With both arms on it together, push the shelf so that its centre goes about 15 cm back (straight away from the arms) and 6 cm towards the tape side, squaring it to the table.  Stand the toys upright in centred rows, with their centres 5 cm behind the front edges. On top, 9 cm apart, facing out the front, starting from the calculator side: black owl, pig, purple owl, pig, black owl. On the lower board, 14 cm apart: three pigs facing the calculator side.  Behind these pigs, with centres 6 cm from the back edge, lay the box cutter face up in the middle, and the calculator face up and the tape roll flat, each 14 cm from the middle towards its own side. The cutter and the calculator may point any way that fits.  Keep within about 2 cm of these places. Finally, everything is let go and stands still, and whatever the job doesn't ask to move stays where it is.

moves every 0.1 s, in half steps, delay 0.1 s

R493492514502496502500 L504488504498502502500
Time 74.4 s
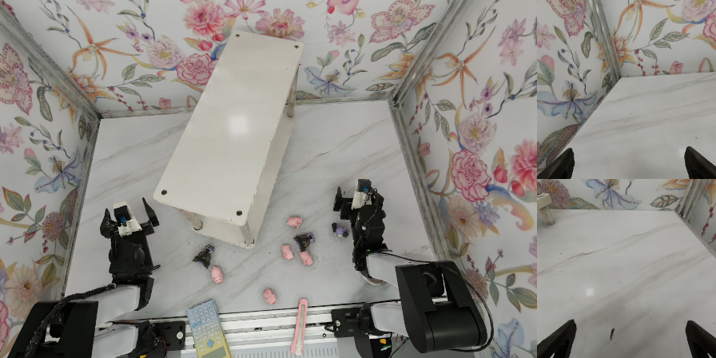C566 R564701330509539592599493493093 L396684312458509590589523539093

R484484527504492502500 L507476510496506502500
R477478543506488504500 L511470513492508503500
R470468556510486505500 L513468515490510503500
R466462566512484505500 L516484507480512503500
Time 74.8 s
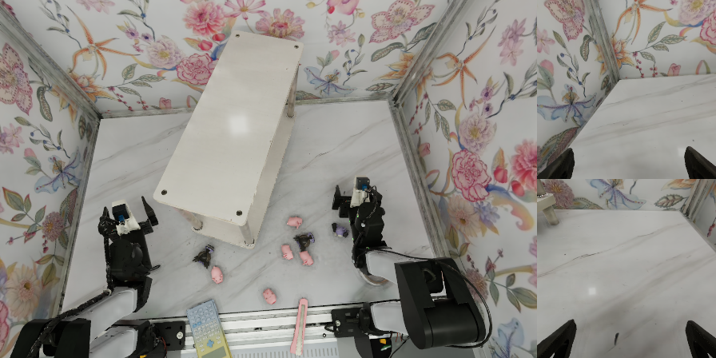C566 R562701331507539592600494495093 L396682312460510591590523537093

R462462568510480505500 L518496499472514504500
R457462571510478505495 L523496489470514502495
R453464571510476505495 L527498484468516502495
R453470571508476505500 L534504474466518500500
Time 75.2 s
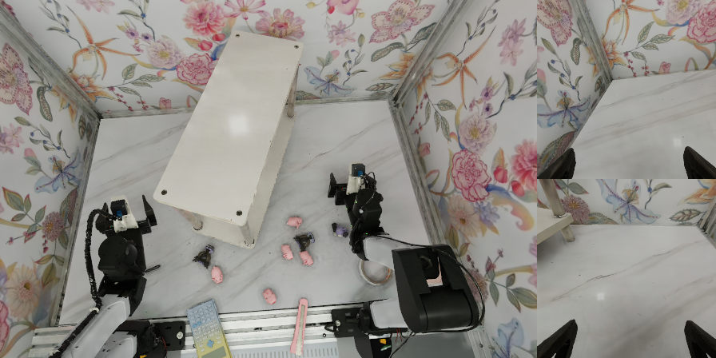C566 R557696342497535594600497504090 L399676312466516593592526529090

R452472569508476505500 L538506466464520498500
R450470569510474505500 L547510455464522496500
R448468569510474505500 L549510447464522494500
R446468567510472505500 L556514435465524490495
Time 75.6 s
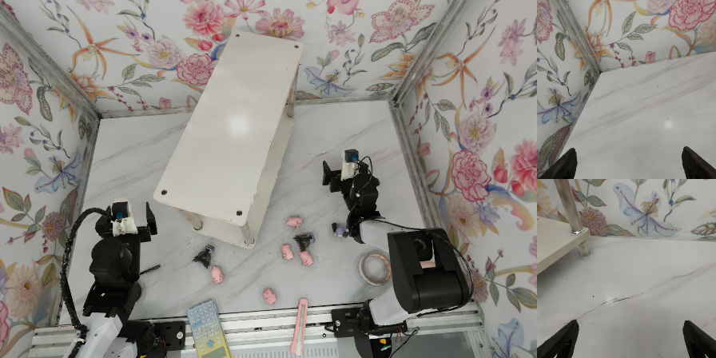C566 R551694352487532594599500514088 L405674307475528593594528516089

R446468567510472503500 L559518428465524488495
R457474547508478503500 L544518445471518490500
R459478541508480503494 L544522443473518488500
R459480539506480502494 L548522439473518484500
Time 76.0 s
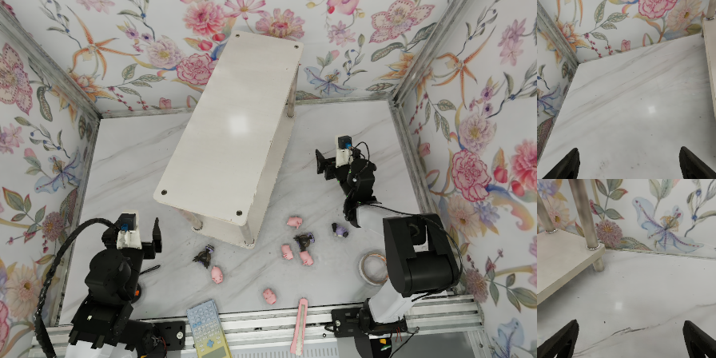C566 R545691361476529593597502525087 L413674298489540591597525501084

R457478543508480503500 L554516435475518482500
R455474545508478503500 L558510436477518483500
R453474545510476503500 L558516440475518482500
R453476543510476501500 L554524441475516482500
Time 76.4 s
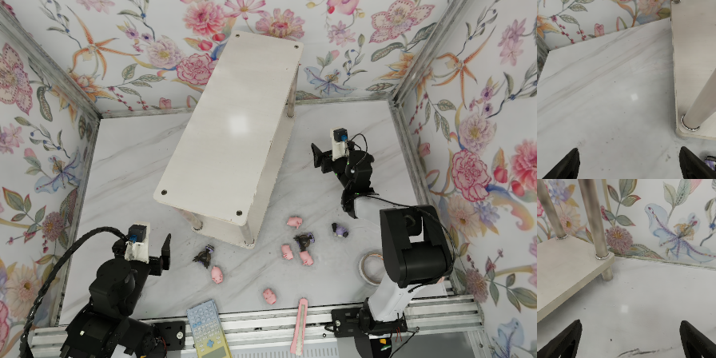C566 R541690367468527591595503532083 L423677289504551586598517486084

R453478541510476501500 L559510456483514481500
R453480539508476501500 L570492470493514480500
R453478539508476503500 L579476483502514476500
R462482528508482501500 L548474497505504482500
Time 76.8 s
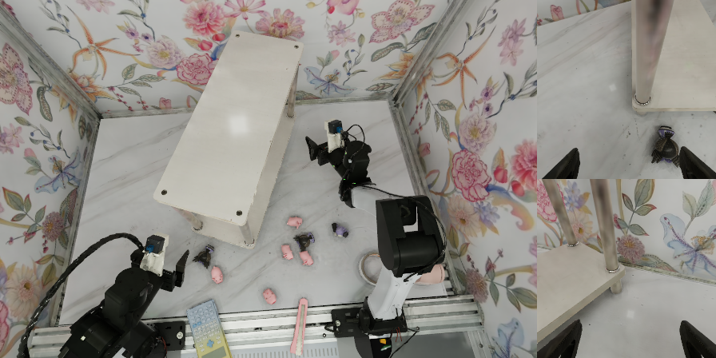C566 R537688372460524589592503540083 L434681282519559579596508471084

R462484526508482501495 L548468509509498483494
R462484526508482501495 L557460516515498479494
R458482533508480503500 L581456517519502477500
R464482528508482501500 L565454520519498477500
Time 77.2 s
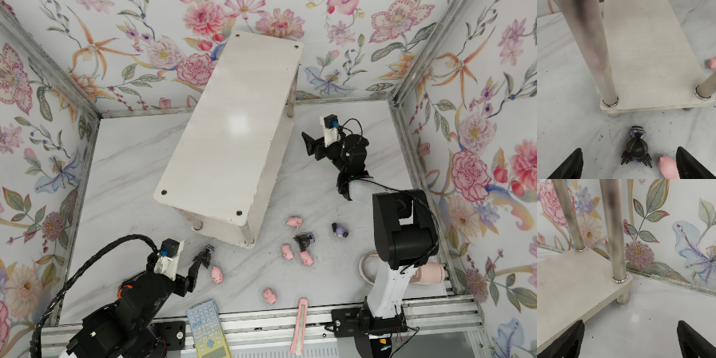C566 R533687377453521586588503548079 L446681279531558575592501462079

R464484526508482501500 L563454520523494477500
R464486524506482500500 L569456516526494476500
R462486528508482501500 L581458511528496476500
R469488520506486500500 L555468516521492479500
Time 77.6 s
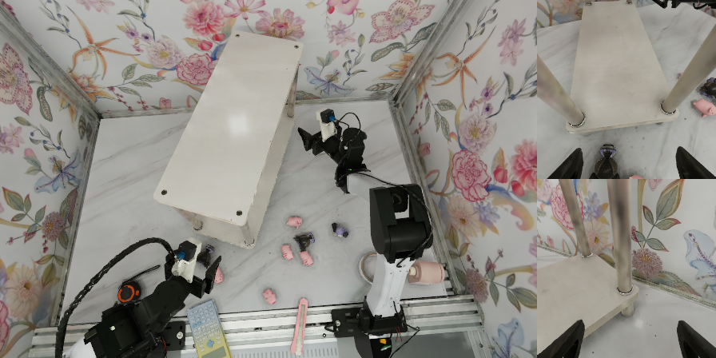C566 R529686381447519583584503553079 L459679279540551576590496456079

R469490518506486500500 L547468515525486480500
R469492516504486500500 L545466511527484478500
R469492518506486500500 L550466503529486478500
R473492512504488500500 L529470510523484481500
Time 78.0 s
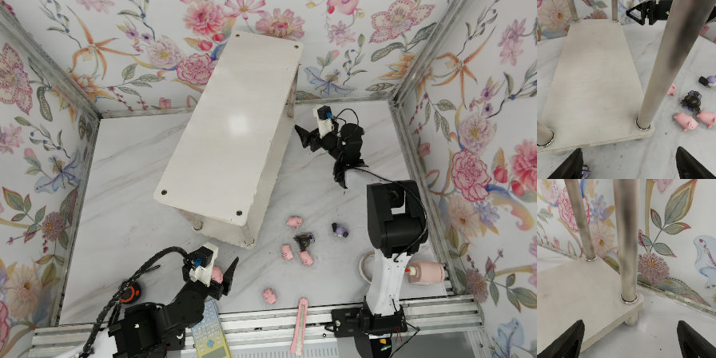C566 R527686383443518581582503557079 L468677278543543579589495454079

R473494510504488500500 L517470511523480481500
R475492512504488500500 L514468507525478482500
R475490514506488500500 L518474501525478486500
R477492513506490500500 L508480505521480487500
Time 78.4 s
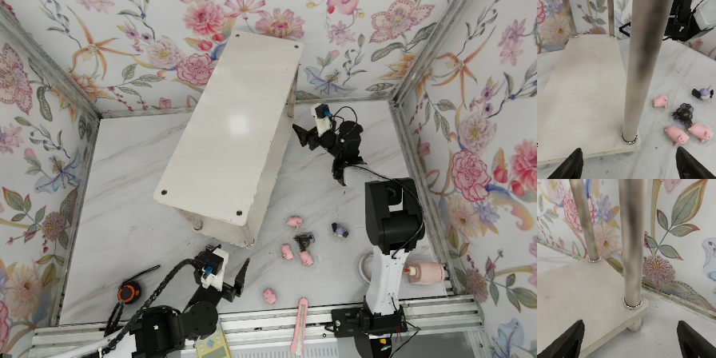C566 R525687385440517578580503560079 L475676277543534584590495456079

R477494511506490500494 L500478506523476489494
R475494512506488500494 L494482504523476491494
R475490512506490500500 L492486501518478495500
R475488512506490500500 L486490503516480497500
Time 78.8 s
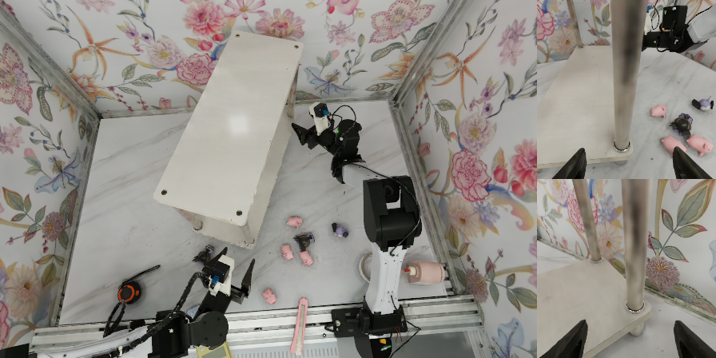C566 R523687387437516576577503563073 L479676276539524589592496461073

R475490510506490500500 L482488505516480499500
R477494511504490498500 L484494503514482501500
R479500509502490498500 L484500501514484505500
R482500507502492498500 L484498503510486505500
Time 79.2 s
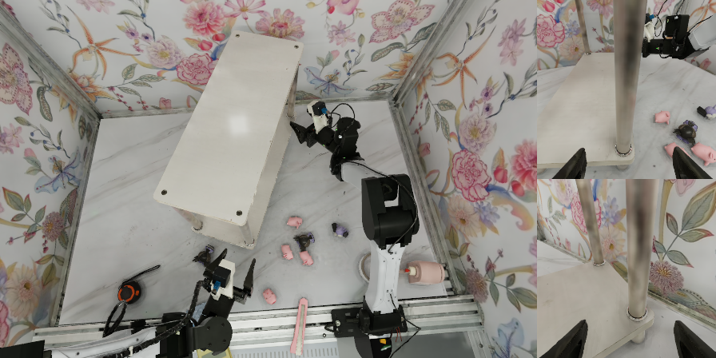C566 R522687388435515575576502565073 L479675276534519592594497466073

R484496505502494500500 L484498503508488503500
R486494505504494500500 L484496503506490502500
R486492505504494500500 L486498503506492502500
R486492505 L488500503504492504500
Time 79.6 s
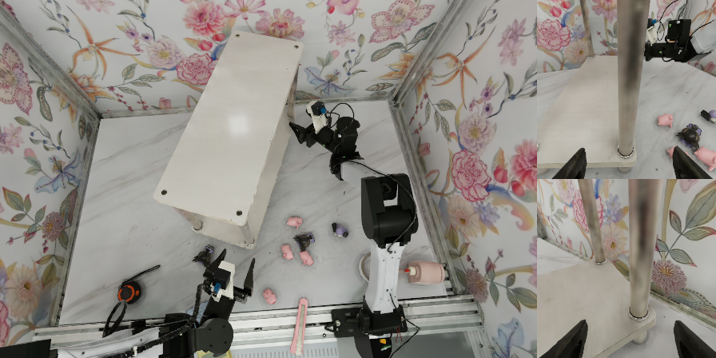C566 R521688388434515574575502566073 L479675276532517593595498468073

R488490505 L488502503504492504500
R490492503 L490502501502494504500
R492496501 L492502499
R496500500 L496502500
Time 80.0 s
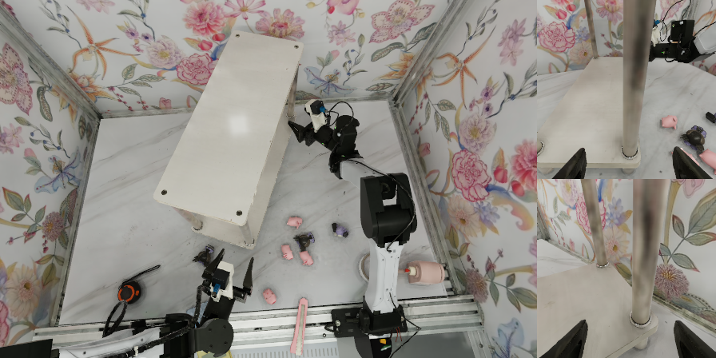C566 R520687388433514573573501568073 L477675276529516594596499471073

L496502500
hold
hold
hold
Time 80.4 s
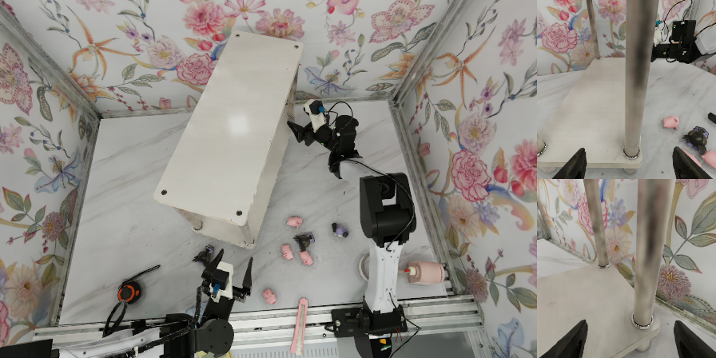C566 R520687388432514572573501568073 L477675276528516595596500471073

hold
hold
hold
hold
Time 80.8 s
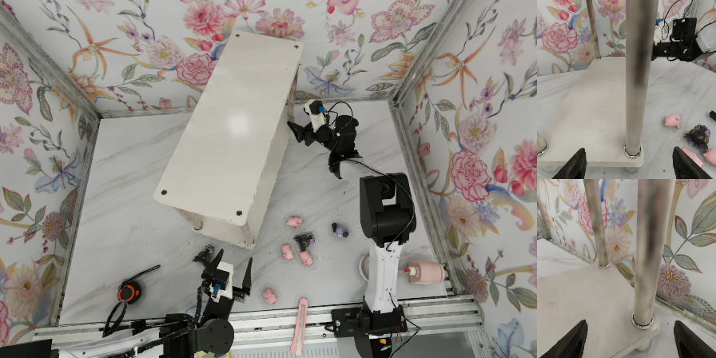C566 R520687388432514572573501568073 L477675276528516595596501471073

hold
hold
R498488524504504500500 L523492517502506494500
R497478550506506500500 L546484537503512490500
R488480561506506500500 L548490557503512492500
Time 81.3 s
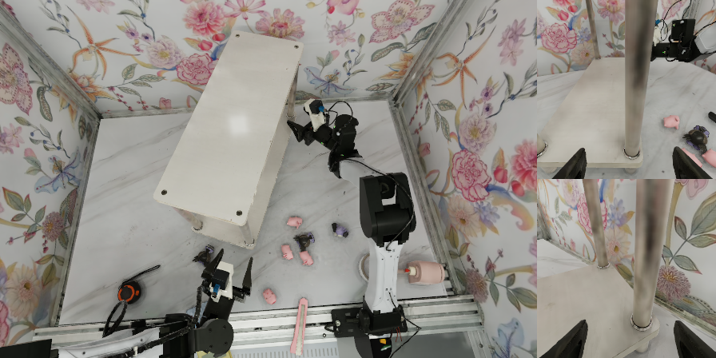C566 R519686390432513572573501568073 L477675277528516595596500471073

R480492559502506500500 L548492565502510494500
R473512542 L544484559505508492500
R472526532492504499500 L543482553505508492500
R477534521490502499495 L535482542505508492495
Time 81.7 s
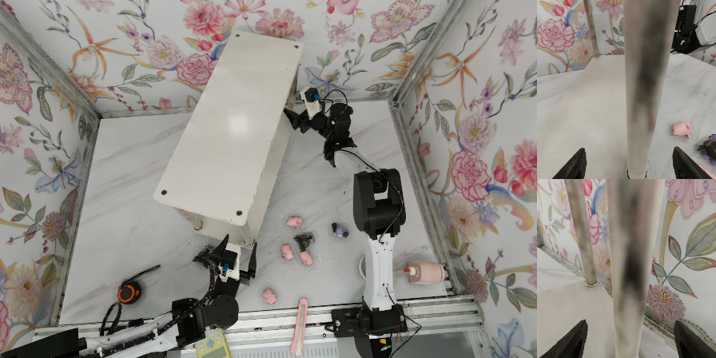C566 R516683399432510573573498568073 L480679287527518595596503472073

R485532517490504499495 L530486538503506492495
R495522512494504500494 L527482524505506492494
R499510508496504500494 L527478514505506490494
R502500506498504500494 L526476508505506490494
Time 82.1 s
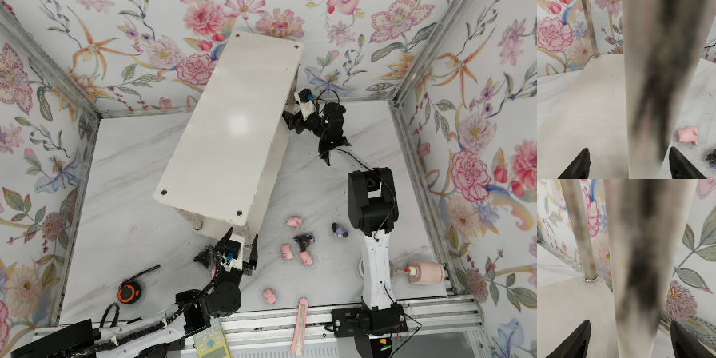C566 R513688401432513572573500569066 L481680291527519594596504472066

R502496506500504500494 L524476508505506490494
R502496506500504500494 L522476507505504490494
R502496504500504500494 L522476507505504490494
R502498504500502500494 L518480507503504492494
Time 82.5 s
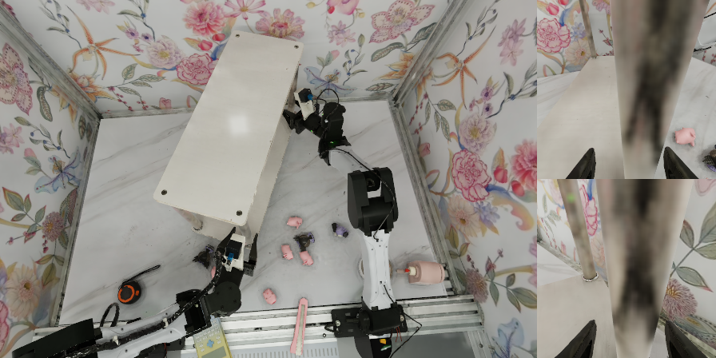C566 R513688401433514573573500568057 L482679292528517594596503471057

R500498502500502500494 L510488505502502496494
R500498500500502500494 L504496502500502498494
R500500500500500500494 L500500502500500500494
R498500498500500502494 L500500500500500500494
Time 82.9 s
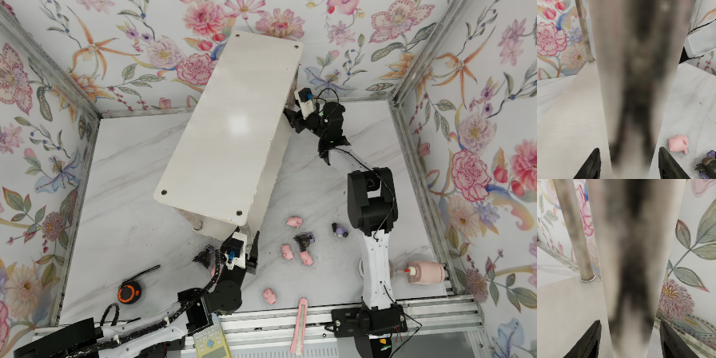C566 R513688402434514573574500567048 L484677292530516594595500469048

R500500500500500502494 L498502500500500500494
R500498500500500502494 L500502500500500500494
R500500500500500500494 L500502500500500502494
R500500500500500500494 L498502500500500502494
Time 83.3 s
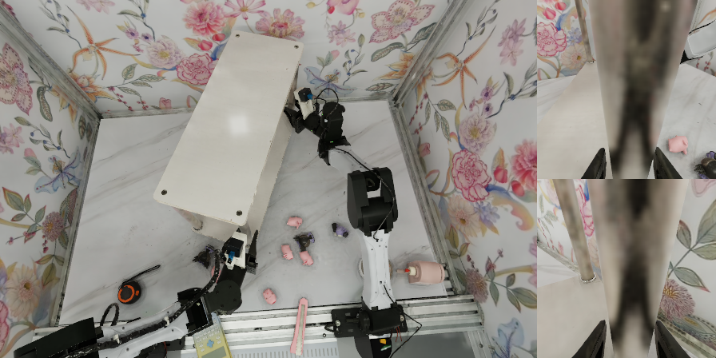C566 R513688402434514573574500567041 L484677292530515594595500469041

R500500500500500500494 L498500500500500502494
R500500500500500500494 L498502500500500500494
R500500500500500500494 L498502500500500500494
R500500500500500500494 L498502500500500500494
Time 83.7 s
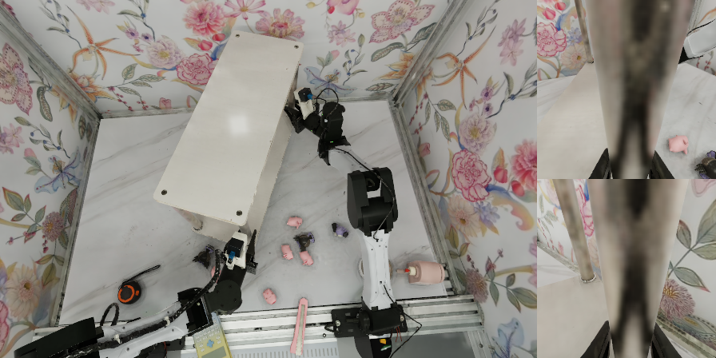C566 R513688402434514573574500567031 L484677292530515594595500469031

R500500500500500500494 L498500500500500500494
R500500500500500500494 L498500500500500500494
R500500500500500500494 L498502500500500500494
R500500500500500500494 L498502500500500500494
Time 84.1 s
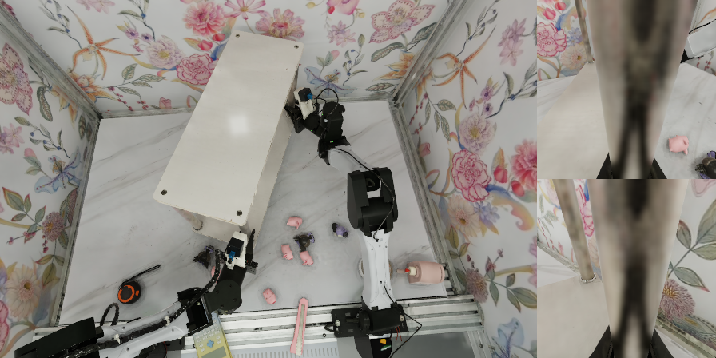C566 R513688402434514573574500567024 L484677292530515594595500469024

R500500500500500500495 L500502500500500500495
R500500500500500500495 L500500500500500500495
R504492500502502500507 L500498498500502500507
R508486501504504502500 L500494498500506498500
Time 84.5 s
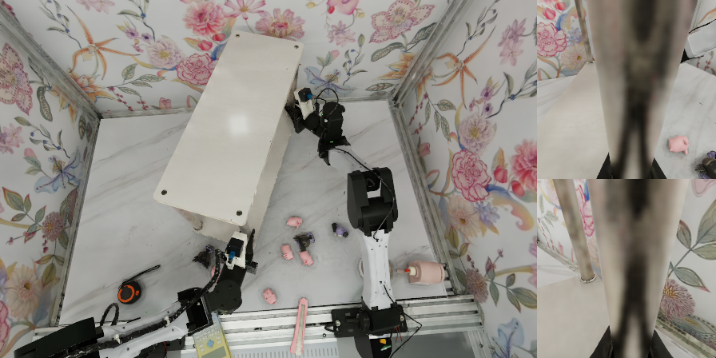C566 R513688402434514573574500567023 L484677292530515594595500469024

R514482497506508502500 L494492498500510498500
R522476493508514503500 L488490497502514498500
R535474488508520503500 L480490497502516498500
R545472485506524500500 L476488496502518498500
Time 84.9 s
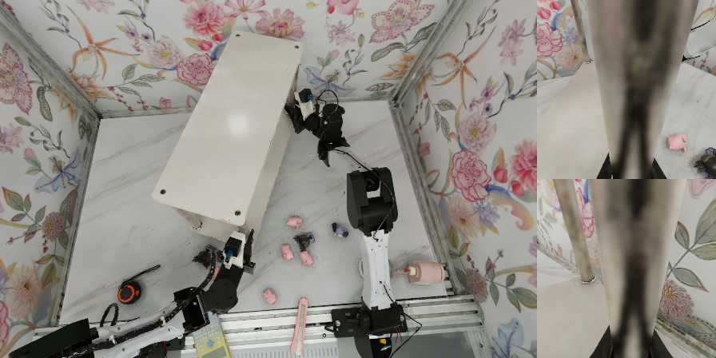C566 R513688401435512575576500566023 L483677292534516593594500465024

R555470479504528500500 L472488498502522498500
R560470478504530500500 L470488502502524498500
R564470474504534500500 L466488504504526498500
R566468470504534500500 L463488508504528498500
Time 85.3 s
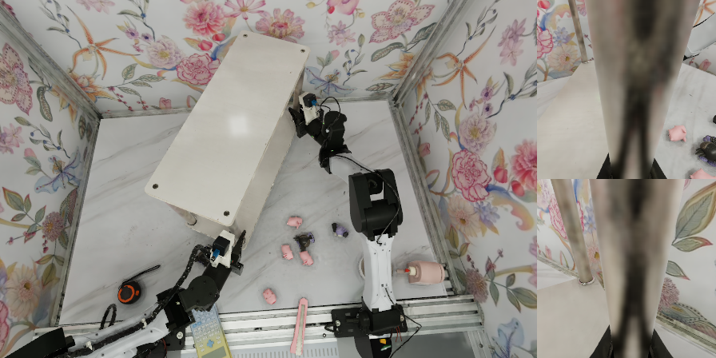C566 R518688398443511582582500557023 L477677292544516588590500455024

R570470464504538500500 L461490512504530498500
R573470463504538502500 L459492515504530500500
R573472459504540502500 L457492521504530500500
R569472456504540502500 L454492525504528500500
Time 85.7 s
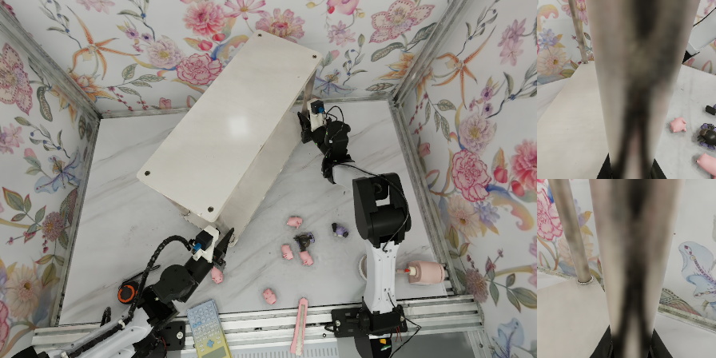C566 R525688394456512589590500545023 L471677294555516582583500444024

R567474452504540502500 L452486533506526500500
R569476450504542502500 L449480541508524499500
R565478448504542502500 L449478551508522499500
R565480448502544502500 L448474561508520501500
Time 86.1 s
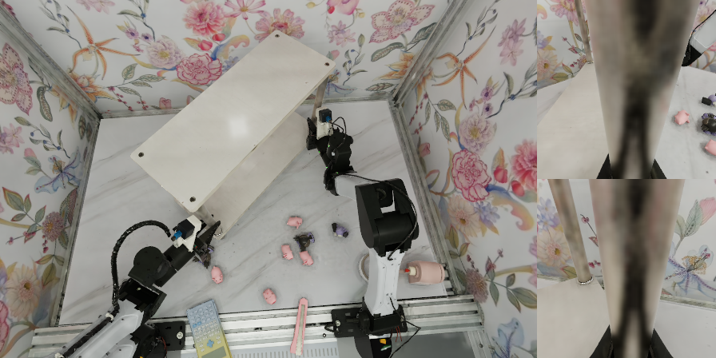C566 R534688386474512596597500526023 L461677300567515573573500432024

R563484450502544502500 L450476569508516501500
R557486450500542502500 L449478573508514501500
R553488449500540502500 L453476577508514501500
R551490449500540502500 L453478579508512501500
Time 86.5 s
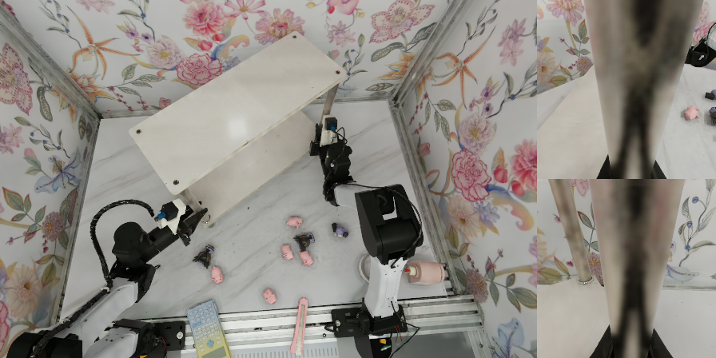C566 R540688380493512599600500507023 L452678310574516566566500425024

R547492451500538502500 L457478583508510501500
R543496453498538502500 L458480586508510503500
R541496455498536502500 L462480588508508503500
R539498458498534502500 L466480590506506502500
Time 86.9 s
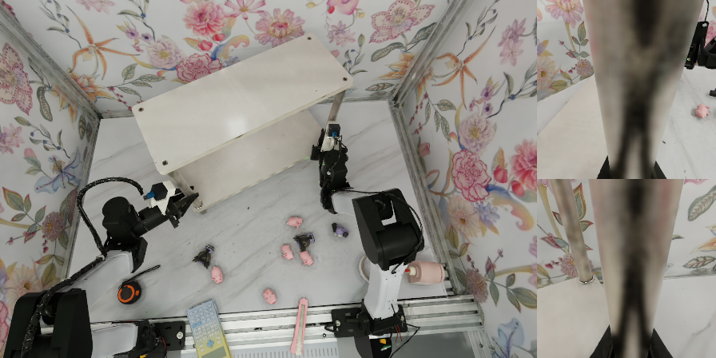C566 R544688375509512599600501491023 L446677321579515559559500420023

R536498462498532502500 L472482588506504502500
R534496466498530502500 L474482589506502502500
R532496470498528502500 L478482589504500502500
R530494474496528502500 L480484587504500502500
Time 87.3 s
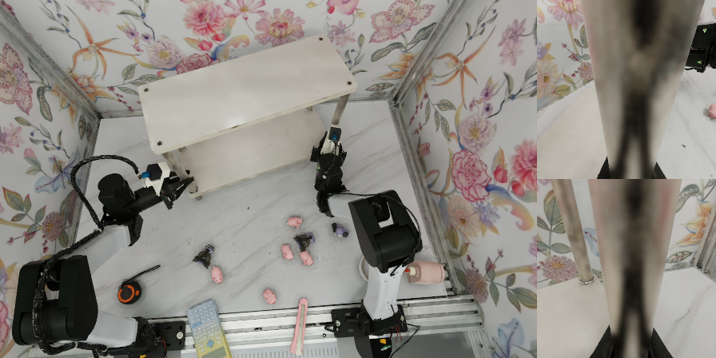C566 R547688372522512597598501478023 L442677333583514554555501416023

R527494478498526502500 L485484585
R525492484498524502500 L487484583
R523492489498520502500 L489484581502496502500
R522492495498520502500 L491484580
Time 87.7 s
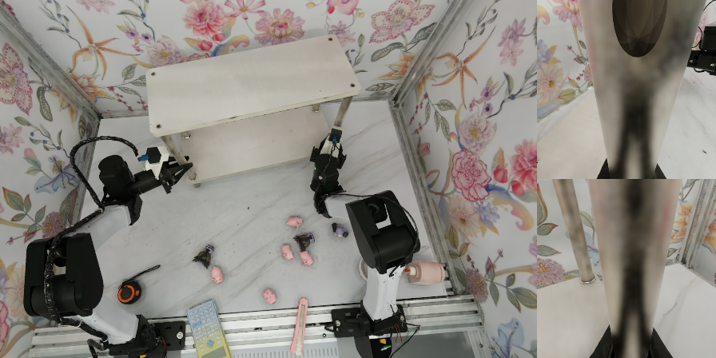C566 R549688370532512594595501468023 L440677344585514552552501415023

R522492499498518502500 L493486576502494502500
R520492503500516500500 L495488572502494502500
R522492507500514500500 L498490568500492502500
R521492511502514500500 L500492566500490502500
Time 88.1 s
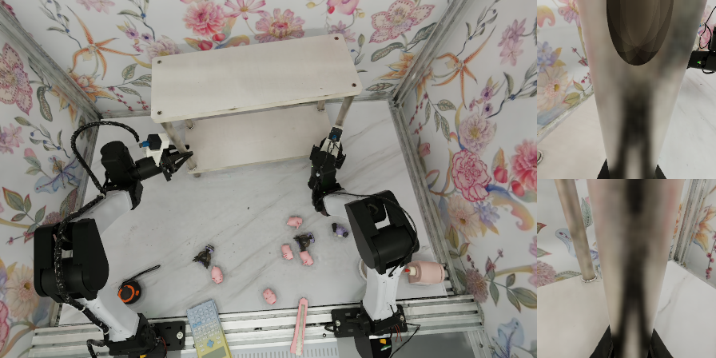C566 R550688371537514592593501462023 L440677353586514550550501413023

R521492513502514500500 L500494562500488502500
R521492513502512500500 L498494560498488502500
R521492511500512500500 L500496556498488504500
R519494511500510500500 L501498552498488504500
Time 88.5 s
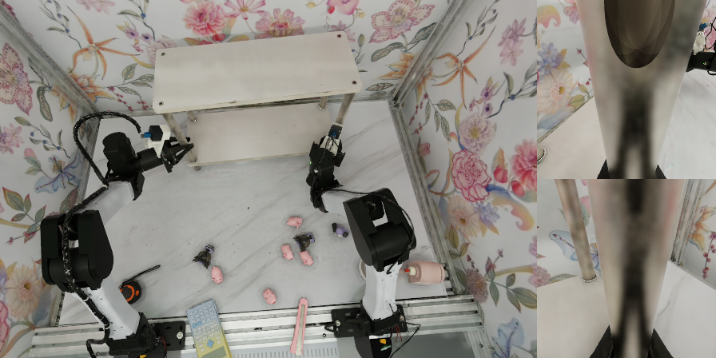C566 R551688373540514590591501459023 L439677359586513550550501413023

R519494509500508500500 L501500546498488502500
R519496509500508500500 L503502540498488502500
R520496507500508498500 L504504534498488502500
R520498505500506498500 L504506532496488502500
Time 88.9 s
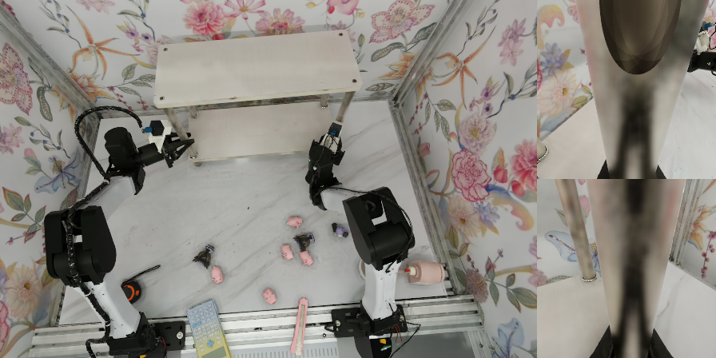C566 R551688374542514590590501457023 L439677363586514550550501414023

R518496503500506498500 L504504528496488502500
R518498503 L504504526496488502500
R518498503 L502506526496488502500
R518498503 L502506526496488502500
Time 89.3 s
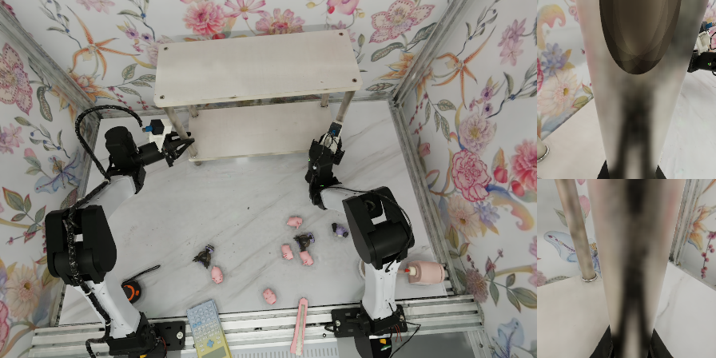C566 R551688374542514589590501457023 L439677363585514550550501414023

R518498503500506498533 L502504526496490502533
R516498501500504500533 L503504522496490502533
R510498499500502500519 L501506510496494502519
L506506502
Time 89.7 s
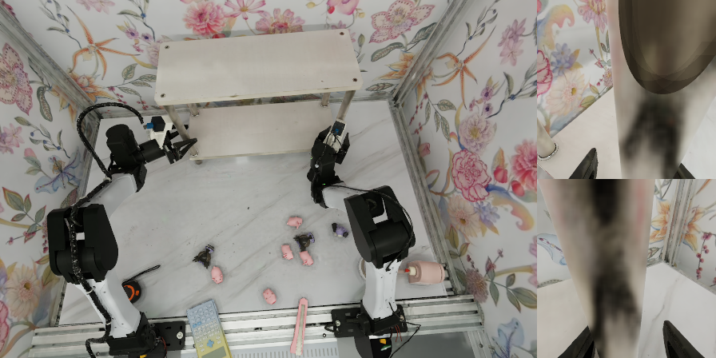C566 R554688375545514588589501455055 L439677366583514554554502416055

R487492489500498500500 L501500492496502500500
R487486479502500500500 L495494482498504500500
R482482465 L482490473
R477480454504500502500 L470488464
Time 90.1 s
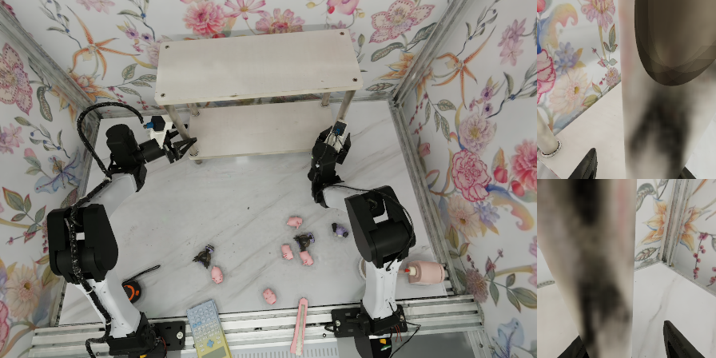C566 R555689374546514587588500453055 L439677367582515555556502417056

R478474461 L472486464
R480464465508500505500 L468478460504506500500
R484462467510500505500 L470470460508508501500
R484466463508500505500 L473466458508510501500
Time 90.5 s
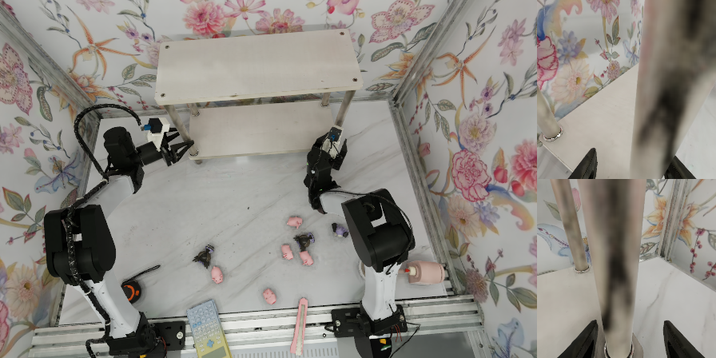C566 R552690370547515587588498453055 L435680366581517556557499418056

R482470467508498505500 L477468458508510499500
R484472471508498505500 L481470459506510498500
R486474473508498506500 L482474461506510498500
R486476473506498506500 L482474463506510498500
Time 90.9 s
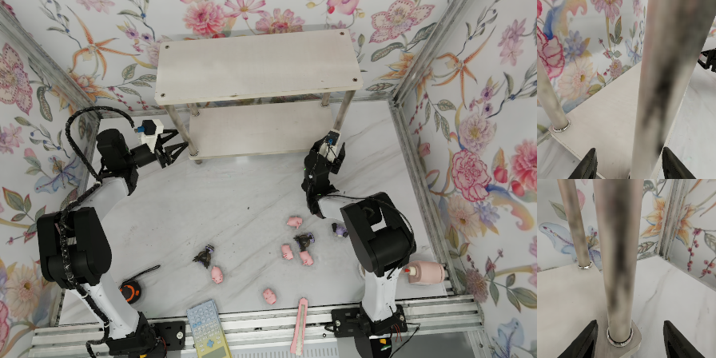C566 R550689366547515587588497453055 L432679364580518557558499419056

R484474473506496506500 L482474461506510498500
R487474477506496504500 L486472463506510498500
R491476481506498504500 L492472465506510498500
R493480486506498504500 L496470468506512498500
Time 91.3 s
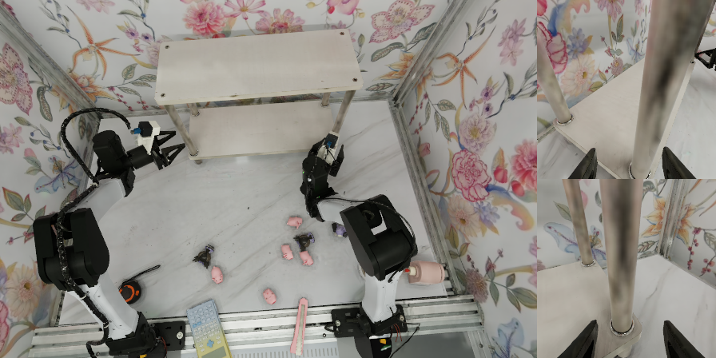C566 R548689364546515588589498454055 L429680363580518558559498419056

R495478488506498504500 L498470468506512498500
R493480488506498504500 L498470468508512499500
R493478488506498504500 L498468470508510499500
R495480490506498504500 L498470476508510499500
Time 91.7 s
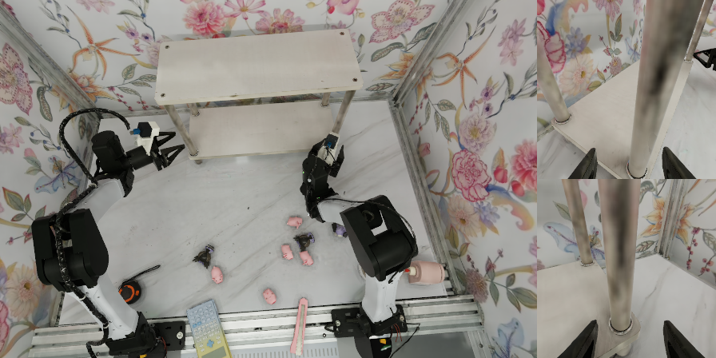C566 R548689363546515588589498454055 L429679362580518557558498418056

R496484496506498504500 L501482482506508498500
R500492498 L503498490502506498500
L502508494
L500506500
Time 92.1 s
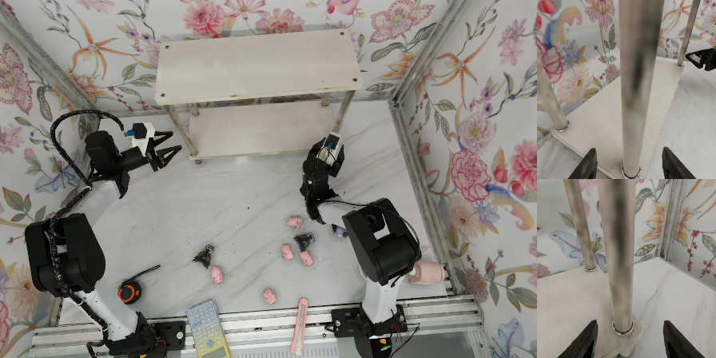C566 R548686362545514588589501454055 L429675359583516554555501416056

L500504502
L498504504
L498504504
L498504504
L498504504
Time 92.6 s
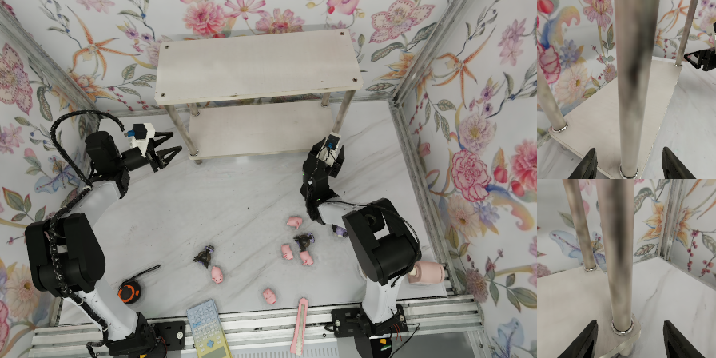C566 R548686362545514588589501454055 L429675359583515553554501416056

L498504504
L500506502
L500506502
L498506502
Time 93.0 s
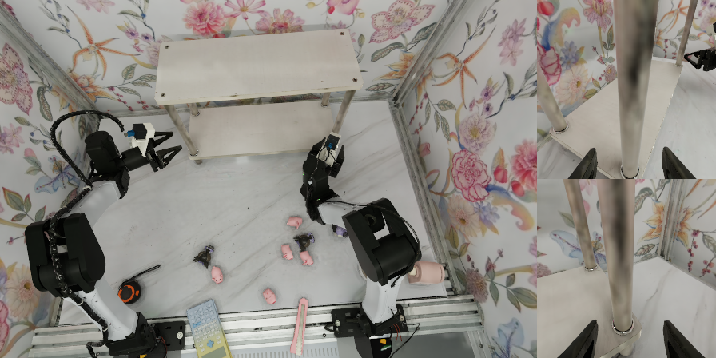C566 R548686362545514588589501454055 L429675359583515554554501416056

L500506502
L500508502
L498506502
L500506502
L500506502
L500506502
R497488488499500510500 L500506502
R494476476501500522500 L500506502
R489474453496498530500 L500504500
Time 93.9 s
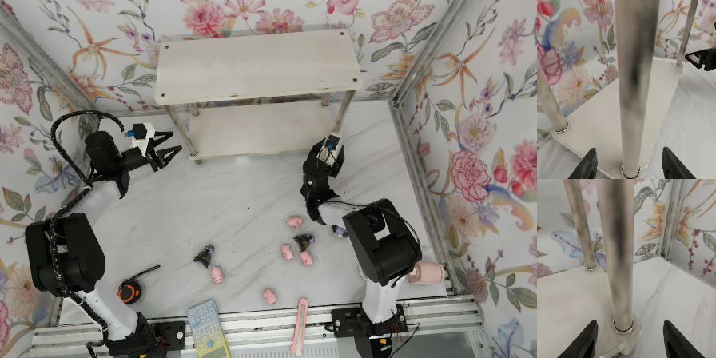C566 R548686362545514588589502455055 L429675359583515554554502416056

R484482437488498535500
R485512419476498535500
R490540411468500536500
R500566406460504534500
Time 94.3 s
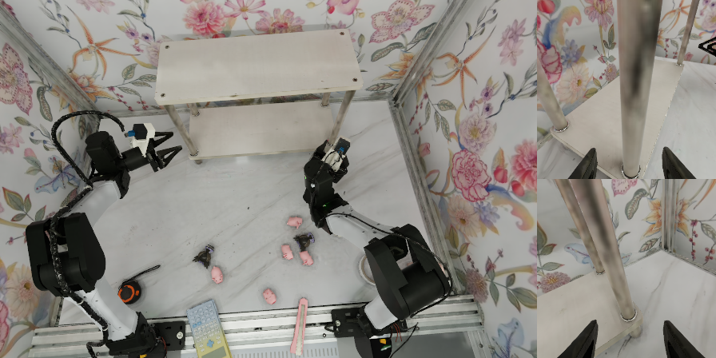C566 R546677354541520589588519456055 L429676359583515554555501416056

R504580404456506531500
R507576422462506524500
R511574419463510522495
R513572415461512520495
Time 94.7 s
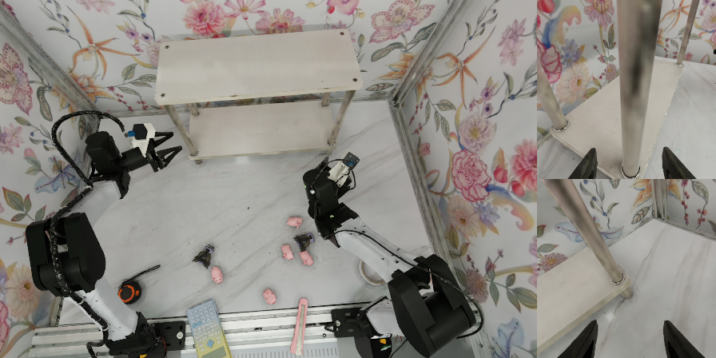C566 R546682341536540584582529451055 L429676359583515554555501416056

R513564417463512518494
R520562411463516518494
R524564403461520516494
R526564405463520514500
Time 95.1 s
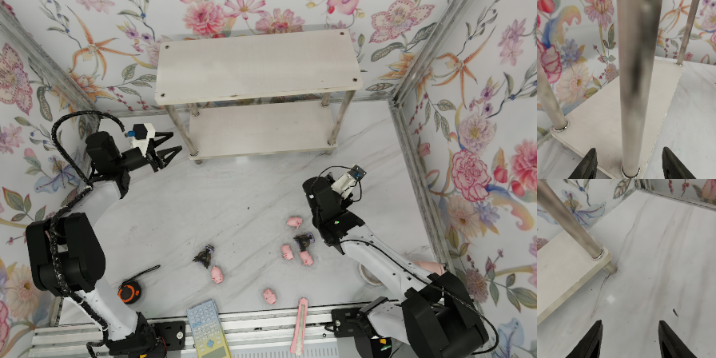C566 R548688331534554576575533443046 L429676359583515554555501416056

R530560400461522512495
R535556396461526510495
R535550398463524508500
R539546392462528504500
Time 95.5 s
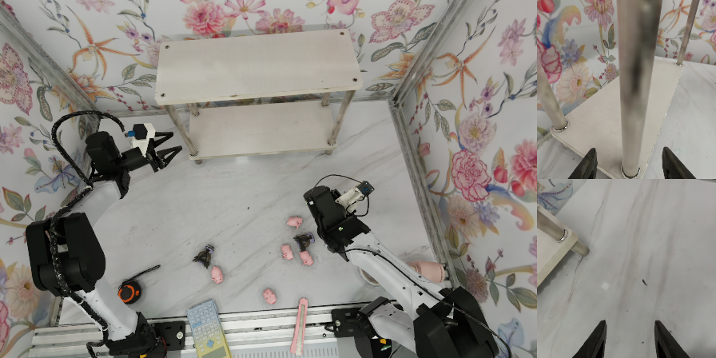C566 R551693319535567565566532432040 L429676359583515554555501416056

R543542389462530504500
R543538391462530500500
R547530387462530498500
R552526383462530494500
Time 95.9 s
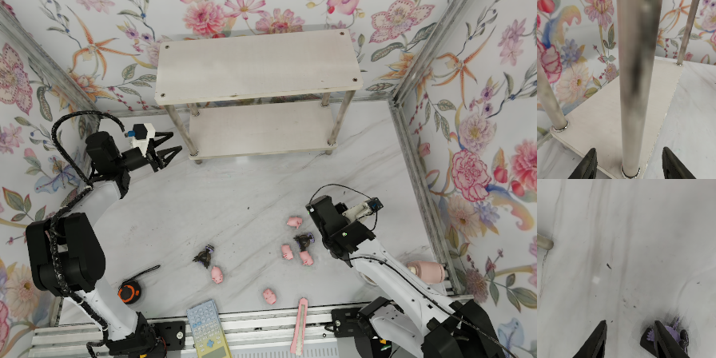C566 R554696307538576552553528420040 L429676359583515554555501416056

R551524385462528492500
R553518391463526488500
R551514399465524486500
R548510407467520484500
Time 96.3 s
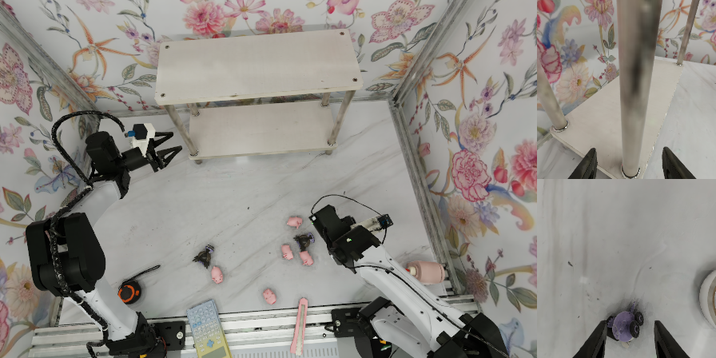C566 R558698297541582540543522412040 L429676359583515554555501416056

R541508424471514484500
R538504432473512484500
R536504438475510484500
R534502440475508484500
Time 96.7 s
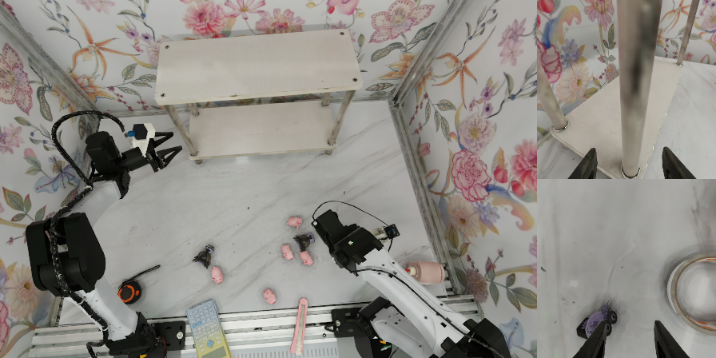C566 R562698289544584531534515407040 L429676359583515554555501416056

R534500444475506482500
R531502450477504483500
R531500452477504483500
R529500452477502483500
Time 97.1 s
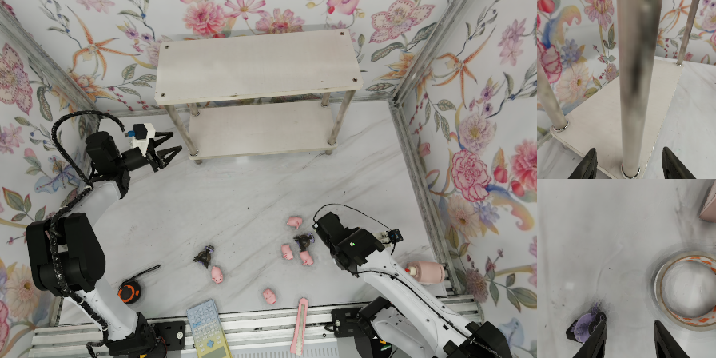C566 R563698286546585527531513406040 L429676359583515554555501416056

R531498450477502483500
R529498452477502483500
R529498458479502483500
R526500462479500483500
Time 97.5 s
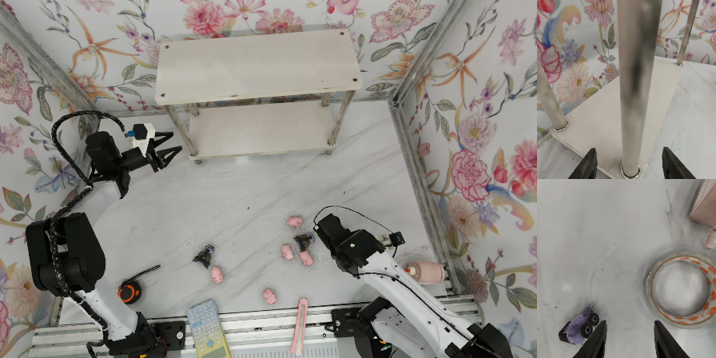C566 R564698283547585524530511405040 L429676359583515554555501416056

R524500465479500485500
R524500465479498485500
R524500467481498485500
R522500469483498485500
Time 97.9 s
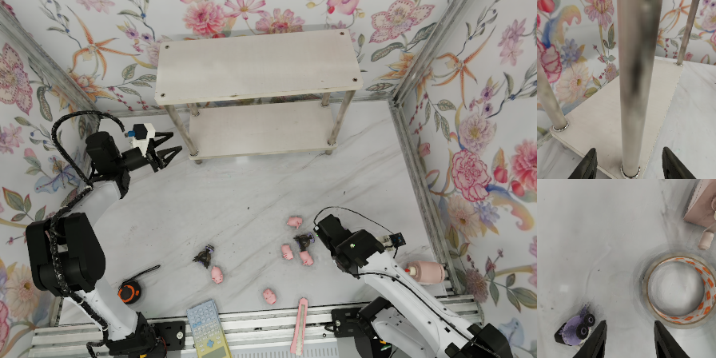C566 R565698282548585523529509405040 L429676359583515554555501416056

R520500475485498487500
R515500481489500489500
R511498489493500492500
R508498495
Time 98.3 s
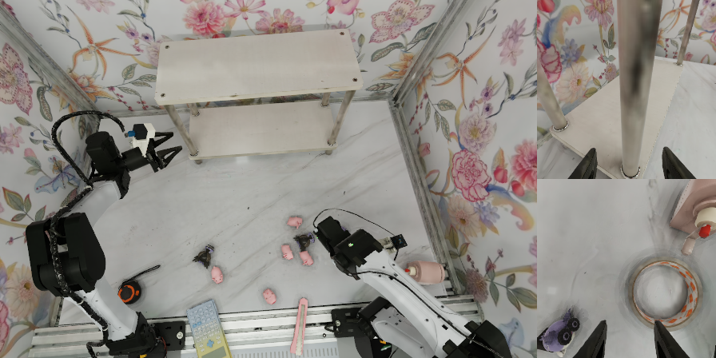C566 R566698279551584518530502405040 L429676359583515554555501416056

R504498500
R502498504
R502498504
R502498504
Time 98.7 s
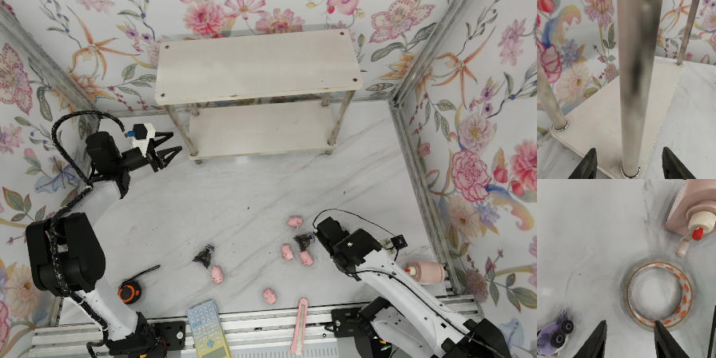C566 R567698278553583516530499405040 L429676359583515554555501416056

R500498504
hold
hold
R503520522508496505500
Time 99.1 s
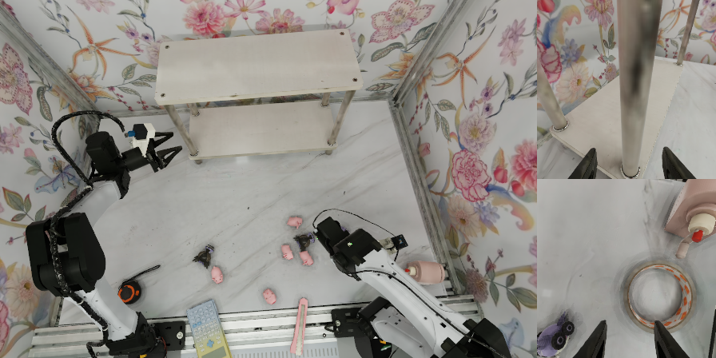C566 R567698279553583516530499405040 L429676359583515554555501416056

R505540544512492507500
R518558539510494505500
R524560532506496502500
R523554521
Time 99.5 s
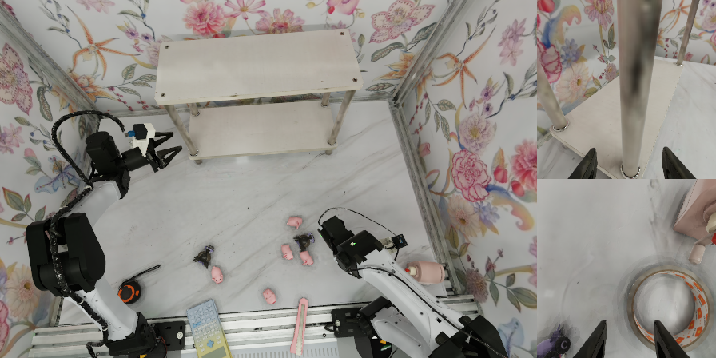C566 R570705280553583517530501405040 L429676359583515554555501416056

R519544519504496502500
R511530517504498502495
R509524513502498502495
R503514512502498502492
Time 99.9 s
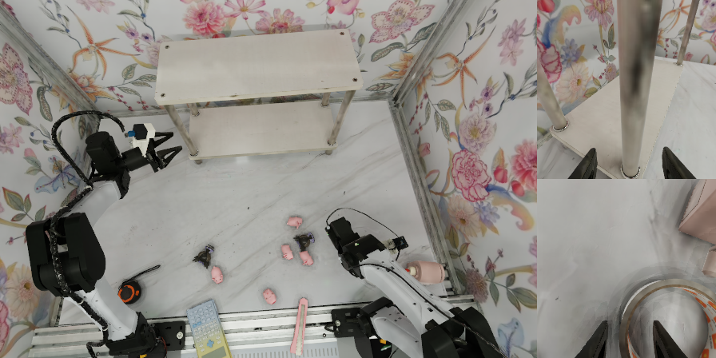C566 R574712280553583516529500404037 L429676359583515554555501416056

R501508510502498500492
R499502512502498502492
R499502510502498502492
R499500508504498502492
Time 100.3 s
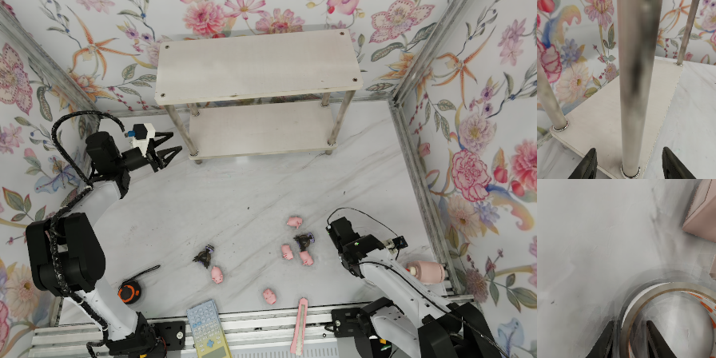C566 R575713281554583516530499404025 L429676359583515554555501416056

R499500508504498502492
R500500506502498502492
R500500504502500500492
R498498502502500500493
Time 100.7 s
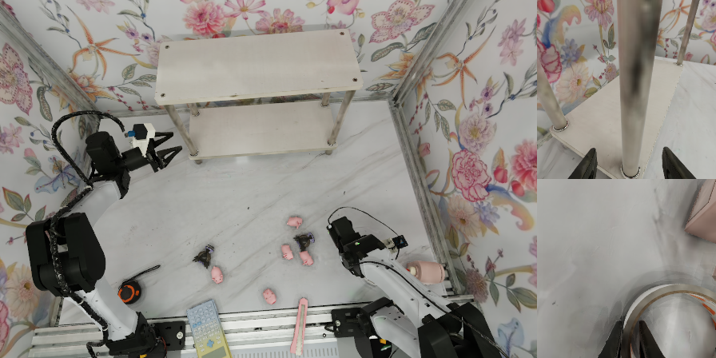C566 R575713281553583516530499405014 L429676359583515554555501416056

R498498502502500500495
R500498502502500500495
R500500502502500500495
R498500502502500500495
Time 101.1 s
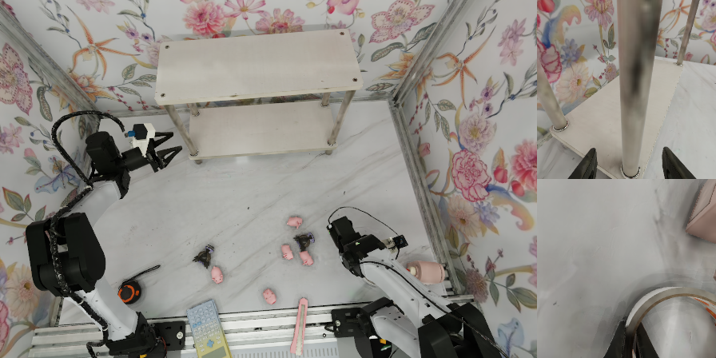C566 R575713281553583516530499405009 L429676359583515554555501416056

R498500500500500500495
R500500500500502500506
R497472510504500502500
R493446518510500505500
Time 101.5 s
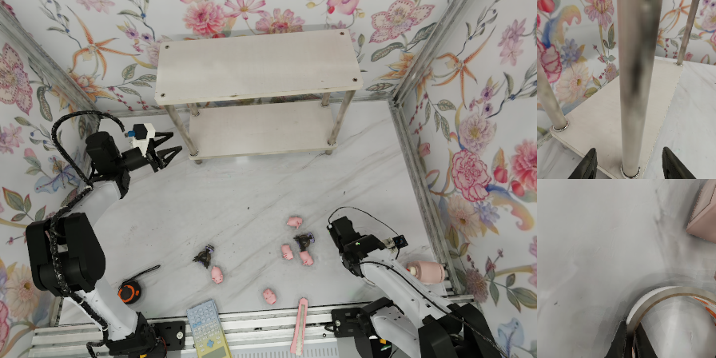C566 R575713281553583517530500405008 L429676359583515554555501416056

R495426510506500502500
R500418496496500500500
R505446482488500495500
R507470480486500495500
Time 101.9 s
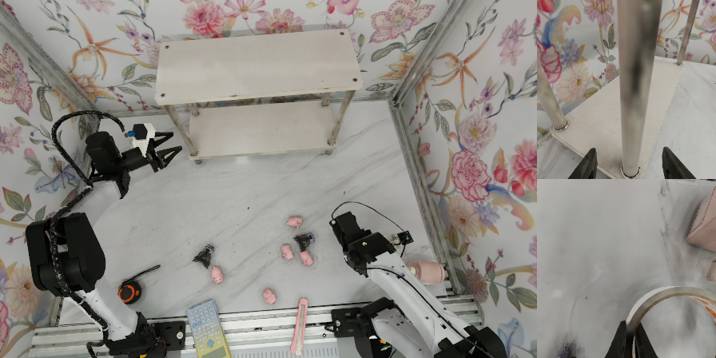C566 R574703284551583521530506405008 L429676359583515554555501416056

R505488484490500497500
R502490494
R500490500
R498490502
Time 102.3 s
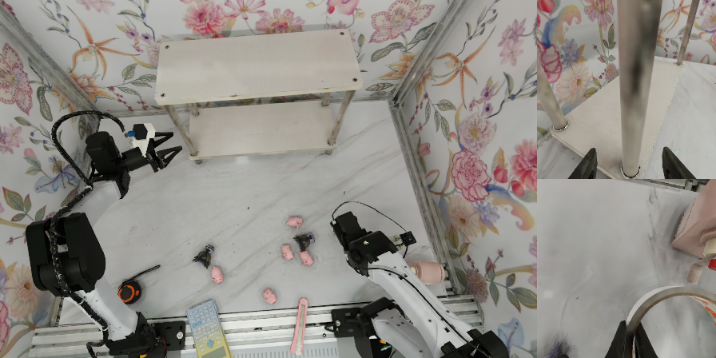C566 R575702281553583517531500405008 L429676359583515554555501416056

R498490504
R496492504
R498496502
hold
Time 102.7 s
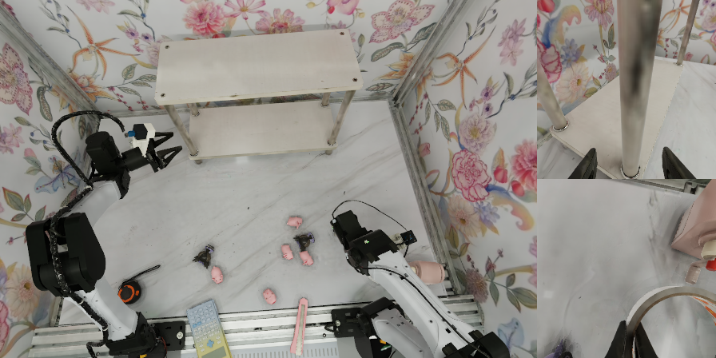C566 R575701282553583517531501405008 L429676359583515554555501416056

hold
hold
R484494527502490504500
R473486552502480506500
R463482572501472508500
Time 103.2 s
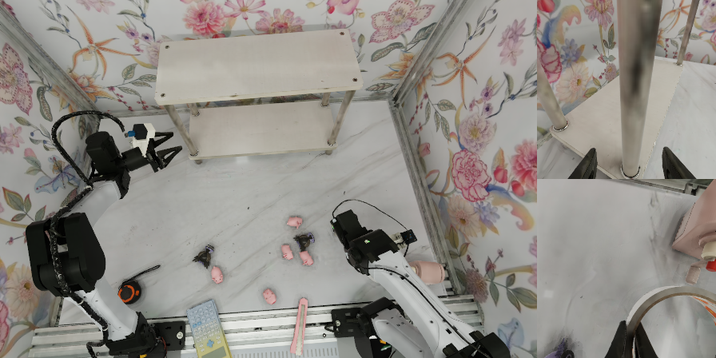C566 R574700283552583519532501405008 L429676359583515554555501416056

R457486579499468508500
R457490583497466508500
R456490585497464508500
R456490591500464506500
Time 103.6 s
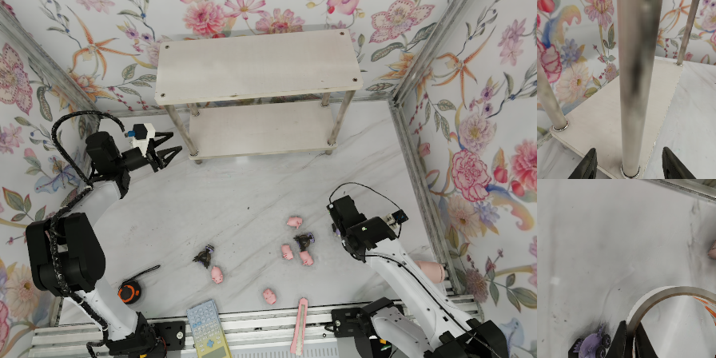C566 R569696294547584526545502411008 L429676359583515554555501416056

R454492593502464506500
R452492595504464504500
R463496574504472504500
R463498576506470504500
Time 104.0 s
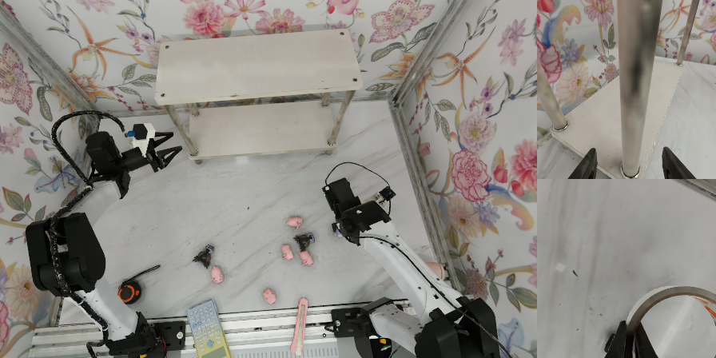C566 R563693307542585533559502419008 L429676359583515554555501416056

R463500584506468504500
R456498597508466505500
R463498582508472505500
R463500584510472505500
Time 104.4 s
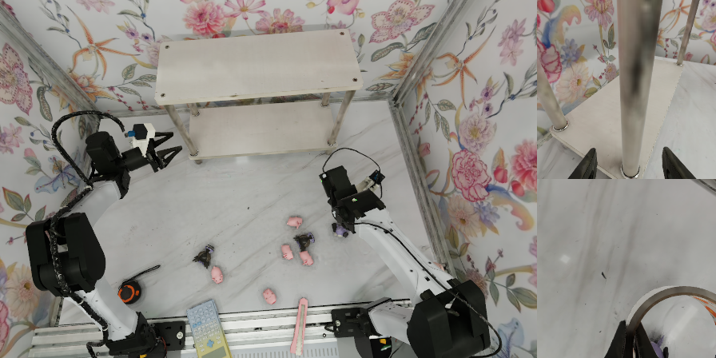C566 R559693315537585537568502427008 L429676359583515554555501416056

R462504590510470503500
R457506605512466503500
R465504584512472503500
R466506586514472503500
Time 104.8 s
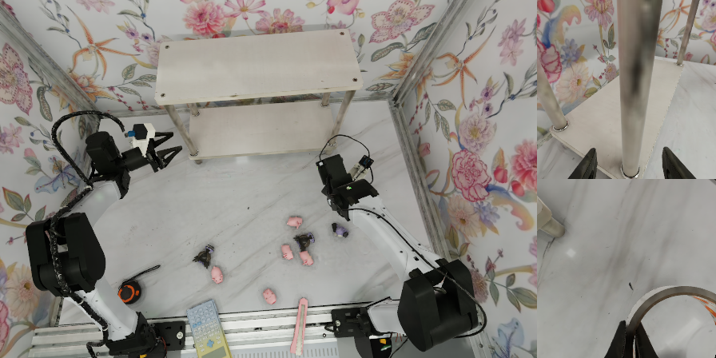C566 R554694327532584544578502438008 L429676359583515554555501416056

R466508592516472501500
R463514608516470501500
R471528610514472501500
R481536607512476503500
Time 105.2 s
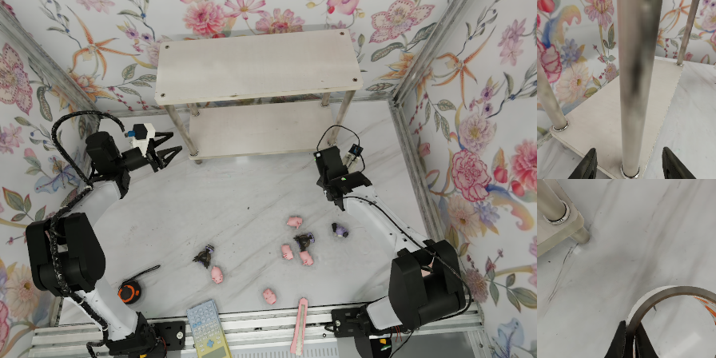C566 R552696336529583548584502446008 L429676359583515554555501416056

R488532589512482503500
R499536578512488505500
R506538570512492505500
R504542558512496507500
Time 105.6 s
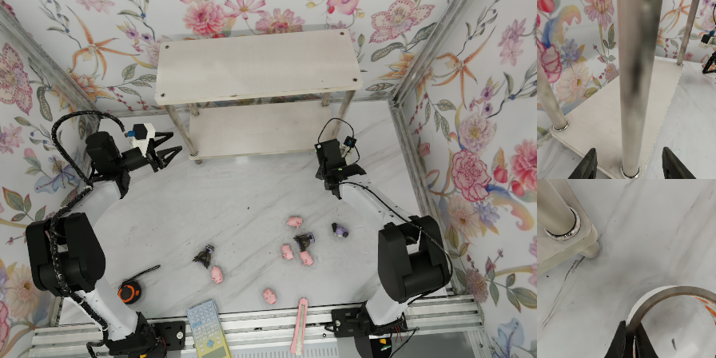C566 R552703346527583549588500453008 L429676359583515554555501416056

R501544544510496507500
R492536530510496507500
R491532521508496506500
R491528517506496506500
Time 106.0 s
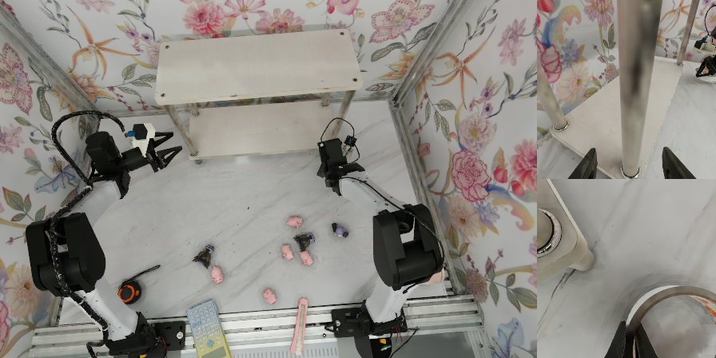C566 R554709351527582550588500453008 L429676359583515554555501416056

R493526512504496504500
R493524510504496504524
R493520510504496504524
R493520510504496504515
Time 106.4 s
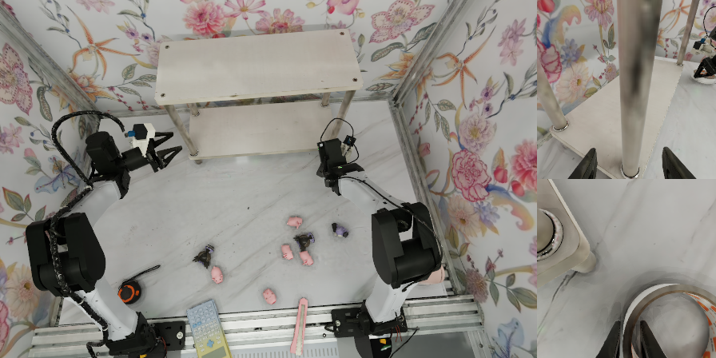C566 R554710351526582550588501453017 L429676359583515554555501416056

R494520508504496504500
R495494516516498499500
R498464524527500492500
R502430530541502485500
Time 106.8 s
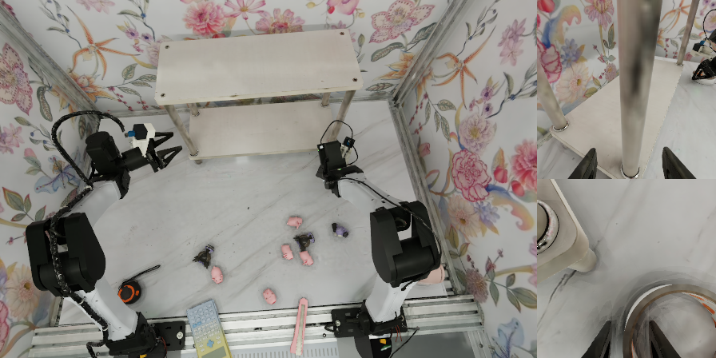C566 R554712352525582552589502454031 L429676359583515554555501416056

R508400535551504479500
R506382524556504475500
R505368520558504476500
R494394500543504485500
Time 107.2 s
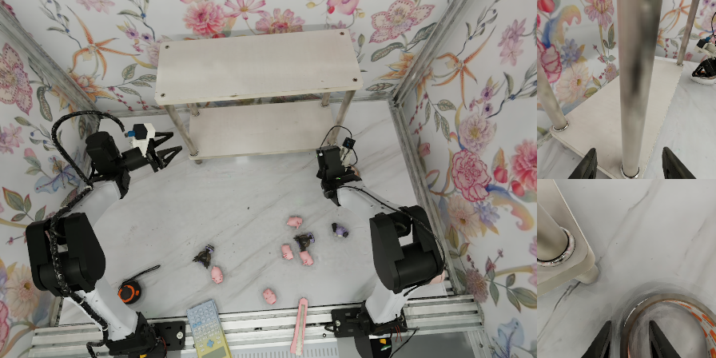C566 R555707353532570564589500455031 L429676359583515554555501416056

R487424483528504494500
R482450475518504501500
R487460483514504503500
R489466485510506503508
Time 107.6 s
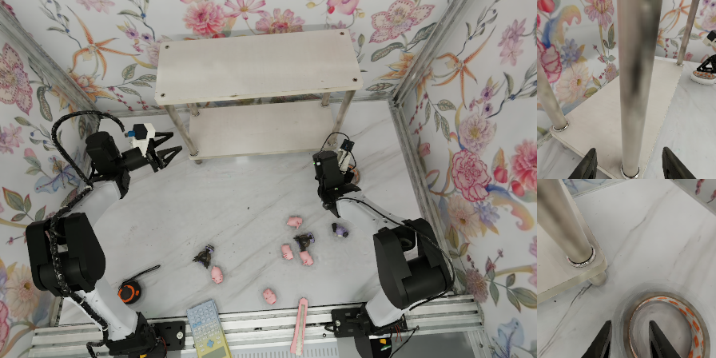C566 R553701350534563570590500456031 L429676359583515554555501416056

R491470483506506504508
R491474479504504504505
R493476478502504504500
R495476482
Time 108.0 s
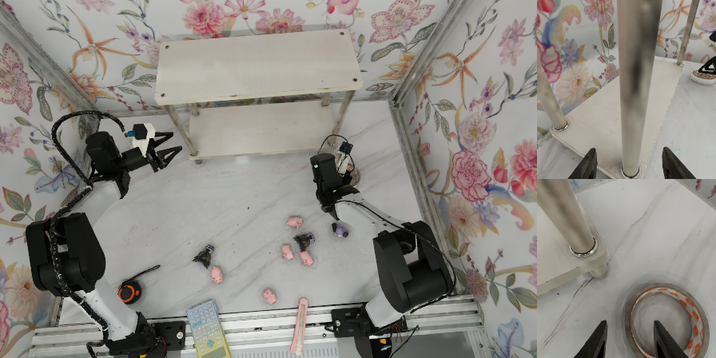C566 R552701348534564569589501455039 L429676359583515554555501416056

R493478484500504502500
R491480481
R491480481500502502500
R493476484
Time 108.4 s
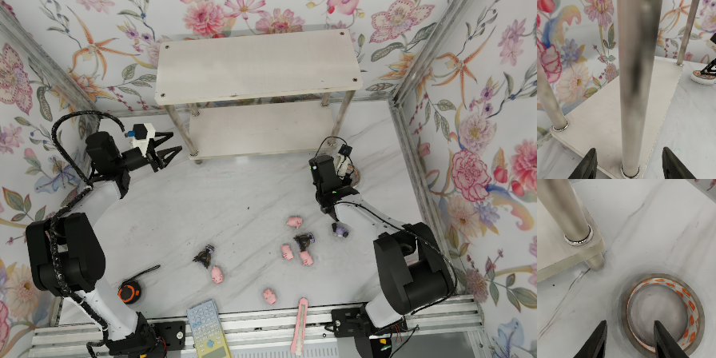C566 R552702346534566567589499455039 L429676359583515554555501416056

R497474488
R495472492
R494472496506502502500
R494472496506502502500
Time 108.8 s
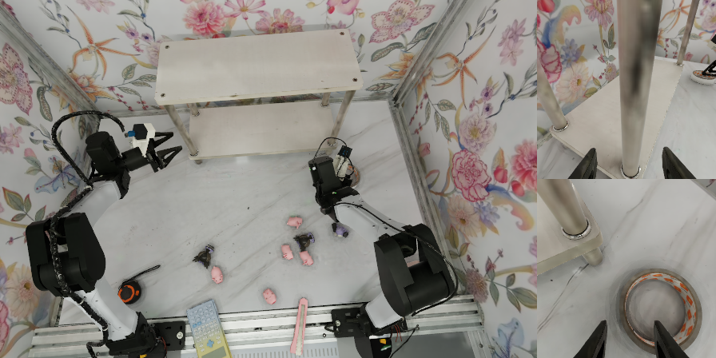C566 R552703345535567566589498455039 L429676359583515554555501416056

R496474498506502502500
R500482500
R502494500
hold
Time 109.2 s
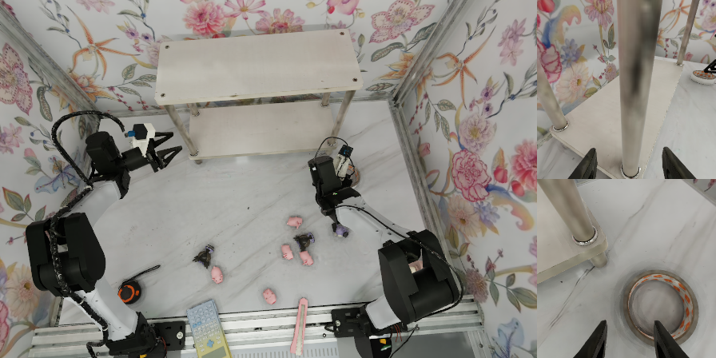C566 R551699344533566567589501455039 L429676359583515554555501416056

hold
hold
hold
R498510524504500500500
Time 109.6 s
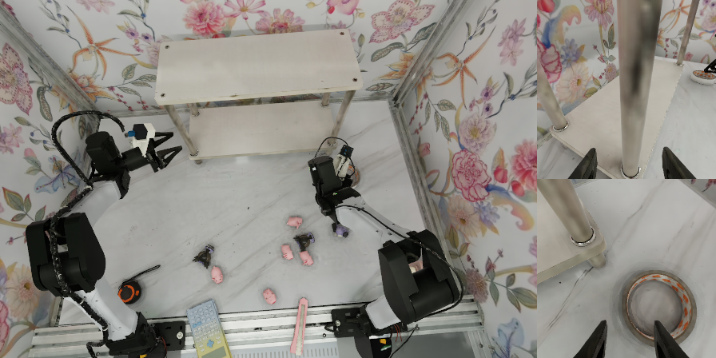C566 R551699344534566567589501454039 L429676359583515554555501416056

R499520548508498503500
R504538556506498500500
R510554559
R515550551502498500500
R511542547
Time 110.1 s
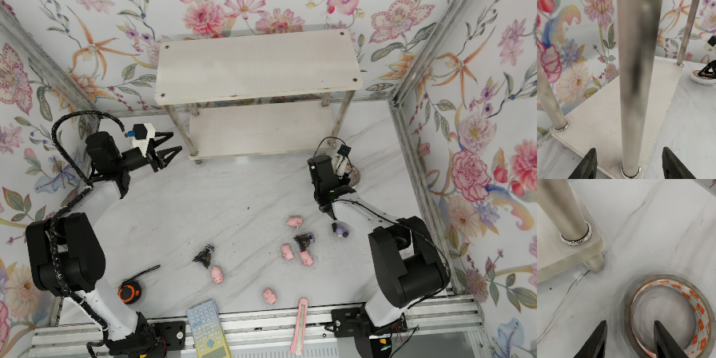C566 R552706348536565567588499453039 L429676359583515554555501416056

R503532540502496504495
R502526536502496504495
R498518528502496504492
R496512524502496504492
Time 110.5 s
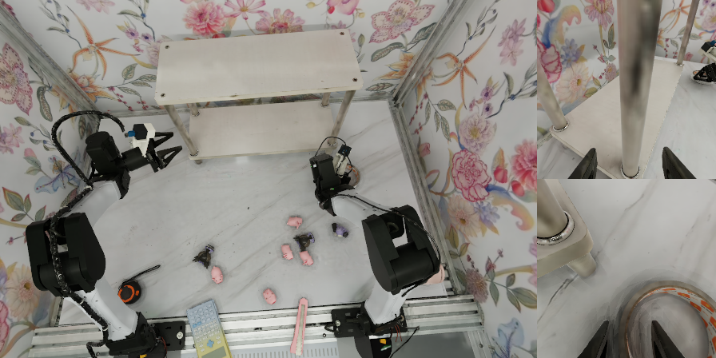C566 R554711351537565566588498452034 L429676359583515554555501416056

R497510522502494504492
R497510520502494504492
R497510520502494504492
R497510518500496504492
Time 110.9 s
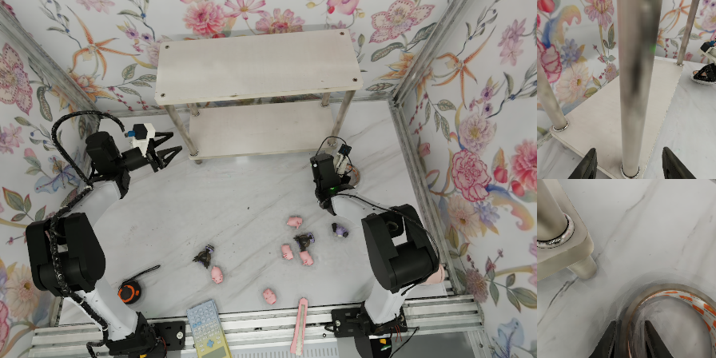C566 R554711352536565567588499453022 L429676359583515554555501416056

R497510516500496502492
R493508510500496502492
R496508502498498502494
R498508498498498502494
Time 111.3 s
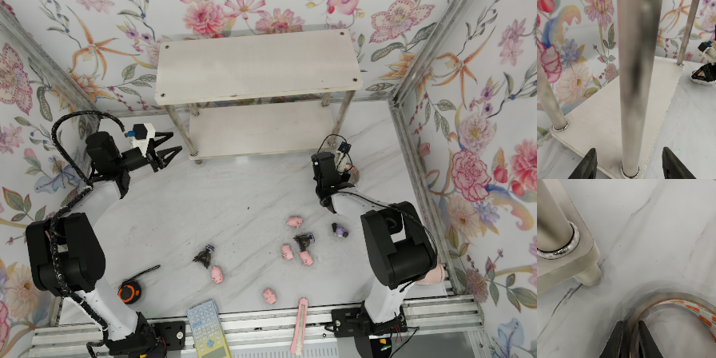C566 R554711354535565568589500454014 L429676359583515554555501416056

R500508496498500500495
R500508496498500500495
R502508494496502500495
R502508494496502500495
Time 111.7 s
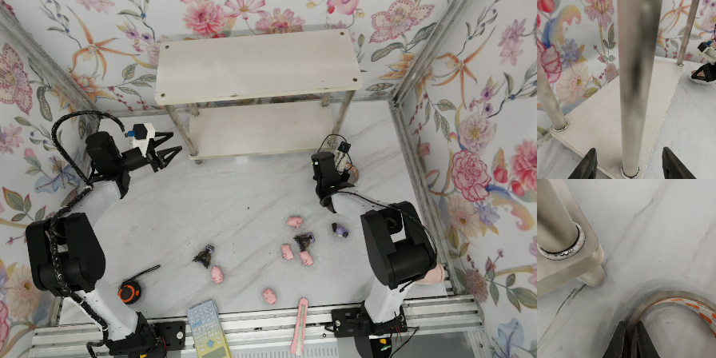C566 R553711354534565569589502455010 L429676359583515554555501416056

R500474498500502500506
R500440504504500500500
R502426498500500500500
R503412492500500500500
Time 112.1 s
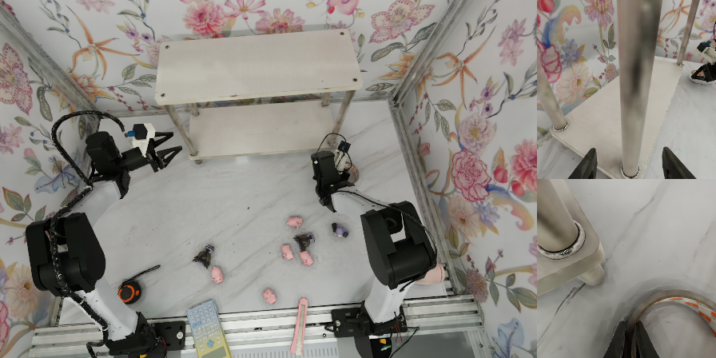C566 R553711354534566567589500455010 L429676359583515554555501416056

R502414494
R504428498508502501500
R504446502508502501500
R504456502508502501500
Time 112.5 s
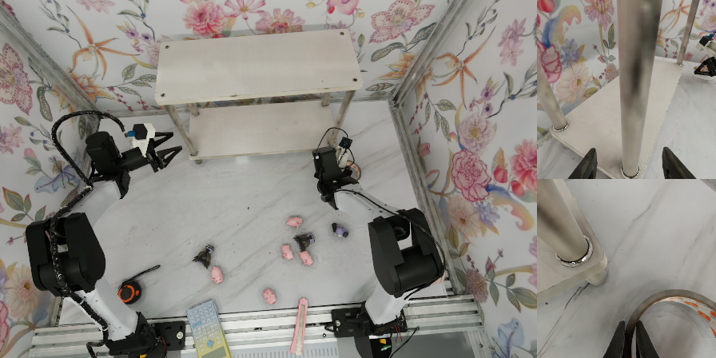C566 R553706353534568566590499455010 L429676359583515554555501416056

R502452506510502501500
R501450508510502501500
R501452510512502501500
R501462508510502501500
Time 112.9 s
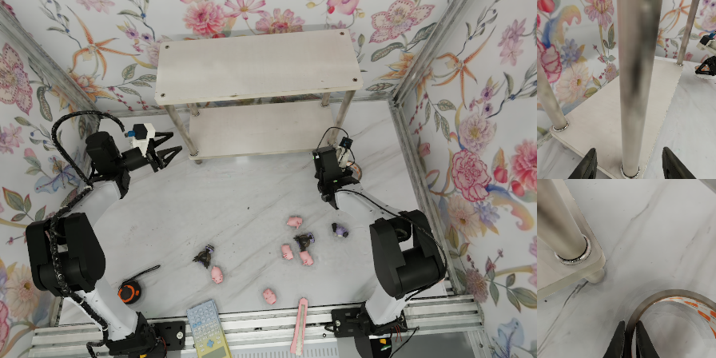C566 R554704353534568565590498456010 L429676359583515554555501416056

R502480504506502500500
R504496502
hold
hold
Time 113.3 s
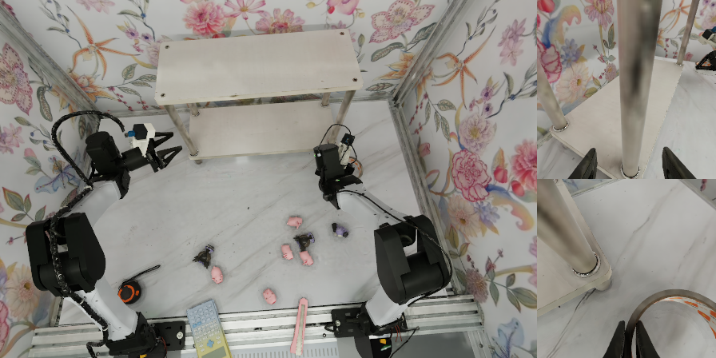C566 R553700353533566567590501456010 L429676359583515554555501416056

R499474490504500500500
R493446480506496502500
R492438475508494503500
R493432459508492505500
R489448445502490502500
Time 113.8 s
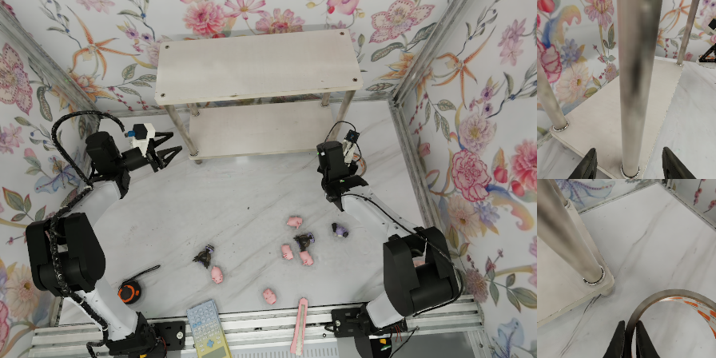C566 R554690353532562572589505455010 L429676359583515554555501416056

R486462431496486502500
R483488445492486499500
R484492443492486499500
R484494435490484499500
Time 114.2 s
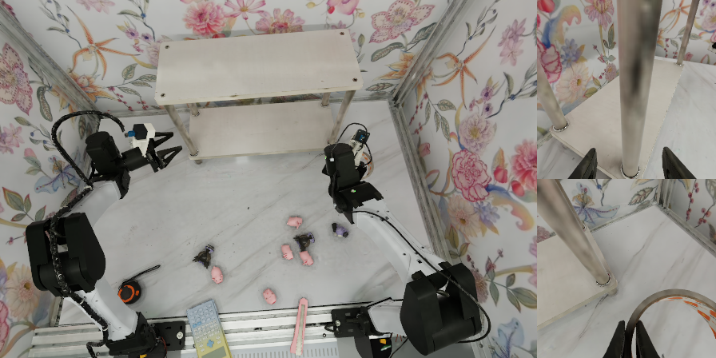C566 R554677346529558576590510458010 L429676359583515554555501416056

R483484421490482499500
R484488439492484499500
R459492451492474497500
R437508458488466495500
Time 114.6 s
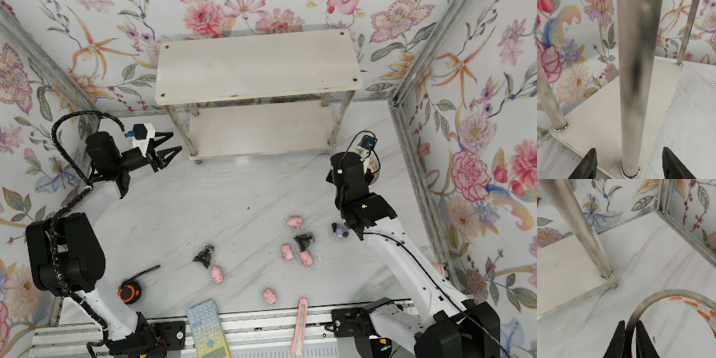C566 R554669338526556579591511461010 L429676359583515554555501416056

R423512457486460493500
R417514483490460495500
R417520511492462495500
R410524536494464496500
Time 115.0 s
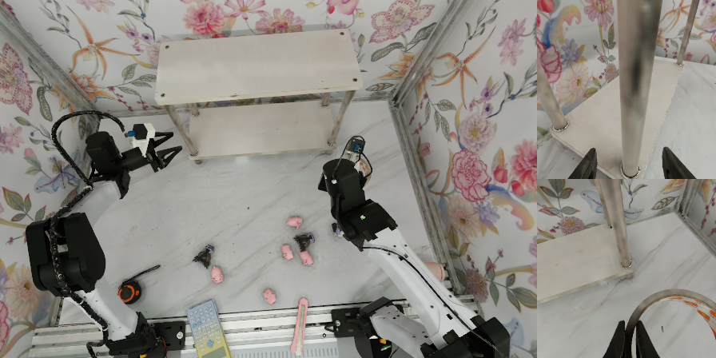C566 R544666333515556581597509476010 L429676359583515554555501416056

R419520541496470498500
R418512555502470502500
R422508565506470502500
R415508577508468505500
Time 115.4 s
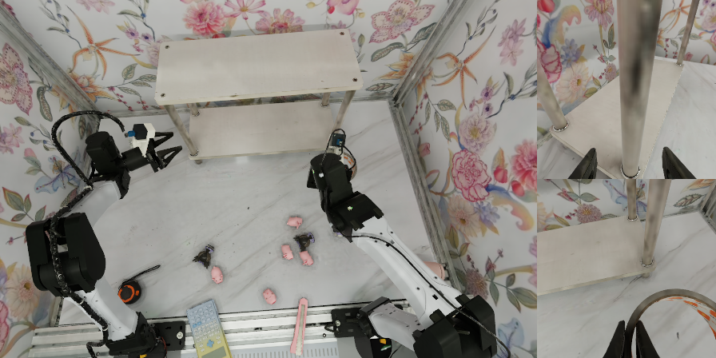C566 R535668339507558581599506487010 L429676359583515554555501416056

R428510562506472504500
R432510564508472505500 L496488496496494502500
R433506572510472505500 L491474491492490501500
R430508588514470505500 L487462489490484503500
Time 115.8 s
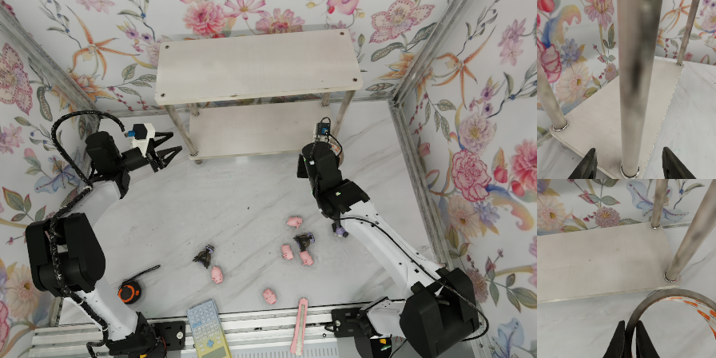C566 R527670348499556583600506497010 L429675359582516554555500416056

R444510569510476505500 L486472493492486503500
R452512569512476503500 L483482485484482503500
R449508575514474503500 L480494475474480500500
R444508593518472503500 L476492464468476500500
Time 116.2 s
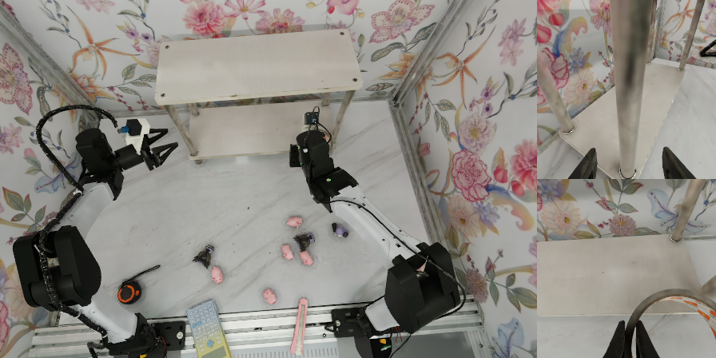C566 R521671358492554584600506506010 L428668356579518558559499419056

R454510569514476503500 L480494475476480500500
R457514569514474503500 L480494469474480500500
R459512574516472503500 L480504461468478500500
R456512593520470503500 L479506449462476500500
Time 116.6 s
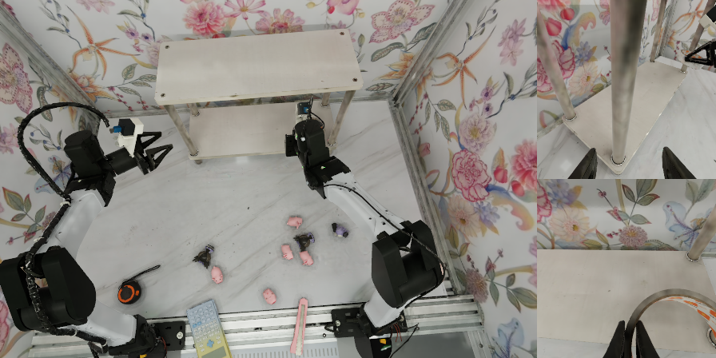C566 R517673368485550586599506514010 L426663351574524562566492425056

R462526596518470499500 L485506445462474502500
R466536592516470497500 L493512445462476502500
R470538588514470497500 L500526444458476499500
R476540589510476497500 L509540446454476499500
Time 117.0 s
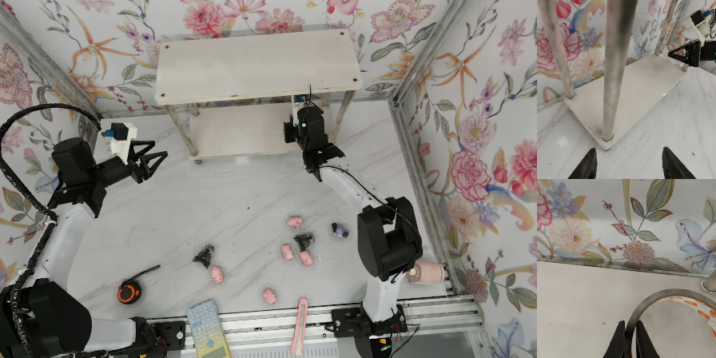C566 R516677383479545587597503522010 L425659342567533566573483434056

R478540587508480497500 L522548445454478501500
R481542581504482498500 L527548448456478501500
R479552553490484495500 L532554446454478503495
R478566531476486492500 L536562444452476503495
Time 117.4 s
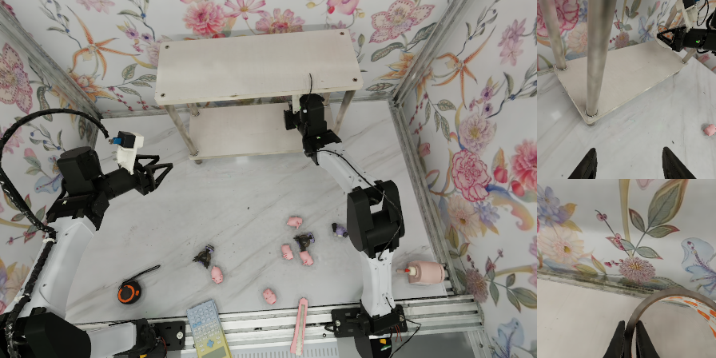C566 R516679396476541588596500526010 L429662335562544565578473443056

R479566511472488492500 L531560452458478503500
R480570499470488492500 L531564450458476505500
R485576491470490492500 L531564450459474507500
R485578491470490494500 L531562450461476510500
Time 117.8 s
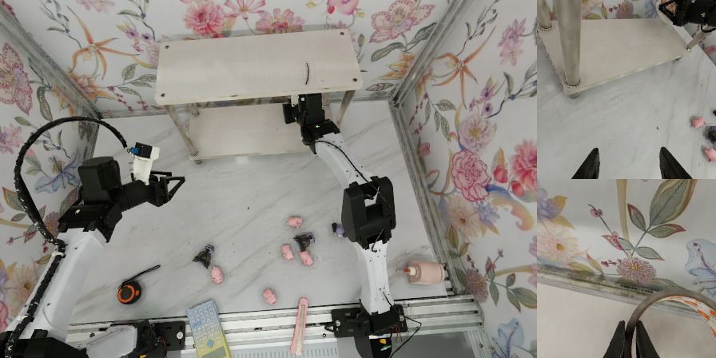C566 R515681401476548584596499528010 L437669325556558559582463457051

R487578491472490494500 L529564448463474512500
R487578489474490496500 L525566448465472514500
R489576487476490496500 L528570444465472516500
R489574489478490497500 L526568442469470518500
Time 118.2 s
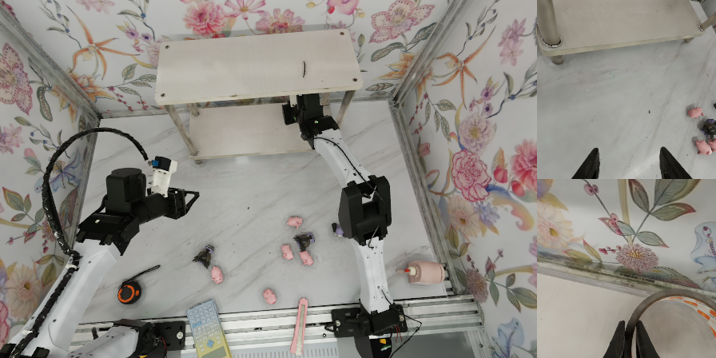C566 R515686401478556579596499528010 L445676316550569552587461469051

R489568491480492499500 L524566441471468520500
R489566491482492499500 L520568441473466520500
R489558491486492501500 L504550462481472517500
R488552493490492501500 L500550462485470519500
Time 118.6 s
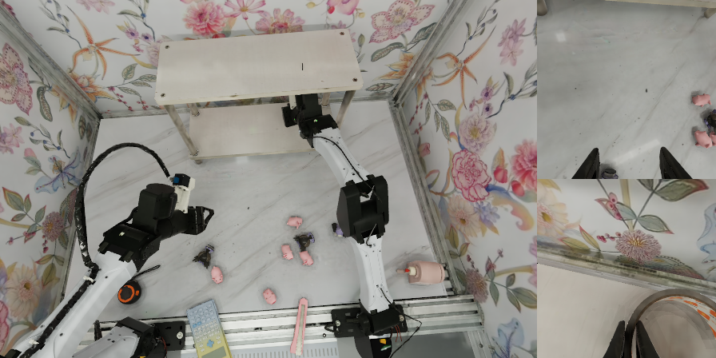C566 R516689400479562576596499528010 L453684305541579546591464481051

R486546495492492501500 L503550456489468521500
R486546497492492501500 L516558441488468525500
R486546497492492501523 L516556435492466528500
R488546497492492501523 L512550439498464528500
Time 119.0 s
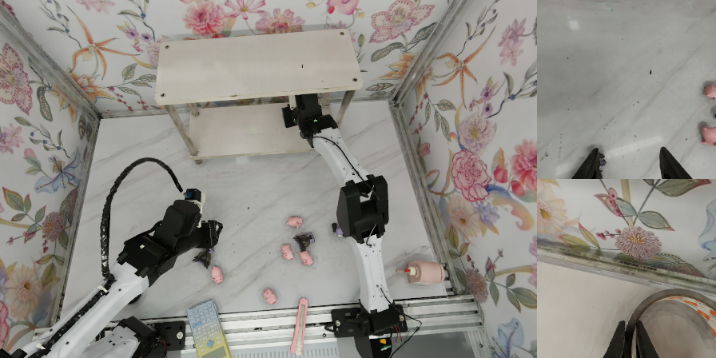C566 R516690400479562575596499528014 L459691296530585544595470491051

R488540497494492502513 L506544444502464528500
R492526497496494502500 L509532446512464527500
R494510500 L515522451518466525500
R496504500 L511520459521468523500
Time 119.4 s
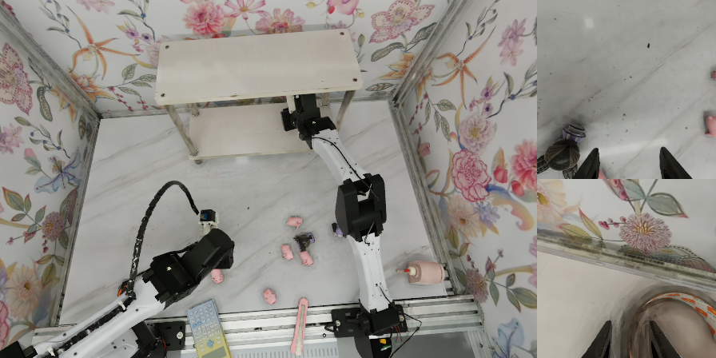C566 R514695399476565573595500531031 L467695284520586547598478498051

R494480508510500505500 L512514465523470521500
R489456515520500507500 L520504467527474520500
R487434521529500510500 L532492466531478518500
R489440515526500508500 L523486483527482514500
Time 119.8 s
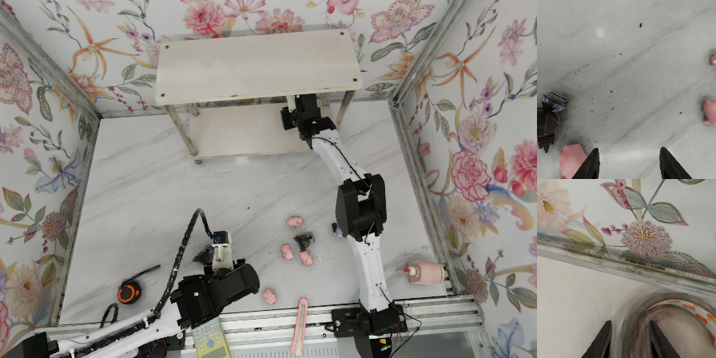C566 R514694400474561575595501532031 L474697274512583554599485502051

R491430511529500510500 L521484485529484512500
R493412510533500512500 L521488479529488512500
R495398510539502513500 L536490462531494514500
R495390508537502512500 L528492474527496514500
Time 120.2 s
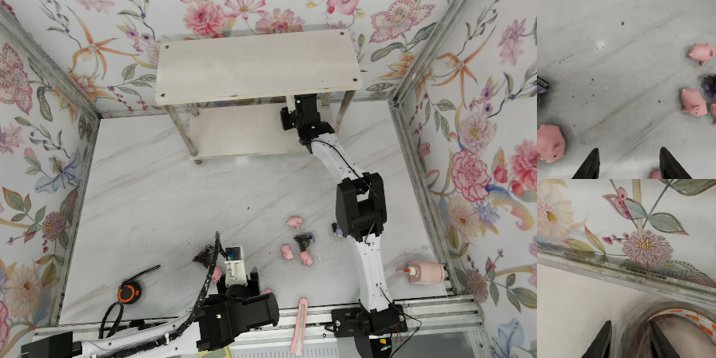C566 R513694402473555579595501532031 L482695267511578562599485502051

R495380508539502513500 L527490478527496514500
R497374508543502515500 L530490476527496514500
R498370506545502515500 L542492467529500516500
R498378504539502513500 L530496476525500516500
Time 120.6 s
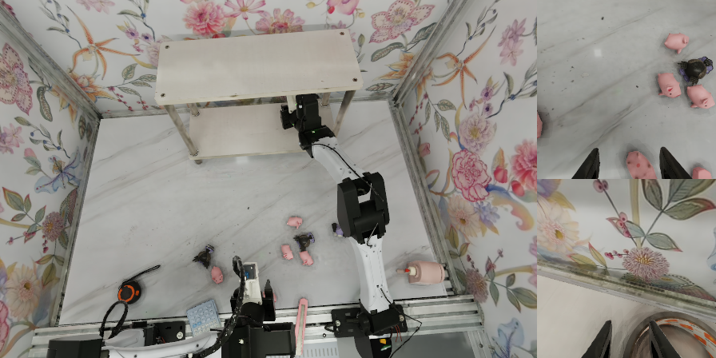C566 R512690403471544585595500532031 L491694259512573567599485498051

R500378496537502512510 L527498478525498516500
R503376486535502512510 L528500476527500516500
R505374478535502512506 L542502467527502518500
R503378484533502512500 L528504476525502518500
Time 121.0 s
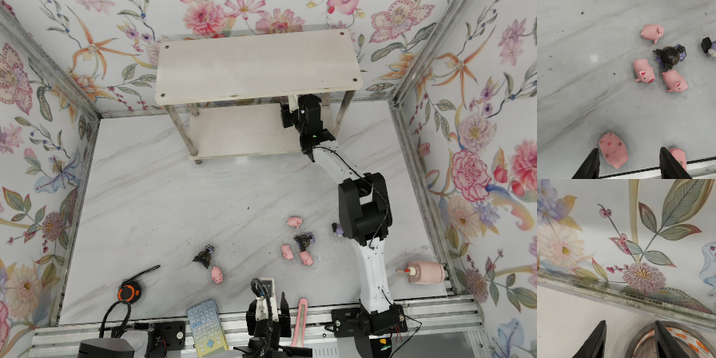C566 R513685403470535589595500532041 L501694252514570570599485495051

R510392469527502510510 L524506475527502518500
R515410449522502507510 L524508471529502518500
R522424431516502505505 L534512462531506518500
R517418451516502507500 L522510471527506516500
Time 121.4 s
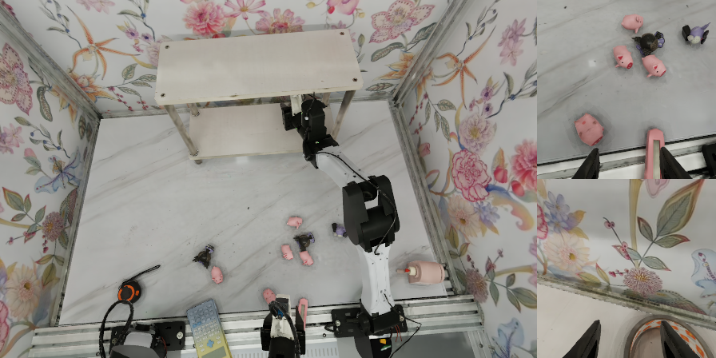C566 R514682398469530590595500532050 L509696244515567573599487491051

R517416453518502507510 L514512475527506518500
R519424451516504507510 L509510479527504518500
R522438443512504505505 L516514475529506518500
R516436463514504505500 L503512486525504518500
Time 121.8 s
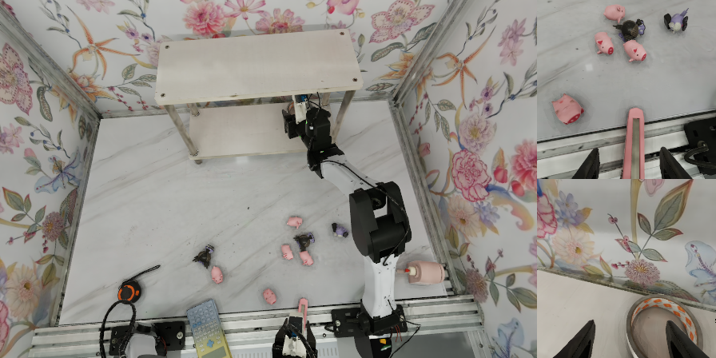C566 R516681390469530590595500533060 L515698236517564575598488487051

R514436469516504505510 L495512492525504518500
R516440469514504505510 L492510495525504518500
R516448465512504505506 L496512494527506516500
R514444471512504505500 L494512496525506518500
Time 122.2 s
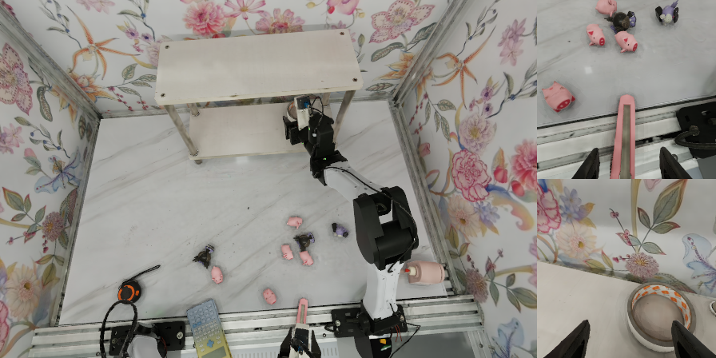C566 R518682385469531590595500533069 L517700232518562576598489485051

R514442477514504505500 L490510501525504518500
R513446481512504505500 L490508505523504517500
R513452481510504505500 L490508507525504518500
R511454481510504505500 L488512505525504518500
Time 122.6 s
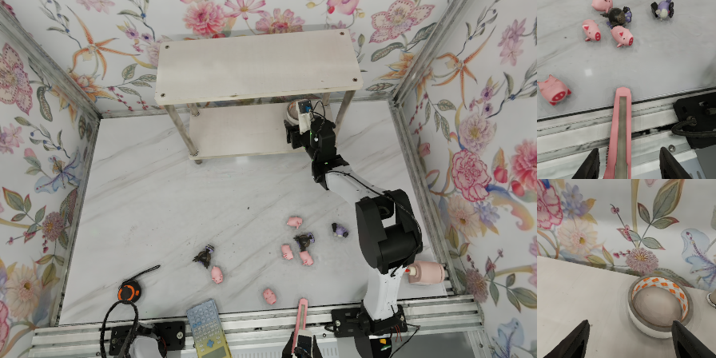C566 R519682383469531590595500533069 L518701229519561577598491484051

R513456479510504505500 L488512505525504518500
R511450483510504505500 L487510509523504517500
R511446489512504505500 L487504513521504515500
R508440493514504505500 L489502515521504515500
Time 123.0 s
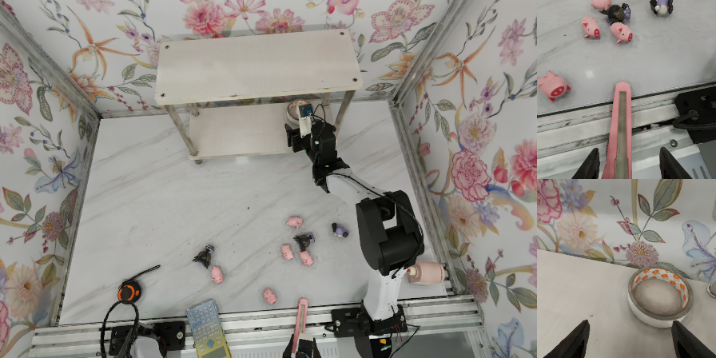C566 R519684381469533589595500533069 L518703228518560578598493483051

R508442493512504505500 L489500515521504515500
R508442493512504505500 L489500515521504515500
R508444493512504505500 L489500513519502513500
R508448495512504505500 L489498509515502511500
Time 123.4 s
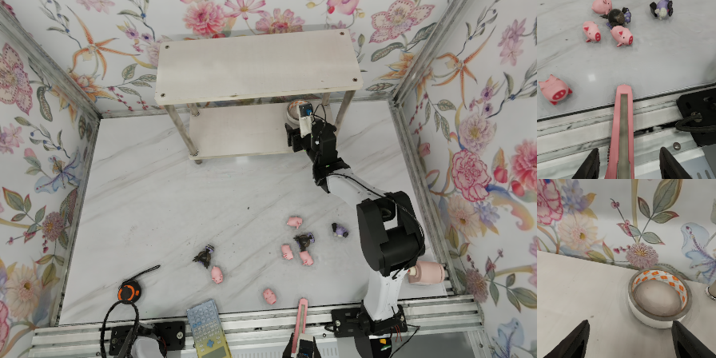C566 R519682380469532590595500533069 L518703228517557580598496482051

R506466498508502505500 L494496506510502507500
R504490500 L496494504
R504508500
R500512498
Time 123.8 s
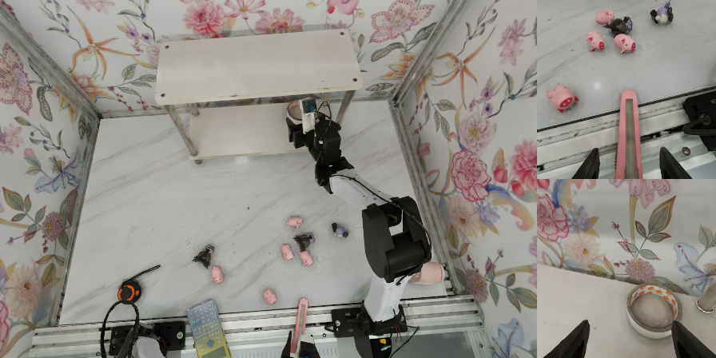C566 R520675380469526591595500532069 L517703229516553583598501481051

R498510498
R498508500
R498508500
R498508500
R498506500
R500506500
R498506500
R498506500
R498506500
R500506500
R500506500
R500506500
R500506500
R500506500
R500506500
R500506500 L515518509496502494500
R500504500 L529532518497506490500
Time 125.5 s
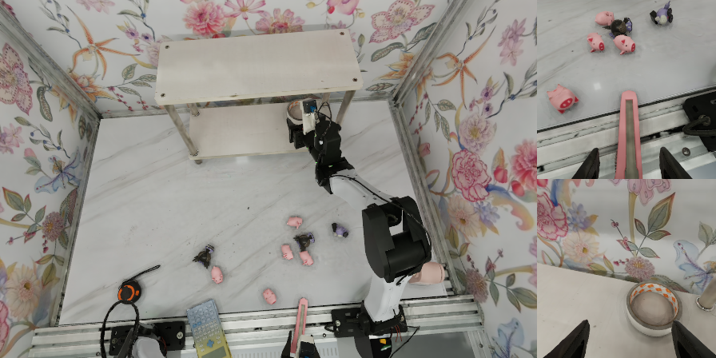C566 R520676380469527591595501532070 L517703229516553583598501480051

R500504500 L526544532496506494500
L519544545498504496500
L515536543500502498500
L514530537
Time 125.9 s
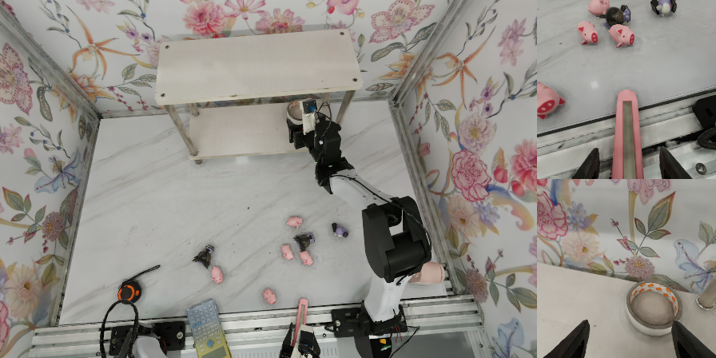C566 R520676380469527591595501532070 L518709234518554582598500479051

L514520525502502498495
L509518521502502500495
L505512514504502502492
L503510510504502502492
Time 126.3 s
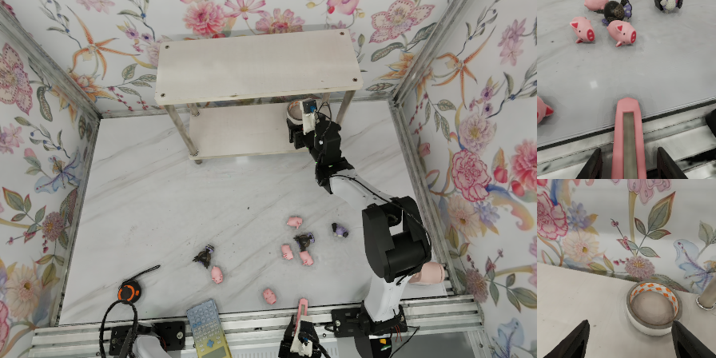C566 R520676380469527591595501532070 L519714238518555582598499479046

L501506508504502502492
L501506508504500502492
L499506508504500502492
L499506508504500502492
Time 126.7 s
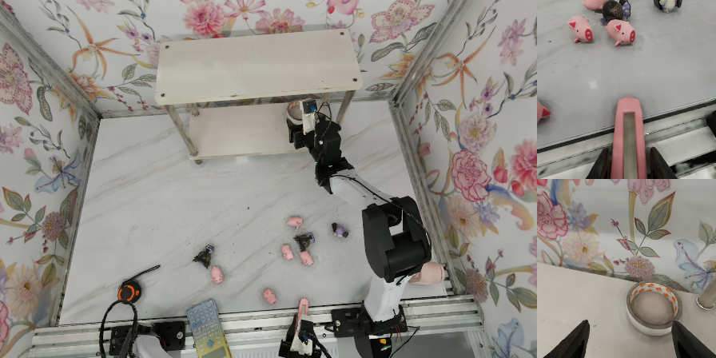C566 R520676380469527591595501532070 L519714239518554582598499479034

L500508506502500502492
L500508504500500504492
L498510504500500504492
L498510502500500502495
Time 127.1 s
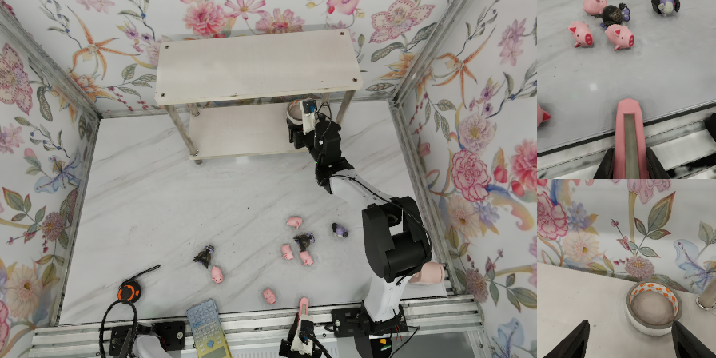C566 R520676380469527591595501532070 L519713239519553583598499478027

L498510502500500502495
L502480500498500500506
L506452498496500496500
L500432498498500500500
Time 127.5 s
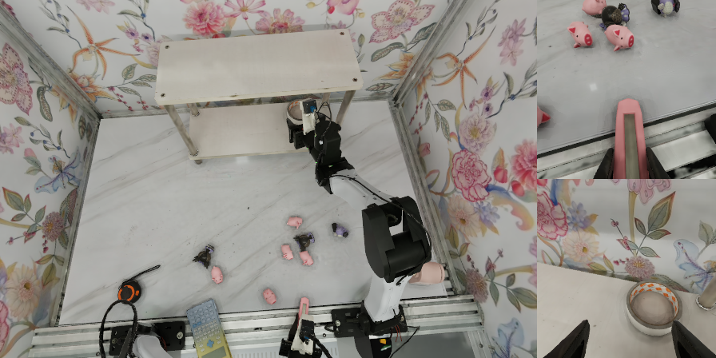C566 R520676380469527591595501532070 L520713240518553583598500478027

L496412496498500502500
L501416492
L503428490498500494500
L503448492498500494500
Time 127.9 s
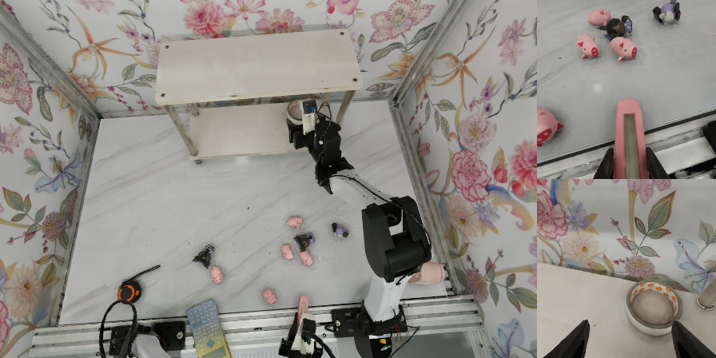C566 R520676380469527591595501532070 L519708240516553583598503479027

L503460492
L505460490497500492500
L507460490497500492500
L507462490497500492500
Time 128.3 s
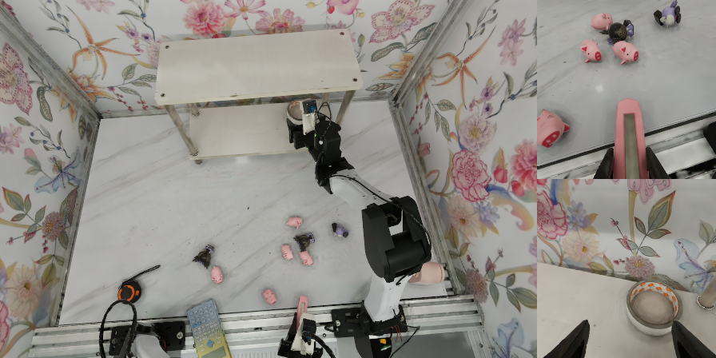C566 R520676380469527591595501532070 L518706240515553583598505479027

L506472492497500492500
L502488496
hold
L498506498
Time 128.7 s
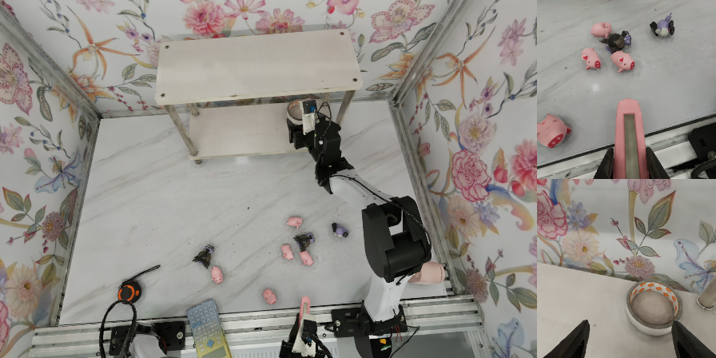C566 R520676380469527591595501532070 L519701240517553583598500479027

L498506498
L498506498
L500506498
L498506498
L498504500
L498504500
L498504502
L498504502
L498504502
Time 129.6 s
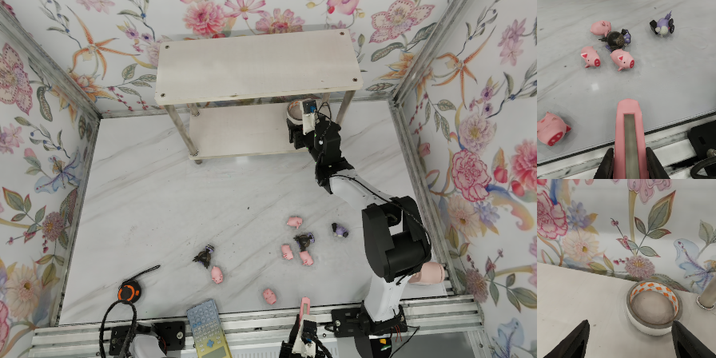C566 R520676380469527591595501532070 L519702240517554583598500479027

L498504502
L500504500
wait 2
L500494528500496498500
L499484554498492496500
L491478578498488496500
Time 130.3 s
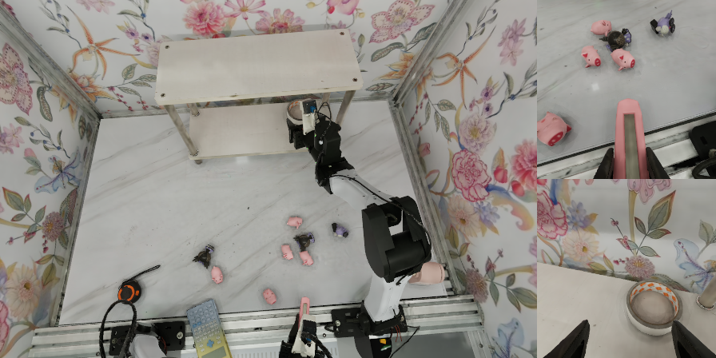C566 R520676380469527591595501532070 L519702241517554583598501480027

L488468591496486496500
L488464589496486494500
L487470583498488494500
L485480583498488496500
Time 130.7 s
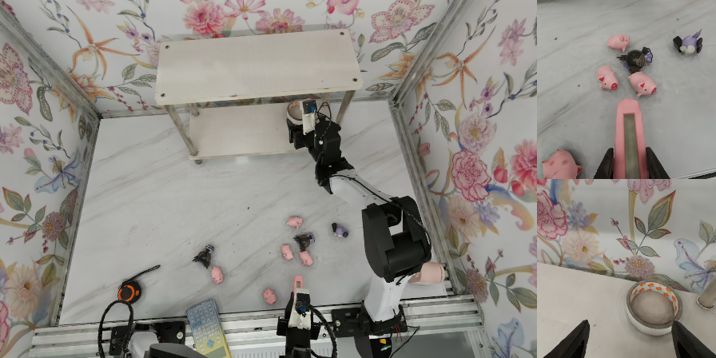C566 R520676380469527591595501532070 L516700253510554583599501488027

L483486585498488498500
L492486560498492496500
L494484562498492494500
L494484566500492494500
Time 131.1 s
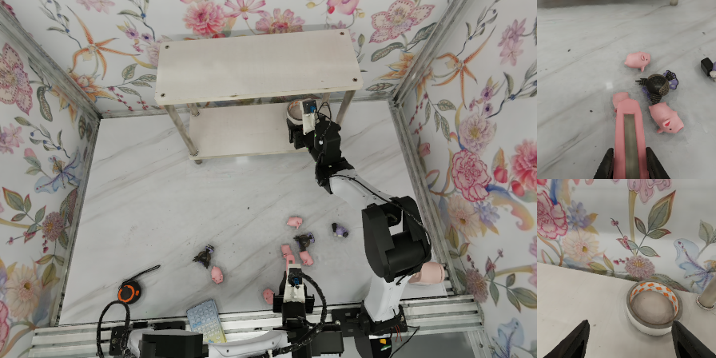C566 R520676380469527591595501532070 L511700268501555583600501498027

L491486580500490494500
L494486566500490494500
L494484568501492492500
L496484570501492492500
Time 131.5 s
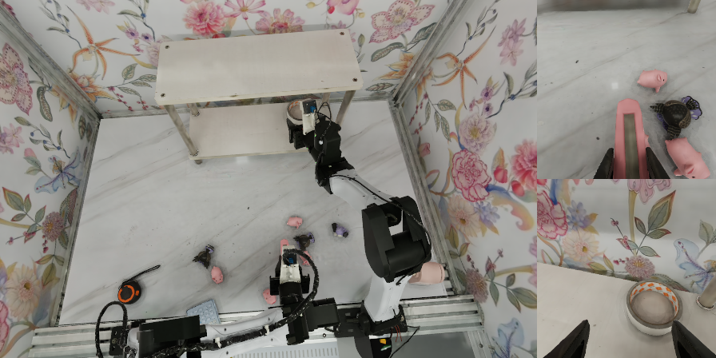C566 R520676380469527591595501532070 L508700279495555583600502505027

L495486582501490492500
L496484568503492492500
L496486568503492492500
L499490572503492492500
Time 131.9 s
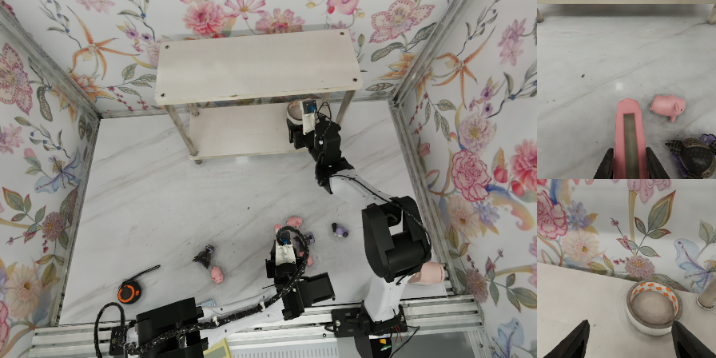C566 R520676380469527591595501532070 L505700289490556583599502511027

L497492584505490492500
L500494570505492492500
L501498574505494492500
L501502576504494494500
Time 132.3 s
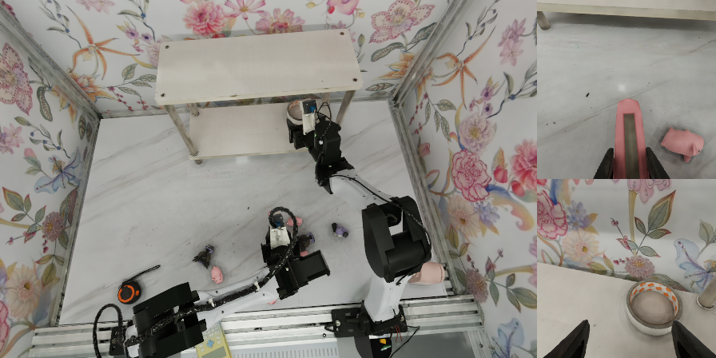C566 R520676380469527591595501532070 L500699300485555582598500517027

L496506588504492494500
L499504574504494494500
L499502574505494492500
L499502576506496492500
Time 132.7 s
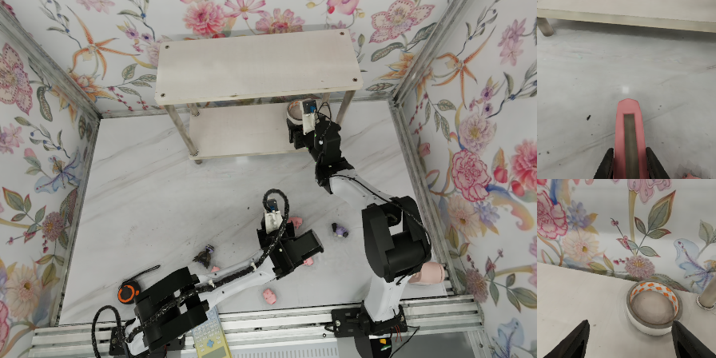C566 R520676380469527591595501532070 L496701311481554582597500523027

L496504588506494492500
L499502576506496492500
L495504578506496492500
L495506578506498492500
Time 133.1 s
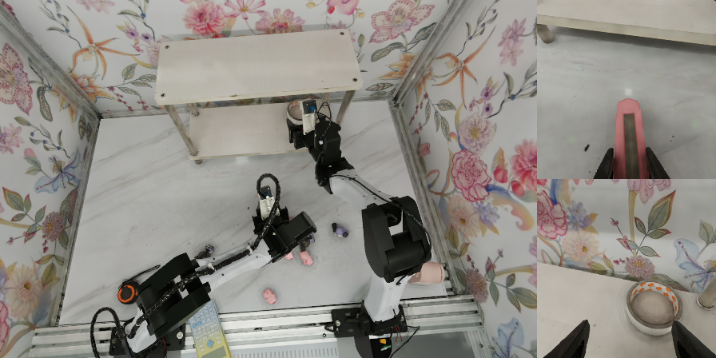C566 R520676380469527591595501532070 L493703320477554581596500527027

L495508584506498492500
L489520583506496492500
L487530579507496490500
L498536558506500492500
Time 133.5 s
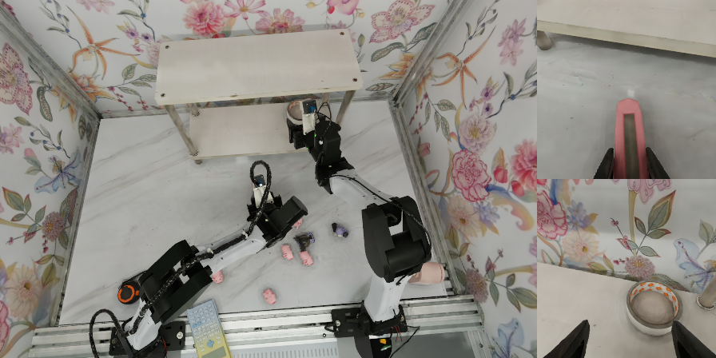C566 R520676380469527591595501532070 L487707331474554580595501531027

L507540541506502492500
L514532525505502492500
L513528517504502494500
L509518515504502494500
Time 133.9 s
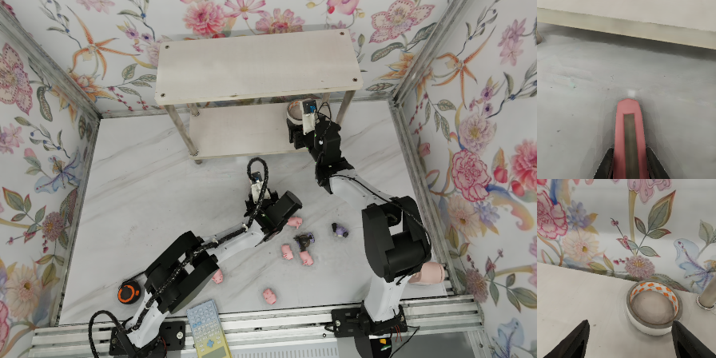C566 R520676380469527591595501532070 L486713335473554580595500531027

L509512515504502494500
L507508512504502494533
L507508512504500496533
L505508510502500496519
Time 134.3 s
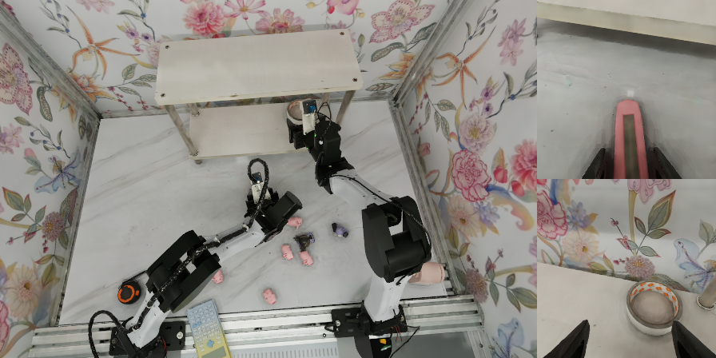C566 R520676380469527591595501532070 L486714335474554580595499531050

L505508510
L512486497504500496500
L515468483506498494500
L518450463506498496500
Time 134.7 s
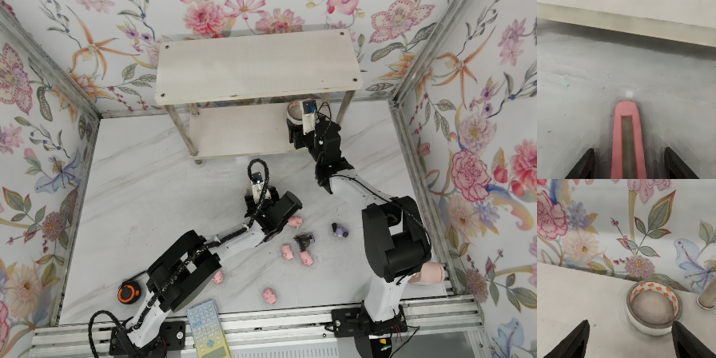C566 R520676380469527591595501532070 L487714335475553581595498531059

L518434445506496498500
L514428439508496503500
L503426448510494505500
L492434463512492507500
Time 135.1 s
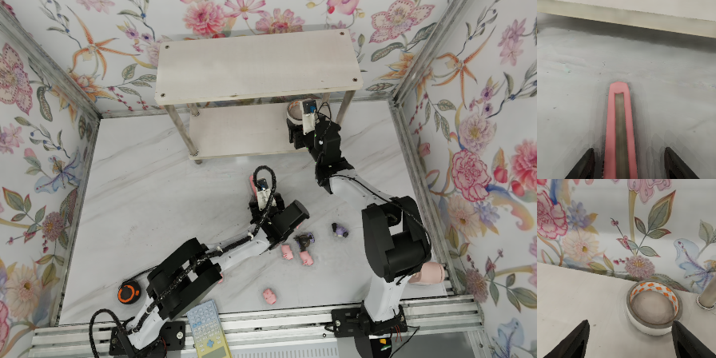C566 R520676380469527591595501532070 L491711328476554581596498529059

L486446473512492507500
L485452479512492507495
L489452481514494505495
L493452478516496505492
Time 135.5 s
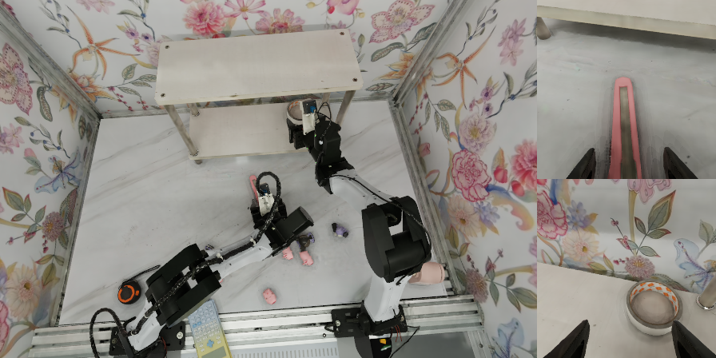C566 R520676380469527591595501532070 L491709325474552581595501530056

L495454480516496503493
L495454482516496503495
L497454486516496501500
L495454488514496501500
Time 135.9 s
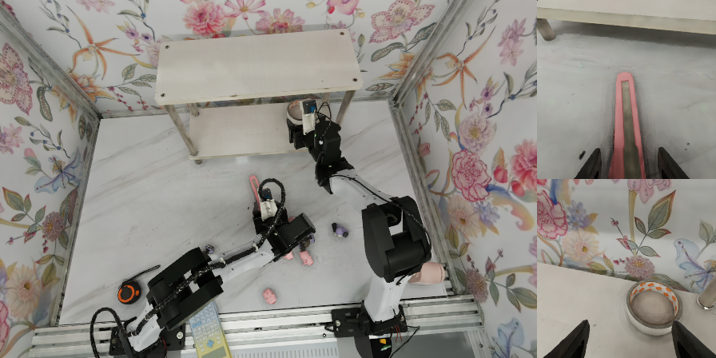C566 R520676380469527591595501532070 L491709322473550583595503530048

L495454492512496499500
L494454496512496499500
L494454498512496499500
L494454498512496499500
L494454498512496499500
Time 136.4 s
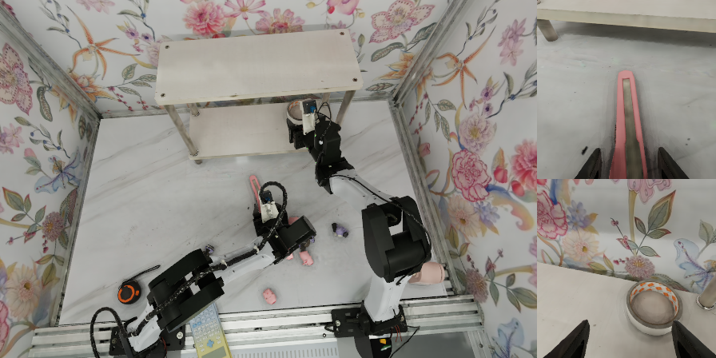C566 R520676380469527591595501532070 L491709321472548583595504530048

L496460498510496497500
L496474498506498498500
L494492498
L494506498
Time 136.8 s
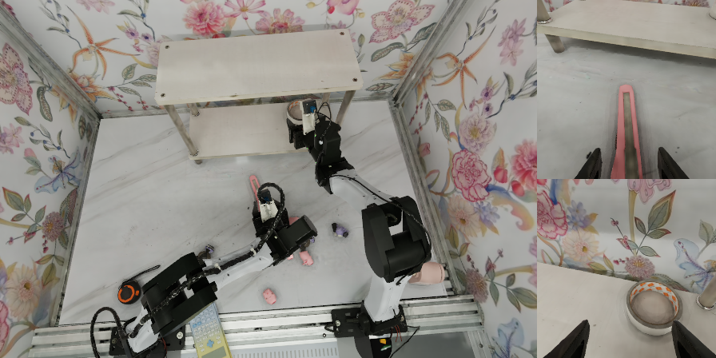C566 R520676380469527591595501532070 L491703321472544585595500531048

L498508498
L500506500
L500504500
L502504500
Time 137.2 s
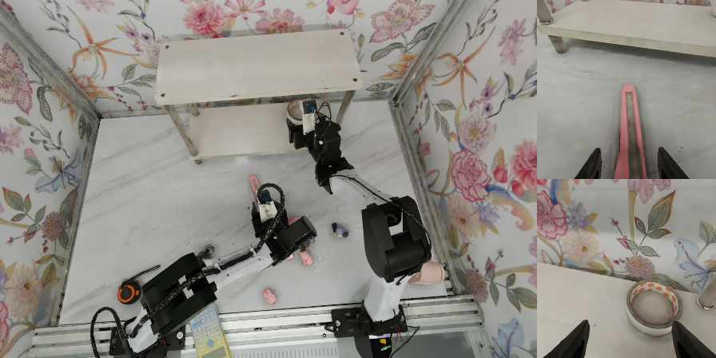C566 R520676380469527591595501532070 L491703320472544585595501531048

L502504500
L502504500
L502504500
L502504500
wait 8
L505516518500500498500
L506530534502498496500
L503544544
L495550552
L491542548500498498500
L493536540
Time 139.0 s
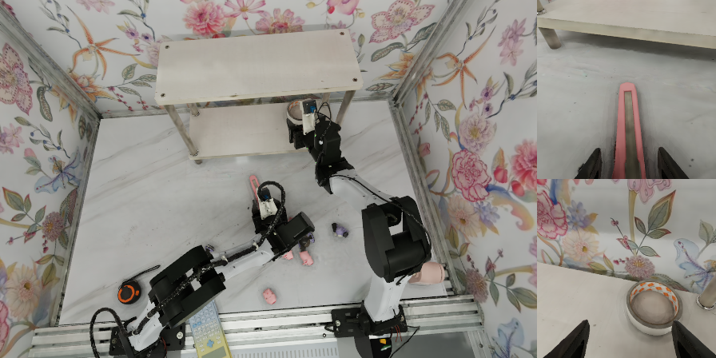C566 R520676380469527591595501532070 L490709325470543585594501533048

L496530530498502498495
L500526524498502498495
L501518518498502498492
L503516512498502498492
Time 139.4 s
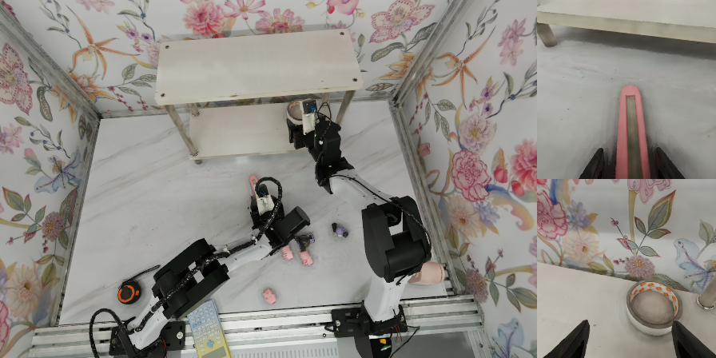C566 R520676380469527591595501532070 L488713329469543585594502534042

L505510510498502496492
L505508510498502496492
L503508510498502496492
L503508510498502496492
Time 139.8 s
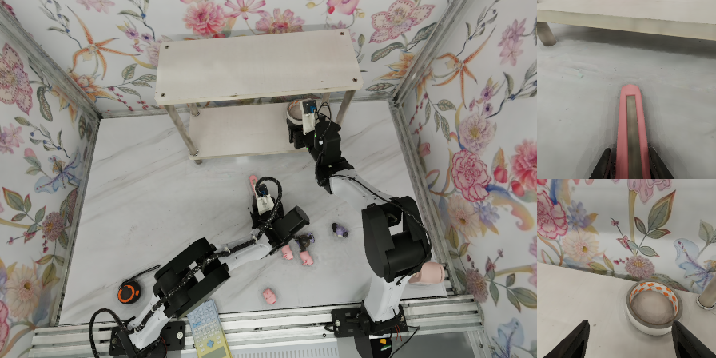C566 R520676380469527591595501532070 L488713329469543585594502533031

L503508508498502498492
L504508504498502498495
L502508502498500500495
L504476500500500498506
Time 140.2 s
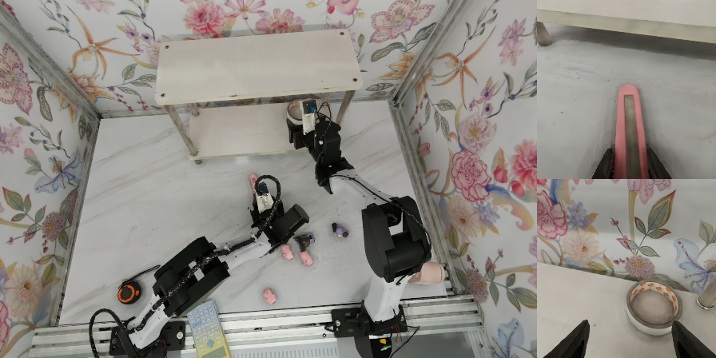C566 R520676380469527591595501532070 L488713330470544585594501533029

L506444500502500494500
L500428496500500498500
L497412492500500500500
L496414494
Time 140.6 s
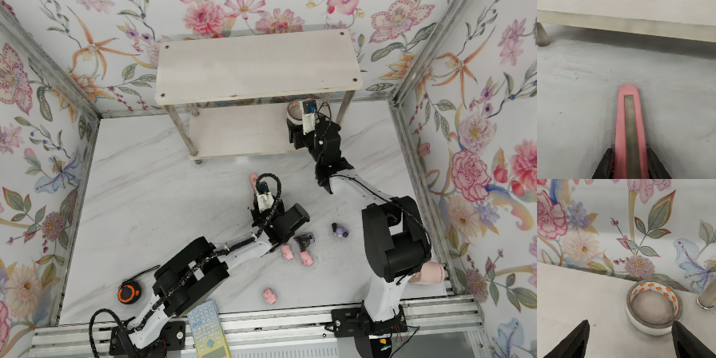C566 R520676380469527591595501532070 L489713330470545584595502532029

L498422498
L500440498506498496500
L498452498
L500452498506498496500
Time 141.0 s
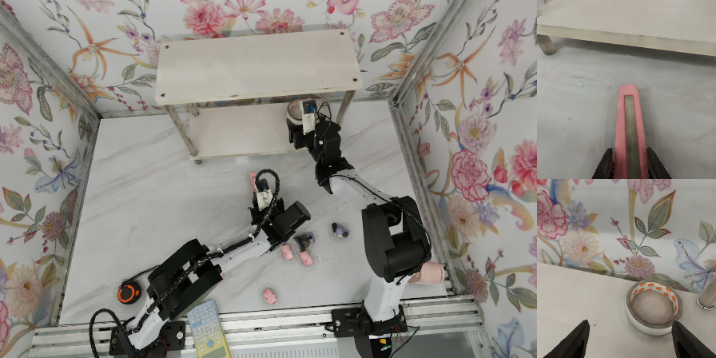C566 R520676380469527591595501532070 L488708330470546584595503532029

L502450500506498496500
L502454500506498496500
L502462502506498496500
L500480500
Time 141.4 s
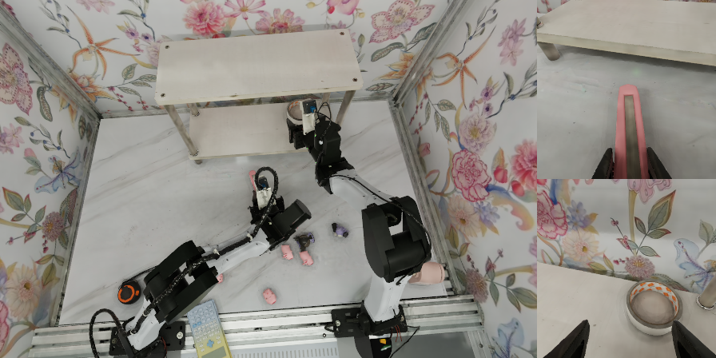C566 R520676380469527591595501532070 L489705330470546584595503532029

L496496500
L496504498
L496504500
L496504500
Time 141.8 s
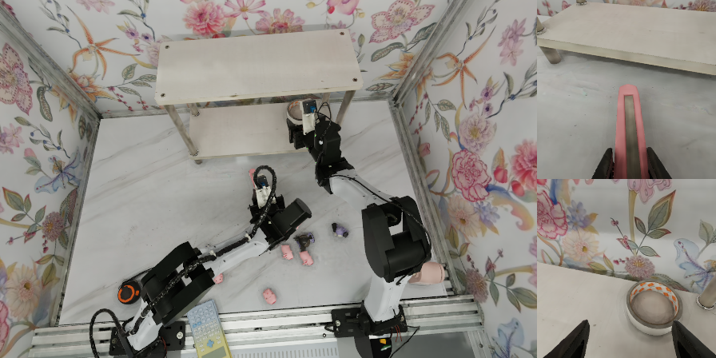C566 R520676380469527591595501532070 L489702330471546584595501532029

L496504502
L498504500
L498506500
L500506500
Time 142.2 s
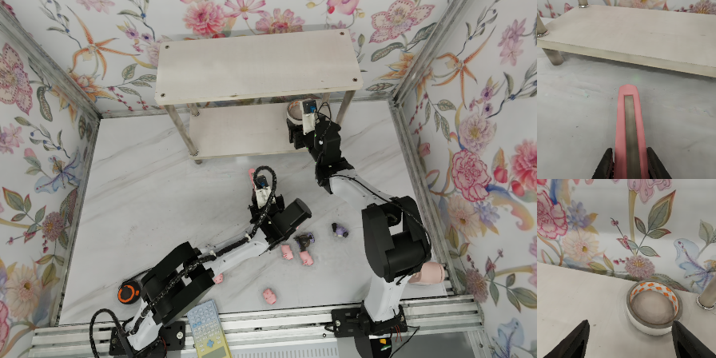C566 R520676380469527591595501532070 L488701330470545584594501533029

L500506500
L500506500
L500506500
L500506500
L500506500
L500506500
L500506500
L500506500
L503482508490512497500
L509458515480524495500
L512434531477534490500
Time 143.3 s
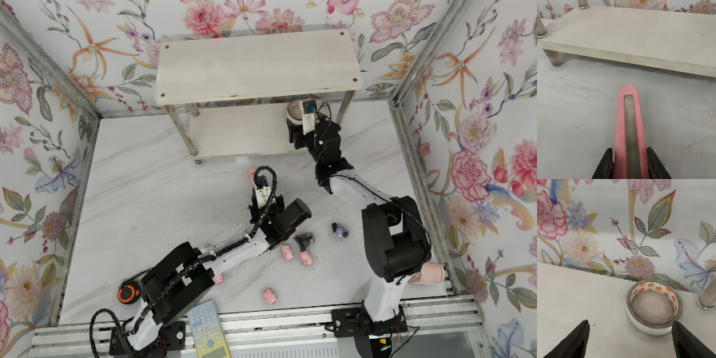C566 R520676380469527591595501532070 L488701330470544584594502533029

L513408543475540482500
L516412537481536483500
L527422548487540483500
L535436554489546485500
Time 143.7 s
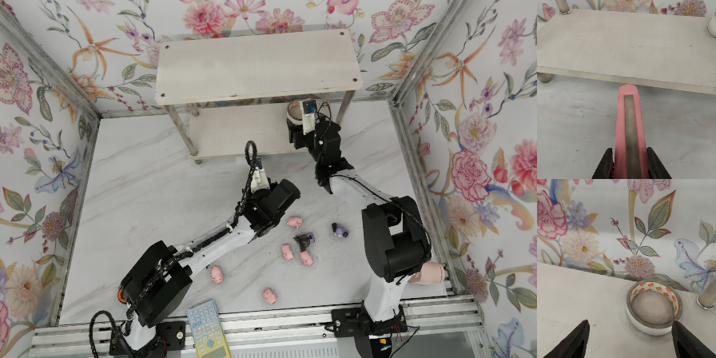C566 R520676380469527591595501532070 L487693337482554582598501521029

L535448550491544485500
L536440564497544482500
L539434575505546480500
L545436573507546480500
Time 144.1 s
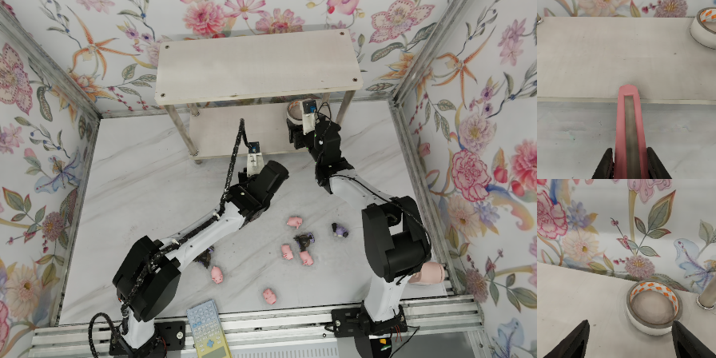C566 R520676380469527591595501532070 L487689346495560580600500506029

L545444581511548483500
L545458585513550487500
L543470577513548491500
L539470579517548491500
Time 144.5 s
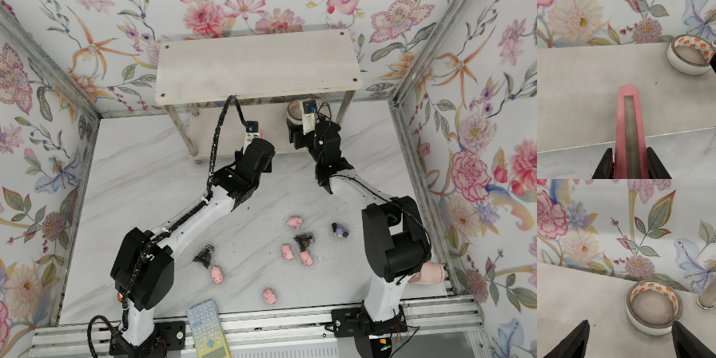C566 R520676380469527591595501532070 L488683358510558581599495491029

L539460585523548491500
L539454579525546490500
L535454582529546490500
L531456584531546492500
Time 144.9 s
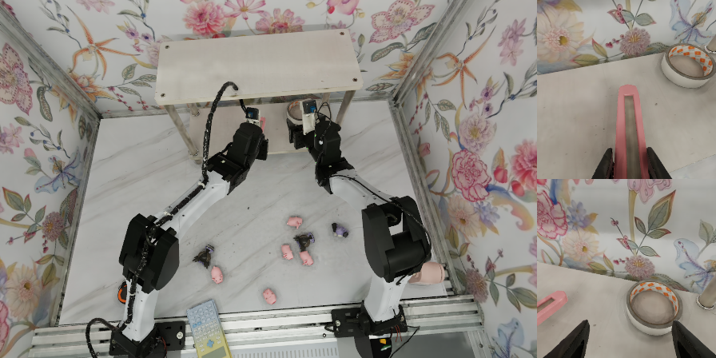C566 R520676380469527591595501532070 L488685370522555581597496476029

L531456576529544492500
L527466578528538494500
L523472578528532494500
L523472574527528492500
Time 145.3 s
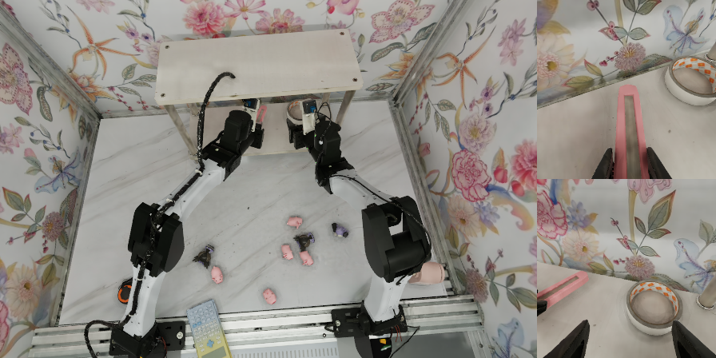C566 R520676380469527591595501532070 L488686383532550581593499464029

L526478564523524491500
L527478556521520491500
L529490542517518491500
L528512528510518493500
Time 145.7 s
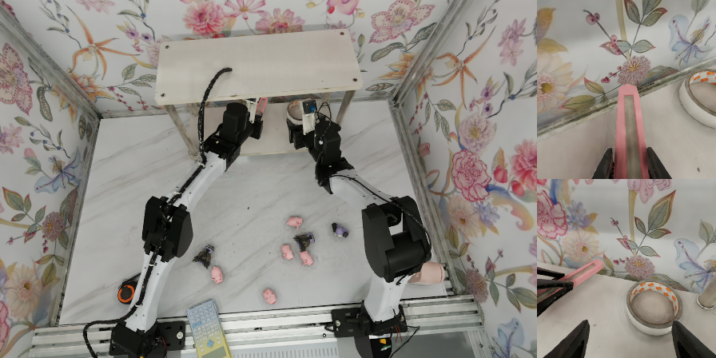C566 R520676380469527591595501532070 L488689394536543583592501460029

L523524514506516494500
L518524507504514494500
L514510505506514494500
L514496505508514493500
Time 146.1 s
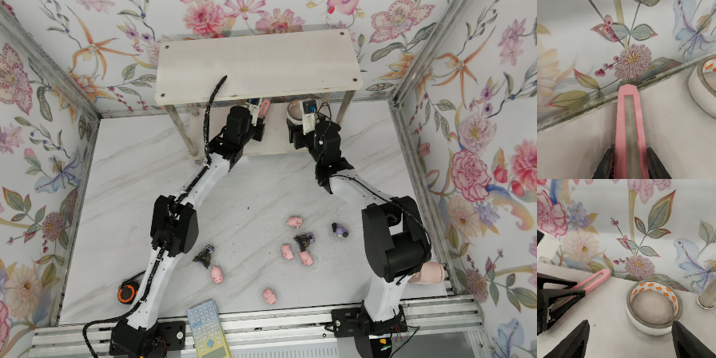C566 R520676380469527591595501532070 L489697396536545582591501459029

R483492485498500504500 L514492503508512493500
R464484468493500510500 L514492503508512493500
R449486449487498513500 L514492503508512495531
R434480432483496515500 L514492501506512494531
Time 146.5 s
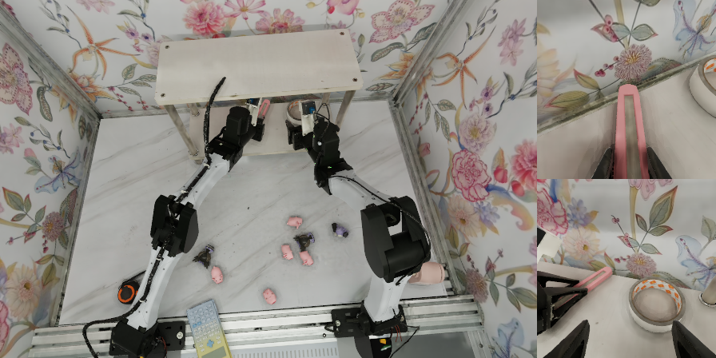C566 R518678378469529590595503532070 L489697396537544582591501459035

R434468428485496515500 L514492501506514494518
R442464428485496515500 L514492501506514494500
R449474427483498513500 L514492501506512494500
R451488423479498511500 L510494501504508496500
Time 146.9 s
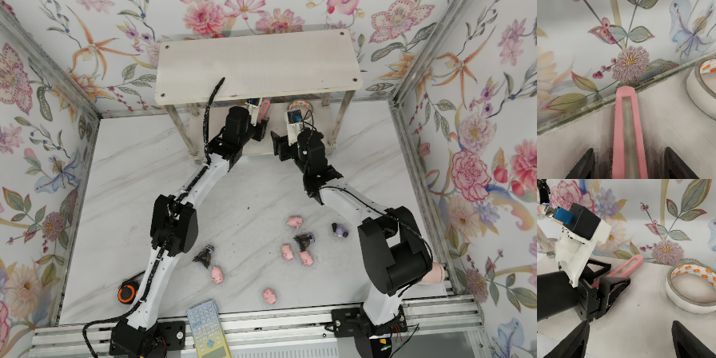C566 R508677369463534586593510536070 L489697396539543581590501457059

R466490440483500509500 L508494501504506496500
R468494440482500507506 L504482496504502496500
R466496436482500507506 L501468492506500498500
R457500423478498507500 L497450490508498499500
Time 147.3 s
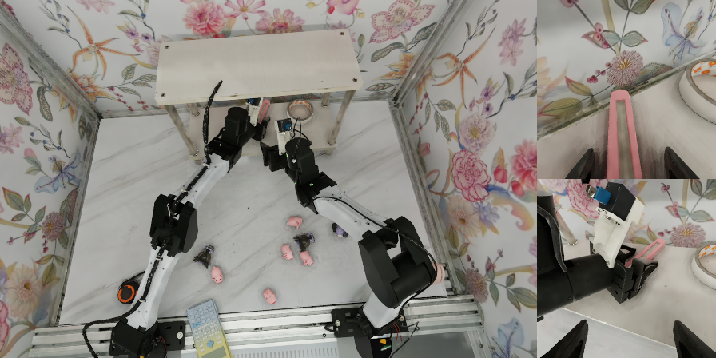C566 R500678360459541582591517537072 L491697396543541581589500453059

R464494436484498505500 L497440490506498498500
R466496438484500505506 L491430479
R470498436482502505506 L486420471
R461504423478500505500 L482410461
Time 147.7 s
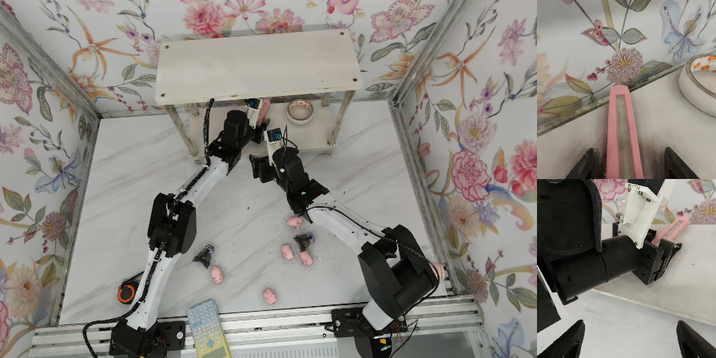C566 R492681350456548576590522538079 L490698394543540581588500453059

R470498436484500503500 L486410473506496496500
R472496434484500503506 L482402469508496497500
R474498432482502501506 L476398460510496497500
R465500422480502501500 L469398448508496497500
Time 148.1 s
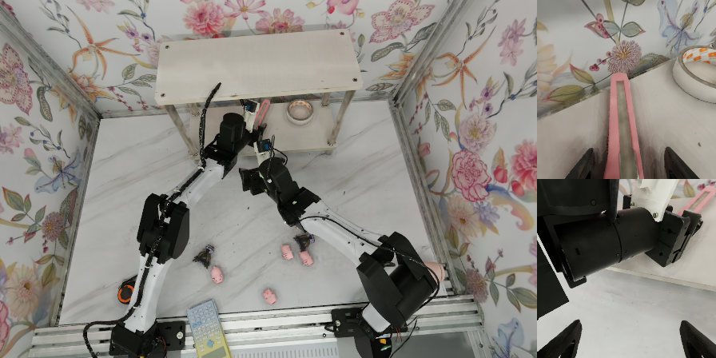C566 R485683341454554570589526538083 L488696389542543580588500453059

R472496436484502501500 L476394464512496495500
R476494436484502501506 L468390466512494495500
R480492435484504501506 L457398459510492497500
R473490422482502501500 L444410442504490498500
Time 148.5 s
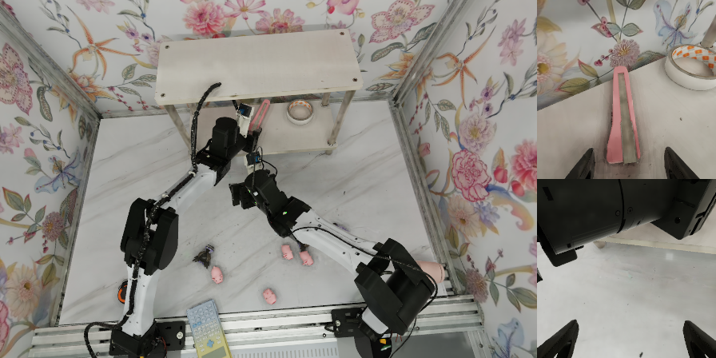C566 R479687330453562563588529537090 L483691380541545579589500454059

R476484436486502501500 L457412459506492498500
R478484436486502499500 L454408461508492499505
R480484437486504499500 L449412459506490498505
R473482424486504499500 L435420444502488500500
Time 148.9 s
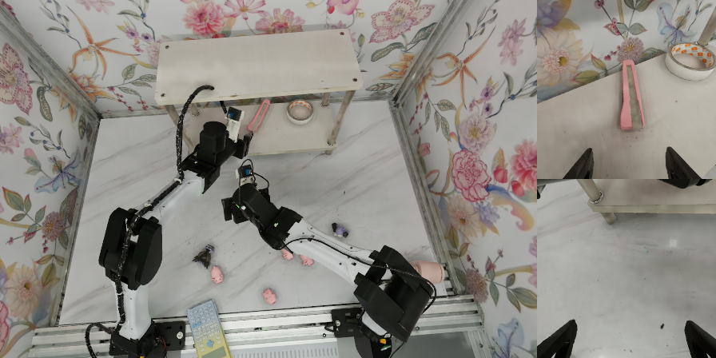C566 R474690318453569556588531535091 L476686373539547579590500456063

R476472440490502501500 L449424459504490500500
R480470441492504499500 L447428455504490500500
R482468439490506499500 L443440448500488502500
R477470426490504497500 L432448436498488502500
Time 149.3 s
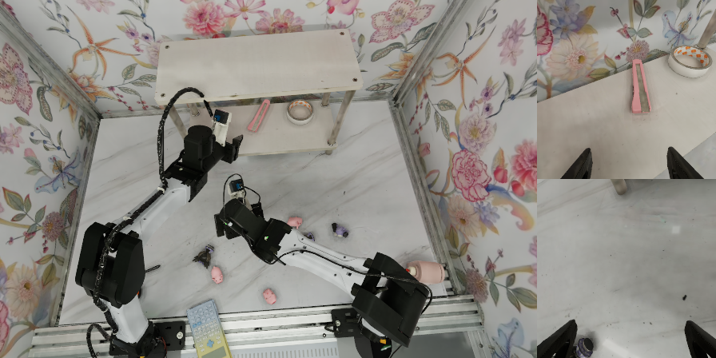C566 R469693307454574550588531534091 L468680366537546581591500458064

R482470439492504497500 L445446452500488502500
R488474439492506495500 L441444452500488502506
R492478437490506493500 L439450448498486504506
R489480423491506491500 L426458435494484504500
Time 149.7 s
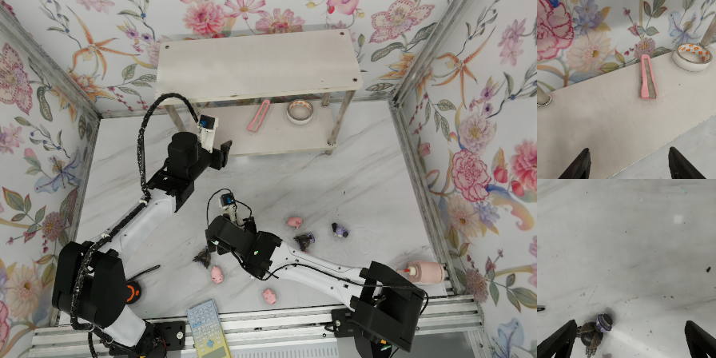C566 R465693296456578545589531534091 L460675359534547581592500462068

R492482437492504494500 L439460448494486504500
R498486436493506492500 L439458452494486504500
R502490434493506490500 L435460450492484505500
R499490422493506488500 L424466437490482505500
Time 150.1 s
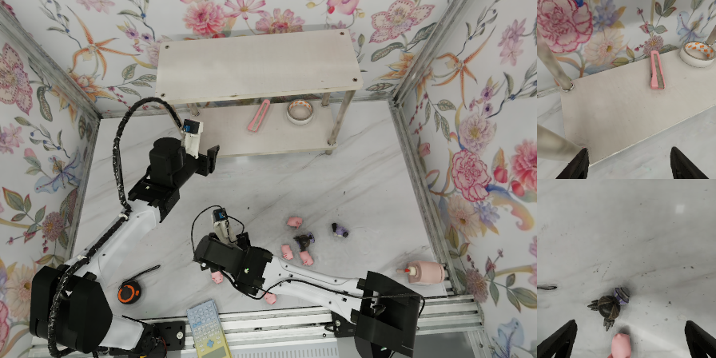C566 R461693286457581541589531533091 L453671353530548582594499466069

R498490436495504488500 L437468448492484505500
R502494438495506486500 L443470456492484505500
R506502436495508484500 L446476463490484505500
R507508424495506480500 L438480460486484505500
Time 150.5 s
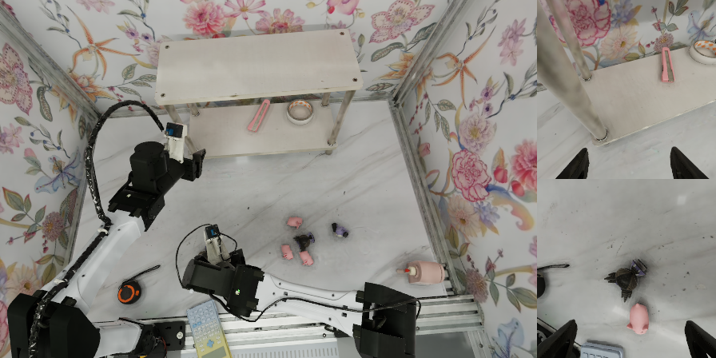C566 R458691273459583537590530533091 L443667347525551582596499471069

R510508437497504482500 L448476465490486505500
R512508439499506480500 L456472473492486503500
R514506439501508480500 L461470479492488503500
R511506425503506478500 L457466483492486503500
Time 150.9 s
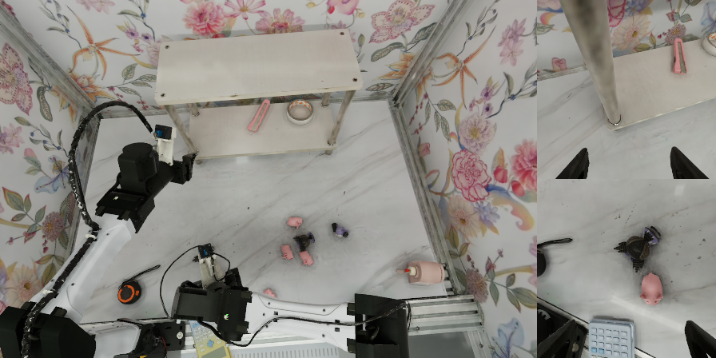C566 R457692261463587533591526533091 L437667344520556580597499476069

R514506439503504480500 L463460488496488504500
R516508443505504478500 L471462488498488504500
R514510443507506478500 L473468486496490504500
R508510434510504477500 L469470486496488504500
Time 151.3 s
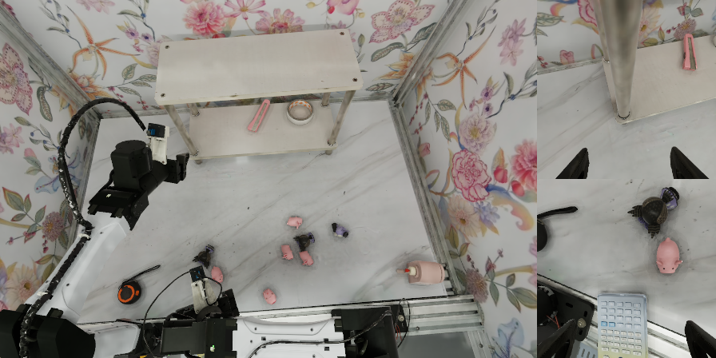C566 R455693248467589532592521534091 L433667343517560578598499480069

R514510443509502479500 L471468488498488504500
R517512449509502479500 L479468489500490504500
R521512459511504479500 L487468489500492502500
R517510459513502479500 L489466491502494502500
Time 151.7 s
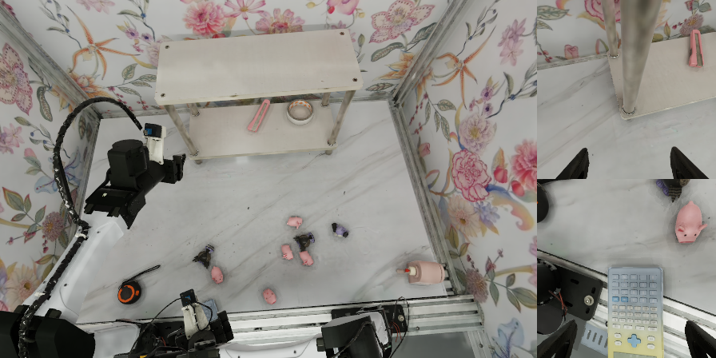C566 R452695236472591532592516536091 L430667343515562577598499482069

R520508469511502481500 L489464491504494502500
R525508478513502483500 L489466491504494502500
R527506488513502483500 L490468493504494502500
R525506488513502485500 L492474495
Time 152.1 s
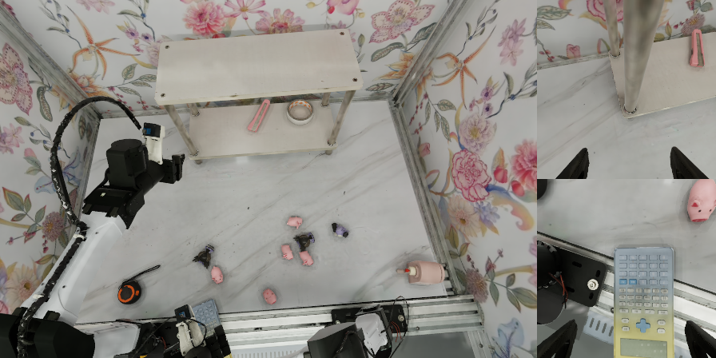C566 R452697229476591533592511537091 L430665342514562577598500483069

R523506487513500485500 L494486498
R524502496513502487500
R524502502513502487500 L500506498
R524502502513500485500 L500506500
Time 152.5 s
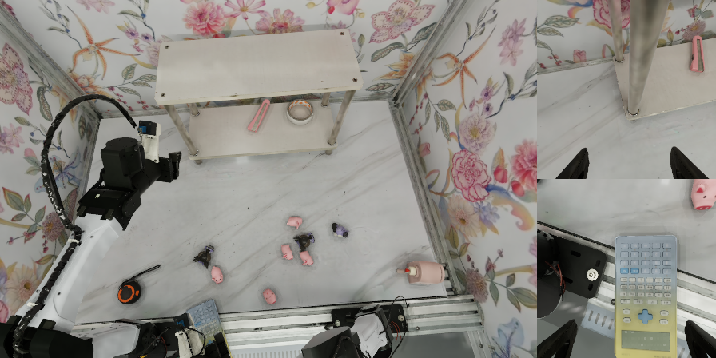C566 R452698226477592533592509538091 L429662342512561579599501484069

R524506498513500485500 L502504500
R526508496513498485500
R528506498513500485500
R526502504513500487500
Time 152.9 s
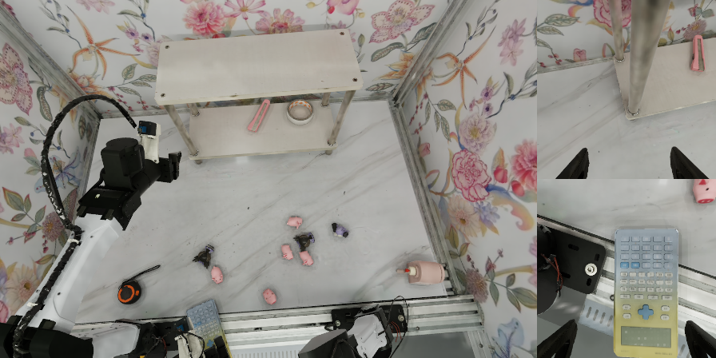C566 R453699223479592534592507539091 L429662341512561578599501484069

R523500510511502487500
R521498513511502489500
R519496513511502489500
R521498513511502489500
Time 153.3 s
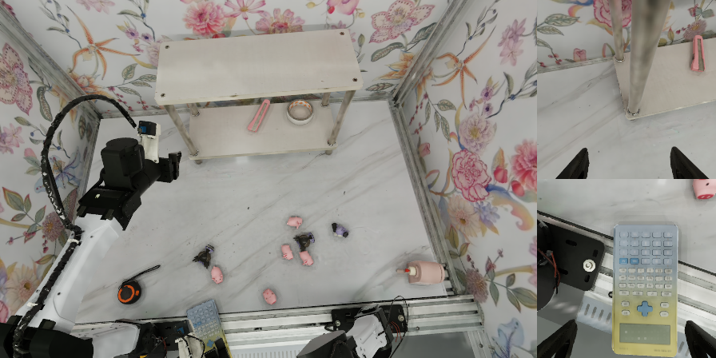C566 R453700223480592534592505539091 L429662341512561578599501485069

R521498513511502491500
R519500511511500491500
R515500509508500493500
R512500505504500494500
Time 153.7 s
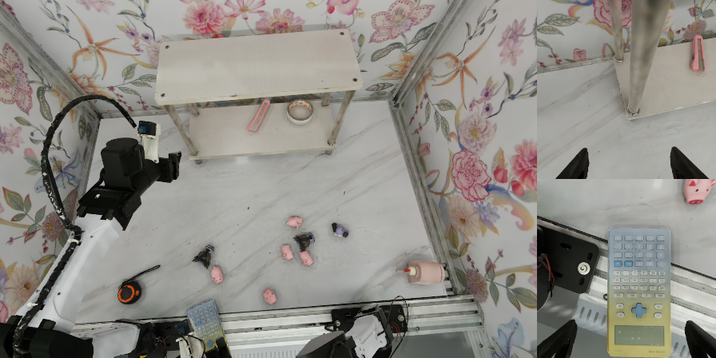C566 R454700224483591537592502538091 L429662341512561578599501485069

R506500500
hold
hold
hold
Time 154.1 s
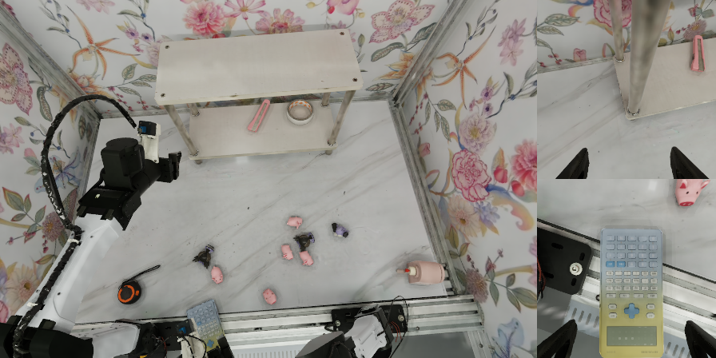C566 R456700224485591539592499538091 L429662341512561578599501485069

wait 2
R488520503498500504500
R476538506497500510500
R479558513498500506500
R493574522
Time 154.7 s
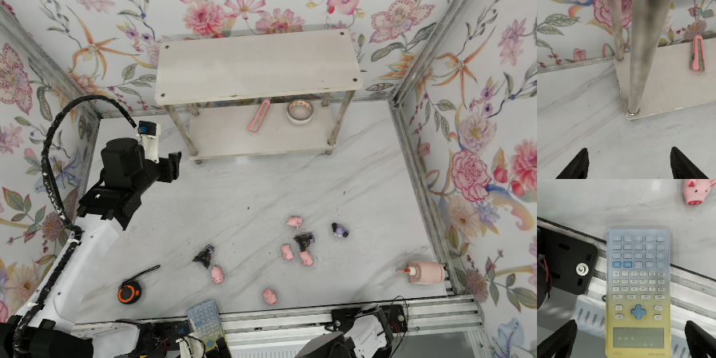C566 R454700224482591538592502538091 L429662342512561579599501485069

R500572524502500496500
R500562526
R499546522500498498500
R503538520500498496500
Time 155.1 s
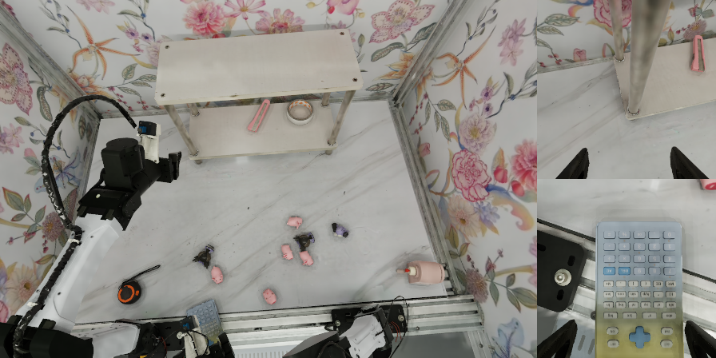C566 R454710226483591539593501538091 L429662342512561579599501485069

R501530516500500498495
R501524512500500498495
R501520508498498498492
R501518508498498498492
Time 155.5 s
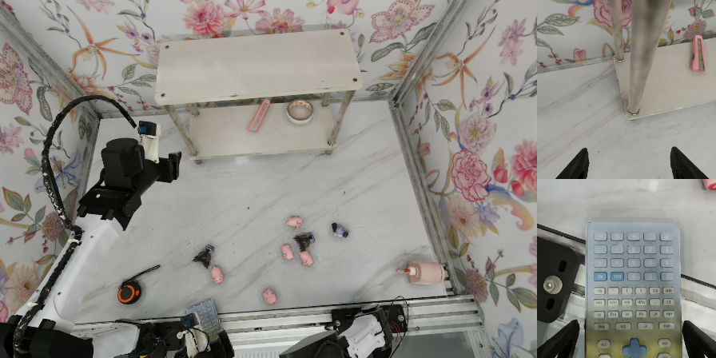C566 R454712227484590540593500538086 L429662342512561579599501485069

R503518508498498498492
R505518508498498498492
R505518508498500498495
R505518508498500498495
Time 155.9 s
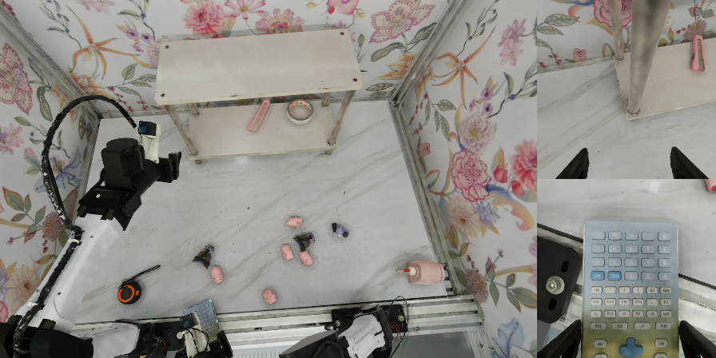C566 R454712227483590540592500539082 L429662342512561579599501485069

R498488506498500502506
R492456503496500506500
R500438506498500502500
R508418506498500498500
R508428506
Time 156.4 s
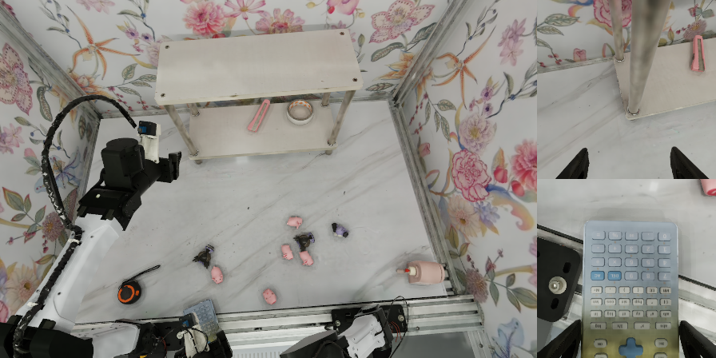C566 R453710227484590540592499538082 L429662342512561579599501485069

R510444507
R510458507
R506458504
R500458504496500506500
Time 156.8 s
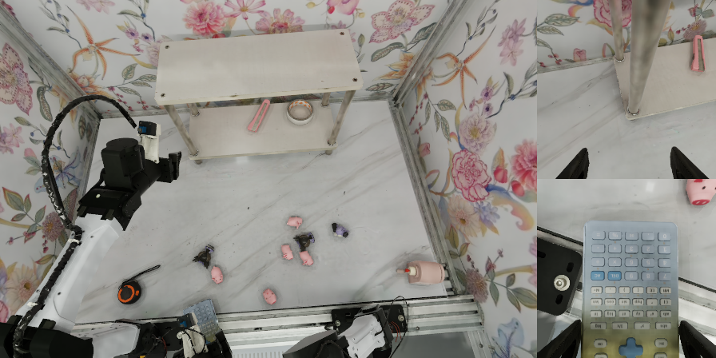C566 R454707228487590541592496538082 L429662342512561579599501485069

R498458504496500506500
R496460502495500508500
R494468500496500506500
R496482498
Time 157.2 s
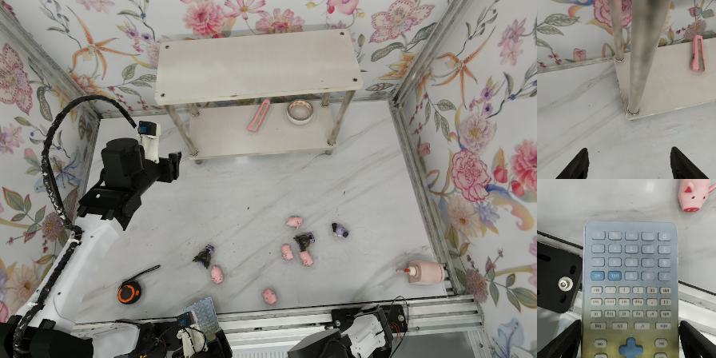C566 R455703228485591540592498538082 L429662342512561579599501485069

R498498496
R502508498
R504510500
R502508500
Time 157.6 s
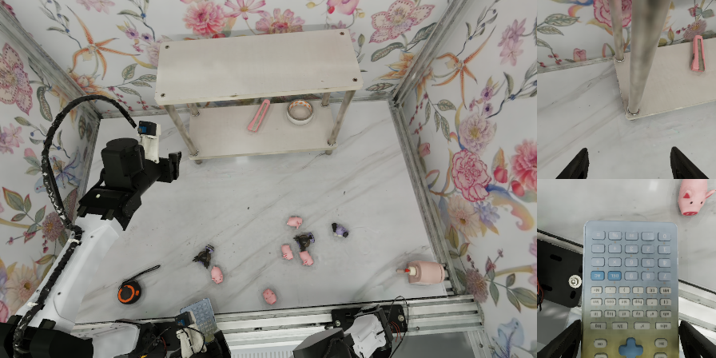C566 R454701228484591539592500538082 L429662342512561579599501485069

R502508500
R502508500
R502508500
R502508500
R502508500
R502508500
R502508500
R502508500
R502508500
R500506500
R500504500
R500504500
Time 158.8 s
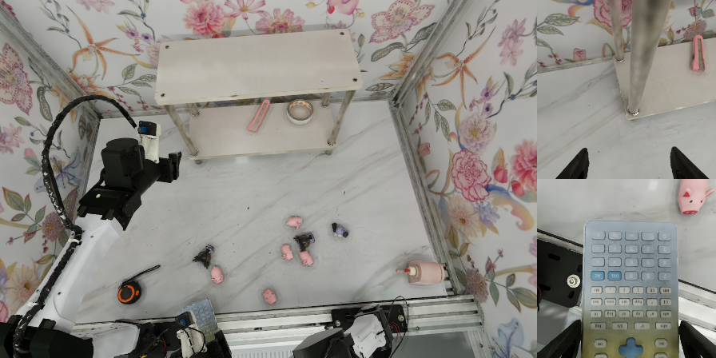C566 R454701228485591539592499538082 L429663342512561578599501485069

R500504500
R502496528500506502500
R506490557500514502500
R511484583500520502500
R512472593500522504500
R514464589500522506500
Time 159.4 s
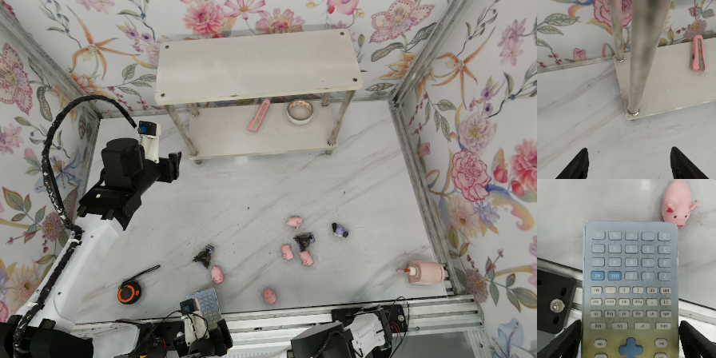C566 R456704237490591540595497531082 L429663342512561578599501485069

R519458581499520508500
R521456579499520508500
R525460584501520508500
R516464557502514506500
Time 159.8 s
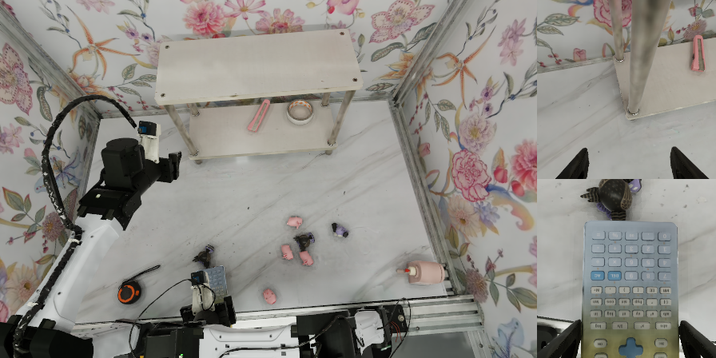C566 R458703250494591541598497520082 L429663342512561578599501485069

R516470559502514506500
R518472565502514506500
R523472578502518504500
R518470563502514506500
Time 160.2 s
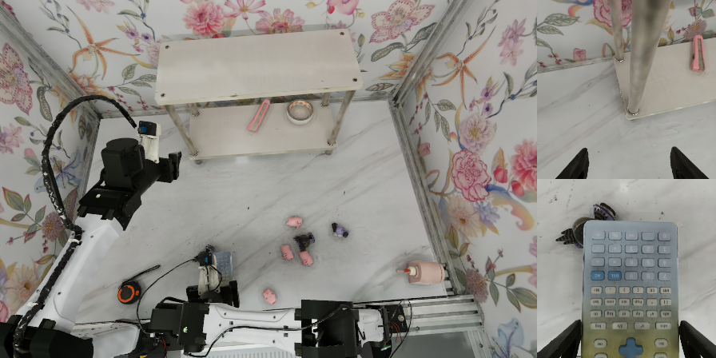C566 R462702262499591541600497509082 L429663342512561578599501485069

R516470563502516506500
R518470565502516506500
R519470575501518508500
R514470561501514508500
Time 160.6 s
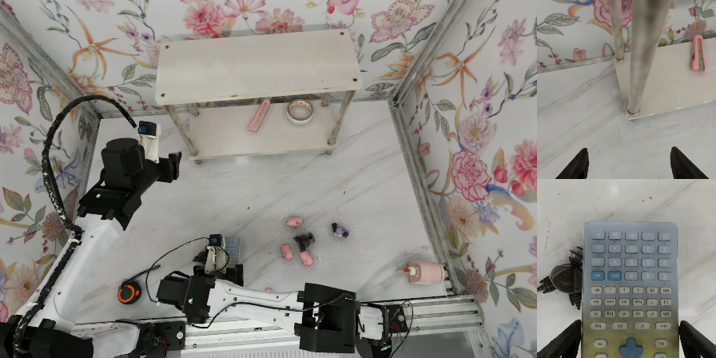C566 R465702273504591541600497499082 L429663342512561578599501485069

R516472565503514508500
R514476565503514508500
R515478575503516508500
R510478561504514506500
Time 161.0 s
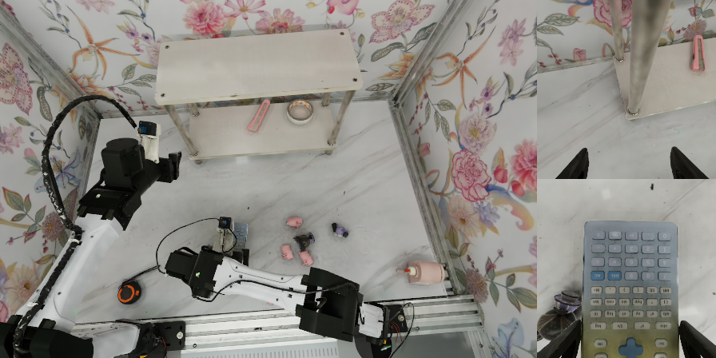C566 R469702282507591541599497490082 L429663342512561578599501485069

R512482565504514506500
R510486569504514506500
R515492579504516506500
R508494565504514504500
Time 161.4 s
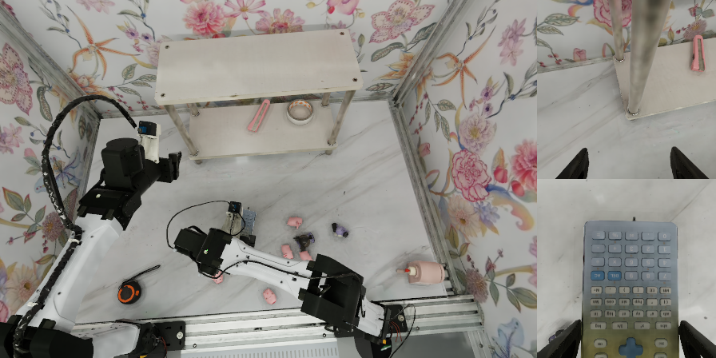C566 R474701294510591541598499479082 L429663342512561578599501485069

R512502567502514504500
R512506569502514502500
R517510577502516502500
R512506565502512504500
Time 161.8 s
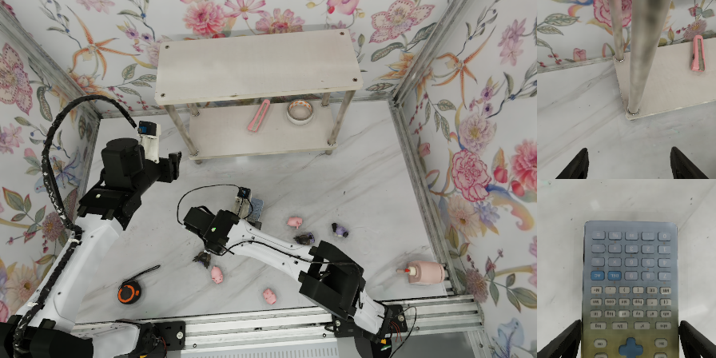C566 R478703305513591540595499470082 L429663342512561578599501485069

R518508565502512502500
R518510563504512502500
R520514569504514504500
R522524570504514504500
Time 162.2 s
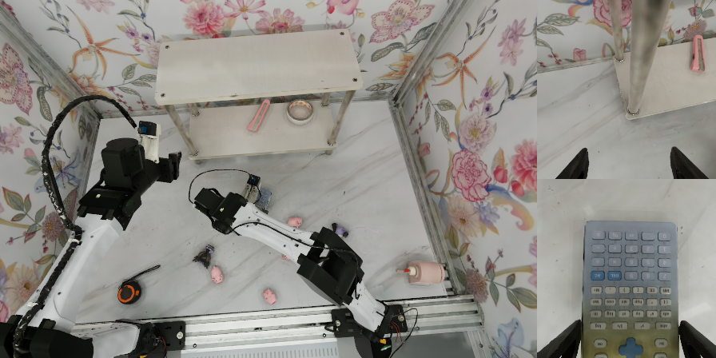C566 R483706315517591538592499461082 L429663342512561578599501485069

R523528572504516504500
R513534551504510504500
R502538532504504502500
R495532516502500502500
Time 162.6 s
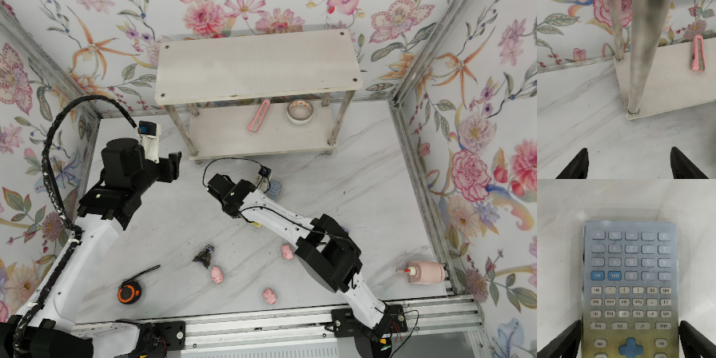C566 R489711324520591537588500453082 L429663342512561578599501485069

R498532504
R500528500
R500526498
R498522496496498498514
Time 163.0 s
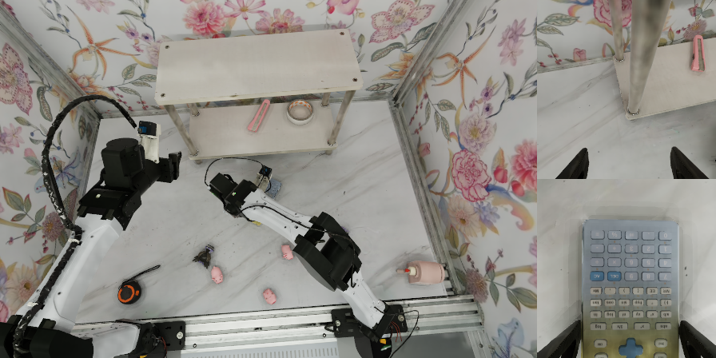C566 R489713325520590539588501453082 L429663342512561578599501485069

R498522496496498498511
R498520496496498498508
R500518496
R500492500506500492500
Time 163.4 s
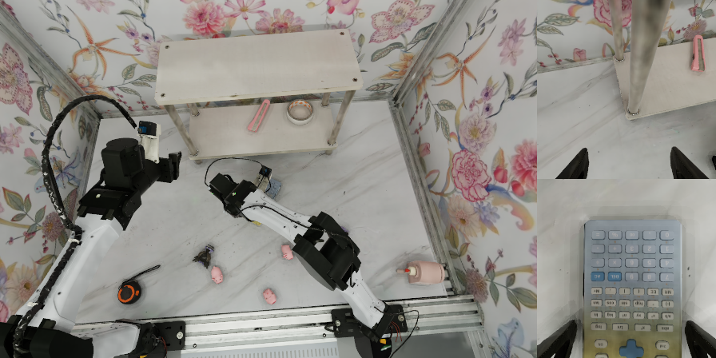C566 R489714325519590539588501453092 L429663342512561578599501485069

R502464504519500489500
R505432510531502484500
R509406517539504482500
R509410517533506486500
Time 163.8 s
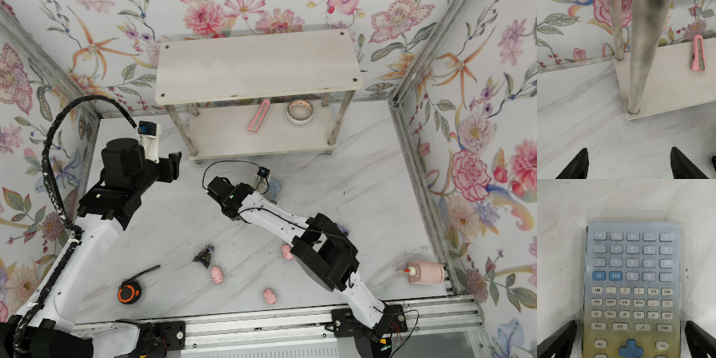C566 R489714325522588542589499454092 L429663342512561578599501485069

R530408534529512492500
R549406551524518496500
R557408554522522497500
R570410563520526501500 L512502505504500498500
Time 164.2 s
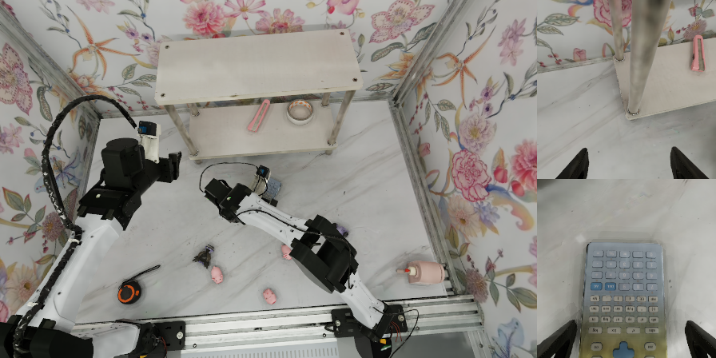C566 R491710327530582549588495453092 L429663342512561578599501485069

R576412563518526503500 L523504512506502498500
R578418559516526503500 L531506516510502499500
R555422544516518503500 L525502516510500499500
R554422539516518503500 L533510512510500499500
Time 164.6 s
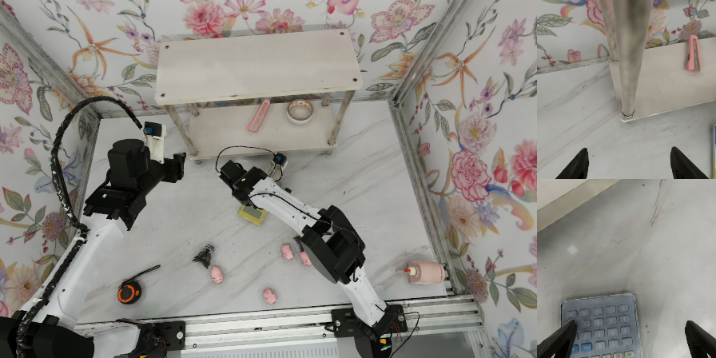C566 R504706336538580545580495441092 L432664342514560579598500482069

R562422540514520503500 L543516511510500499500
R571420547514522503500 L558526508510504499500
R560424540516520503500 L542520509508502501500
R568428536514520503500 L542518505510500501500
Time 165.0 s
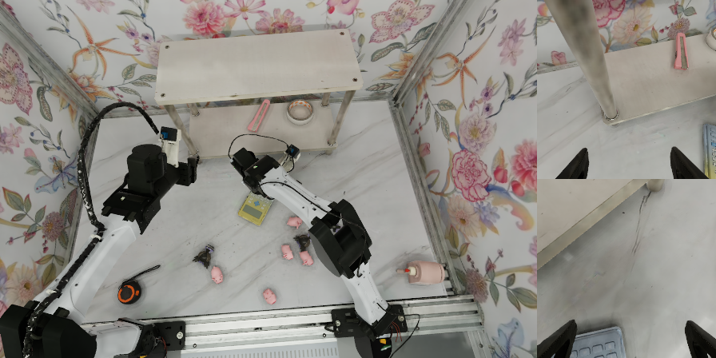C566 R513703342543580542575495434092 L441669342518558579598500478069

R570430533514520501500 L548518503512500499500
R578426537514522501500 L562530496510504499500
R560426532516518501500 L546522499508502499500
R556426528516518501500 L542520499508500499506
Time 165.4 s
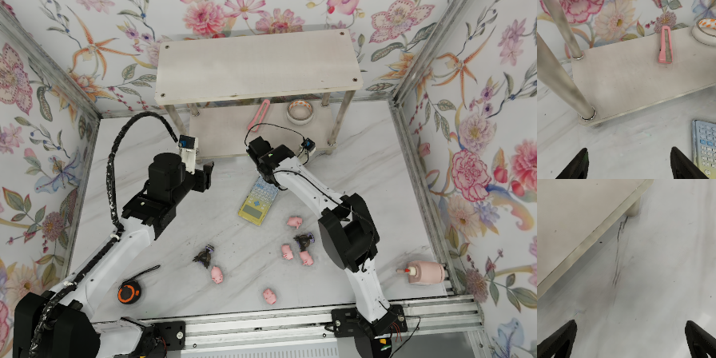C566 R524702346547580537568494427092 L450676341522557579596500473069

R553430521514516501500 L546518495512500497506
R557430522514516501500 L557528488512502497500
R543432519514514501500 L545522491508502499500
R543432519514514501500 L541518491508500497506
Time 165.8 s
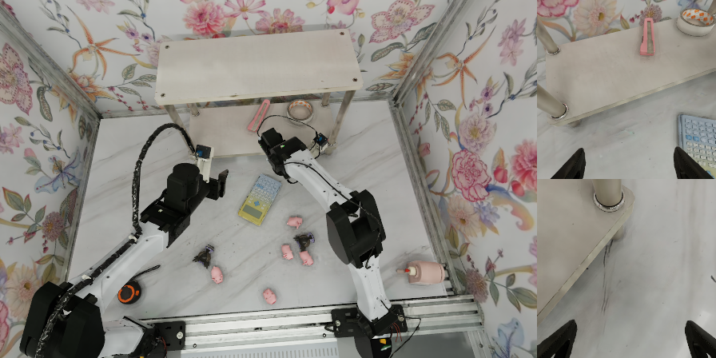C566 R532701349550580534563494422092 L459682338526556579595500469075

R537432516516512501500 L545514487512500497506
R539436515514512501500 L554526477512502497500
R527438510514508499500 L543520483508502497500
R529438510514510499500 L537518482508500497506
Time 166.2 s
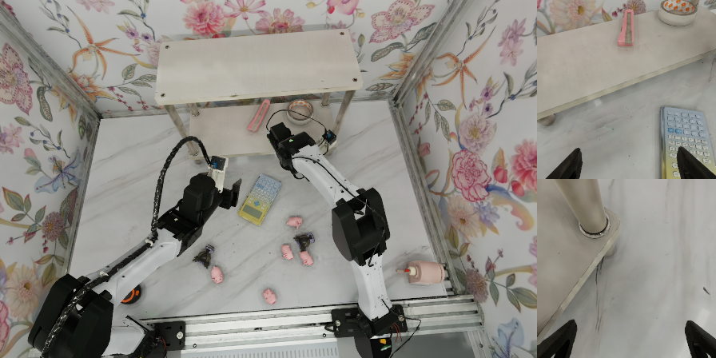C566 R537700350551580532559494420092 L466686334529555579594500465080

R527438510514508499500 L537516478510500497506
R527438510514508499500 L544528467508502497500
R525436512514508499500 L538524474506502498500
R519436509514506499500 L530520476506500498507
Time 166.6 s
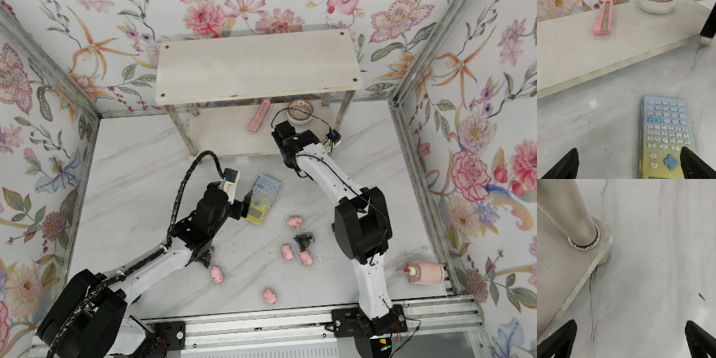C566 R540700351552580530557494418092 L475694327534554577592500460086

R511438509516504499500 L525512480506500496507
R507440508516504499500 L524516475506500498500
R508440506514504499500 L519512483
R508440506514504499500 L513510487504498498500
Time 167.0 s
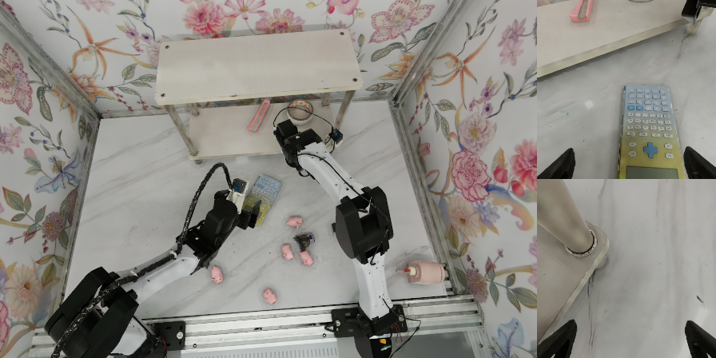C566 R541699351552580529556494417092 L480698322537554576590500456092

R508444506514504501500 L509506489506498498500
R506458506512502501500 L509508487
R504480502 L511510487
L504502496
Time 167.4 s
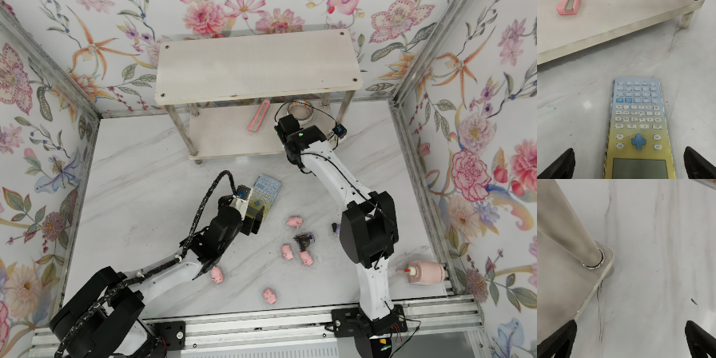C566 R542691352552578534555500417092 L483700319539554575589500454092

R502512500 L502500498504496498500
R502512500 L500502498
R500512500 L500506494502498500500
R500512500 L503508490
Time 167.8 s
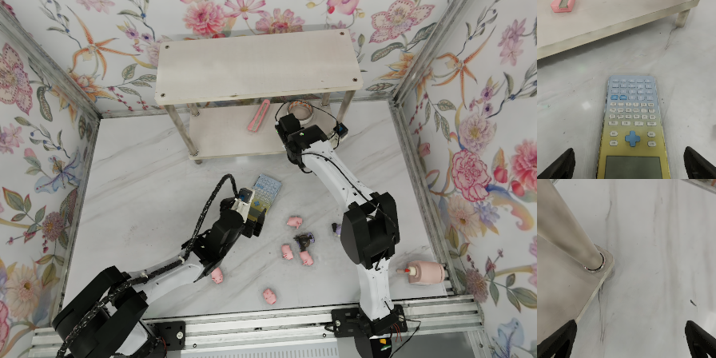C566 R542690352553578535555500416092 L484701317539553575589500454092

R498512500 L503506492
R498512500 L500504496
R498510500
R498510500 L496498504
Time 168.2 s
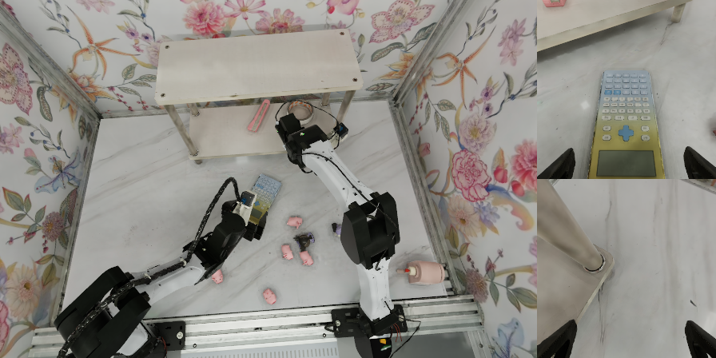C566 R542690352553578535555500416092 L485702316540554574588500453092

R498510500 L496498504
R500510498 L496498504
R500510498 L496498504
R500510498 L496500502
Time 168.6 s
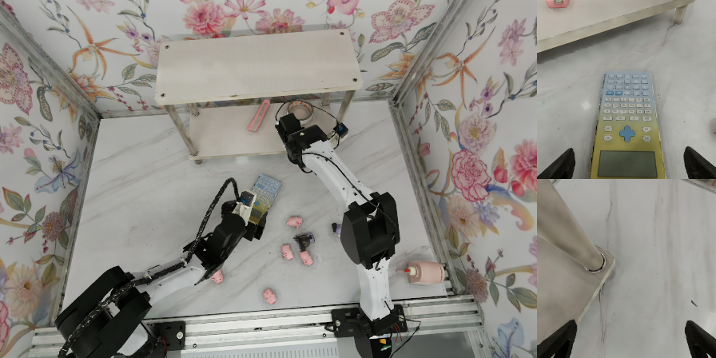C566 R542690352552578535555501416092 L484702316539553575589500454092

R500510498
R500508498
R500508498
R500508498
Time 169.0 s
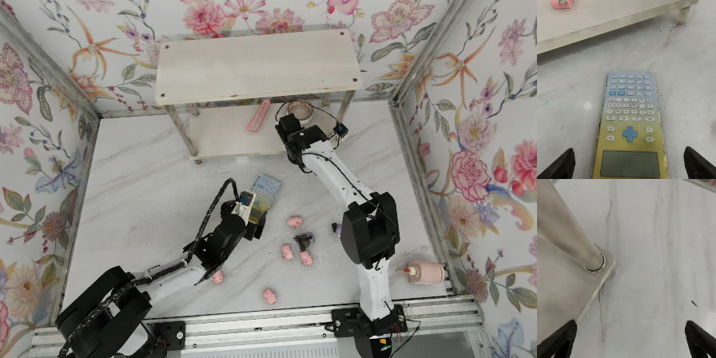C566 R542691352553578535555500416092 L484702316538553576589500455092

R500504498
hold
hold
hold
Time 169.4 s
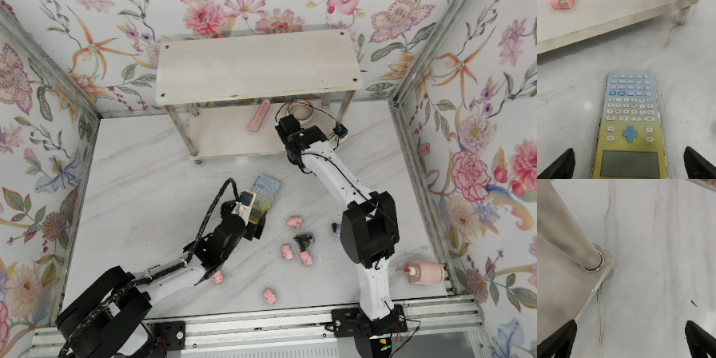C566 R542692352553578534555500416092 L484702316538553576589500455092

L519500523502504498500
L537500546506508494500
L540518559504508496500
L538524561504508496500
L527524550504506496500
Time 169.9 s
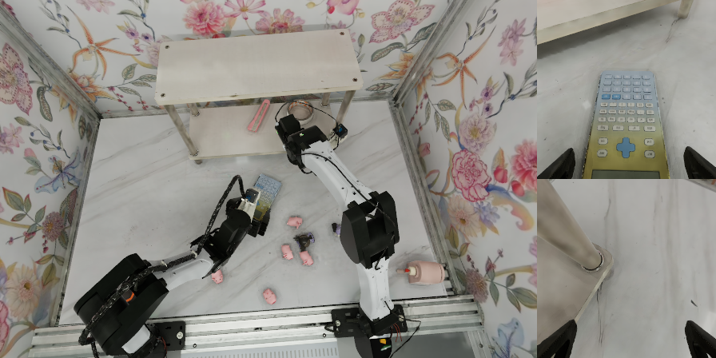C566 R542692352553578534555500416092 L487708320538554575589501454092

L524524540504504498500
L520514529504504498500
L518506527504504496500
L511502519502504498495
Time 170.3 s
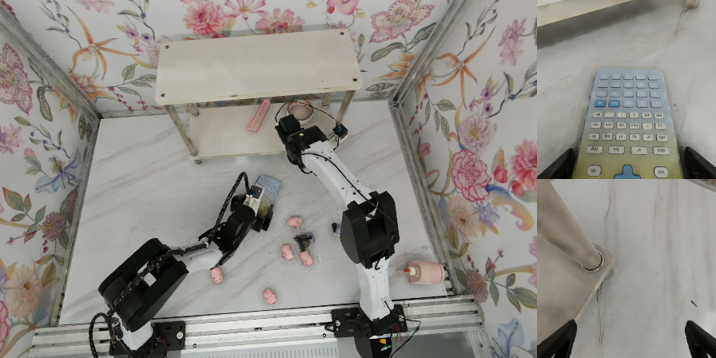C566 R542692352553578534555500416092 L489714325538554575589501454092

L507502512500504500495
L505502508498504500492
L503502508498504500492
L503504508498504502492
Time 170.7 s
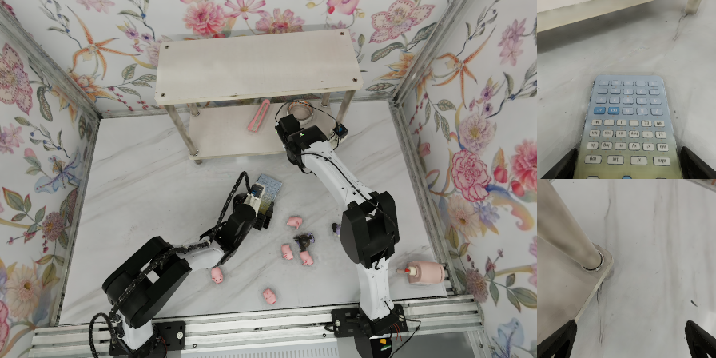C566 R542692352553578534555500416092 L490714326539552576589501454084

L504506506496504502492
L502506504496504502495
L500504502496504502495
L502472502500502500506
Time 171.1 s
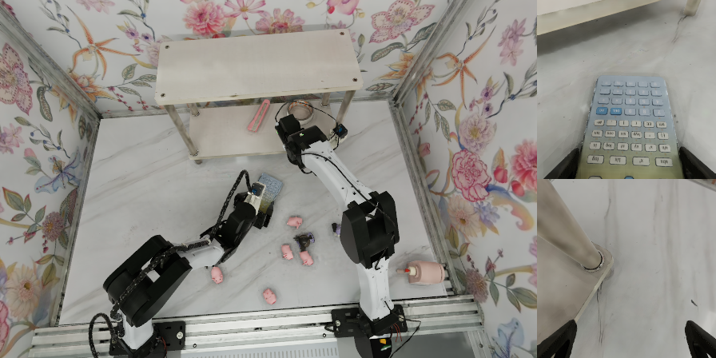C566 R542692352553578534555500416092 L491714327540552576588500453082

L504440502502502498500
L500424498500500500500
L496410494500500500500
L500416500
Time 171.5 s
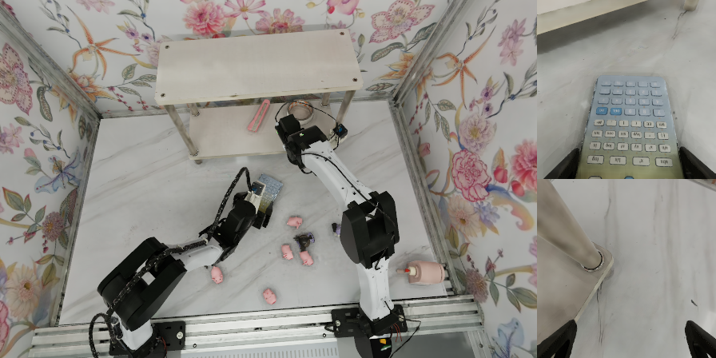C566 R542692352553578534555500416092 L490712326539556573588501452082

L506428506506500494500
L507446508508500495500
L507452508508500493500
L507448510511500491500
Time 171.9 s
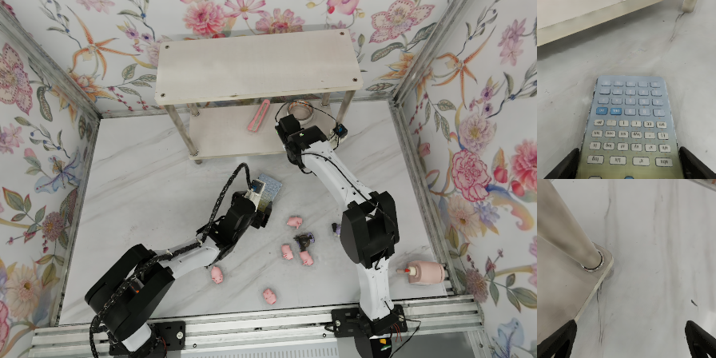C566 R542692352553578534555500416092 L489709325538559572588502452082

L509444513511500491500
L509446513511500491500
L509456511510500493500
L506476506506500494500
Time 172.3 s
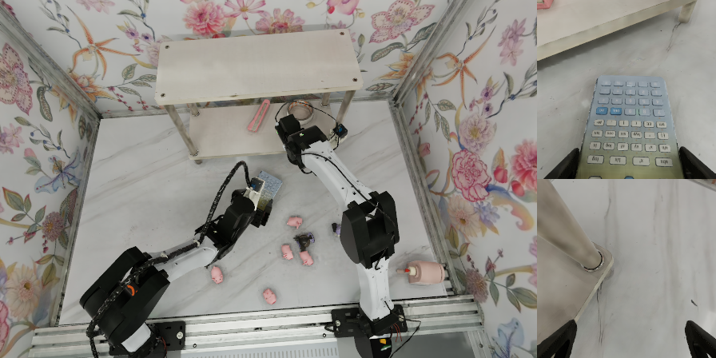C566 R542692352553578534555500416092 L490704326539556573588501452082

L502494504
hold
hold
L495476520504494498500
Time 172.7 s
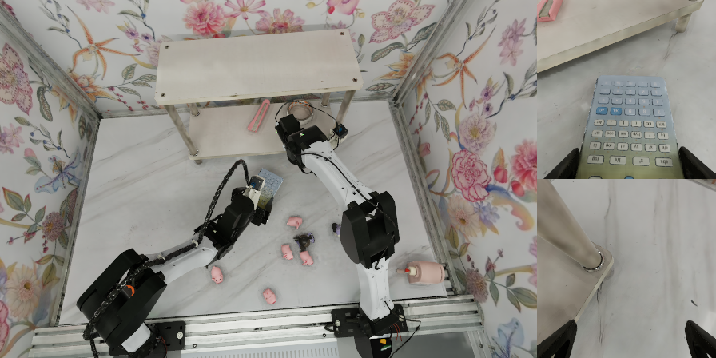C566 R542692352553578534555500416092 L490702326540554574588500452082

L490454537504488496500
L485438549506484496500
L474436560504480498500
L462448562498478502500
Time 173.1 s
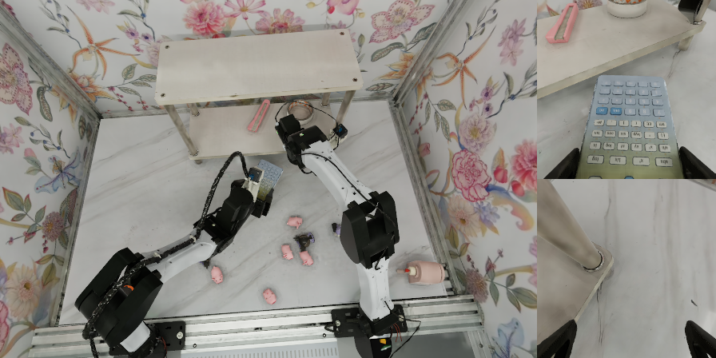C566 R542692352553578534555500416092 L490695333539550577589499455082

L456464563494476504500
L456480567492476505500
L461496570490476507500
L465514574488476507500
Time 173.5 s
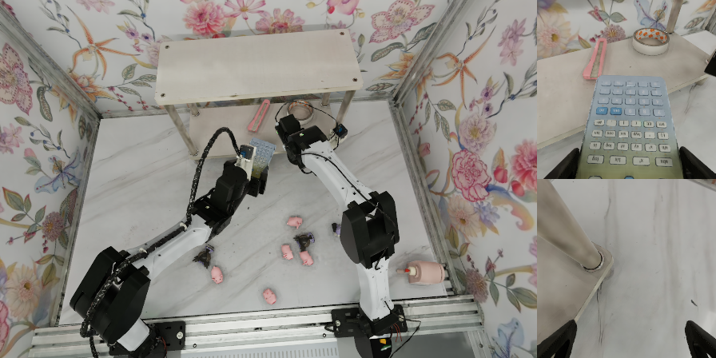C566 R542692352553578534555500416092 L486682345533545583593498464082

L473538550483482509500
L469550550483482509500
L466550556483480509500
L465540574486478507500
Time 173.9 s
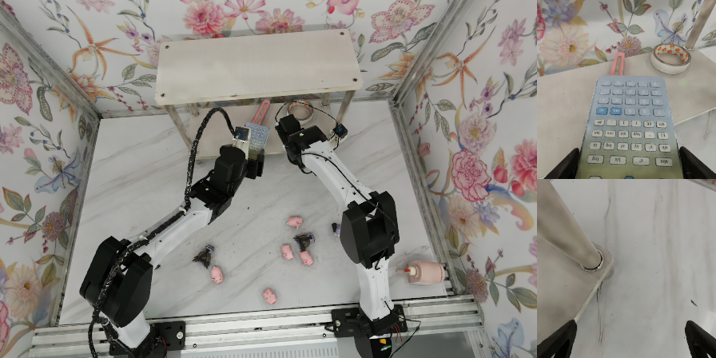C566 R542692352553578534555499416092 L483680356526546585596498471082

L468538556488480507500
L463538554488480507500
L460544556488480507500
L457544571488478505500
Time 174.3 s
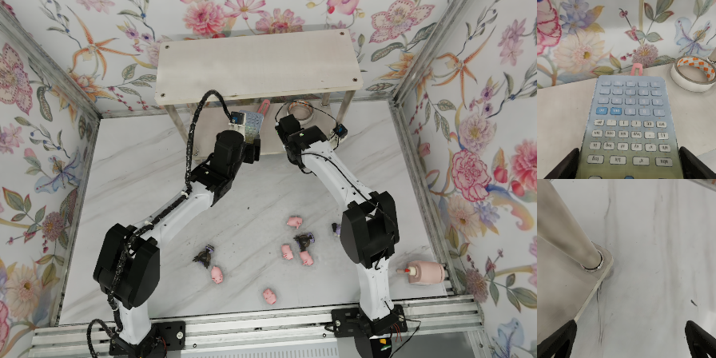C566 R542692352553578534555499416092 L479678367520546586598498479082

L461548554488480505500
L455552551486480505500
L453552551486480507500
L448550565488478505500
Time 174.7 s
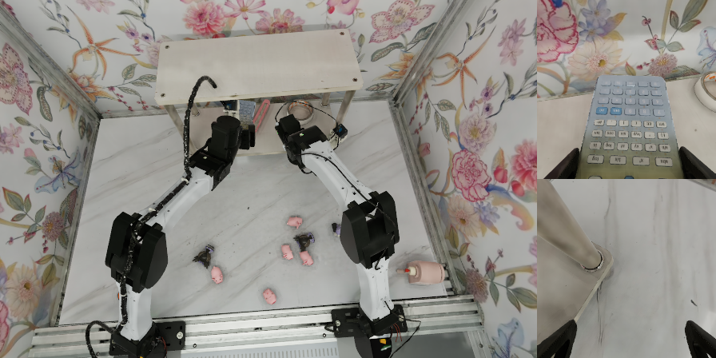C566 R542692352553578534555499416092 L474679378513546588599498486082

L453552547488480505500
L445558543486480505500
L443562544486480505500
L441562552486480505500
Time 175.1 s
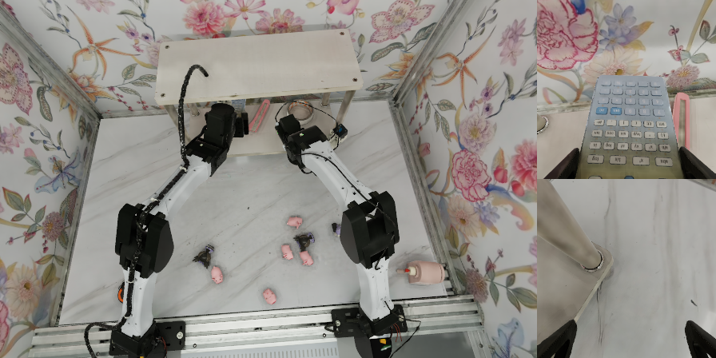C566 R542692352553578534555499416092 L467679387506546588600498494082

L433578548486478505500
L429596540484478507500
L449592519484482507500
L468594506484488507500
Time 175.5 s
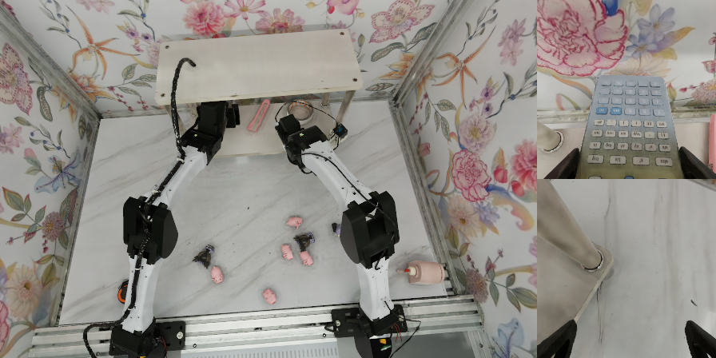C566 R542692352553578534555499416092 L458683397499547588600498502082

L480590497486490505500
L486582493488492503500
L489586491488492505500
L489582491488494505500
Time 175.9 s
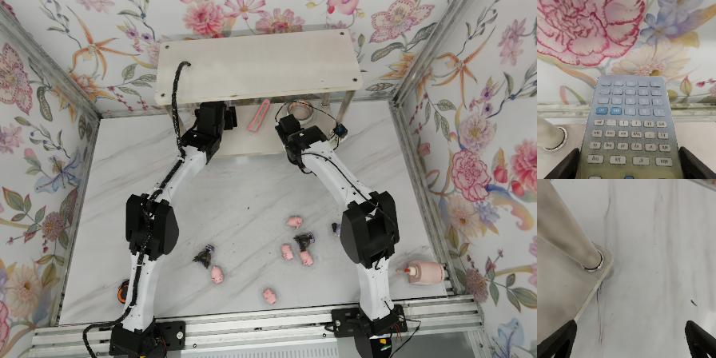C566 R542692352553578534555499416092 L455689397497549587600499504082

L490574493488494503500
R503496486497506510500 L490566493490494503514
R504492470497510522500 L490560493490494503510
R516494443492516532500 L490560493490494503507
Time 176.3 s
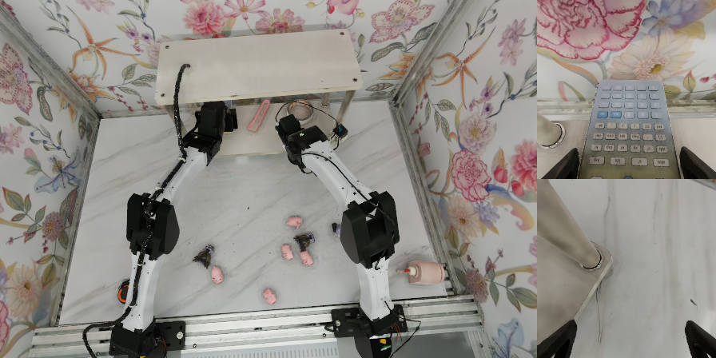C566 R542692352552579533554499416092 L455691397496549587600499504088

R525492421491522540500 L491564489488494505500
R526488411491524542500 L498534494500496504500
R520490413491524542500 L506498500512498503500
R511496429492520534500 L514466505520500501500
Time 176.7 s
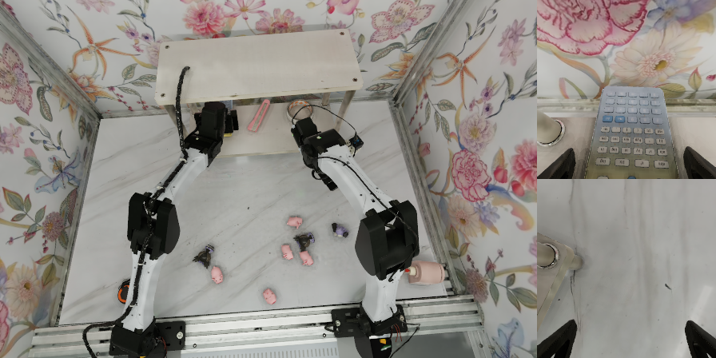C566 R547692342543587524547501412092 L454693397495550587600500506091

R507506424490520533495 L513422511532500500500
R505510416488522535495 L511396509540502501500
R505508426490520529495 L512396505538502502500
R501502426492522532492 L511380489536502500500
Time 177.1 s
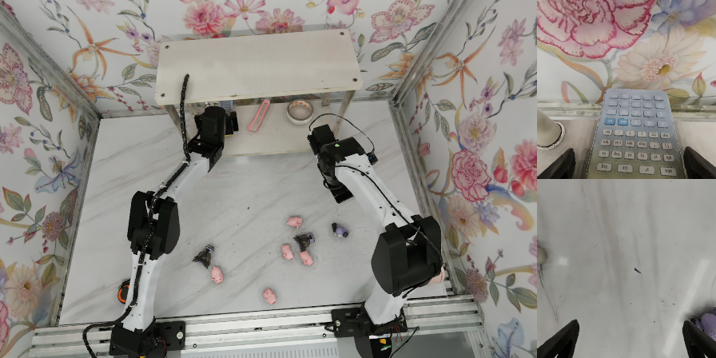C566 R551693329530594514536502407087 L453695398493542590600500508092

R497502420492522534492 L512366475536500498500
R497506426492520530500 L512374473530500496500
R497506424492522530492 L515390455524502498500
R495508422490522529495 L516416435518502497500
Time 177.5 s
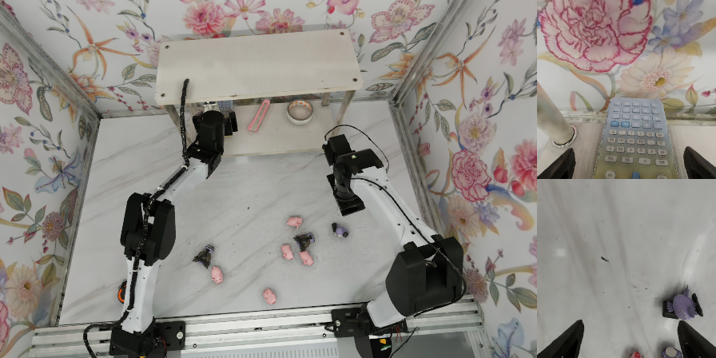C566 R553693318518598507526502404078 L453688395492533594600500509092

R496510432490520525500 L512438435512502499500
R494508437492518524492 L516442439510502499500
R491510445493516520495 L515440447512502499500
R493512447491514517495 L511444449510502499500
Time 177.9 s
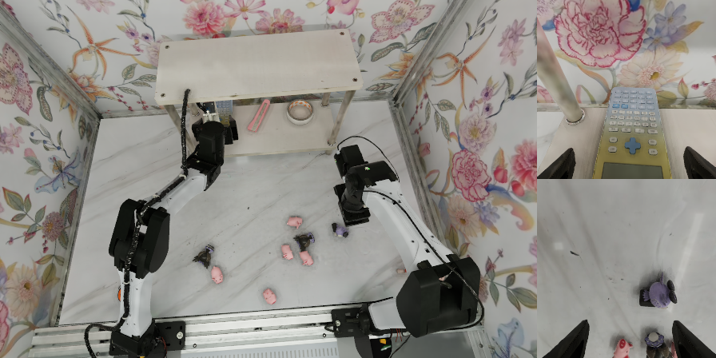C566 R554694308508600502518501402069 L454687385492532594600501508092

R493510457493512516500 L511446455510502499500
R492510463493512514500 L510448463510502497500
R492510463493510512500 L510452467508502497500
R494508470495508510500 L510454475508502497500
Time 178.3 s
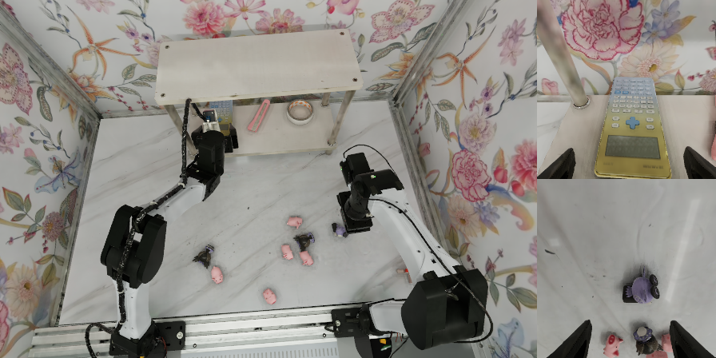C566 R554695303502600499513498401066 L455687378492533594600501508092

R496506474495508508500 L511456479506502498500
R495506478496506506500 L511458481506502498500
R495506480496506506500 L509462479506502498500
R497508478494506506500 L509464479
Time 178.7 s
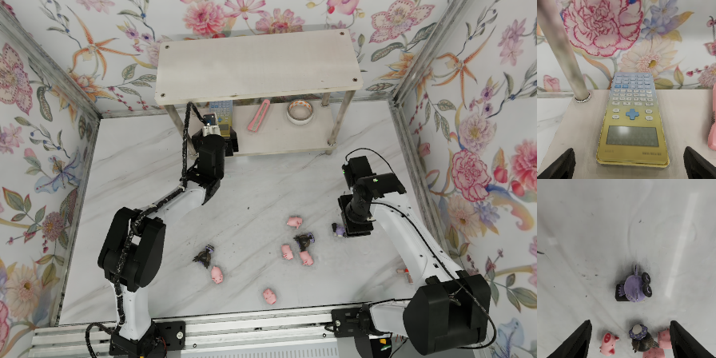C566 R554696301500600497511497401066 L455687376492533594600502507092

R497508478496506506500 L509464481504502498500
R497506480496506506500 L509458487506502496500
R497504484498504504500 L511454489506502496500
R497504486 L509454491506502496500
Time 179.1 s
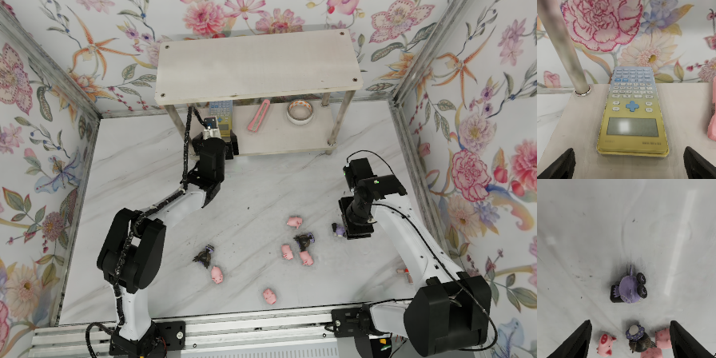C566 R554696299499600496509496401066 L455689374492534594600503507092

R497504488 L509456491506502496500
R497504488 L508458493506502496500
R497502490 L508458493506502498500
R496502494 L508462493506502498500
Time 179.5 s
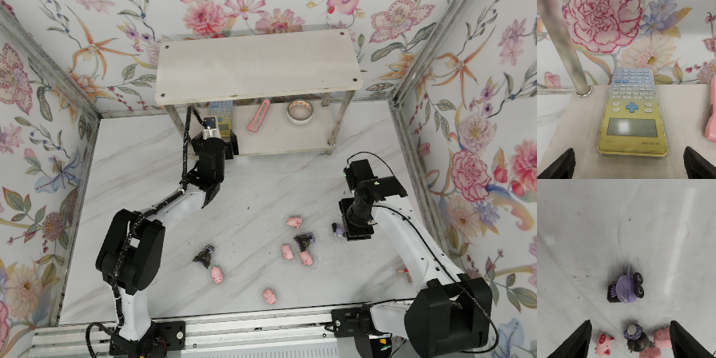C566 R554696298498600496509496400066 L455688374492534594600502507092

L506478494
L500498498
L498510500
L498512500
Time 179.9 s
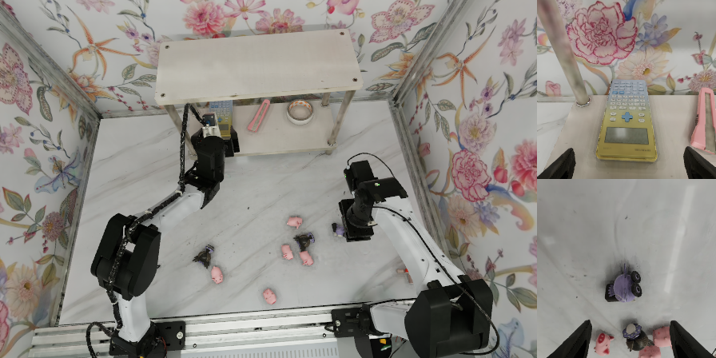C566 R554697298497600495508496400066 L457681373494530595600500506092

L498512500
L498510500
L498510502
L498508502
L500508502
L500508500
L500508500
L500508500
L500508500
L500508500
L500508500
L500506500
L500508500
L500506500
R499522514504502500500 L500506500
R498544528510504503500 L500506500
R499560522508504503500
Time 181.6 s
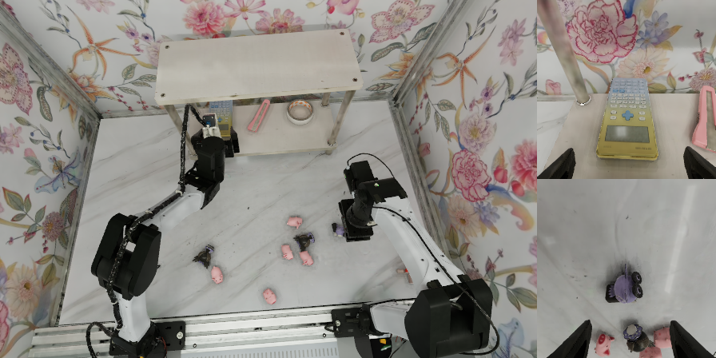C566 R554698298497600496508497400066 L456682373494531595600501506092

R499568516502504500500
R499562508
R500556506498502500500
R500542502498502500495
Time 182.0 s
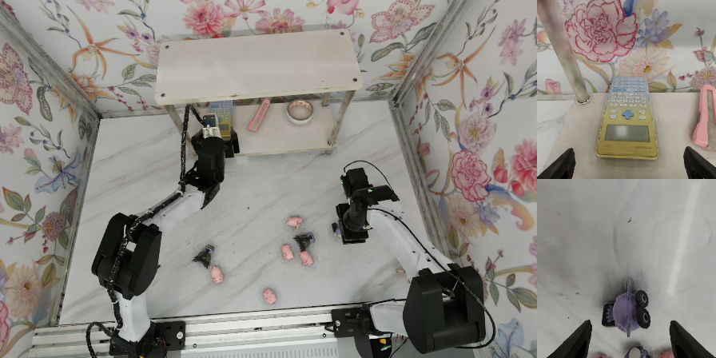C566 R554707298497600497507497400066 L456683373494531595600501506092

R500534502496502500495
R500524502498502500492
R500516500498502500492
R500512500498500500492
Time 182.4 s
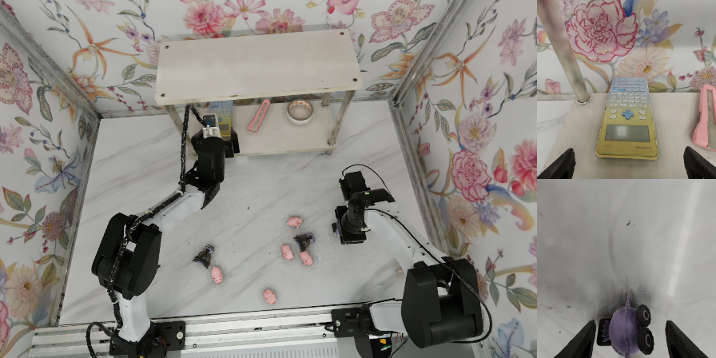C566 R554711298497600497507497400057 L456683373494531595600501506092

R500510500496500500492
R500508500496500500492
R500508500496500500492
R500506500496500500492
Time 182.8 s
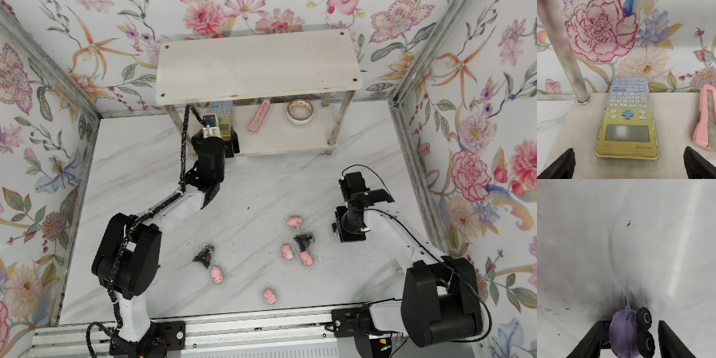C566 R554712298497600496507496400045 L456683373494531595600501506092

R500502502498500500492
R500500502500500500492
R500498504502500500492
R500498504502500500492
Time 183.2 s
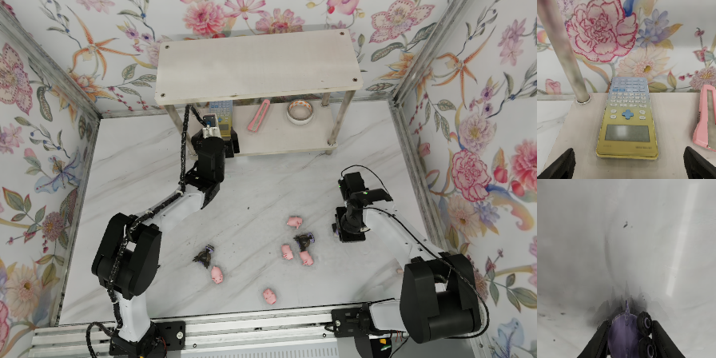C566 R554713297497600495507495400036 L456683373494531595600501506092

R500498504502500500495
R500498504502500500495
R497470512506500502506
R497440522510500503500
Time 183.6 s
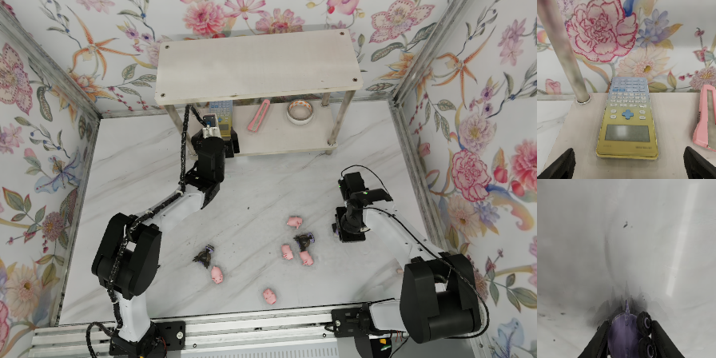C566 R554713298497600495507495400035 L456683373494531595600501506092

R499422512506500502500
R503414492500500500500
R504440476494500500500
R504466472492500499500
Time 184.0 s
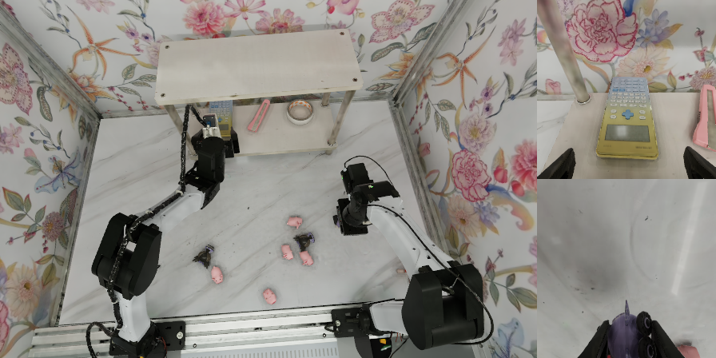C566 R553705302496600499506500400035 L456683373494531595600501506092

R503482478494500500500
R501486488
R500486494
R500486496
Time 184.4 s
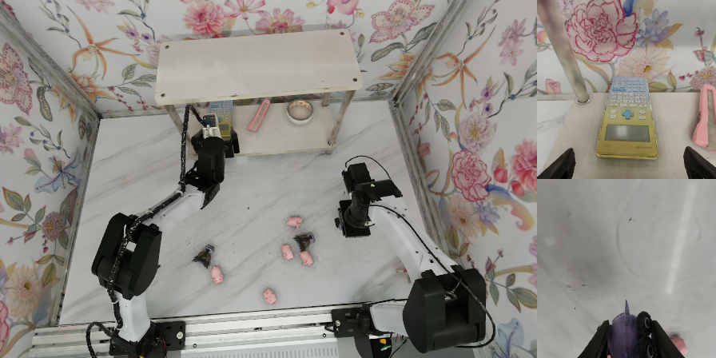C566 R554702299497600495506496400035 L456683373494531595600501506092

R500486498
R498488500
R500494502
hold
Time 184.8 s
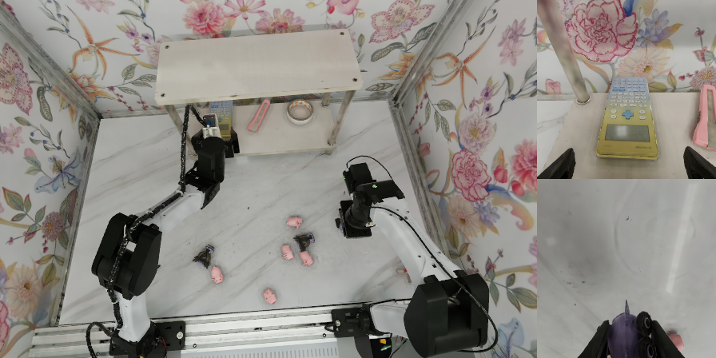C566 R554700298497600496506496400035 L456683373494531595600501506092

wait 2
R503506522509492491500
R505508542517482483500
R502514560522472473500
R497518572526464468500
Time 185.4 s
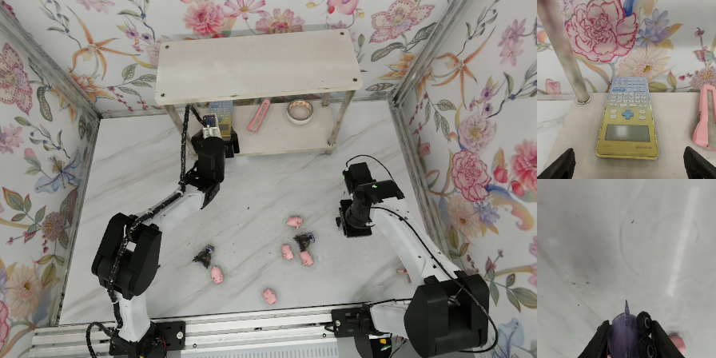C566 R554700300500600499509499400035 L456683373494531595600501506092

R491522578526460464500
R491522578526460462500
R487516581529460460500
R485512583531462460500
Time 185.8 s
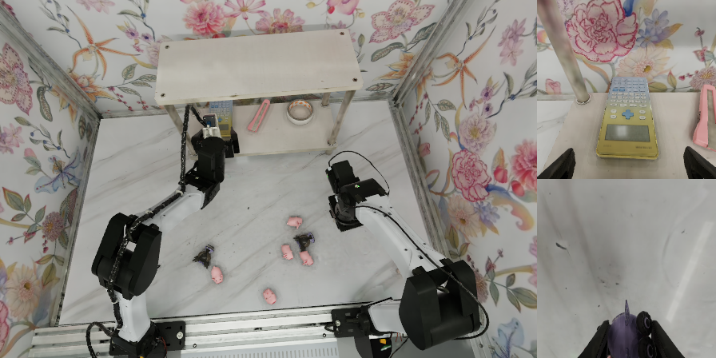C566 R551703308512599511528507404035 L456683373494531595600501506092

R479506583533462460500
R475504583535464460500
R469500582537464458500
R463496582537466458500
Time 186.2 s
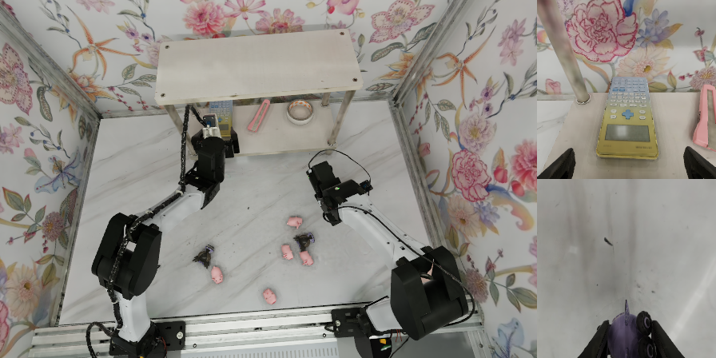C566 R547704317524593527548512413035 L456683373494531595600501506092

R457490577539468458500
R453486575539470458500
R447480571541470459500
R444478569543472459500
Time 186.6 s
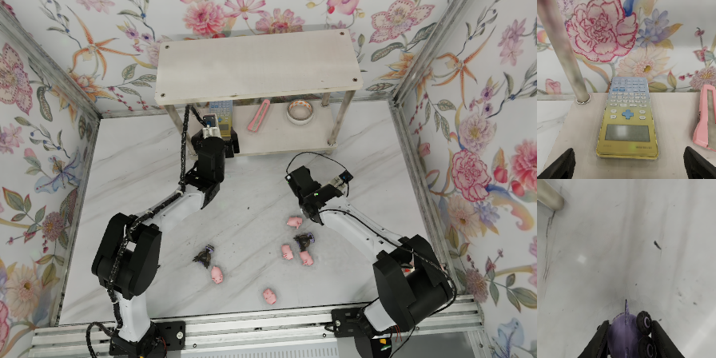C566 R539704325532584544565514425035 L456683373494531595600501506092

R438474560545474459500
R434470554547476459500
R427462551551478461500
R421458549552478463500
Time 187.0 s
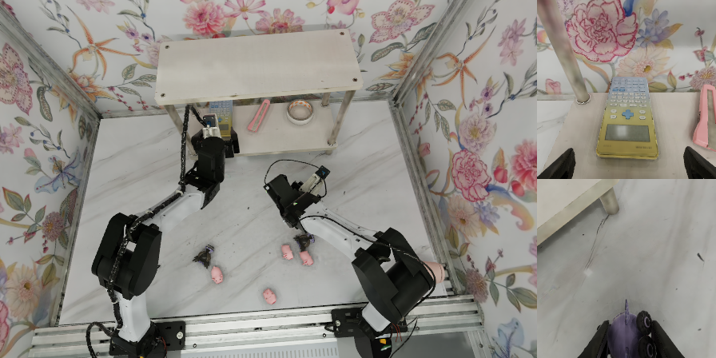C566 R528703330536570562579512440035 L456683373494531595600501506092

R441462542544486473500
R449476547538488476500
R451488551535490480500
R474514556527494484500
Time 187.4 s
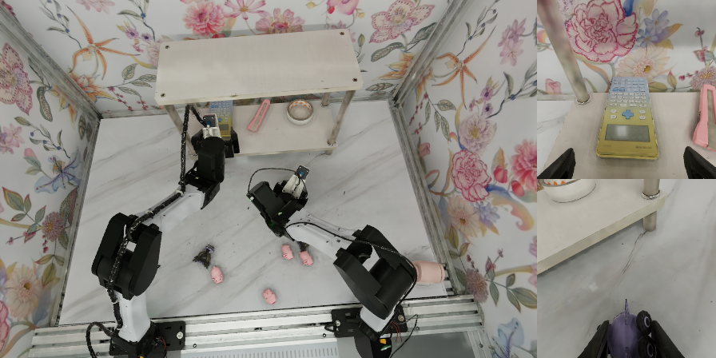C566 R519700335536555576587510451035 L456683373494531595600501506092

R495532554521500489500
R511538541516504493500
R518542529512506495500
R515538515510506495500
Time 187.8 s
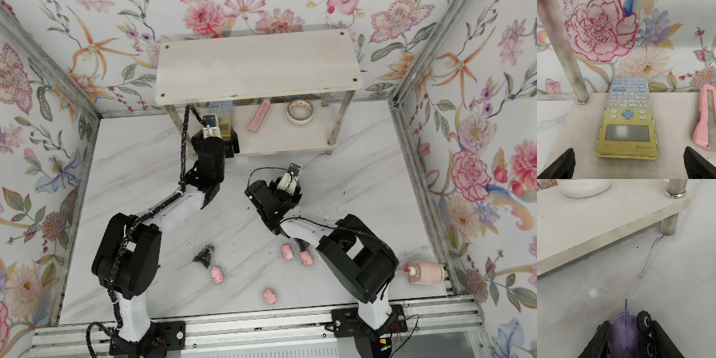C566 R516705341535550579589508455035 L456683373494531595600501506092

R512538503508504495500
R512528499506504494500
R512520499506504494500
R510512499506506494532
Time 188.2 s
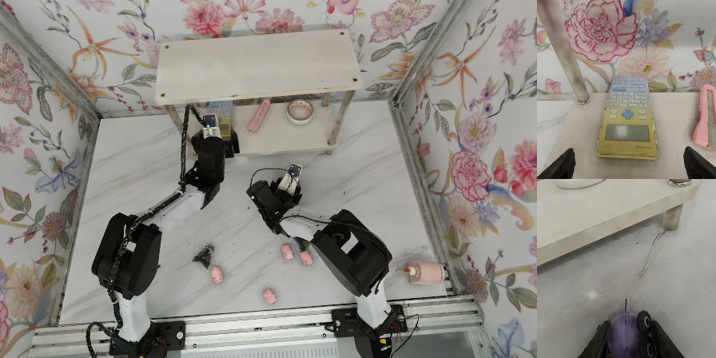C566 R517710342536549580589508455035 L456683373494531595600501506092

R510512499506506494532
R512512499506506494519
R512512499506506494500
R499488486510506499500
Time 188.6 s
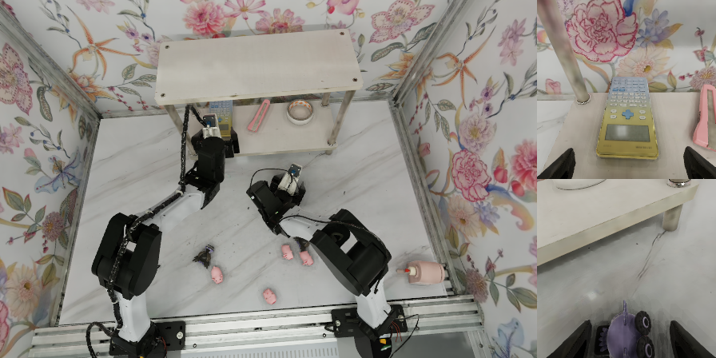C566 R517710343536548580589508455066 L456683373494531595600501506092

R488460471514506505500
R477446456498496504500
R470438442482484501500
R504428466478482503500 L511494491500502498500
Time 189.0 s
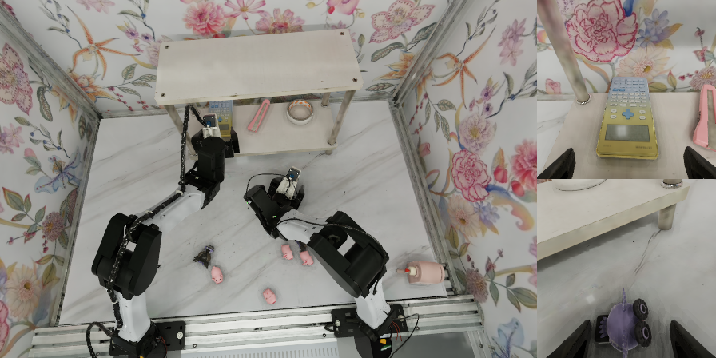C566 R516710340539546580588507453066 L456683373494531595600501506092

R537434492476486506500 L523490481500504498500
R561448510474486506500 L532484474500506496500
R552474507476488502500 L529476478502504496500
R542482503478486503500 L540466466502508494500
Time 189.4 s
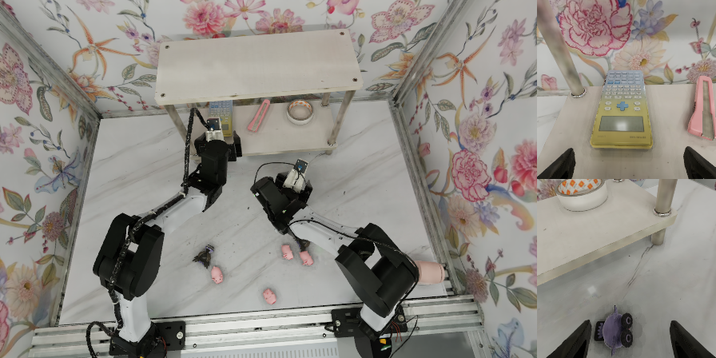C566 R522698339535553577590506456066 L459686370495533594600502504092

R534482502482484505500 L549458453505510492500
R538478504484486507500 L556454445505510492500
R540472509489488509500 L564452440505512490500
R530472506492488507500 L562454438503512490500
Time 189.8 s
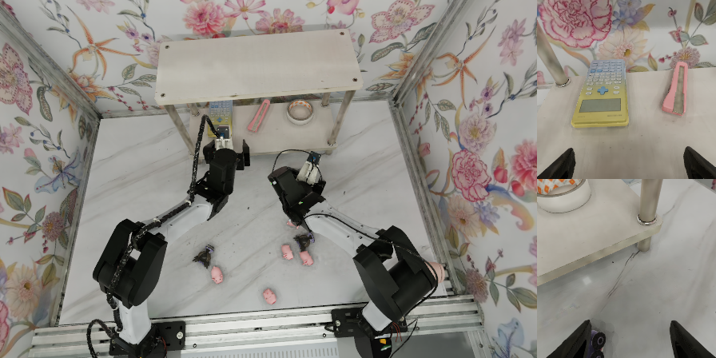C566 R529697341533559574591502458066 L466687364500535594600503499092

R520476501494486508500 L556460433501512492500
R508480499495488508500 L535464454503506492500
R508482499497490508500 L535466452503506492495
R508480501497492508500 L538468444501508492495
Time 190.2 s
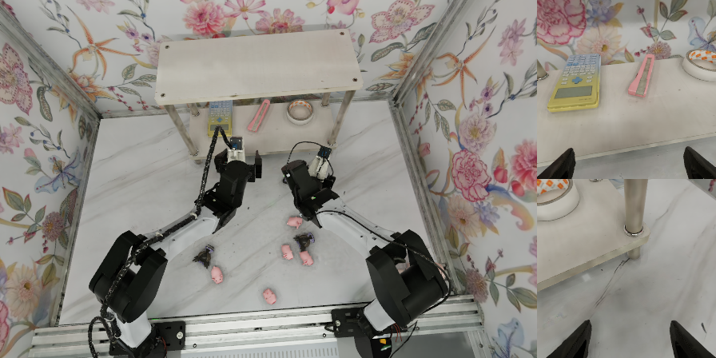C566 R536695343531562572591501459066 L477685354509537593600501490091

R512480501497492508500 L544470431500510494500
R506478500499494508500 L535464448503508492500
R498478496501494508500 L535464448503508492495
R490482493501492508500 L532470444501508492495
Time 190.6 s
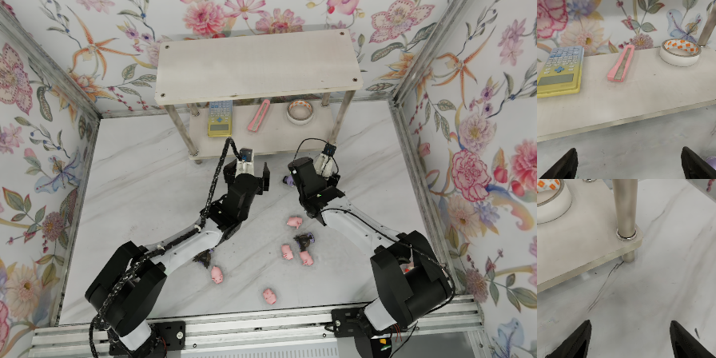C566 R539695344531563571591501459066 L484685345515538591599501484086

R488482493502492506500 L537474428498510494500
R488482495501492508500 L530472446500508494500
R488480497501494508500 L530470444501510492495
R490482497502494506500 L526476440501510492495
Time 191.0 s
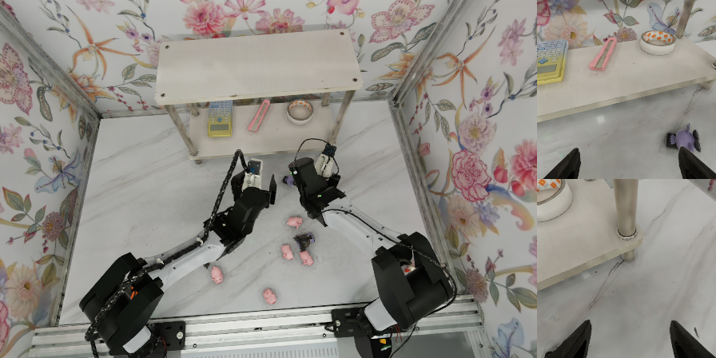C566 R538694343530563571592502460066 L490686335521540589597501477082

R494490498 L527480424498512494495
R496500498 L526474444500508494500
R500504498 L524474441501508492494
R500504498 L520478437500508494495
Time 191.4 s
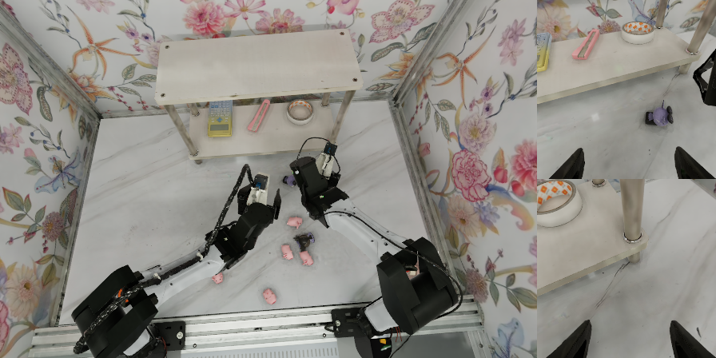C566 R537692343527563573592505462066 L495686325527542587595500470075

L519484423498510494500
L518480441498508494500
L514480441498508494500
L510484437498510494500
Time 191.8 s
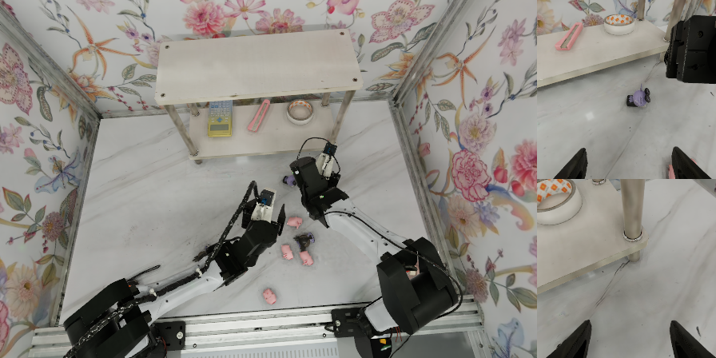C566 R537692343527564572593504462066 L499687314533543584593500464072

L509490420496512496500
L510486441498508496500
L508486440498508496500
L502490436498508496500
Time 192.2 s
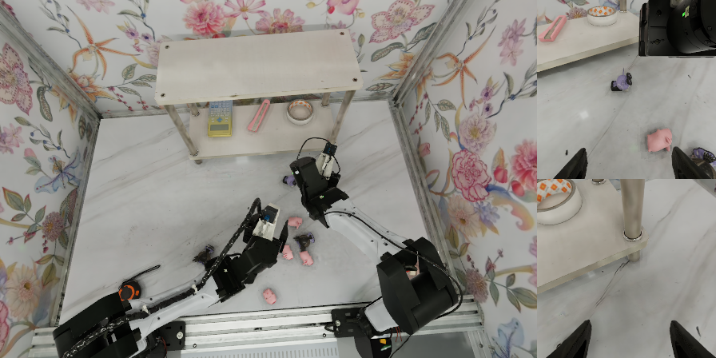C566 R537692343527564572593504462066 L501688303539545580590499457072

L499498420496512498500
L502492440498508496500
L500492442498508496500
L494496435496510496500
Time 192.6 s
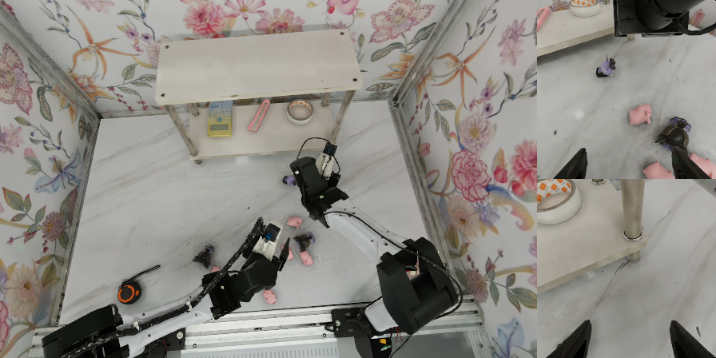C566 R537692343527564572593504462066 L502689292544547577587500450072

L491500421496512498500
L496494442496508496500
L492496443496508496500
L486504439496510498500
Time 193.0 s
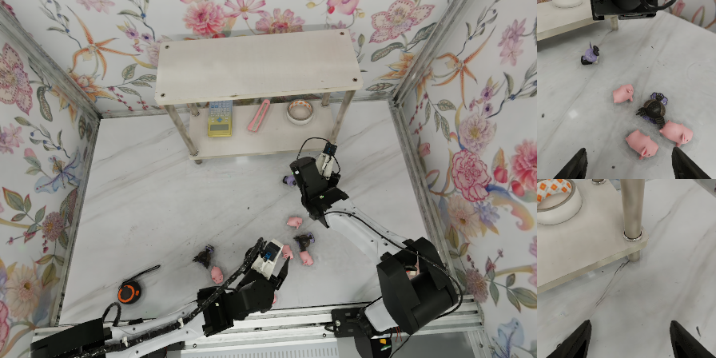C566 R537692343527564572593504462066 L502691280550548572582499443072

L479510423496514500500
L488502443498510498500
L483502447498508498500
L478506442498510500500
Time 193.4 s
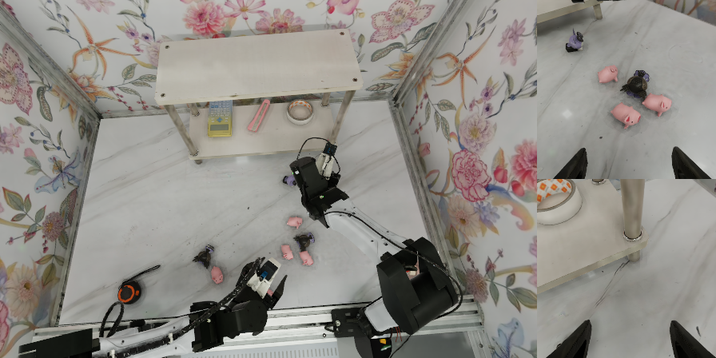C566 R537692343527564572593504462066 L500694269556550566577499436072

L471512428496514502500
L471516428496514502500
L470518440496512502500
L471518454498508504500
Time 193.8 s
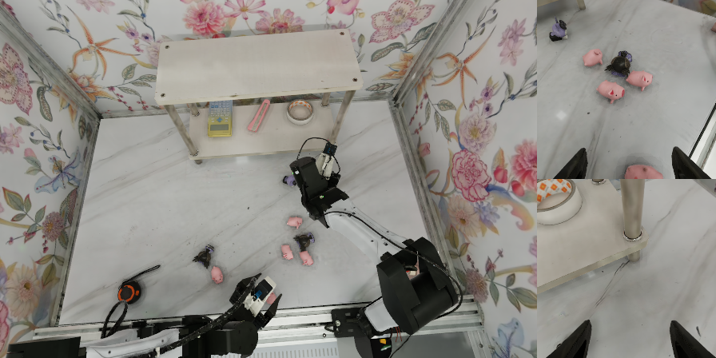C566 R537692343527564572593504462066 L497697258561552559570499429072

L478510473
L483504479498502500500
L483504483498502500500
L481506481498502500500
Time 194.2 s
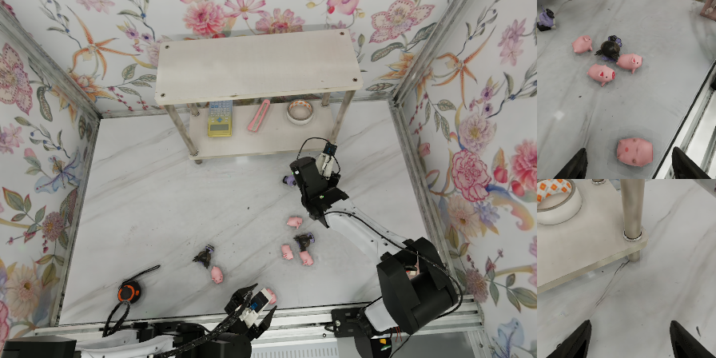C566 R537692343527564572593504462067 L494699252563554556566500425072

L483506483500502500500
L487502489
L486502493500500500500
L488500493
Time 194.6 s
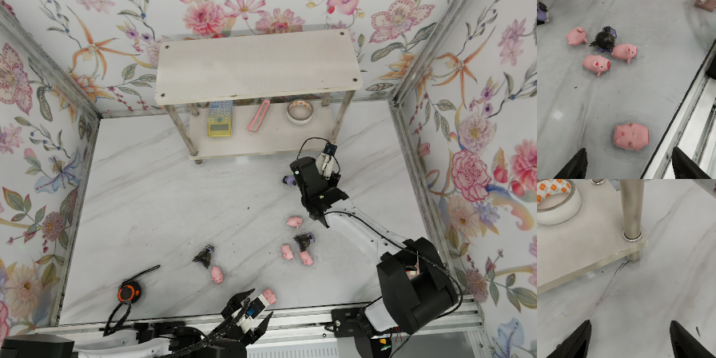C566 R537692343527564572592504462067 L492701249564555554564500423072

L489502489500500500500
L489504487500502502500
L488502493
L490500499
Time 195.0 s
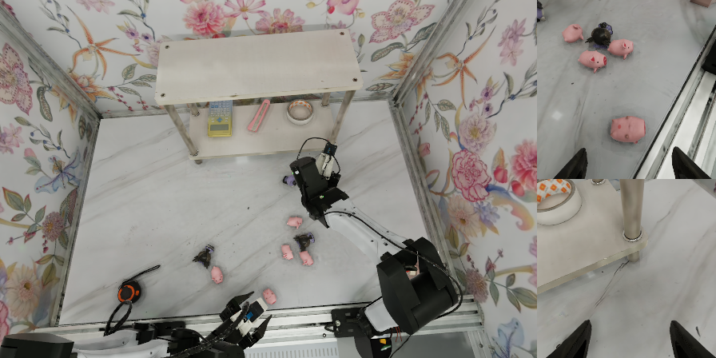C566 R537692343527564572592504462067 L491702247565555552562501422072

L492498501
L494498502
L494498502
L494496502
L494498502
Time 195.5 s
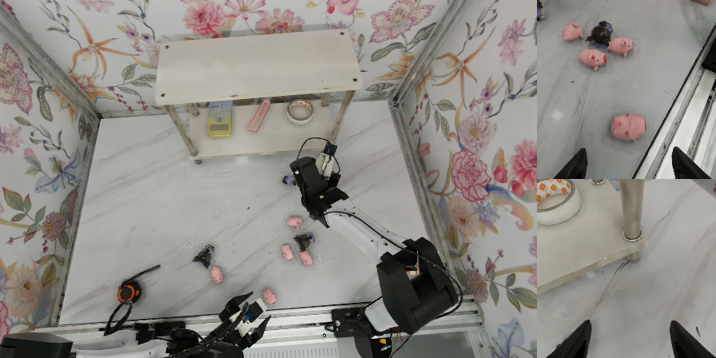C566 R537692343527564572592504462067 L491702247565556552562501422072

L496498502
hold
hold
hold
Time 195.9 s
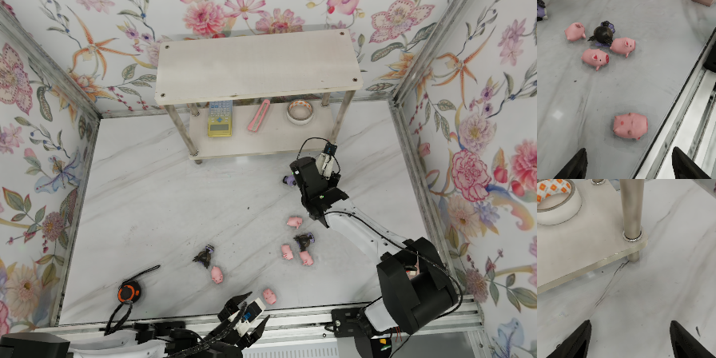C566 R537692343527564572592504462067 L490702247564556553563501422072

hold
hold
L520498501499504492500
L540496505499506484500
L545516513499506488500
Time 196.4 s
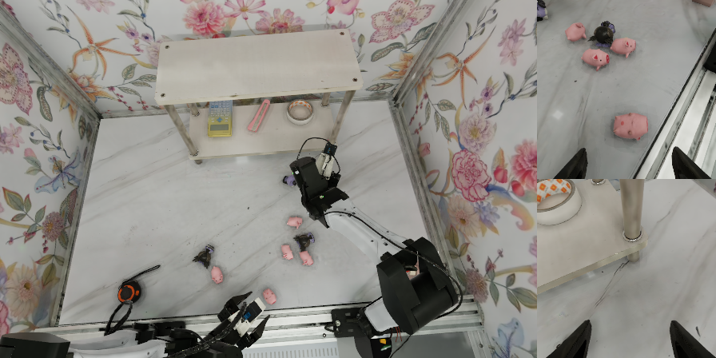C566 R537692343527564572592504462067 L491702247565555553563500423072

L545532519499508492500
L539536519498508496500
L537530514498508494500
L536522508498508494500
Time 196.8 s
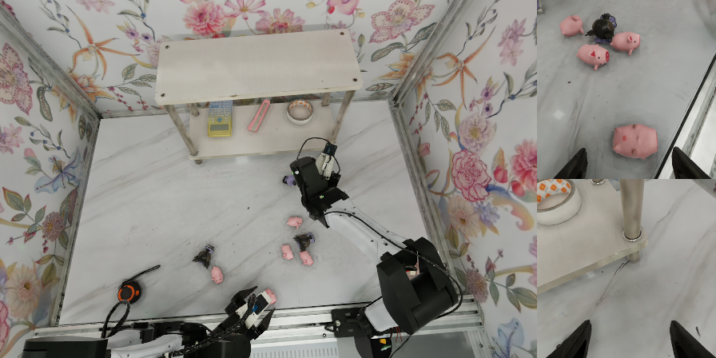C566 R537692343527564572592504462067 L494709251563556554564502423072

L532520508498508494500
L528516506498508496495
L526512504498506496495
L524504500498506494492
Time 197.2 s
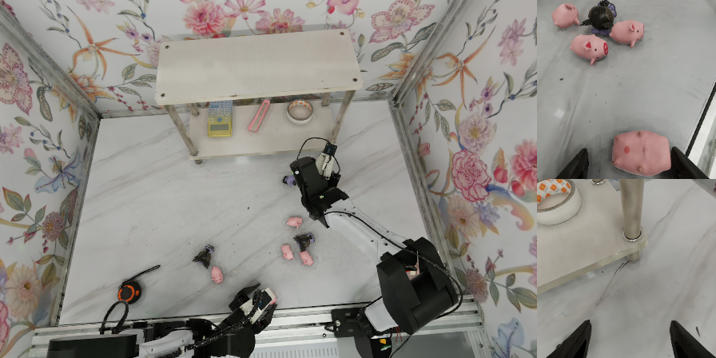C566 R537692343527564572592504462067 L495714253562557554564503423070

L522500499498506496492
L518500499498506498492
L516502497498508498492
L516502497498508498492
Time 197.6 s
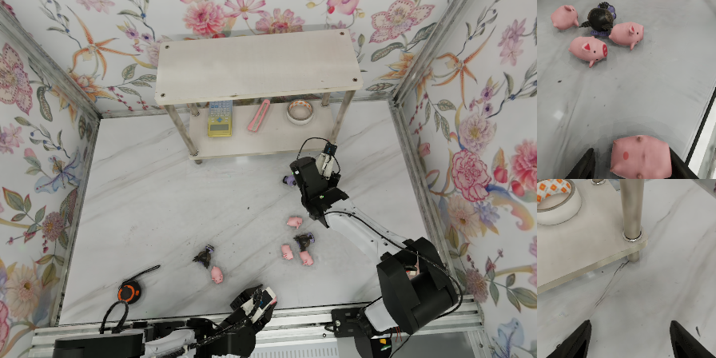C566 R537692343527564572592504462067 L496714254563555554564502423057

L516502497496506498492
L514502495496506498492
L510502495496504500492
L506502494498504500492
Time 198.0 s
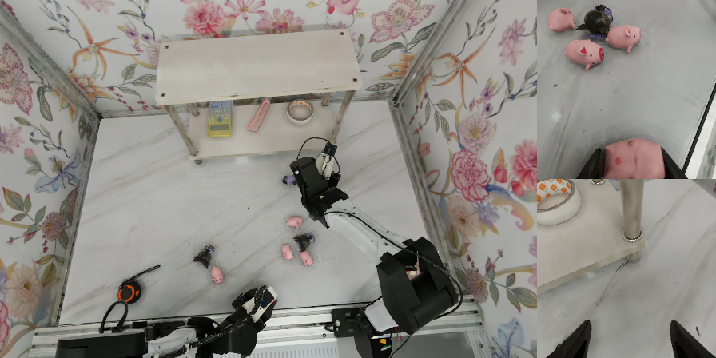C566 R537692343527564572592504462067 L498714254565555553563501422045

L502502496498502500492
L500502498500502502492
L498502500500500502492
L498502500500500502492
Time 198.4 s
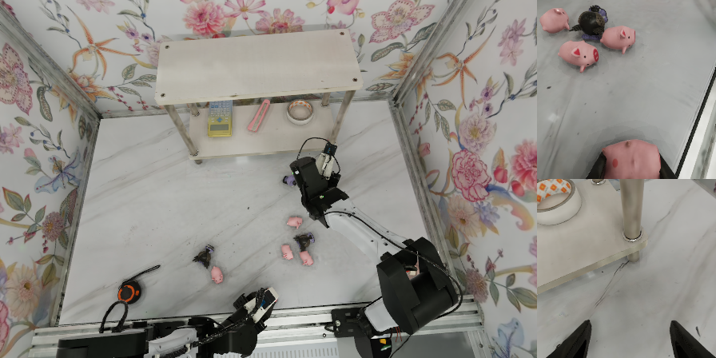C566 R537692343527564572592504462067 L499714253566555551562500421035

L498504500500500502492
L498504500500498502495
L498502500500498502495
L500484502500498498506
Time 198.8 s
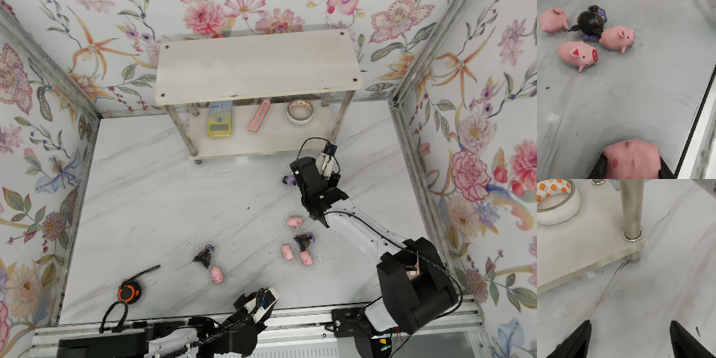C566 R537692343527564572592504462067 L499714253566555551561500421034

L504464502500498496500
L504442500
L508424501501498492500
L502428502502498494500
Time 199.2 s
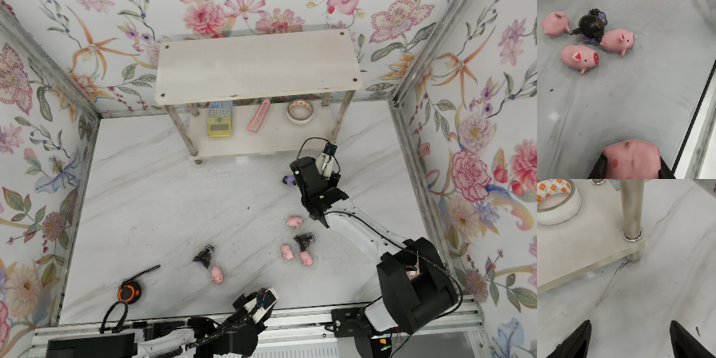C566 R537692343527564572592504462067 L499710253566556551561500421034

L490450501502498502500
L486476501502498506500
L490486501
L496488502
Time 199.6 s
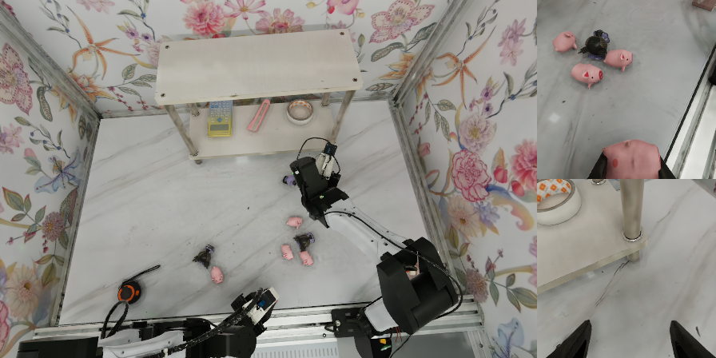C566 R537692343527564572592504462067 L498704253565556551561501421034

L502482502
L506476502501498492500
L508474505501498492500
L508476505501498492500
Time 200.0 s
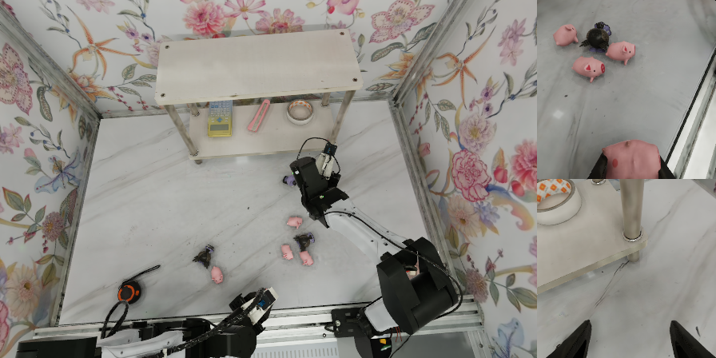C566 R537692343527564572592504462067 L497705253563558551561502421034

L508484503502498494500
L502494502
hold
L500498504
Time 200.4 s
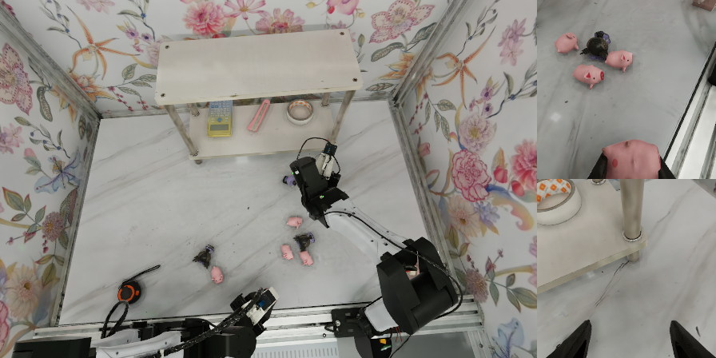C566 R537692343527564572592504462067 L498702253565556551561501421034

L500498504
L500498504
hold
hold
hold
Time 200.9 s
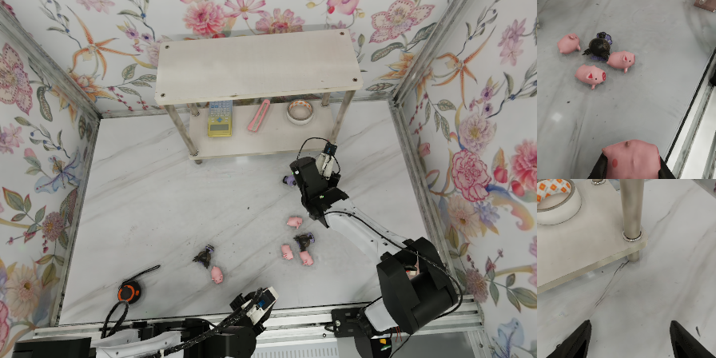C566 R537692343527564572592504462067 L498702253565556552562501421034

hold
hold
hold
hold
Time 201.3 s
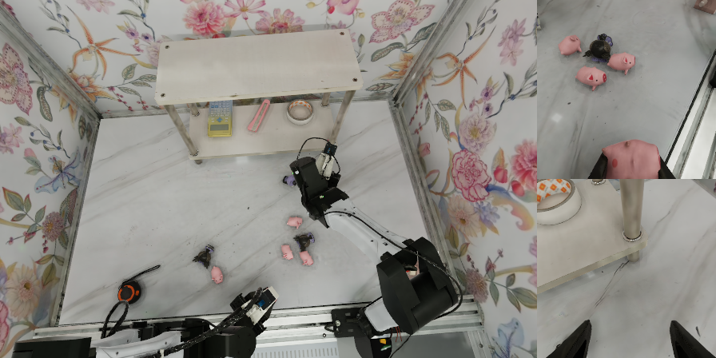C566 R537692343527564572592504462067 L498702253565555552562501422033

hold
L504498502507508508500
L510494503515514517500
L510496505520520529500
L508502506524522540500
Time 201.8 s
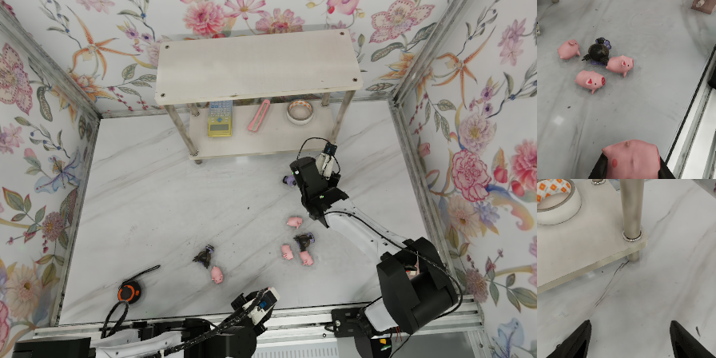C566 R537692343527564572592504462067 L499700253565555552560505420033

L497514510525524550500
L487524509525526556500
L481526509524528558500
L479524509522528558500
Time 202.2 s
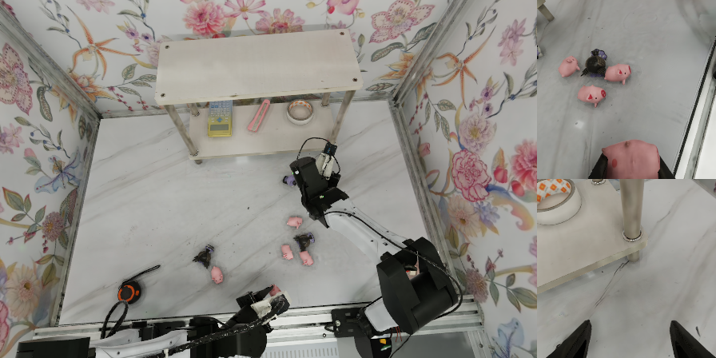C566 R537692343527564572592504462067 L502698255562558553552521417033

L480524507522530560500
L478522507520532559500
L476522504518532559500
L474520504516532559500
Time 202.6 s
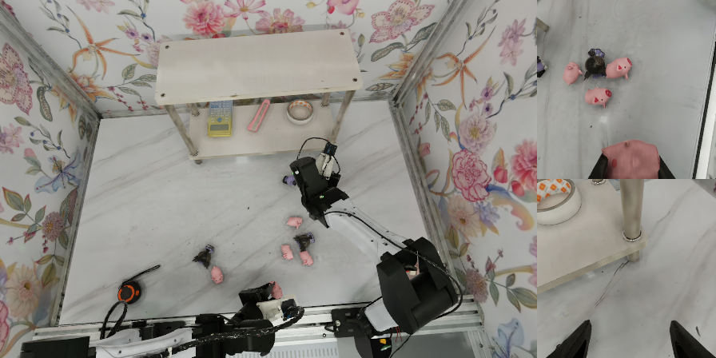C566 R537692343527564572592504462067 L501699257553565554532543416033

L472522502514534559500
L470520502514534559500
L466522502512536561500
L466522500510536561500
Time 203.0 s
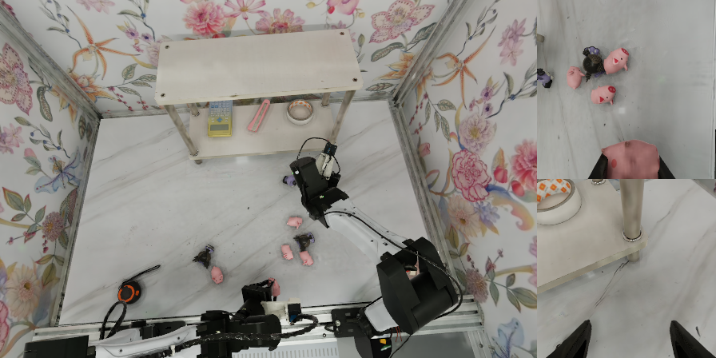C566 R537692343527564572592504462067 L500698259545571554510556418033

L466522500508536561500
L464522498506536561500
L462524498504536560500
L460526497502538560500
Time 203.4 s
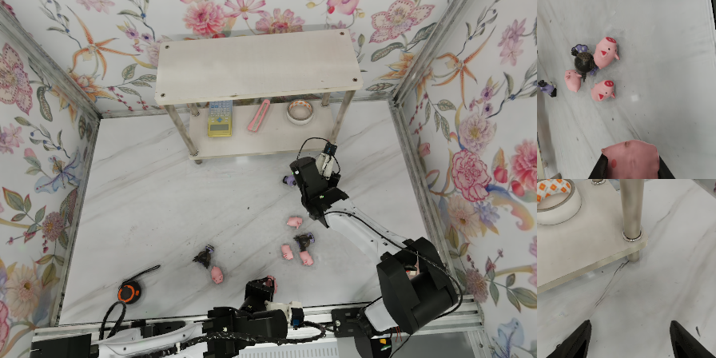C566 R537692343527564572592504462067 L498699260535577554484562423033

L458528497500538560500
L458528495498538558500
L458528495498538558500
L458526495496538558500
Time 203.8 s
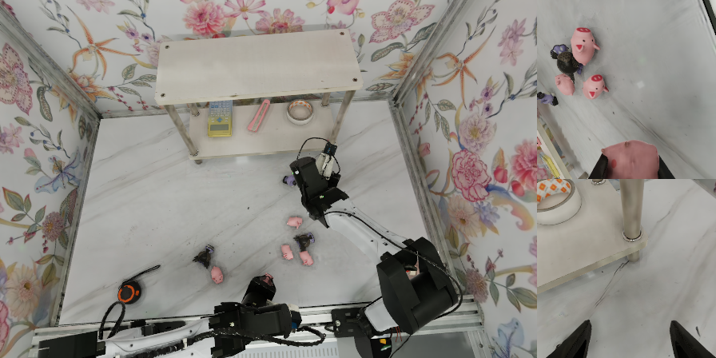C566 R537692343527564572592504462067 L495700262525581552458558430033

L456526495494540558500
L456526495494540558500
R488496499500488506500 L454526493492540558500
R478496497497474512500 L454526491490540559500
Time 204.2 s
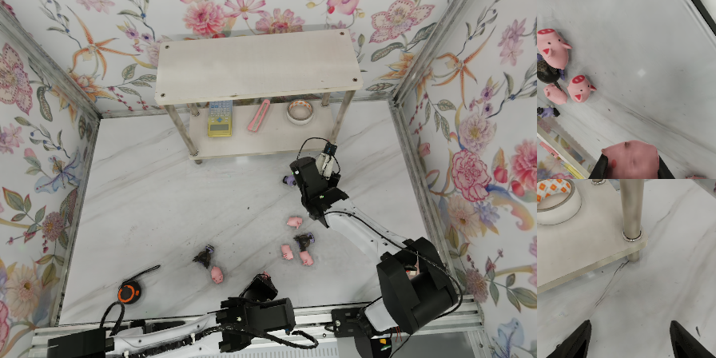C566 R537692343527564572593504462067 L493702263516585551436548440033

R471498490495458516500 L452524491488540559500
R471492486495450520500 L452522491486540557500
R465482488501444522500 L448522491484540557500
R458482493502440524500 L447522489484538557500
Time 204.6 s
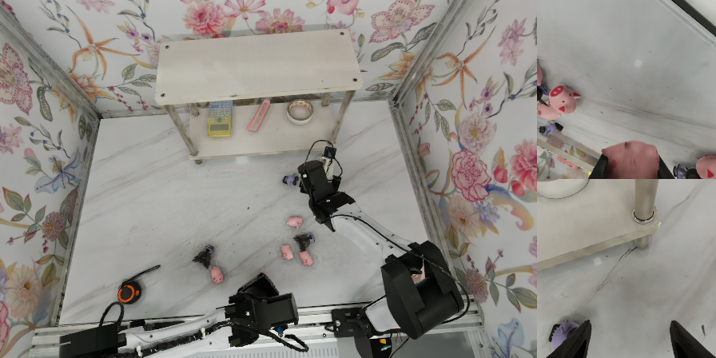C566 R537696340513569571597506476067 L490704264506587549418532453033

R452488497507436522500 L447522489482536557500
R450490499509434521500 L445524486480534557500
R450482501515434521500 L451530489481528547500
R448472503521434521500 L457536487481522539500
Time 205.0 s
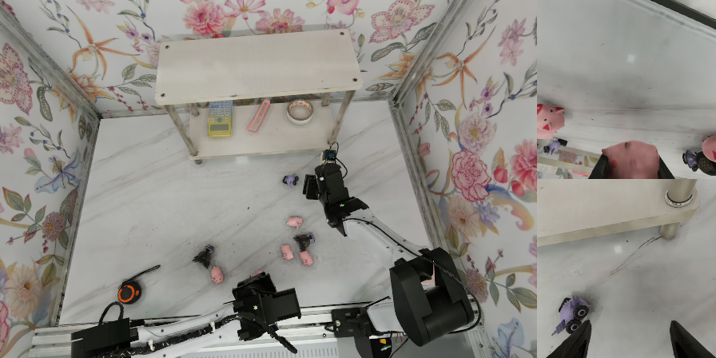C566 R535700338490572569599514500067 L488706265496588547407514466033

R450466505527434522500 L457546485482514533500
R452464503531434520500 L457554483484508527500
R454464501533436518500 L457552483485504523500
R454466497535436518500 L453548481485502523500
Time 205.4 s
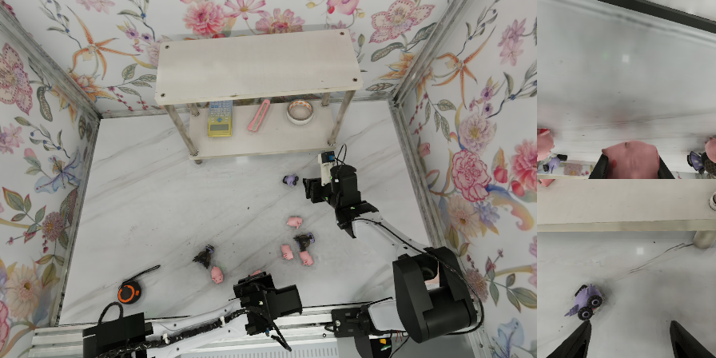C566 R532701338467565568595521525067 L486710265491589545404504472033

R458470493535436516500 L457536481487502519500
R461474487535438514500 L459528481487502519500
R465470486539438515500 L459522481487502517540
R465468484543438515500 L461520481487502517540
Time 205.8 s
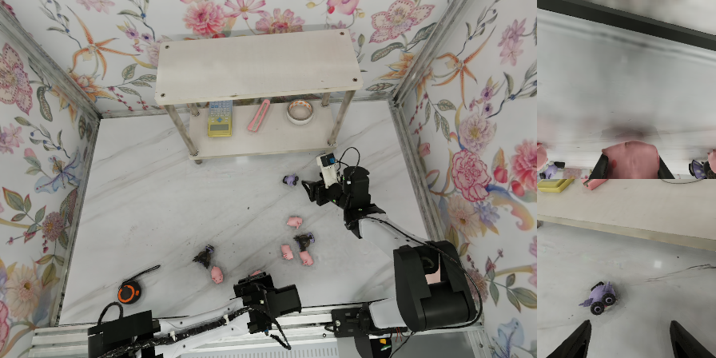C566 R530700338450556566586522546067 L486713265490589544404503473033

R467468482545440515500 L459520481487500517529
R469468482547442513500 L459520481487500519508
R471474482547444513500 L475490478491500511500
R475478486545448511500 L497462478496500504500
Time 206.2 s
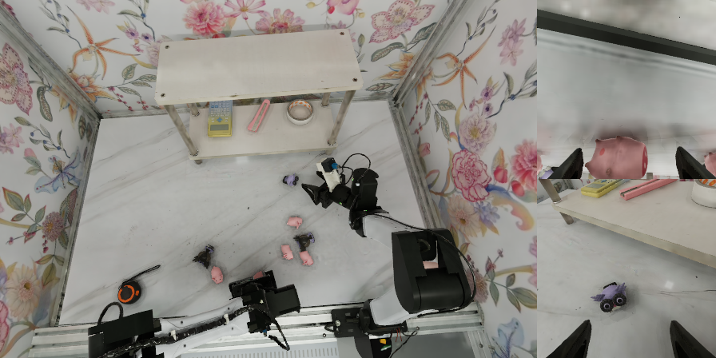C566 R529700337433543561572517567067 L485714264489590543404501473078

R477480485535458510500 L509454483
R479482485530464508500 L519436481501500492500
R481480487526470508500 L517432479501498492500
R485488489522474507500 L511430479501498492500
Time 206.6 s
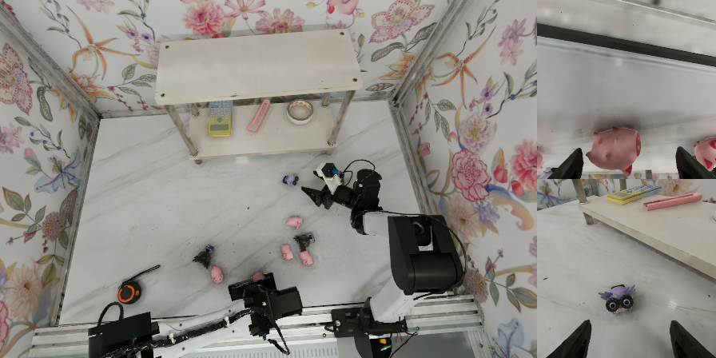C566 R528701337423533554560509580067 L484712262486590541404497474078

R489488491518478507500 L507442482500498494500
R491486491516480507500 L501450484
R490484493516480507500 L501454484
R490486493514482507500 L505454486
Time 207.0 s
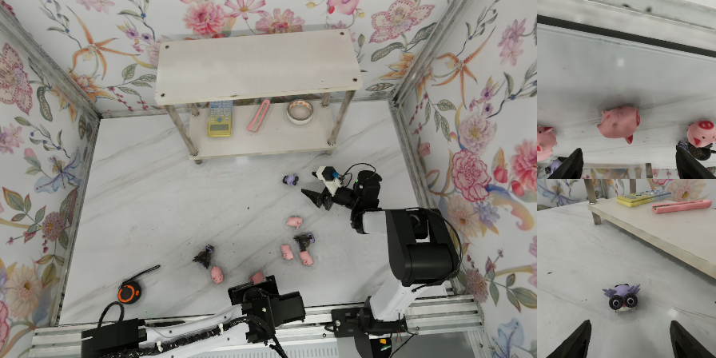C566 R527702336419529551555505584067 L485705260487590541404498474078

R490488493512482507500 L507454486502498494500
R492484495512484505500 L505458488502498494500
R494486496510486505500 L503458488
R494488496508486505500 L501458488500500496500
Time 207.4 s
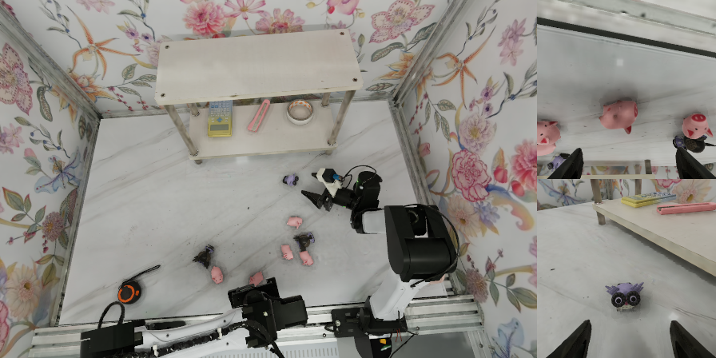C566 R527703335417527549552502586067 L486702259486590541404497474078

R494492496508486506500 L501458490
R492490495506486506500 L503462490
R492486497506488506500 L503468492
R492482497508488505500 L505472492500498494500
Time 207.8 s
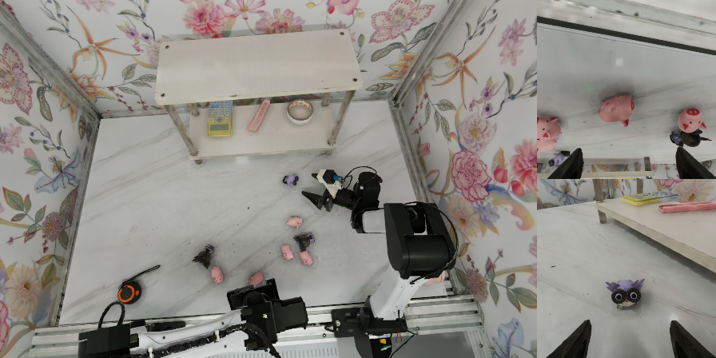C566 R527704335416526548550502586067 L485700258486590540403496474078

R492482497508490505500 L504474494502498494500
R492482497506490504500 L506474494503498492500
R494486498504490504500 L506474494503500492500
R496490498502494504500 L506478496502500494500
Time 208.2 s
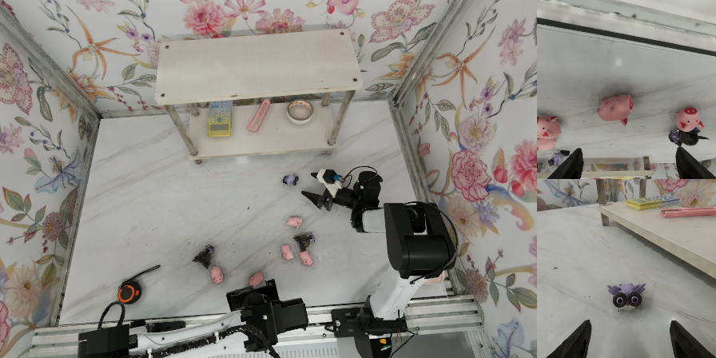C566 R527703335415524547548501588067 L485699257486590540403497474078

R498498496 L502484498
R498502494 L500494500
R500504496
R500504498
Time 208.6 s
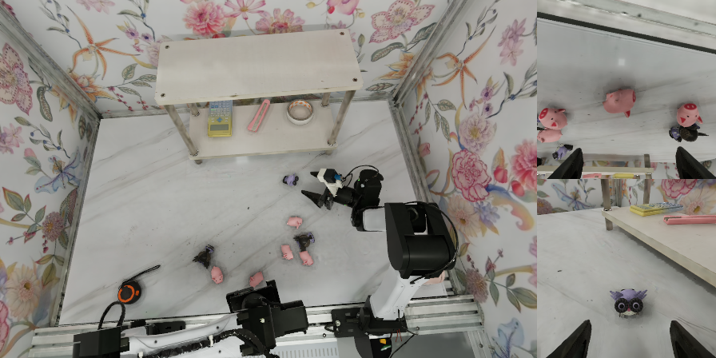C566 R527702335413522545546500589067 L486696257488590541403499474078

R500504498
R500504498
R500504498
R500504498
R500504498
R500504498
R500504498
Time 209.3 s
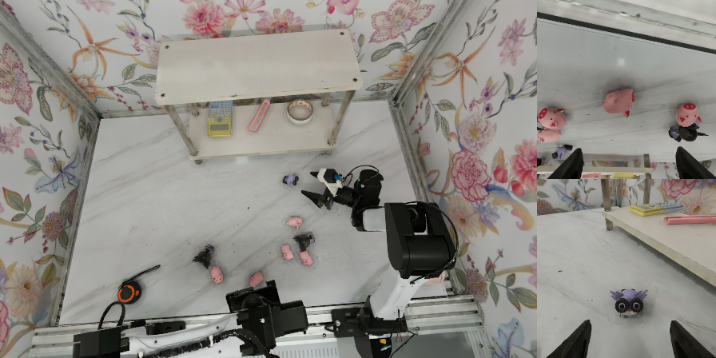C566 R526702335413522545546500589067 L486696257488590541404499474078

hold
hold
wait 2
R485504521504496498500
R467506542508492499500
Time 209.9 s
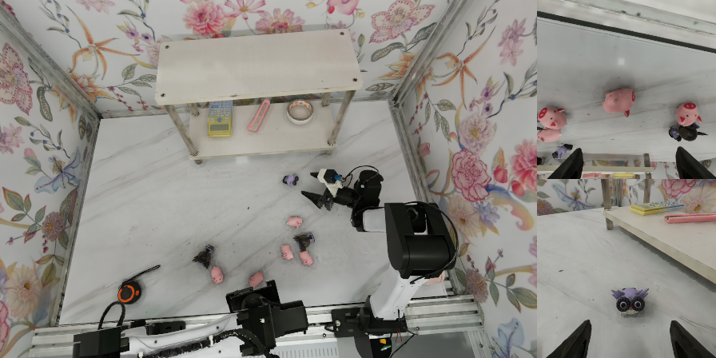C566 R526702335413523545546501589067 L486696257488590541404499474078

R453518547508492499500
R441522540508492501500
R446524525504494500500
R455522521
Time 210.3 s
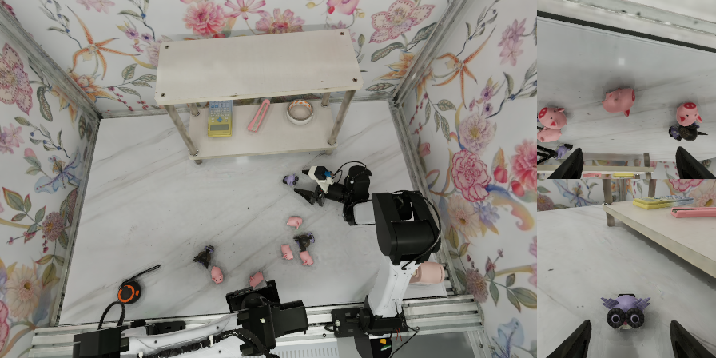C566 R521707339412523541543501590067 L486696257488590541403499474078

R467508522504498500495
R473504520504500500495
R483502515502500500492
R489504511500500500492
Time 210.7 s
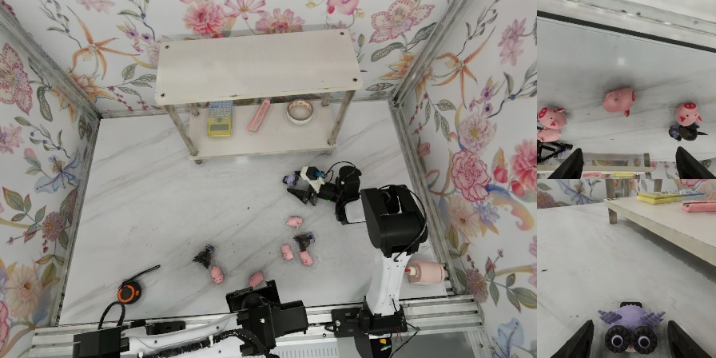C566 R515711340411522539541501591061 L486696257488590541403499474078

R492504507500500498492
R493504510500500498492
R494504508500500498492
R494504508500500498492
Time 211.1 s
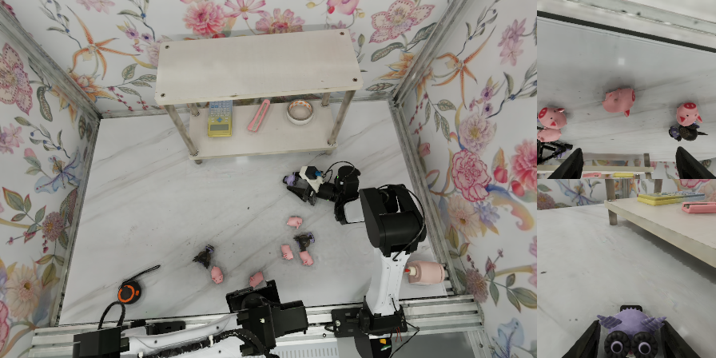C566 R514711341411522539541501591049 L486696257488590541403499474078

R496504506500500498492
R498504504500500498492
R498504502500500498492
R498504502498500498495
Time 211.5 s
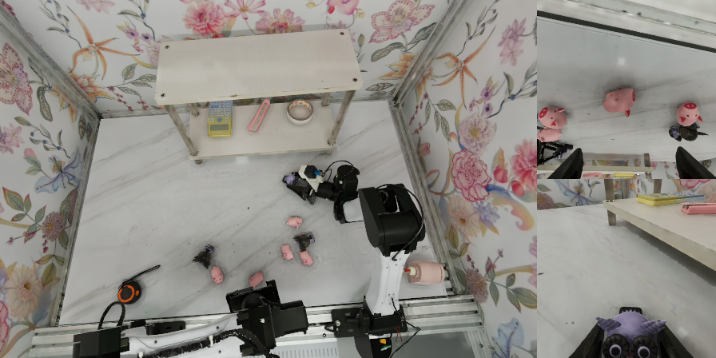C566 R514711341411522539541501591044 L486696257488590541403499474078

R500504500498500498506
R500476500502500500500
R500448500
R502428498
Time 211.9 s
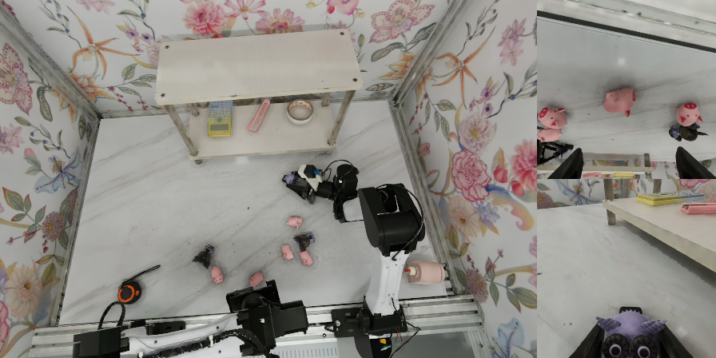C566 R514711342411523540541501591044 L486696257488590541403499474078

R502408496500500500500
R500416496
R500438496506498502500
R500464496
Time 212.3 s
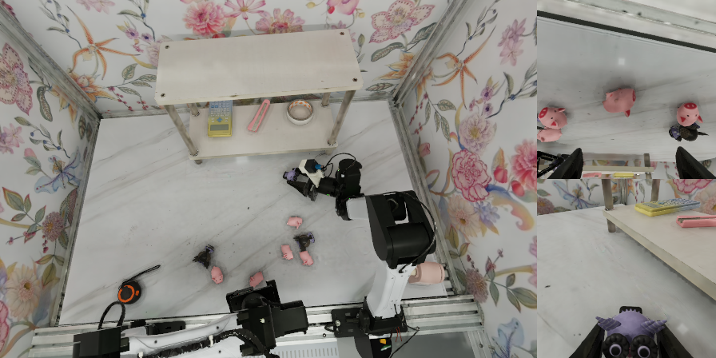C566 R514703342411524540541503591044 L486696257488590541403499474078

R500472498
R500468500508498503500
R500466500510498503500
R500466500510498503500
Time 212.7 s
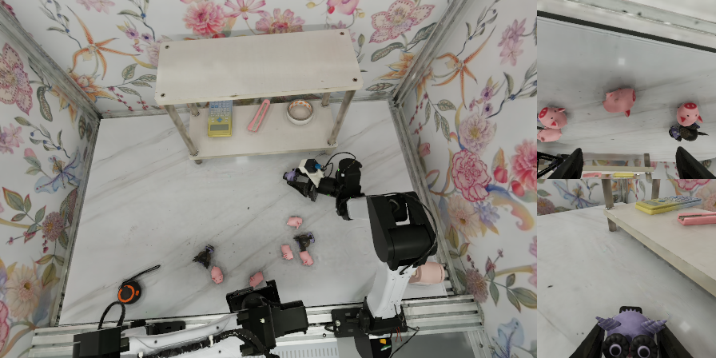C566 R514703341412526539541505591044 L486696257488590541403499474078

R500468500510498503500
R500478500508498503500
R500488498
R500496498
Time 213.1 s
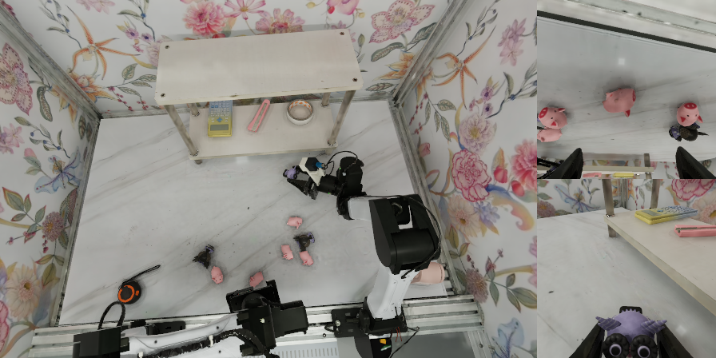C566 R514700342411524540541501591044 L486696257488590541403499474078

hold
hold
hold
hold
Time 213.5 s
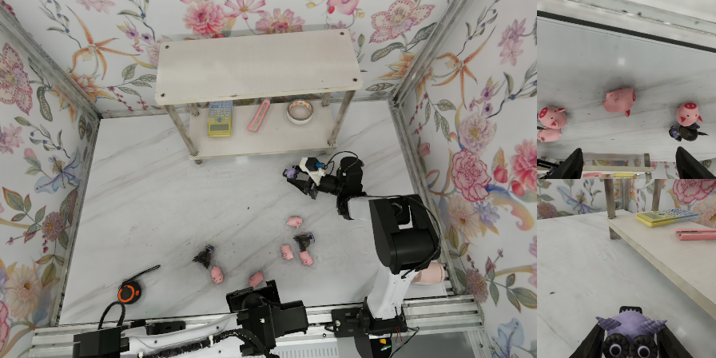C566 R514699342411523539540500591044 L486696257488590541403499474078

R500504498
R500504498
R500504498
hold
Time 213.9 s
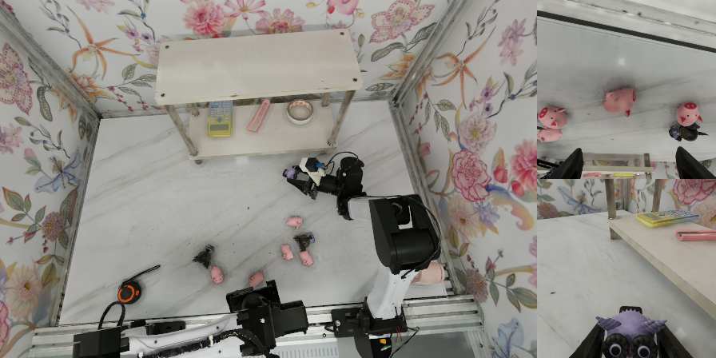C566 R514699341411522539540500592044 L486696257488590541403499474078

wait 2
R499482522500510498500 L499502484498496498500
R495460544500520494500 L500502468498494496500
R496440566503530492500 L499502454496490494500
R492438566504528494500 L497502460496490494500
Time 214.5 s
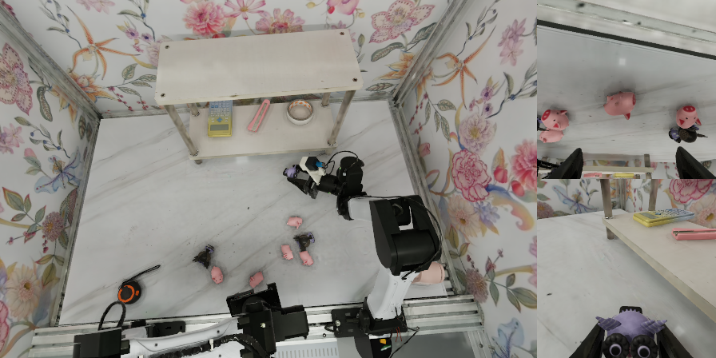C566 R514697343413524542544500590044 L487697254489590542403500474078

R488432563500530494500 L489500455494490498500
R486436557494532494500 L483500445494492500500
R482428559490536493500 L482498433494496502500
R487438549494530496500 L481498447494496502500
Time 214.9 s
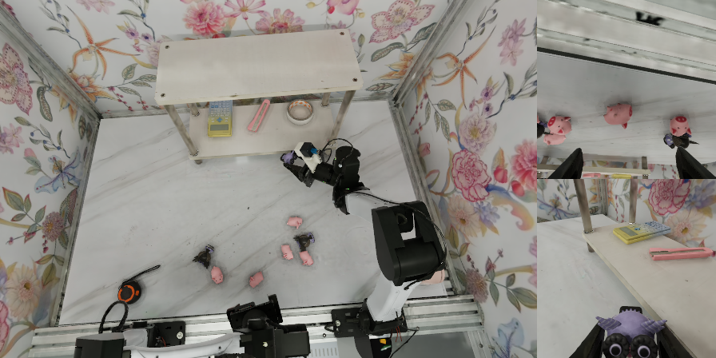C566 R512689350418525551552496585044 L487697249490590542404502473078

R491434544494530496500 L481496459494494502500
R494434538492532495500 L478496465494494502500
R489418539492536495500 L478496463494494502500
R490420533498530498500 L480496467494496502500
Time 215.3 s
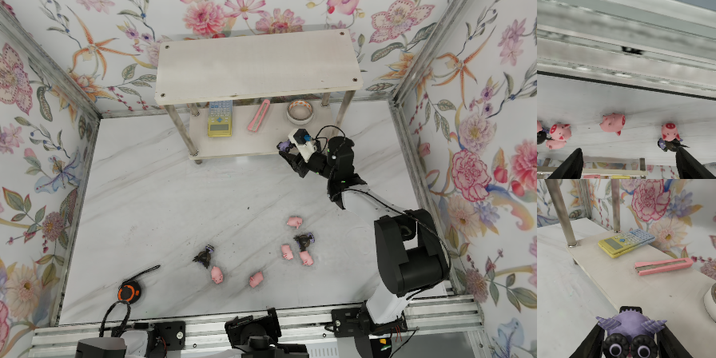C566 R509680355425528560562496579044 L486698242490590542403501474078

R494412526498532500500 L480494471494496502500
R501414520496534500500 L479494477496496502500
R499404518496536500500 L480492475496498504500
R499410516500530500500 L481492479496498504500
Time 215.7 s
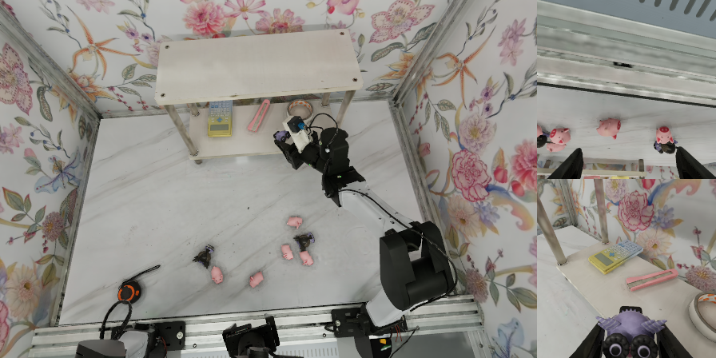C566 R505668358434530569571496570044 L485698237490590541403501475078

R503406510502530500500 L485492485496496502500
R510408505500534500500 L487494491494496502500
R508398501500536502500 L488494493494496502500
R508410501502530502500 L488494495494496502500
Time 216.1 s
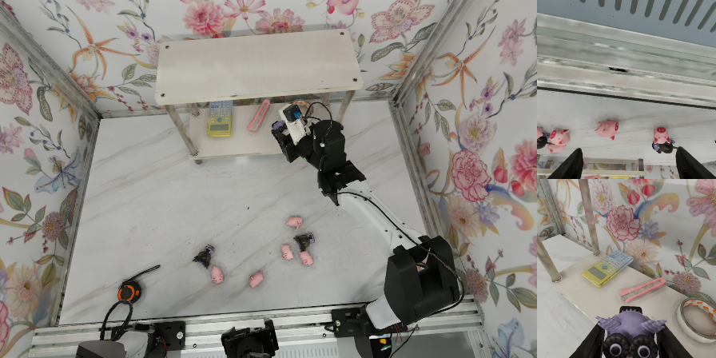C566 R504657358442531576579496561044 L484698235490590541403500476078

R514404497504532504500 L488494495496496502500
R518404495502536504500 L490494495
R519398491502538504500 L492496497
R519384489504540504500 L496498500
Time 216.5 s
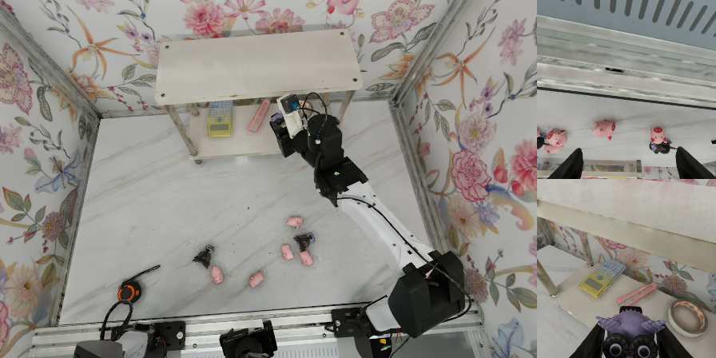C566 R503646357451531582585496552043 L483697235489591540403499474078

R523378489506544506500
R529382490506546506500
R522388497506544506500
R516394503506544506500
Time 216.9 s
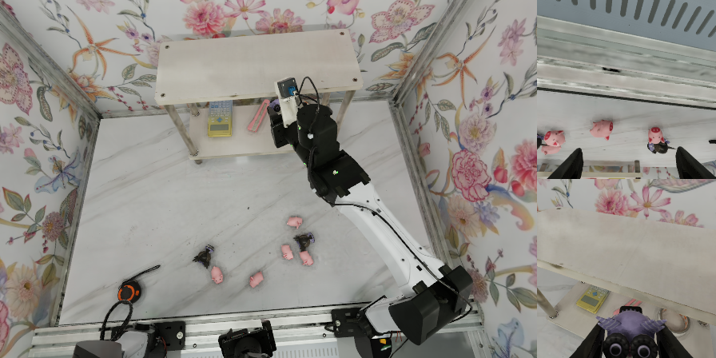C566 R503631356462528588591497540043 L483697234488591539403499474078

R511410511506540506500
R496440534502540506500
R485472553498542504500
R472494568496540504500
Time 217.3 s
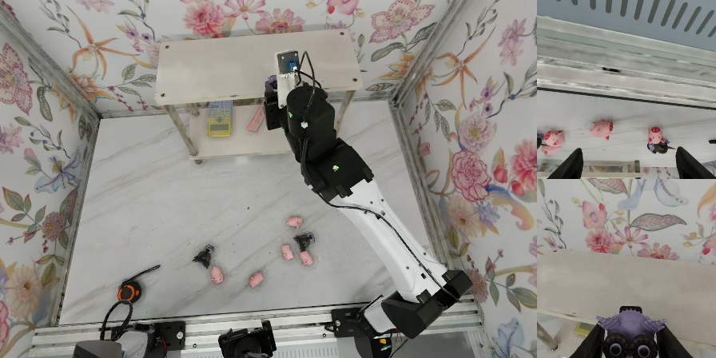C566 R502611355474520595596500526043 L483697234488591539403499474078

R467506572498538504500
R473522574500530504500
R477532575502524504500
R482536567504518504500
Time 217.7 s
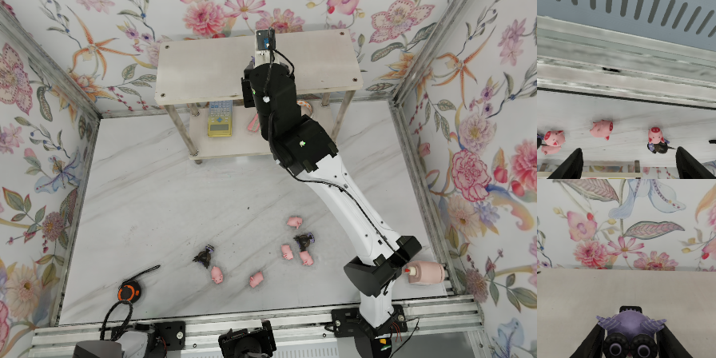C566 R494610368487519597599502512043 L483697234488591539403499474078

R497538548502516502500
R512538531500514502500
R519532519502514502500
R517536515502512502500
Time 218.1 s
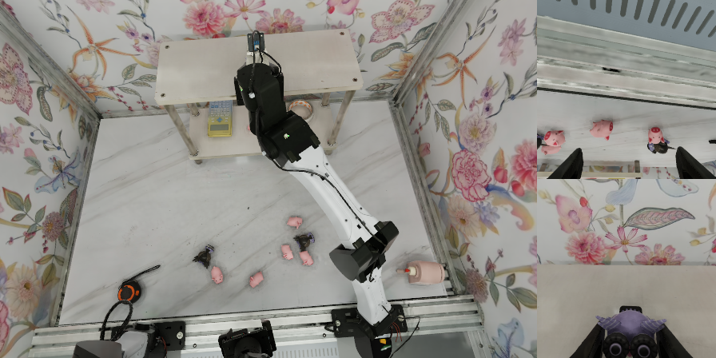C566 R491617374490521597599501510043 L483697234488591539403499474078

R521518509504512502500
R524498504506512504506
R524500504502512500506
R524500504502512500500
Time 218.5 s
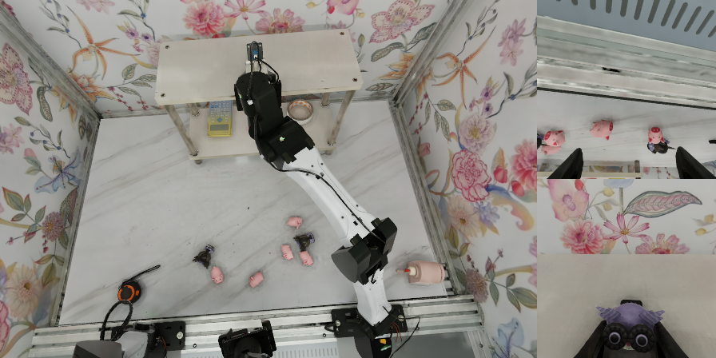C566 R490624375491522597600501509039 L483697234488591539403499474078

R524500504500510500529
R524500504500510500529
R524502504500510498516
R522500503500510498500
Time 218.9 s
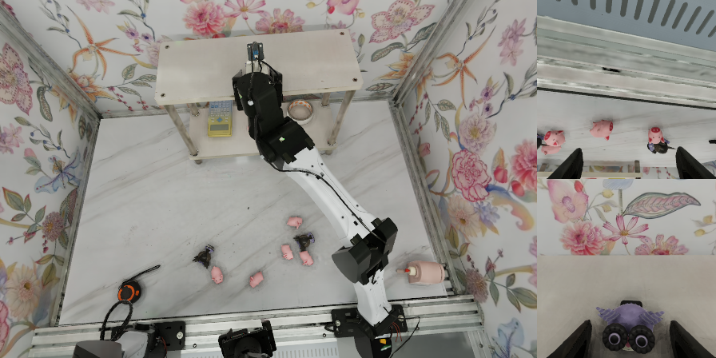C566 R490624375491521597600501509066 L483697234488591539403499474079

R523482479502510500500
R521462455502510502500
R515462455504506502500
R494466439500498502500
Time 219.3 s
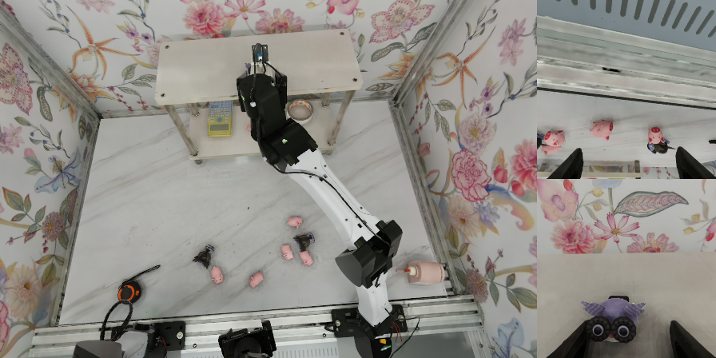C566 R494624373496522598600501504066 L483697234488591539403499474079

R471478424496490502500
R463488427494486502500
R454510437488484497500
R451532449484482495500
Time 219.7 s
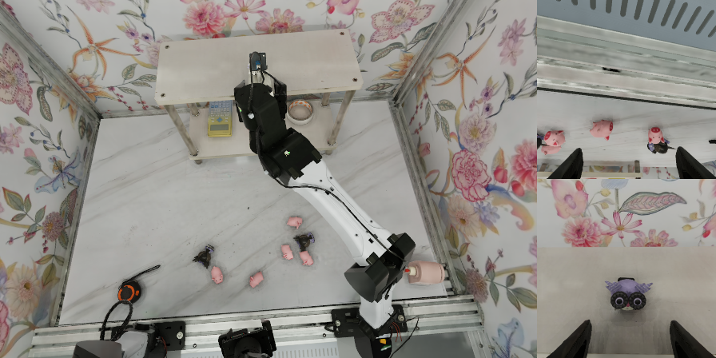C566 R492622365493524597600500507066 L483697234488591539403499474079

R443554450479478491500
R447550457480480493500
R447548455480478493500
R445548452478478495500
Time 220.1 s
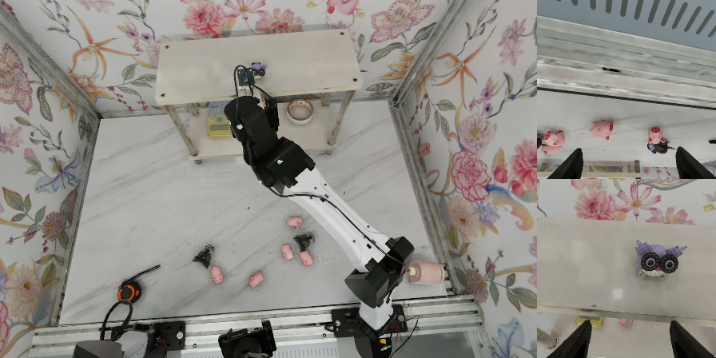C566 R486630358488534593599496514066 L483697234488591539403499474079

R441562448474476492500
R440568442472474492500
R440576440471474490500
R442582438471474488500
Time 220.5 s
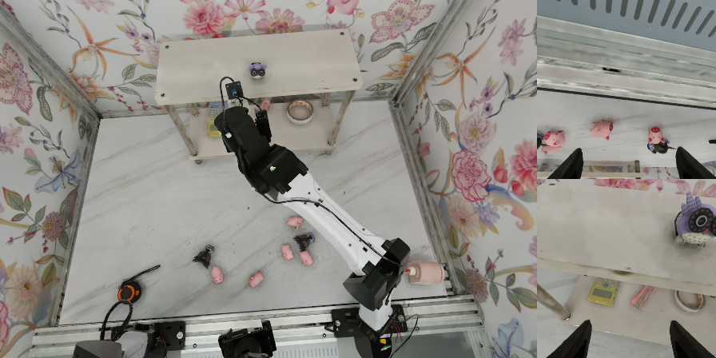C566 R480638352481545587597494524066 L483697234488591539403499474079

R446582436471474488500
R446586434469476488500
R450586433469476488500
R459564447476482492500
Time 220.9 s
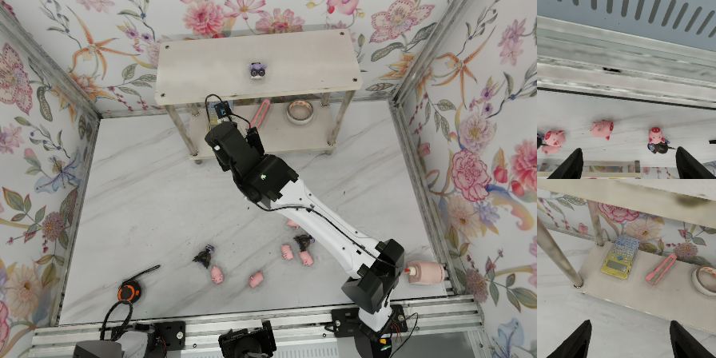C566 R475648344476557579594493534066 L483697234488591539403499474079

R461572445475482490500
R464576440471482488500
R460584429469480486500
R466574442473484488500
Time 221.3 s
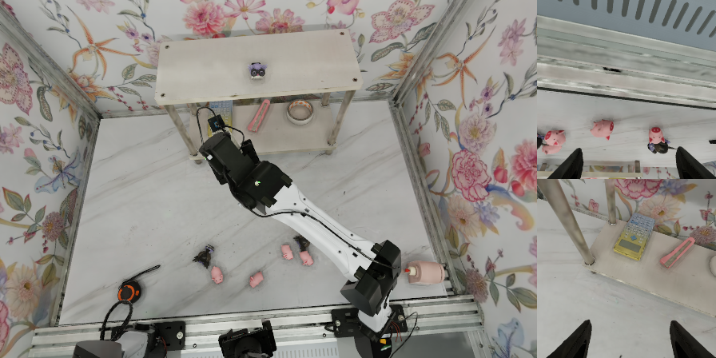C566 R472654338474565572591493540066 L483697234488591539403499474079

R468582438471484486500
R472588434469484484500
R471600424465482482500
R474590436471484484500
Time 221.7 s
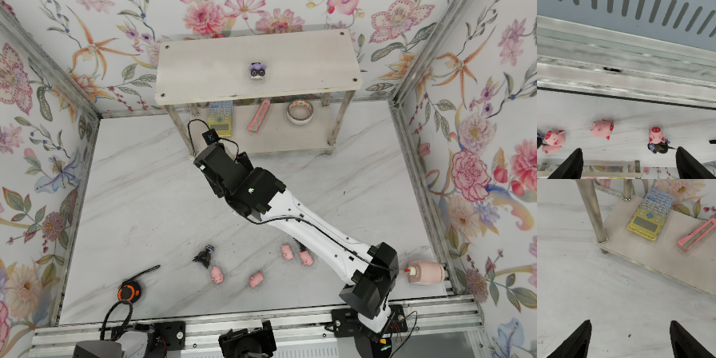C566 R470660330472572563588494546066 L483697234488591540403499474079

R478590432469484482500
R485588427469484482500
R485592417465484480500
R488598405461482477500
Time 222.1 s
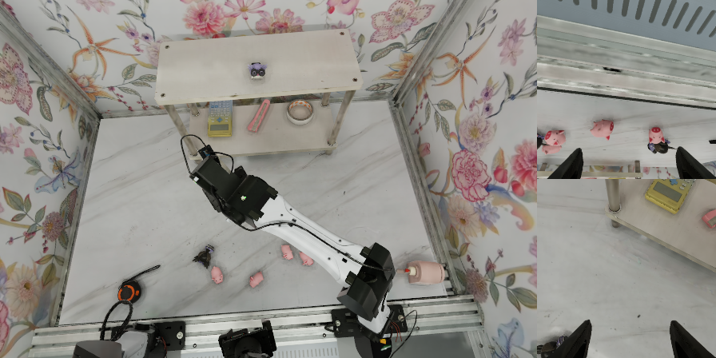C566 R468668321473581553585494552066 L483697234488591540403499474079

R492594403461482477500
R498594402461484476500
R504592400460486473500
R509588396460486473500
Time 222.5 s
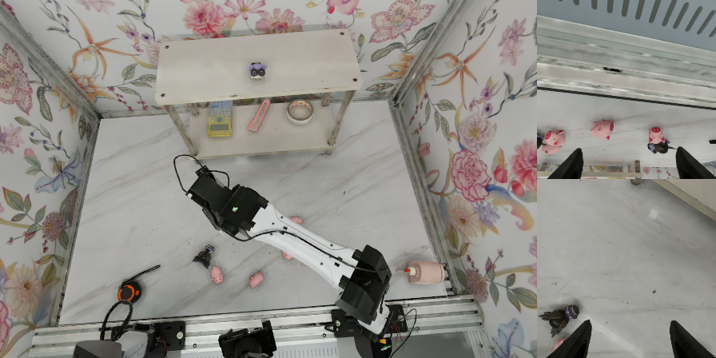C566 R467677309476589539581496559066 L483697234488591540403499474079

R512584399460486471500
R521582395458488469500
R525576393458488469500
R531574394460488469500
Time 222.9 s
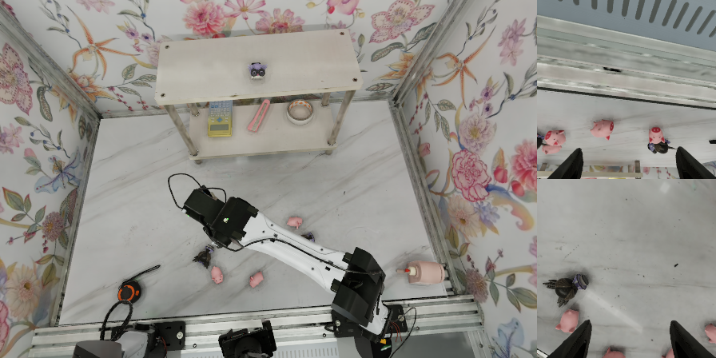C566 R469686296484596523577498564066 L483697234488591540403499474079

R537570392460490467500
R541564390460490465500
R541556398462492466500
R542552406464492466500
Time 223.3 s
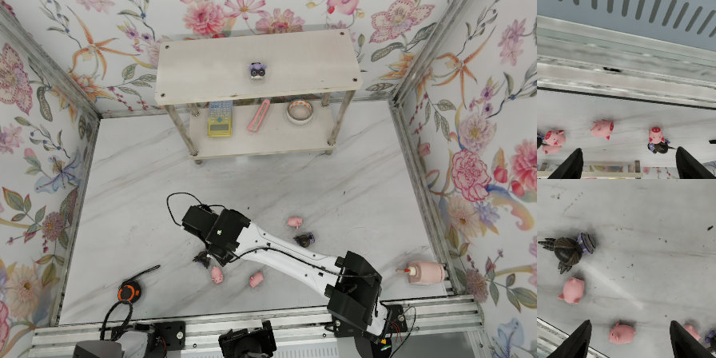C566 R472692283493599508574500567066 L483697234488591540403499474079

R543548417468492466500
R543544425470494468500
R536538438476494472500
R534534444478496475500
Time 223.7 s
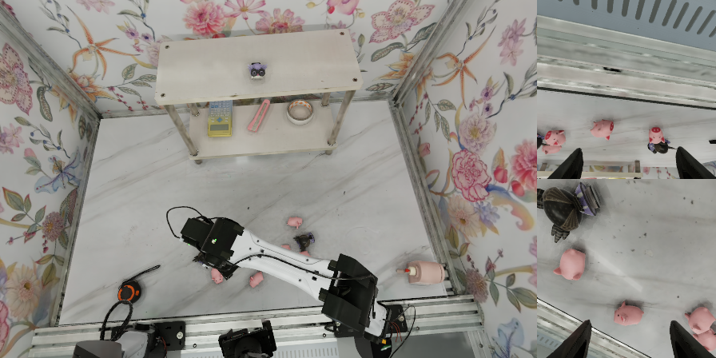C566 R476695275502600499572499569066 L483697234488591540403499474079

R533530448480496475500
R531530448480496475500
R531530450480496475500
R529530454481496477500
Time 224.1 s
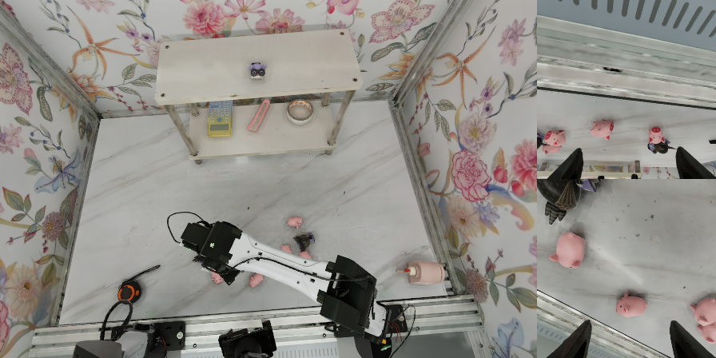C566 R478696272505600495572499570066 L483697234488591540403499474079

R531528456481496477500
R531526456483496477500
R531526456483494477500
R529524460483496477500
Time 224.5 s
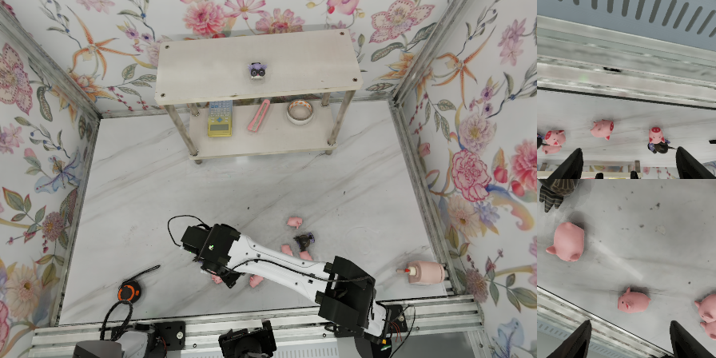C566 R478697270507599493571499570066 L483697234488591540403499474079

R526522464485496479500
R522522467485496481500
R520522469487496481500
R522522469487496481500
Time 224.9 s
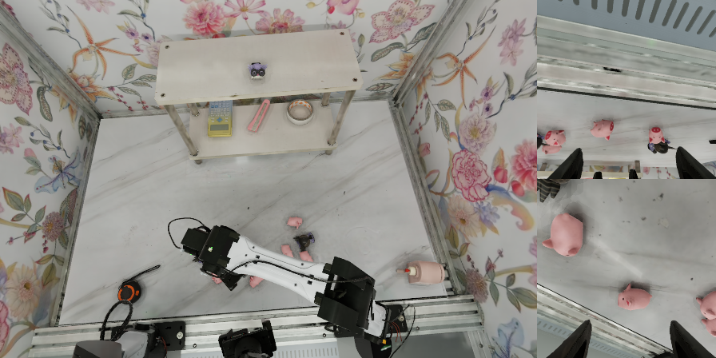C566 R479697269509599492571499570066 L483697234488591540403499474079

R522522471487496481500
R518518475489498485500
R513508485493498492500
R508500493496500496500
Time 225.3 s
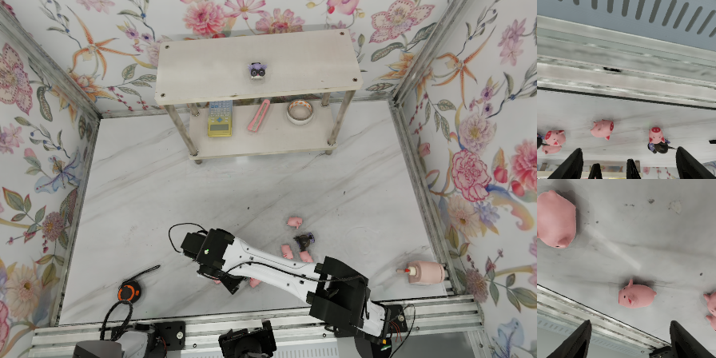C566 R481700266516598488570497571066 L483697234489591540403499474079

R504498496
hold
hold
hold
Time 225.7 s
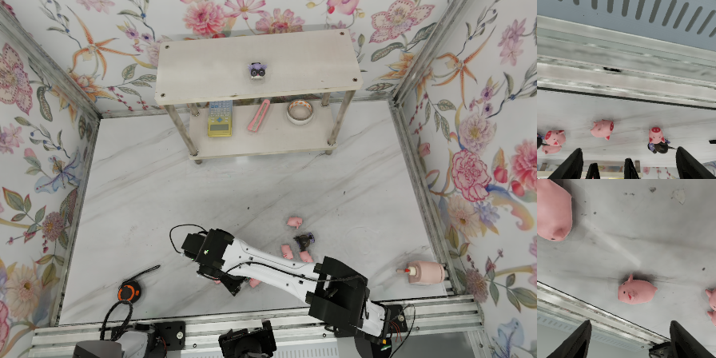C566 R482700265517598486570497571066 L483697234489591540403499474079

hold
R498516506502502506500
R497532510505504512500
R508554505503504510500
R512556503503506508500
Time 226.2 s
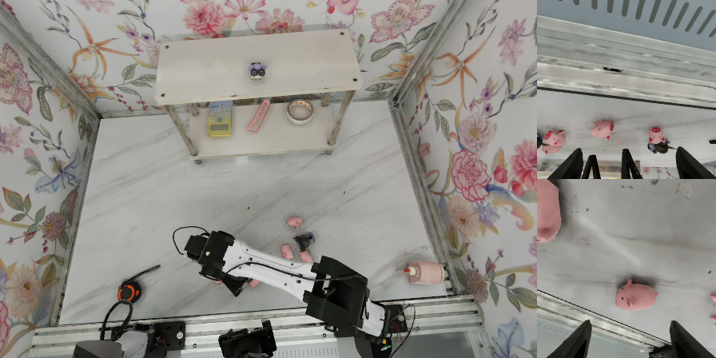C566 R484705264520597486570496571066 L483697234489591540403499474079

R504540504505504512500
R496530506505504512500
R492518507505504512495
R492510507505504512495
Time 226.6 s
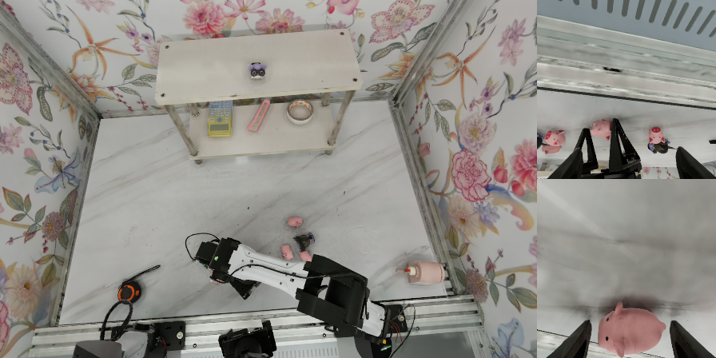C566 R488714262522596484570496571066 L483697234489591540403499474079

R491504509505504510492
R493502510505504508492
R495502512506502506492
R497502514506502504492
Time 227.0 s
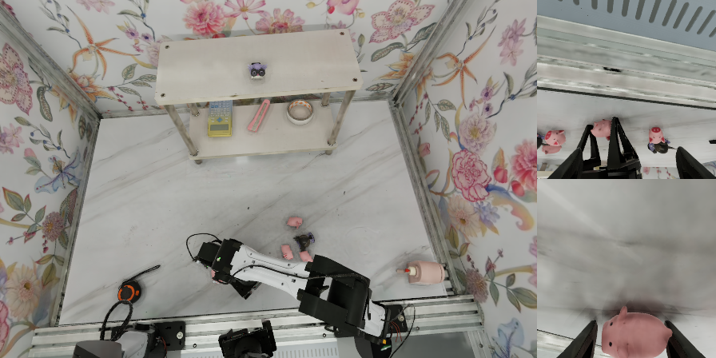C566 R488715261519597483571499570055 L483697234489591540403499474079

R499500516508502503492
R501500516508502503492
R501500516508502503492
R501500514508500501492
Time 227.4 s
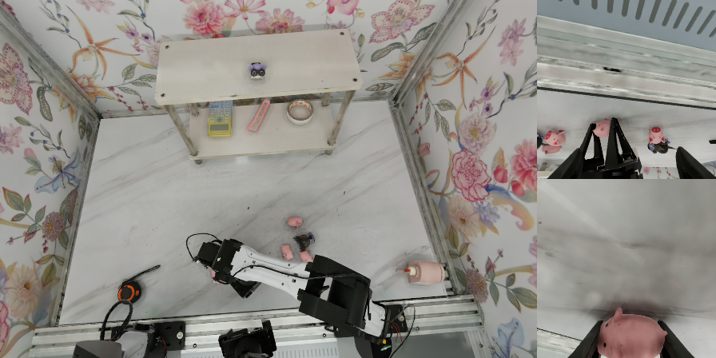C566 R487715261517597482571500570044 L483697234489591540403499474079

R501500512508500501492
R501500510506500500492
R501500510506500500495
R501500510506500500495
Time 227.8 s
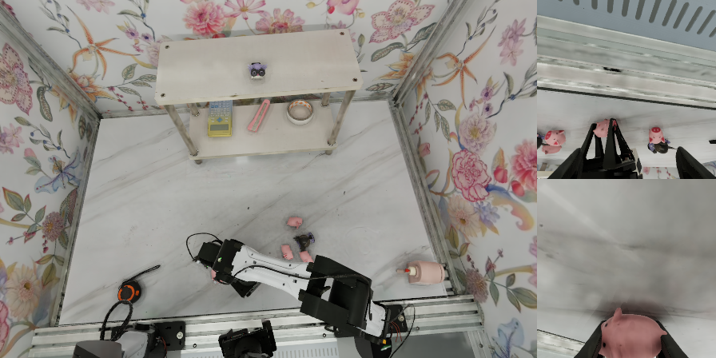C566 R487715261517597483571500570039 L483697234489591540403499474079

R493472512506500502506
R487446515506500506500
R493424510504500504500
R500406498498500502500
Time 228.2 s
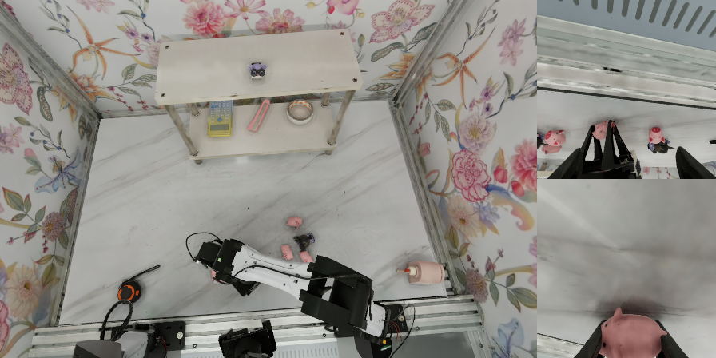C566 R487715263518598486571497570039 L483697234489591540403499474079

R505420492
R505442488494502500500
R505466488492502499500
R501474490492502501500
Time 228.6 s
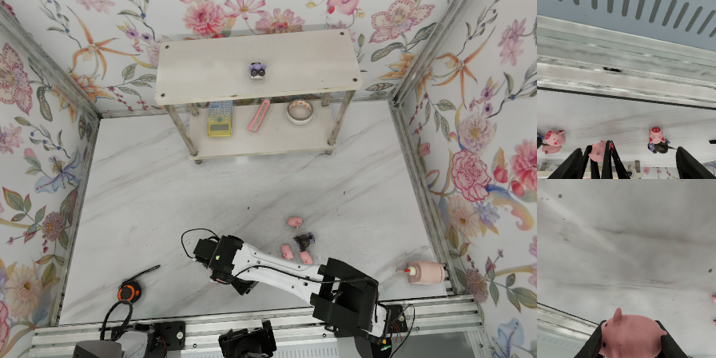C566 R487706264518598489571495570039 L483697234489591540403499474079

R495474492494502504500
R493476492494502506500
R491478491494500506500
R494484494496500506500
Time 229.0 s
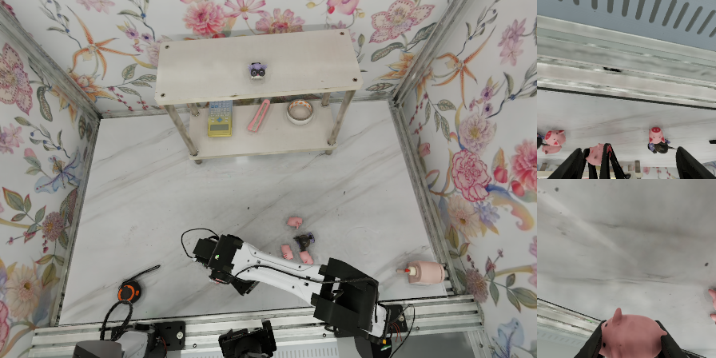C566 R488705264519597488571495570039 L483697234489591540403499474079

R496488494
R496492496
R498498498
hold
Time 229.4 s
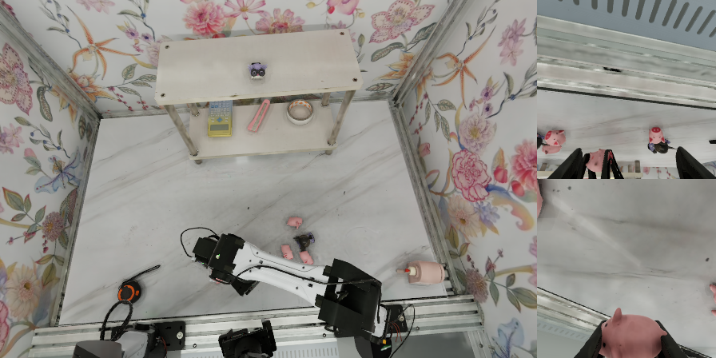C566 R487703263517598487572497570039 L483697234489591540403499474079

hold
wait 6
R478506525510500507500
R459508545519502513500
R448510557523502517500
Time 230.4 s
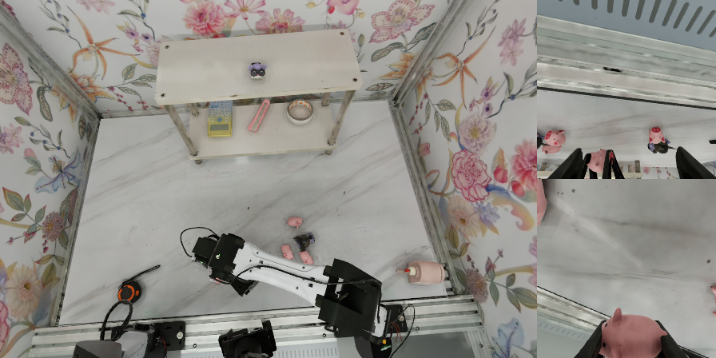C566 R486703264515598487572498570039 L483697234489591540403499474079

R439514572529502518500
R437520580531504516500
R437524584533504514500
R436526590533506514500
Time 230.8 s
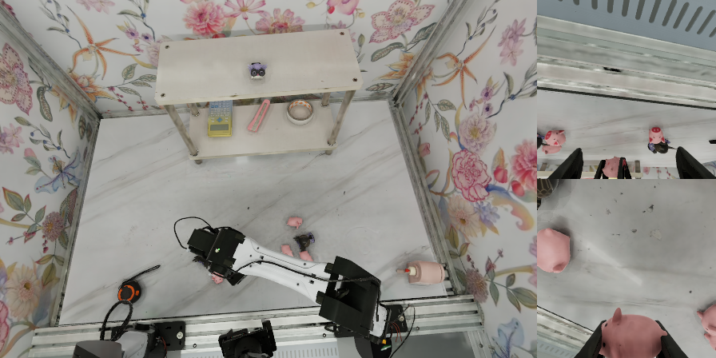C566 R479702272505600499573497568039 L483697234489591540403499474079

R438524592535508514500
R440520592535508516500
R440516594537510516500
R438512598537510516500
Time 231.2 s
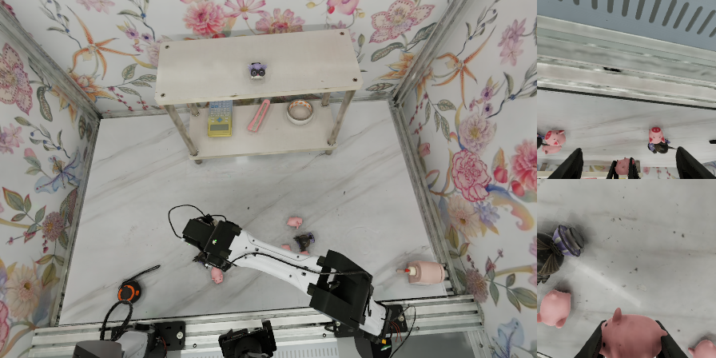C566 R472703283498599511575494566039 L483697234489591540403499474079

R438510596537512516500
R440506598537512518500
R443504601539514519500
R446500597537514516500
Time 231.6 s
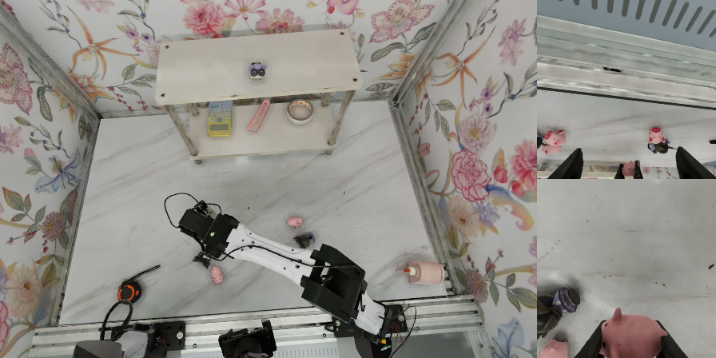C566 R465703294491596526579491561039 L483697234489591540403499474079

R445496603539516519500
R447492605539518519500
R452492597537516518500
R454486599539518519500
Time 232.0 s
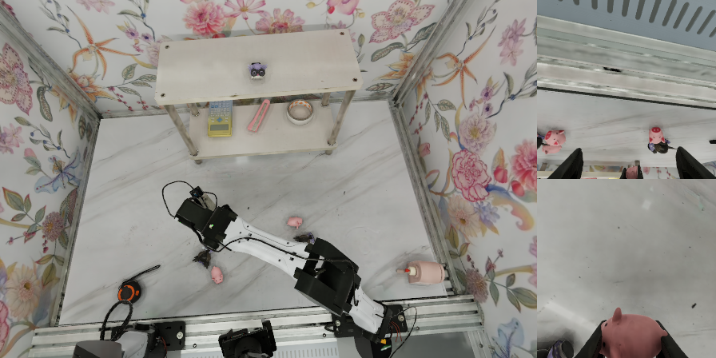C566 R459702308485590541583489554039 L483697234489591540403499474079

R455482603541520521500
R458482594537520518500
R464476598539522521500
R465472602541524523500
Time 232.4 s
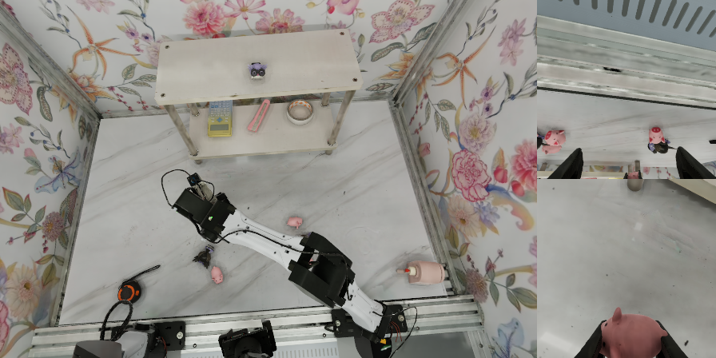C566 R454700320483582555588488546039 L483697234489591540403499474079

R470474590537522520500
R472470596541524523500
R476464599543526523500
R479468585537524520500
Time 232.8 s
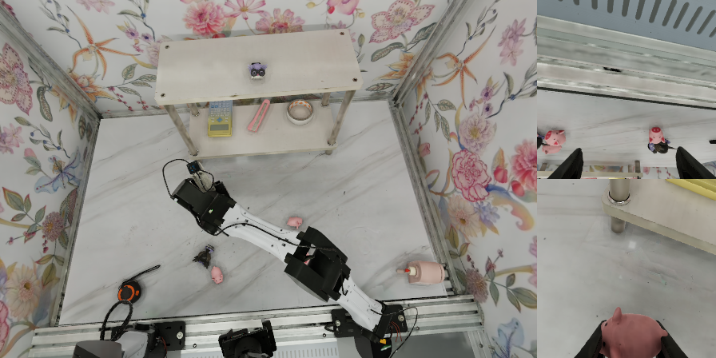C566 R452696331482572567592488537039 L483697234489591540403499474079

R484462589539528523500
R488456593543530525500
R489464579537526522500
R495460582539528524500
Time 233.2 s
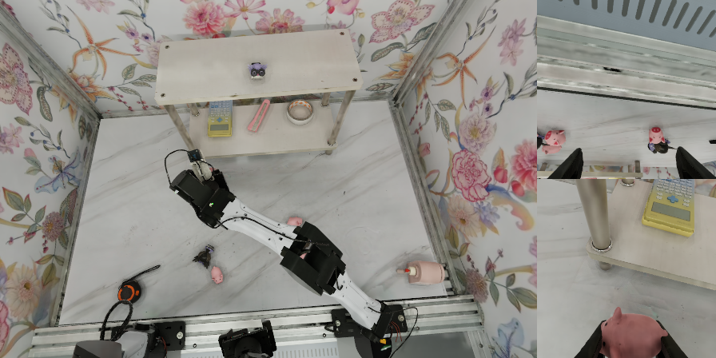C566 R451692340484562576595490528039 L483697234489591540403499474079

R501454586540532527500
R504446596544536529500
R509444603546536531500
R509456577537530524500
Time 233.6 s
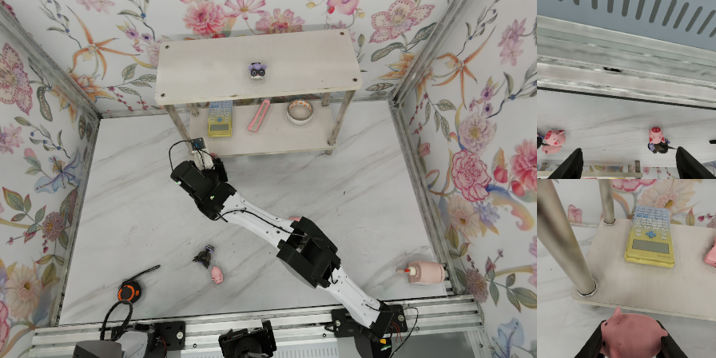C566 R452687353489548587599496514038 L483697234489591540403499474079

R511474579531524520500
R509488583525520518500
R503496574523516515500
R510524569517516511500
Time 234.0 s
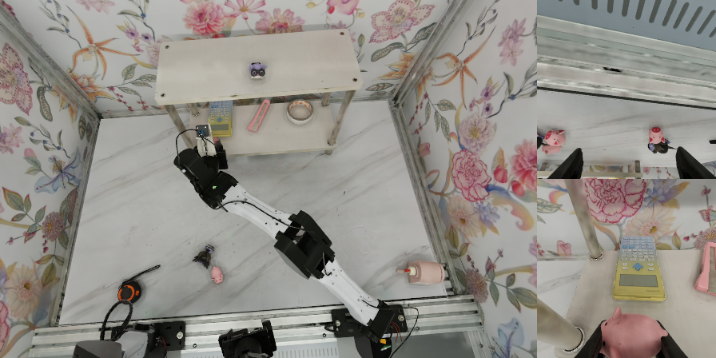C566 R453683365495537593600502505038 L483697235489591540403499474079

R510546561513514509500
R503552544511510509500
R502554530510508507500
R501540516510506507500
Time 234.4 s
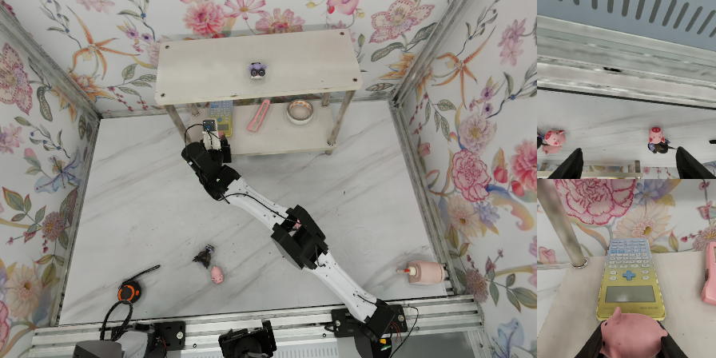C566 R456690373499535593600502501038 L483697235489591540403499474079

R497530512509504509500
R497522508509504509500
R497522508508504506500
R497520508508504506540
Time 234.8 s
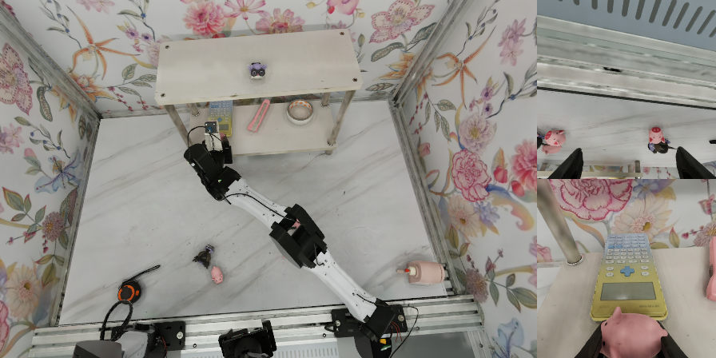C566 R456693374499535594600503500038 L483697235489591540403499474079

R497518508508504506540
R497518508508504506523 L498500506498490496500
R497518508506504506500 L495502512496478494500
R499498488508506506500 L492502524495464490500
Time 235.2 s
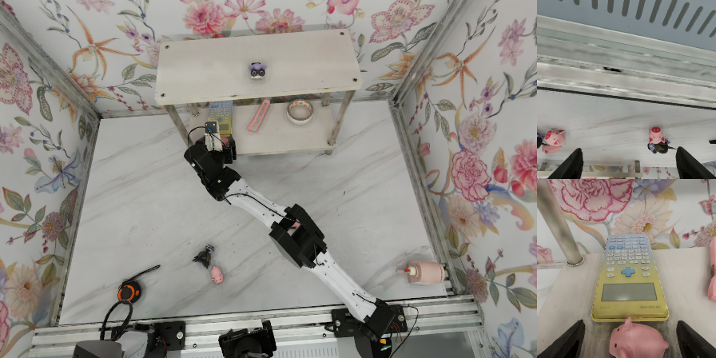C566 R456693374498534594600503500078 L483697235489591540403499474079

R498470468508508506500 L490502531493454488500
R498444442508508506500 L488504531491452485500
R497418422505506510500 L486504527491452485500
R493412425505504512500 L489502517493460488500
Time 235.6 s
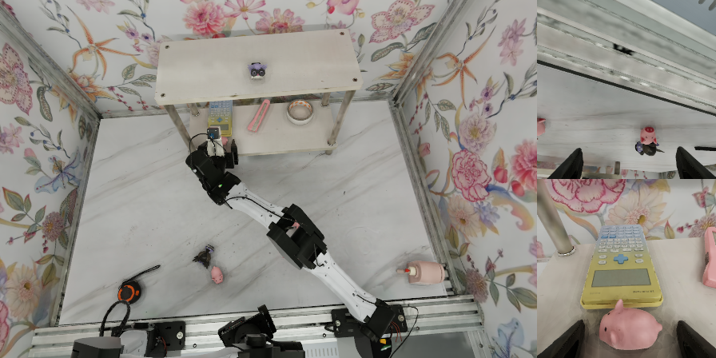C566 R458697370502534594600501497078 L482697241485592536411503454079

R491404421505502512500 L487502515493462488500
R499400420505502512500 L485502515493464488500
R509406414503502508500 L485502519493462488500
R529400426498498506500 L481502521493458488495
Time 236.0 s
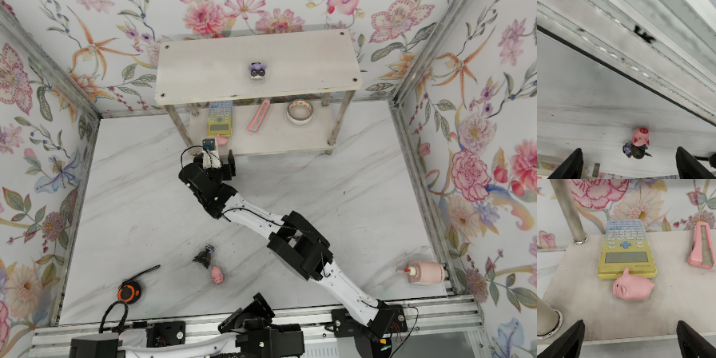C566 R457693358501535594600501499078 L481698245483593532421507439079

R548398439494494502500 L481504523493456488495
R553408459494496500500 L483504515493462490500
R559414484492496501500 L483504513493464490500
R568428502490496499500 L483504511493464488500
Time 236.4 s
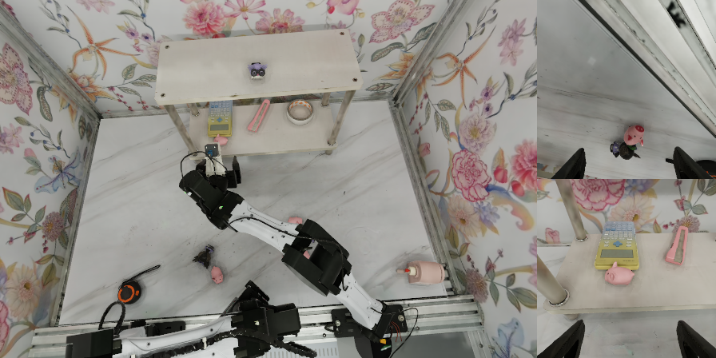C566 R462683349500538592600498501078 L479698250481594527435509425074

R581442511486496495500 L481504515493462488500
R587442514488496495500 L481502517493462488495
R584436509488494497500 L483502515495462488495
R578434505490494499500 L483504513495462488500
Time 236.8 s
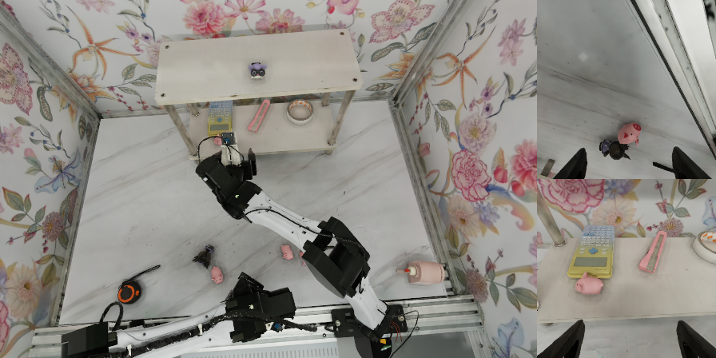C566 R473679353502543590600496499078 L477698254481595523448510415072

R576434499490492499500 L483504513495462488500
R578436495490492499500 L481504515495460488500
R581442493490492499500 L483502515495460488500
R581442489490492499500 L483502513495460488500
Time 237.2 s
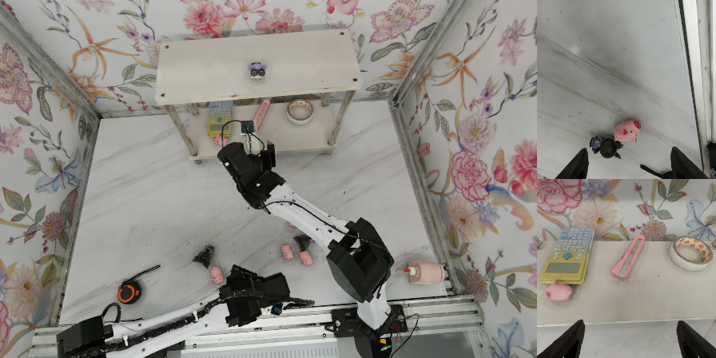C566 R488673356503549587600494500078 L474698259481596519466511407070

R581444485492494501500 L483504513495460488500
R577448481492494501500 L483504511495462488500
R577452479492494501500 L479502515495456488500
R578456477492494501500 L477502519495452486500
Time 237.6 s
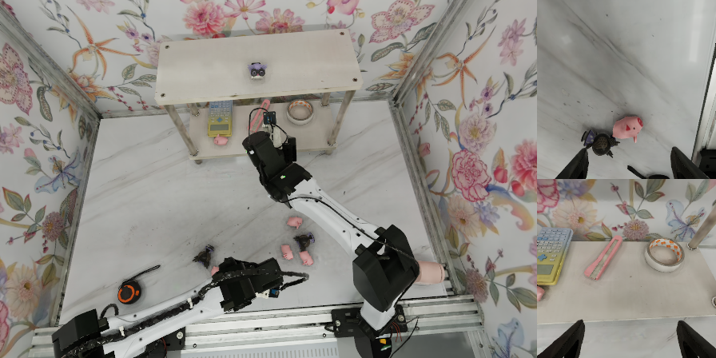C566 R501669356504553585600493500078 L471698262481597515483512402070

R568462474492494501500 L475502520495446486500
R558466474492494501500 L475502520495444486500
R542474475494494502500 L475502518495444486500
R534480476494496500500 L475502518495444484500
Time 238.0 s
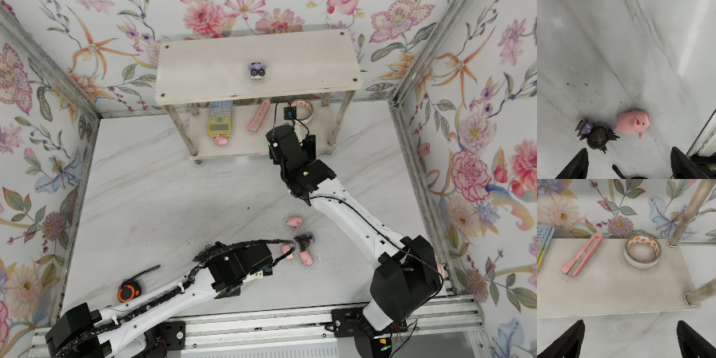C566 R513666355505556582600492499078 L467698267482598510508511401070

R519482477 L475502518495444484500
R509478481 L475502516495444484500
R503474482 L475502516495444486500
R503470484502496504500 L475502514497444486500
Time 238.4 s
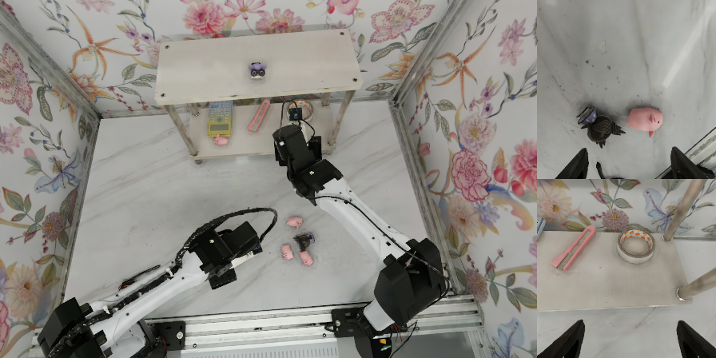C566 R517668354506559580599490500078 L462698273486599504538509408070

R503468484504496504500 L475502514497444486500
R503468486504496506500 L475500514497444484500
R503470488504498504500 L475500514497446484500
R500482494 L477500513497450486500
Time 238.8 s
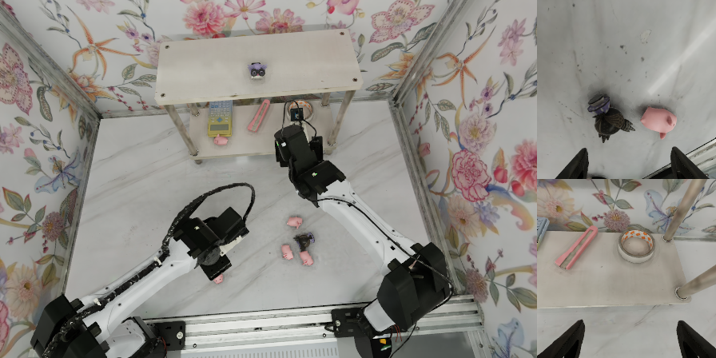C566 R517666353505559580600491501078 L457698277489599500560507420070

L486500505497462488500
R498506500 L490502503497468490500
R498504502 L490502501499474490500
R498504502 L490502501499474490500
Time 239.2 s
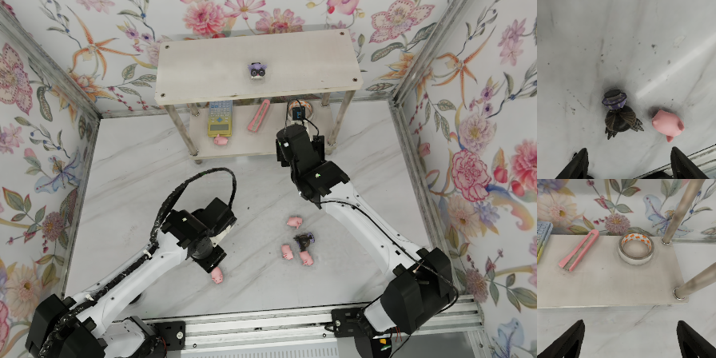C566 R518663352504558581600492501078 L453698280493600497576504435070

R498502502 L490500501499476490500
R498502502 L490500501499476490500
R498502502 L492500501499480492500
R498502502 L492502499499482492500
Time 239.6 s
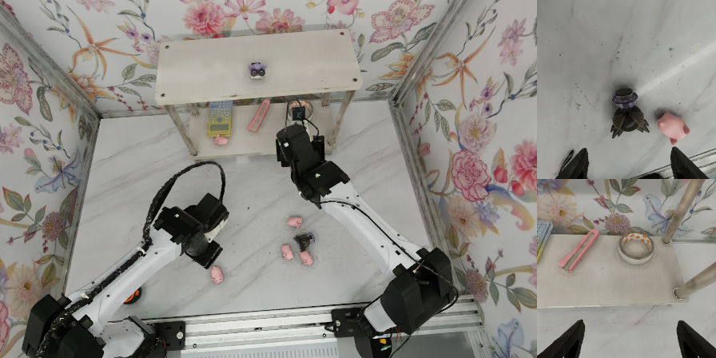C566 R518663352504558581600492501078 L450698282495600497582502443070

R498502502 L498502496498488494500
L500502494498492494500
L505502492498494494500
L505500492498496494500
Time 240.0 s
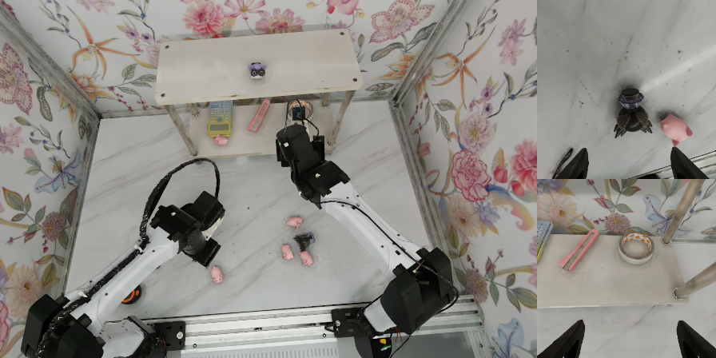C566 R518663352504558581600492501078 L449698282496600496585502448070

L503502492498496494500
L503502492498496494500
L502500494500496494500
hold
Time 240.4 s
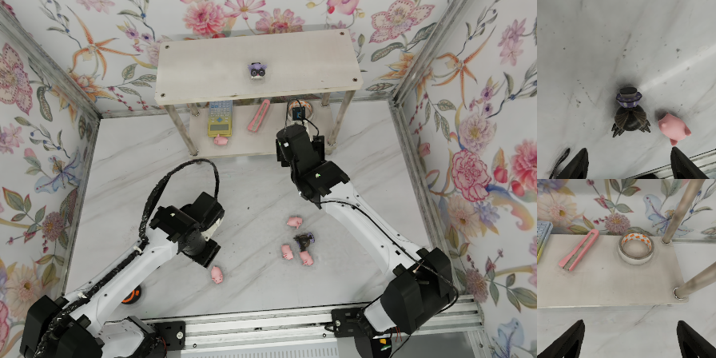C566 R518663352504558581600492501078 L449698282497600496586501449070

hold
hold
hold
hold
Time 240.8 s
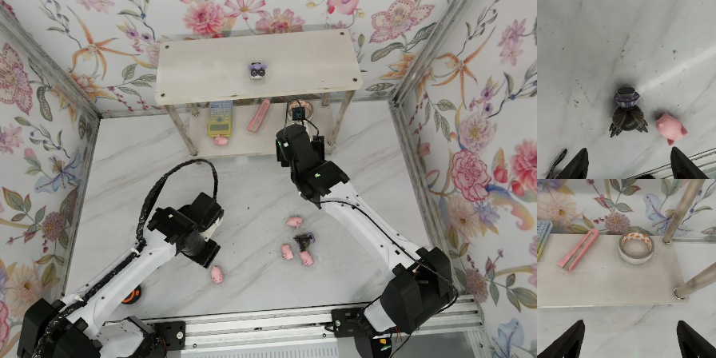C566 R518664352504559581600492501078 L449698281499600496587499450070

hold
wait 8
L505522510502494498500
L511544521508486495500
L507562516504484496500
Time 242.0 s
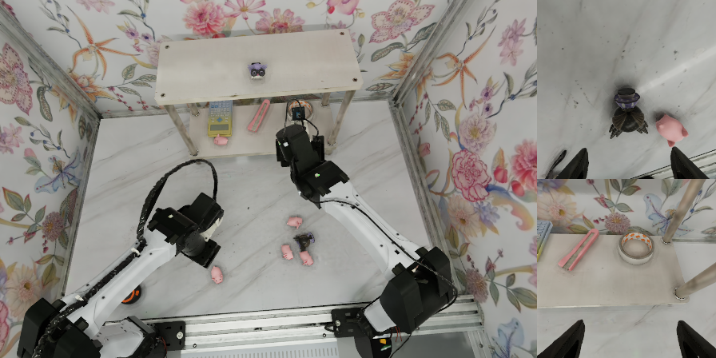C566 R518664352504559581600492501078 L449698281499600496587499450070

L505570510502486498500
L503562508500492500500
L504556504498494502500
L504542504498498502495
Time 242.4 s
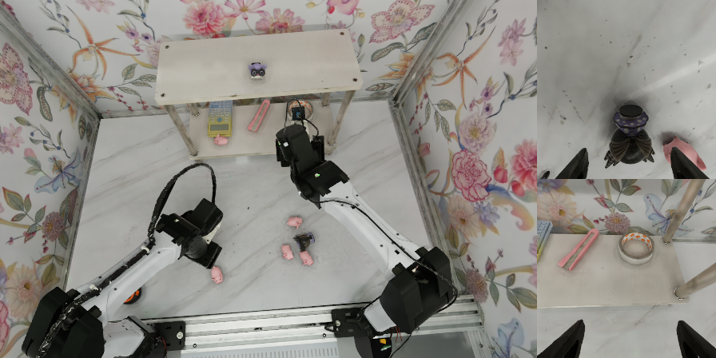C566 R518664352504559581600492501078 L449708281500600497590499456070

L500536500498498502495
L500524498498500502492
L500516500498500502492
L502512502498500502492
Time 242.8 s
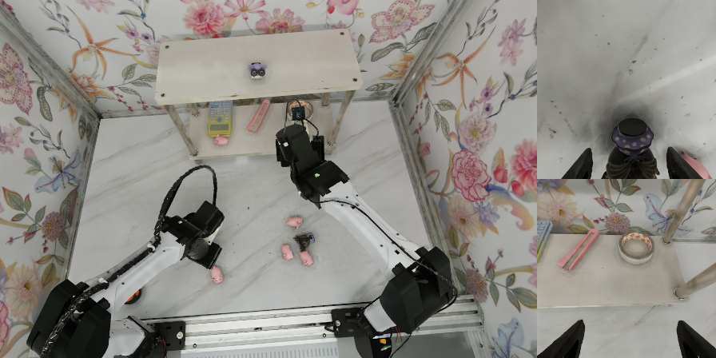C566 R518664352504559581600492501078 L449713281499600496590499457063

L502512500498500502492
L500510500498500502492
L500510498498500502492
L500508498498500502492
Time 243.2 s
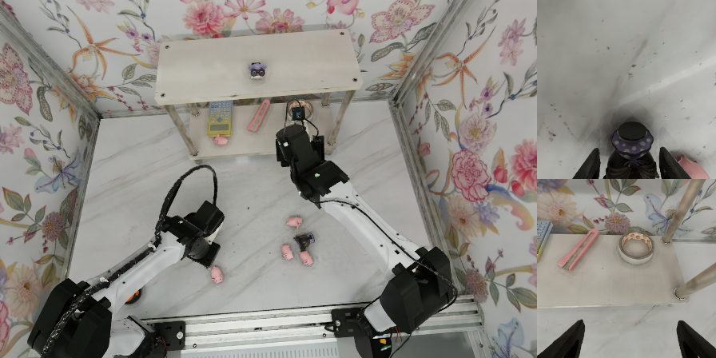C566 R518664352504559581600492501078 L449713282500600497590499457049

L500506498498500502492
L500504498498500502492
L500500500500500500492
L500500500500500500492
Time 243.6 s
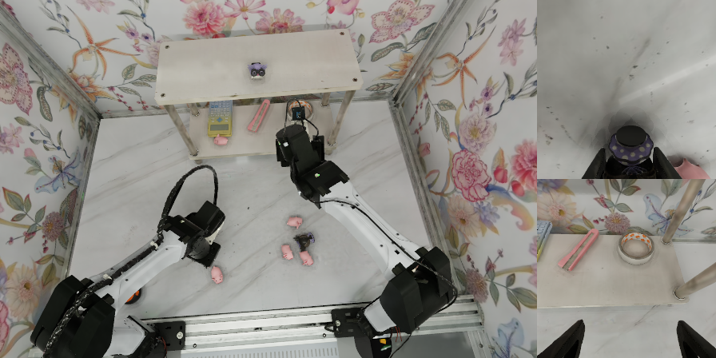C566 R518664352504559581600492501078 L449714282499600496591499457040

L500500500500500500495
L500500500500500500495
L505472508504500498506
L511442517508500495500
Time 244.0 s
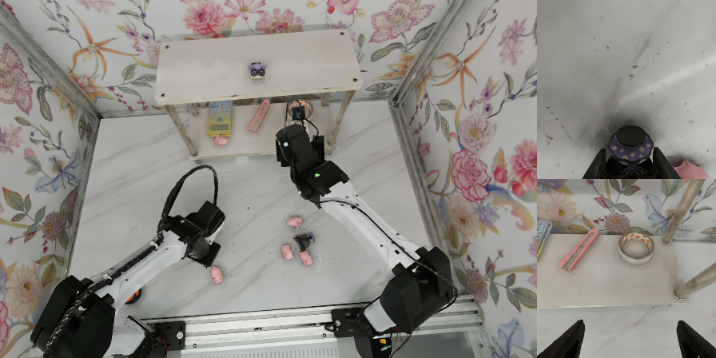C566 R518664352504559581600492501078 L449714281499600496591499458040

L505422508504500498500
L498410498500500500500
L493430490
L489456485
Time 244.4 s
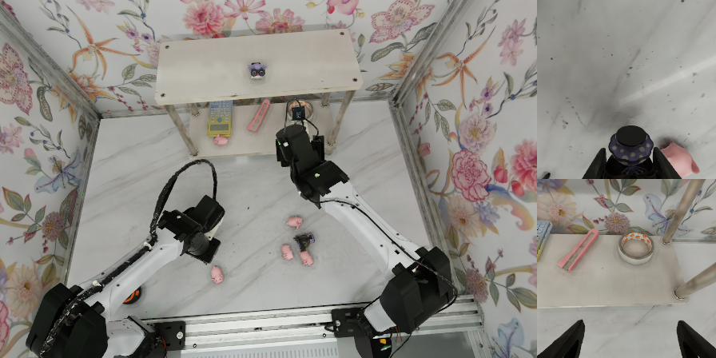C566 R518664352504559581600492501078 L450706283500600497591499458040

L491476487
L496480494
L500480500
L502480502
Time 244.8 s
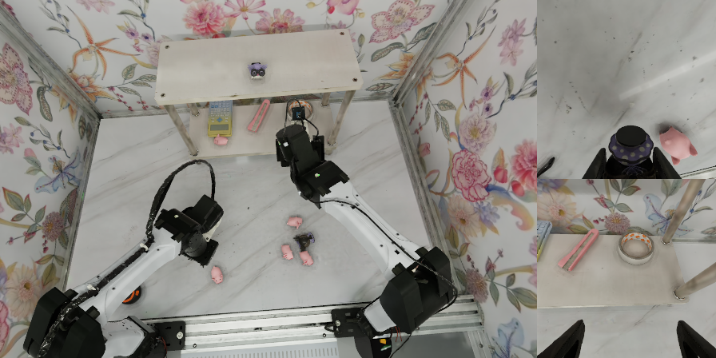C566 R518664352504559581600492501078 L449704281498600494591500458040

L502480504
L504484504
L502492502
hold
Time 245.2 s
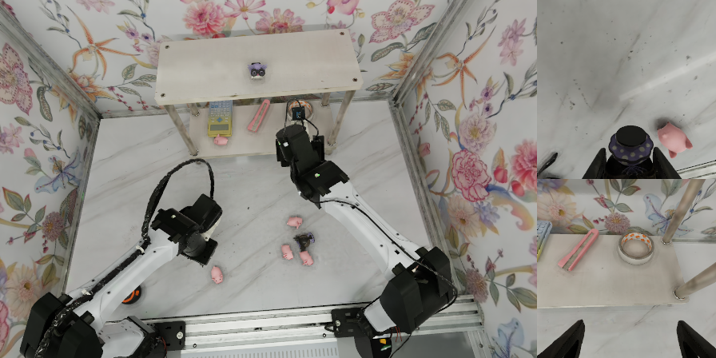C566 R518664352504559581600492501078 L449702281499600496591499458040

hold
hold
L516490507502484498500
L531480514504466496500
L545474513504452496500
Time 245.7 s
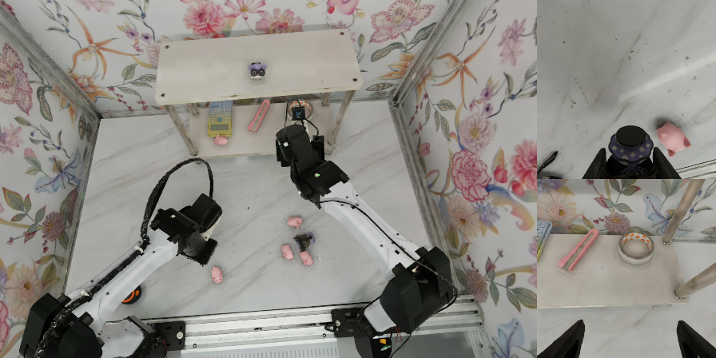C566 R518664352504559581600492501078 L449701282499600496592499461040

L554478503500448498500
L555496493494444500500
L555510489492440501500
L555522489492440501500
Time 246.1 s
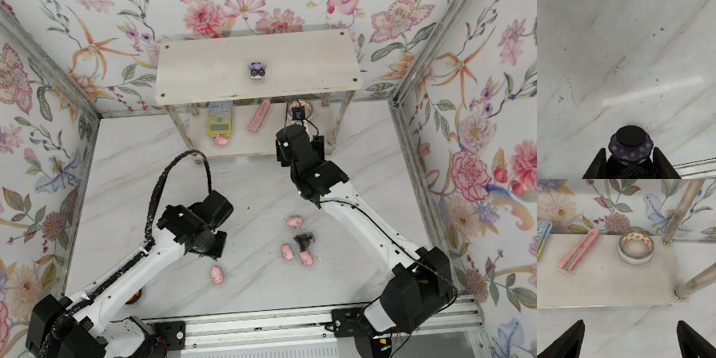C566 R518664352504559581600492501078 L457695284503600501598498478040

L557528490492442499500
L555534491494446500500
L557538494496450500500
L554540495498456498500
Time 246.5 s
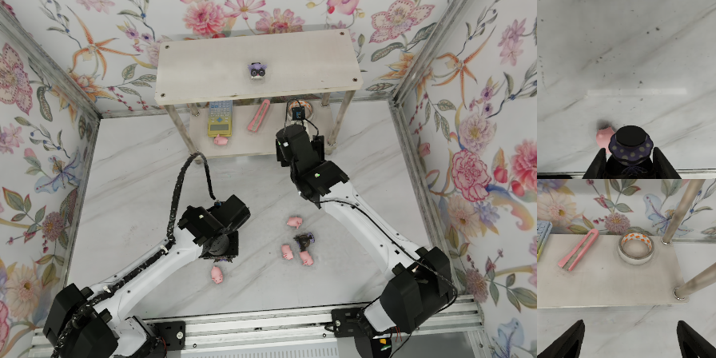C566 R518664352504559581600492501078 L466698282502600498600498506040

L550542497498460498500
L544544497498466496500
L538546496498472496500
L530548496498480498500
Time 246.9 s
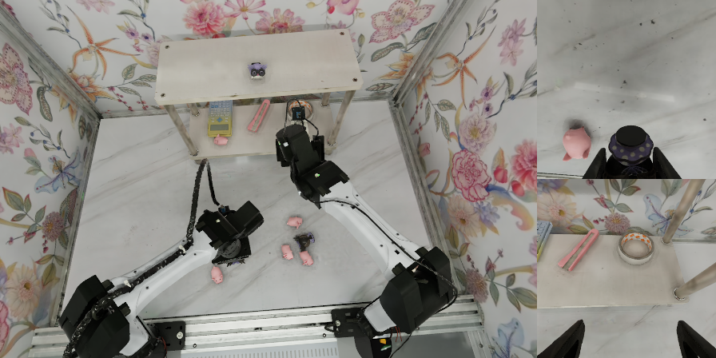C566 R518664352504559581600492501078 L473703280503600498597498523040

L520550493496486500500
L511552491496492502500
L503554488494494504500
L501550486494496504500
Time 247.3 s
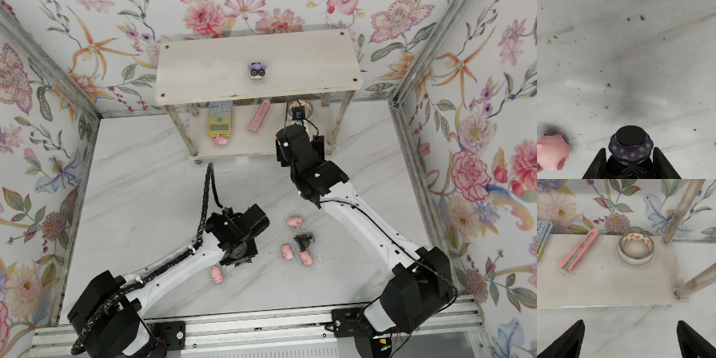C566 R518664352504559581600492501078 L476707281505600498596496529040

L499548488494498504500
L495544486494498504500
L493542486494498504500
L493536486494498504538
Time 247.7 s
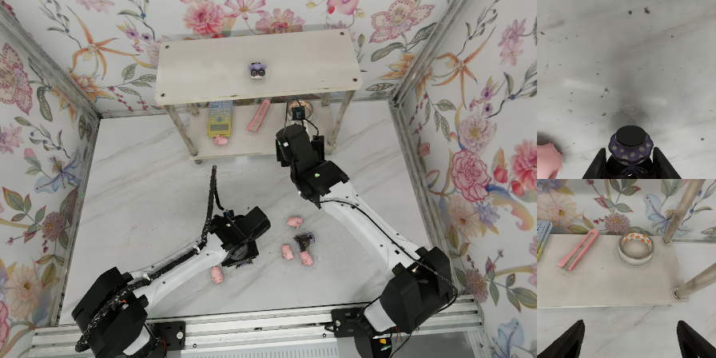C566 R518664352504559581600492501078 L476710280504600498596496529040

L495532488494500504538
L495528488494500504522
L495528488494500506500
L493528488494500506500
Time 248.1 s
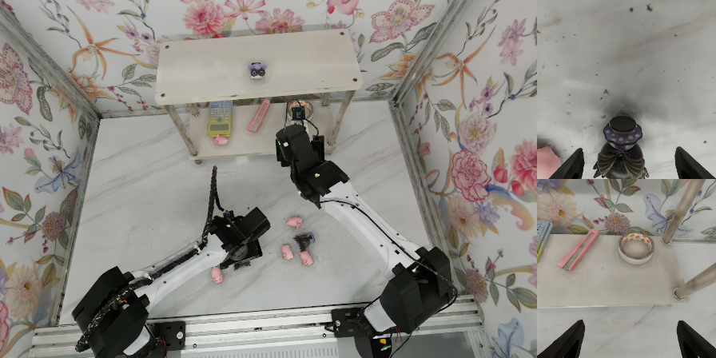C566 R518664352504558581600492501078 L476711280505600498595496529077

L493528488494500506500
L493522490496500504500
L497514492
L500506498
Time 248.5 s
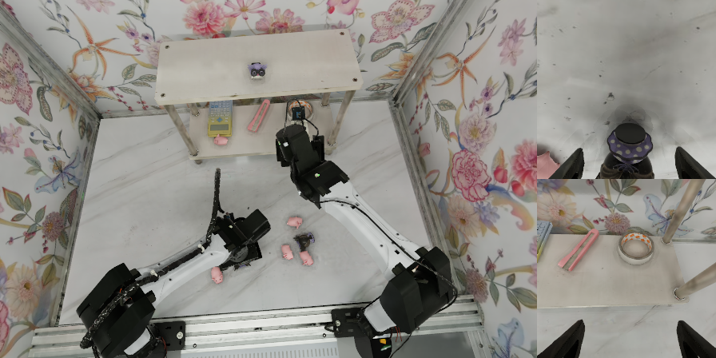C566 R518664352504558581600492501078 L476714279503600496596499529077

hold
L500500500
L501474510502498498500
L505448520506496496500
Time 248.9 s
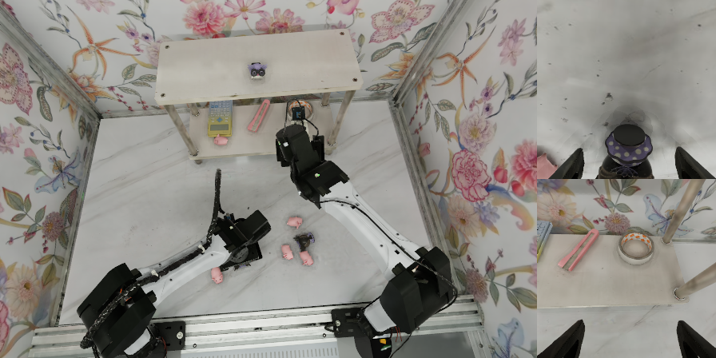C566 R518664352504558581600492501078 L476715279503600496596498529077

L503418522506496496500
L503394522506496496500
L493402518504496496500
L464416524502488500500
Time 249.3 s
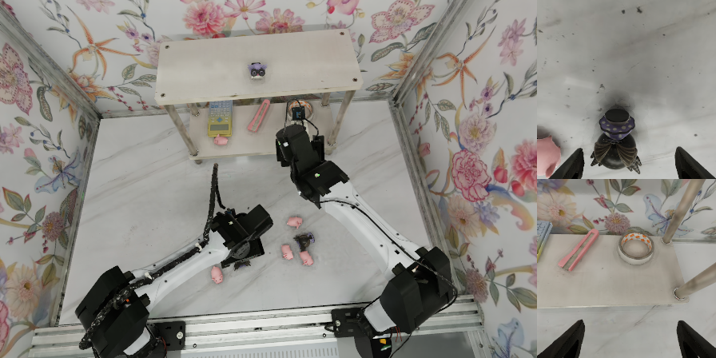C566 R518664352504558581600492501078 L478707281505600497595496530077

L438434532498480504500
L432442536498478506500
R488506495500502502500 L429448544500474504500
R477510490502502504500 L429454546502474502500
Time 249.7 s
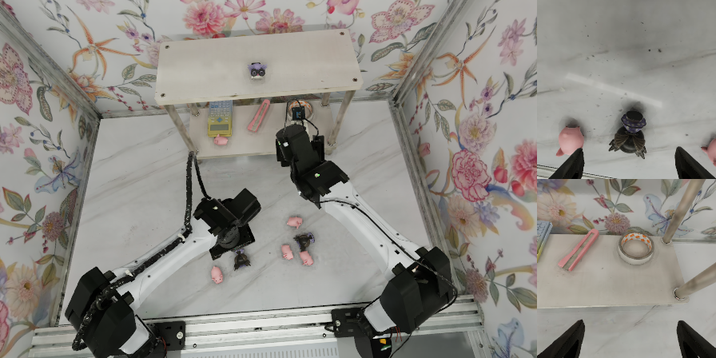C566 R518663352504558581600492501078 L470700286503600496591499540077

R469514486502504504500 L427460547502472500500
R448528473 L423462549504472500500
R436542464500502504500 L425464547506472498500
R434550460 L429466544506474498500
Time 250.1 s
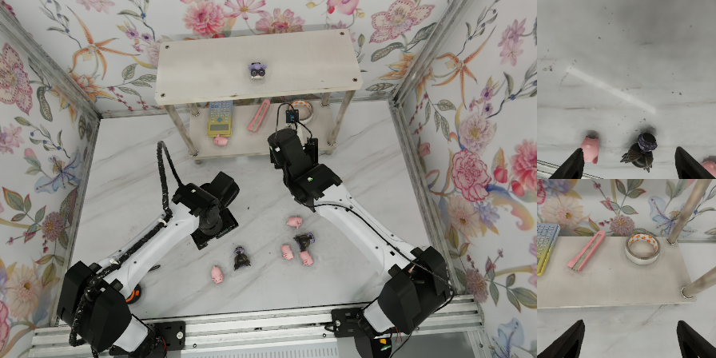C566 R514663351503557582600493501078 L460699293502600494585501553077

R439556454496500502500 L437466538508478499500
R445560450 L446466531508482499500
R445560446496500500500 L450466527508484499500
R462550460 L465466520508488499500
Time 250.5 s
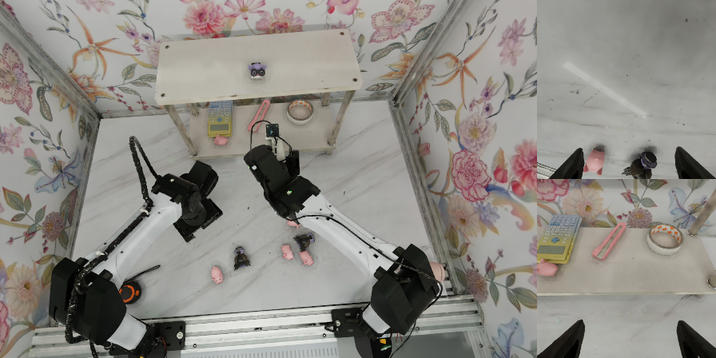C566 R501667345500556583600495503078 L450698299503600494576502565077

R465552456496502500495 L467468518508490499500
R465552452498502498495 L471468516508492501500
R454558441 L467468518508490501500
R465554450 L473468514508492501500
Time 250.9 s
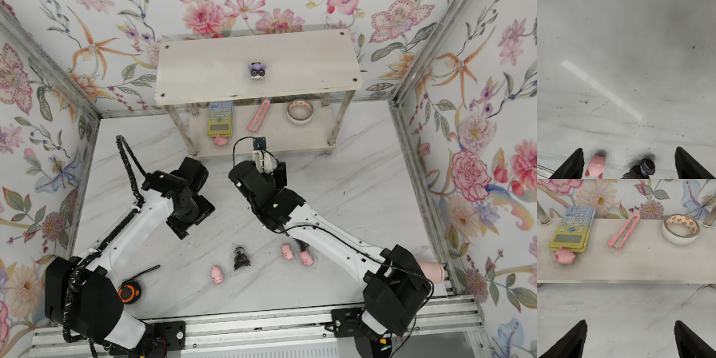C566 R492672337497556583600497505074 L444698301503600494571502571077

R469552450498502498495 L475468514508494501500
R475550446498502498495 L477468513508494501500
R468554438500500498495 L473468514508494501500
R473550446 L477468511508494501500
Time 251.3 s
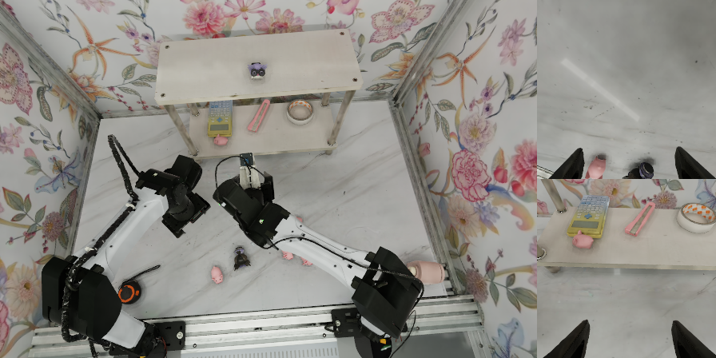C566 R484676329495555583600497508069 L441698302504600494568502573077

R475552444500500496492 L483468509508498501500
R480550443500502496493 L490468507508500501500
R474554430502500496500 L492468505508500501500
R482548443 L492468505508500501500
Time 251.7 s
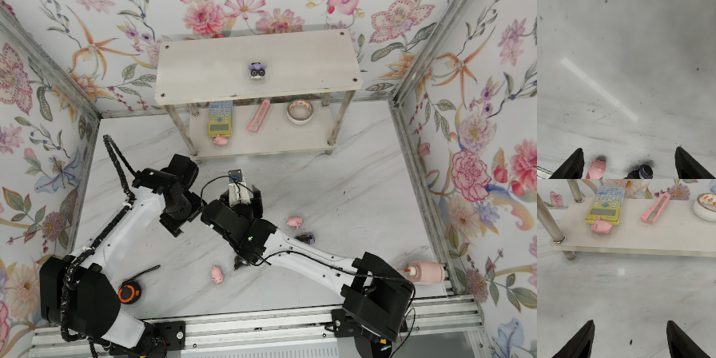C566 R477680321492554584599499511061 L440698303504600495566502575077

R486548441502500494495 L492468507508500501500
R490546439502502496495 L492472507506500500500
R486552429504502494495 L494484506
R492548439502500494500 L494496500
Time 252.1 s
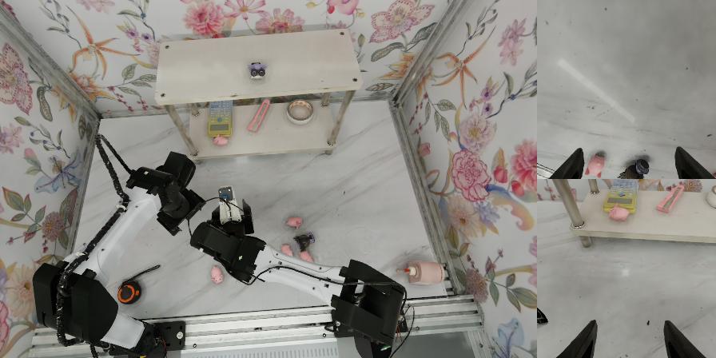C566 R471684313489553584599500514056 L439695304505600497566499575077

R496548440504500494500 L496502498
R500546438504500494500
R497548428506500494500
R500544438504500494500
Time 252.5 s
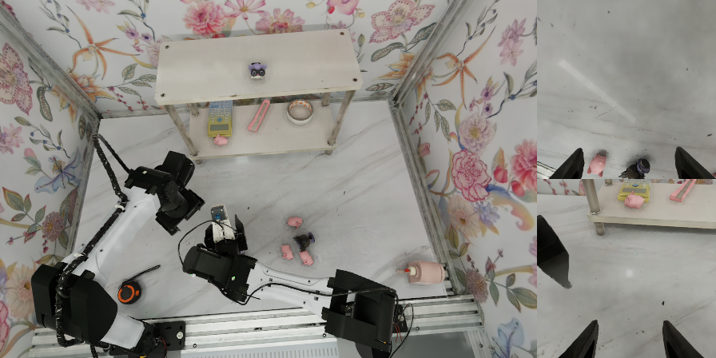C566 R466687303485551585599501517054 L439694304504600497566499575077

R506546438506500494500
R510544437508500495500
R509546426510498495500
R508542438508498495500
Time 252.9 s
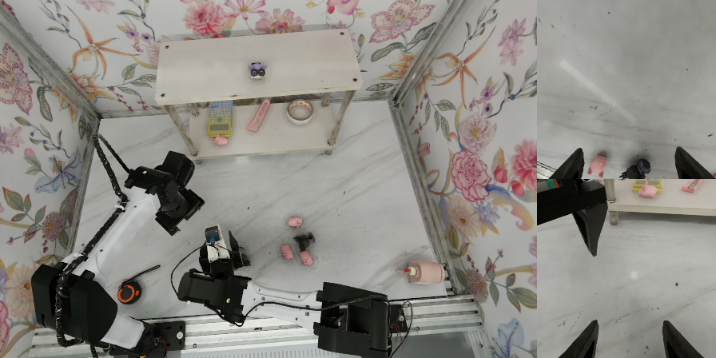C566 R462691292481548586598502521054 L439694304504600498566499575077

R514540439508498495500
R518538437510498497500
R519542427512496495500
R518540441508496493500
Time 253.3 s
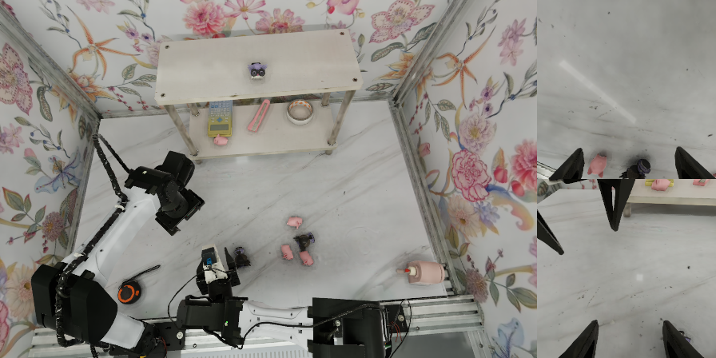C566 R459695279475545586596504526054 L439694304504600498566499575077

R521538447508496493500
R527534456510498493500
R529536454510498493500
R526534462511498491500
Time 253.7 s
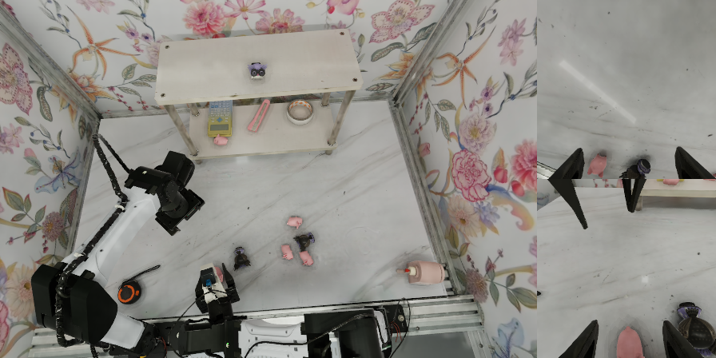C566 R458697269470542586595505531054 L439694304504600498566499575077

R530530470509500491500
R531526480509500491500
R533528478509500491500
R533528478509500489500
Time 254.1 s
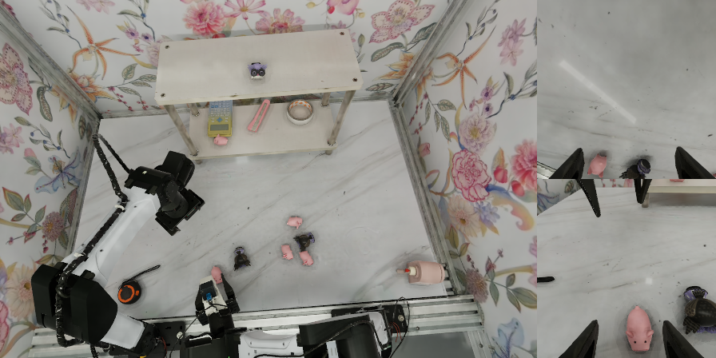C566 R457699264467540585594507534054 L439694304504600498566499575077

R531526486509500489500
R531526490509500487500
R533528492509500487500
R533528488509500485500
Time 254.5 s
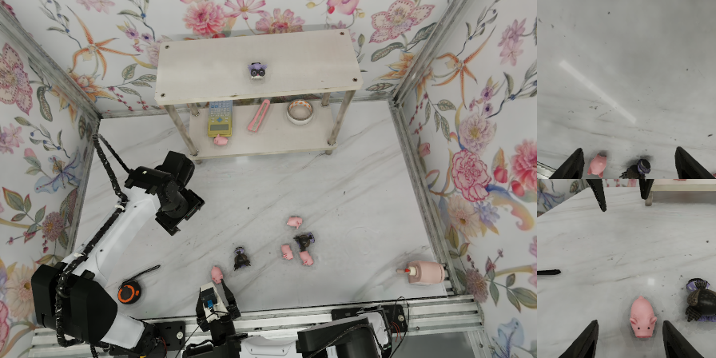C566 R457700260465539585593507536054 L439694304504600498566499575077

R533528486509498485500
R533526492509500485500
R532524500509502485500
R532522504509502487500
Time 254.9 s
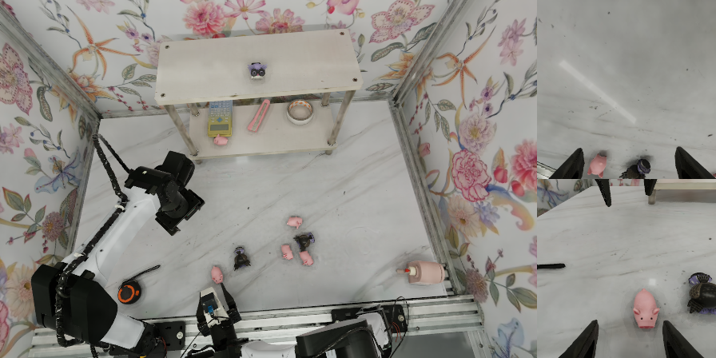C566 R457701257463539584593507537054 L439694304504600498566499575077

R532522504509502485500
R532522504509502485500
R532522504509502485500
R528520504507502486500
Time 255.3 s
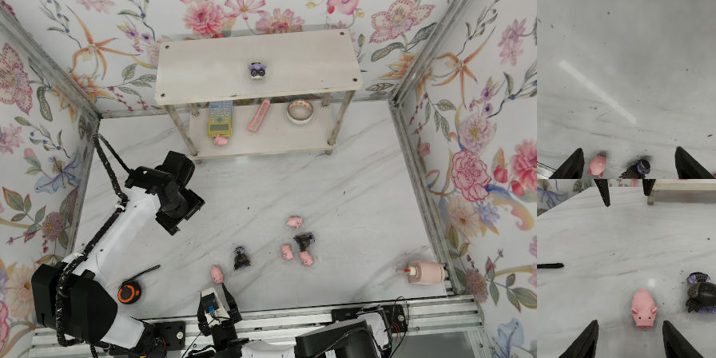C566 R458701257463538585593507537054 L439694304504600498566499575077

R520514503505502490500
R512504503502502494500
R506500500
hold
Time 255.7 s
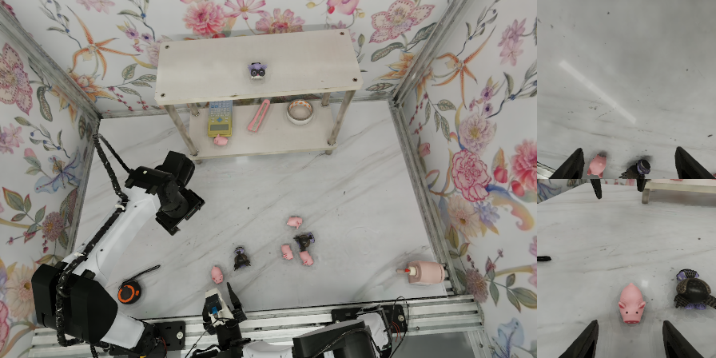C566 R461703258466538586593501536054 L439694304504600498566499575077

hold
hold
hold
hold
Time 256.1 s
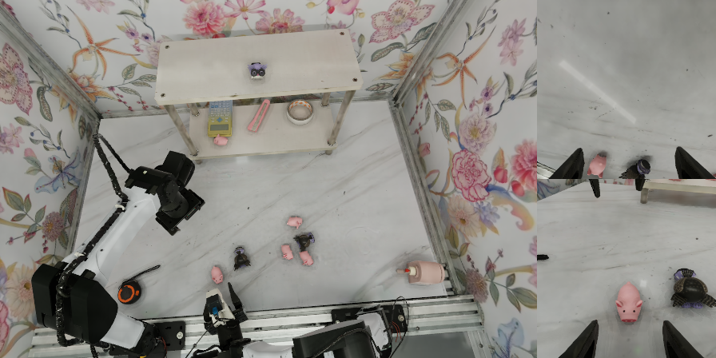C566 R462704258467538586593499536054 L439694304504600498566499575077

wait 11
R481506511500496506500
R465514522499494510500
R466532538499496508500
R479550553500498500500
R491556552498498494500
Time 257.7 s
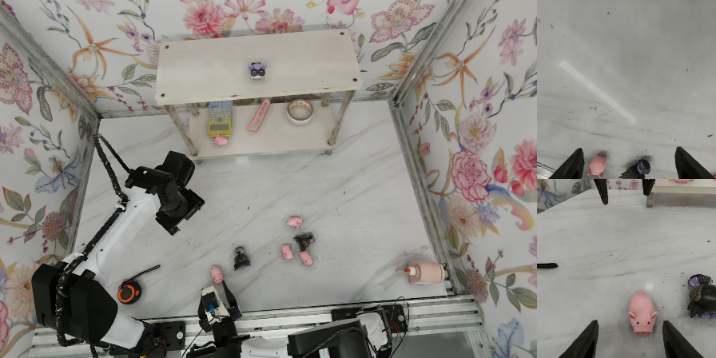C566 R457704261465535587593504537054 L439694304504600498566499575077

R493552542496496494500
R494542528496496496495
R497538522496496496495
R501530514496496496492
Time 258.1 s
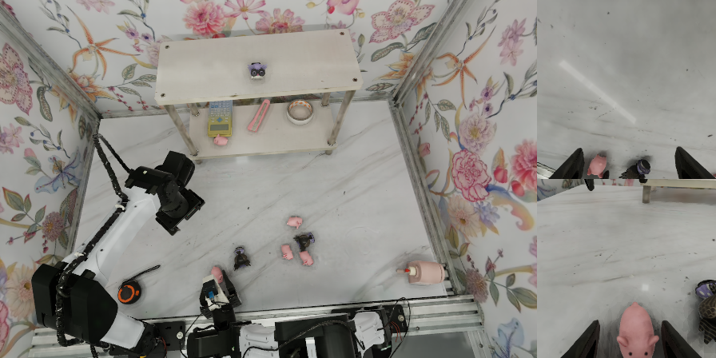C566 R457710267467535588594502535051 L439694304504600498566499575077

R501524508494494496492
R504520504494494496492
R504520504494496496492
R506518504496496496492
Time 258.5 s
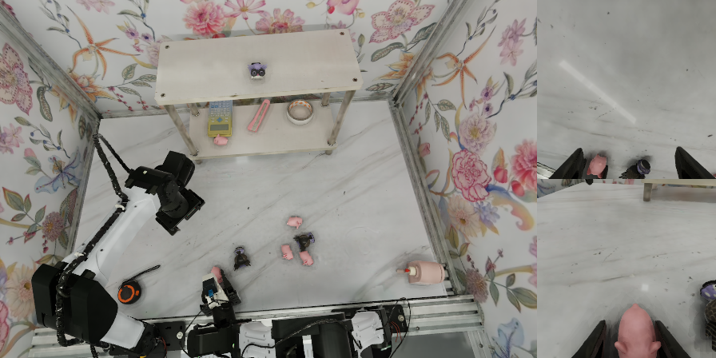C566 R456712268467535587594501535041 L439694304504600498566499575077

R504518504496496496492
R504516504496496498492
R502512502496498498492
R500508500498498500492
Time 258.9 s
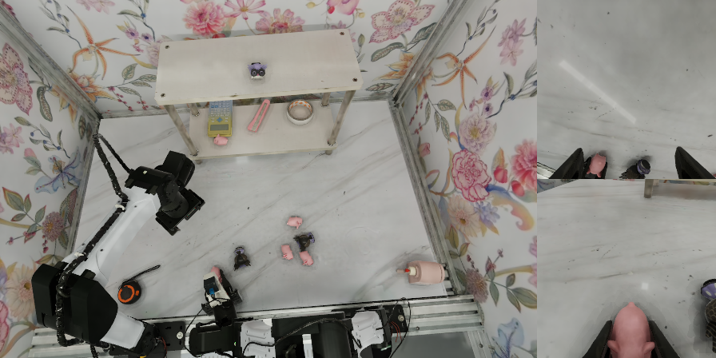C566 R457713269466537587593500536029 L439694304504600498566499575077

R500504500498500500492
R500504500500500500492
R500504500500500498495
R502504500500500498495
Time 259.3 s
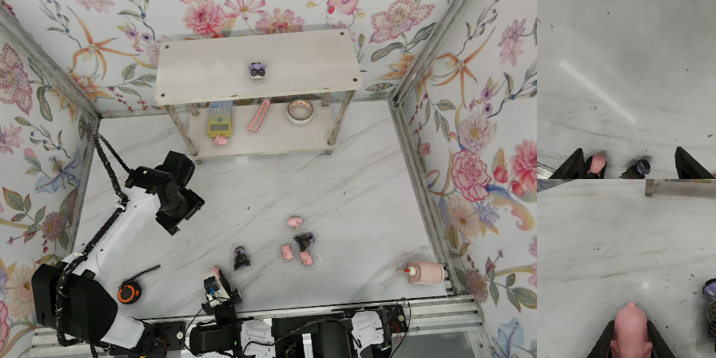C566 R457713269465537586593501537026 L439694304504600498566499575077

R498474500500500502506
R494444500500500506500
R500426498500500502500
R504408498500500498500
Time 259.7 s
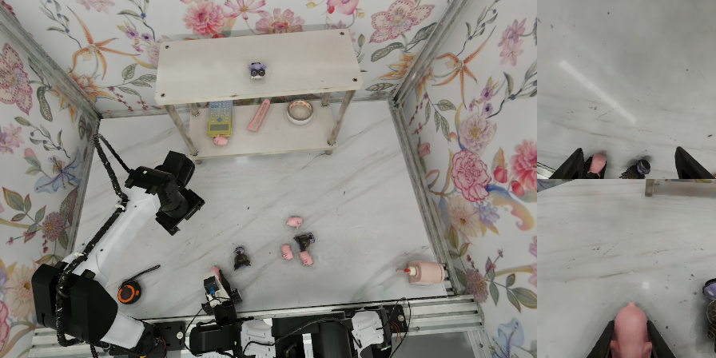C566 R457713269466538586593500537026 L439694304504600498566499575077

R500416498
R496432498
R494452500502502506500
R494458500502502506500
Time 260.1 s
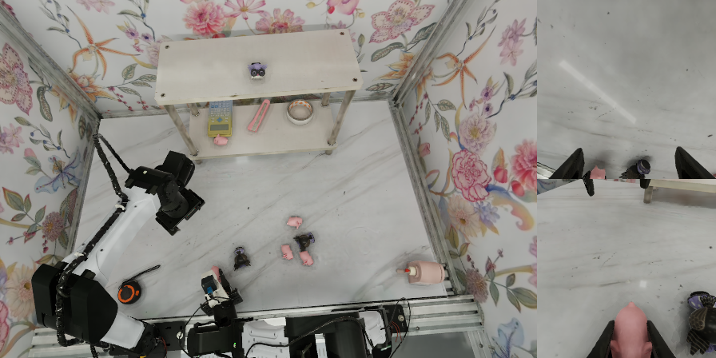C566 R458707269466539586593497538026 L439694304504600498566499575077

R492456499501502508500
R490454499501502510500
R490456499501502512500
R492464499501502510500
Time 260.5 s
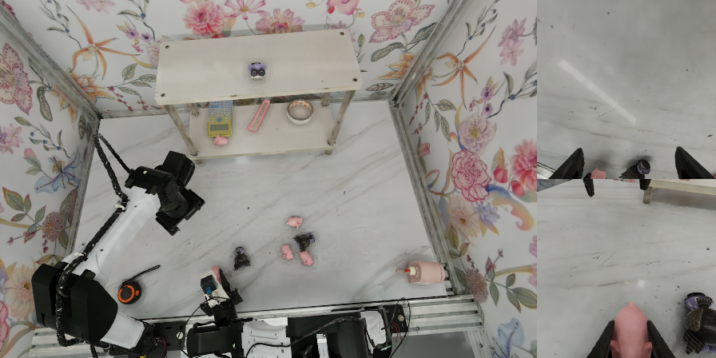C566 R458705269467539586593497538026 L439694304504600498566499575077

R496482500502502506500
R500496500
hold
hold
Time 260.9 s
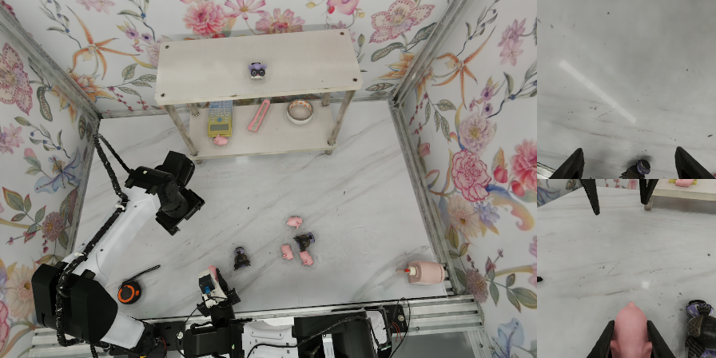C566 R457702268465538586593500537026 L439694304504600498566499575077

hold
hold
hold
hold
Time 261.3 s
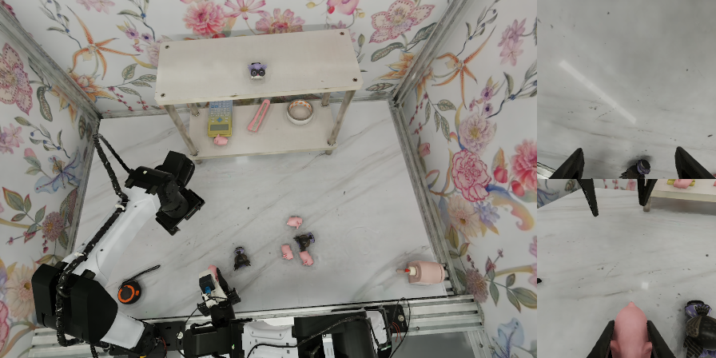C566 R457701269466538586593500537026 L439694304504600498566499575077

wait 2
R509482519496500500500
R518460535494502500500
R518456533492500499500
R523448542490500499500
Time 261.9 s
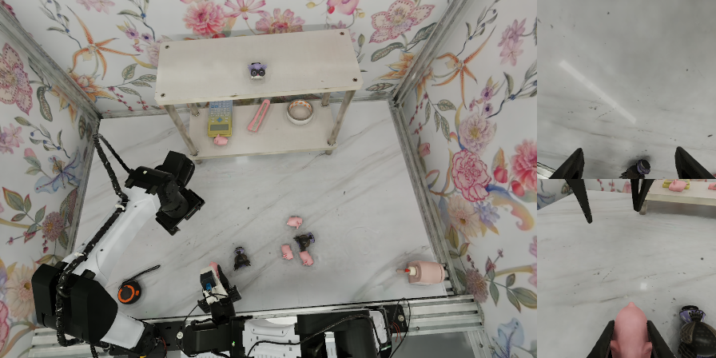C566 R458698272468537587594501534026 L439694304504600498566499575077

R527456542490498495500
R535460546489498491500
R528474536491496491500
R524474536491496491500
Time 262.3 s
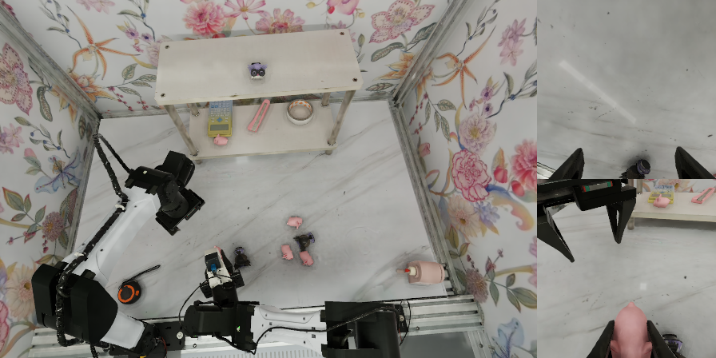C566 R462688281471538588596505529026 L439694304504600498566499575077

R520472539491494491500
R519462549488496493500
R511460543490496497500
R505450544492494499500
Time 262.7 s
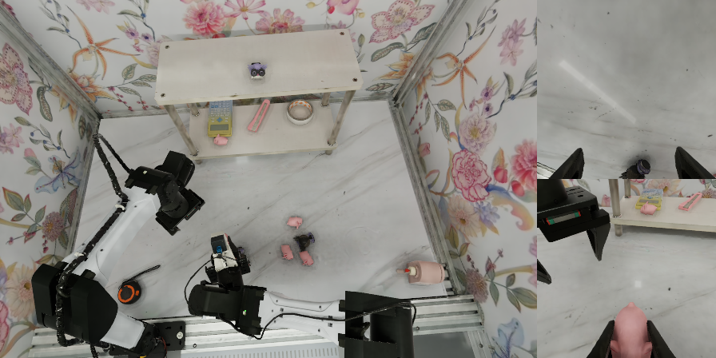C566 R467683289475541588597503526026 L439694304504600498566499575077

R503450544492494499500
R507446553492494499500
R503452544492494499500
R505450542494492500500
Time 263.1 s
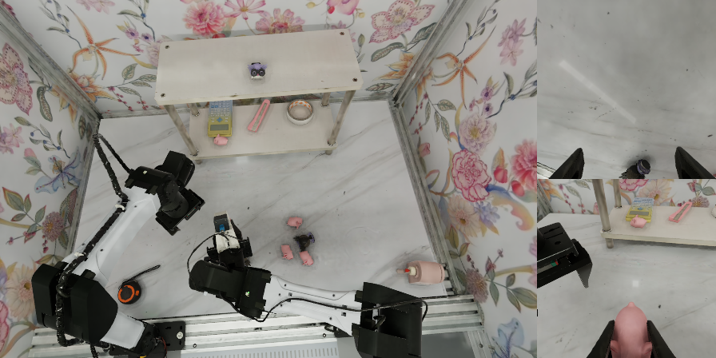C566 R469676299479543588597504522026 L439694304504600498566499575077

R505448542494492500500
R509442553494492500500
R505448542494492502500
R507446541496492504500
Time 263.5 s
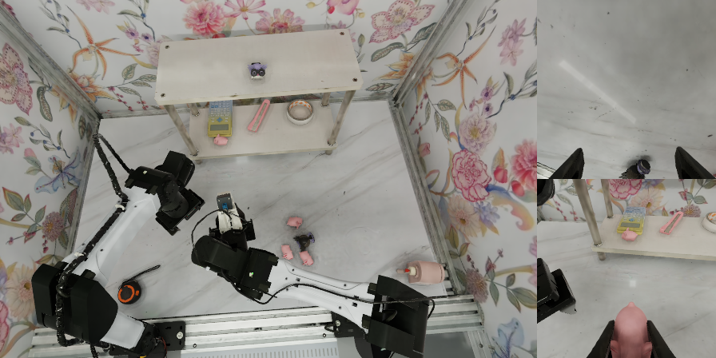C566 R472669308481544588598503519026 L439694304504600498566499575077

R507446541496490502500
R509438549496492502500
R507442541498492504500
R510442539500492504500 L502502498502508500500
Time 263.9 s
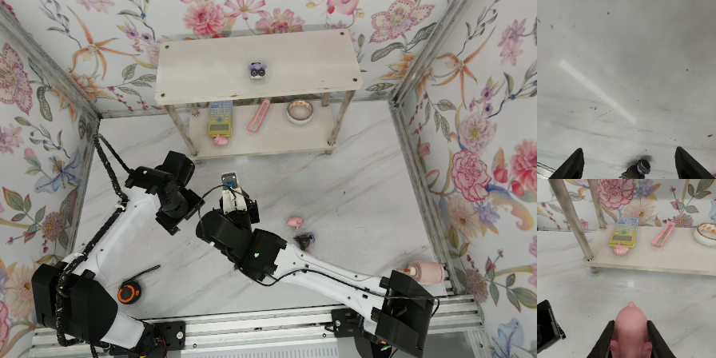C566 R475663315483545588598503517026 L439694304504600498566499575077

R512446537498490502500 L504502498502516502500
R515436545500490502500 L506502498504522502500
R510440539500490504500 L502502498504520502500
R512442539500490504500 L506502496504526504500
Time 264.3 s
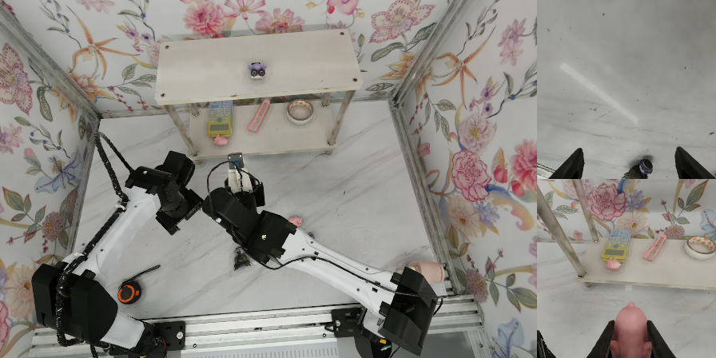C566 R479654325485544589599504515026 L439694304504600498570499572077

R512442537500490502500 L506504494504530504500
R517434545502490504500 L508504493504534506500
R512448539502490504500 L505504492504528506500
R512456539500490502500 L505504492502530506500
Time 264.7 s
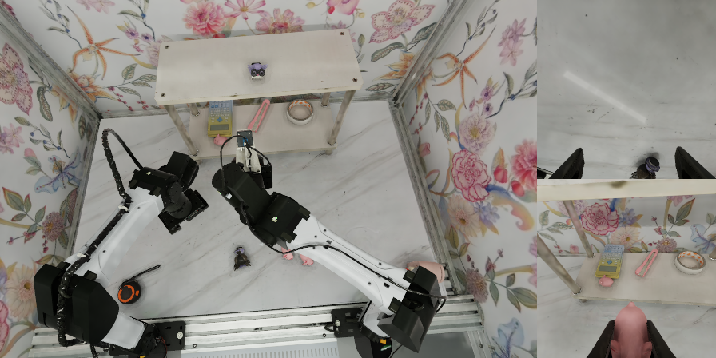C566 R484645333486542590599505513026 L441694304503600499578498562077

R509456541500488500500 L505506490502532506500
R511446551502490500500 L507506488504536506500
R505464542500490500500 L505506490502530506500
R505474542498488496500 L503506490504530506500
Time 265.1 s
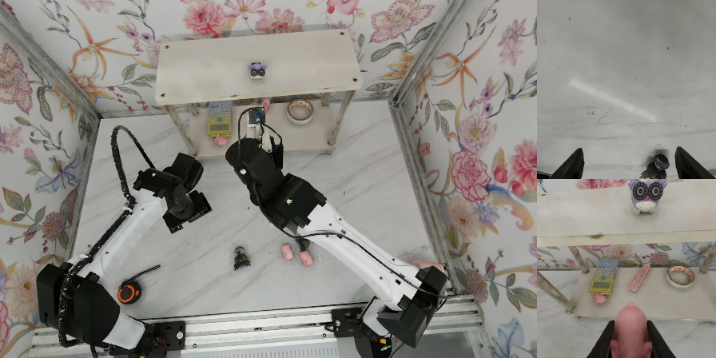C566 R490634340487539591599507511026 L443694303502600499586498550077

R507478545498488494500 L503506490503532508500
R513466555500488496500 L505506488503536508500
R509472545500490498500 L505504488504530506500
R509470543500488498500 L503504490504530506495
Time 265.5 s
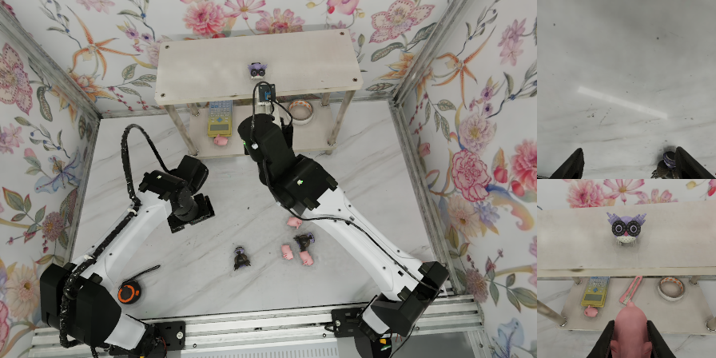C566 R495629347489539592599506510026 L444695303501600500592499539077

R509470545500488496500 L503502490504530506500
R515464555502488496500 L505502488503536508500
R509476545502488498500 L503502490504528506500
R511480549502488498500 L503502490504530506500
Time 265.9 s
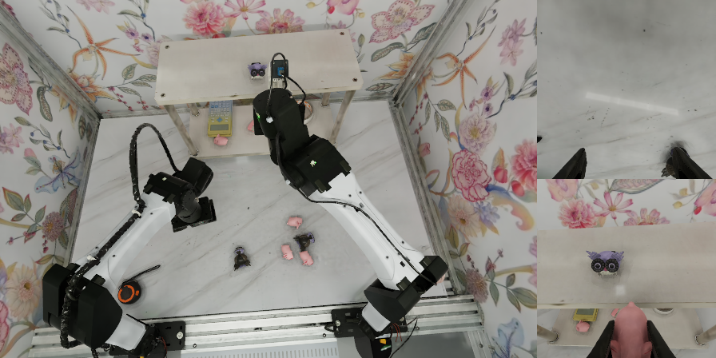C566 R502621355491536593600505507026 L446695302499600500597501524073

R511482553502488496500 L503502490504532506500
R514474565504488496500 L505502488506536506500
R509482553502488496500 L505502490506530506500
R506494559502490498500 L503500490506530506495
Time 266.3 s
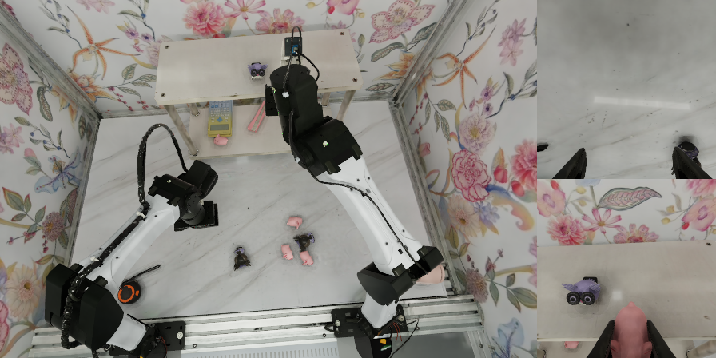C566 R508616364493534594600504506026 L448696301498600501599502510073

R502504566504490500500 L505496492506532506495
R505508582506492500500 L505496490506536506500
R500514566504490500500 L503496492506528506500
R495524544502490500500 L505498490506536506500
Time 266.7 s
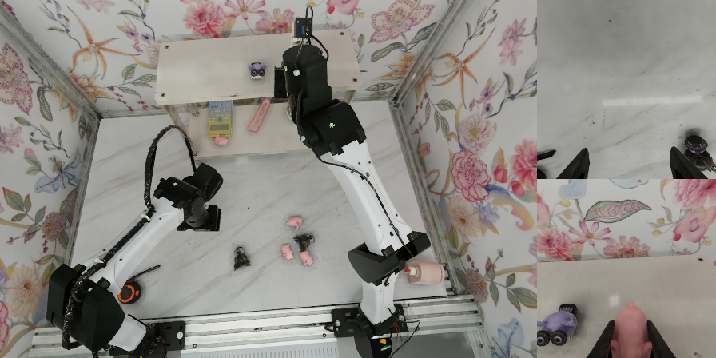C566 R512614372495532595600504504026 L449696300496600501600504497068

R487532519500488500500 L507498490507544508500
R481538513500486500500 L511498487507552508500
R482530507502486502500 L513496487507556508500
R482496499510486505500 L513494489507558508500
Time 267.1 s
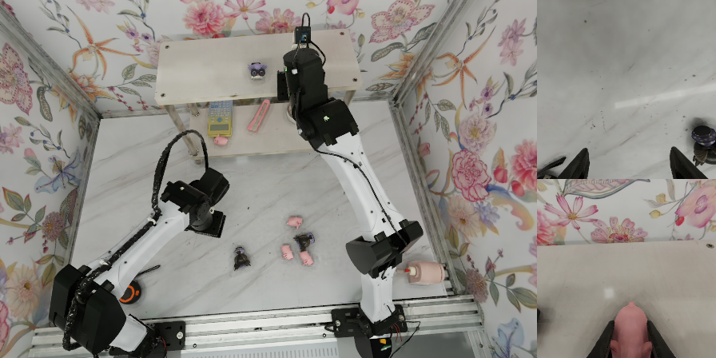C566 R515625378498538592600501502026 L451697298494600502598507479068

R484496497508486505500 L511492489507558508500
R484494497506486504500 L511494489507560508500
R484494497504488502500 L511494489507560508500
R484494497502488502536 L511494489507560510500
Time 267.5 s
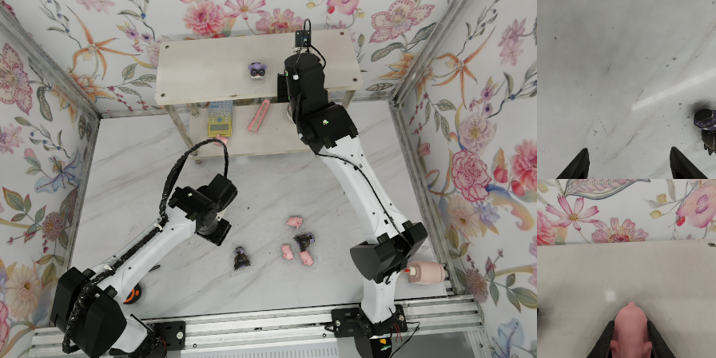C566 R514626378497536593600502502026 L455698296492600504588509453068

R484494497502488502536 L513494489507558510500
R484494497502488502521 L513494489507558510500
R484494497502488502500 L511494489507558510500
R487474477504490502500 L511494489507558508500
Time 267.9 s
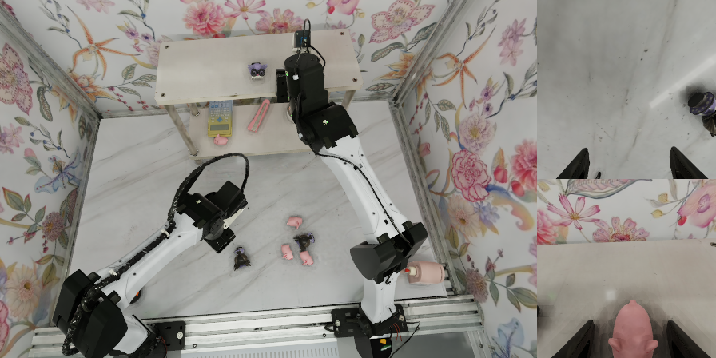C566 R514627378496536593600501503061 L458698294489599507568513428068

R493454457506494502500 L511492489507560508500
R500440436506498502500 L511492489507558510500
R507428420506502502500 L513492491507558510500
R504440434 L506492494505542508500
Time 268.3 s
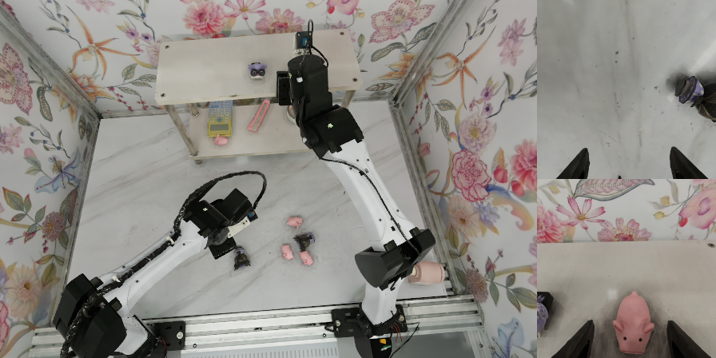C566 R514623373493536593600502507062 L461698291487599511545515412068

R508452430 L504494494506540506500
R513472429498504500500 L505494492506542506500
R510490435494504498500 L506494492506538506500
R508486432496504500500 L509492491505544508500
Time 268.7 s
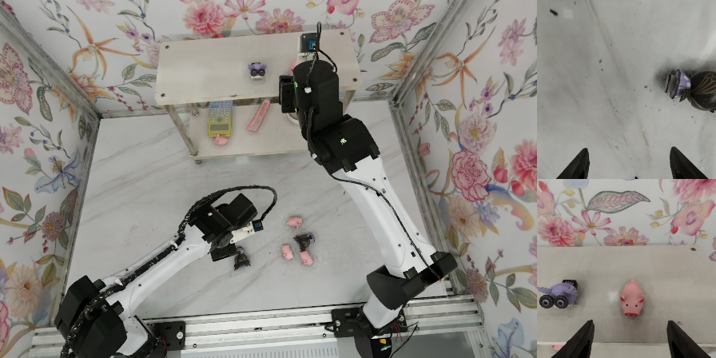C566 R515615363492534594600502507062 L463699290486598513526516405068

R508488432 L511492491507548508500
R506496436496506500508 L513492489507554510500
R506496444496506500508 L513492487507556510500
R503498460 L513492487505556510500
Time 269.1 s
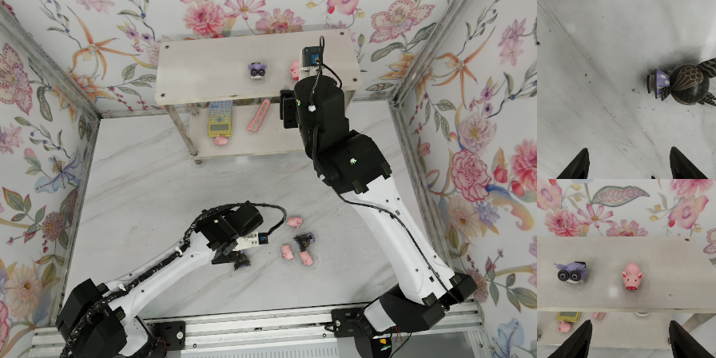C566 R515614352492536593600501508067 L465699288485598516503516401068

R502508468496504498500 L511492489505556510500
R503508480 L511492489505558512500
R503504488 L511492487507558512500
R503500492 L511492487507558512500
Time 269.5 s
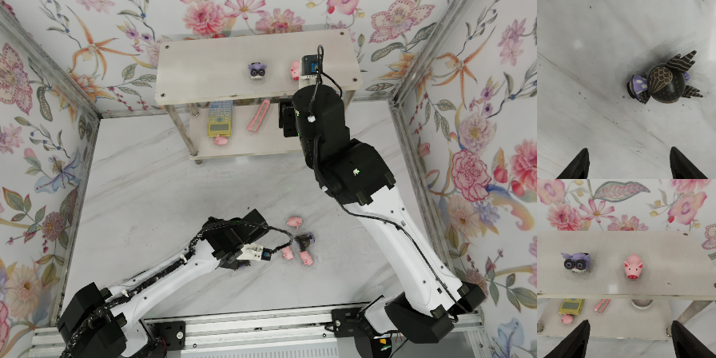C566 R515614348493537592600500508069 L468699285485597519475515404068

R502498494 L511492487507558512500
R502496494 L511492489505558512500
R502496494 L513492487505558512500
R502494496 L511492487505558514500
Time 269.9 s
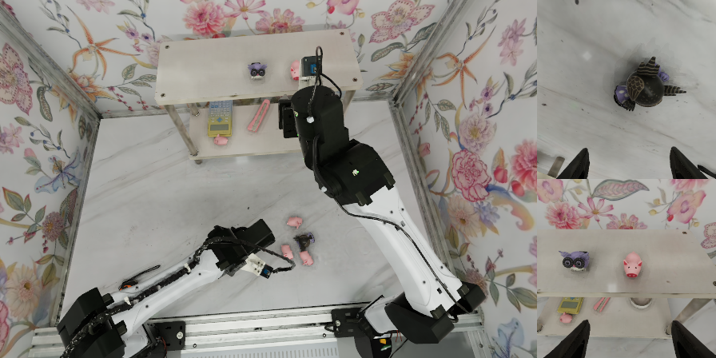C566 R515615348494538592600499507069 L471699283485596523449512415068

R502496498 L511492485507556514500
L511492487507556514500
L509492487507556514500
L509492487505556514500
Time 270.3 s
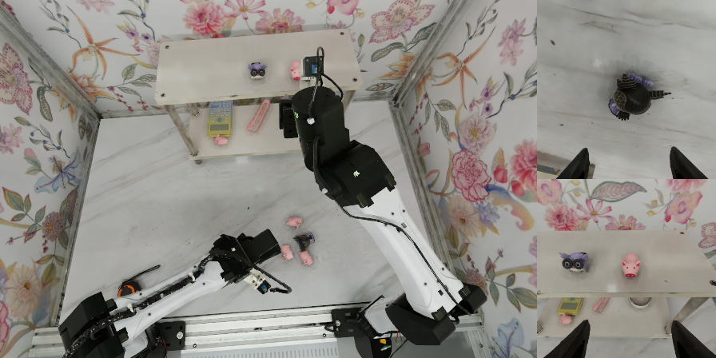C566 R516614347494537593600500506069 L473700280485595527427508433068

L509492487505552512500
L505490490505540508500
L503492490505534508500
L503492490505532508500
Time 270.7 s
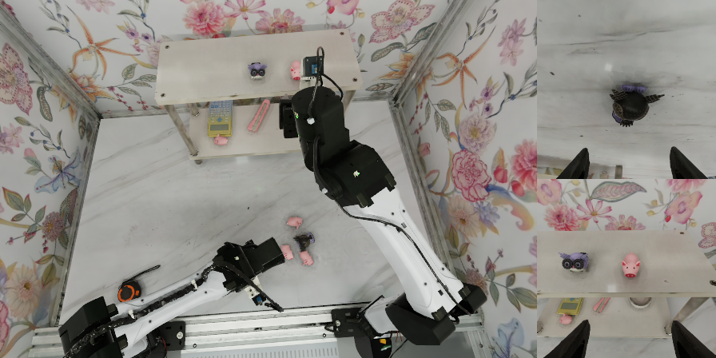C566 R516614347494537593600500506069 L476700278486594531413503451068

L505492488505530508500
L503494490506526506500
L498494494506520504500
L496494494506516504500
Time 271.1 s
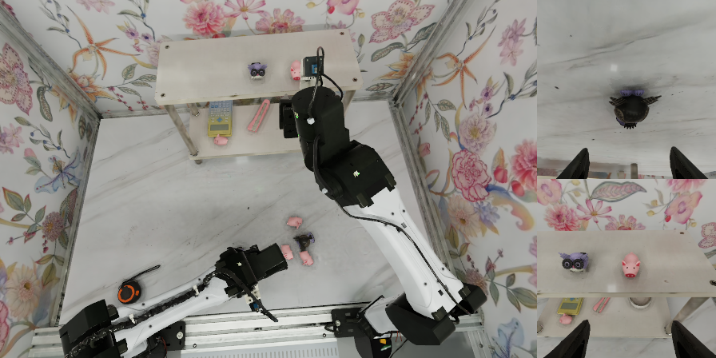C566 R516614347494537593600500506069 L477700276487594533407500463068

L496494496506512502500
L496492498506508500500
L496492500504504498500
L494492500
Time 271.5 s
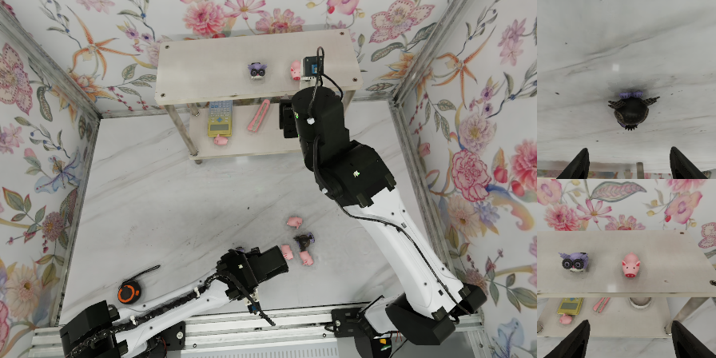C566 R516614347494537593600500506069 L477700276487593534405498468068

L494492500
L496494500
L498496500
hold
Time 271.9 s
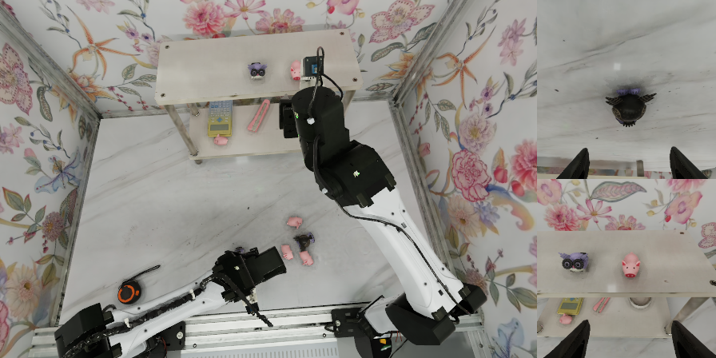C566 R516614347494537593600500506069 L477699275488593535405499468068

hold
hold
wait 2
L509520511502502496500
L517540523505502492500
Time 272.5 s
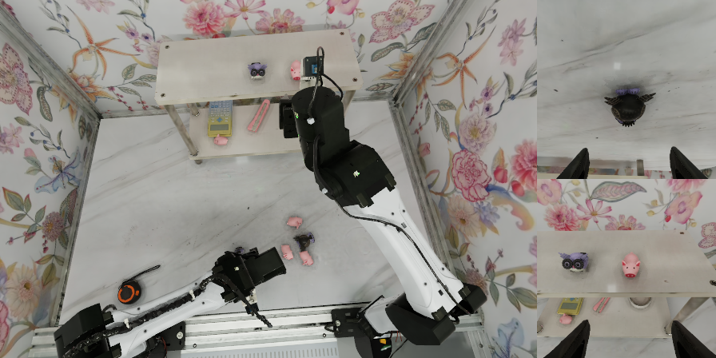C566 R516614347494537593600500506069 L476699275487593535405499469068

L510556527504502494500
L504564526502500498500
L496564524
L495560520498498504500
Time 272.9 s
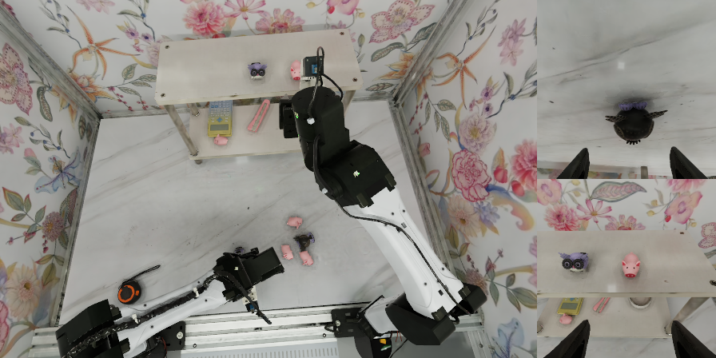C566 R516614347494537593600500506069 L477706277490592537405502470068

L495548514498498504495
L495540512498498504495
L494532508498498504492
L494524508498498504492
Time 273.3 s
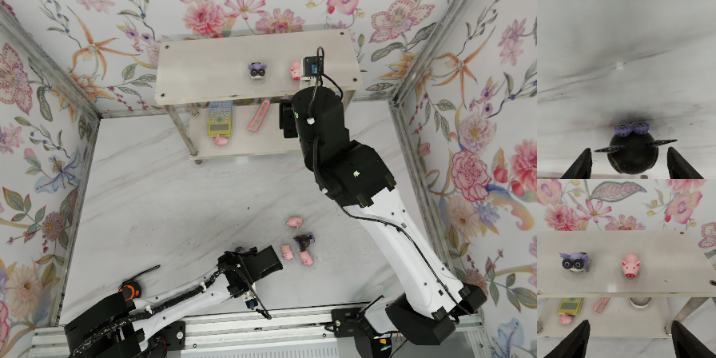C566 R516614347494537593600500506069 L476711278489592537405501470063

L496518506498498504492
L496516506498498504492
L494516506498498504492
L494516504498498504492
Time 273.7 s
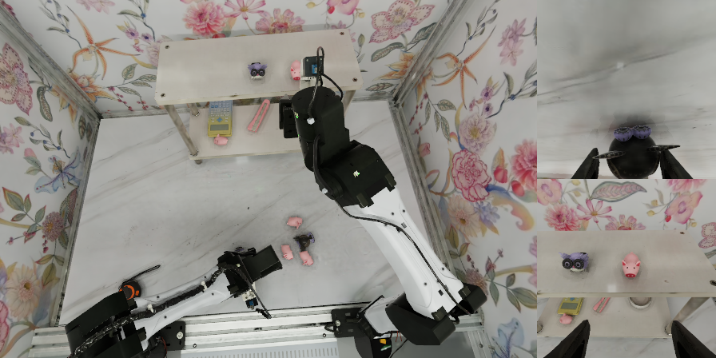C566 R516614347494537593600500506069 L476712279490592537405501470052

L494514504498498504492
L496508502498498502492
L498504500498498502492
L500502500498500500492
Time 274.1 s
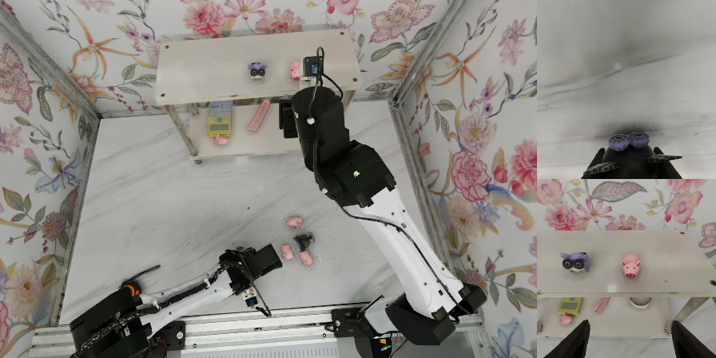C566 R516614347494537593600500506069 L475714279488592536405499470041

L500502500500500500495
L500502500500500500495
L508472503500500496506
L516442507503500492500
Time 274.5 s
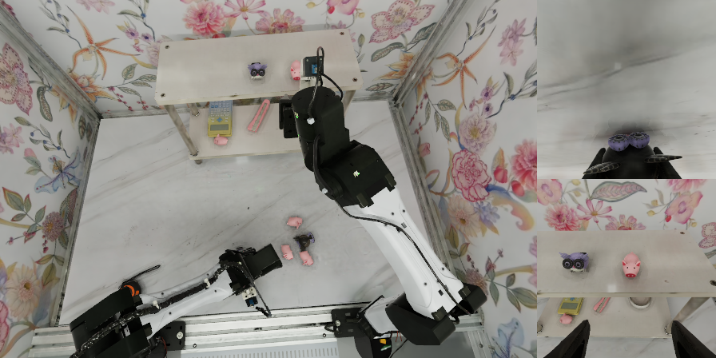C566 R516614347494537593600500506069 L475714279488592536405499470040

L510422505502500496500
L500410496500500500500
L495428492
L491452489
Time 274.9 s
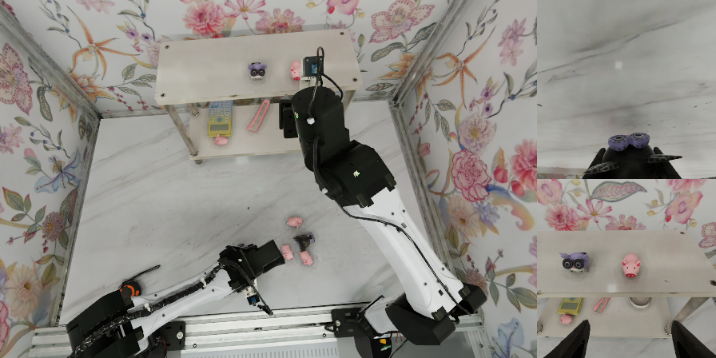C566 R516614347494537593600500506069 L477708281488592536405500469040

L491470491
L496474494
L502474498
L506476500502500494500
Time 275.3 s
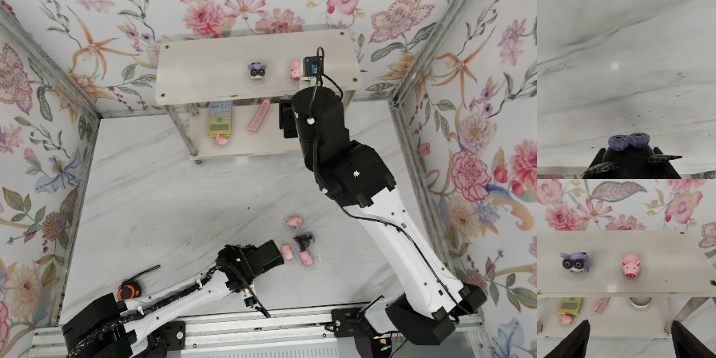C566 R516614347494537593600500506069 L475705279485593535405497469040

L508482501502500494500
L506490500
hold
hold
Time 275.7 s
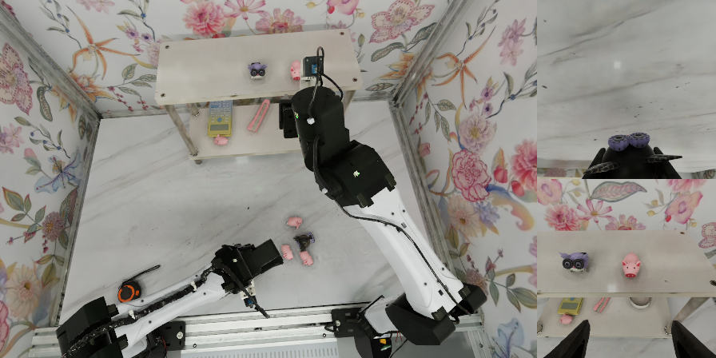C566 R516614347494537593600500506069 L475702280487593536405499469040

hold
L508506495491494489500
L515512489479486481500
L519514489470478472500
L518514493466474466500
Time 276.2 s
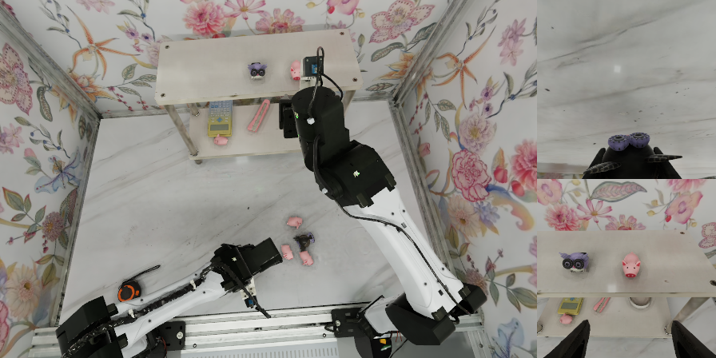C566 R516614347494537593600500506069 L476702279490595531406501466040

L520512495464472464500
L522510493462472462500
L528504494462470460500
L534498496465470458500
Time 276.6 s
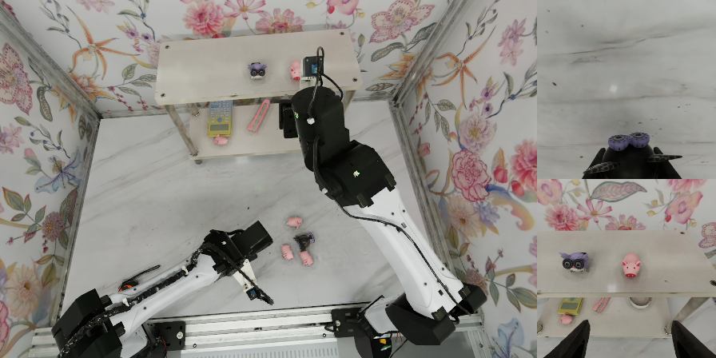C566 R516614347494537593600500506069 L475703279500599515413507451040

L540492503465472456500
L542488505465472456500
L547482513465472454500
L551482519465472454500
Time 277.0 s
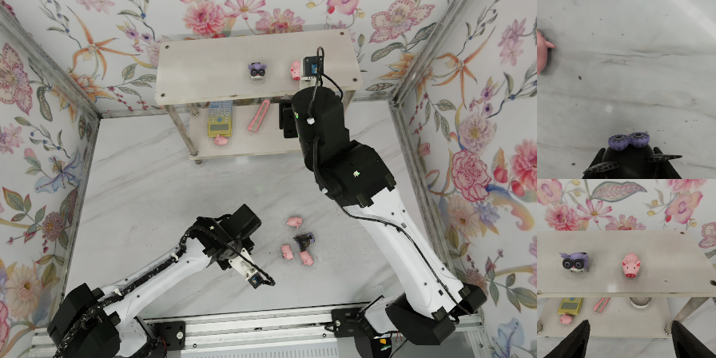C566 R516614347494537593600500506069 L478701281517599501424514437040

L558482528465474452500
L560484536463474452500
L565484546463476452500
L567480554463478450500
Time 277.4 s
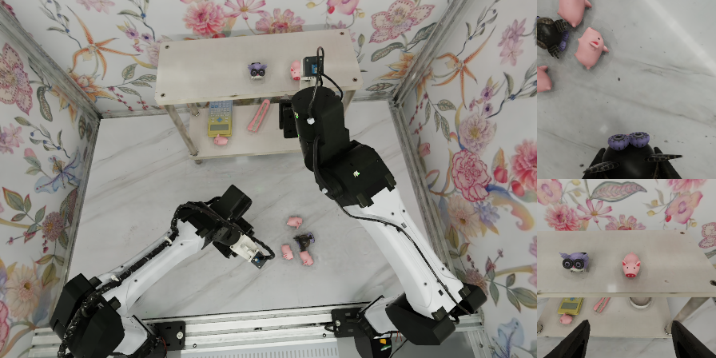C566 R516614347494537593600500506069 L483697287537593492438518424040

L568480564463478450500
L566482568463480450500
L551488545470486460500
L547490547472488460500
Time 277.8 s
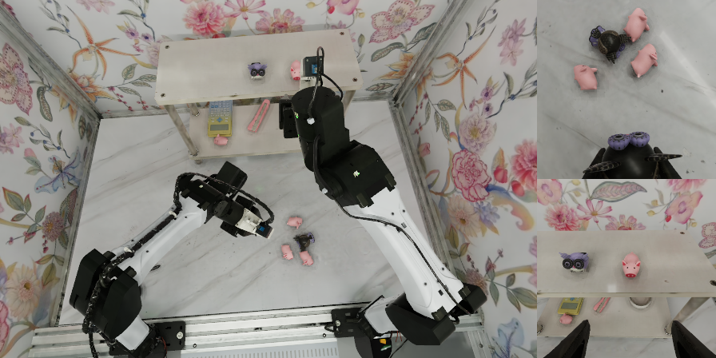C566 R516614347494537593600500506069 L490695299555582486453517414040

L545490553471488458500
L542492557474490462500
L536496566474490460500
L534496566473490458500
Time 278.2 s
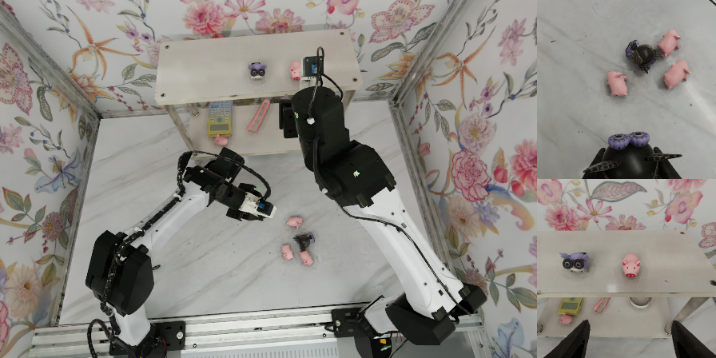C566 R516614347494537593600500506069 L494693309567572483462514409040

L532496560477492458500
L526500566477492458500
L524502570475492456500
L522500562480494461500
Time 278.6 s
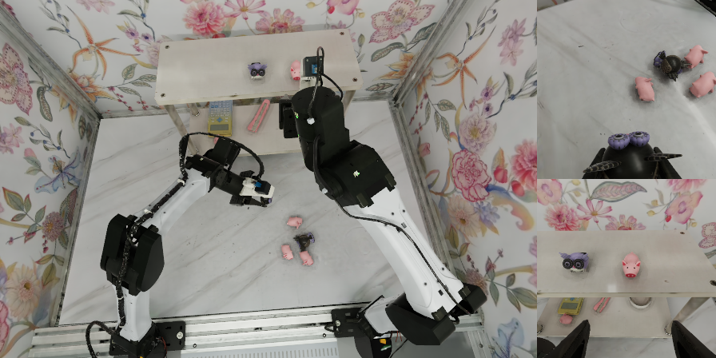C566 R516614347494537593600500506069 L497694320578560482470510405040

L520512561480494463500
L522520558480494463500
L535532544484496467500
L541544523486500475500
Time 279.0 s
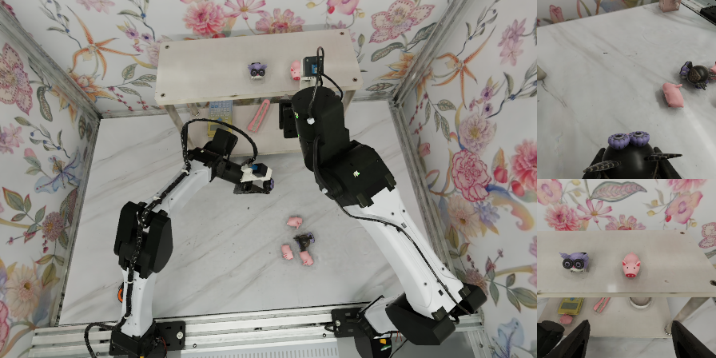C566 R516614347494537593600500506069 L498695329585550483477507403040

L542540503489504481500
L541536493493506484500
L537532486495508486500
L529534484497508486500
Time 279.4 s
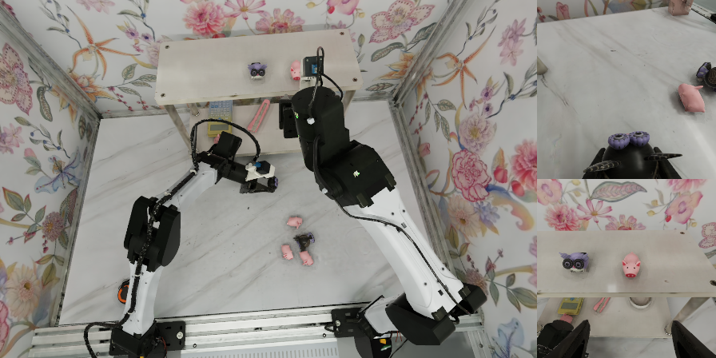C566 R516614347494537593600500506069 L502702333588545484480503402040

L517540485495506488500
L509546485493506490500
L507546484491506491500
L507544482491506491500
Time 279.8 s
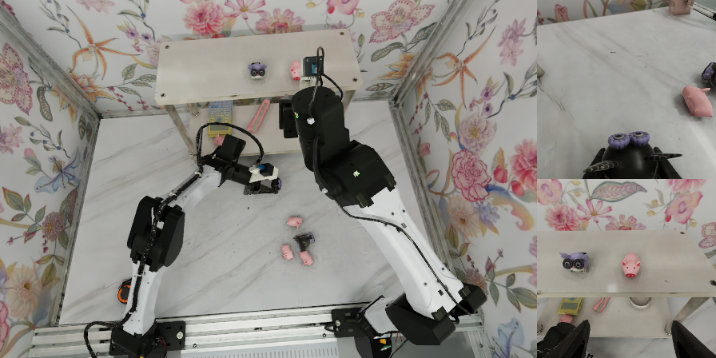C566 R516614347494537593600500506069 L505704333588544484480504402040

R488510501500486498500 L507536482493508492538
R476520504500472496500 L507530482493508490538
R472550504497462492500 L507526482493508490522
R478570501493458488500 L507524482495506490500
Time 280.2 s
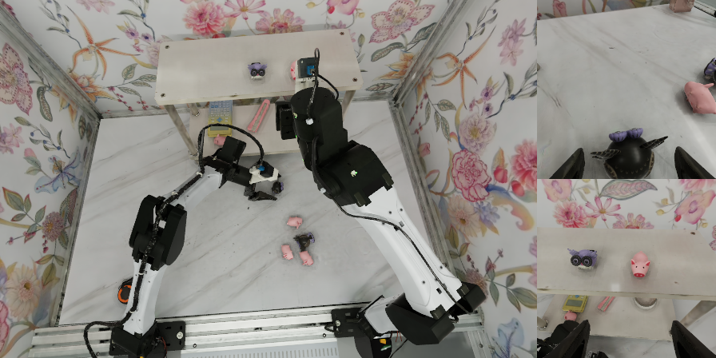C566 R513615348490537592599500511069 L504707332588544483480503402076

R488550495497464490500 L507522484495506490500
R491540487500464494500 L507522482495506492500
R491542483502462494500 L507518486494506494500
R495548480502462494500 L505512488496504496500
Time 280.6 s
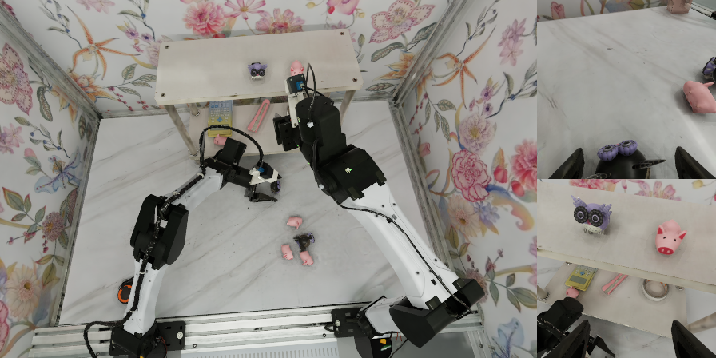C566 R511631349475546585595495531069 L505708332589541482479503402077

R495556482502462494500 L490494499500504496500
R491560481500462496500 L477476511506502494500
R491564479500460496500 L467464518510502495500
R491534481504470498500 L471466518510500497500
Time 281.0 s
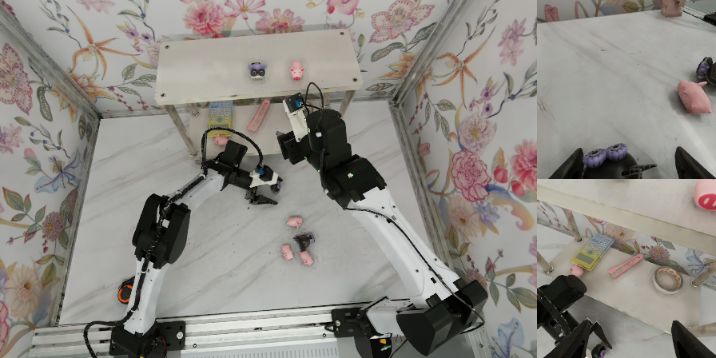C566 R511643347466551579590492544069 L505709330590539479476502403077

R493534478506468500500 L457454521506496504500
R492538475506464502500 L449442521501492510500
R496552472504462502500 L443430520499488516500
R496564470504458502500 L439412514499484522500
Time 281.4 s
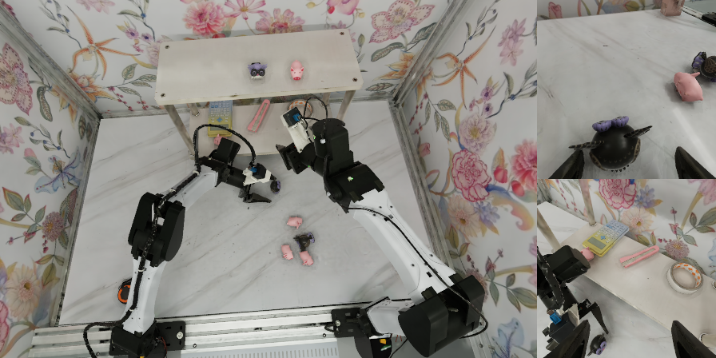C566 R510655345454554571581493559069 L499708331589540479478499403077

R490566465504454502500 L441394506498480528500
R488556467506456504500 L450394501500480528500
R486558467508454506500 L456408493498480528500
R486568467505452508500 L459432487494480528500
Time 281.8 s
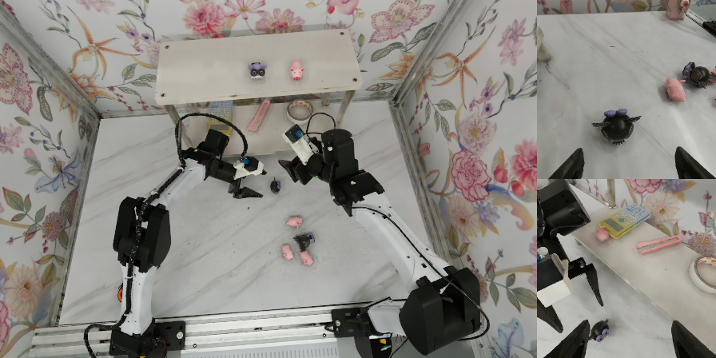C566 R511666342442554561569493572069 L493697332587546484485496401077

R488568469503458508500 L463460488492482528500
R488578467501454510500 L465470488492482526500
R488582463503450514500 L465470490494484524500
R490564467503458512500 L469470490497486520500
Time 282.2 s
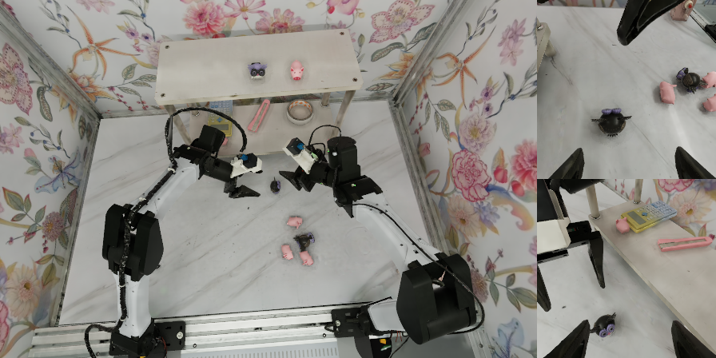C566 R510676339429551549554494584069 L490692330584552487491490401077

R494570464503458516500 L472466492501488518500
R494566462505458518500 L474470492501490516500
R496558464503464516500 L476474494501490514500
R502558462499470516500 L478476497503492512500
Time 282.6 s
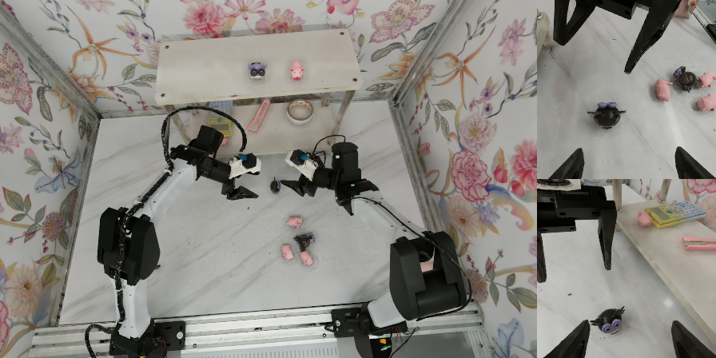C566 R510686337419545537539495592069 L489691329582555488494487401077

R501546460499472516500 L480476499503494512500
R504544462497476514500 L482474501505494510500
R504538466493482512500 L482472503507494510500
R504534464491484509500 L484470503507494508500
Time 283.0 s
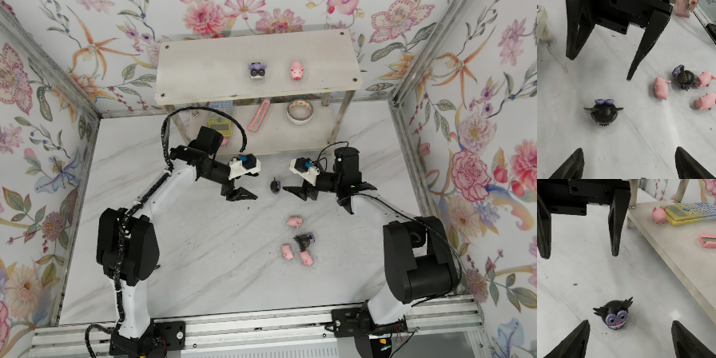C566 R510692335414540531531494595069 L488691328582556488495485401077

R504532464491484509500 L486472503508496506500
R506536464491486509500 L490484503504498504500
R506538464489488509500 L492498503
R506536462488490507500 L496506504
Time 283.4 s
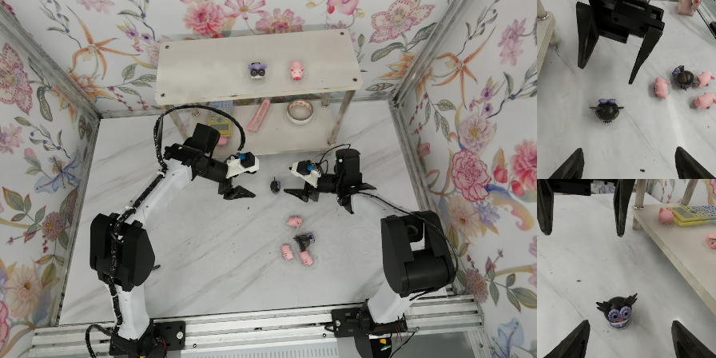C566 R511695334411537526526494596069 L487687328580559491498488401077

R506534464488490507500 L500502504
R508534466486492507500 L504502504
R508534468486492505500 L504502504
R506530468484494505500 L504504504
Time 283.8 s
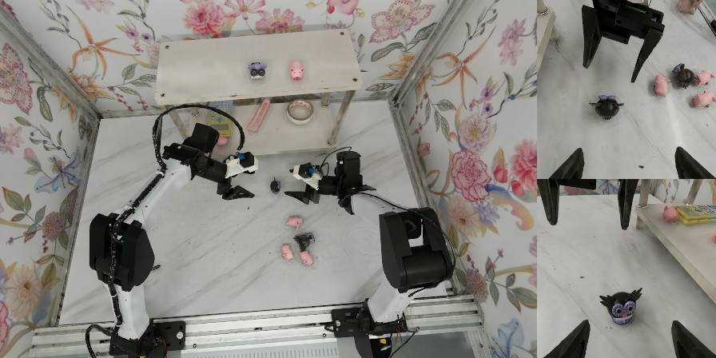C566 R511696333410535525524494597069 L486687328580560491498487401077

R504524468486494505500 L502504502
R502522470486494505500 L502506502
R504522470486494503500 L502508500
R504522470484496503500 L502508500
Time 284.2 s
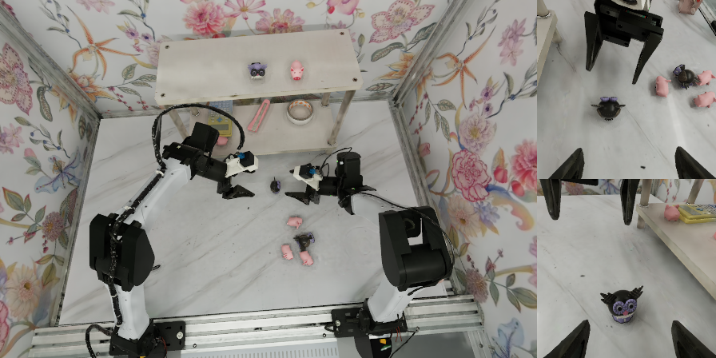C566 R512697333409535524523494597069 L486686328580560492498489401077

R504522472486496503500 L502508500
R501516478488498501500 L502506500
R501510488492498501500
R500502496
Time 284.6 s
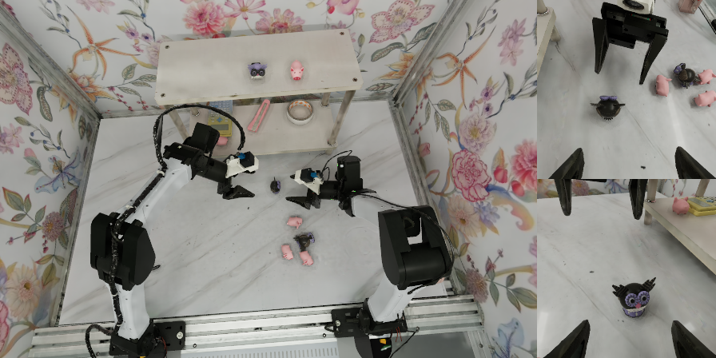C566 R512700329408535521522499598069 L486688328579560491498488401077

hold
hold
hold
hold
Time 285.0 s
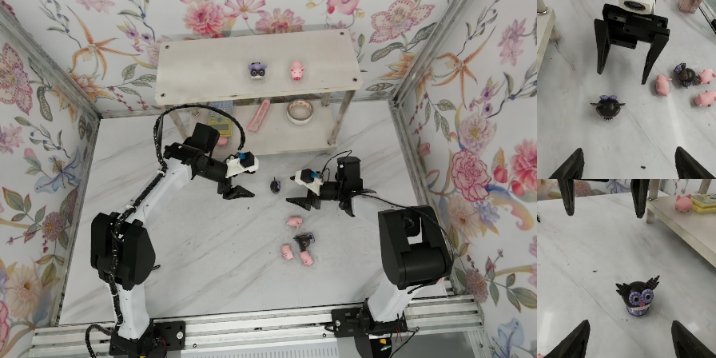C566 R512700329408535520521501598069 L486688328579560491498488401077

R495492514510492499500
R490488525518482497500
R486490531518474497500
R482494529514470499500
R475512518500472500500
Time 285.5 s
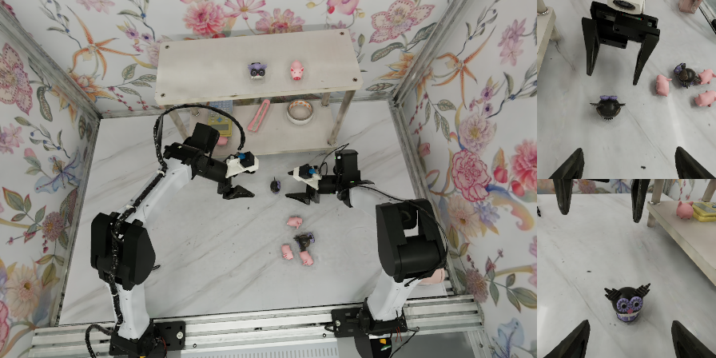C566 R511700332408535516515495599069 L486688328579560491498488401077

R465530510488476499500
R456542497486482499500
R445542484488486501500
R447532479492490501500
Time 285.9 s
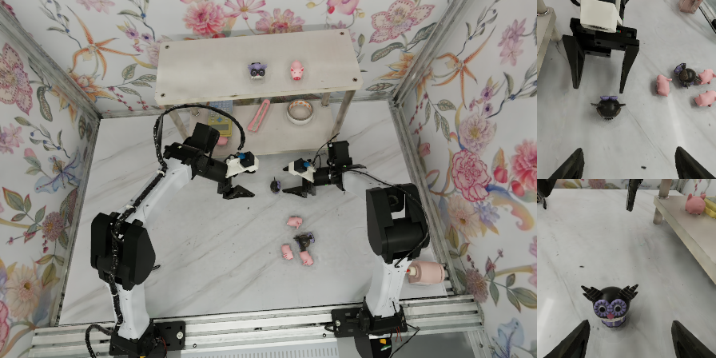C566 R507705337407536505504497600069 L486688328580560491498488401077

R455522487496494502500
R466514492498496502495
R474516492496498502495
R483514491496498500492
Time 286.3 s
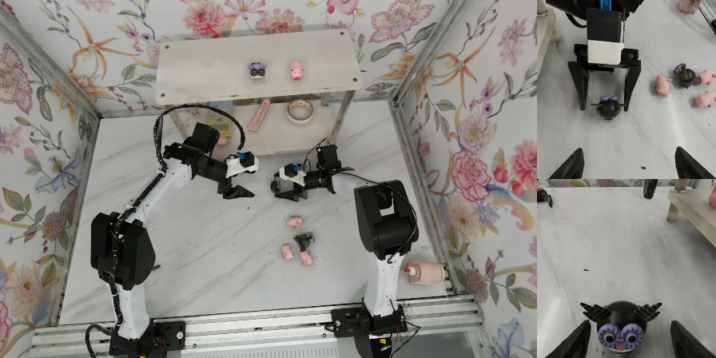C566 R501709335406535500500499600066 L486687328580560491498488401077

R487510491496500500492
R491506491496500500492
R490504493498500500492
R490502493498498500492
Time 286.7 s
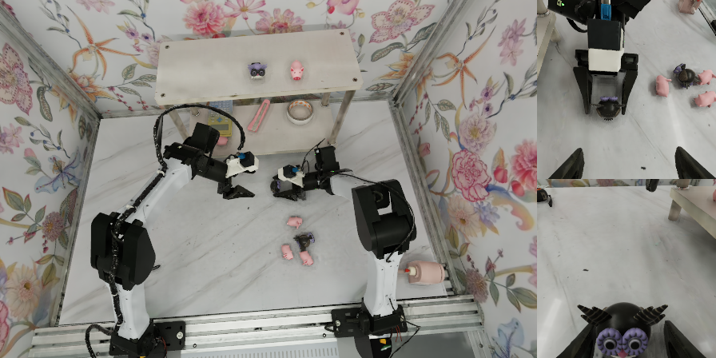C566 R501710335406535500500500600055 L486687328580560491498488401077

R490502493498498500492
R492504494498498500492
R494502496498500500492
R498502498498500500492
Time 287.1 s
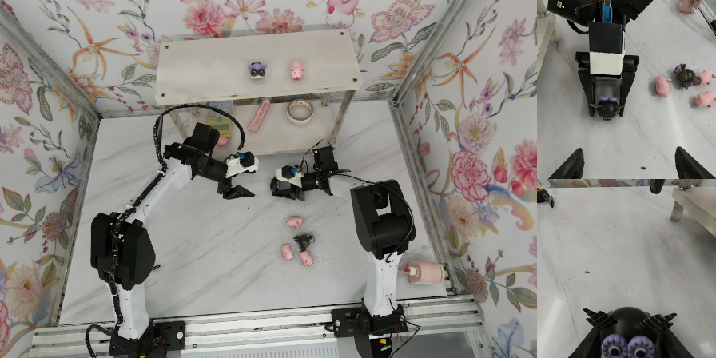C566 R500710334406535499499500600045 L486687328580560491498488401077

R500502500500500500492
R500502500500500500492
R500502500500500500495
R500502500500500500495
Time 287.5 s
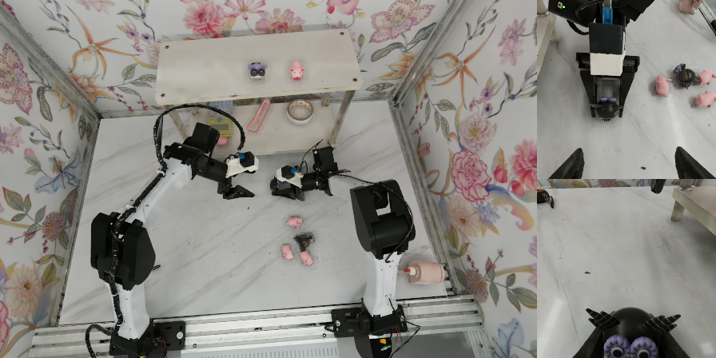C566 R499710334406535499499500600040 L486687328580560491498488401077

R500472504504500500506
R500442506506500500500
R502424502502500500500
R502406500500500500500
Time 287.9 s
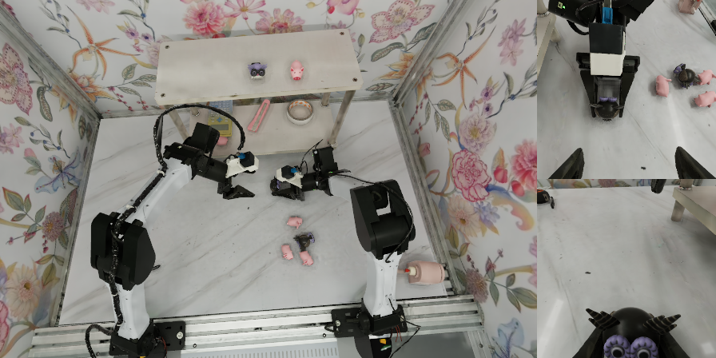C566 R500710333406535498499502600040 L486687328580560491498488401077

R502410506
R499424510508500501500
R501446508508500501500
R501456508508500501500
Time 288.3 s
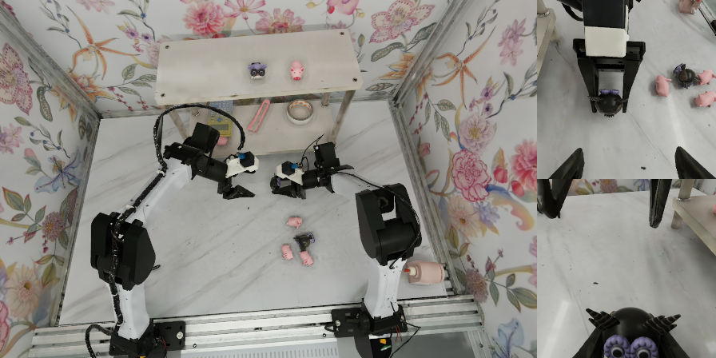C566 R500704333407535497499505600040 L486687328580560491498488401077

R499456510510500501500
R499454512512500503500
R499458512512500503500
R499468510510500501500
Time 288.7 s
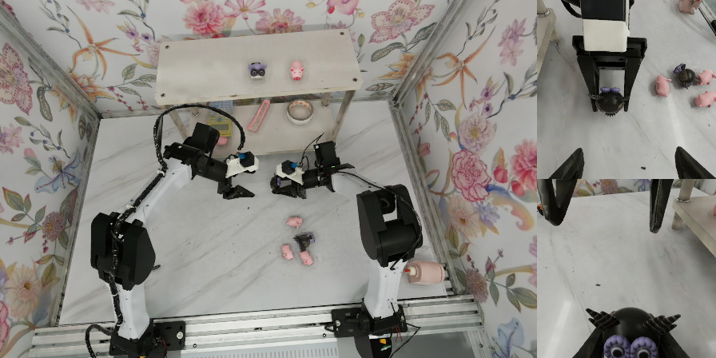C566 R500702332407536497499506600040 L486687328580560491498488401077

R502484506
hold
R502506500
R502506500
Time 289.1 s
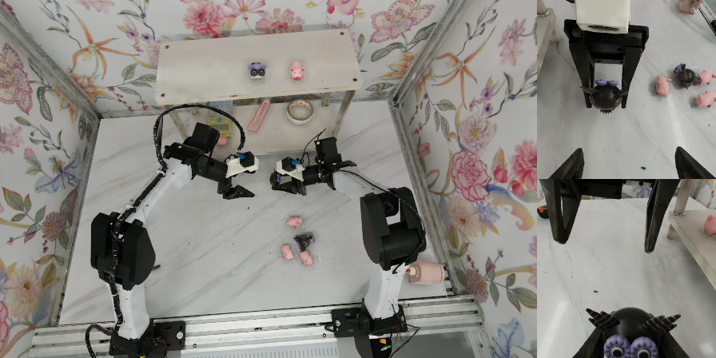C566 R499697334406535498499501600040 L486687328580560491498488401077

R502506502
R502506502
R502506502
R502506502
R500506500
R500506500
R500506500
R500504500
R500504500
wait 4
R507478522501514492500
R511452543501526482500
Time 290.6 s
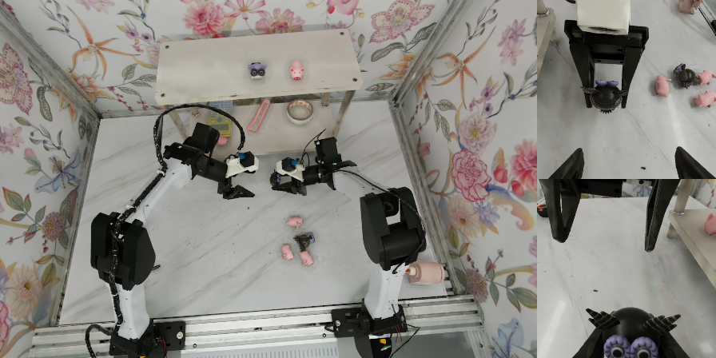C566 R500698334407536499499501600040 L486687328580560491498488401077

R521416555504538476500
R524380564508544474500
R532360558508548476500
R539364551503552478500
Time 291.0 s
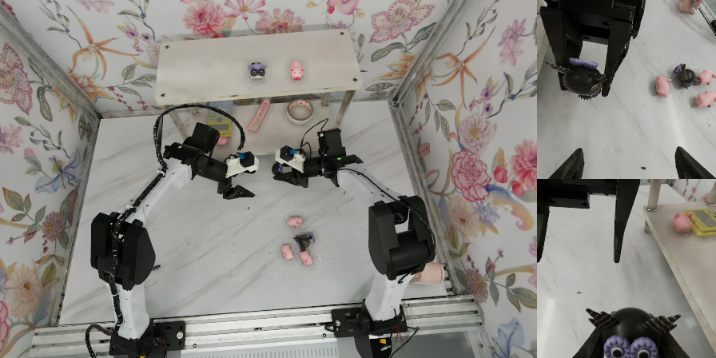C566 R501691340411545511512499599040 L486687328580560491498488401077

R548376535497556480500
R552382527495558482500
R557378518499558486500
R561370514503560490500
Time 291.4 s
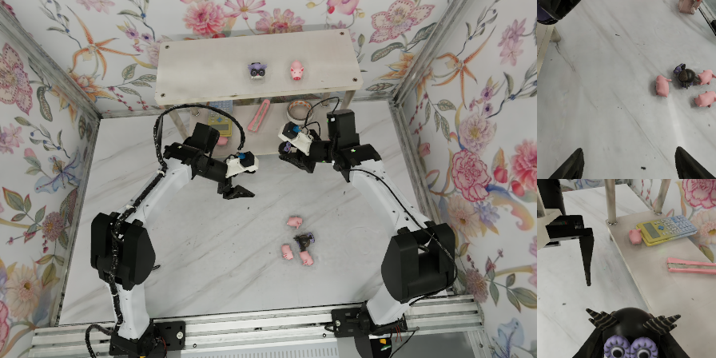C566 R508669347423553536538493592040 L486687328580560491498488401077

R564366504504560494500
R566362500506560498500
R568366496508560501500
R570370496510560505500
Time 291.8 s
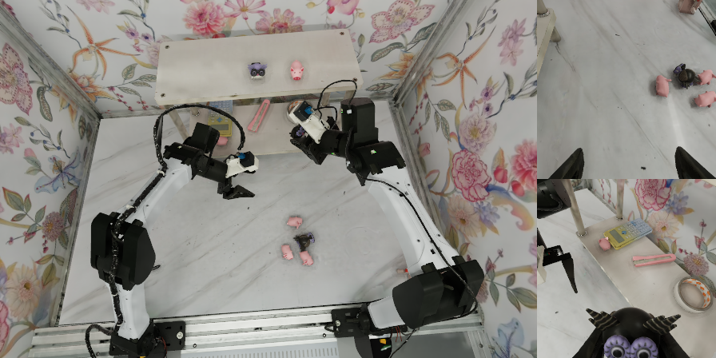C566 R516650348438555556561489578040 L486687328580560491498488401077

R570378498510560507500
R568382502511560509500
R565384510515560511500
R563384516517560513500
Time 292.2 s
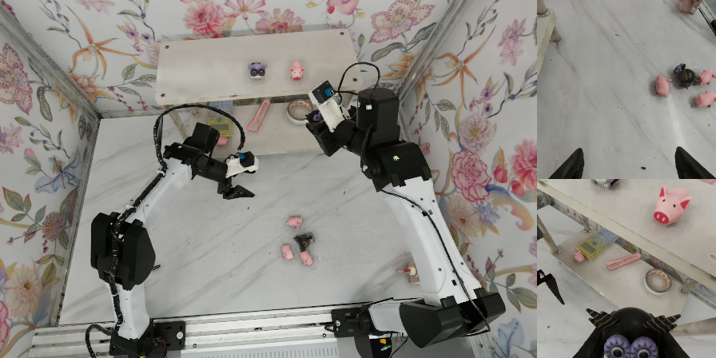C566 R526634348455553572580488559040 L486687328580560491498488401077

R558384530521558517500
R553382541525556520500
R546396561525554522500
R539418581523554523500
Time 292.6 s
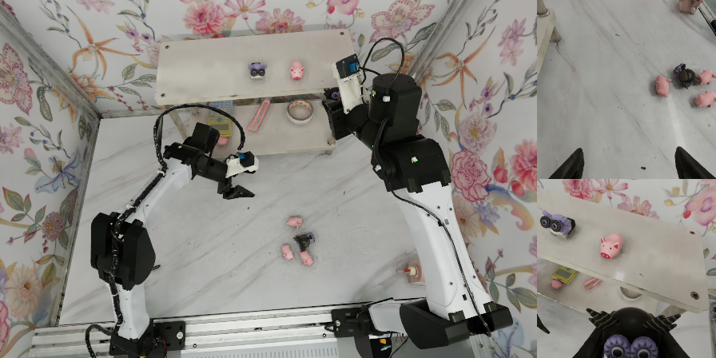C566 R533620351470545584592489538040 L486687328580560491498488401077

R528446594521548523500
R520458599521544521500
R513458577521532517500
R507460577523526515500
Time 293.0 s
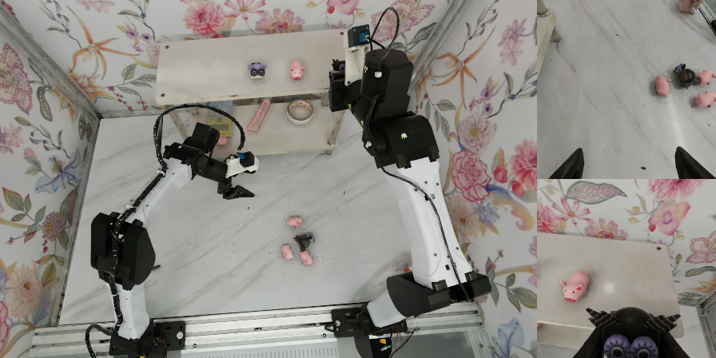C566 R537614365488538592599495515040 L486687328580560491498488401077

R503466576523520514500
R500464564523516512500
R498482558521512509500
R501492550518510507500
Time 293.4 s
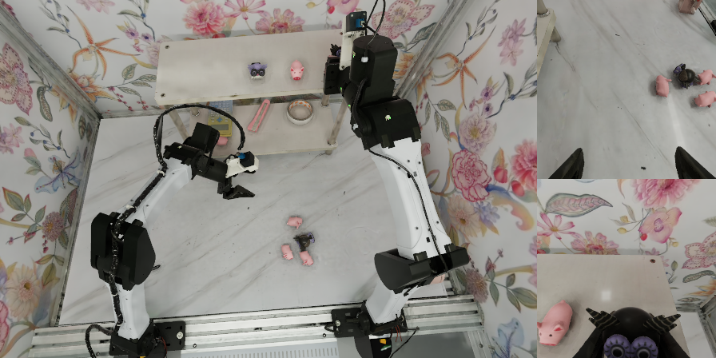C566 R537614374494535593600498507040 L486687328580560491498488401077

R503490540520508507500
R504500532516508505500
R506502524514506505500
R507498518514506505500
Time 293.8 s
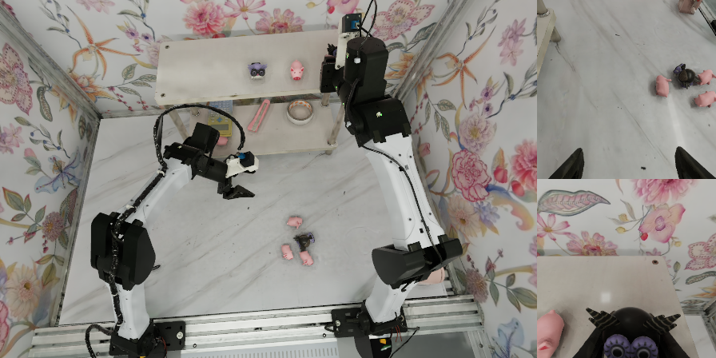C566 R536619379495535594600499506040 L486687328580560491498488401077

R507488514516506505500
R505480510516506505500
R508476506516506505500
R508484501512506505500
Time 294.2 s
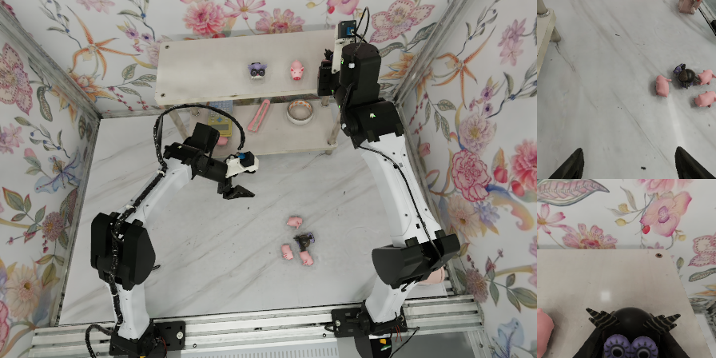C566 R536623381495535594600499506040 L486687328580560491498488401077

R508484499512506503538
R508484499510506503538
R510476499510506503522
R510460499514506503500
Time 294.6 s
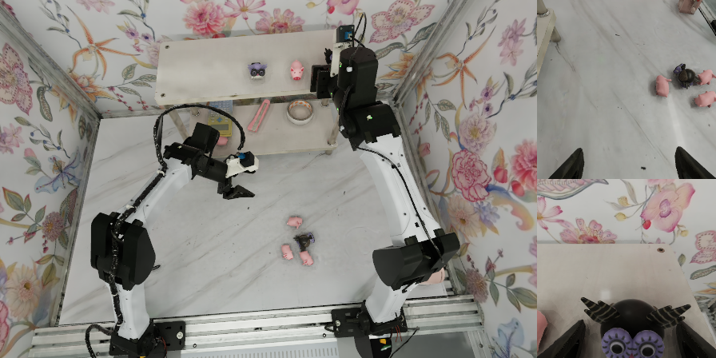C566 R536626381495536593600499506077 L486687328580560491498488401077

R510460499514506503500
R510460499514506503500
R510460499514506505500
R506464496512504505500
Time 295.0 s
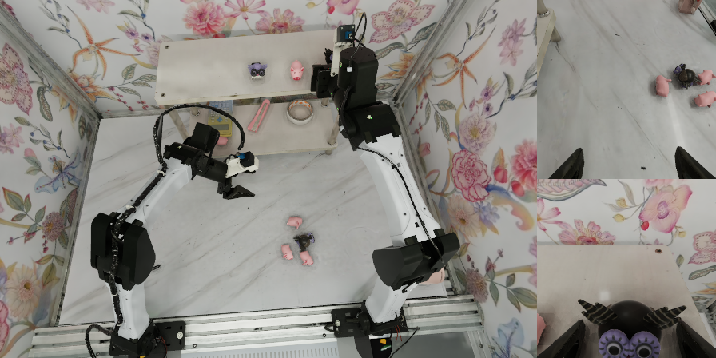C566 R536625381496535594600499505077 L486687328580560491498488401077

R504470496510502503500
R502480494506500502500
R497474478
R493470459500496502500
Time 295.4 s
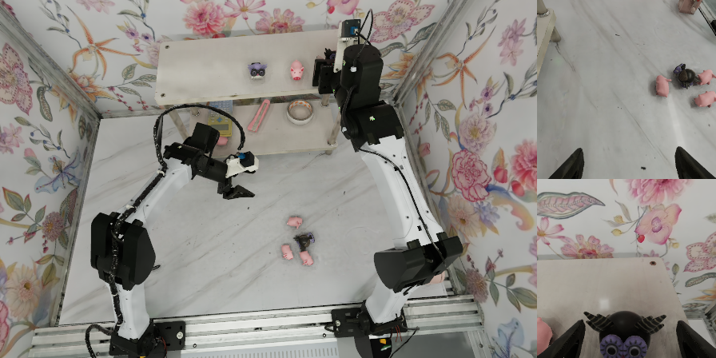C566 R537621381497530595600500503077 L486687328580560491498488401077

R495478450
R495490448492496499500
R491508457486496497500
R487526477484496497500
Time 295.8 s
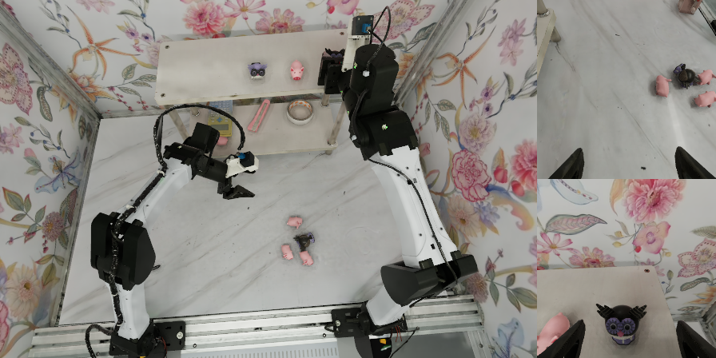C566 R539611373496524597600502503077 L486687328580560491498488401077

R489540485480496495500
R491538485482496495500
R491532481484496495500
R489524477486496497500
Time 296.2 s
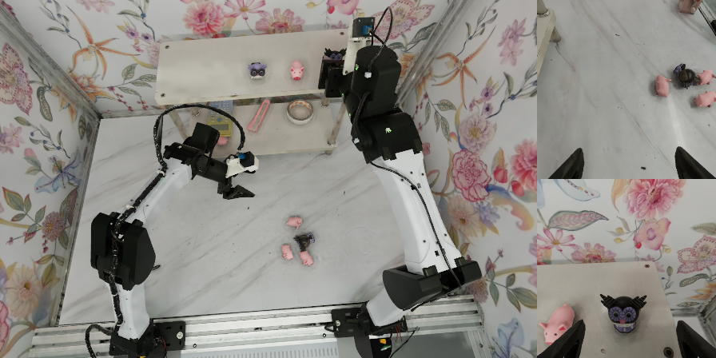C566 R538612371496527596600502504077 L486687328580560491498488401077

R490522475486494497500
R488528475484494497500
R487534483484496495500
R487538491484496495500
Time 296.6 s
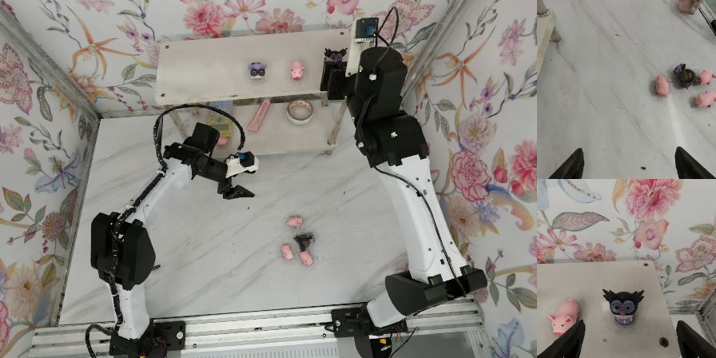C566 R539609368496528596600502504077 L486687328580560491498488401077

R486540497484496495500
R490540499486496495500
R490536499486496497500
R490536499488496497500
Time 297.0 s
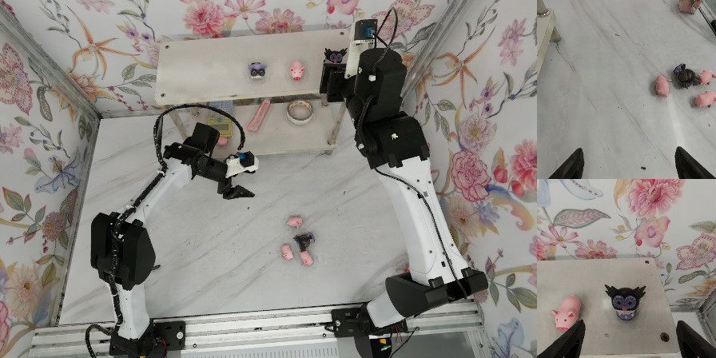C566 R538610367495529596600502504077 L486687328580560491498488401077

R490530499488496497500
R490524501492496497500
R492516503494496498500
R494510506
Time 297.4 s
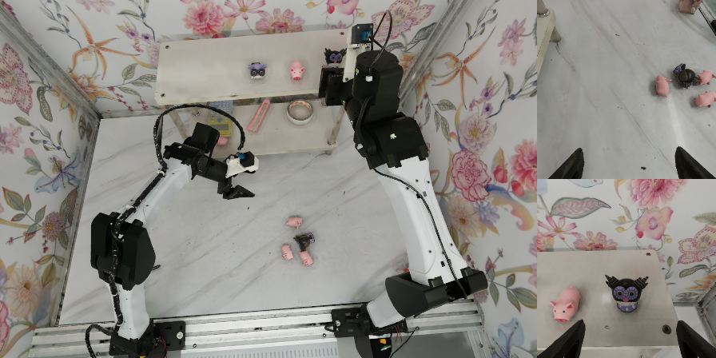C566 R538613366495533594600501505077 L486687328580560491498488401077

R496508506
R498506506
R498504506
R500504506
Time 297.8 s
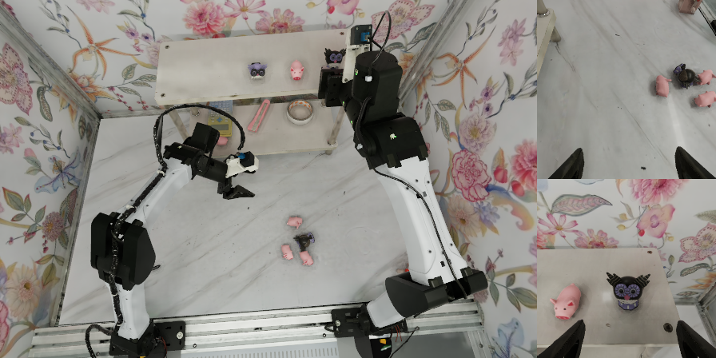C566 R537614366495534594600501506077 L486687328580560491498488401077

R500504506
R500502506
hold
R502496502
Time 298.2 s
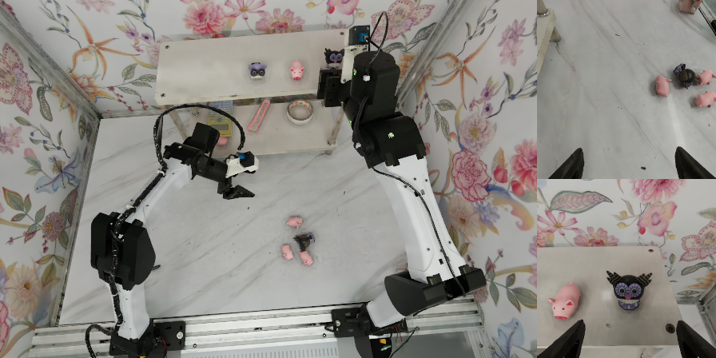C566 R537615367495535594600500506077 L486687328580560491498488401077

R502492500
R502492498
R502492498
R502492498
R502492498
R502492498
R500492498
R500492498
R491502485498496494500 L484486501498490506500
R478512473495490486500 L470472502497480512500
R465534456489484479500 L450460501495472518500
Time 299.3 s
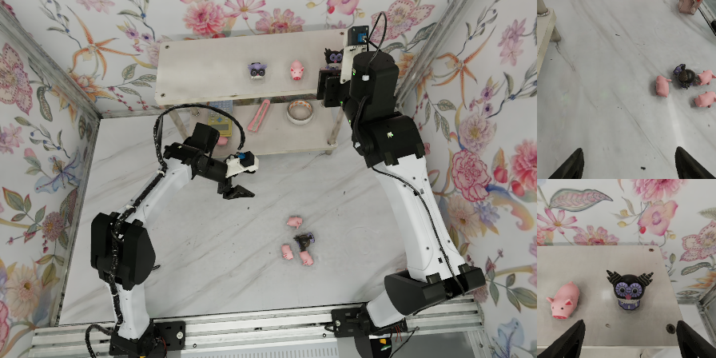C566 R537615367494535593600499507077 L486687328580560491499487401077

R456556441484480475500 L434450498495466522500
R464556442482480475500 L434452498495468522500
R468558440482480475500 L435462490491468521500
R470562438480480473500 L433474484486468523500
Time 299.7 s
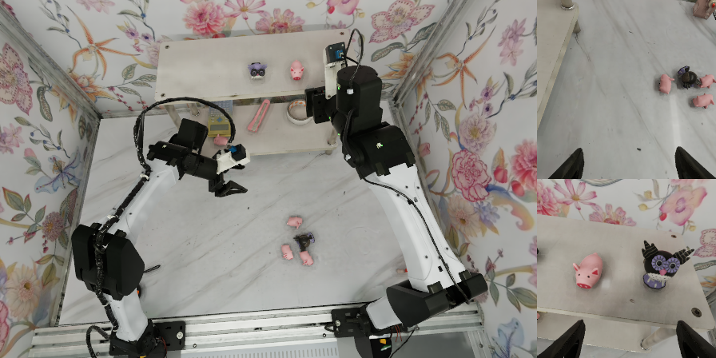C566 R529622361489541590598489517077 L479680329576565501513486402077

R470570436478480473500 L433478480487470521500
R468572432478478473500 L437478480489472519500
R473576428478478473500 L441480480491474519500
R479572428478480473500 L449486481491478517500
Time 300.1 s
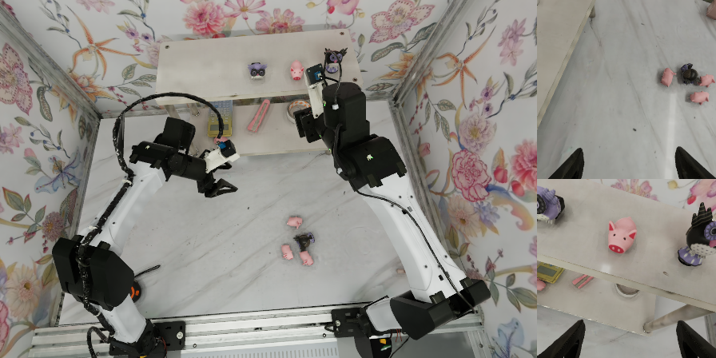C566 R524629354485549586594481527077 L472676328572569506525482405077

R481570425478478473500 L453490481491480515500
R483572425478478471500 L457492481491482513500
R487572425478478473500 L459494483493484514500
R489576423478478471495 L465492484495486512500
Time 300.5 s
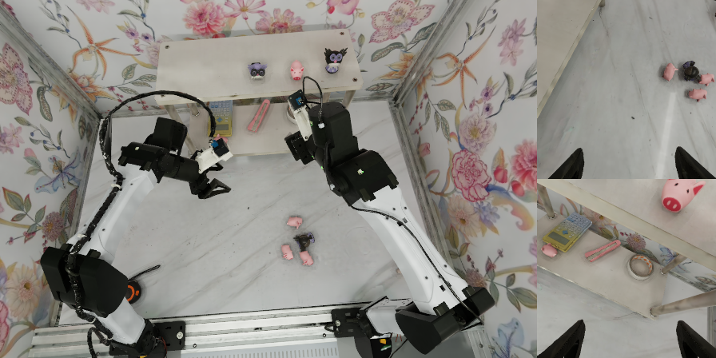C566 R519640344482559578586471542077 L467674326568573509534479408077

R493578421478476469495 L469494484497488512500
R495574424478478471500 L471496484497488510500
R497576422478476469500 L475496488497492510500
R499578420478474469500 L479496491499492508500
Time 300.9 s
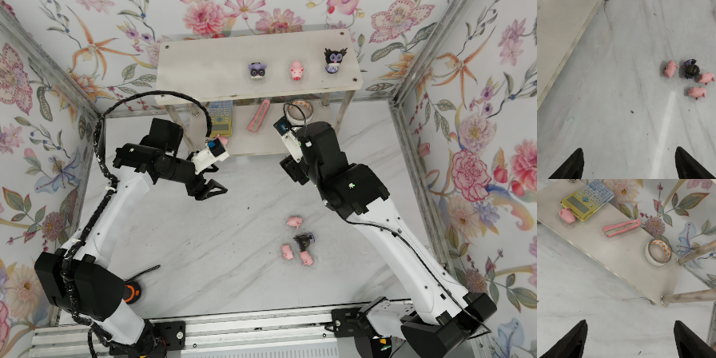C566 R515649335480568571576465554073 L465673325566575510538478410077

R503574424480478471500 L480496493499494508500
R503576424478476469500 L482496495502494506500
R503576424478474467500 L484496495502496506500
R508570432480476469500 L484496495502496506500
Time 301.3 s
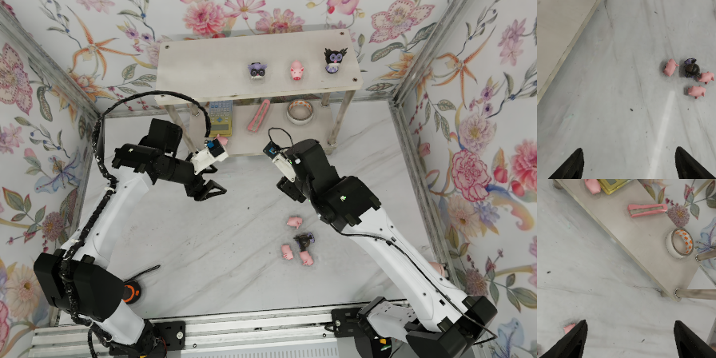C566 R513657327480574564566462565073 L464674325565575510539477411077

R511574427478474467500 L486496495502496506500
R511576423476470464500 L490498493
R512562435480476471500 L494500496
R512564433478474467500 L498504498
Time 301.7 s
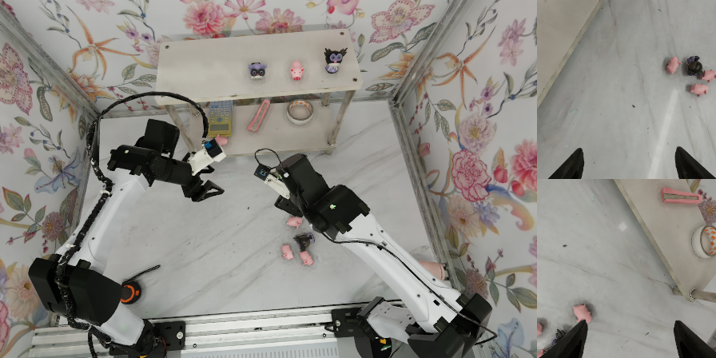C566 R510666318482582555549459577073 L462673324563577512541480411077

R510568431476470464500 L500504500
R507580420473464458500
R509590418471460454500
R511596421469460452500
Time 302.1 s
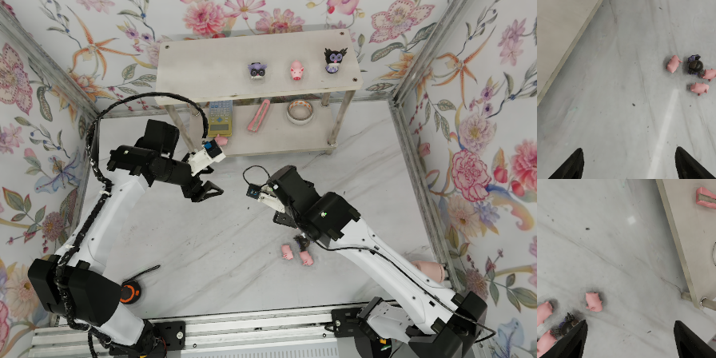C566 R508671311483585549534458584073 L462673324563577512542480411077

R515598423467460450500
R519594423467460450500
R523588423467458450500
R527584422467458450500
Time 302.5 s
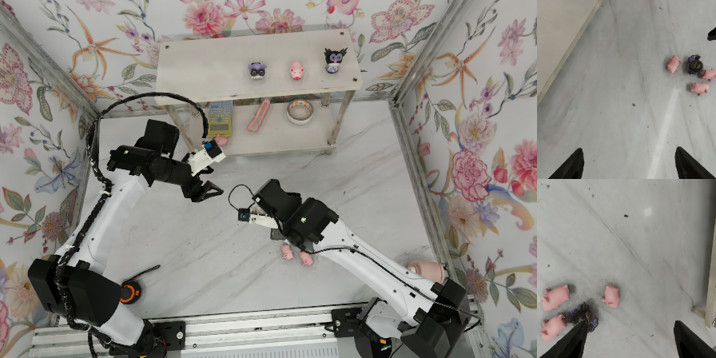C566 R504681302489592537506463593073 L462673324563577512542480411077

R531582420467456450500
R535578418467458450500
R539570420467462452500
R542560433471470458500
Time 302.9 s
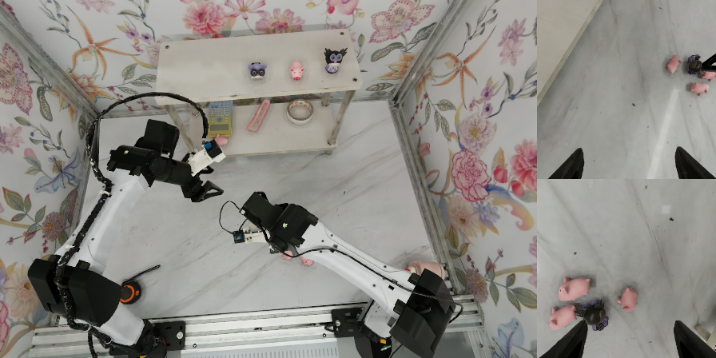C566 R503688296496596529484471594073 L462673324563577512542480411077

R546552439472476460500
R548546443476480462500
R548544443476482464500
R547538449478486467500
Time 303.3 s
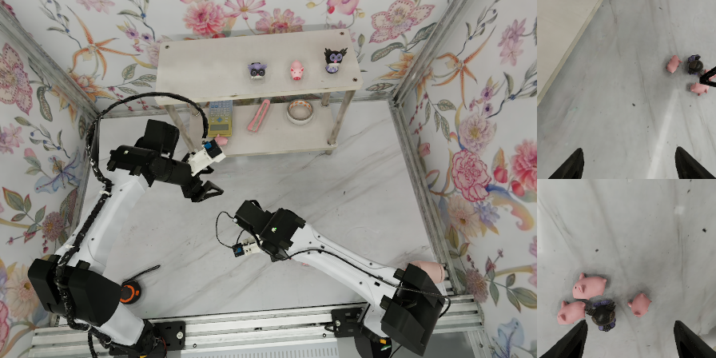C566 R502693290503597523467480592073 L462673324563577512542480411077

R551536451480486467500
R551536451480486467500
R551536451480488467500
R551538453478490467500
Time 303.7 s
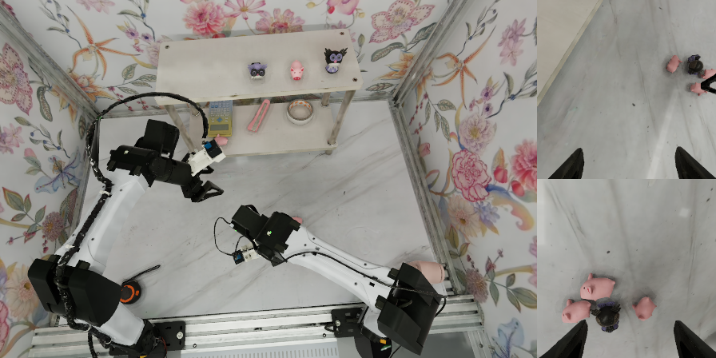C566 R502694288505598521461483590073 L462673324563577512542480411077

R553538453478490467500
R553532457480492469500
R551528461484494471500
R550524463484496473500
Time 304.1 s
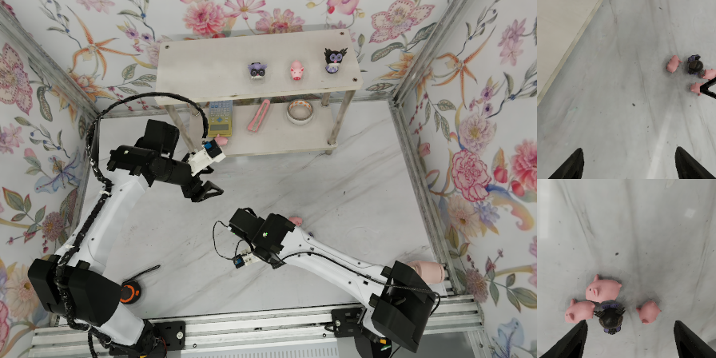C566 R502696286508598519457487589073 L462673324563577512542480411077

R550524463484498473500
R552524465484498473500
R550524465484498475500
R546522469485498477500
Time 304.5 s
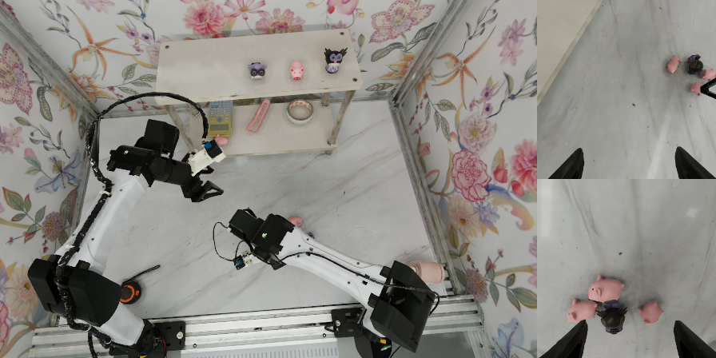C566 R503696286509598518456488589073 L462673324563577512542480411077

R536512476489498483500
R523504483493498488500
R515500491496500494500
R508500495
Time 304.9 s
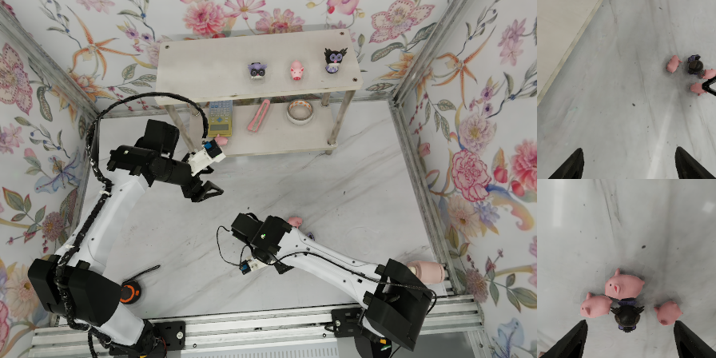C566 R508699282517598513455496589073 L462673324563577512542480411077

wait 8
R498498502
R498498502
hold
hold
hold
hold
R491520511504500504500
R483542519505498508500
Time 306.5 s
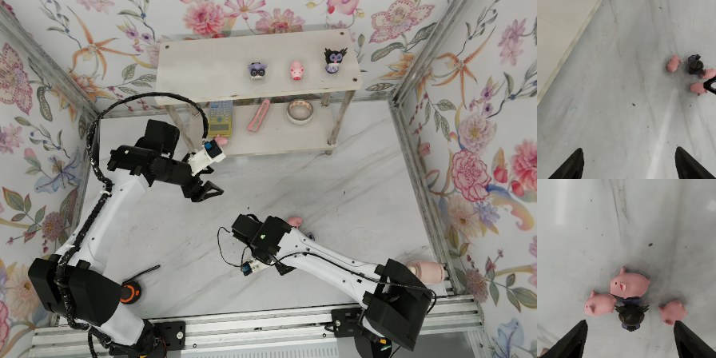C566 R509699282519597512455498589073 L462673324563577512542480411077

R491560515504500506500
R499568512
R505564510500500500500
R507556510
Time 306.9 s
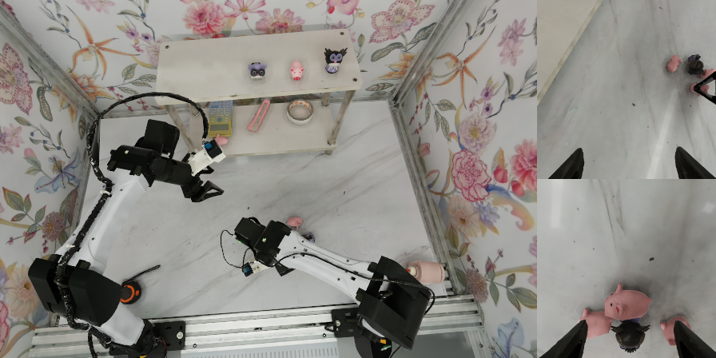C566 R509707282517598513455496589073 L462673324563577512542480411077

R503544510500500498495
R506536506498498498495
R502524506498498498492
R504516504498498498492
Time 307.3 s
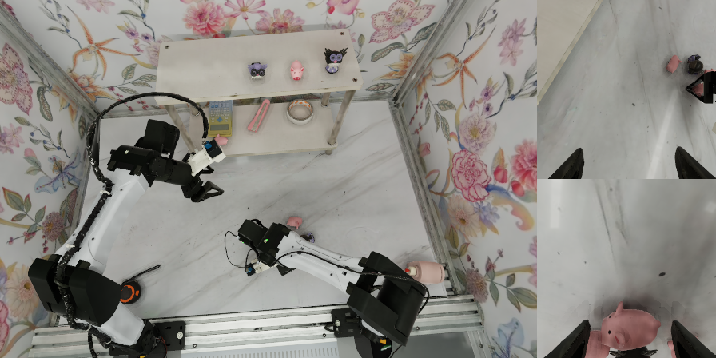C566 R510713282517598513455496589069 L462673324563577512542479411077

R502512504498500498492
R504510502498500498492
R504510502498500496492
R506510502498500496492
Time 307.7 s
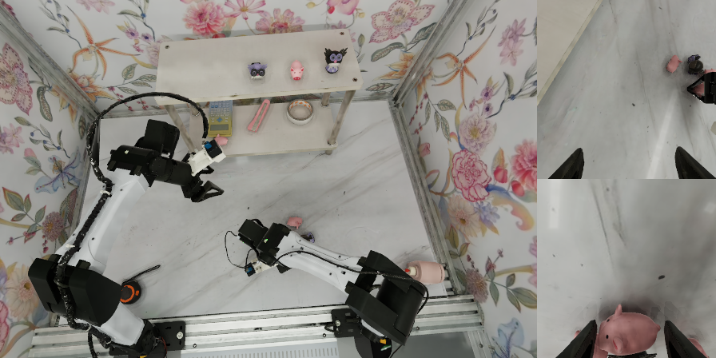C566 R510713282517598513455496589057 L462673324563577512542479411077

R504510502498500498492
R502504502498500498492
R500502500500498500492
R500500500500498500492
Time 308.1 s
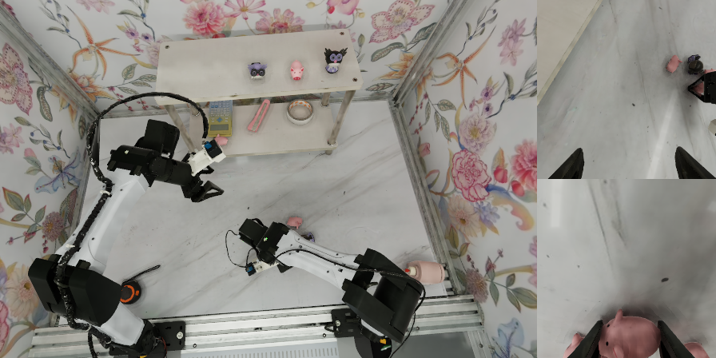C566 R510714283518598512455497589045 L462673324563577512542479411077

R500500500500500500492
R500500500500500500492
R500500500500500500495
R500500500500500500495
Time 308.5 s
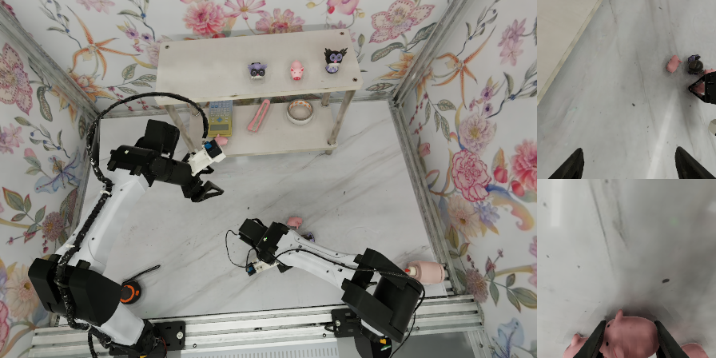C566 R510715283518598512455498589040 L462673324563577512542479411077

R492472505502500504506
R485442509505500508500
R492422503502500504500
R502408498500500500500
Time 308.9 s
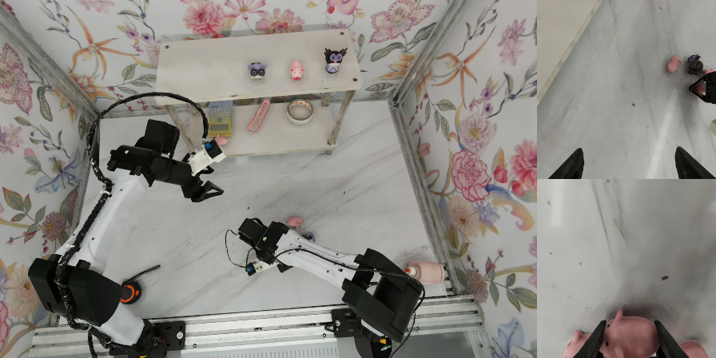C566 R510713283519598512455498589040 L462673324563577512542479411077

R506424494
R510450493
R508470493
R504474498
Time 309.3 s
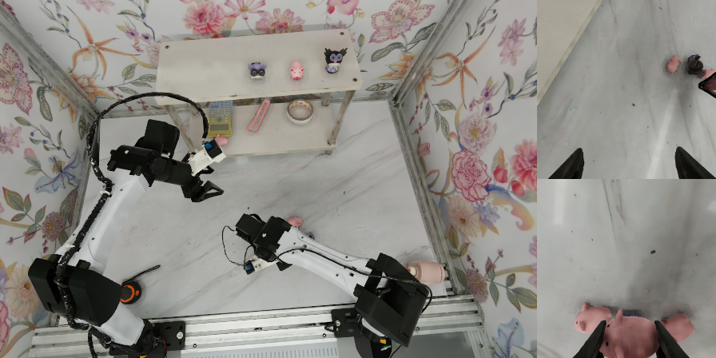C566 R510706283519597511454499589040 L462673324563577512542479411077

R498474500
R496476502504500506500
R494476504504500506500
R494482504504500504500
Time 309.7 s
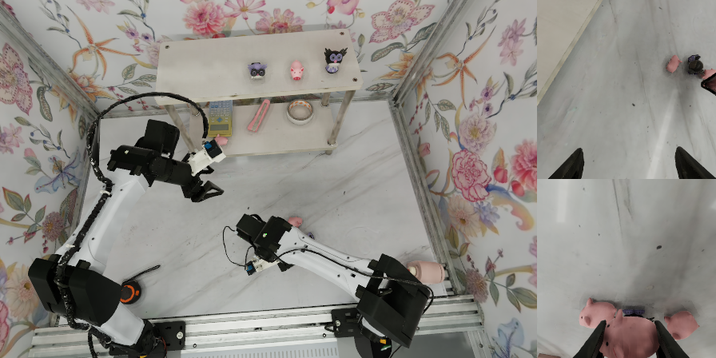C566 R511704282520597511454499589040 L462673324563577512542479411077

R496490502
hold
hold
hold
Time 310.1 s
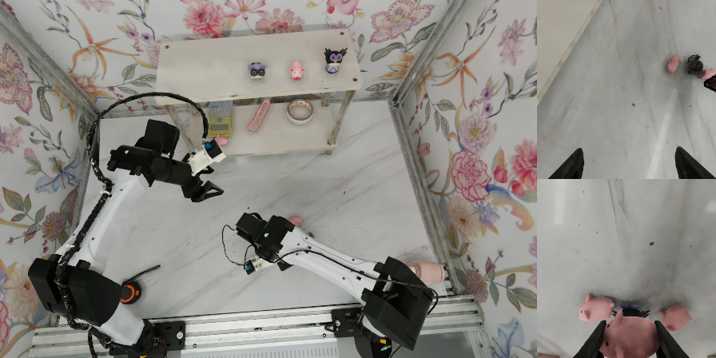C566 R510702283519598512454498589040 L462673324563577512542479411077

hold
R485506521509512511500
R469510542517522519500
R462514562524532528500
R461518576526538530500
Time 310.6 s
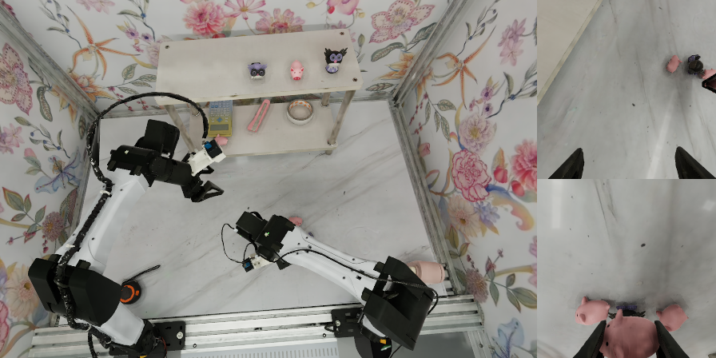C566 R509702285515598514459493591040 L462673324563577512542479411077

R465520582528542532500
R467522582528544530500
R471524582526544530500
R473524582526544530500
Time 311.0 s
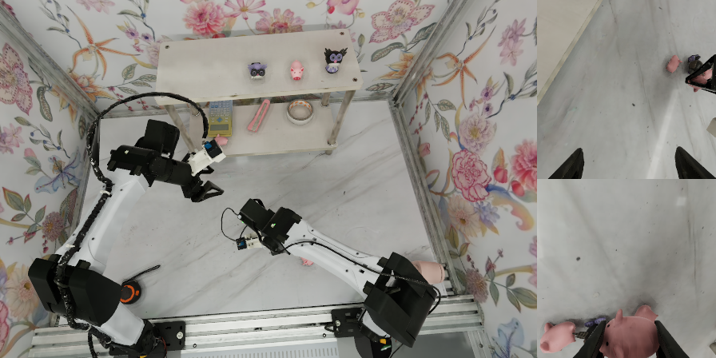C566 R504702296504597525479477595040 L462673324563577512542479411077

R477526585526544530500
R478524587524544532500
R480520589526544532500
R480514591526546534500
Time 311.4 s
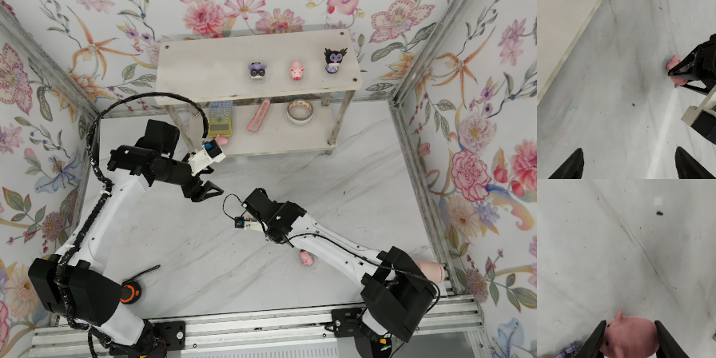C566 R501703307496594535503465594040 L462673324563577512542479411077

R484512591528544536500
R486508591528544536500
R490506592528544538500
R490500594528544538500
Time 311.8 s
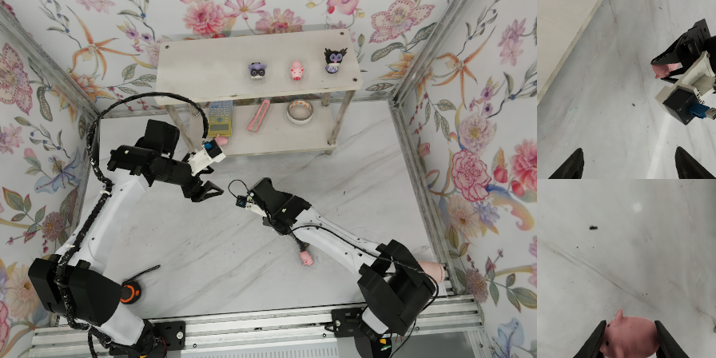C566 R500702319491588546527457586040 L462673324563577512542479411077

R494496592528544540500
R498492592530544540500
R502490592529544542500
R506486593531542542500
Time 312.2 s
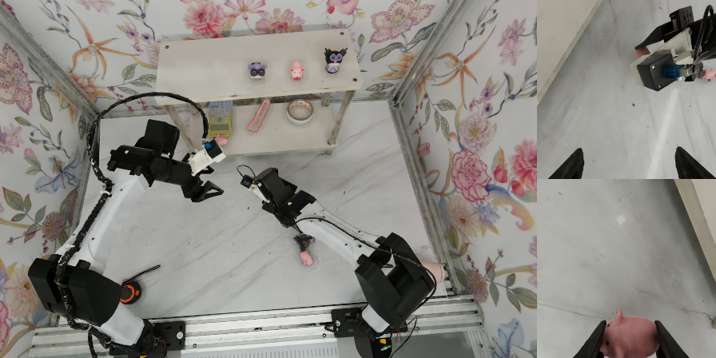C566 R501701329488582556548455576040 L462673324563577512542479411077

R510484591531542542500
R512480589531542544500
R514474587533542544500
R518470587533540546500
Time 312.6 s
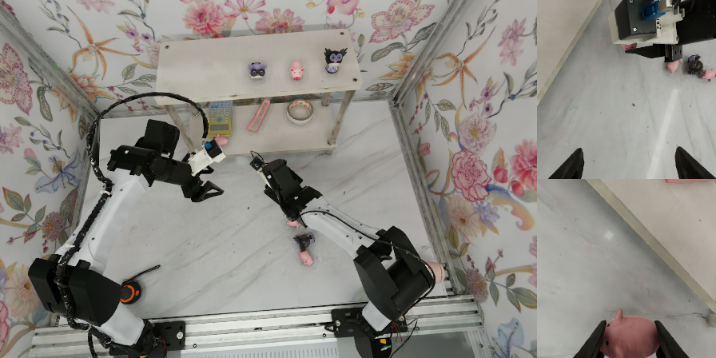C566 R504698341487572568571459558040 L462673324563577512542479411077

R523468584535540546500
R527466582535540546500
R531462578537538548500
R533458576537538548500
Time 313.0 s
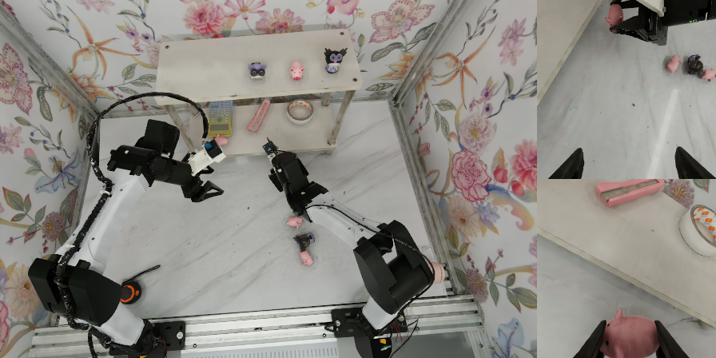C566 R509694351488561578586467539040 L462673324563577512542479411077

R539454575539536549500
R541452573539536549500
R544448569541534551500
R546444567543534551500
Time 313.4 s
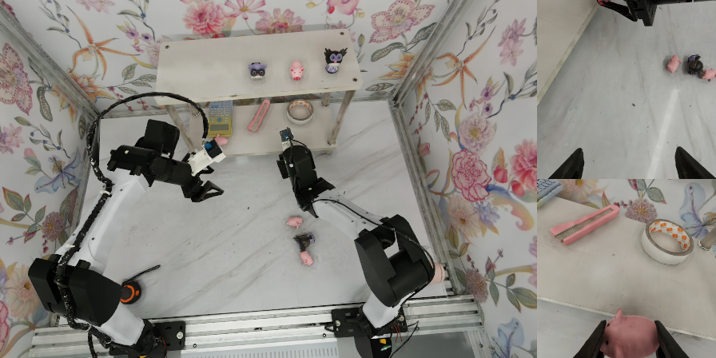C566 R515688360491549587596481520040 L462673324563577512542479411077

R543448577541530547500
R541454587539526541500
R527460576534518532500
R519476575531512524500
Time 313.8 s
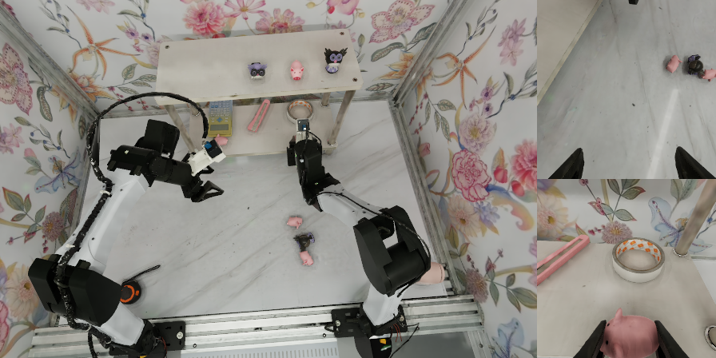C566 R522686368496539592600494507040 L462673324563577512542479411077

R512494571527508518500
R506514561521506513500
R503528542517504511500
R498518526515502511500
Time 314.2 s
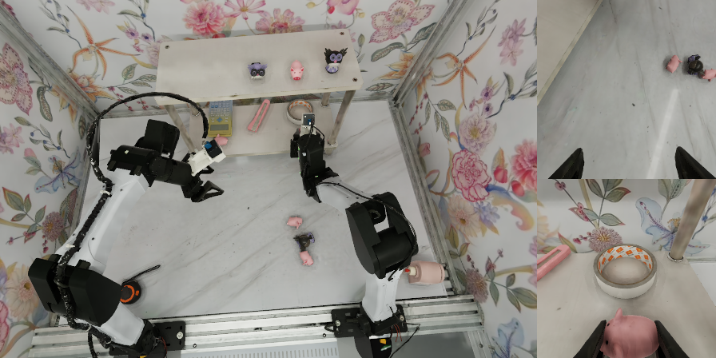C566 R526690377500536593600499500040 L462673324563577512542479411077

R495502522517500511500
R495486520519500511500
R497480520519500511500
R497480518519502511540
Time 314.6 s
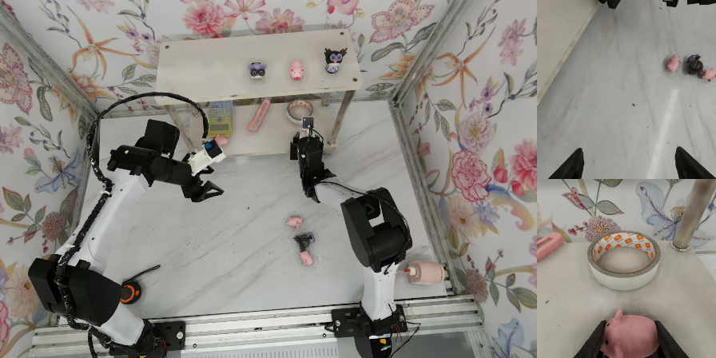C566 R526696378500537593600499500039 L462673324563577512542479411077

R499484518517502509540
R499484516517502509522
R499486516515502509500
R496466498515502509500
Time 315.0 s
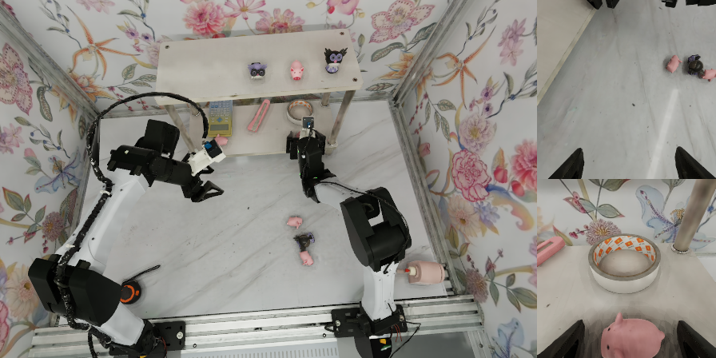C566 R526696378500535594600500500078 L462673324563577512542479411077

R493444480516502507500
R496438462512502505500
R501432454510504503500
R497428456508502503500
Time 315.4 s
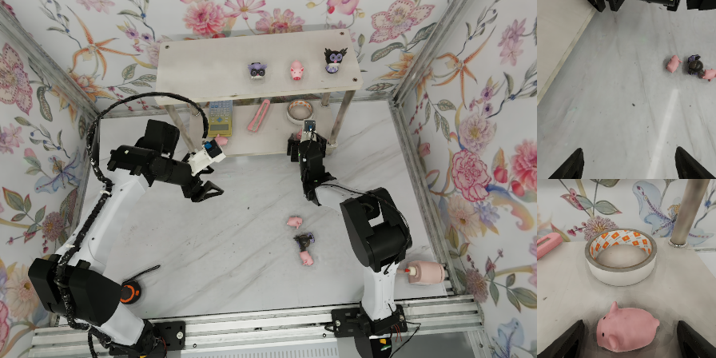C566 R527696376501535594600501499078 L462673324563577512542479411077

R494438462506502502500
R496454464
R498468466502502500500
R498474468
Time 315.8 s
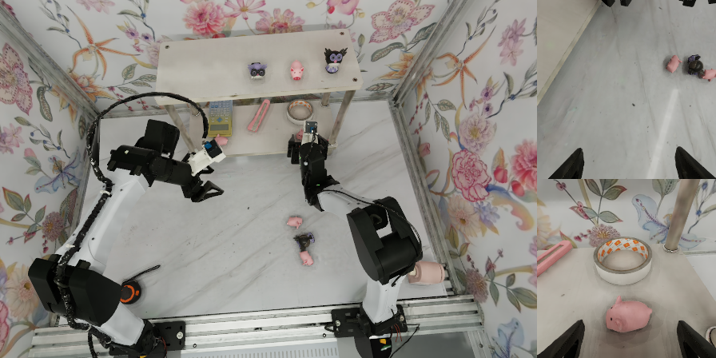C566 R527691371501535594600502499078 L462673324563577512542479411077

R498472472502500500500
R498468474502500500500
R498468474
R495468478
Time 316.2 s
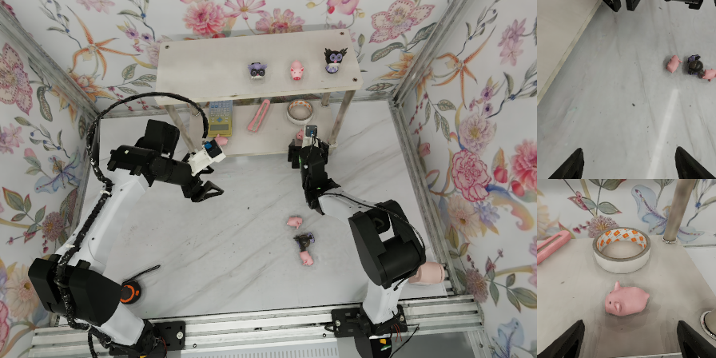C566 R527692368501538593600500499078 L462673324563577512542479411077

R495470482
R495468488
R497466490506500500500
R497468492506500500500
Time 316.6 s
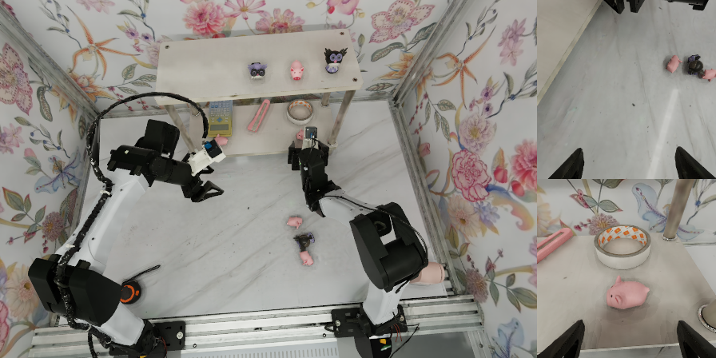C566 R527692366501538593600500499078 L462673324563577512542479411077

R498478496
R500494498
R500506498
R500506500
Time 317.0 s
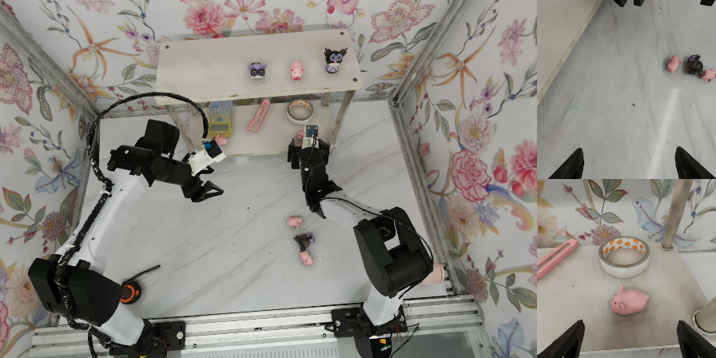C566 R526687366501535594600501499078 L462673324563577512542479411077

R500506500
R500504500
R498504500
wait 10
R494502496497496492500 L477500511500494500500
R489500489493490484500 L457500521500488500500
R479504477486484473500 L440500526500482500500
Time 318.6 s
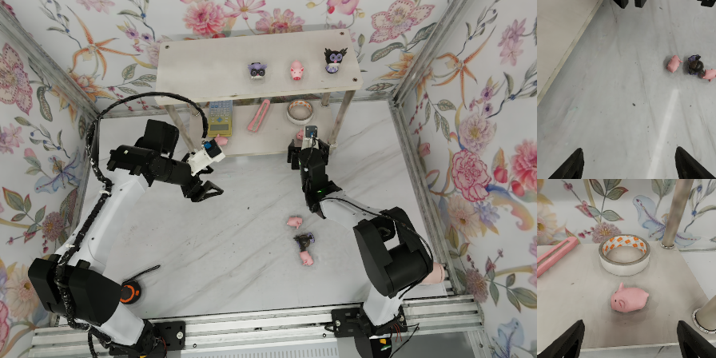C566 R526688365500536593600499500078 L461673325562577512543479412077

R474504468482478467500 L436500526500482500500
R470498460480474465500 L449500521500486500500
R471492456480472463500 L459500515500490500500
R471494452480470463500 L477500509500494500500
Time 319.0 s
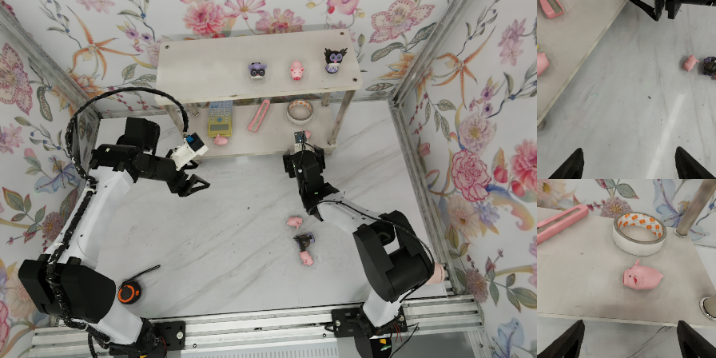C566 R522692360498546589598483511078 L451673329561577519551480417077

R473498450478470463500 L490500503
R477500446476468462495
R479500445476468462495
R482496443476466464494
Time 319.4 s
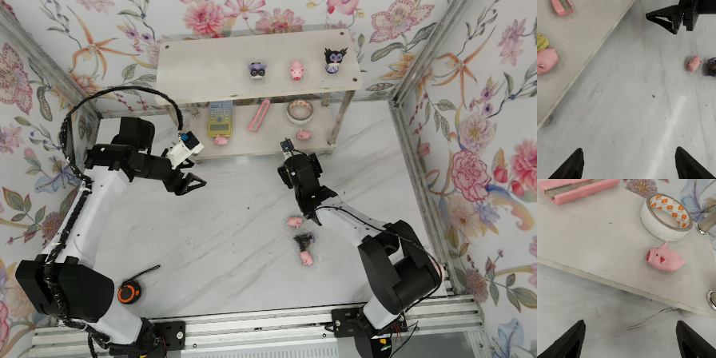C566 R519695352496557582590466528075 L449673330561577520553480417077

R482494441476466464500
R486494439476464466495
R488492437476464466500
R490488435478464469500
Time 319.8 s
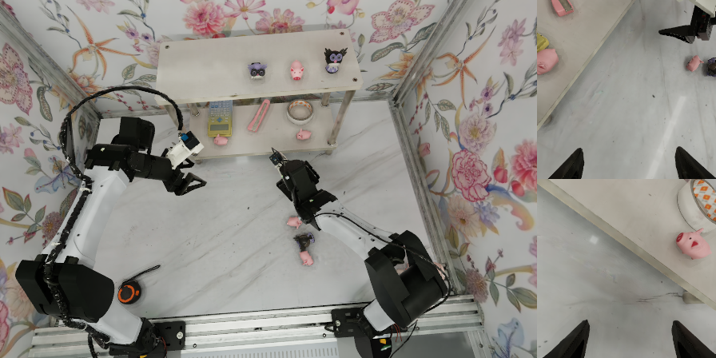C566 R517697342495568573576455547069 L449673330561577520553480417077

R492488433478462469500
R494488432476462468500
R498488430476462468500
R503488428474462468500
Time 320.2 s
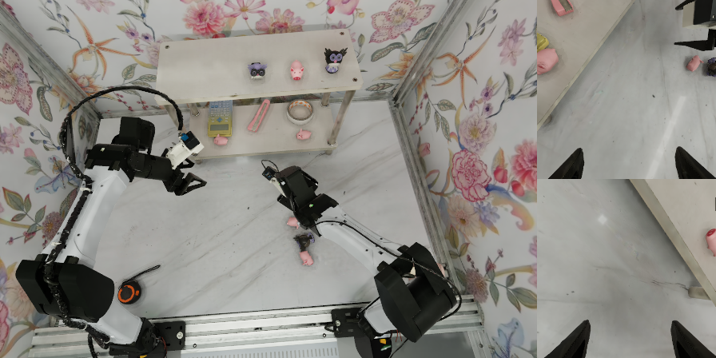C566 R516698333495576565560450562068 L449673330561577520553480418077

R505488426474460468500
R507486426474460468500
R511488423474460468500
R513490423472460470500
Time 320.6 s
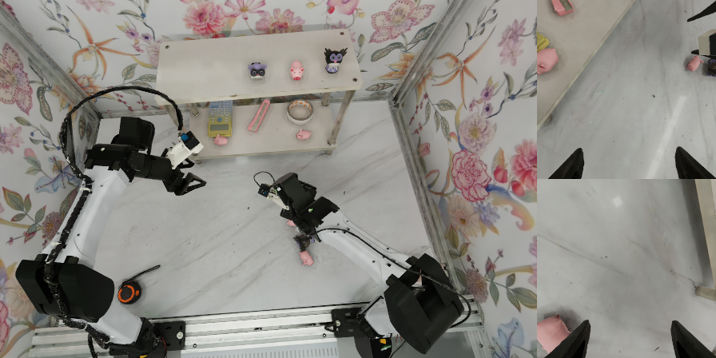C566 R516698322497584555539450578068 L449673330561577520553480418077

R517490423472460470500
R517492425470460470500
R517492427470458470500
R517492429470458470500
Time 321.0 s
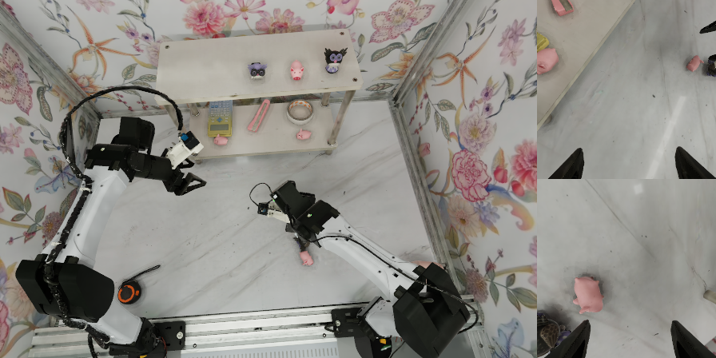C566 R518698311502590543512457590068 L449673330561577520553480418077

R520492431470458472500
R520492433468458472500
R518490435468458472500
R516492439468458474500
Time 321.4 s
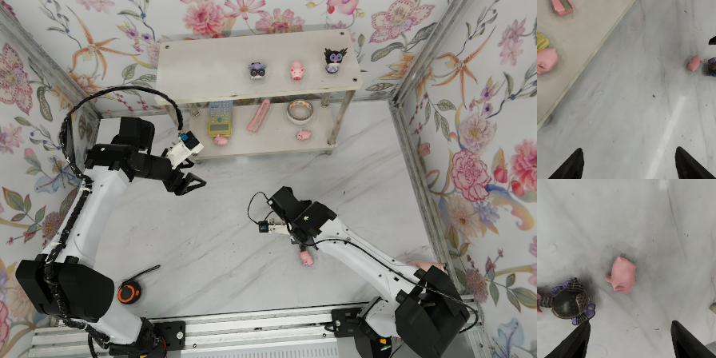C566 R520698302507594532488469594068 L449673330561577520553480418077

R516500443468462474500
R517504453471472478500
R517508459471476478500
R517510461473480480500
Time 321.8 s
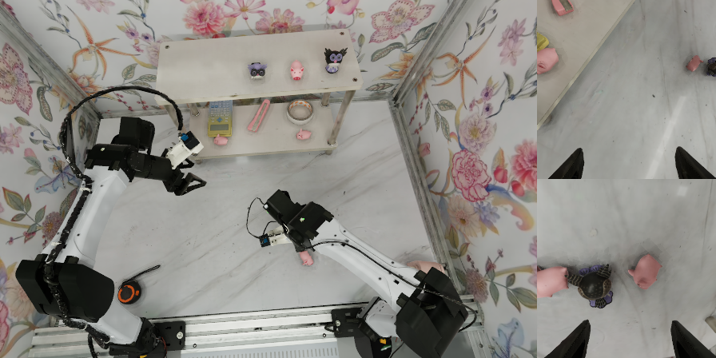C566 R520697297511596525470479593068 L449673330561577520553480418077

R516510463473482482500
R516508463475484482500
R516506465475484482500
R514504467477486485500
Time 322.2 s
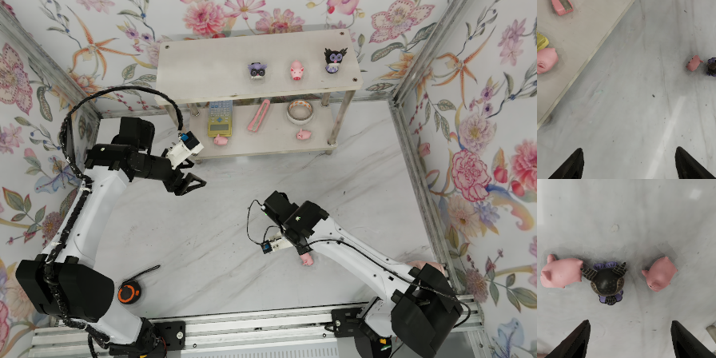C566 R521698295515597521462486591068 L449673330561577520553480418077

R516504467479488485500
R516504471481494487500
R514504475483496489500
R513504479485498491500
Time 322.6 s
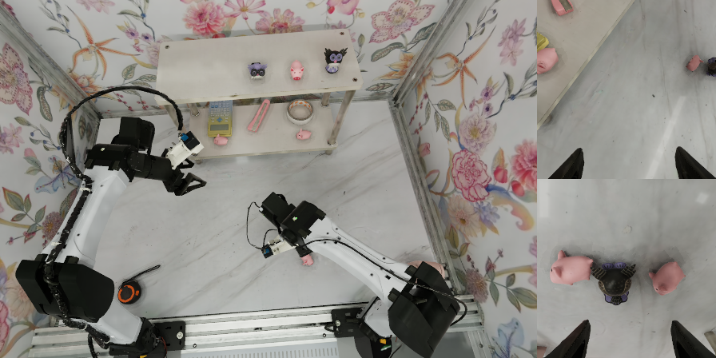C566 R522698293517597518456491589068 L449673330561577520553480418077

R511502481487498491500
R511502481486498493500
R511502481486500493500
R511502483488500493500
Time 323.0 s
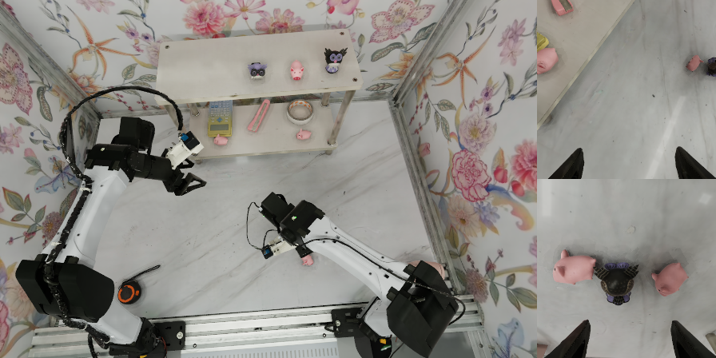C566 R522698292518597516455493589068 L449673330561577520553480418077

R511502487490500493500
R508500493494500496500
R504500496
hold
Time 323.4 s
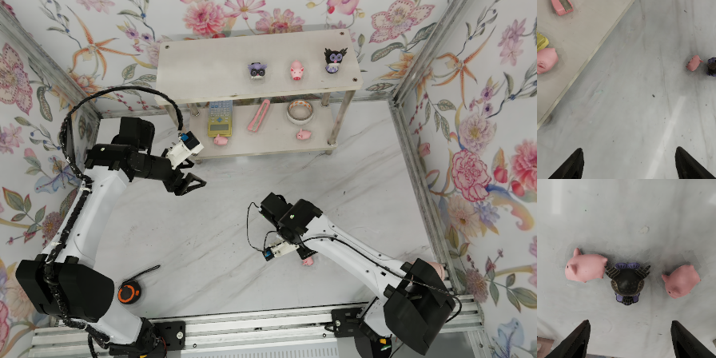C566 R523698290521597512455499589068 L449673330561577520553480418077

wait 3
R495522512504502504500
R491544521507504508500
R497562518506504506500
R509574509
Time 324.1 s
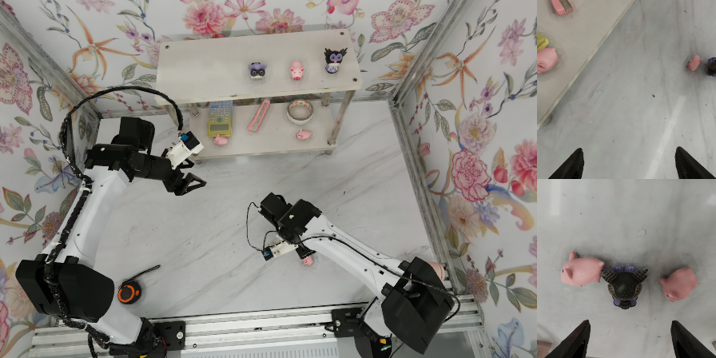C566 R522699291520597512455498589068 L449673330561577520553480418077

R514566503500504500500
R512558501
R510544501500502500495
R512538499500502498495
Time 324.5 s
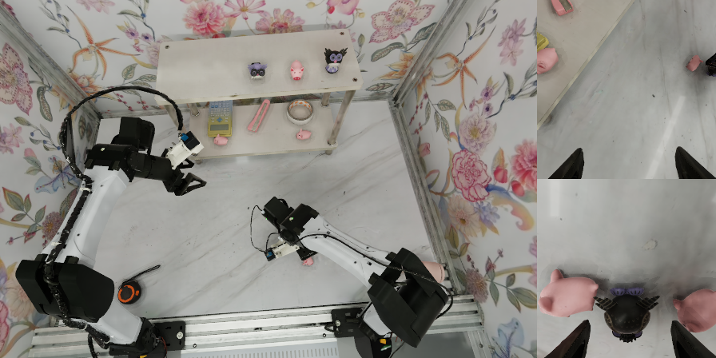C566 R524710291520597512456498590067 L449673330561577520553480418077

R510526499500500498492
R510520497500500498492
R510514497500500498492
R510512497500502498492
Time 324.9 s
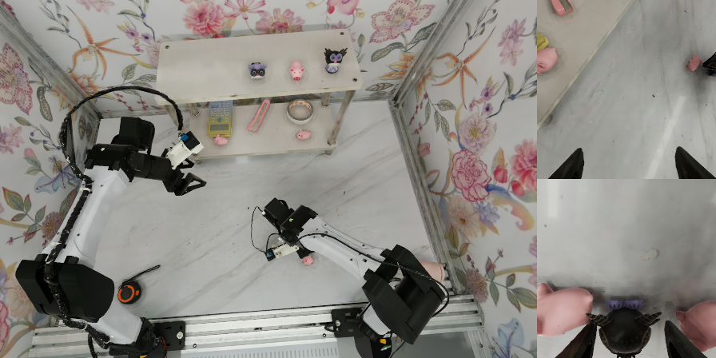C566 R524712292520597512456498590058 L449673330561577520553480418077

R510512495498502498492
R510512495498502498492
R508510497498502498492
R506506498500500500492
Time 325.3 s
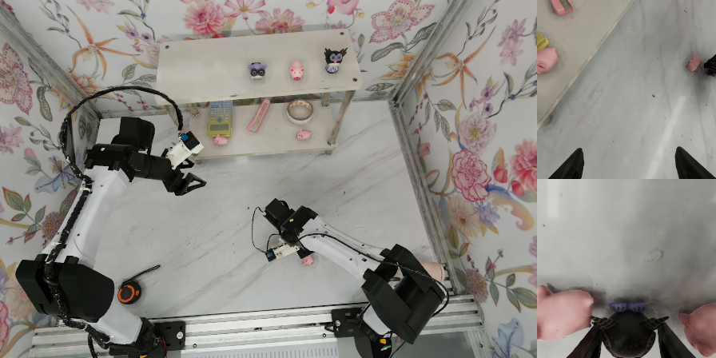C566 R525713291520597511457499590045 L449673330561577520553480418077

R502502500500500500492
R502502498500500500492
R502502498500500500495
R502502498500500500495
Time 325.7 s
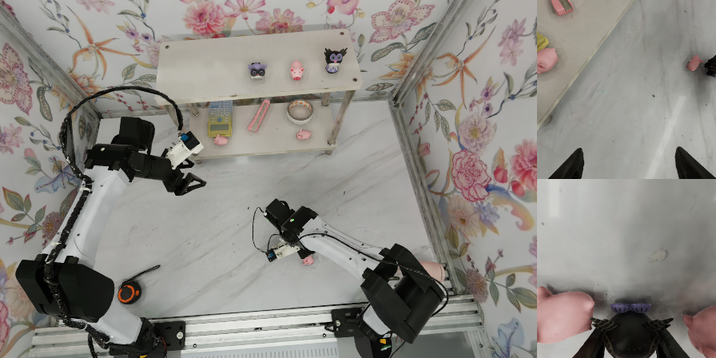C566 R525714291521597511457499590040 L449673330561577520553480418077

R496472504502500502506
R489444511506500506500
R496424506504500504500
R500408500502500502500
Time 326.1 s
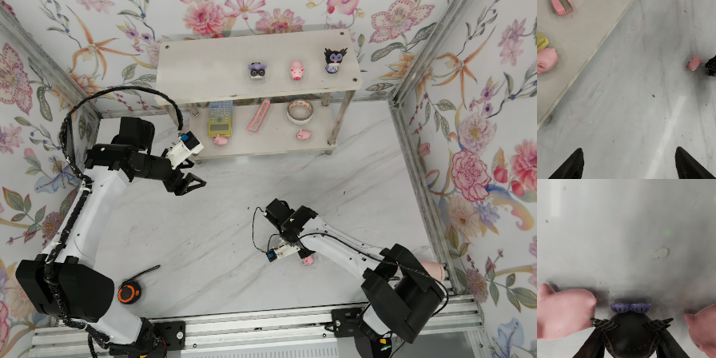C566 R525713291521597511457500590040 L449673330561577520553480418077

R502424496
R505448492
R504468494
R500474498
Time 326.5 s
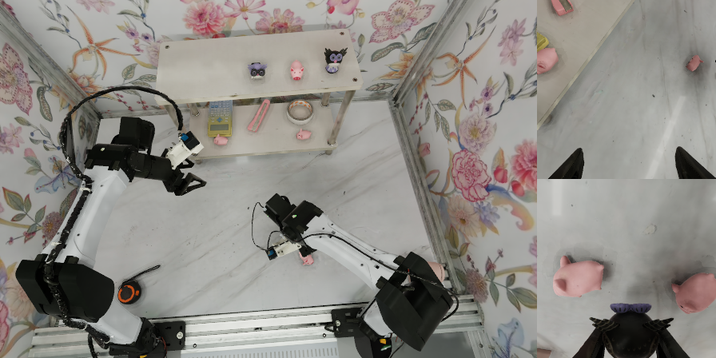C566 R525705291521597511457499590040 L449673330561577520553480418077

R496474504
R494474506
R492476505
R494482506
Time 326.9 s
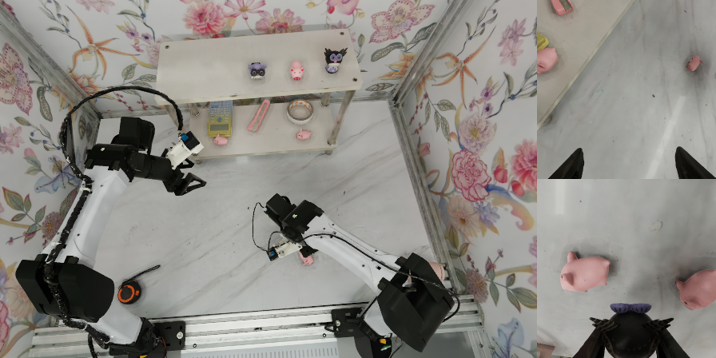C566 R526703291522597510457500590040 L449673330561577520553480418077

R498492502
hold
hold
hold
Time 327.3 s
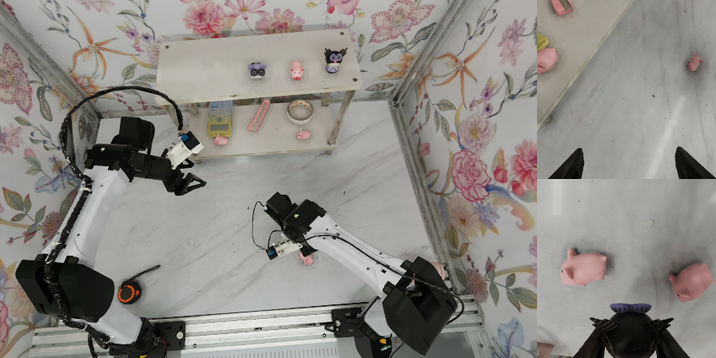C566 R525702291520597511457499590040 L449673330561577520553480418077

hold
R469494510495502510500
R441488520491504521500
R426486525488506527500
R424498527482508529500
R426508525478508527500
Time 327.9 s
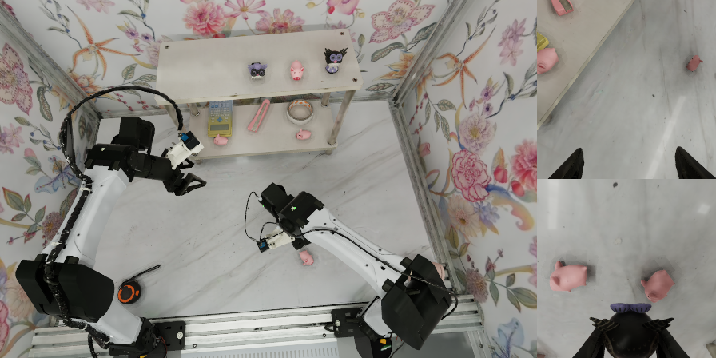C566 R517697295510599511458494591040 L449673330561577520553480418077

R420508531478510529500
R441510518483506521500
R439512520482506525500
R432514524480508529500
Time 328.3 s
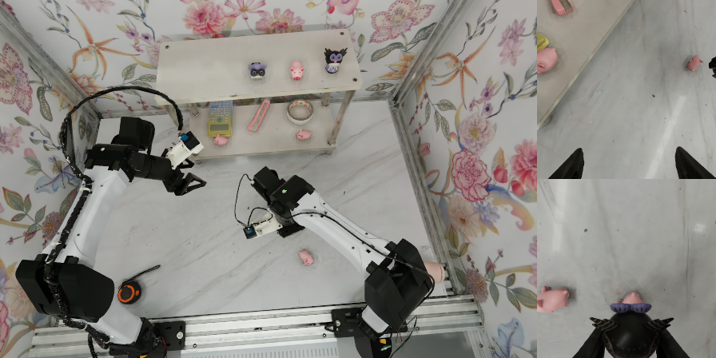C566 R507696300497600504461496592040 L449673330561577520553480418077

R424514535482508531500
R415520539479508539500
R412522536477510545500
R430522528480508537500
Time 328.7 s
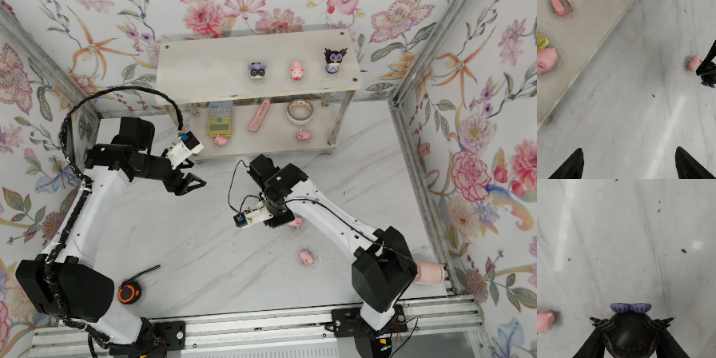C566 R497696305483598497464497593040 L449673330561577520553480418077

R428520529479508539500
R422518533479506545500
R415516541479506553500
R415516545476506557500
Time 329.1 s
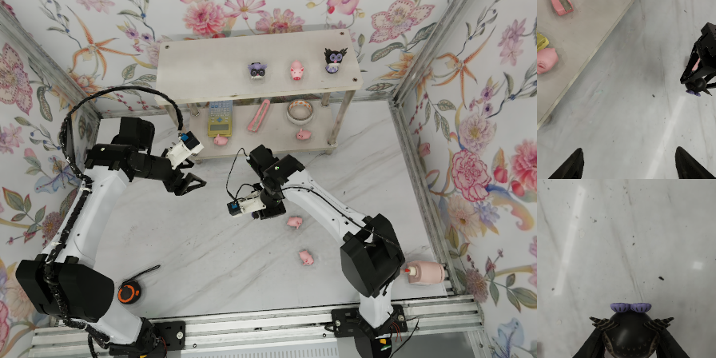C566 R489698310466593489468499595040 L449673330561577520553480418077

R419512543476504561500
R421506543478504563500
R427498541480502565500
R433492542480500565500
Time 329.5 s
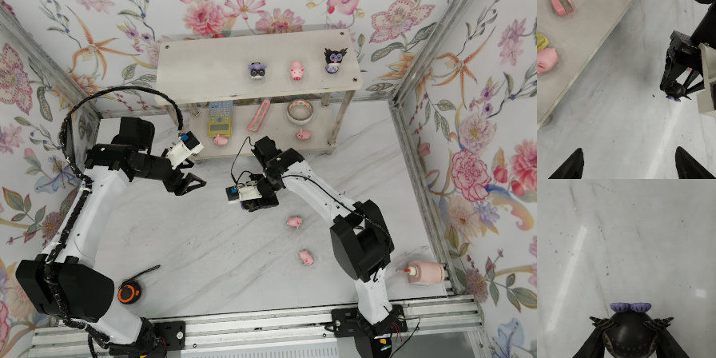C566 R480700317445581482471501596040 L449673330561577520553480418077

R439486544482498567500
R447484545484496567500
R455482541484494567500
R461480542484494567500
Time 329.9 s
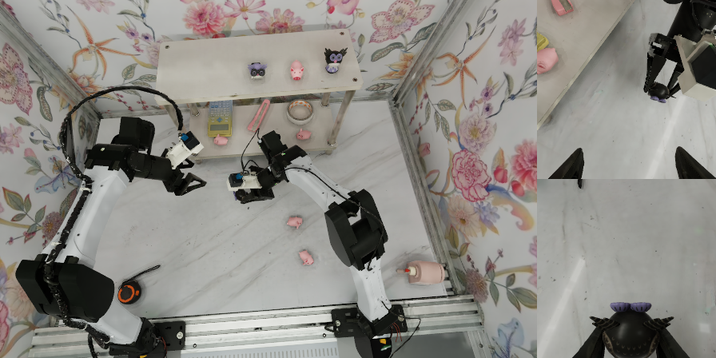C566 R474699323425562477471500596040 L449673330561577520553480418077

R465480540486492565500
R470482538488492563500
R468494528491492552500
R465504518493494542500
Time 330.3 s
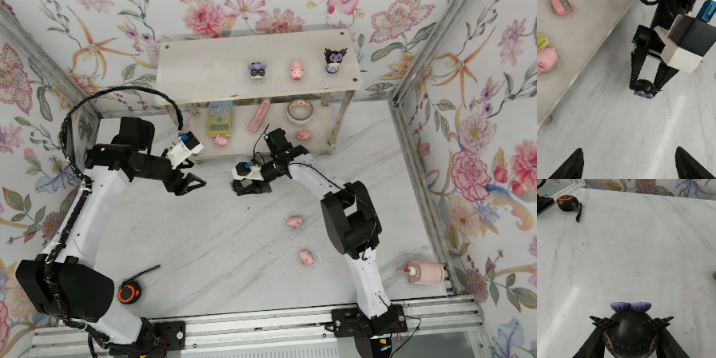C566 R471698329413543474471498596040 L449673330561577520553480418077

R462514502494494530500
R461522489493494522500
R463536478491492513500
R466546470491490509500
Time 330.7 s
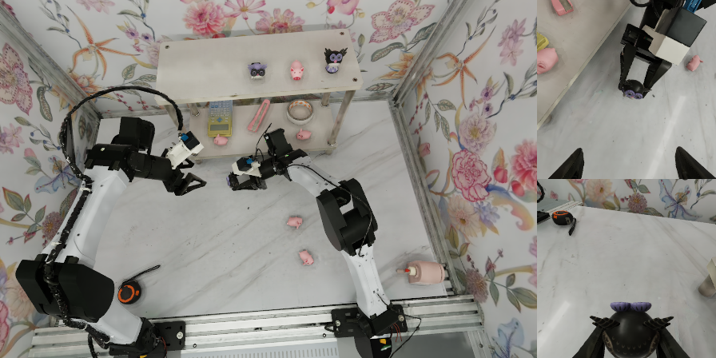C566 R467698333408530475472494596040 L449673330561577520553480418077

R476552472490492507500
R486554475490492505500
R491552479490494505500
R493550482492494505500
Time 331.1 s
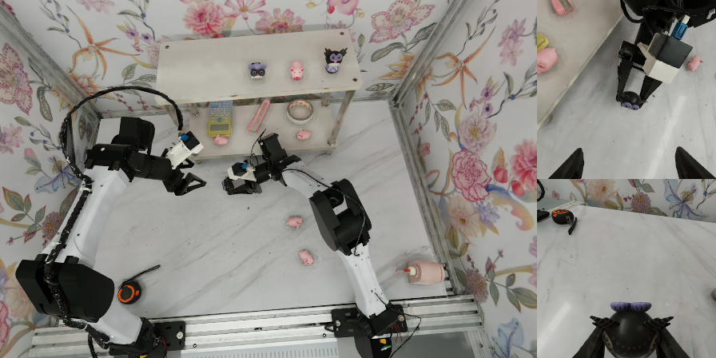C566 R464702331408529474471494595040 L449673330561577520553480418077

R493546480492494505500
R493544478490494503500
R495538478490494503538 L508502525513502491500
R495534478490494503538 L517504549525502484500
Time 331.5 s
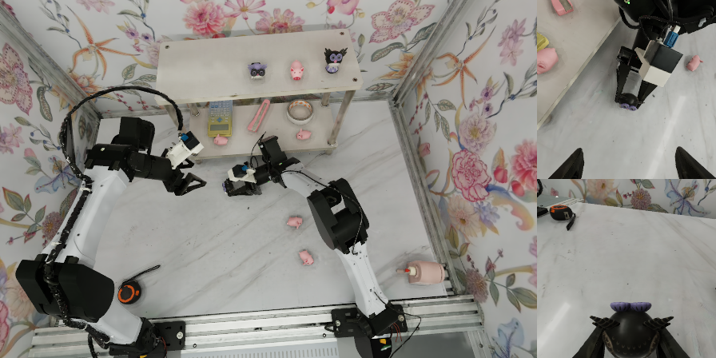C566 R463705331408529474471494596040 L449673330561577520553480418077

R495532480492494503521 L522522560534506476500
R497532480490494503500 L524544560534506472500
R497532480490494503500 L525556550532508470500
R497532480490494503500 L523554544534510468500
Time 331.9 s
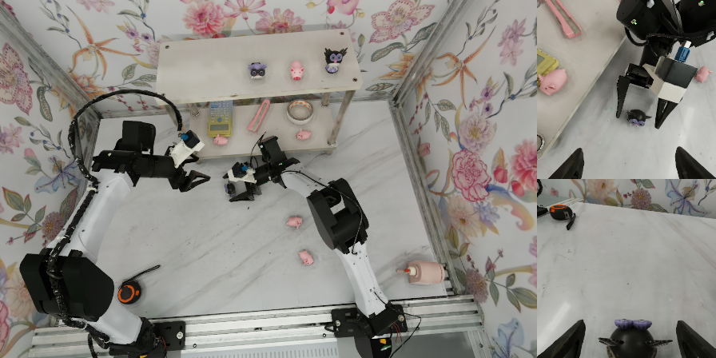C566 R463705331408529474471494596077 L451676335567569527550485415077

R511516489496494506500 L522544531536512468500
R526492504503494508500 L521536523540512468500
R541466519510498507500 L519532509540514468495
R554452530512500505500 L518528497540514468495
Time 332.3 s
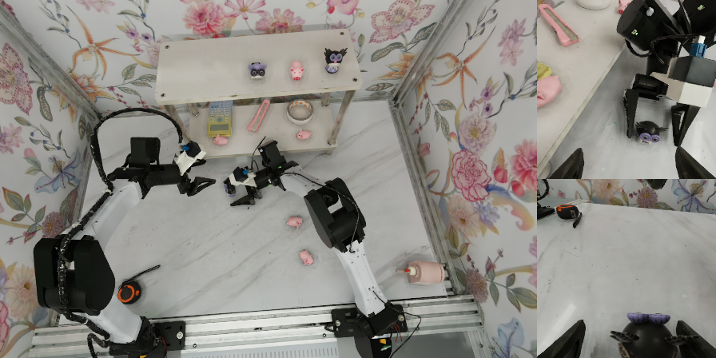C566 R463709328408527470468497595077 L453687338577556531544488411077

R570438541506506496500 L515526485536514470495
R574424541503510492500 L511520479532514474500
R562424530501510490500 L509510481527512480500
R553422521499512488500 L507506478523510483500
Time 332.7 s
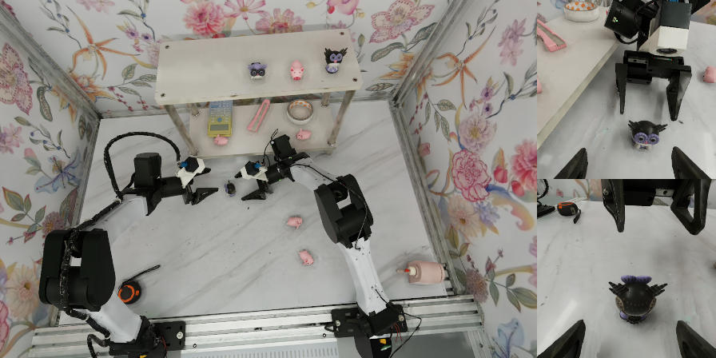C566 R472708333408528472471499596077 L455695335585541533538494408071

R543422521501512486500 L506506474519510487500
R537424522505514486500 L504512472513508489500
R527434520507510488500 L503508480511506491500
R527440522509510491500 L503510480508506493500
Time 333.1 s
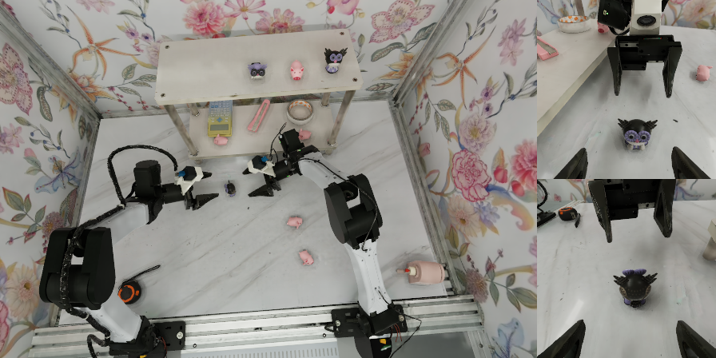C566 R479703334409532475475506597077 L455697332589533532534500406071

R527448522507512490500 L503510480506504492500
R525448524509512491500 L502512476504504494500
R523446521509510491500 L501512478502504494500
R521448517508510493500 L501510480
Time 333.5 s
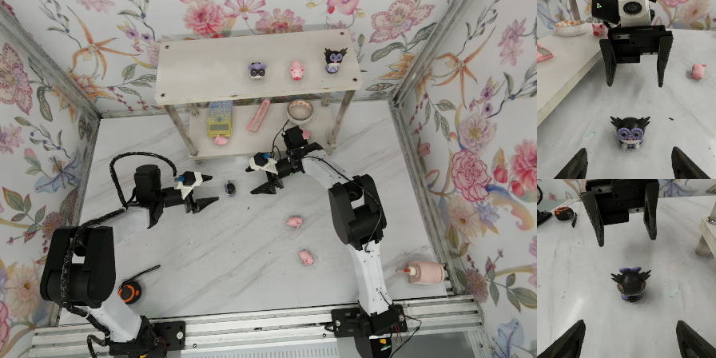C566 R481701336409535477479508597077 L455698329590530531532501405071

R521452515506510492500 L501512480
R521452517508510493500 L500516476498502496500
R521454515508508495500 L499514480
R519458513508506495500 L499510486
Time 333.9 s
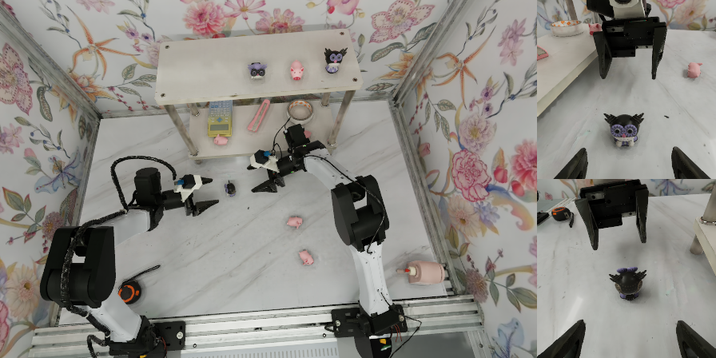C566 R482699337409536479481508598077 L455699328591529530531501405071

R517462509506506494500 L501506490
R515462509508506495500 L501506490
R513460511508504497500 L501508490
R513460511508504497500 L501508490
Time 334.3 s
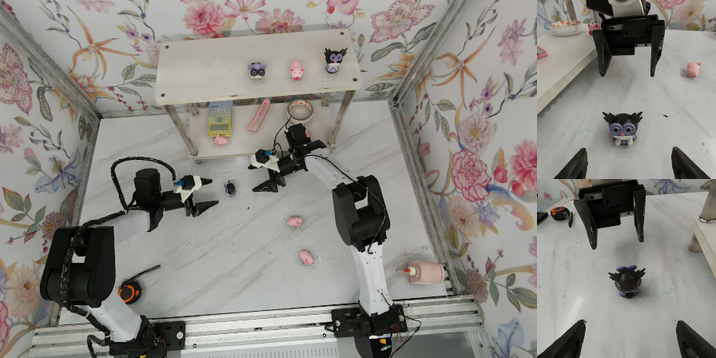C566 R483699337409537480482509598077 L455699327591528530531501405071

R511462509508504499500 L501506490
R507472508508502499500 L500504494
R502486506
hold
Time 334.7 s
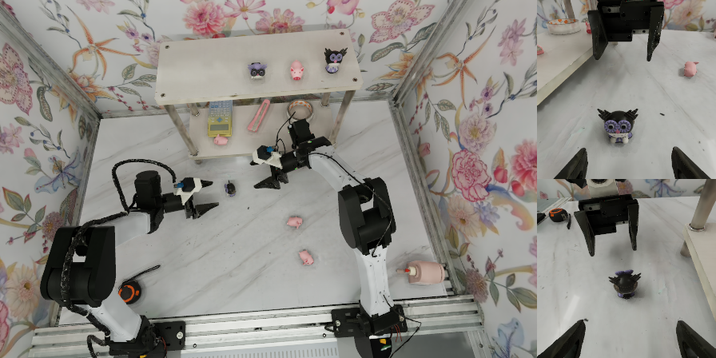C566 R485694338409539483484506598077 L455700326591528530531500405071

R498506502
R498504502
R498506502
R498506500
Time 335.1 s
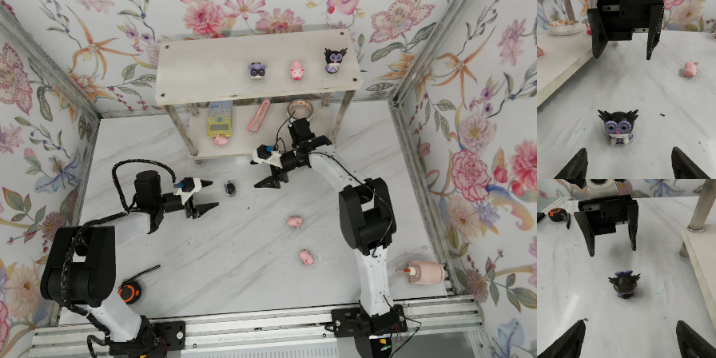C566 R485693338410539483484505599077 L455700326591528530531501405071

R498508500
R498508500
R498508500
R498508500
R500508500
R500508500
R500508500
R500508500
R500508500
R500506500
hold
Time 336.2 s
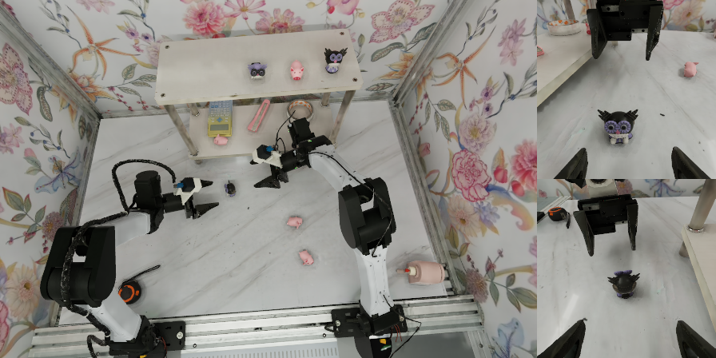C566 R485694338410540483484505599077 L455700326591528530531501405071

hold
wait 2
L514502525504498500500
L529506550508496501500
L543518555508498501500
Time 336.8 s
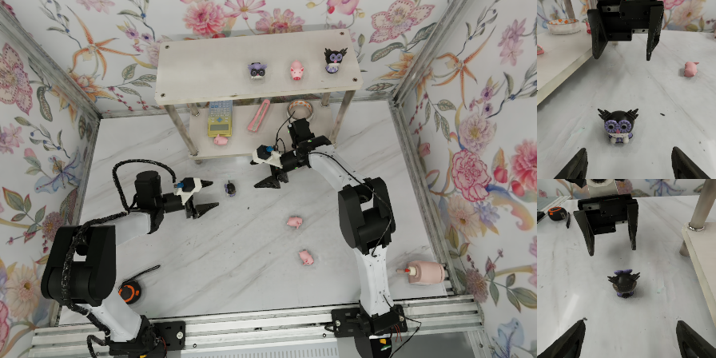C566 R485694338410540483484506598077 L455701326591528530531500405071

L555522552510498501500
L552520539510498501500
L544518533508496503500
L532508530508496503495
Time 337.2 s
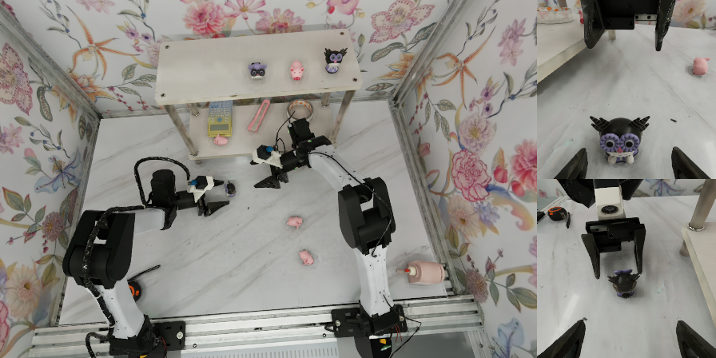C566 R485694338410540483484506598077 L463709330592528527529497404071

L526500530510496503495
L516492529510494503492
L510490527510494503492
L506488524510494501492
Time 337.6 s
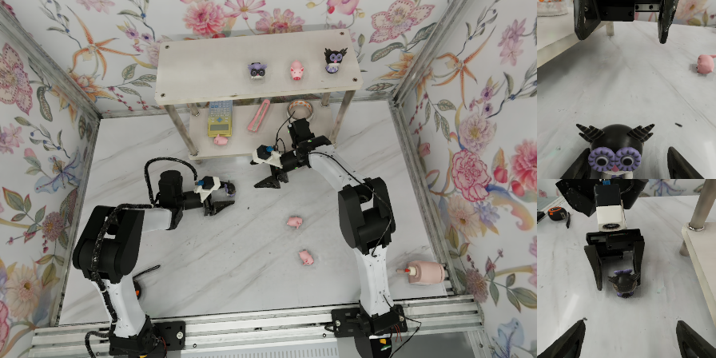C566 R485694338410540483484506598077 L466711330592528526528496404064

L506486524512496501492
L507488522510496503492
L507488520510496503492
L505488518508498503492
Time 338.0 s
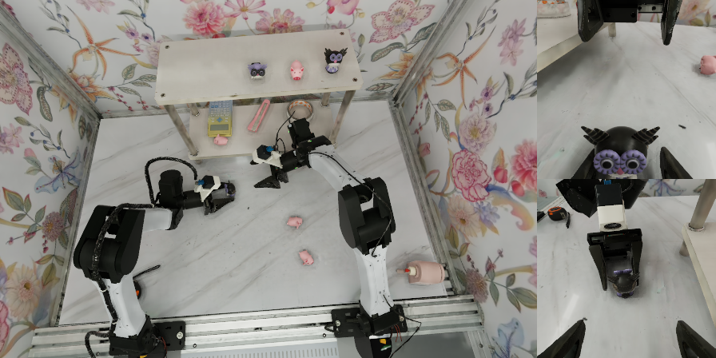C566 R485694338410540483484506598077 L466711331592528528530497405051

L503492512506498500492
L501494508504498500492
L500498502502500500492
L500500500500500500492
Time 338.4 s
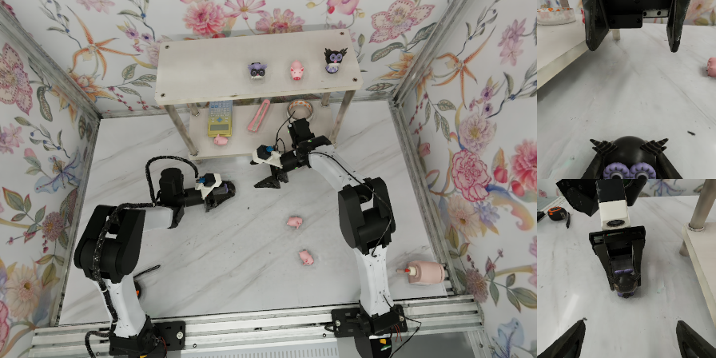C566 R485694338410540483484506598077 L467710333591528530531501405041

L500500498500500500495
L500500498500500500495
L500472500502500500506
L500442502506502498500
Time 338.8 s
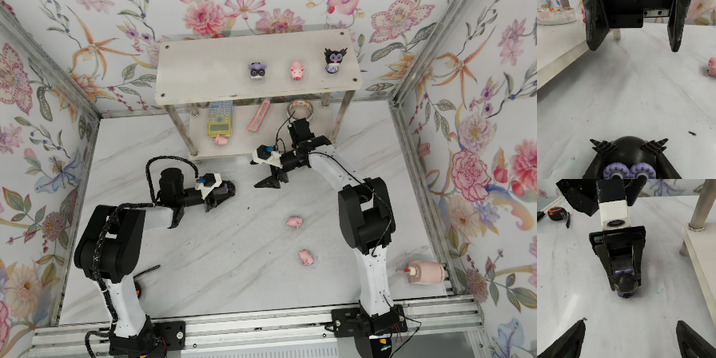C566 R485694338410540483484506598077 L467710334591528530531501405040

L500424500502500500500
L498408498500500500500
L498426498
L498456498
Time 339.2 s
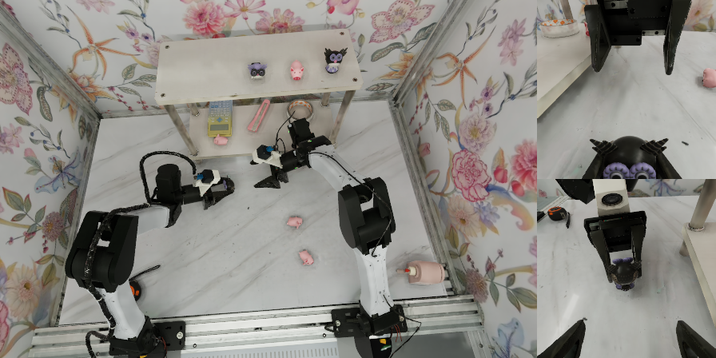C566 R485694338410540483484506598077 L467701334591527530531502405040

L498484494
L496492494
L498486496
L498482500
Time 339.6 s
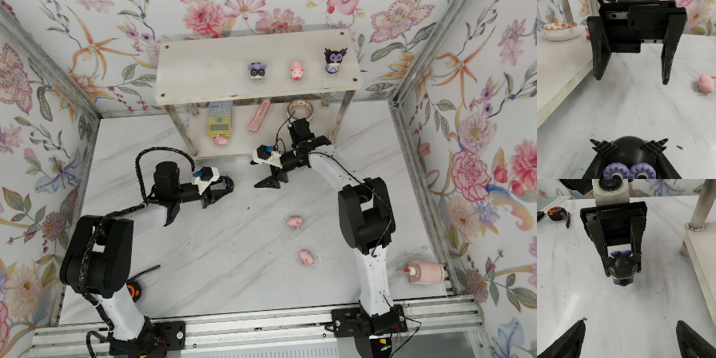C566 R485694338410540483484506598077 L467700333591529529531499405040

L500484500
L500492502
hold
hold
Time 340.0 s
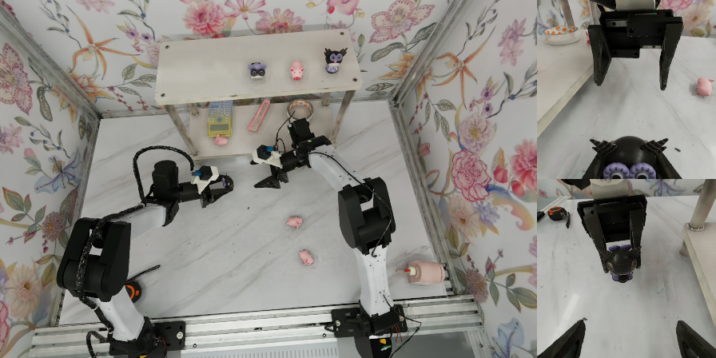C566 R485694338410540483484506598077 L467698333591528530531500405040

hold
L497478522502492502500
L495456542504482506500
L494434560505472508500
L493440552506474506500
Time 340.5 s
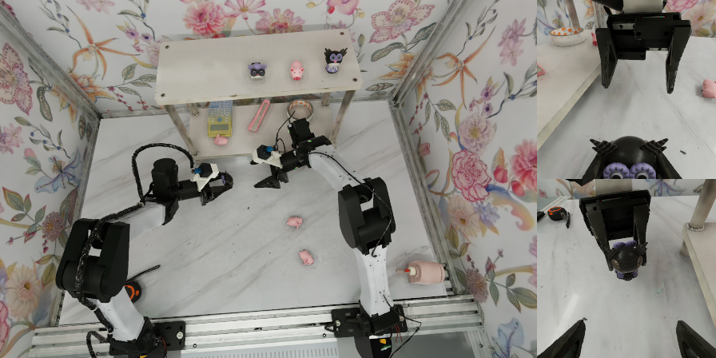C566 R485694338410540483484506598077 L466695336590529534535502406040

L495440546499472508500
L493446542494468508500
L491434546491464509500
L492446536494472506500
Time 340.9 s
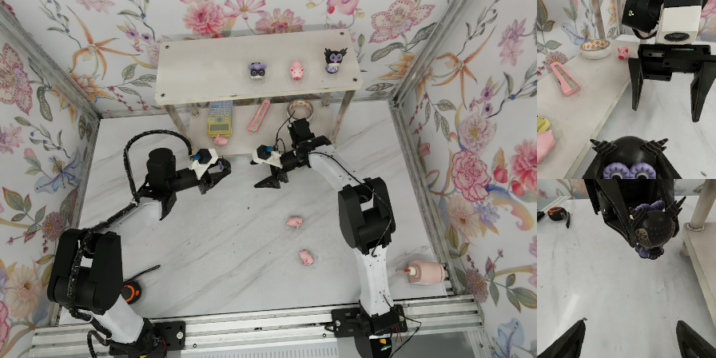C566 R485694338410540483484506598077 L466686342584531544544506411040

L488440533496470506500
L484442527492468503500
L484428527492464505500
L488434523496470504500
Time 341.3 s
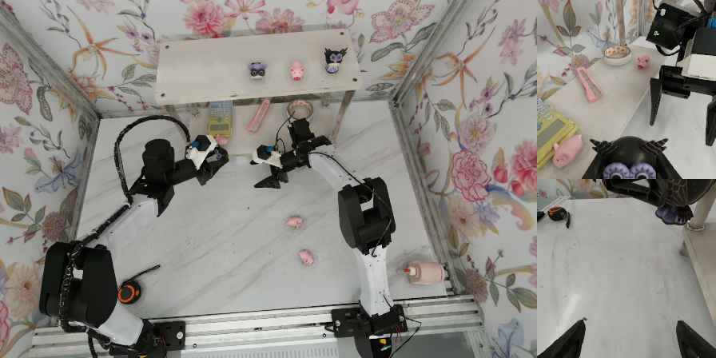C566 R485694338410540483484506598077 L465676347577534554556506417040

L485426519500470502500
L479428515498468502500
L475422512496464502500
L479428513498470500500
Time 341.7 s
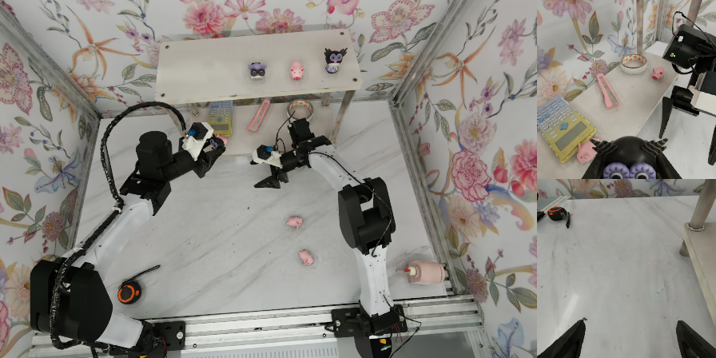C566 R485694338410540483484506598077 L463665349568536564566507425040

L478420507500468500500
L472424502500466500500
L470416498500464500500
L474428500502470498500
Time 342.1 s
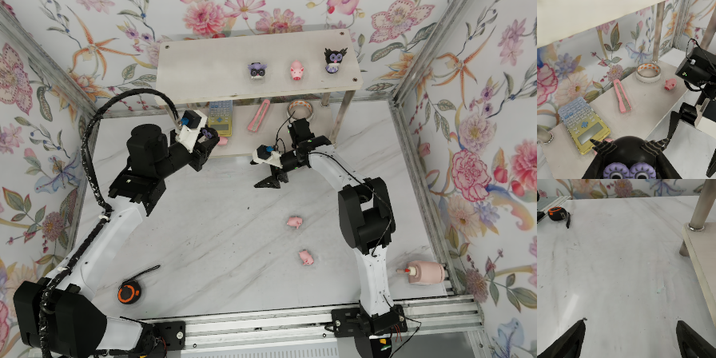C566 R485694338410540483484506598077 L460652350557537573577507436040

L468422498502468498500
L464424496500464496500
L460420493500460496500
L458408493502456496500
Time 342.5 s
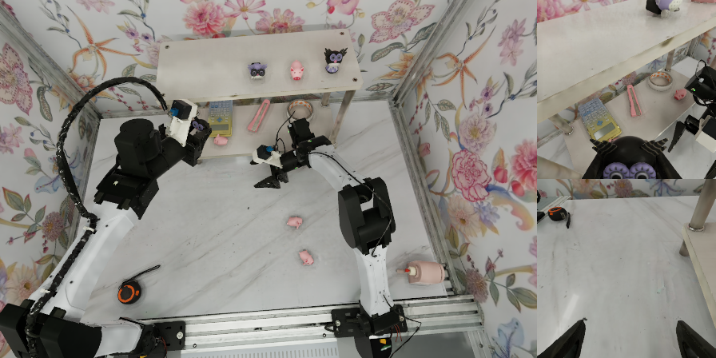C566 R485694338410539483484506598077 L457641349547537580585508447040

L452404495504454494500
L454418499504456494500
L452424505504454494500
L453424513505452492500
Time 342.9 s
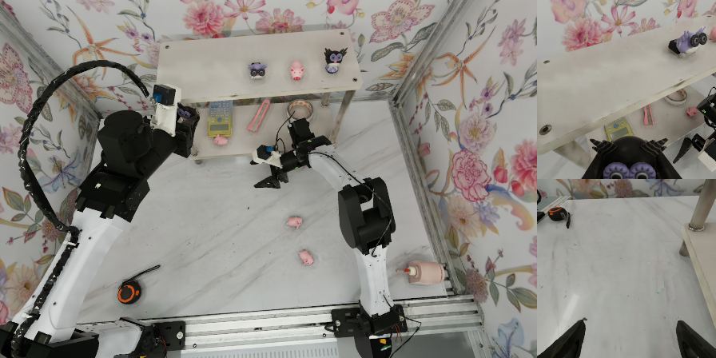C566 R485694338410539483484506598077 L452627347532534589593507464040

L459432515505458492500
L464440538506456492500
L466462558503452492500
L474486556498460494500
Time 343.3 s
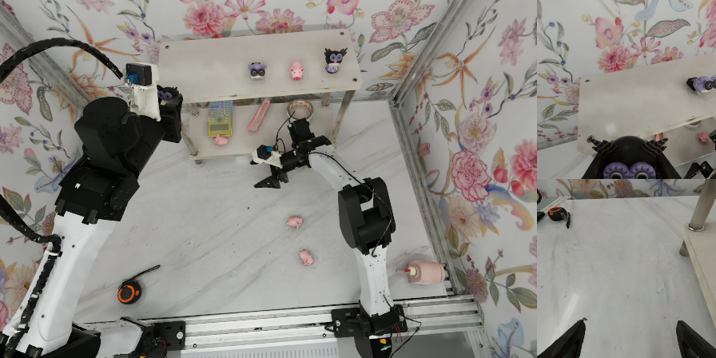C566 R485694338410539483484506598077 L447611348516526595598505482040

L482498567500462494500
L485500575503464492500
L492498566504472494500
L497516572502476494500
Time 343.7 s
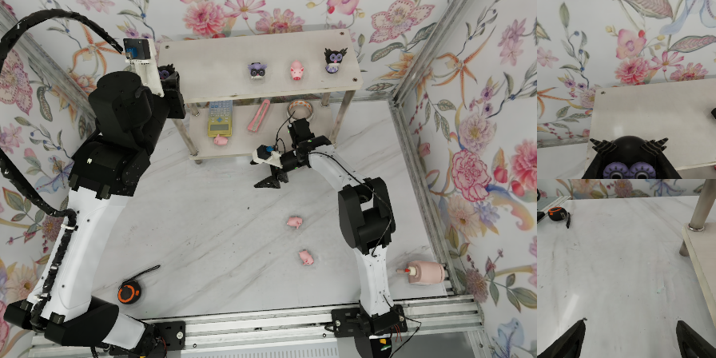C566 R485694338410539483484506598077 L446607356504525597600502496040

L499530576502480496500
L502522568504484496500
L496540562500488498500
L491548554500488498500
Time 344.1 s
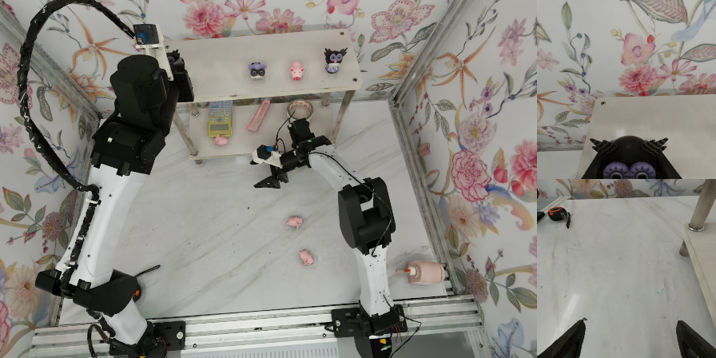C566 R485694338410539483484506598077 L447609367497524597600500503040

R497502488507500488500 L489540541502490498500
R496502476512502477500 L488534533504490496500
R495508452516500463500 L486534529504490498500
R491510425519496451500 L485534523504490498500
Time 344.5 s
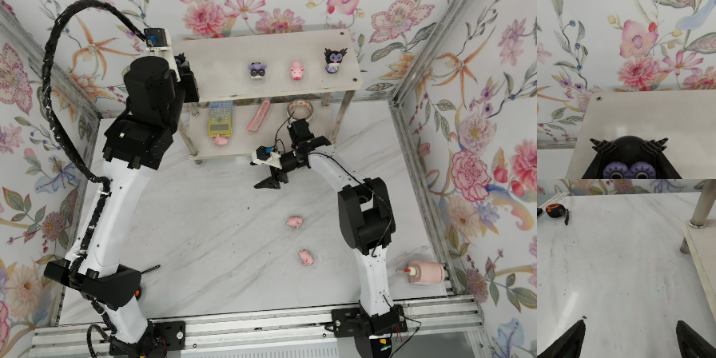C566 R485696337411543483484505599077 L447615371496526596600501504040

R496508412521492447500 L485522519506490498500
R506512406520490445500 L485514515508492497500
R520518431513496455500 L483494511510492497500
R532524434513496453500 L484490507510492497500
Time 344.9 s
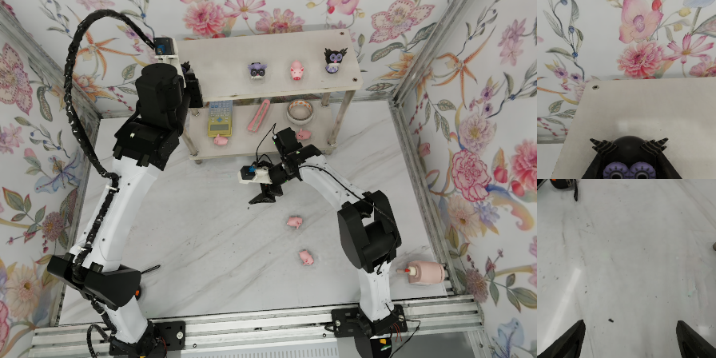C566 R481695324423561482478500597077 L447622373495529596600502505040

R541528428515494449500 L484492505508492497500
R538522438513496457500 L484492503508492497500
R541514430517492457500 L484492503508492497538
R549514429519490453500 L484492503506492498538
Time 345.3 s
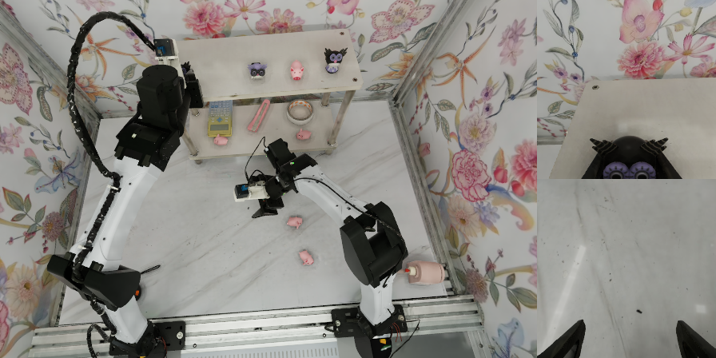C566 R483698314436575483473499596077 L447623373495528596600502505048

R548514441515492459500 L484490503506492498522
R554512437517490457495 L484486503508492497500
R564516434521488453495 L484486503508492497500
R562516444517492459500 L486488503506492498500
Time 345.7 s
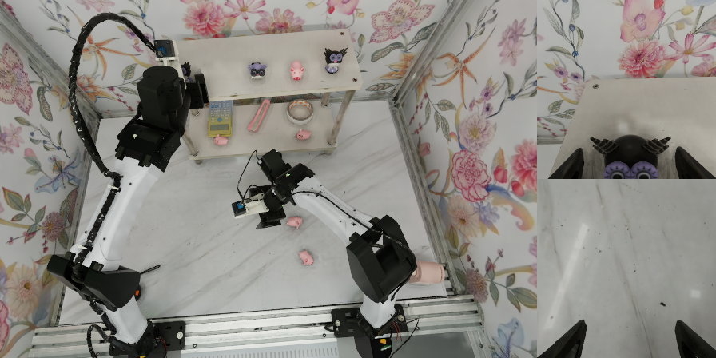C566 R486698305449585485467497595074 L447623373494528596600502506077

R566510442519488457500 L490488501504494498500
R574510445523488455500 L494488500
R569514454519490461500 L498490500
R575510451521488457500 L503472478504502498500
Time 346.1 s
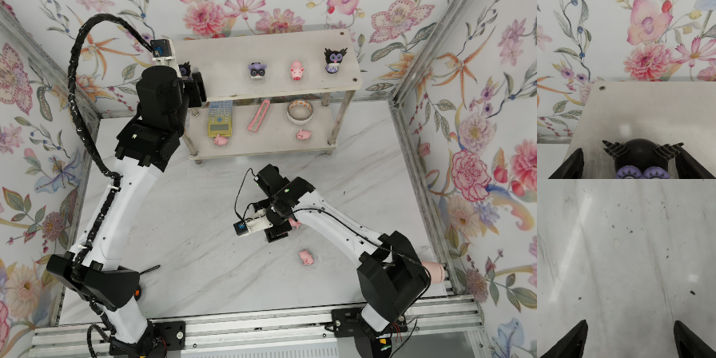C566 R492699298462592489461495592073 L445623374491526596600501509077

R583508453523486455500 L509454456506502498500
R598508444527482450500 L510446433504502498500
R604502442529478448500 L509448418
R586502465523484457500 L514478439
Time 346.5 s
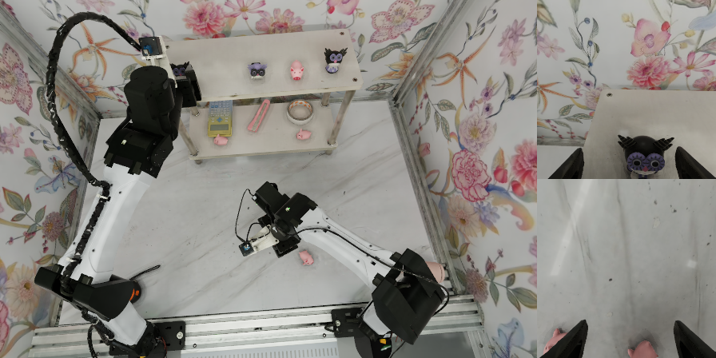C566 R499700289477597495453494588073 L444616369491523597600499510077

R584502473523486457500 L514506441490502503500
R584506475521486459500 L514530443484502505500
R584506469521486461500 L516542445480504507500
R580502471518486463500 L518532445484504505500
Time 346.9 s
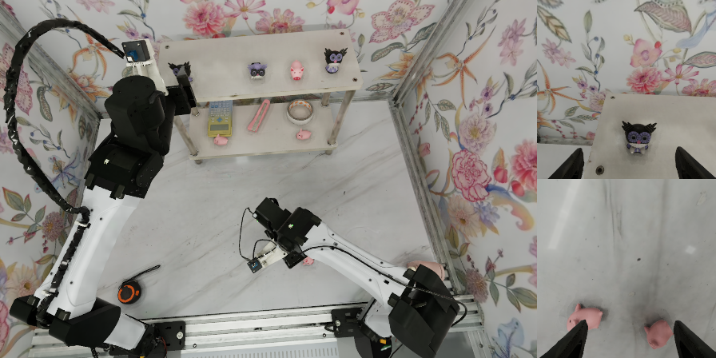C566 R508699283493600504444493582073 L445607357492519598600497509077

R574500479518488467500 L513526451486504505500
R569504482516488467500 L513532459486502505500
R559504488512492473500 L514538475486502507500
R555502491512492475500 L513542481484502507500
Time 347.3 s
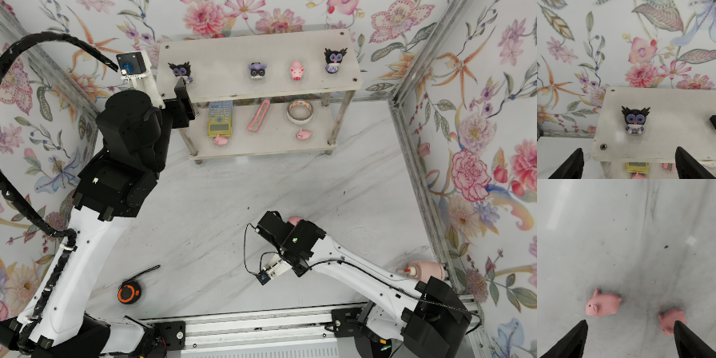C566 R513699279501600509439493579073 L445605349493519598600497508077

R551502491512494477500 L515546483484504507500
R551502489510492477500 L515544483484504507500
R551502489510492477500 L513540481486504507500
R551504489509494479500 L515538481486504507500
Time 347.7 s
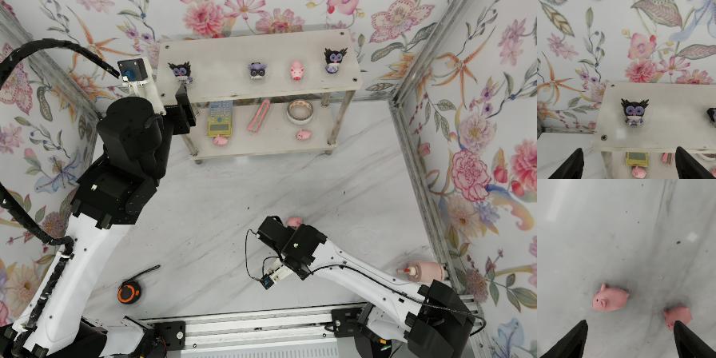C566 R516699278505599512436494577073 L446606346493521598600497508077

R551504487507494478500 L515542483486504507500
R547504489507494478500 L517544485484504507500
R540502495507494480500 L515544491486504507500
R538504496507496482500 L512542497486502507500
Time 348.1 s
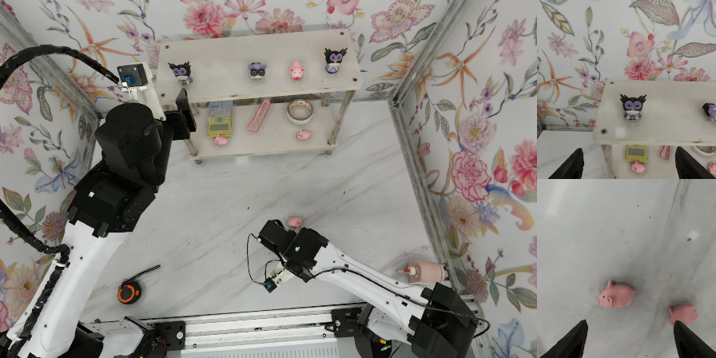C566 R518699277508599513434495575073 L447606343494522597600497507077

R538504496507496482500 L512540499486502507500
R538502496505496484500 L512536501488502507500
R536502496505496484500 L512536501488504507500
R530500498505498486500 L512534501488504507500
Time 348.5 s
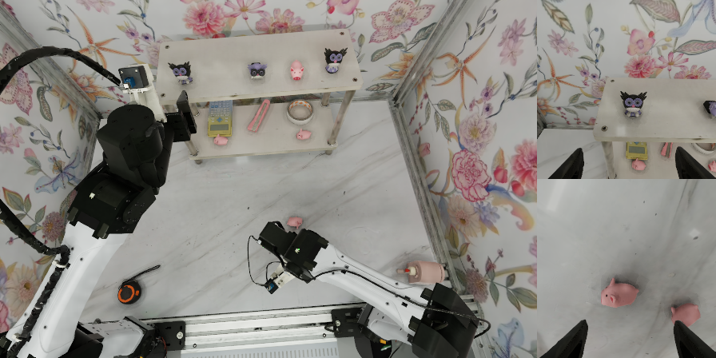C566 R520699277510598514434496575073 L447607342493523597600498508077

R520500499505498490500 L512534503488504505500
R512500501502500494500 L510528503492502505500
R506500500 L508522506494502504500
L506518506
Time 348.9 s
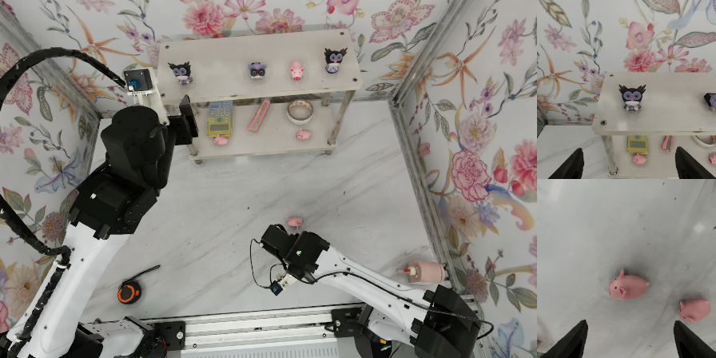C566 R523699276515598516433498574073 L448609341494526596600500507077

L505512508
L504510506
L504508506
hold
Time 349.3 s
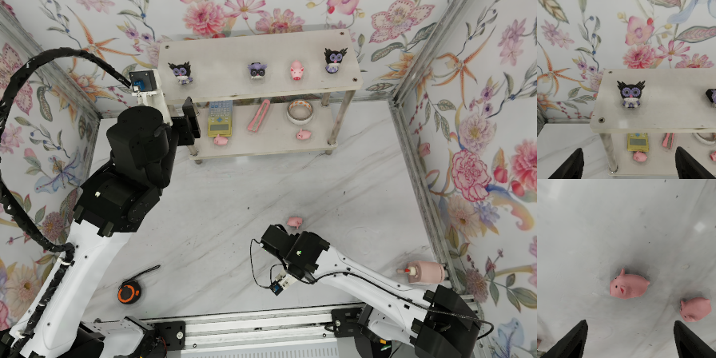C566 R523699276515597517433498574073 L448611342493527596600501507077

hold
hold
R489522511504500506500
R483544521505498510500
R489560521503498508500
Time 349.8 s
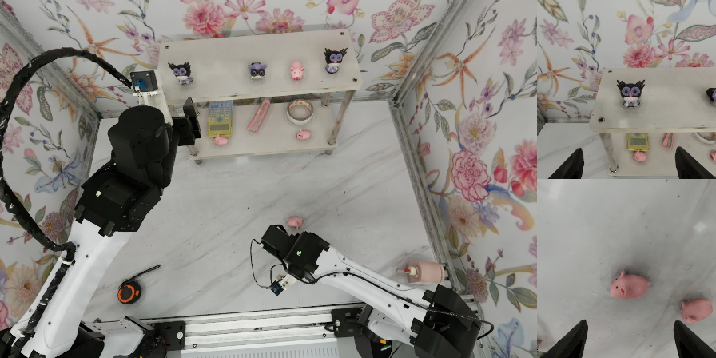C566 R523701276515597517432498574073 L448611342493528596600501507077

R493564520504498506500
R497560516500498502500
R499556510
R499544510498500500495
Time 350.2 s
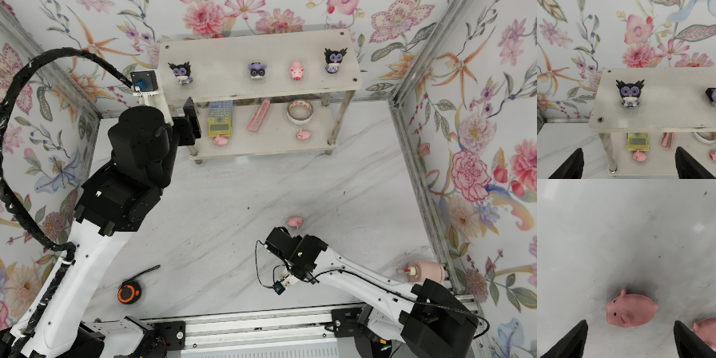C566 R524708277514598517432497573073 L448611342494528596600501506077

R499538508498500498495
R498526506498500500492
R498518506500500500492
R498512504500500500492
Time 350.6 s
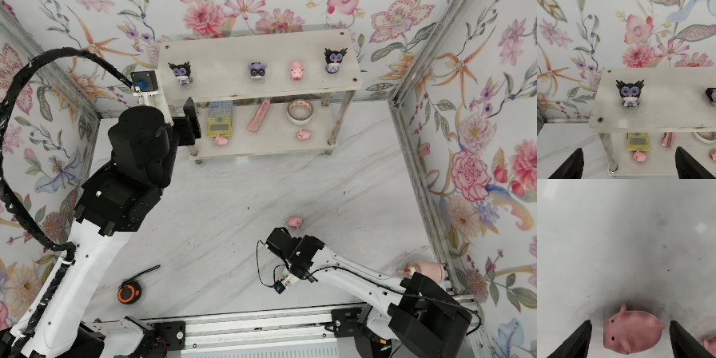C566 R525714278515598517432498574064 L448611342494528596600501506077

R498510504500500500492
R498510504498500500492
R500510504498500498492
R500508502498500498492
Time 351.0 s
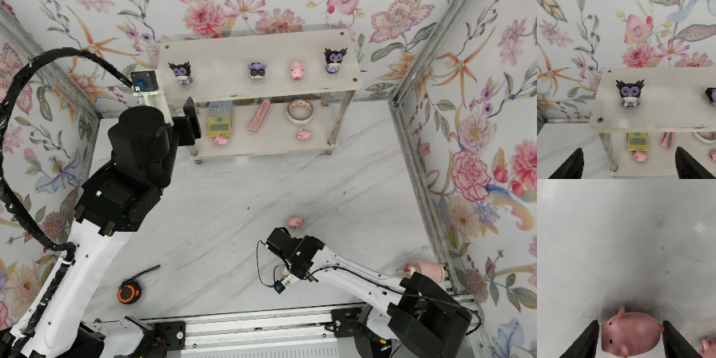C566 R525714278514598517432497574052 L448611342494528596600501506077

R500506502498498500492
R498502502500498500492
R498500500500500500492
R498500498500500500492
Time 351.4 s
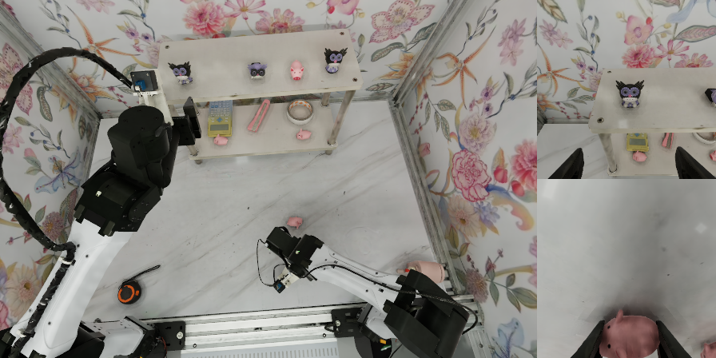C566 R525715278515598516432498573042 L448611342494527596600501506077

R500500498500500500492
R500500500500500500495
R500500500500500500495
R492470505502500504506
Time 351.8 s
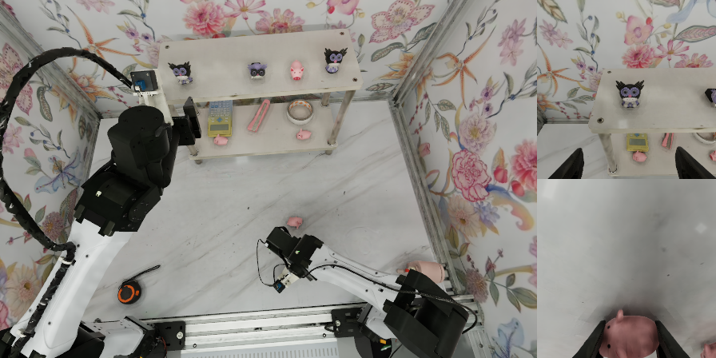C566 R525715278515598516432498573040 L448611342494527596600501506077

R483442511505500508500
R490422507504500504500
R500410498500500500500
R510434493
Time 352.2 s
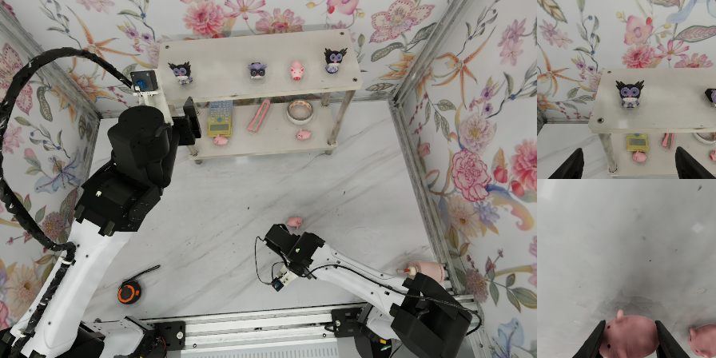C566 R523709280513598518432496573040 L448611342494527596600501506077

R515462489
R513480491
R504482496
R500482500
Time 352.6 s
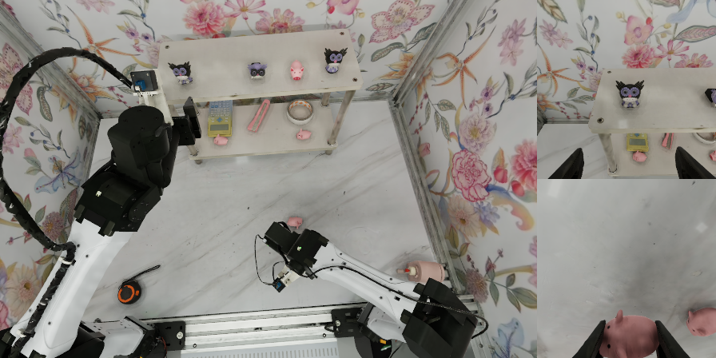C566 R525705278516597516432499573041 L448611342494527596600501506077

R498482502
R496482504504500504500
R494486504504500504500
R496492502
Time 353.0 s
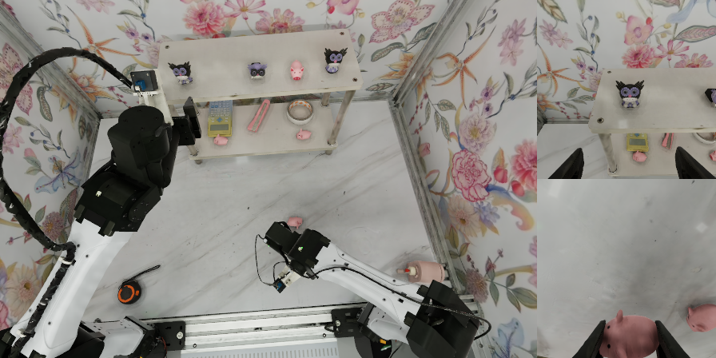C566 R525704278516597516432499573041 L448611342494527596600501506077

hold
hold
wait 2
R481498523509512509500
R463496544519524517500
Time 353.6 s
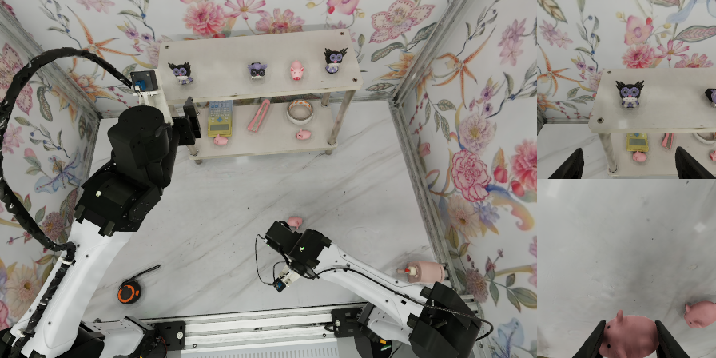C566 R525702278515598516432498573041 L448611342494527596600501506077

R450496563527534524500
R445500573528540526500
R447504579528544526500
R447504583528544526500
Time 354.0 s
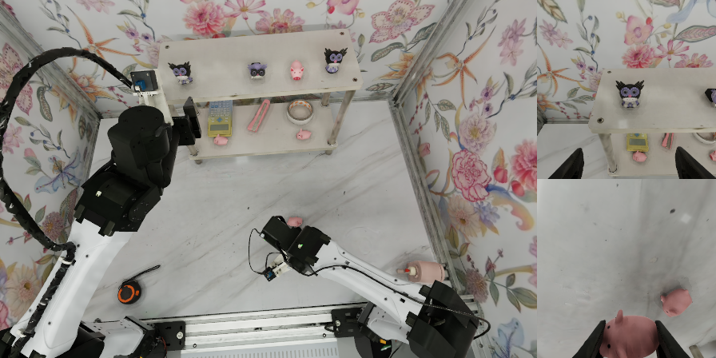C566 R518701285508597524444484581041 L448611342494527596600501506077

R447502585530546528500
R446500587530546530500
R448496587530546530500
R450494589530546532500
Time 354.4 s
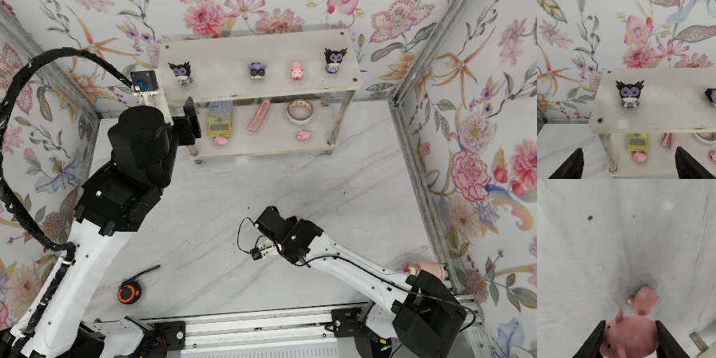C566 R512701295502594534464469588041 L448611342494527596600501506077

R450490589532546534500
R450490589532546536500
R452488589530546536500
R452484593530546538500
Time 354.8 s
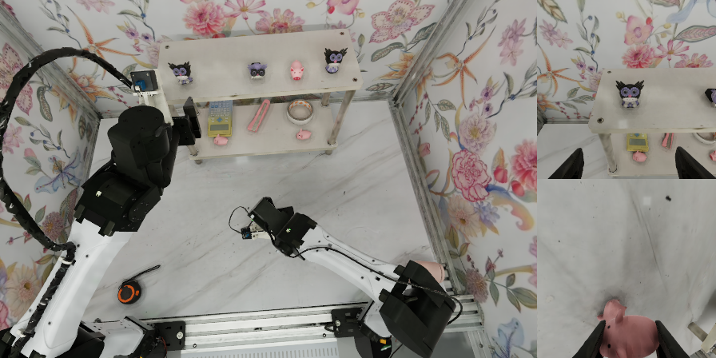C566 R506700305498589545487456589041 L448611342494527596600501506077

R454482593532546540500
R456480591532546540500
R458478590531544542500
R458476592531544544500
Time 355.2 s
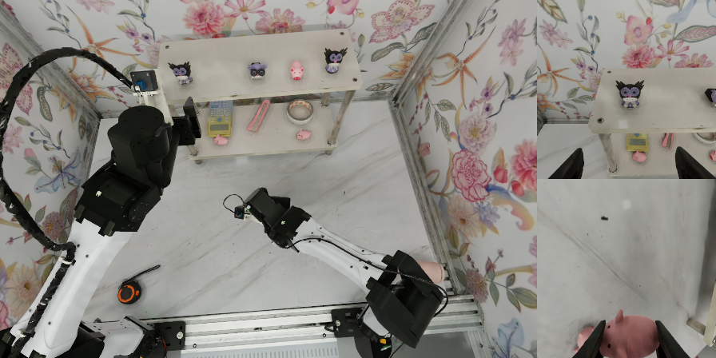C566 R501699314495585553509447585041 L448611342494527596600501506077

R460474592531544546500
R460472592531544546500
R462470590531544548500
R466466590531544548500
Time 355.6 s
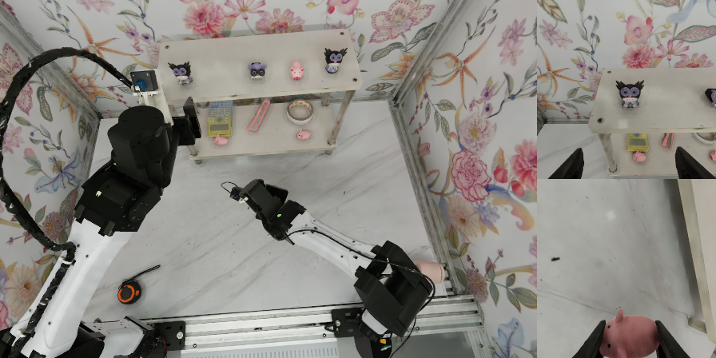C566 R497697324493578562533443575041 L448611342494527596600501506077

R470464588531544550500
R470462588533544550500
R472462586533542552500
R475462585533542552500
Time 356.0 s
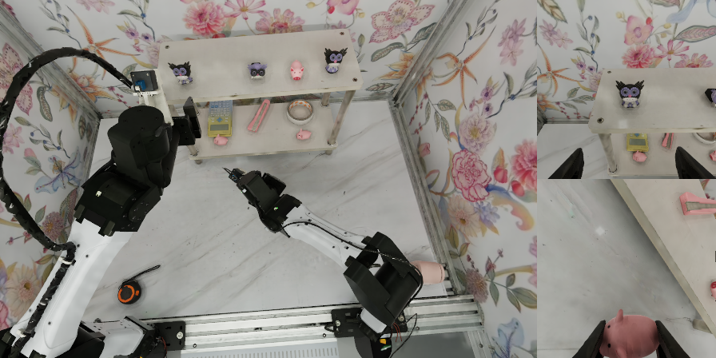C566 R493695335492569571559445560041 L448611342494527596600501506077

R479460585533540554500
R481458585533540554500
R483456581534540556500
R483454579534540556500
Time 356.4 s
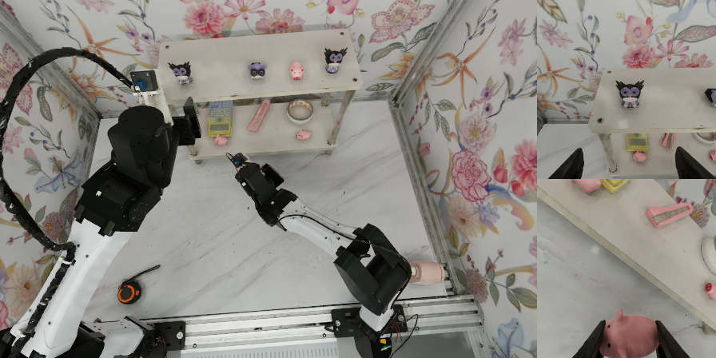C566 R491692344492561579577454544040 L448611342494527596600501506077

R485454577534538556500
R489452577534538558500
R493452576534536558500
R495452572534536560500
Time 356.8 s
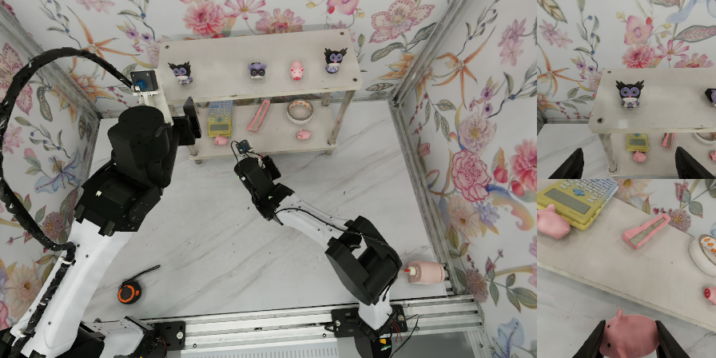C566 R489689352493552585591468526040 L448611342494527596600501506077

R495448574536534560500
R493444576536532562500
R494454588534528556500
R496464598533524550500
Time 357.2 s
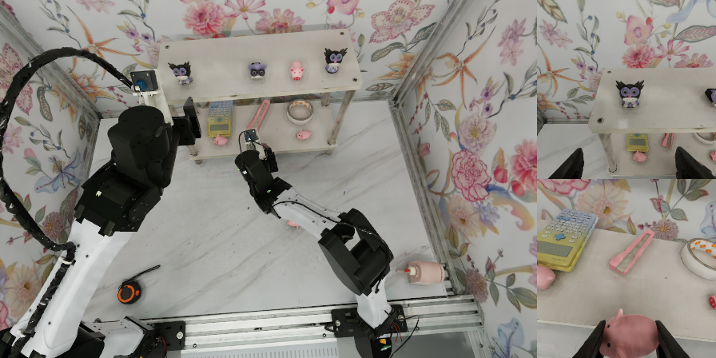C566 R489686361495542591599488511040 L448611342494527596600501506077

R504496596526520536500
R511524585520516525500
R510538557515510517500
R506538536513506515500
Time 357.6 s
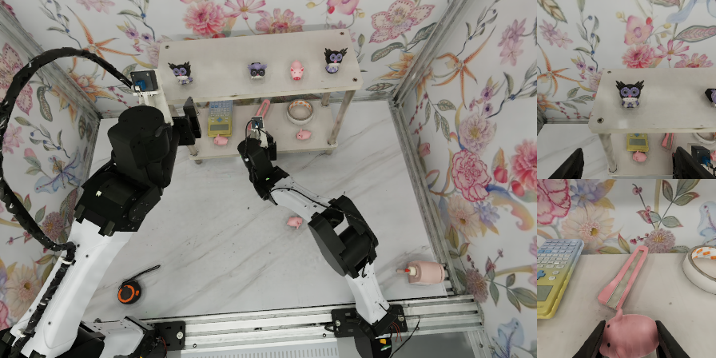C566 R490687373498536593600499502040 L448611342494527596600501506077

R499522522513504513500
R493512518515502513500
R493502516515502513500
R495500514513502513500
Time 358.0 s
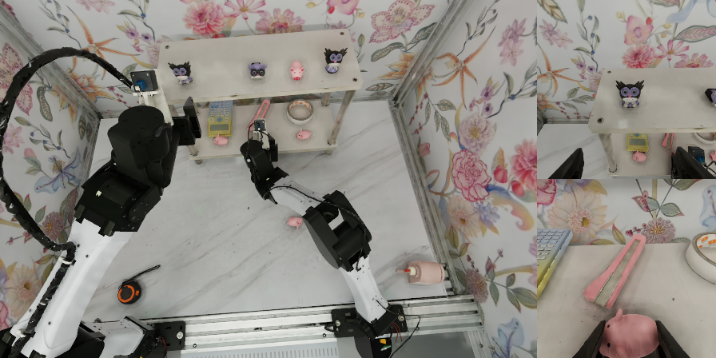C566 R491695375500537593600499500040 L448611342494527596600501506077

R495496512511502511539
R497496512511502511539
R497496512511502511522
R497496512511502511500
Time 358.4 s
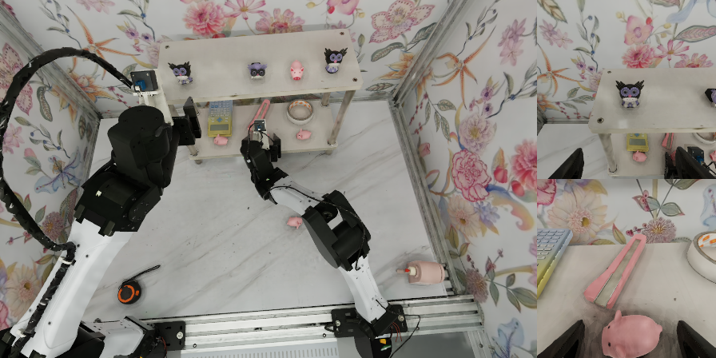C566 R491695376500536593600499500078 L448611342494527596600501506077

R497472490513504511500
R496448468513504511500
R498438440509506511500
R497418422507504510500
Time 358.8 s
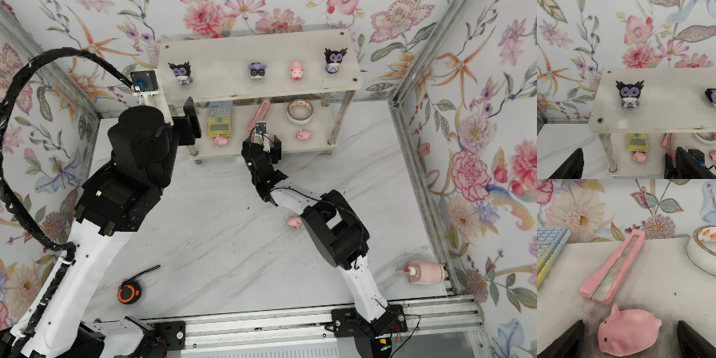C566 R492697374501535594600501499078 L448611342494527596600501506077

R493410419507504512500
R497420418505502510500
R505440414501504508500
R512462405496504506500
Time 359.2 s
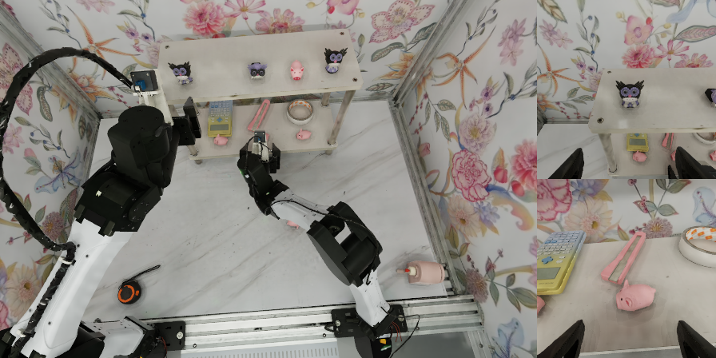C566 R490690364499535594600505500078 L448611342494527596600501506077

R511470427498504504500
R515472427498502504500
R521476423496504504500
R526482407494504502500
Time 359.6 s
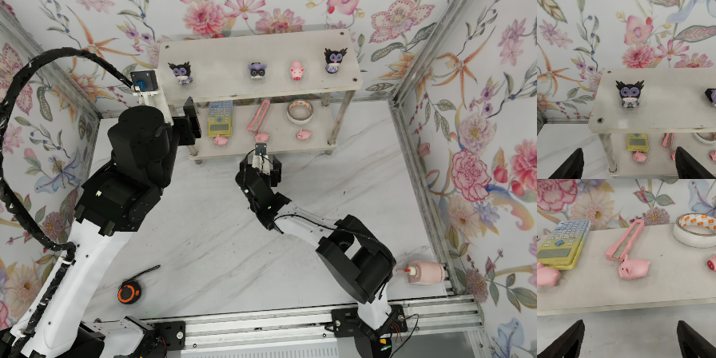C566 R491690351498539592600506500078 L448611342494527596600501506077

R517476427
R521478429498502504500
R531488426498504502500
R540494412494504500500
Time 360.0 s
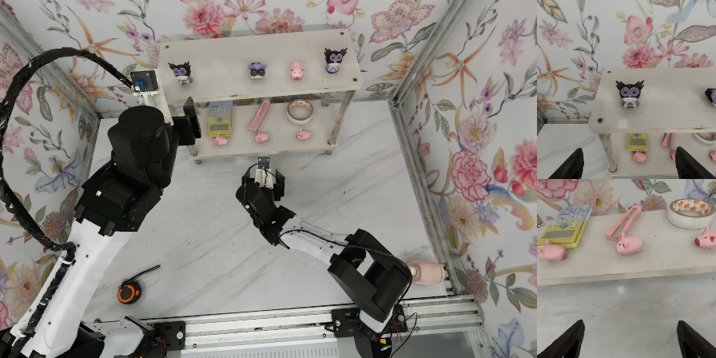C566 R493690339497543590600506501078 L448611342494527596600501506077

R528488432
R530488434500504502495
R539494430500504502495
R548504415498504500500
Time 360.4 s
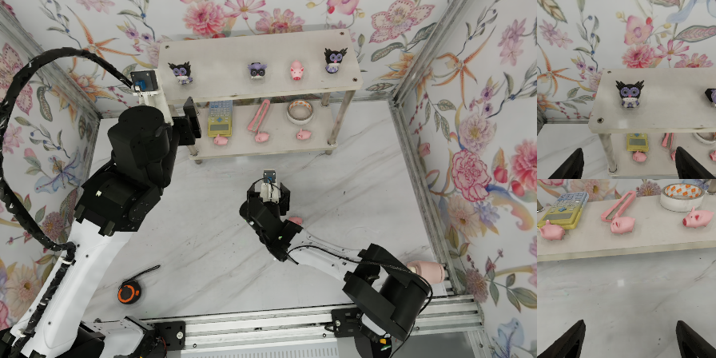C566 R497692328496547588600506501075 L448611342494527596600501506077

R536494434
R538496438500504500500
R546502437
R557512423498504498500
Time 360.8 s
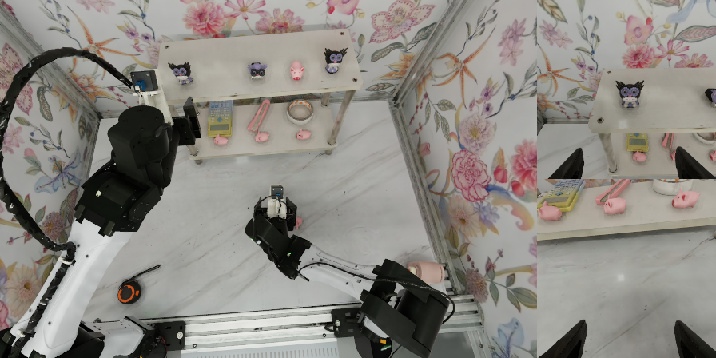C566 R501694318495549587600507502074 L448611342494527596600501506077

R546504443
R545504449500504498500
R545508451500502496500
R550514445500502494500
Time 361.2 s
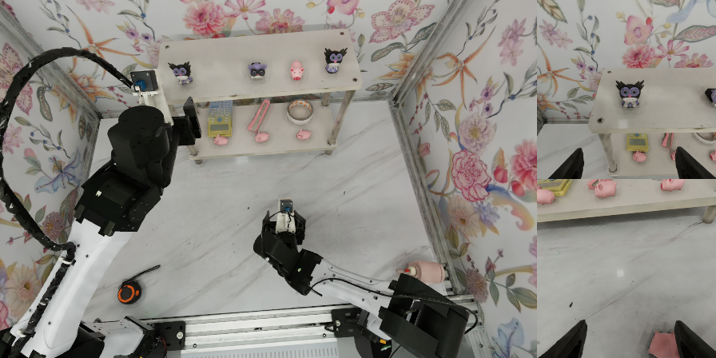C566 R506696310494551586600507502074 L448611342494527596600501506077

R538506462502502494500
R534504472502504496500
R534504476504504494500
R536506474502504494500
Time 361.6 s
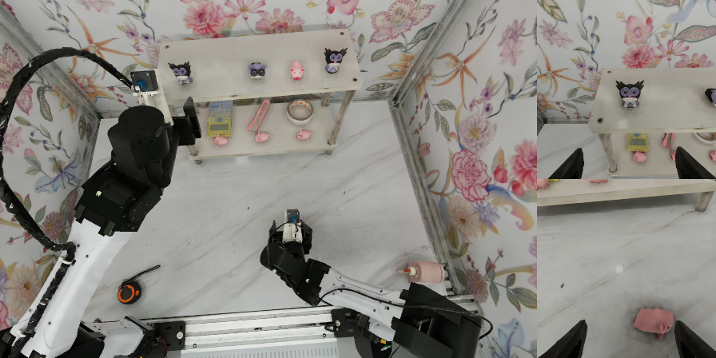C566 R510699303494553584600506503074 L448611342494527596600501506077

R534504476502502494500
R527498484504504494500
R525500484504502494500
R525502484504502494500
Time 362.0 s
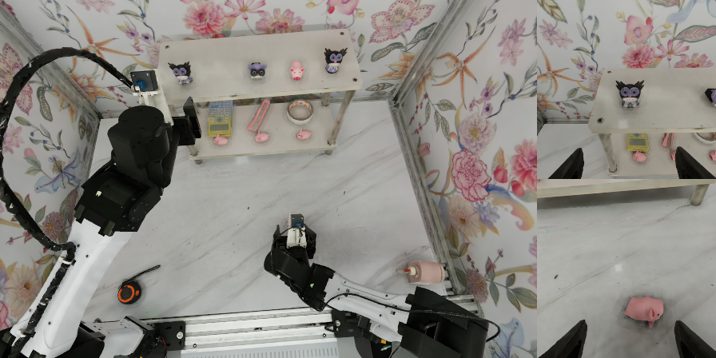C566 R513700300494554584600505503074 L448611342494527596600501506077

R527506484503502492500
R527504484505502492500
R525502486505502492500
R523498489504502494500
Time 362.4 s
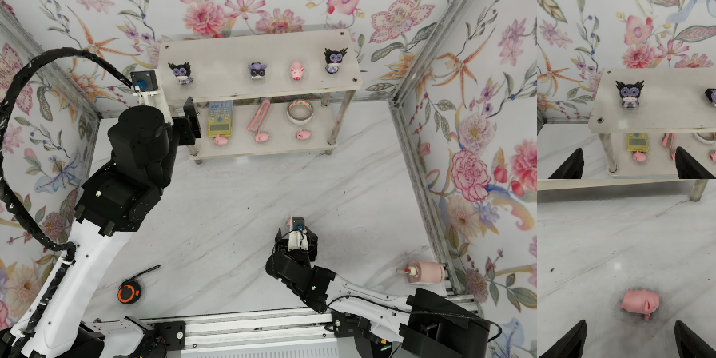C566 R514702298494555583600504504074 L448611342494527596600501506077

R518494493504504496500
R516492495506504496500
R516494495504504494500
R516494495504502494500
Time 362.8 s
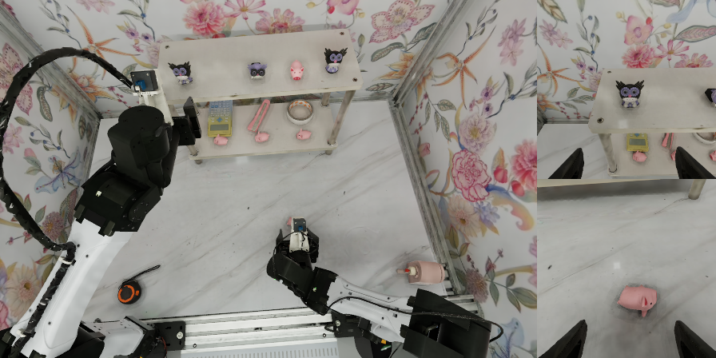C566 R515702298495555583600504504074 L448611342494527596600501506077

R514494497504502496500
R512498497
R506500498
hold
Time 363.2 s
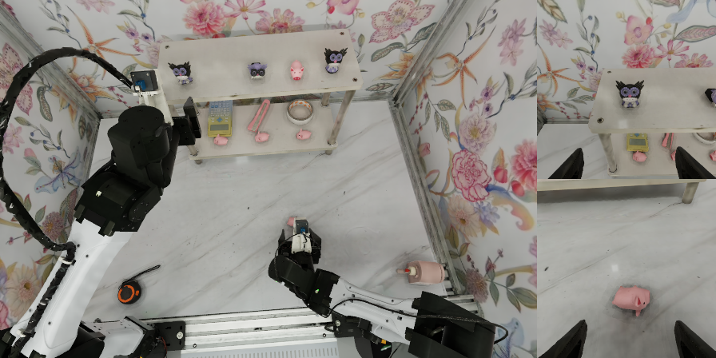C566 R517702297496553584600502503074 L448611342494527596600501506077

hold
hold
hold
R487504515504498504500
R474506528505496510500
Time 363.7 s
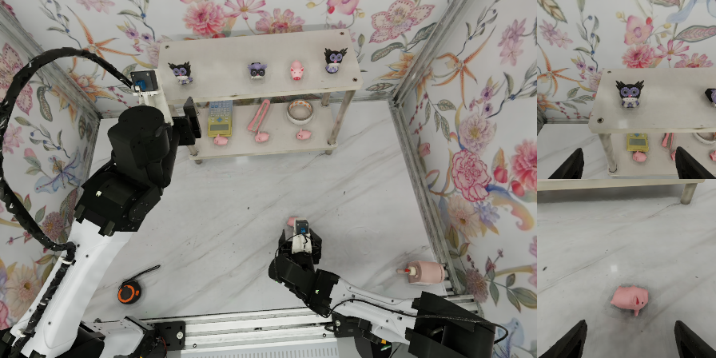C566 R517702297497553585600502503074 L448611342494527596600501506078

R477522541505496508500
R483538547502498506500
R487542541500496504500
R486538537498494504500
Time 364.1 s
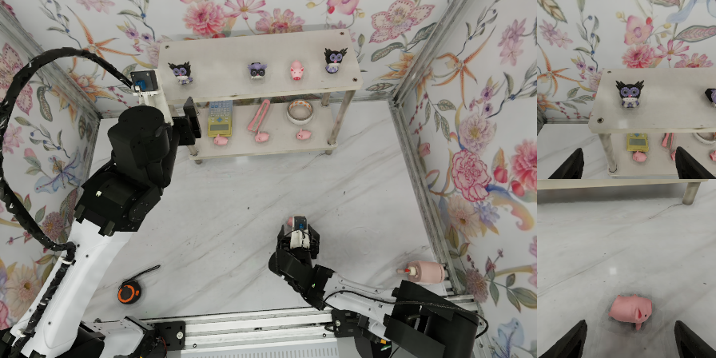C566 R517706302498552586600501501074 L448611342494527596600501506078

R484530529500494506500
R484526527500494506500
R487524519498496506495
R491522517498496504495
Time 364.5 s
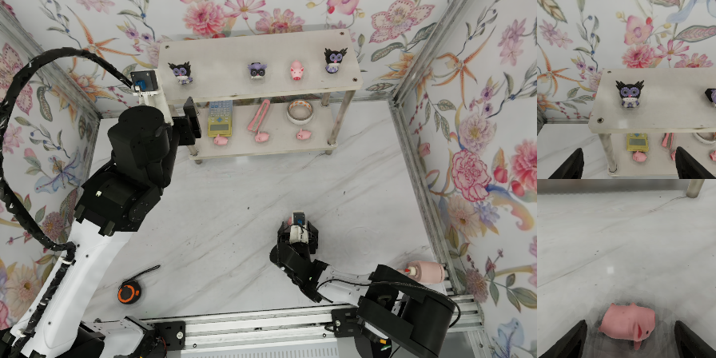C566 R517711306499552585600499501073 L448611342494527596600501506078

R489514511498496506492
R489510509498496506492
R488506507498496506492
R490508505498496506492
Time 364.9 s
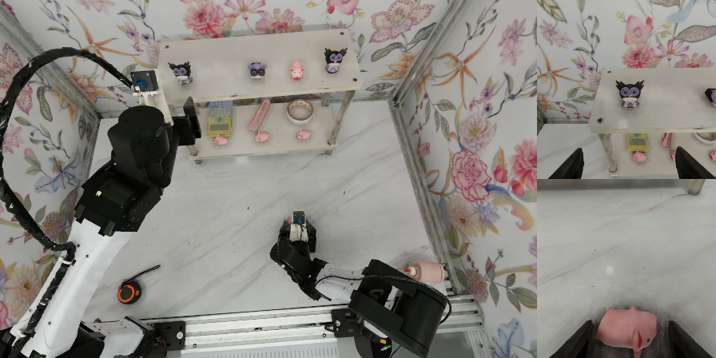C566 R517713307500552585600499501062 L448611342494527596600501506078

R490508505498496504492
R490508505498496504492
R492508503498496504492
R494504504498496504492
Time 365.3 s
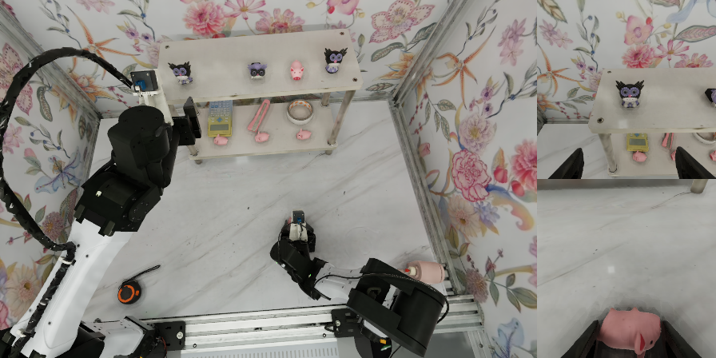C566 R517713307498553585600500502051 L448611342494527596600501506078

R496500502498498502492
R498500500500498500492
R498500500500500500492
R498500500500500500492
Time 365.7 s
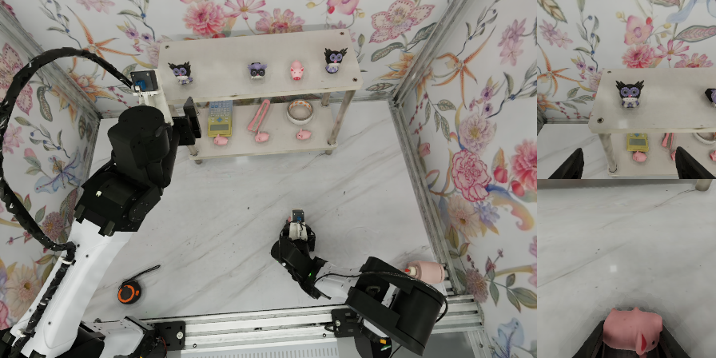C566 R516714308497553585600502503041 L448611342494527596600501506078

R500500500500500500495
R500500500500500500495
R496480502502500502506
R492462503504500504500
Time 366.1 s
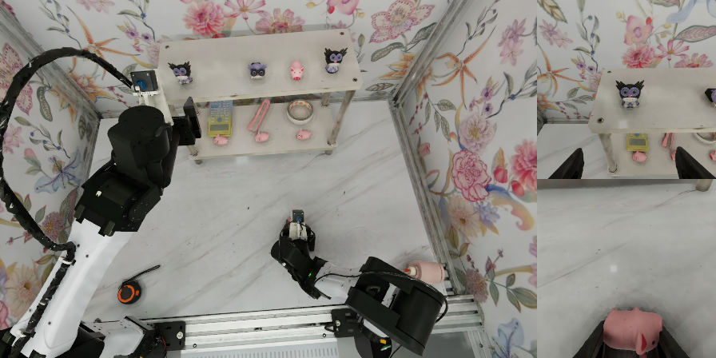C566 R516714308497553585600502503040 L448611342494527596600501506078

R492442503504500504500
R492424505504502506500
R498430504502502502500
R506446496496502496500
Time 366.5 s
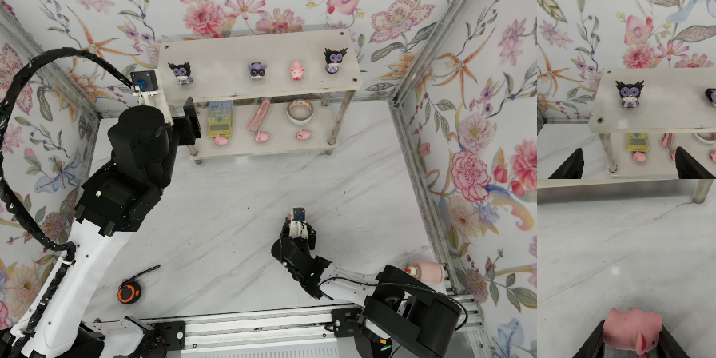C566 R515706308495552585600504503040 L448611342494527596600501506078

R512472493495502492500
R510486495495502492500
R504490498
R500486502
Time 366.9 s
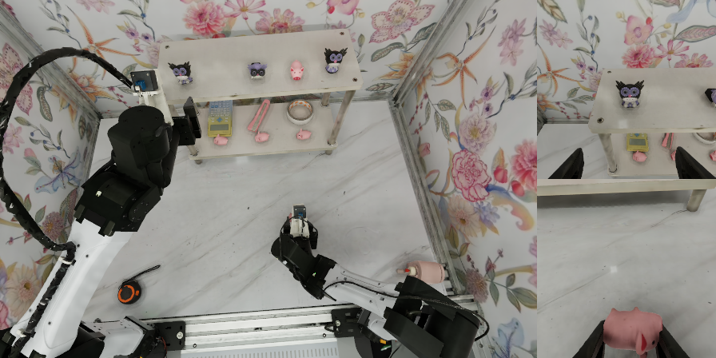C566 R517703307497554584600501503040 L448611342494527596600501506078

R496480504
R496480504
R496480504
R498486502
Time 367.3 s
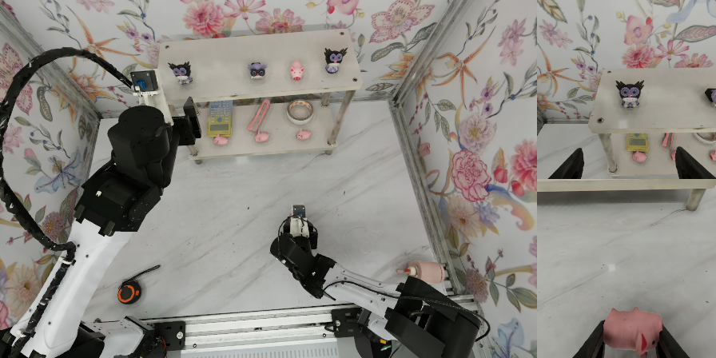C566 R517703307498555584600500503040 L448611342494527596600501506078

R500492502
hold
hold
R481494509493502514500
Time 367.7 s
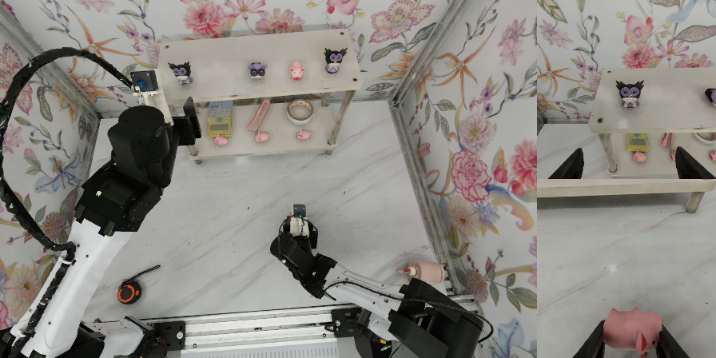C566 R516702307497554584600501503040 L448611342494527596600501506078

R463492518486504529500
R454498523474506534500
R461518522464508534500
R473538514454510529500
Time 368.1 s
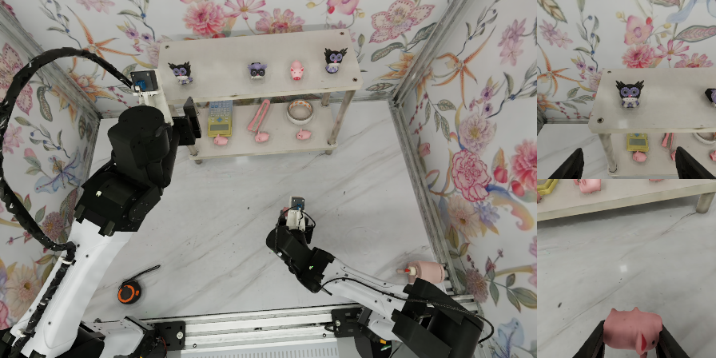C566 R511697311492556582599515499040 L448611342494527596600501506078

R480552505448512525500
R484550499448512525500
R484546497448514525500
R488544493446516525500
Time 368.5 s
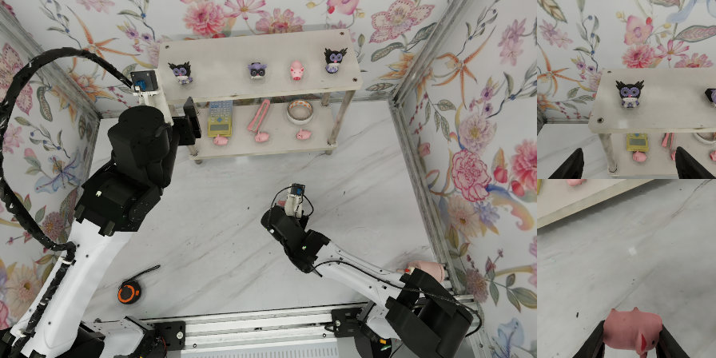C566 R507698315489569572595529487040 L448611342494527596600501506078

R489542491446518525500
R491540487446518525500
R495538484446520523500
R497534482446520523500
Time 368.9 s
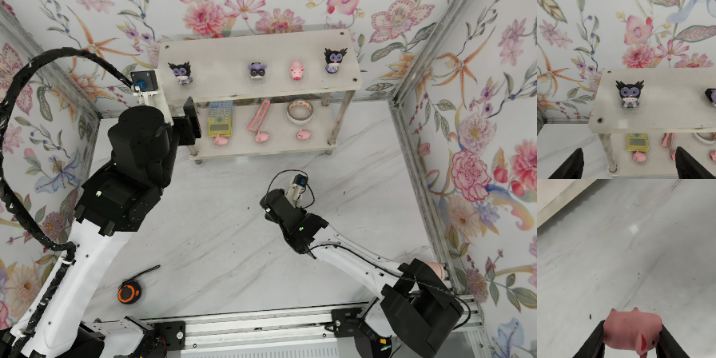C566 R505698318485579560589537473040 L448611342494527596600501506078

R495530482447522521500
R495528482447522521500
R495526480447524521500
R495526482445524521500
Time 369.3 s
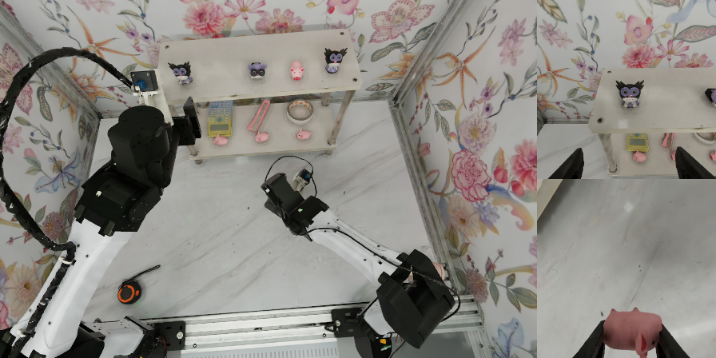C566 R504698319482587545579541454040 L448611342494527596600501506078

R495524482445526521500
R489522487445526521500
R489522489445526519500
R482524497445528519500
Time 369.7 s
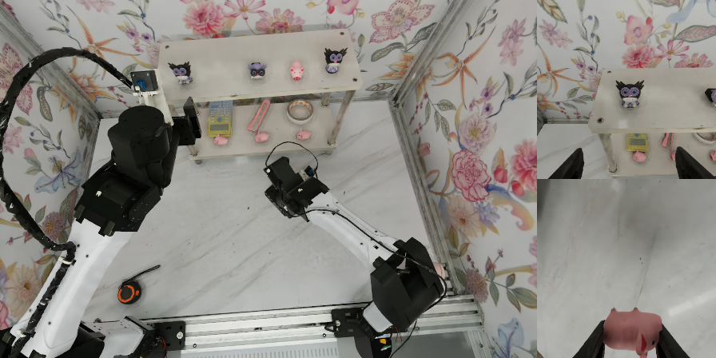C566 R503696321476593529565538434040 L448611342494527596600501506078

R480524501443528518500
R480528507443528518500
R479530509443530516500
R477538513443530516500
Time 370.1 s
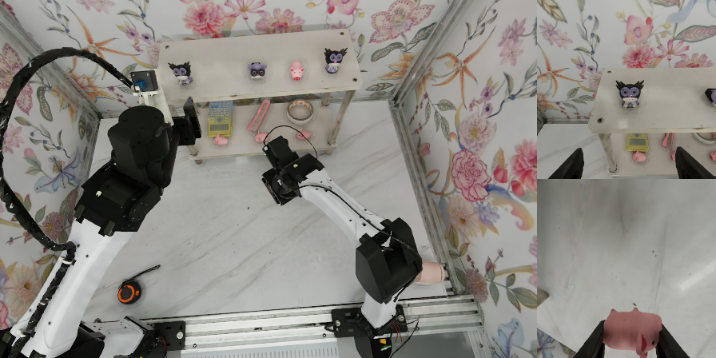C566 R499695327470594517552531420040 L448611342494527596600501506078

R475542516441530516500
R477550519443528514500
R483556517445526513500
R492572505449522511500
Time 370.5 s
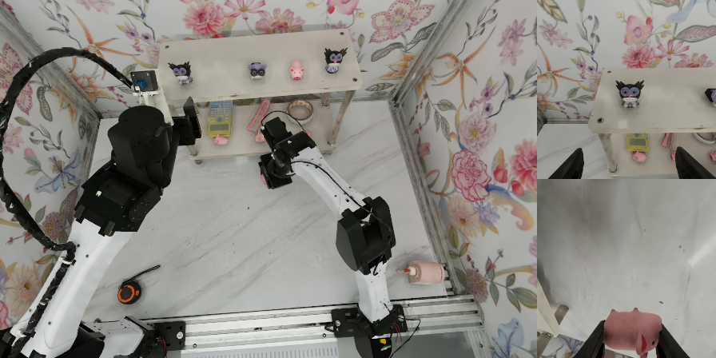C566 R494698337464593504534517408040 L448611342494527596600501506078

R498584498453518507500
R503588484462510506500
R505582478470506504500
R506566474476502502500
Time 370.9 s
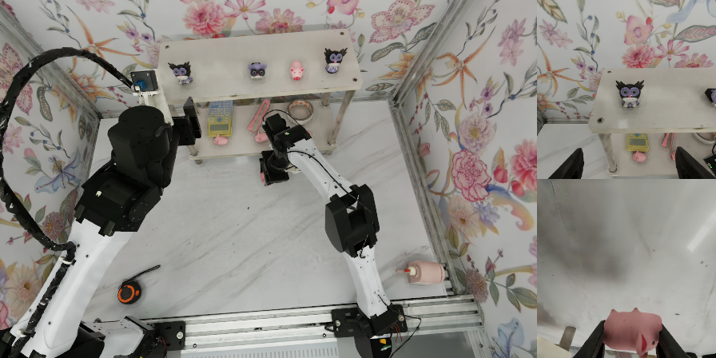C566 R493707341461592494525505403040 L448611342494527596600501506078

R506560472478502503500
R508556472478500503500
R508554470478500501500
R508550472480500501539 L510514507498496496500
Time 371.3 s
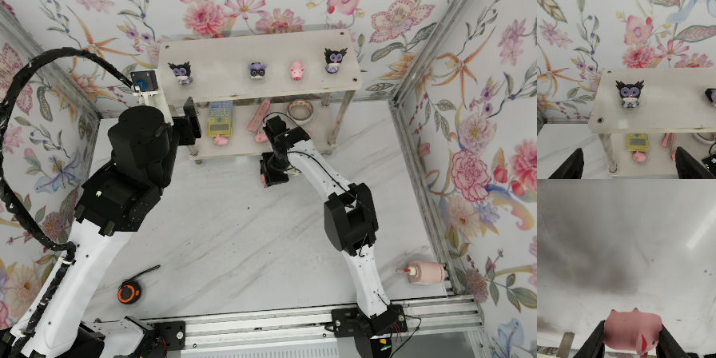C566 R493709340461592493524503403040 L448611342494527596600501506078

R508548472480500501539 L519528515499492492500
R508546472480500501522 L535552522497488490500
R508546472480500501500 L544568527495486490500
R508540476482500501500 L541570525495486492500
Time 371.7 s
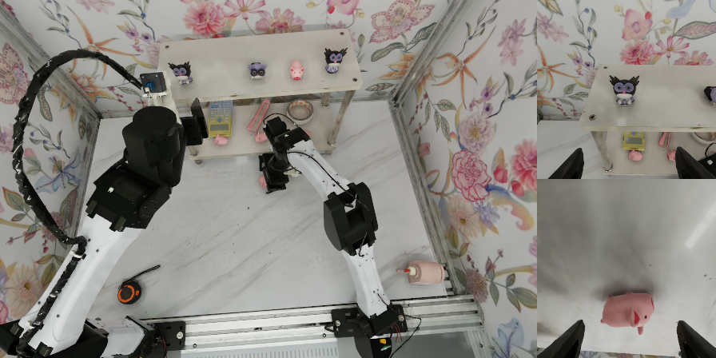C566 R494711340461591491524501403078 L452616344493529595600499508078

R507510488490498501500 L539568523495486492500
R506474500500498502500 L537566518497486492500
R506454506506496502500 L541568517499486492500
R501456508508496501500 L527550512498488494500
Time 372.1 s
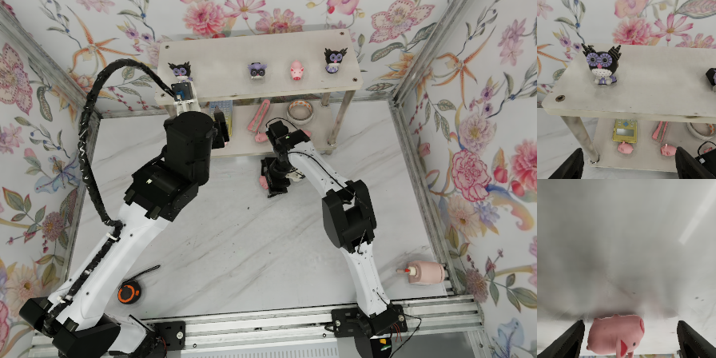C566 R495714338460591486523495403078 L460627347490534594599497512078

R509436511510494501500 L527554510498488494495
R519418509510494501500 L528556508500486494495
R528402508510494501500 L538568504500486496500
R524416506510494501500 L530556504498490498500
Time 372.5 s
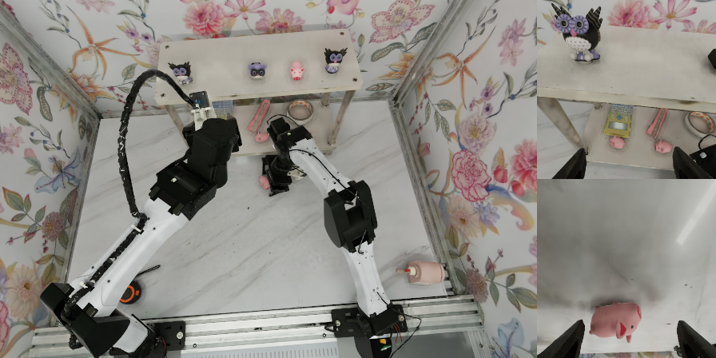C566 R496711338461591485524495403078 L466636349488536593599495515073

R538416498512494501500 L528562504498488498495
R553412493514494501500 L526560502500486498495
R569402492516494501500 L534572498500486498495
R554414495516494501500 L526560498498488500500
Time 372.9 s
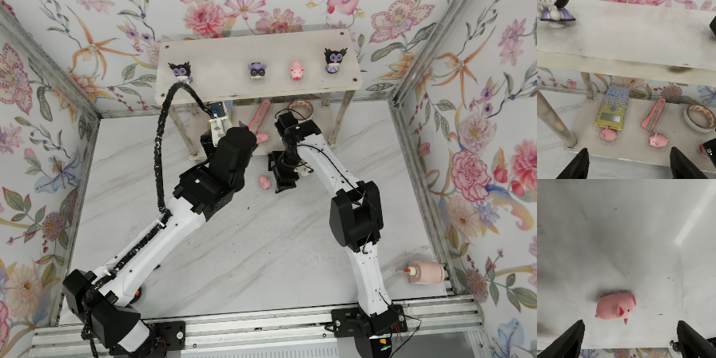C566 R502705339461591486524495403078 L472645349486538592598494518068

R557430486514494501500 L526564494498488500492
R564450476512492499500 L523562491500486500493
R574454467512492497500 L529574490502486500500
R555450485516492499500 L521562491500488502500
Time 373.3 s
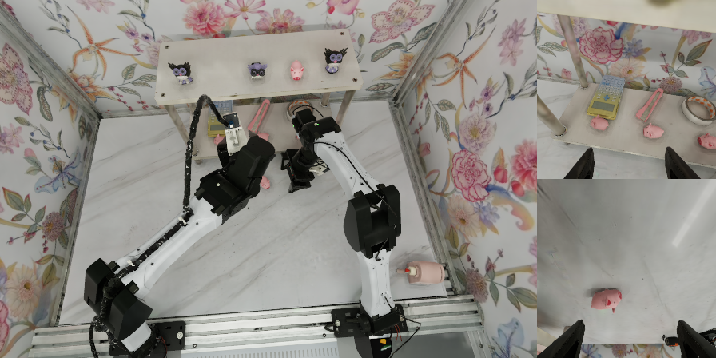C566 R511700336461591486524496403078 L477653348484539591598494520060

R557452488518494499500 L521568487500488502495
R559462480516494499500 L519566485502486502495
R572472465512494497500 L525576482504486502500
R553468479512494497500 L519564483502488504500
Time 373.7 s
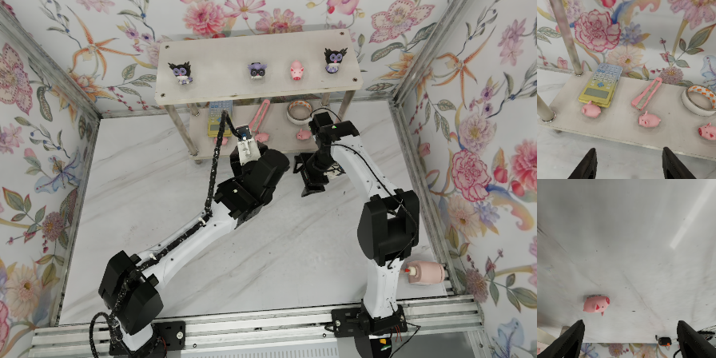C566 R522699331460591486524496403078 L483664346482540590597493523056

R549470493514494497500 L517566481502488504500
R546476499512494497500 L513564479504486504500
R553484491508494497500 L518574473506486504500
R540478495510494497500 L512564477504488506500
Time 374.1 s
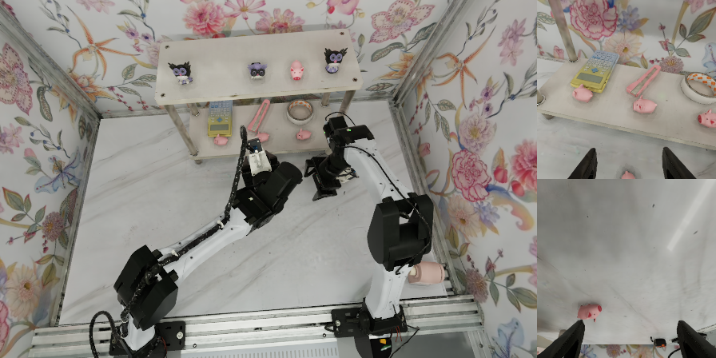C566 R529699329460591486524496403078 L488672344480539590597493525056

R538472498510494497500 L510568473502488506500
R532468500512494497500 L508566472504488506500
R534468498510494497500 L512576467505488508500
R536468496508496497500 L511586461503490510500
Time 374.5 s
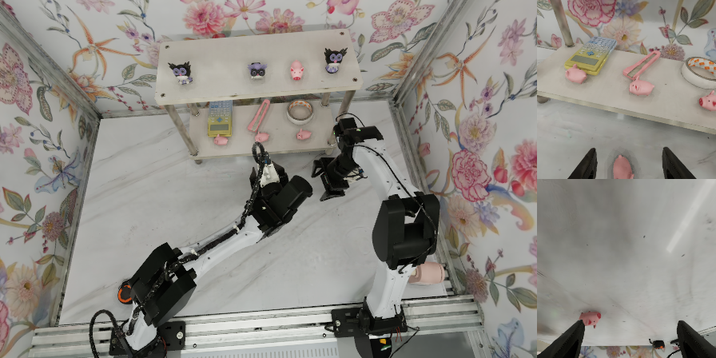C566 R535701330460591487524496403078 L493683340477539589596494527056

R534468494508498497500 L509580460503490512500
R528468494508498497500 L502564466503490510500
R518468493506496496500 L493538480505490508500
R512468493508496497500 L489530483505492508500
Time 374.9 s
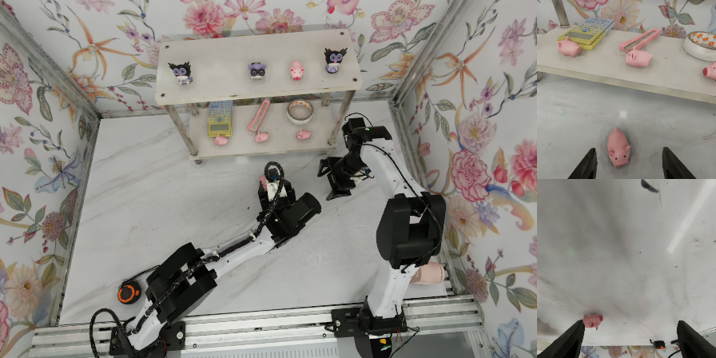C566 R540701330460591487522496403078 L497694334476538589596496527056

R506468492508496497500 L487530483505492510500
R506468494508496497500 L489534481503492510500
R506466494508496497500 L489536479503492512500
R506466496508496497500 L487530483501494512500
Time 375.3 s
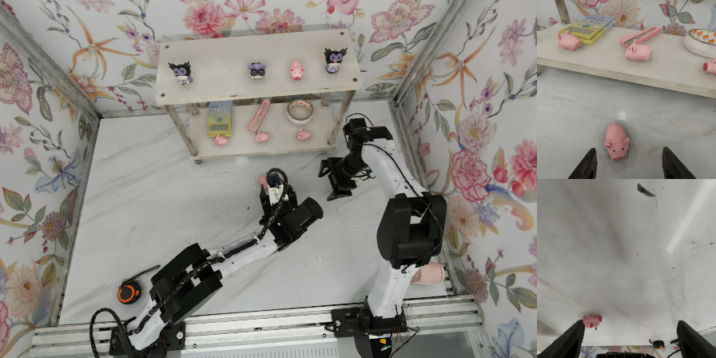C566 R540701330460591487522496403078 L499697333475537590596495528056

R506470496506496496500 L485526485501494512500
R504482496504498496500 L483524485501494512500
R502494500 L485528485501494514500
L485532483501494514500
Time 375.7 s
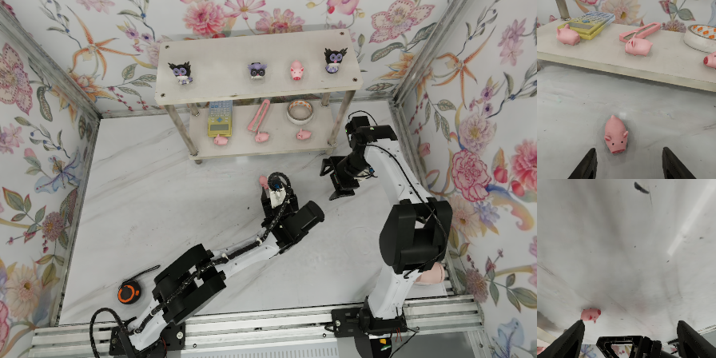C566 R541697329461592489524499403078 L499699331475536590596495528056

L485530485501496514500
L483522487501494514500
L483516491501494512500
L482512493501494512500
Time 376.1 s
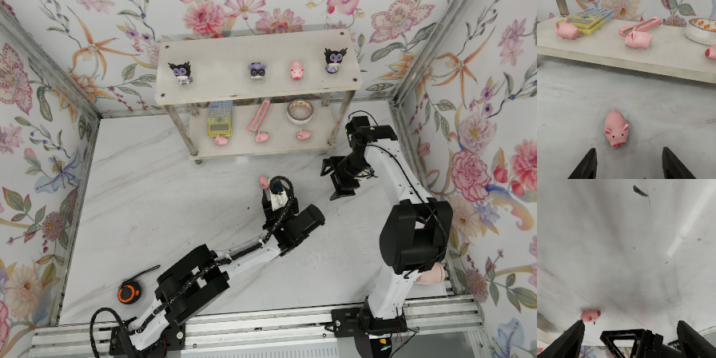C566 R541697329462592489524499403078 L500701330475536590596496528056

L482512493501494512500
L482512493501494512500
L484512493499496510500
L488510493497498510500
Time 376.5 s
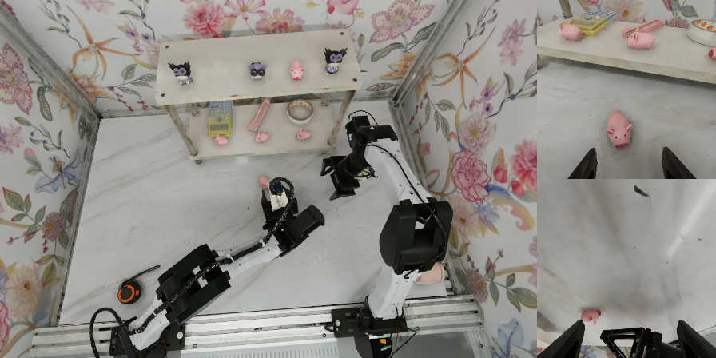C566 R541696329462592489524499403078 L499702330473535590595498530056

L492506494498498506500
L494506496
L498504498
hold
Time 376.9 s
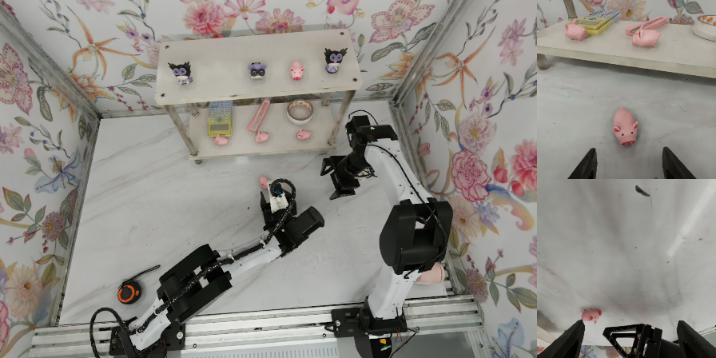C566 R541696329462592490524499403078 L498703329471534589595501531056

hold
hold
hold
L505494510505494492500
L511488521507488486500
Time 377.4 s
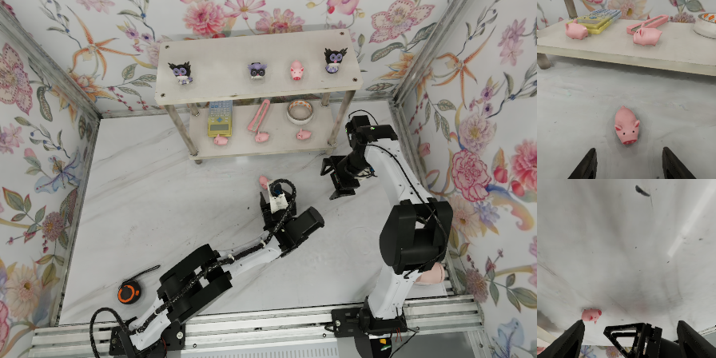C566 R541696329462592490524499403078 L497703329471535589595501531056

L508492529507480486500
L502496530505476488500
L486508529500476498500
L470518530495474508500
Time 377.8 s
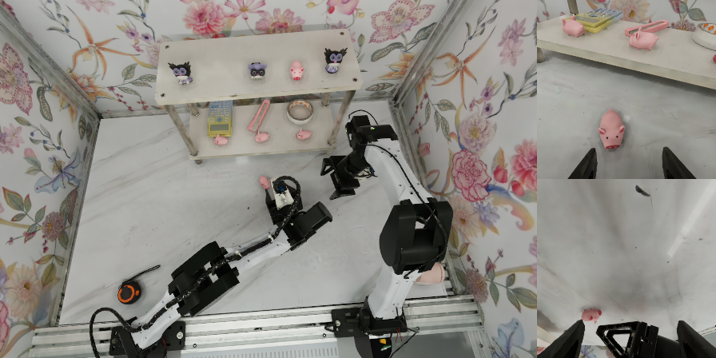C566 R541696329462592490524499403078 L501703332468534588593494536056

L458534533493480512500
L454544537493484512500
L454540531495490512500
L464528530497494508500
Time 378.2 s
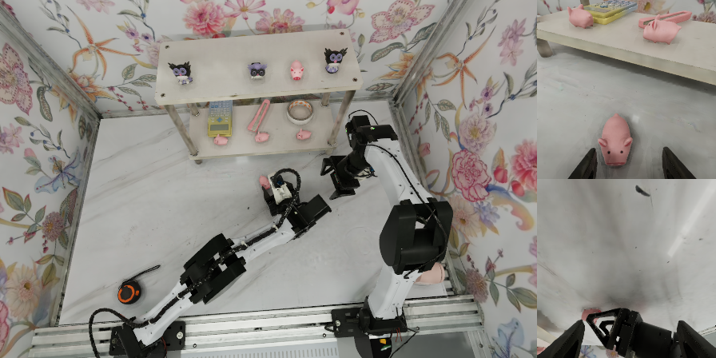C566 R541696329462592490524499403078 L497710338457535583589498546056

L477512523500496504495
L485506519502498502495
L489506511500500502492
L489506509500500504492
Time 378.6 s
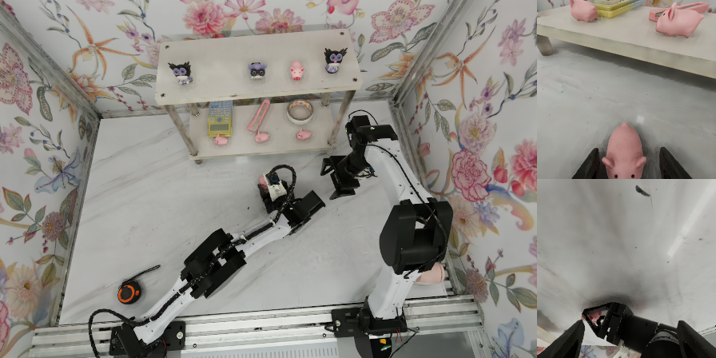C566 R541696329462592490524499403078 L494712340455535582587500548050

L490506507500500504492
L492502507500500502492
L490502505500498502492
L490500505500498502492
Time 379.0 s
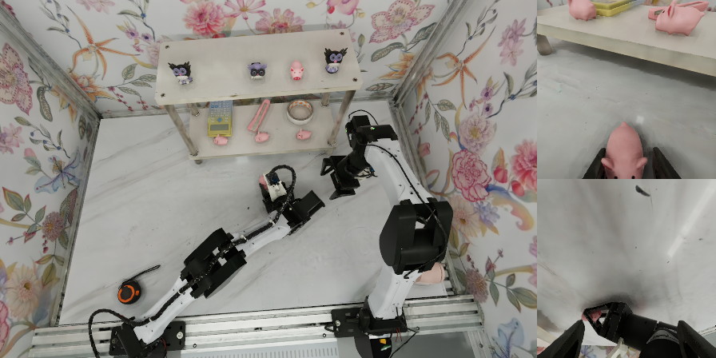C566 R541696329462592490524499403078 L494713341455535582588500548038

L492498505500498502492
L494500504500500502492
L498500502500500502492
L500500500500500502492
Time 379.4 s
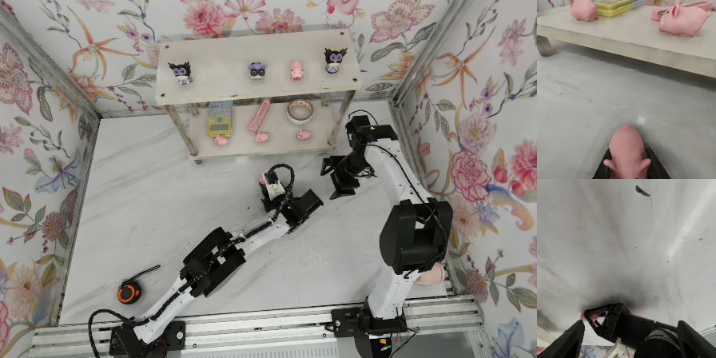C566 R541696329462592490524499403078 L493713341454535582587501549028

L500498500500500500492
L500498500500500500492
L500498500500500500495
L500498500500500500495
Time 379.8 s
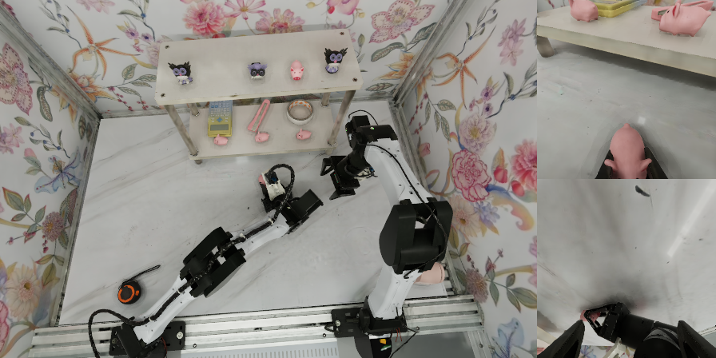C566 R541696329462592490524499403078 L492713341454534582587501549025

L504468502502500498506
L506438502504500494500
L504420500502500498500
L502402498500500498500
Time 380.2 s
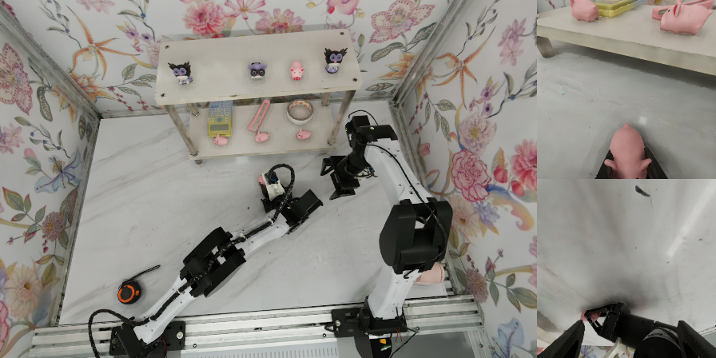C566 R541696329462592490524499403078 L492713341454535582587503549025

L506404500
L506416500505500492500
L506436502506500492500
L506450500505500492500
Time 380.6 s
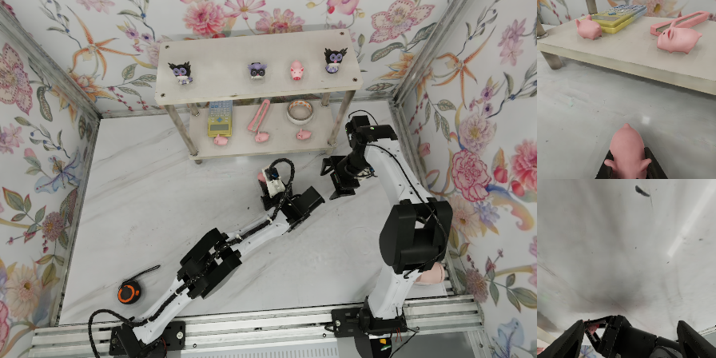C566 R541696329462592490524499403078 L492707341453535581587505549025

L506454502505500492500
L506454502505500492500
L508456503507500490500
L508462503507500490500
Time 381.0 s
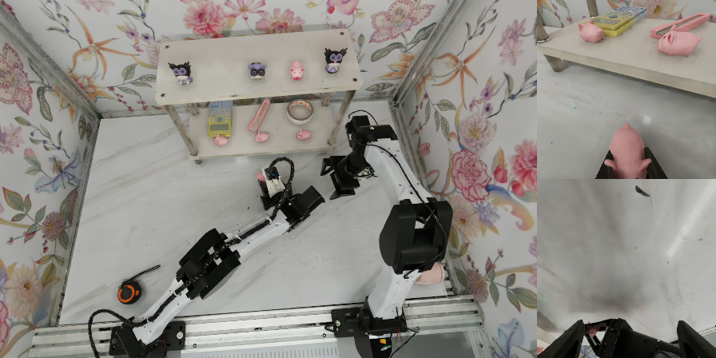C566 R541696329462592490524499403078 L492705341453535581587505549025

L506478502504500494500
L504498500
L502510500
L500512498
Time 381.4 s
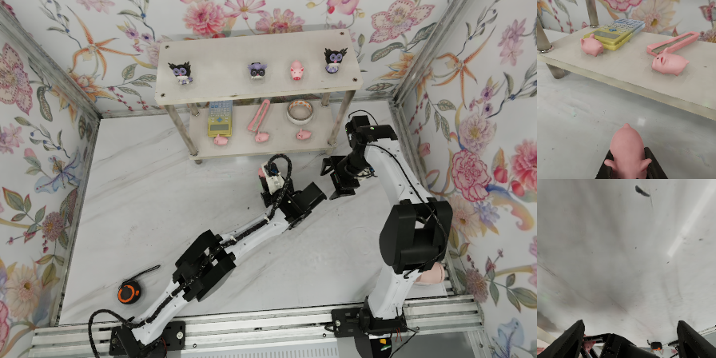C566 R541696329462592490524499403078 L493700341454534582587501549025

L500512498
L500512498
L500512498
L500512500
L500512500
L500510500
L500510498
L500510500
L498510500
L498510500
L500508500
L500506500
hold
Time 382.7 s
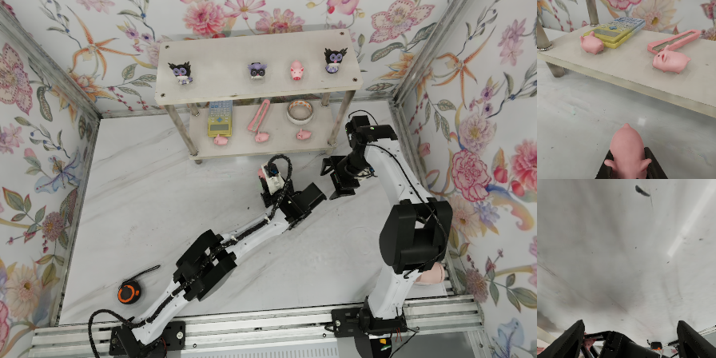C566 R541696329462592490524499403078 L492701341454534582587501549025

hold
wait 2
L499462508494506498500
L499426518488512495500
L492382526487518491500
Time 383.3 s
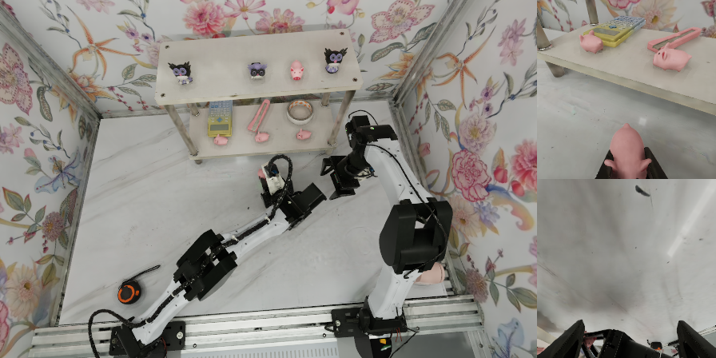C566 R541696329462592490524499403078 L492701341454535582588503548025

L486340533487520483500
L490356525493516482500
L487356519493520482500
L485368513489524485500
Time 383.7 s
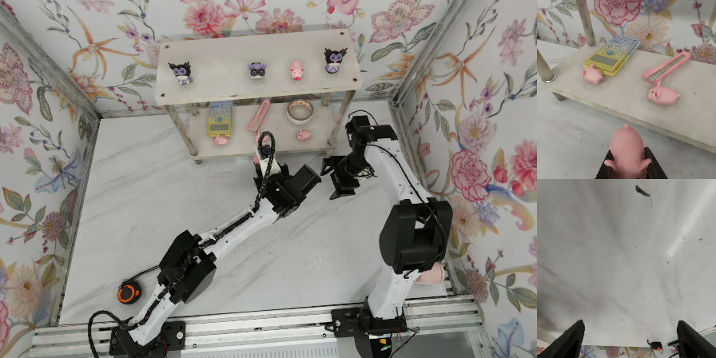C566 R541696329462592490524499403078 L489686346458539582590502544025

L477360509489530489500
L467338508493532488500
L464320506499534486500
L466316500503538486500
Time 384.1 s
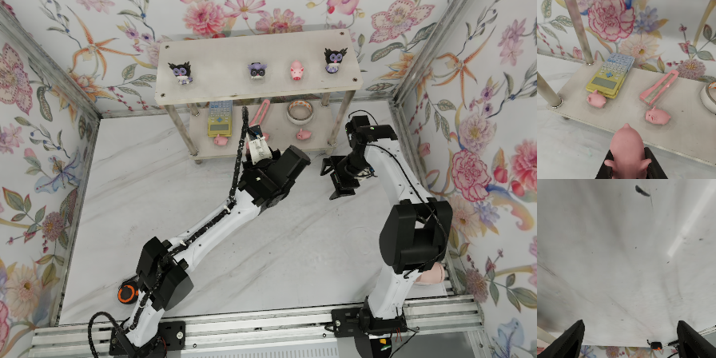C566 R541696329462592490524499403078 L484666349468544584594500535025

L472320502507542488500
L478324505509546491500
L485328519516550495500
L488330531522552497500
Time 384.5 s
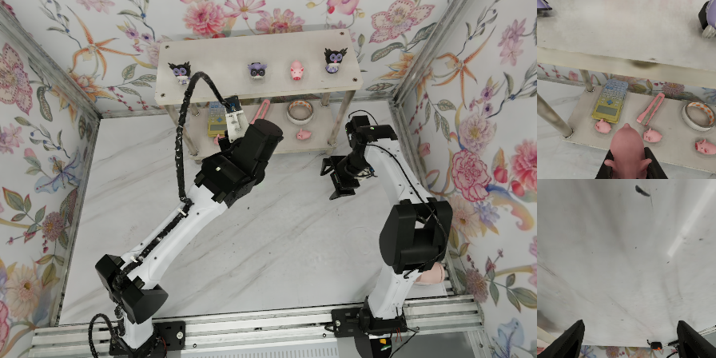C566 R541696329462592490524499403078 L477641351482543589597496522025

L491336552530552502500
L495334572538552502500
L501368582540542501500
L508420591536532498500
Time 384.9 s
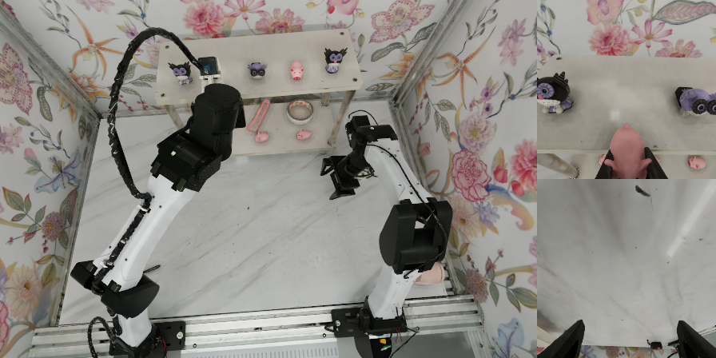C566 R541696329462592490524499403078 L470619359496532595600496505025

L516470589526524500500
L522500566518522499500
L520502537514518497500
L517496511512516495500
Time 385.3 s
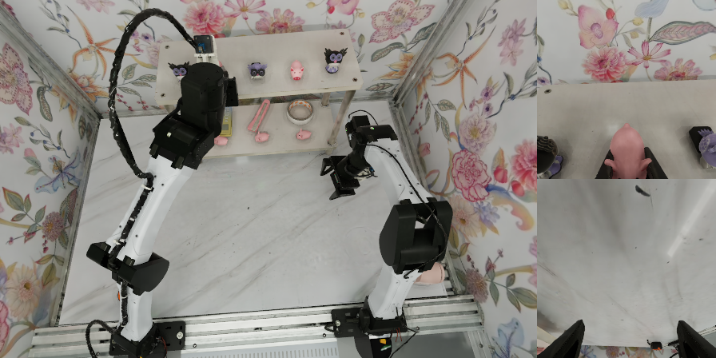C566 R541696329462592490524499403078 L468620372500527596600499500025

L516480501514516493500
L512472495515514491500
L512484497510514493500
L512484497506512494500
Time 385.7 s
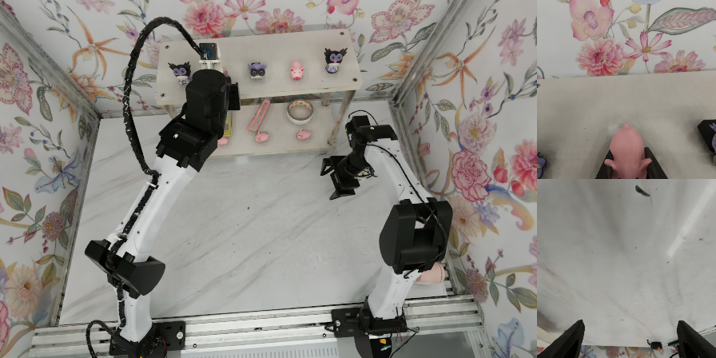C566 R541696329462592490524499403078 L469625374501526597600500499025

L512486497506512496500
L512486497504512496537
L512486497504512496537
L510488495504512496521
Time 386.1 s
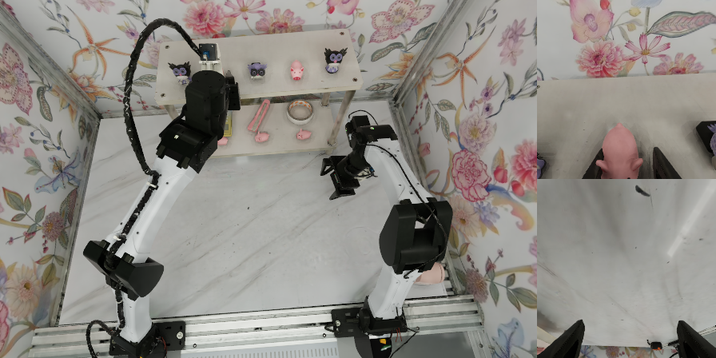C566 R541696329462592490524499403078 L469625374502525597600500498050

L510486497504512496500
L508468474504510494500
L503450454506506494500
L496440430504502496500
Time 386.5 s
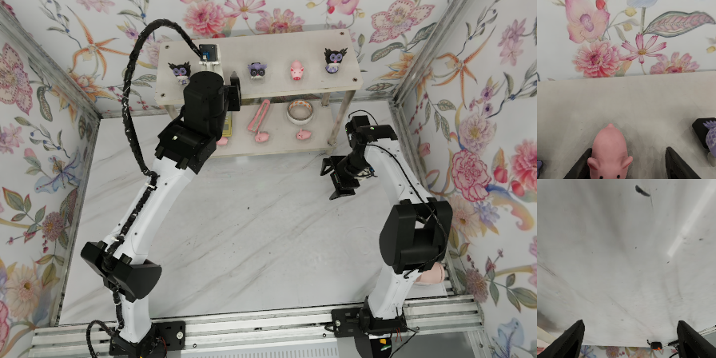C566 R541696329462592490524499403078 L470625374504525597600500496061

L491426413506498496500
L495426428508498495500
L491430423508496495500
L487444425506494494500
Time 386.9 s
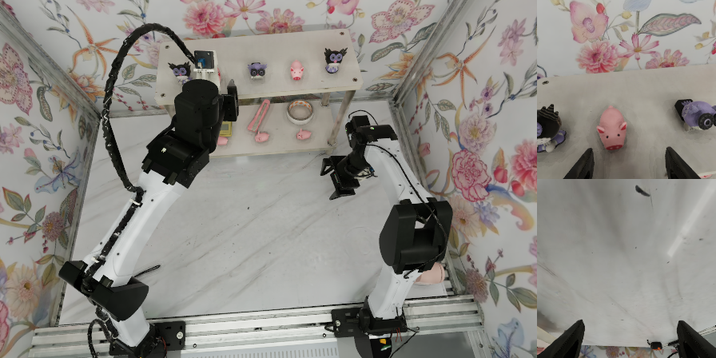C566 R541696329462592490524499403078 L469620363507526596600500493061

L484460429502492496500
L490462431504494496505
L488462439506494496505
L487470445504494496500
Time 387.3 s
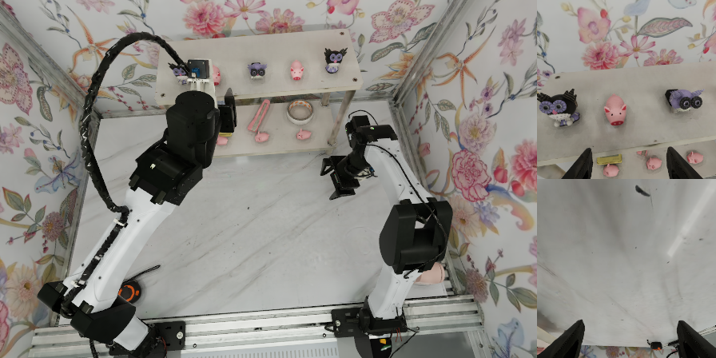C566 R541696329462592490524499403078 L469617354506527596600501493063

L488468461506494496500
L490470467506494496500
L492474471506494496500
L492476469504494496500
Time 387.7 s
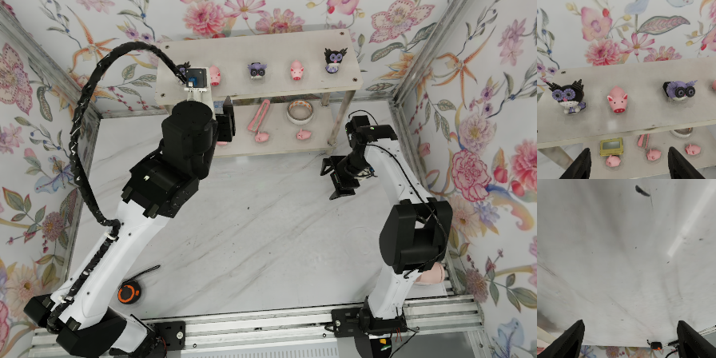C566 R541696329462592490524499403078 L468616348506528596600501494065

L494474470504494496500
L494474470506494496500
L494476470504496496500
L494478474504496496500
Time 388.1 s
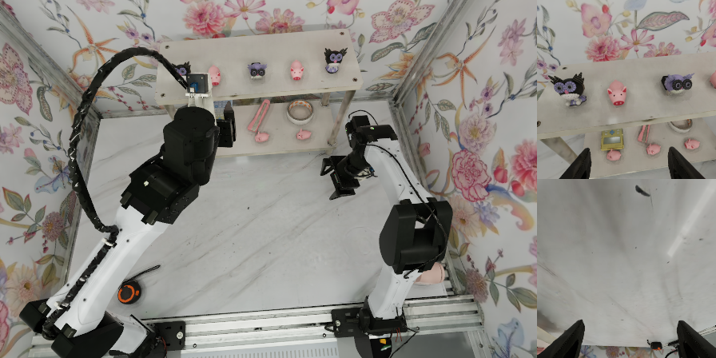C566 R541696329462592490524499403078 L468617345505530595600502494065

L493474482506496496500
L493474486506494494500
L493476488506494494500
L493474488508494495500
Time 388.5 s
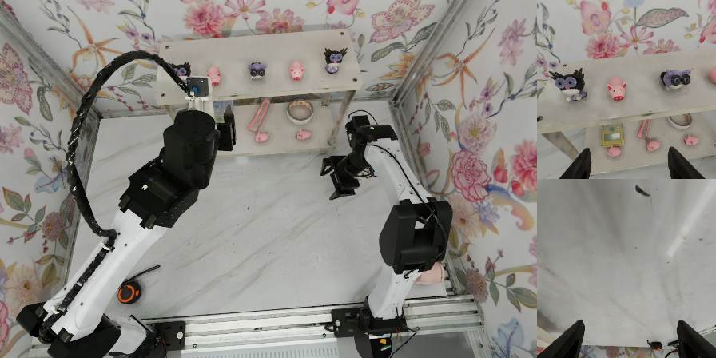C566 R541696329462592490524499403078 L469618344505531595600503493065

L493474488508496495500
L495474490508496497500
L496476496506498494500
L500482500506498496500
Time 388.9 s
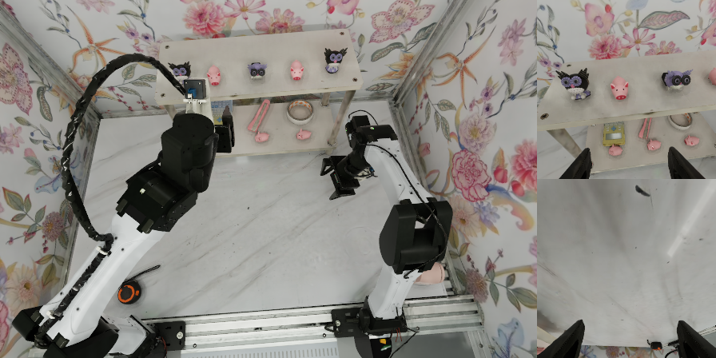C566 R541696329462592490524499403078 L468616342504530595600503495065

L502488504
L502490502
L502492502
L502496502
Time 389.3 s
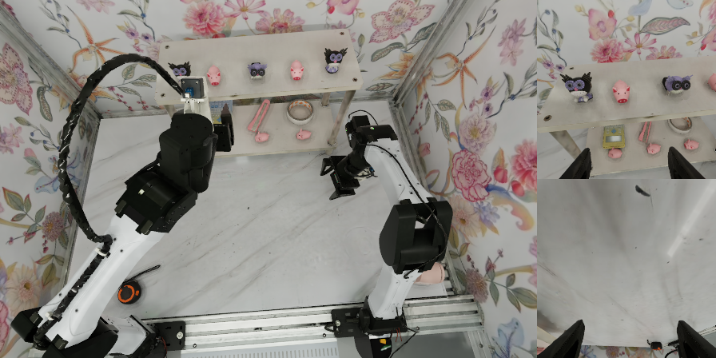C566 R541696329462592490524499403078 L467615342503528596600501496065

hold
hold
hold
hold
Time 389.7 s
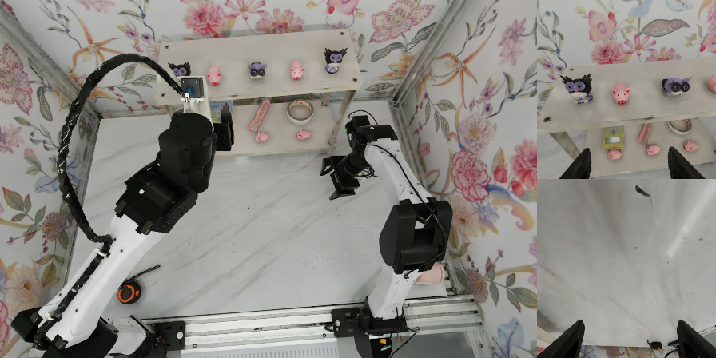C566 R541696329462592490524499403078 L468614342503527596600501496065

hold
hold
hold
hold
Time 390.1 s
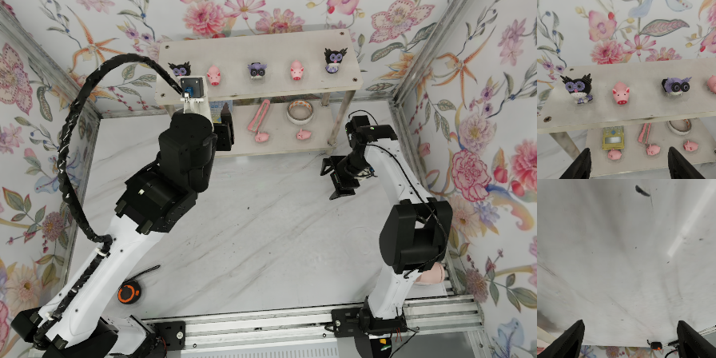C566 R541696329462592490524499403078 L468614342503527596600501496065

hold
hold
hold
hold
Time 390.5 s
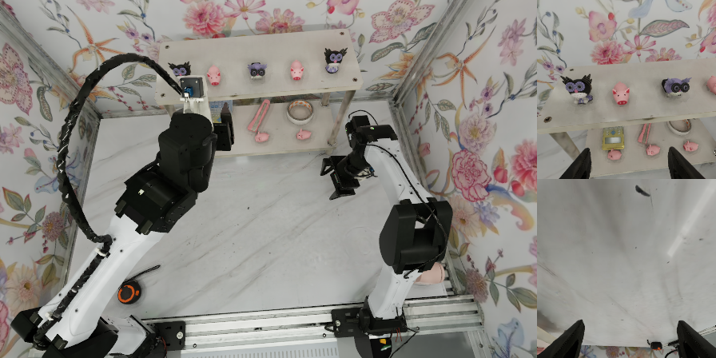C566 R541696329462592490524499403078 L468614342503527596600501496065

hold
hold
hold
hold
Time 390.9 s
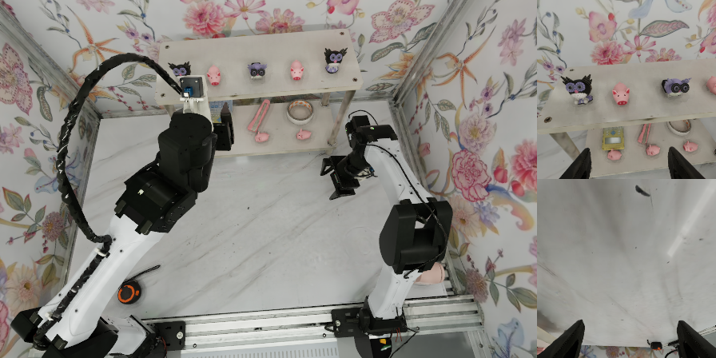C566 R541696329462592490524499403078 L468614342504527596600501496065

done
